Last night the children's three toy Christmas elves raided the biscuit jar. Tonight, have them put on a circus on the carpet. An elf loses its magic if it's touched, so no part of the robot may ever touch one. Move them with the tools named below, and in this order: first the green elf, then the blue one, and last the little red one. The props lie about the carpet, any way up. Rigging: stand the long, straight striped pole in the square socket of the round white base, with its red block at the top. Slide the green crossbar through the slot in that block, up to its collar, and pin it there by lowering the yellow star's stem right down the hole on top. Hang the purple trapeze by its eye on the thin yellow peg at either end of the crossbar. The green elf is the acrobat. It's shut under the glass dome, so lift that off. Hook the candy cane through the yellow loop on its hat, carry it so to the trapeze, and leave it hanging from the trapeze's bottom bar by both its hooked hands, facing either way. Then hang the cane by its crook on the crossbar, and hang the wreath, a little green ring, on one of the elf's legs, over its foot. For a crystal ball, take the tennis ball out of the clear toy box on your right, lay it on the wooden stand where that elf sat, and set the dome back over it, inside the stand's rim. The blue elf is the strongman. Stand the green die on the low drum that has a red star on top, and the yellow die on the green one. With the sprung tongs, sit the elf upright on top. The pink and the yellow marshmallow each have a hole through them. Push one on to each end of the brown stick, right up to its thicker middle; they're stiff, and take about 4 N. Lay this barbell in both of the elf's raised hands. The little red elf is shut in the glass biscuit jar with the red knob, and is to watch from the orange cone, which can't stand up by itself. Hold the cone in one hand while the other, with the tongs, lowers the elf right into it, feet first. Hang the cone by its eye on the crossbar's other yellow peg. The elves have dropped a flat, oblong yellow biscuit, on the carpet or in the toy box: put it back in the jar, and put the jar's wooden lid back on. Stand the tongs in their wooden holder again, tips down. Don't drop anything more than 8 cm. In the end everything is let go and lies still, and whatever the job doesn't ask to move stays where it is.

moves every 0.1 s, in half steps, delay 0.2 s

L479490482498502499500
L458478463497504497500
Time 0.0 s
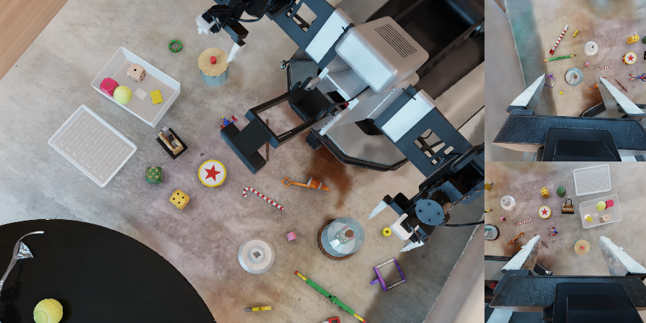C575 R480797407456580458431500572101 L585794284456581461432499574101

L465482468
L464488465499502497500
L455490460497504497500
L443488451497506497500
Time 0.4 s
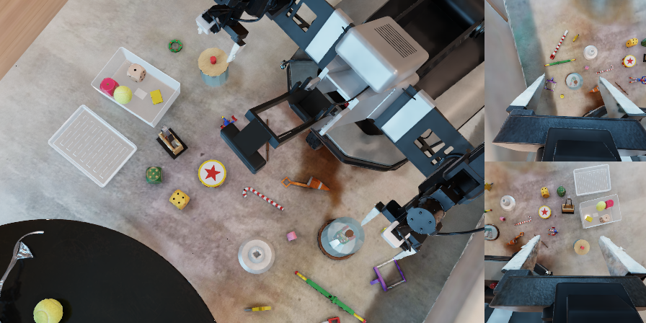C575 R480797407456580458431500572101 L579791279456581460434501575101

L445496446496504494500
L445502448497504497500
L444508450497504497500
L443514451499506497489
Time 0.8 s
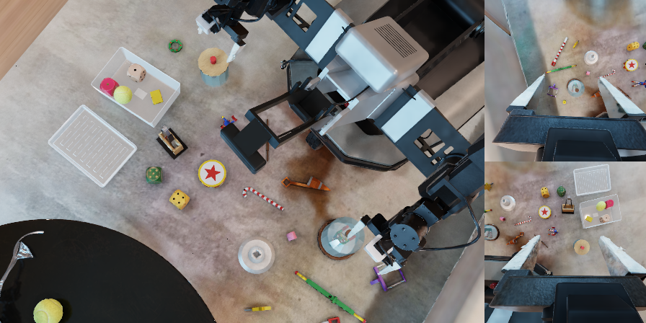C575 R480797407456580458431500572101 L569790270456580460437503578101

L439520456503510499489
L446524450500506496493
L447528453501506498491
L446534455502508501492
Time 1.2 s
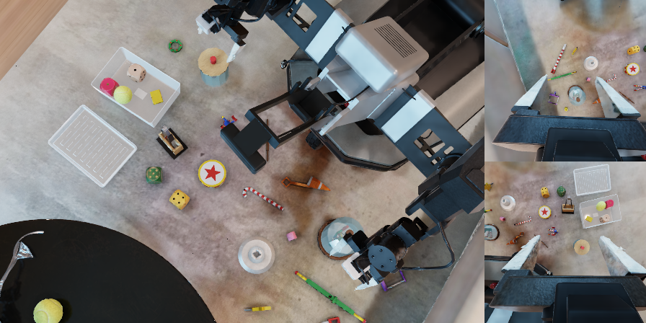C575 R480797407456580458431500572101 L558792261455581462441505581091

L451538454500508500500
L455544454500506500492
L459548455500506500493
L462552454501508498500
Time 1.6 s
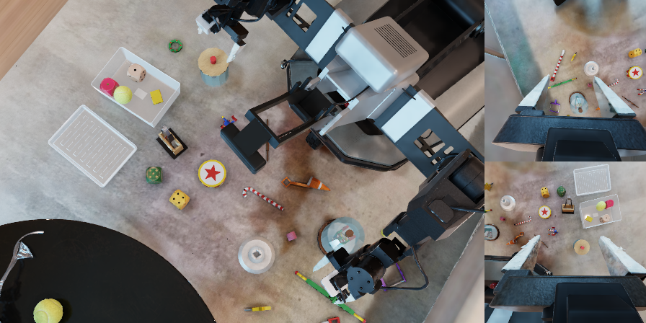C575 R480797407456580458431500572101 L547799252452581465446504584082

L465556455501508498492
L470558455500506500492
L475560457500506500495
L481564459500508500492
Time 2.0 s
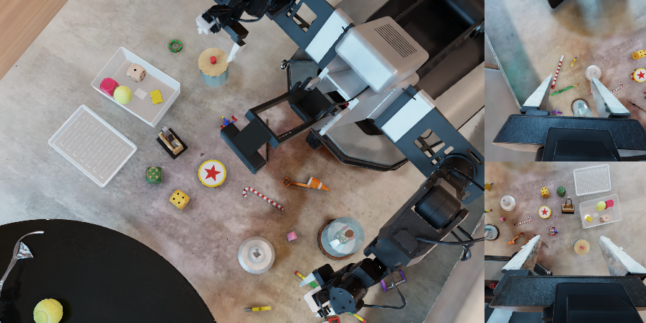C575 R480797407456580458431500572101 L539808244450581468451503587072

L483566460500508500493
L487568461501506498500
L492570463502506501492
L496570464502506501493
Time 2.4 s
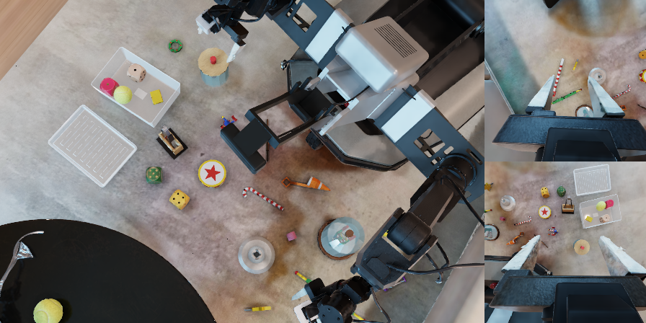C575 R480797407456580458431500572101 L535820237448580472456503590063

L502574465500506500500
L505574468500506500493
L511574470500506500493
L515574471500506500500
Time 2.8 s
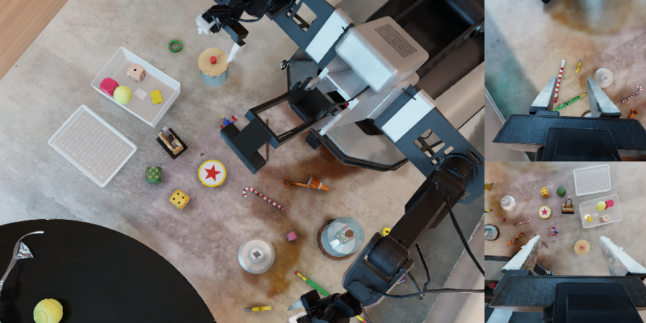C575 R480797407456580458431500572101 L533834231445580475460501592055

L518574475500506500493
L524574477500506500493
L525574479500506500500
L530574481500506500500
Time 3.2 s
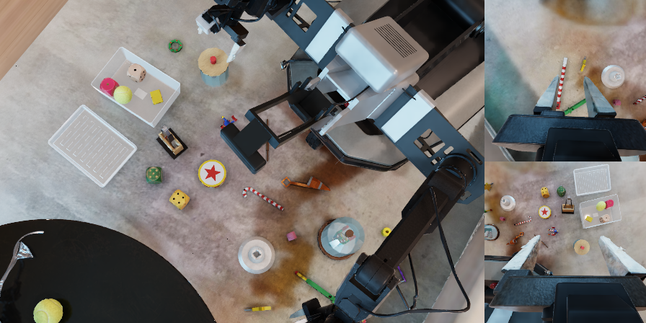C575 R480797407456580458431500572101 L535848226443579478465501594046

L533572485500506500500
L537572486500506500500
L540570489500506500500
L543568492499506502500
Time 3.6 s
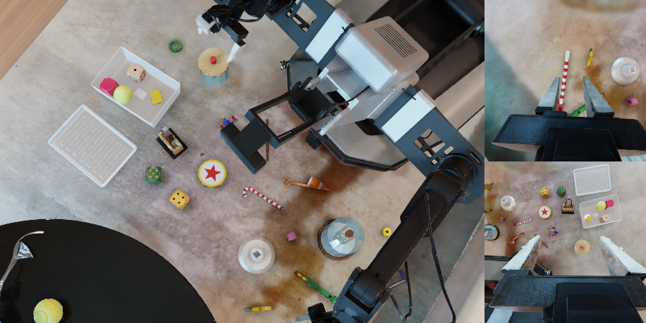C575 R480797407456580458431500572101 L540862224442579481470500595044

L545568493499506502500
L548566498500506500500
L545558500
L539546499500504500500
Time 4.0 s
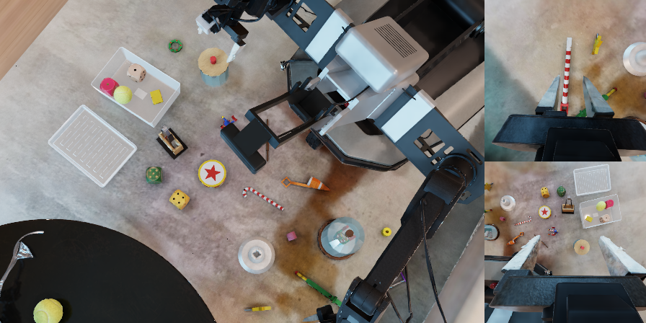C575 R480797407456580458431500572101 L547875223440578484474500597044

L530536498
L522522498
L511520498
L503520497
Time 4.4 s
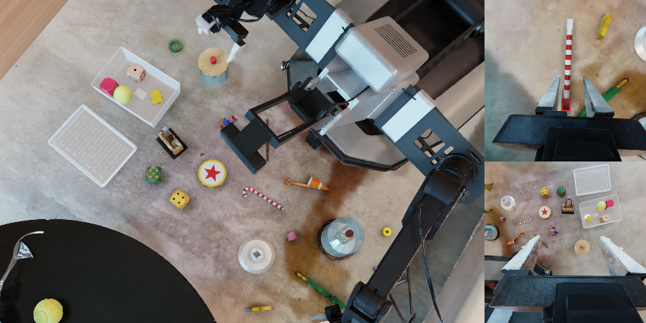C575 R480797407456580458431500572101 L554883224439578486477499597044

L500518496499502502500
L501518498
L500518500
L500516500
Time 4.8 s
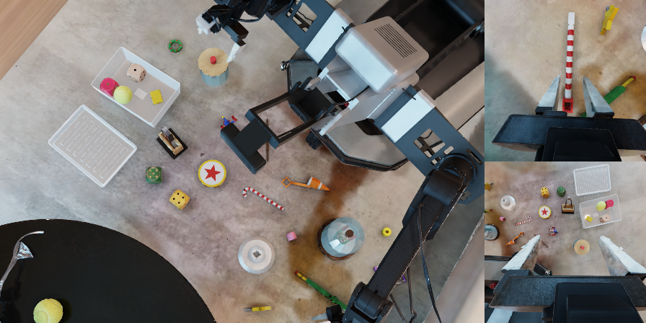C575 R480797407456580458431500572101 L555887223439578485477500597044

L500516500
L500514500
L500508500
hold
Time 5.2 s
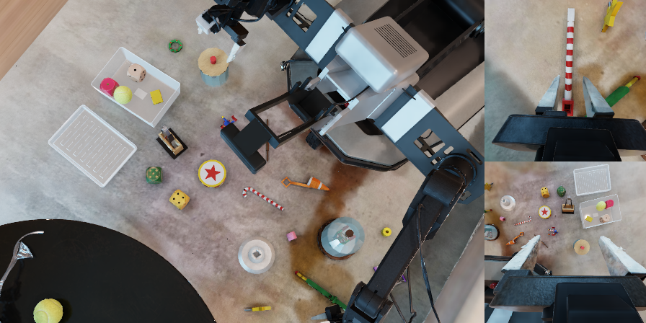C575 R480797407456580458431500572101 L554890224438577486477500597044

hold
hold
L488518491498500499500
L479530488
L479528494
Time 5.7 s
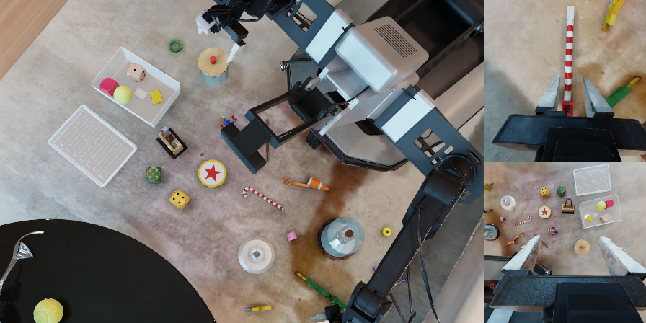C575 R480797407456580458431500572101 L554891223439578486477500597044

L482524496
L483522494
L483520494498502499500
L486516497
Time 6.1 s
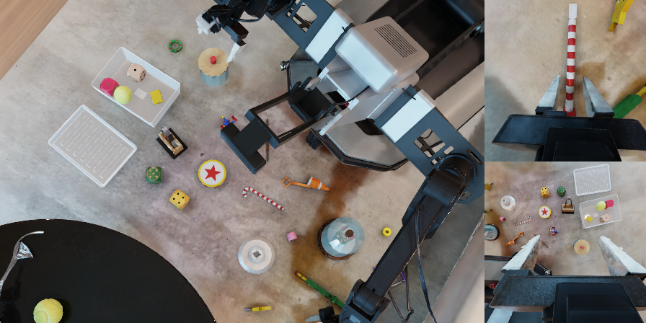C575 R480797407456580458431500572101 L550896222439578486477500597044

L491514497
L491512497
L490512498
L490512498
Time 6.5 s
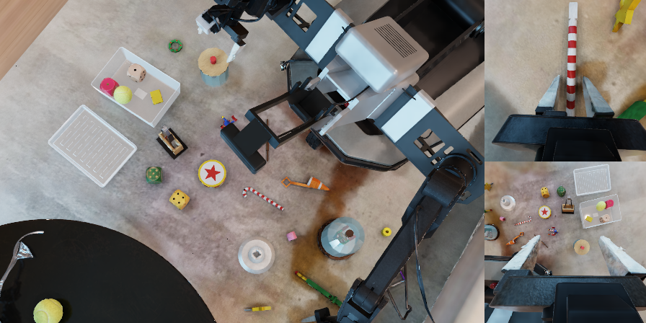C575 R480797407456580458431500572101 L548899221439578486478501598044

L492512499
L498508499500500500460
L500504500500498500460
L503500499501498498470
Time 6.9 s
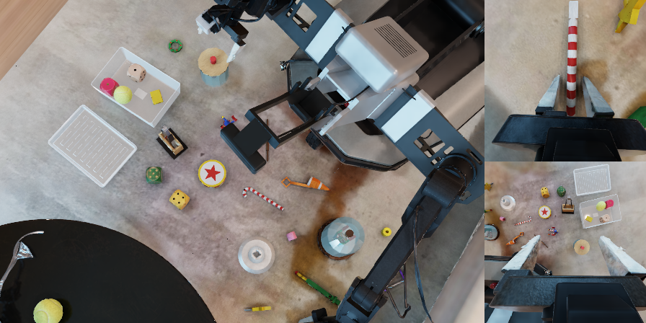C575 R480797407456580458431500572101 L546901221438578486478501598037

L500500500501500498485
L500500500500500500485
L502500501500500500485
hold
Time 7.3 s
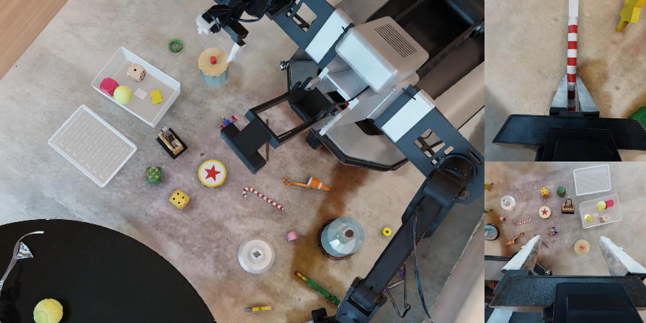C575 R480797407456580458431500572101 L546901221439578486478501598016

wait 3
R479492482504494501500 L500470496
R456486463509488503500 L500440496
R441490451511486504500 L492432499504494500490
R440498450510486502500 L489438500510488497490
R446504455510488502500 L492454510514488497490
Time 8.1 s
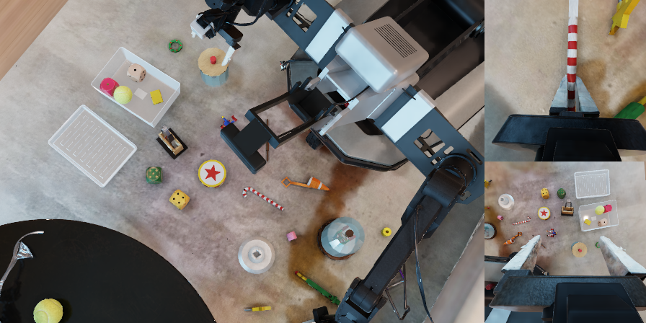C575 R475795402457580459427496569101 L546896222440578486477500597016

R460510441503482497500 L493464514517486495490
R464518436501480496500 L492468516519482494490
R470520436500478494500 L489470517519484494490
R479524435498478493500 L484470520519484494490
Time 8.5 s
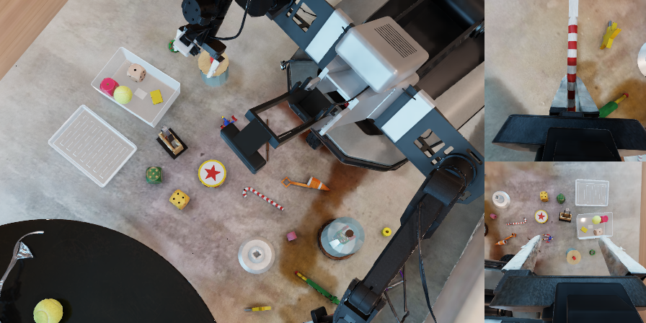C575 R465796393460582459421492561101 L545887223443581488468491594016

R479528435496478494500 L486472520520482492490
R488532434495478492500 L486472520519484494490
R491536437498480495500 L484472520519484494490
R497538433495478496500 L486472520519484494490
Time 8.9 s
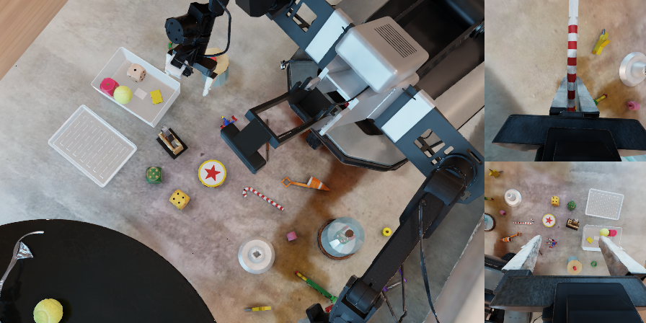C575 R461801380471582451412497547101 L543882226448585492455481587016

R503538433494478493500 L484472520519484494490
R508540437494480493500 L484472520519484494490
R512542434493480495500 L484474522519484494490
R515542437495480496500 L482474519518484496490
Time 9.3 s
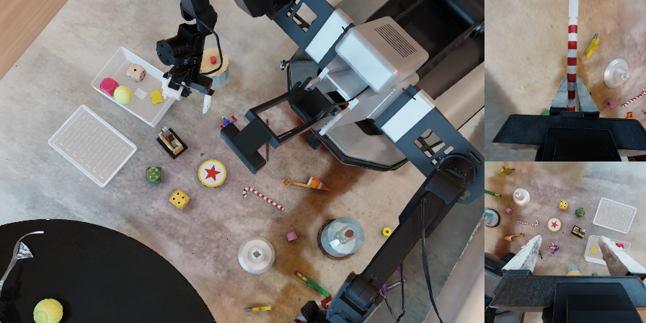C575 R460808368480582446406501535101 L541877230452588498444472578016

R522544440496480494500 L482474519518484496490
R525544439493480495500 L484474522519482494490
R527544444493480495500 L482474521518484496490
R532544448493480495500 L479474522518486496490
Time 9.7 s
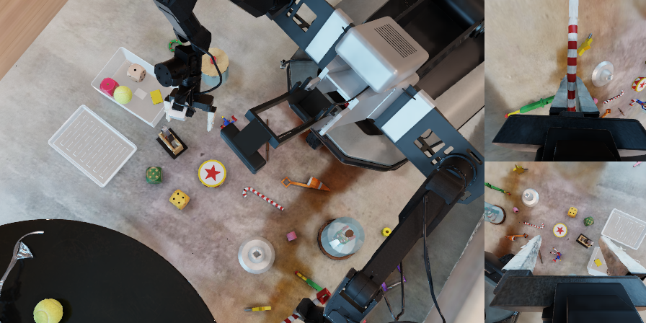C575 R463816356490580441403504522101 L539873234456590504434465566016

R536544447492482497500 L481474523519484494490
R538544448493482495500 L480474525518484496490
R543544452493482495500 L481476523518484496490
R545542453492482497500 L482476525521484495490
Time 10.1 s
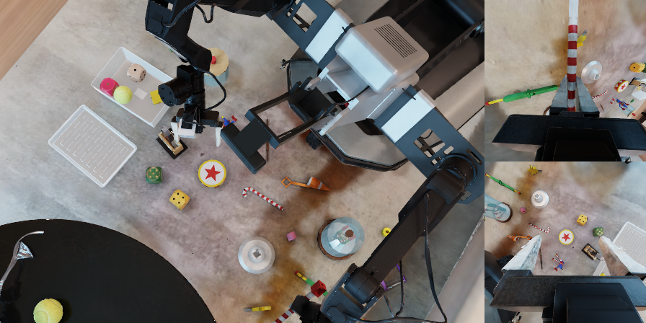C575 R469824347499577437401507509101 L536869238459591511425460552016

R548542456492484497500 L481476523518484496490
R553542460492484497500 L478476524518484496490
R557540461492482497500 L480476525521484495490
R556538463492484497500 L480478525520484497490
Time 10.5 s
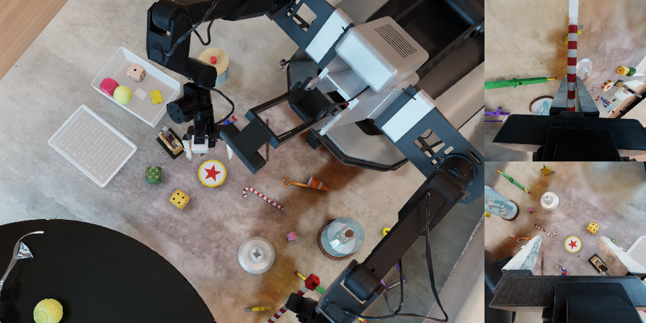C575 R477832338508574434400509498101 L533865243461591517417458537016

R558538464492484497500 L480478525518484496490
R563538468492484497500 L480476527520484497490
R564536472492484497500 L480476527520484497490
R539520482494490498500 L477474528523480496490
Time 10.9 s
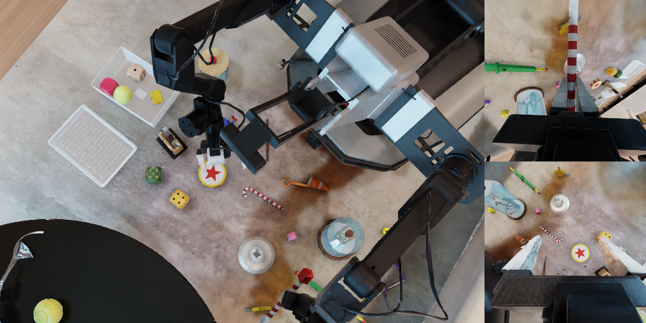C575 R487839332516571431401510487101 L530862247462589525412457520016

R514508490 L474472535526478493490
R500498494 L473472539528478493490
R500498496 L470470540530476494490
R499498497 L472472541530476494490
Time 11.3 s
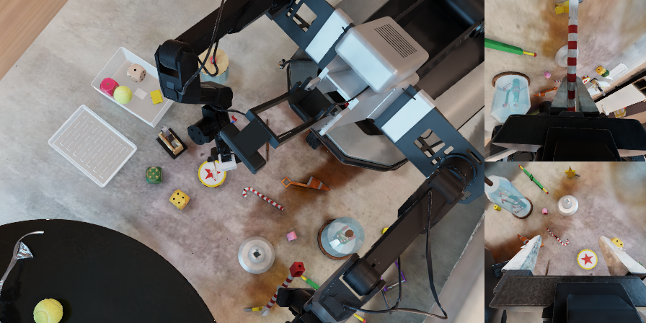C575 R494843329521569431402511481101 L526857253462586533408460499016

R501498498 L470474540528476493490
L472476541529476491490
L473476543531476492490
L473478543530476494490
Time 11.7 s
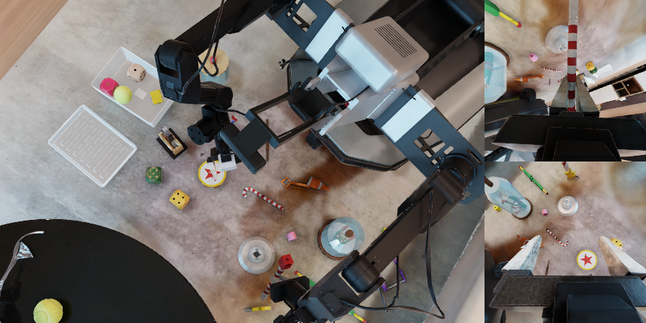C575 R494843329521569431402510481101 L521853261460581543408469475016

L471480543529476496490
L471486545530476494490
L473492545529476491490
L473498545528478493490
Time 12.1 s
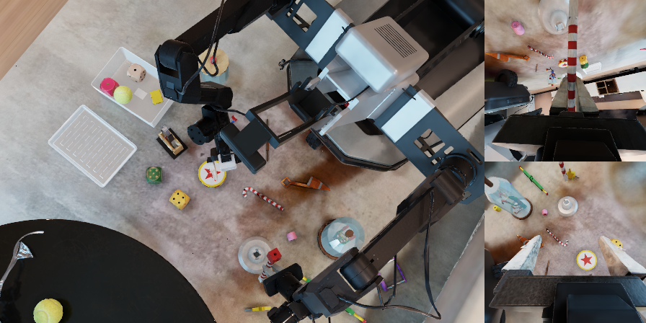C575 R494843329521569430402510481101 L516849268456574551414481453016

L478502541525480496490
L486506531518486496490
L492512521511494498490
L494514511506496500490
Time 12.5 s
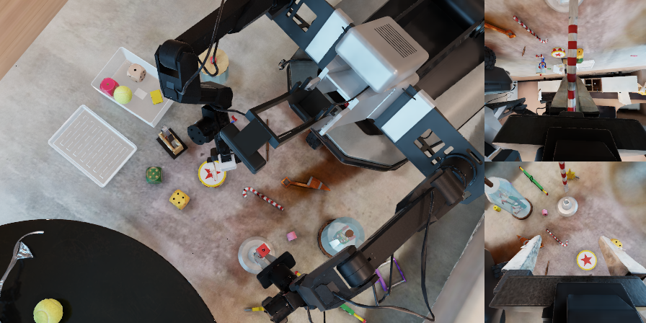C575 R494843329521569430402510481101 L511849275451567555422495437016

L495516507
L495514507504498501490
L495514507506498500490
L494514504
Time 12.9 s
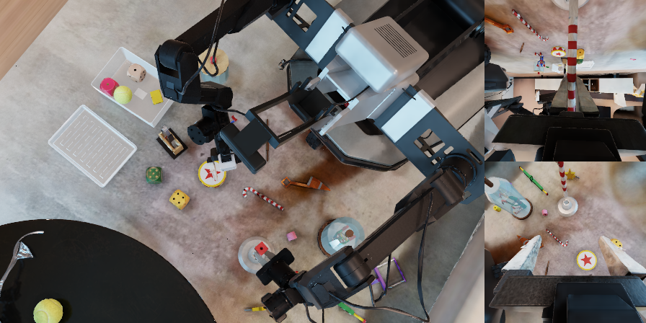C575 R494843329521569430402510481101 L510852277450566556424498435016

L494514504504498500490
L496506505
L498500506
L499498504
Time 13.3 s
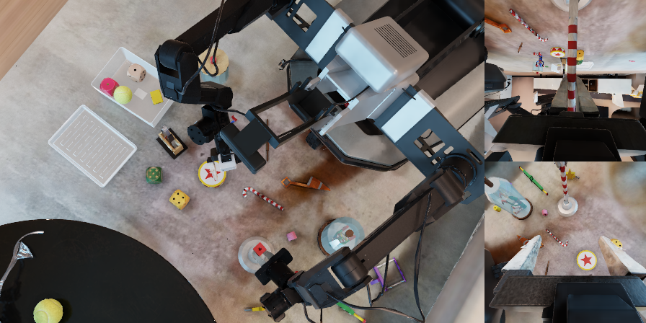C575 R494843329521569430402510481101 L509855278450565557425500434016

hold
hold
hold
hold
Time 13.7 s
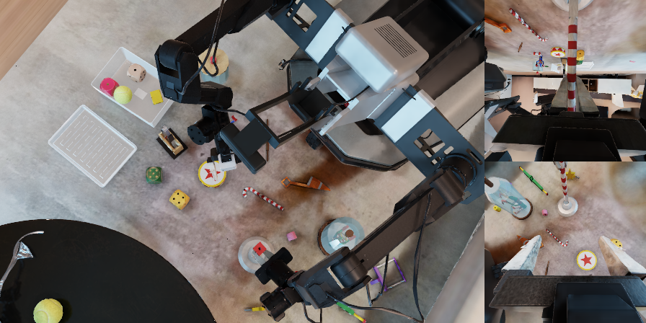C575 R494843329521569430402510481101 L509855278450565557425501434016

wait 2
L502504501
L504510501498500499490
L506514502
L505514504498502499490
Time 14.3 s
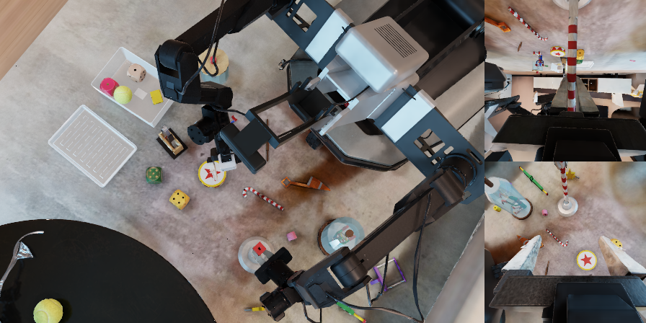C575 R494843329521569430402510481101 L509855278449564557425500434016

L504514501
L501516498
L501512498
L503514497496500499490
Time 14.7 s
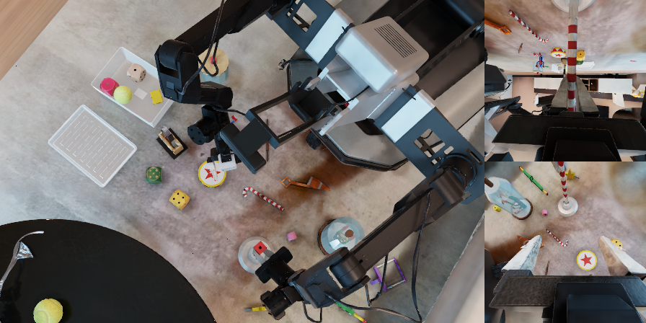C575 R494843329521569430402510481101 L509857279449564558425500434016

L504516495
L503514497
L503516497
L501516496
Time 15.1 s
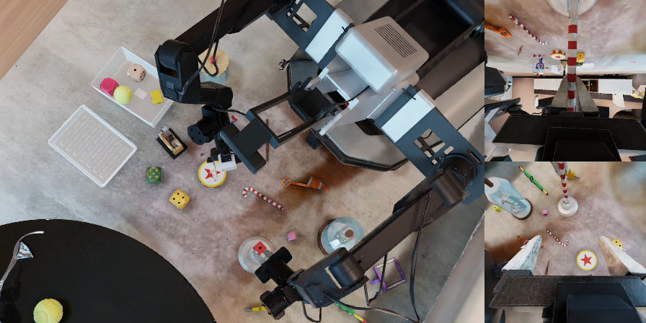C575 R494843329521569430402510481101 L510859279449565557425499434016

L501514496
L501514496
L501516496
L501514496
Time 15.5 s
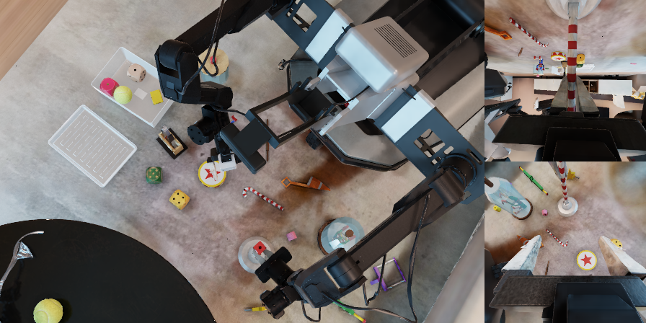C575 R494843329521569430402510481101 L510861279450565557425499434016

L501514496
L501514496
L501514496
L501508498
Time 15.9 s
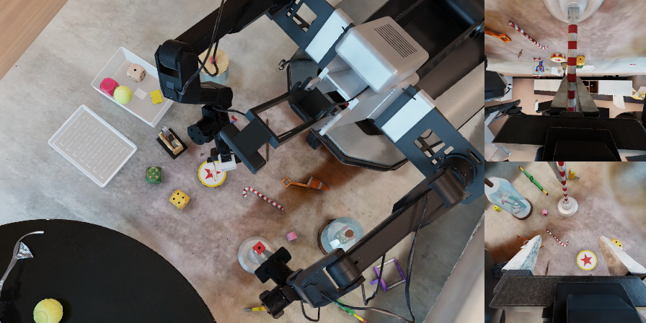C575 R494843329521569430402510481101 L509864279450565557425499434016

L501504496
L501502496
hold
hold
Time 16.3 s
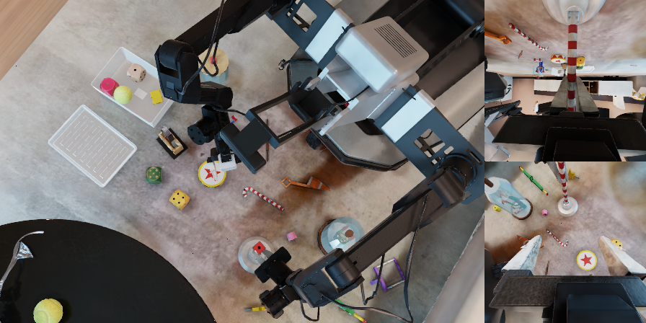C575 R494843329521569430402510481101 L509865279450565557425499434016

hold
hold
hold
L501500498500500500514
L501500498500500500514
L501500498500500500512
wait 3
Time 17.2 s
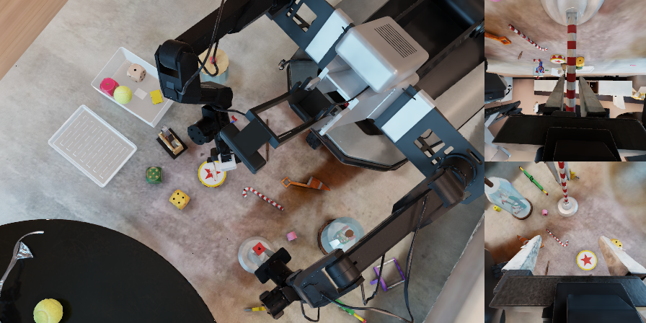C575 R494843329521569430402510481101 L509865279450565557425499434028

hold
L512486490
L523472479
L531462467
L531458462
L522474476
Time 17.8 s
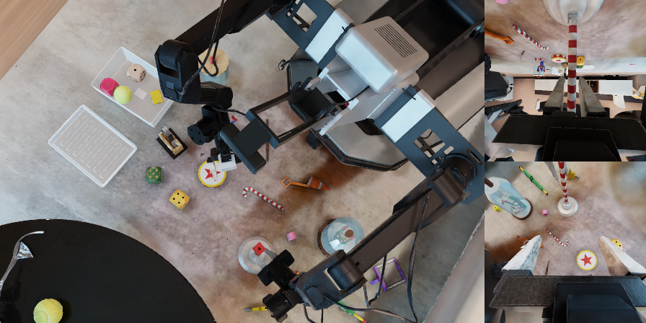C575 R494843329521569430402510481101 L512862276449565557424499435029

L510490489
hold
L502500505
L500500504
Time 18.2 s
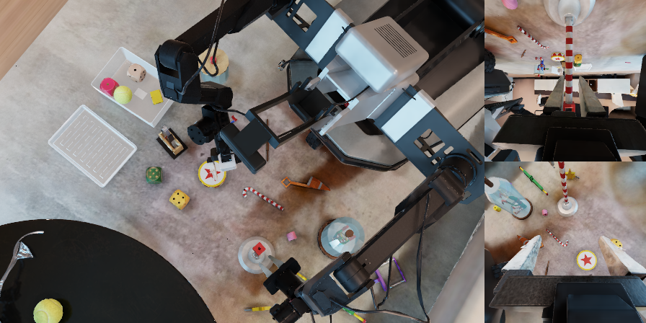C575 R494843329521569430402510481101 L515857271449565556425498434029

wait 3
L513508494495498492500
L524518486485496484500
L539522482479494477500
L542520479476494474500
L546520479474494471500
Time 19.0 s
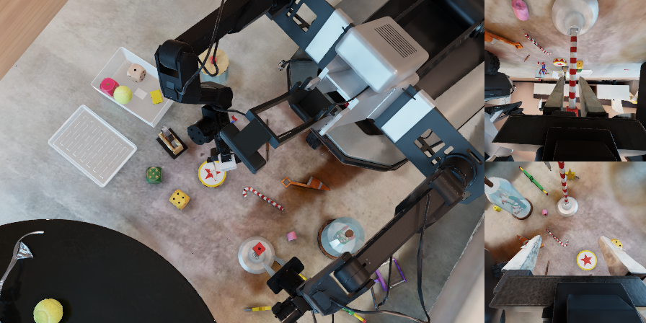C575 R494843329521569430402510481101 L519861271454572552426501433029

L546522479474494471500
L546520481474494471500
L545522482474494471500
L545522482474494473506
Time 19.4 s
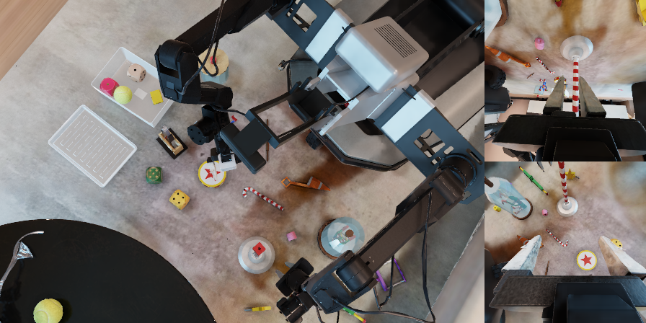C575 R494843329521569430402510481101 L529865266469588535429503430029

L545524482474494473506
L545526482474494471506
L543528482474494471500
L543532482474494471500
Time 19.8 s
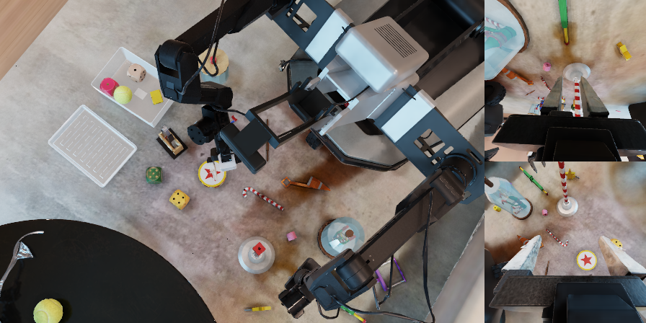C575 R494843329521569430402510481101 L539870262487598516433504426034

L542534484476494472500
L540538485476494472500
L538538484474494471500
L535540487476494472500
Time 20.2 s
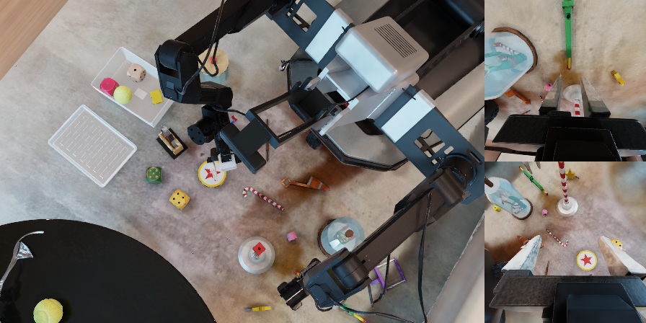C575 R494843329521569430402510481101 L548876258508600498437503422036

L528536489481496476500
L518530492485498482500
L512524492492498488500
L508522495496498494500
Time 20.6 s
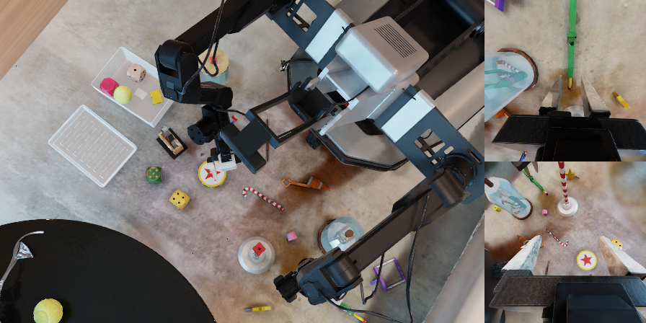C575 R494843329521569430402510481101 L555882255526595484441502419036

L507520492
L509518493495500496500
L508516490495500496500
L508514490
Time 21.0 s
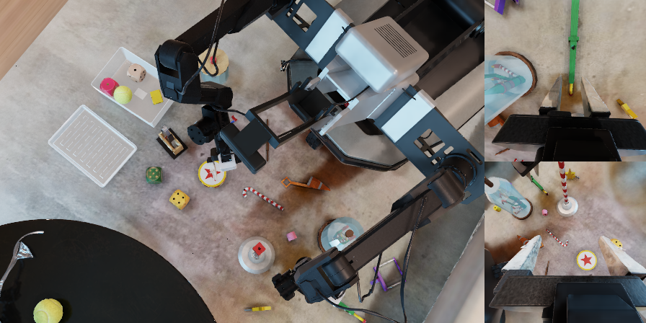C575 R494843329521569430402510481101 L556886255530594482441503419036

L508514490496498499500
L508512490
L505506493
L501502492
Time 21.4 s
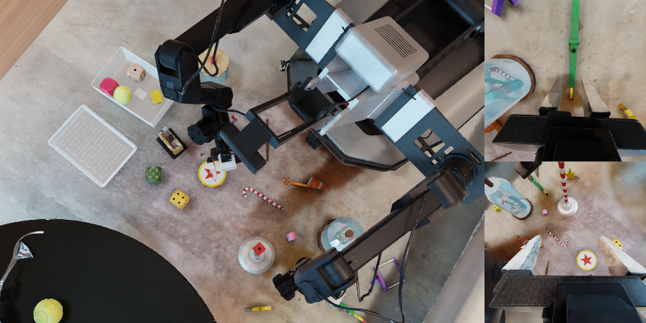C575 R494843329521569430402510481101 L557889254532593480441503419036

L500500494
L500500494
L500500494
L500500494
hold
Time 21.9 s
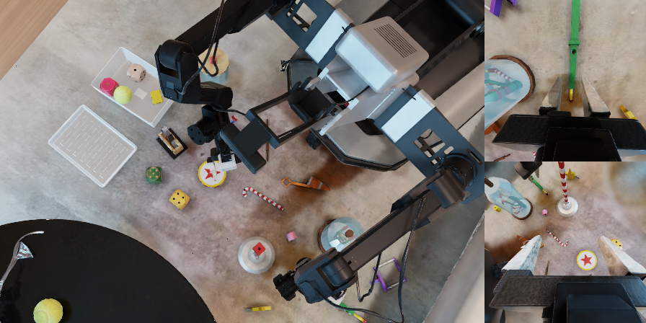C575 R494843329521569430402510481101 L558889254532593480442502419036

hold
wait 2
L506518496
L510534491
L511532493
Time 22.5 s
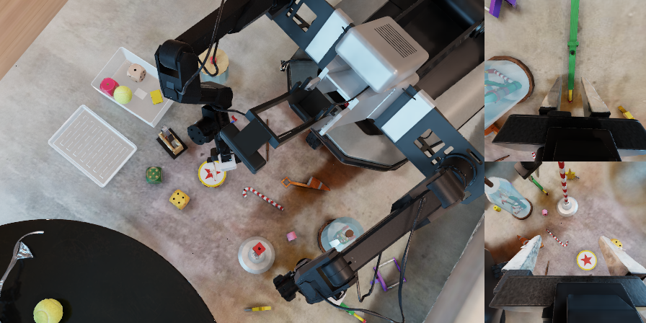C575 R494843329521569430402510481101 L558890253532593479442502419036

L510528495
L506524496
L505522493
L505520498
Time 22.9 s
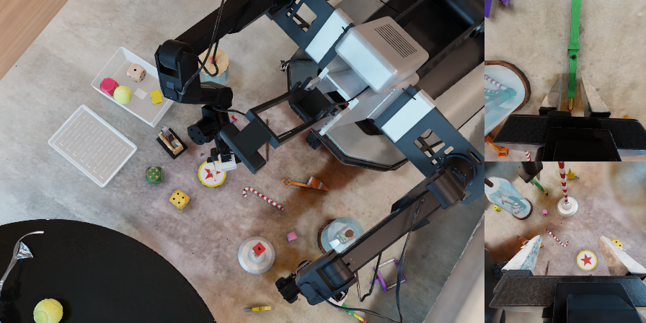C575 R494843329521569430402510481101 L560895251532592479442502419036

L504516500
L504514500
L503514497
L505516498
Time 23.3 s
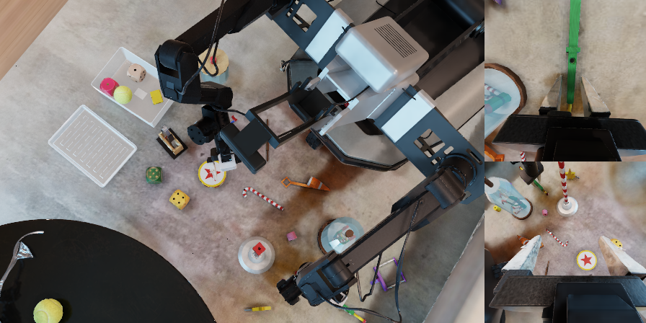C575 R494843329521569430402510481101 L561899250532592479442502419036

L504512500
L501506503500500500463
L497502501499500502463
L496500500499500502477
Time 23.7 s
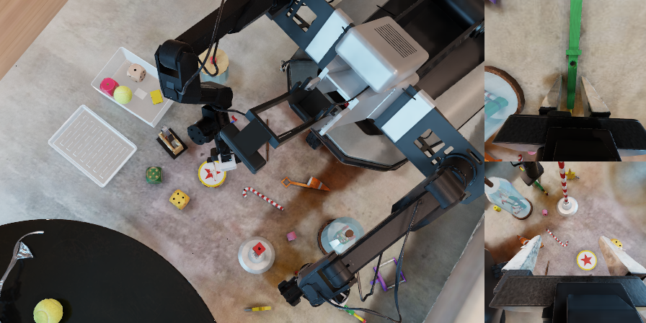C575 R494843329521569430402510481101 L562901250532592479442502419030

L497500501500500500487
L497500501502500501487
L497500501502500501487
hold
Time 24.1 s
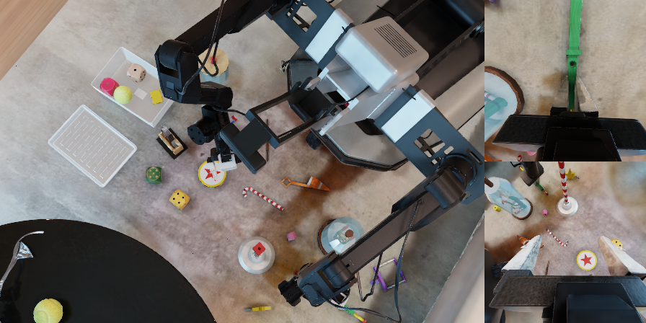C575 R494843329521569430402510481101 L562901250532592479442501418014

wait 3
L500472504
L502446507
L497428501500512500490
L489426496500524500490
L490434498503532499490
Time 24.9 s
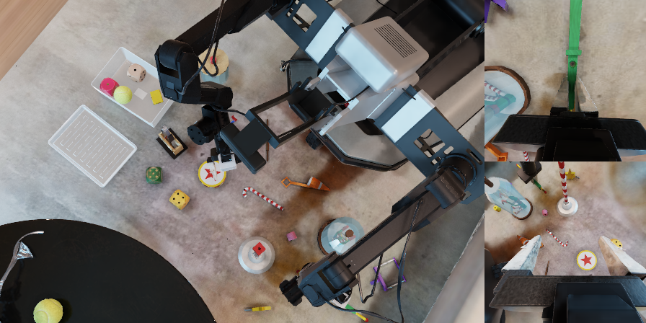C575 R494843329521569430402510481101 L562896250532593479441502419014

L490442498504536500490
L490446498504536501490
L489448500504536501490
R496494499505506493500 L487448501504536501490
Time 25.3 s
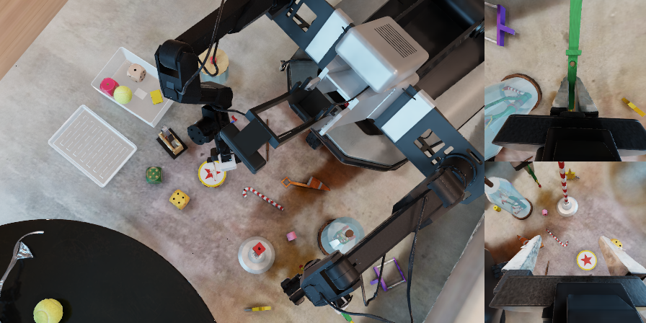C575 R494843329521569430402510481101 L560884250526593475424504435014

R494490500507512486500 L486448503504536501490
R491480495510516478500 L483448505504536501490
R488476493513518475500 L483448505504536501490
R484476492514520473500 L483448506506536502490
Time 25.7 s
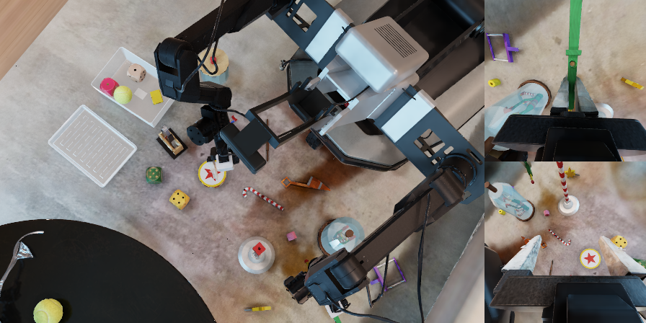C575 R494842329522570432403518487101 L557874250519594473410506458014

R483476494514522473500 L483450506504536501490
R484478496514522473500 L482450508504536501490
R484478496514520473500 L481450510504536501490
R484478496514520473500 L481450510504536501490
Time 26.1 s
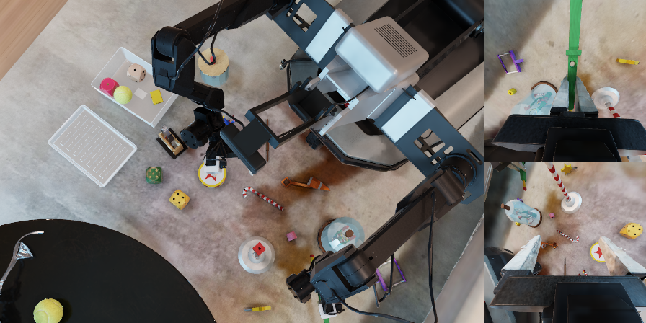C575 R492838329527572437407538504101 L554865251511595473402507484014

R482478496514522473500 L479452511506536502490
R482478496514522473493 L477454515506536502490
R482478498514522473493 L479454516504538500490
R481478499513522475491 L478456520504538500490
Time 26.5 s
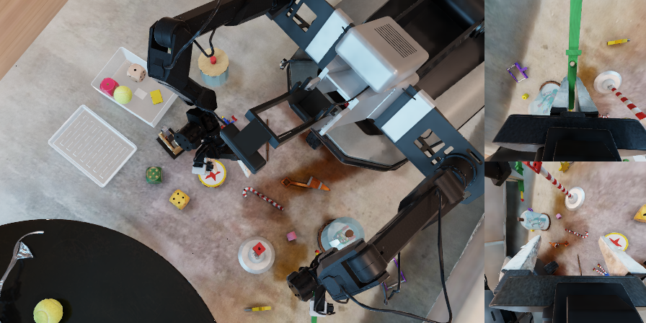C575 R491835329533573440419554521100 L550856253503597474401506510014

R481478499513520475495 L476456519506536502490
R483478500514520473492 L473456520506536502490
R481480499514522473494 L472458517504536501490
R485486499507514486500 L481474512501522503490
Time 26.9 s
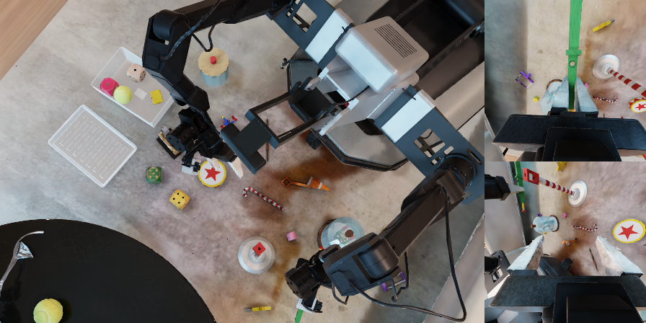C575 R489831329539572443435566538090 L546848257497598478407505537014

R487488500507510488495 L483478511501518503490
R491488501511512483495 L484476513504522500490
R485488501510514484500 L482474515504522501490
R487492500505510491500 L487482506501512503490
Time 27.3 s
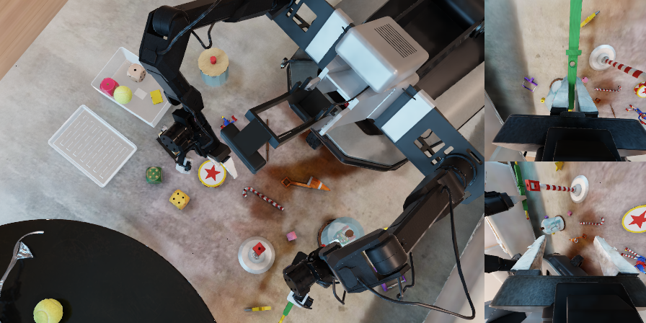C575 R488828329543571444449570549083 L542843260493598482416504553014

R489492500505508493495 L491488507500510500490
R493492502505506491495 L492490510501512498490
R491492501503508491500 L490488509502512501490
R489492500503508492500 L491488507500512500490
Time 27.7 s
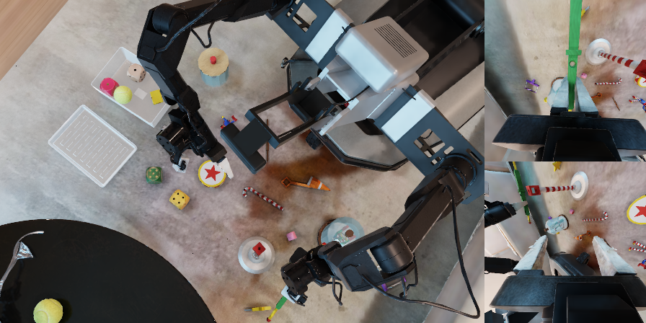C575 R487827329545570444457572555078 L540840262491598484421502562014

R491494501505508493500 L491488507500512500490
R491494501505508491500 L490486509502512501490
R492494499504506495500 L494490504500508500490
R492498499 L496494500
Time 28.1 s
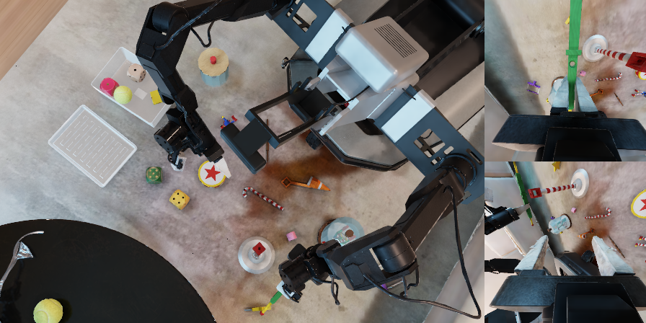C575 R486825330547569444465572559077 L538838264489598486427501568014

R494498500
R496498500
R496498499
R496498500
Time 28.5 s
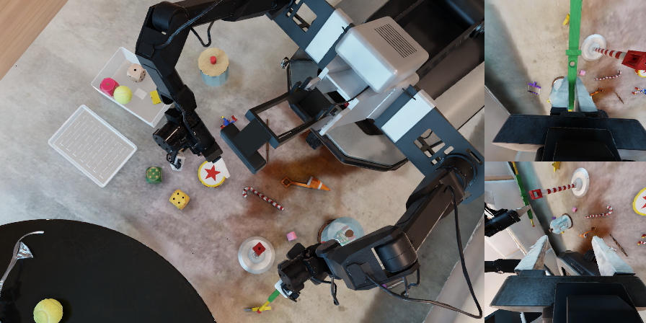C575 R486825329547568444467572560077 L537837264488598487429501570014

hold
hold
hold
R495494502507508488495 L490488511502516501490
R490488503513516477495 L479476522504530501490
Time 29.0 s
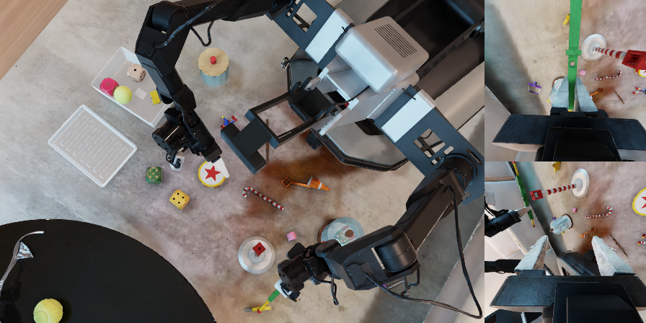C575 R486825329547568444467572561077 L537837264489598487429501570014

R486482503512520473492 L470470529506536502490
R487480506512520473494 L467470531506536502490
R488482508515520471492 L469472533506536502490
R488484508515520471495 L469474533506536502490
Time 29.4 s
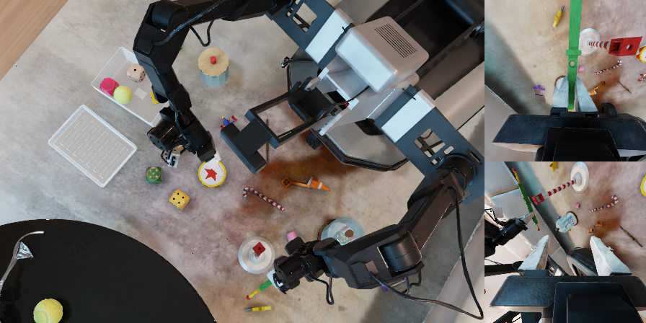C575 R484822330551565444486570570069 L534833268487599492445500584014

R488484508514520473492 L468476535506536500490
R488484510514518473494 L468478535506536500490
R491484514514518473492 L467480537506538502490
R492486516514520473495 L468484540506538502490
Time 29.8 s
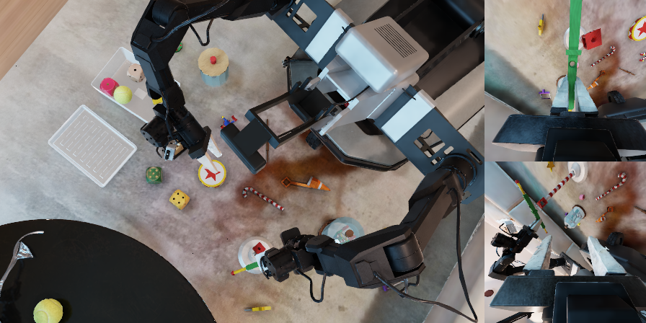C575 R482819332556561444510562577060 L528828275485599499469496595014

R494488517514520473493 L470486542506536500490
R497492520515520471495 L470486542506536500490
R501496522515520471492 L470488542506538500490
R504498525515520471494 L469490544506538500490
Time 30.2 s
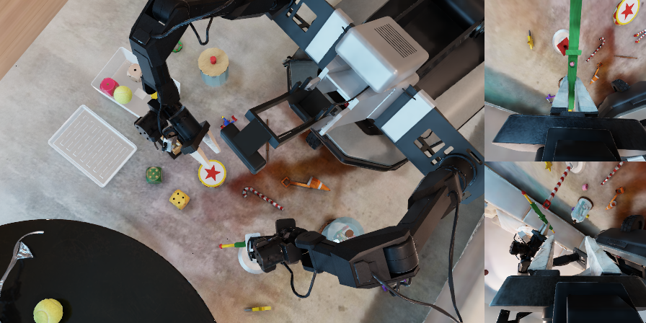C575 R480816334559555441533550580051 L522824282485599507495493600014

R507502522515520471493 L471492545506536500490
R511504521514520473495 L472494547506536500490
R516508519515518471495 L474496548506538500490
R521510518515518471500 L474498548506538500490
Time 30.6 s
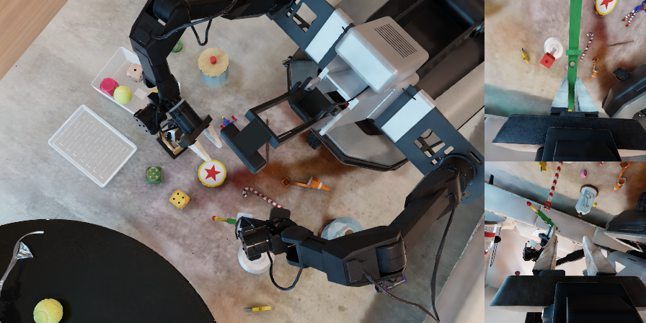C575 R481816338560550438554532578042 L517822290488598514522489597014

R520512514515520471500 L476500549506538500490
R524512515516520469500 L476500549506538500490
R525512513515518471500 L478504549506536500490
R526510510515518471500 L479506550506536500490
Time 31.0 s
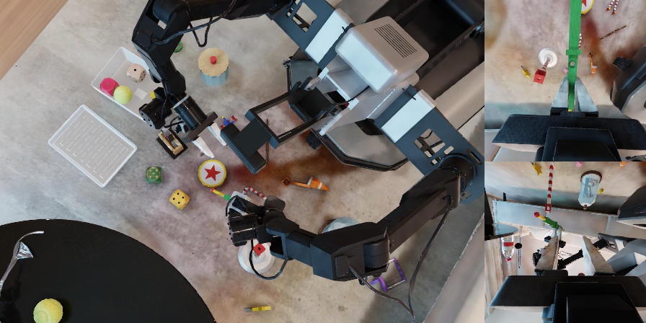C575 R484817340560544434569512571038 L512821299492598521547485587014

R525510507512516473500 L486510548506536500490
R525508507511514476500 L492510544504530500490
R522506504509510480500 L496508535503522499490
R522506498505506487500 L499508527503518499490
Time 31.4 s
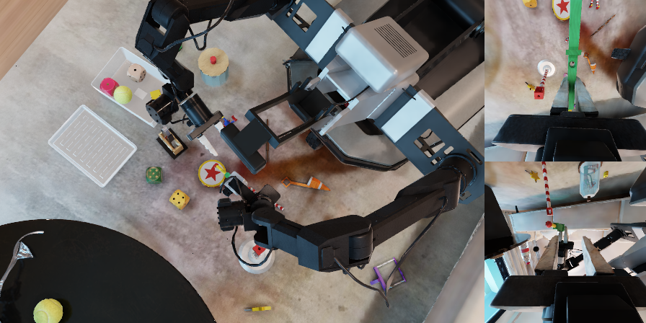C575 R486819342559540430579491561038 L509822308497597526567483572014

R520508492502502494500 L501508522503516499490
R520510492501500496500 L502508518503512499490
R518508492501502496500 L503508516503510499490
R518508492502502494500 L503506516503510499490
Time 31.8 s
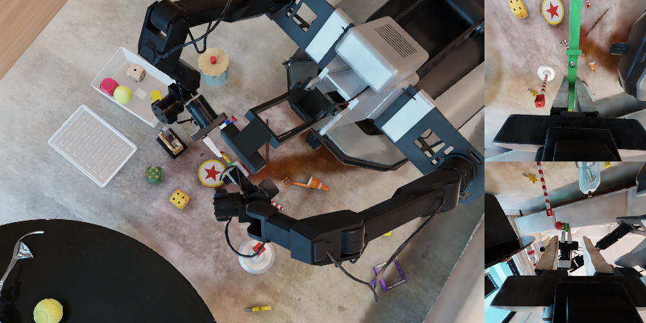C575 R489820341558538428581483557038 L509823312501596527576482563014

R520508492 L503506516503512499490
R517508494 L503506516502510501490
R511504498 L503504510
R508502501 L502502507
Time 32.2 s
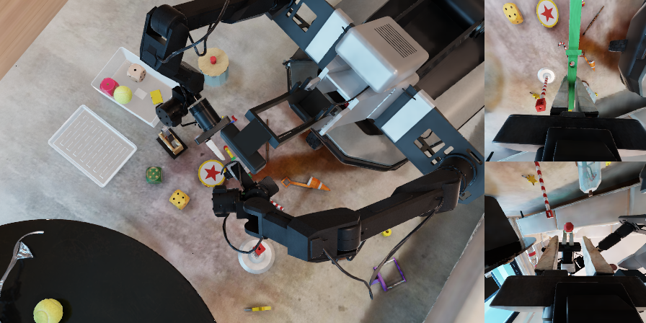C575 R491821339558538428581481555038 L509824315503596528580481557014

R506500500 L500502504
R506500502 L499502504
R506500502
R506502502
R504500501
hold
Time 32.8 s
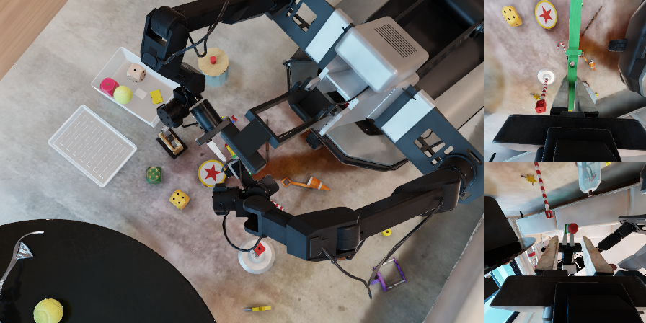C575 R492821339558538428581481555038 L509824315503596528581481556014

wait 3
R511506483
R517510470
R519508473
R513506475
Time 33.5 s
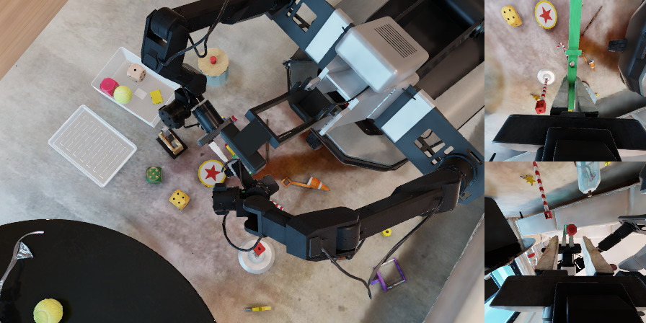C575 R494822337559538428581480556038 L509824316503596528581481556014

R511506476
R510506478
R509506482499502502500
R506504485
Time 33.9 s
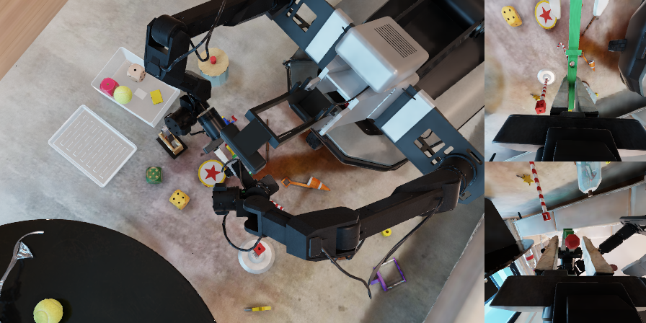C575 R497824333559538429580480556038 L509824316503596528581481556014

R507504488
R507506488
R507508486
R504506489
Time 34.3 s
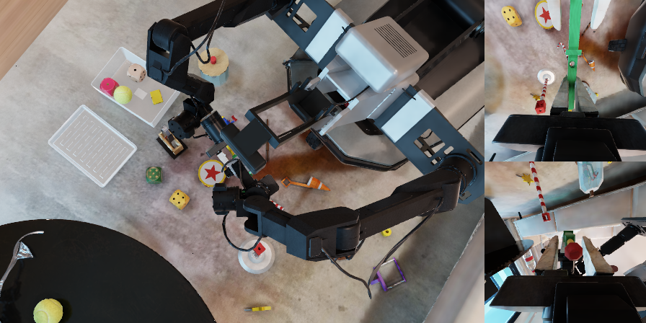C575 R499824331558538428581480555038 L509824316503596528581481556014

R499502491500500500462
R496500494500502500462
R496500494499502502476
R499500497500500500487
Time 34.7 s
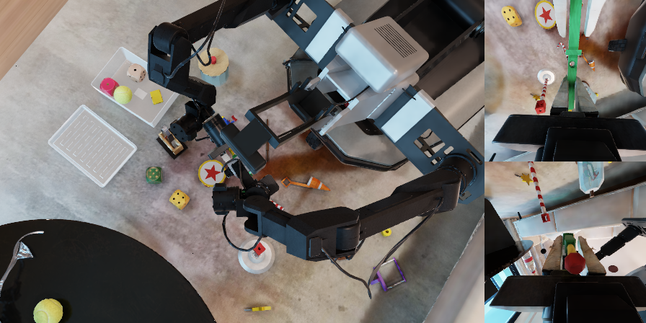C575 R500825330558538428581481555019 L509824316503596528581481555014

R497498497500500500487
R499500497500500500487
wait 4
L500500500500500500518
L500500500500500500518
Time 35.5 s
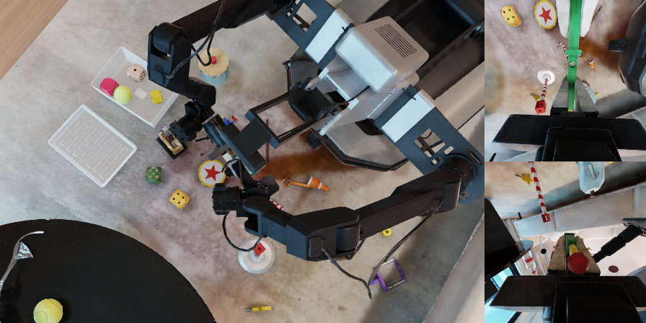C575 R500825329558538428581481555014 L509824315503596528581481555014

L502500501501500498515
hold
hold
hold
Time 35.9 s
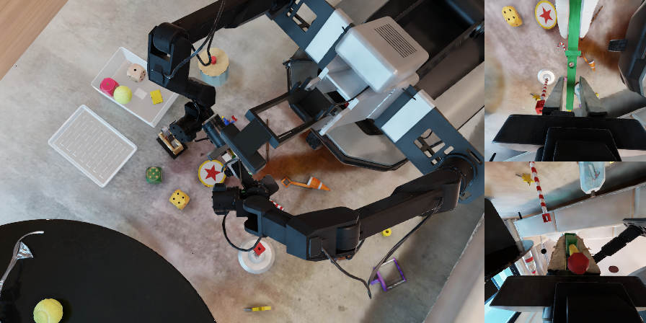C575 R499825329558538428581481555014 L509824316503596528581481556031

hold
L501476492
L497450484
L492430480
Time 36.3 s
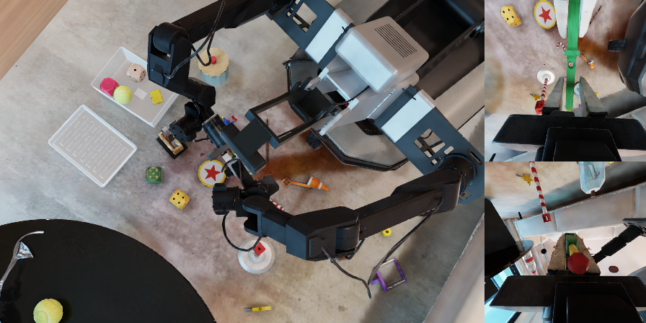C575 R499825329558538428581481555014 L510824316504596528581480555031

L490422475
L494450483
L496480492
L499498497
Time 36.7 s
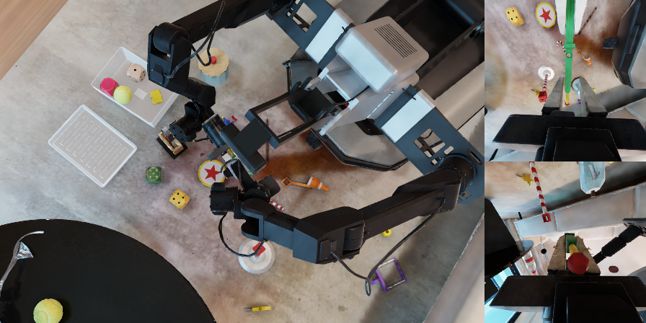C575 R499825329558538428581481555014 L509812313505596529581479555031

hold
hold
hold
hold
hold
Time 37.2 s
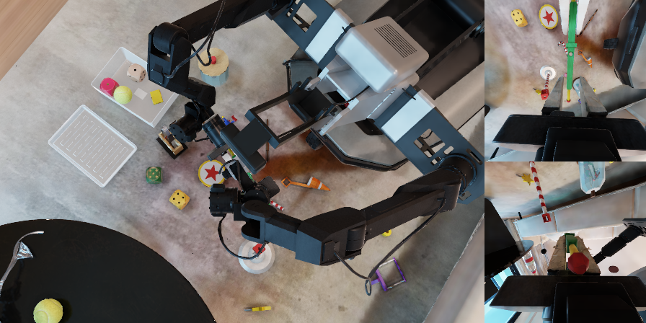C575 R499825329558538428581481555014 L509811312503596529581480556031

R477512498498498506490 L505510476498498506500
R453524493498496510490 L511522453499496508500
R433534490499494515490 L516526429498494510500
R428534486499494515490 L513524419498492510500
R438530488500496513490 L512520432497492508500
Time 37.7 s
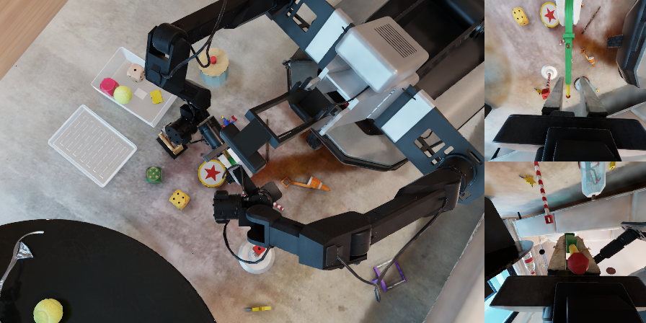C575 R495828329558540429580485558014 L510814307500596529582483555031

R442530485500496513490 L512522434497492508505
R440534484500494513490 L510526431498492510505
R442530483500494511490 L512526434498492510500
R455528473500496511490 L512528434497492509500
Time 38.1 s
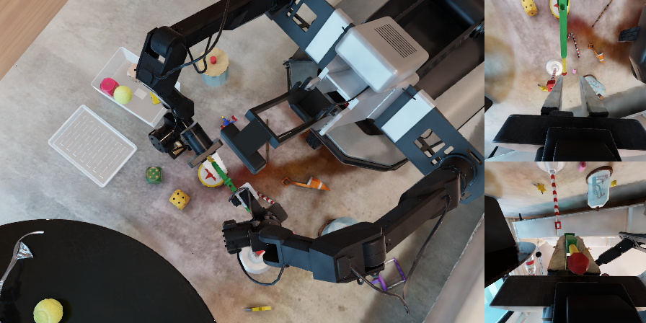C575 R484834326558545432579492561014 L512818295493596528580489558034

R466528460498494512490 L510534433498492510500
R473526462498494512490 L509534440497494508500
R495514466 L507538447498494506505
R514502469 L503540458499494508500
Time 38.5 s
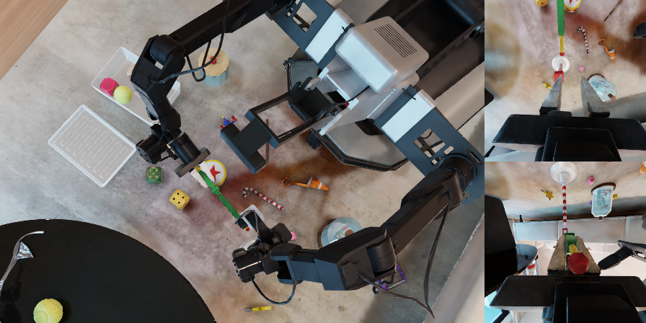C575 R475840321556549434577499564014 L513824283486595527579494562035

R521496472 L503542463498494506500
R517498476 L506536472499496504500
R509498486 L502522484
R503498492 L499518491
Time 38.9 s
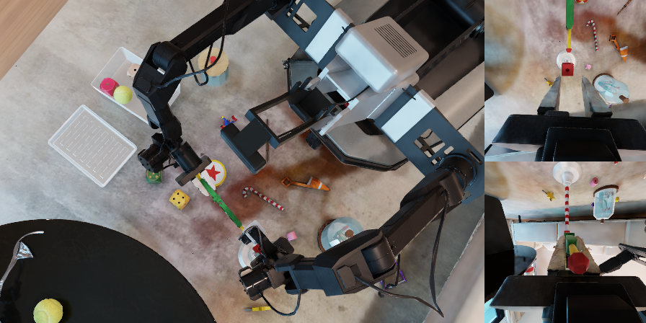C575 R477841316556550435576500565014 L514831276480594526577498564040

L496518499
L496520500
L496518500
L496516499
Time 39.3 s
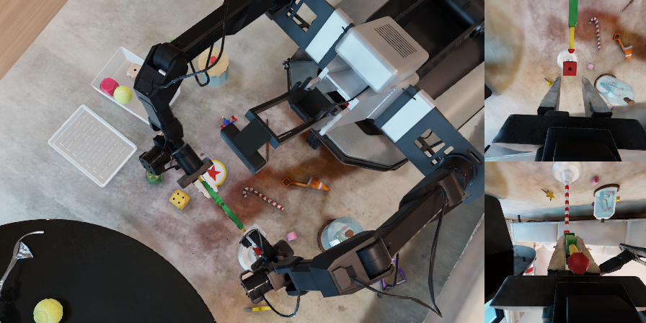C575 R478841315557550435576500565014 L514834275480594526576499565040

L496516499
L494516498
L495510496
L497504497
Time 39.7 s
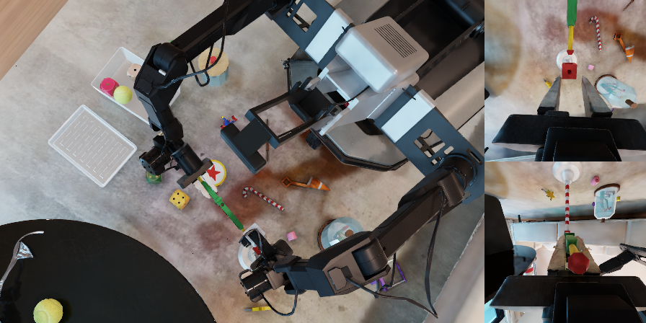C575 R478841315557550434576500565014 L514838275480594526576498565040

L497500497
L497500497
L497500497
L497500497
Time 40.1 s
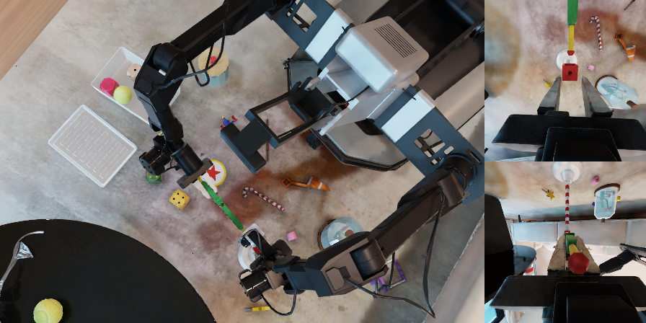C575 R478841315556550434576500565014 L513839275480594526576499565040

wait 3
R501498498 L494520504499498502500
R500498496500498500490 L490536509499496504500
R500496496 L494536511
L498530512
L492524510
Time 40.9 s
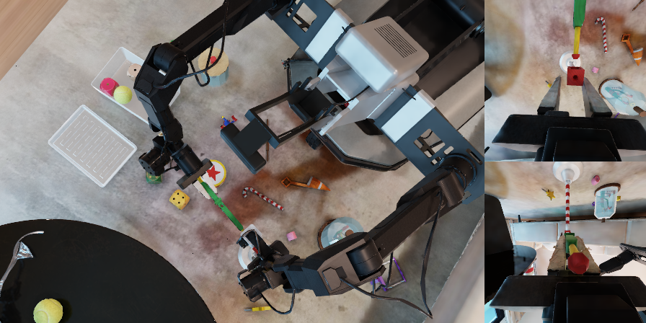C575 R478841314557550435576500565014 L511842275477594524575502566040

L491522507
L492520505501498503500
L493516506
L495514507
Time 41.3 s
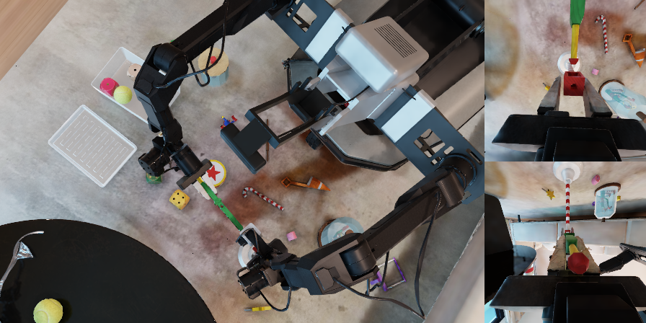C575 R478841314557550435575500566014 L511847276477594525575501566040

L495514507
L496516505
L497512503
L497506501498500499460
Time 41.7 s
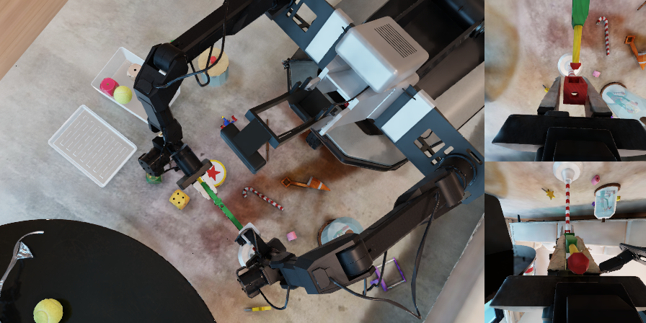C575 R478841314557550435575500566014 L510850277476594525575501566040

L497502501498500499460
L497500501500500500474
L496500499500500500475
L496500499499498502475
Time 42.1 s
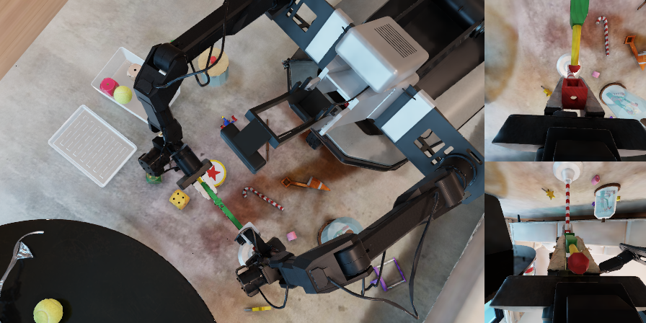C575 R478841314557550435575500566014 L510851278477594525575500566026

L496500499
L496498499
L496500499
L496500499
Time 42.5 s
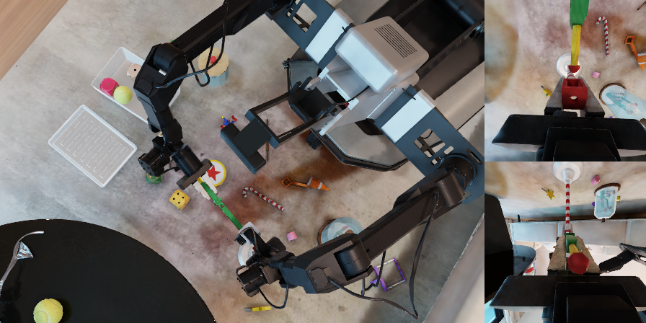C575 R478841314557550435575500566014 L510851278477594525575500567026

L496500499
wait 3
R505502498
R510504495500502500490
R512504496
R513502494
R512502492
R510502491
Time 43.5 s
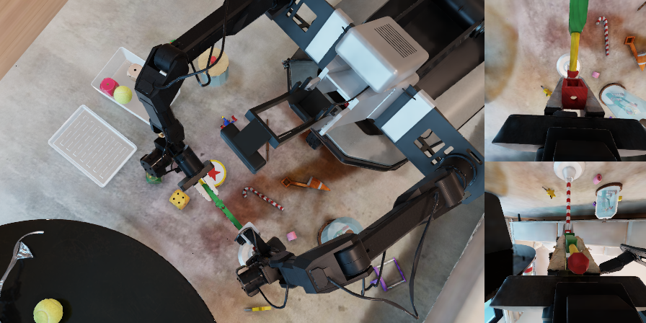C575 R479841313556550434576501565014 L510851278477594525574500567026

R508502490
R509500488
R509500488
R509500488
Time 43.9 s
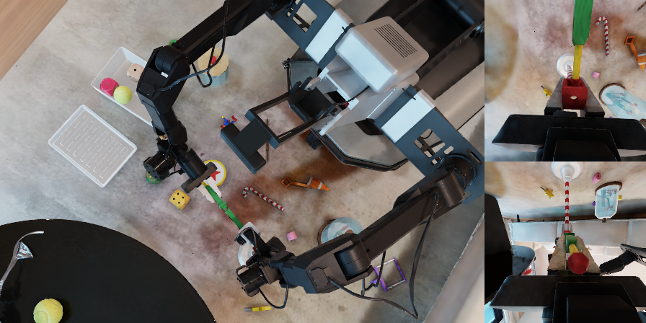C575 R481841311557550435575500566014 L510851278477594525574500567026

R509502488
R508502490
R509500488
R510500489
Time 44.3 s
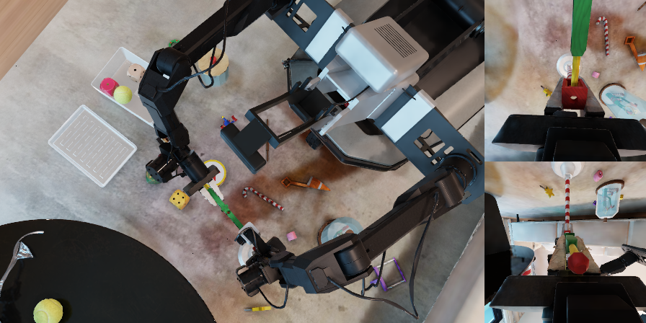C575 R483841309557550435575500566014 L510851278477594525574500567026

R510500489
R508502490
R509502488
R508502490
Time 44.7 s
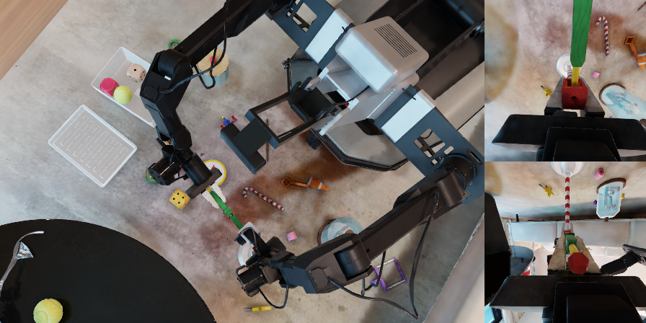C575 R484841307557550435575500566014 L510851278477594525574500567026

R509500488
R509500488
R510500491
R510502491
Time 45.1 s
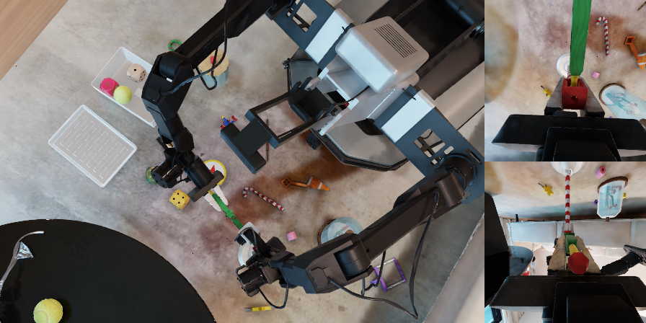C575 R486841305557550435576500566014 L510851278477594525574500567026

R510502489
R508502490
R509500488
R509500488
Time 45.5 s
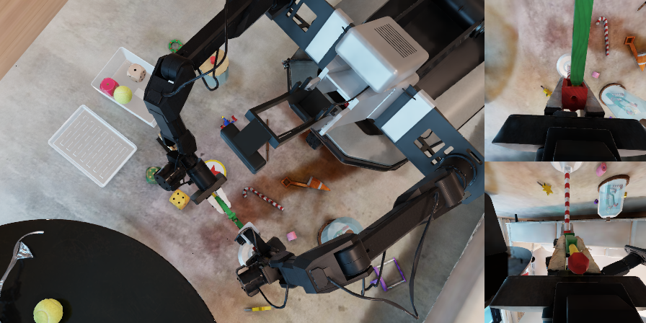C575 R488841304557550435575500566014 L510851278477594525574500567026

R510500489
R510502491
R510502489
R510502491
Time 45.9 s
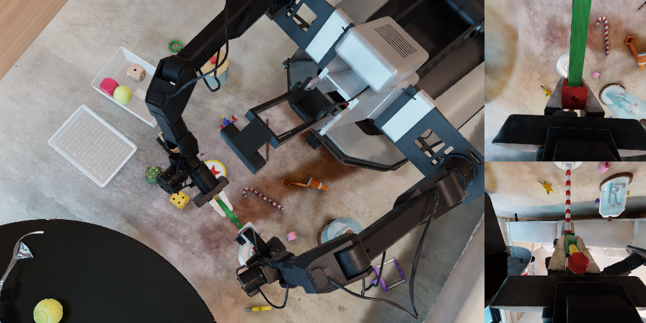C575 R489841302556550434576501565014 L510851278477594525574500567026

R510502491
R510502489
R510502489
R510502491
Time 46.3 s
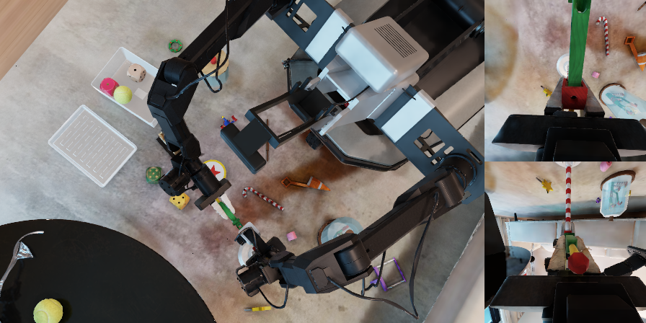C575 R491841300556550434576501565014 L510851278477594525574500567026

R510502491
R510502491
R510502491
R508502490
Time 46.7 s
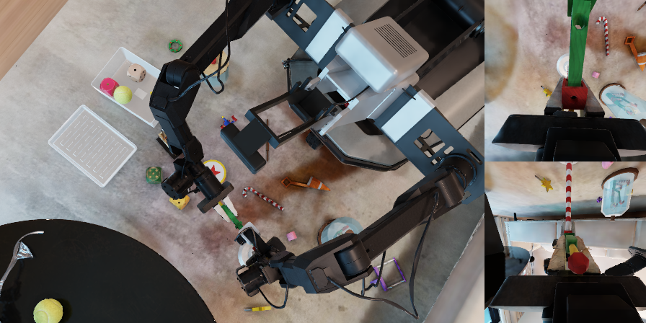C575 R493841298556550434576501565014 L510851278477594525574500567026

R508502490
R510502491
R510502489
R510502491
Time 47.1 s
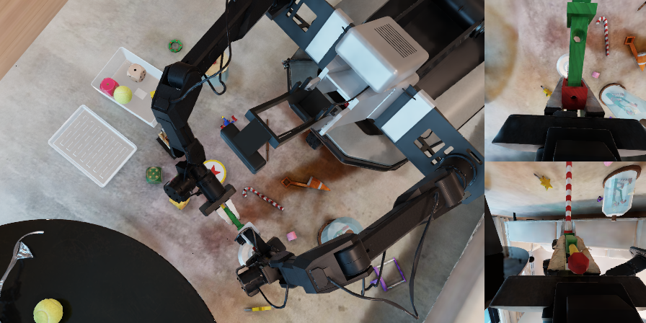C575 R494841296556550434576501565014 L510851278477594525574500567026

R510502491
R510502489
R510502491
R510502491
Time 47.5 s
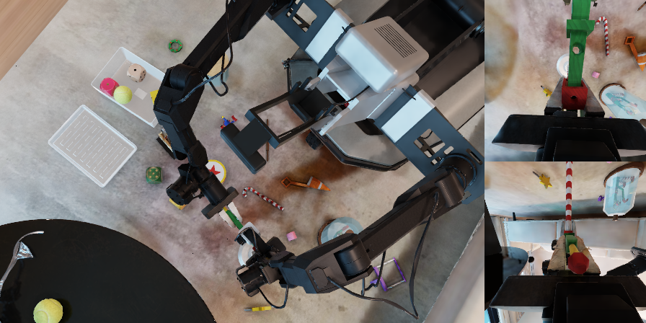C575 R496841294556550434576501565014 L510851278477594525574500567026

R510502491
R510502491
R510502491
R510502489
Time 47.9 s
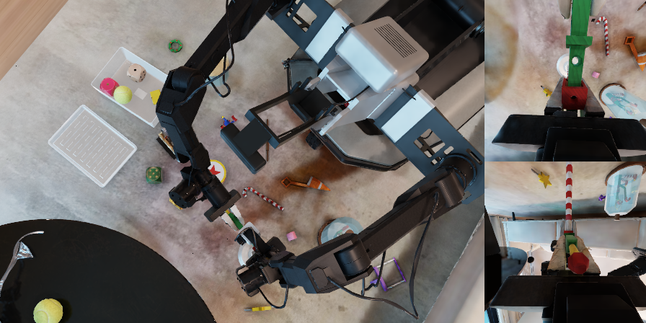C575 R498841292556550434576501565014 L510851278477594525574500567026

R510502491
R510502491
R510502491
R510502491
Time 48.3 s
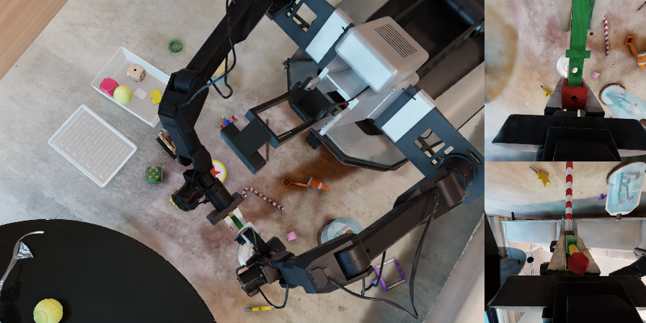C575 R499841290556550434576501565014 L510851278477594525574500567026

R510502491
R510502489
R510502491
R510502491
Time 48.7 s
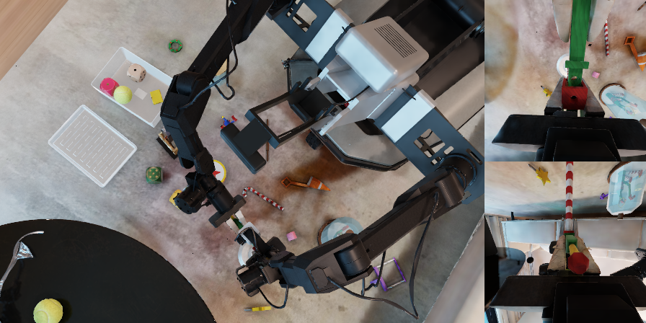C575 R501841288556550434576501565014 L510851278477594525574500567026

R510502491
R510502491
R510502491
R510502489
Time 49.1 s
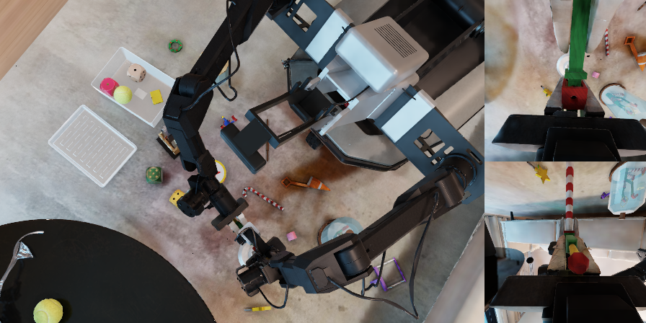C575 R503841286556550434576501565014 L510851278477594525574500567026

R510502491
R507502494
R507504498
R507504498
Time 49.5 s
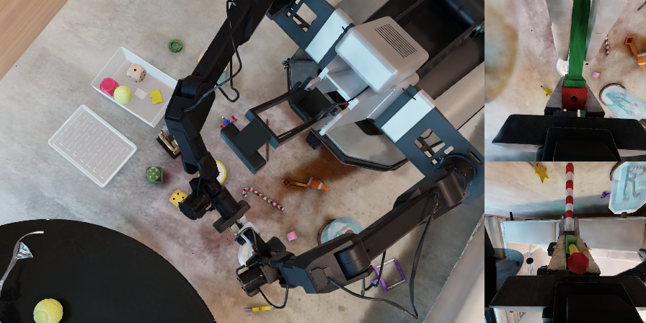C575 R504841285556550435575501566014 L510851278477594525574500567026

R507504498
R507504498
R500500500
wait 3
R500500500500500500518 L498500499498502499518
R500500500500500500518 L496500499500502500518
R500500500500500500515 L500500500500500500515
L511500506
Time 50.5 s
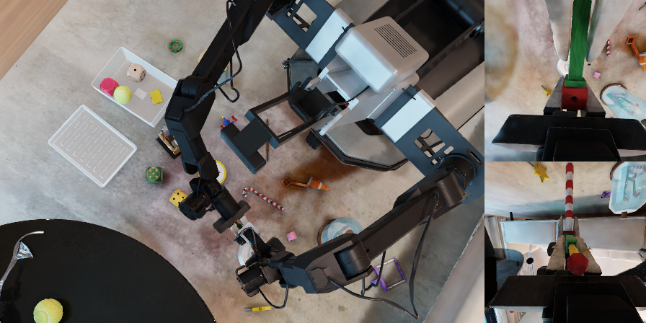C575 R504840284557550434576500566023 L509851277476594524574502567034

L511500506
L507500505
L503500503
R484492513 L510482497
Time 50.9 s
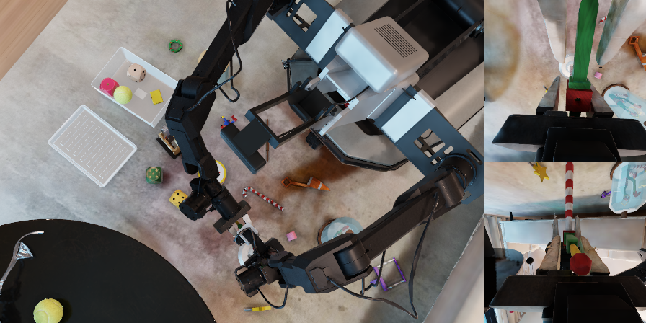C575 R504840284557550434576500566031 L509851277475594524574502567042

R474484524 L515470493
R467480526 L515464488503500499500
R460472532 L514452486
R459466542 L518442481
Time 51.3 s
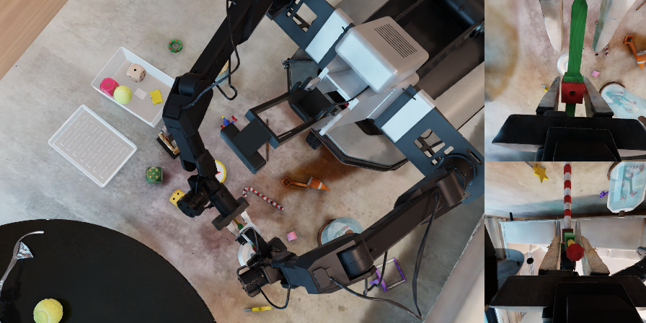C575 R502839287557550435576500565031 L511848277477594525575501566042

R470476529 L508456484
R483488511 L502480490
hold
R503502503 L504504501
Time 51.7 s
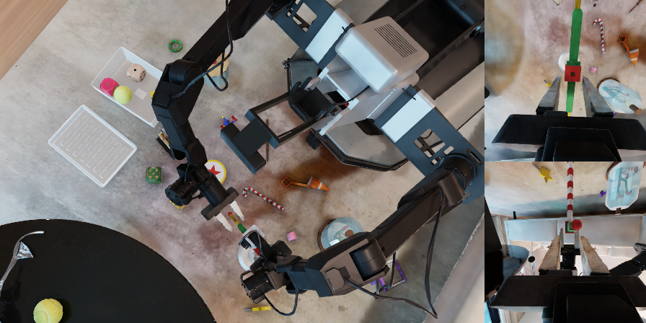C575 R496834292556550434576500565031 L513839275476594525574501567042

hold
hold
hold
hold
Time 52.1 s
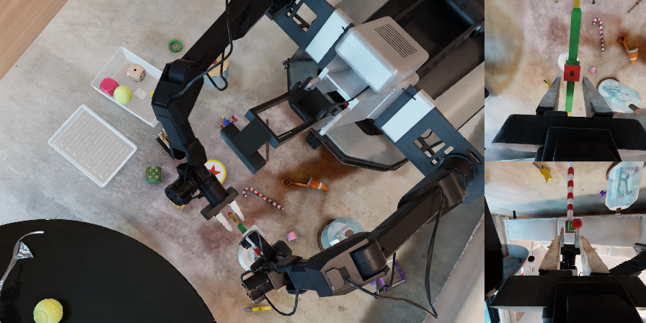C575 R496834292556550434576501565031 L513839275477594526575500567042

hold
L513474499500492506500
L529450498502484511500
L554430480505476515500
L570426462504472518500
L573458446501474513500
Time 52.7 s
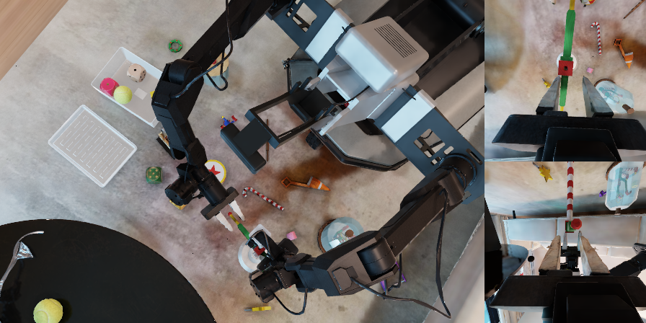C575 R496834292556550434576501565031 L517835275471592526570502571042

L564484443502476511500
L556502442503478510500
L549522441502478507500
L537538439501478509500
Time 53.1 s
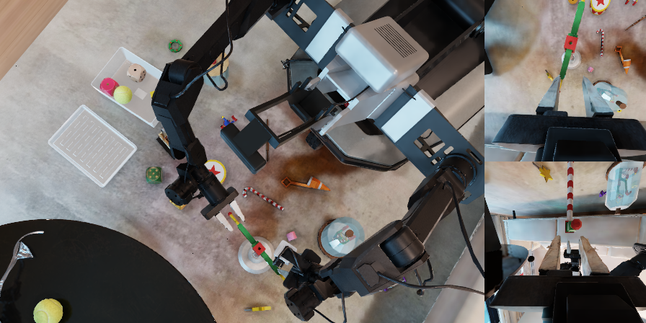C575 R496834293556550434576501565031 L528827266456587524557506582042

L532548443504480508500
L526560452504480506500
L513564454503480510500
L510566461505482510500
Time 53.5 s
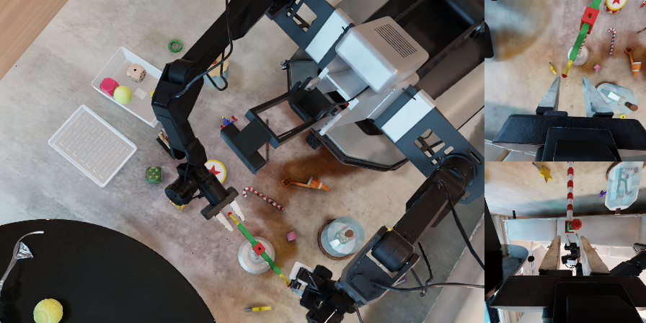C575 R496834293556550434576501565031 L534833255447583519544508589042

L506570466505482508495
L497572467503480510495
L494572470502482511500
L490574475504482512500
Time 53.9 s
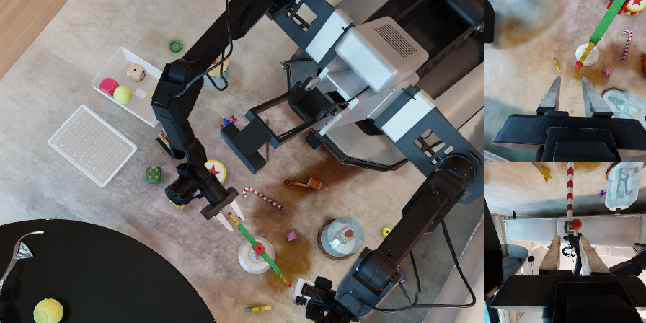C575 R496834293556550434576501565031 L536846248439578514531507595040

L487574478505482510500
L484574481505482510500
L481574482504482512500
L480576486504482512500
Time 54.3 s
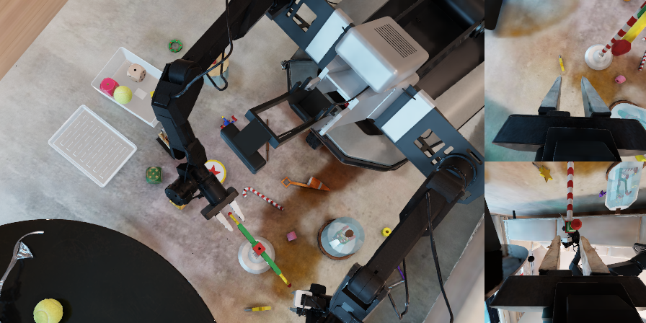C575 R496834293556550434576501565031 L534859242432573508517506598038

L481576489504482512500
L477574492504482512500
L477568492503484510500
L479558494501488509500
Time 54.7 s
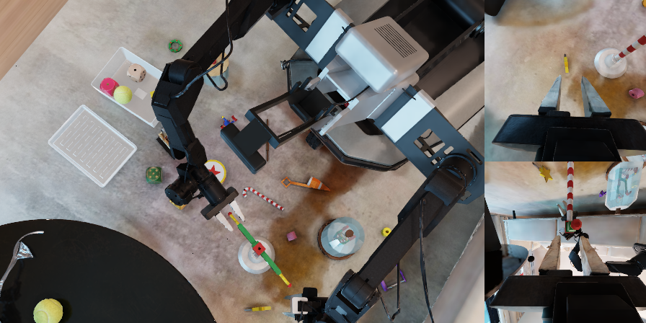C575 R496834293556550434576501565031 L530873239426567500503503600038

L481544495501490509500
L486524497500494506500
L485518499501496503500
L482518498
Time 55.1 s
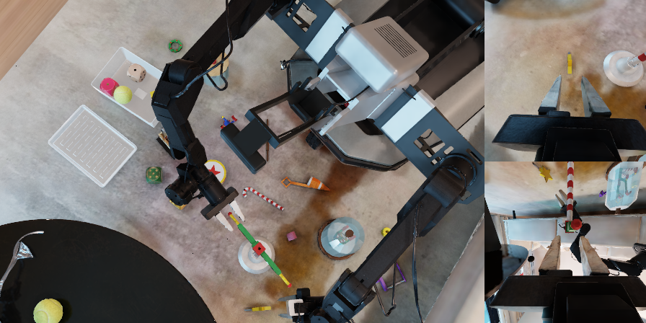C575 R496834293556550434576501565031 L528884238422563495495501600038

L477516498
L483514500501498503500
L489516502
L489514500500496500500
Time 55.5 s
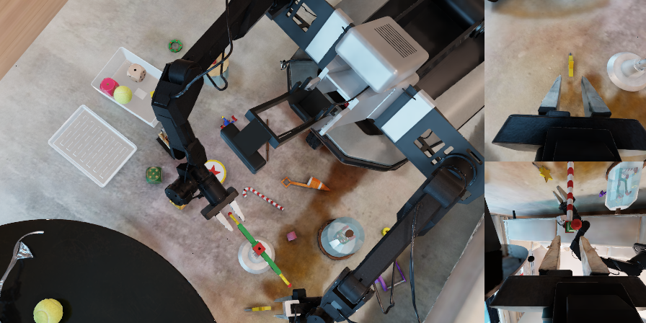C575 R496834293556550434576501565031 L525886237422562494494501600038

L487514501
L485512501
L489508500
L493502502
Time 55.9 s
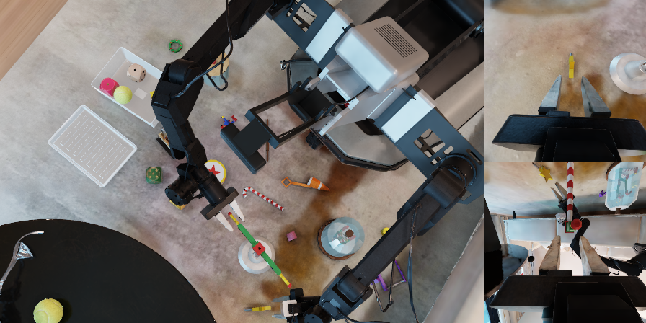C575 R496834293556550434576501565031 L523889237422562493492501600038

L496500500
L496500500
L496500500
L497500501
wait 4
L483512500501498503500
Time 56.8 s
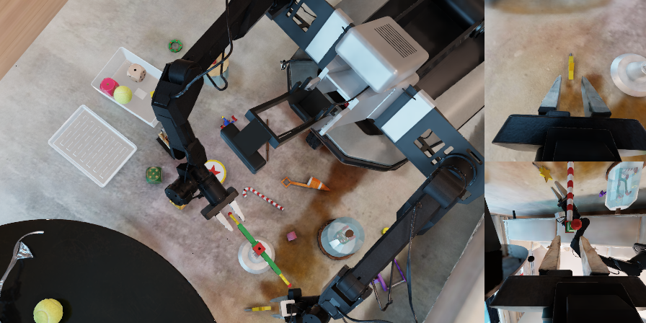C575 R496834293556550434576501565031 L522890237422562493492501600038

L470524500
L473522503501500503500
L480520501
L482516498
L482514498501500503500
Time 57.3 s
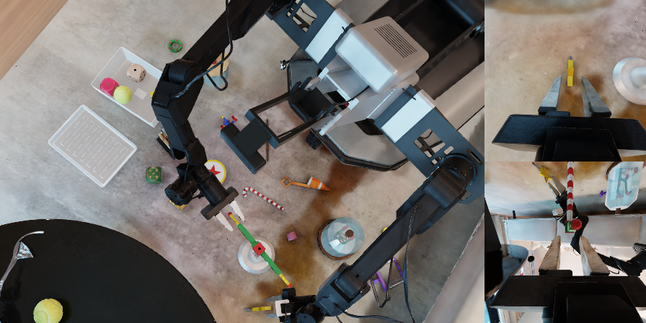C575 R496834293556550434576501565031 L518893237421561493491500600038

L485512501
L489512500
L489512500
L487510500
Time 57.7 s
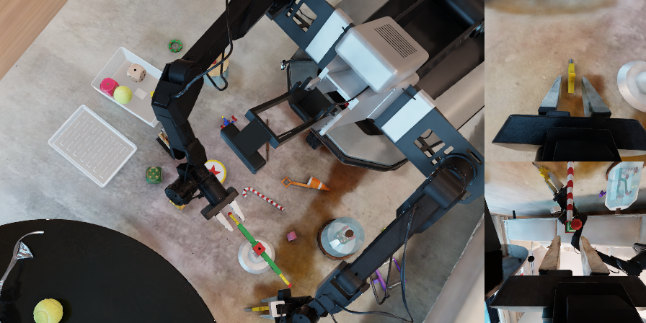C575 R496834293556550434576501565031 L515895236420560493491499600038

L487510500
L491508501
L497504501500500500462
L500502500500500500462
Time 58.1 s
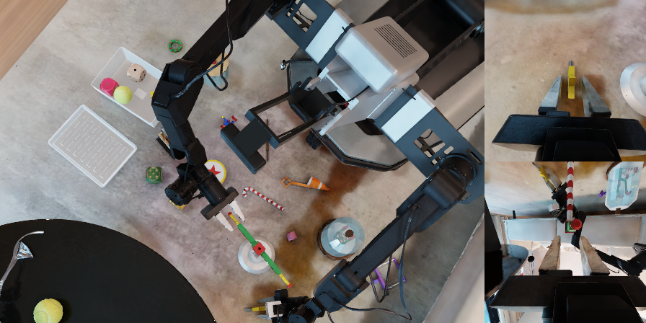C575 R496834293556550434576501565031 L512897236420560493491499600038

L503502499498500499476
L502502501498500499491
L502500501500500500491
L500500500500500500491
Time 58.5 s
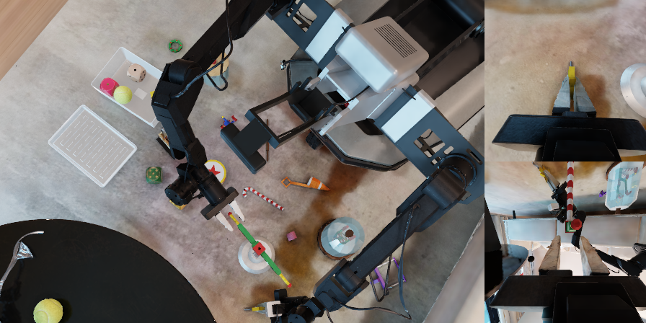C575 R496834293556550434576501565031 L512897236420560493491499600010

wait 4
R494492523501498509500 L503474499
R489482547501494515500 L505448498
R483470564499494519500 L510430495497504497491
R480464565499494521500 L515424495494508493491
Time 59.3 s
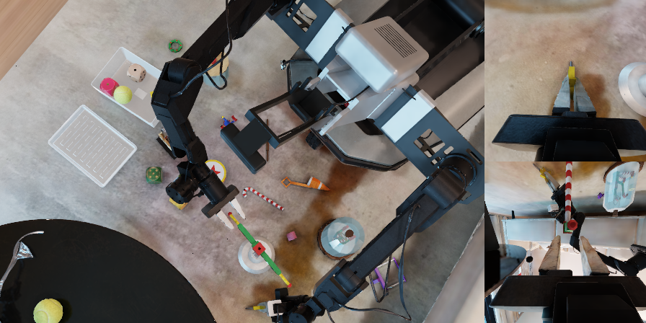C575 R496834296556552436574503567031 L513896238421561493490498600010

R486470561500494517500 L518436496495508492491
R489470560500494517500 L529442502494510487491
R488472562501494520500 L538440506491514484491
R488470562500492517500 L543436505492514482491
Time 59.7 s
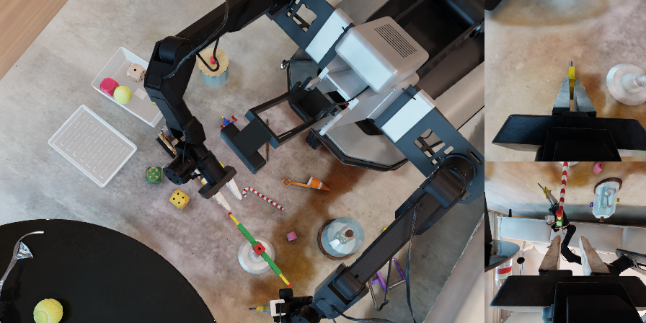C575 R493828308552558438570513571031 L516884237423564495496503600010

R487470559500492517500 L541432504492514482491
R485472563499494519500 L542432507492516482491
R486470561499494519500 L540436506491514484491
R488470562499494519500 L540434508491514484491
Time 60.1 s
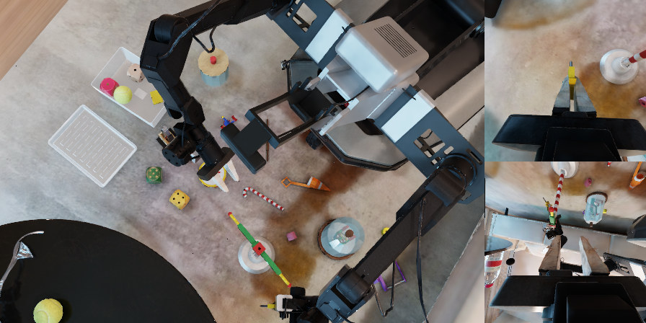C575 R492823319548565441563521574031 L524873239432573498508510599010

R485470563499494519500 L543434511492514482491
R488470562500494517500 L541434511491514484491
R486470561502494518500 L539434510489514483491
R487470564501492520500 L541436515490514481491
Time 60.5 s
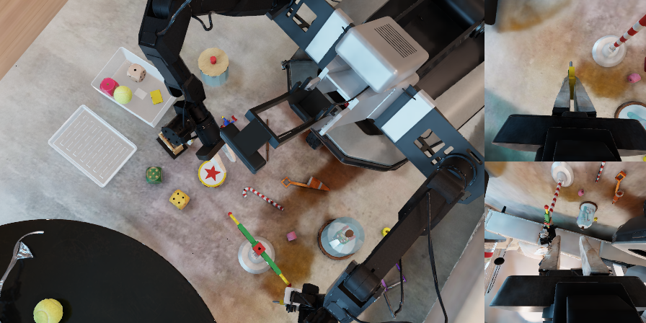C575 R490818331543570443556529578031 L532861241440580501520514597010

R489472564499492519500 L538436514491512484491
R489472564500494517500 L537434516491512484491
R488472566502494518500 L537434520490514481491
R488470562499494519500 L535434521489514483491
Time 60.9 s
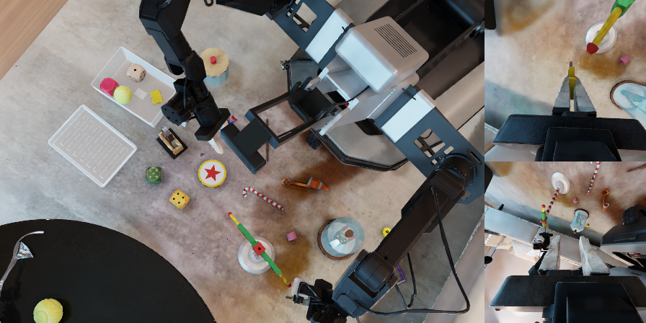C575 R487813343537575445548536580031 L540849244450587501532518593010

R492482538500496511500 L532434524491514484491
R497494514 L531436531491516484491
L527436531491516484491
L521436535491516484491
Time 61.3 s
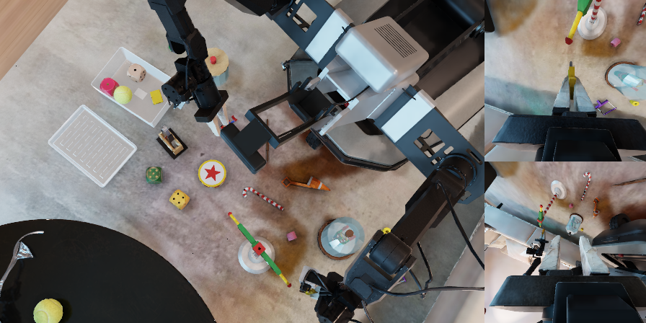C575 R486808352532578446541540582031 L547838249462592499544519587010

L519436541491516484491
L515438542490516486491
L502442548490516486491
L490444556490516486491
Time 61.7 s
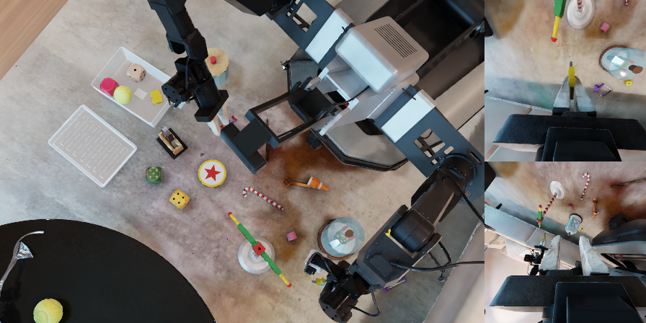C575 R486809352531579447541539582031 L552826255474596495556519581010

L481448557493516489491
L463460555493518489491
L446470553492518486491
L439476554495520490491
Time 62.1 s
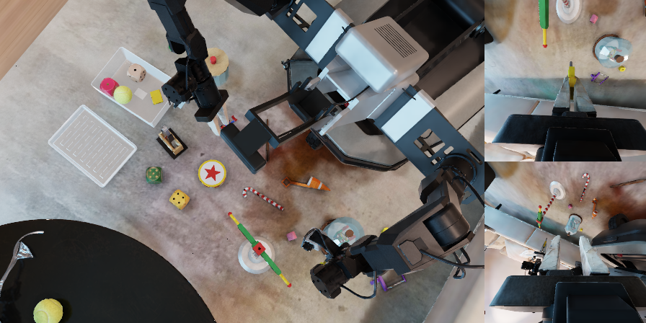C575 R486809353531579447541539582031 L552817264486598489566517573010

L433488548496520488491
L426496539495518485491
L424502534495518485491
L424504527493518485491
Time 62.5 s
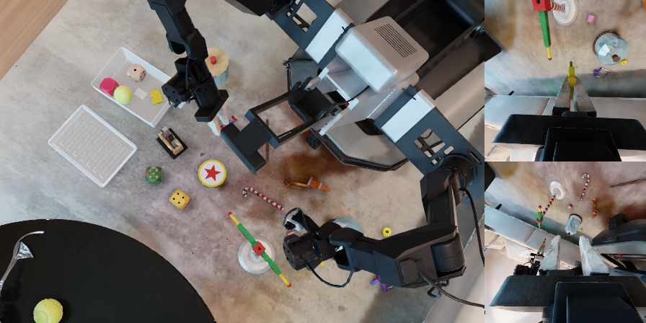C575 R486809353531579447541539582031 L542813272495598484575515564010

L423506518491518484491
L424508517493516485491
L426508511493514485491
L431508507492514486491
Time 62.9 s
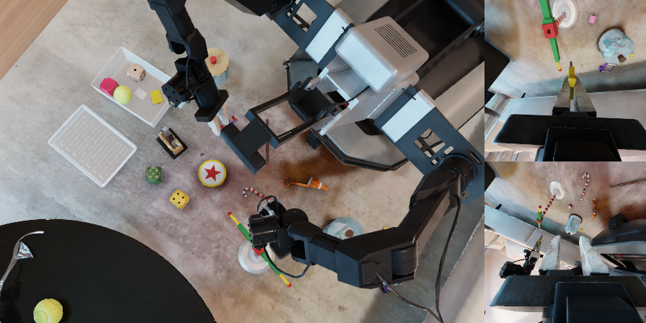C575 R486809353531579447541539582031 L528813276504597478584509554010

L441508504493512489491
L454506504495508492491
L467504503498504495491
L478510502499504497491
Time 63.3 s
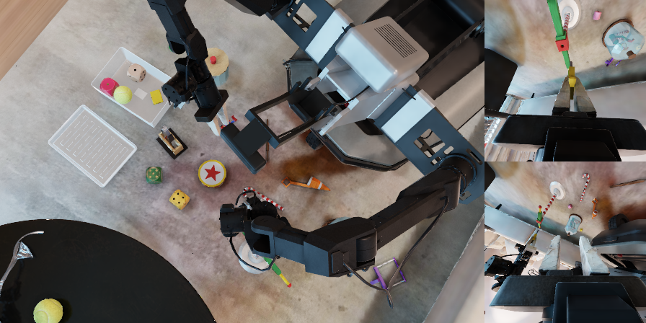C575 R486809353531579447541539582031 L517815277511595472589503545010

L487516500
L492516497497502497491
L493516495
L492516497
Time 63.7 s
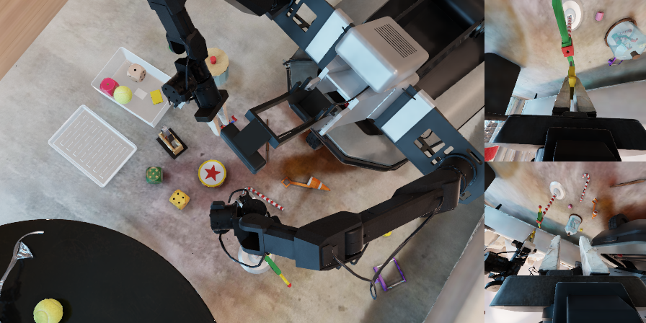C575 R486809353531579447541539582031 L513817278512595471590502543010

L493514495499500497491
L492514497
L496510499
L501506498
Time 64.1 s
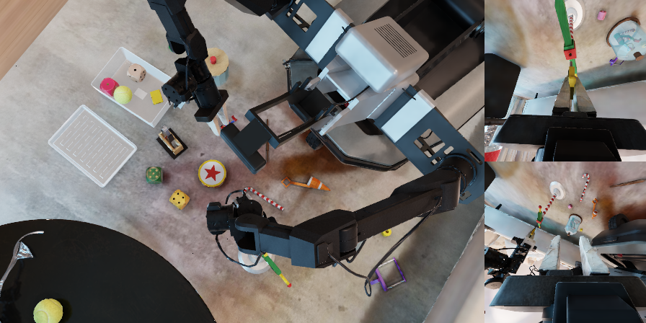C575 R486809353531579447541539582031 L511819277513594470590501543010

hold
hold
hold
hold
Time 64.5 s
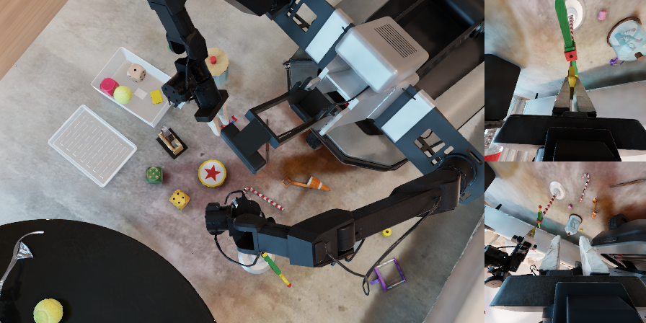C575 R486809353531579447541539582031 L511821277514594469591501542010

L500506500
L499512504501500498491
L499512504
L499514504
L499514502
L500512500
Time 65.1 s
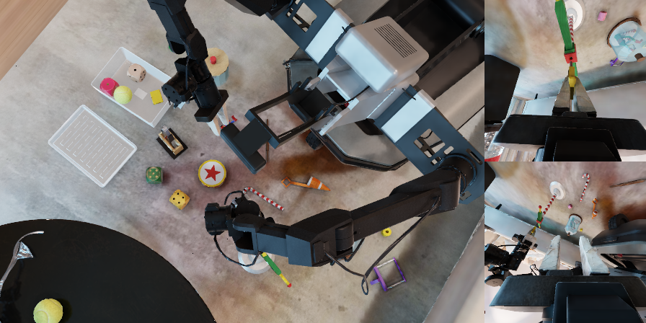C575 R486809353531579447541539582031 L511822277514594470591500542010

L500512500
L502514501
L500514500
L502516501
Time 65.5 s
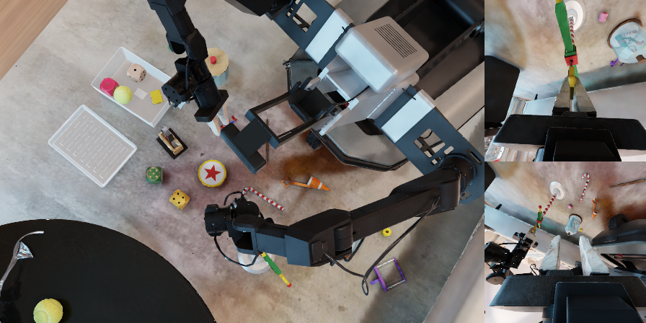C575 R486809353531579447541539582031 L510824277514594470590500543010

L500516500
L502514501
L502514501
L502514501
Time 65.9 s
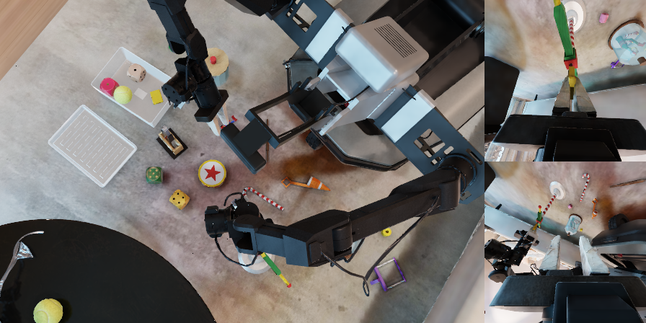C575 R486809353531579447541539582031 L510827277514594470590500543010

L502512501
L500514500
L500516500
L502514501
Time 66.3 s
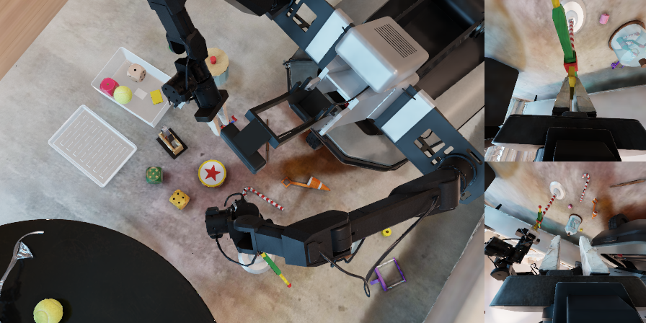C575 R486809353531579447541539582031 L510829277514594470590500543010

L502506501
L502506501
L502506501
L502506501
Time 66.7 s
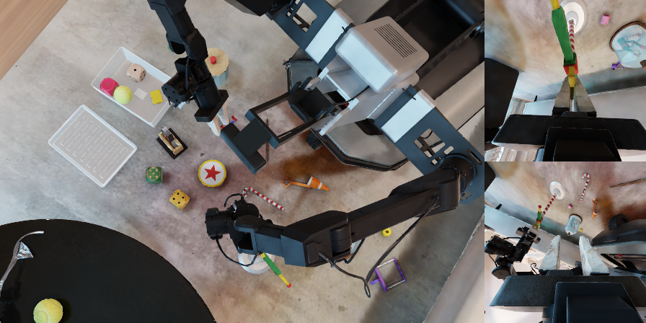C575 R486809353531579447541539582031 L510830277514594469590500543010

L502506501
L500500500
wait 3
L501502503500500500514
L501502503500500500514
L500500500500500500512
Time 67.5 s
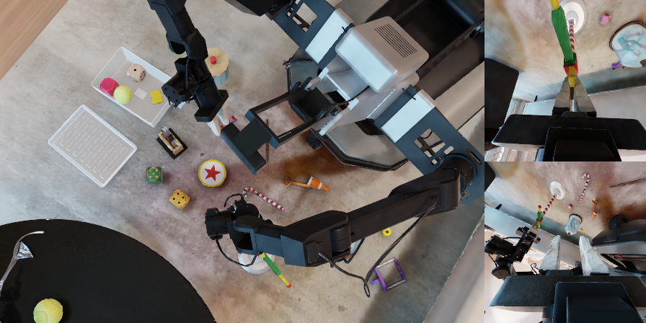C575 R486809353531579447541539582031 L510831277514594469591500542011

hold
L499496497
hold
hold
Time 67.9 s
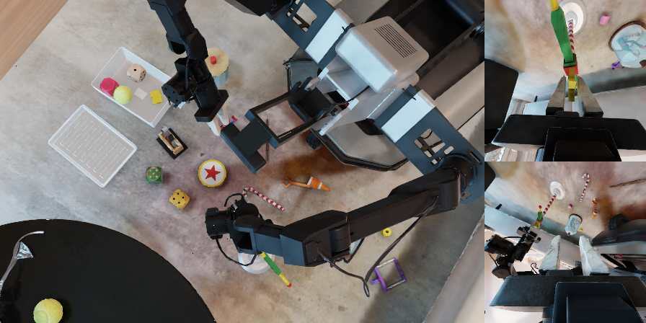C575 R486809353531579447541539582031 L510831277515594470591500542023

L495478507
L491456514
L484440520
L484438522
L490462516
L495488509
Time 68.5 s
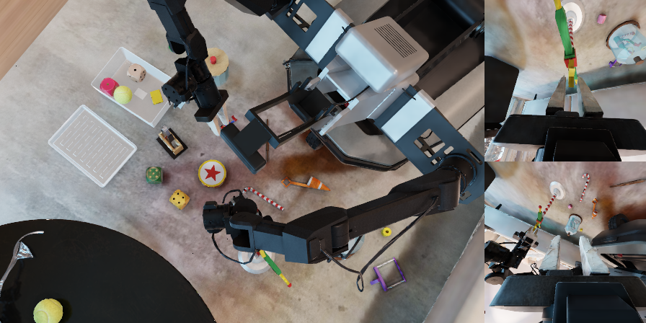C575 R486809353531579447541539582031 L510823279515594470590499543023

hold
hold
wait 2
L525492513500492500500
L550484525500482500500
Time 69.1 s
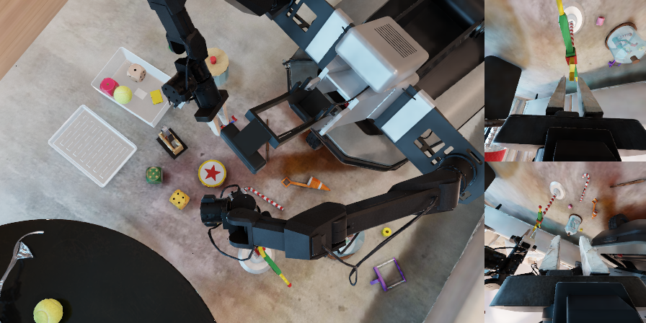C575 R486809353531579447541539582031 L508819281514594470590500543023

L568480519501480498500
L573482505501478498500
L573490499499478497500
L574496495500478496500
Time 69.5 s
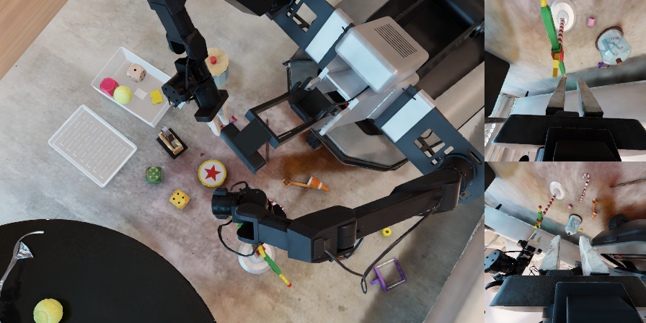C575 R486809353531579447541539582031 L518818284519594471584500554023

L578500490501478496500
L575502487501478498500
L574504485499478497512
L576508485499476497512
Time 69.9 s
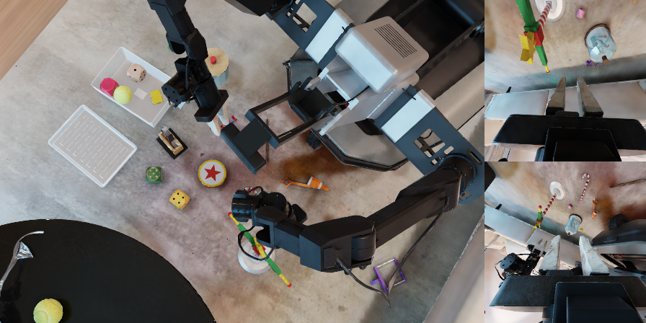C575 R486809353531579447541539582031 L532817283525594475575498566023

L574510485500478496507
L573512480499478497511
L573518480499476497510
L573518480499476497506
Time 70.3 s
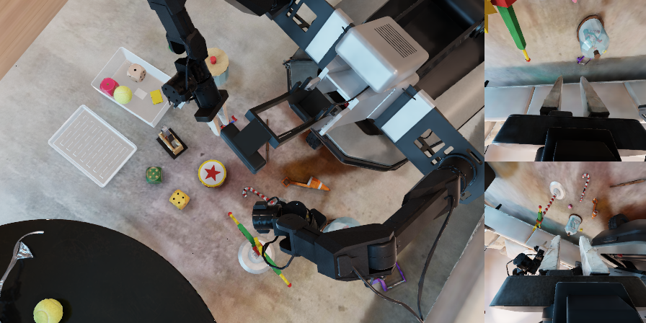C575 R486809353531579447541539582031 L546819281530593478564497577036

L572520479499476497511
L570524479499476497510
L570524479498476495506
L568528478498476495511
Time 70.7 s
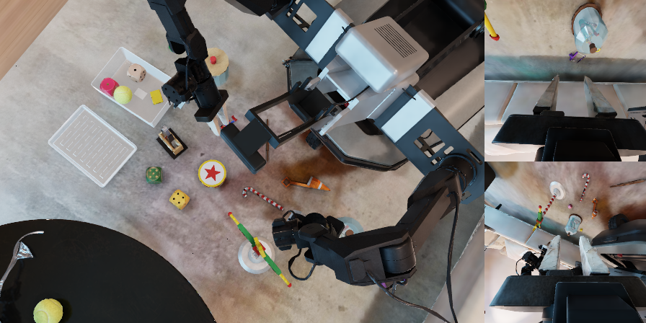C575 R486809353531579447541539582031 L560824277534592484551496586051

L566532477499476497510
L566534477497476497506
L564536477497476497511
L562540476499476497510
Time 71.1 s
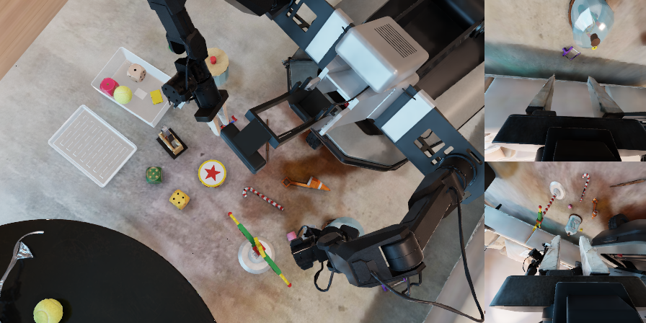C575 R486809353531579447541539582031 L572830274539592489536496593063

L561542478498476495506
L561546480498476495510
L556550480500476496510
L554550480500476496506
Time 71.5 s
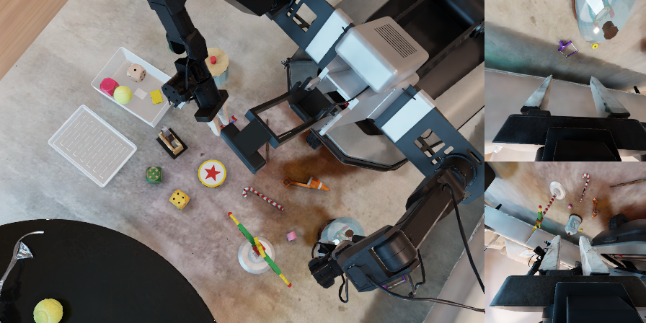C575 R486809353531579447541539582031 L583838269541591494521497598075

L551554478500476496511
L546558479498476495510
L544560478497476497506
L535564479499476497508
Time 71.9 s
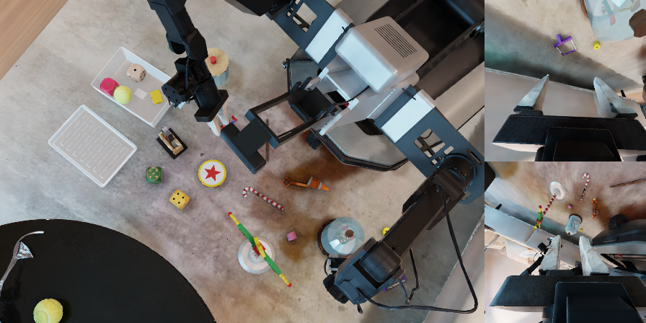C575 R486809353531579447541539582031 L593848266544590501505496600089

L535566479499476497508
L533566480499478497505
L532566482499478497500
L527570484499476497500
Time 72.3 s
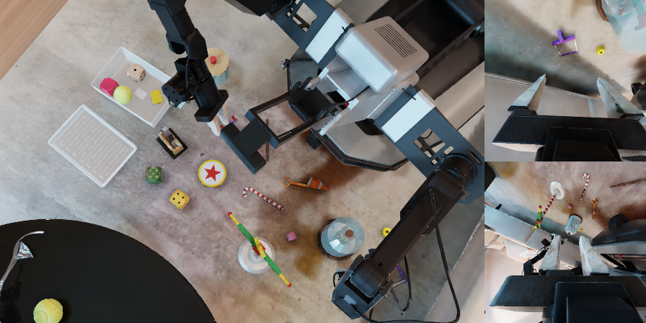C575 R486809353531579447541539582031 L600860263545589508489497599099

L523570485499476497500
L520570486501478498500
L516564487501480498500
L513556488499482497500
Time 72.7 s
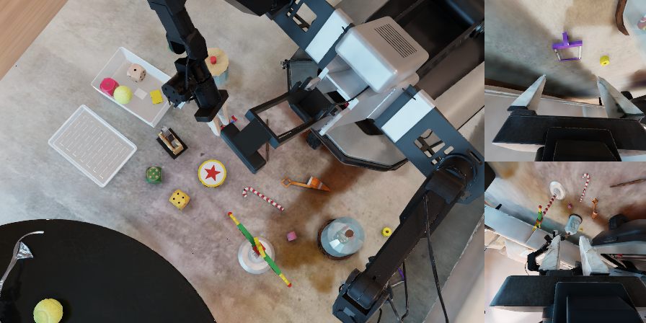C575 R486809353531579447541539582031 L605873260545588514473498596099

L508546490501486498500
L504528495500492500500
L503522497
L504520500500496500500
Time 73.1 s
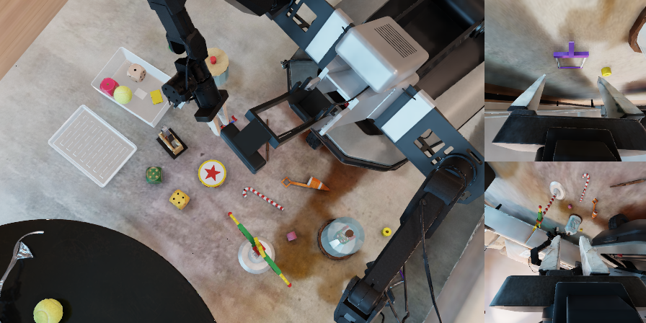C575 R486809353531579447541539582031 L607883258545587519463499593099

L505522498
L504520500
L504516500
L503516499499496502500
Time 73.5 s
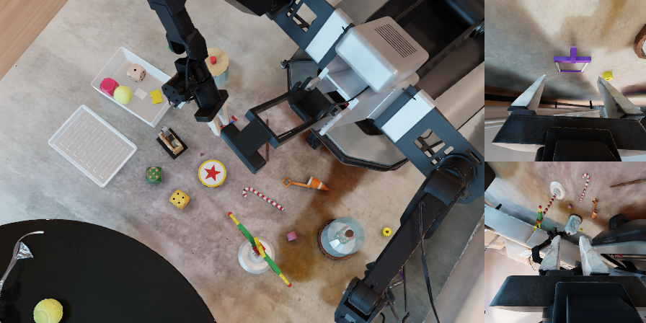C575 R486809353531579447541539582031 L608886258544587520461499592099

L503516499
L504516500
L501510498
L499504497
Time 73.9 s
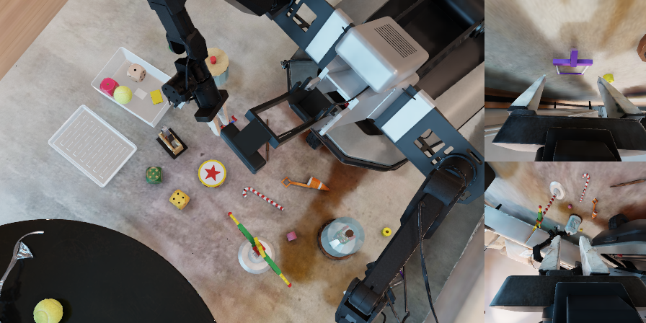C575 R486809353531579447541539582031 L609889259544587521459499591099

L497502497
L497500497
L497500497
L497502497
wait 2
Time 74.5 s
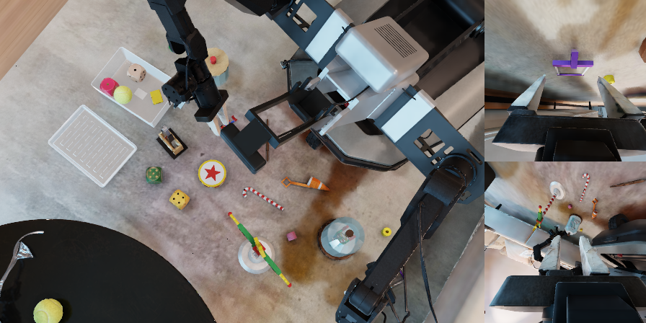C575 R486809353531579447541539582031 L610890259544587521459499591099

hold
hold
L507514505495500507500
L513528511492502516500
L519518518497500509500
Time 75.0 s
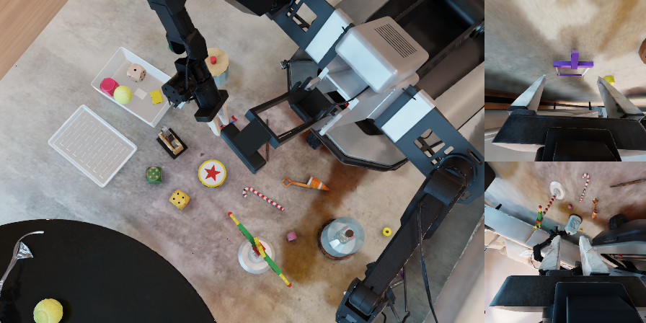C575 R486809353531579447541539582031 L609891258542588519459499591099

L522516521501500503500
L513522511498500506500
L510524508497500508500
L515518512
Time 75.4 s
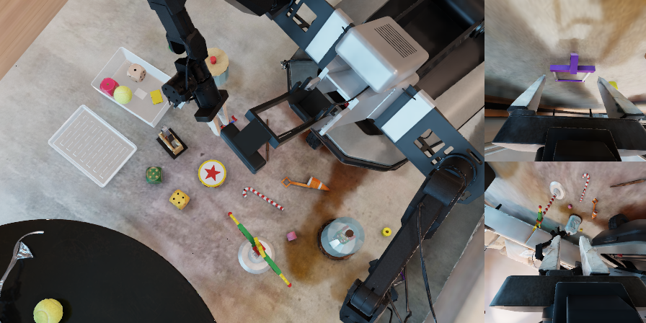C575 R486809353531579447541539582031 L611895260536592516459500591099

L513514511499500502500
L507514505
L504514506
L504514506
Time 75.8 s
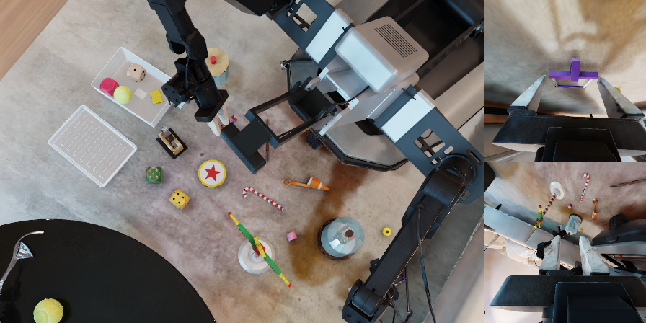C575 R486809353531579447541539582031 L613899260533593515459500591099

L503514503
L503510503500502500460
L501504503500502500460
L500500504501500498460
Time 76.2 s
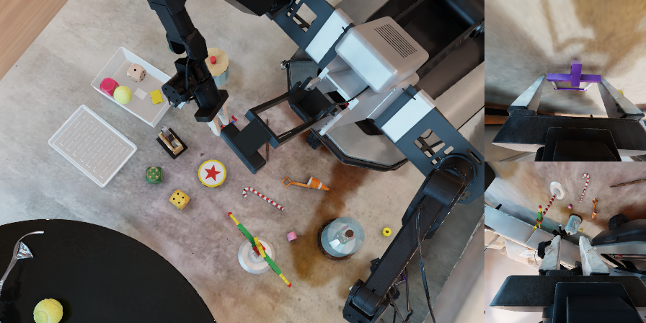C575 R486809353531579447541539582031 L614901261533593515459500591093

L501500503501500498460
L501500503503502499460
L501500503503502499460
hold
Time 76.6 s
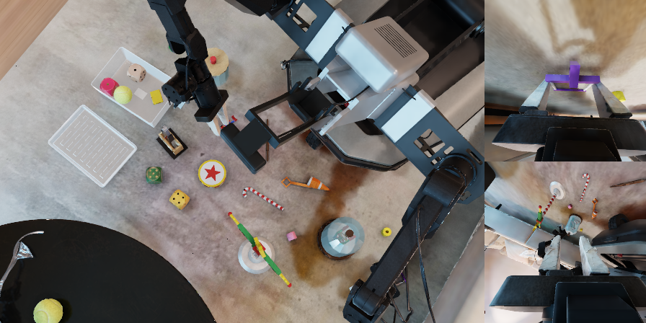C575 R486809353531579447541539582031 L614901261533593515459500591076

hold
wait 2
L502472505
L504444506
L494416500499502502490
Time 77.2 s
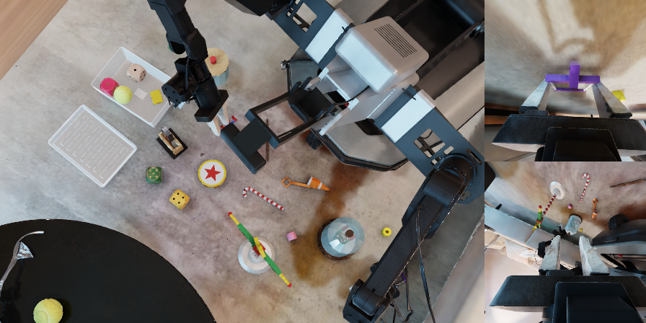C575 R486809353531579447541539582031 L614901261533593515460500592076

L480406484494506504490
L457400489493510506490
L442398496493512508490
L427404503493512506490
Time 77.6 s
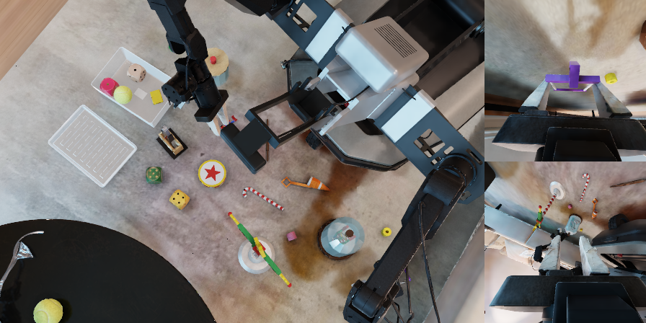C575 R486809353531579447541539582031 L612886262533593514463499593076

L417412510495512507490
L406422517495510507490
L402430517495508507490
L406446517493506512490
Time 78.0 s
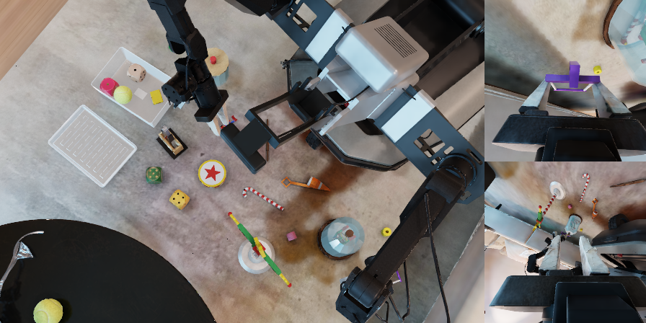C575 R486809353531579447541539582031 L599869263531595508470502595076

L418458515491504518490
L426464515490502522490
L455476511495502513490
L455480513495500513490
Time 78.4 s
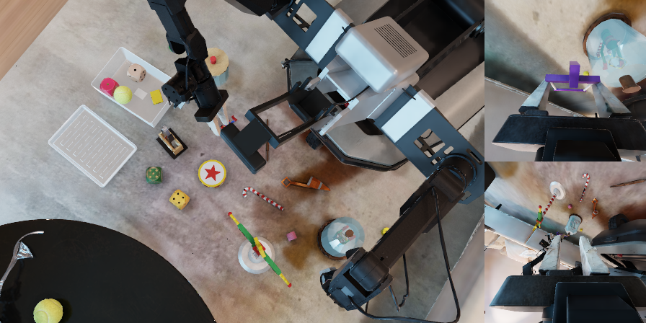C575 R486809353531579447541539582031 L582859266523597503473504596076

L443478517492498516490
L427474524492498523490
L450480514494500515490
L453484517495498513490
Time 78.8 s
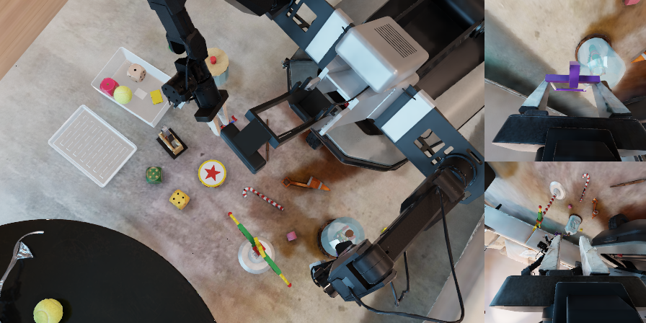C575 R486809353531579447541539582031 L572855269514599498472506596076

L444484524494494517490
L427482535494496521490
L454488521495498513490
L452492525497496514490
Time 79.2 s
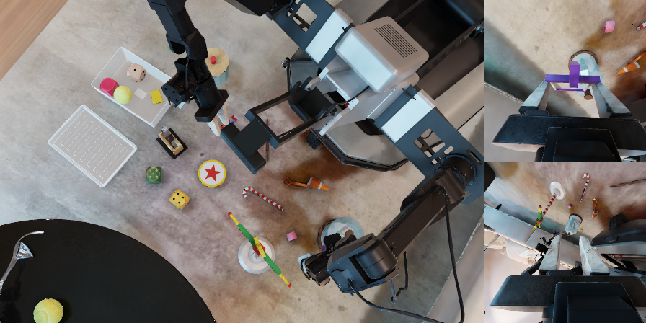C575 R486809353531579447541539582031 L562852273504600494469507595076

L445492529494492515490
L430492540495494519490
L453494530498496512490
L456498533498494512490
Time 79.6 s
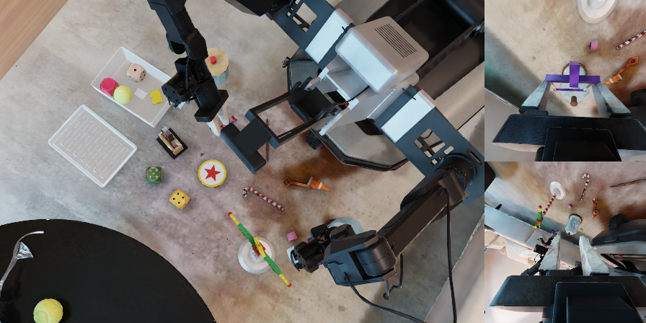C575 R486809353531579447541539582031 L552850278495599490464507593076

L446500536497490514490
L436500551498492516490
L458500533498494512490
L458500533498494512490
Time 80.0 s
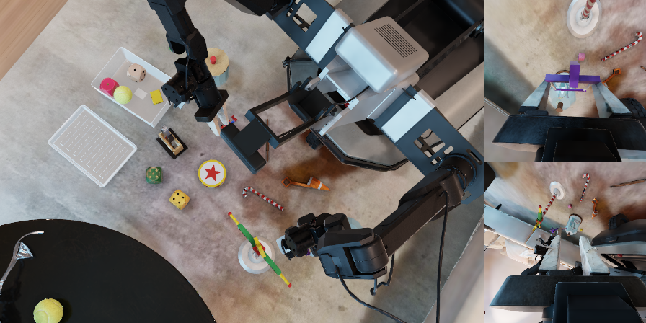C575 R486809353531579447541539582031 L542850285488598487459506591076

L450502537495490513490
L435502550496490516490
L457502535498494510490
L456502533498494510490
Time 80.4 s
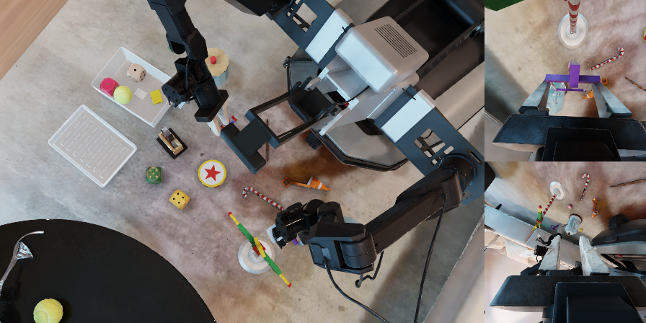C575 R486809353531579447541539582031 L533850292481597483453506588076

L447502534495490513490
L431502547496488518490
L458502533498492512490
L455502528496494511490
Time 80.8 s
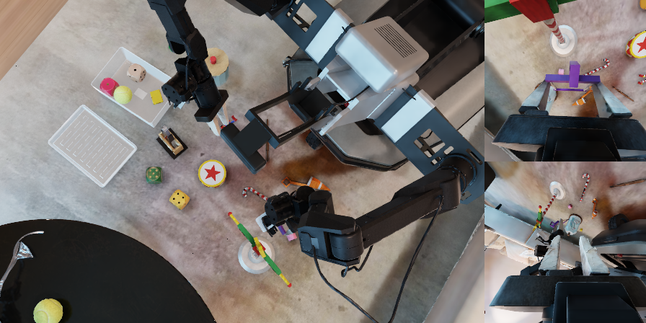C575 R486809353531579447541539582031 L524850299475595479448505585076

L443500528493492514490
L428500539493490519490
L455500528498494512490
L452498521496494511490
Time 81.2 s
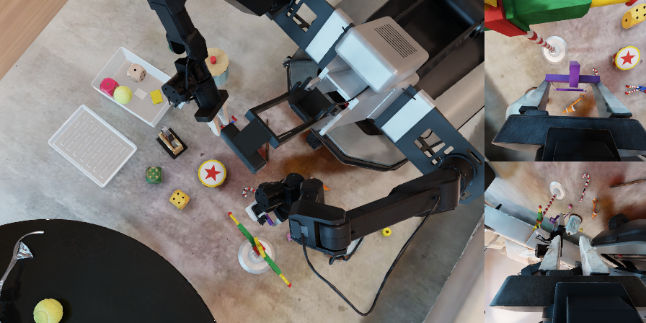C575 R486809353531579447541539582031 L514851305468591474443504582076

L438496518493492514490
L421494524491492520490
L453498519494496511490
L454500509494496511490
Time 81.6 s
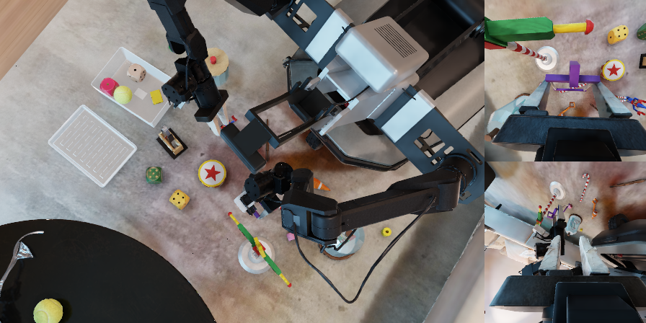C575 R486809353531579447541539582031 L504850310462587469439502580076

L449498500493496512490
L442496500492494516490
L454498502493496512490
L463500501497496509490
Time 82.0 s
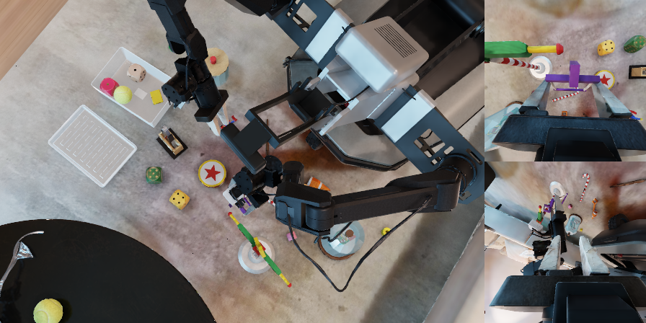C575 R486809353531579447541539582031 L494850312456582464438502578076

L479498499498496506490
L492500488
L497502484499498504490
L497502480496500505490
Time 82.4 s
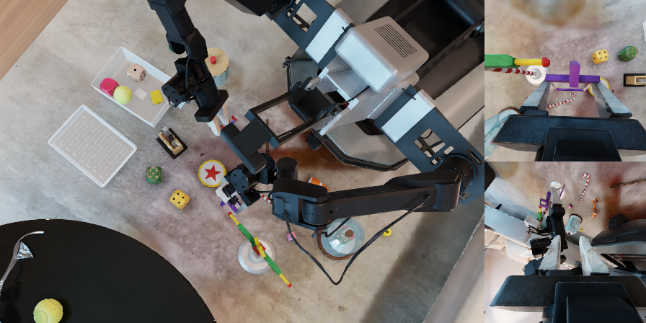C575 R486809353531579447541539582031 L489851312453579461437501577076

L498502478
L501506479499498504490
L501504479
L501504481
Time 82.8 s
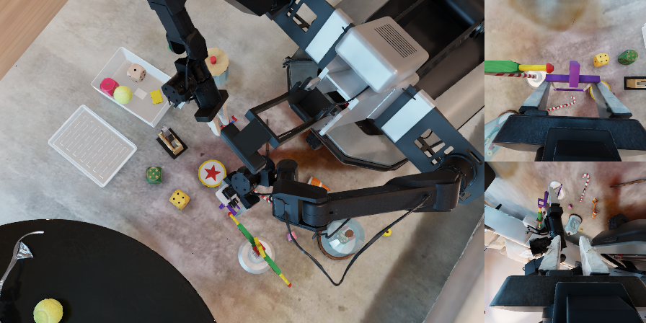C575 R486809353531579447541539582031 L488850309451577459436500577076

L500502489
L498500493
L498498495
L498498495
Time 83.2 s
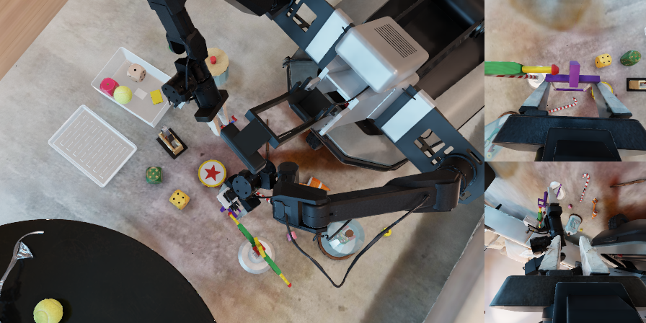C575 R486809353531579447541539582031 L489852308451577459436501577076

L498498495
L500498496
L500498496
L500498496
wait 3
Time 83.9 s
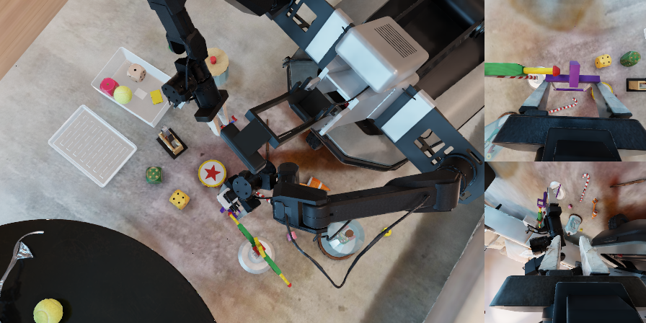C575 R486809353531579447541539582031 L489851307451577459436500577076

hold
L502498494
L507498488
L509496482
L511498483
L513500483
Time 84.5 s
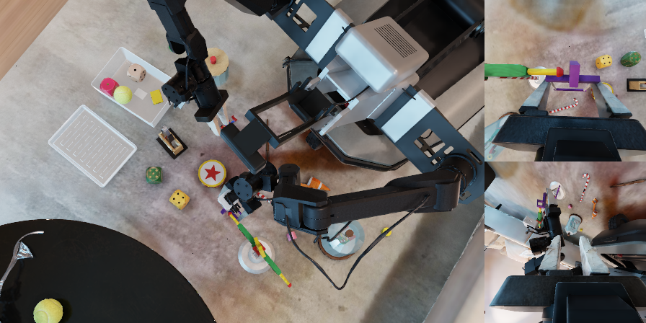C575 R486809353531579447541539582031 L489851306451577459436500577076

L514500486
L514500486
L511500487
L508500490
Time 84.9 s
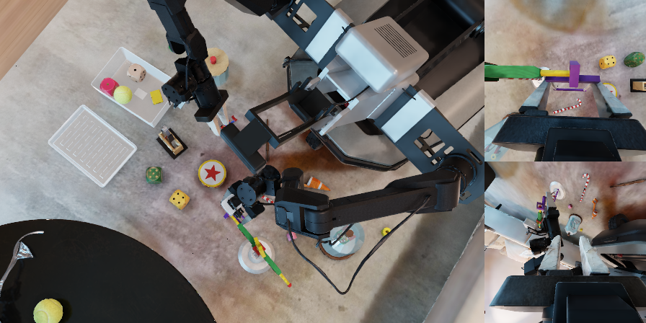C575 R486809353531579447541539582031 L491851303451577459436500577076

L509500488
L509500488
L509500488
L504500495
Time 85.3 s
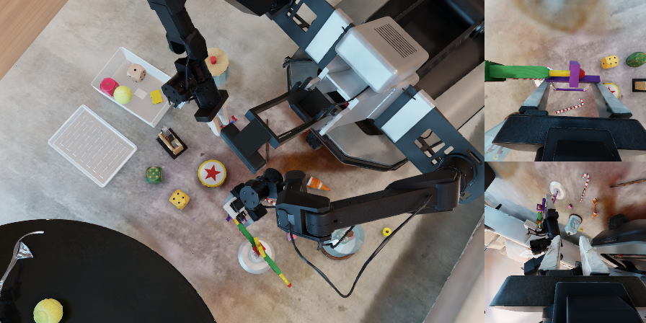C575 R486809353531579447541539582031 L493851301451577459436500577076

hold
hold
hold
L499506502502500501490
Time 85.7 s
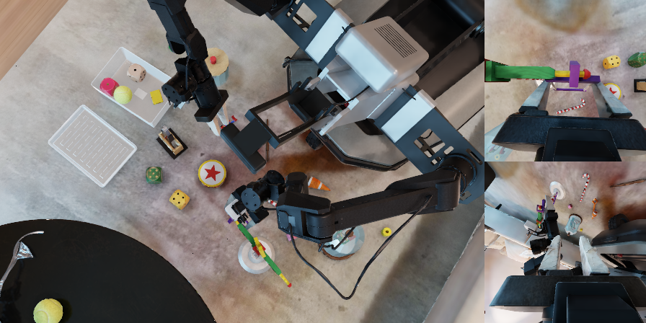C575 R486809353531579447541539582031 L494851300451577459436500577076

L501510503504500501490
L502510501
L502506501
L501504503
L501504503
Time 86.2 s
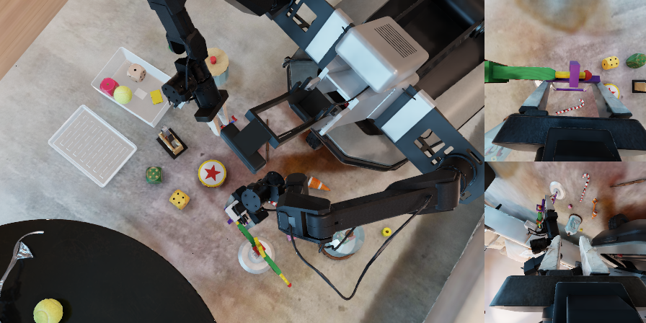C575 R486809353531579447541539582031 L494851300450577460436498577076

L501504503
L501504503
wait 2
L500500500500500500514
L500500500500500500514
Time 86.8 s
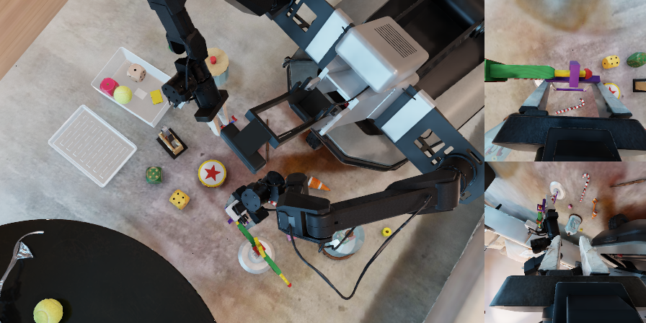C575 R486809353531579447541539582031 L494852300450577460436499577076

L500500500500500500512
hold
hold
hold
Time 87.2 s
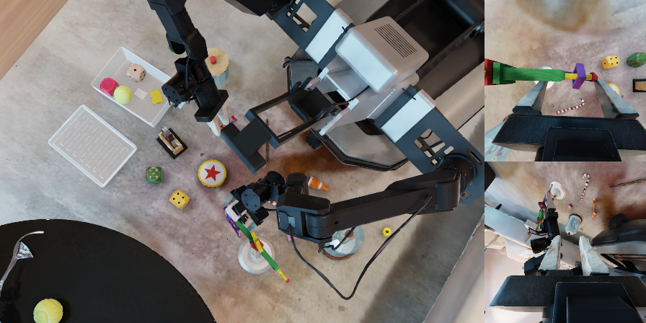C575 R486809353531579447541539582031 L494852300450577460436499577089

hold
L512484509
L521466518
L531454526
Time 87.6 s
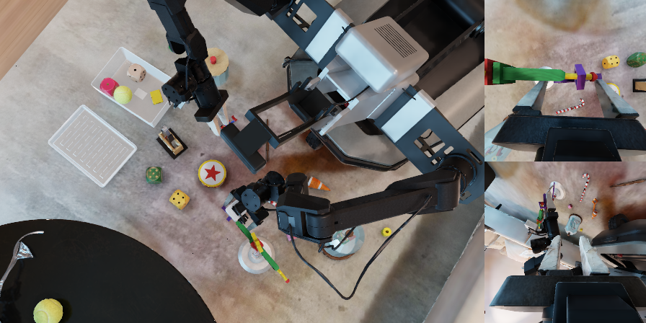C575 R486809353531579447541539582031 L494852300450577460436499577089

L528444527
L517464517
L505484508
L500496500
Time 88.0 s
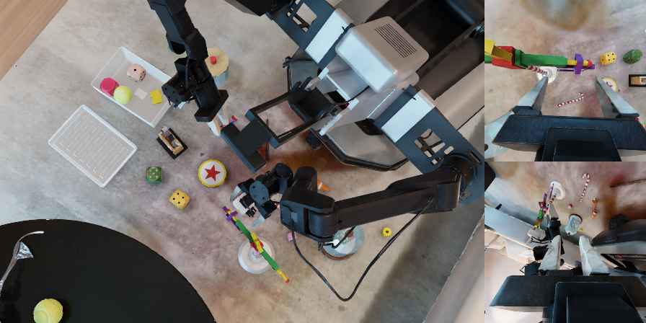C575 R486809353531579447541539582031 L499845304451577460436499577089

hold
hold
hold
L526498493503504491500
L551500489509508482500
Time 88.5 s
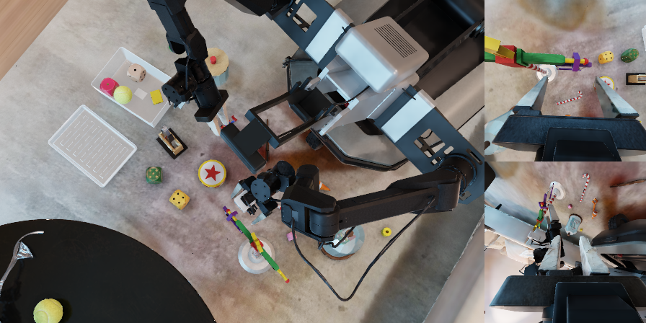C575 R486809353531579447541539582031 L500843305450577461436498577089

L569492481513508475500
L572488478514510473500
L558486481511508481500
L559488479511508481490
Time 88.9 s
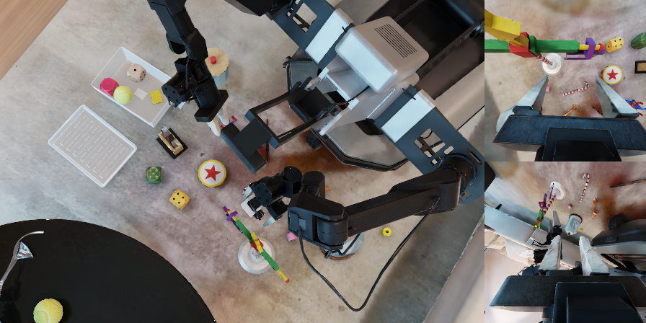C575 R486809353531579447541539582031 L509843303459585468440501580089

L568488483513510475490
L562490482511508476494
L559486479511506481491
L567490480513508477491
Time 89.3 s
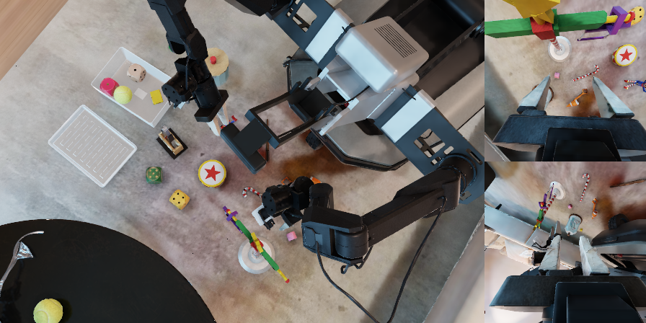C575 R486809353531579447541539582031 L522841300471593478445503584080

L565492481511508476495
L560490482510506478491
L568492483513508477491
L560494482512506479494
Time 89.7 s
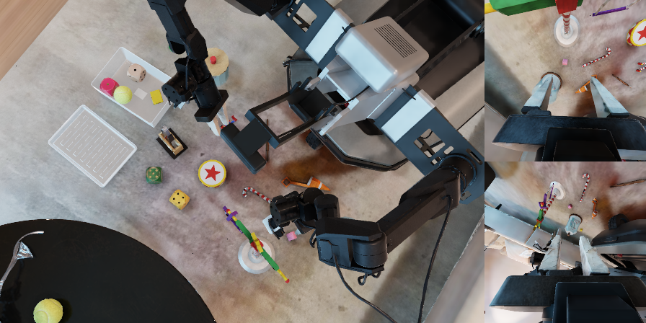C575 R486809353531579447541539582031 L534839297485598487451504587070

L563496480510506478490
L570498483513508475491
L561498484510506478495
L562502482510506478493
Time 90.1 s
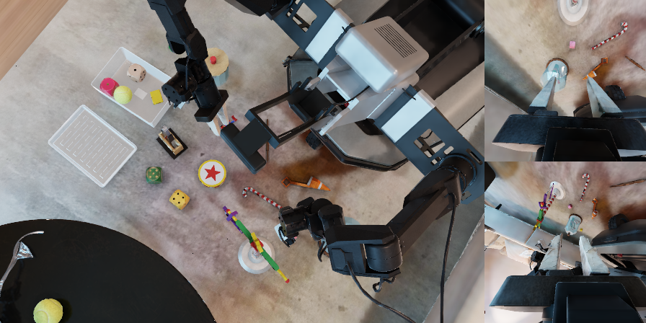C575 R486809353531579447541539582031 L546839294499600496456504590057

L569508485513508477493
L561508484510506478500
L558514487510506478500
L555518490511506481500
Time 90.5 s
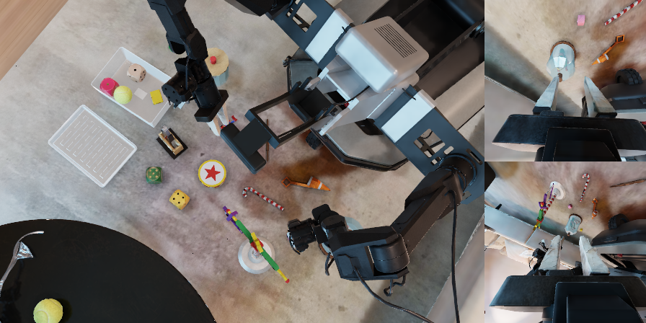C575 R486809353531579447541539582031 L558839291514599503462502593048

L550520491509504480500
L539516493506504483500
L527518497503502491500
L517520500504500495500
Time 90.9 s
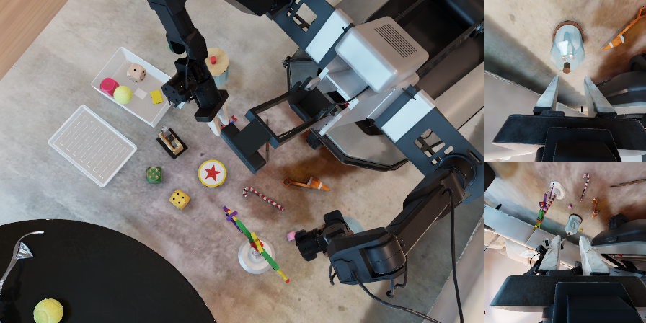C575 R486809353531579447541539582031 L568842289527596508467501594048

L514520503
L512516502
L512514502501502496500
L512514502
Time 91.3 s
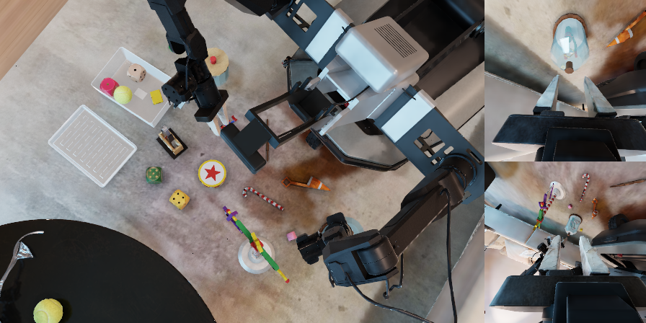C575 R486809353531579447541539582031 L571846289530595510467501595048

L510514502
L508514501503500499500
L508508503
L504504501
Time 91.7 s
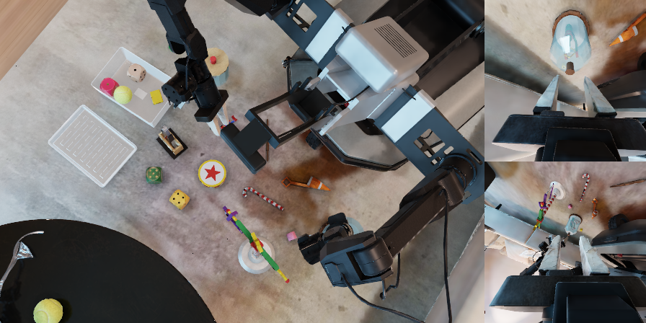C575 R486809353531579447541539582031 L572848289531595510468501595048

hold
hold
L508518503
L513534505
L516532504
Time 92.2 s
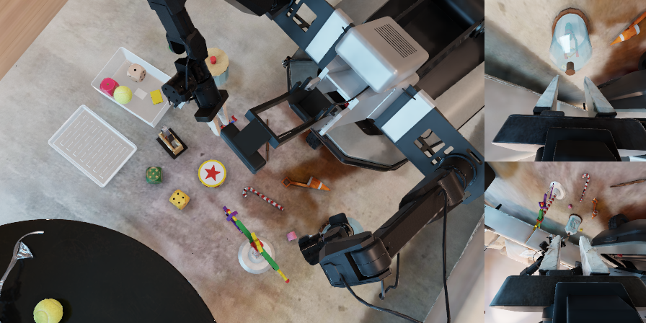C575 R486809353531579447541539582031 L573849289531594510468500595048

L515526506
L511524504
L509520503
L509518503501500496500
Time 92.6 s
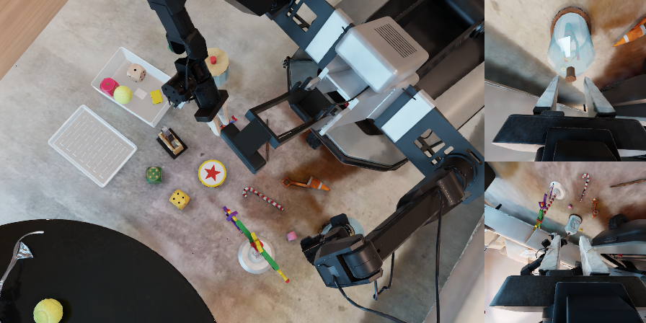C575 R486809353531579447541539582031 L575855290531594510468500595048

L508514503
L506514502
L504514501
L506516502
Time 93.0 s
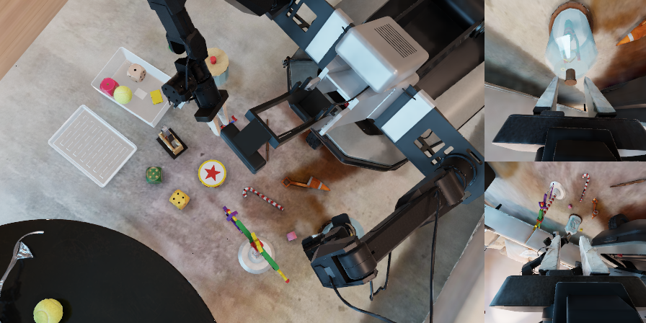C575 R486809353531579447541539582031 L577858290533594511469500595048

L504512501
L502506501500498500460
L500502500500498500460
L500500500500500500466
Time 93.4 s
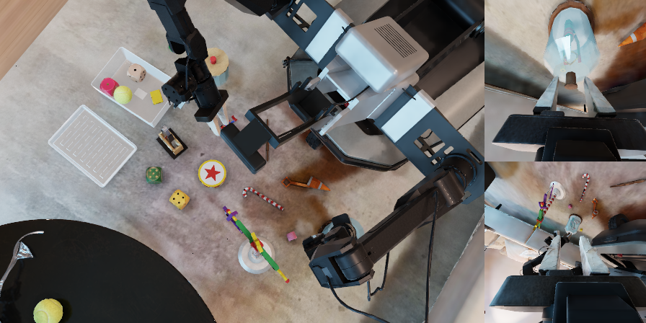C575 R486809353531579447541539582031 L578860291533594511469500595041

L500500500500500500477
L500500500500500500477
L500500500500500500477
hold
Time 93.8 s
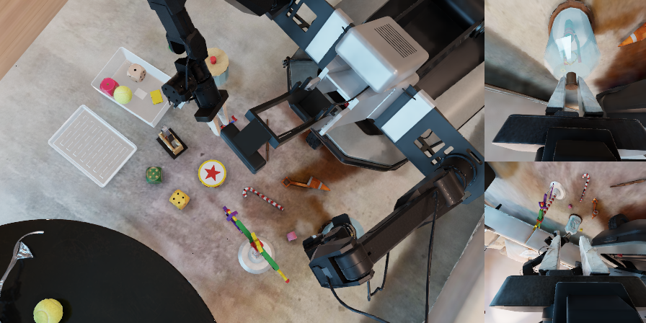C575 R486809353531579447541539582031 L578860291533594511468500595023

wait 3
L499472502
L501446503
L499422502
L501416503
L502414501
L500416500
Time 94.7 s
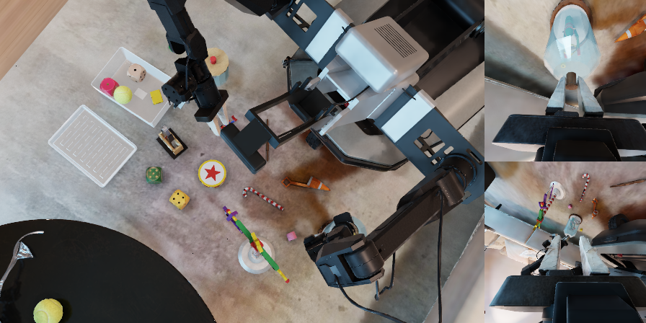C575 R486809353531579447541539582031 L577851291533594511468500595023

L498416499
L496416499
L497416497
L496418494
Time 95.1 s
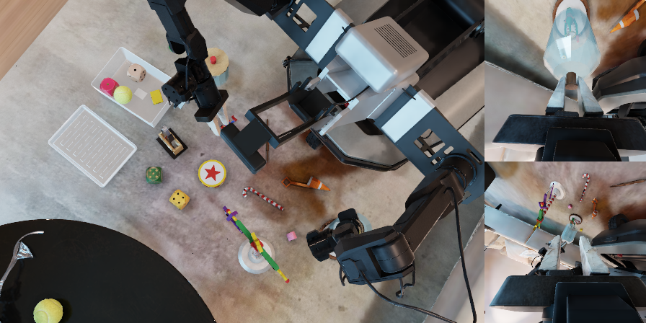C575 R486809353531579447541539582031 L578836291534594511468500595023

L493442468499506504490
L492466440501512503490
L493482431497508501490
L495500432496506499490
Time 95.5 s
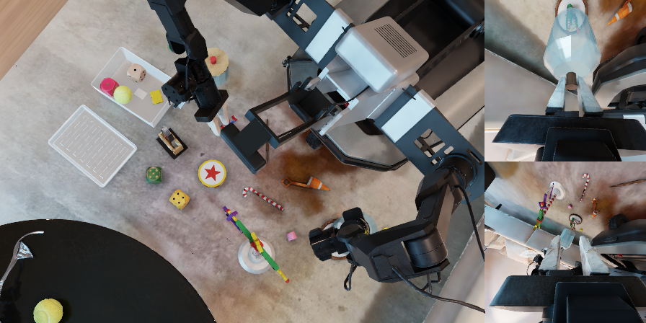C575 R486809353531579447541539582031 L577823287533594511472499596023

L495516432498508499490
L495526426498508499490
L498516452
L498520454496504499490
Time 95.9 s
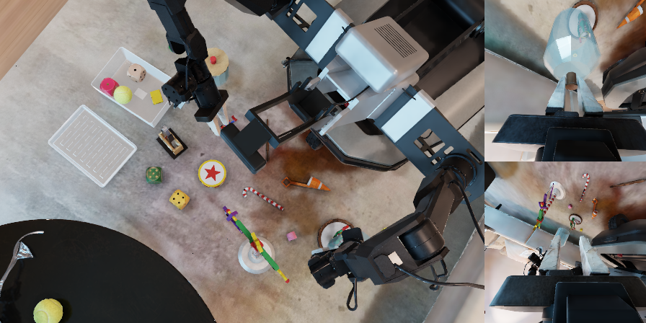C575 R486809353531579447541539582031 L575824274533594508479499598023

L496530447498510499490
L496540435496510499490
L498542435498508499490
L497544439498508499490
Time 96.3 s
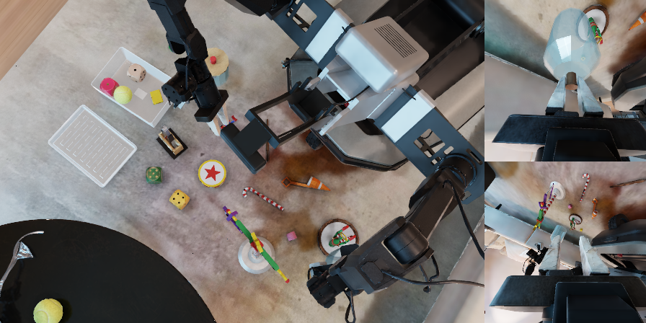C575 R486809353531579447541539582031 L575830265533594506485499599023

L498546437498510499490
L498550442499510497490
L499554446499510497490
L498556448498510499490
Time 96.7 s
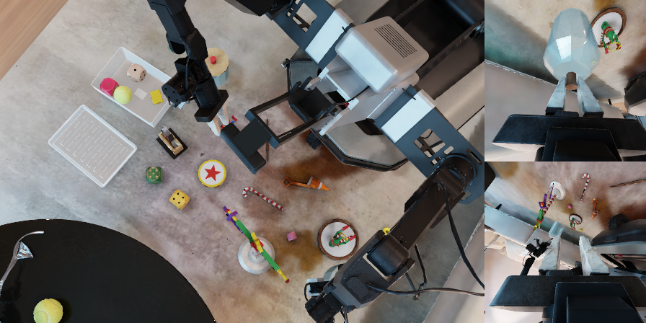C575 R486809353531579447541539582031 L574839253534594503493499600023

L497556456498510499490
L499552463498508499490
L500546472498506499490
L501532479498506499490
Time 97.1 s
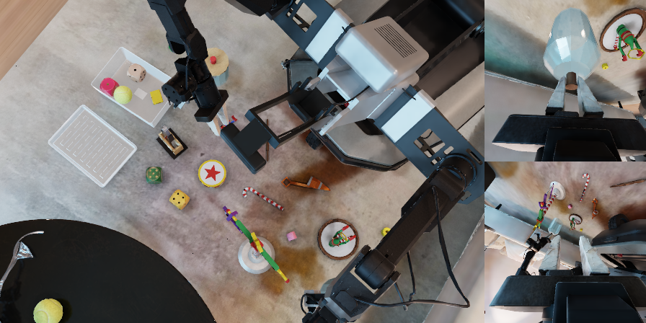C575 R486809353531579447541539582031 L573851245534594501500499600023

L499526487
L498522493
L500520496
L499514497
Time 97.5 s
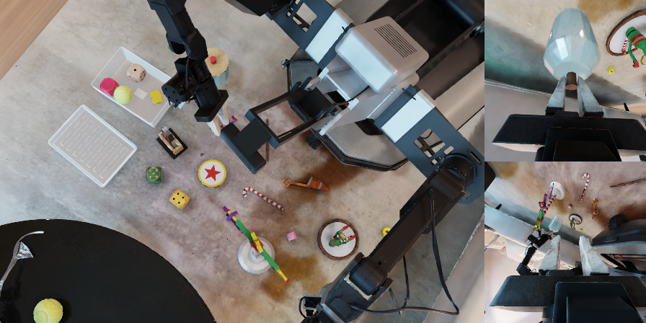C575 R486809353531579447541539582031 L573858242534594500503499600023

L497512497
L497508497
L497508497
L500508496
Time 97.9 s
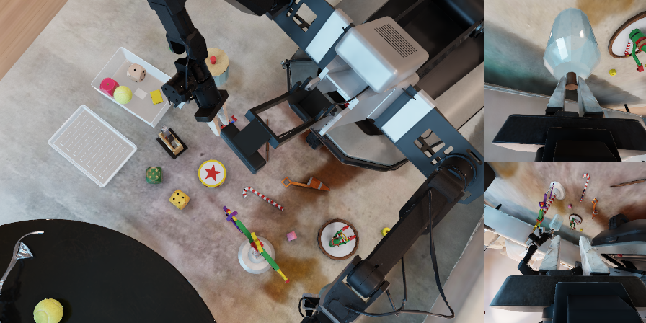C575 R486809353531579447541539582031 L573862242534594499503500600023

L498508495
L498506495
L498504495
L498504495
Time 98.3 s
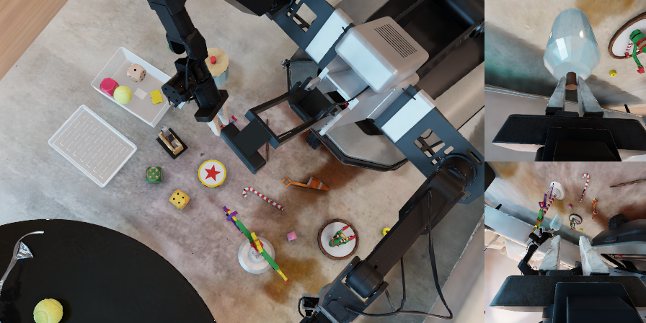C575 R486809353531579447541539582031 L573863242534594500503499600023

L498504495
L498504495
L498504495
L497504497
L497504497
L498504495499500502514
L498504495500500500514
L497504497500500500512
hold
L501496503
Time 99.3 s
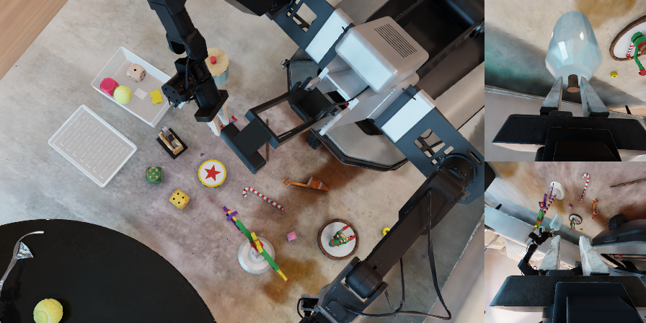C575 R486809353531579447541539582031 L572864241534594499503500600035

L501496503
hold
L495480502
L488462504
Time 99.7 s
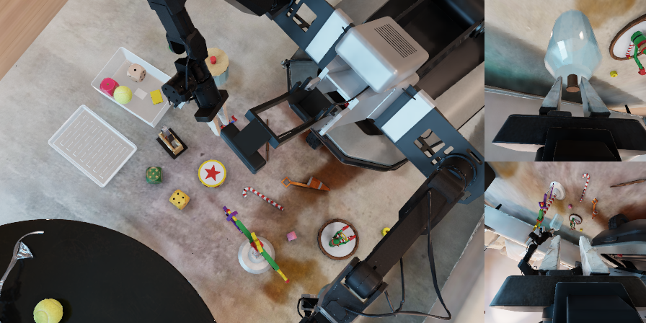C575 R486809353531579447541539582031 L573864241534594499503500600036

L478444501
L477438500
L483460500
L492484499
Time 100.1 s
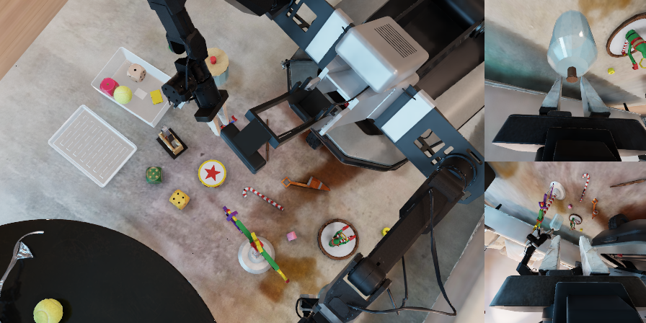C575 R486809353531579447541539582031 L571856241535594500503499600036

hold
hold
hold
L507492526502504505500
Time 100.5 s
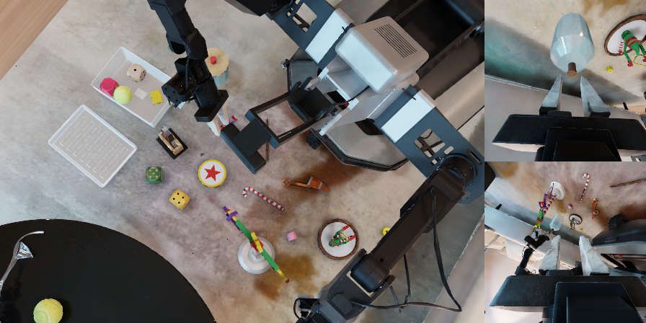C575 R486809353531579447541539582031 L569852241534594499503500600036

L512484554502508511500
L505480574506510513500
L491482578505510515500
L486488574505510515500
L483492575506512513500
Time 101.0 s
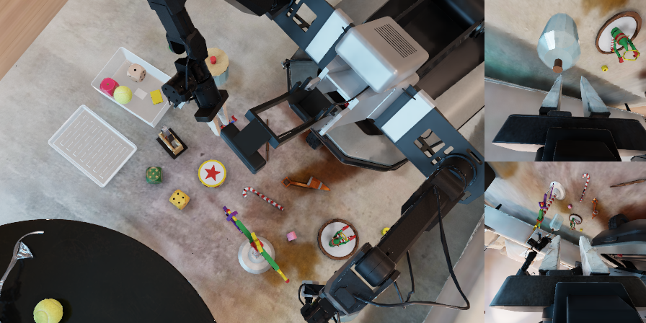C575 R486809353531579447541539582031 L570850251528596499508499600036

L477496575503512514500
L473498573503510514500
L471502572505510515500
L469506572506512513500
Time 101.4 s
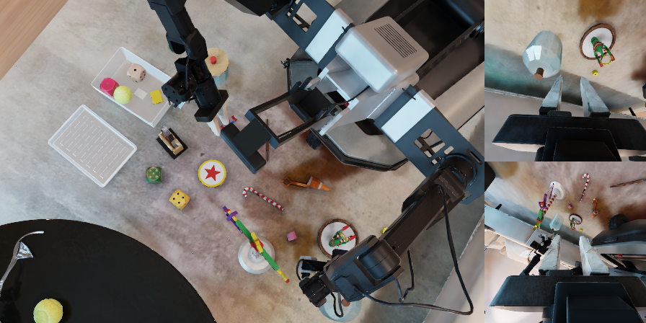C575 R486809353531579447541539582031 L566849265519598500515497599036

L469506572504512512500
L466510570505512515500
L465514572506512513500
L466514569504510512500
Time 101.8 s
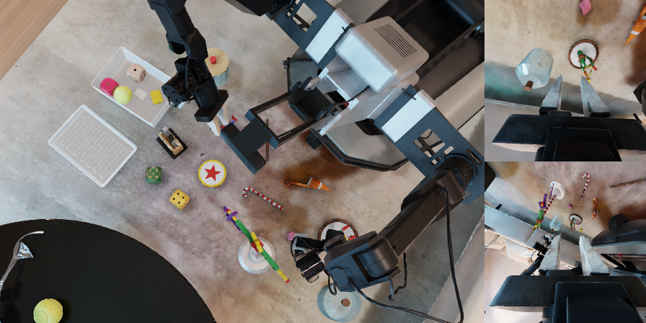C575 R486809353531579447541539582031 L560850278510599501522497597036

L464516570506510513500
L462520567506512513500
L463522565506512513500
L462526563505510515500
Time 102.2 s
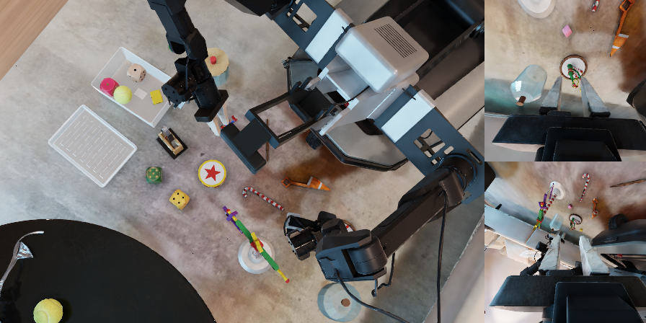C575 R486809353531579447541539582031 L553853291501600504529496596036

L459530559503510514500
L458532557504512512500
L457536554504512512500
L453540551505510515500
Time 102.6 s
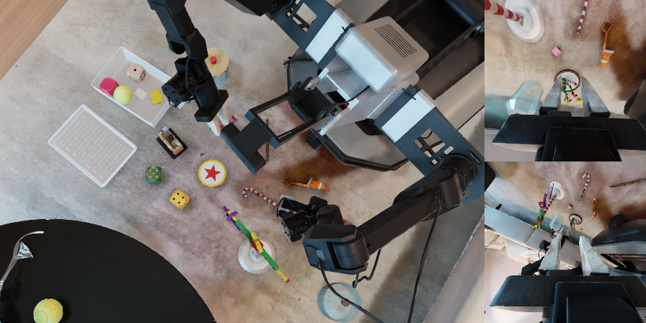C575 R486809353531579447541539582031 L546858302493600507536496593036

L456542550505510515500
L456548545505510515500
L456552539503510514500
L457554535503510514500
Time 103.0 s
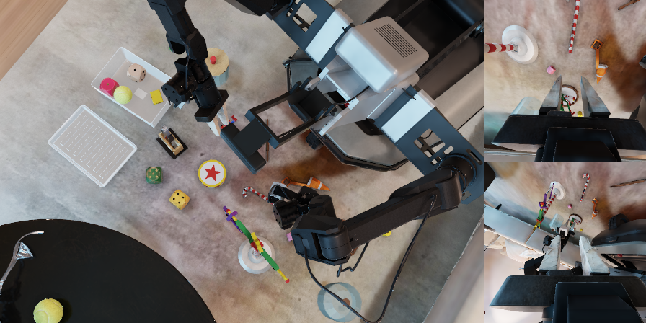C575 R486809353531579447541539582031 L537866312485598511543497590036

L460558528503510514500
L464558517504508512500
L471552509503506510500
L476544502501504509500
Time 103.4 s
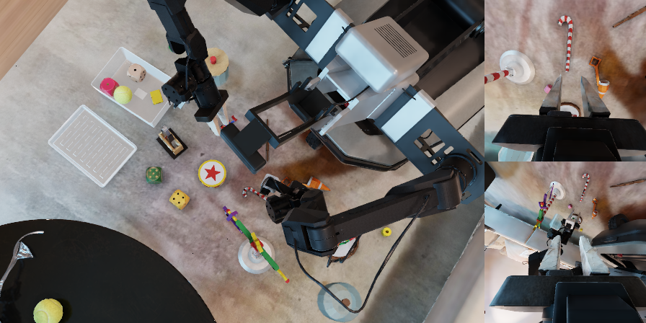C575 R486809353531579447541539582031 L530876319477596515550499586036

L485526501500502504500
L489522500501502503500
L491522501
L490522498
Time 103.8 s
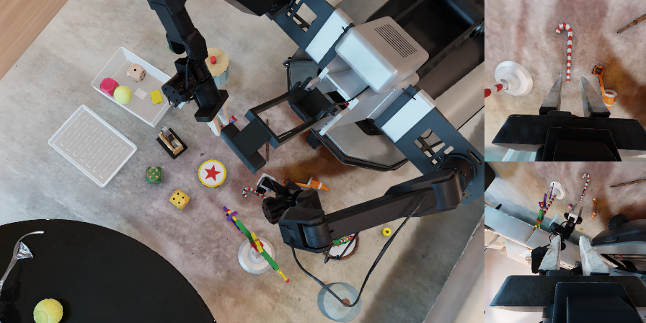C575 R486809353531579447541539582031 L526883320473595517553500585036

L497520501
L496516500501502503500
L496516500
L496516499
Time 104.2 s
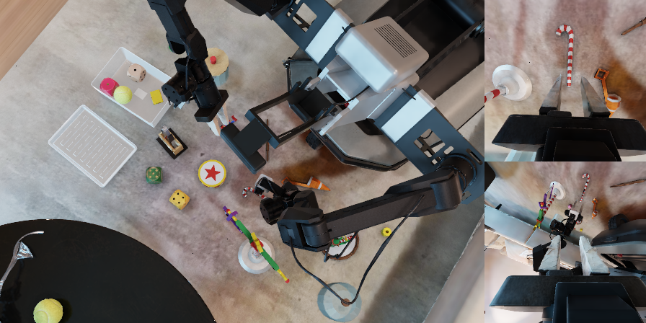C575 R486809353531579447541539582031 L524886321473595517553500585036

L494516500
L496510499
L501506498
hold
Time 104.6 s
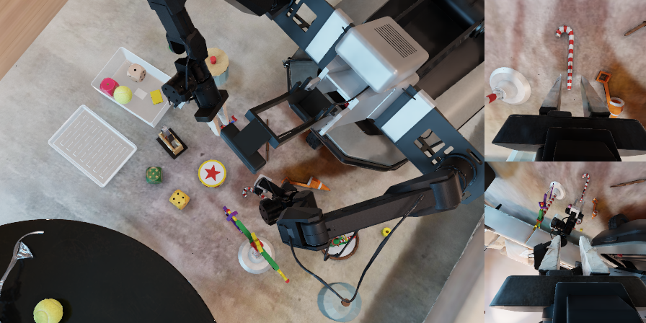C575 R486809353531579447541539582031 L523889321472594517554500584036

hold
hold
hold
hold
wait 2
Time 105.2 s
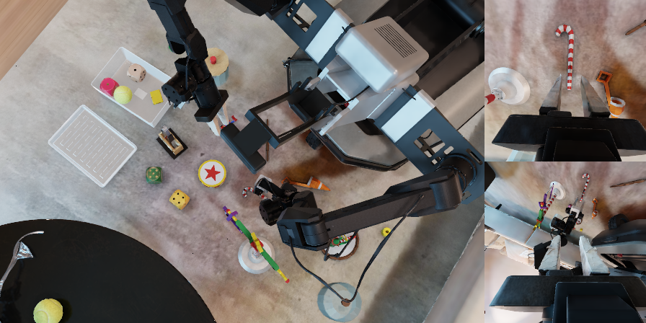C575 R486809353531579447541539582031 L524889321472594518554500584036

hold
L494518504
L489534507
L493532506
L496528505
L492524504
L490522503
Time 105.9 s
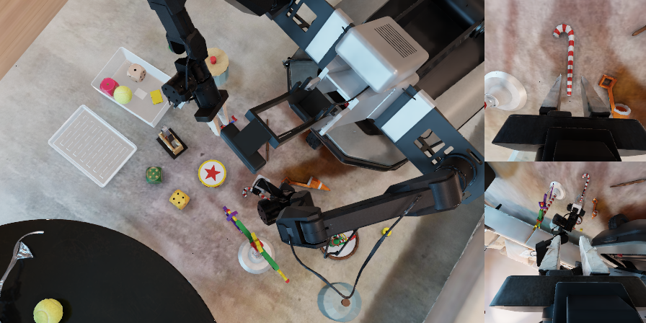C575 R486809353531579447541539582031 L522895322472594518554500584036

L497520503
L499516504498500499500
L497514503
L495514502
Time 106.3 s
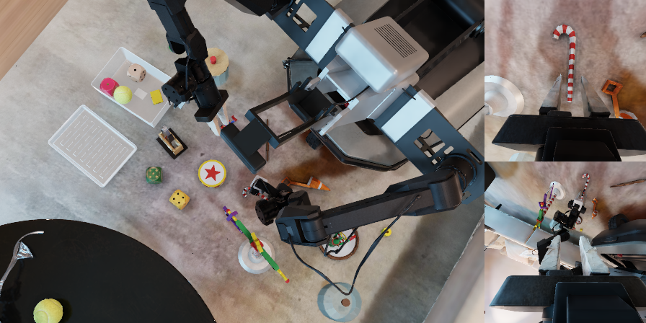C575 R486809353531579447541539582031 L521898322471594518554501584036

L495514502
L497510501
L500506500500500500464
L503502499500500500464
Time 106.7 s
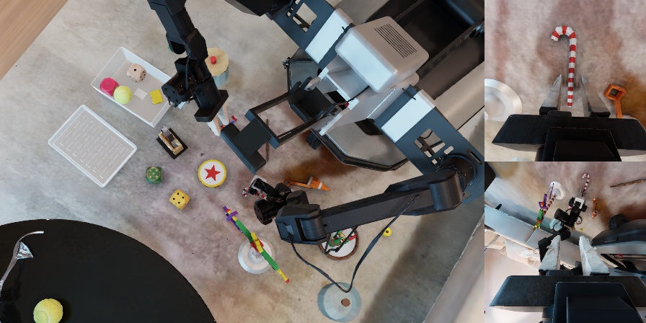C575 R486809353531579447541539582031 L520901323471594517554501584036

L501500498498500499478
L500500500500500500491
L500500500500500500492
L500500500500500500491
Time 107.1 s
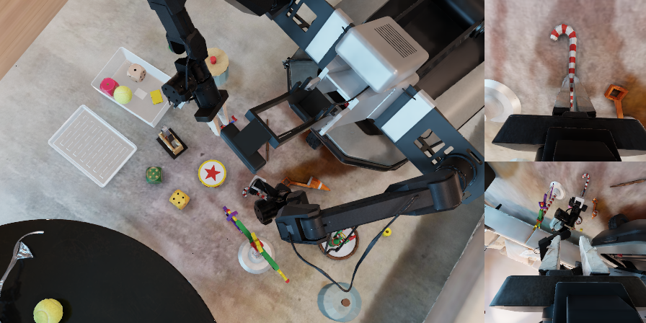C575 R486809353531579447541539582031 L520901323471594517554501584009

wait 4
R515496478498506495500 L499472502
R532492454497510490500 L499444502
R550488440496508488500 L497436501503492499492
R553486436497508486500 L493440502508484501492
R548486445496508488500 L502458501509486499492
R546488444496508488500 L509468499510484495492
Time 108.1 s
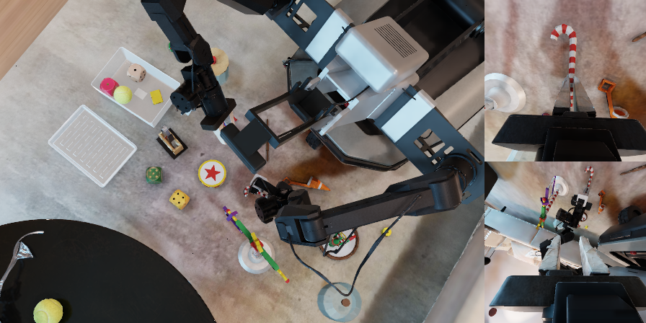C575 R491808345532577445549536579031 L521893323472594517550499586009

R549488441499508487500 L511474498513478494492
R546490444498508489500 L510476497513480494492
R547494443496508488500 L510478497511480493492
R548500439496510488500 L510476495513478494492
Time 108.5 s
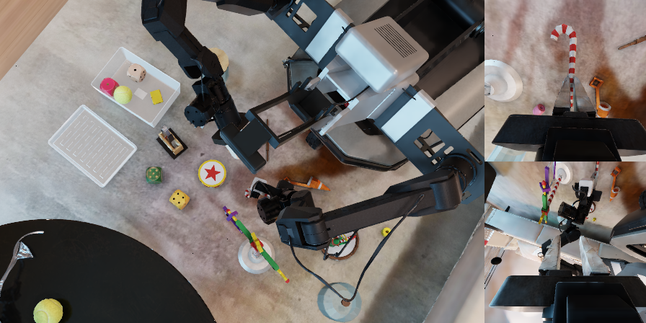C575 R500806334534574442557533575031 L523888323473594521538491592009

R544502444498508489500 L510478495513480494492
R543508446498508489500 L509476493513480494492
R541514441498512489500 L507474494513476494492
R539516446500510489500 L507476494510480495492
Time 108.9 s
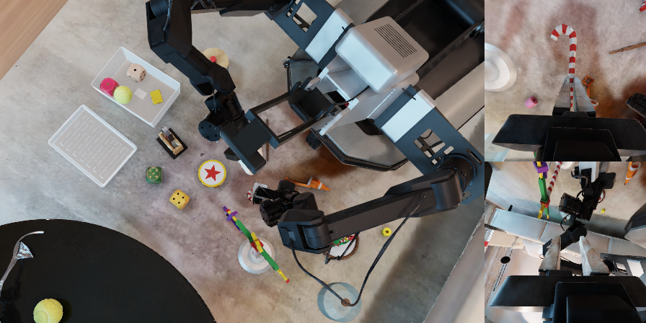C575 R508806324536570438564529571031 L525884322474593525524481595009

R536526456500504494500 L507474492513478494492
R527534455499502497500 L508470490517470494492
R516524469 L509466488518468492492
R509512488 L510466489518468492492
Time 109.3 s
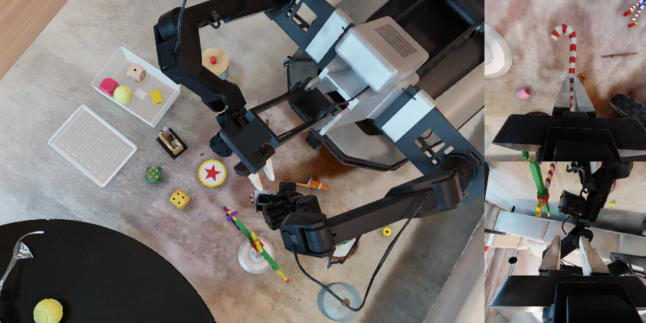C575 R515810314537567436569526567031 L526879322473592530506471595009

R497500497 L509464488518470492492
R497498497 L509466486516470491492
R496498499 L507466488516468491492
R496498499 L509466488518468492492
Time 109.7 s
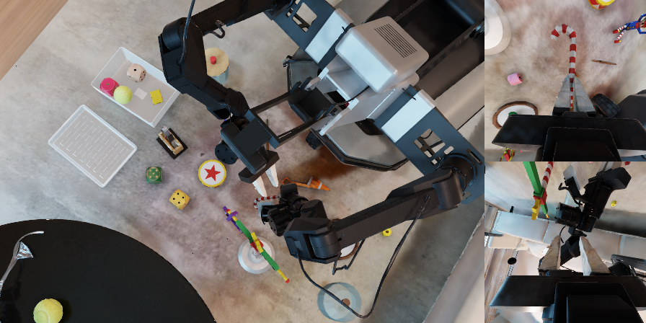C575 R517812312537568436569526567031 L528873320472589535483459590009

L507466488517468494492
L506466485517468494492
L505464487518468492492
L504464484518468492492
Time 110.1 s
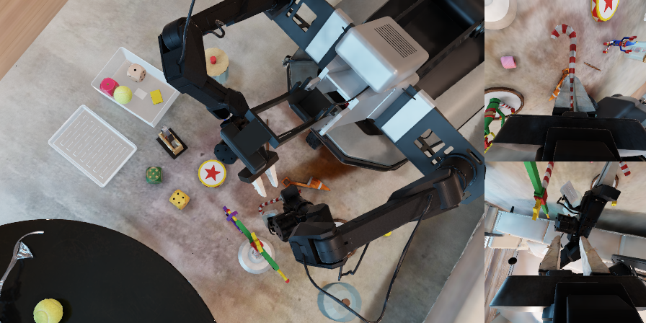C575 R517812312537567436569526567031 L530867318469587540460450577009

L502464484517470494492
L502466484517470494491
L502466484518468492491
L502466484516468491491
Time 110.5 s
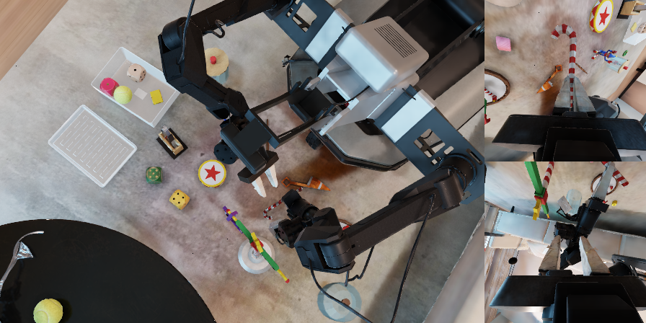C575 R517812312537567436570526567031 L531860316465583544441445559009

L500466483515468493491
L500464483517468494491
L500466483518468492491
L498466482518468492491
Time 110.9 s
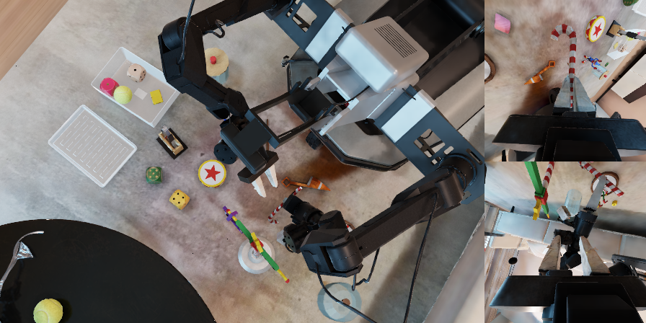C575 R517812312537567436570526567031 L531854313461580545426443537009

L495466483517468494491
L494466481517470494491
L494466483517470494491
L492466480515468493491
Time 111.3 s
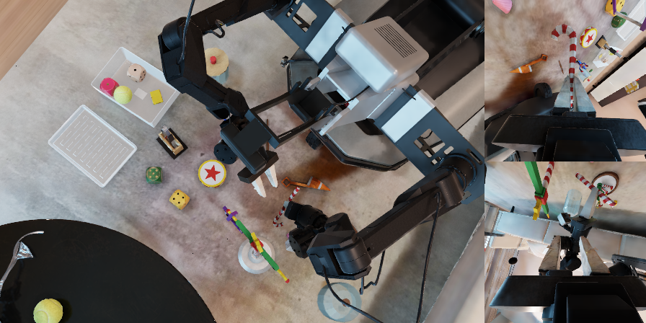C575 R517812312537567436570526567031 L531848310455577546417445511009

L494468483518468492491
L491466484517468494491
L487468483517470494491
L487468483517470494491
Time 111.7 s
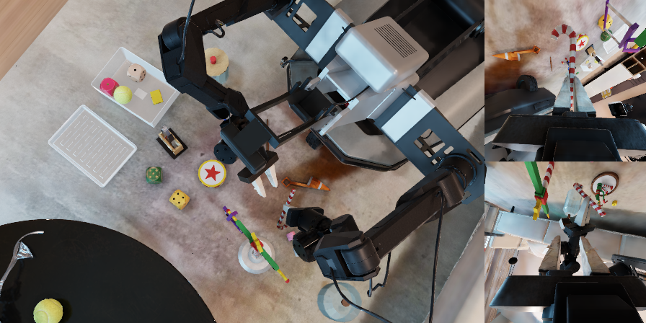C575 R517812312537567436570526567031 L530842307450574545414451484009

L485468484517468494491
L484468486518468492491
L488478491510482497491
L488482493507486498491
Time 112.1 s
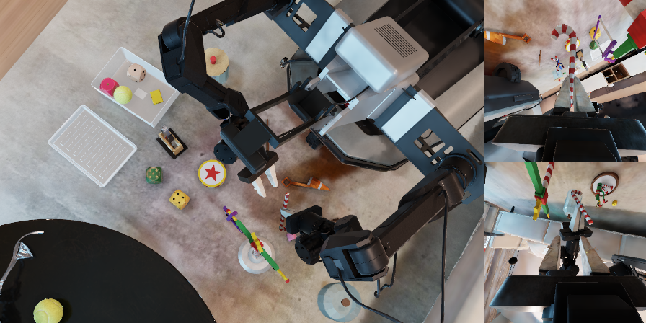C575 R517812312537567436570526567031 L527836304445572542418461459009

L488484493510482495491
L486484493510482495491
L489486494505490498491
L491490497505490498491
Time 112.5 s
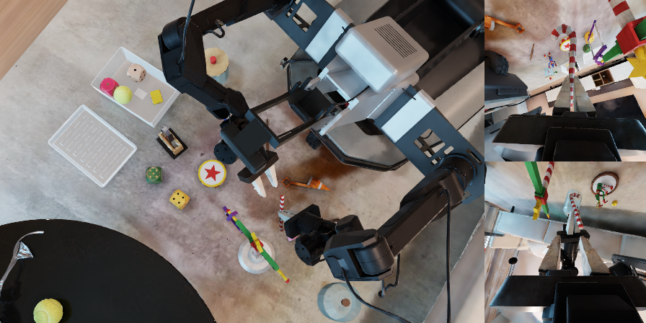C575 R517812312537567436570526567031 L525833302442571540423467446009

L487488495508488496491
L487488495508486496491
L485486494507486498491
L488488498506490500491
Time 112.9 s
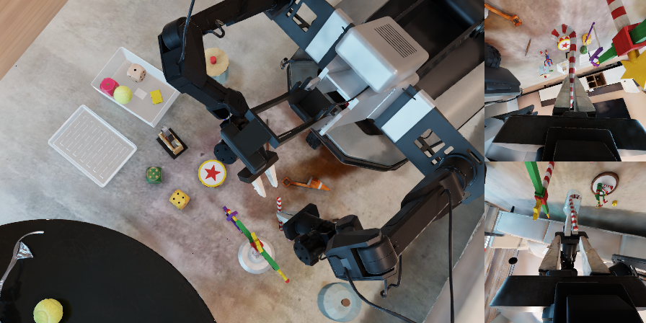C575 R517812312537567436570526567031 L524832301441571539426472438009

L491492497
L494494498
L496496499
L496496499
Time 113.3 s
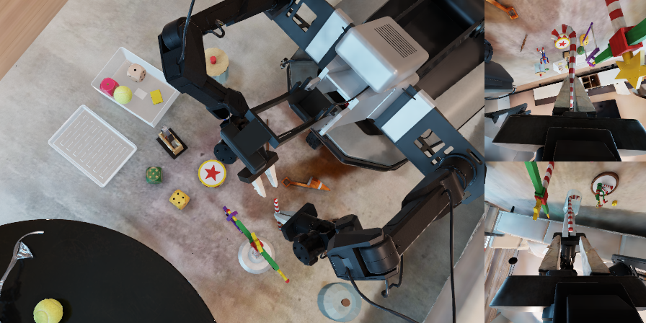C575 R517812312537567436570526567031 L523831301440570538429475433009

L496496499
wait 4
R509514488
R515526478
R516526480
R514524486
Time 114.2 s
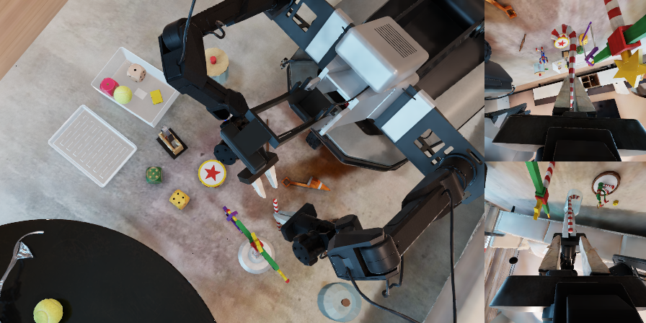C575 R517813310537567435570526567031 L522830300439570537430475433009

R510518484
R509518482501500498500
R509516486
R506514489
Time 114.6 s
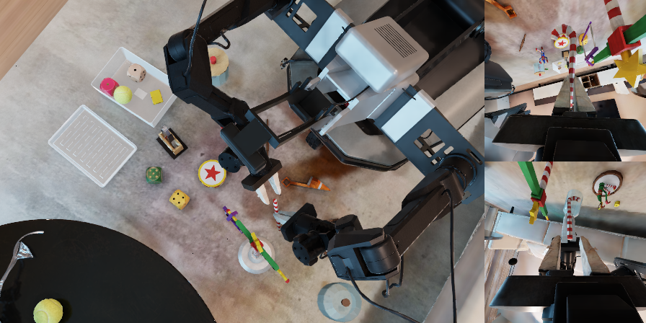C575 R519817307537567435570526567031 L522830300439570537430475433009

R507514492
R508514490
R508514490
R507510494
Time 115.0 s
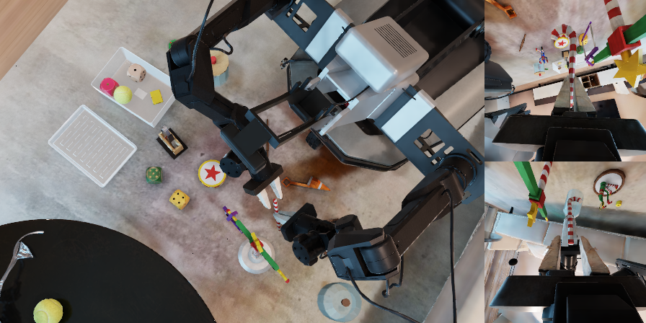C575 R520819305537567435570525566031 L522830300439570537430475433009

R503506497500500500469
R503502499500500500469
R503502499500500500482
R501502498500500500491
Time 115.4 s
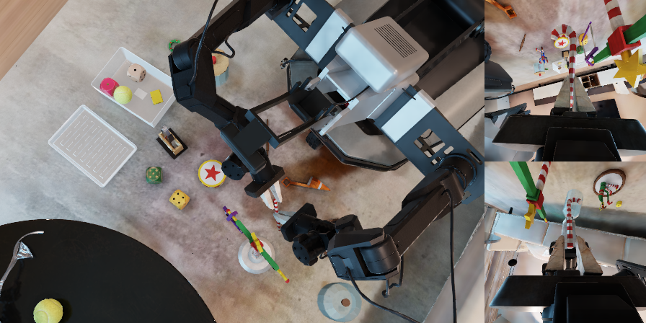C575 R521820304537567436570525567014 L522830300439570537430475433009

R503502499500500500491
R503502499500500500491
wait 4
L499500502500500500518
L499500502500500500518
L499500502500500500514
R496496500
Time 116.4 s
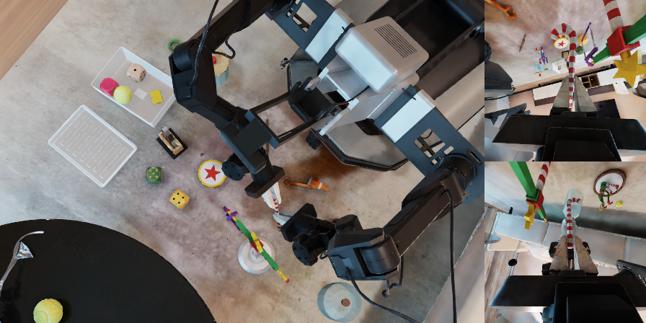C575 R522821304537567436570525567010 L522830300439570537430475433018

R496496499
R496498499
R498498499
L519484490
L537468482
L549454471
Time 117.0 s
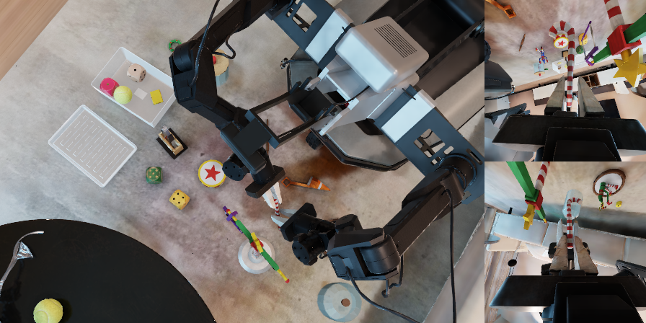C575 R522821304537567436570525567010 L522829300439570538430475433026

L552450470
L531468479
L512488490
L504502500
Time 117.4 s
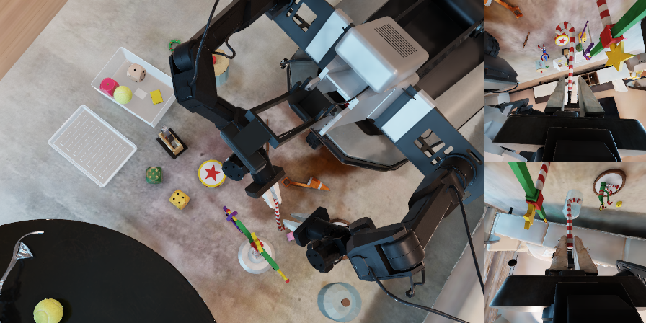C575 R521821304537567436570525567010 L530821296438569537430474433026

L504502500
L504502501
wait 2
R520518486503502492491 L524492486493506495500
R538536471504502482491 L547484470484512492500
R541536477504500484491 L535480468485506494500
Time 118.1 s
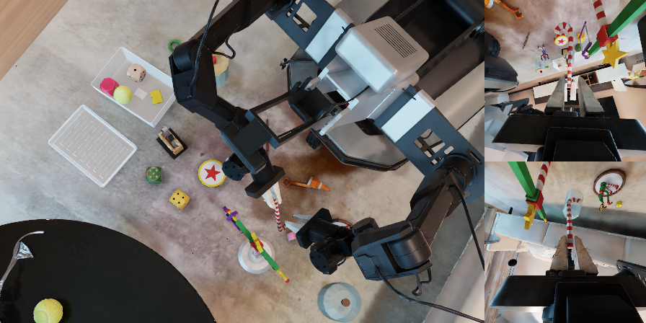C575 R521821303537567435571524566009 L531820295440570537429474434026

R540544478506500485491 L536478466484506496500
R543542469505502481491 L547480464481510495500
R550550463506504479491 L555476456479510494500
R537538480505500487491 L534482470486506497500
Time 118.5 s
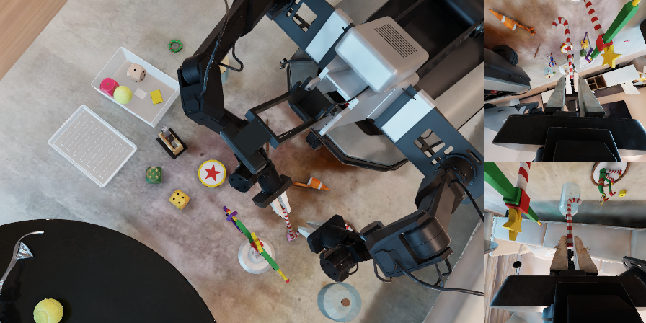C575 R529826298544563436575514565009 L540818290446577534423471443026

R536540483503500486491 L536484471484504496500
R541544477502504482491 L545480465481510495500
R552556474504504478491 L555474456477510494500
R540544489505500487491 L533482468484504496500
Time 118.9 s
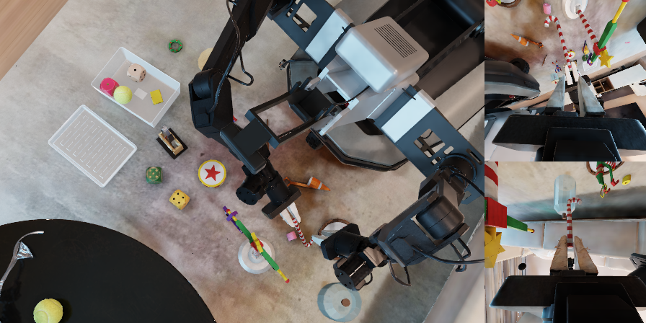C575 R536833292550559436577503564009 L549814284450582529419467452026

R532540499503500491491 L536484466485504494500
R530536498502502488491 L543482469483510494500
R533540502502502488491 L546482462481506493500
R533540508503502491491 L536484466484504496500
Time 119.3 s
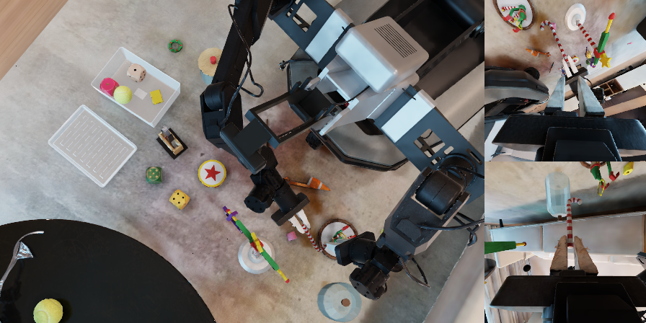C575 R544841290555554437578494562009 L557811279454586523414465462026

R518524504 L521492478491500497500
R513518505 L508496490
R512516507
R516518510
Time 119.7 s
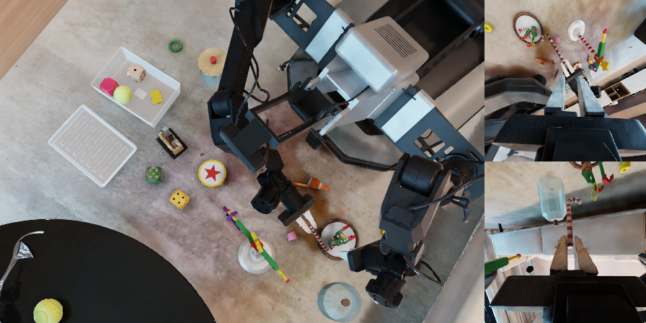C575 R549846291557553437578488561009 L563808273457589517413464467026

R516520514
R514518514
R514518514
R514518514
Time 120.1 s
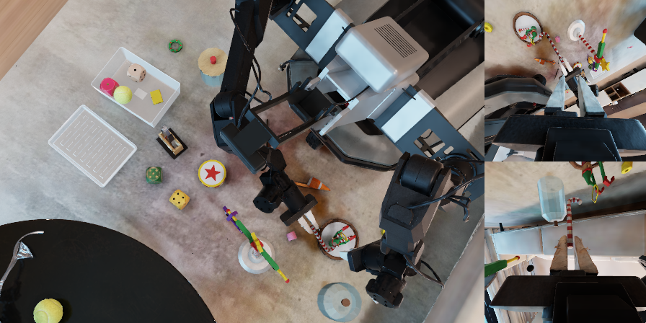C575 R550848291556552436579489560009 L563808273457589517413464468026

R514518514
R510512512
R507508509
R504506506
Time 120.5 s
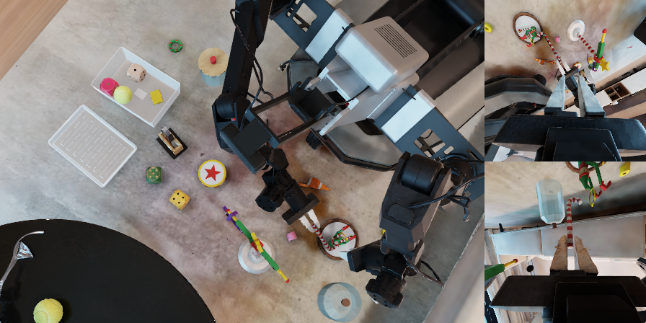C575 R552850292556552436579489560009 L563808273457589517413464468026

R504504506
R504506506
R504504506
R502504505
R501502503
hold
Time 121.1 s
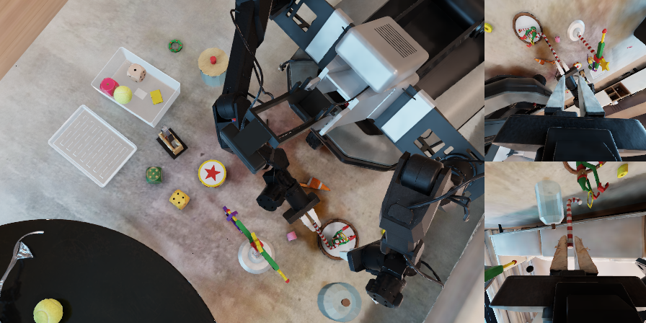C575 R552851293557552436579489561009 L563808273457589517413464468026

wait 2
R507500505500496500491
R514498509
R519498511499494502491
R520500514499494504491
R520496514
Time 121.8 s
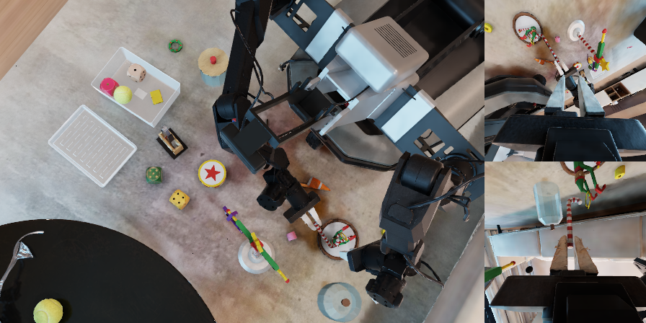C575 R553851294558552437578488562009 L563808273457589517413464468026

R519494513
R516492514
R512490513
R509490510
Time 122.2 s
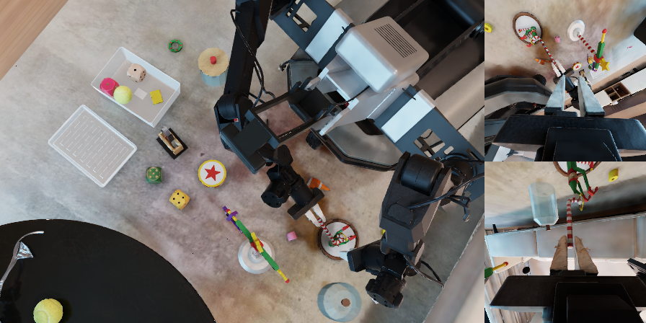C575 R556851296559552438577489563009 L563808273457589517413464468026

R508486507
R508482507
R507486505
R502492501
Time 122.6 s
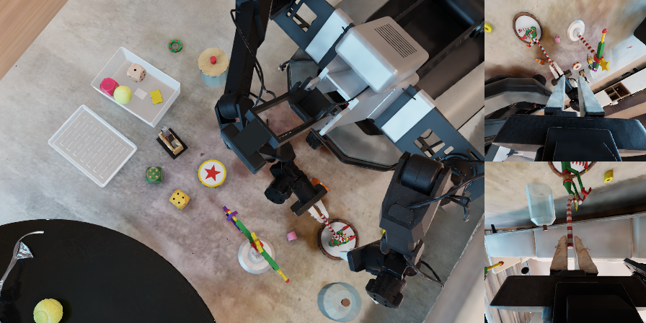C575 R558850299559553438576490564009 L563808273457589517413464468026

R499494497
R497494497
R498494495
R500494496
R501496498
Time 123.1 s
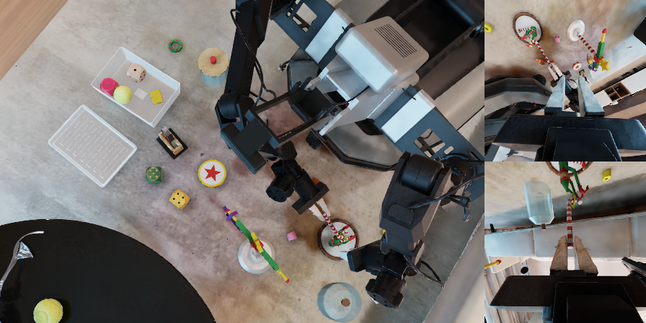C575 R559849300559553439576490564009 L563808273457589517413464468026

hold
hold
hold
hold
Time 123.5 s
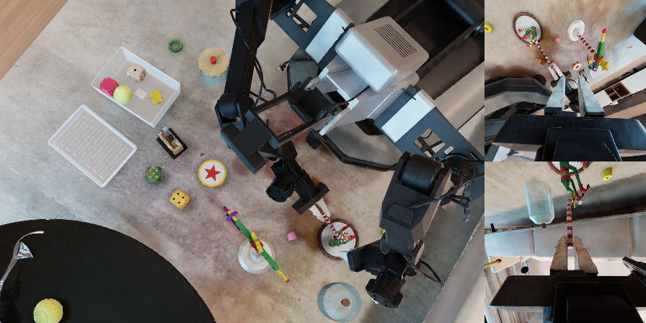C575 R559849299559553438576490564010 L563808273457589517413464468026

hold
R500496500
R501492503500498500491
R502486501
R502486501
R504486501
R503486503500496500491
R503476503
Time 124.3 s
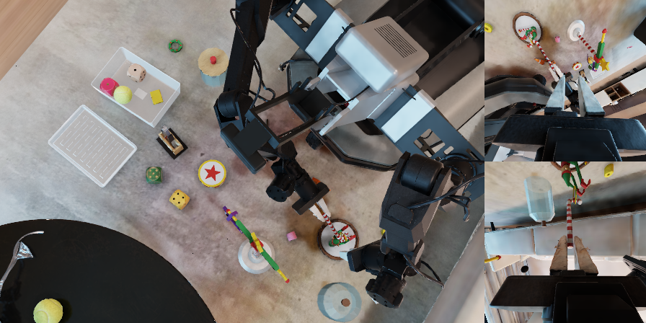C575 R559846299558552438576490564010 L563808273457589517413464468026

R500468500
R501462498
R501460498
R502474501
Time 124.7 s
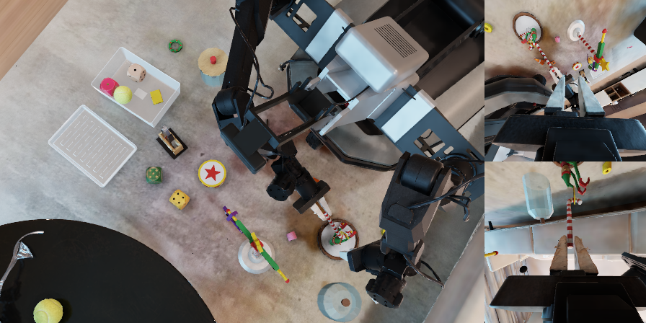C575 R559842299559553439576490565010 L563808273457589517413464468026

R502488501
hold
R501502503
hold
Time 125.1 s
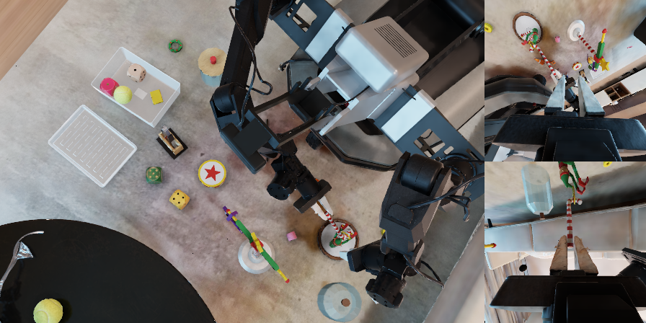C575 R559838299559552439576491565010 L563808273457589517413464468026

R503502503
hold
hold
hold
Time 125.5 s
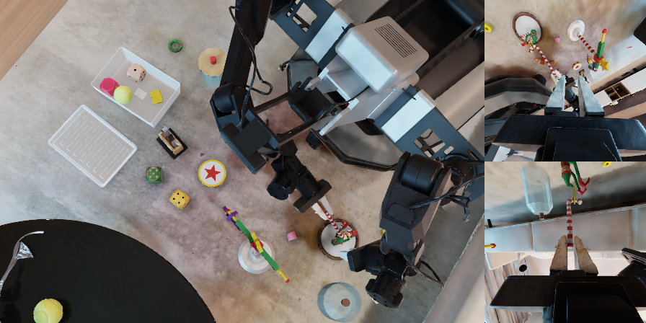C575 R559838299559552439575491565010 L563808273457589517413464468026

hold
hold
hold
hold
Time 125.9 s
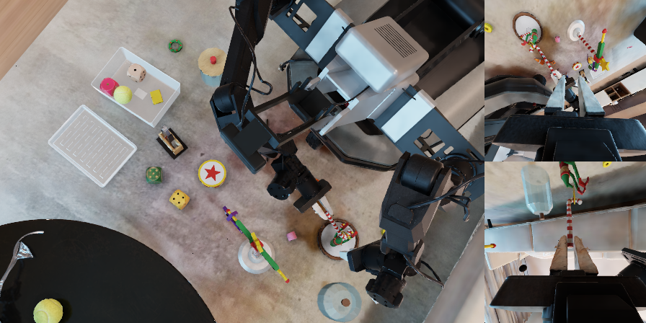C575 R559838299559552439575491565010 L563808273457589517413464468026

hold
hold
hold
hold
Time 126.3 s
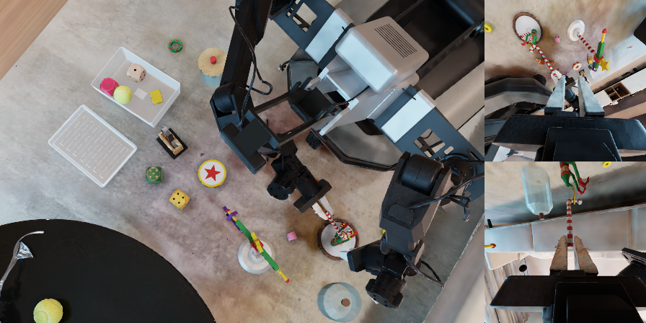C575 R559838299559552439575491565010 L563808273457589517413464468026

hold
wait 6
R493500502
R486498503
R474496507
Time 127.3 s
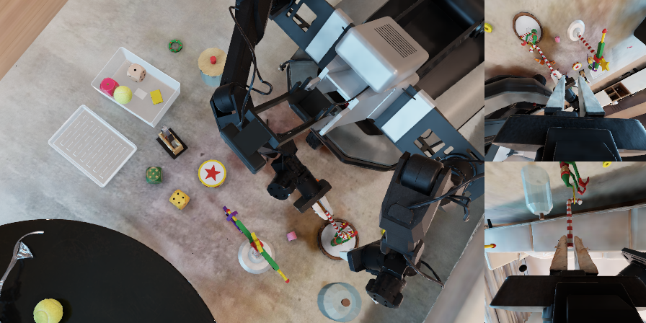C575 R559838299559552439575490565010 L563808273457589517413464468026

R462490510499502502491
R447490517
R439486520499502504491
R429486525498502506491
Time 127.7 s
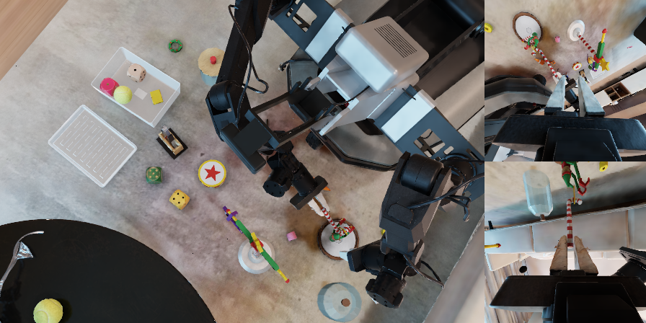C575 R556837302560553440575489565010 L563808273457589517413464468026

R426484528
R447488521499500504491
R446488520
R441486527500500504491
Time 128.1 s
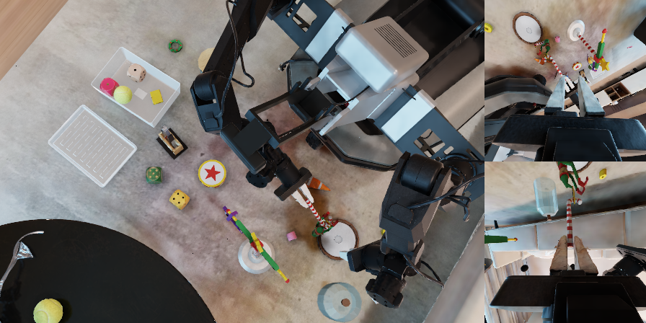C575 R544835308558555440576491565010 L563808273457589517413464468026

R447488521
R442488519
R439486527499498504491
R447492523
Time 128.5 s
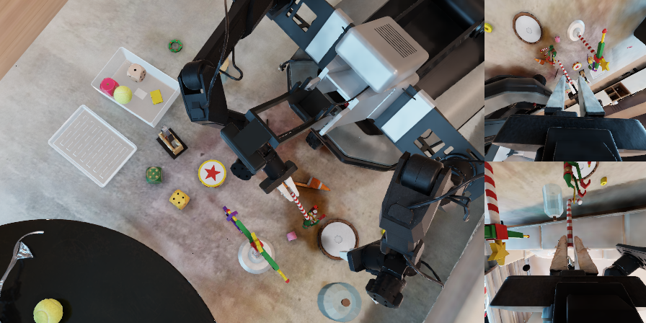C575 R535833312557556440576492565010 L563808273457589517413464468026

R442488519500502504491
R437486526
R446488520
R440488518500502506491
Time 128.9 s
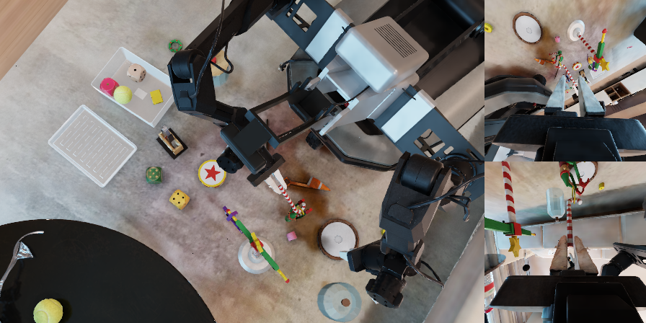C575 R525832317557558441575493565010 L563808273457589517413464468026

R438488524
R446490520
R439488514498502506491
R435486519
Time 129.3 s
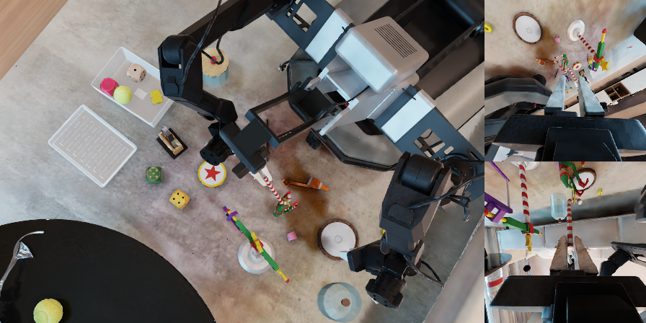C575 R515830322555559441576494565010 L563808273457589517413464468026

R443490515500502504491
R438490513500502506491
R434488518500500506491
R438488511500502506491
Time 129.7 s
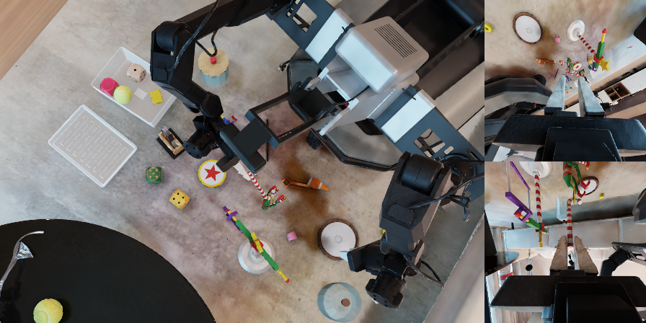C575 R505828325554561442576495565010 L563808273457589517413464468026

R435486508498502506491
R431486513499500504491
R437492509500502506491
R434488501499502508491
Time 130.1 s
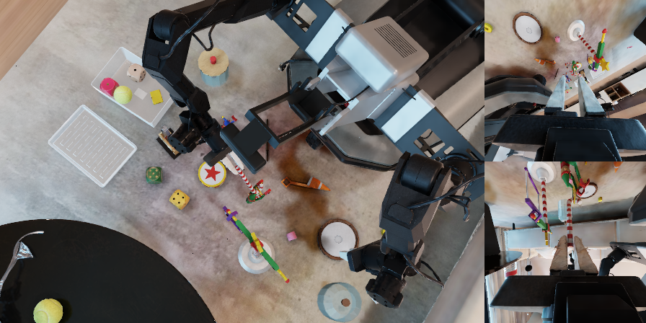C575 R495826329554562443575495566010 L563808273457589517413464468026

R430488504
R438490501498502506491
R436492495499502508491
R432492494
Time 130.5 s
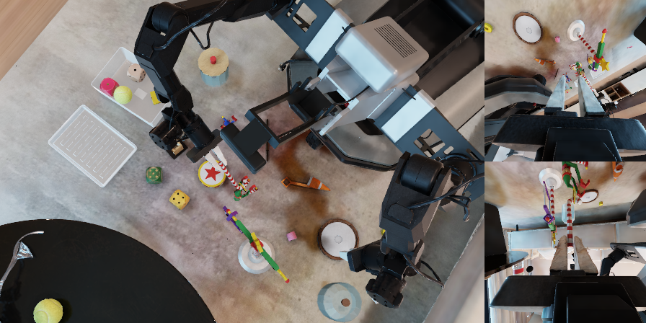C575 R484825331552564444575497566010 L563808273457589517413464468026

R417492482500502506491
R415496475502502507491
R427498467500500506491
R432500458500500506491
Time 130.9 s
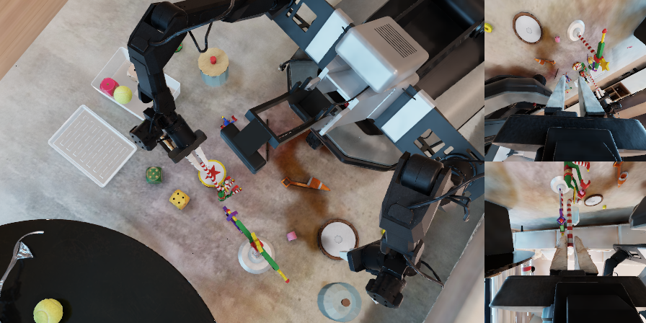C575 R471824330550566444576498565010 L563808273457589517413464468026

R447502448
R455502443498500506491
R473506441
R484504439
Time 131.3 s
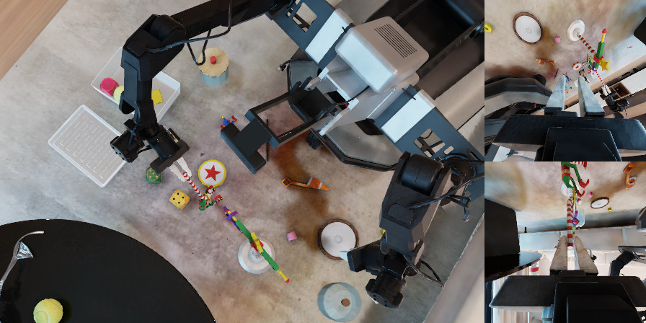C575 R460824322548568445576499565010 L563808273457589517413464468026

R501506439499500502491
R511506440
R525504443
R528504446
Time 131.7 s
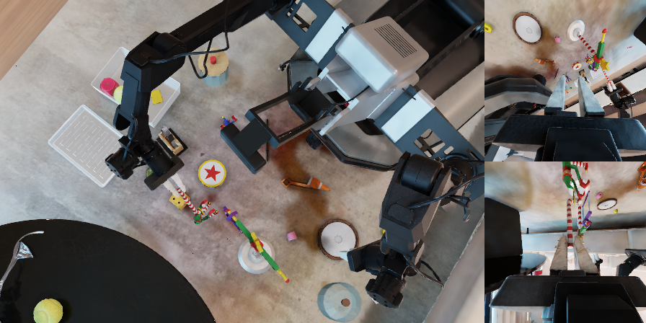C575 R458826311547569445576500565010 L563808273457589517413464468026

R519502466
R519500473
R518502475
R520498473
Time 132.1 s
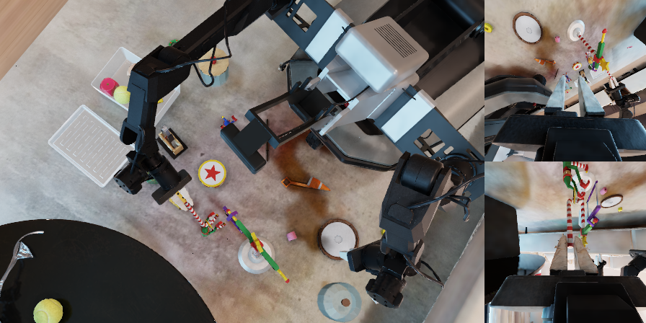C575 R463828303547569445576500565010 L563808273457589517413464468026

R520502480
R516502485
R513500488
R512500490
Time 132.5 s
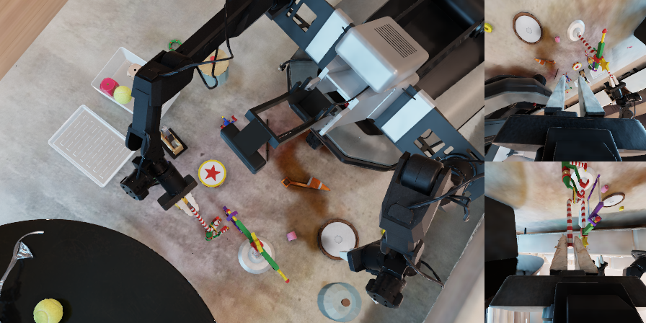C575 R467828300547569446576500565010 L563808273457589517413464468026

R507500494
R508500495
R511500493
R510498495
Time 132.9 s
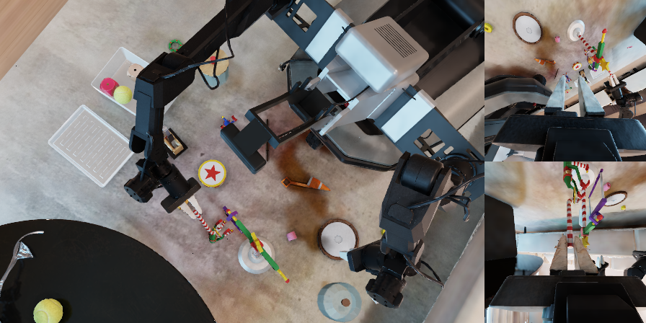C575 R469829298547569445576501565010 L563808273457589517413464468026

R506498496
R503498499
hold
hold
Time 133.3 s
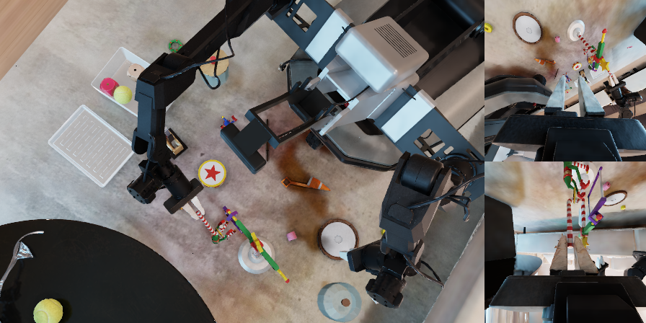C575 R471829298547569445576500565010 L563808273457589517413464468026

R497496497
R497496497
R499496497
R498496499
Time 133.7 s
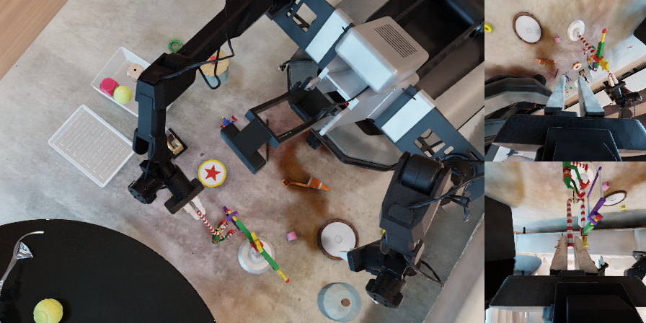C575 R471829298547569445576500566010 L563808273457589517413464468026

hold
hold
hold
hold
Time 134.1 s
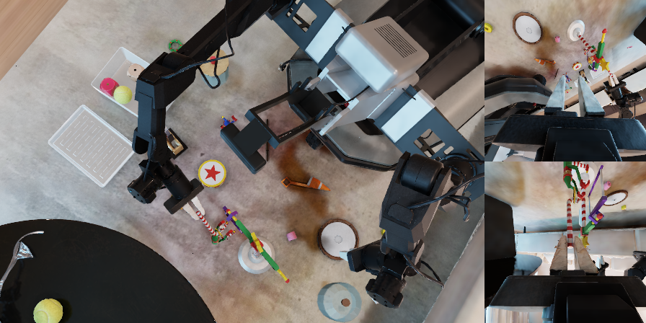C575 R471829298547569445576501565010 L563808273457589517413464468026

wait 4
R502500501
hold
R507500505
R509498505500502500491
R516498510
R519498511500502500491
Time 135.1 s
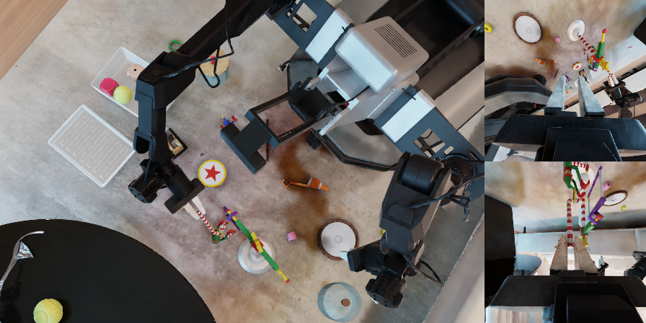C575 R471829298546569445576501565010 L563808273457589517413464468026

R520500514
R520502514
R517506513
R515506512
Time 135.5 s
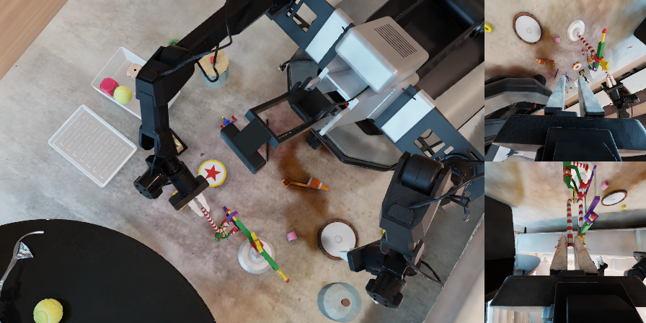C575 R474829300546569444577501564010 L563808273457589517413464468026

R511512510
R510514508
R505518504
R500518500
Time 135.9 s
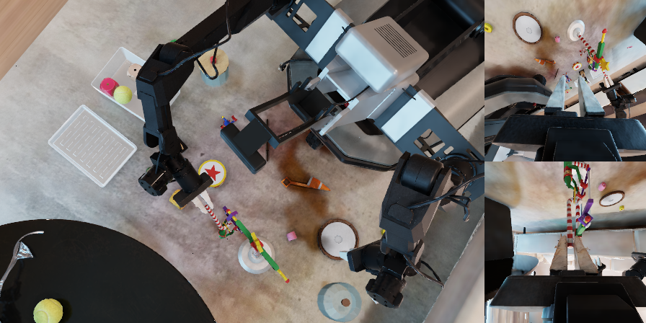C575 R476830302546569444577501564010 L563808273457589517413464468026

R498520499
R498522499
R496520499
R497520497
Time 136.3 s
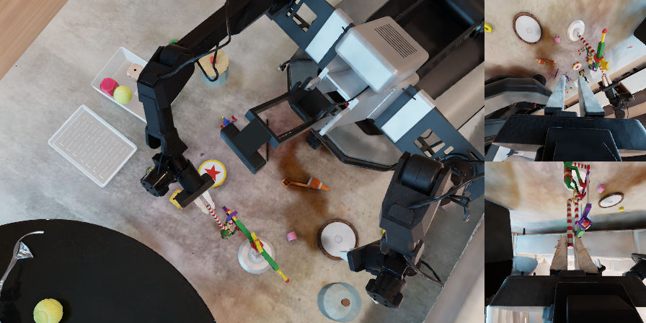C575 R477833302546569445577500564010 L563808273457589517413464468026

R497514497
R497514497
R496514499
R496516499
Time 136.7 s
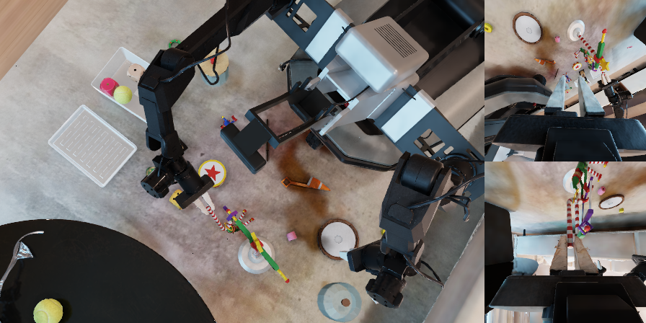C575 R477836302546569444577500564010 L563808273457589517413464468026

R498514499
R498510499
R497508501
R498506499
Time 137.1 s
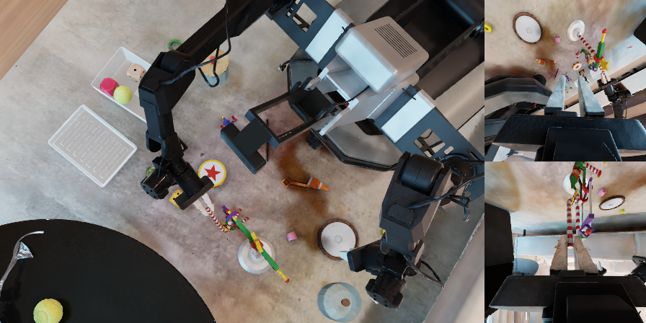C575 R476838302546569444577500564010 L563808273457589517413464468026

R498506499
hold
hold
hold
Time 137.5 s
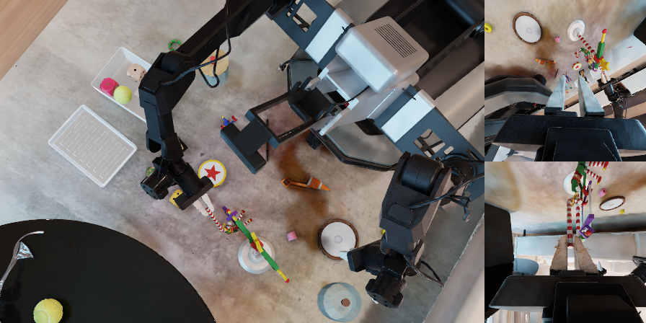C575 R476838302546569444577500564010 L563808273457589517413464468026

hold
hold
hold
hold
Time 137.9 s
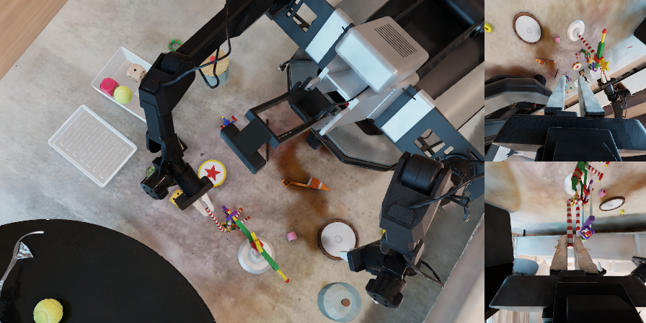C575 R476839302546569444577501564010 L563808273457589517413464468026

hold
hold
hold
hold
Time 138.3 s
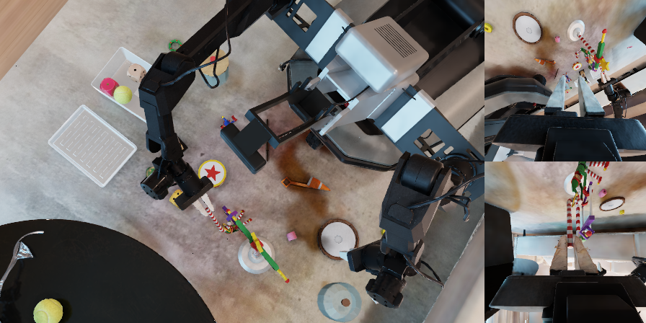C575 R476839302546569444577501564010 L563808273457589517413464468026

hold
hold
hold
hold
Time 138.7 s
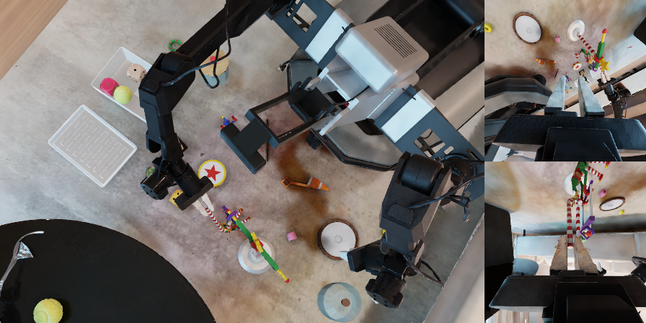C575 R476839302546569444577501564010 L563808273457589517413464468026

hold
hold
hold
hold
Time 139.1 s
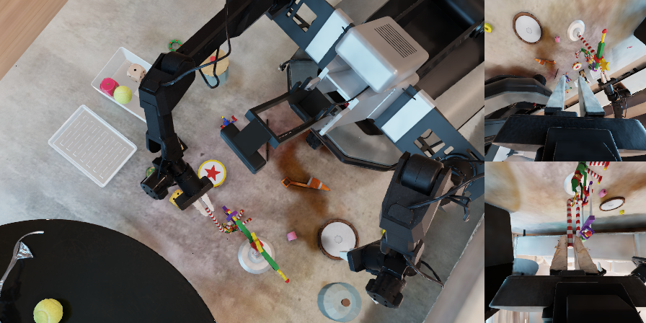C575 R476839302546569444577501564010 L563808273457589517413464468026

hold
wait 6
R492500497
R486502493
R483506489
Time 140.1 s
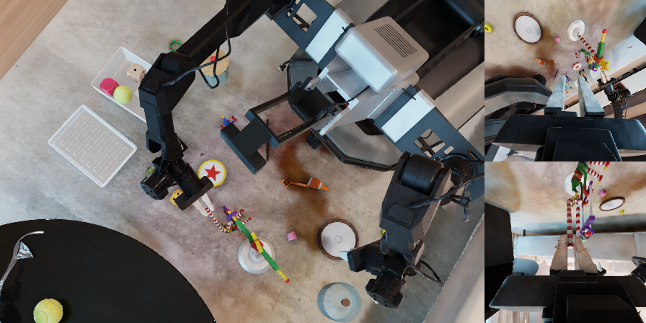C575 R476839301546569444577501564010 L563808273457589517413464468026

R485510488
R486514486
R486514486
R489508490
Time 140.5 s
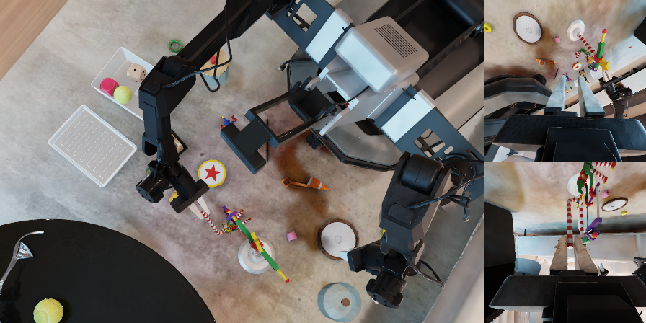C575 R473840299546569444577501564010 L563808273457589517413464468026

R490504492
R488502491
R486502491
R486502491
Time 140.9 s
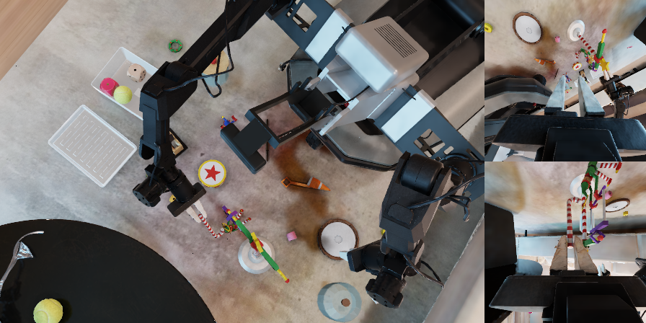C575 R471841297546569444577501564010 L563808273457589517413464468026

R486502491
R488502491
R493502495
hold
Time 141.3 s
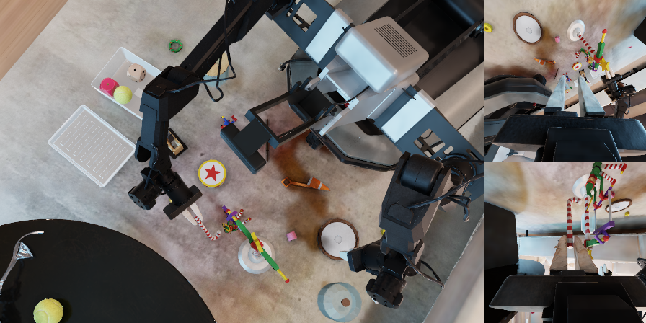C575 R468841295546569444577501564010 L563808273457589517413464468026

hold
hold
R510478489491496501491
R518456475482490504491
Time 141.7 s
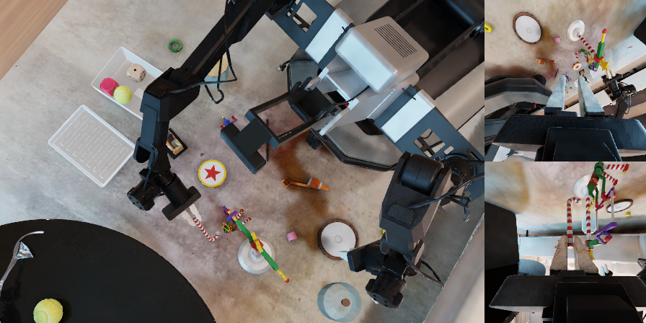C575 R467842295546569444577501564010 L563808273457589517413464468026

R528438465476488508491
R535428462471488509491
R534440470476488506491
R541444477479488505491
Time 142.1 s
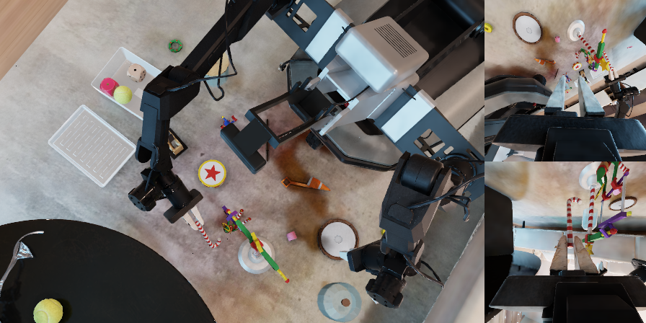C575 R470834291546564439572512568010 L563808273457589517413464468026

R547444477476488506491
R547448481477488504491
R552450485476488506491
R559452490476486508491
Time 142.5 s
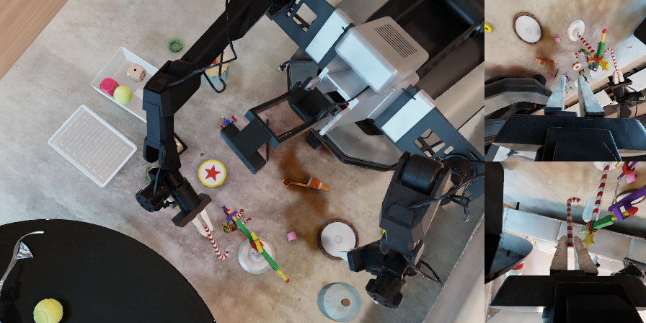C575 R478824286549556433566527570010 L563808273457589517413464468026

R558456492479488505491
R561460497477488504491
R568462501475488506491
R566468505479488505491
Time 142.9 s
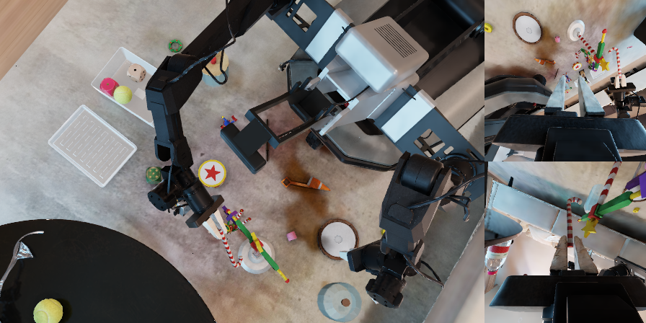C575 R487816283552548429558542570010 L563808273457589517413464468026

R568474512479488505491
R571474516476486506491
R568478517479486505491
R569486521479488505491 L496504505507500498500
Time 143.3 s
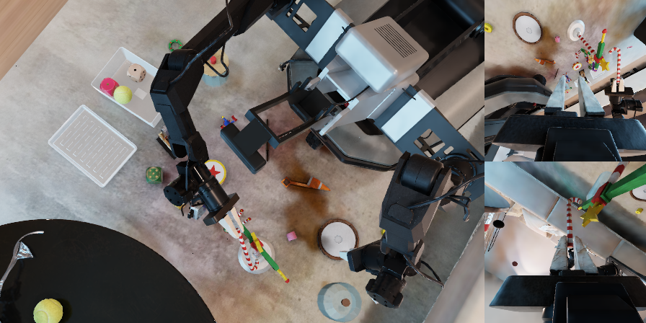C575 R499811284555539426550556566010 L563808273457589517413464468026

R569490527476488506491 L490506511516498497500
R570494530480486503491 L489508513518498496500
R568500536480486503491 L486510516523498496500
R568506540476486506491 L482512519527498495500
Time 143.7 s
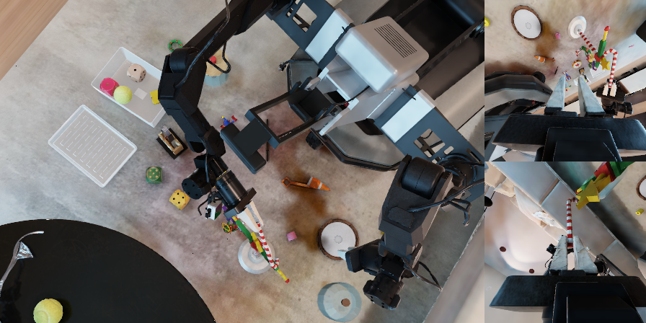C575 R512808288560530426541568560010 L562808275458588522413466465026

R564512541481488506491 L481512516525498496500
R560518546481488506491 L480512518527498495500
R555522552476486506491 L480512520529498496500
R548524550482488504491 L483512517525498496500
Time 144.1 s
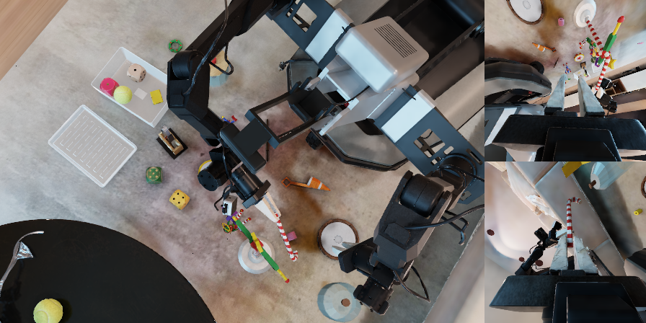C575 R523809294565521427533579551010 L559810278460584535412475459026

R540534553483488505491 L482512519527498497500
R532536559478486507491 L479512522529498496500
R525536554483488506491 L482512519527498495500
R517544557483488506491 L482510519527498495505
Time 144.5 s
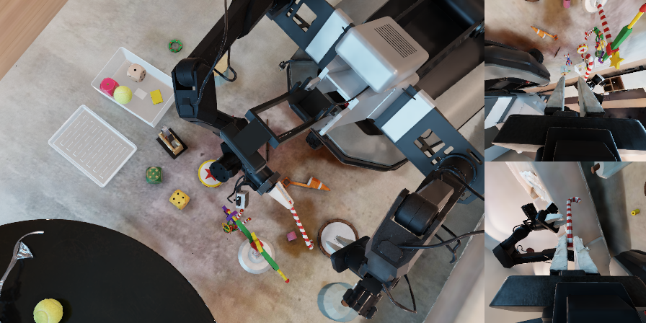C575 R531813304571511430525588539010 L555812281461578549412486454026

R508544560478488507491 L482512521529498496505
R503546556483490506491 L482512519525498496500
R503530533495494502491 L481514523530498494500
R500510511 L477512528536498494500
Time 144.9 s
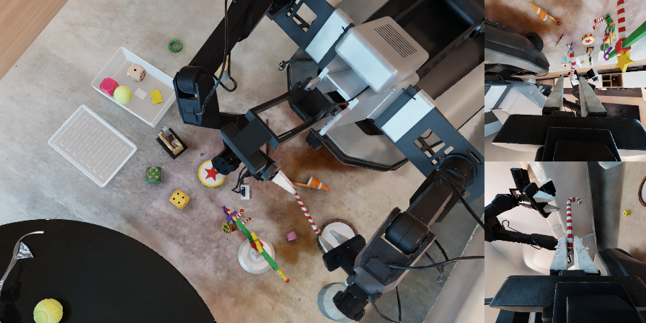C575 R534820314576504435517595526010 L552814285463569562413497451030

L476516530541498494500
L478518530541496494500
L477518532539496493500
R500496500 L480516531536498494500
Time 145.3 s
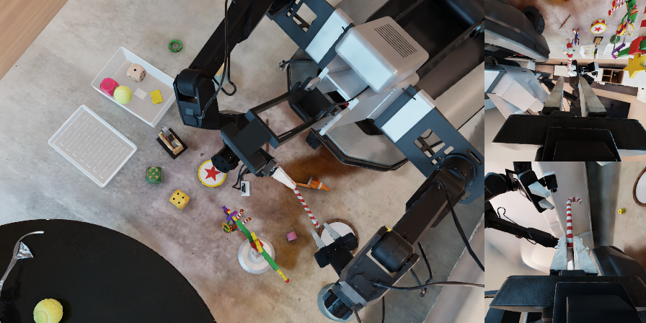C575 R534823317577504436516595526010 L548816290464554576414512450030

L486510520525500496500
L491510518511500498500
L491508518506500500500
L491504518
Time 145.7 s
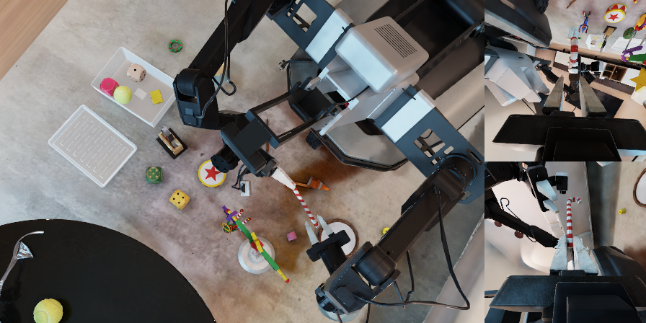C575 R534823317577504436516595526010 L545819295464539585416526453030

L494504517504500500500
L494506517
L494506515504500500500
L496506516
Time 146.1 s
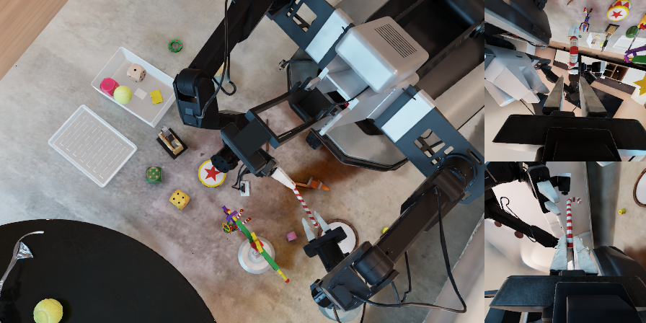C575 R534823317577504436516595526010 L543820298464537586416526453030

L498504512
L497502508
hold
hold
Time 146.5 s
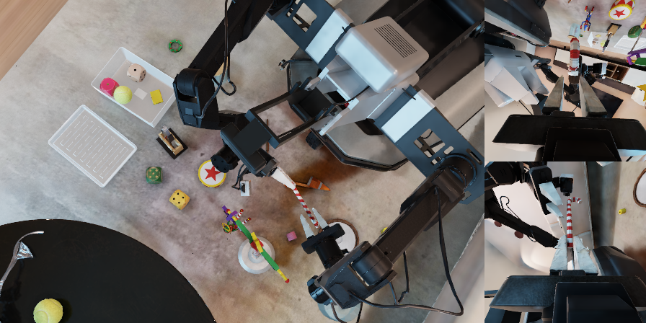C575 R534823317577504436516595526010 L542821300464536586416527454030

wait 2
L493508519499500502500
L488514532497500503500
L493508530
L493506525
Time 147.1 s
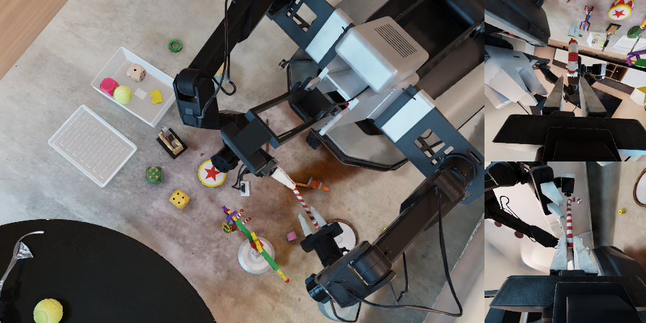C575 R534823317577504436516595526010 L541822302463536586416527453030

L492508523499500502500
L492506523
L496506518
L497506514
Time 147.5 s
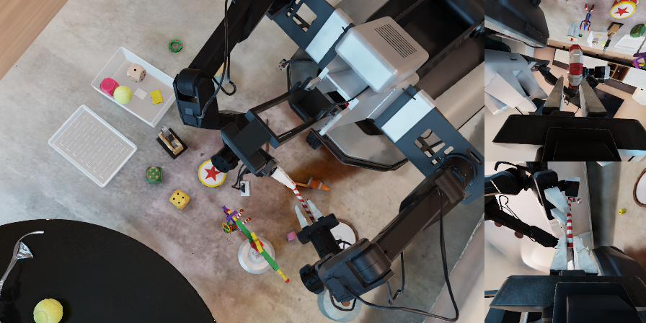C575 R534823317577504436516595526010 L539824307463536586416525453030

L497506514
L497506514
L496506516
L498504512
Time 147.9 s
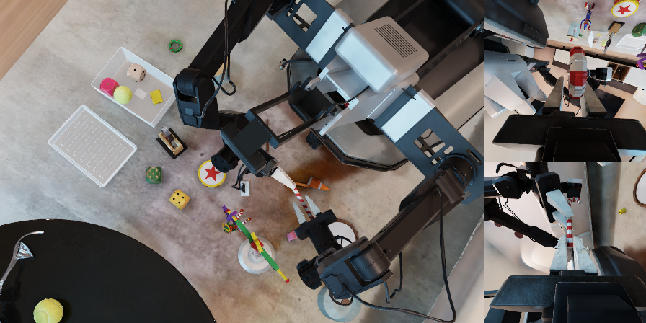C575 R534823317577504436516595526010 L538825309463536586415525453030

L500502506499500502469
L502502501499500502469
L500502500500500500483
L500502500500500500491
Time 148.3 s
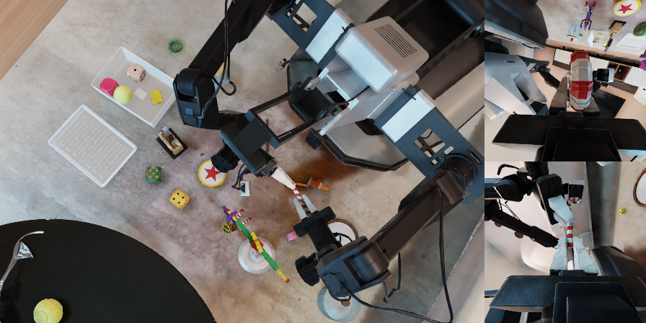C575 R534823317577504436516595526010 L537825311462536586415524453014

L502502501500500500491
L502502501500500500491
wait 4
R500500500500500500518
R500500500500500500518
R501500498500500500514
hold
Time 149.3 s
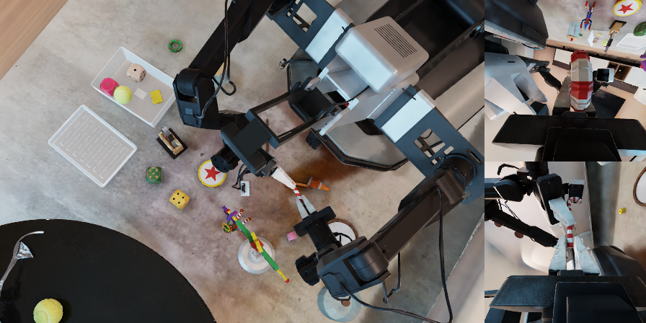C575 R534823317577504437516595526018 L537826311462535586415524453010

hold
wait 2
R484500515
R469498525
R464500527
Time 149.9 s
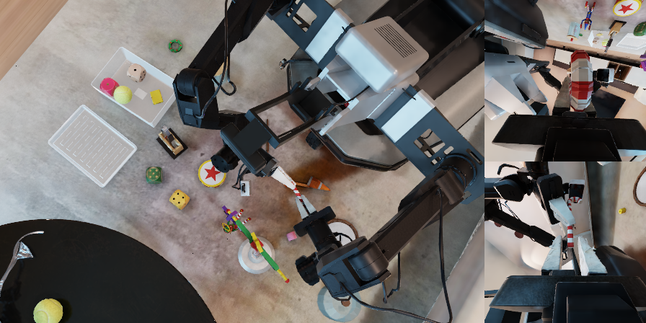C575 R534823317577504437516595526026 L537826311462535586415524453010

R468500522
R477500521
R480500518
R484500513
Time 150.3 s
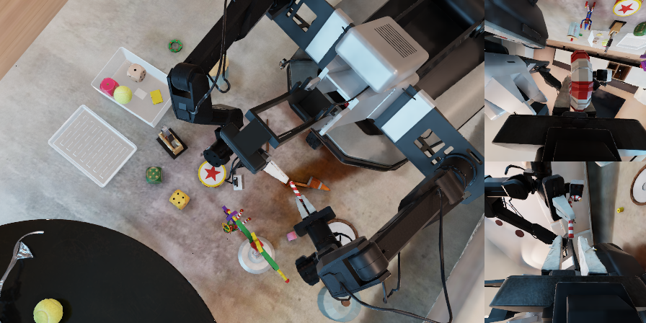C575 R528822321577504436516595525026 L537826311462535586415524453010

R485500512
R485500512
R485502512
R487502512
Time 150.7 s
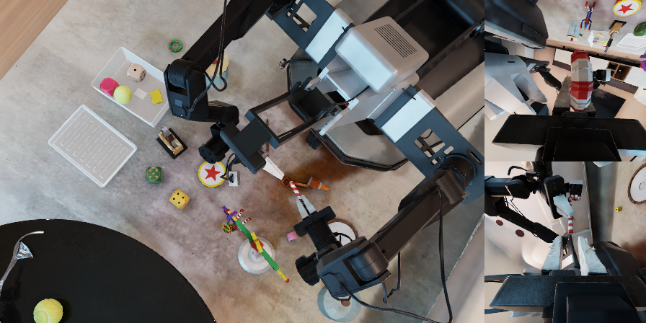C575 R526822324577504436516595525026 L537826311462535586415524453010

R492502510
R496500505
hold
hold
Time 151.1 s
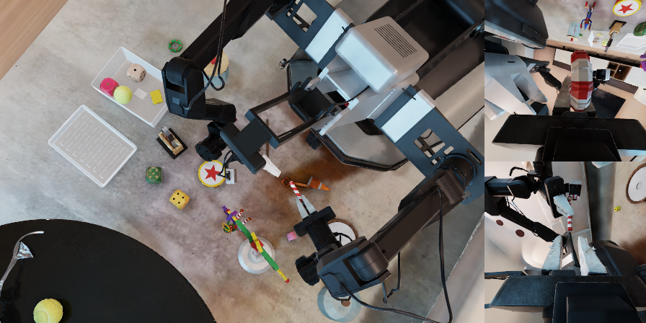C575 R524822325577504436516595526026 L537826311462535586415524453010

hold
L496502492491506501491
L493504485484512503491
L487504476478516507491
L484504473473518509491
L484504473471520510491
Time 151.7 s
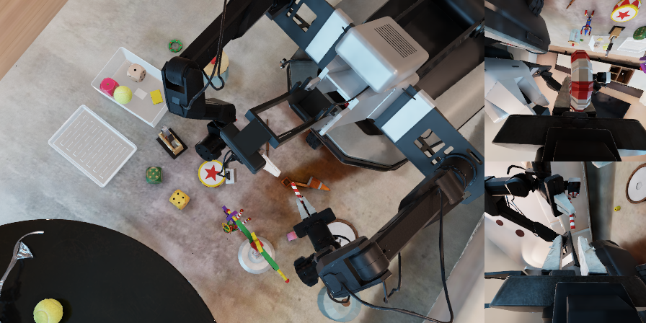C575 R524822326577504436516595526026 L538827310467542585412521456010

L483502472471522510491
L483502472471520509491
L483502472471520509491
L484502473471522510491
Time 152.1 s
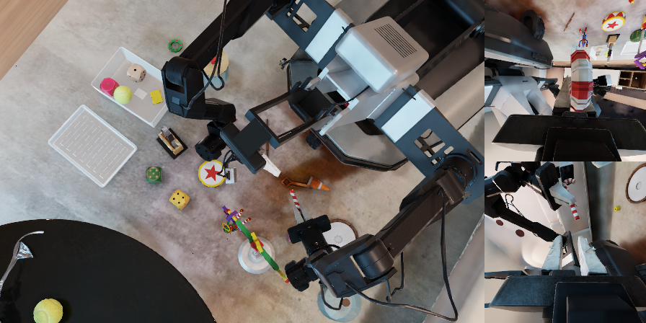C575 R524822326577504436516595526026 L536829304477557579406508467010

L484502473471522510491
L484502473473520509491
L484502475473520509491
L483504472471520510491
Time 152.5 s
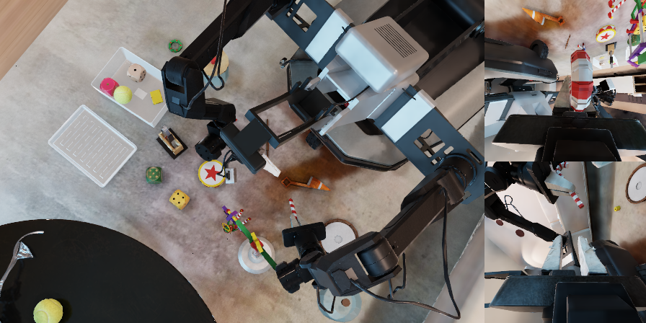C575 R524822326577504436516595526026 L534831299485572568402496482010

L480504473470520512491
L481504472470520512491
L482504474471520510491
L484504475471520509491
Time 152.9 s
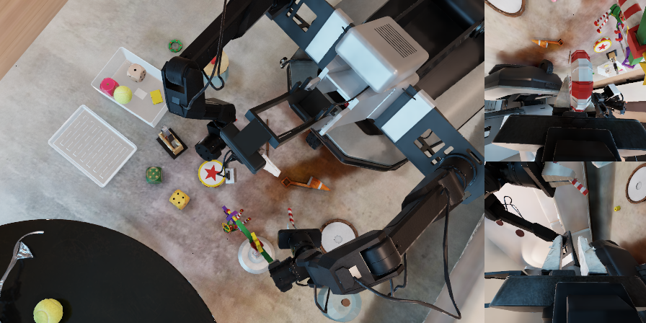C575 R524822326577504436516595526026 L532832293489584553401489498010

L485504477471522509491
L486506476471522509491
L484506475472520511491
L484508475472520511491
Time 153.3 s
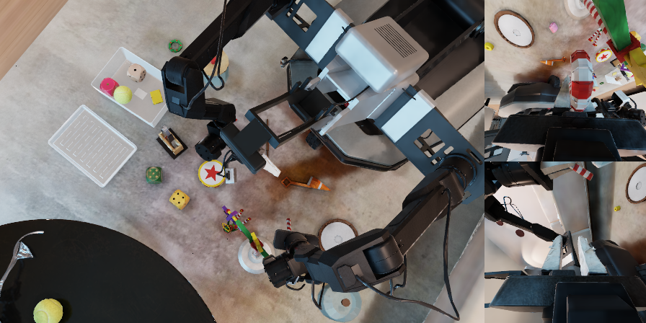C575 R524822326577504436516595526026 L530834287492593536403485517010

L485508477471520509491
L487510478471520509491
L486510480471522509491
L491512479471522509491
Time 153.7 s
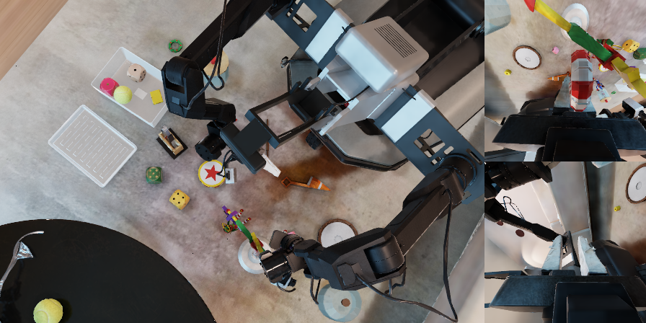C575 R524822326577504436516595526026 L527836282490598517407484534010

L488514481473520509491
L490516481473520509491
L490516481471520509491
L492518482471520509491
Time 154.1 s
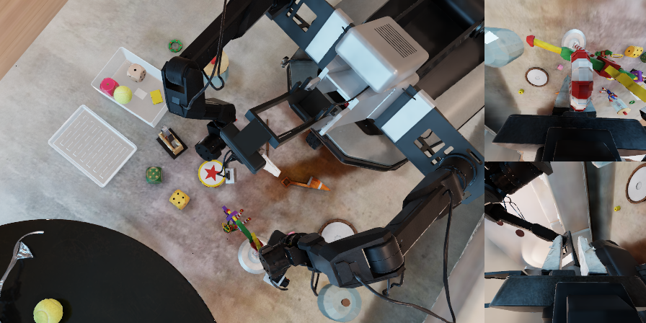C575 R524822326577504436516595526026 L525838276485599498415488551010

L491520484471520509491
L495522485472520507491
L495524485472520507491
L497526486472520507491
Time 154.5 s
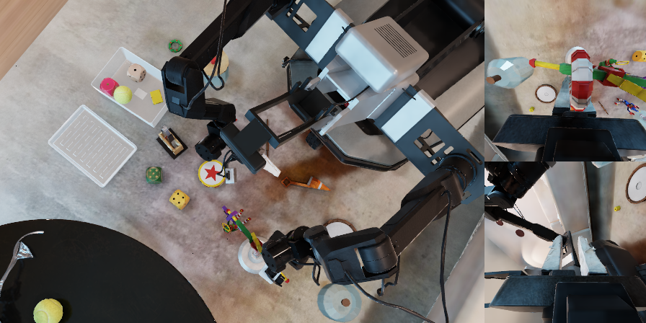C575 R524822326577504436516595526026 L523842271477595479424496565010

L499528487472520507491
L502518494483510505491
L503518499493502502491
L497518497
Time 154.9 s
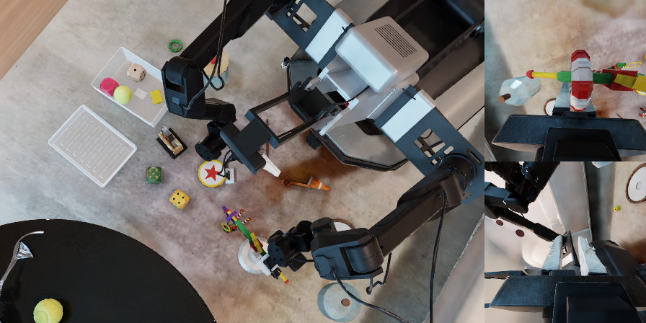C575 R524822326577504436516595526026 L522846269469589466434506575009

L496518494497502501491
L497518497497502501491
L497516497497502503491
L497516497
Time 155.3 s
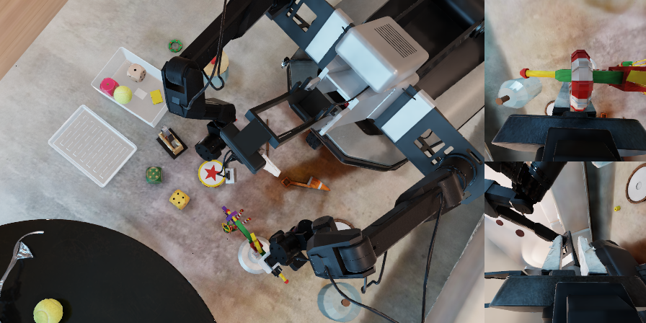C575 R524822326577504436516595526026 L522849269468588464435508576010

L497516497497502501491
L498510499
L496504499
hold
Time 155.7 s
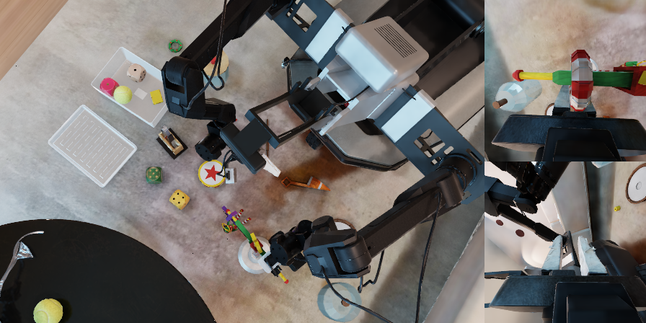C575 R524822326577504436516595526026 L522852268467587463436509577010

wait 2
L497504497494496504491
L494508498489494507491
L498514499492496504491
L501518503
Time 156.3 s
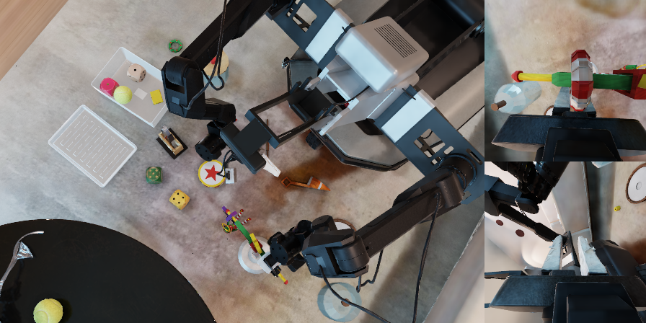C575 R524822326577504436516595526026 L521852267466585459435509575010

L499514497
L499512497
L499514497
L500514500
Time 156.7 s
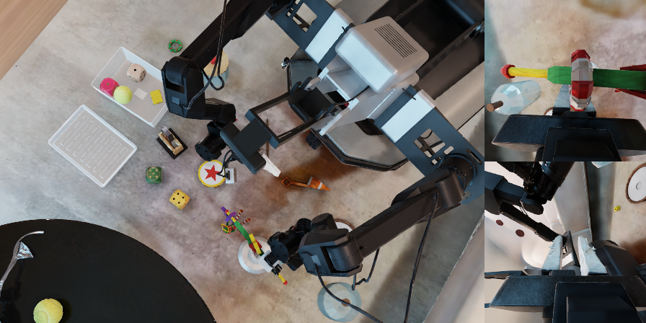C575 R524822326577504436516595526026 L521855267466584457434511574010

L500508500
hold
hold
hold
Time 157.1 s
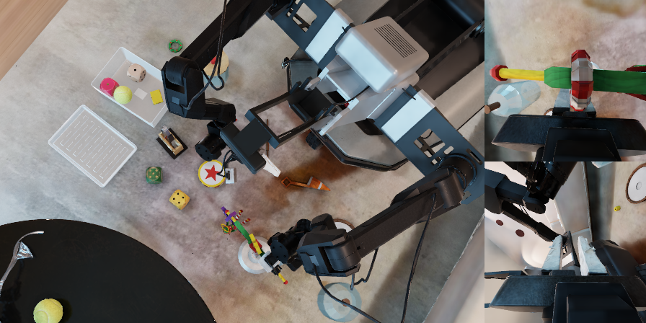C575 R524822326577504436516595526026 L521857267466584457434511574010

L498500499499500502514
L498500499499500502514
L500502500499500502511
hold
hold
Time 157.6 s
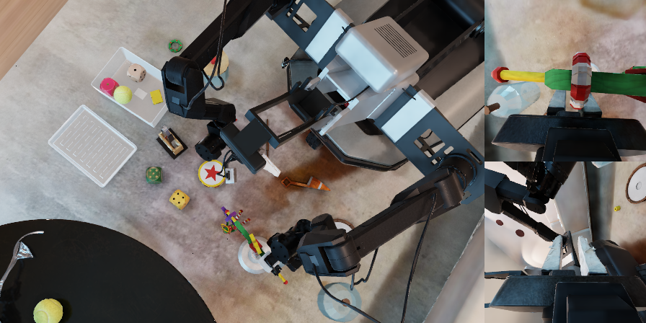C575 R524822326577504436516595526026 L521857267465583457434510574021

hold
hold
L507482511
L515466523
L519450528
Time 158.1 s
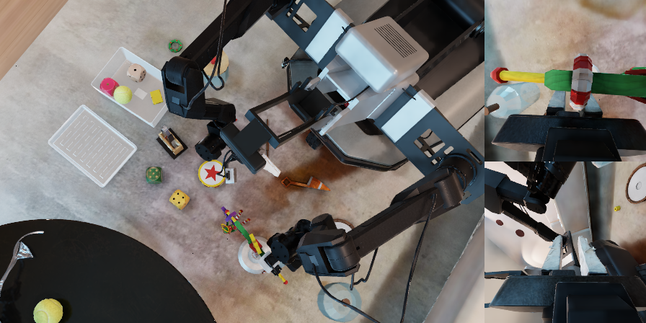C575 R524822326577504436516595526026 L521857267465583457434510574022

L517442530
L510462519
L504484508
hold
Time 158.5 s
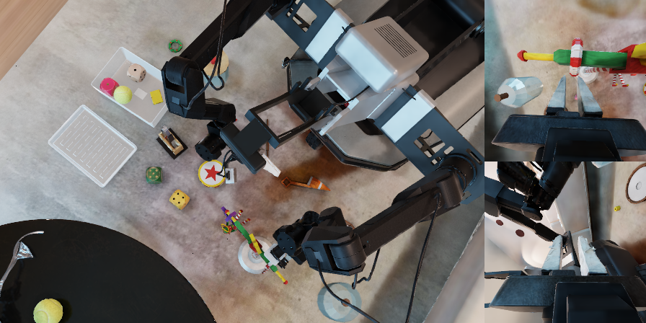C575 R524822326577504436516595526026 L525849272465583457434511574022

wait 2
R485510524497498508500
R471520549496494518500
R474518537500496513500
R470514536500498511500
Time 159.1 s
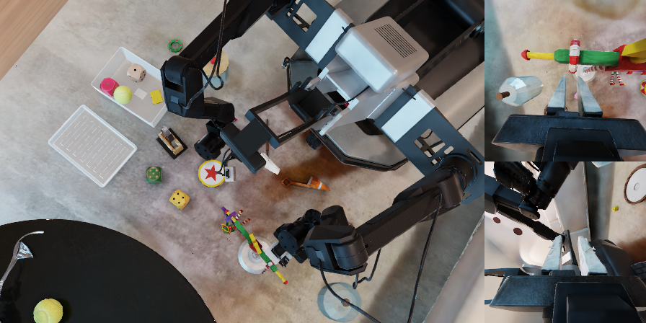C575 R522823329578506438512597523026 L525848272464583457434510574022

R467518548494494517500
R457526559497494520500
R457524559499494519500
R458524557498494518500
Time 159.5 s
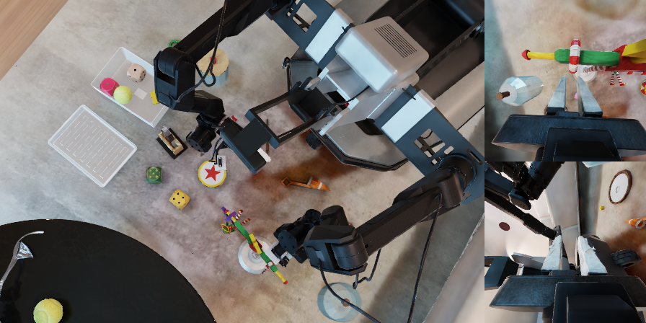C575 R517827338580513441500598521026 L525848272465583457434510574022

R456522556498496518500
R456524556498496518500
R457524559497494520500
R457526559499494521500
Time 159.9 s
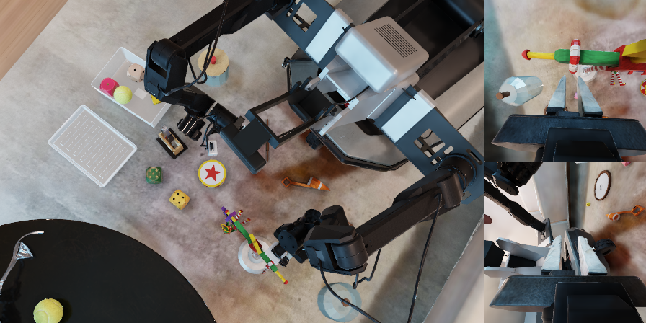C575 R510831351580522444486597517026 L525848272465583457434510574022

R470518536500496511500
R470518536500496513508
R466522547496494518508
R460528562499494519505
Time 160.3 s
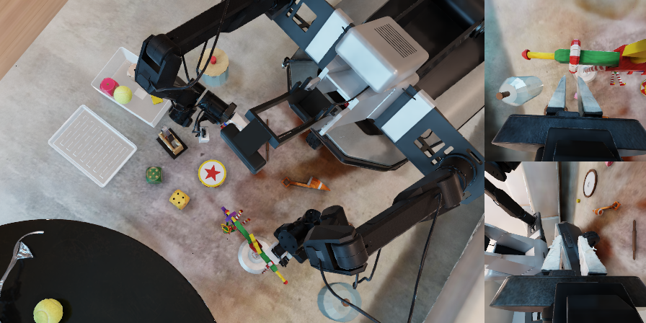C575 R503835360580529447475596514027 L525848272465583457434510574022

R459530564499494519506
R458528563499494521505
R458528563499494521500
R458528561499494519505
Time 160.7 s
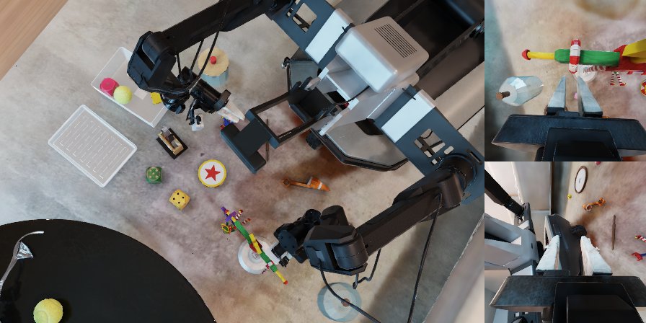C575 R497839372578537450461592508037 L525848272465583457434510574022

R459528564499494519505
R459528564499494521500
R458528563499494521506
R459528564498494518506
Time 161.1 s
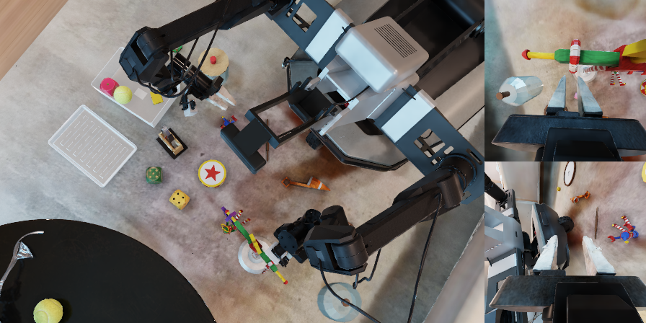C575 R489843384575546452448586503042 L525848272465583457434510574022

R459528566498494518500
R459530566498494518506
R457528565497492520505
R459528564499492521500
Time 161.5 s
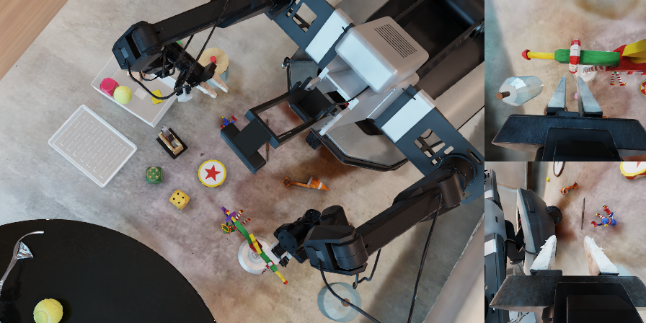C575 R482848396570554454437578497049 L525848272465583457434510574022

R459528566499494521505
R459530566497494520505
R459530566497494520500
R461530566497492520506
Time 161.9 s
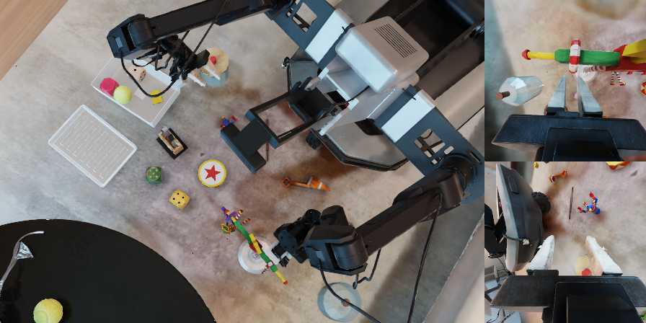C575 R474853408564563456427568491055 L525848272465583457434510574022

R461528566497492520506
R461528566497494520500
R459530566497494520506
R459530564497492520505
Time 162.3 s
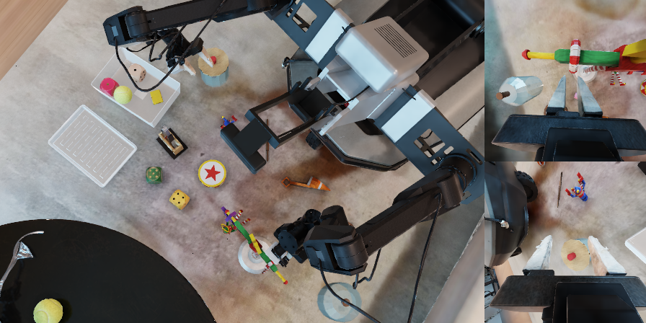C575 R467858420557569456419556484062 L525848272465583457434510574022

R459530564497492520500
R459530564497494520506
R459532564497494520506
R459532564495494519500
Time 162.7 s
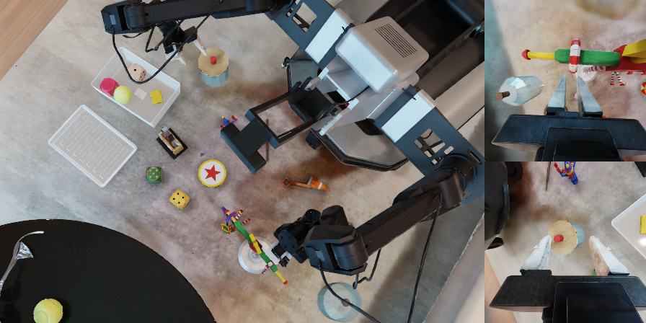C575 R459863432550576457413544478067 L525848272465583457434510574022

R460534562494492521500
R461534565496492522500
R462534563497492520500
R460536562495492519500
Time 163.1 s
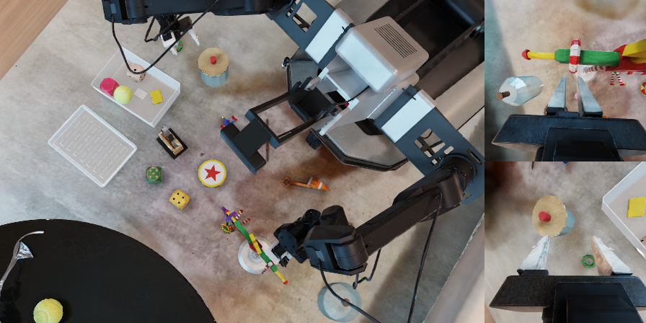C575 R452869443541580457409531472072 L525848272465583457434510574022

R460538562494492521500
R463538561494494521500
R465540560497494520500
R468540552498492518500
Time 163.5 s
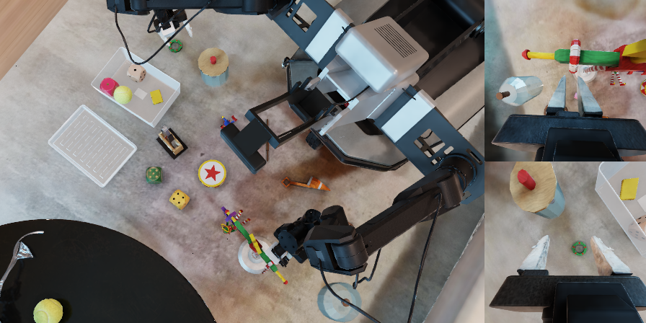C575 R445875455532584455408518466072 L525848272465583457434510574022

R471536543496492518500
R477530534497494514500
R485522524498496510500
R490522511498496506500
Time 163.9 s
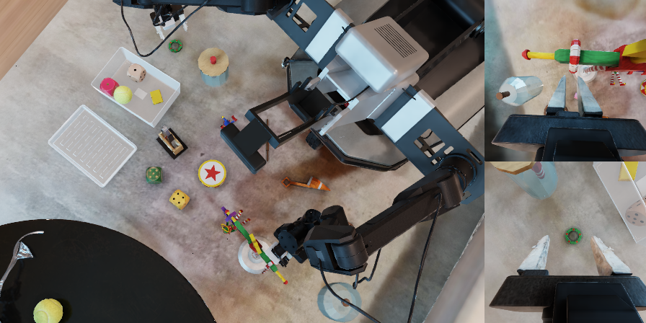C575 R439882464524586454408506462072 L525848272465583457434510574022

R494522504499498504500
R497524501499498504500
R499522497
R500520496499498502500
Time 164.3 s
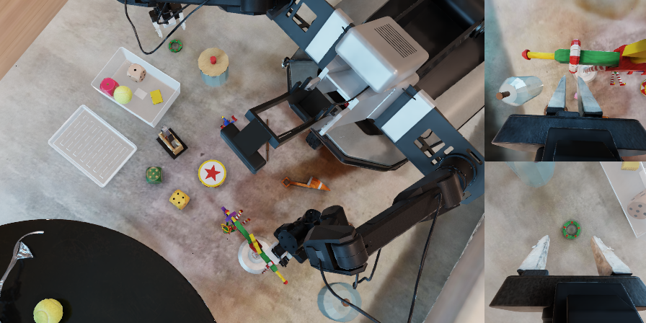C575 R437885467521586454408502461072 L525848272465583457434510574022

R499520497
R499520497499498504500
R503518499
R501510496
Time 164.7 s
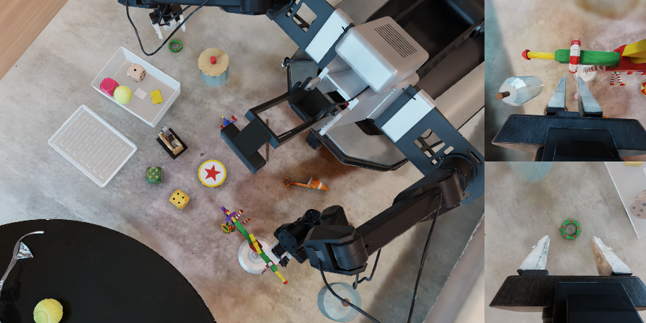C575 R437888466520587454408500460072 L525848272465583457434510574022

R501504496
R500504496
R501502498
R501502498
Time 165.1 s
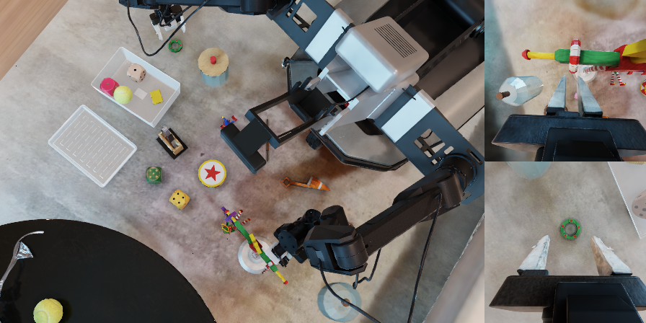C575 R437890466520587454409499459072 L525848272465583457434510574022

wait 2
R503520492500506500500
R504534489501510498500
R510530489499506497500
R510524491
R505522491500504500500
R503520492
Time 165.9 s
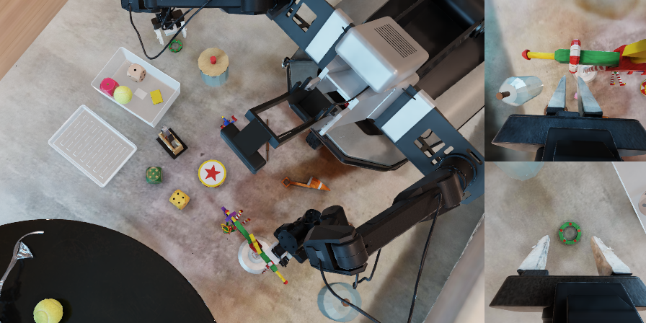C575 R437895464518586453407500464072 L525848272465583457434510574022

R507518492
R506514496
R506512496
R505514493
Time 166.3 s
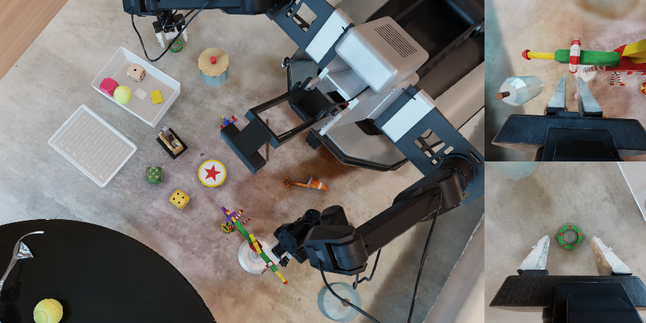C575 R437898463517586452406499465072 L525848272465583457434510574022

R505514493
R505510498
R504506501503500499460
R503502503503502499460
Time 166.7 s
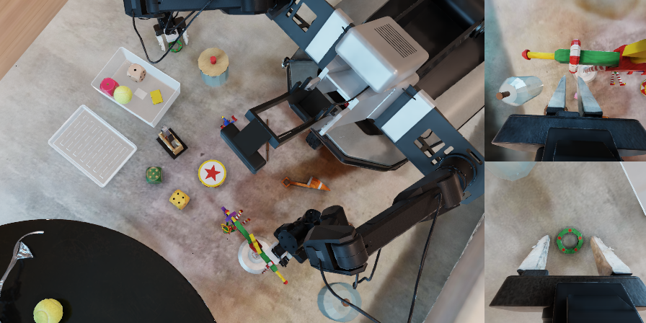C575 R438901461517586452406499465072 L525848272465583457434510574022

R501500503502500501460
R501500503500500500460
R501500503500500500460
R501500503500500500460
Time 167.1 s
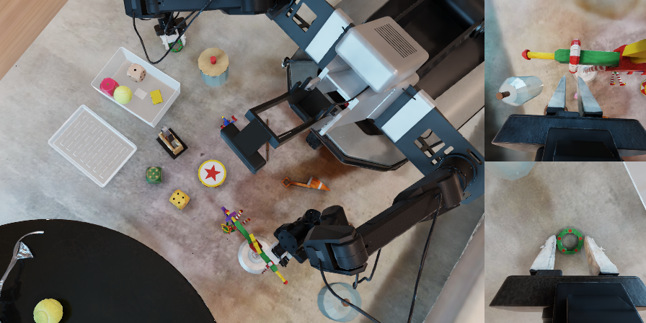C575 R438901461517586452406499465048 L525848272465583457434510574022

hold
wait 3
R498474499
R496446500
R489420490504494501490
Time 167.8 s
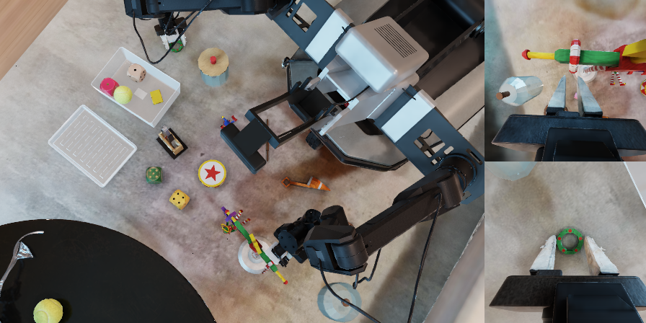C575 R439901461517586452406499465048 L525848272465583457434510574022

R483410477503484503490
R494414447503472503490
R504422427504468501490
R515438420503470503490
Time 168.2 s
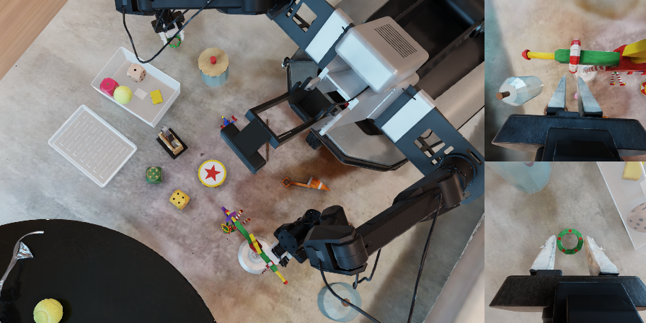C575 R438887459520587455410499456048 L525848272465583457434510574022

R518454421500472504490
R521464431500474504490
R525468432500474504490
R526470429500474506490
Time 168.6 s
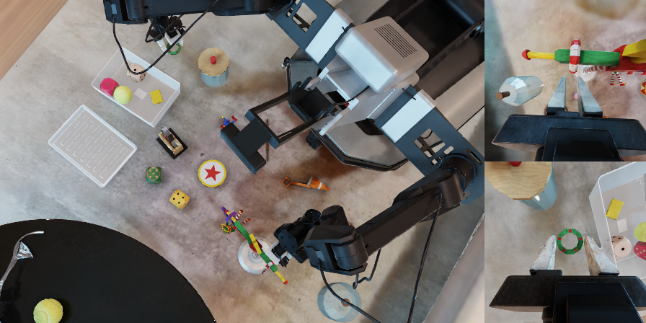C575 R441877446527589462421498439048 L525848272465583457434510574022

R527472427497474508490
R529474428497476508490
R531476428497476508490
R533478427497478508490
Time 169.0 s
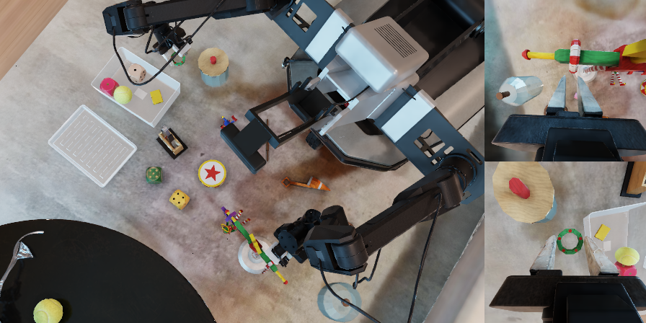C575 R446872433529590467432495427048 L525848272465583457434510574022

R533480427497480509490
R536482426496480511490
R535482428496478511490
R538484427494480511490
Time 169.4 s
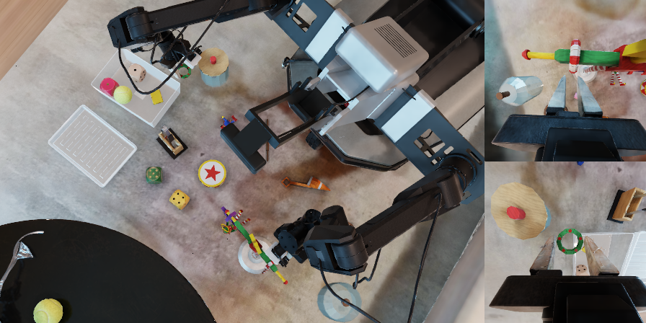C575 R452869420528591470445490417048 L525848272465583457434510574022

R538486427494482511490
R539486429494482511490
R538486427492482510490
R538488427491482512490
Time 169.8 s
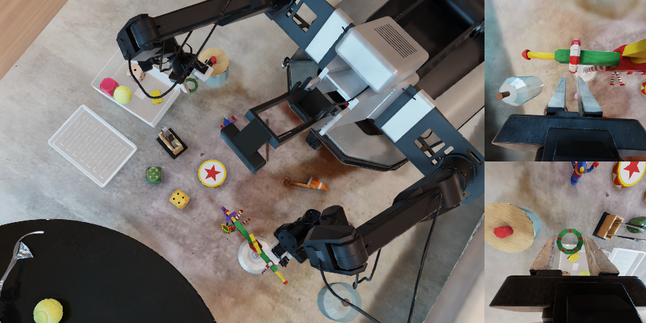C575 R458867407524593472458484411048 L525848272465583457434510574022

R538490427491482512490
R541490428491484512490
R540490427490486511490
R541492428490486511490
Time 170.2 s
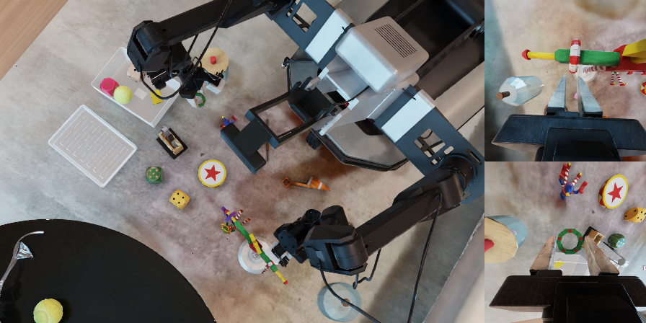C575 R465866394520594471471477407048 L525848272465583457434510574022

R541494430489488513490
R543494429489488513490
R546496434490490509490
R545498431488490508490
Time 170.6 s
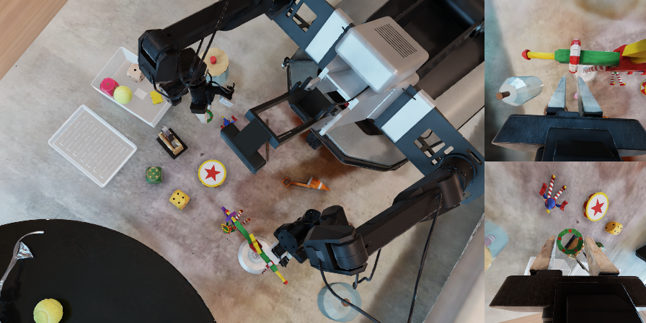C575 R471865381513593466482469407048 L525848272465583457434510574022

R543500430488490510490
R543502430487492512490
R543502429488494510490
R545502429488494510490
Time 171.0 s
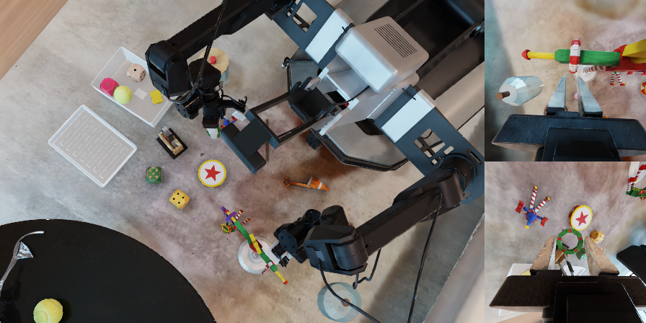C575 R478866368508592461492461408048 L525848272465583457434510574022

R541502428485494512490
R541504428485494512490
R541508430486496510490
R541506430486496510490
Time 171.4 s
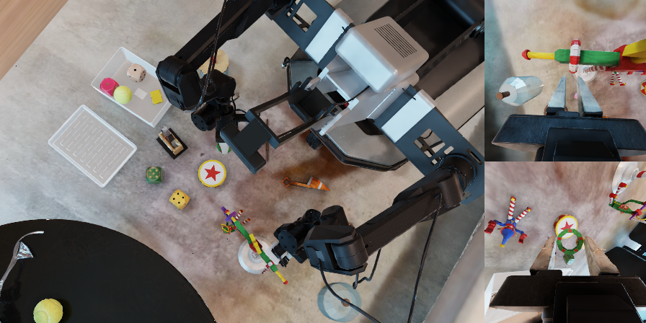C575 R486867356502589454499454411048 L525848272465583457434510574022

R541508430485498512490
R541510428486498510490
R541512430484498509490
R536516430484500509490
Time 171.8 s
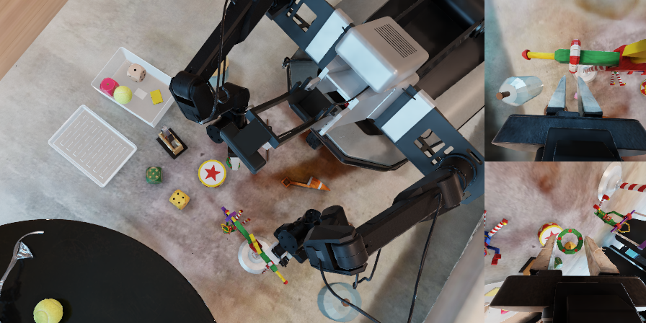C575 R494869343496585447504447415048 L525848272465583457434510574022

R538520433484502509490
R539522435485502507490
R535526438485502507490
R526530446487504506490
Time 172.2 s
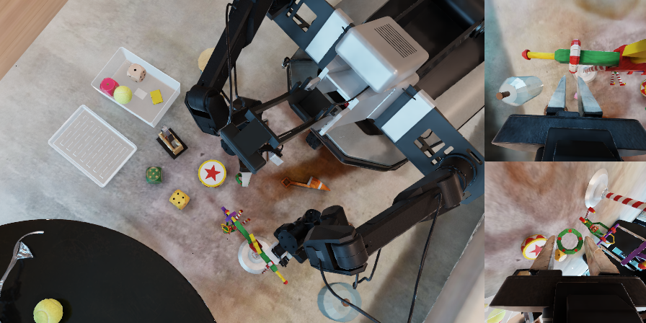C575 R501872331491579439508440421048 L525848272465583457434510574022

R520528456490504505490
R516522463490504505490
R509512476492502504490
R499510480
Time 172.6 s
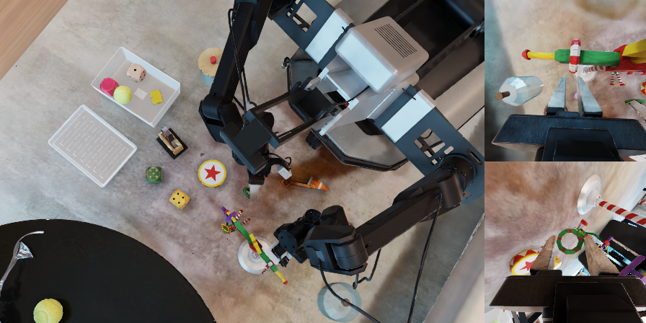C575 R506878322487574434509434425048 L525848272465583457434510574022

R488508481
R484506479
R485506484
R486506486
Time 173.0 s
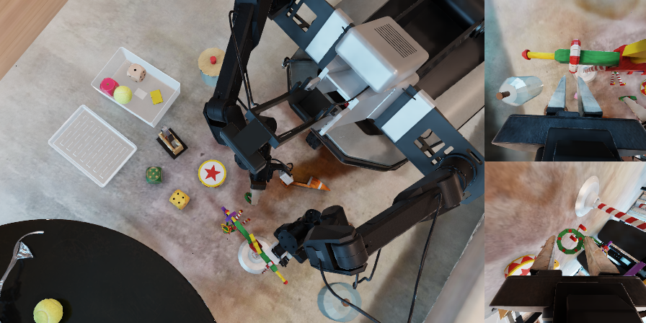C575 R506880318486572432509433427048 L525848272465583457434510574022

R486506486
R488506487
R490506488
R492502493
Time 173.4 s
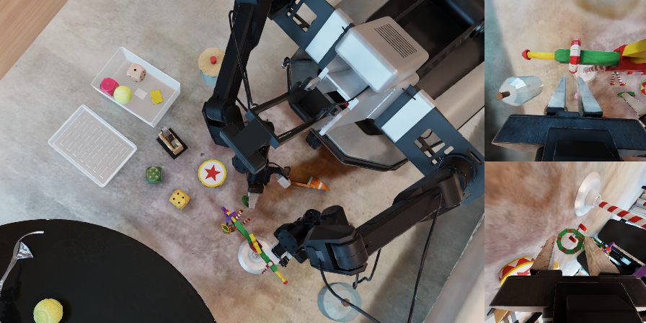C575 R504882316486572432509433427048 L525848272465583457434510574022

R495500496
R497498497
R497498497
R497498497
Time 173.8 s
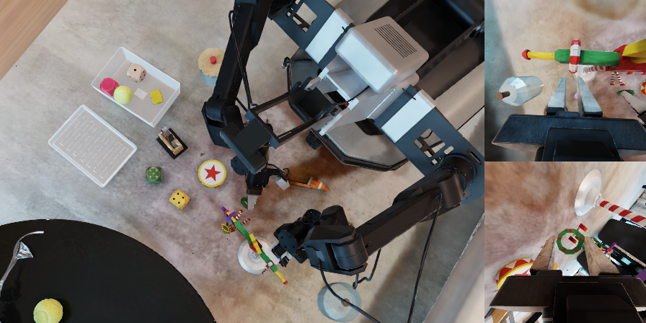C575 R504882315486572432509432427048 L525848272465583457434510574022

R497498497
R496498499
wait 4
R493500491501500498490
R485500484500500494490
R480500480
R477500481
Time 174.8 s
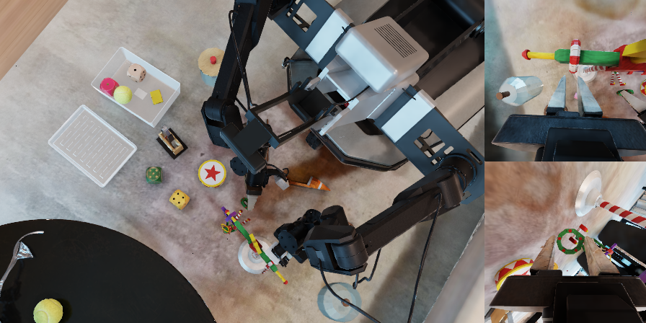C575 R503883315487572432509433426048 L525848272465583457434510574022

R484506486501502498490
R487510489
R485510488
R485508488
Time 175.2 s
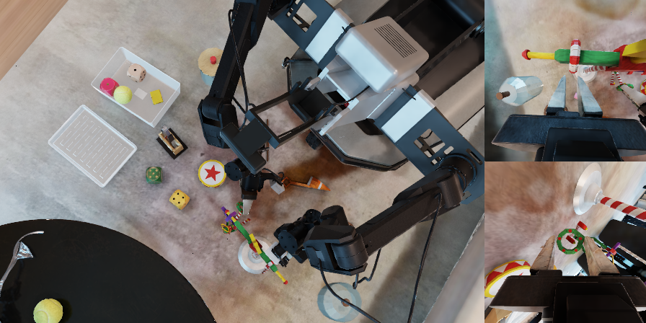C575 R500884312488573432508433426048 L525848272465583457434510574022

R492506493
R494508493
R494510493
R493510495
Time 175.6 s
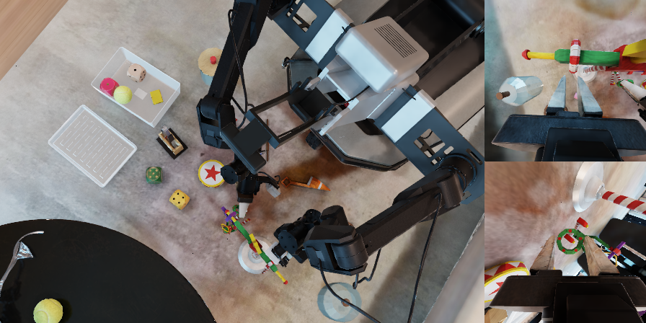C575 R497884309488572432508432427048 L525848272465583457434510574022

R496512499
R498516499
R500514500
R501508503
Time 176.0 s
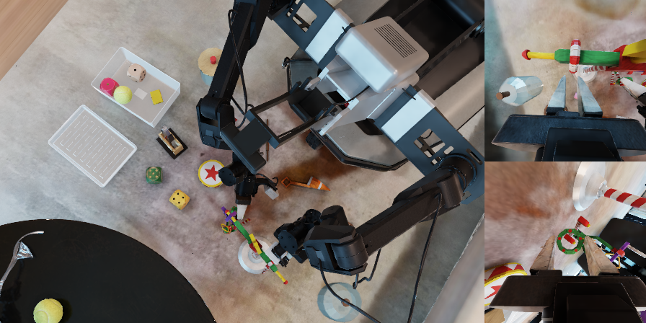C575 R496886308487572432508432427048 L525848272465583457434510574022

R502504501
R502502501
hold
R504502501
R504502501
hold
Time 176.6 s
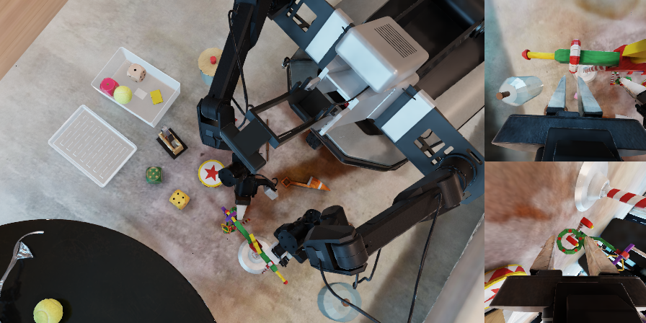C575 R496887308488572432507432427048 L525848272465583457434510574022

hold
hold
hold
R500500500500500500514
R500500500500500500508
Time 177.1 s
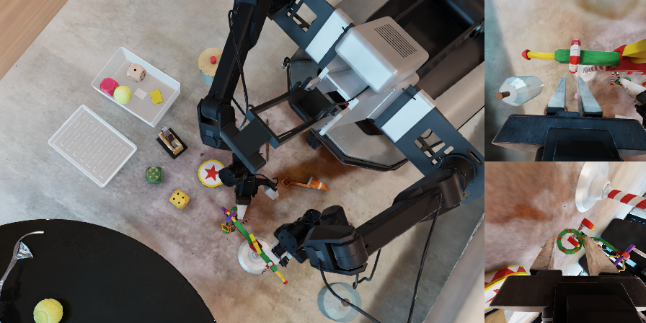C575 R496887308488573432507433426048 L525848272465583457434510574022

R500500500500500500506
hold
hold
hold
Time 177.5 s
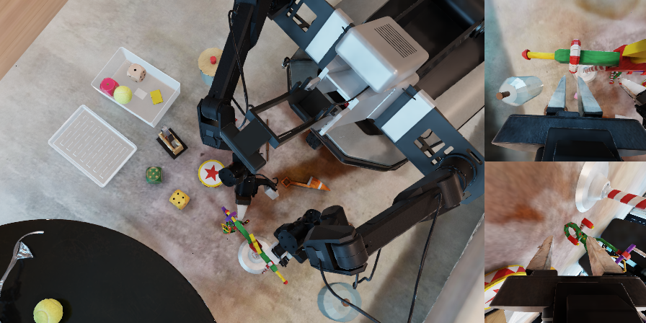C575 R496887308488573432507433426056 L525848272465583457434510574022

R503484514
R506468525
R507456539
R508450541
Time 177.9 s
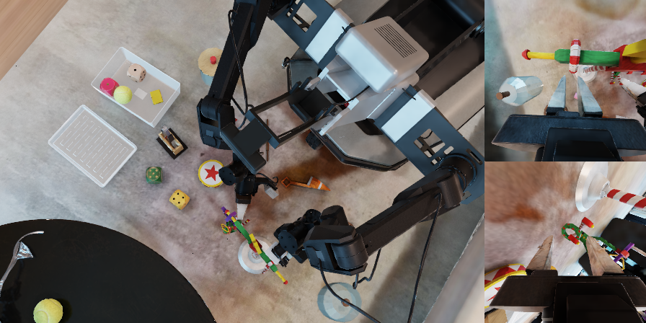C575 R496886310488572432507433427056 L525848272465583457434510574022

R507468528
R506488513
R501496503
hold
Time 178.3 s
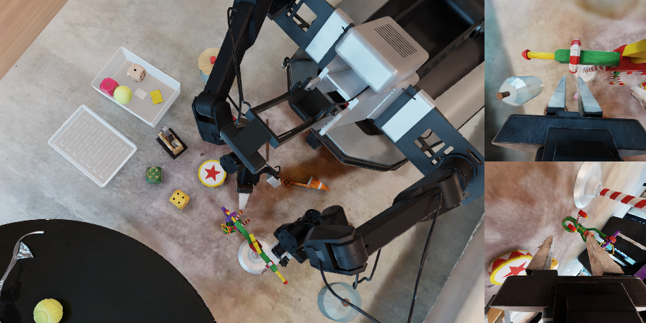C575 R497879316488573432507433427056 L525848272465583457434510574022

hold
hold
hold
hold
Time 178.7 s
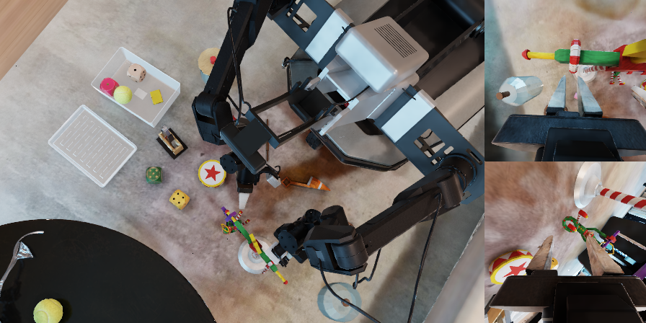C575 R497879316488573432507433426056 L525848272465583457434510574022

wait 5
R496474499499504497500
R492448499499508497500
R475426499496518492500
R463422501494528487500
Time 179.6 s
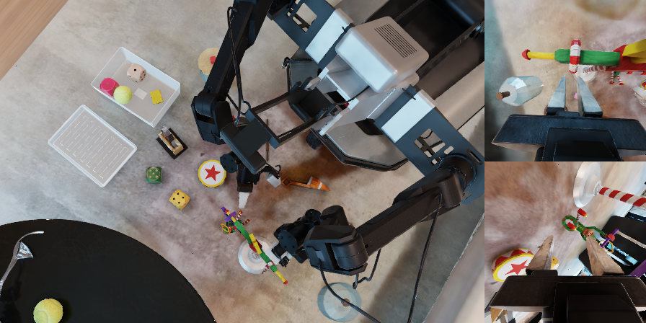C575 R497877317487573433505433426056 L525848272465583457434510574022

R450430515495532485500
R446438525497534486500
R441446534497534486500
R439452537497534486500
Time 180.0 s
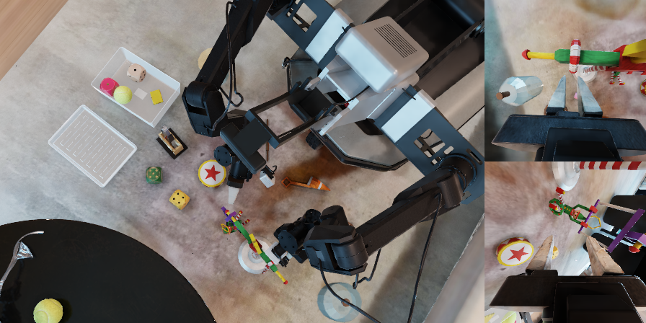C575 R490863318481572434484431430056 L525848272465583457434510574022

R435462544499532487500
R437466545498530489500
R456478533498520493500
R457482535499520491500
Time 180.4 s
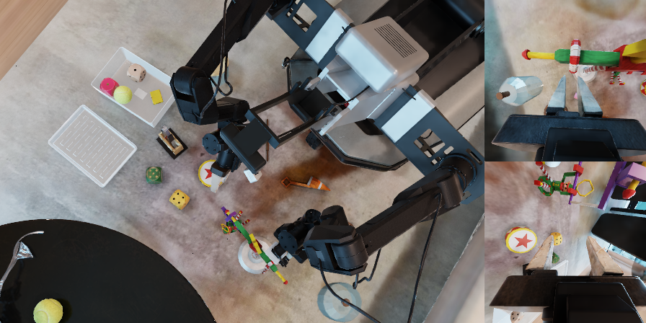C575 R479854325473573437460432438056 L525848272465583457434510574022

R452484544499526487500
R457486535498520493500
R457488535498520493505
R454490545499526487505
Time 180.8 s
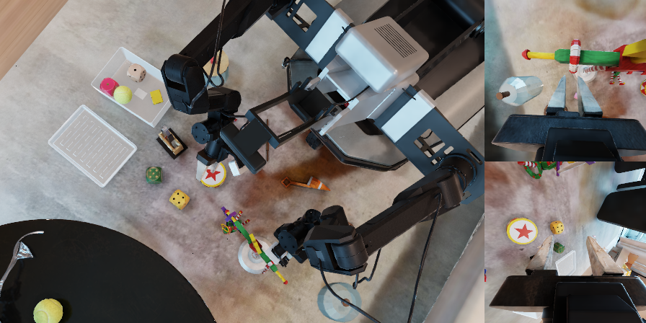C575 R470849331468574440446434448056 L525848272465583457434510574022

R456488537499520491500
R456488539498520493500
R453492547498526489500
R459496540501520492500
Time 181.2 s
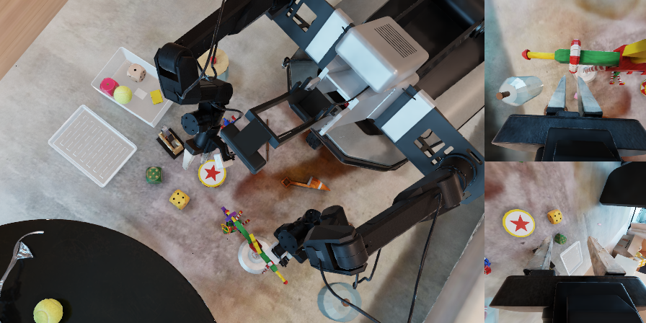C575 R462847338464575444434437459060 L525848272465583457434510574022

R456494539499520491500
R452496548499526487500
R457496542501520492500
R458496540498520493506
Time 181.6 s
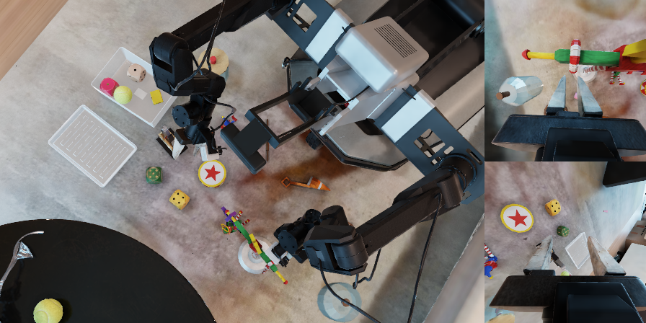C575 R454845346462577449423443472060 L525848272465583457434510574022

R452498548498526489506
R458500544501520492500
R455498541499522491500
R450502548498528489500
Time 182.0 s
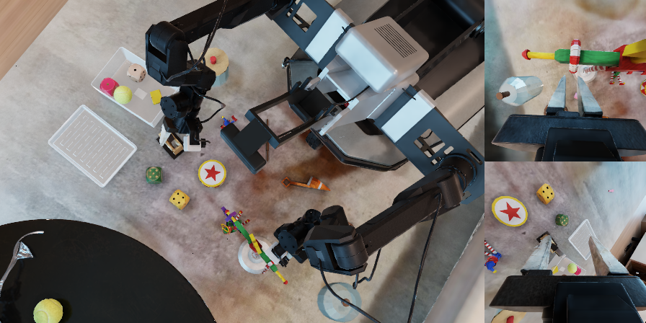C575 R446845354459579454416448486065 L525848272465583457434510574022

R455500541500520494500
R454500538498520493500
R449504545496526488500
R453502540498522493500
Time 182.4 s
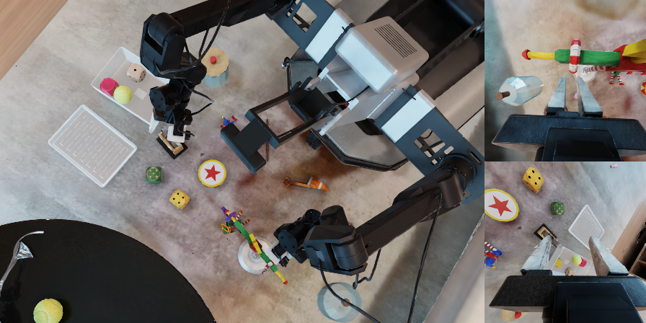C575 R439845362458581459411454500065 L525848272465583457434510574022

R453502540500522494506
R452508548498526489506
R455506541498520493500
R456508544498522493500
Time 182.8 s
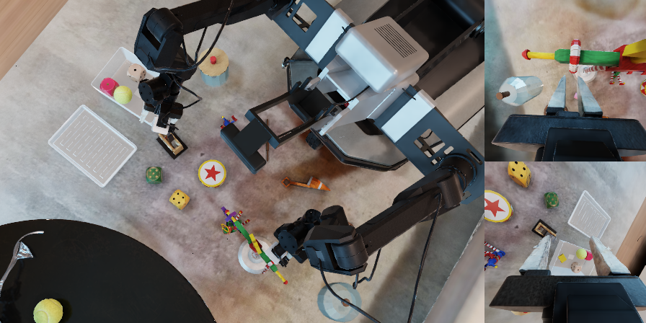C575 R432846370459584464409462516069 L525848272465583457434510574022

R454514549498528489500
R460514545501520492500
R460516545499520491500
R455520552499528487500
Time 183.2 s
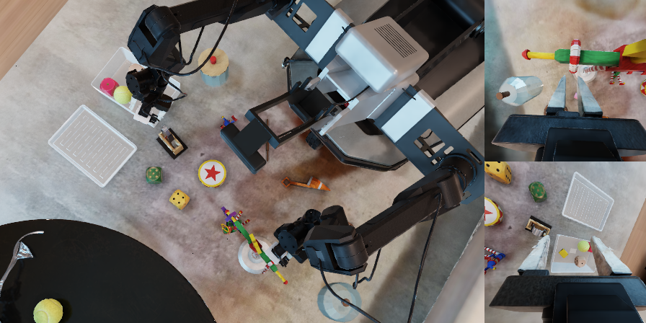C575 R424847378459586470411468532071 L525848272465583457434510574022

R460516545501522492500
R461518543499520491506
R458522551496526488506
R461520548501522492500
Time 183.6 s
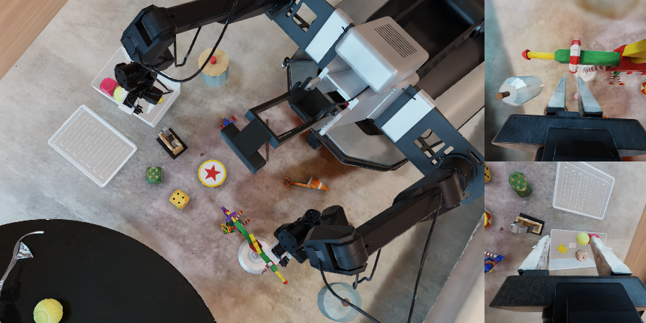C575 R417850386461588475415475546072 L525848272465583457434510574022

R464524546499522491500
R461530548496528488500
R466526545499522491500
R471530545500520489500
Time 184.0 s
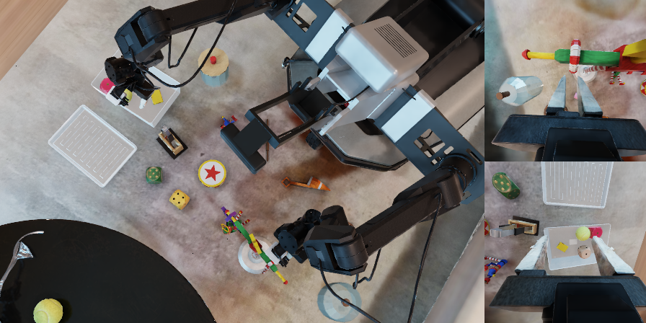C575 R410854394464591478422483560076 L525848272465583457434510574022

R466536547499526487500
R470530542499522491500
R474538542499522491500
R476548542496526488500
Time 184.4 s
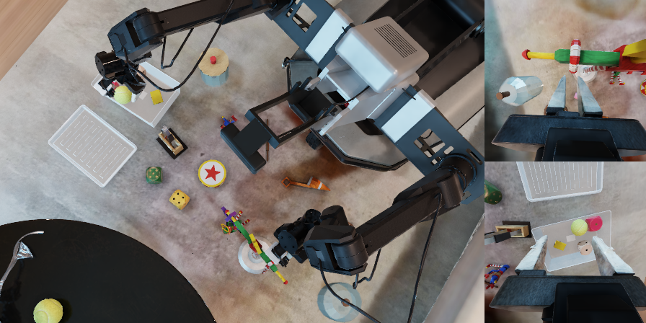C575 R405860402467593483432489573076 L525848272465583457434510574022

R478540537497520490500
R487544536500520489500
R488542526497520490500
R488542526497518490500
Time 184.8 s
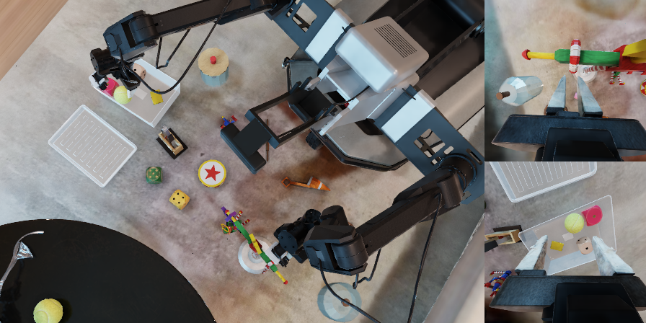C575 R401868409472595486444495582076 L525848272465583457434510574022

R494532521498512493500
R493526512500508496500
R493524506
R492522504500504500500
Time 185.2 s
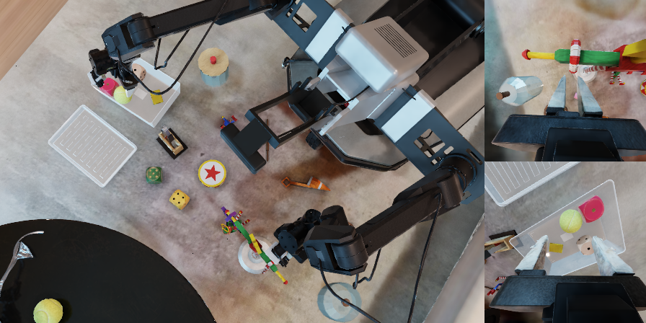C575 R400874412475596488453499588076 L525848272465583457434510574022

R496522505
R497520501501502498500
R498518499
R497518501499502497500
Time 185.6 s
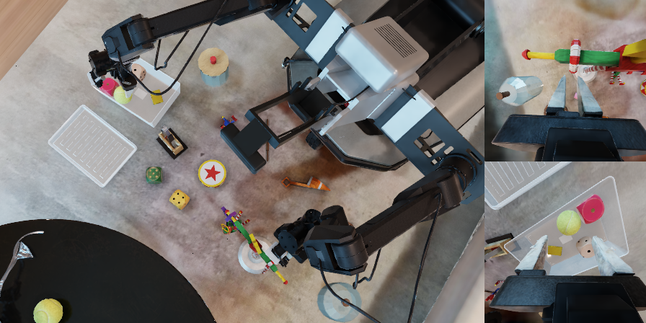C575 R399878413475596489455499589076 L525848272465583457434510574022

R497518501
R499512502
R500506500
hold
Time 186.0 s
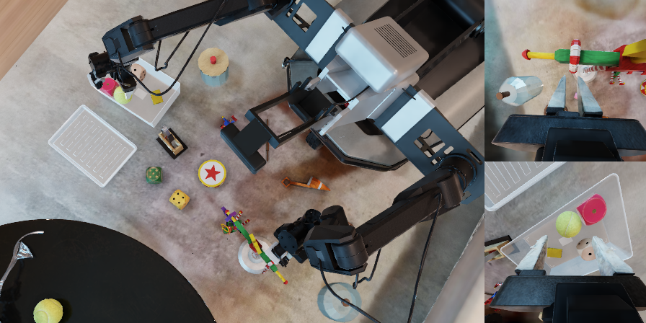C575 R398880413476596489456500590076 L525848272465583457434510574022

hold
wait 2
R494526498
R491544497
R495540496
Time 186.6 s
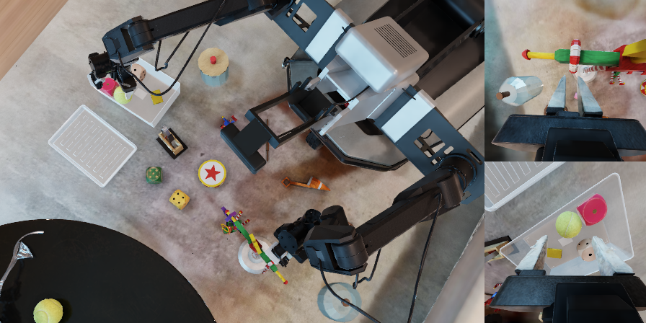C575 R398881413476596488456500590076 L525848272465583457434510574022

R496534499
R491528497
R489526494
R494524498
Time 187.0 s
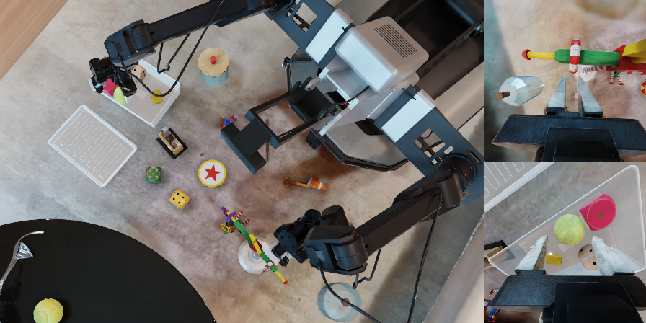C575 R397888412477597488456500590076 L525848272465583457434510574022

R496518499
R496516500
R496516499
R494516498
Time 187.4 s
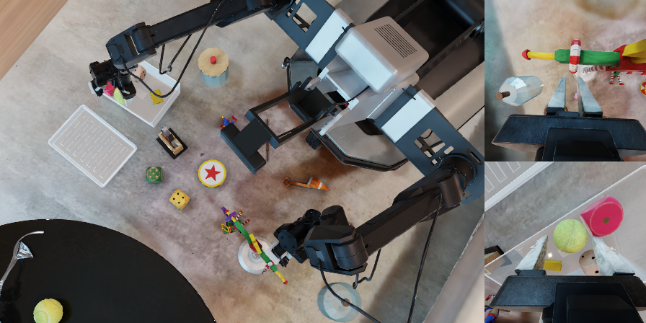C575 R396892412477597488456500590076 L525848272465583457434510574022

R494514498
R494510498
R496504499500502500460
R496500499500502500460
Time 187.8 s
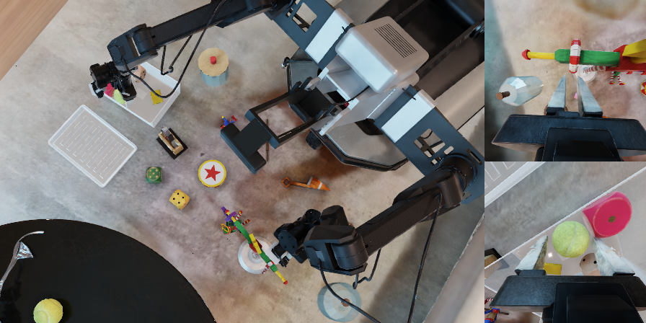C575 R395896412477597488456500590076 L525848272465583457434510574022

R496498499499500502460
R498498499499500502460
R497498501500500500460
R499500502500500500460
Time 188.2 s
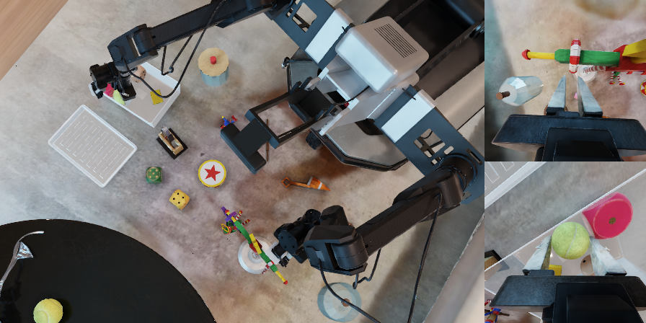C575 R395896411477597488457501590061 L525848272465583457434510574022

hold
hold
hold
hold
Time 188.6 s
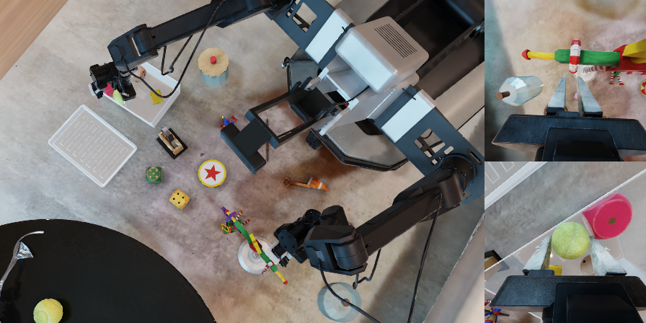C575 R395896411477597488457501590061 L525848272465583457434510574022

R500472500 L493494519501510503500
R499444502 L484488537500520504500
R496420500 L479480558500532506500
R489412500 L477476568502538507500
R496446500 L487484546502524505500
R506450500500498500490 L486482544500522504508
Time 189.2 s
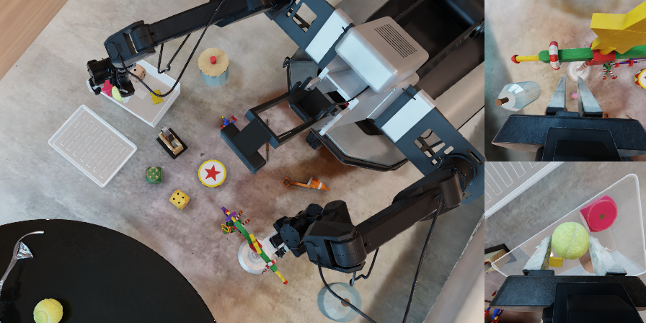C575 R395886411477597488457501590061 L522844279456581462446510584022

R519442501498498495490 L480478554500532506508
R512450502 L485484548502524505505
R521454495494496498490 L488486538502518505512
R551462489490494492490 L485484541500522504511
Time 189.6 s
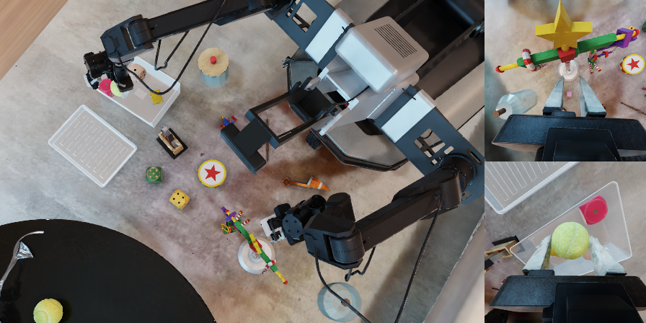C575 R397876411478597487456502590061 L518841288447580471462508592029

R567462491490496488490 L482480549500526504506
R562462482488496487490 L482480549500526504511
R562462476487496489490 L482480549502526507511
R563466474487494489490 L481482551502528507507
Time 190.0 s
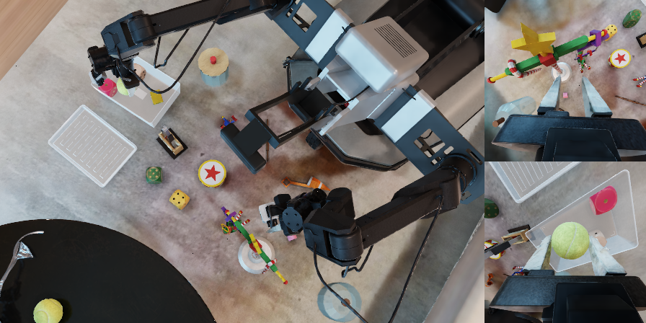C575 R406869409484597480454511588061 L516838296441578480476508597042

R567470469487494489490 L481484551500528504512
R568472465488494487490 L481484551500526504511
R567474463488494487490 L480482548502526505506
R565474462487494489490 L480484548502526505511
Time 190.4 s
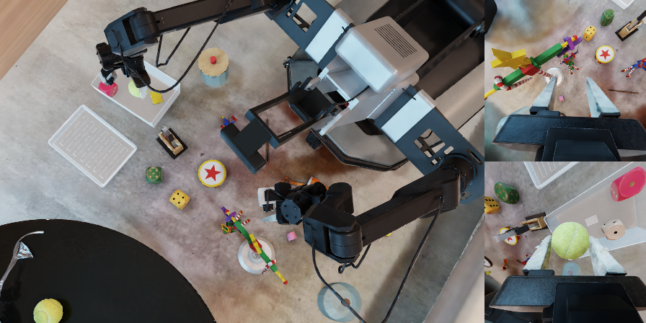C575 R418863404492595471453522586061 L513835305436576491495507600057

R566476460485496488490 L478482547500526506511
R566478460486496486490 L478484549500526506506
R565480458488496487490 L478486549502526505512
R565478456487496489490 L476488549502528505511
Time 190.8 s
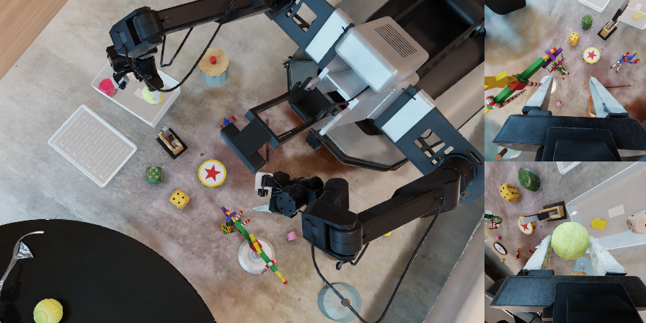C575 R430859397501593463452533581061 L509832314433574503513507599070

R565478456485494488490 L476490549500526506506
R565480456486494486490 L474492548500526506505
R564482453486496486490 L475496550500526504505
R562482453486496486490 L474496548500526504500
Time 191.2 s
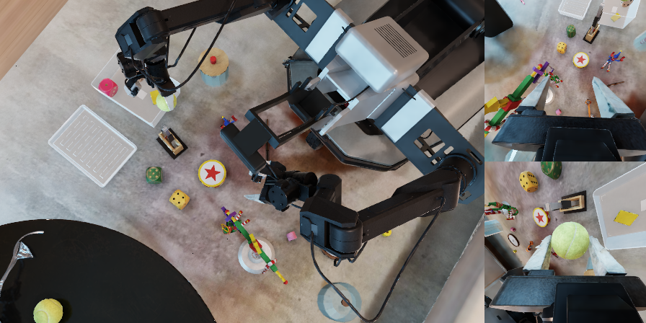C575 R442855389509589455453544577061 L505830323432572516531508595082

R562482453486494486490 L472498547502526505500
R563482451486494486490 L470502547502526505500
R563480451485494488490 L471506543500526504500
R563482451486494486490 L470516536499518504500
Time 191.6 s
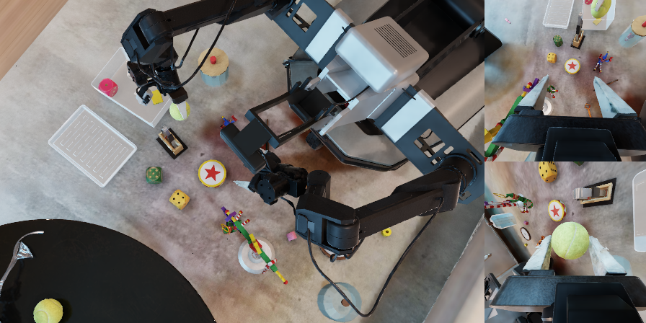C575 R453852380518583448455554571061 L500829332434569529548509587085

R564484449486496486490 L467526526499510502500
R561486450486496486490 L469530525500508500500
R561486450488494487490 L482520515
R560486447488494487490 L493508506
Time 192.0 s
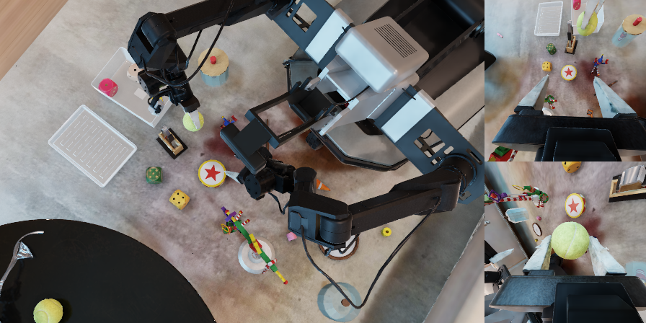C575 R464849370526576441458564564061 L494832339436568536557511581085

R558486447488494487490
R554486445486494486490
R552486445486494486490
R546488444487494489490
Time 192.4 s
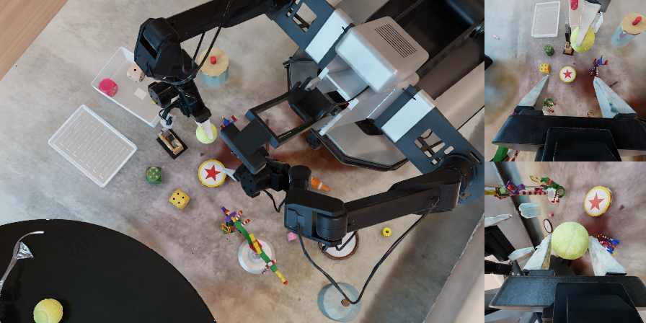C575 R474846360534568435461573557061 L492834340437568537558511581085

R529492462491496495490
R521492467493498495490
R518492468494498493490
R517492466494498493490
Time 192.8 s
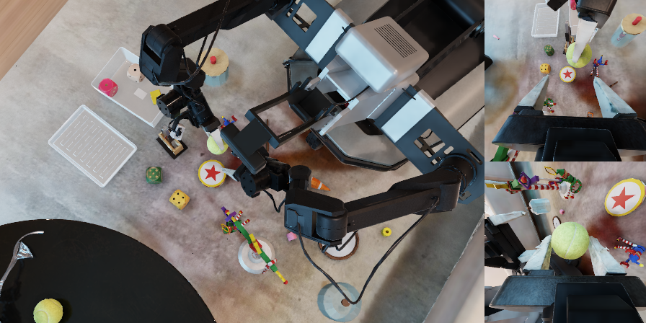C575 R482844352540561432465579550061 L492834340437568537558511580085

R515494471493498495490
R512496479495498496490
R511498483
R508496484497498497490
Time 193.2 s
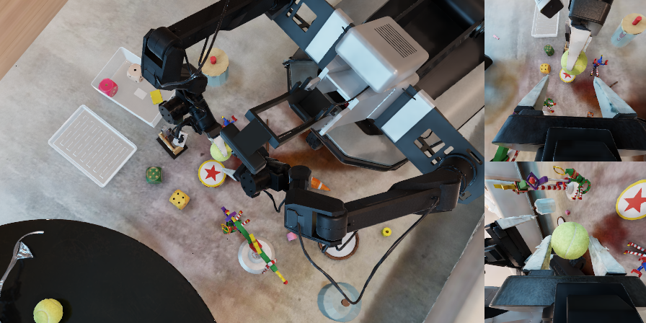C575 R485843346543557430467582547061 L492834340437568537558511580085

R510494484
R510496484497500497490
R510496484
R505498491
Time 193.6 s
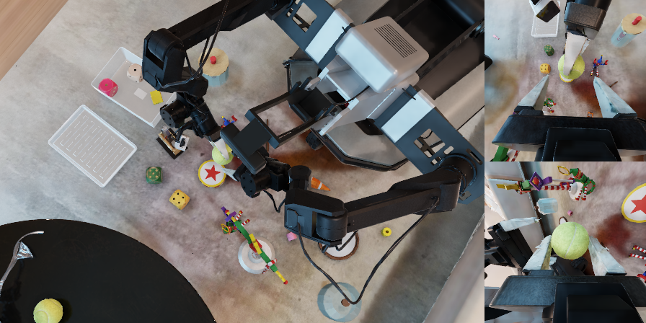C575 R486842343544556430468583545061 L492834340437568537558511580085

R502498494
hold
hold
hold
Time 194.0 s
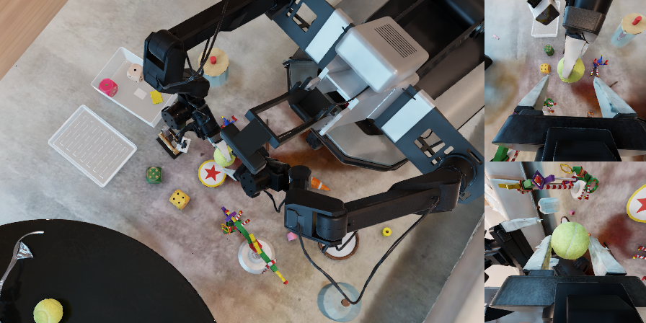C575 R487842342545555429469584545061 L492834340437568537558511580085

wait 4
L487512506
L477524511502500501500
L479524511
L486522510
L484518509
L484516509
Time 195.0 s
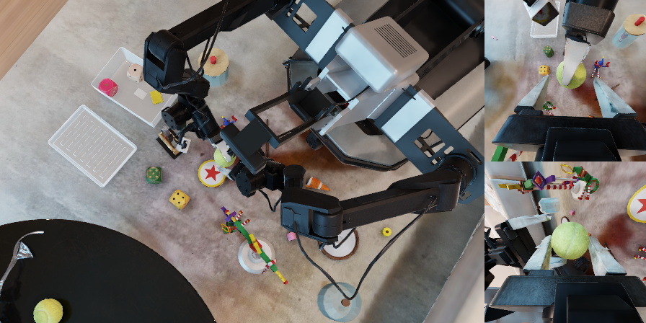C575 R487842342545554429469584545061 L489837342437568537559510580085

L488516508
L491512507
L490510505
L490510505
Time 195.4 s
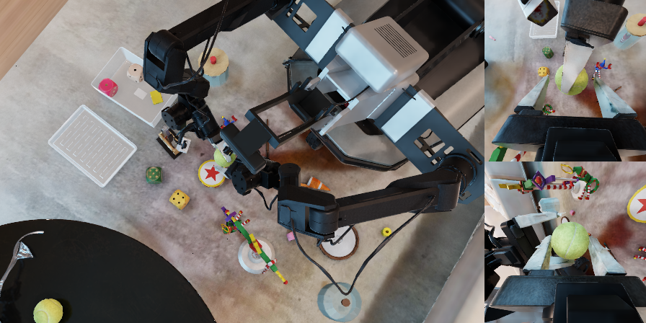C575 R487842342545554429469584545061 L487840344437568537558510581085

L489512507
L493508506
L497504503502500501460
L500500500502500501460
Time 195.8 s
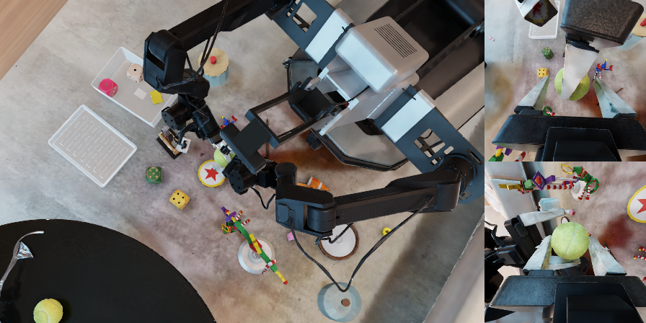C575 R487842342545554429469584545061 L485842344436568537558510581085

L500500500500500500460
L498500499500500500460
L498500499500500500460
L500500500500500500460
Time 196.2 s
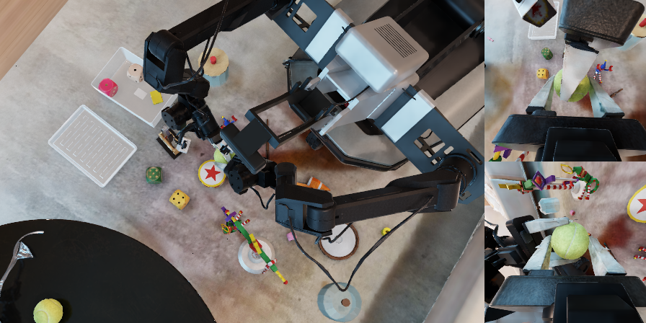C575 R487842342545555429469584545061 L485842345436567538559510580062

hold
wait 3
R500502500498498499518
R500502500498498499518
R499502502500500500516
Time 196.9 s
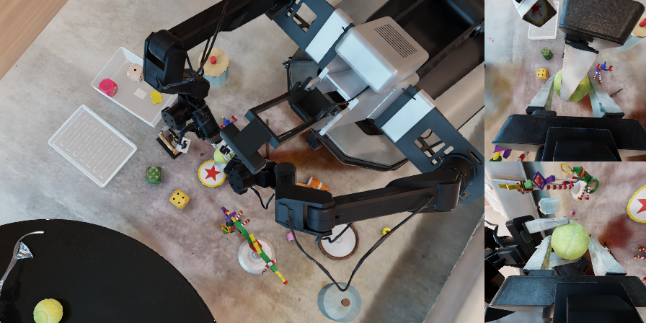C575 R487842342545554429469584545062 L485842345437567538559510580062

hold
hold
hold
hold
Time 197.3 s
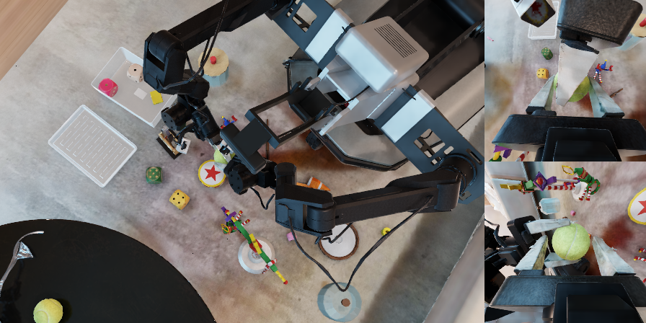C575 R487842341545554429468584544078 L485842345437567538559510580062

R488486521
R478472541
R466460551
R463456555
R474474535
R488490515
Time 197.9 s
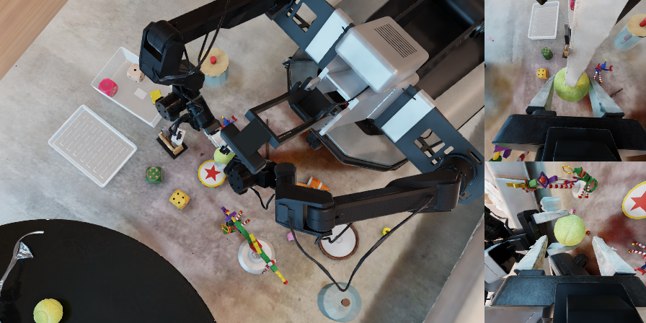C575 R483837349546553429469584543078 L485842345437567538559510580062

hold
hold
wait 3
L524508486495500496490
L550518469493500491490
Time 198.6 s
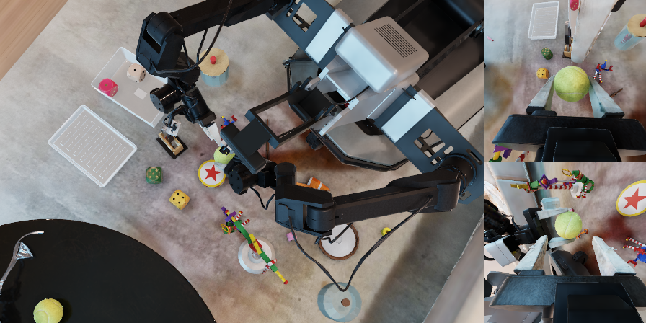C575 R481835352545554429468584544078 L485842345437567538559510580062

L566522460490500486490
L563518455490498486490
L558512459492498488490
L559514460492500488490
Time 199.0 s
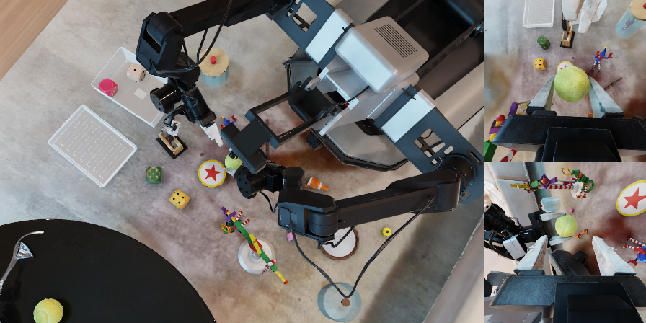C575 R481835352545554429469584544078 L494846340442573535560509580062

L563516457492500486490
L560516458492498486490
L560516458492498488490
L561516461492500488490
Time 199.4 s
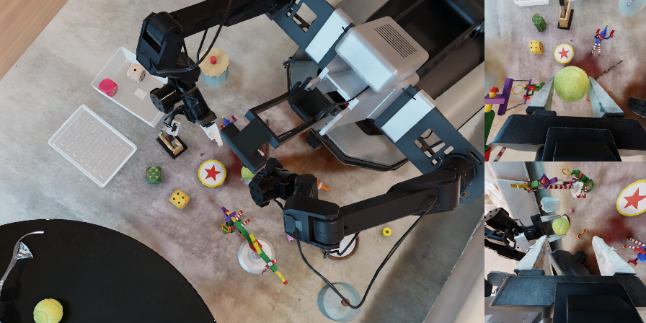C575 R481835352545554429469584544078 L506849333448580532561508579062

L561516461490500486490
L560516458490500486490
L560516458492500488490
L559516460492498488490
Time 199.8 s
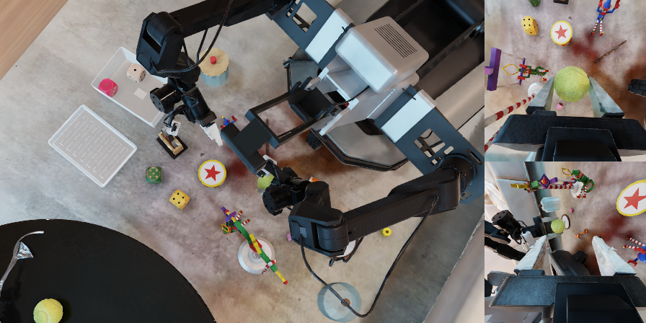C575 R481835352545554429468584544078 L518852326456585527561507579062

L563518461492498486490
L564518460490500486490
L559518460490500486490
L559518460492500488490
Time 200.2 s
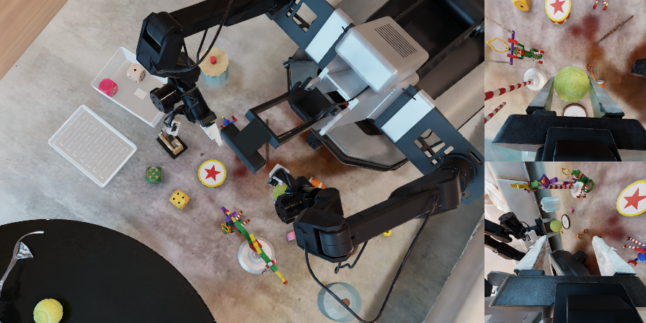C575 R481835352545554429468584544078 L530856319463590523562506578062

L561520461492498488490
L563522463492498486490
L564524466492500486490
L565526462493500485490
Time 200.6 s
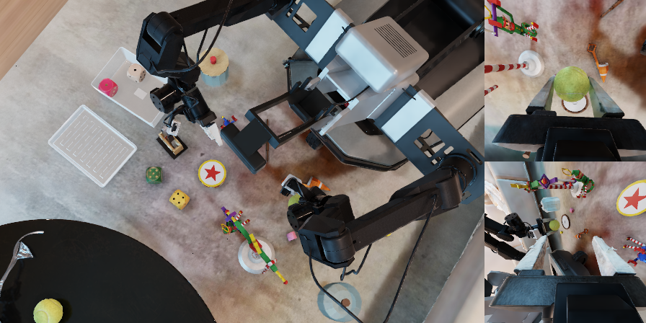C575 R481835352545554429468584544078 L541859311471594517562505578062

L564524464493500485490
L560526465492500486490
L564528466492500486490
L564528466492500486490
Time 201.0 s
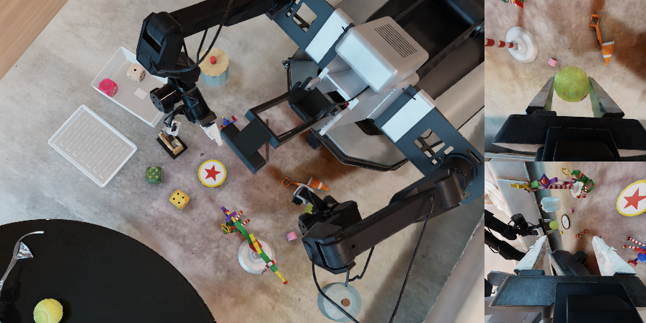C575 R481835352545554429468584544078 L552864304480597512563504578062

L562532465492500486490
L559536466493498485490
L557536468493498485490
L550540469492500488490
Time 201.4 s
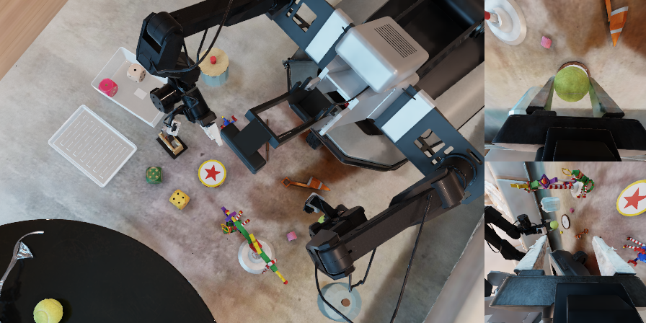C575 R481835352545554429468584544078 L564870298488599506563502577062

L540540472493500491490
L535538479495498492490
L526530482495498492490
L515518488
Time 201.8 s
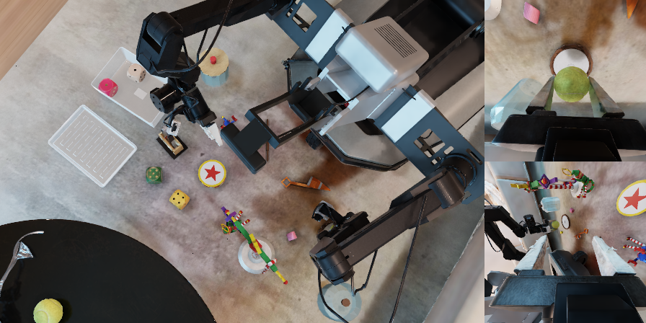C575 R481835352545554429468584544078 L573877292497600502563501577062

L508518495
L506520496
L505522498
L503520497
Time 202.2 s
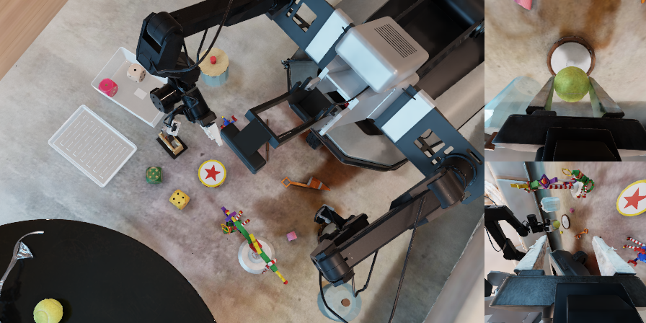C575 R481835352545554429468584544078 L576881291499600500563500578062

L503518499
L503516499
L502516501
L503512499
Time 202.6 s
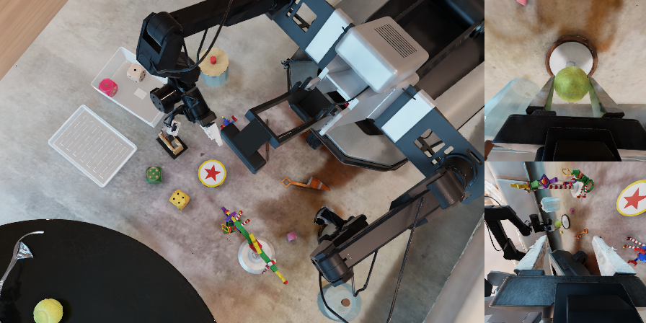C575 R481835352545554429468584544078 L576884290499600500563501578062

L503508499
L501502498
hold
hold
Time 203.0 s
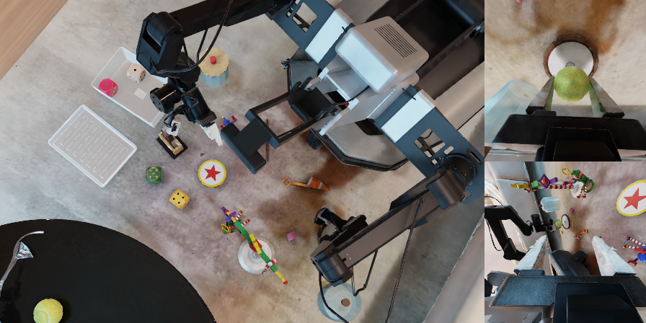C575 R481835352545554429468584544078 L577886291499600500563500578062

hold
L501514498
L501526496
L503526497
L503522497
L501518498
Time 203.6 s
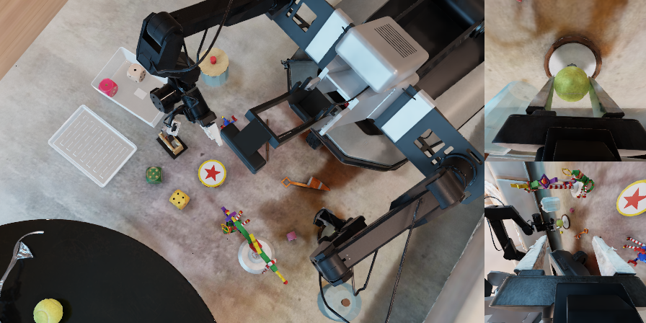C575 R481835352545554429468584544078 L576889290499600500563501578062

L501518496
L503516499
L503516499
L502514501
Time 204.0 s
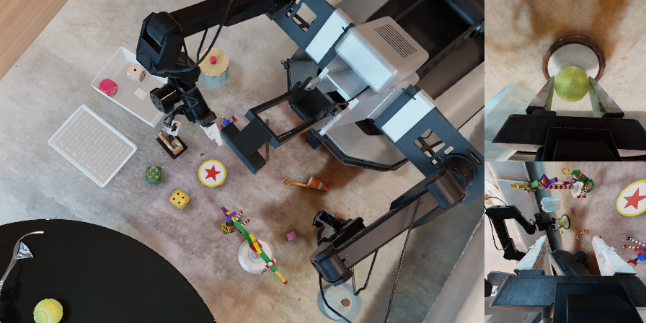C575 R481835352545554429468584544078 L576892289499600500563501578062

L504510501
L502504501
hold
L502502501
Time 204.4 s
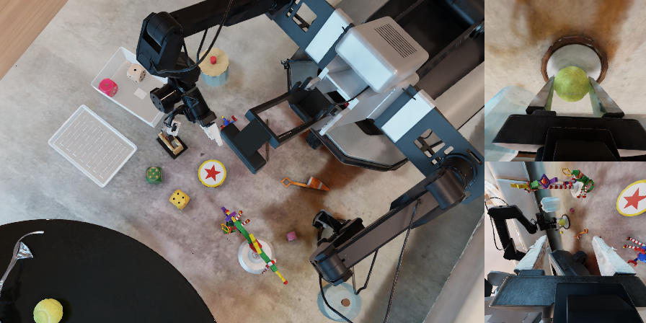C575 R481835352545554429468584544078 L576894289499600500563501578062

L502502501
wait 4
L502502501500500500514
L502502501501500498514
L502502501500500500512
hold
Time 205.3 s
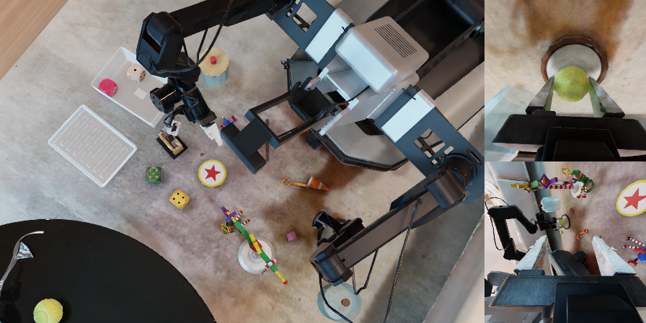C575 R481835352545554429468584544078 L576895289499600500563501578068

hold
hold
hold
L499478502
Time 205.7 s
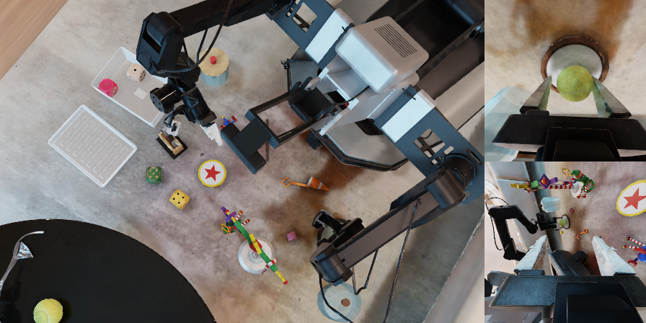C575 R481835352545554429468584544078 L576895289499600500563501578075

L499458502
L497440501
L494434500
L496458500
L496484499
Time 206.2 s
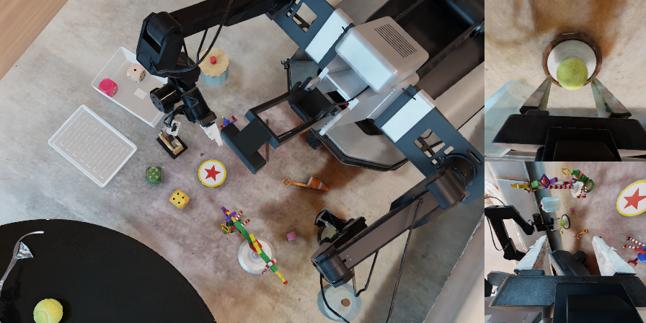C575 R481835352545554429468584544078 L577887289499600500563500578075

hold
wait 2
L498476499
L499450497502502501500
L498426476504512501500
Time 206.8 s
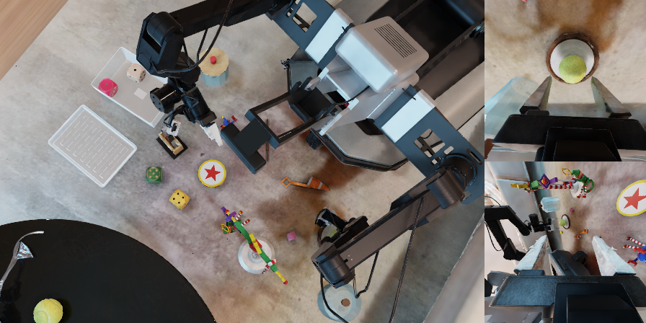C575 R481835352545554429468584544078 L577883289499600500563500578075

L498414454505520504500
L496414430504520506494
L493418421504520506494
L491424414502520505489
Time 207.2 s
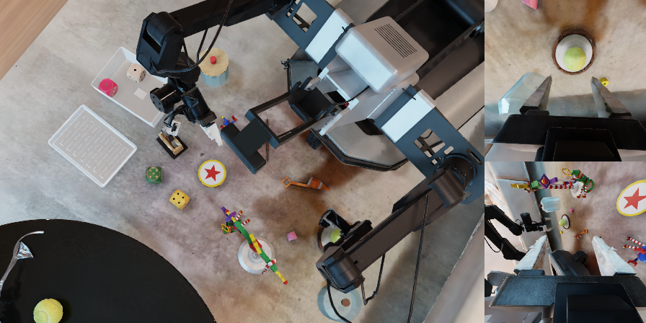C575 R481835352545554429468584544078 L577870285498600504571498570074

L487428408500520506492
L489434402502520505488
L492438401502520505492
L492450405500516504489
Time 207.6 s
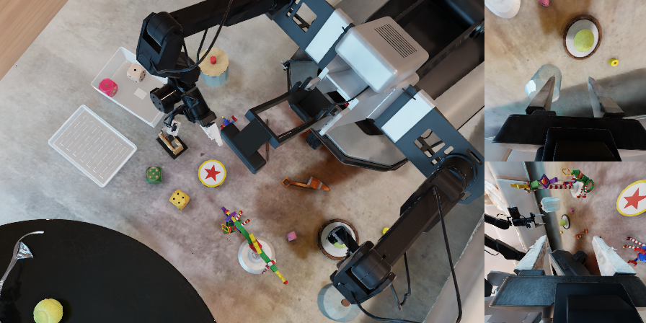C575 R481835352545554429468584544078 L576856271496599510582497557061

L493460414500514504493
L493470427501512503500
L494482430501512503500
L494492436501512503500
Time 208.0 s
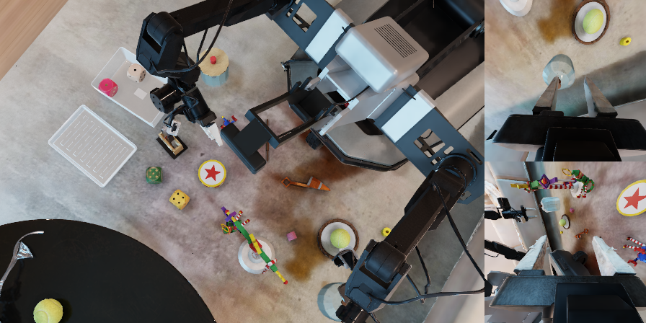C575 R481835352545554429468584544078 L574847254494599514589499546049

L497498444502508501500
L498500454502506501500
L498500471
L499510487500502500500
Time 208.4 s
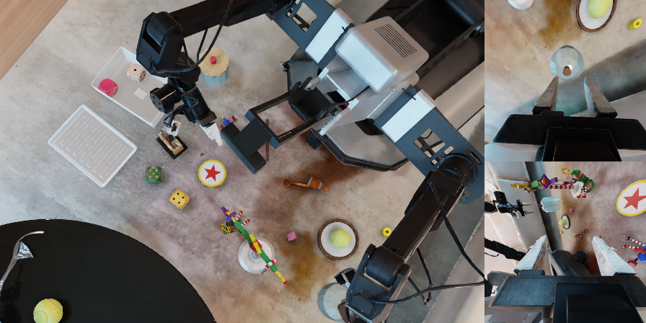C575 R481835352545554429468584544078 L573845243494599515592499539049

L498518495502504501500
L499520497
L497518497
L494516498
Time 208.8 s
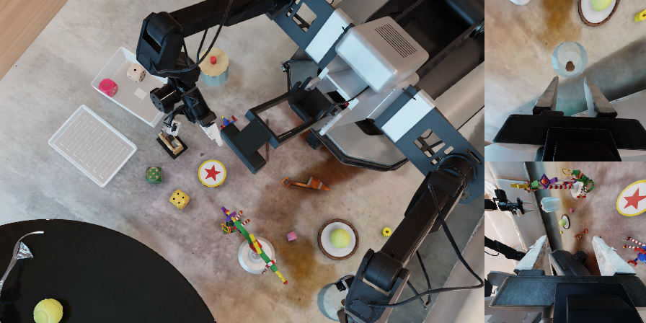C575 R481835352545554429468584544078 L573847240494599515593500537049

L495518496499502502500
L497516497
L499512497
L498506499
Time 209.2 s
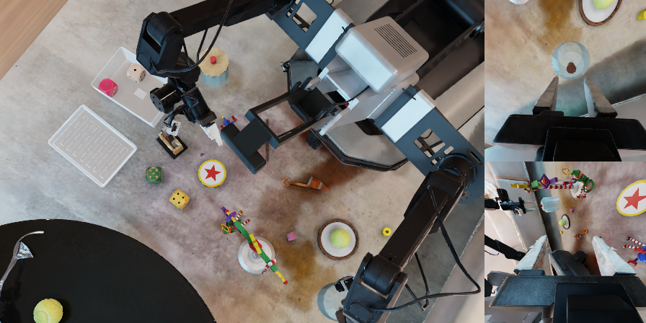C575 R481835352545554429468584544078 L573850240494599516593500536049

L498504499
hold
hold
hold
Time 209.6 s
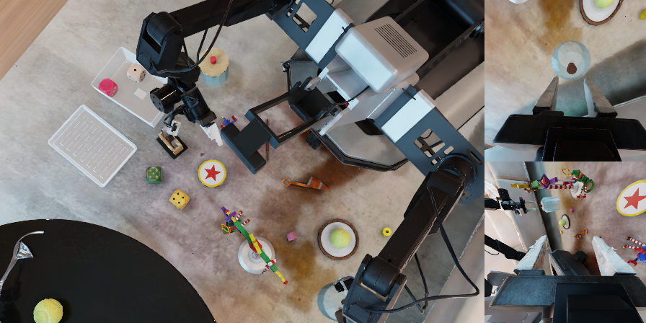C575 R481835352545554429468584544078 L572851240494599516593500536049

hold
L500520506
L501534513503500499500
L503534516
L502530511
L499524504
L497522503500502500500
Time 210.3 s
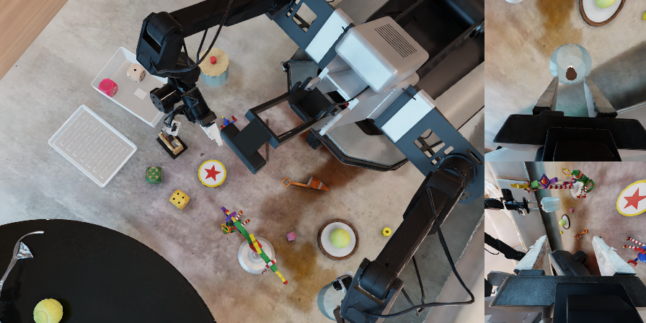C575 R481835352545554429468584544078 L572856241494598517593500536049

L499520504
L497516503
L499514502
L499514502
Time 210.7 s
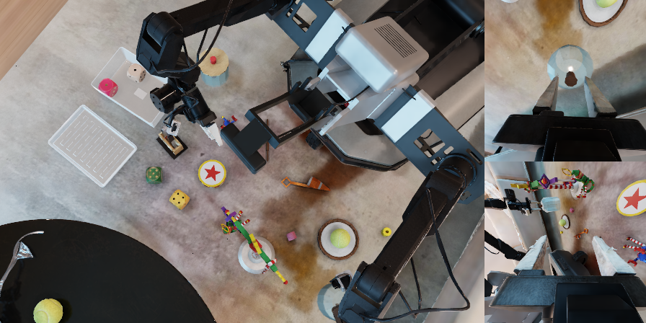C575 R481835352545554429468584544078 L572860242494598517593499536049

L499516502
L499512502
L499506502499500502460
L498500499497500501460
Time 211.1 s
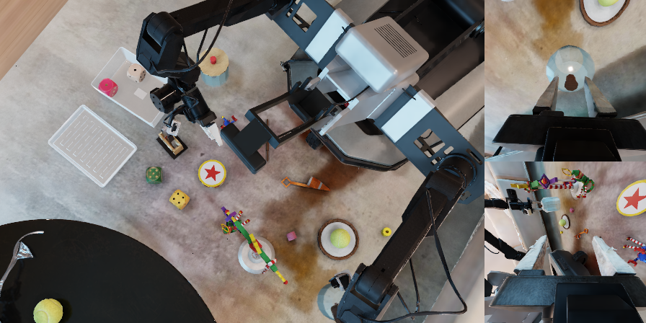C575 R481835352545554429468584544078 L572863242494598517593499536049

L498498499500500500465
L499500502500500500478
L500500504500500500478
L501500503500500500478
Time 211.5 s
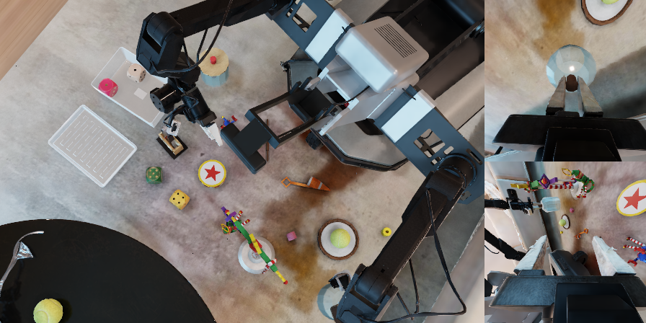C575 R481835352545554429468584544078 L572864242494599516594500535023

L499500502
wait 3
L501470503
L505442504503500499490
L505416515501508498490
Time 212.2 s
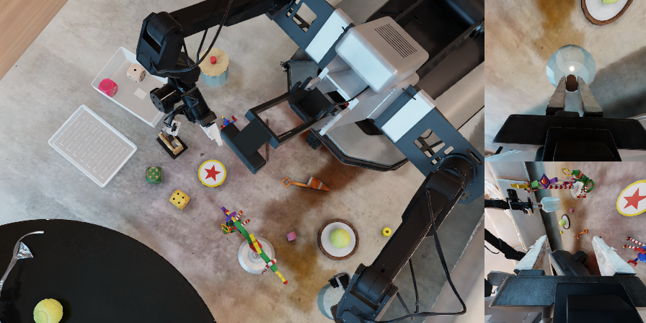C575 R481835352545554429468584544078 L572863242494599516593500536023

L502406518497518501490
L502408548497530503490
L505416572497536501490
L507436579500532500490
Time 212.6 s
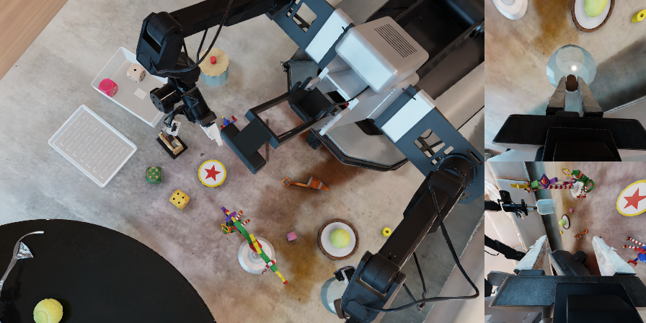C575 R481835352545554429468584544078 L573849247496598518597499526023

L503452573499528502490
L506460566497528501490
L504466570499528502490
L503470572501526503490
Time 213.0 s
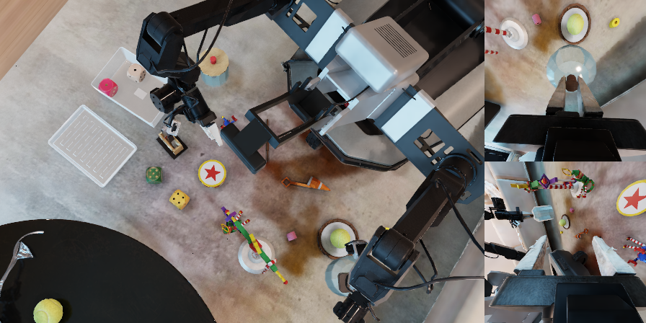C575 R481835352545554429468584544078 L574838261500598518600499505023

L505476572501526503490
L505486574499528502490
L506496570501526503490
L504500563503522503490
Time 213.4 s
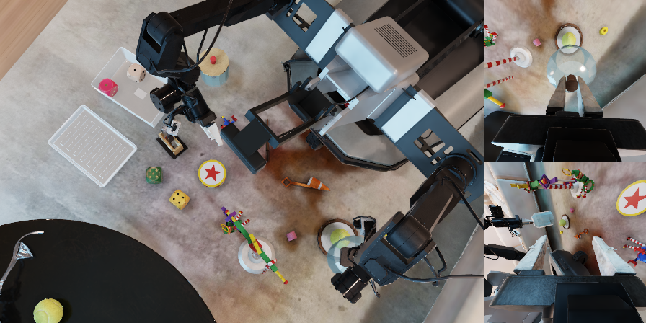C575 R481835352545554429468584544078 L576834275504599517599499486023

L505500551502516501490
L502500530500510500490
L500510517502506501490
L500518511499506502490
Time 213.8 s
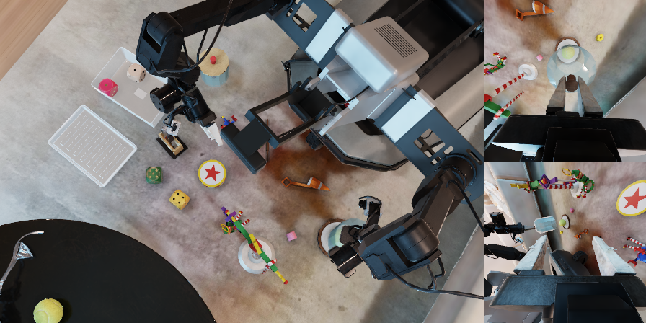C575 R481835352545554429468584544078 L577834286506598517596499473023

L503520510
L504516512501504498490
L503512510501504498490
L500512506
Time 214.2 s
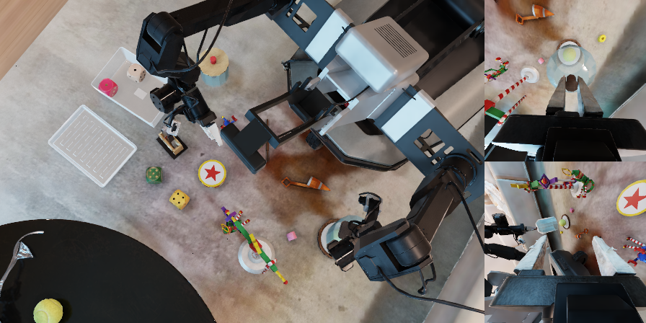C575 R481835352545554429468584544078 L577837288505599516595500470023

L502514507500504500490
L504514508
L504508506
hold
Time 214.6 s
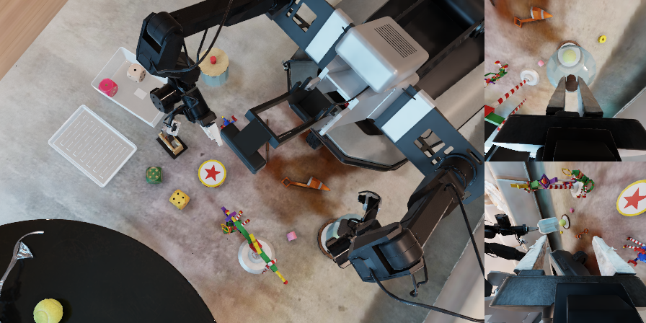C575 R481835352545554429468584544078 L577839289506599516595500468023

hold
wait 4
L501516496
L502532494
L505548493503500503490
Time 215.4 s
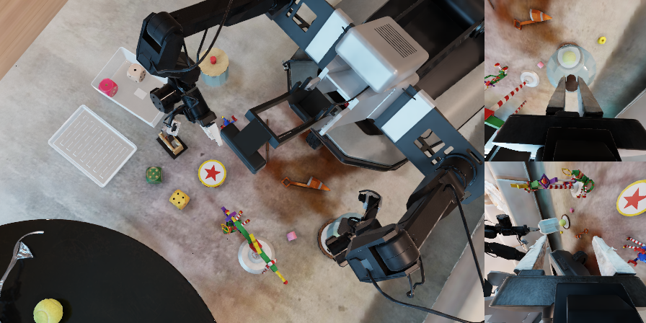C575 R481835352545554429468584544078 L577840290506598516594500467023

L507552494507500505490
L510556491507498505490
L512554492507498505490
L508536495
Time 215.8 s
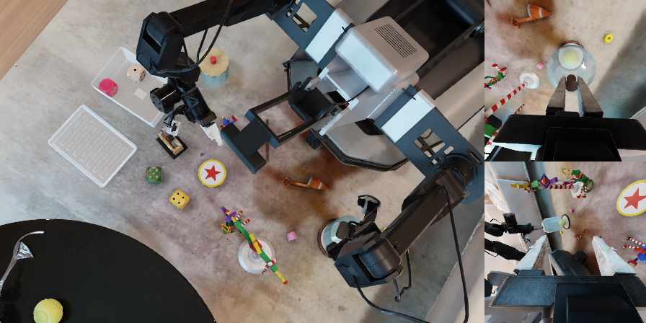C575 R481835352545554429468584544078 L577849289503598519594504466023

L506528496504498501490
L503528497
L501522496
L503518499
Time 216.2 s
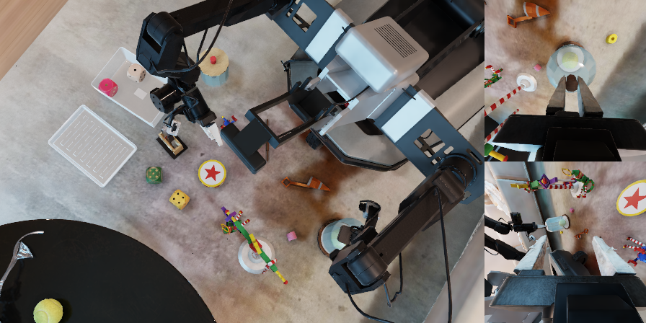C575 R481835352545554429468584544078 L579856288500598522594507467023

L500516500
L500514500
L496508505499500497490
L493506508496500494490
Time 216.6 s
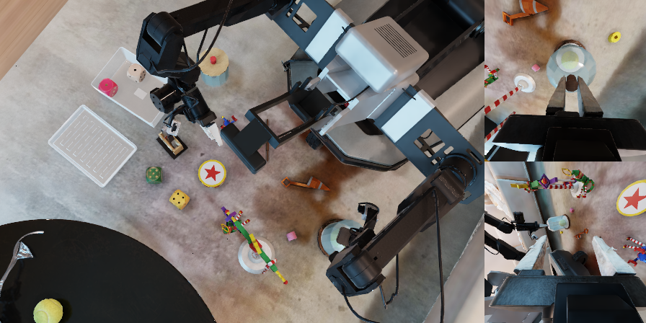C575 R481835352545554429468584544078 L579859287500598521594507467023

L495504509496500494490
L497504509494500493490
L496506511492500493490
L495508507495500496490
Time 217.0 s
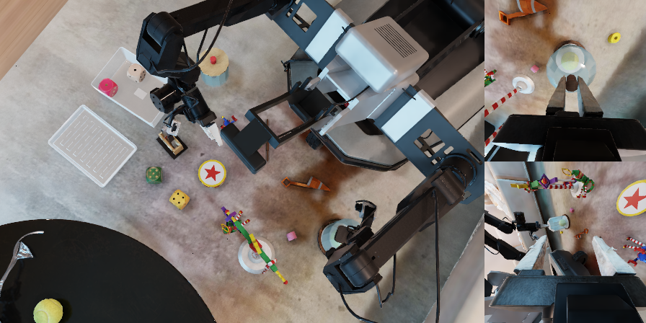C575 R481835352545554429468584544078 L578860288503598519594504467023

L497508501
L498506499
hold
hold
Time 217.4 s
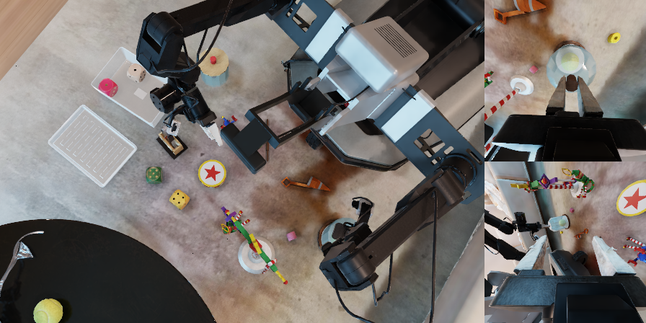C575 R481835352545554429468584544078 L577861289505599516594501467023

hold
L501500498500500500514
L500500500500500500514
L500500500500500500512
hold
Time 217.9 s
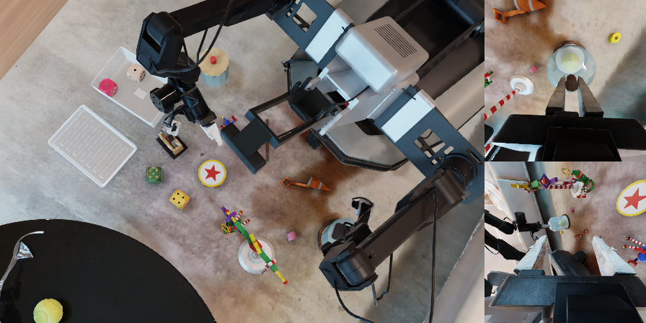C575 R481835352545554429468584544078 L577861289505599516594501467029

hold
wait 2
L503480499
L503460497501500498500
L499442491
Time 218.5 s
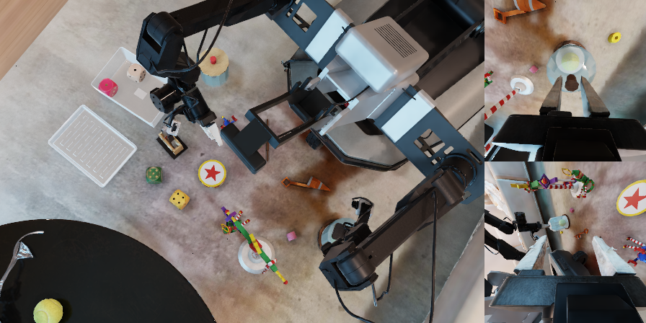C575 R481835352545554429468584544078 L577861289505599516594501467035

L495436490
L495458492
L497484497
hold
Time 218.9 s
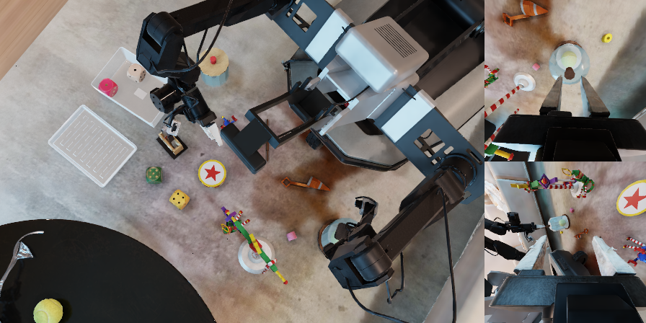C575 R481835352545554429468584544078 L577851288506598517594500467035

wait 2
R488512493506506507500
R474524488511512510500
R461536484515516516500
R455544483520520520500
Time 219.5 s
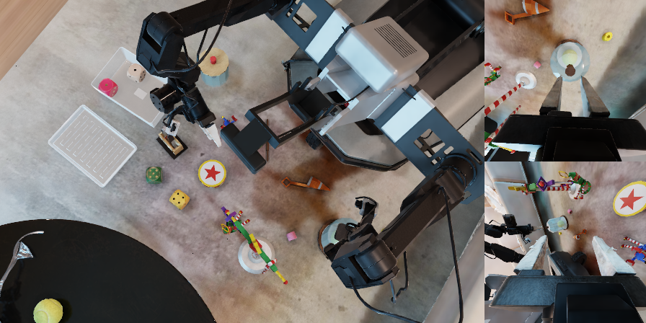C575 R479836352541557429468582548078 L577850288505598516595500467035

R451546482522520521500
R452544480520520520500
R452546480520522520500
R454546481520522520500
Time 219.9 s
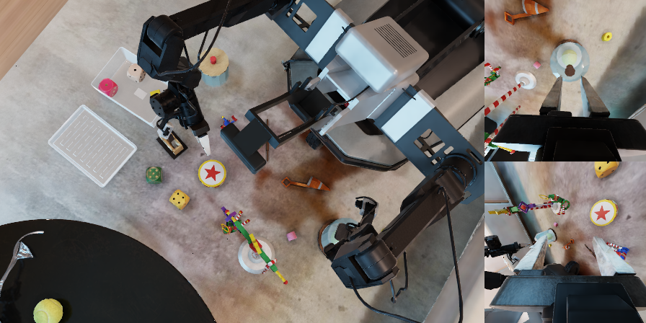C575 R470845350523572435465568564078 L577850288506598516595500467035

R454546481520520520500
R454546481520520520500
R454546481521520518500
R456548482523522519500
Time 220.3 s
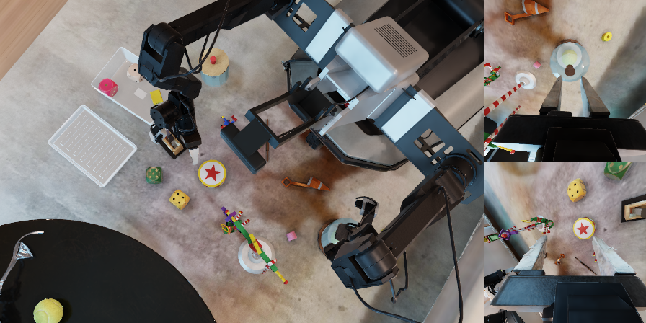C575 R459854347501584445467552579078 L577850288506598516595500467035

R456548482522522521500
R458550480520520520500
R459552483521520518500
R459552483521522518500
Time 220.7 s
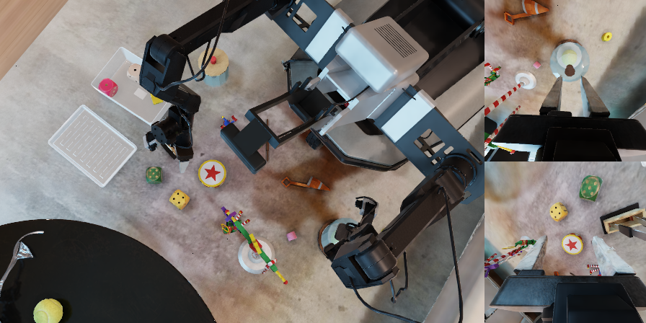C575 R449863345481590461474533591078 L577850288506598516595500467035

R459552483520522520500
R459554483520520520500
R464552487519518518500
R470546489518516515500
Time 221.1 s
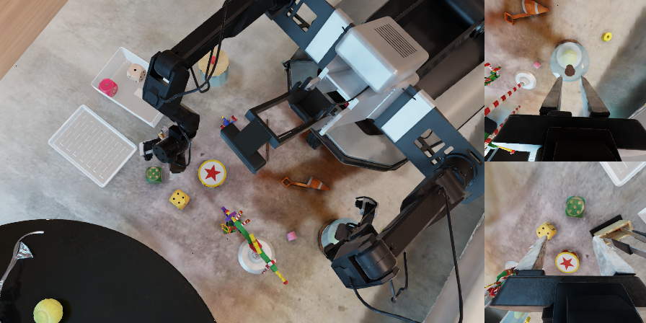C575 R440872343463591480485515598078 L577850288506598516595500467035

R476536491514514514500
R489520490506508507500
R492518493501504503500
R489518496501502503500
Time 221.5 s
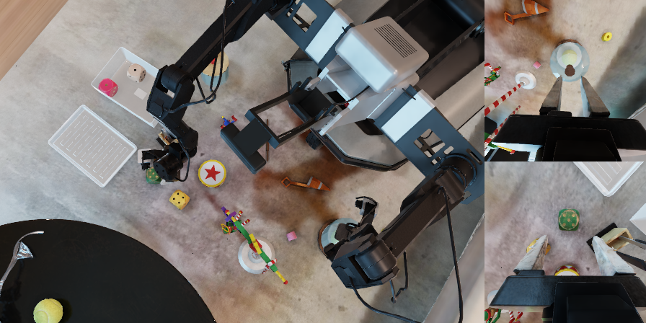C575 R435880342453588495494503600078 L577850288506598516595500467035

R487520500
R490518503504502501500
R488516504503504503500
R487514501
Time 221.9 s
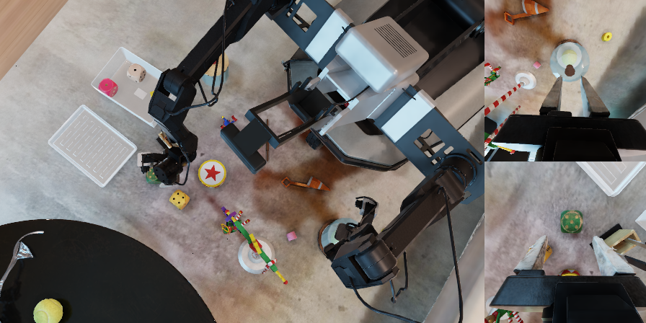C575 R433883341452587495495502600078 L577850288506598516595500467035

R489516502501502503500
R490514505504502501500
R495510502
R495504502
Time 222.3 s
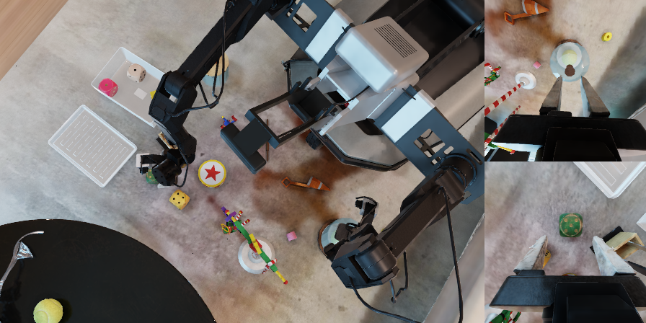C575 R431885341450587497496501600078 L577850288506598516595500467035

R497502503
hold
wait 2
R489520502
R481534499498498499500
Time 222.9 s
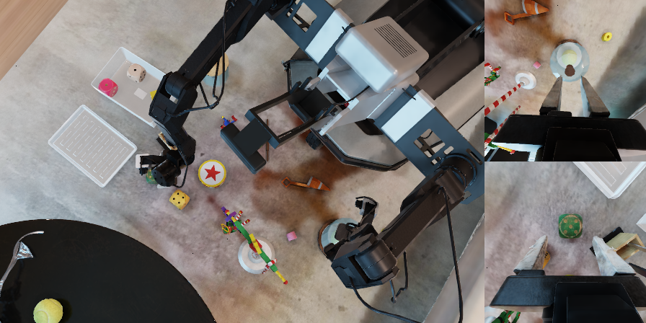C575 R431886341450587498496500600078 L577850288506598516595500467035

R484530503
R488526504
R488522498
R487520495
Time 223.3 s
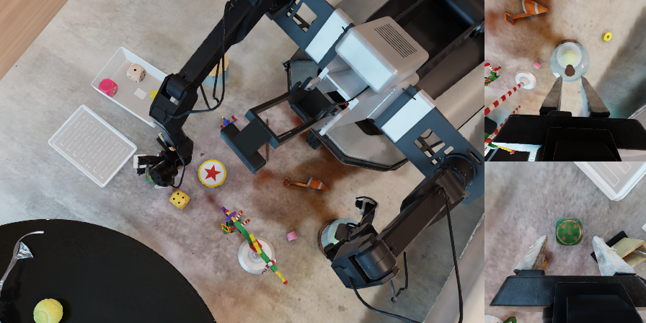C575 R428891342450587498497501600078 L577850288506598516595500467035

R492518499
R494516500
R494514500
R492514499
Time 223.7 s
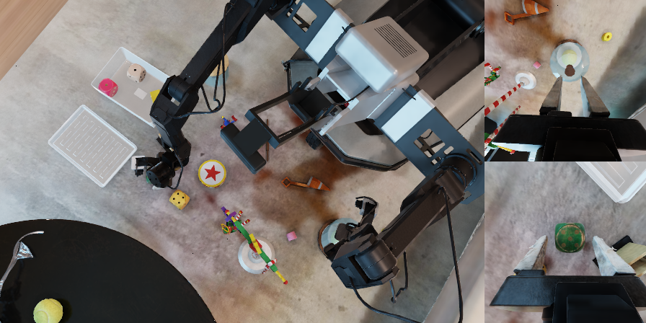C575 R426894341450587498497501600078 L577850288506598516595500467035

R492514497
R494512498
R499506497500498500460
R501502498500498500460
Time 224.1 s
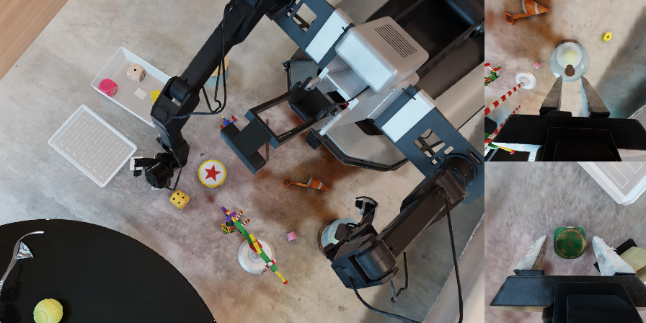C575 R424897341450587498497501600078 L577850288506598516595500467035

R501500498500500500460
R501500498500500500460
R501500496498498499460
R503500499498498499460
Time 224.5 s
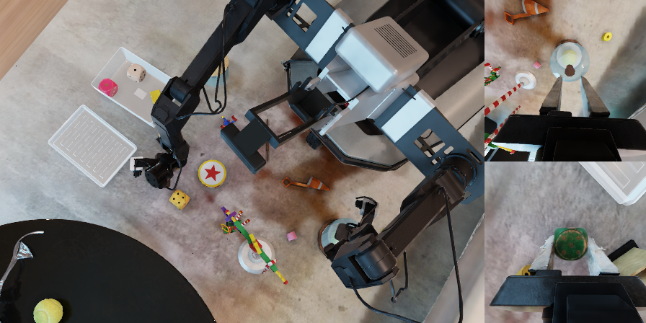C575 R424897342450587498496501600049 L577850288506598516595500467035

hold
hold
hold
hold
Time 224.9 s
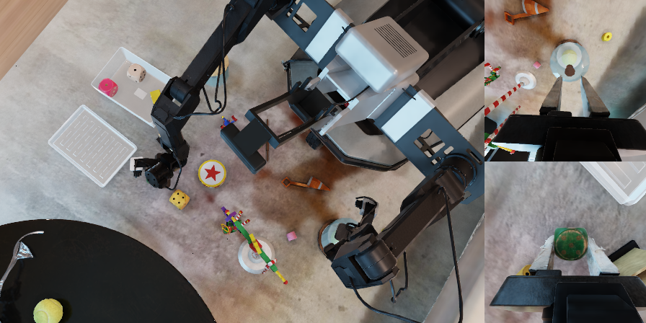C575 R424897341450586497496501600049 L577850288506598516595500467035

R503476499
R503450499
R516438491499504502490
R534440483497506503490
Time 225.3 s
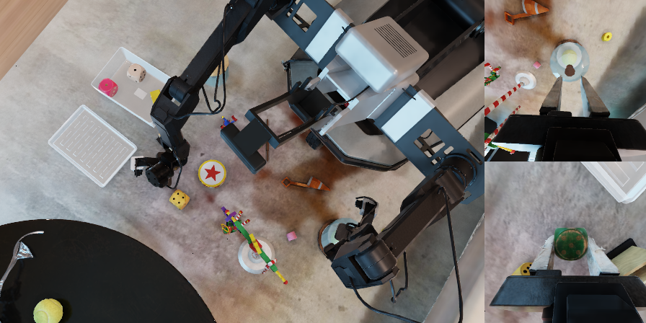C575 R425896343451587498495500600049 L577850288506598516595500467035

R566466484
R580486491501504498490
R576496496
R575492493500504500490
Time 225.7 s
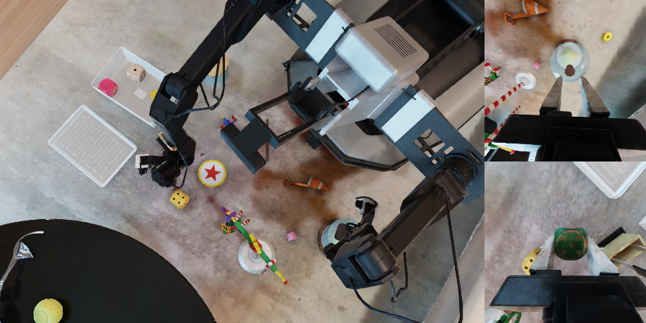C575 R433887341450587499498501600049 L577850288506598516595500467035

R574488495499506502490
R572486497
R571482498498504499490
R571480503497506501490
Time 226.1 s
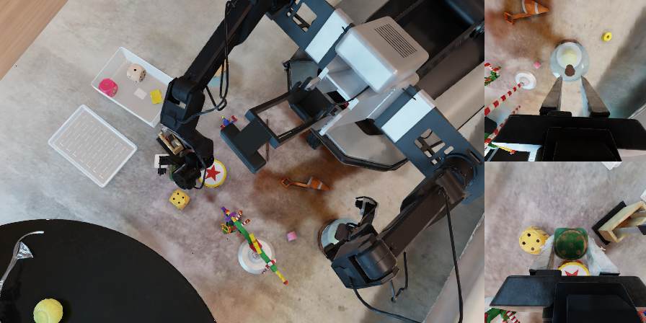C575 R447886341450587501501500600049 L577850288506598516595500467035

R568478500497506501490
R566476501
R554476503500504500490
R544478503
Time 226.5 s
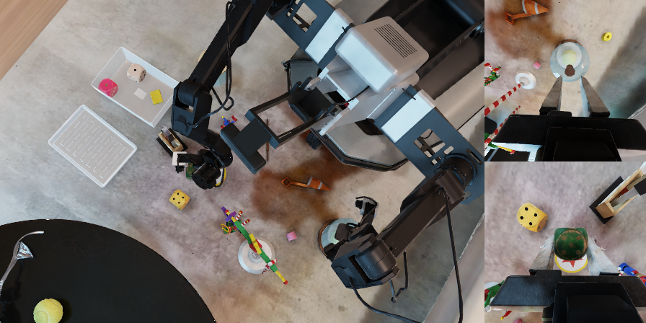C575 R460883342450587502504500600049 L577850288506598516595500467035

R533482502
R527484501497504501490
R517488500
R510498497
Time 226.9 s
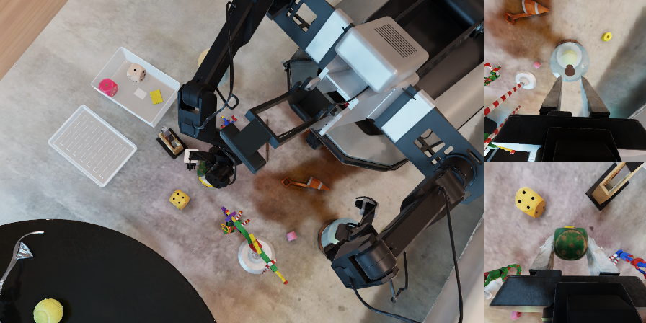C575 R468880343450587503506499600049 L577850288506598516595500467035

R505506498
R505510498
R506514500
R505512498
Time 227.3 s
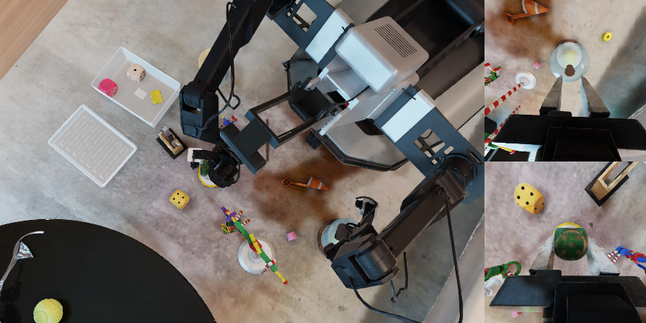C575 R471881344451587503506500600049 L577850288506598516595500467035

R503512497499504502490
R501506496
hold
R497498497
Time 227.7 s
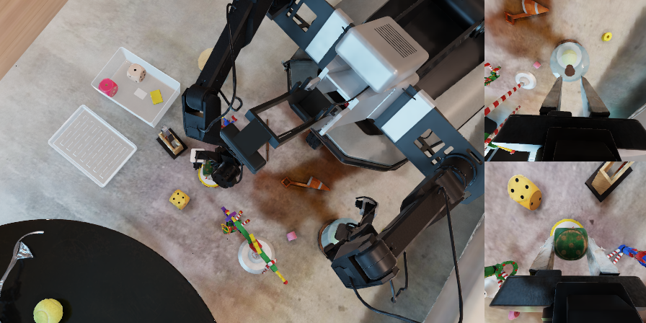C575 R472883344451587503507500600049 L577850288506598516595500467035

R497498497
R497498497
R496498499
hold
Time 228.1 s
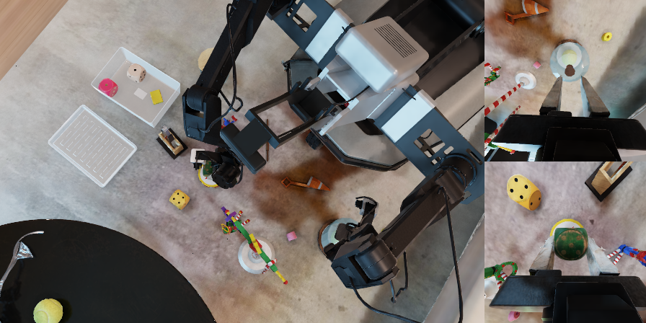C575 R472883344450587504507500600049 L577850288506598516595500467035

hold
R501512498
R501522498
R501526498
R499524502
R497520501
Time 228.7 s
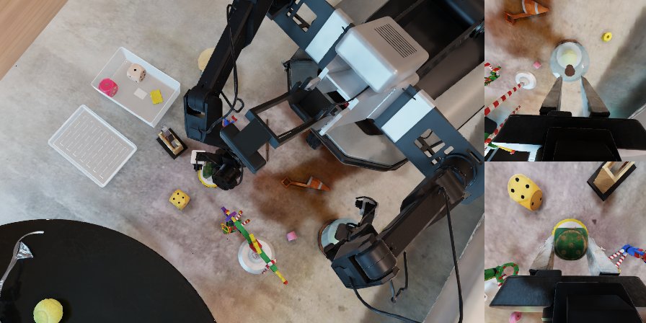C575 R472885343450586504508501600049 L577850288506598516595500467035

R498518499
R500512500
R501514503
R499516502
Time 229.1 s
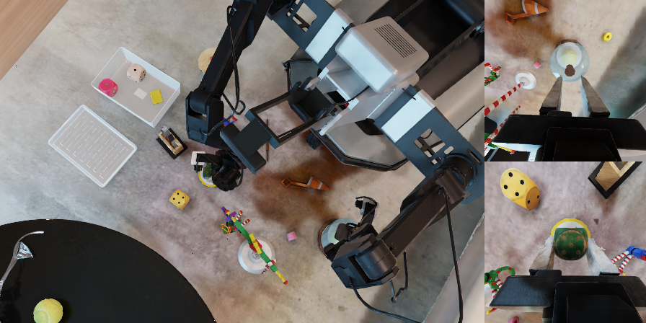C575 R472888343450586504509501600049 L577850288506598516595500467035

R499512502
R500506500
hold
hold
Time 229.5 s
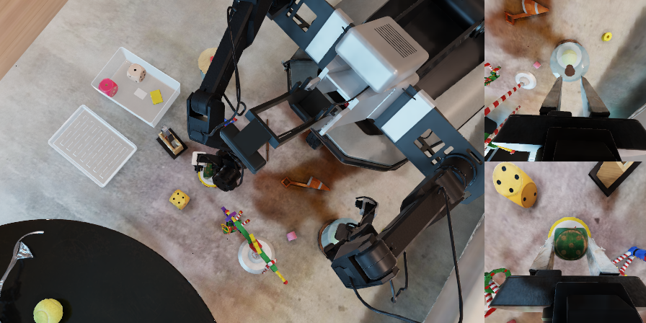C575 R472891343450586504509500600049 L577850288506598516595500467035

R500500500502498501514
R500500500502498501514
R500502500500498500512
hold
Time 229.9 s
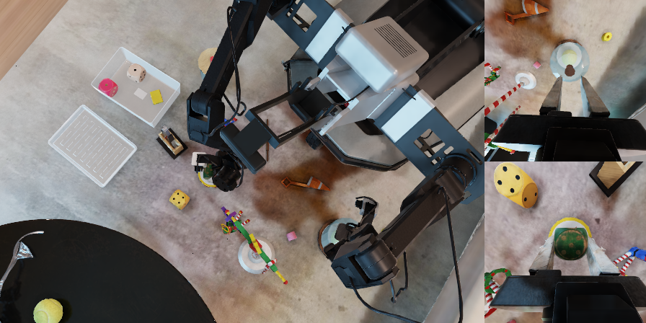C575 R472890343450586504508500600055 L577850288506598516595500467035

hold
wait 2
R511482500
R522462498
R532446495
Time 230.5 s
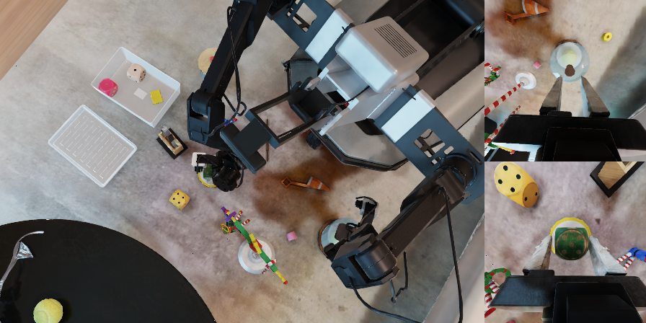C575 R472890343449586504507500600061 L577850288506598516595500467035

R536438490
R523460496
R510484497
hold
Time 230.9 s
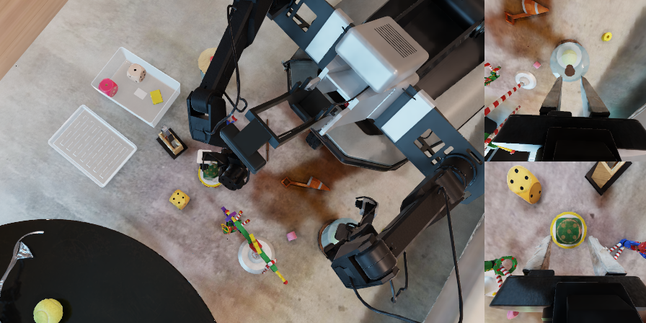C575 R477882343449586504507500600061 L577850288506598516595500467035

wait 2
R496476499500496500500
R495452496500492500500
R478452485499480502500
R468464476498468499500
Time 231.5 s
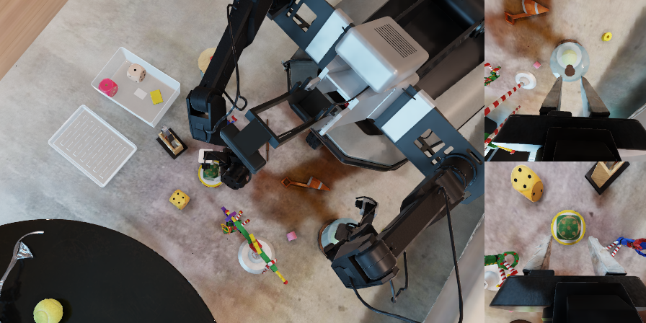C575 R478879343450586504505499600061 L577850288506598516595500467035

R463482480498464499500
R457492484500466500500
R454498481498466499506
R454502479498466499506
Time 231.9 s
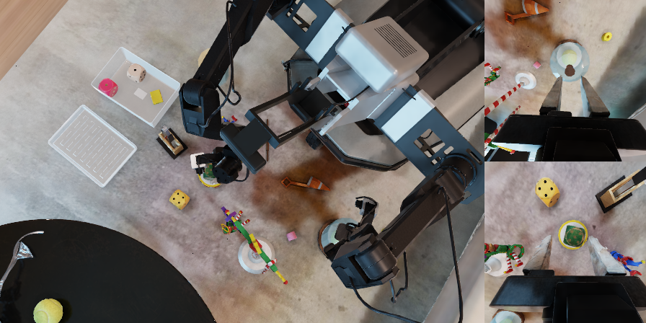C575 R472873339450586492482499598061 L577850288506598516595500467035

R452506480497466501506
R453508478497466501500
R454510479499466502505
R453512478499466502500
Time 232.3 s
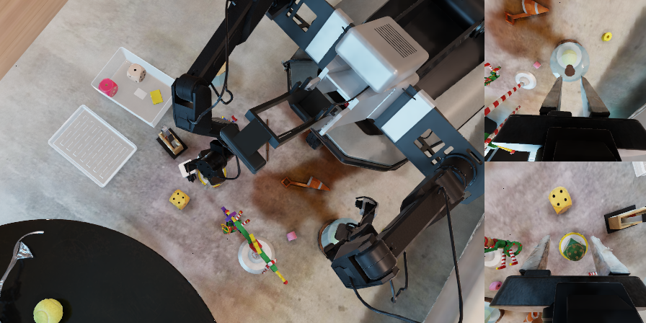C575 R465875335455587479457500590068 L577850288506598516595500467035

R457516478497464501505
R458520480499464502500
R463522480499468502500
R468524482500472500500
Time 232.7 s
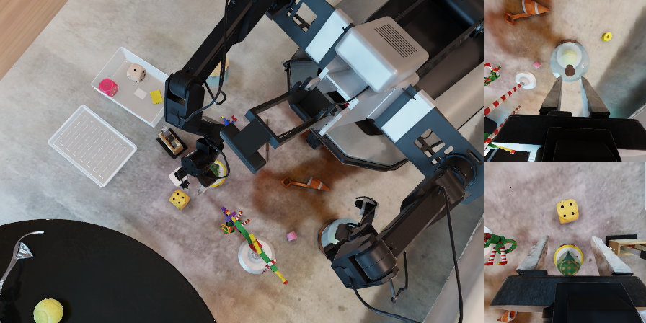C575 R457877331462587468435500576074 L577850288506598516595500467035

R477520487500478500500
R482516491500488500500
R489516490
R493516491500496500500
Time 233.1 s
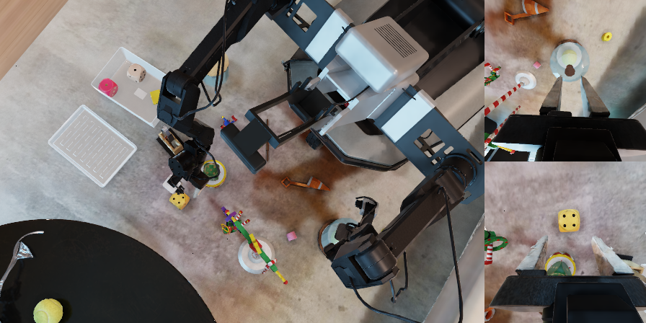C575 R452881328468587462423500564075 L577850288506598516595500467035

R495516492
R493514491500496500500
R493514491500494500500
R493512491
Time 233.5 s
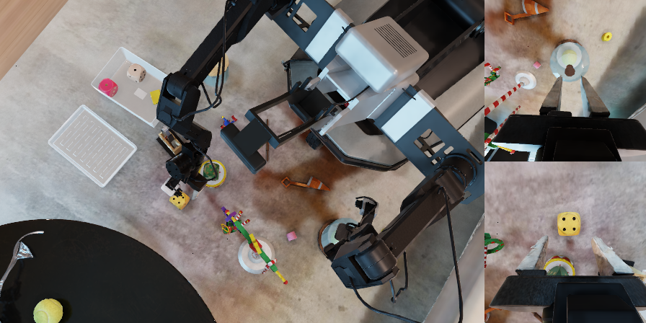C575 R451884326469587461421500562075 L577850288506598516595500467035

R495508496
R499504497
hold
hold
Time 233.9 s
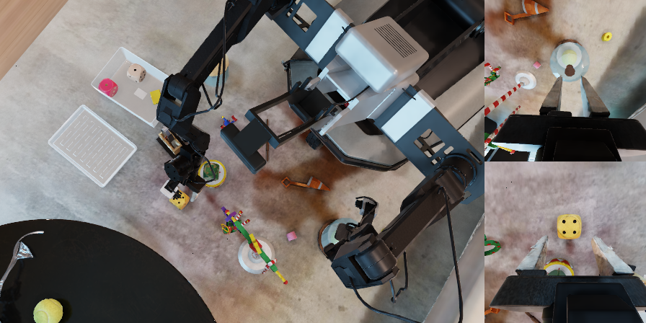C575 R450886325470587461420500561075 L577850288506598516595500467035

hold
R493518491
R488532485
R491530490
R493526491
R492522488
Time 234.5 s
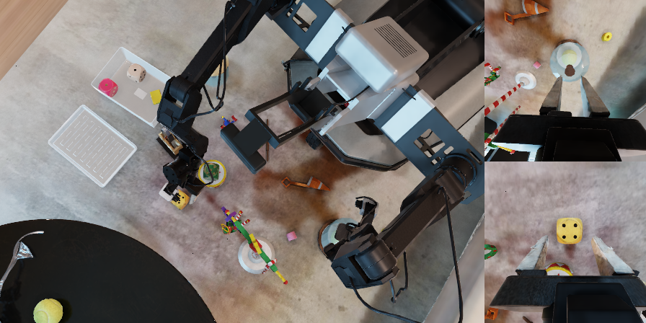C575 R449890324470587460420500560075 L577850288506598516595500467035

R490520488
R495518492
R495514492
R494512493
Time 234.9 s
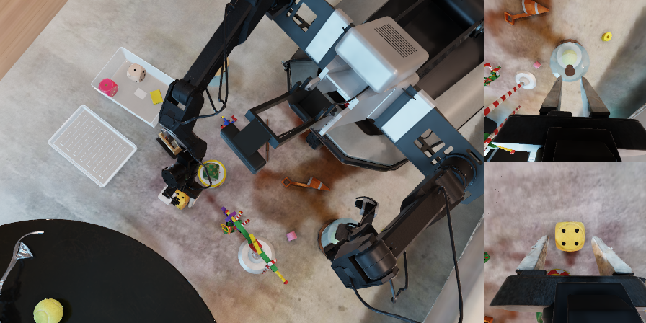C575 R447894322470587461420500560075 L577850288506598516595500467035

R494512493
R496514494
R498510495
R499504497497498501460
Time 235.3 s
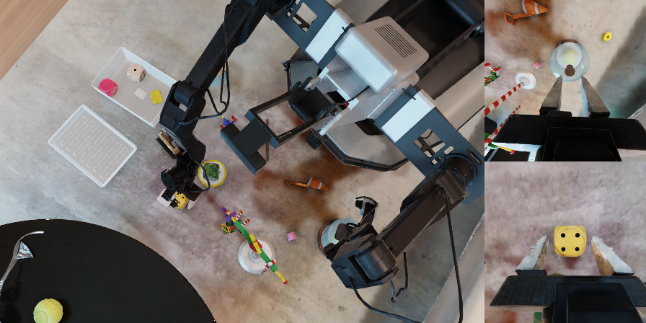C575 R446896321470587460420500560075 L577850288506598516595500467035

R498500499497498501460
R497500501500500500460
R502502501502500501460
R500500500500500500460
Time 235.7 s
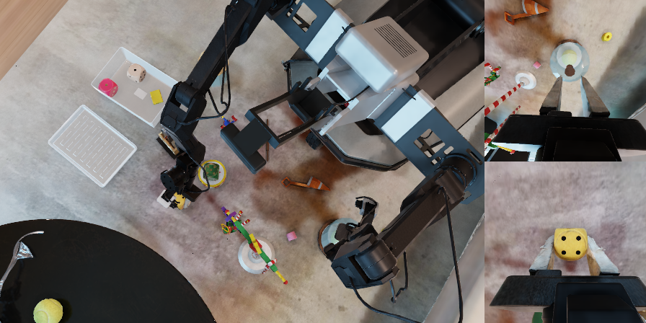C575 R446897320470586459420500560049 L577850288506598516595500467035

R504502501501500498460
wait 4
R504476501
R504450501
R503424499497494501490
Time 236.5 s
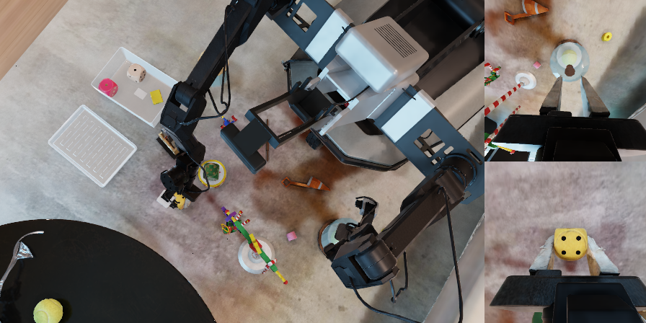C575 R446897320470587460420500559049 L577850288506598516595500467035

R503406492494488504490
R521406508495478502490
R539410523496470500490
R550420538497466501490
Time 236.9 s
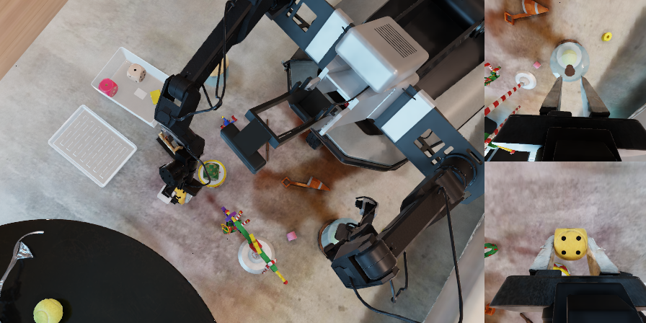C575 R448885323473587459416499554049 L577850288506598516595500467035

R555424542497464501490
R555438542498468499490
R552448538496472499490
R542460530496478500490
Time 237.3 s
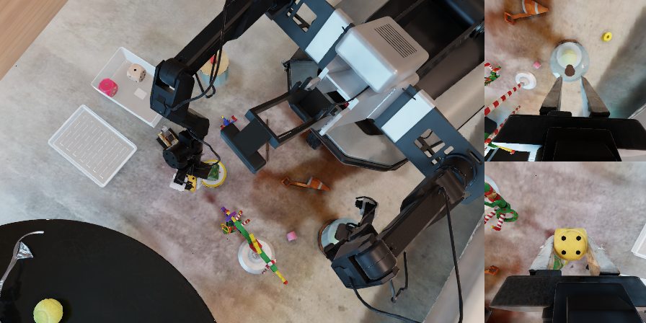C575 R458872330484587454405499533049 L577850288506598516595500467035

R542472530497480501490
R539482527497482501490
R537488526497484501490
R528490521496486500490
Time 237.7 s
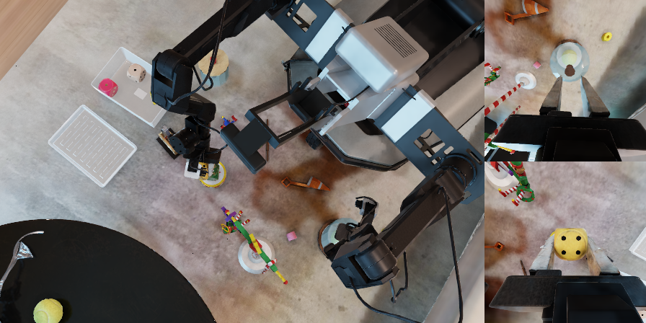C575 R467866338491587452401500517049 L577850288506598516595500467035

R516502508496490500490
R504512501
R501516498
R497514497
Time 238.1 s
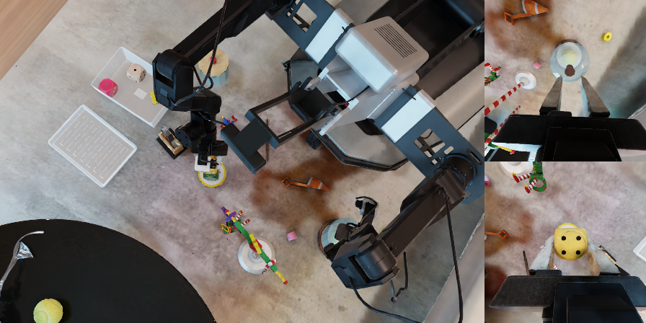C575 R473866342496587450400501508049 L577850288506598516595500467035

R494510493
R492510493497498503490
R494510493
R494508493
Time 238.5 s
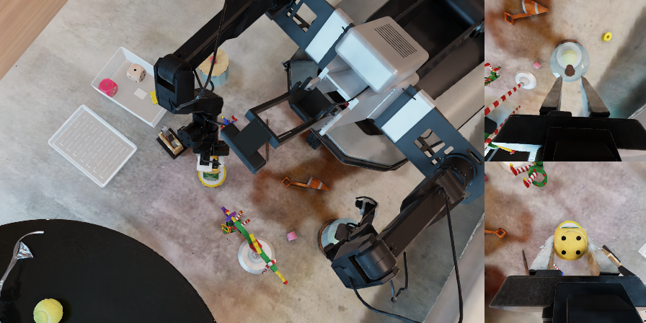C575 R474869342497587451400501508049 L577850288506598516595500467035

R494502493
R492496493
R490494492
R492494493
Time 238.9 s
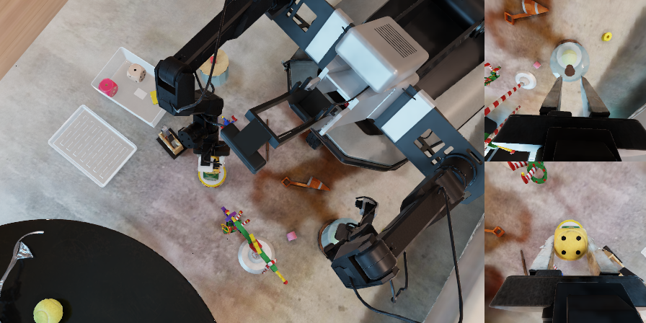C575 R474871343497587451400501507049 L577850288506598516595500467035

R494496493
R496496494
R497498497
hold
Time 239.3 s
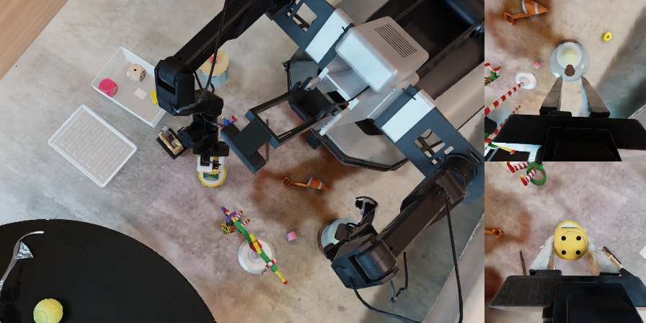C575 R474871342497587450400500507049 L577850288506598516595500467035

hold
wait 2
R498510499
R498520499
R500526500
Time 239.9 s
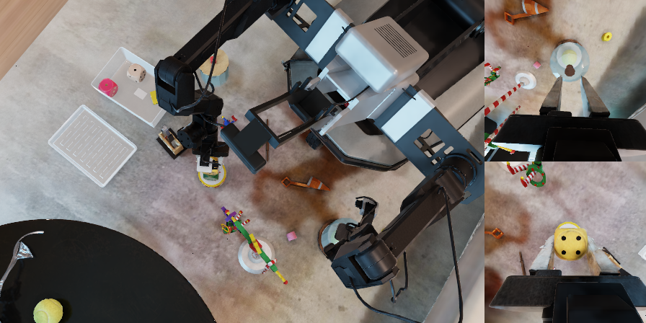C575 R473871342496586450400500507049 L577850288506598516595500467035

R505520504
R504514501
R502514501
R500518500
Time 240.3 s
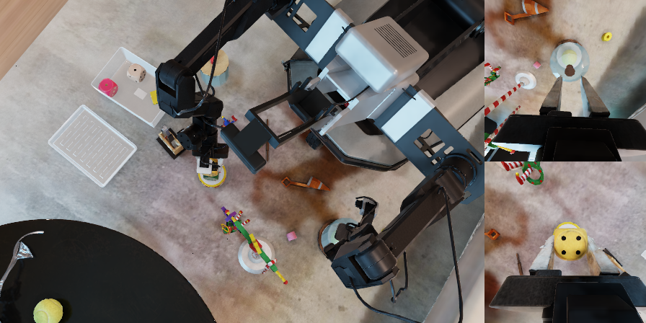C575 R473874342496586450400500507049 L577850288506598516595500467035

R501514503
R502512501
R502514501
R502512501
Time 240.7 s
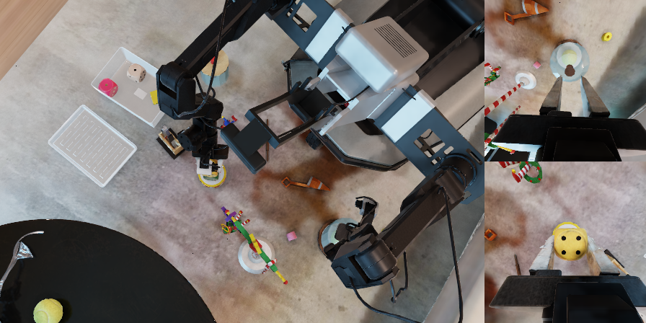C575 R473876341496586449400499507049 L577850288506598516595500467035

R504508506
R503504503
R503502503
R503502503
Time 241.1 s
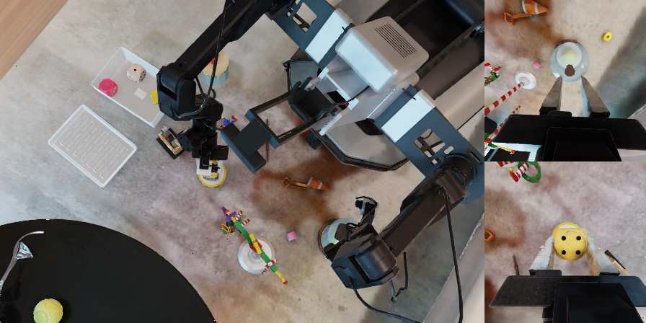C575 R472878341496586449400499507049 L577850288506598516595500467035

R503502503
R504502501
R504502501
hold
R502500501500500500514
R500500500500500500514
R502502501500500500512
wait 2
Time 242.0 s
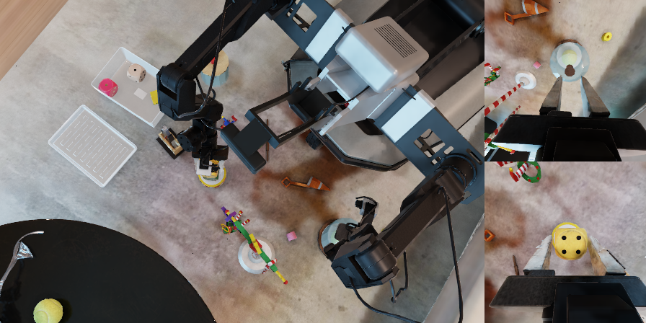C575 R472878341496586449400499507061 L577850288506598516595500467035

hold
hold
R500482511
R502464522
R502448530
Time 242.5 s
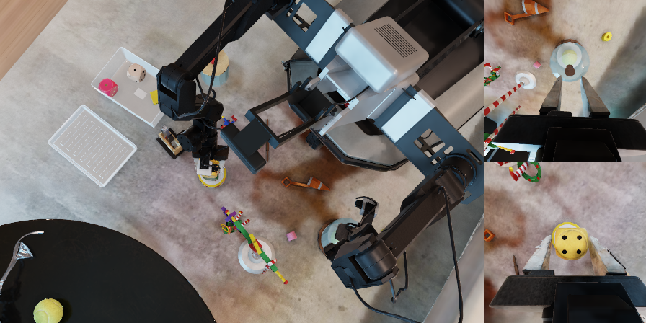C575 R473878341496586449400499507061 L577850288506598516595500467035

R499440532
R499462521
R499484508
hold
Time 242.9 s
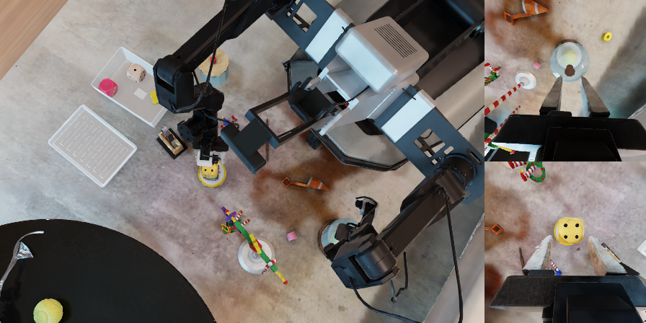C575 R473869346496586449400499507061 L577850288506598516595500467035

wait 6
R484494513503510499500
R471490528505520498500
R455480541505530498500
R449476547505536498500
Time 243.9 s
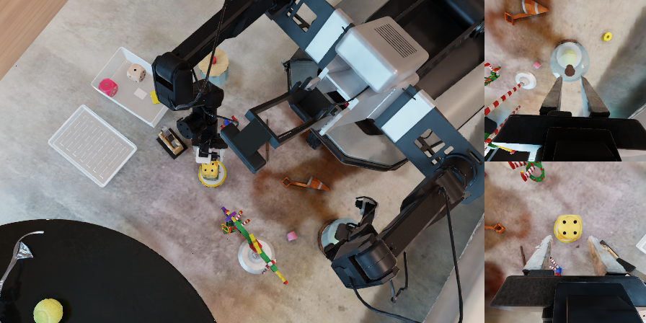C575 R472867348495587450401500511061 L577850288506598516595500467035

R446474553507538498500
R446474553507536498500
R446476553507536498500
R446478555509538499500
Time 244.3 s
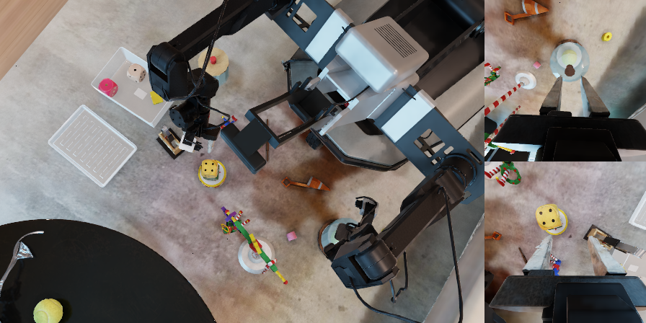C575 R463863357486589456406502534061 L577850288506598516595500467035

R443482551509538499500
R442486547507536498500
R459492530504522501500
R464500523504520501500
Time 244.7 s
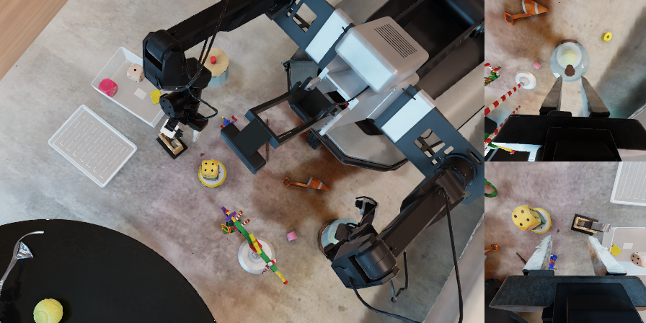C575 R453860367478591465418502557061 L577850288506598516595500467035

R463506520503522499500
R458508523503522499500
R469504514502516501500
R480510503502508501500
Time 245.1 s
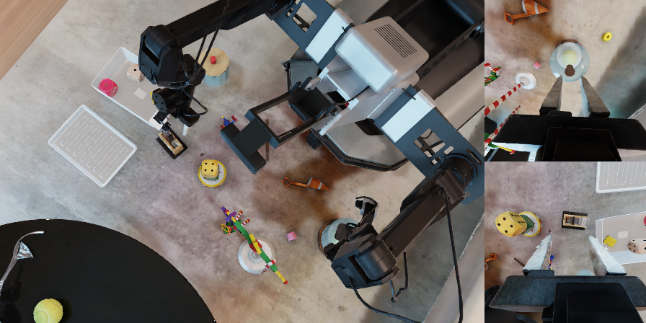C575 R446860373474592471427501568061 L577850288506598516595500467035

R486516497500506500500
R486518497
R492518499
R490516498500504500500
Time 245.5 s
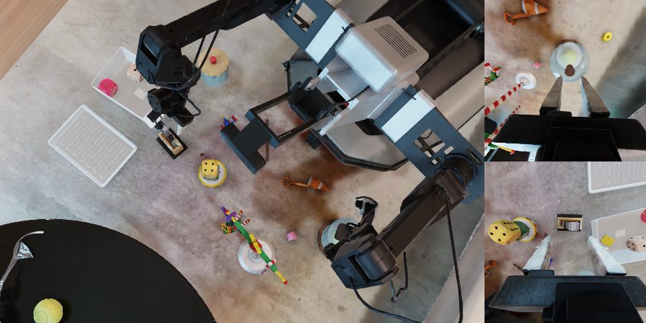C575 R443862373472592473431500572061 L577850288506598516595500467035

R490516498
R492516499503504499500
R494512500
R494506498
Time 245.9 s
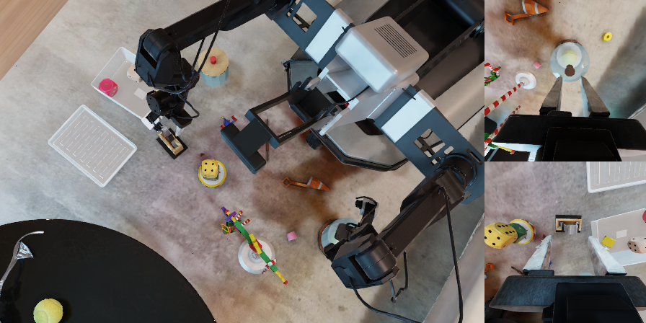C575 R442865373472592473432500573061 L577850288506598516595500467035

R496504499
R496502499
hold
hold
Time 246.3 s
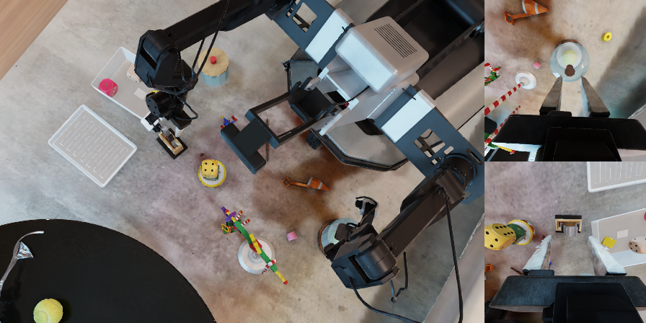C575 R441866373472592474432500573061 L577850288506598516595500467035

hold
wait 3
R495520496
R490534492
R491532495
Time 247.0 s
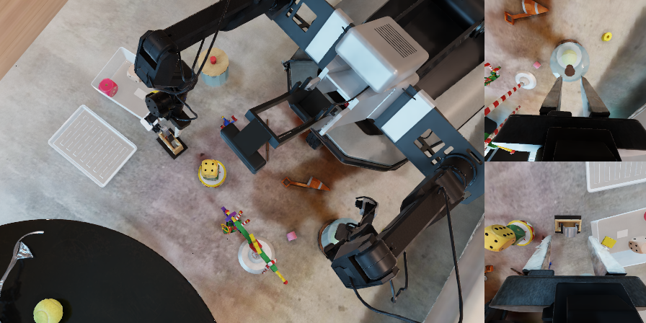C575 R440866373472592474433500574061 L577850288506598516595500467035

R491526495
R489522494499502502500
R491522495
R495520496
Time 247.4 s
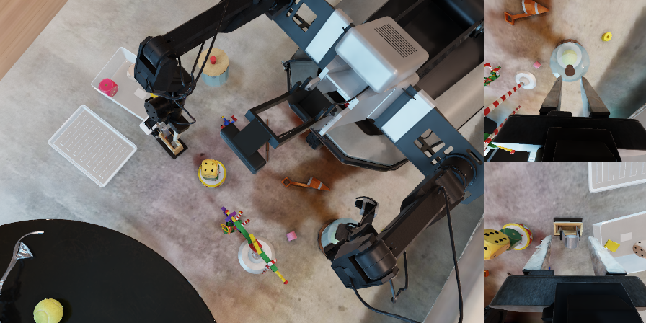C575 R439872372472592475433500574061 L577850288506598516595500467035

R495516496
R494512493
R495512496
R495514496
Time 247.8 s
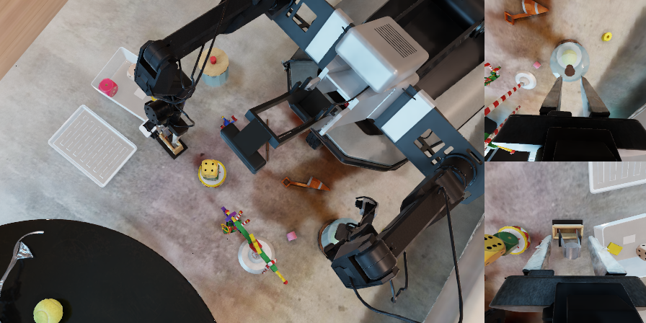C575 R438875371471592475433500575061 L577850288506598516595500467035

R497512497
R499506497498500499472
R500502500498500499472
R500500500500500500483
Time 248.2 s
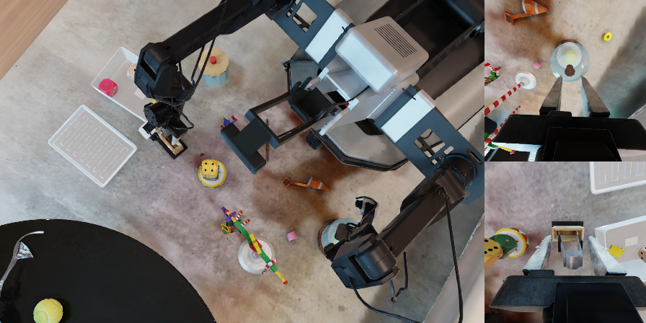C575 R437878370471592475433500575056 L577850288506598516595500467035

hold
hold
hold
hold
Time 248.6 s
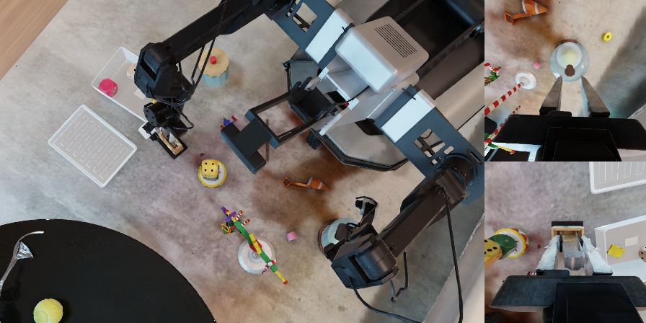C575 R437878370471592475434500575036 L577850288506598516595500467035

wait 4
R500470500
R503442499
R501416498498500499500
R501412498
R509430510498516493500
R519450518499530487500
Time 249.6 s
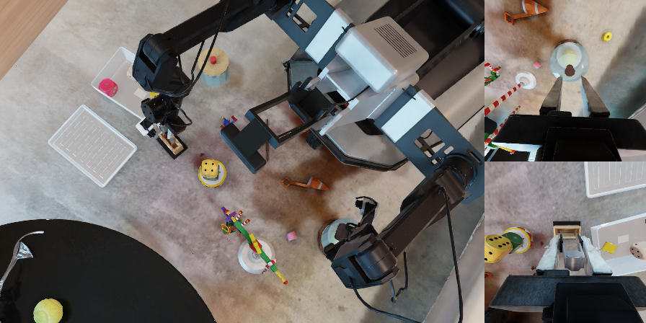C575 R437867370471592475434500575036 L577850288506598516595500467035

R526470529502534484500
R528478534502534482500
R529484532500534483500
R531488533500534483500
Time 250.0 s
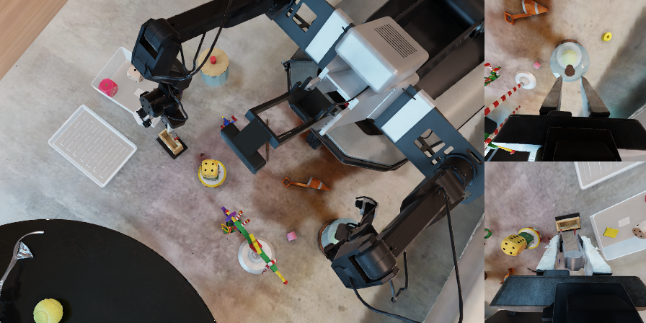C575 R440859374475595479450506587036 L577850288506598516595500467035

R531492537500534483500
R531494537500534483500
R531496537500534483500
R531500537500534483500
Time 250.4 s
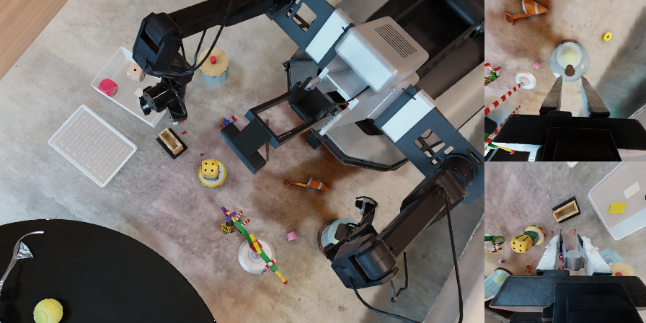C575 R446857380482597484475511596036 L577850288506598516595500467035

R531502537502534484500
R531504537502536482500
R534506536501536481500
R532508535500534483500
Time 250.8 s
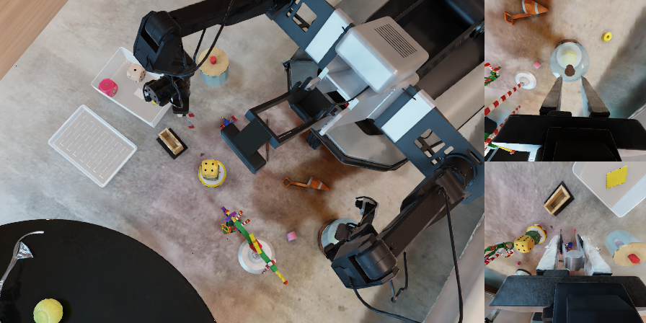C575 R451857386489598487501514599036 L577850288506598516595500467035

R536512537502534482500
R534512536502536482500
R535514532500536483500
R535516532500534483500
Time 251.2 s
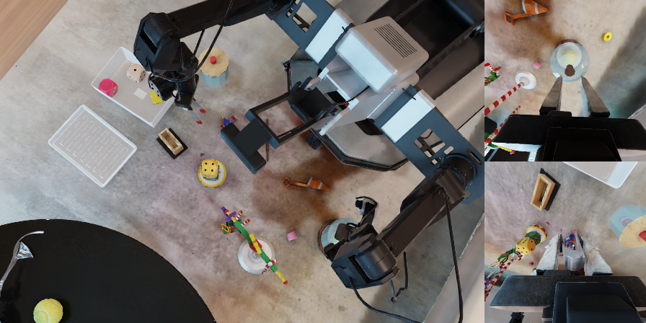C575 R457859392498599488527512595036 L577850288506598516595500467035

R536520530501534481500
R535520528502536482500
R534522523502534484500
R534520519499530485500
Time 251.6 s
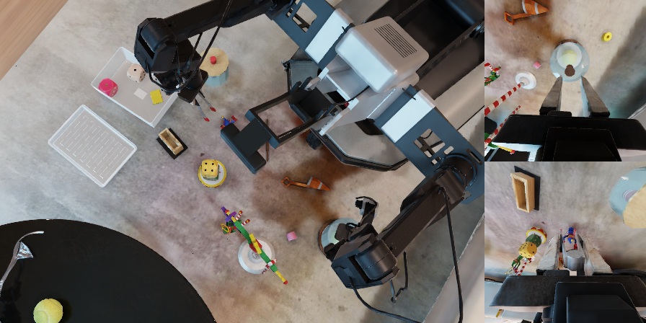C575 R463862397507599487552508585036 L577850288506598516595500467035

R525516513500522487500
R517514506501512492500
R511514498501506496500
R512514496501506498500
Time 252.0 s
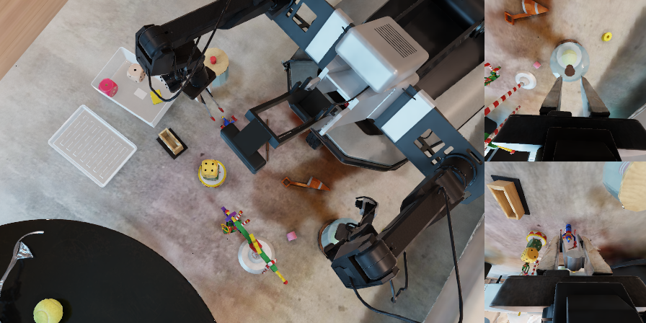C575 R469866399513598485567502574036 L577850288506598516595500467035

R509514493
R508514495499504497500
R508514495
R507512494499504497500
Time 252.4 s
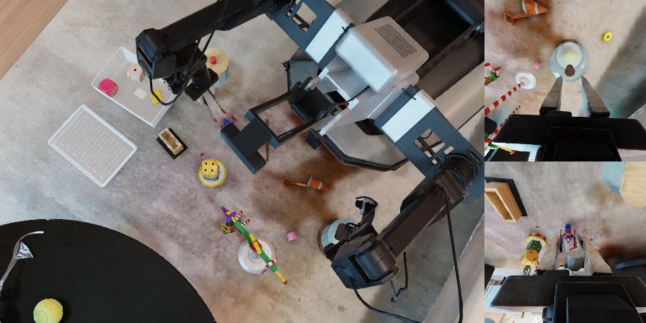C575 R470868399514598485570501571035 L577850288506598516595500467035

R507506494
R503502497
hold
hold
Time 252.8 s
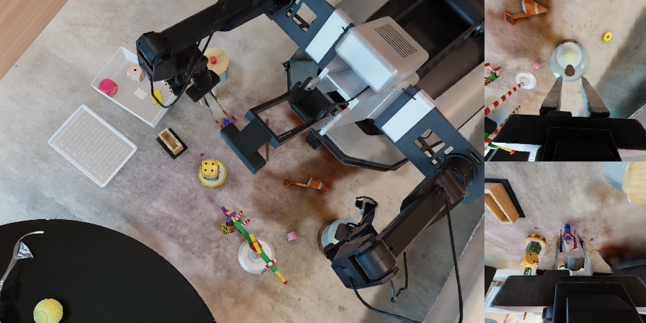C575 R471870399515598485572500570035 L577850288506598516595500467035

hold
R507512492
R512524485
R517530483
R514528484
R510520489
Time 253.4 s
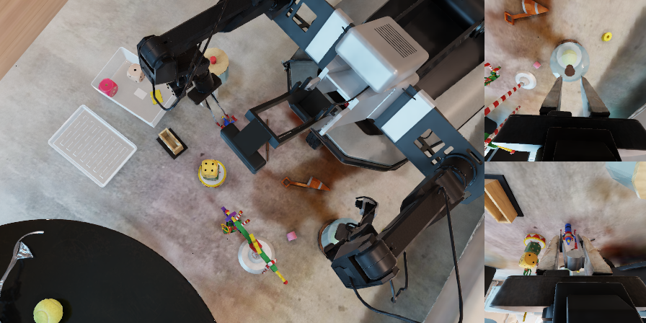C575 R473873397515598484572500570035 L577850288506598516595500467035

R507516492
R505516491
R505516491
R507514494
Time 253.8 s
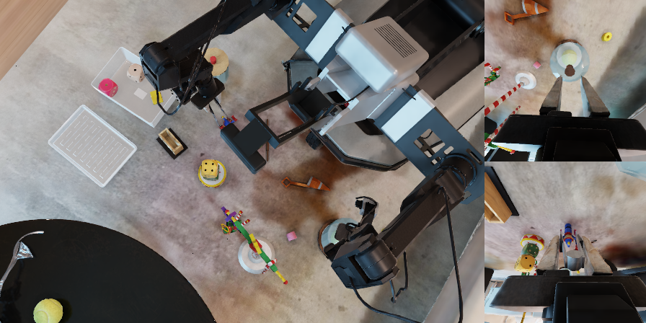C575 R475877395515598484572500570035 L577850288506598516595500467035

R505512493
R507512494
R505512493
R503506497500498500465
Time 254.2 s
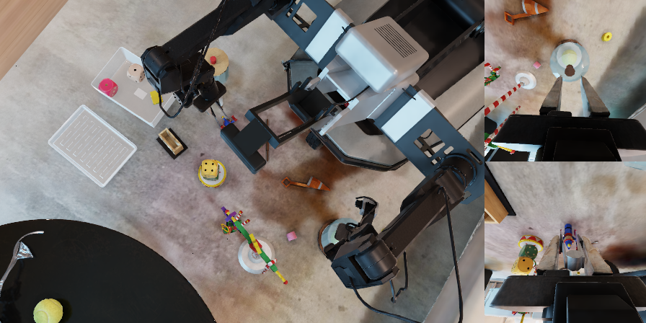C575 R476879393515597484572500570035 L577850288506598516595500467035

R500502500500498500465
R498500499500500500472
R498500499500500500471
R496500499500500500471
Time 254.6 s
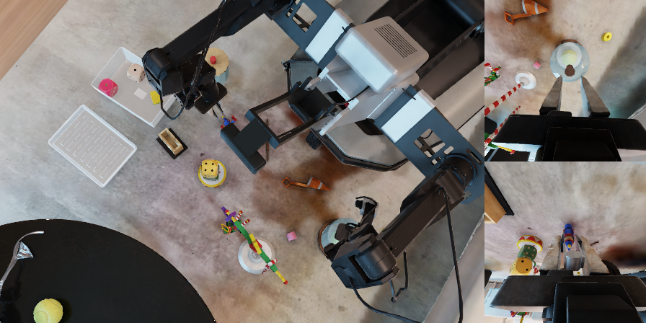C575 R477881393516597484572500570029 L577850288506598516595500467035

hold
hold
hold
hold
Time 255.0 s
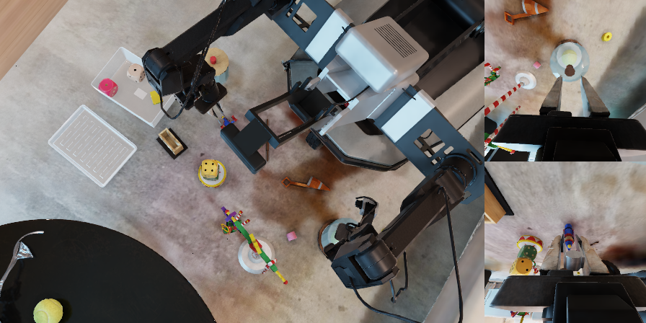C575 R477881393516597484572500570029 L577850288506598516595500467035

R502474501
R503448503
R501422496501506498490
R500412487501514498490
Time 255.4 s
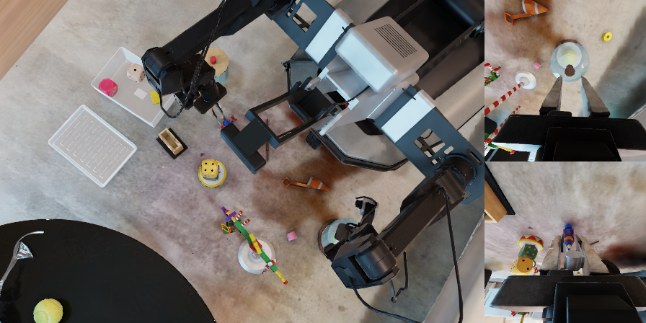C575 R477878392516597484572500570029 L577850288506598516595500467035

R495406466500524500490
R495404451500530500490
R491406433498532499490
R486410422497530501490
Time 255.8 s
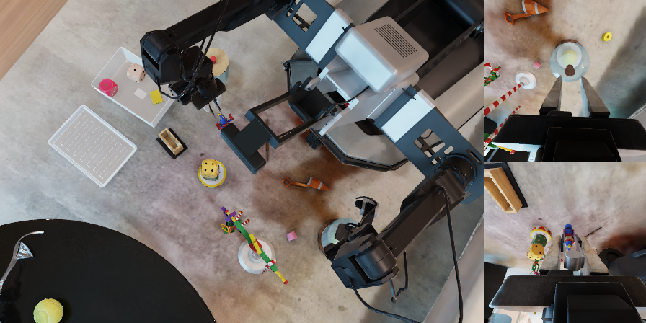C575 R475863388513598483580499559029 L577850288506598516595500467035

R483416413495530502490
R481420408495532502490
R485440418496528500490
R488460427496520500490
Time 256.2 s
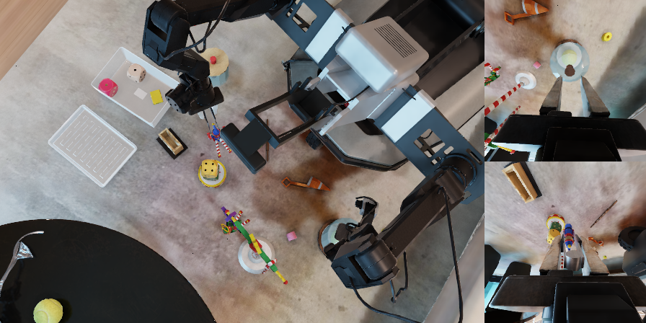C575 R473847375509598481592499538029 L577850288506598516595500467035

R493476444498514499490
R496482458499512497490
R498486471498508499490
R498500482498504499490
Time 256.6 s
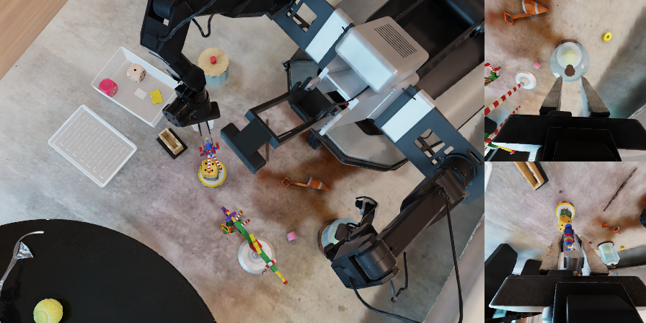C575 R470840363506598479597500525029 L577850288506598516595500467035

R500512487500504500490
R502518490
R503516492501504498490
R500512489
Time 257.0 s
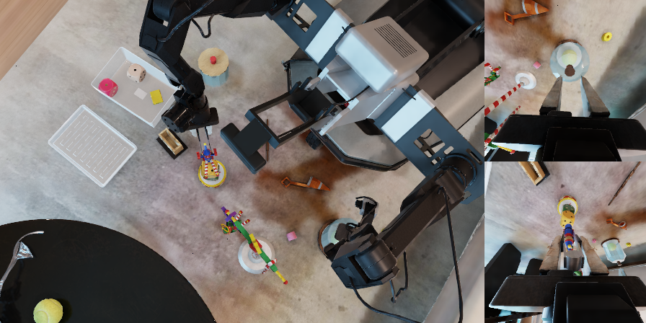C575 R470840359505598478598500521029 L577850288506598516595500467035

R497512490500504500490
R499514491
R501512496500504500490
R501506496
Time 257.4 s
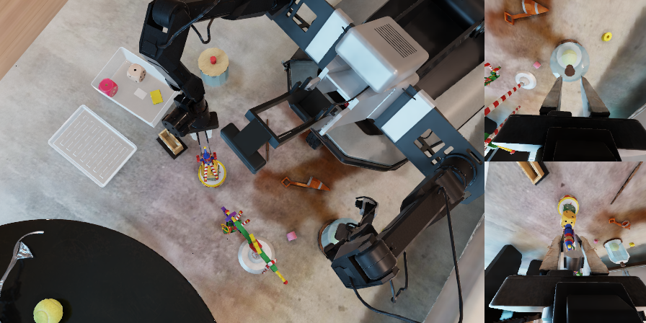C575 R469842357505598478598499519029 L577850288506598516595500467035

hold
hold
hold
R500508500
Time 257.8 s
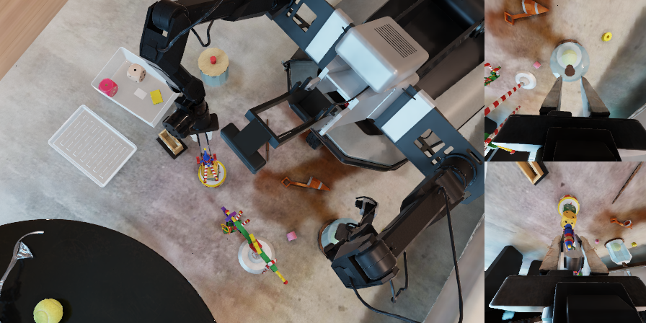C575 R469844357504598478598500518029 L577850288506598516595500467035

R500516500
R501520503
R501514503
R499512502
R500514500
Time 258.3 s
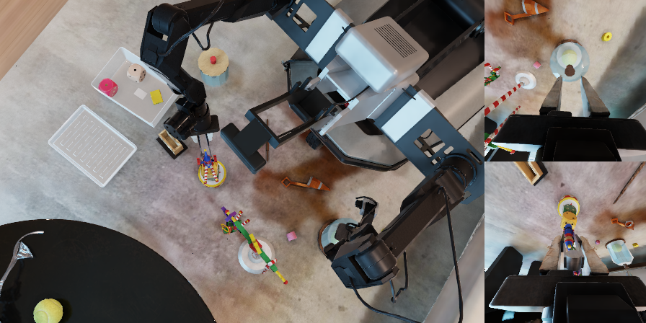C575 R470846356504598478598500518029 L577850288506598516595500467035

R499512502
R501512503501498498507
R499512502
R497508501
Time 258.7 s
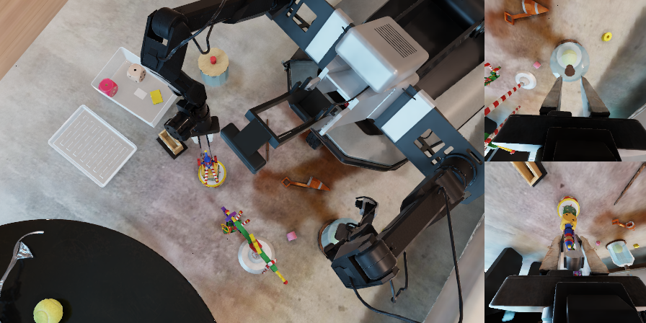C575 R470848356504598478598499517029 L577850288506598516595500467035

R499506502
hold
hold
R499502502500500500509
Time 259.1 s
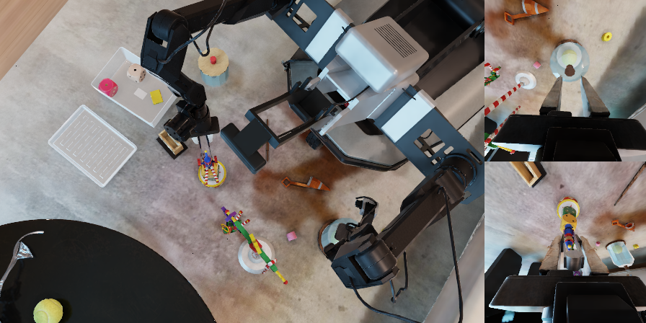C575 R470849356505598478598499518030 L577850288506598516595500467035

hold
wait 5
R502492507
R501484515
R500476517
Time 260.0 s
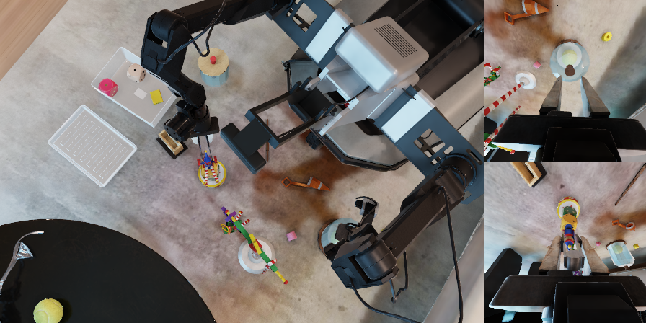C575 R469849356505597478598499518030 L577850288506598516595500467035

R497476514
R498470516
R498468523
R496460528
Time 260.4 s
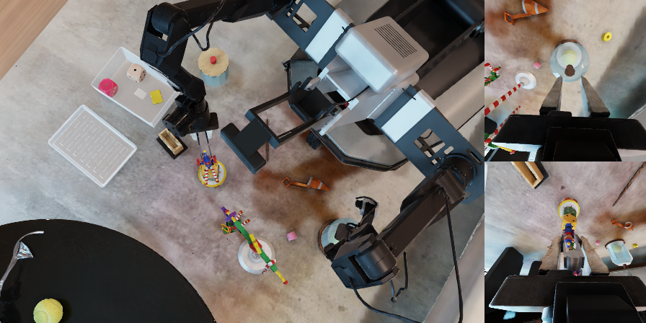C575 R469846359504597478598500517030 L577850288506598516595500467035

R495456532
R496468522
R499486508
R503498503
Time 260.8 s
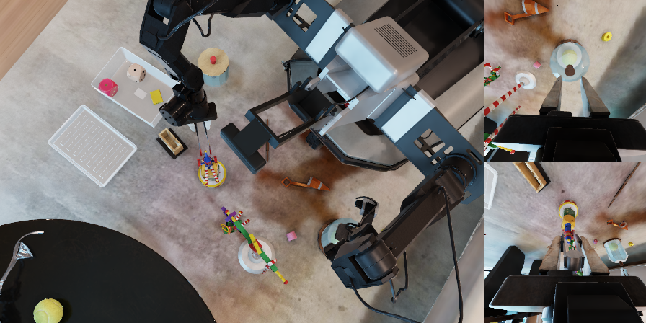C575 R468839363504597478598500517030 L577850288506598516595500467035

R505500504
R505500504
R504500501
hold
hold
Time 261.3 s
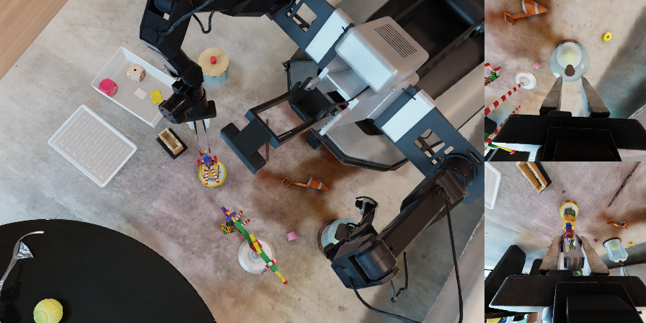C575 R468838364504597478598500517030 L577850288506598516595500467035

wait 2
R494504500501492503500
R487506501502484507500
R480510501503474510500
R475512504504468512500
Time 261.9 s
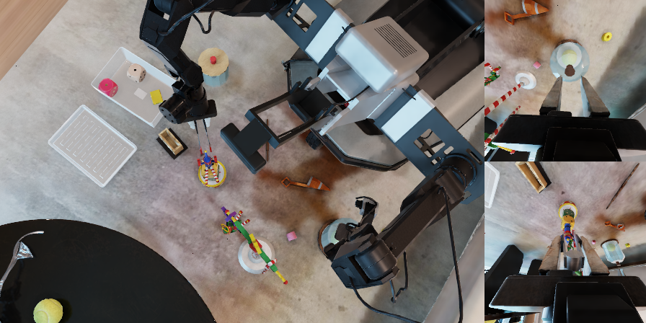C575 R468838365504598479598500522030 L577850288506598516595500467035

R473512503505468515500
R473512505505468515500
R473510503503468514500
R471510502503468514500
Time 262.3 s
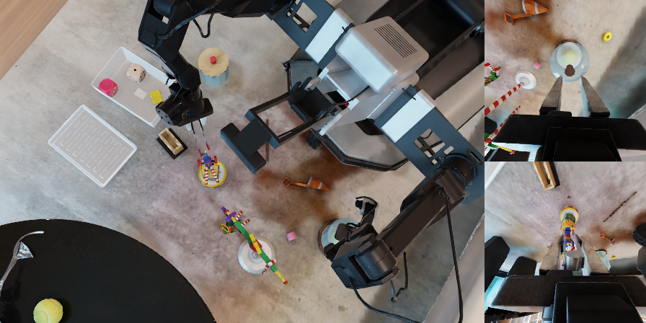C575 R464840365501598482589507544030 L577850288506598516595500467035

R471510504505468515500
R469512503505468515500
R471512502503466514500
R471512502503466514500
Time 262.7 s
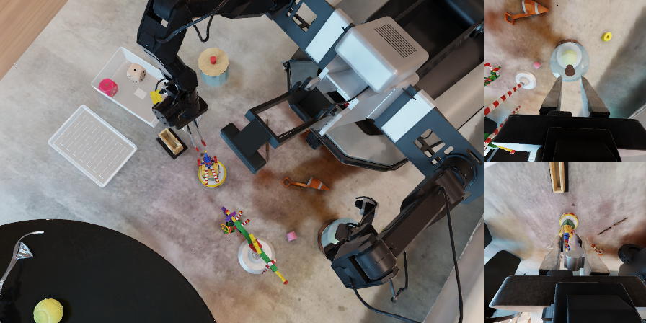C575 R460842366497599484575512565030 L577850288506598516595500467035

R471510504505468515500
R471510504505468515500
R471512502503468514500
R473514503503468514500
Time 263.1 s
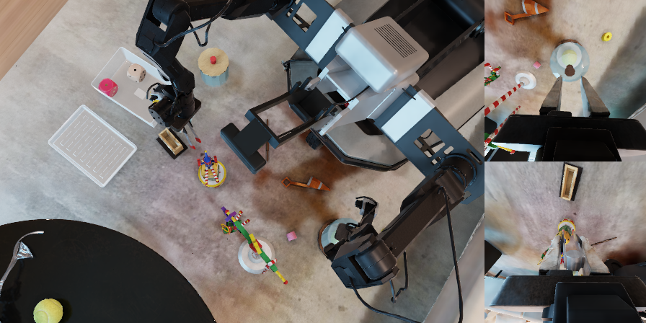C575 R456844367492599486554516582030 L577850288506598516595500467035

R475514504503468514500
R476514506504466512500
R478514507506466513500
R478514507506468513500
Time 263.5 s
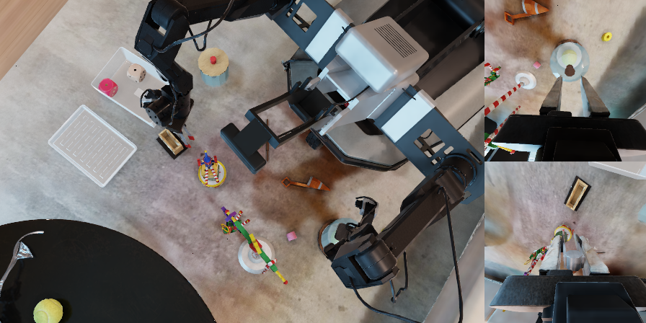C575 R451846367487598485530518594030 L577850288506598516595500467035

R479514505504468512500
R478516507503468514500
R478516507503466514500
R482518508506466513500
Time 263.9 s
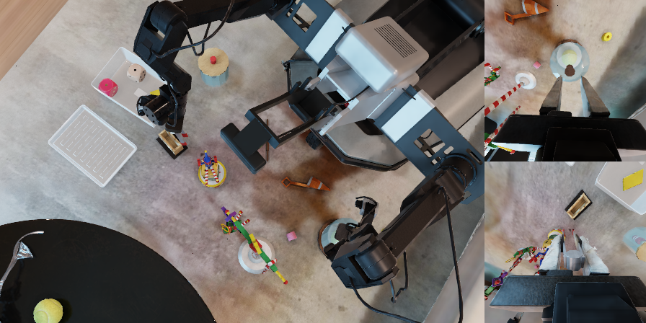C575 R447849368482597484505517598030 L577850288506598516595500467035

R480518508506468513500
R481518506504468512500
R483520506504466512500
R484520509504466512500
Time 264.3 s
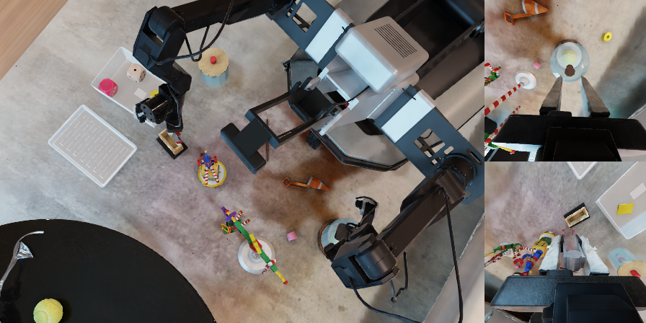C575 R443852368477596482478513597030 L577850288506598516595500467035

R485522507504468512500
R485522507506468513500
R487522506506466513500
R487522506504466512500
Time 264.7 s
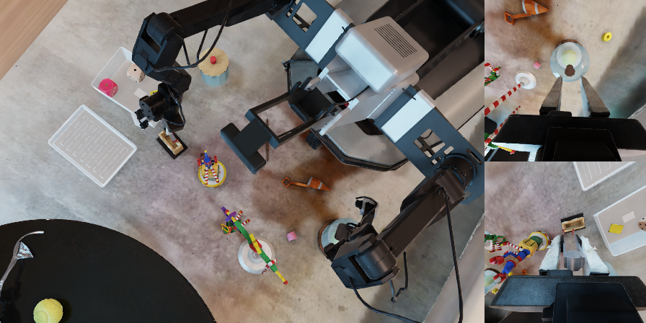C575 R440855369474594479454507588030 L577850288506598516595500467035

R490522505504478508500
R493522506503492503500
R496518500501496503500
R492514497499494504500
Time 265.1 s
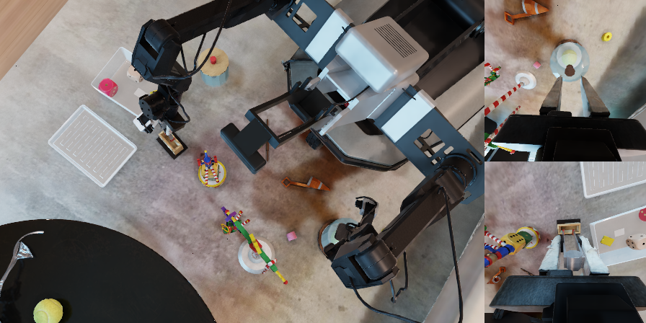C575 R438859370473593476437501578030 L577850288506598516595500467035

R492514497499494504500
R492516499500496504500
R494512500
R494504498
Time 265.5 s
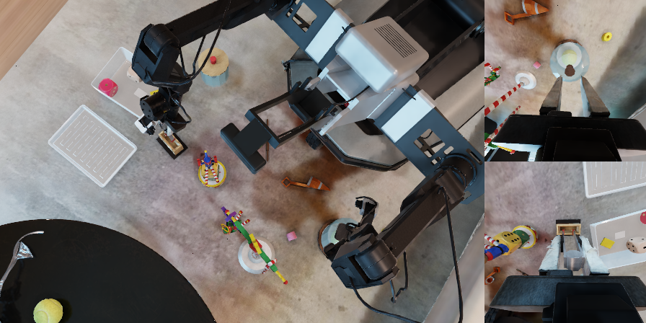C575 R438862370472593475434500575030 L577850288506598516595500467035

R494500498
R494498498
R496500499
R496500499
R496500499
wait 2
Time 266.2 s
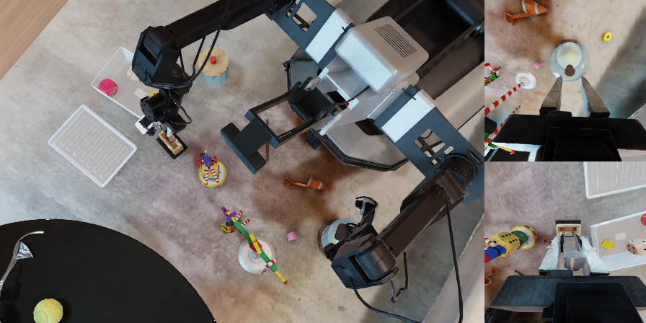C575 R438864370472593475434500575030 L577850288506598516595500467035

hold
R497506501
R497512501
R499512502
R502512501
R500512500
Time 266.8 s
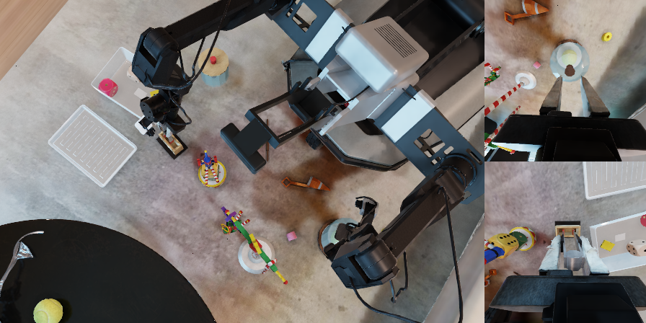C575 R437865370471593475434500575030 L577850288506598516595500467035

R500512500
R500514500
R500514500
R500512500
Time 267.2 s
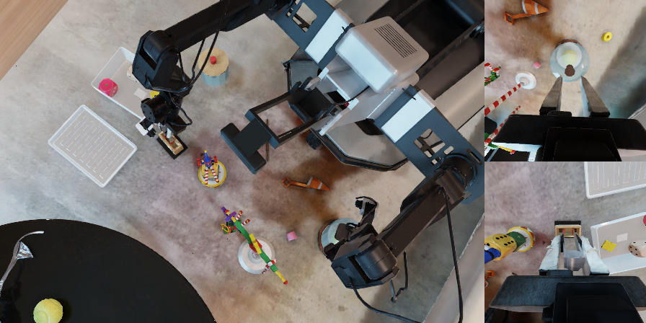C575 R437867370471593475434500575030 L577850288506598516595500467035

R499512502
R500514500
R500512500
R502514501
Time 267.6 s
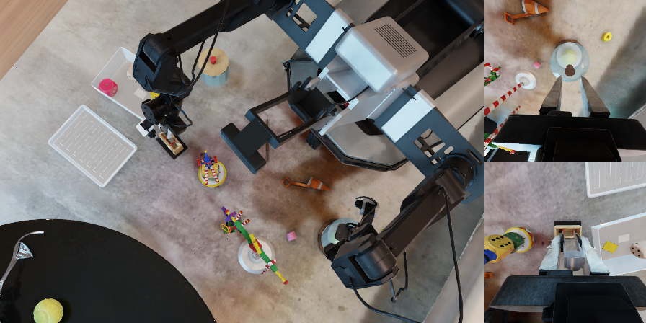C575 R437869370471592475434499575030 L577850288506598516595500467035

R501514498
R500512500
R502512501
R500514500
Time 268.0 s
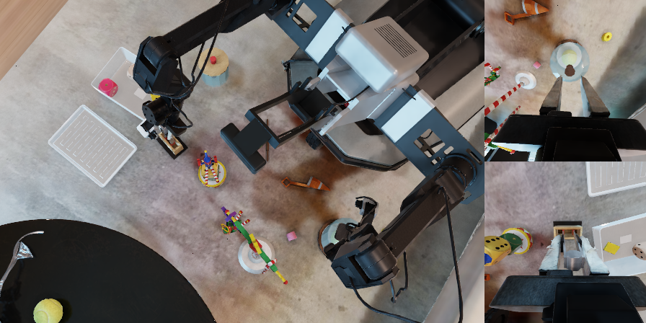C575 R437872370471593475434499575030 L577850288506598516595500467035

R500514500
R502514501
R500514500
R500512500
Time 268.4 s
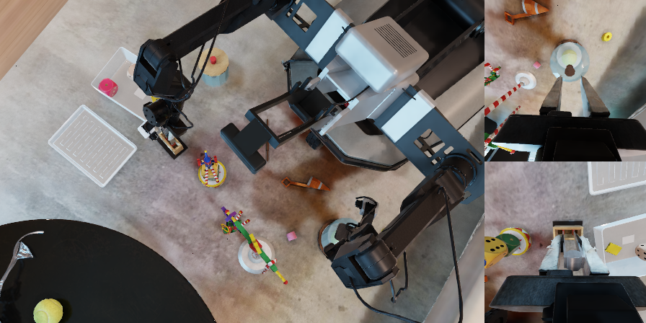C575 R437874370471593475434499575030 L577850288506598516595500467035

R500512500
R500512500
R500512500
R502508501
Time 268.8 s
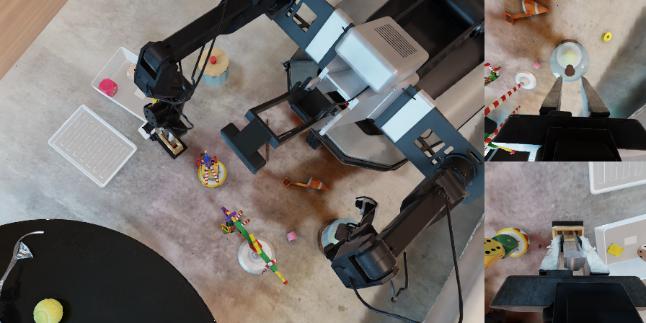C575 R437877370471593475434499575030 L577850288506598516595500467035

hold
hold
hold
R502502501498500499526
R502502501498500499526
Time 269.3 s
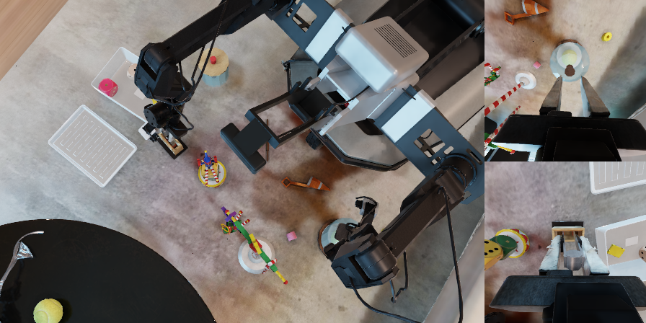C575 R437878370471592475434499575030 L577850288506598516595500467035

R504502501499500497515
hold
hold
hold
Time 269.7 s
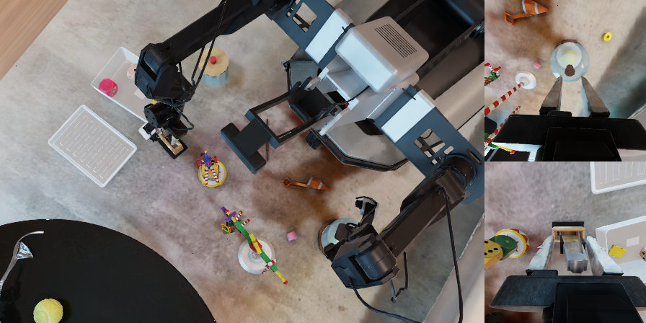C575 R437878370471592475434500575055 L577850288506598516595500467035

hold
R507480505
R514462509
R514444509
R509436505
R504432501
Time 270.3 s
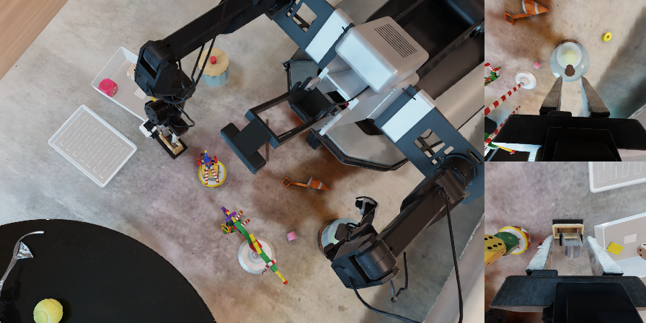C575 R438874371471592475434500575055 L577850288506598516595500467035

R502432501
R502458501
R502484501
R506500502
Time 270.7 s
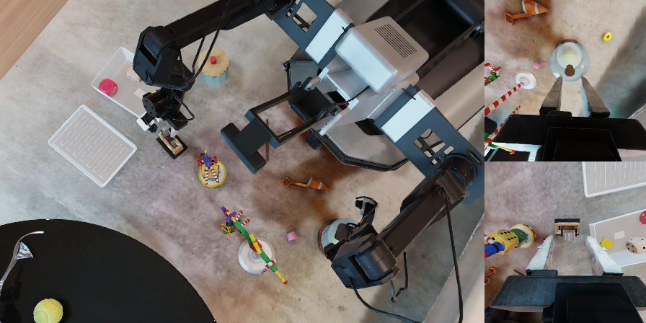C575 R438862372470592474434500575055 L577850288506598516595500467035

R508504503
R506502502
R506502502
R504502501
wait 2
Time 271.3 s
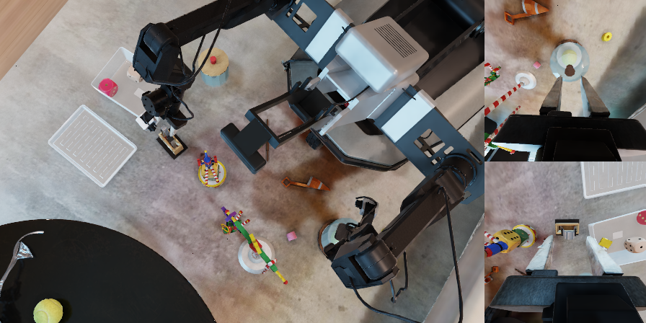C575 R439861372470592474434500575055 L577850288506598516595500467035

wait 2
R517504517505490498500
R537510533508480496500
R556512538510474495500
R565512537513474494500
R556508527510478495500
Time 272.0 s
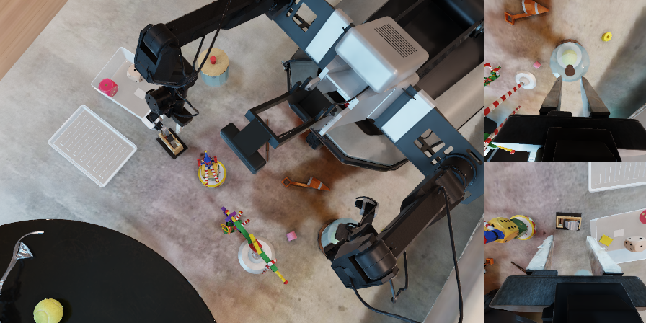C575 R444862375475593475427499569055 L577850288506598516595500467035

R560506518510476495500
R566508518512474496500
R561508514510478495500
R564508513510476495494
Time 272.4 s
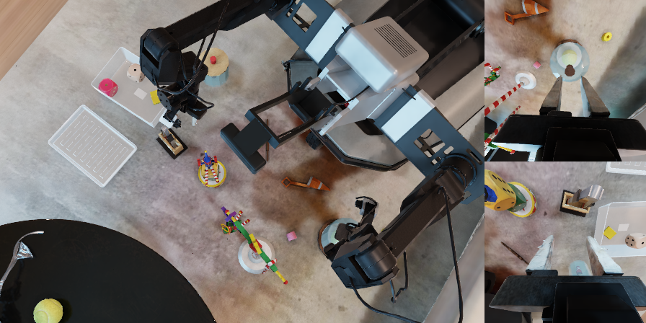C575 R456864380482596479417496556055 L577850288506598516595500467035

R567508508510472495494
R564508506511476493500
R564510505511478493500
R567510503510474495500
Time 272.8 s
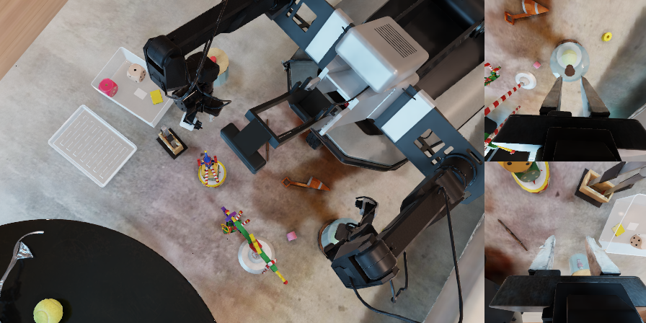C575 R468865383488598484409496541050 L577850288506598516595500467035

R565510503508476495500
R564512500510476495493
R568516495510472495493
R562514493508476495495
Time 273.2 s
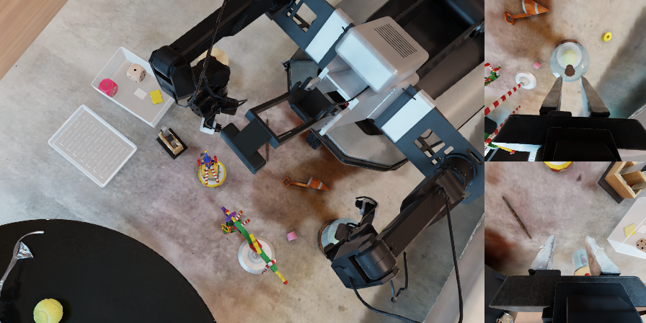C575 R480867384494599490404496526049 L577850288506598516595500467035

R563516491508478495495
R564520487508476495500
R567520486508476495500
R566524484505486498500
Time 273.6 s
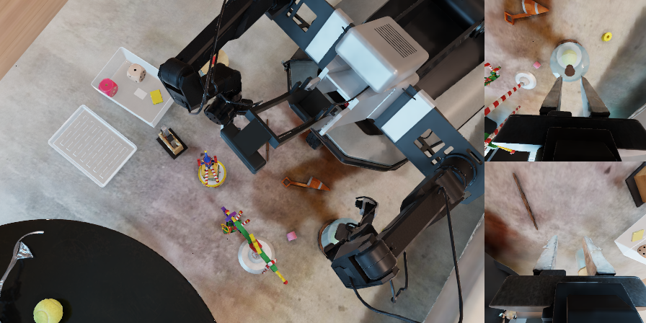C575 R493870384498600497401498510041 L577850288506598516595500467035

R566526477
R570530477
R542520484
R538524478
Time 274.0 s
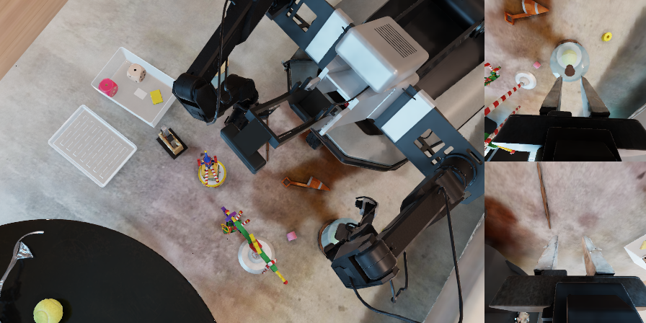C575 R506874382500600501400500502040 L577850288506598516595500467035

R536530473
R545534472
R537528480
R521518484
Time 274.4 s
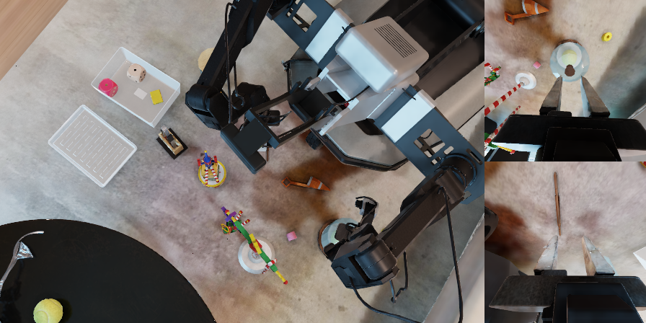C575 R514879378500600500400500502040 L577850288506598516595500467035

R511520487
R503522491
R503524492
R501520492
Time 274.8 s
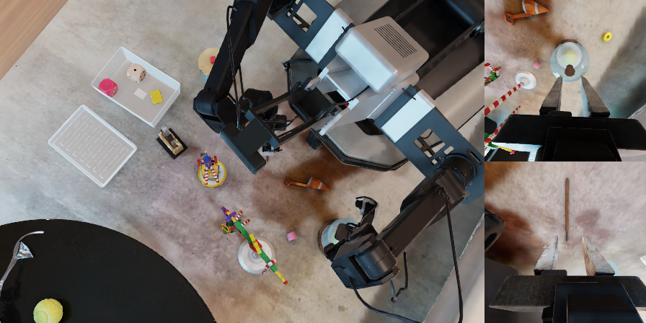C575 R519883376500600500400500501040 L577850288506598516595500467035

R500518494
R498518493
R498518493
R498518493
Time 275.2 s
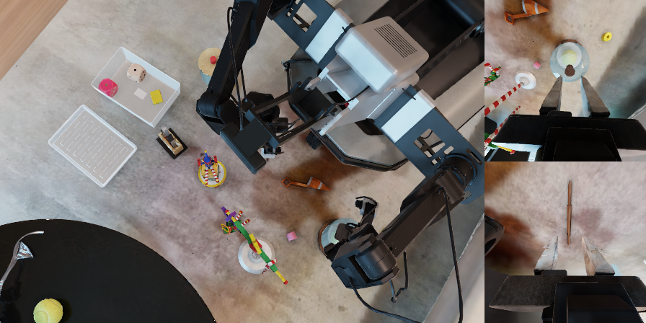C575 R520886375500600500400500502040 L577850288506598516595500467035

R498512495
R497508497
R497504497
R495502496
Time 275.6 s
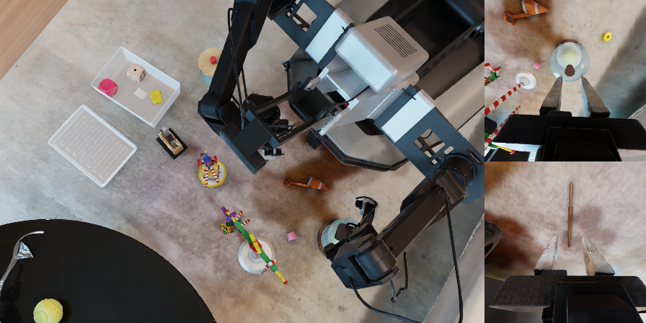C575 R520889375500600500400500502040 L577850288506598516595500467035

R497502497
R495502496
R495502496
hold
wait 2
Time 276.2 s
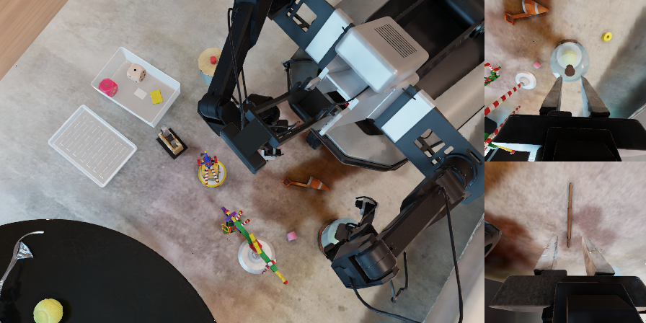C575 R520889374500600500400500502040 L577850288506598516595500467035

hold
R500520500
R498536499
R499534504
R499530504
R502526501
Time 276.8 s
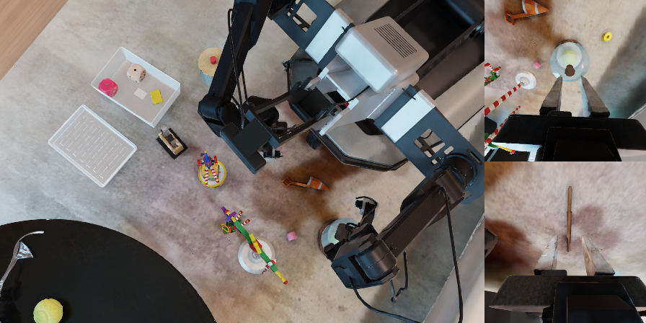C575 R519893374500600500400500502040 L577850288506598516595500467035

R500526500
R501520503
R499518502
R501516503
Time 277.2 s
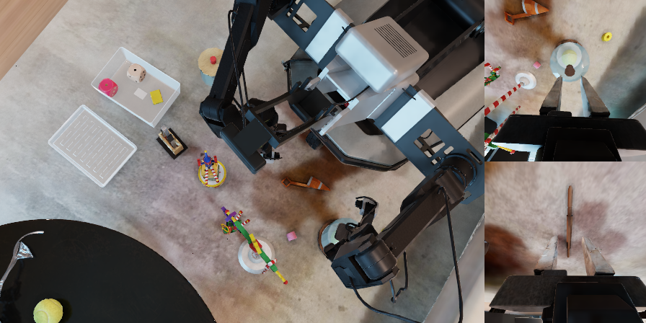C575 R519898374500600500400500502040 L577850288506598516595500467035

R501516503
R501516503
R501512503
R501506503500498500460
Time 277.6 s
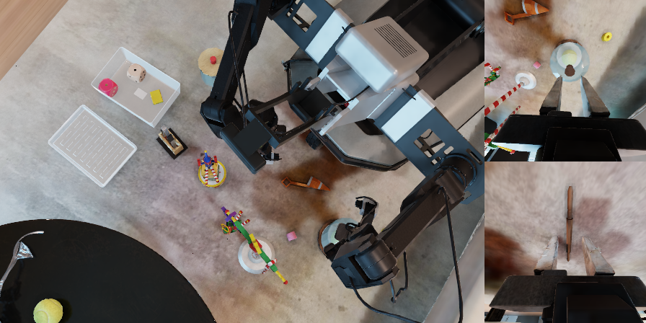C575 R519900374500600500400500502040 L577850288506598516595500467035

R504502501500498500460
R502502501500500500475
R502502501500500500491
R502502501500500500492
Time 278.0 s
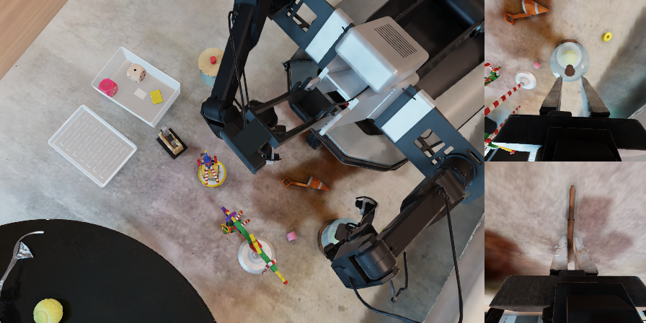C575 R519902374500600500400500501009 L577850288506598516595500467035

R502502501500500500492
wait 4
L482510485494492500500
L464518470489484500500
L443528470484480503500
L436532476484478503500
L450526490491484501500
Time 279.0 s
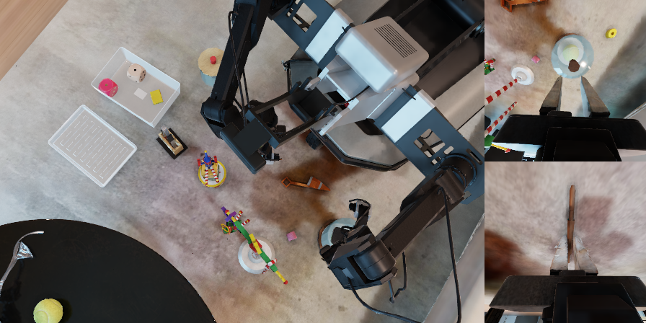C575 R519902374500600500400500501009 L573852284505599512597498475035

L449528498489484500506
L442532502485478499506
L449528507489484502500
L449530511489484502505
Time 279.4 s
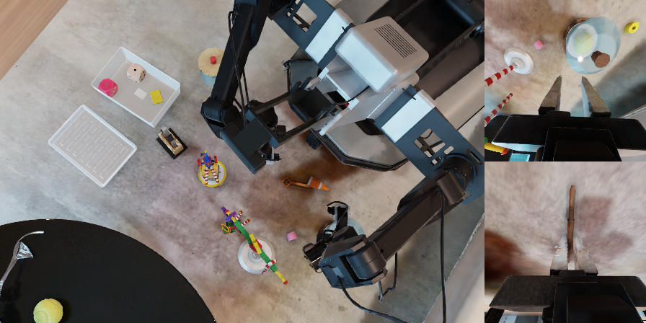C575 R519902374500600500400500501009 L563857282504600502599496490039

L445536516487480500505
L451532518491486501500
L456536522489484500505
L455542524485478499505
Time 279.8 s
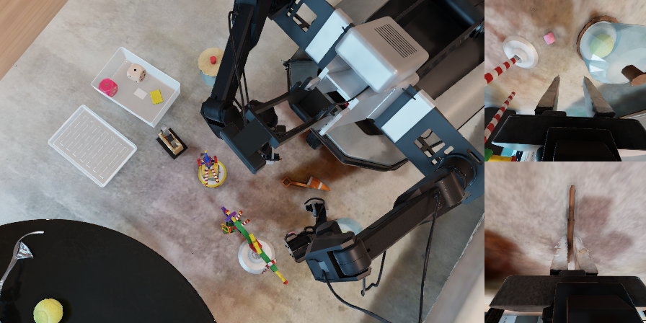C575 R519902374500600500400500501009 L553863283504600494600497504045

L459536525491484501500
L464538529489486500500
L462546529485478501500
L467542531491484501500
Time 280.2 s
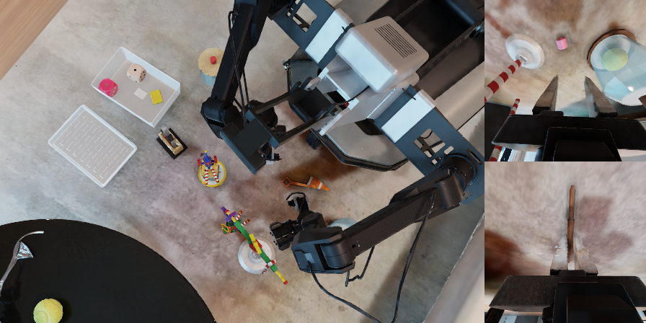C575 R519902374500600500400500501009 L545870287505599486598497518050

L480540531492488499500
L485538524489484500500
L481538527489486500500
L490532522492490499500
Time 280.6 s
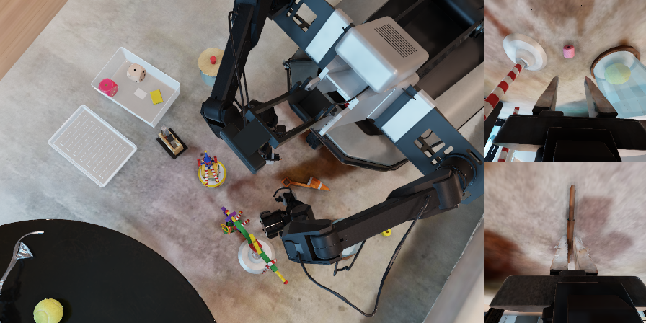C575 R519902374500600500400500501009 L540878292507597478595500531050

L493526512496494500500
L499524502
L501522498498496499500
L499518497
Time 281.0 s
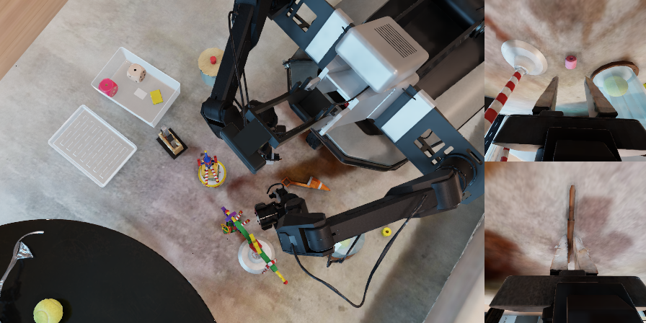C575 R519902374500600500400500501009 L538883295508596475593501537050

L501518496
L504516495498498499500
L504518495
L501514496
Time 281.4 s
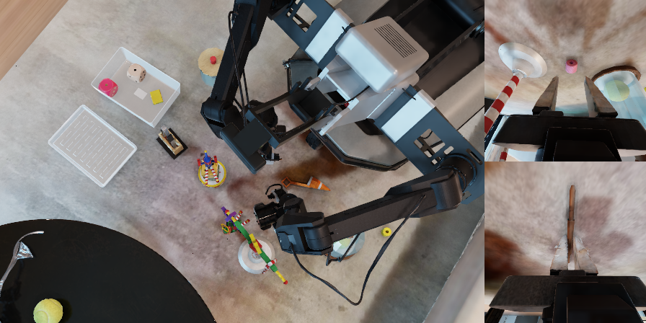C575 R519902374500600500400500501009 L538887295509596474592502538050

L500508496
hold
hold
hold
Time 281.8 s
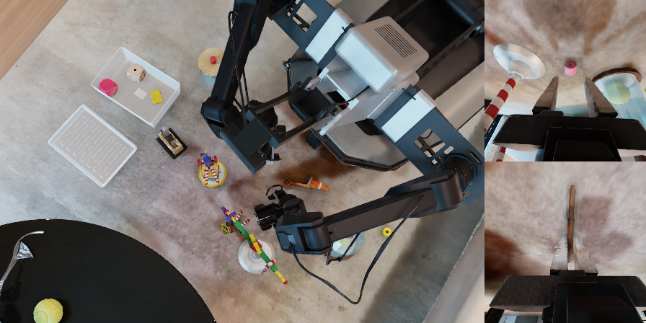C575 R519902374500600500400500501009 L538889295509596473592502539050

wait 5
L503520497503500499500
L507534494506500500500
L509532493
L507526492
L500524494502498501500
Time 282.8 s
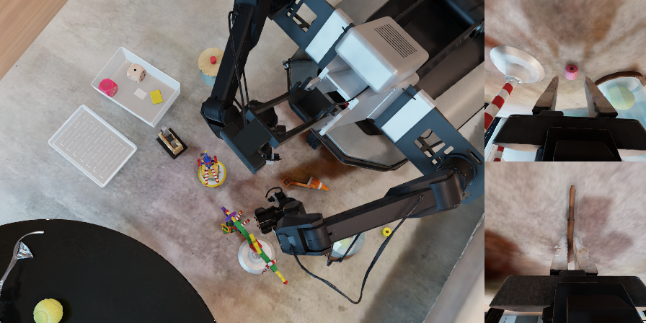C575 R519902374500600500400500501009 L538893294509597476592501539050

L500522494
L505518493
L503516497
L503514499
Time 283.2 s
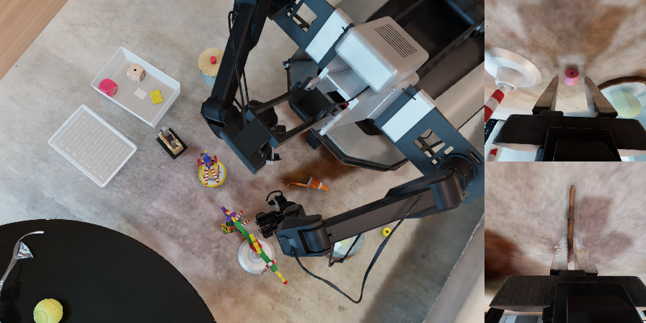C575 R519902374500600500400500501009 L539897293509597477592501540050

L503514497
L504514495
L503512497
L503506499503500499460
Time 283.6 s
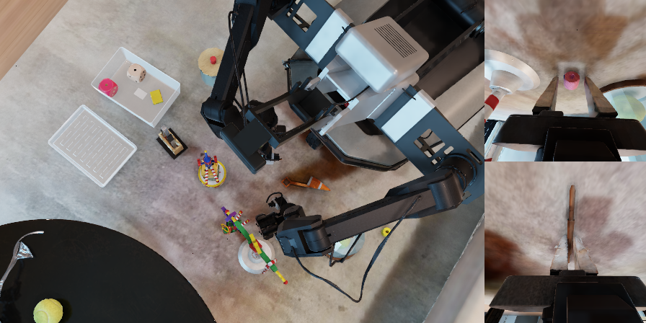C575 R519902374500600500400500501009 L539900292509597477592501540050

L502502501503500499460
L500498500500500500463
L500498500500500500473
L500498500500500500473
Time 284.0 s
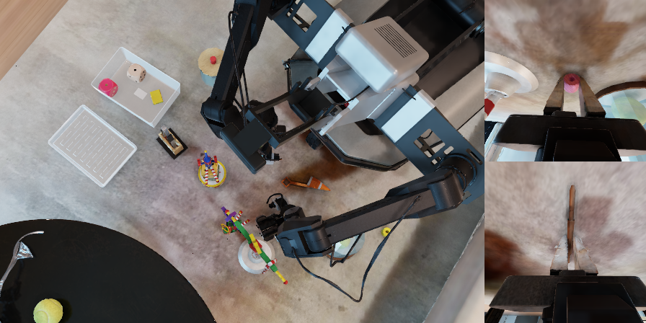C575 R519902374500600500400500501009 L539901292509597478592500540028

L500500500500500500473
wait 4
L499470504
L498442506
L496428518504492500490
L495430530510482502490
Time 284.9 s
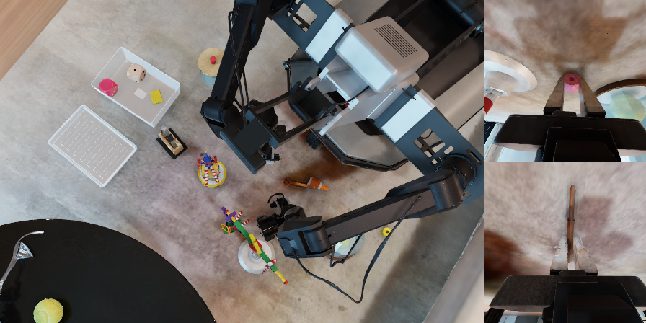C575 R519902374500600500400500501009 L540899292510597478592499540028

L499440542517476500490
L499448549520470499490
L489450547520468499490
L485450548519468501490
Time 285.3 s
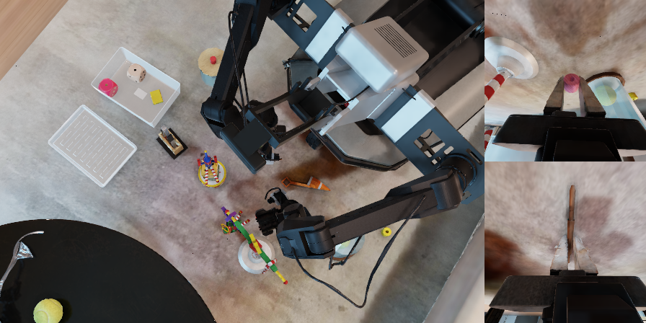C575 R519902374500600500400500501009 L540886298513598487585496553028

L478450543519468501490
L474450542521468501490
L470452540521468501490
L467450539518468502490
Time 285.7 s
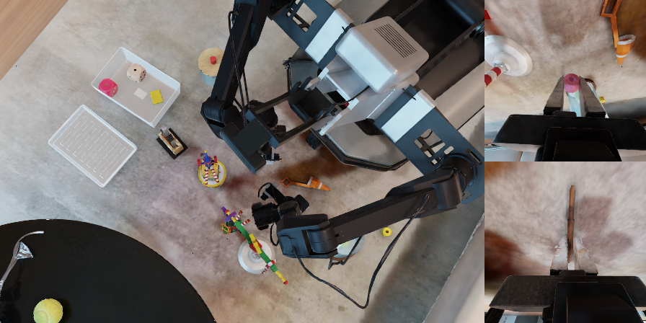C575 R519902374500600500400500501009 L538877307515599504570487571028

L463450536519468501490
L462452535519468501490
L457452531519466501490
L457452531519468501490
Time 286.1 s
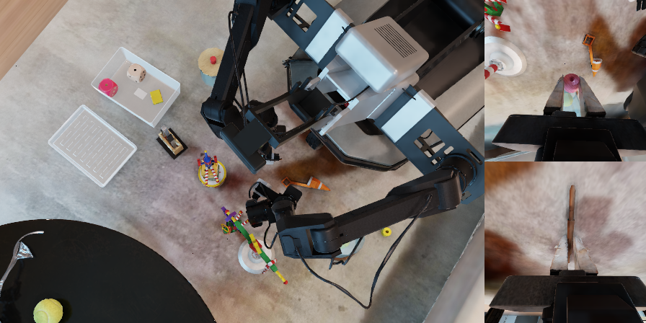C575 R519902374500600500400500501009 L532868315512597520551476583028

L454454528518468502490
L452454527520466503490
R502474501 L452454525521466501490
R500446500 L451454523519468501490
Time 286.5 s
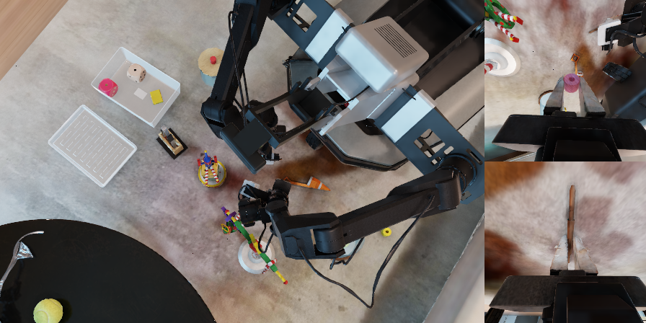C575 R519902374500600500400500501009 L524860321506594535529465589028

R498424495498504495492 L448456519519468501490
R497416486493508491492 L448458519519468501490
R495444492494506493492 L466472511510480502490
R493444491493510489492 L469474510510482502490
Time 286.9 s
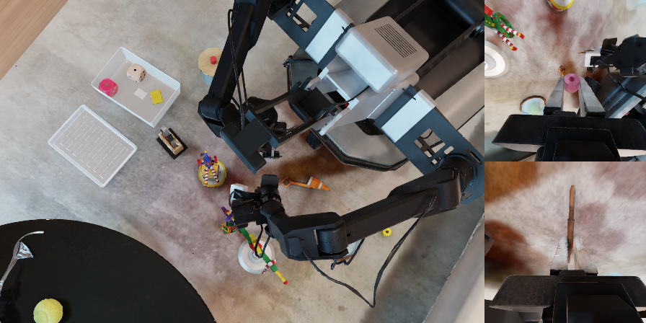C575 R519893374502600499400502503009 L515852325496588548507453588028

R492434488492516482492 L460470511515476501490
R486438486493514485492 L460472509511480504490
R481438482492516486492 L459470506511478504490
R485434484492518482492 L456468509515474501490
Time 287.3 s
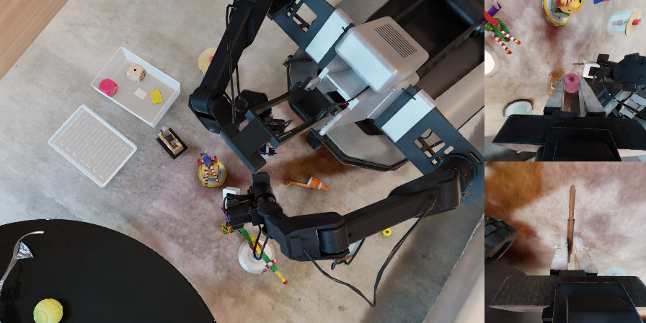C575 R518882371510599493401511510009 L509847327489584553494446584028

R482442485493514485492 L461472507512480502490
R478440479492514486492 L459472506514478503490
R480434478492518482492 L456468505516474502490
R480442480492516486492 L461474503512480502490
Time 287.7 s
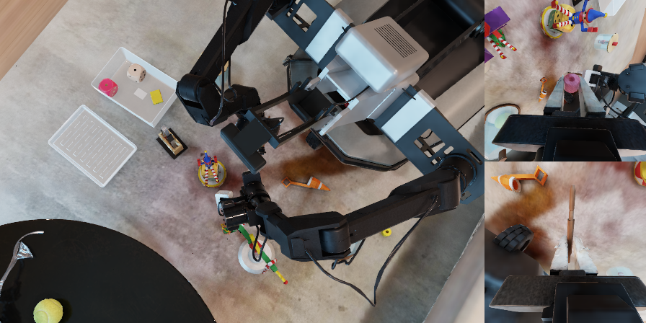C575 R516871367520597486405523519009 L502842329480579558482439577028

R475444476492516486492 L459472502511478504490
R479438477492516482492 L454470502515474501490
R477444476490516486492 L461472501512480502490
R474444473490516488492 L461474496512480502490
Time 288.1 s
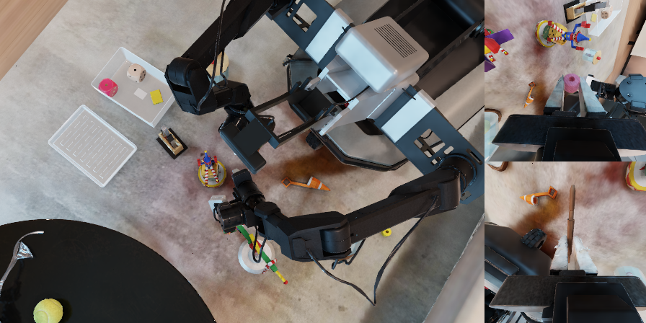C575 R513860362530593478411535528009 L494837329470574561469432567028

R477440475491518484492 L457470495515474501490
R476444474492516486492 L460472494512478502490
R472444471490516486492 L483480506509486503490
R476446472491516484492 L499490519506490502490
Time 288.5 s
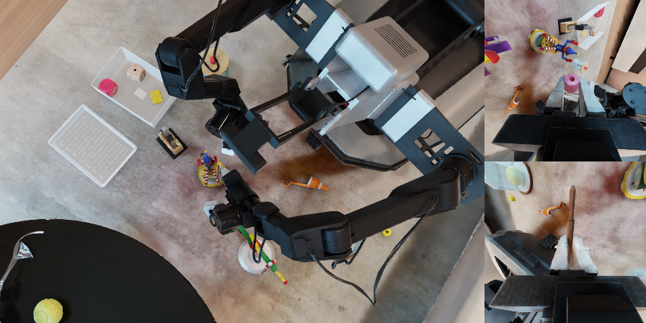C575 R509849357536588468419547535009 L487832328460568561459427555028

R472448471490516488492 L510494525506492500490
R481468482494510493492 L506496517
R487474489496508494492 L504498506
R489474490496508492492
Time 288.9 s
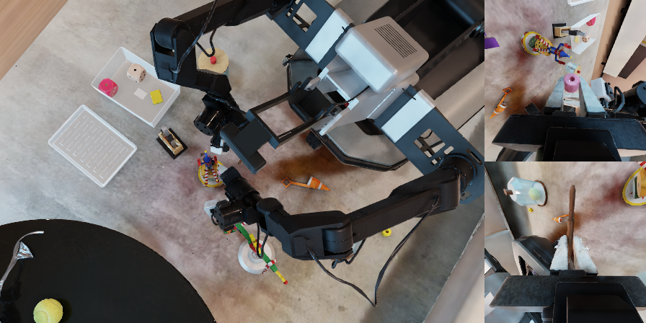C575 R506840352541582460427556539009 L486830331455565561456424548028

R488472487496508492492 L498496499
R488476487496508494492
R491480490497506497492
R492482493497504497492
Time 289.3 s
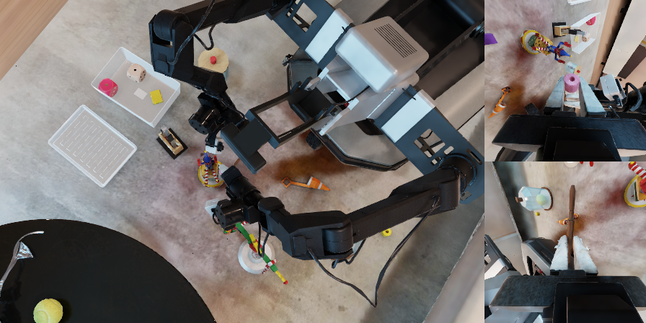C575 R504836349543579456432561541009 L486830331455565561456424548028

R492482493498504495492
R492482493498506495492
R492484493497506497492
R495488496
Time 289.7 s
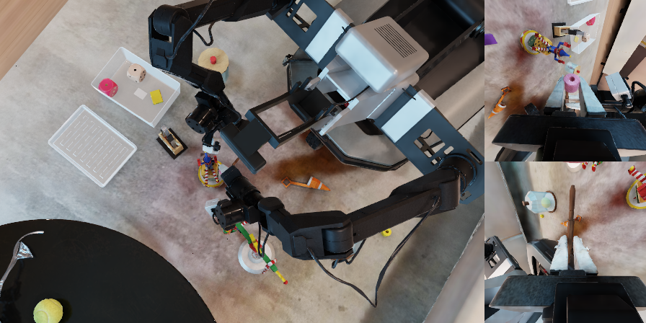C575 R503833348545576453435563542009 L486830331455565561456424548028

R496494500
R497496501
hold
hold
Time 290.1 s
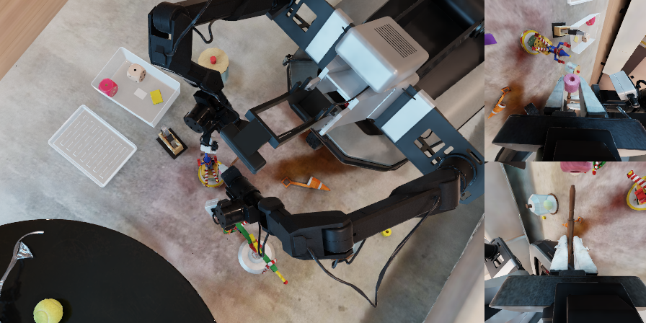C575 R502832347545575452436564542009 L486830331454565561456424548028

hold
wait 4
L503500503
L507500509497498501490
L511500510
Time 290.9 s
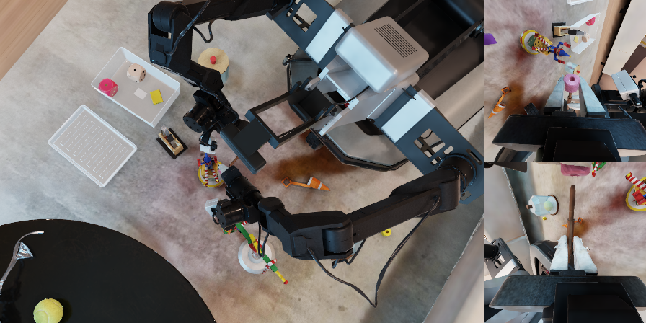C575 R502831347544575451436565542009 L486830331454565561456424548028

L512502513
L511502510
L509502510
L509502510
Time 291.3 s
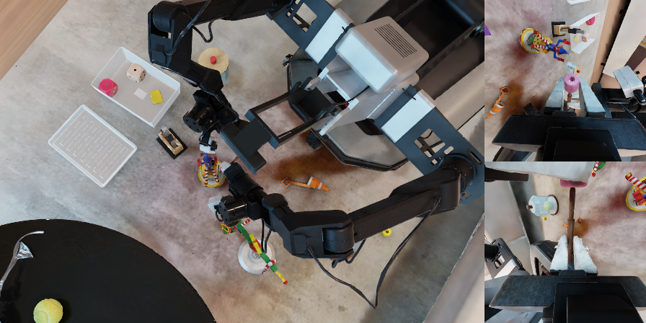C575 R502831347544575451436565542009 L487830333453565560456424548028

L509502510
L509504510
R498500495 L508504512
R493498491 L510504512
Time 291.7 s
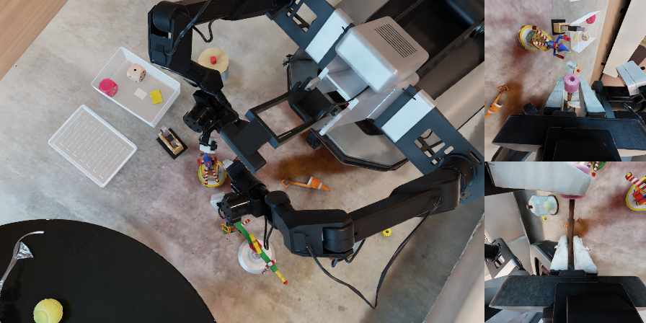C575 R502831347544575451437565542009 L489830335453565560456424548028

R490498488 L512504515
R485498484 L513502516
R482496479 L516502521
R480496478 L517500523
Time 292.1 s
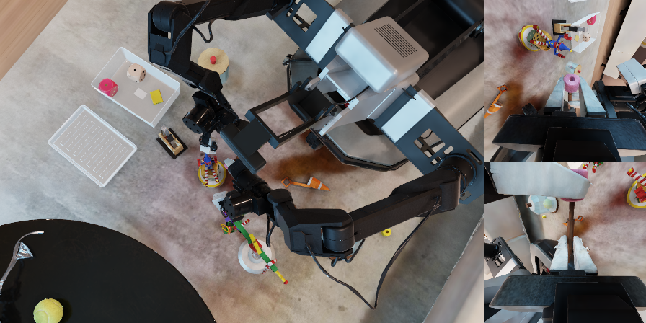C575 R502831347546576454437565543009 L490831335452566558456425548028

R479496475494502504492 L517500528505504498490
R479496477 L518502526
R480498480 L519502524
R477498475 L521502529503506499490
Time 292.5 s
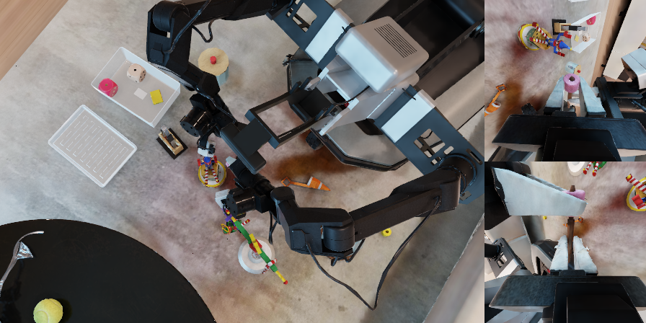C575 R501831345546575454437565543009 L491831336451565558455424548028

R475496469496504505492 L524504532503506497490
R473496469494504504492 L525502537506508496490
R471494464492504505492 L530502541506510496490
R466494460491506507492 L532502546506510496490
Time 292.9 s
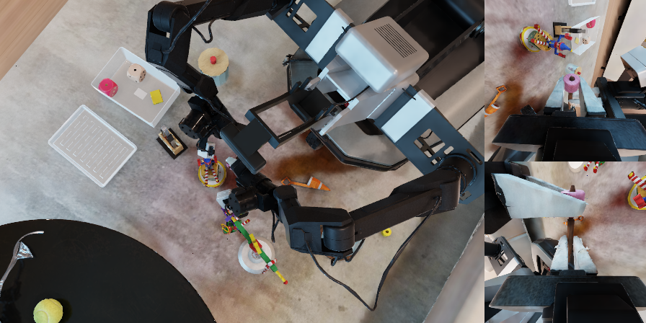C575 R501831345549576456438565543009 L491831336449566555455425548028

R462492458490506509492 L535502549506512496490
R460492453488508508492 L538502552508512495490
R457490450488508510492 L541502558509514493490
R454490447486508510492 L544504561509516493490
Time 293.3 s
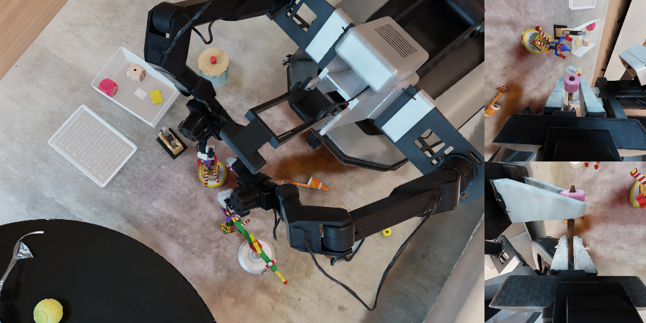C575 R501831345551576459438565544009 L491831336447566553455425548028

R459490455488508510492 L542504558509514493490
R459490455485510512492 L547506562511514493490
R461490456485510512492 L550506565512516492490
R459490455485510512492 L553506571512518490490
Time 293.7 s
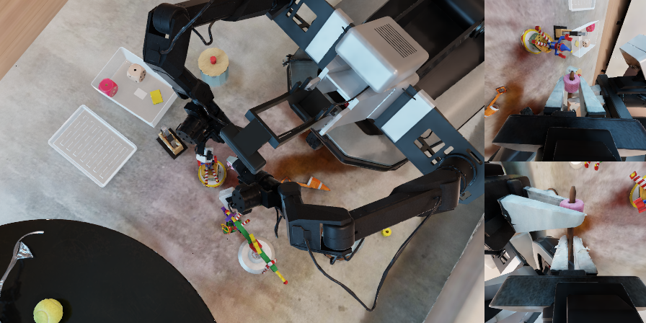C575 R500831344551576459438565544009 L491831337446566552455425548028

R500500500500500500492 L500500500500500500490
L500500500
R496500494 L502500505
R496500494 L504500506
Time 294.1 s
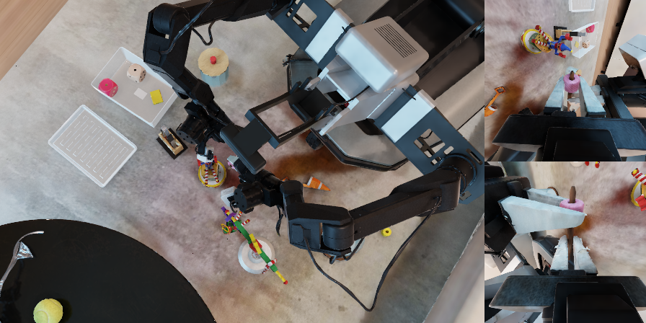C575 R501831345552575460439566544009 L492831337445566551455425548028

R496500494 L504500506501502498516
R496500494 L504502506501502498516
R496500494 L504502506501502498514
hold
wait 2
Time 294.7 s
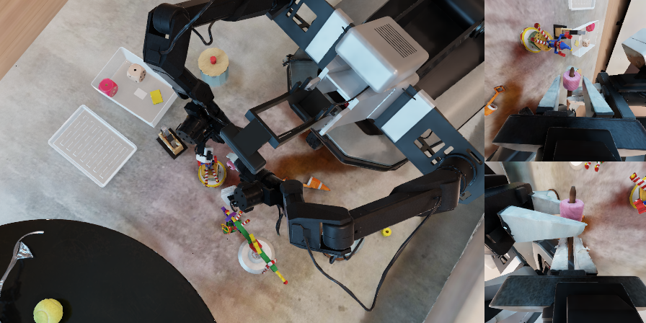C575 R500831344551575459438566543009 L492831338446566552455425548042

hold
L511488487
L522474474
L530460466
L530456460
L520474473
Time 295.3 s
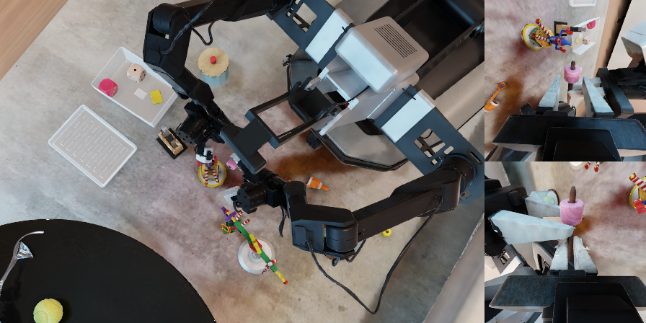C575 R500831344551575459438566543009 L495829336447566553455425548042

L509490486
hold
hold
hold
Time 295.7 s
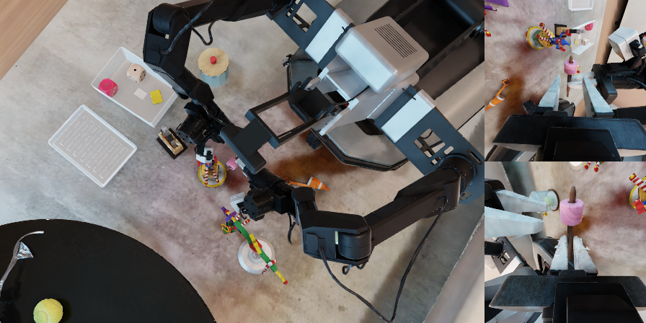C575 R500831344551575459438566543009 L498824332446566552455425548042

hold
L527490491498500493500
L554480486495500485500
L541482487495500490500
L542486484496500492500
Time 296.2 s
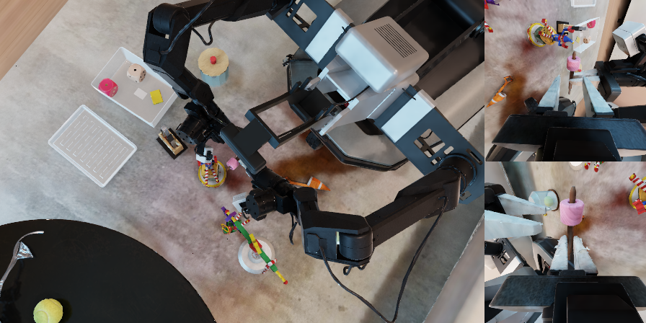C575 R500831344551575459438566543009 L502824332449568552452427549042

L559494479495500485500
L570494472494500483500
L567494467493498485500
L571500469492498482500
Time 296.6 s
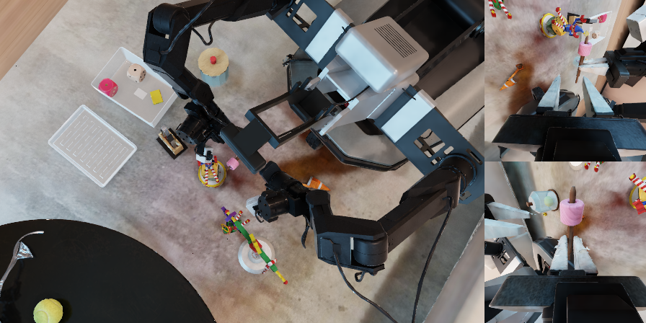C575 R500831344551575459438566543009 L512822328455574550447433551042

L571502471492500482500
L570504472493500485500
L572506471491498484500
L572506471492498482500
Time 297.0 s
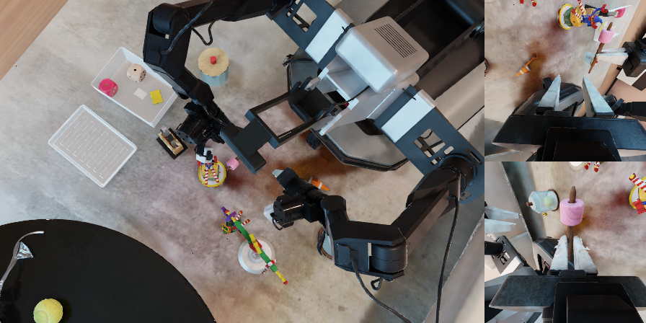C575 R500831344551575459438566543009 L526821323463581546440442554042

L570508472494500483500
L571512471492500482500
L570512472492500482500
L570514472491500484500
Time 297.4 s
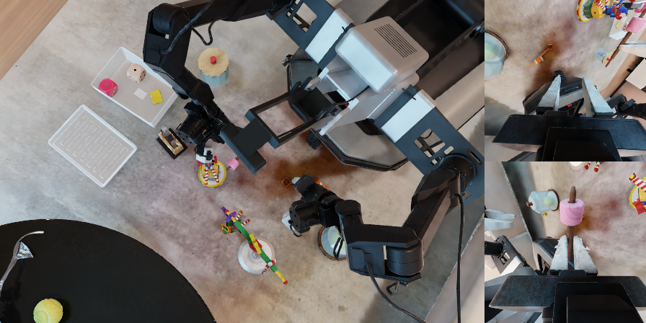C575 R500831344551575459438566543009 L539823318473586542433451557042

L571516471491498484500
L570516472494498483500
L567518474493498485505
L568522472491498484505
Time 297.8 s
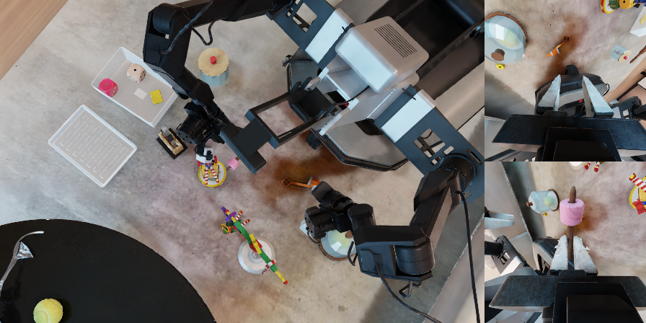C575 R500831344551575459438566543009 L553826313483591538429462559042

L567524474494498483500
L565526475494498483500
L567528476492498482500
L568528478492500482500
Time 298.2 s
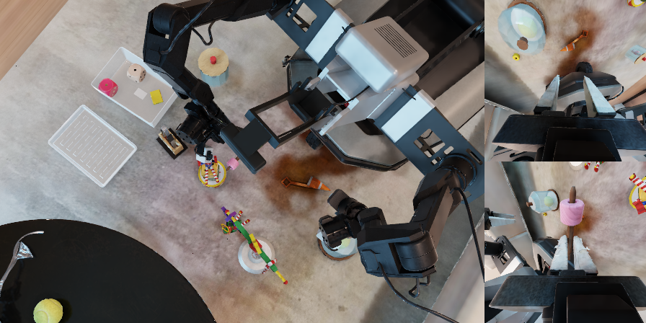C575 R500831344551575459438566543009 L566830307493594533425473560047

L566532477494500483500
L566536477494498483500
L565536479492498480500
L565540481494498481505
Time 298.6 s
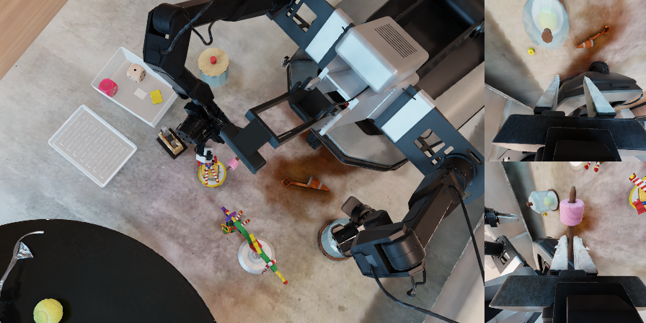C575 R500831344551575459438566543009 L578836303503596528423484562047

L563544480494498483505
L564544483494498483500
L561546486496498488500
L557550485498498493500
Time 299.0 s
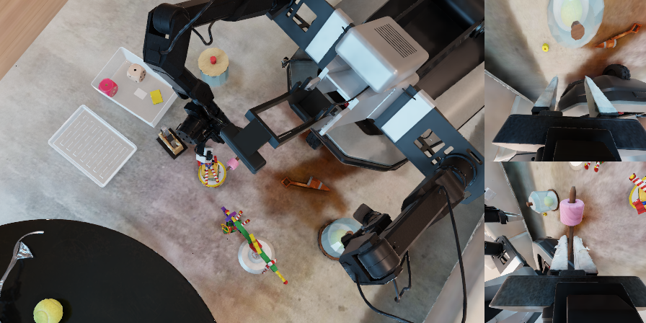C575 R500831344551575459438566543009 L589844299513596524421496562051

L556550487500498494500
L552556487
L547562488
L545562489
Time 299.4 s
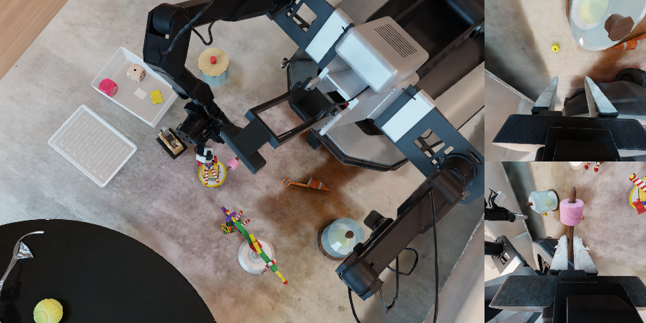C575 R500831344551575459438566543009 L599853296517596523421499562051

L538566489
L536570490
L532570493
L527570495
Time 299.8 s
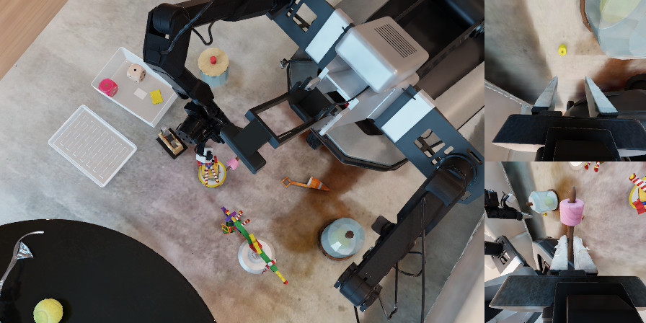C575 R500831344551575459438566543009 L607865294518596523421500562051

L520566499
L513558499
L511546500
L507528498
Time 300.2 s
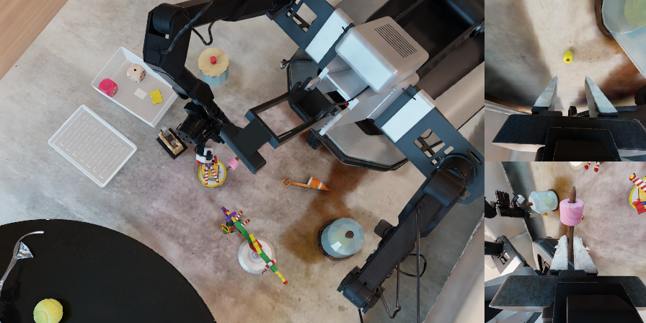C575 R500831344551575459438566543009 L612878293518596523421500561051

L506522502
L503522503
L502524505
L503520503
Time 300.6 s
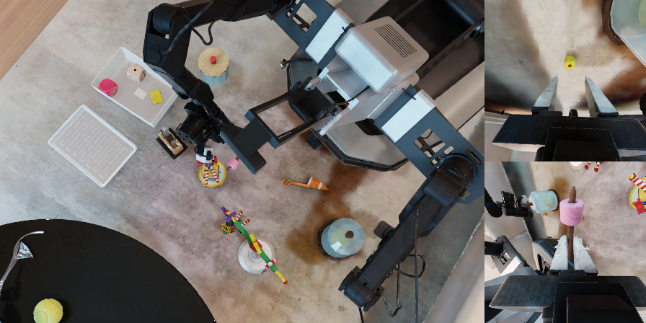C575 R500831344551575459438566543009 L613883293518596523421500561051

L502518505
L502516505
L502516505
L501516503
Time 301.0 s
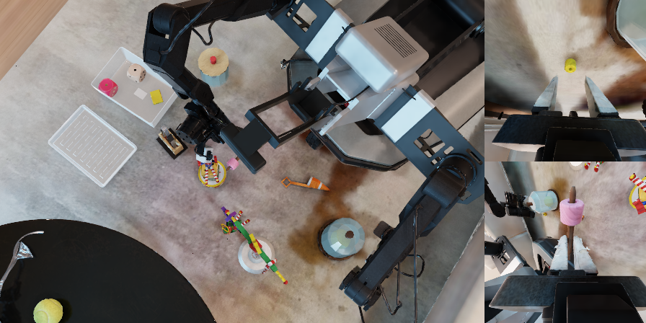C575 R500831344551575459438566543009 L614887294518596523421500561051

L501510503
L499504502
hold
hold
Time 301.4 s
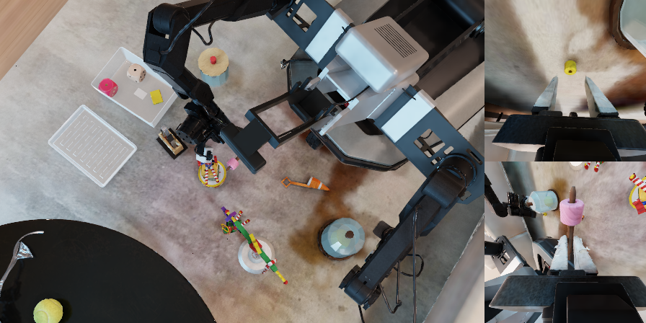C575 R500831344551575459438566543009 L614889294518596523421500561051

hold
L503522503
L506536507501502498500
L508532507
L504526506
L505526504
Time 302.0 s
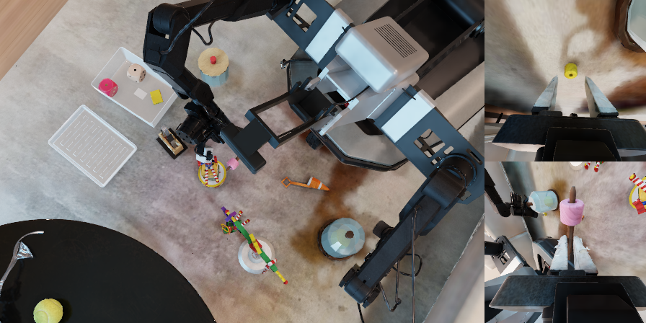C575 R500831344551575459438566543009 L615893295518596523421500562051

L504524506
L504520506
L503516503
L503516503
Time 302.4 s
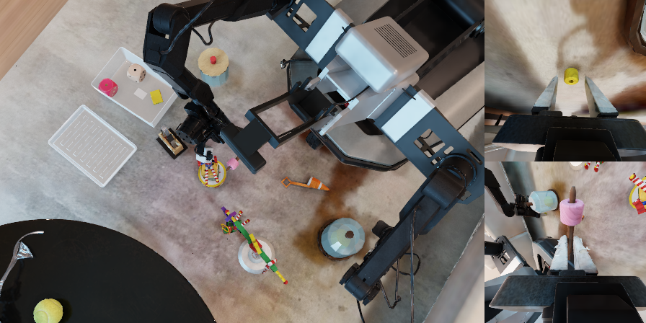C575 R500831344551575459438566543009 L616897296519596523421500562051

L503516503
L502516505
L502510505
L501506503499502497460
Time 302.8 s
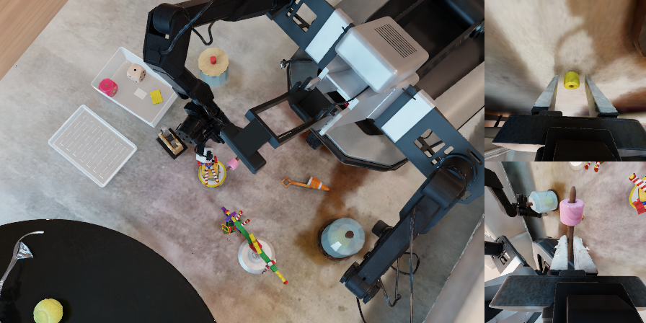C575 R500831344551575459438566543009 L616900296518596523421500562051

L500502500499500497460
L498500499500500500462
L498500499500500500473
L500500500500500500473
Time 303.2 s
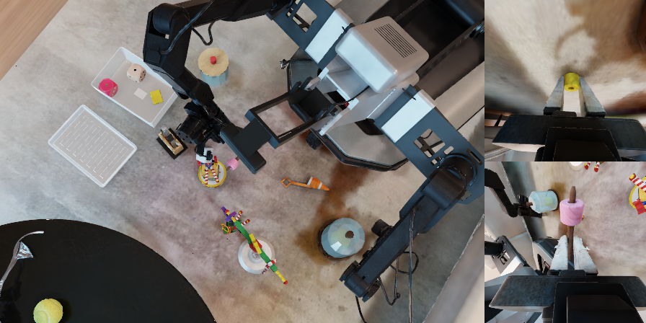C575 R500831344551575459438566543009 L617901297520595523422501562028

L500500500500500500473
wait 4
R506498496506506496492 L501472498
R510498489509514493492 L501444498
R516498485512518492492 L490426498502504507490
R521500484515520488492 L482424498504508512490
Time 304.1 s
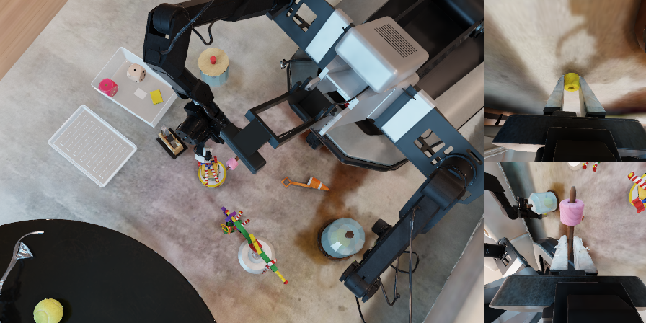C575 R500831343551576459441565548009 L617899297520595523422501562028

R518500485510516491492 L484440498503508510490
R516500487509514493492 L476442495505510510490
R517500487512518492492 L465438498507514515490
R520500486512518490492 L460434494506516517490
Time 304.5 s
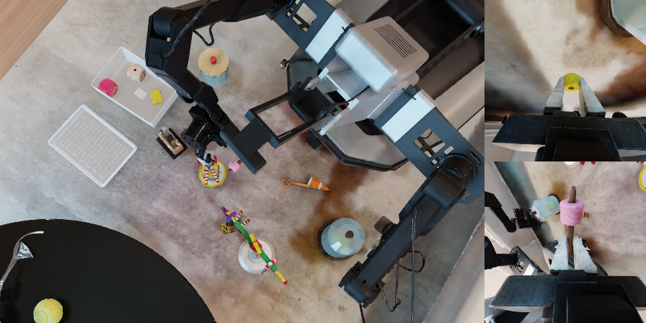C575 R503831341550576459452564561009 L614886297515596524425495566028

R518500485510516489492 L460434494506516517490
R518500485512516490492 L459434496508516518490
R516500485512518492492 L459436496508514518490
R519498484512518492492 L457438495508514518490
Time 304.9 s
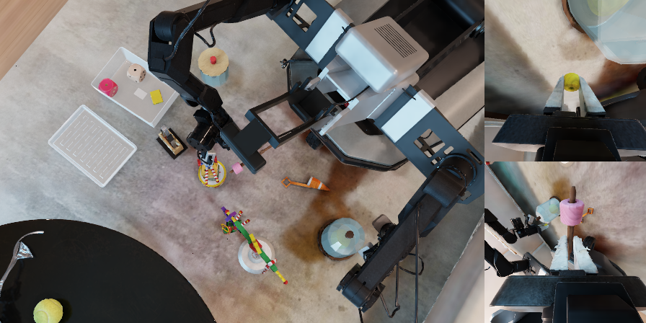C575 R506831338550577460466560572009 L606874297506596529435482574028

R518500485512518492492 L453438495506516519490
R518500485510516491492 L451438495506516519490
R518500485512516490492 L449440494508516520490
R519500484512518490492 L446442491508516520490
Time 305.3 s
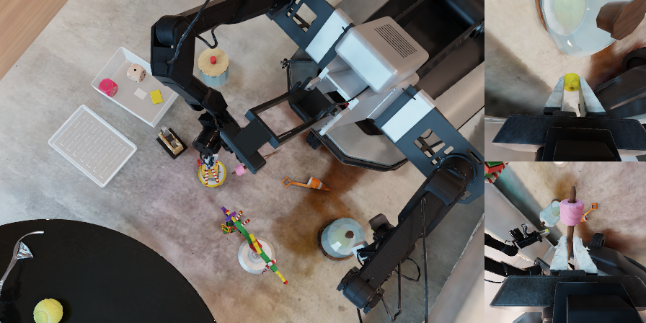C575 R509831336549577460480555581009 L598862296498594534447470579028

R518498485512516490492 L444444490505516521490
R519500488512516490492 L442444489505516521490
R518500485512518492492 L443444494506518519490
R518500485512516492492 L443446492505518521490
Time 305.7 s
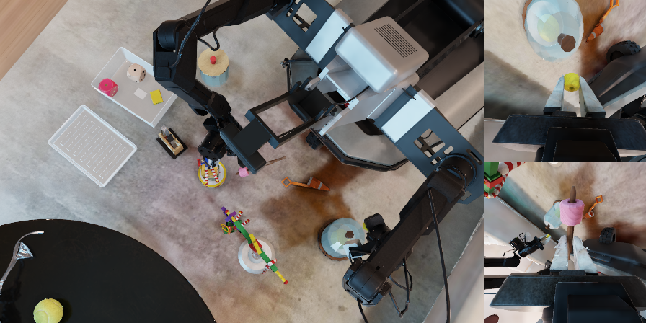C575 R511831333549577460495548588009 L588850296491591541460459582028

R518500485512516490492 L440446495507516522490
R516500485512518490492 L442446496506516519490
R519500488512518492492 L440446495505518521490
R519500488514516492492 L437448496507518522490
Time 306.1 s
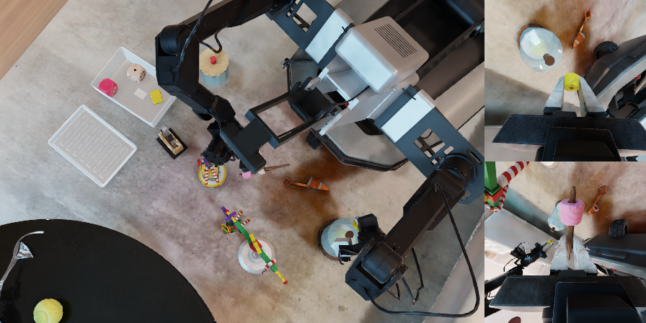C575 R514832330549578461510540591009 L578840295485587547475450583028

R520500486512516490492 L437448498507516522490
R517498483512518490492 L438450501508516520490
R518500485512518492492 L437450502508516520490
R518500485512516492492 L434452506507518522490
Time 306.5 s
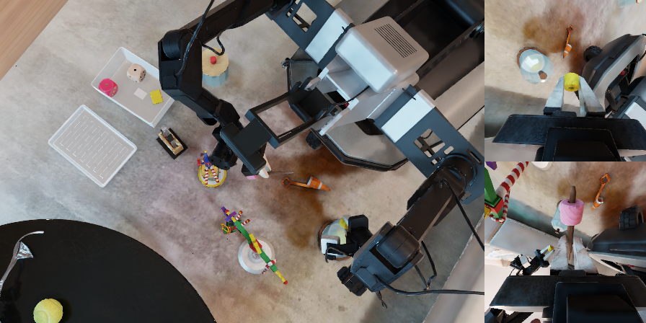C575 R517832328549578462524530592009 L567830295479582554492444582028

R519500488512516490492 L434454506507518522490
R517500487514518490492 L433460514508518520490
R518500485514518490492 L430464517508518520490
R518500485512516492492 L434468518508518520490
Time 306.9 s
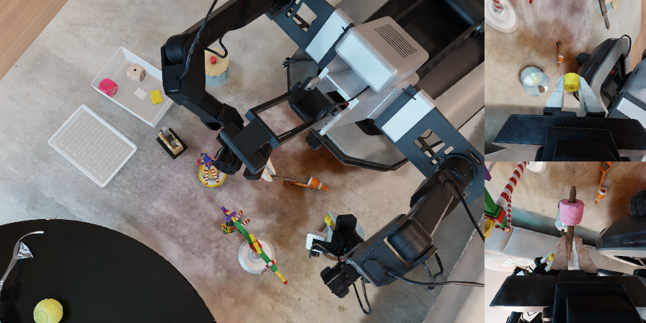C575 R520832325549579463538519590009 L555821297476576561509440579028

R520500486512516492492 L445488522505512515490
R519500488512516492492 L460506528504506508490
R517500489510514491492 L471514528502504505490
R512500492507510494492 L480510520
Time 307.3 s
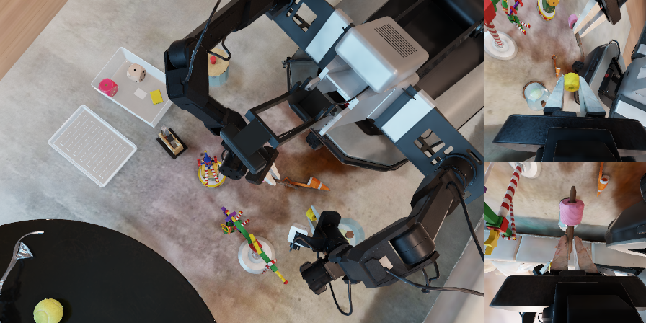C575 R523832323549579463551508586009 L543817300473571566523439575028

R514500490509514493492 L490504509
R517500487514516492492 L497502503
R519500488512514492492
R512498492507508494492
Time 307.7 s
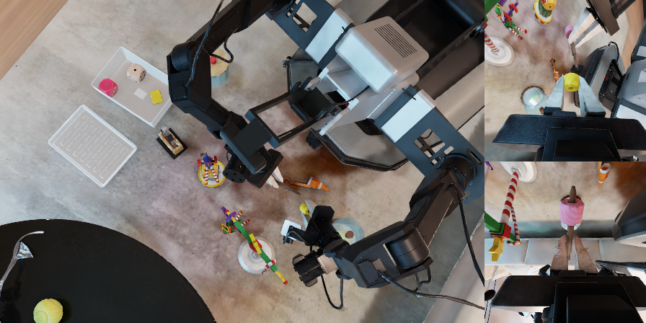C575 R525832321549579464560499580009 L540818303473569567525438574028

R511500493506508496492
R512498492508512495492
R516500491509514493492
R514500490509512493492
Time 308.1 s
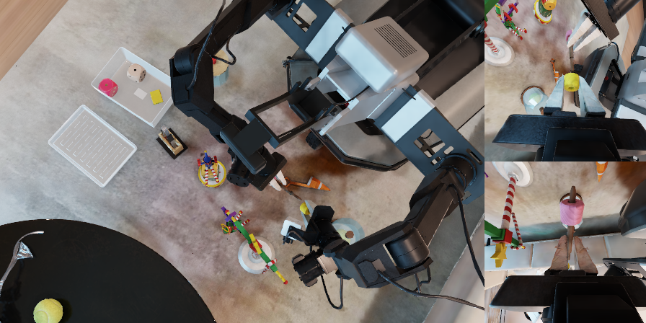C575 R527832319550579464567492574009 L540818303473569567525438574028

R508500495506506496492
R505500498
hold
hold
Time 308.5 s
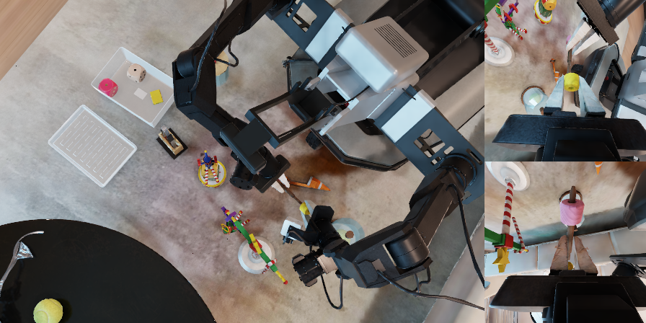C575 R528832317550579465571486569009 L540819303473569567525438575028

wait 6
L504504501501500503490
L506508502503498503490
L509512503505498504490
L510514502505498504490
L508514501506496507490
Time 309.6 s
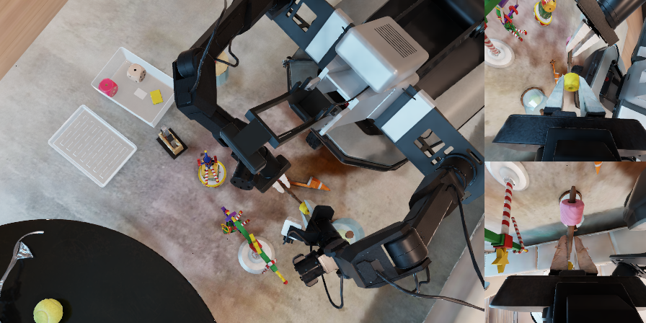C575 R529832317550579465571486569009 L540819304471568567526438574028

L506512500505496504490
L507508498
hold
hold
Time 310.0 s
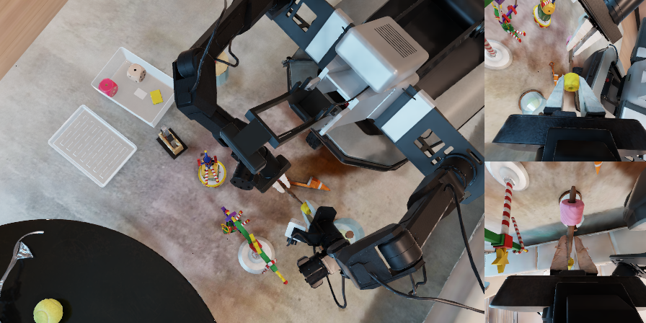C575 R529832317550579465571486569009 L542822304468565569527437573028

hold
hold
hold
hold
hold
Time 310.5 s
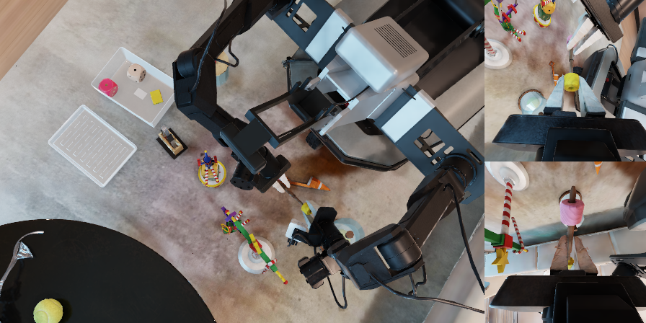C575 R529832317550579465571486569009 L542822304468565569527436572028

L496502505
L493504508
L491506512
L491508512
L491508514
L493506512
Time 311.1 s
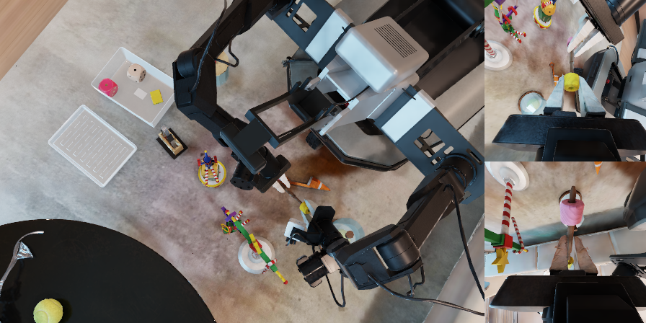C575 R529832317550579465571486569009 L540823305467565569527437573028

L493506512
L494508511
L494508511
R504496495 L494508511
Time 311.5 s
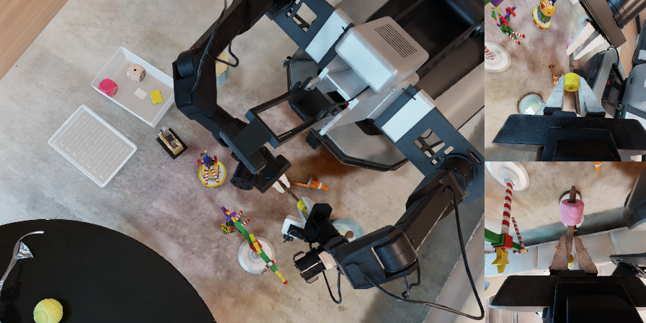C575 R529832317550579465571486569009 L539824307467565569527437573028

R507492492 L491508512
R512490490 L490506511
R514486486 L489506513501500503490
R512488485 L488506510
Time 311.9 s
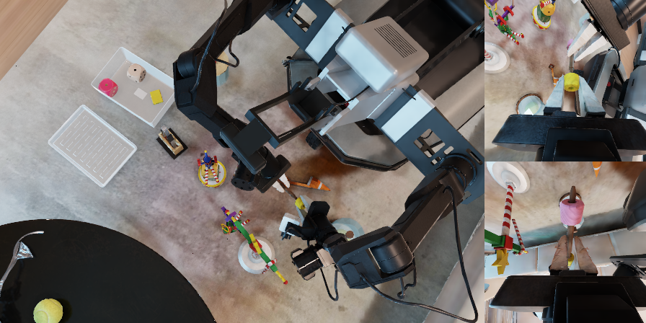C575 R529832318549580466571485569009 L538825308468565569526437573028

R511488487 L488506510
R513488488 L490506511
R514486486 L489506513
R516482480495500496492 L487506512
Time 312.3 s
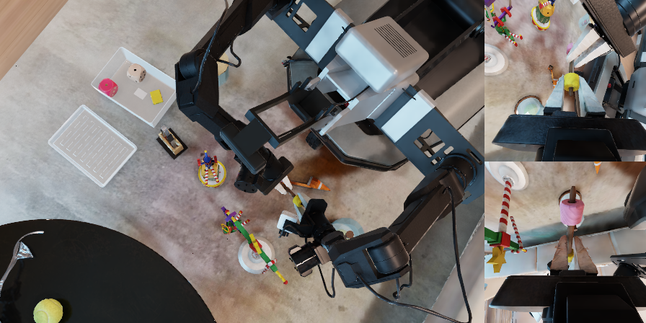C575 R530831316549581467571485569009 L537827310467565569526436573028

R520476473494500493492 L484504513
R523470468492502493492 L482504515
R524466464488502491492 L479502516
R528460459486502491492 L477502517502500507490
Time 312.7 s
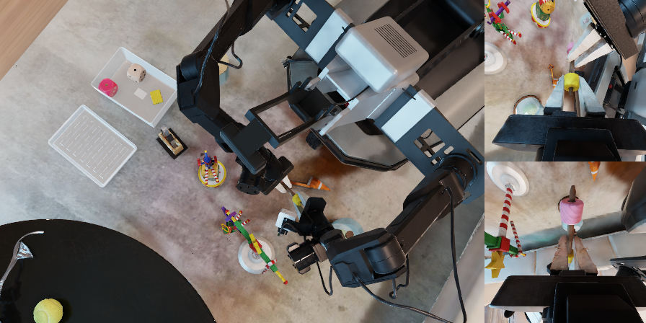C575 R530833318547583471570484569009 L537828311469566568525436573028

R500500500500500500492 L500500500500500500490
R500500500500500500492 L500500500
R501496496
R501496496
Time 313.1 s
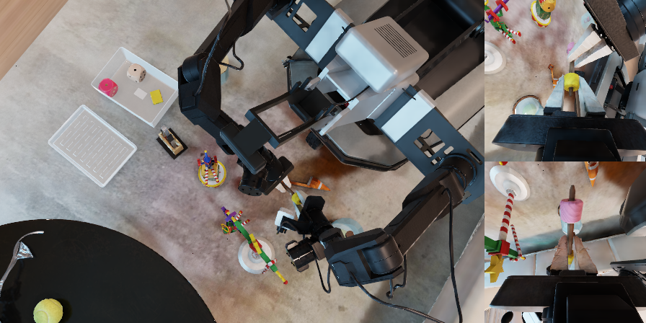C575 R530834318545585474570484569009 L536829312469567568524437573028

R501496496
R501496496498500499516
R501496496498500499516
R501496496498500499513
hold
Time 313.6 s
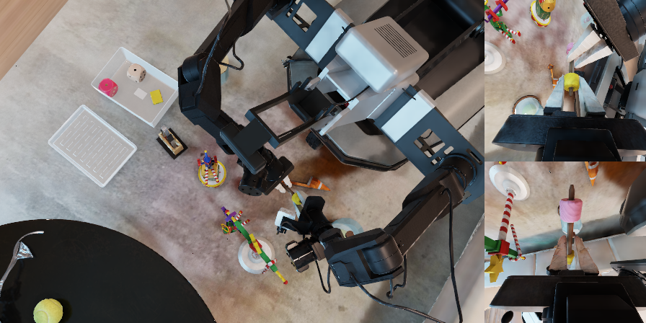C575 R530834318546585473570484569017 L536829312469567568524436573028

hold
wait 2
R489482507
R480466514
R472450517
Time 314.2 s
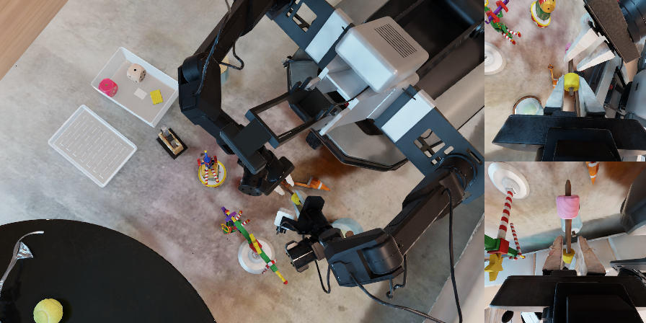C575 R530833318546585472570485569024 L536829312469566568525436573028

R472448524
R485470518
R494490511
R503504510
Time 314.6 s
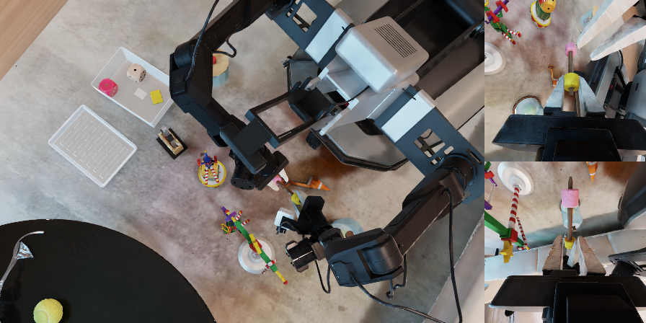C575 R525824319546584471571485569024 L536829312469566568525436573028

R505506510
R503506510
R503506510
R504504508
R502502505
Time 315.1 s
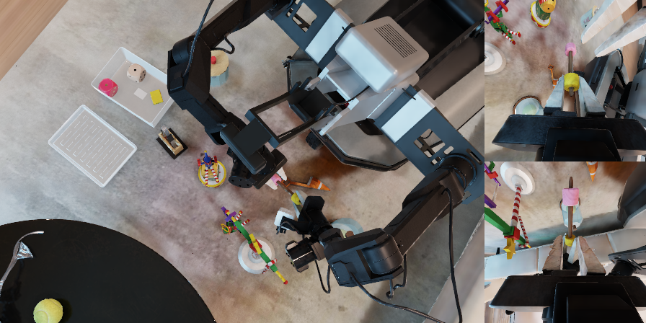C575 R524823320546584471571485569024 L536829312469566568525436573028

R501502503
hold
hold
R495488509496504500511 L507482492501498496490
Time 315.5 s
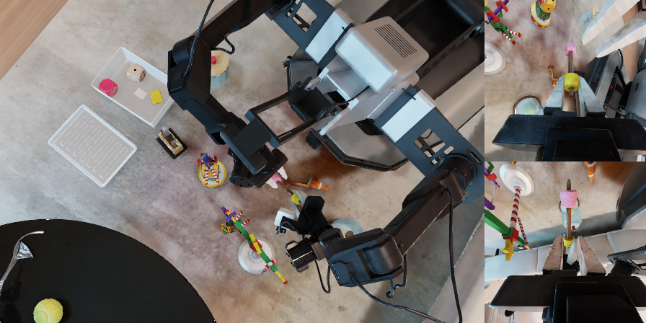C575 R525824320546584472571485569024 L536829312469566568525436573028

R489474519489510502511 L516464487503496492490
R487468523486510503523 L518452481505494491490
R489472519489508502518 L516454478505494493490
R494482517491506501510 L515464482503496492490
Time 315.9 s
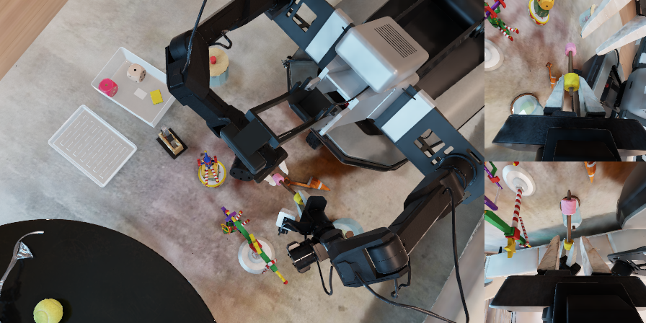C575 R524822323544584467573488567037 L538826311471566569522434572028

R495486513493504502500 L510470484502496494490
R495490507 L506478489
R498498499 L503490492
R502506494496502500500 L501496496
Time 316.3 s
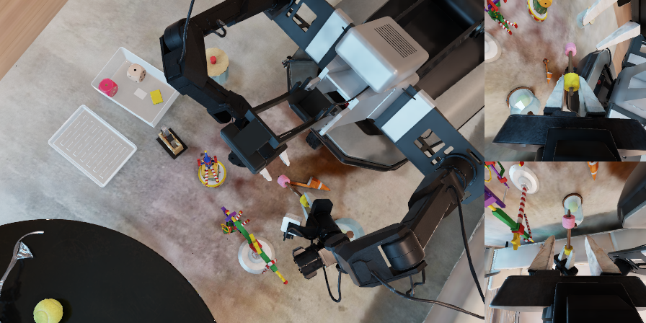C575 R523819326542582462575492565051 L541819309472566570517432571028

R504512495
R508516496
R506516496
R506514496
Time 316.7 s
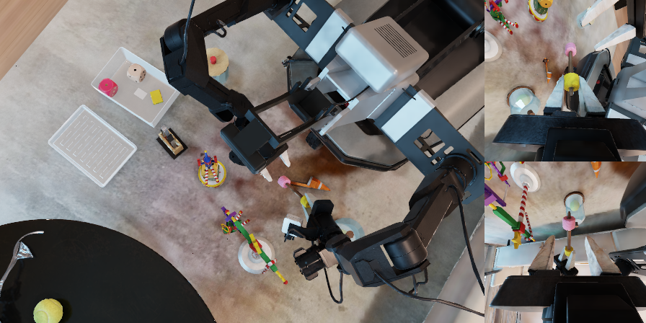C575 R524820326541582460576493564051 L541818308472566570517432571028

R502508494
R500504496
R497500497
R497500497
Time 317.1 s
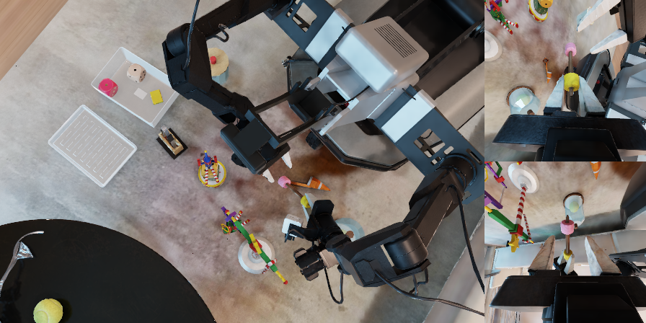C575 R525822326541582460576493565051 L541818308472566570516431571028

R497500497
R497500497
hold
hold
hold
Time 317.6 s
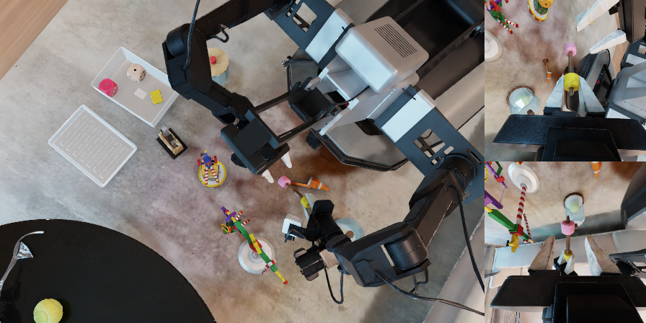C575 R525822325541582460576494565051 L541818308472566570516431571028

R503514491499502504500
R506526483499500508500
R510530489502498507500
R509526488
R505520487500502504500
R504518489
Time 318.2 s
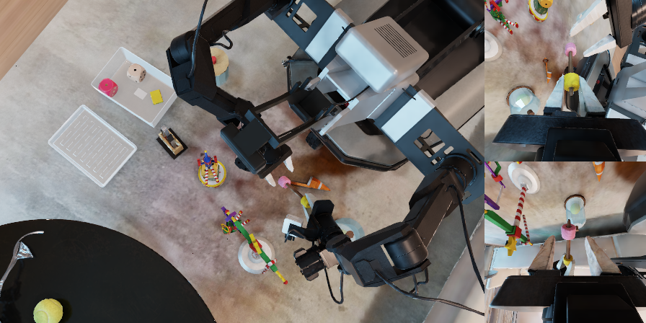C575 R526826324539583460576496565051 L541818308472566570516431571028

R507516494
R505514493
R505514493
R505514491
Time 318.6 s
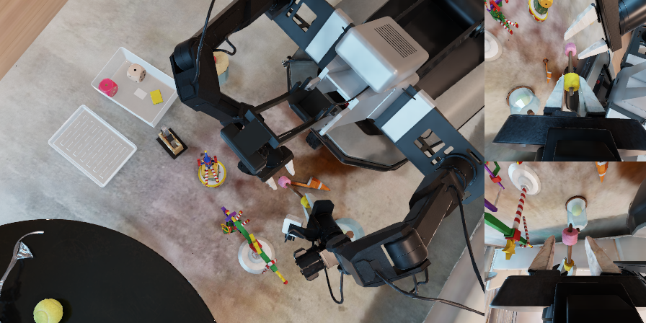C575 R527829322538583460576497565051 L541818308472566570516431571028

R507514494
R504508495500500500460
R501502496500498500460
R499500497500500500462
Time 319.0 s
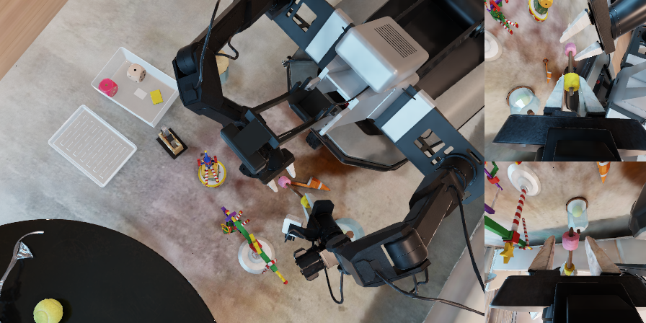C575 R528831321537584460576497565044 L541818308472566570516431571028

R499500497498500499472
R501500498500500500472
R501500498500500500472
hold
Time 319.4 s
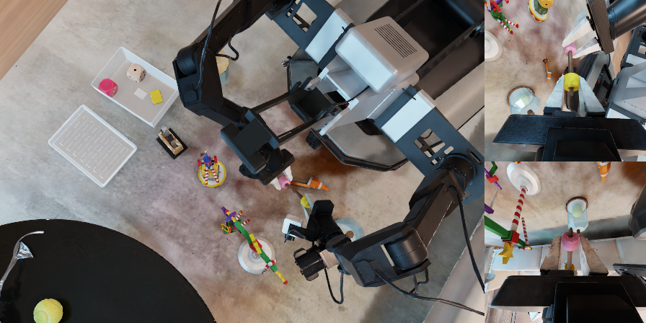C575 R528831321537584460576498565028 L541818308472566570516432571028

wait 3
L500500500501500498518
L500500500500500500518
L500500500500500500516
hold
hold
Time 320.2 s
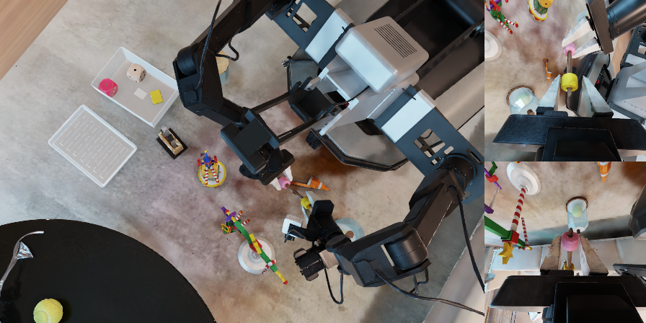C575 R528832320537584460576498565028 L541818308472566570516431571043

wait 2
L506484483
L512468466
L515454448
L517452442
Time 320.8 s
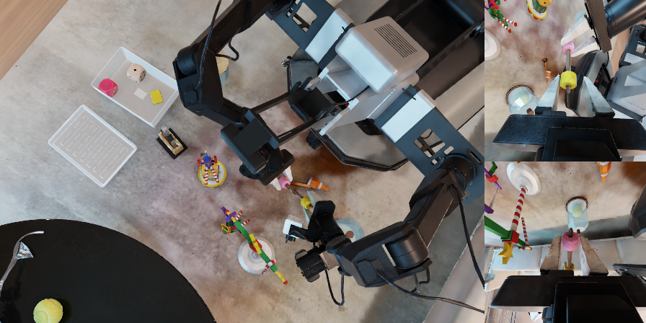C575 R528832320537584460576498565028 L542816307473565571516430570045

L510470461
L502490482
hold
hold
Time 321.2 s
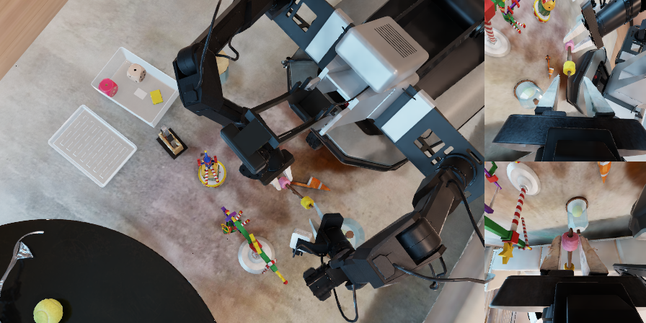C575 R528832320537584460576498565028 L545809298472566570516432571045

hold
R480500508500492504490
R458500515503484510490
R434496516505478515490
R422492514505474517490
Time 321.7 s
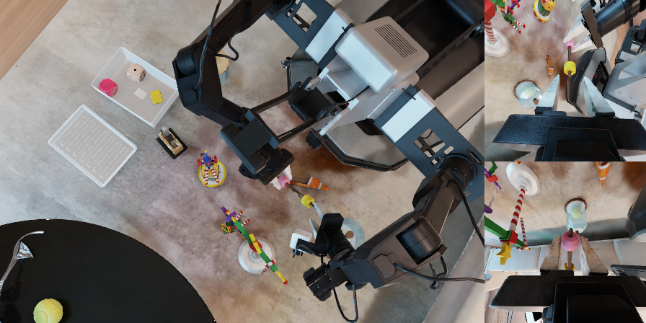C575 R527832322537585462573498569028 L545809298472566570516431571045

R442492508502482511490
R441494510502484511490
R434496516503476516490
R444496513504482512490
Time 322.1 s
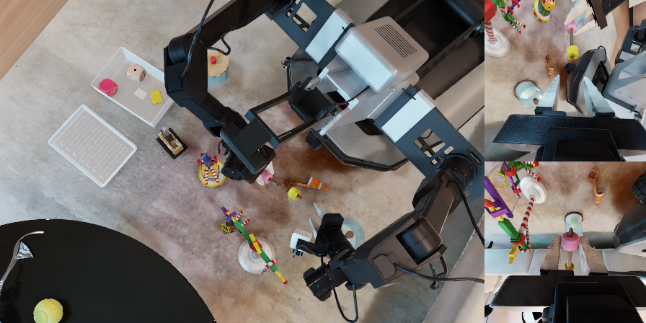C575 R515831325535589470561503579028 L545809298472566570516431571045

R439492509504484512490
R432494516505474517490
R443496511501482513490
R441494510502484511490
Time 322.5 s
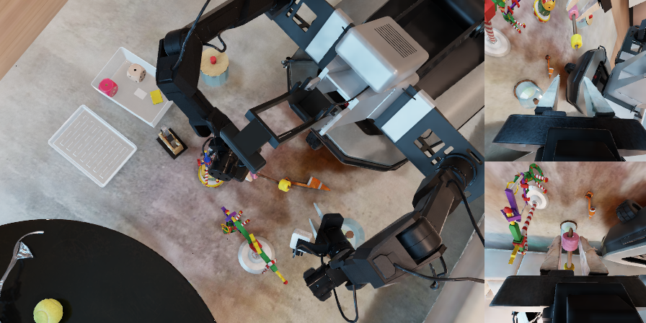C575 R505831328531592478546505589028 L545809298472566570516431571045

R435498519505476515490
R446498514504484512490
R443498511502484511490
R434502518505474515490
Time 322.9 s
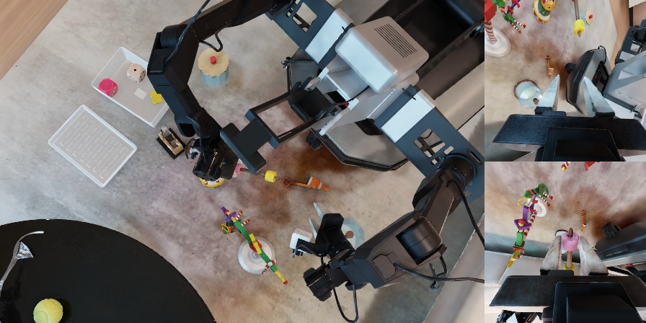C575 R494830331526595485532506594028 L545809298472566570516431571045

R442502513503482514490
R442502513501484513490
R435506519505474515490
R443504515504484512490
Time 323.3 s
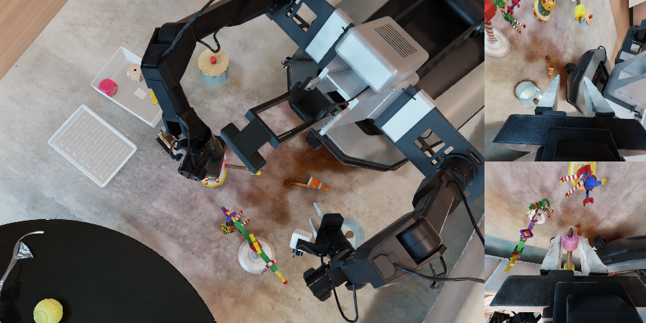C575 R484831334519598490517507598028 L545809298472566570516431571045

R445510512503484514490
R437518520505474515490
R448516515504482512490
R457522512504486512490
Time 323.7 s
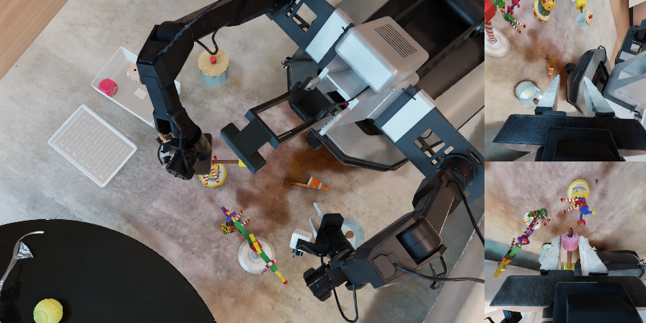C575 R473832336512599495500505600028 L545809298472566570516431571045

R462526511504482512490
R460528511504484512490
R469520508504490508490
R483520505500494504490
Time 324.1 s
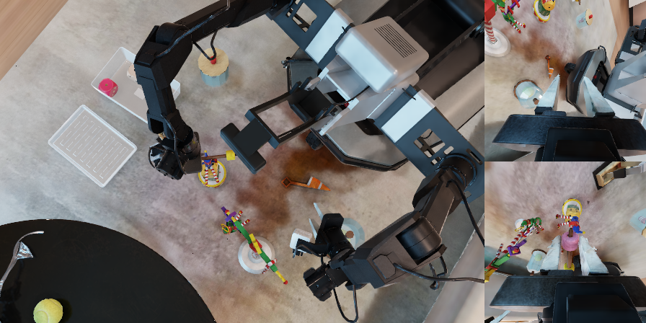C575 R465836339505600498487502599028 L545809298472566570516431571045

R492522504
R496524505
R502522507503496499490
R500520506
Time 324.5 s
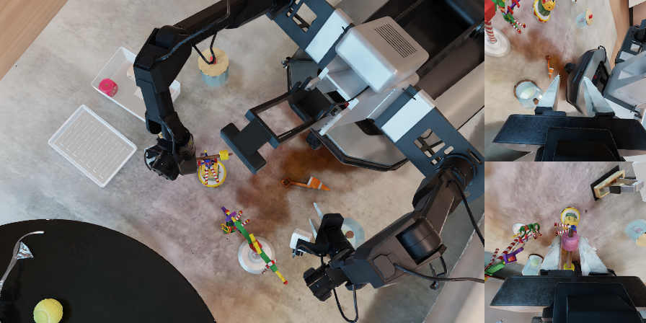C575 R461840339501600498484502599028 L545809298472566570516431571045

R499518504502498501490
R499518504
R499516504502498501490
R499510504
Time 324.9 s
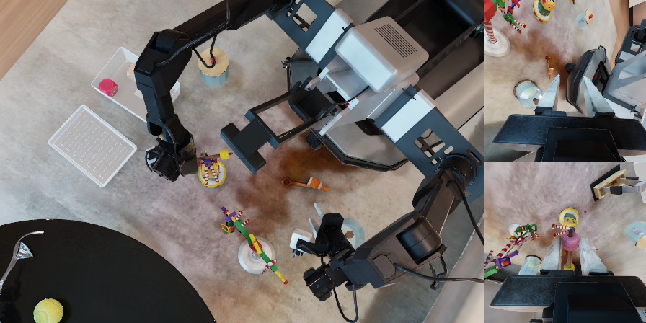C575 R461843340501600499482501598028 L545809298472566570516431571045

R500504504
hold
hold
R498508499
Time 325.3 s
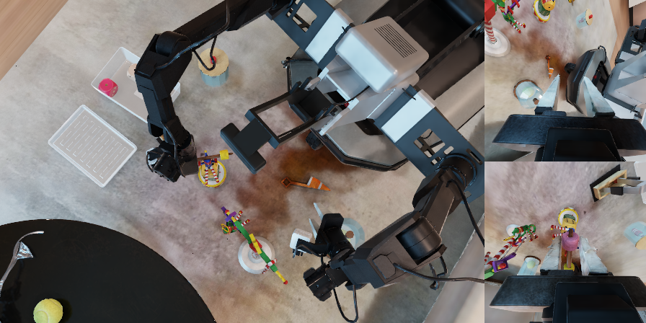C575 R461845340501600500481500598028 L545809298472566570516431571045

R499514497501498498490
R501520498
R501522496501498496490
R501514498
R499510497
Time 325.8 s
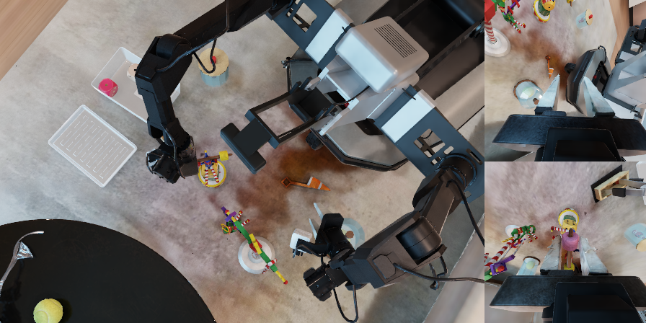C575 R461847340502600500480500598028 L545809298472566570516431571045

R499510497498498499490
R499514497
R502516501
R503516503
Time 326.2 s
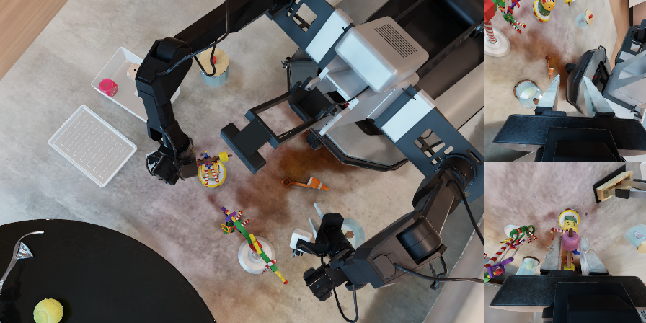C575 R460849339502600500479501598028 L545809298472566570516431571045

R503514503
R503510503
R504506501
R504502501
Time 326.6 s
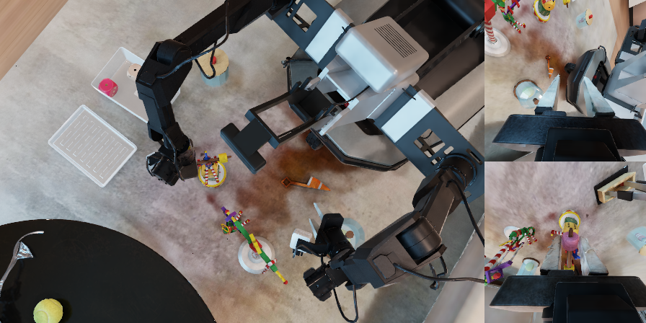C575 R460852339502600499479501598028 L545809298472566570516431571045

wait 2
R502502501500500500514
R502502501500500500511
R502500501501500498509
hold
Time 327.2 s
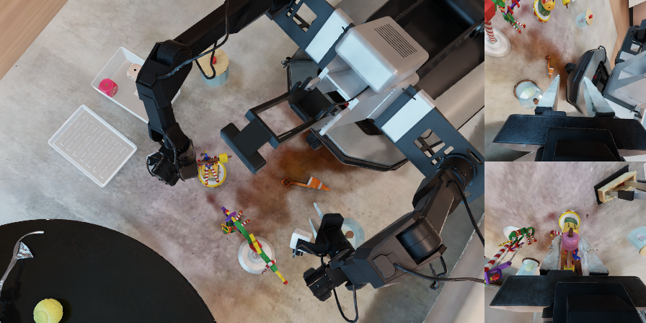C575 R460852339502600499479501598033 L545809298472566570516431571045

hold
hold
R500480500
R499458502
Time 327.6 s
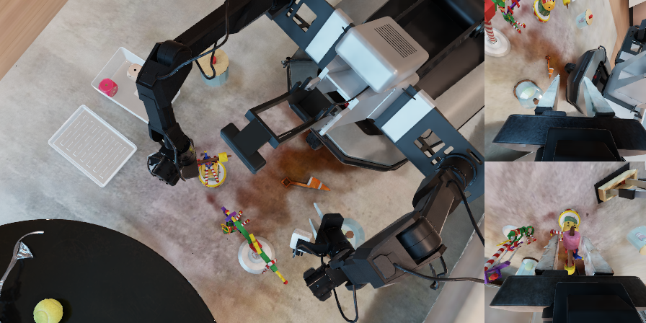C575 R461852339503600500479501598038 L545809298472566570516431571045

R496438499
R495428496
R500454496
R500480496
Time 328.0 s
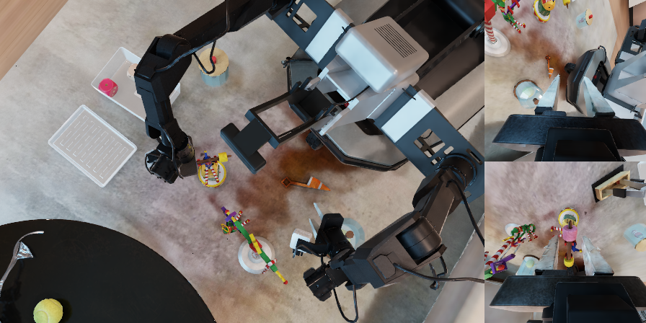C575 R460845340503600500479500598038 L545809298472566570516431571045

R501496498
hold
hold
R502504529501498496500
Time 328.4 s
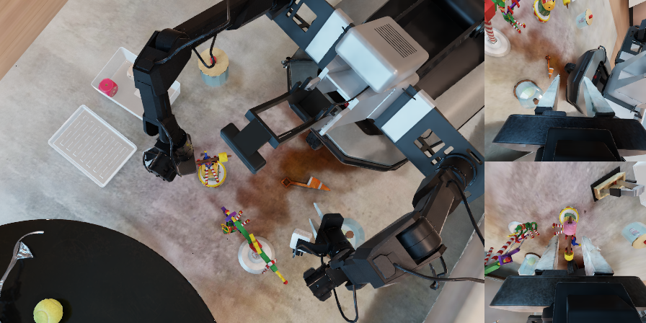C575 R460841339503600500479501598038 L545809298472566570516431571045

R503510556503494492500
R501512579505494491500
R497508582505494491500
R499506578505494491500
R496506580505496491500
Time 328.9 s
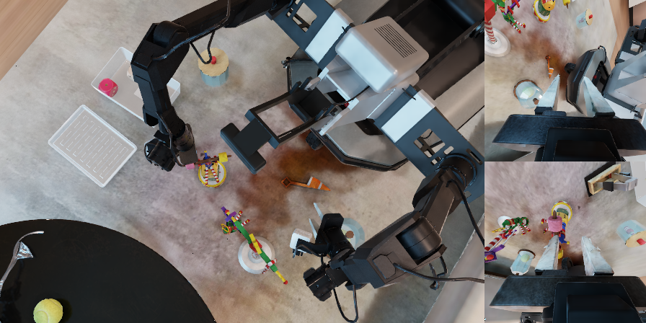C575 R461843349508600502476500597038 L545809298472566570516431571045

R498506580505494491500
R498506580505494491500
R499506578505496491500
R498508580505496491500
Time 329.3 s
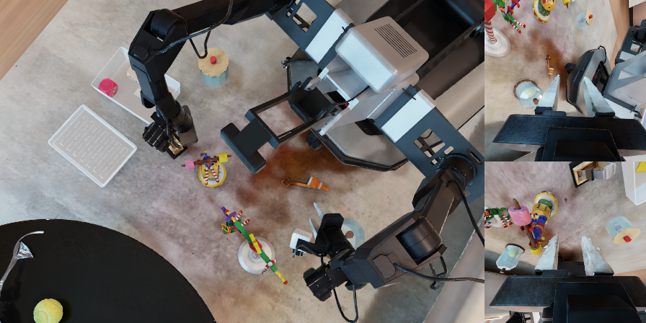C575 R461844364515599505471499596038 L545809298472566570516431571045

R499508577505494491500
R499508577505494491505
R501508579503496491505
R501508579505496491500
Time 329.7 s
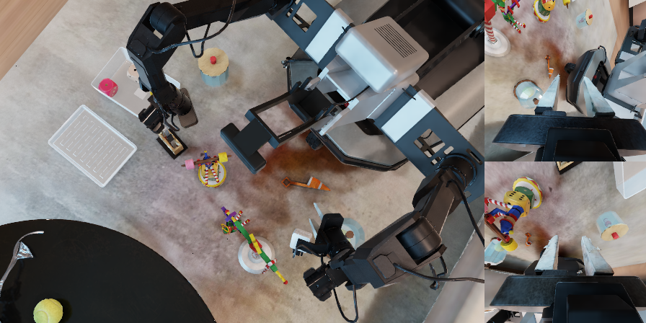C575 R462846378521597509466499594039 L545809298472566570516431571045

R501510579507496492500
R501512577505496491500
R505514579506496489500
R507516579506496489500
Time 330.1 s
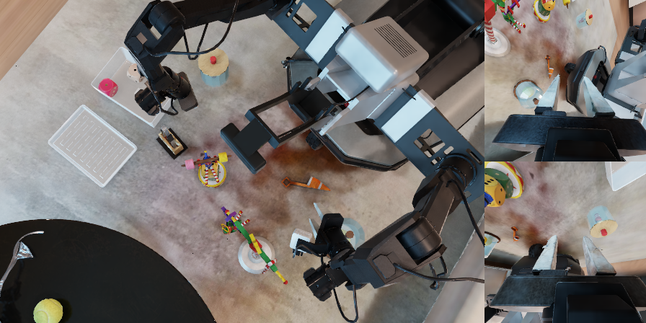C575 R462848392527596512462499593042 L545809298472566570516431571045

R507518579506494489500
R508516577506496489500
R508520576506496489505
R508522576505496491505
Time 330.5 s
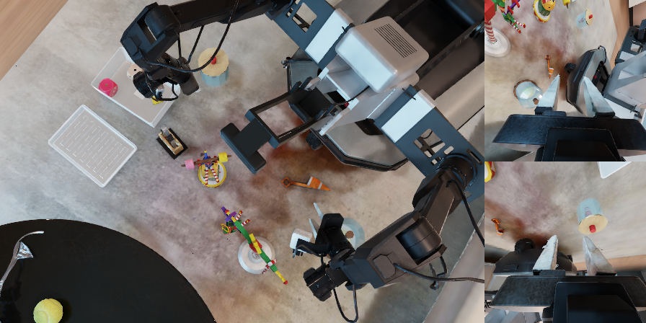C575 R463850406533593516458499591042 L545809298472566570516431571045

R511524574505496491500
R514526571506496489500
R515528563505496491500
R515526552503498492500
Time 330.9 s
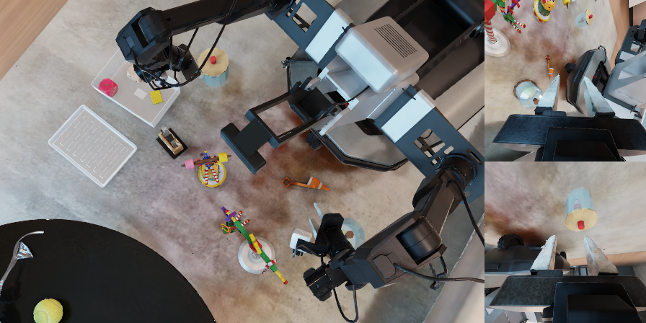C575 R464855420538590521454499589047 L545809298472566570516431571045

R512520543503498492500
R506512525
R507514515
R505518510
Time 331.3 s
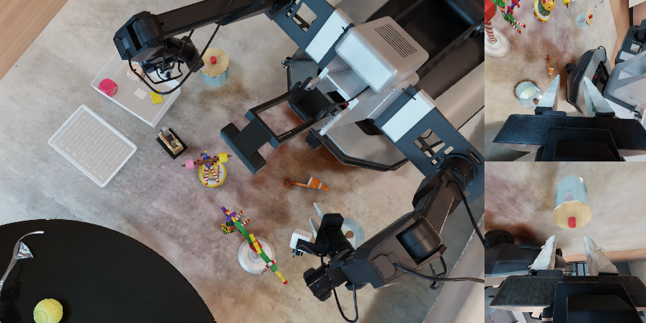C575 R467859429542588524452499588047 L545809298472566570516431571045

R508518512
R511514510501498496500
R509512510
R508514507
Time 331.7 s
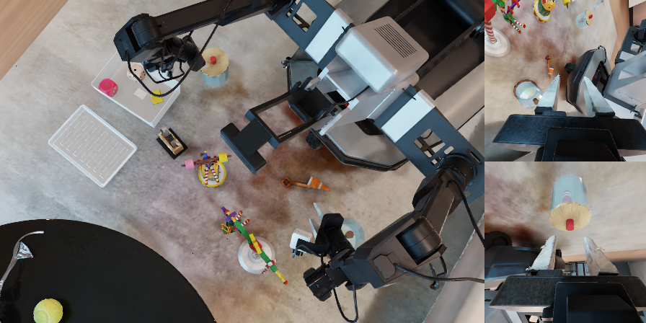C575 R468862431542588524452499588047 L545809298472566570516431571045

R505514508
R506512507
R505506504
R504502501
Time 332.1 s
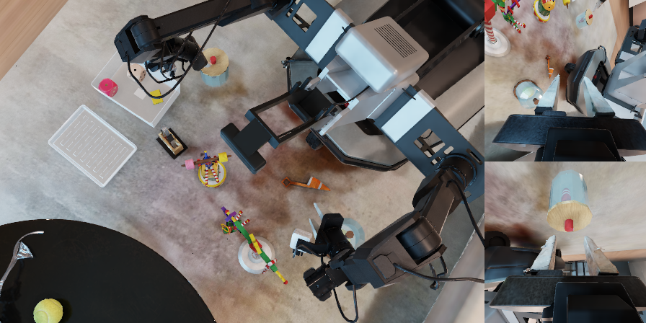C575 R469864433543587524452500587047 L545809298472566570516431571045

hold
hold
R511518506
R516532508
R520528509
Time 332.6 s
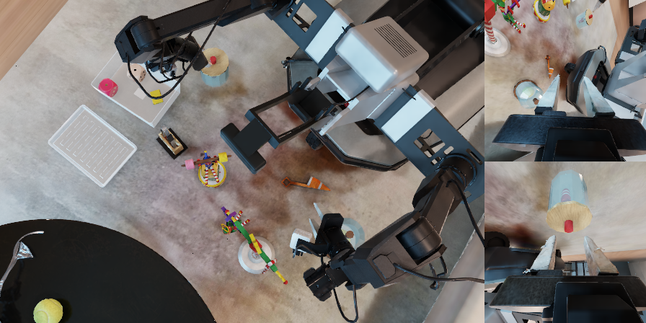C575 R469866433542587524451500587047 L545809298472566570516431571045

R516524508
R511522506
R511522506
R509518505501498498500
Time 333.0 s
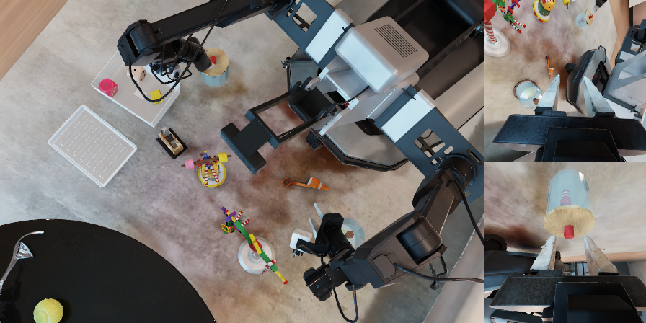C575 R472871435543587524451500587047 L545809298472566570516431571045

R507516505
R504516501
R504516501
R504516501
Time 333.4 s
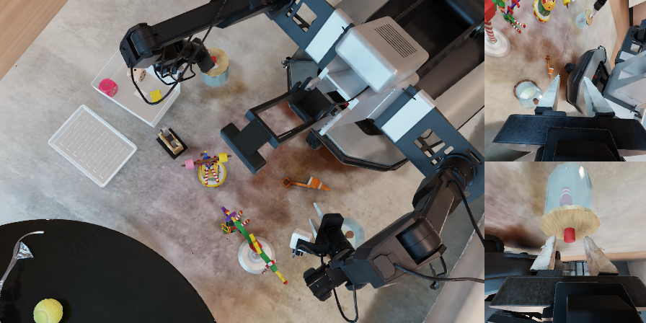C575 R474874436544586525451500587047 L545809298472566570516431571045

R504512501
R500506500499500502460
R496502499499500502460
R498500499500500500467
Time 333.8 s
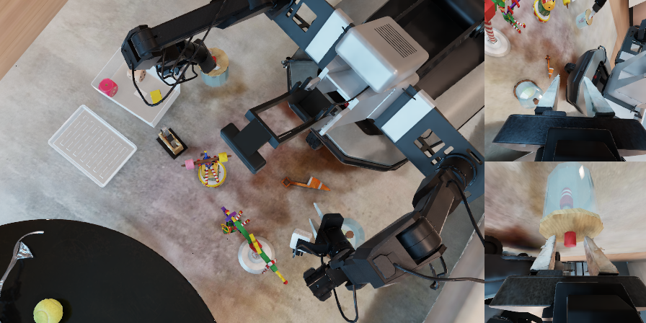C575 R475876436544586525450500587040 L545809298472566570516431571045

R498500499500500500480
R498500499500500500480
R498500499500500500480
hold
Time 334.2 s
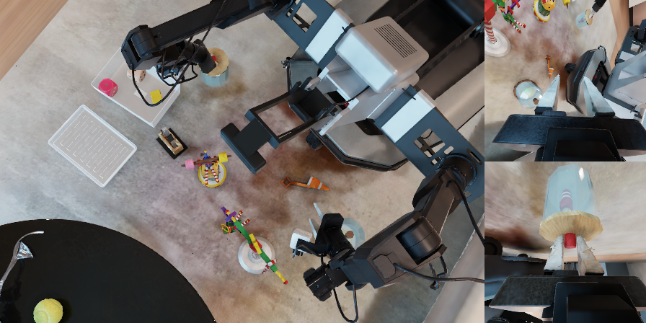C575 R475876436543587525450500587021 L545809298472566570516431571045

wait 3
R502472501
R504444501
R510442474501498498490
R517458449503494497490
R518474439501492496490
R520494435499490497490
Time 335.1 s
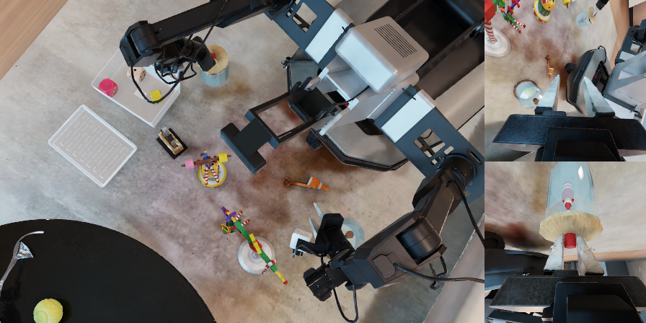C575 R475869434543586526449499586021 L545809298472566570516431571045

R518510434499490497490
R519522424499490497490
R517530425497490501490
R520536428496490500490
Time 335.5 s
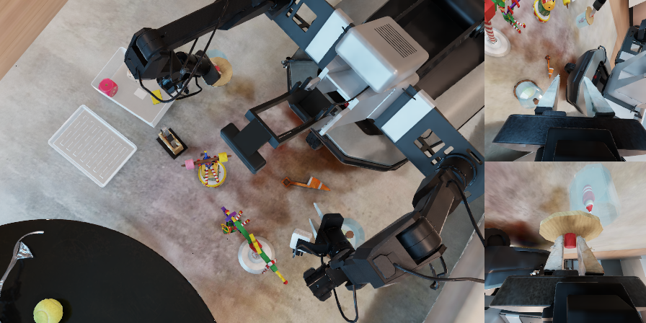C575 R479868421543585530445499583021 L545809298472566570516431571045

R522536434496490499490
R519542437498492499490
R518548439
R517550442497496501490
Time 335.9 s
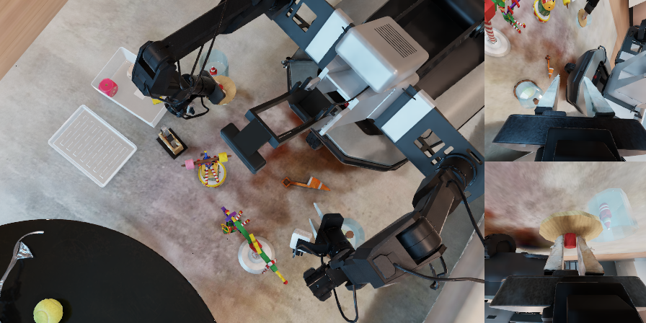C575 R481874408540586531440499580021 L545809298472566570516431571045

R516554451
R515554461
R510550472
R508538479
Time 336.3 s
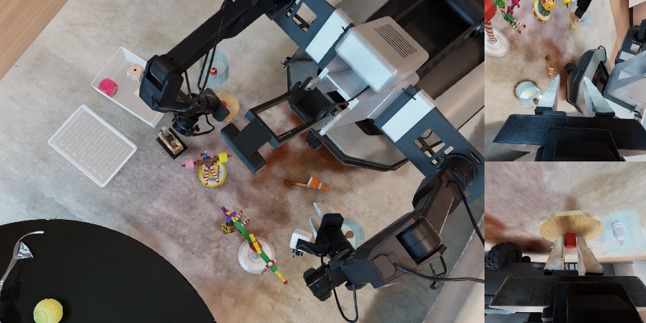C575 R484884398539587531438500579021 L545809298472566570516431571045

R504532489
R501528496
R502524501
R501520503
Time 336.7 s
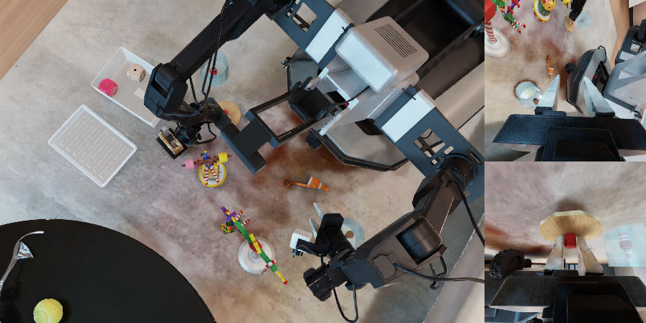C575 R485891394539587530438500579021 L545809298472566570516431571045

R501518503
R501514503
R501514503
R499514502
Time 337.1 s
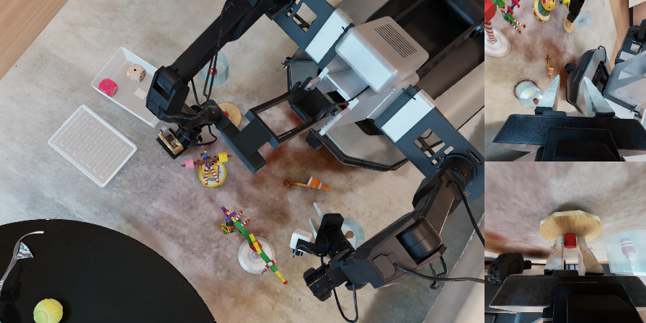C575 R485895394539587531438500579021 L545809298472566570516431571045

R499514502
R500508504
R501502503
hold
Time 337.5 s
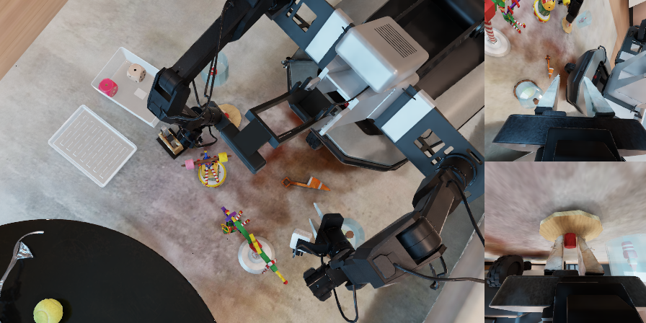C575 R485897394539587531438500579021 L545809298472566570516431571045

hold
R499500502501500498514
R499500502501500498514
R499502502500500500512
hold
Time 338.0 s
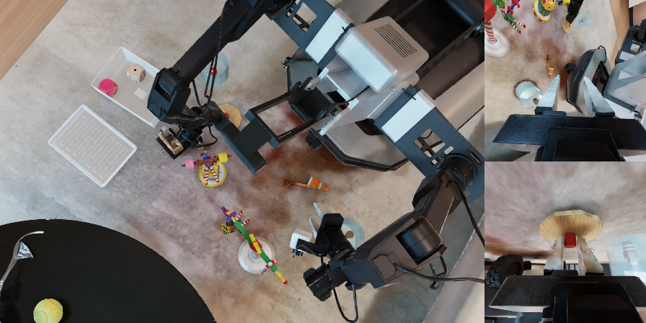C575 R485897394539587531438500579027 L545809298472566570516431571045

hold
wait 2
R493482495
R487464489
R475448480
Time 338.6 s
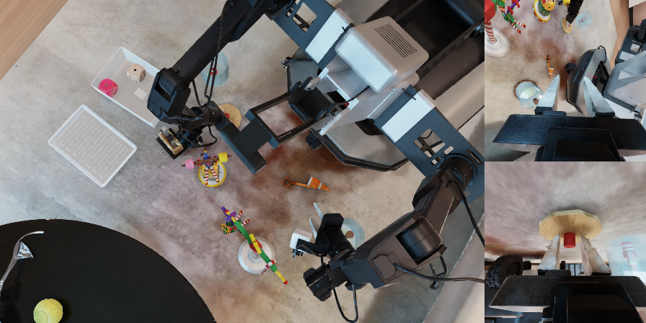C575 R485897394539587531438500579033 L545809298472566570516431571045

R472442477
R483462483
R495482492
R504496501
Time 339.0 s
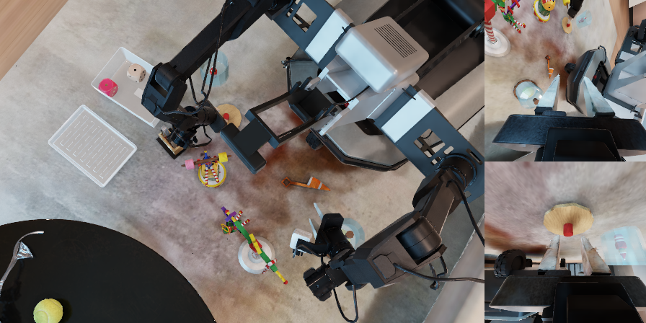C575 R481889391539587531438500579033 L545809298472566570516431571045

R504498501
R504498501
R504498500
hold
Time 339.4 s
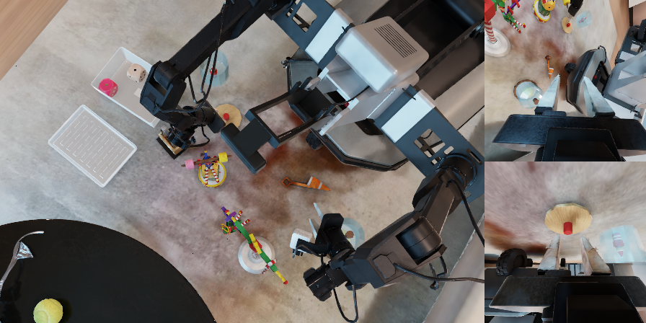C575 R480888391539587531438500579033 L545809298472566570516431571045

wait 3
L476514508490506503500
L450526515483512505500
L438534528482516508500
L441542534482518508500
L448542536483518506500
L456546539483516506500
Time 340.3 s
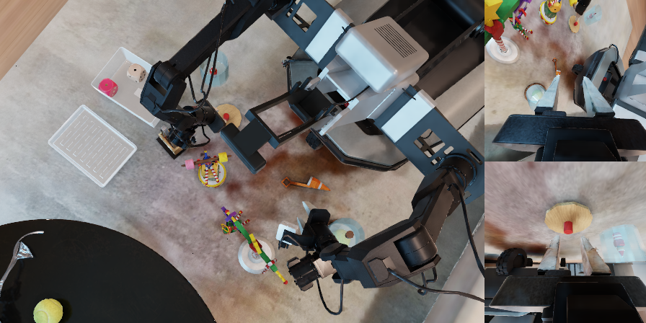C575 R481888391539587531438500579033 L537815300475573563523441578045

L463550544480516508500
L471552545483516506500
L480554548483518505505
L486560548482518504505
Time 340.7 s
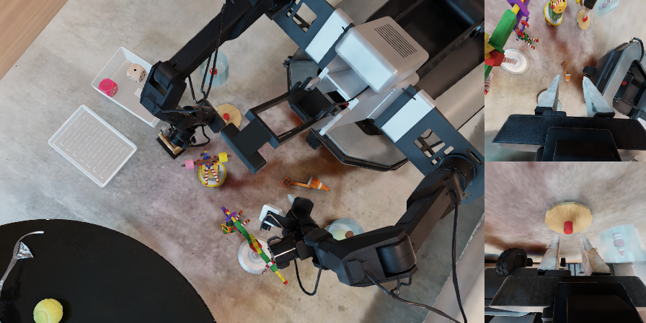C575 R481888391539587531438500579033 L528824307478581554533454582045

L490560550482516504500
L498562551482516504500
L505562551482518504500
L506560547482518504500
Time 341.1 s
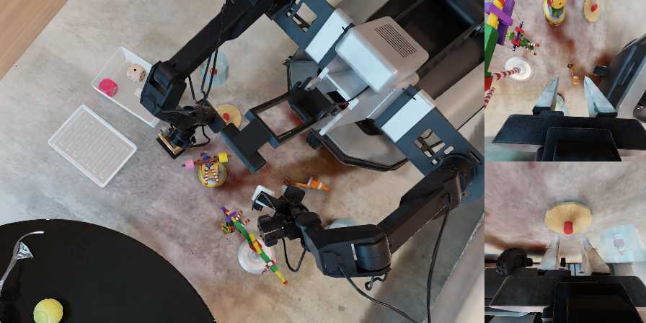C575 R481888391539587531438500579033 L525836314480588544544467584049

L511560547482516504506
L515562546482516504506
L519562546482518504500
L525562543482518504500
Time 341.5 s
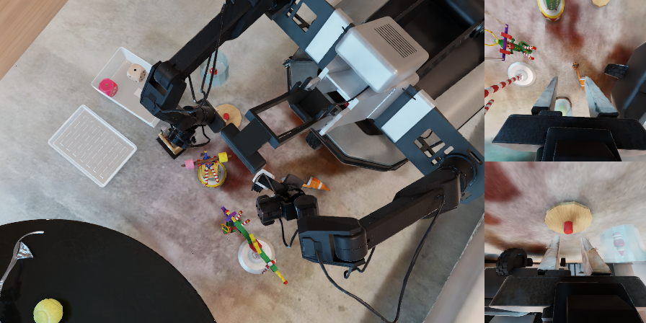C575 R481888391539587531438500579033 L525848322481592533553481582053

L527562542482516504500
L530560541482516504500
L535560538480516503500
L537560537480516503500
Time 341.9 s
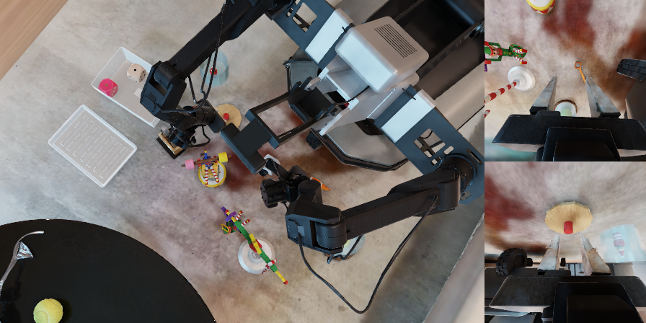C575 R481888391539587531438500579033 L529860329481596522563495578055

L538560535482516502500
L544558531482516502505
L542552524482514504500
L541544522484512503500
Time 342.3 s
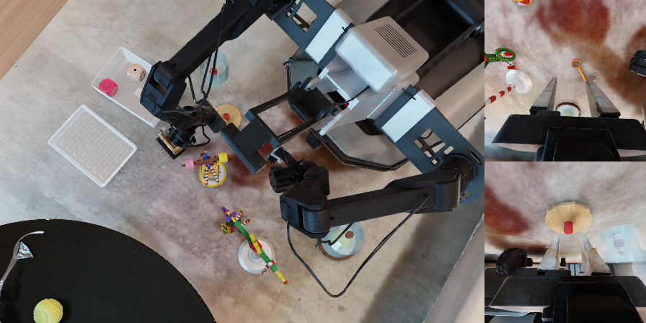C575 R481888391539587531438500579033 L535871334480597510571507570056

L534534519489510502500
L519518513494506500500
L510518508496504500500
L501520503
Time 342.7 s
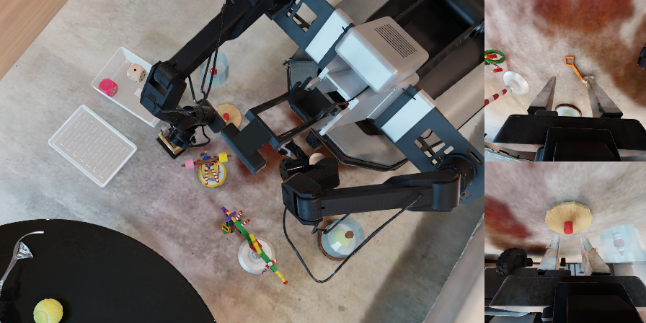C575 R481888391539587531438500579033 L542879338478598502576515564059

L502522501497502501500
L504520500
L500518500497500501500
L500516500
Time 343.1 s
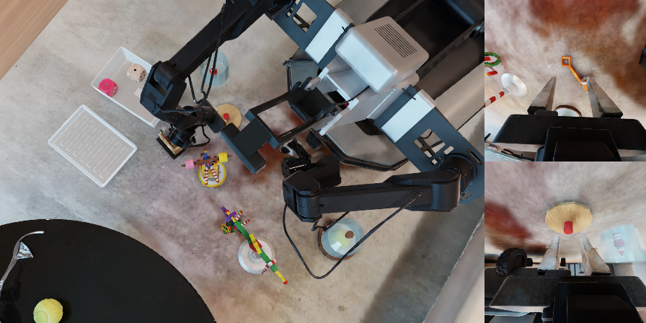C575 R481888391539587531438500579033 L543882338478598501577517562059

L502516501497500501500
L501516498496500500500
L502510501
L500504500
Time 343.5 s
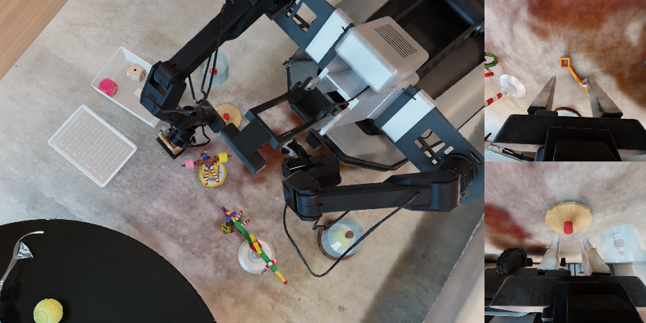C575 R481888391539587531438500579033 L543885339477597499577518561059

hold
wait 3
L502478501503496499500
L503458503503490497500
L499464502506476496500
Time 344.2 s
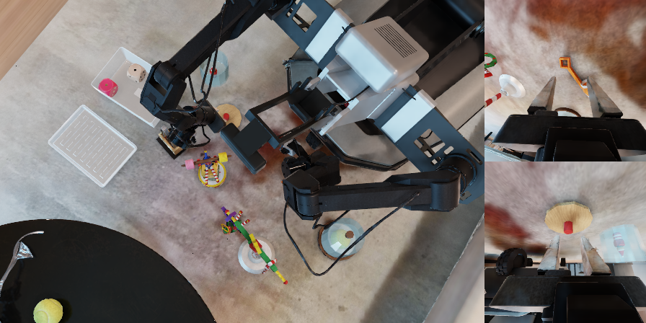C575 R481888391539587531438500579033 L543886339478597498577518562059

L495480502510468497500
L501494498508464495500
L503498497507464492500
L506498496507464492500
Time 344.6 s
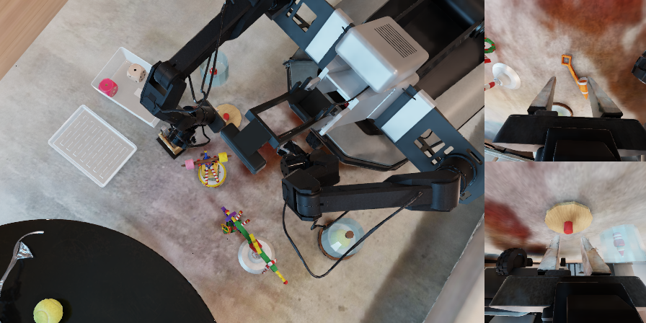C575 R481888391539587531438500579033 L543881339480598499564513576059

L500496494506464496500
L502498494507464494500
L504500495505464493500
L502500494505464493500
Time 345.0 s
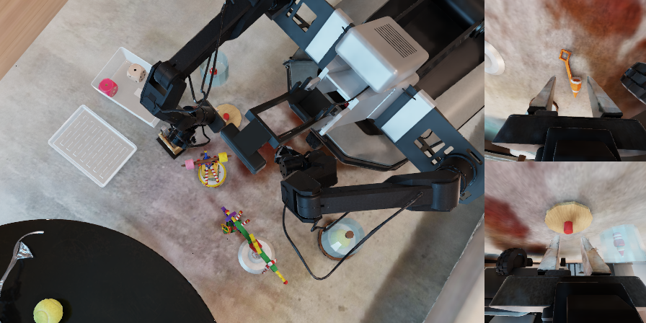C575 R481888391539587531438500579033 L544881339486599500542506590059

L504498495505464493500
L504498495505464493500
L501500496505462493500
L501500496503462492500
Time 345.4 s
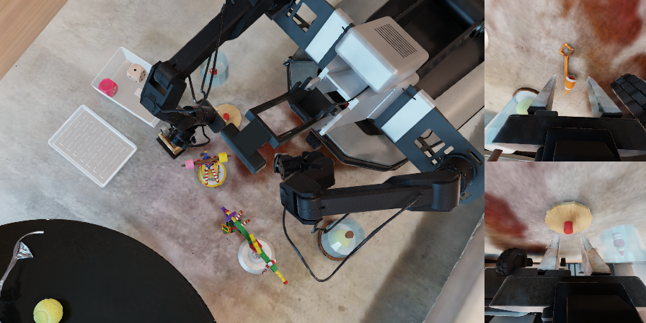C575 R481888391539587531438500579033 L546880339491600501517501598059

L501500496502464494500
L503500497502464494500
L503500497502464494500
L504500495501464492500
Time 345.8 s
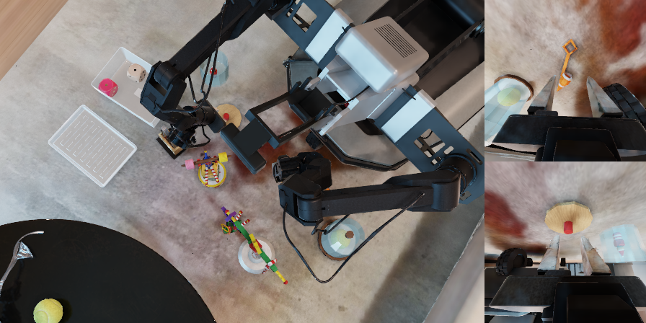C575 R481888391539587531438500579033 L546881339495600501490498599059

L504500495501462492500
L502502494500462494500
L501502496498464493500
L503502497498464493500
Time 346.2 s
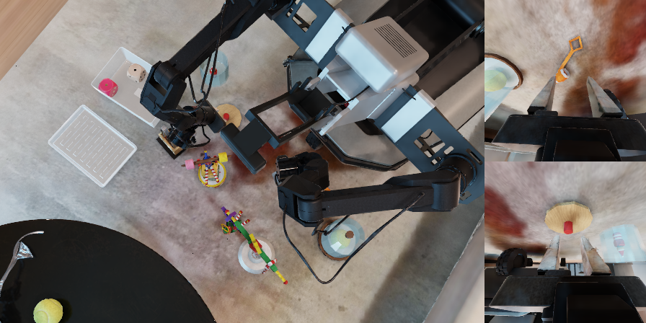C575 R481888391539587531438500579033 L547881338500600502463498593059

L503500499500464494500
L503500497498464493500
L503500497498464495500
L503502497498464495500
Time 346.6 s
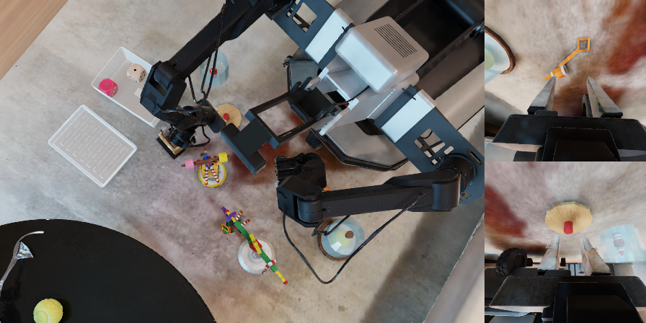C575 R481888391539587531438500579033 L548881338505600501440502580059

L505502498496464492500
L503502497498478495500
hold
hold
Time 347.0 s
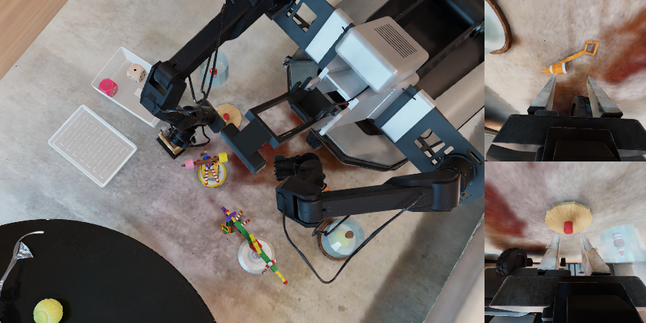C575 R481888391539587531438500579033 L549881338508600501422506562059

hold
L503500499499484497500
L506502500498468495500
L504502500496464494500
L503502499496466494500
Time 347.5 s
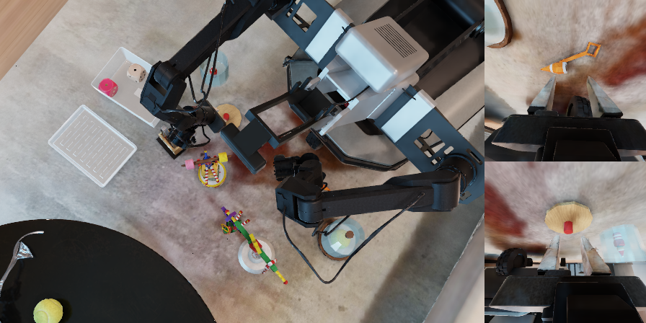C575 R481888391539587531438500579033 L549881338510600501416507554059

L503500499494466493500
L504502501494464493500
L504502501494464493500
L504502501494466493500
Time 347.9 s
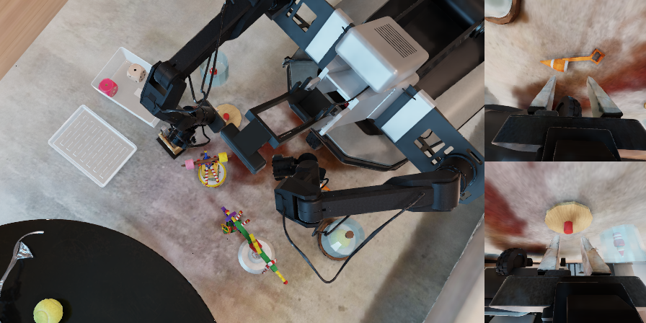C575 R481888391539587531438500579033 L550882337514599500405513530059

L504502501494466493500
L504502501491464495500
L504502501491464495500
L506502502491466495500
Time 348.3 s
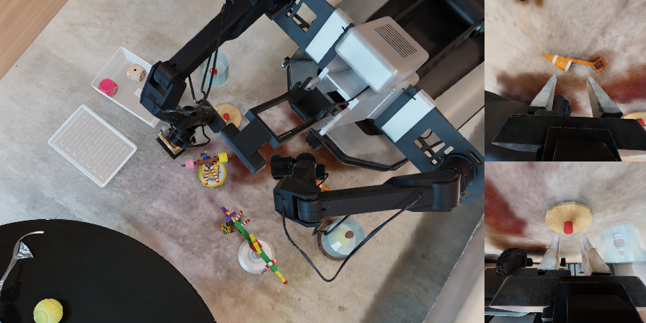C575 R481888391539587531438500579033 L551882337518598500402518503059

L503502503491466495500
L503502503491466495500
L503502503491466495500
L504502501489466494500
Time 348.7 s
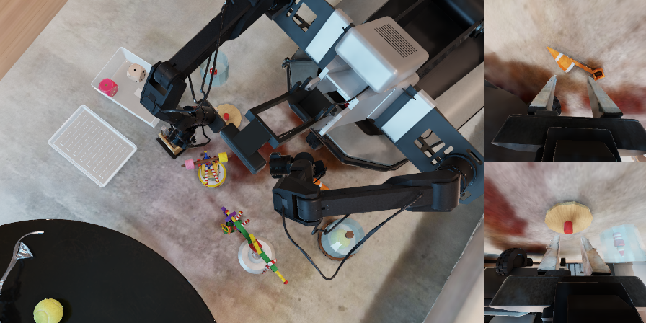C575 R481888391539587531438500579033 L552883337522597499405521475059

L504502501489466494500
L503502503489466496500
L503502503489466496500
L503502503489466496500
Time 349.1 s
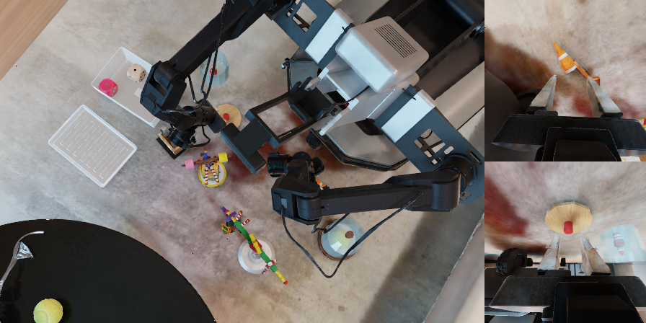C575 R481888391539587531438500579033 L553883336527596497416522450059

L501504503487468495500
L501504503487468495500
L502502505487466495500
L503502503486466497500
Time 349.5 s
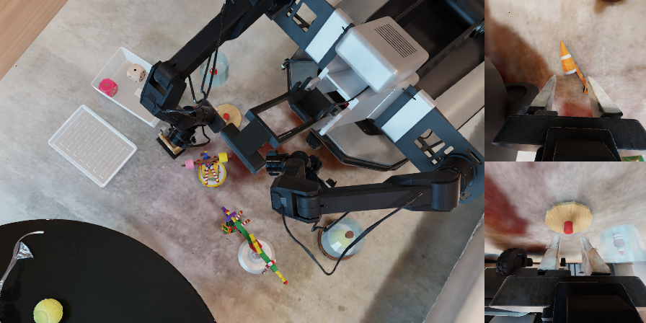C575 R481888391539587531438500579033 L553884336531595496433518428059

L503510503492480499500
L504514501496492499500
L506516500498494499500
L507516498498494499500
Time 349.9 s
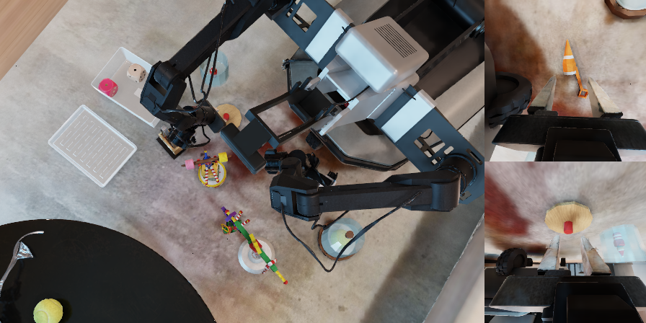C575 R481888391539587531438500579033 L554885336533594495448514416059

L507516498496494499500
L506516500498494499500
L504512500
L503506499
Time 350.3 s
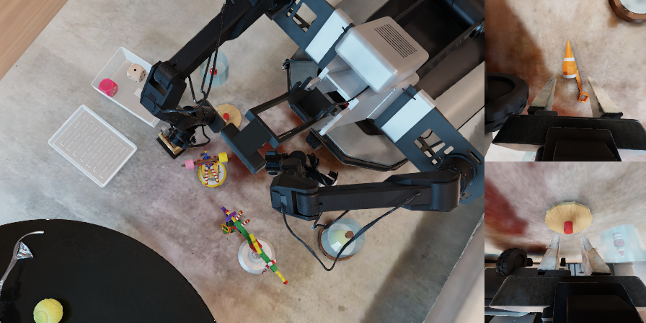C575 R481888391539587531438500579033 L555888336534594494451512414059

hold
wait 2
L506520502504498500500
L513534500507496498500
L515532495505498498500
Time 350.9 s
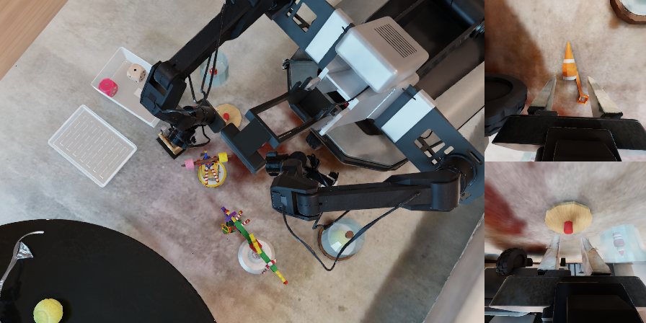C575 R481888391539587531438500579033 L555889336534594495452513413059

L512526496
L508524501502498501500
L508522501
L509520499
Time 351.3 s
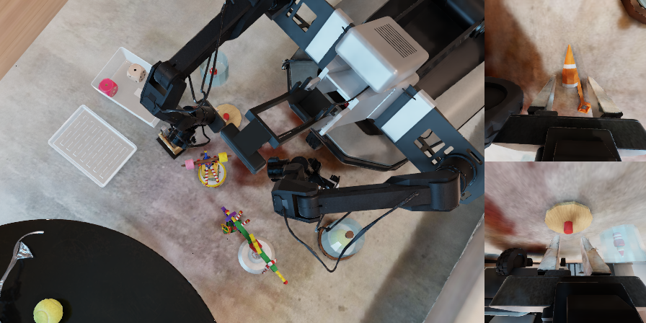C575 R481888391539587531438500579033 L557895336535594498453516413059

L505516498503500499500
L504514501
L505514498
L506516500
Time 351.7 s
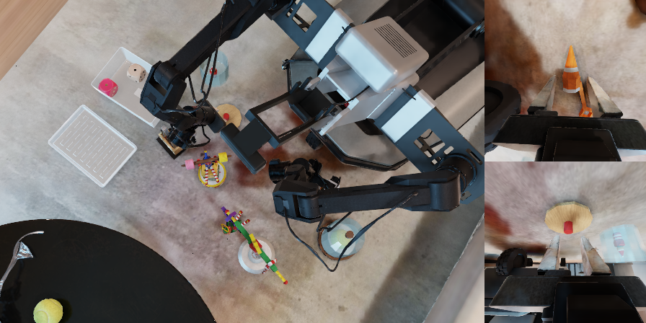C575 R481888391539587531438500579033 L559898336535594500453517413059

L504512500
L500506500500500500460
L498502499500500500460
L498500499500500500460
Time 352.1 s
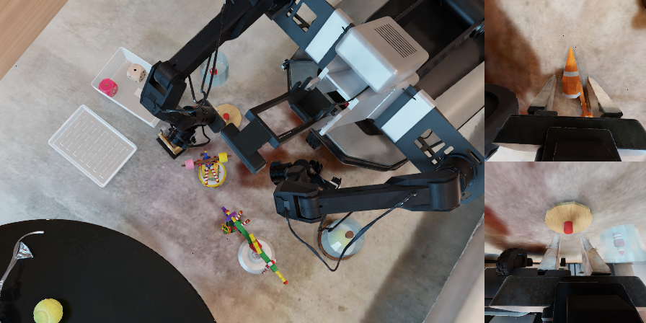C575 R481888391539587531438500579033 L560900336535594500453517413053

L500500500500500500464
L502500501500500500465
L500500500500500500465
hold
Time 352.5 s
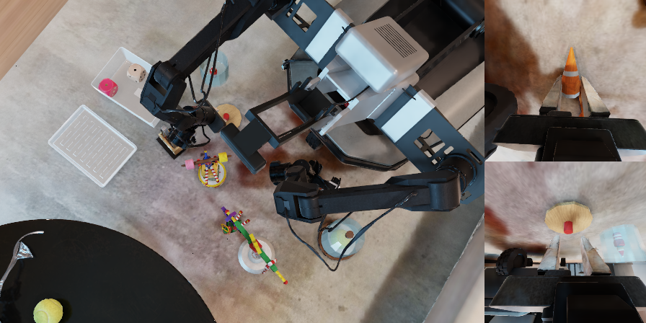C575 R481888391539587531438500579033 L559900336535594500453517413036

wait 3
R496474499497500501500
R492448497493500506500
R474432488485498518500
R460432481477498528500
R452436480474498531508
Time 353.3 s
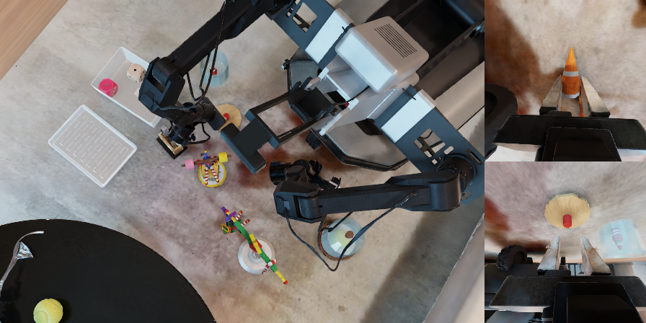C575 R480882391537589529438500579033 L559900336535594500453517413036

R449440483474498531507
R442446483476498532512
R438450483476498532508
R434456478475498533512
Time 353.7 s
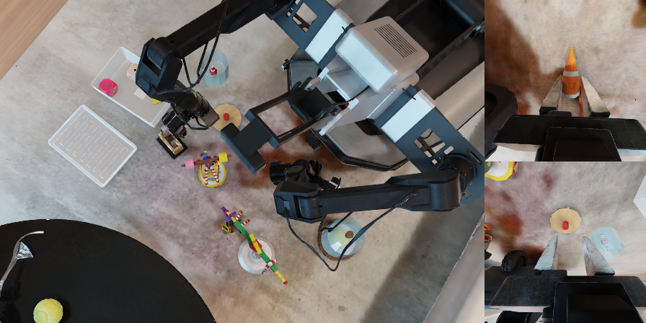C575 R471871386517598512437501578041 L559900336535594500453517413036

R434460478474498531509
R432468477474498531512
R430474476476500532508
R456486486487500519505
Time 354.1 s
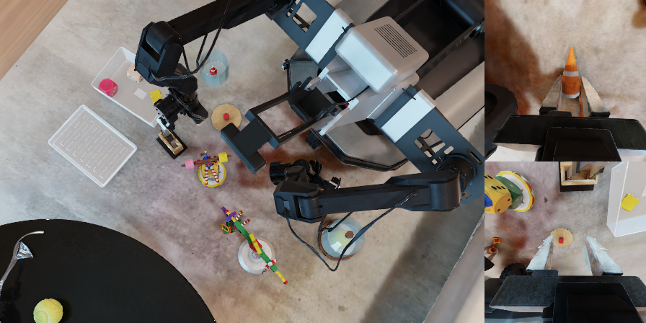C575 R458863381496600495436501576056 L559900336535594500453517413036

R462496486487498517500
R459502483485498518500
R459506485485500518500
R477506494492500510500
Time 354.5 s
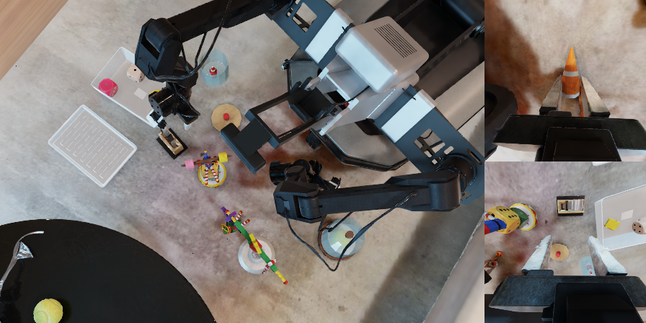C575 R448860377480596482435501576063 L559900336535594500453517413036

R486512497496498505500
R487516495496498505500
R487518495
R488516493
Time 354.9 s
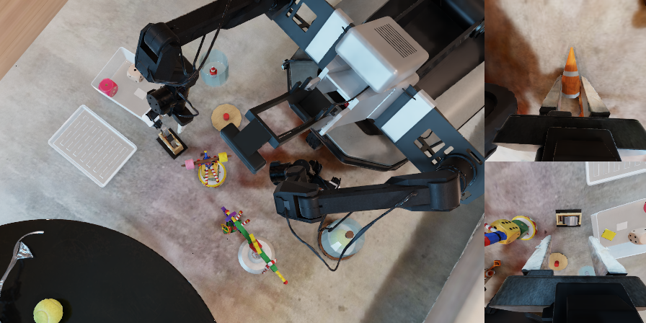C575 R444862375474594477435501576063 L559900336535594500453517413036

R486512491499500504500
R488512493498500506500
R489514494
R489512494497498503500
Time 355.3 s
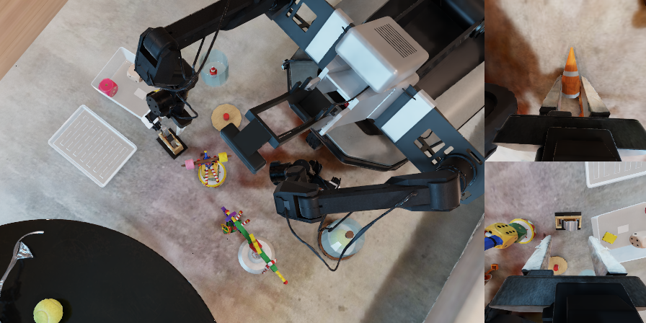C575 R442864374473593476435501576063 L559900336535594500453517413036

R491506495
R494502500
R496502500
hold
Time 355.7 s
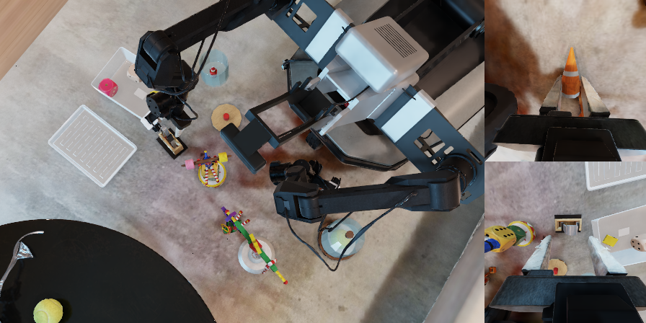C575 R441866373472592475435501576063 L559900336535594500453517413036

hold
hold
hold
hold
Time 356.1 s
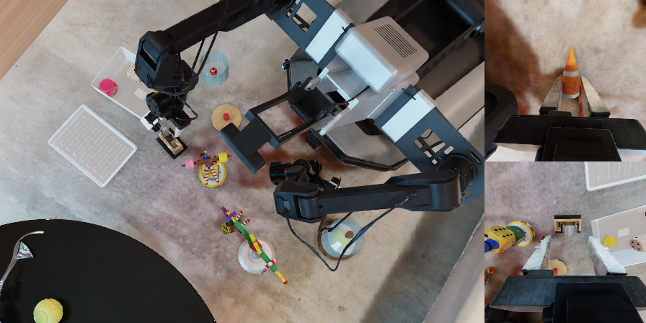C575 R441866373471592474434501575063 L559900336535594500453517413036

hold
R493518495
R490534492
R494532493
R495528496
R494524493
R492522493
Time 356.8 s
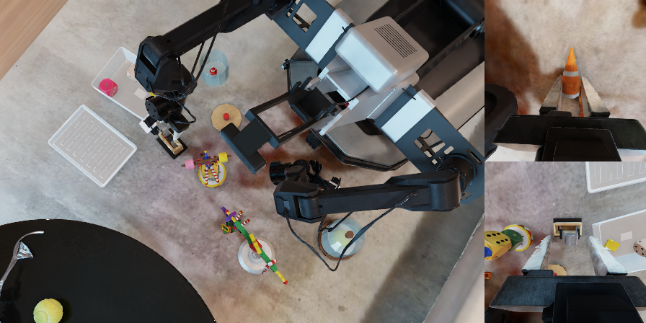C575 R439871372471592474434501575063 L559900336535594500453517413036

R497520497
R496516499
R498514499
R497514497
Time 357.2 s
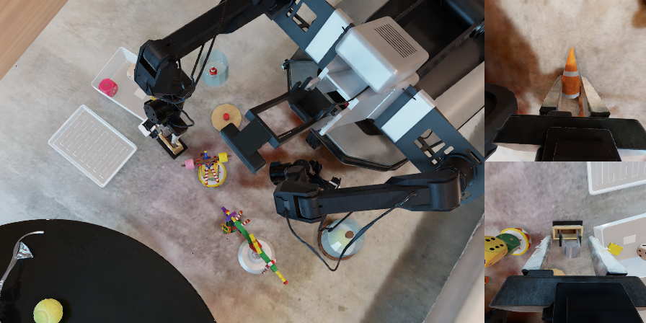C575 R437875371471592474434501575063 L559900336535594500453517413036

R497516497
R499512497
R502506501503500499470
R502502501503500499470
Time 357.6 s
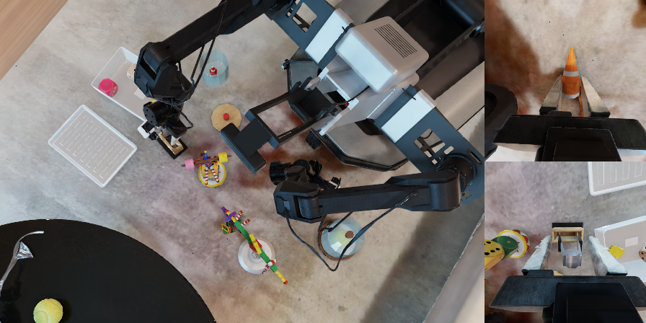C575 R436877370471592474434501575063 L559900336535594500453517413036

R501500498500500500482
hold
hold
hold
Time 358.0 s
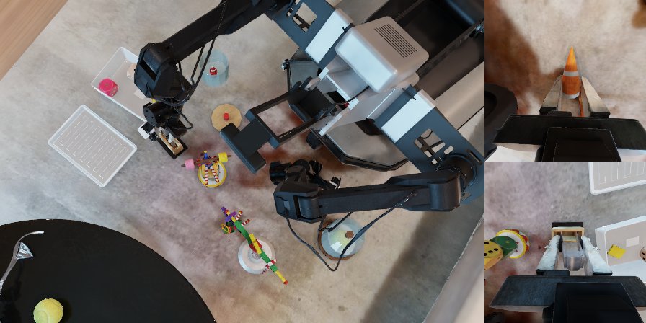C575 R437878370471592474434500575035 L559900336535594500453517413036

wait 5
R501474503
R504448501503500499500
R501424498
R498416495499498502500
R508420514497486501500
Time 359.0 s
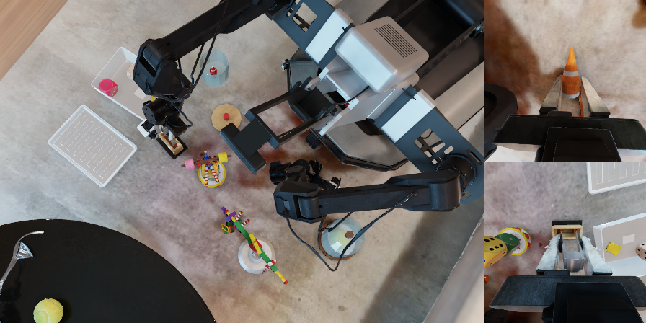C575 R437872371472593475434500575035 L559900336535594500453517413036

R516424532497476501500
R525436558502470501500
R531442567501466503500
R534454570502468501500
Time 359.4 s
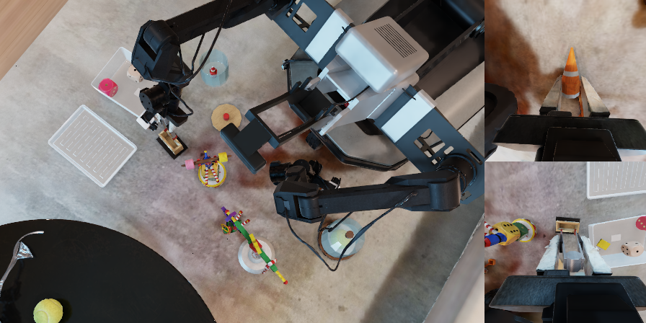C575 R440858374475592471425501566035 L559900336535594500453517413036

R534464570502470501500
R524476551502480501500
R525480554502480501500
R531476556500472500500
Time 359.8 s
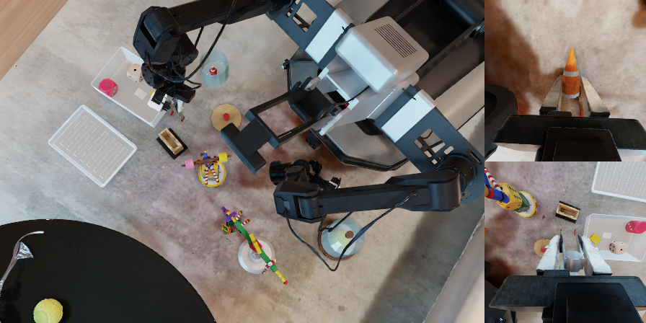C575 R446850386482592466412500548035 L559900336535594500453517413036

R525482554502480501500
R525484554502482501500
R529484560500474500500
R529490555503480499500
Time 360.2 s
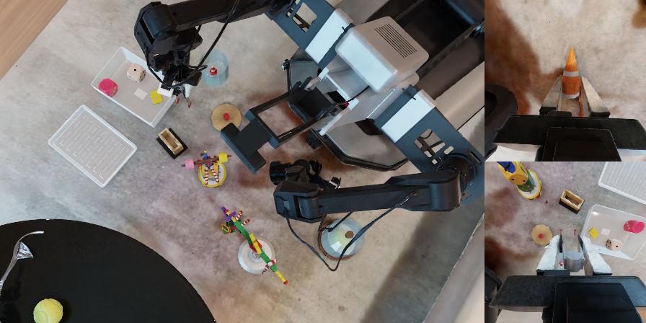C575 R451846395488592463405500532035 L559900336535594500453517413036

R526492557504482500500
R533490561500474500500
R528494557503482499500
R531498560503484497500
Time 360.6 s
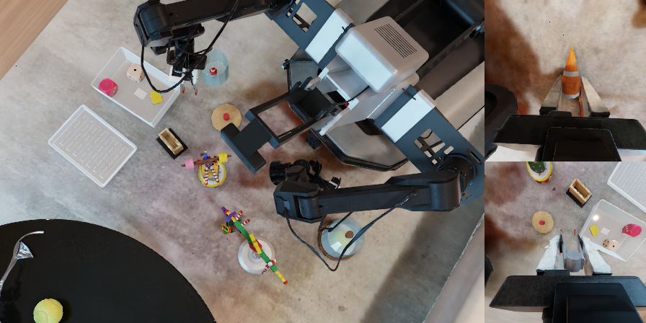C575 R457844404494592461401499513035 L559900336535594500453517413036

R535496562501474498500
R531500556503484497500
R527504555503484499500
R531506560500474500500
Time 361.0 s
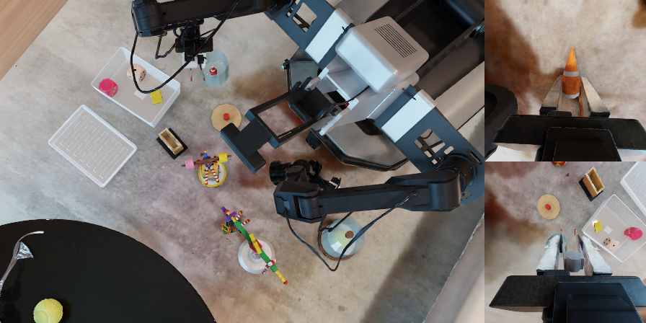C575 R463843416501592461400500496035 L559900336535594500453517413036

R525508554503484499500
R519514547503486499500
R519516541500480500500
R520518544501484498500
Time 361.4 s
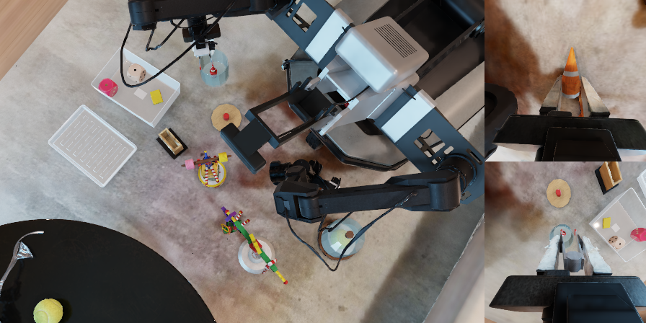C575 R469844425507593463402500480035 L559900336535594500453517413036

R514514533500488500500
R508518520500494500500
R504520512500496500500
R503520510500494500500
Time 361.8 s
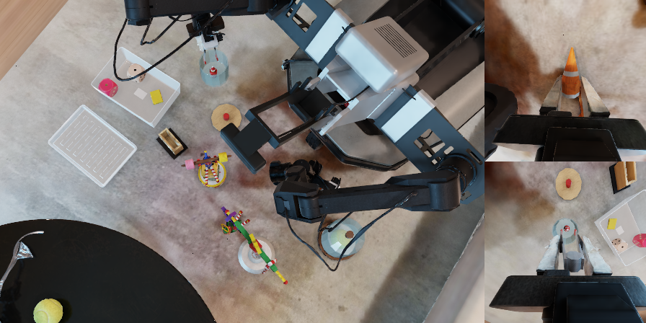C575 R473847432512593464405500469035 L559900336535594500453517413036

R504518506
R502516505500496500500
R502516505500496500500
R502516505500496500500
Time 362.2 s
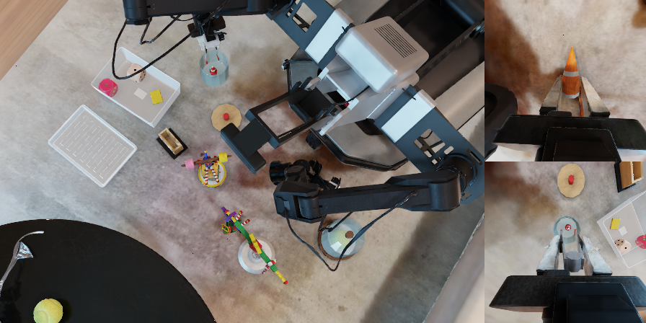C575 R473850434513592464406500467035 L559900336535594500453517413036

R502514505
R501508503
hold
hold
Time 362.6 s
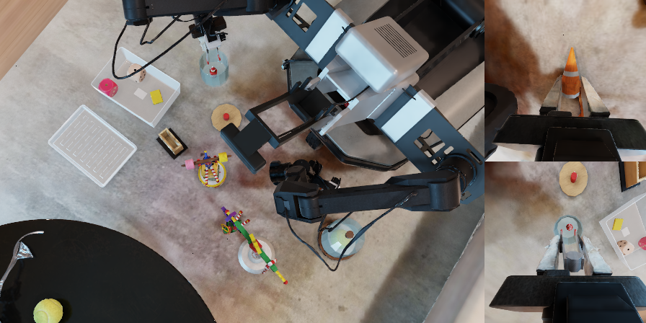C575 R474853435513592464406500465035 L559900336535594500453517413036

hold
R498516495
R498528489
R499536485
R500534487
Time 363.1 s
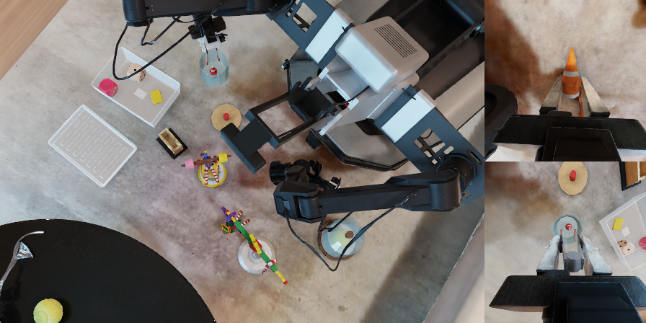C575 R473855434513593465406500465035 L559900336535594500453517413036

R499526491500498500500
R500522496
R499520497
R501520498
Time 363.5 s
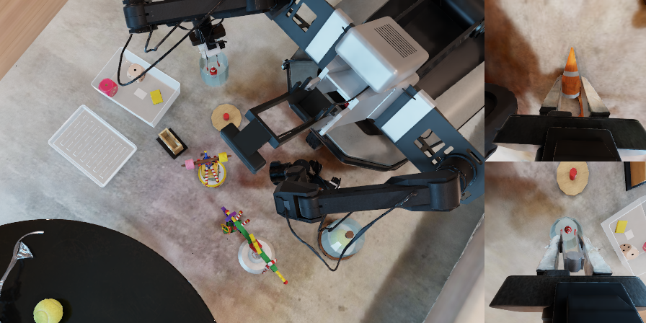C575 R473860432513593465407500464035 L559900336535594500453517413036

R501518498
R502510501
R500510500
R500512500
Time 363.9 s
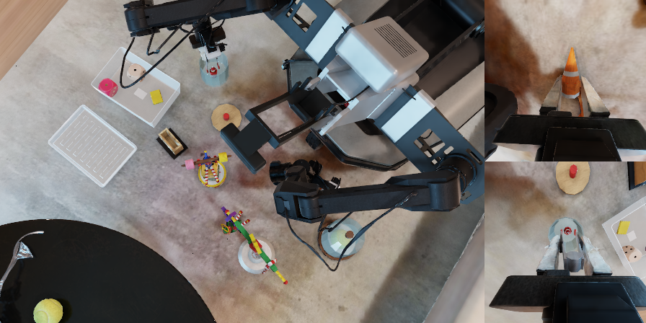C575 R473864432513593465407500464035 L559900336535594500453517413035

R500516500
R502510501500500500465
R500504500500500500465
R500500500500500500473
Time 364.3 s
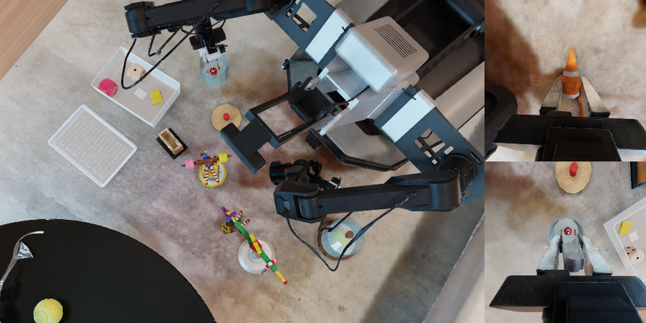C575 R473866432513593465407500464032 L559900336535594500453517413035

R500500500500500500472
R500500500500500500472
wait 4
R500472500 L500472500
R503444499 L501446503
R498420499500502500490 L492430505505502508490
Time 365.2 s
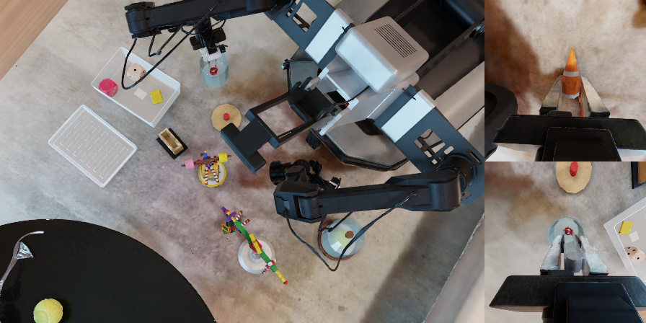C575 R473866432513593465407500464028 L560900336535594500454517413035

R500414500 L479428509511504517490
R496414500 L476438508516504525490
R494414500 L469446508521504531490
R500422483501500503490 L473456505519502528490
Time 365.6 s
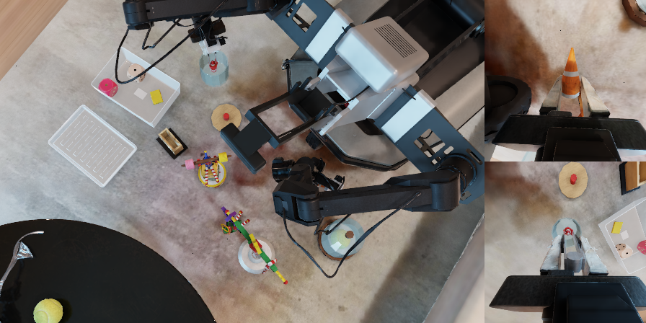C575 R474852432514593465407500463028 L558889336529596504451518414035

R505430470503496503490 L475464504516502525490
R513442464499492502490 L477472504512502519490
R520448456500494500490 L477474504512502519490
R523452449500492500490 L473476505514502520490
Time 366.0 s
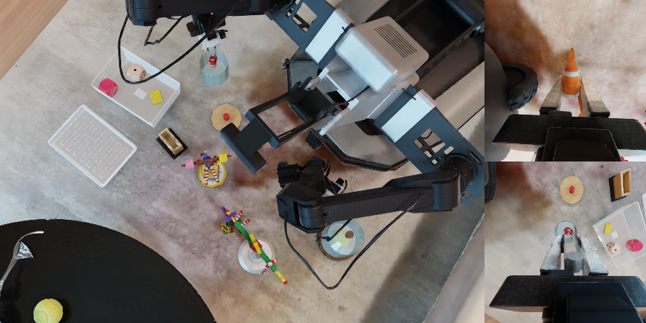C575 R474838429515593466408500461028 L552881338511598516446519418035

R528452440500490500490 L473474505513502522490
R521470461500494500490 L482484502508500514490
R522472457499492502490 L484486503508500514490
R528468448500492500490 L475482506511502517490
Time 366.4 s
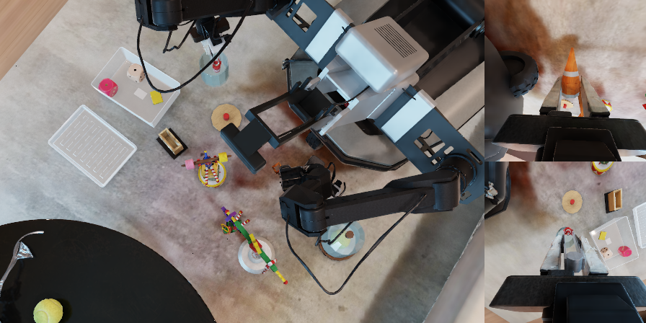C575 R478830420516593467410500457028 L548877339498597524442519420035

R531458435497488501490 L471478504514502520490
R522472457497490501490 L478486501508502514490
R521474454496490500490 L480488501506500513490
R528474446498492499490 L475484506511502517490
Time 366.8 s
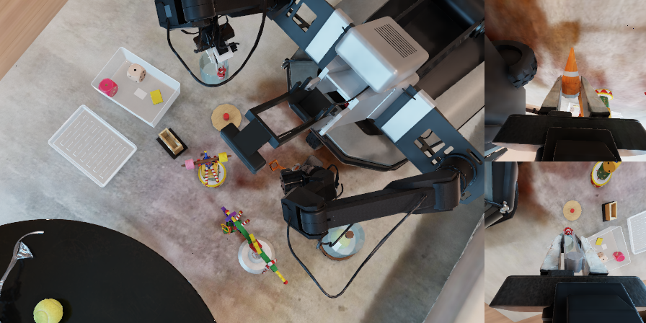C575 R482824410517593468412500453028 L543874340488594531439518423035

R528464429495486502490 L470480506513502522490
R521474450493486502490 L478488501508500514490
R522474446491486501490 L480488503508502512490
R527474444498492499490 L474484507513502517490
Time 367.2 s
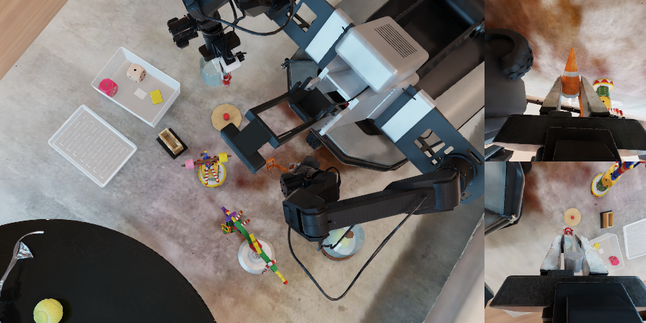C575 R487820401519593470414501449028 L539871341478590538436516425035

R535464423490486498490 L466482505513500522490
R525474443491488497490 L480490501508500514490
R530474443491488495490 L480492503508502514490
R530476441496490499490 L472488507510502519490
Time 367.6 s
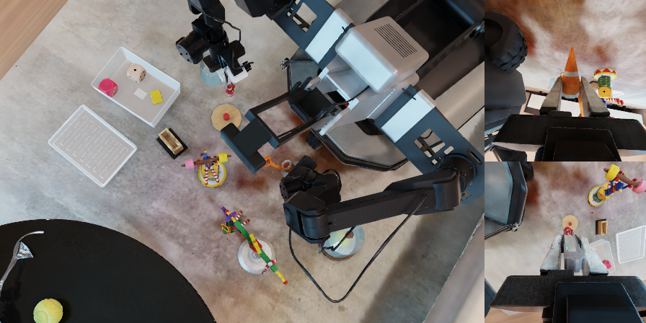C575 R490816392519594471416500445028 L534869342469584545434515426035

R540472425493484495490 L466486505511502521490
R532480448496488494490 L480492503508502514490
R529484449497490497490 L478492502508500514490
R527484444498490499490 L472488507511502517490
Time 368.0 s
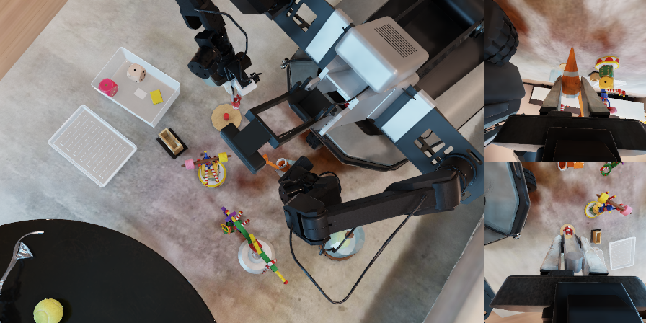C575 R495812381521593471420500441028 L529866343461576551431512429035

R537480428497486497490 L466486507514502520490
R524486453499492497490 L476492502508500514490
R525488454499492497490 L478492502508500514490
R527490444500490500490 L474488507510502519490
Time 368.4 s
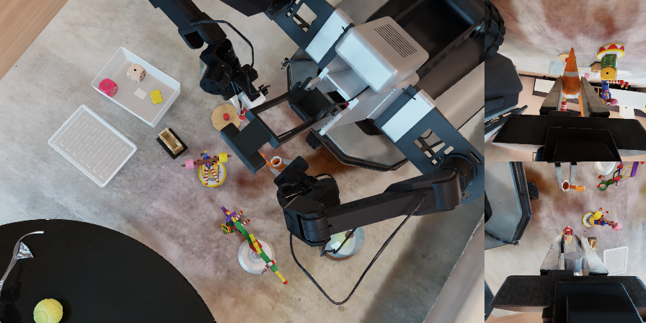C575 R500809371523593471423499436028 L524864344454568557429510430035

R535488428499488497490 L466486507511502521490
R524492453499494497490 L478494502508502514490
R521498454500494500490 L478492502508502514490
R523500449500492500490 L475490504509502516490
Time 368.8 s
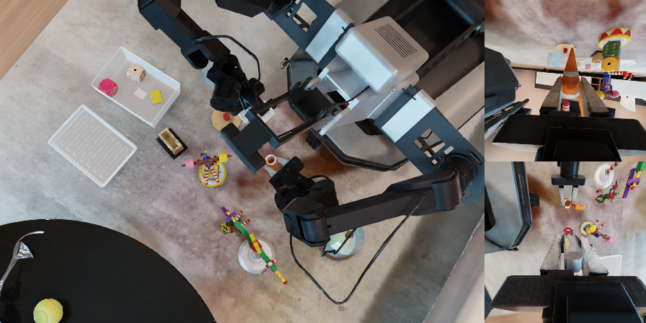C575 R505807360525593473427500432028 L519862345447558562427507432035

R528502442498492499490 L473490505509502516490
R523502455500492500490 L477492504508500514490
R512502473 L486494503505500508490
R509508482 L488494504505500508490
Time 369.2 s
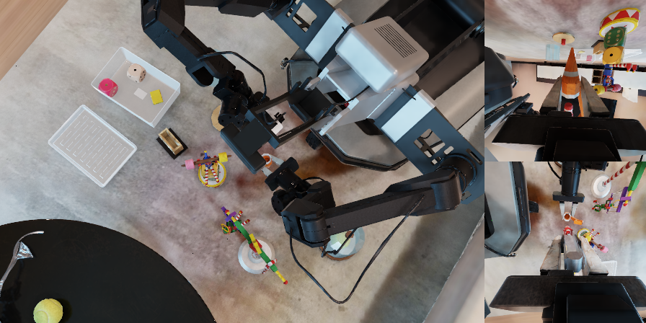C575 R509807351526593473430500429028 L515860346443549566426504433035

R506514485 L484492503507502511490
R505518487 L484492503507502511490
R504516489500498500490 L487494501505500510490
R503514491 L488494504504500508490
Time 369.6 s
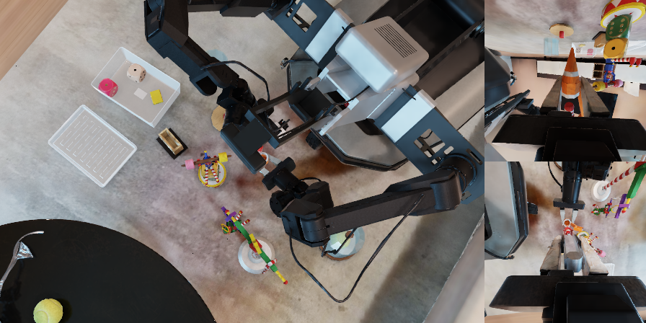C575 R511809348526593474431500427028 L512858347441542569425502434035

R504512489 L490496505504500506490
R502512488499498497490 L488494504505502508490
R502512488 L488494504505502508490
R500508494 L493496502
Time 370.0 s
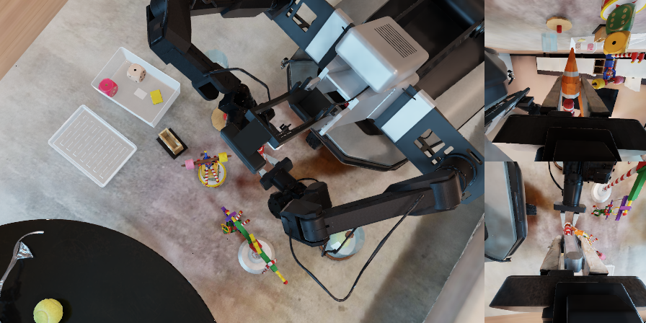C575 R511811346527593475432500427028 L510857347439537570425501434035

R501504498
hold
hold
R497504503
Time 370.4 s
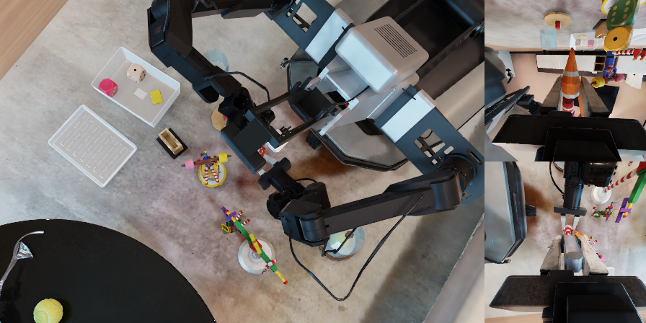C575 R512813345527593474432500426028 L509857347438534571425500434035

R493508506
R491510507
R490510509
R492506505
R495502502
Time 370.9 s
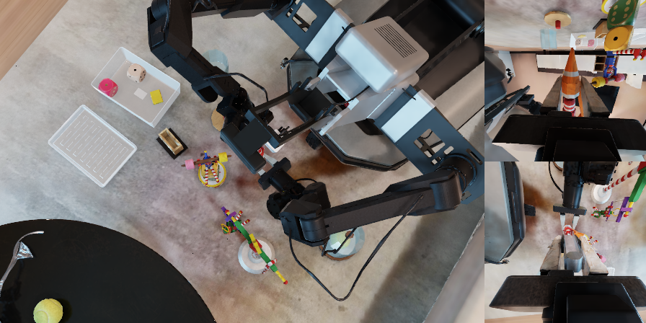C575 R511814345528593474432500426028 L509857347438534571425500434035

hold
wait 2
R499504504
R499510504
R499510504
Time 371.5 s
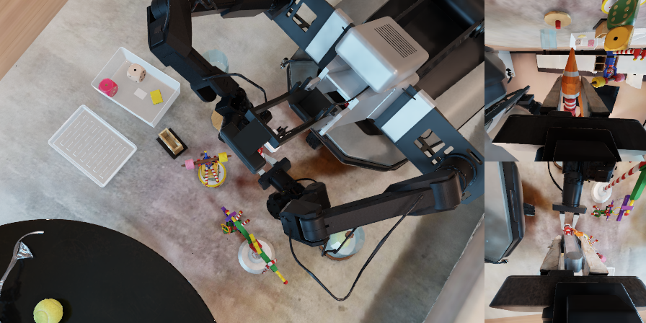C575 R510815345528593474432500426028 L509857347438534571425500434035

R501512503
R501516503
R503514503
R501514503
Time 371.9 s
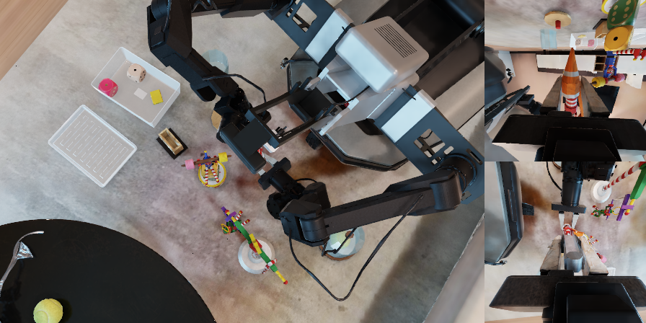C575 R510816345528592473432499427028 L509857347438534571425500434035

R502516501
R501514503
R501514503
R501514503
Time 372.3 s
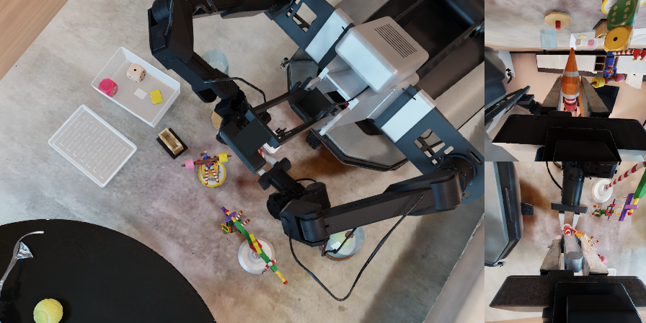C575 R510819345528592474432500427028 L509857347438534571425500434035

R501512503
R501514503
R502516501
R501514503
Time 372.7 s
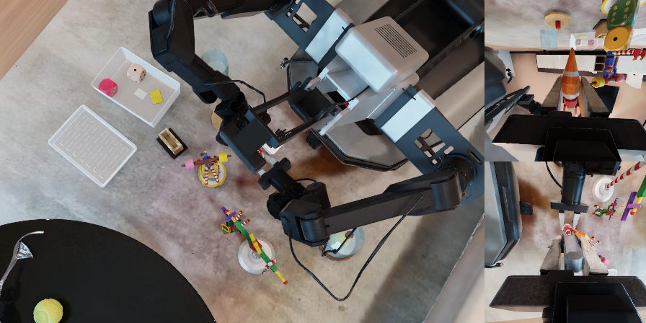C575 R510821345528592474432500427028 L509857347438534571425500434035

R501508503
R500504504
R501504503
R501504503
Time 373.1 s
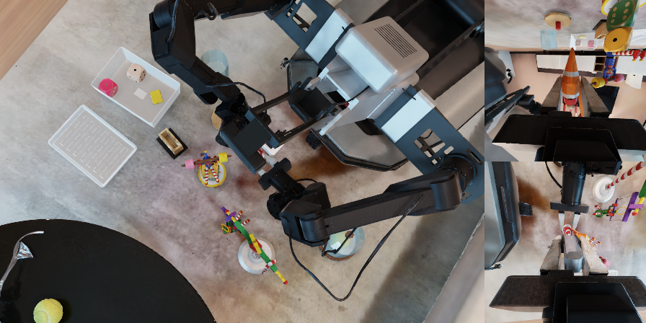C575 R510822345528592473432500427028 L509857347438535571425500434035

R501504503
hold
R499502502502500501507
hold
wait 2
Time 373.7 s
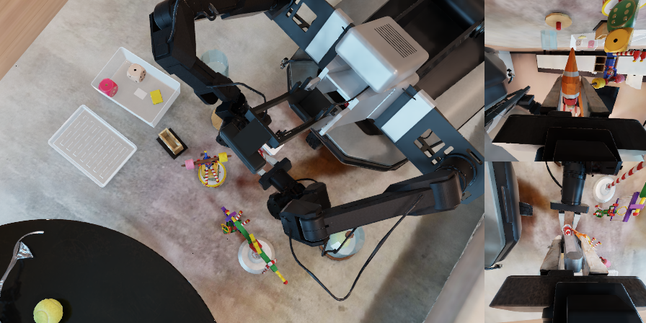C575 R510822345528592474432500426028 L510857347439535571424500434035

hold
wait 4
R500500500500500500509
hold
hold
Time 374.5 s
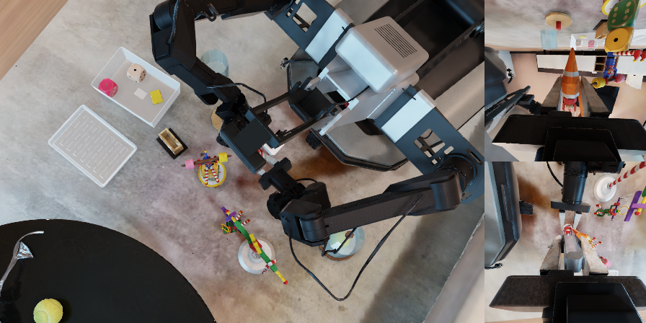C575 R510823346528593475433500426029 L510857347439534571424500434035

hold
hold
hold
hold
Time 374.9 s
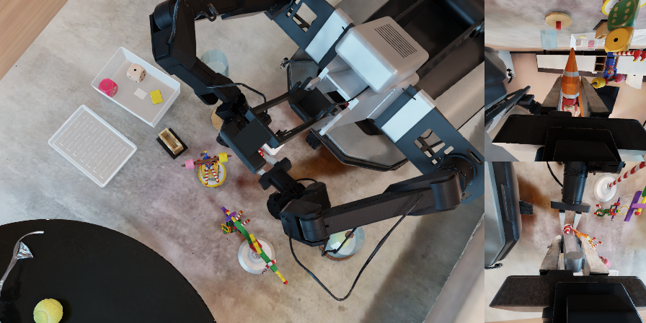C575 R510823346528593475433500426029 L510857347439534571424500434035

R501490498
R499480497
R500474496
R500472494
R501472496
R501470496
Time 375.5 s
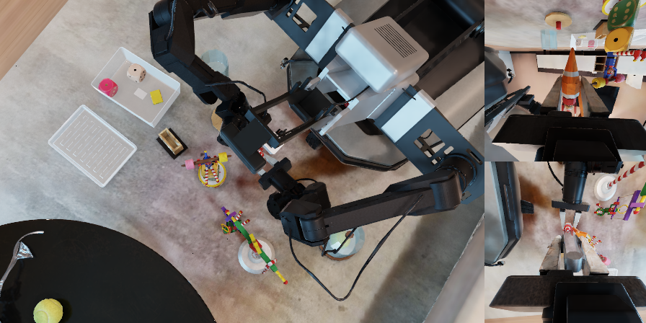C575 R510820346528593476432501426029 L510857347439534571424500434035

R500462496
R500454496
R500466496
R500482494
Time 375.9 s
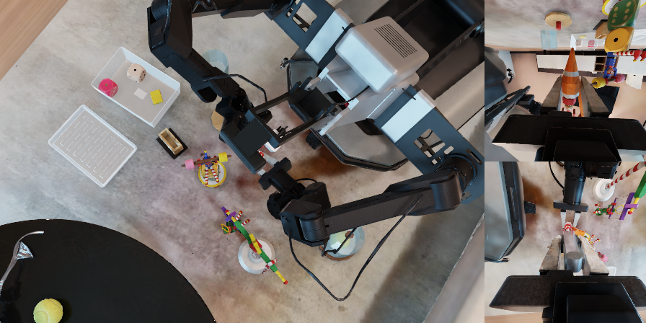C575 R510815346527593476432501426029 L510857347439534571424500434035

R501496498
hold
hold
R490508516500510500500
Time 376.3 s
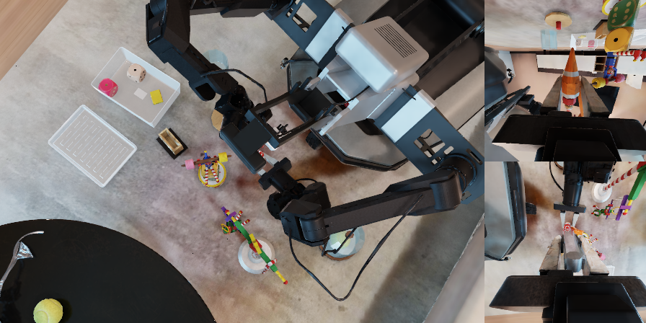C575 R510812346528593475432500426029 L510857347439534571424500434035

R482516532500520500500
R465526549502530501500
R455532554503534499500
R465522536500524500500
R462522533502524501500
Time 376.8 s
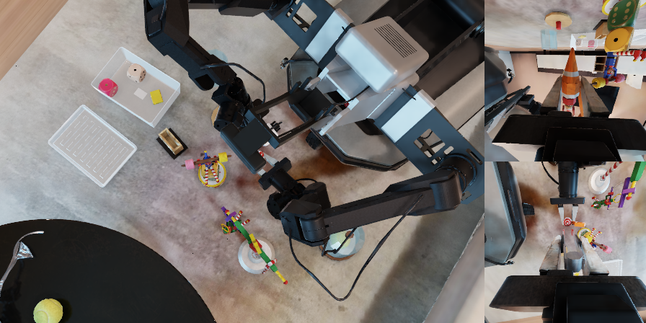C575 R506815351524593471422500437029 L510857347439534571424500434035

R453528534500532500500
R459522530501524503500
R459522532502524501500
R448528530500532500500
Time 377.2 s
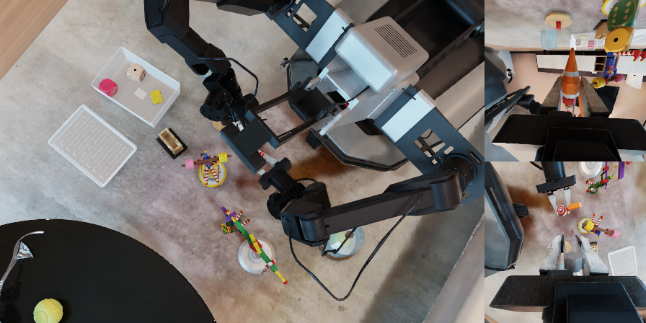C575 R498819357518593467412500453029 L510857347439534571424500434035

R456524526501526503500
R456524526502526501500
R450528526501532498500
R455524524501524503500
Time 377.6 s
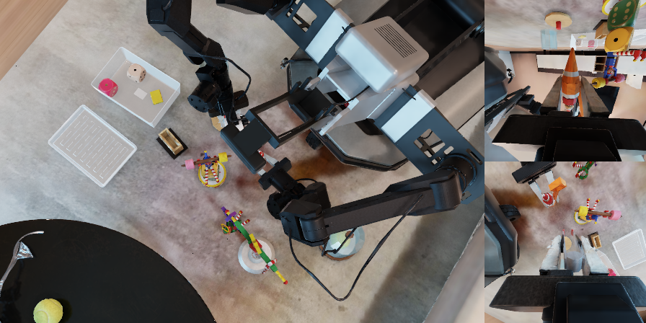C575 R490823362512593465405500469029 L510857347439534571424500434035

R455526524501524503500
R449530524500532500500
R458526523504524501500
R458528523504524501500
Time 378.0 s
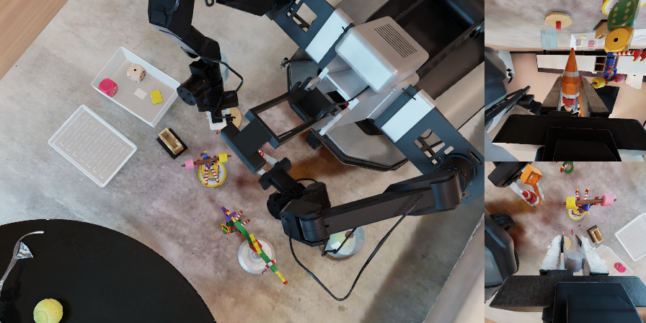C575 R481828365505592461401500488029 L510857347439534571424500434035

R448532519501532498500
R456528520502524501500
R455528518502522501500
R446532514500530500500
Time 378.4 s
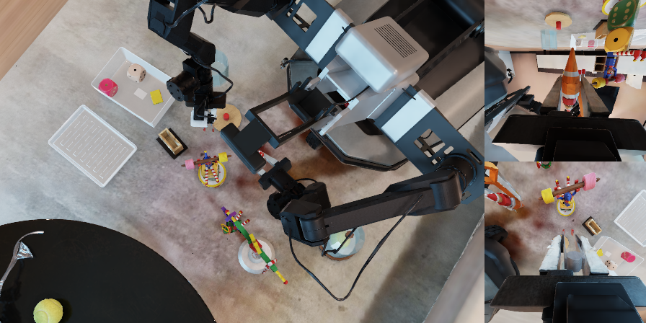C575 R471833368497593462400500507029 L510857347439534571424500434035

R455528513502524501500
R454530509501524503500
R444536507500532500500
R457530508500522500500
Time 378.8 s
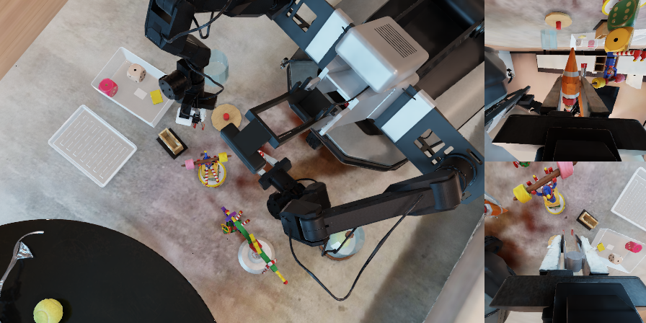C575 R463838371491593464403500524029 L510857347439534571424500434035

R455532507501522503500
R445536503499532502500
R456530503499524502500
R456534503502524501500
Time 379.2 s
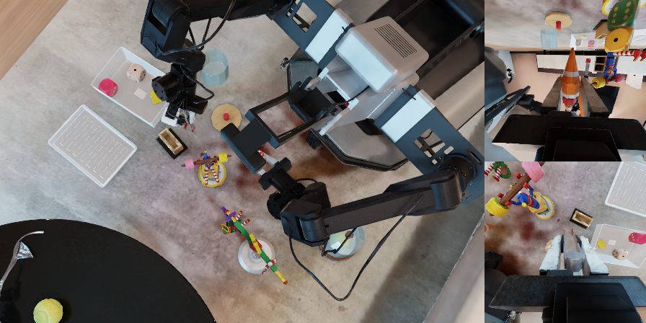C575 R455844372485593466409501542029 L510857347439534571424500434035

R447542500502532501500
R458534499501522503500
R468534499502518501500
R465532496500522500500
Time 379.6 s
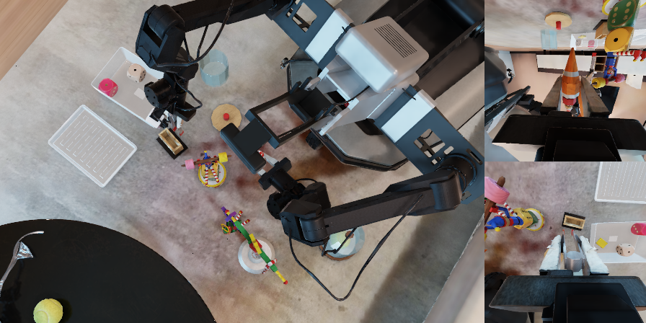C575 R446850371478593469419501559029 L510857347439534571424500434035

R464536493500522500500
R477526498502514501500
R485524499502508501500
R491522497500506500500
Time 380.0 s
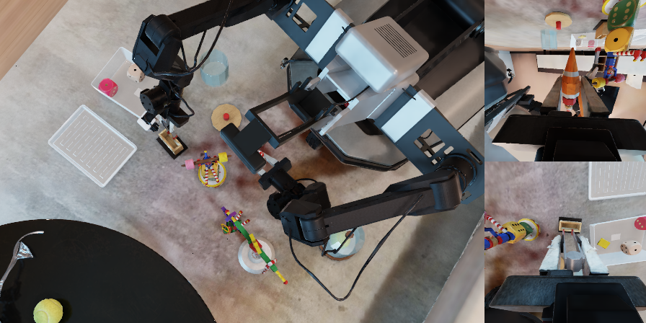C575 R440856371475593472428501569030 L510857347439534571424500434035

R491522497499506502500
R494518498
R492516497500504500500
R493514495500504500500
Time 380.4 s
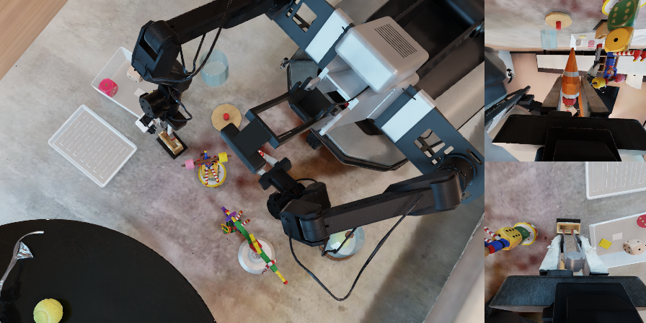C575 R439860370473593474431500572030 L510857347439534571424500434035

R491516495499504502500
R497514497
R499510497
hold
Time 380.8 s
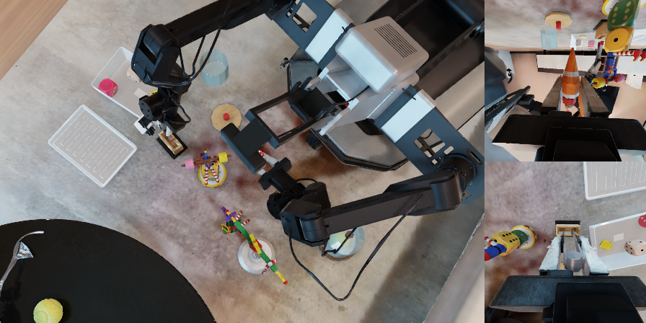C575 R437863370472593475433500574030 L510857347439534571424500434035

hold
hold
hold
hold
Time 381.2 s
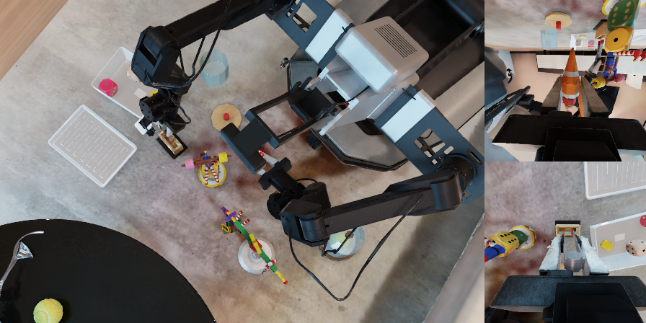C575 R437864370472593475433500574030 L510857347439534571424500434035

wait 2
R502506501501502498500
R501512503
R501512503503502497500
R501514503
R498514499
R500512500
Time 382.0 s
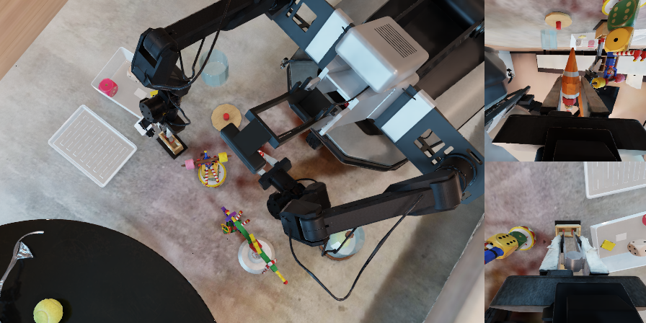C575 R437865370473593476434500575030 L510857347439534571424500434035

R501512503
R500512500
R500512500
R499512502
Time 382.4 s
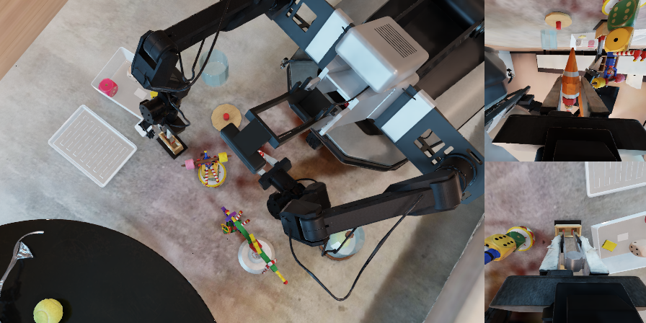C575 R437868370473593477434500575030 L510857347439534571424500434035

R499514502
R499512502
R499514502
R497514501
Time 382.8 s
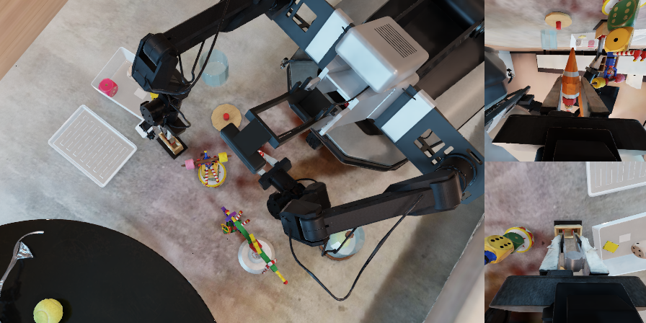C575 R437870370473593477434500575030 L510857347439534571424500434035

R497512501
R499512502
R499514502
R499512502
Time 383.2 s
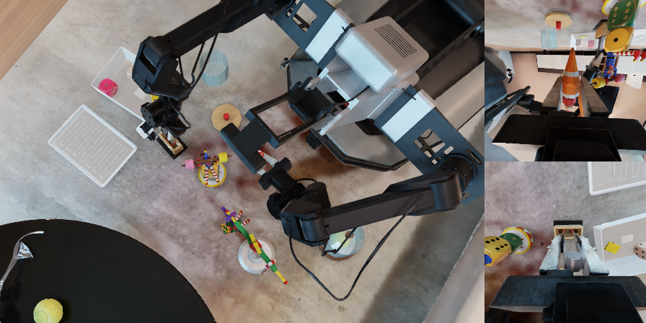C575 R437873370473593477434500575030 L510857347439534571424500434035

R499512502
R497512501
R500512500
R499514502
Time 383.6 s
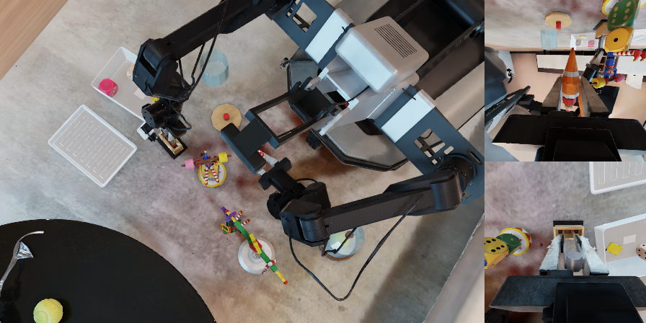C575 R437875370473593477434500575030 L510857347439534571424500434035

R499514502
R499512502
R499506502
hold
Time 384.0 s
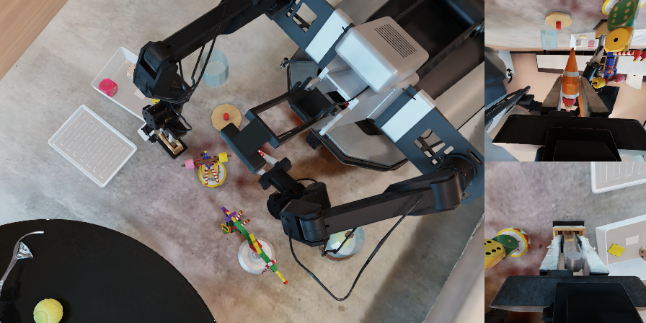C575 R437877369473593477434500575030 L510857347439534571424500434035

hold
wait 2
R499502502500500500527
R499502502500500500527
R500502504502500501515
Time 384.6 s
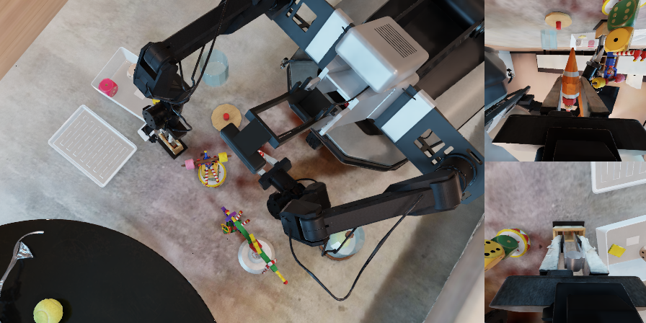C575 R437878369473593476434500575035 L510857347439534571424500434035

hold
hold
hold
hold
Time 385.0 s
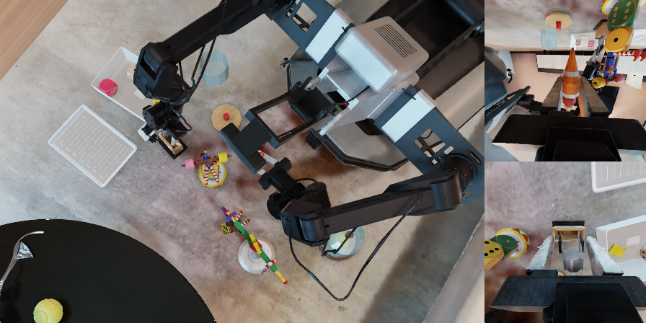C575 R437878370473593476434500575055 L510857347439534571424500434035

R507480505
R514462509
R514444509
R509436505
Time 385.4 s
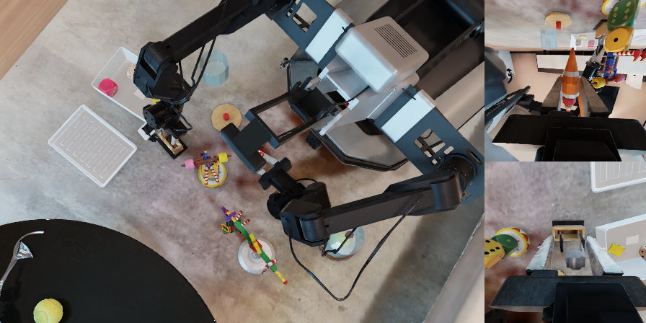C575 R438876370473593477434500575055 L510857347439534571424500434035

R504432501
R503432499
R504458500
R504484500
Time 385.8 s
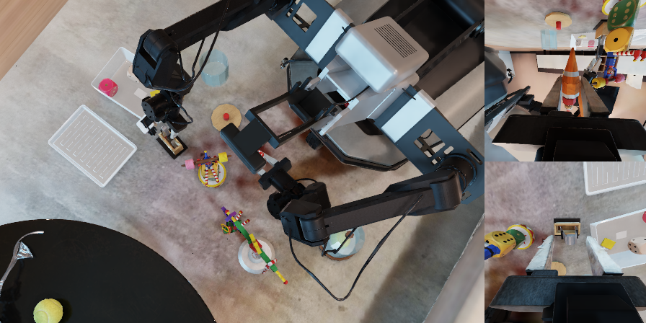C575 R438864371472593476434499575055 L510857347439534571424500434035

R508500503
R508502503
R506502502
R506502502
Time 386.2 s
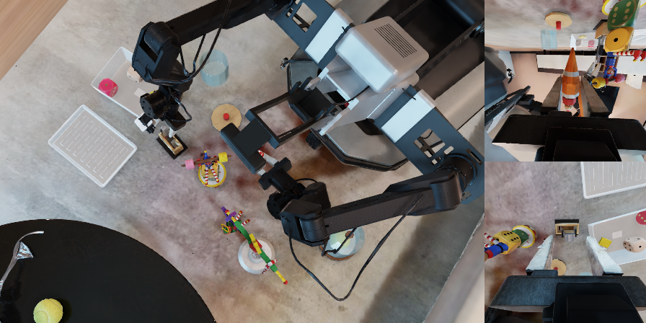C575 R438860371471593476434499575055 L510857347439534571424500434035

R504502501
hold
hold
hold
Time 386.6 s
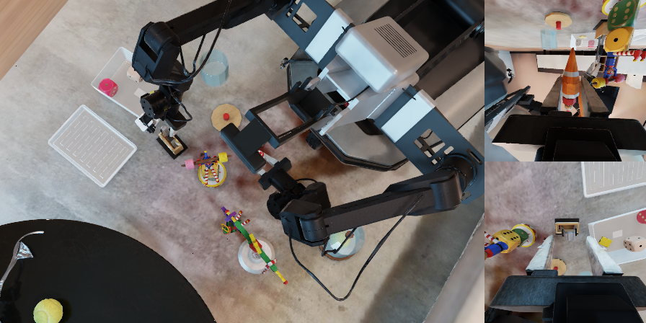C575 R438861371472593476434499575055 L510857347439534571424500434035

hold
R513476483496494499500 L521500482498502499490
R523454466490490498500 L540500466494506498490
R516456468489492500500 L535502468496504499490
R517454466489490502500 L530500458496504499490
R526450465489488500500 L537498452496506500490
R531438456485486499500 L542500437494506498490
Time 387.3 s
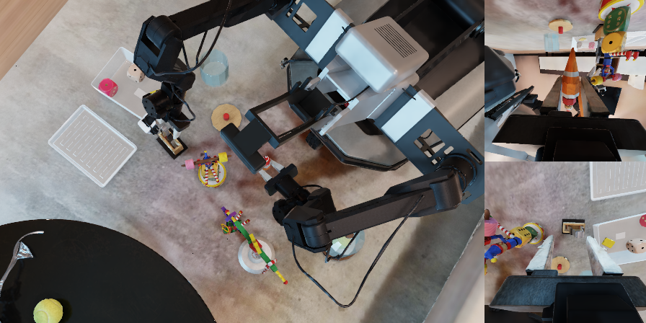C575 R442855367474592471431503572055 L515857343441536572422498437035

R516456469489490500500 L525502454
R519460471492490499500 L525502456499502497490
R530454466490488498500 L529498449497504501490
R534438455485486499500 L536502432494504498490
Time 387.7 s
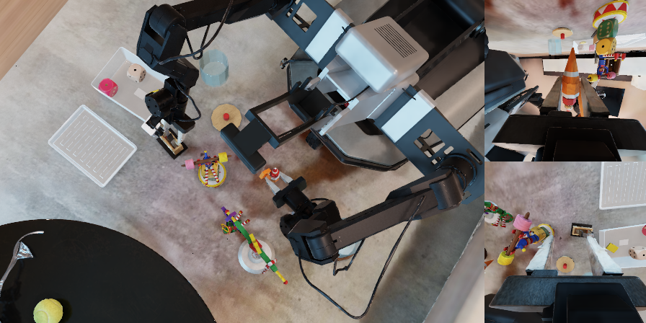C575 R447846361477590463426508566055 L521857334443538573420497440035

R519458471489492500500 L522502453
R521460472489490500500 L517500453
R531456467489486500500 L524498447499502502490
R537440458485484499500 L530504426496502500490
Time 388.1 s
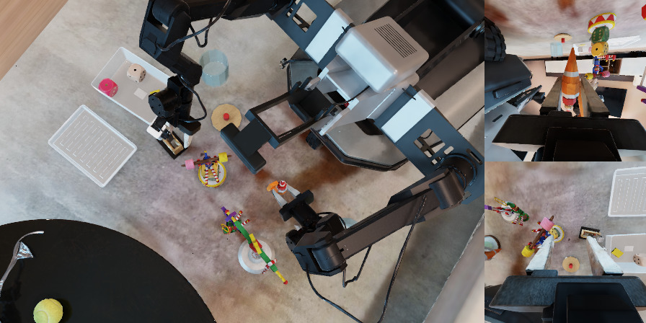C575 R452838354481587455421514560055 L526857324445540574419495442035

R521460472489492500500 L515502448
R522462474489490500500 L514500450
R535458468487486500500 L522498446499502502490
R541444458484484498500 L527502427
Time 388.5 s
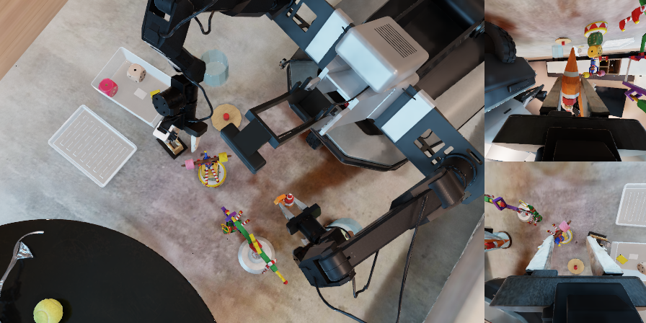C575 R458830348486584448417518552055 L531858314446541574418494444035

R525462473489490500500 L513502447
R527466474487490500500 L512502451
R536460466485486499500 L516498444499498504490
R547450460482482498500 L521502425
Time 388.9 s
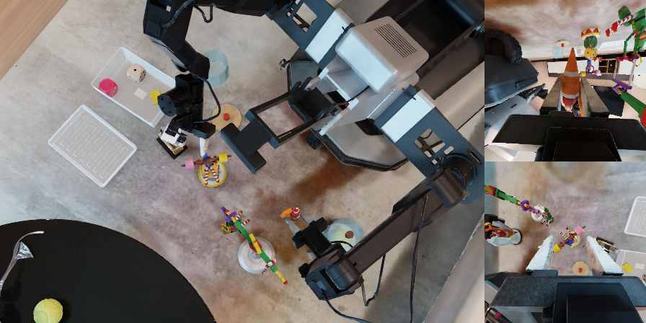C575 R465823342492580440413523543055 L535858305447541574417493444035

R527462472485488499500 L513502447
R529468472485488499500 L513502447
R540464466483484500500 L516500440500498504490
R550458463480480497500 L520504422499494502490
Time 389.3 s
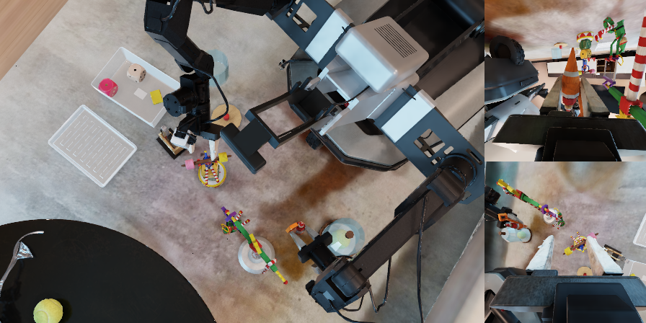C575 R472816336499574433409528532055 L539858294446541573418492444035

R553464466480480497500 L519506420497492501490
R550470469480480497500 L516504423497492501490
R553474473482480498500 L514504422497492503490
R551482476482480498500 L510504421497492503490
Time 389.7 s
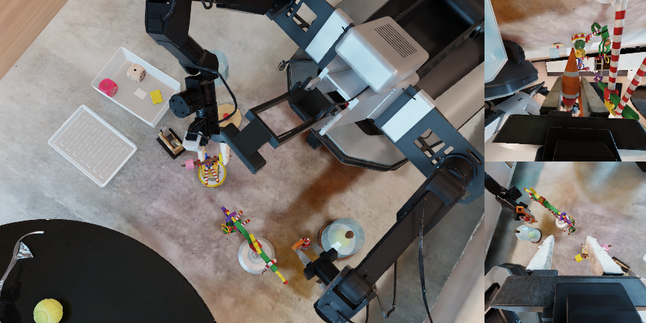C575 R481809330509565425407532516055 L542858281443540572419489442035

R553486477480480497500 L506506419497490503490
R549492482482482498500 L504504420497490503490
R548498486484482498500 L495504426496490505490
R541502487485482499500 L486506435497490503490
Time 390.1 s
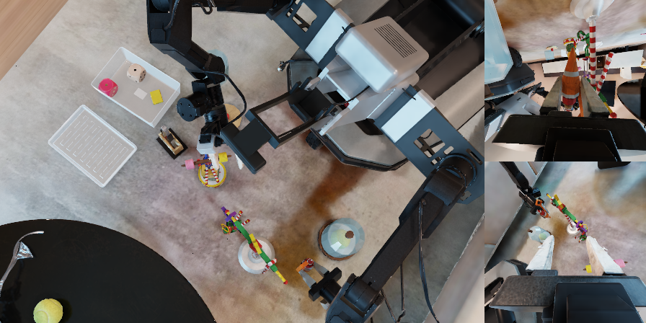C575 R491806325521555419406534499055 L543859267438539568423485438035

R535506492488484498500 L483504447497492503490
R526504493490488498500 L486502457496494505490
R515502495492494499500 L492502469
R505502498 L489504490
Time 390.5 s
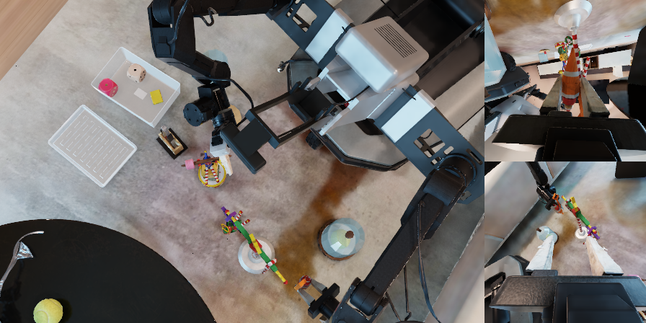C575 R500806323532547417408535485055 L541859255433539563427482434035

L484502503
L483500506
L480498508499500504490
L483500506
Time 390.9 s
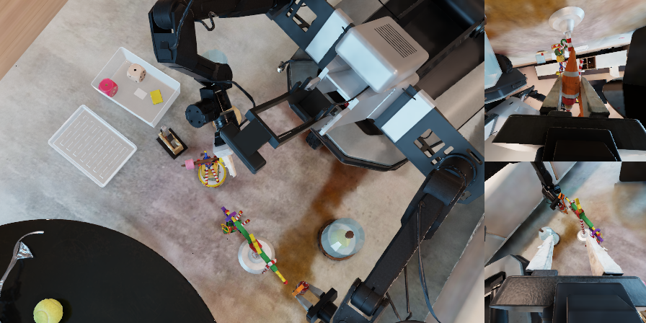C575 R501806323533544417408536482055 L539861253432539562428481433035

L486500510
L486500510
L489498507
L493498502
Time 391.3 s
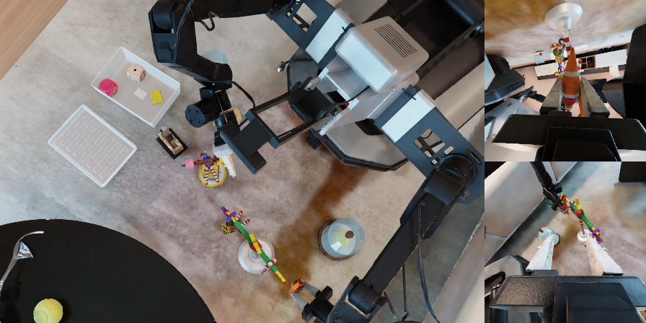C575 R501806322533544417408535482055 L536861254431539561429480433035

hold
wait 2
L494496504500492500490
L489494507501486498490
L489492517497494501490
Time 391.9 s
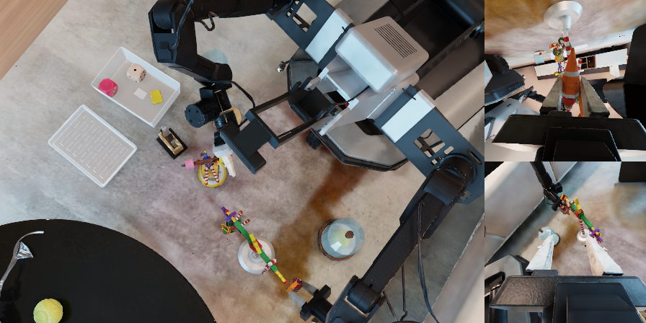C575 R501806322533544417408535482055 L534861254431539561429481432035

L488496521
L487500519
L486500516
L492500510
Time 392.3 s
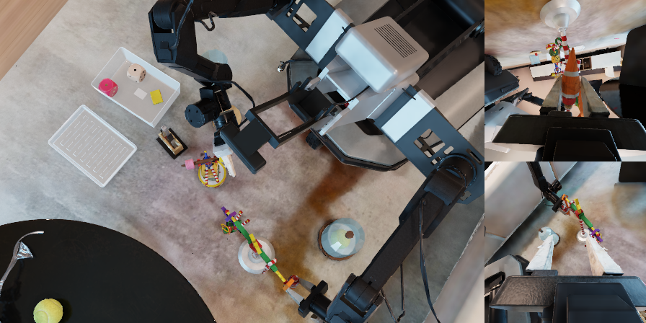C575 R501806322533544417408535482055 L532860256428540558432481429035

L492500510
L492500510
L491500512
L491500512
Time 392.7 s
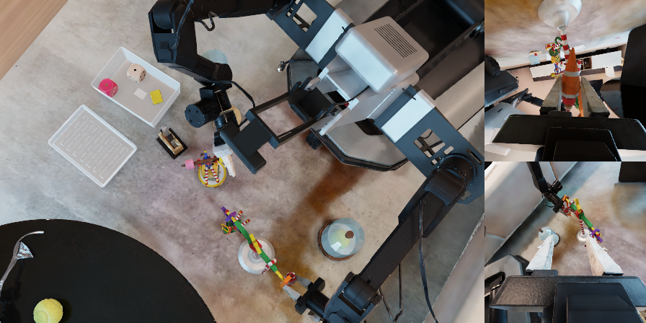C575 R501806322533544417408535482055 L530861259428540558432480429035

L490500511
L490500511
L493498508
L499498504
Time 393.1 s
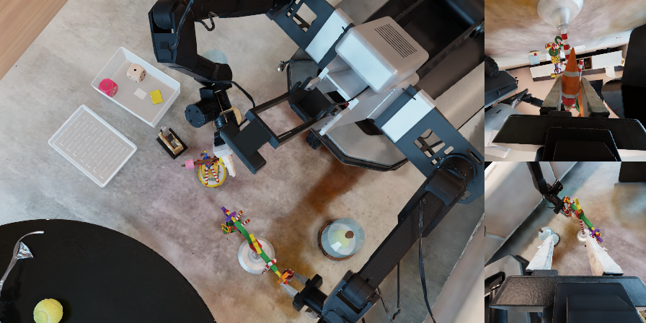C575 R501806322533544417408535482055 L529861261428540558432480429035

hold
hold
hold
hold
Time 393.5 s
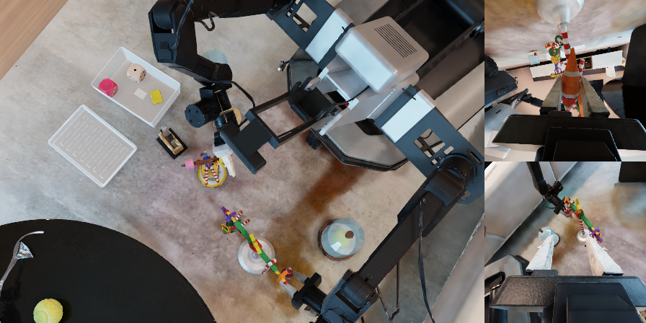C575 R501806322533544417408535482055 L528861261428539558432480429035

L500506500500498500490
L500512500
L501512503
L501514503
L499514502500498500490
L498510499
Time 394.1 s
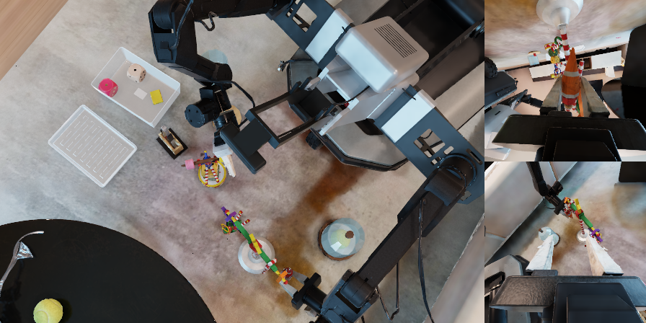C575 R501806322533544417408535482055 L528862261428539557433480429035

L499504502
L501504503
L501502503
hold
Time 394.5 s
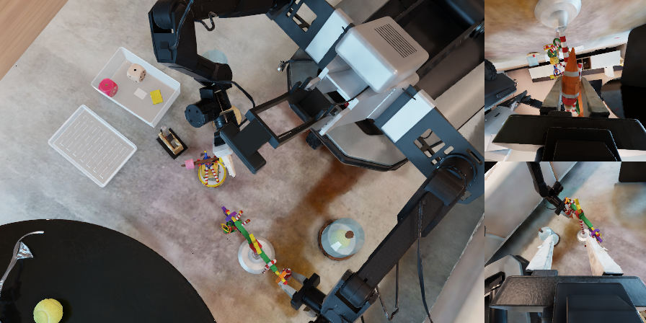C575 R501806322533544417408535482055 L528863261427539556433479428035

hold
L501502503500500500514
L502502501501500498514
L502502501501500498512
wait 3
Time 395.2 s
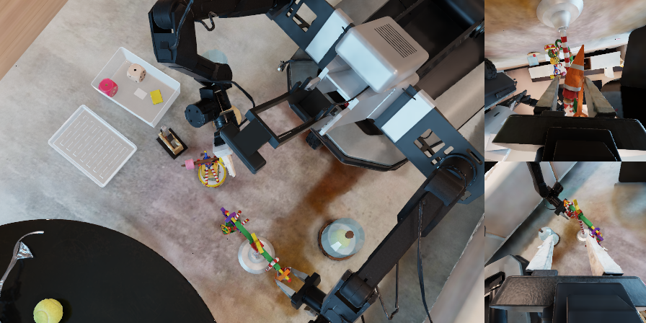C575 R501806322533544417408535482055 L528863261428540556433480428047

hold
L513492488
L522486480
L524486475
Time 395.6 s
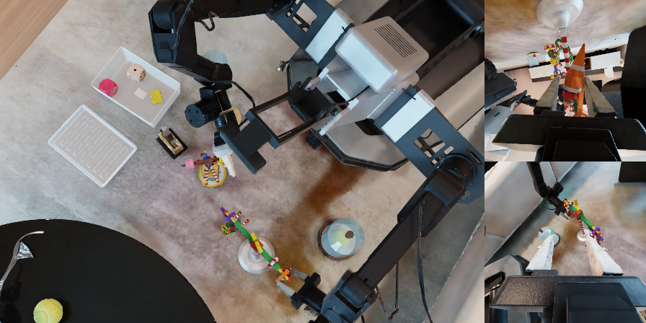C575 R501806322533544417408535482055 L528863262428540557433480428047

L520486475
L517488483
L514488484
L514490486
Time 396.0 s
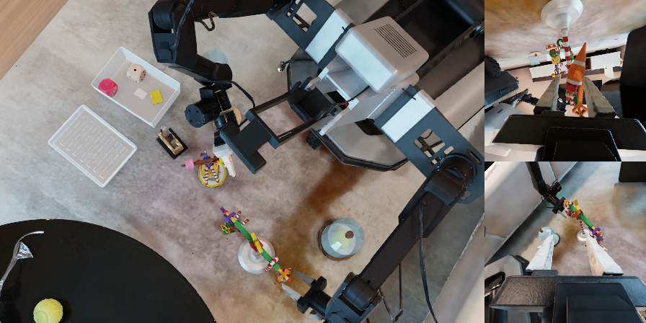C575 R501806322533544417408535482055 L532861258428540557433481428047

L511490487
L511492487
L511490487
L508492490
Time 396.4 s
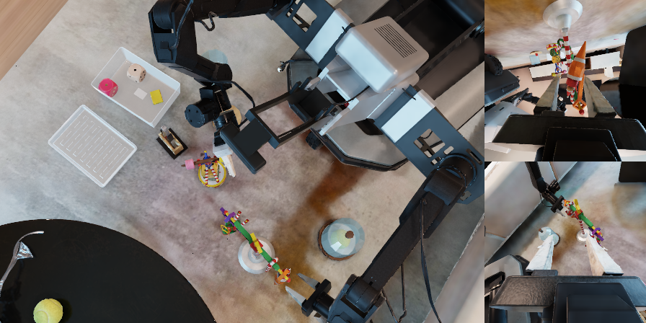C575 R501806322533544417408535482055 L535860257428540557433481428047

L503494492
L500496496
L500496496
L501496498
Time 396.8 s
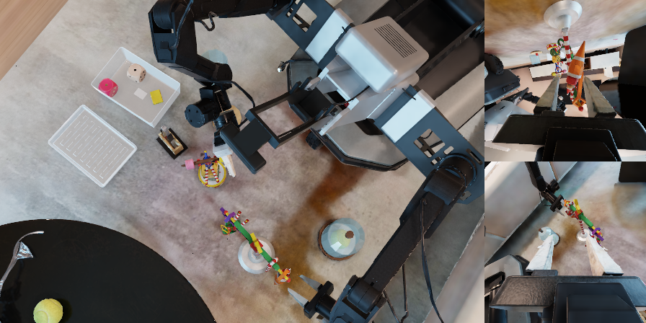C575 R501806322533544417408535482055 L536859255428540557433481428047

L501496498
hold
hold
hold
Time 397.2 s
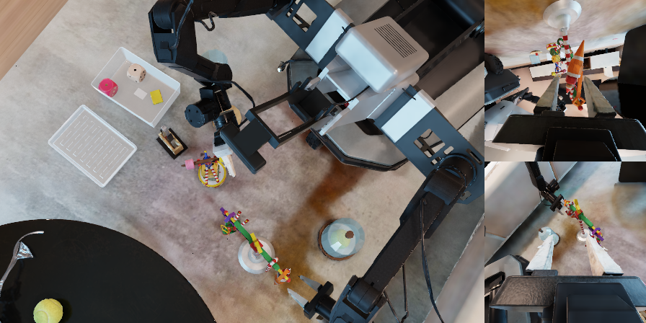C575 R501806322533544417408535482055 L536859255428540557433481428047

hold
R482516519507498505500
R467532539512496507500
R454538549516496508500
R452538550516498510500
R452536548514498509500
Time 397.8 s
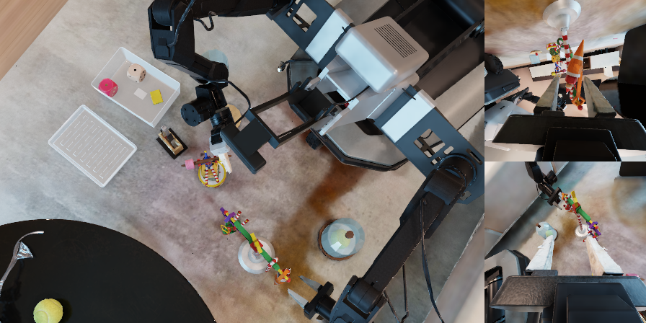C575 R498810327534549420408534481055 L536859255428540557433481428047

R452536550514498509500
R449536552516496510500
R450534548514498509500
R449534545514498509500
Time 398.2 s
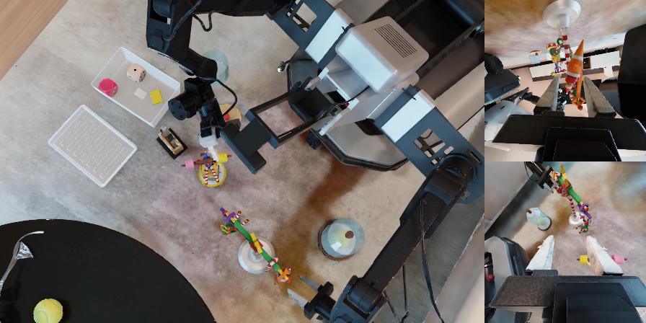C575 R489817337533558426406530481055 L536859255428540557433480428047

R449536547513498511500
R450536548516498510500
R450536548516498510500
R449536545514496509500
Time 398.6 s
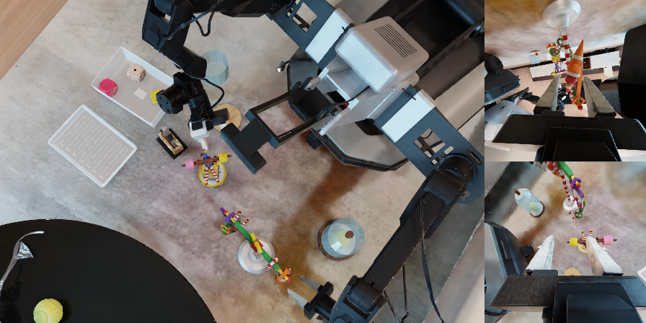C575 R481824347531567433405526481055 L536859255428540557433480428047

R451536546514498509500
R450538548516498510500
R452538550516496510500
R452538548514498507500
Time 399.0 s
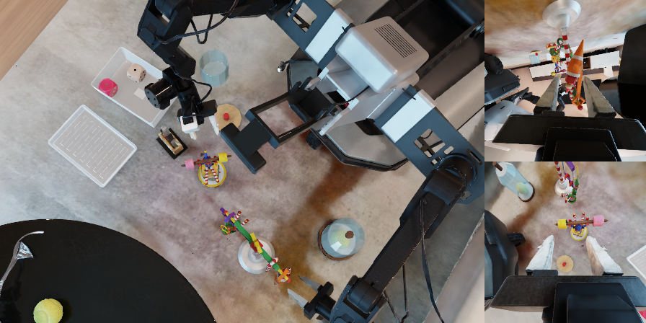C575 R472831356529575441404521481055 L536859255428540557433480428047

R452540548514498507500
R452540548516498510500
R452538548516498508500
R452540548516496508505
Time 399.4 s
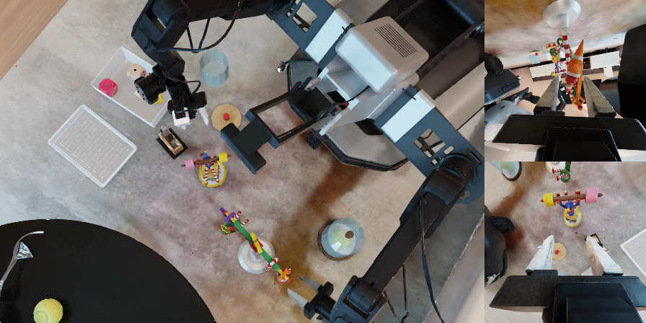C575 R464838366526582449404517479055 L536859255428540557433480428047

R452542550516496510505
R452542548516498510500
R453542551516498510500
R452542550516496510500
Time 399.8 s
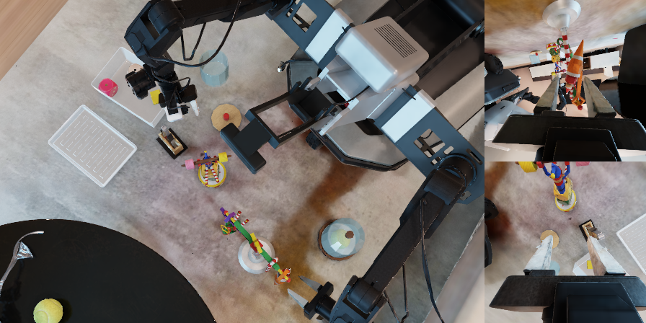C575 R455846376522588458403514478060 L536859255428540557433480428047

R454542549516496508500
R455542547516498508500
R452544548516498510500
R454544549514496509500
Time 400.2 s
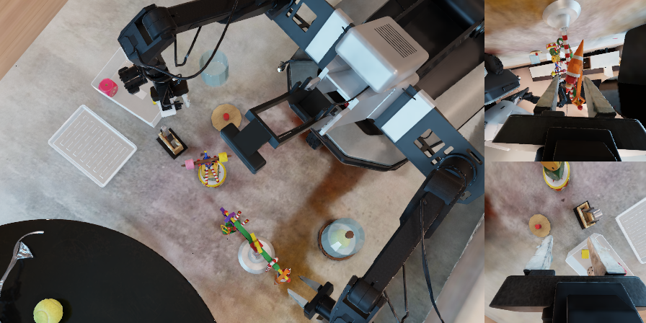C575 R447854385518593468403510476060 L536859255428540557433480428047

R457544548514496509500
R457546548516496510500
R456546545516496510500
R456548545514496507500
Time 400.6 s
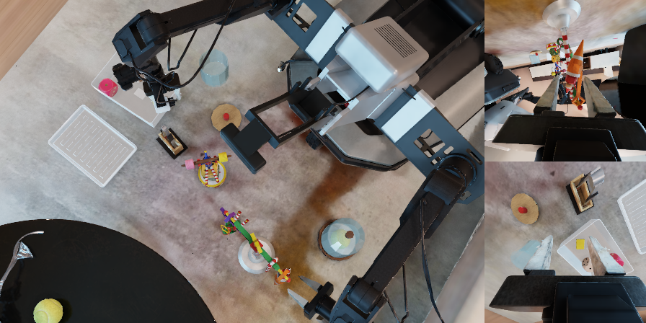C575 R439862395512597478404506474060 L536859255428540557433480428047

R457550546514496507500
R457550546516496510500
R461550541516496510500
R464548534512496509500
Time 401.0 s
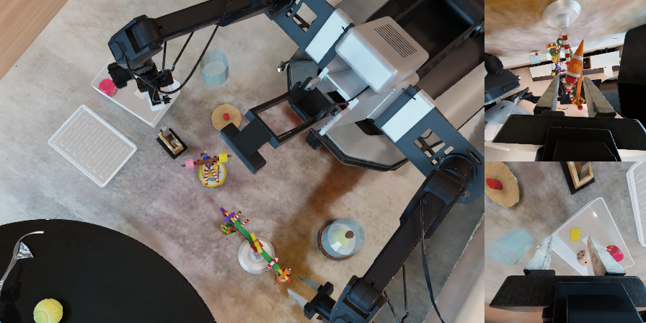C575 R431871404507599488404504472060 L536859255428540557433480428047

R469542527510496508500
R474536524508498507500
R483522513505498504500
R486520508
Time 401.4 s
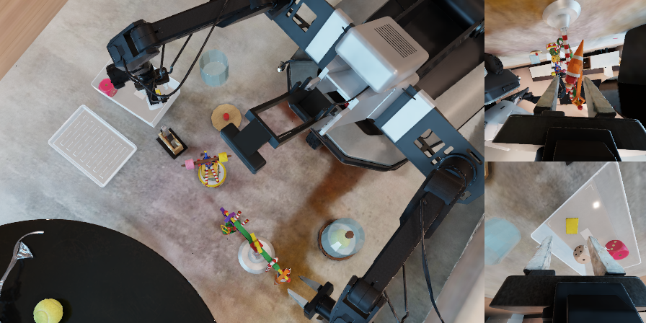C575 R426880410503600496405501470060 L536859255428540557433480428047

R490520503503498503500
R492522504
R497520501
R494518498
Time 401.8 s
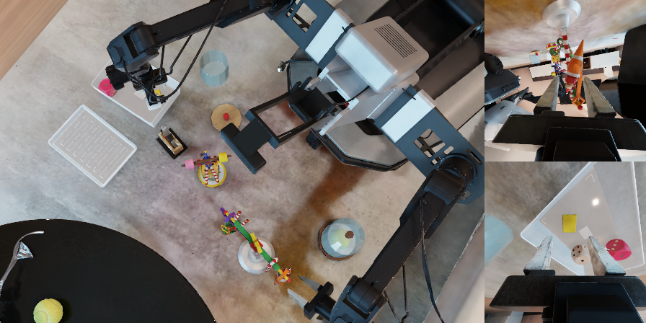C575 R424884412501600498405501469060 L536859255428540557433480428047

R495516496
R494518498
R494516498501500503500
R495510496
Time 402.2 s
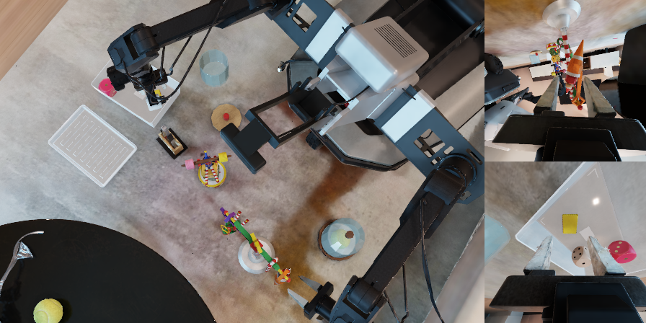C575 R423887413501600499405501469060 L536859255428540557433480428047

R498504495
R498502495
R498502495
R498500495
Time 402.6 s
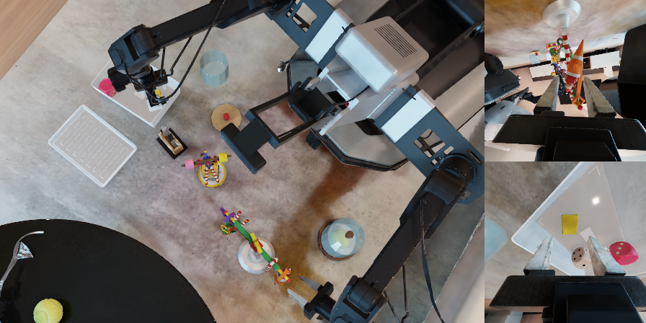C575 R423888413500600499405500469060 L536859255428540557433480428047

R498500495
hold
hold
hold
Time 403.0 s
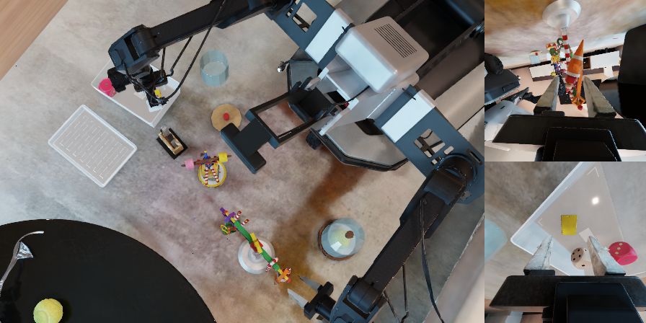C575 R423888413500600499405500469060 L536859255428540557433480428047

hold
R500520500
R500538500503498499500
R506536502
R506530502
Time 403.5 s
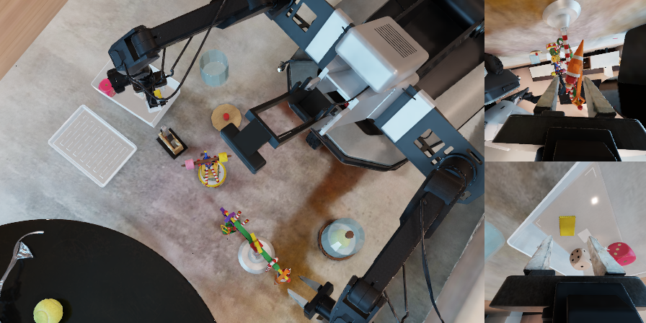C575 R422890412499600499405499469060 L536859255428540557433480428047

R502526501
R500526500
R504524501
R502518501
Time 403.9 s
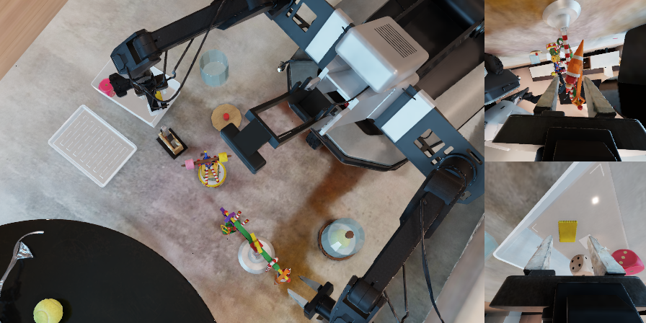C575 R422896412499600500405500468060 L536859255428540557433480428047

R502516501
R502516501
R504516501
R503512503
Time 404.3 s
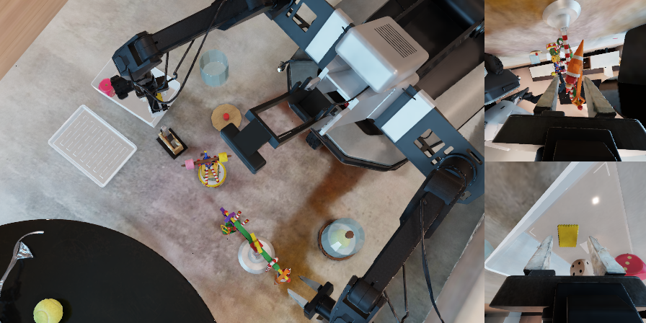C575 R422899412500600500405500468060 L536859255428540557433480428047

R502508501500500500460
R502504501500500500460
R502502501500500500460
R502500501500500500465
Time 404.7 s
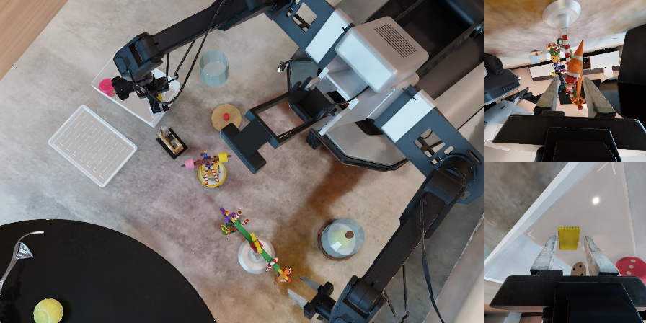C575 R422901413500600500405500468041 L536859255428540557433480428047

R502500501500500500465
R502500501500500500465
hold
hold
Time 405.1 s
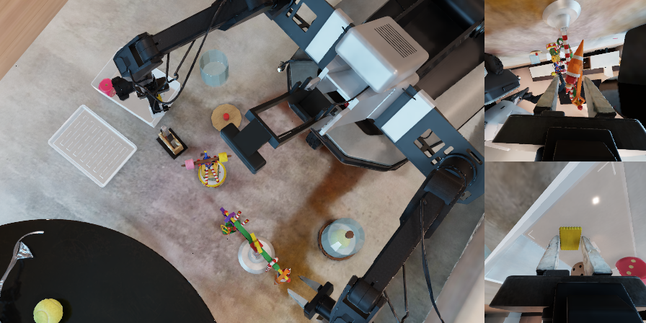C575 R422901412500600500405500468036 L536859255428540557433480428047

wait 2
R499474502
R500448504
R497426503
R494420504
R500418504502502501490
R506418507503506499490
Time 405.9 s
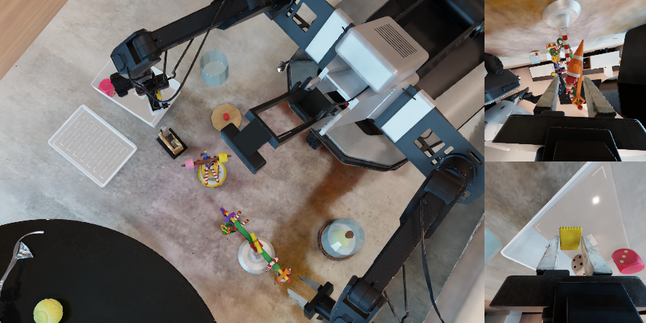C575 R423892412500600500405500468036 L536859255428540557433480428047

R526420516504518500490
R545424527506530500490
R564440534507532498490
R566452535507530498490
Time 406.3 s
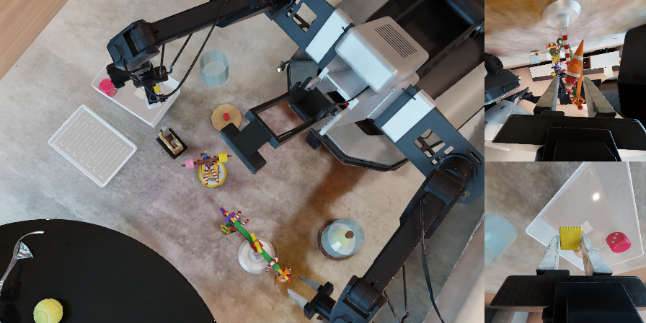C575 R426877414499600502403500476036 L536859255428540557433480428047

R555464531507524498490
R557470530507522498490
R559472530507526498490
R559476530505522498490
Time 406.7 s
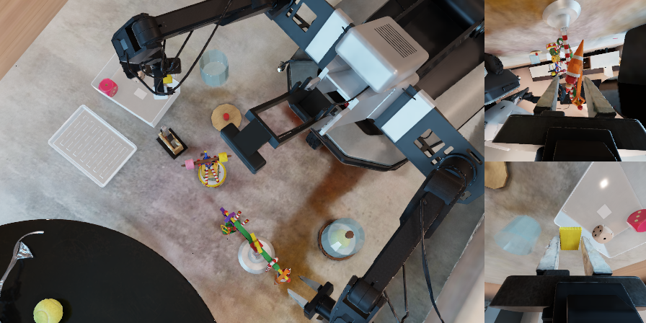C575 R437869419501600506400501496036 L536859255428540557433480428047

R559480530505522498490
R565484532507526498490
R562486529507524498490
R565492531505522498490
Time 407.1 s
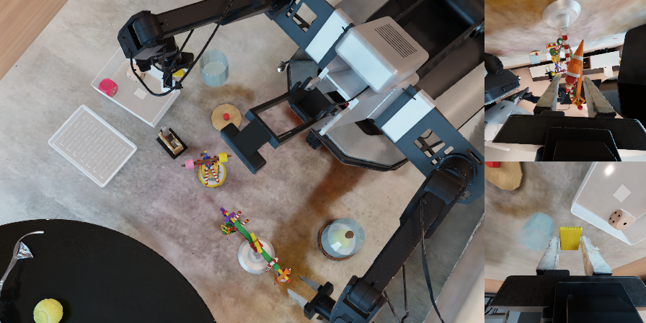C575 R448865424502600509401501513036 L536859255428540557433480428047

R569498532505526498490
R569500532506524496490
R564510530506522496490
R557516525505520498490
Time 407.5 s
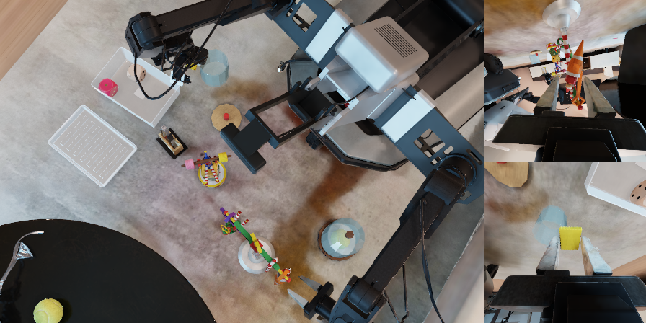C575 R459864429504599511405500530036 L536859255428540557433480428047

R555518525506518496490
R548514520504514495490
R529518513503510497490
R518520509503506497490
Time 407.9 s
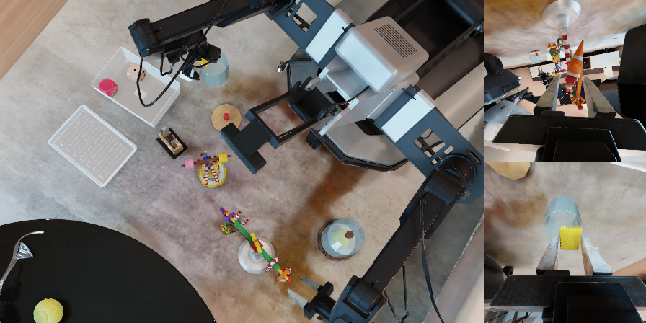C575 R469867433506599513410499543036 L536859255428540557433480428047

R511520504
R506518502500502500490
R505518504500504500490
R503518503
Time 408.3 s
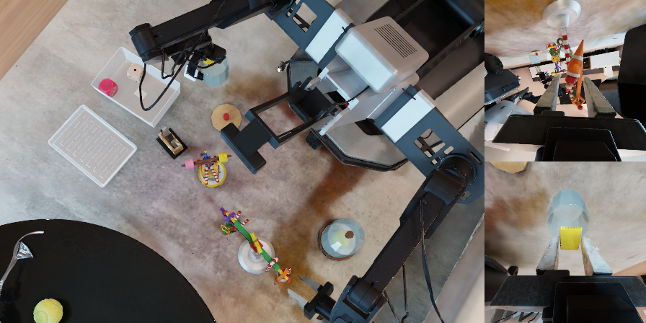C575 R473870435508599515411500546036 L536859255428540557433480428047

R503518503500504500490
R504514501
R502508501
hold
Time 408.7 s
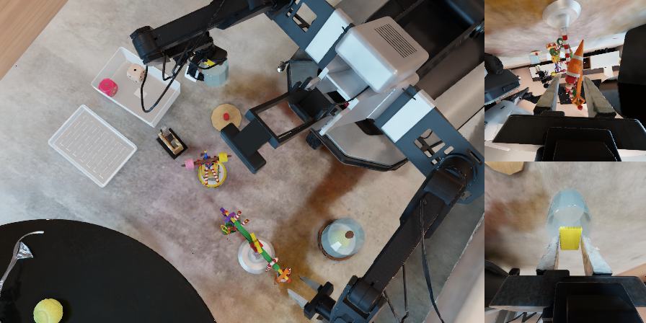C575 R473873435508599515413500549036 L536859255428540557433480428047

hold
hold
hold
hold
hold
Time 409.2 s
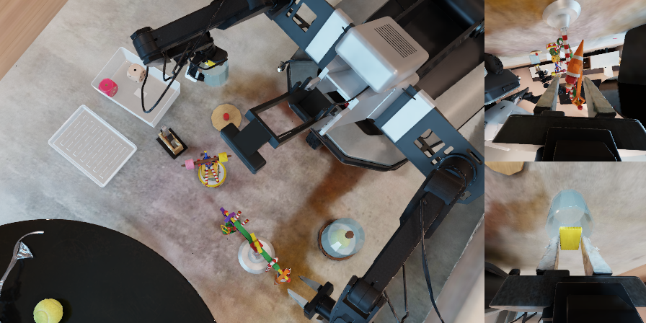C575 R473873435508599514413500549036 L536859255428540557433480428047

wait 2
R501518503
R501534503
R503546503
R503550503
R504550506
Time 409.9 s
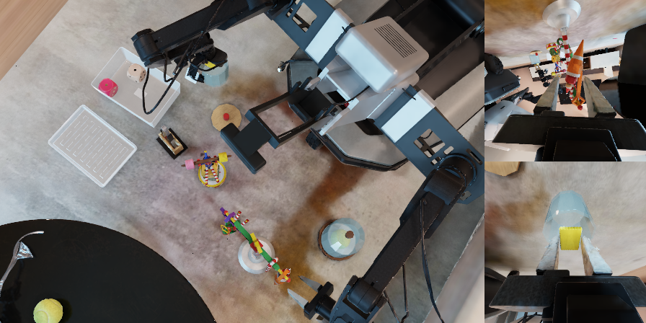C575 R473877435508599514413499549036 L536859255428540557433480428047

R508546507
R506532507
R505526504
R503524503
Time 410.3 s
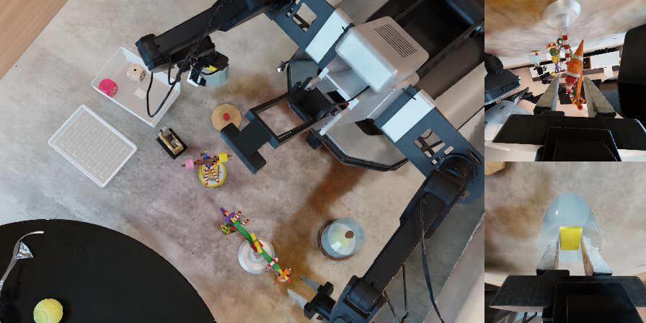C575 R474886437508599515413500549036 L536859255428540557433480428047

R503522503
R503518503
R500510500
R502510501
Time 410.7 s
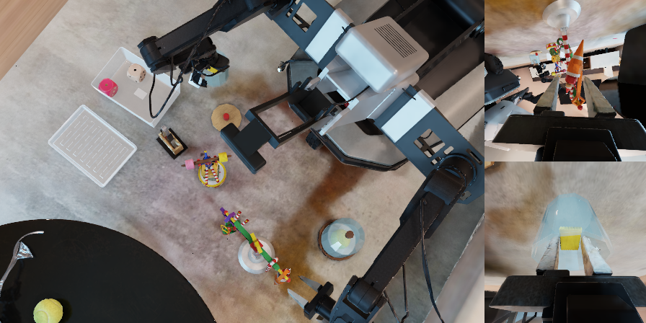C575 R474891437508599514413500549036 L536859255428540557433480428047

R504514501
R503516503
R504512501
R502506501
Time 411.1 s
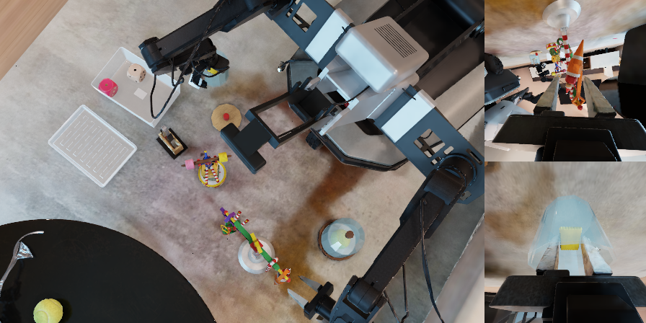C575 R474893438507599514413499549036 L536859255428540557433480428047

hold
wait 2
R502500501501500498514
R502500501501500498507
R500500500500500500505
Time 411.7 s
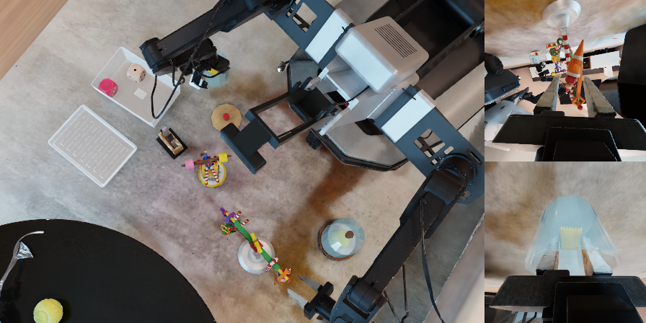C575 R475894438508599514413500549036 L536859255428540557433480428047

hold
hold
hold
hold
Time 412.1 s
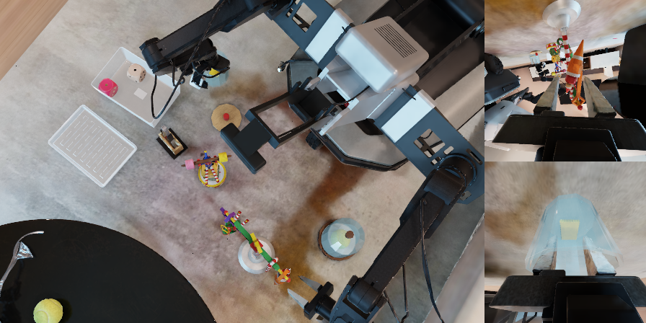C575 R475894438508599515413500549042 L536859255428540557433480428047

R498474495
R496448492
R491428490
R491422490
R491420490
R493420491
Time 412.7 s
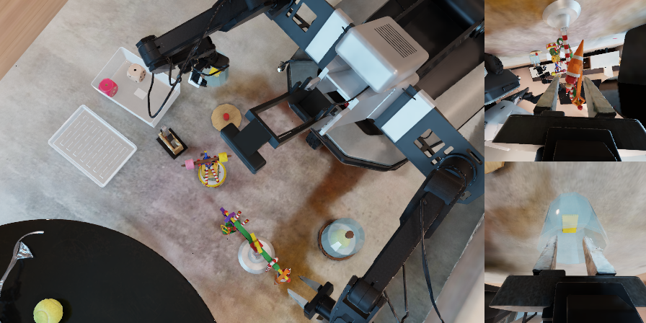C575 R474885436508599515413500549042 L536859255428540557433480428047

R495450496
R500478500
R504496501
R503498503
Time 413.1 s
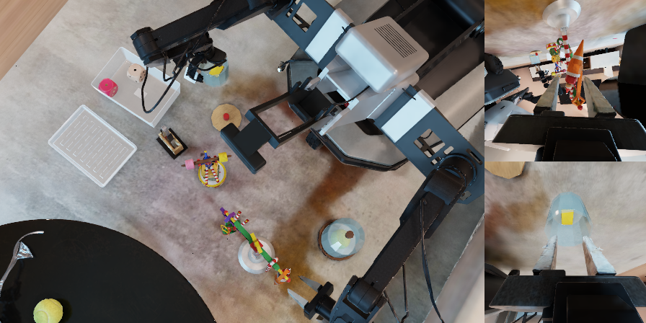C575 R472873434507599514413499549042 L536859255428540557433480428047

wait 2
R503500474503506497500
R505504446506512496500
R497506416501512498500
R496504411501514498500
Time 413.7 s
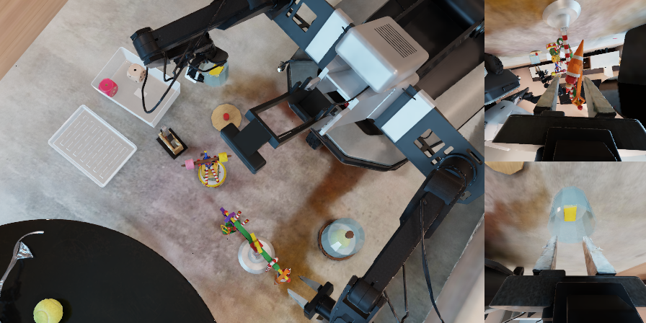C575 R475873433511598517415500553042 L536859255428540557433480428047

R498500425503512497500
R498502425503510497500
R499504421503514497500
R501504423501512498500
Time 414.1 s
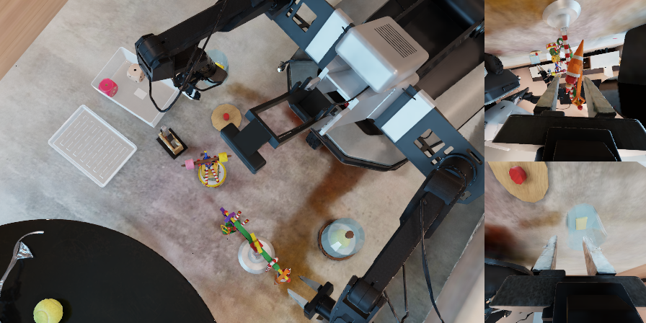C575 R476873419516597519421501561042 L536859255428540557433480428047

R502508424501512498505
R508512422503514497505
R505514427503512497500
R505522434501512496500
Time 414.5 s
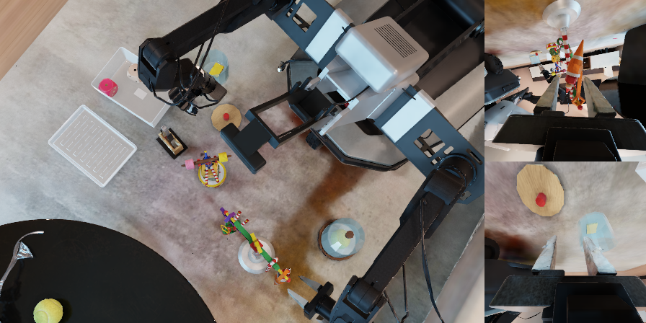C575 R477874406521596521428500569045 L536859255428540557433480428047

R509528446503512497500
R513530454503510497500
R510524461503508499500
R503514475
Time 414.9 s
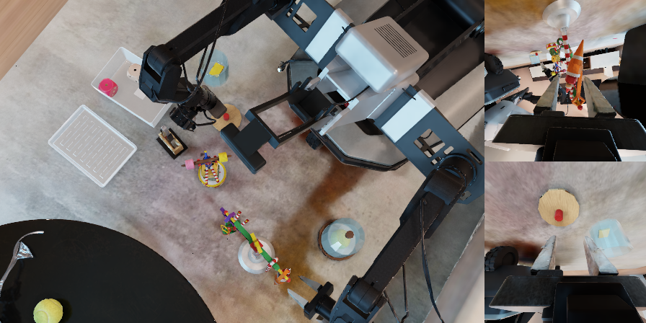C575 R479878395525594521435500576046 L536859255428540557433480428047

R502516488
R503520497500502500500
R507522498
R504520495
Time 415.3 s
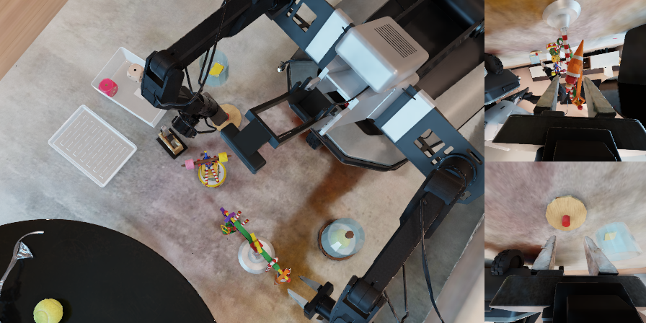C575 R480881392526594521437500577046 L536859255428540557433480428047

R502518494
R502518494500504500500
R504518495
R502514494
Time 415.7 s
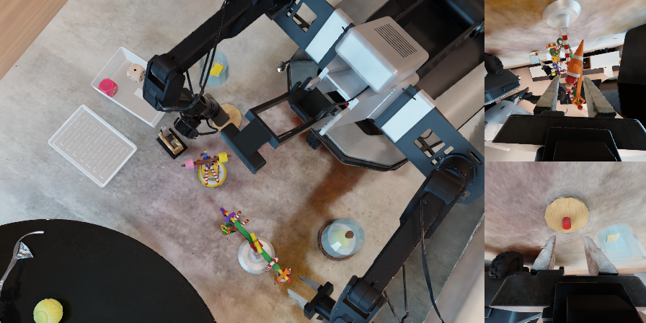C575 R481884392527594522437500578046 L536859255428540557433480428047

R501508496
R500504496
R498502493
R500502494
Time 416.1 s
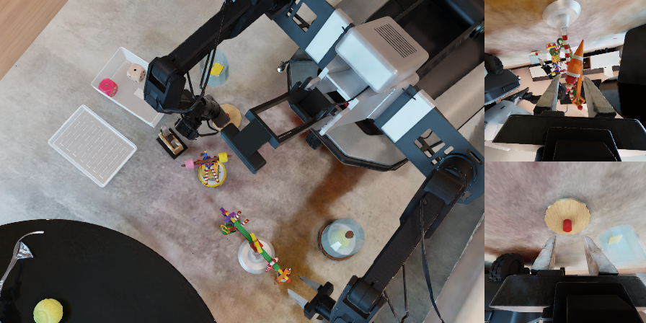C575 R481886392527594522438500578046 L536859255428540557433480428047

R500502496
hold
hold
hold
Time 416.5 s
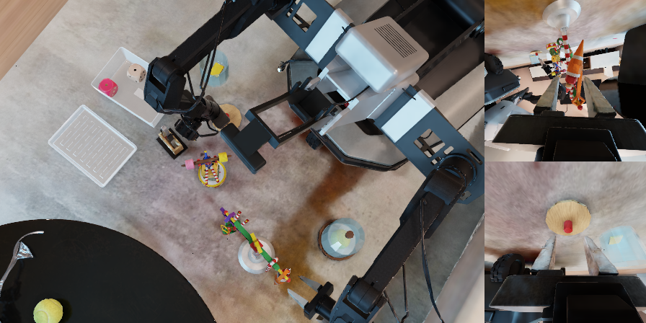C575 R481886391527594521438500579046 L536859255428540557433480428047

hold
R505518504
R510534508
R511532510500502500500
R509528510
R504524506
R502524505
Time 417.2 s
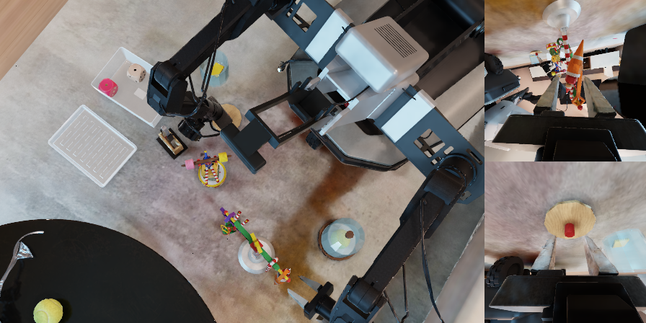C575 R484891392528594521438500579046 L536859255428540557433480428048

R502520507
R500516506
R500514504
R500514504
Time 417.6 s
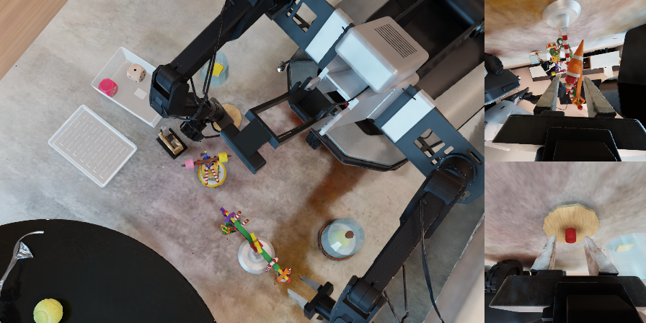C575 R485895393527594521439500579046 L536859255428540557433480428048

R502516505
R500512504
R499506504500500500460
R495502502500500500460
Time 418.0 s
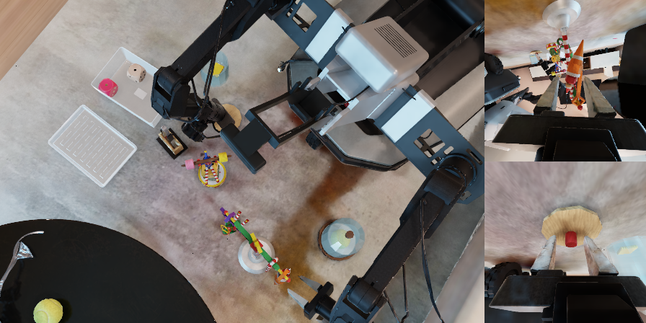C575 R485898393527594521439500579046 L536859255428540557433480428048

R495500502500500500467
R497500503500500500480
R495500502500500500480
R497500503499500502480
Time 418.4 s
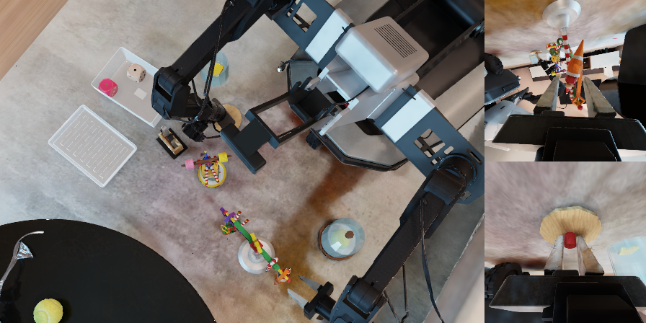C575 R486898393528594521439501579020 L536859255428540557433480428048

R497500501
R496500500
hold
hold
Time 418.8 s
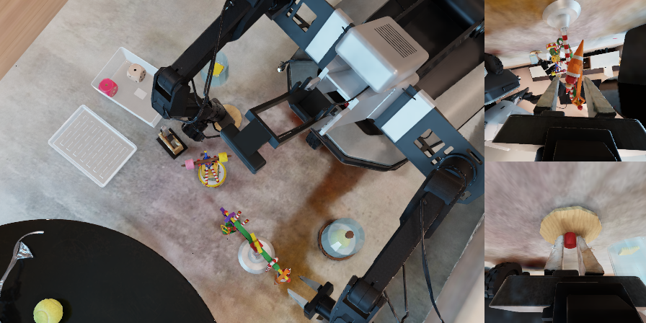C575 R486898393528594520439501579020 L536859255428540557433480428048

R499474502
R502446501
R500420511
R498410523501502498490
R495408547
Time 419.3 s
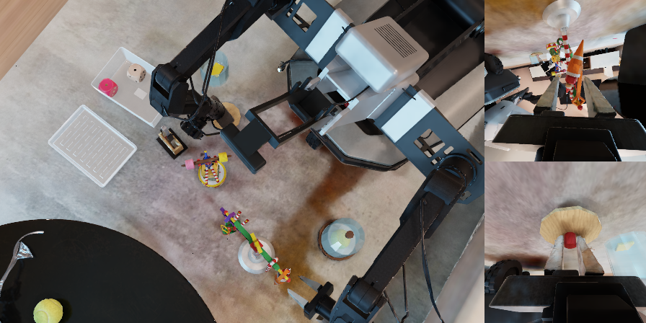C575 R484892394527594520439500579020 L536859255428540557433480428048

R488412568503504497490
R485420586503506497490
R483426592503506499490
R487442587503506499490
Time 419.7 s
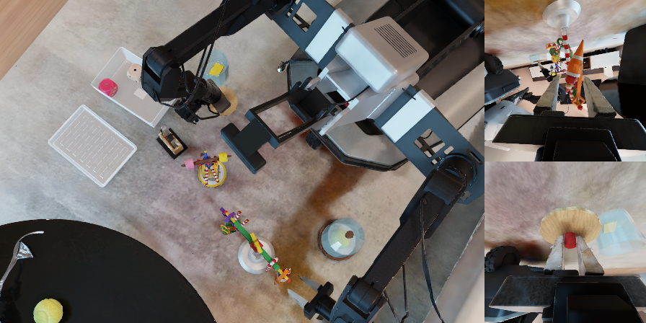C575 R482876403527594519440501580020 L536859255428540557433480428048

R489454577503506499490
R491464569
R491474569
R493484566503506499490
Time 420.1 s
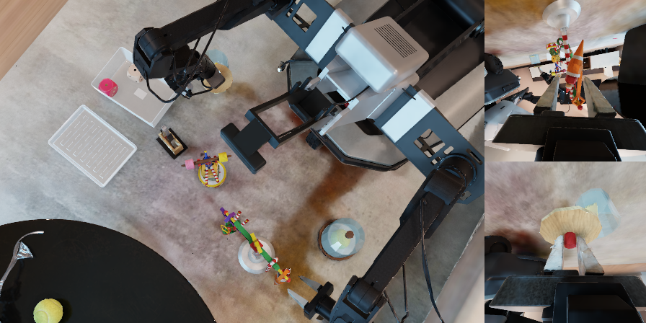C575 R478866419527594519442500581021 L536859255428540557433480428048

R493490559503506499490
R499494549503506497490
R504496529501504496490
R505506517
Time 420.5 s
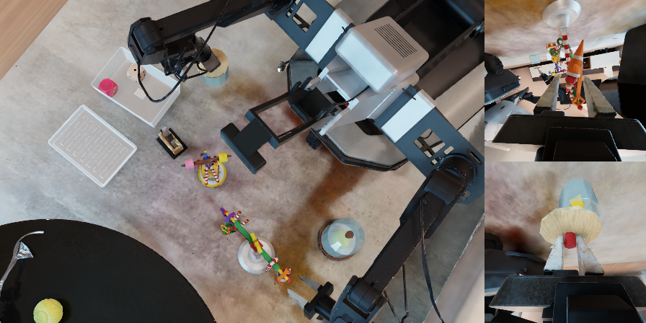C575 R475864430527594519443500582021 L536859255428540557433480428048

R505516510
R505518510
R504516508
R502514505
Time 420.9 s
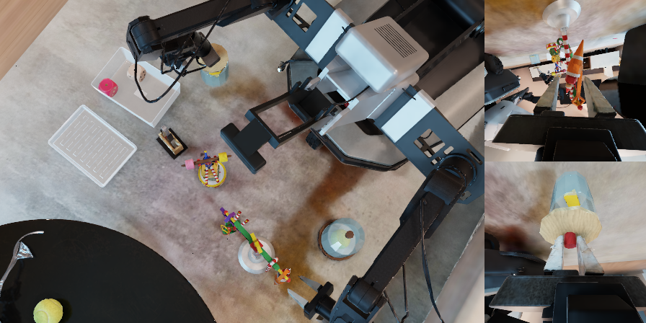C575 R475865434528594519444500583021 L536859255428540557433480428048

R502514505
R502514505
R502514505
R504508501
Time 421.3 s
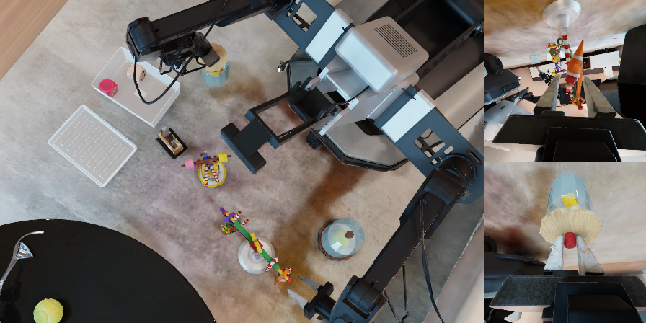C575 R474868436528594519444500583021 L536859255428540557433480428048

R505502498
R505500498
R505500498
R505500498
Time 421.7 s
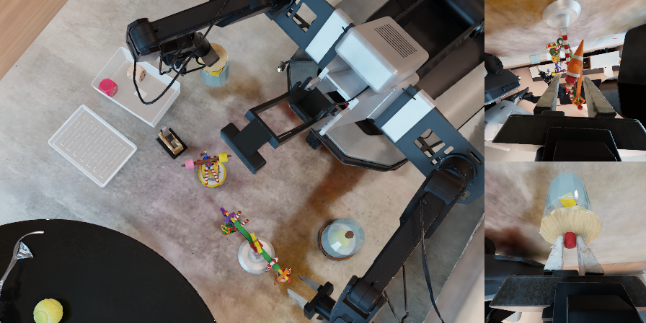C575 R474869436528594519444500583021 L536859255428540557433480428048

R506500496
R503500497
hold
R505512498
R508520496
R510524497501500496490
R505514498
R501512498
R502512501
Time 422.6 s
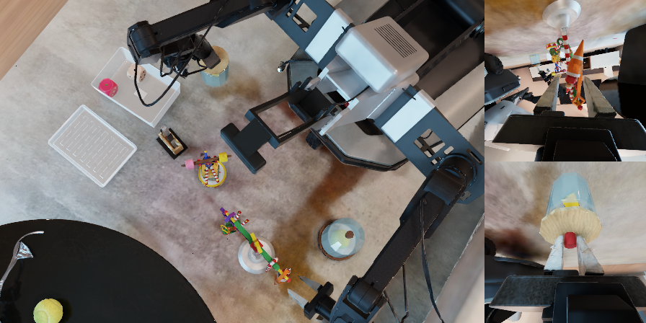C575 R475872436529594518444501583021 L536859255428540557433480428048

R502512501
R502514501
R500516500
R502514501
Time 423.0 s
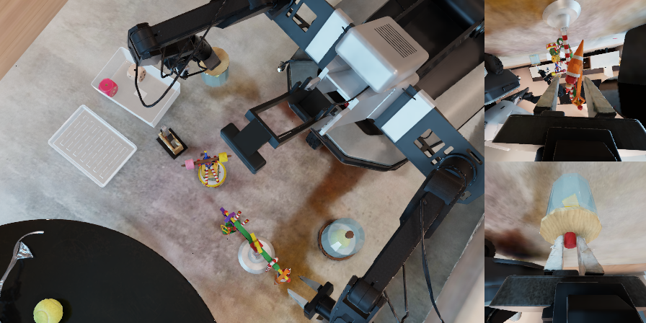C575 R475874436530594519444501583021 L536859255428540557433480428048

R500508500
hold
hold
hold
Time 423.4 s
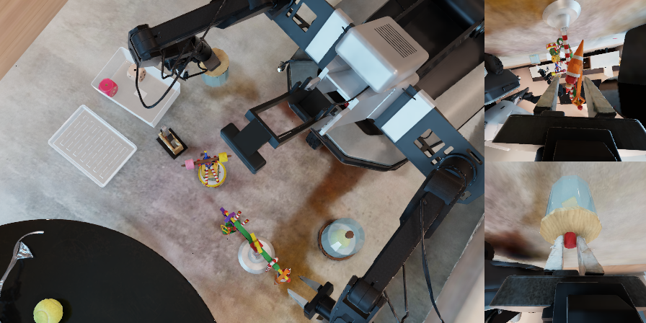C575 R475876436530594519444501583021 L536859255428540557433480428048

R501500498500500500514
R501500498500500500514
R500500500500500500512
hold
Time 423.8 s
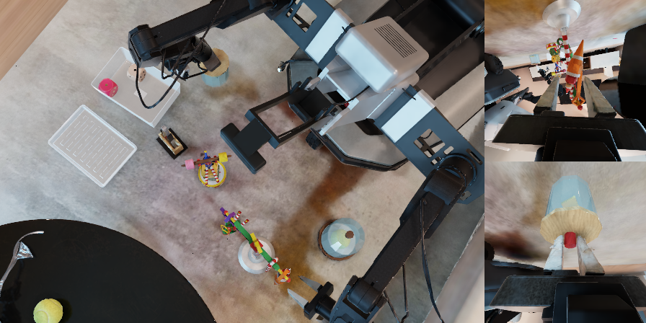C575 R475876436530594519444501583027 L536859255428540557433480428048

hold
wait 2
R495480496
R491460495
R483444489
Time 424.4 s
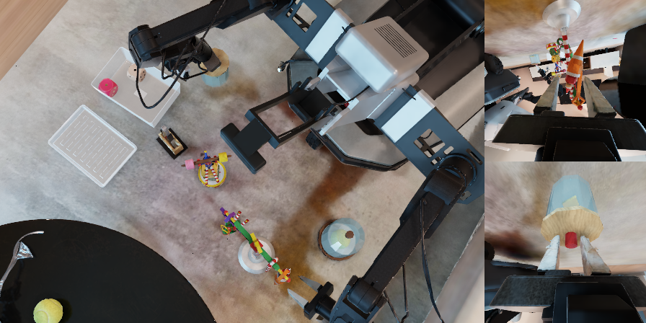C575 R475876436530593519444501583033 L536859255428540557433480428048

R483436489
R488458491
R494482498
R506496502
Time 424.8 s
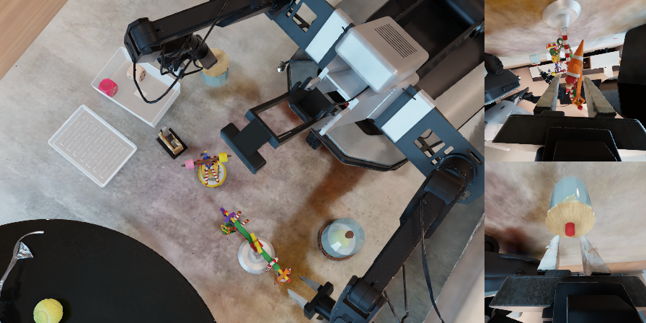C575 R472867434529594519444500583033 L536859255428540556433480428048

R506498502
R506498502
R506498502
R504498501
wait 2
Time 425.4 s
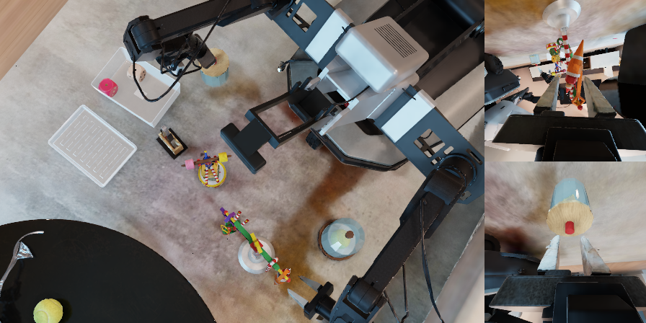C575 R472866433529594519444500583033 L536859255428540556433480428048

hold
hold
hold
hold
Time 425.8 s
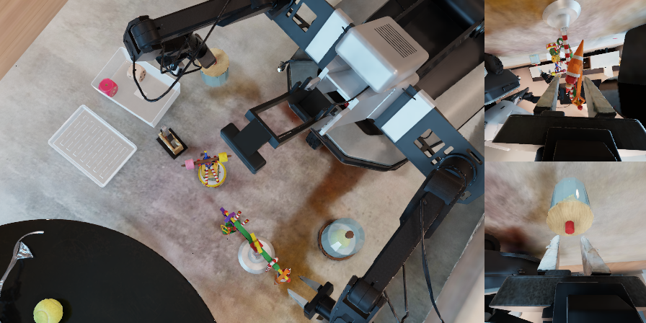C575 R472866433529594519444500583033 L536859255428540556433480428048

hold
hold
hold
hold
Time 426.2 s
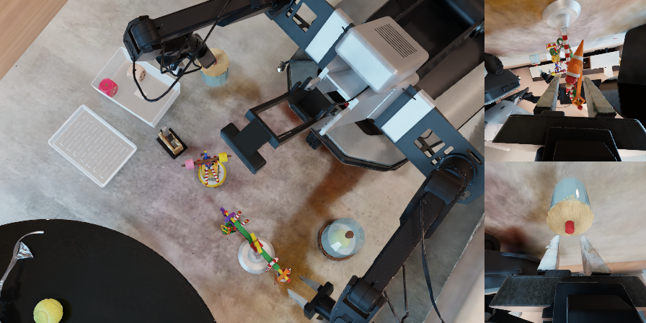C575 R472866433529594519444500583033 L536859255428540556433480428048

hold
hold
hold
hold
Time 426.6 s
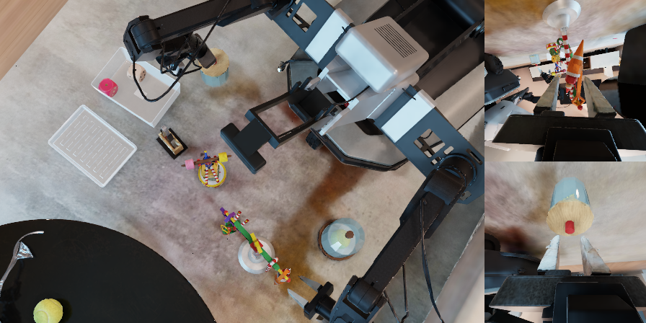C575 R472866433529594519444500583033 L536859255428540556433480428048

done
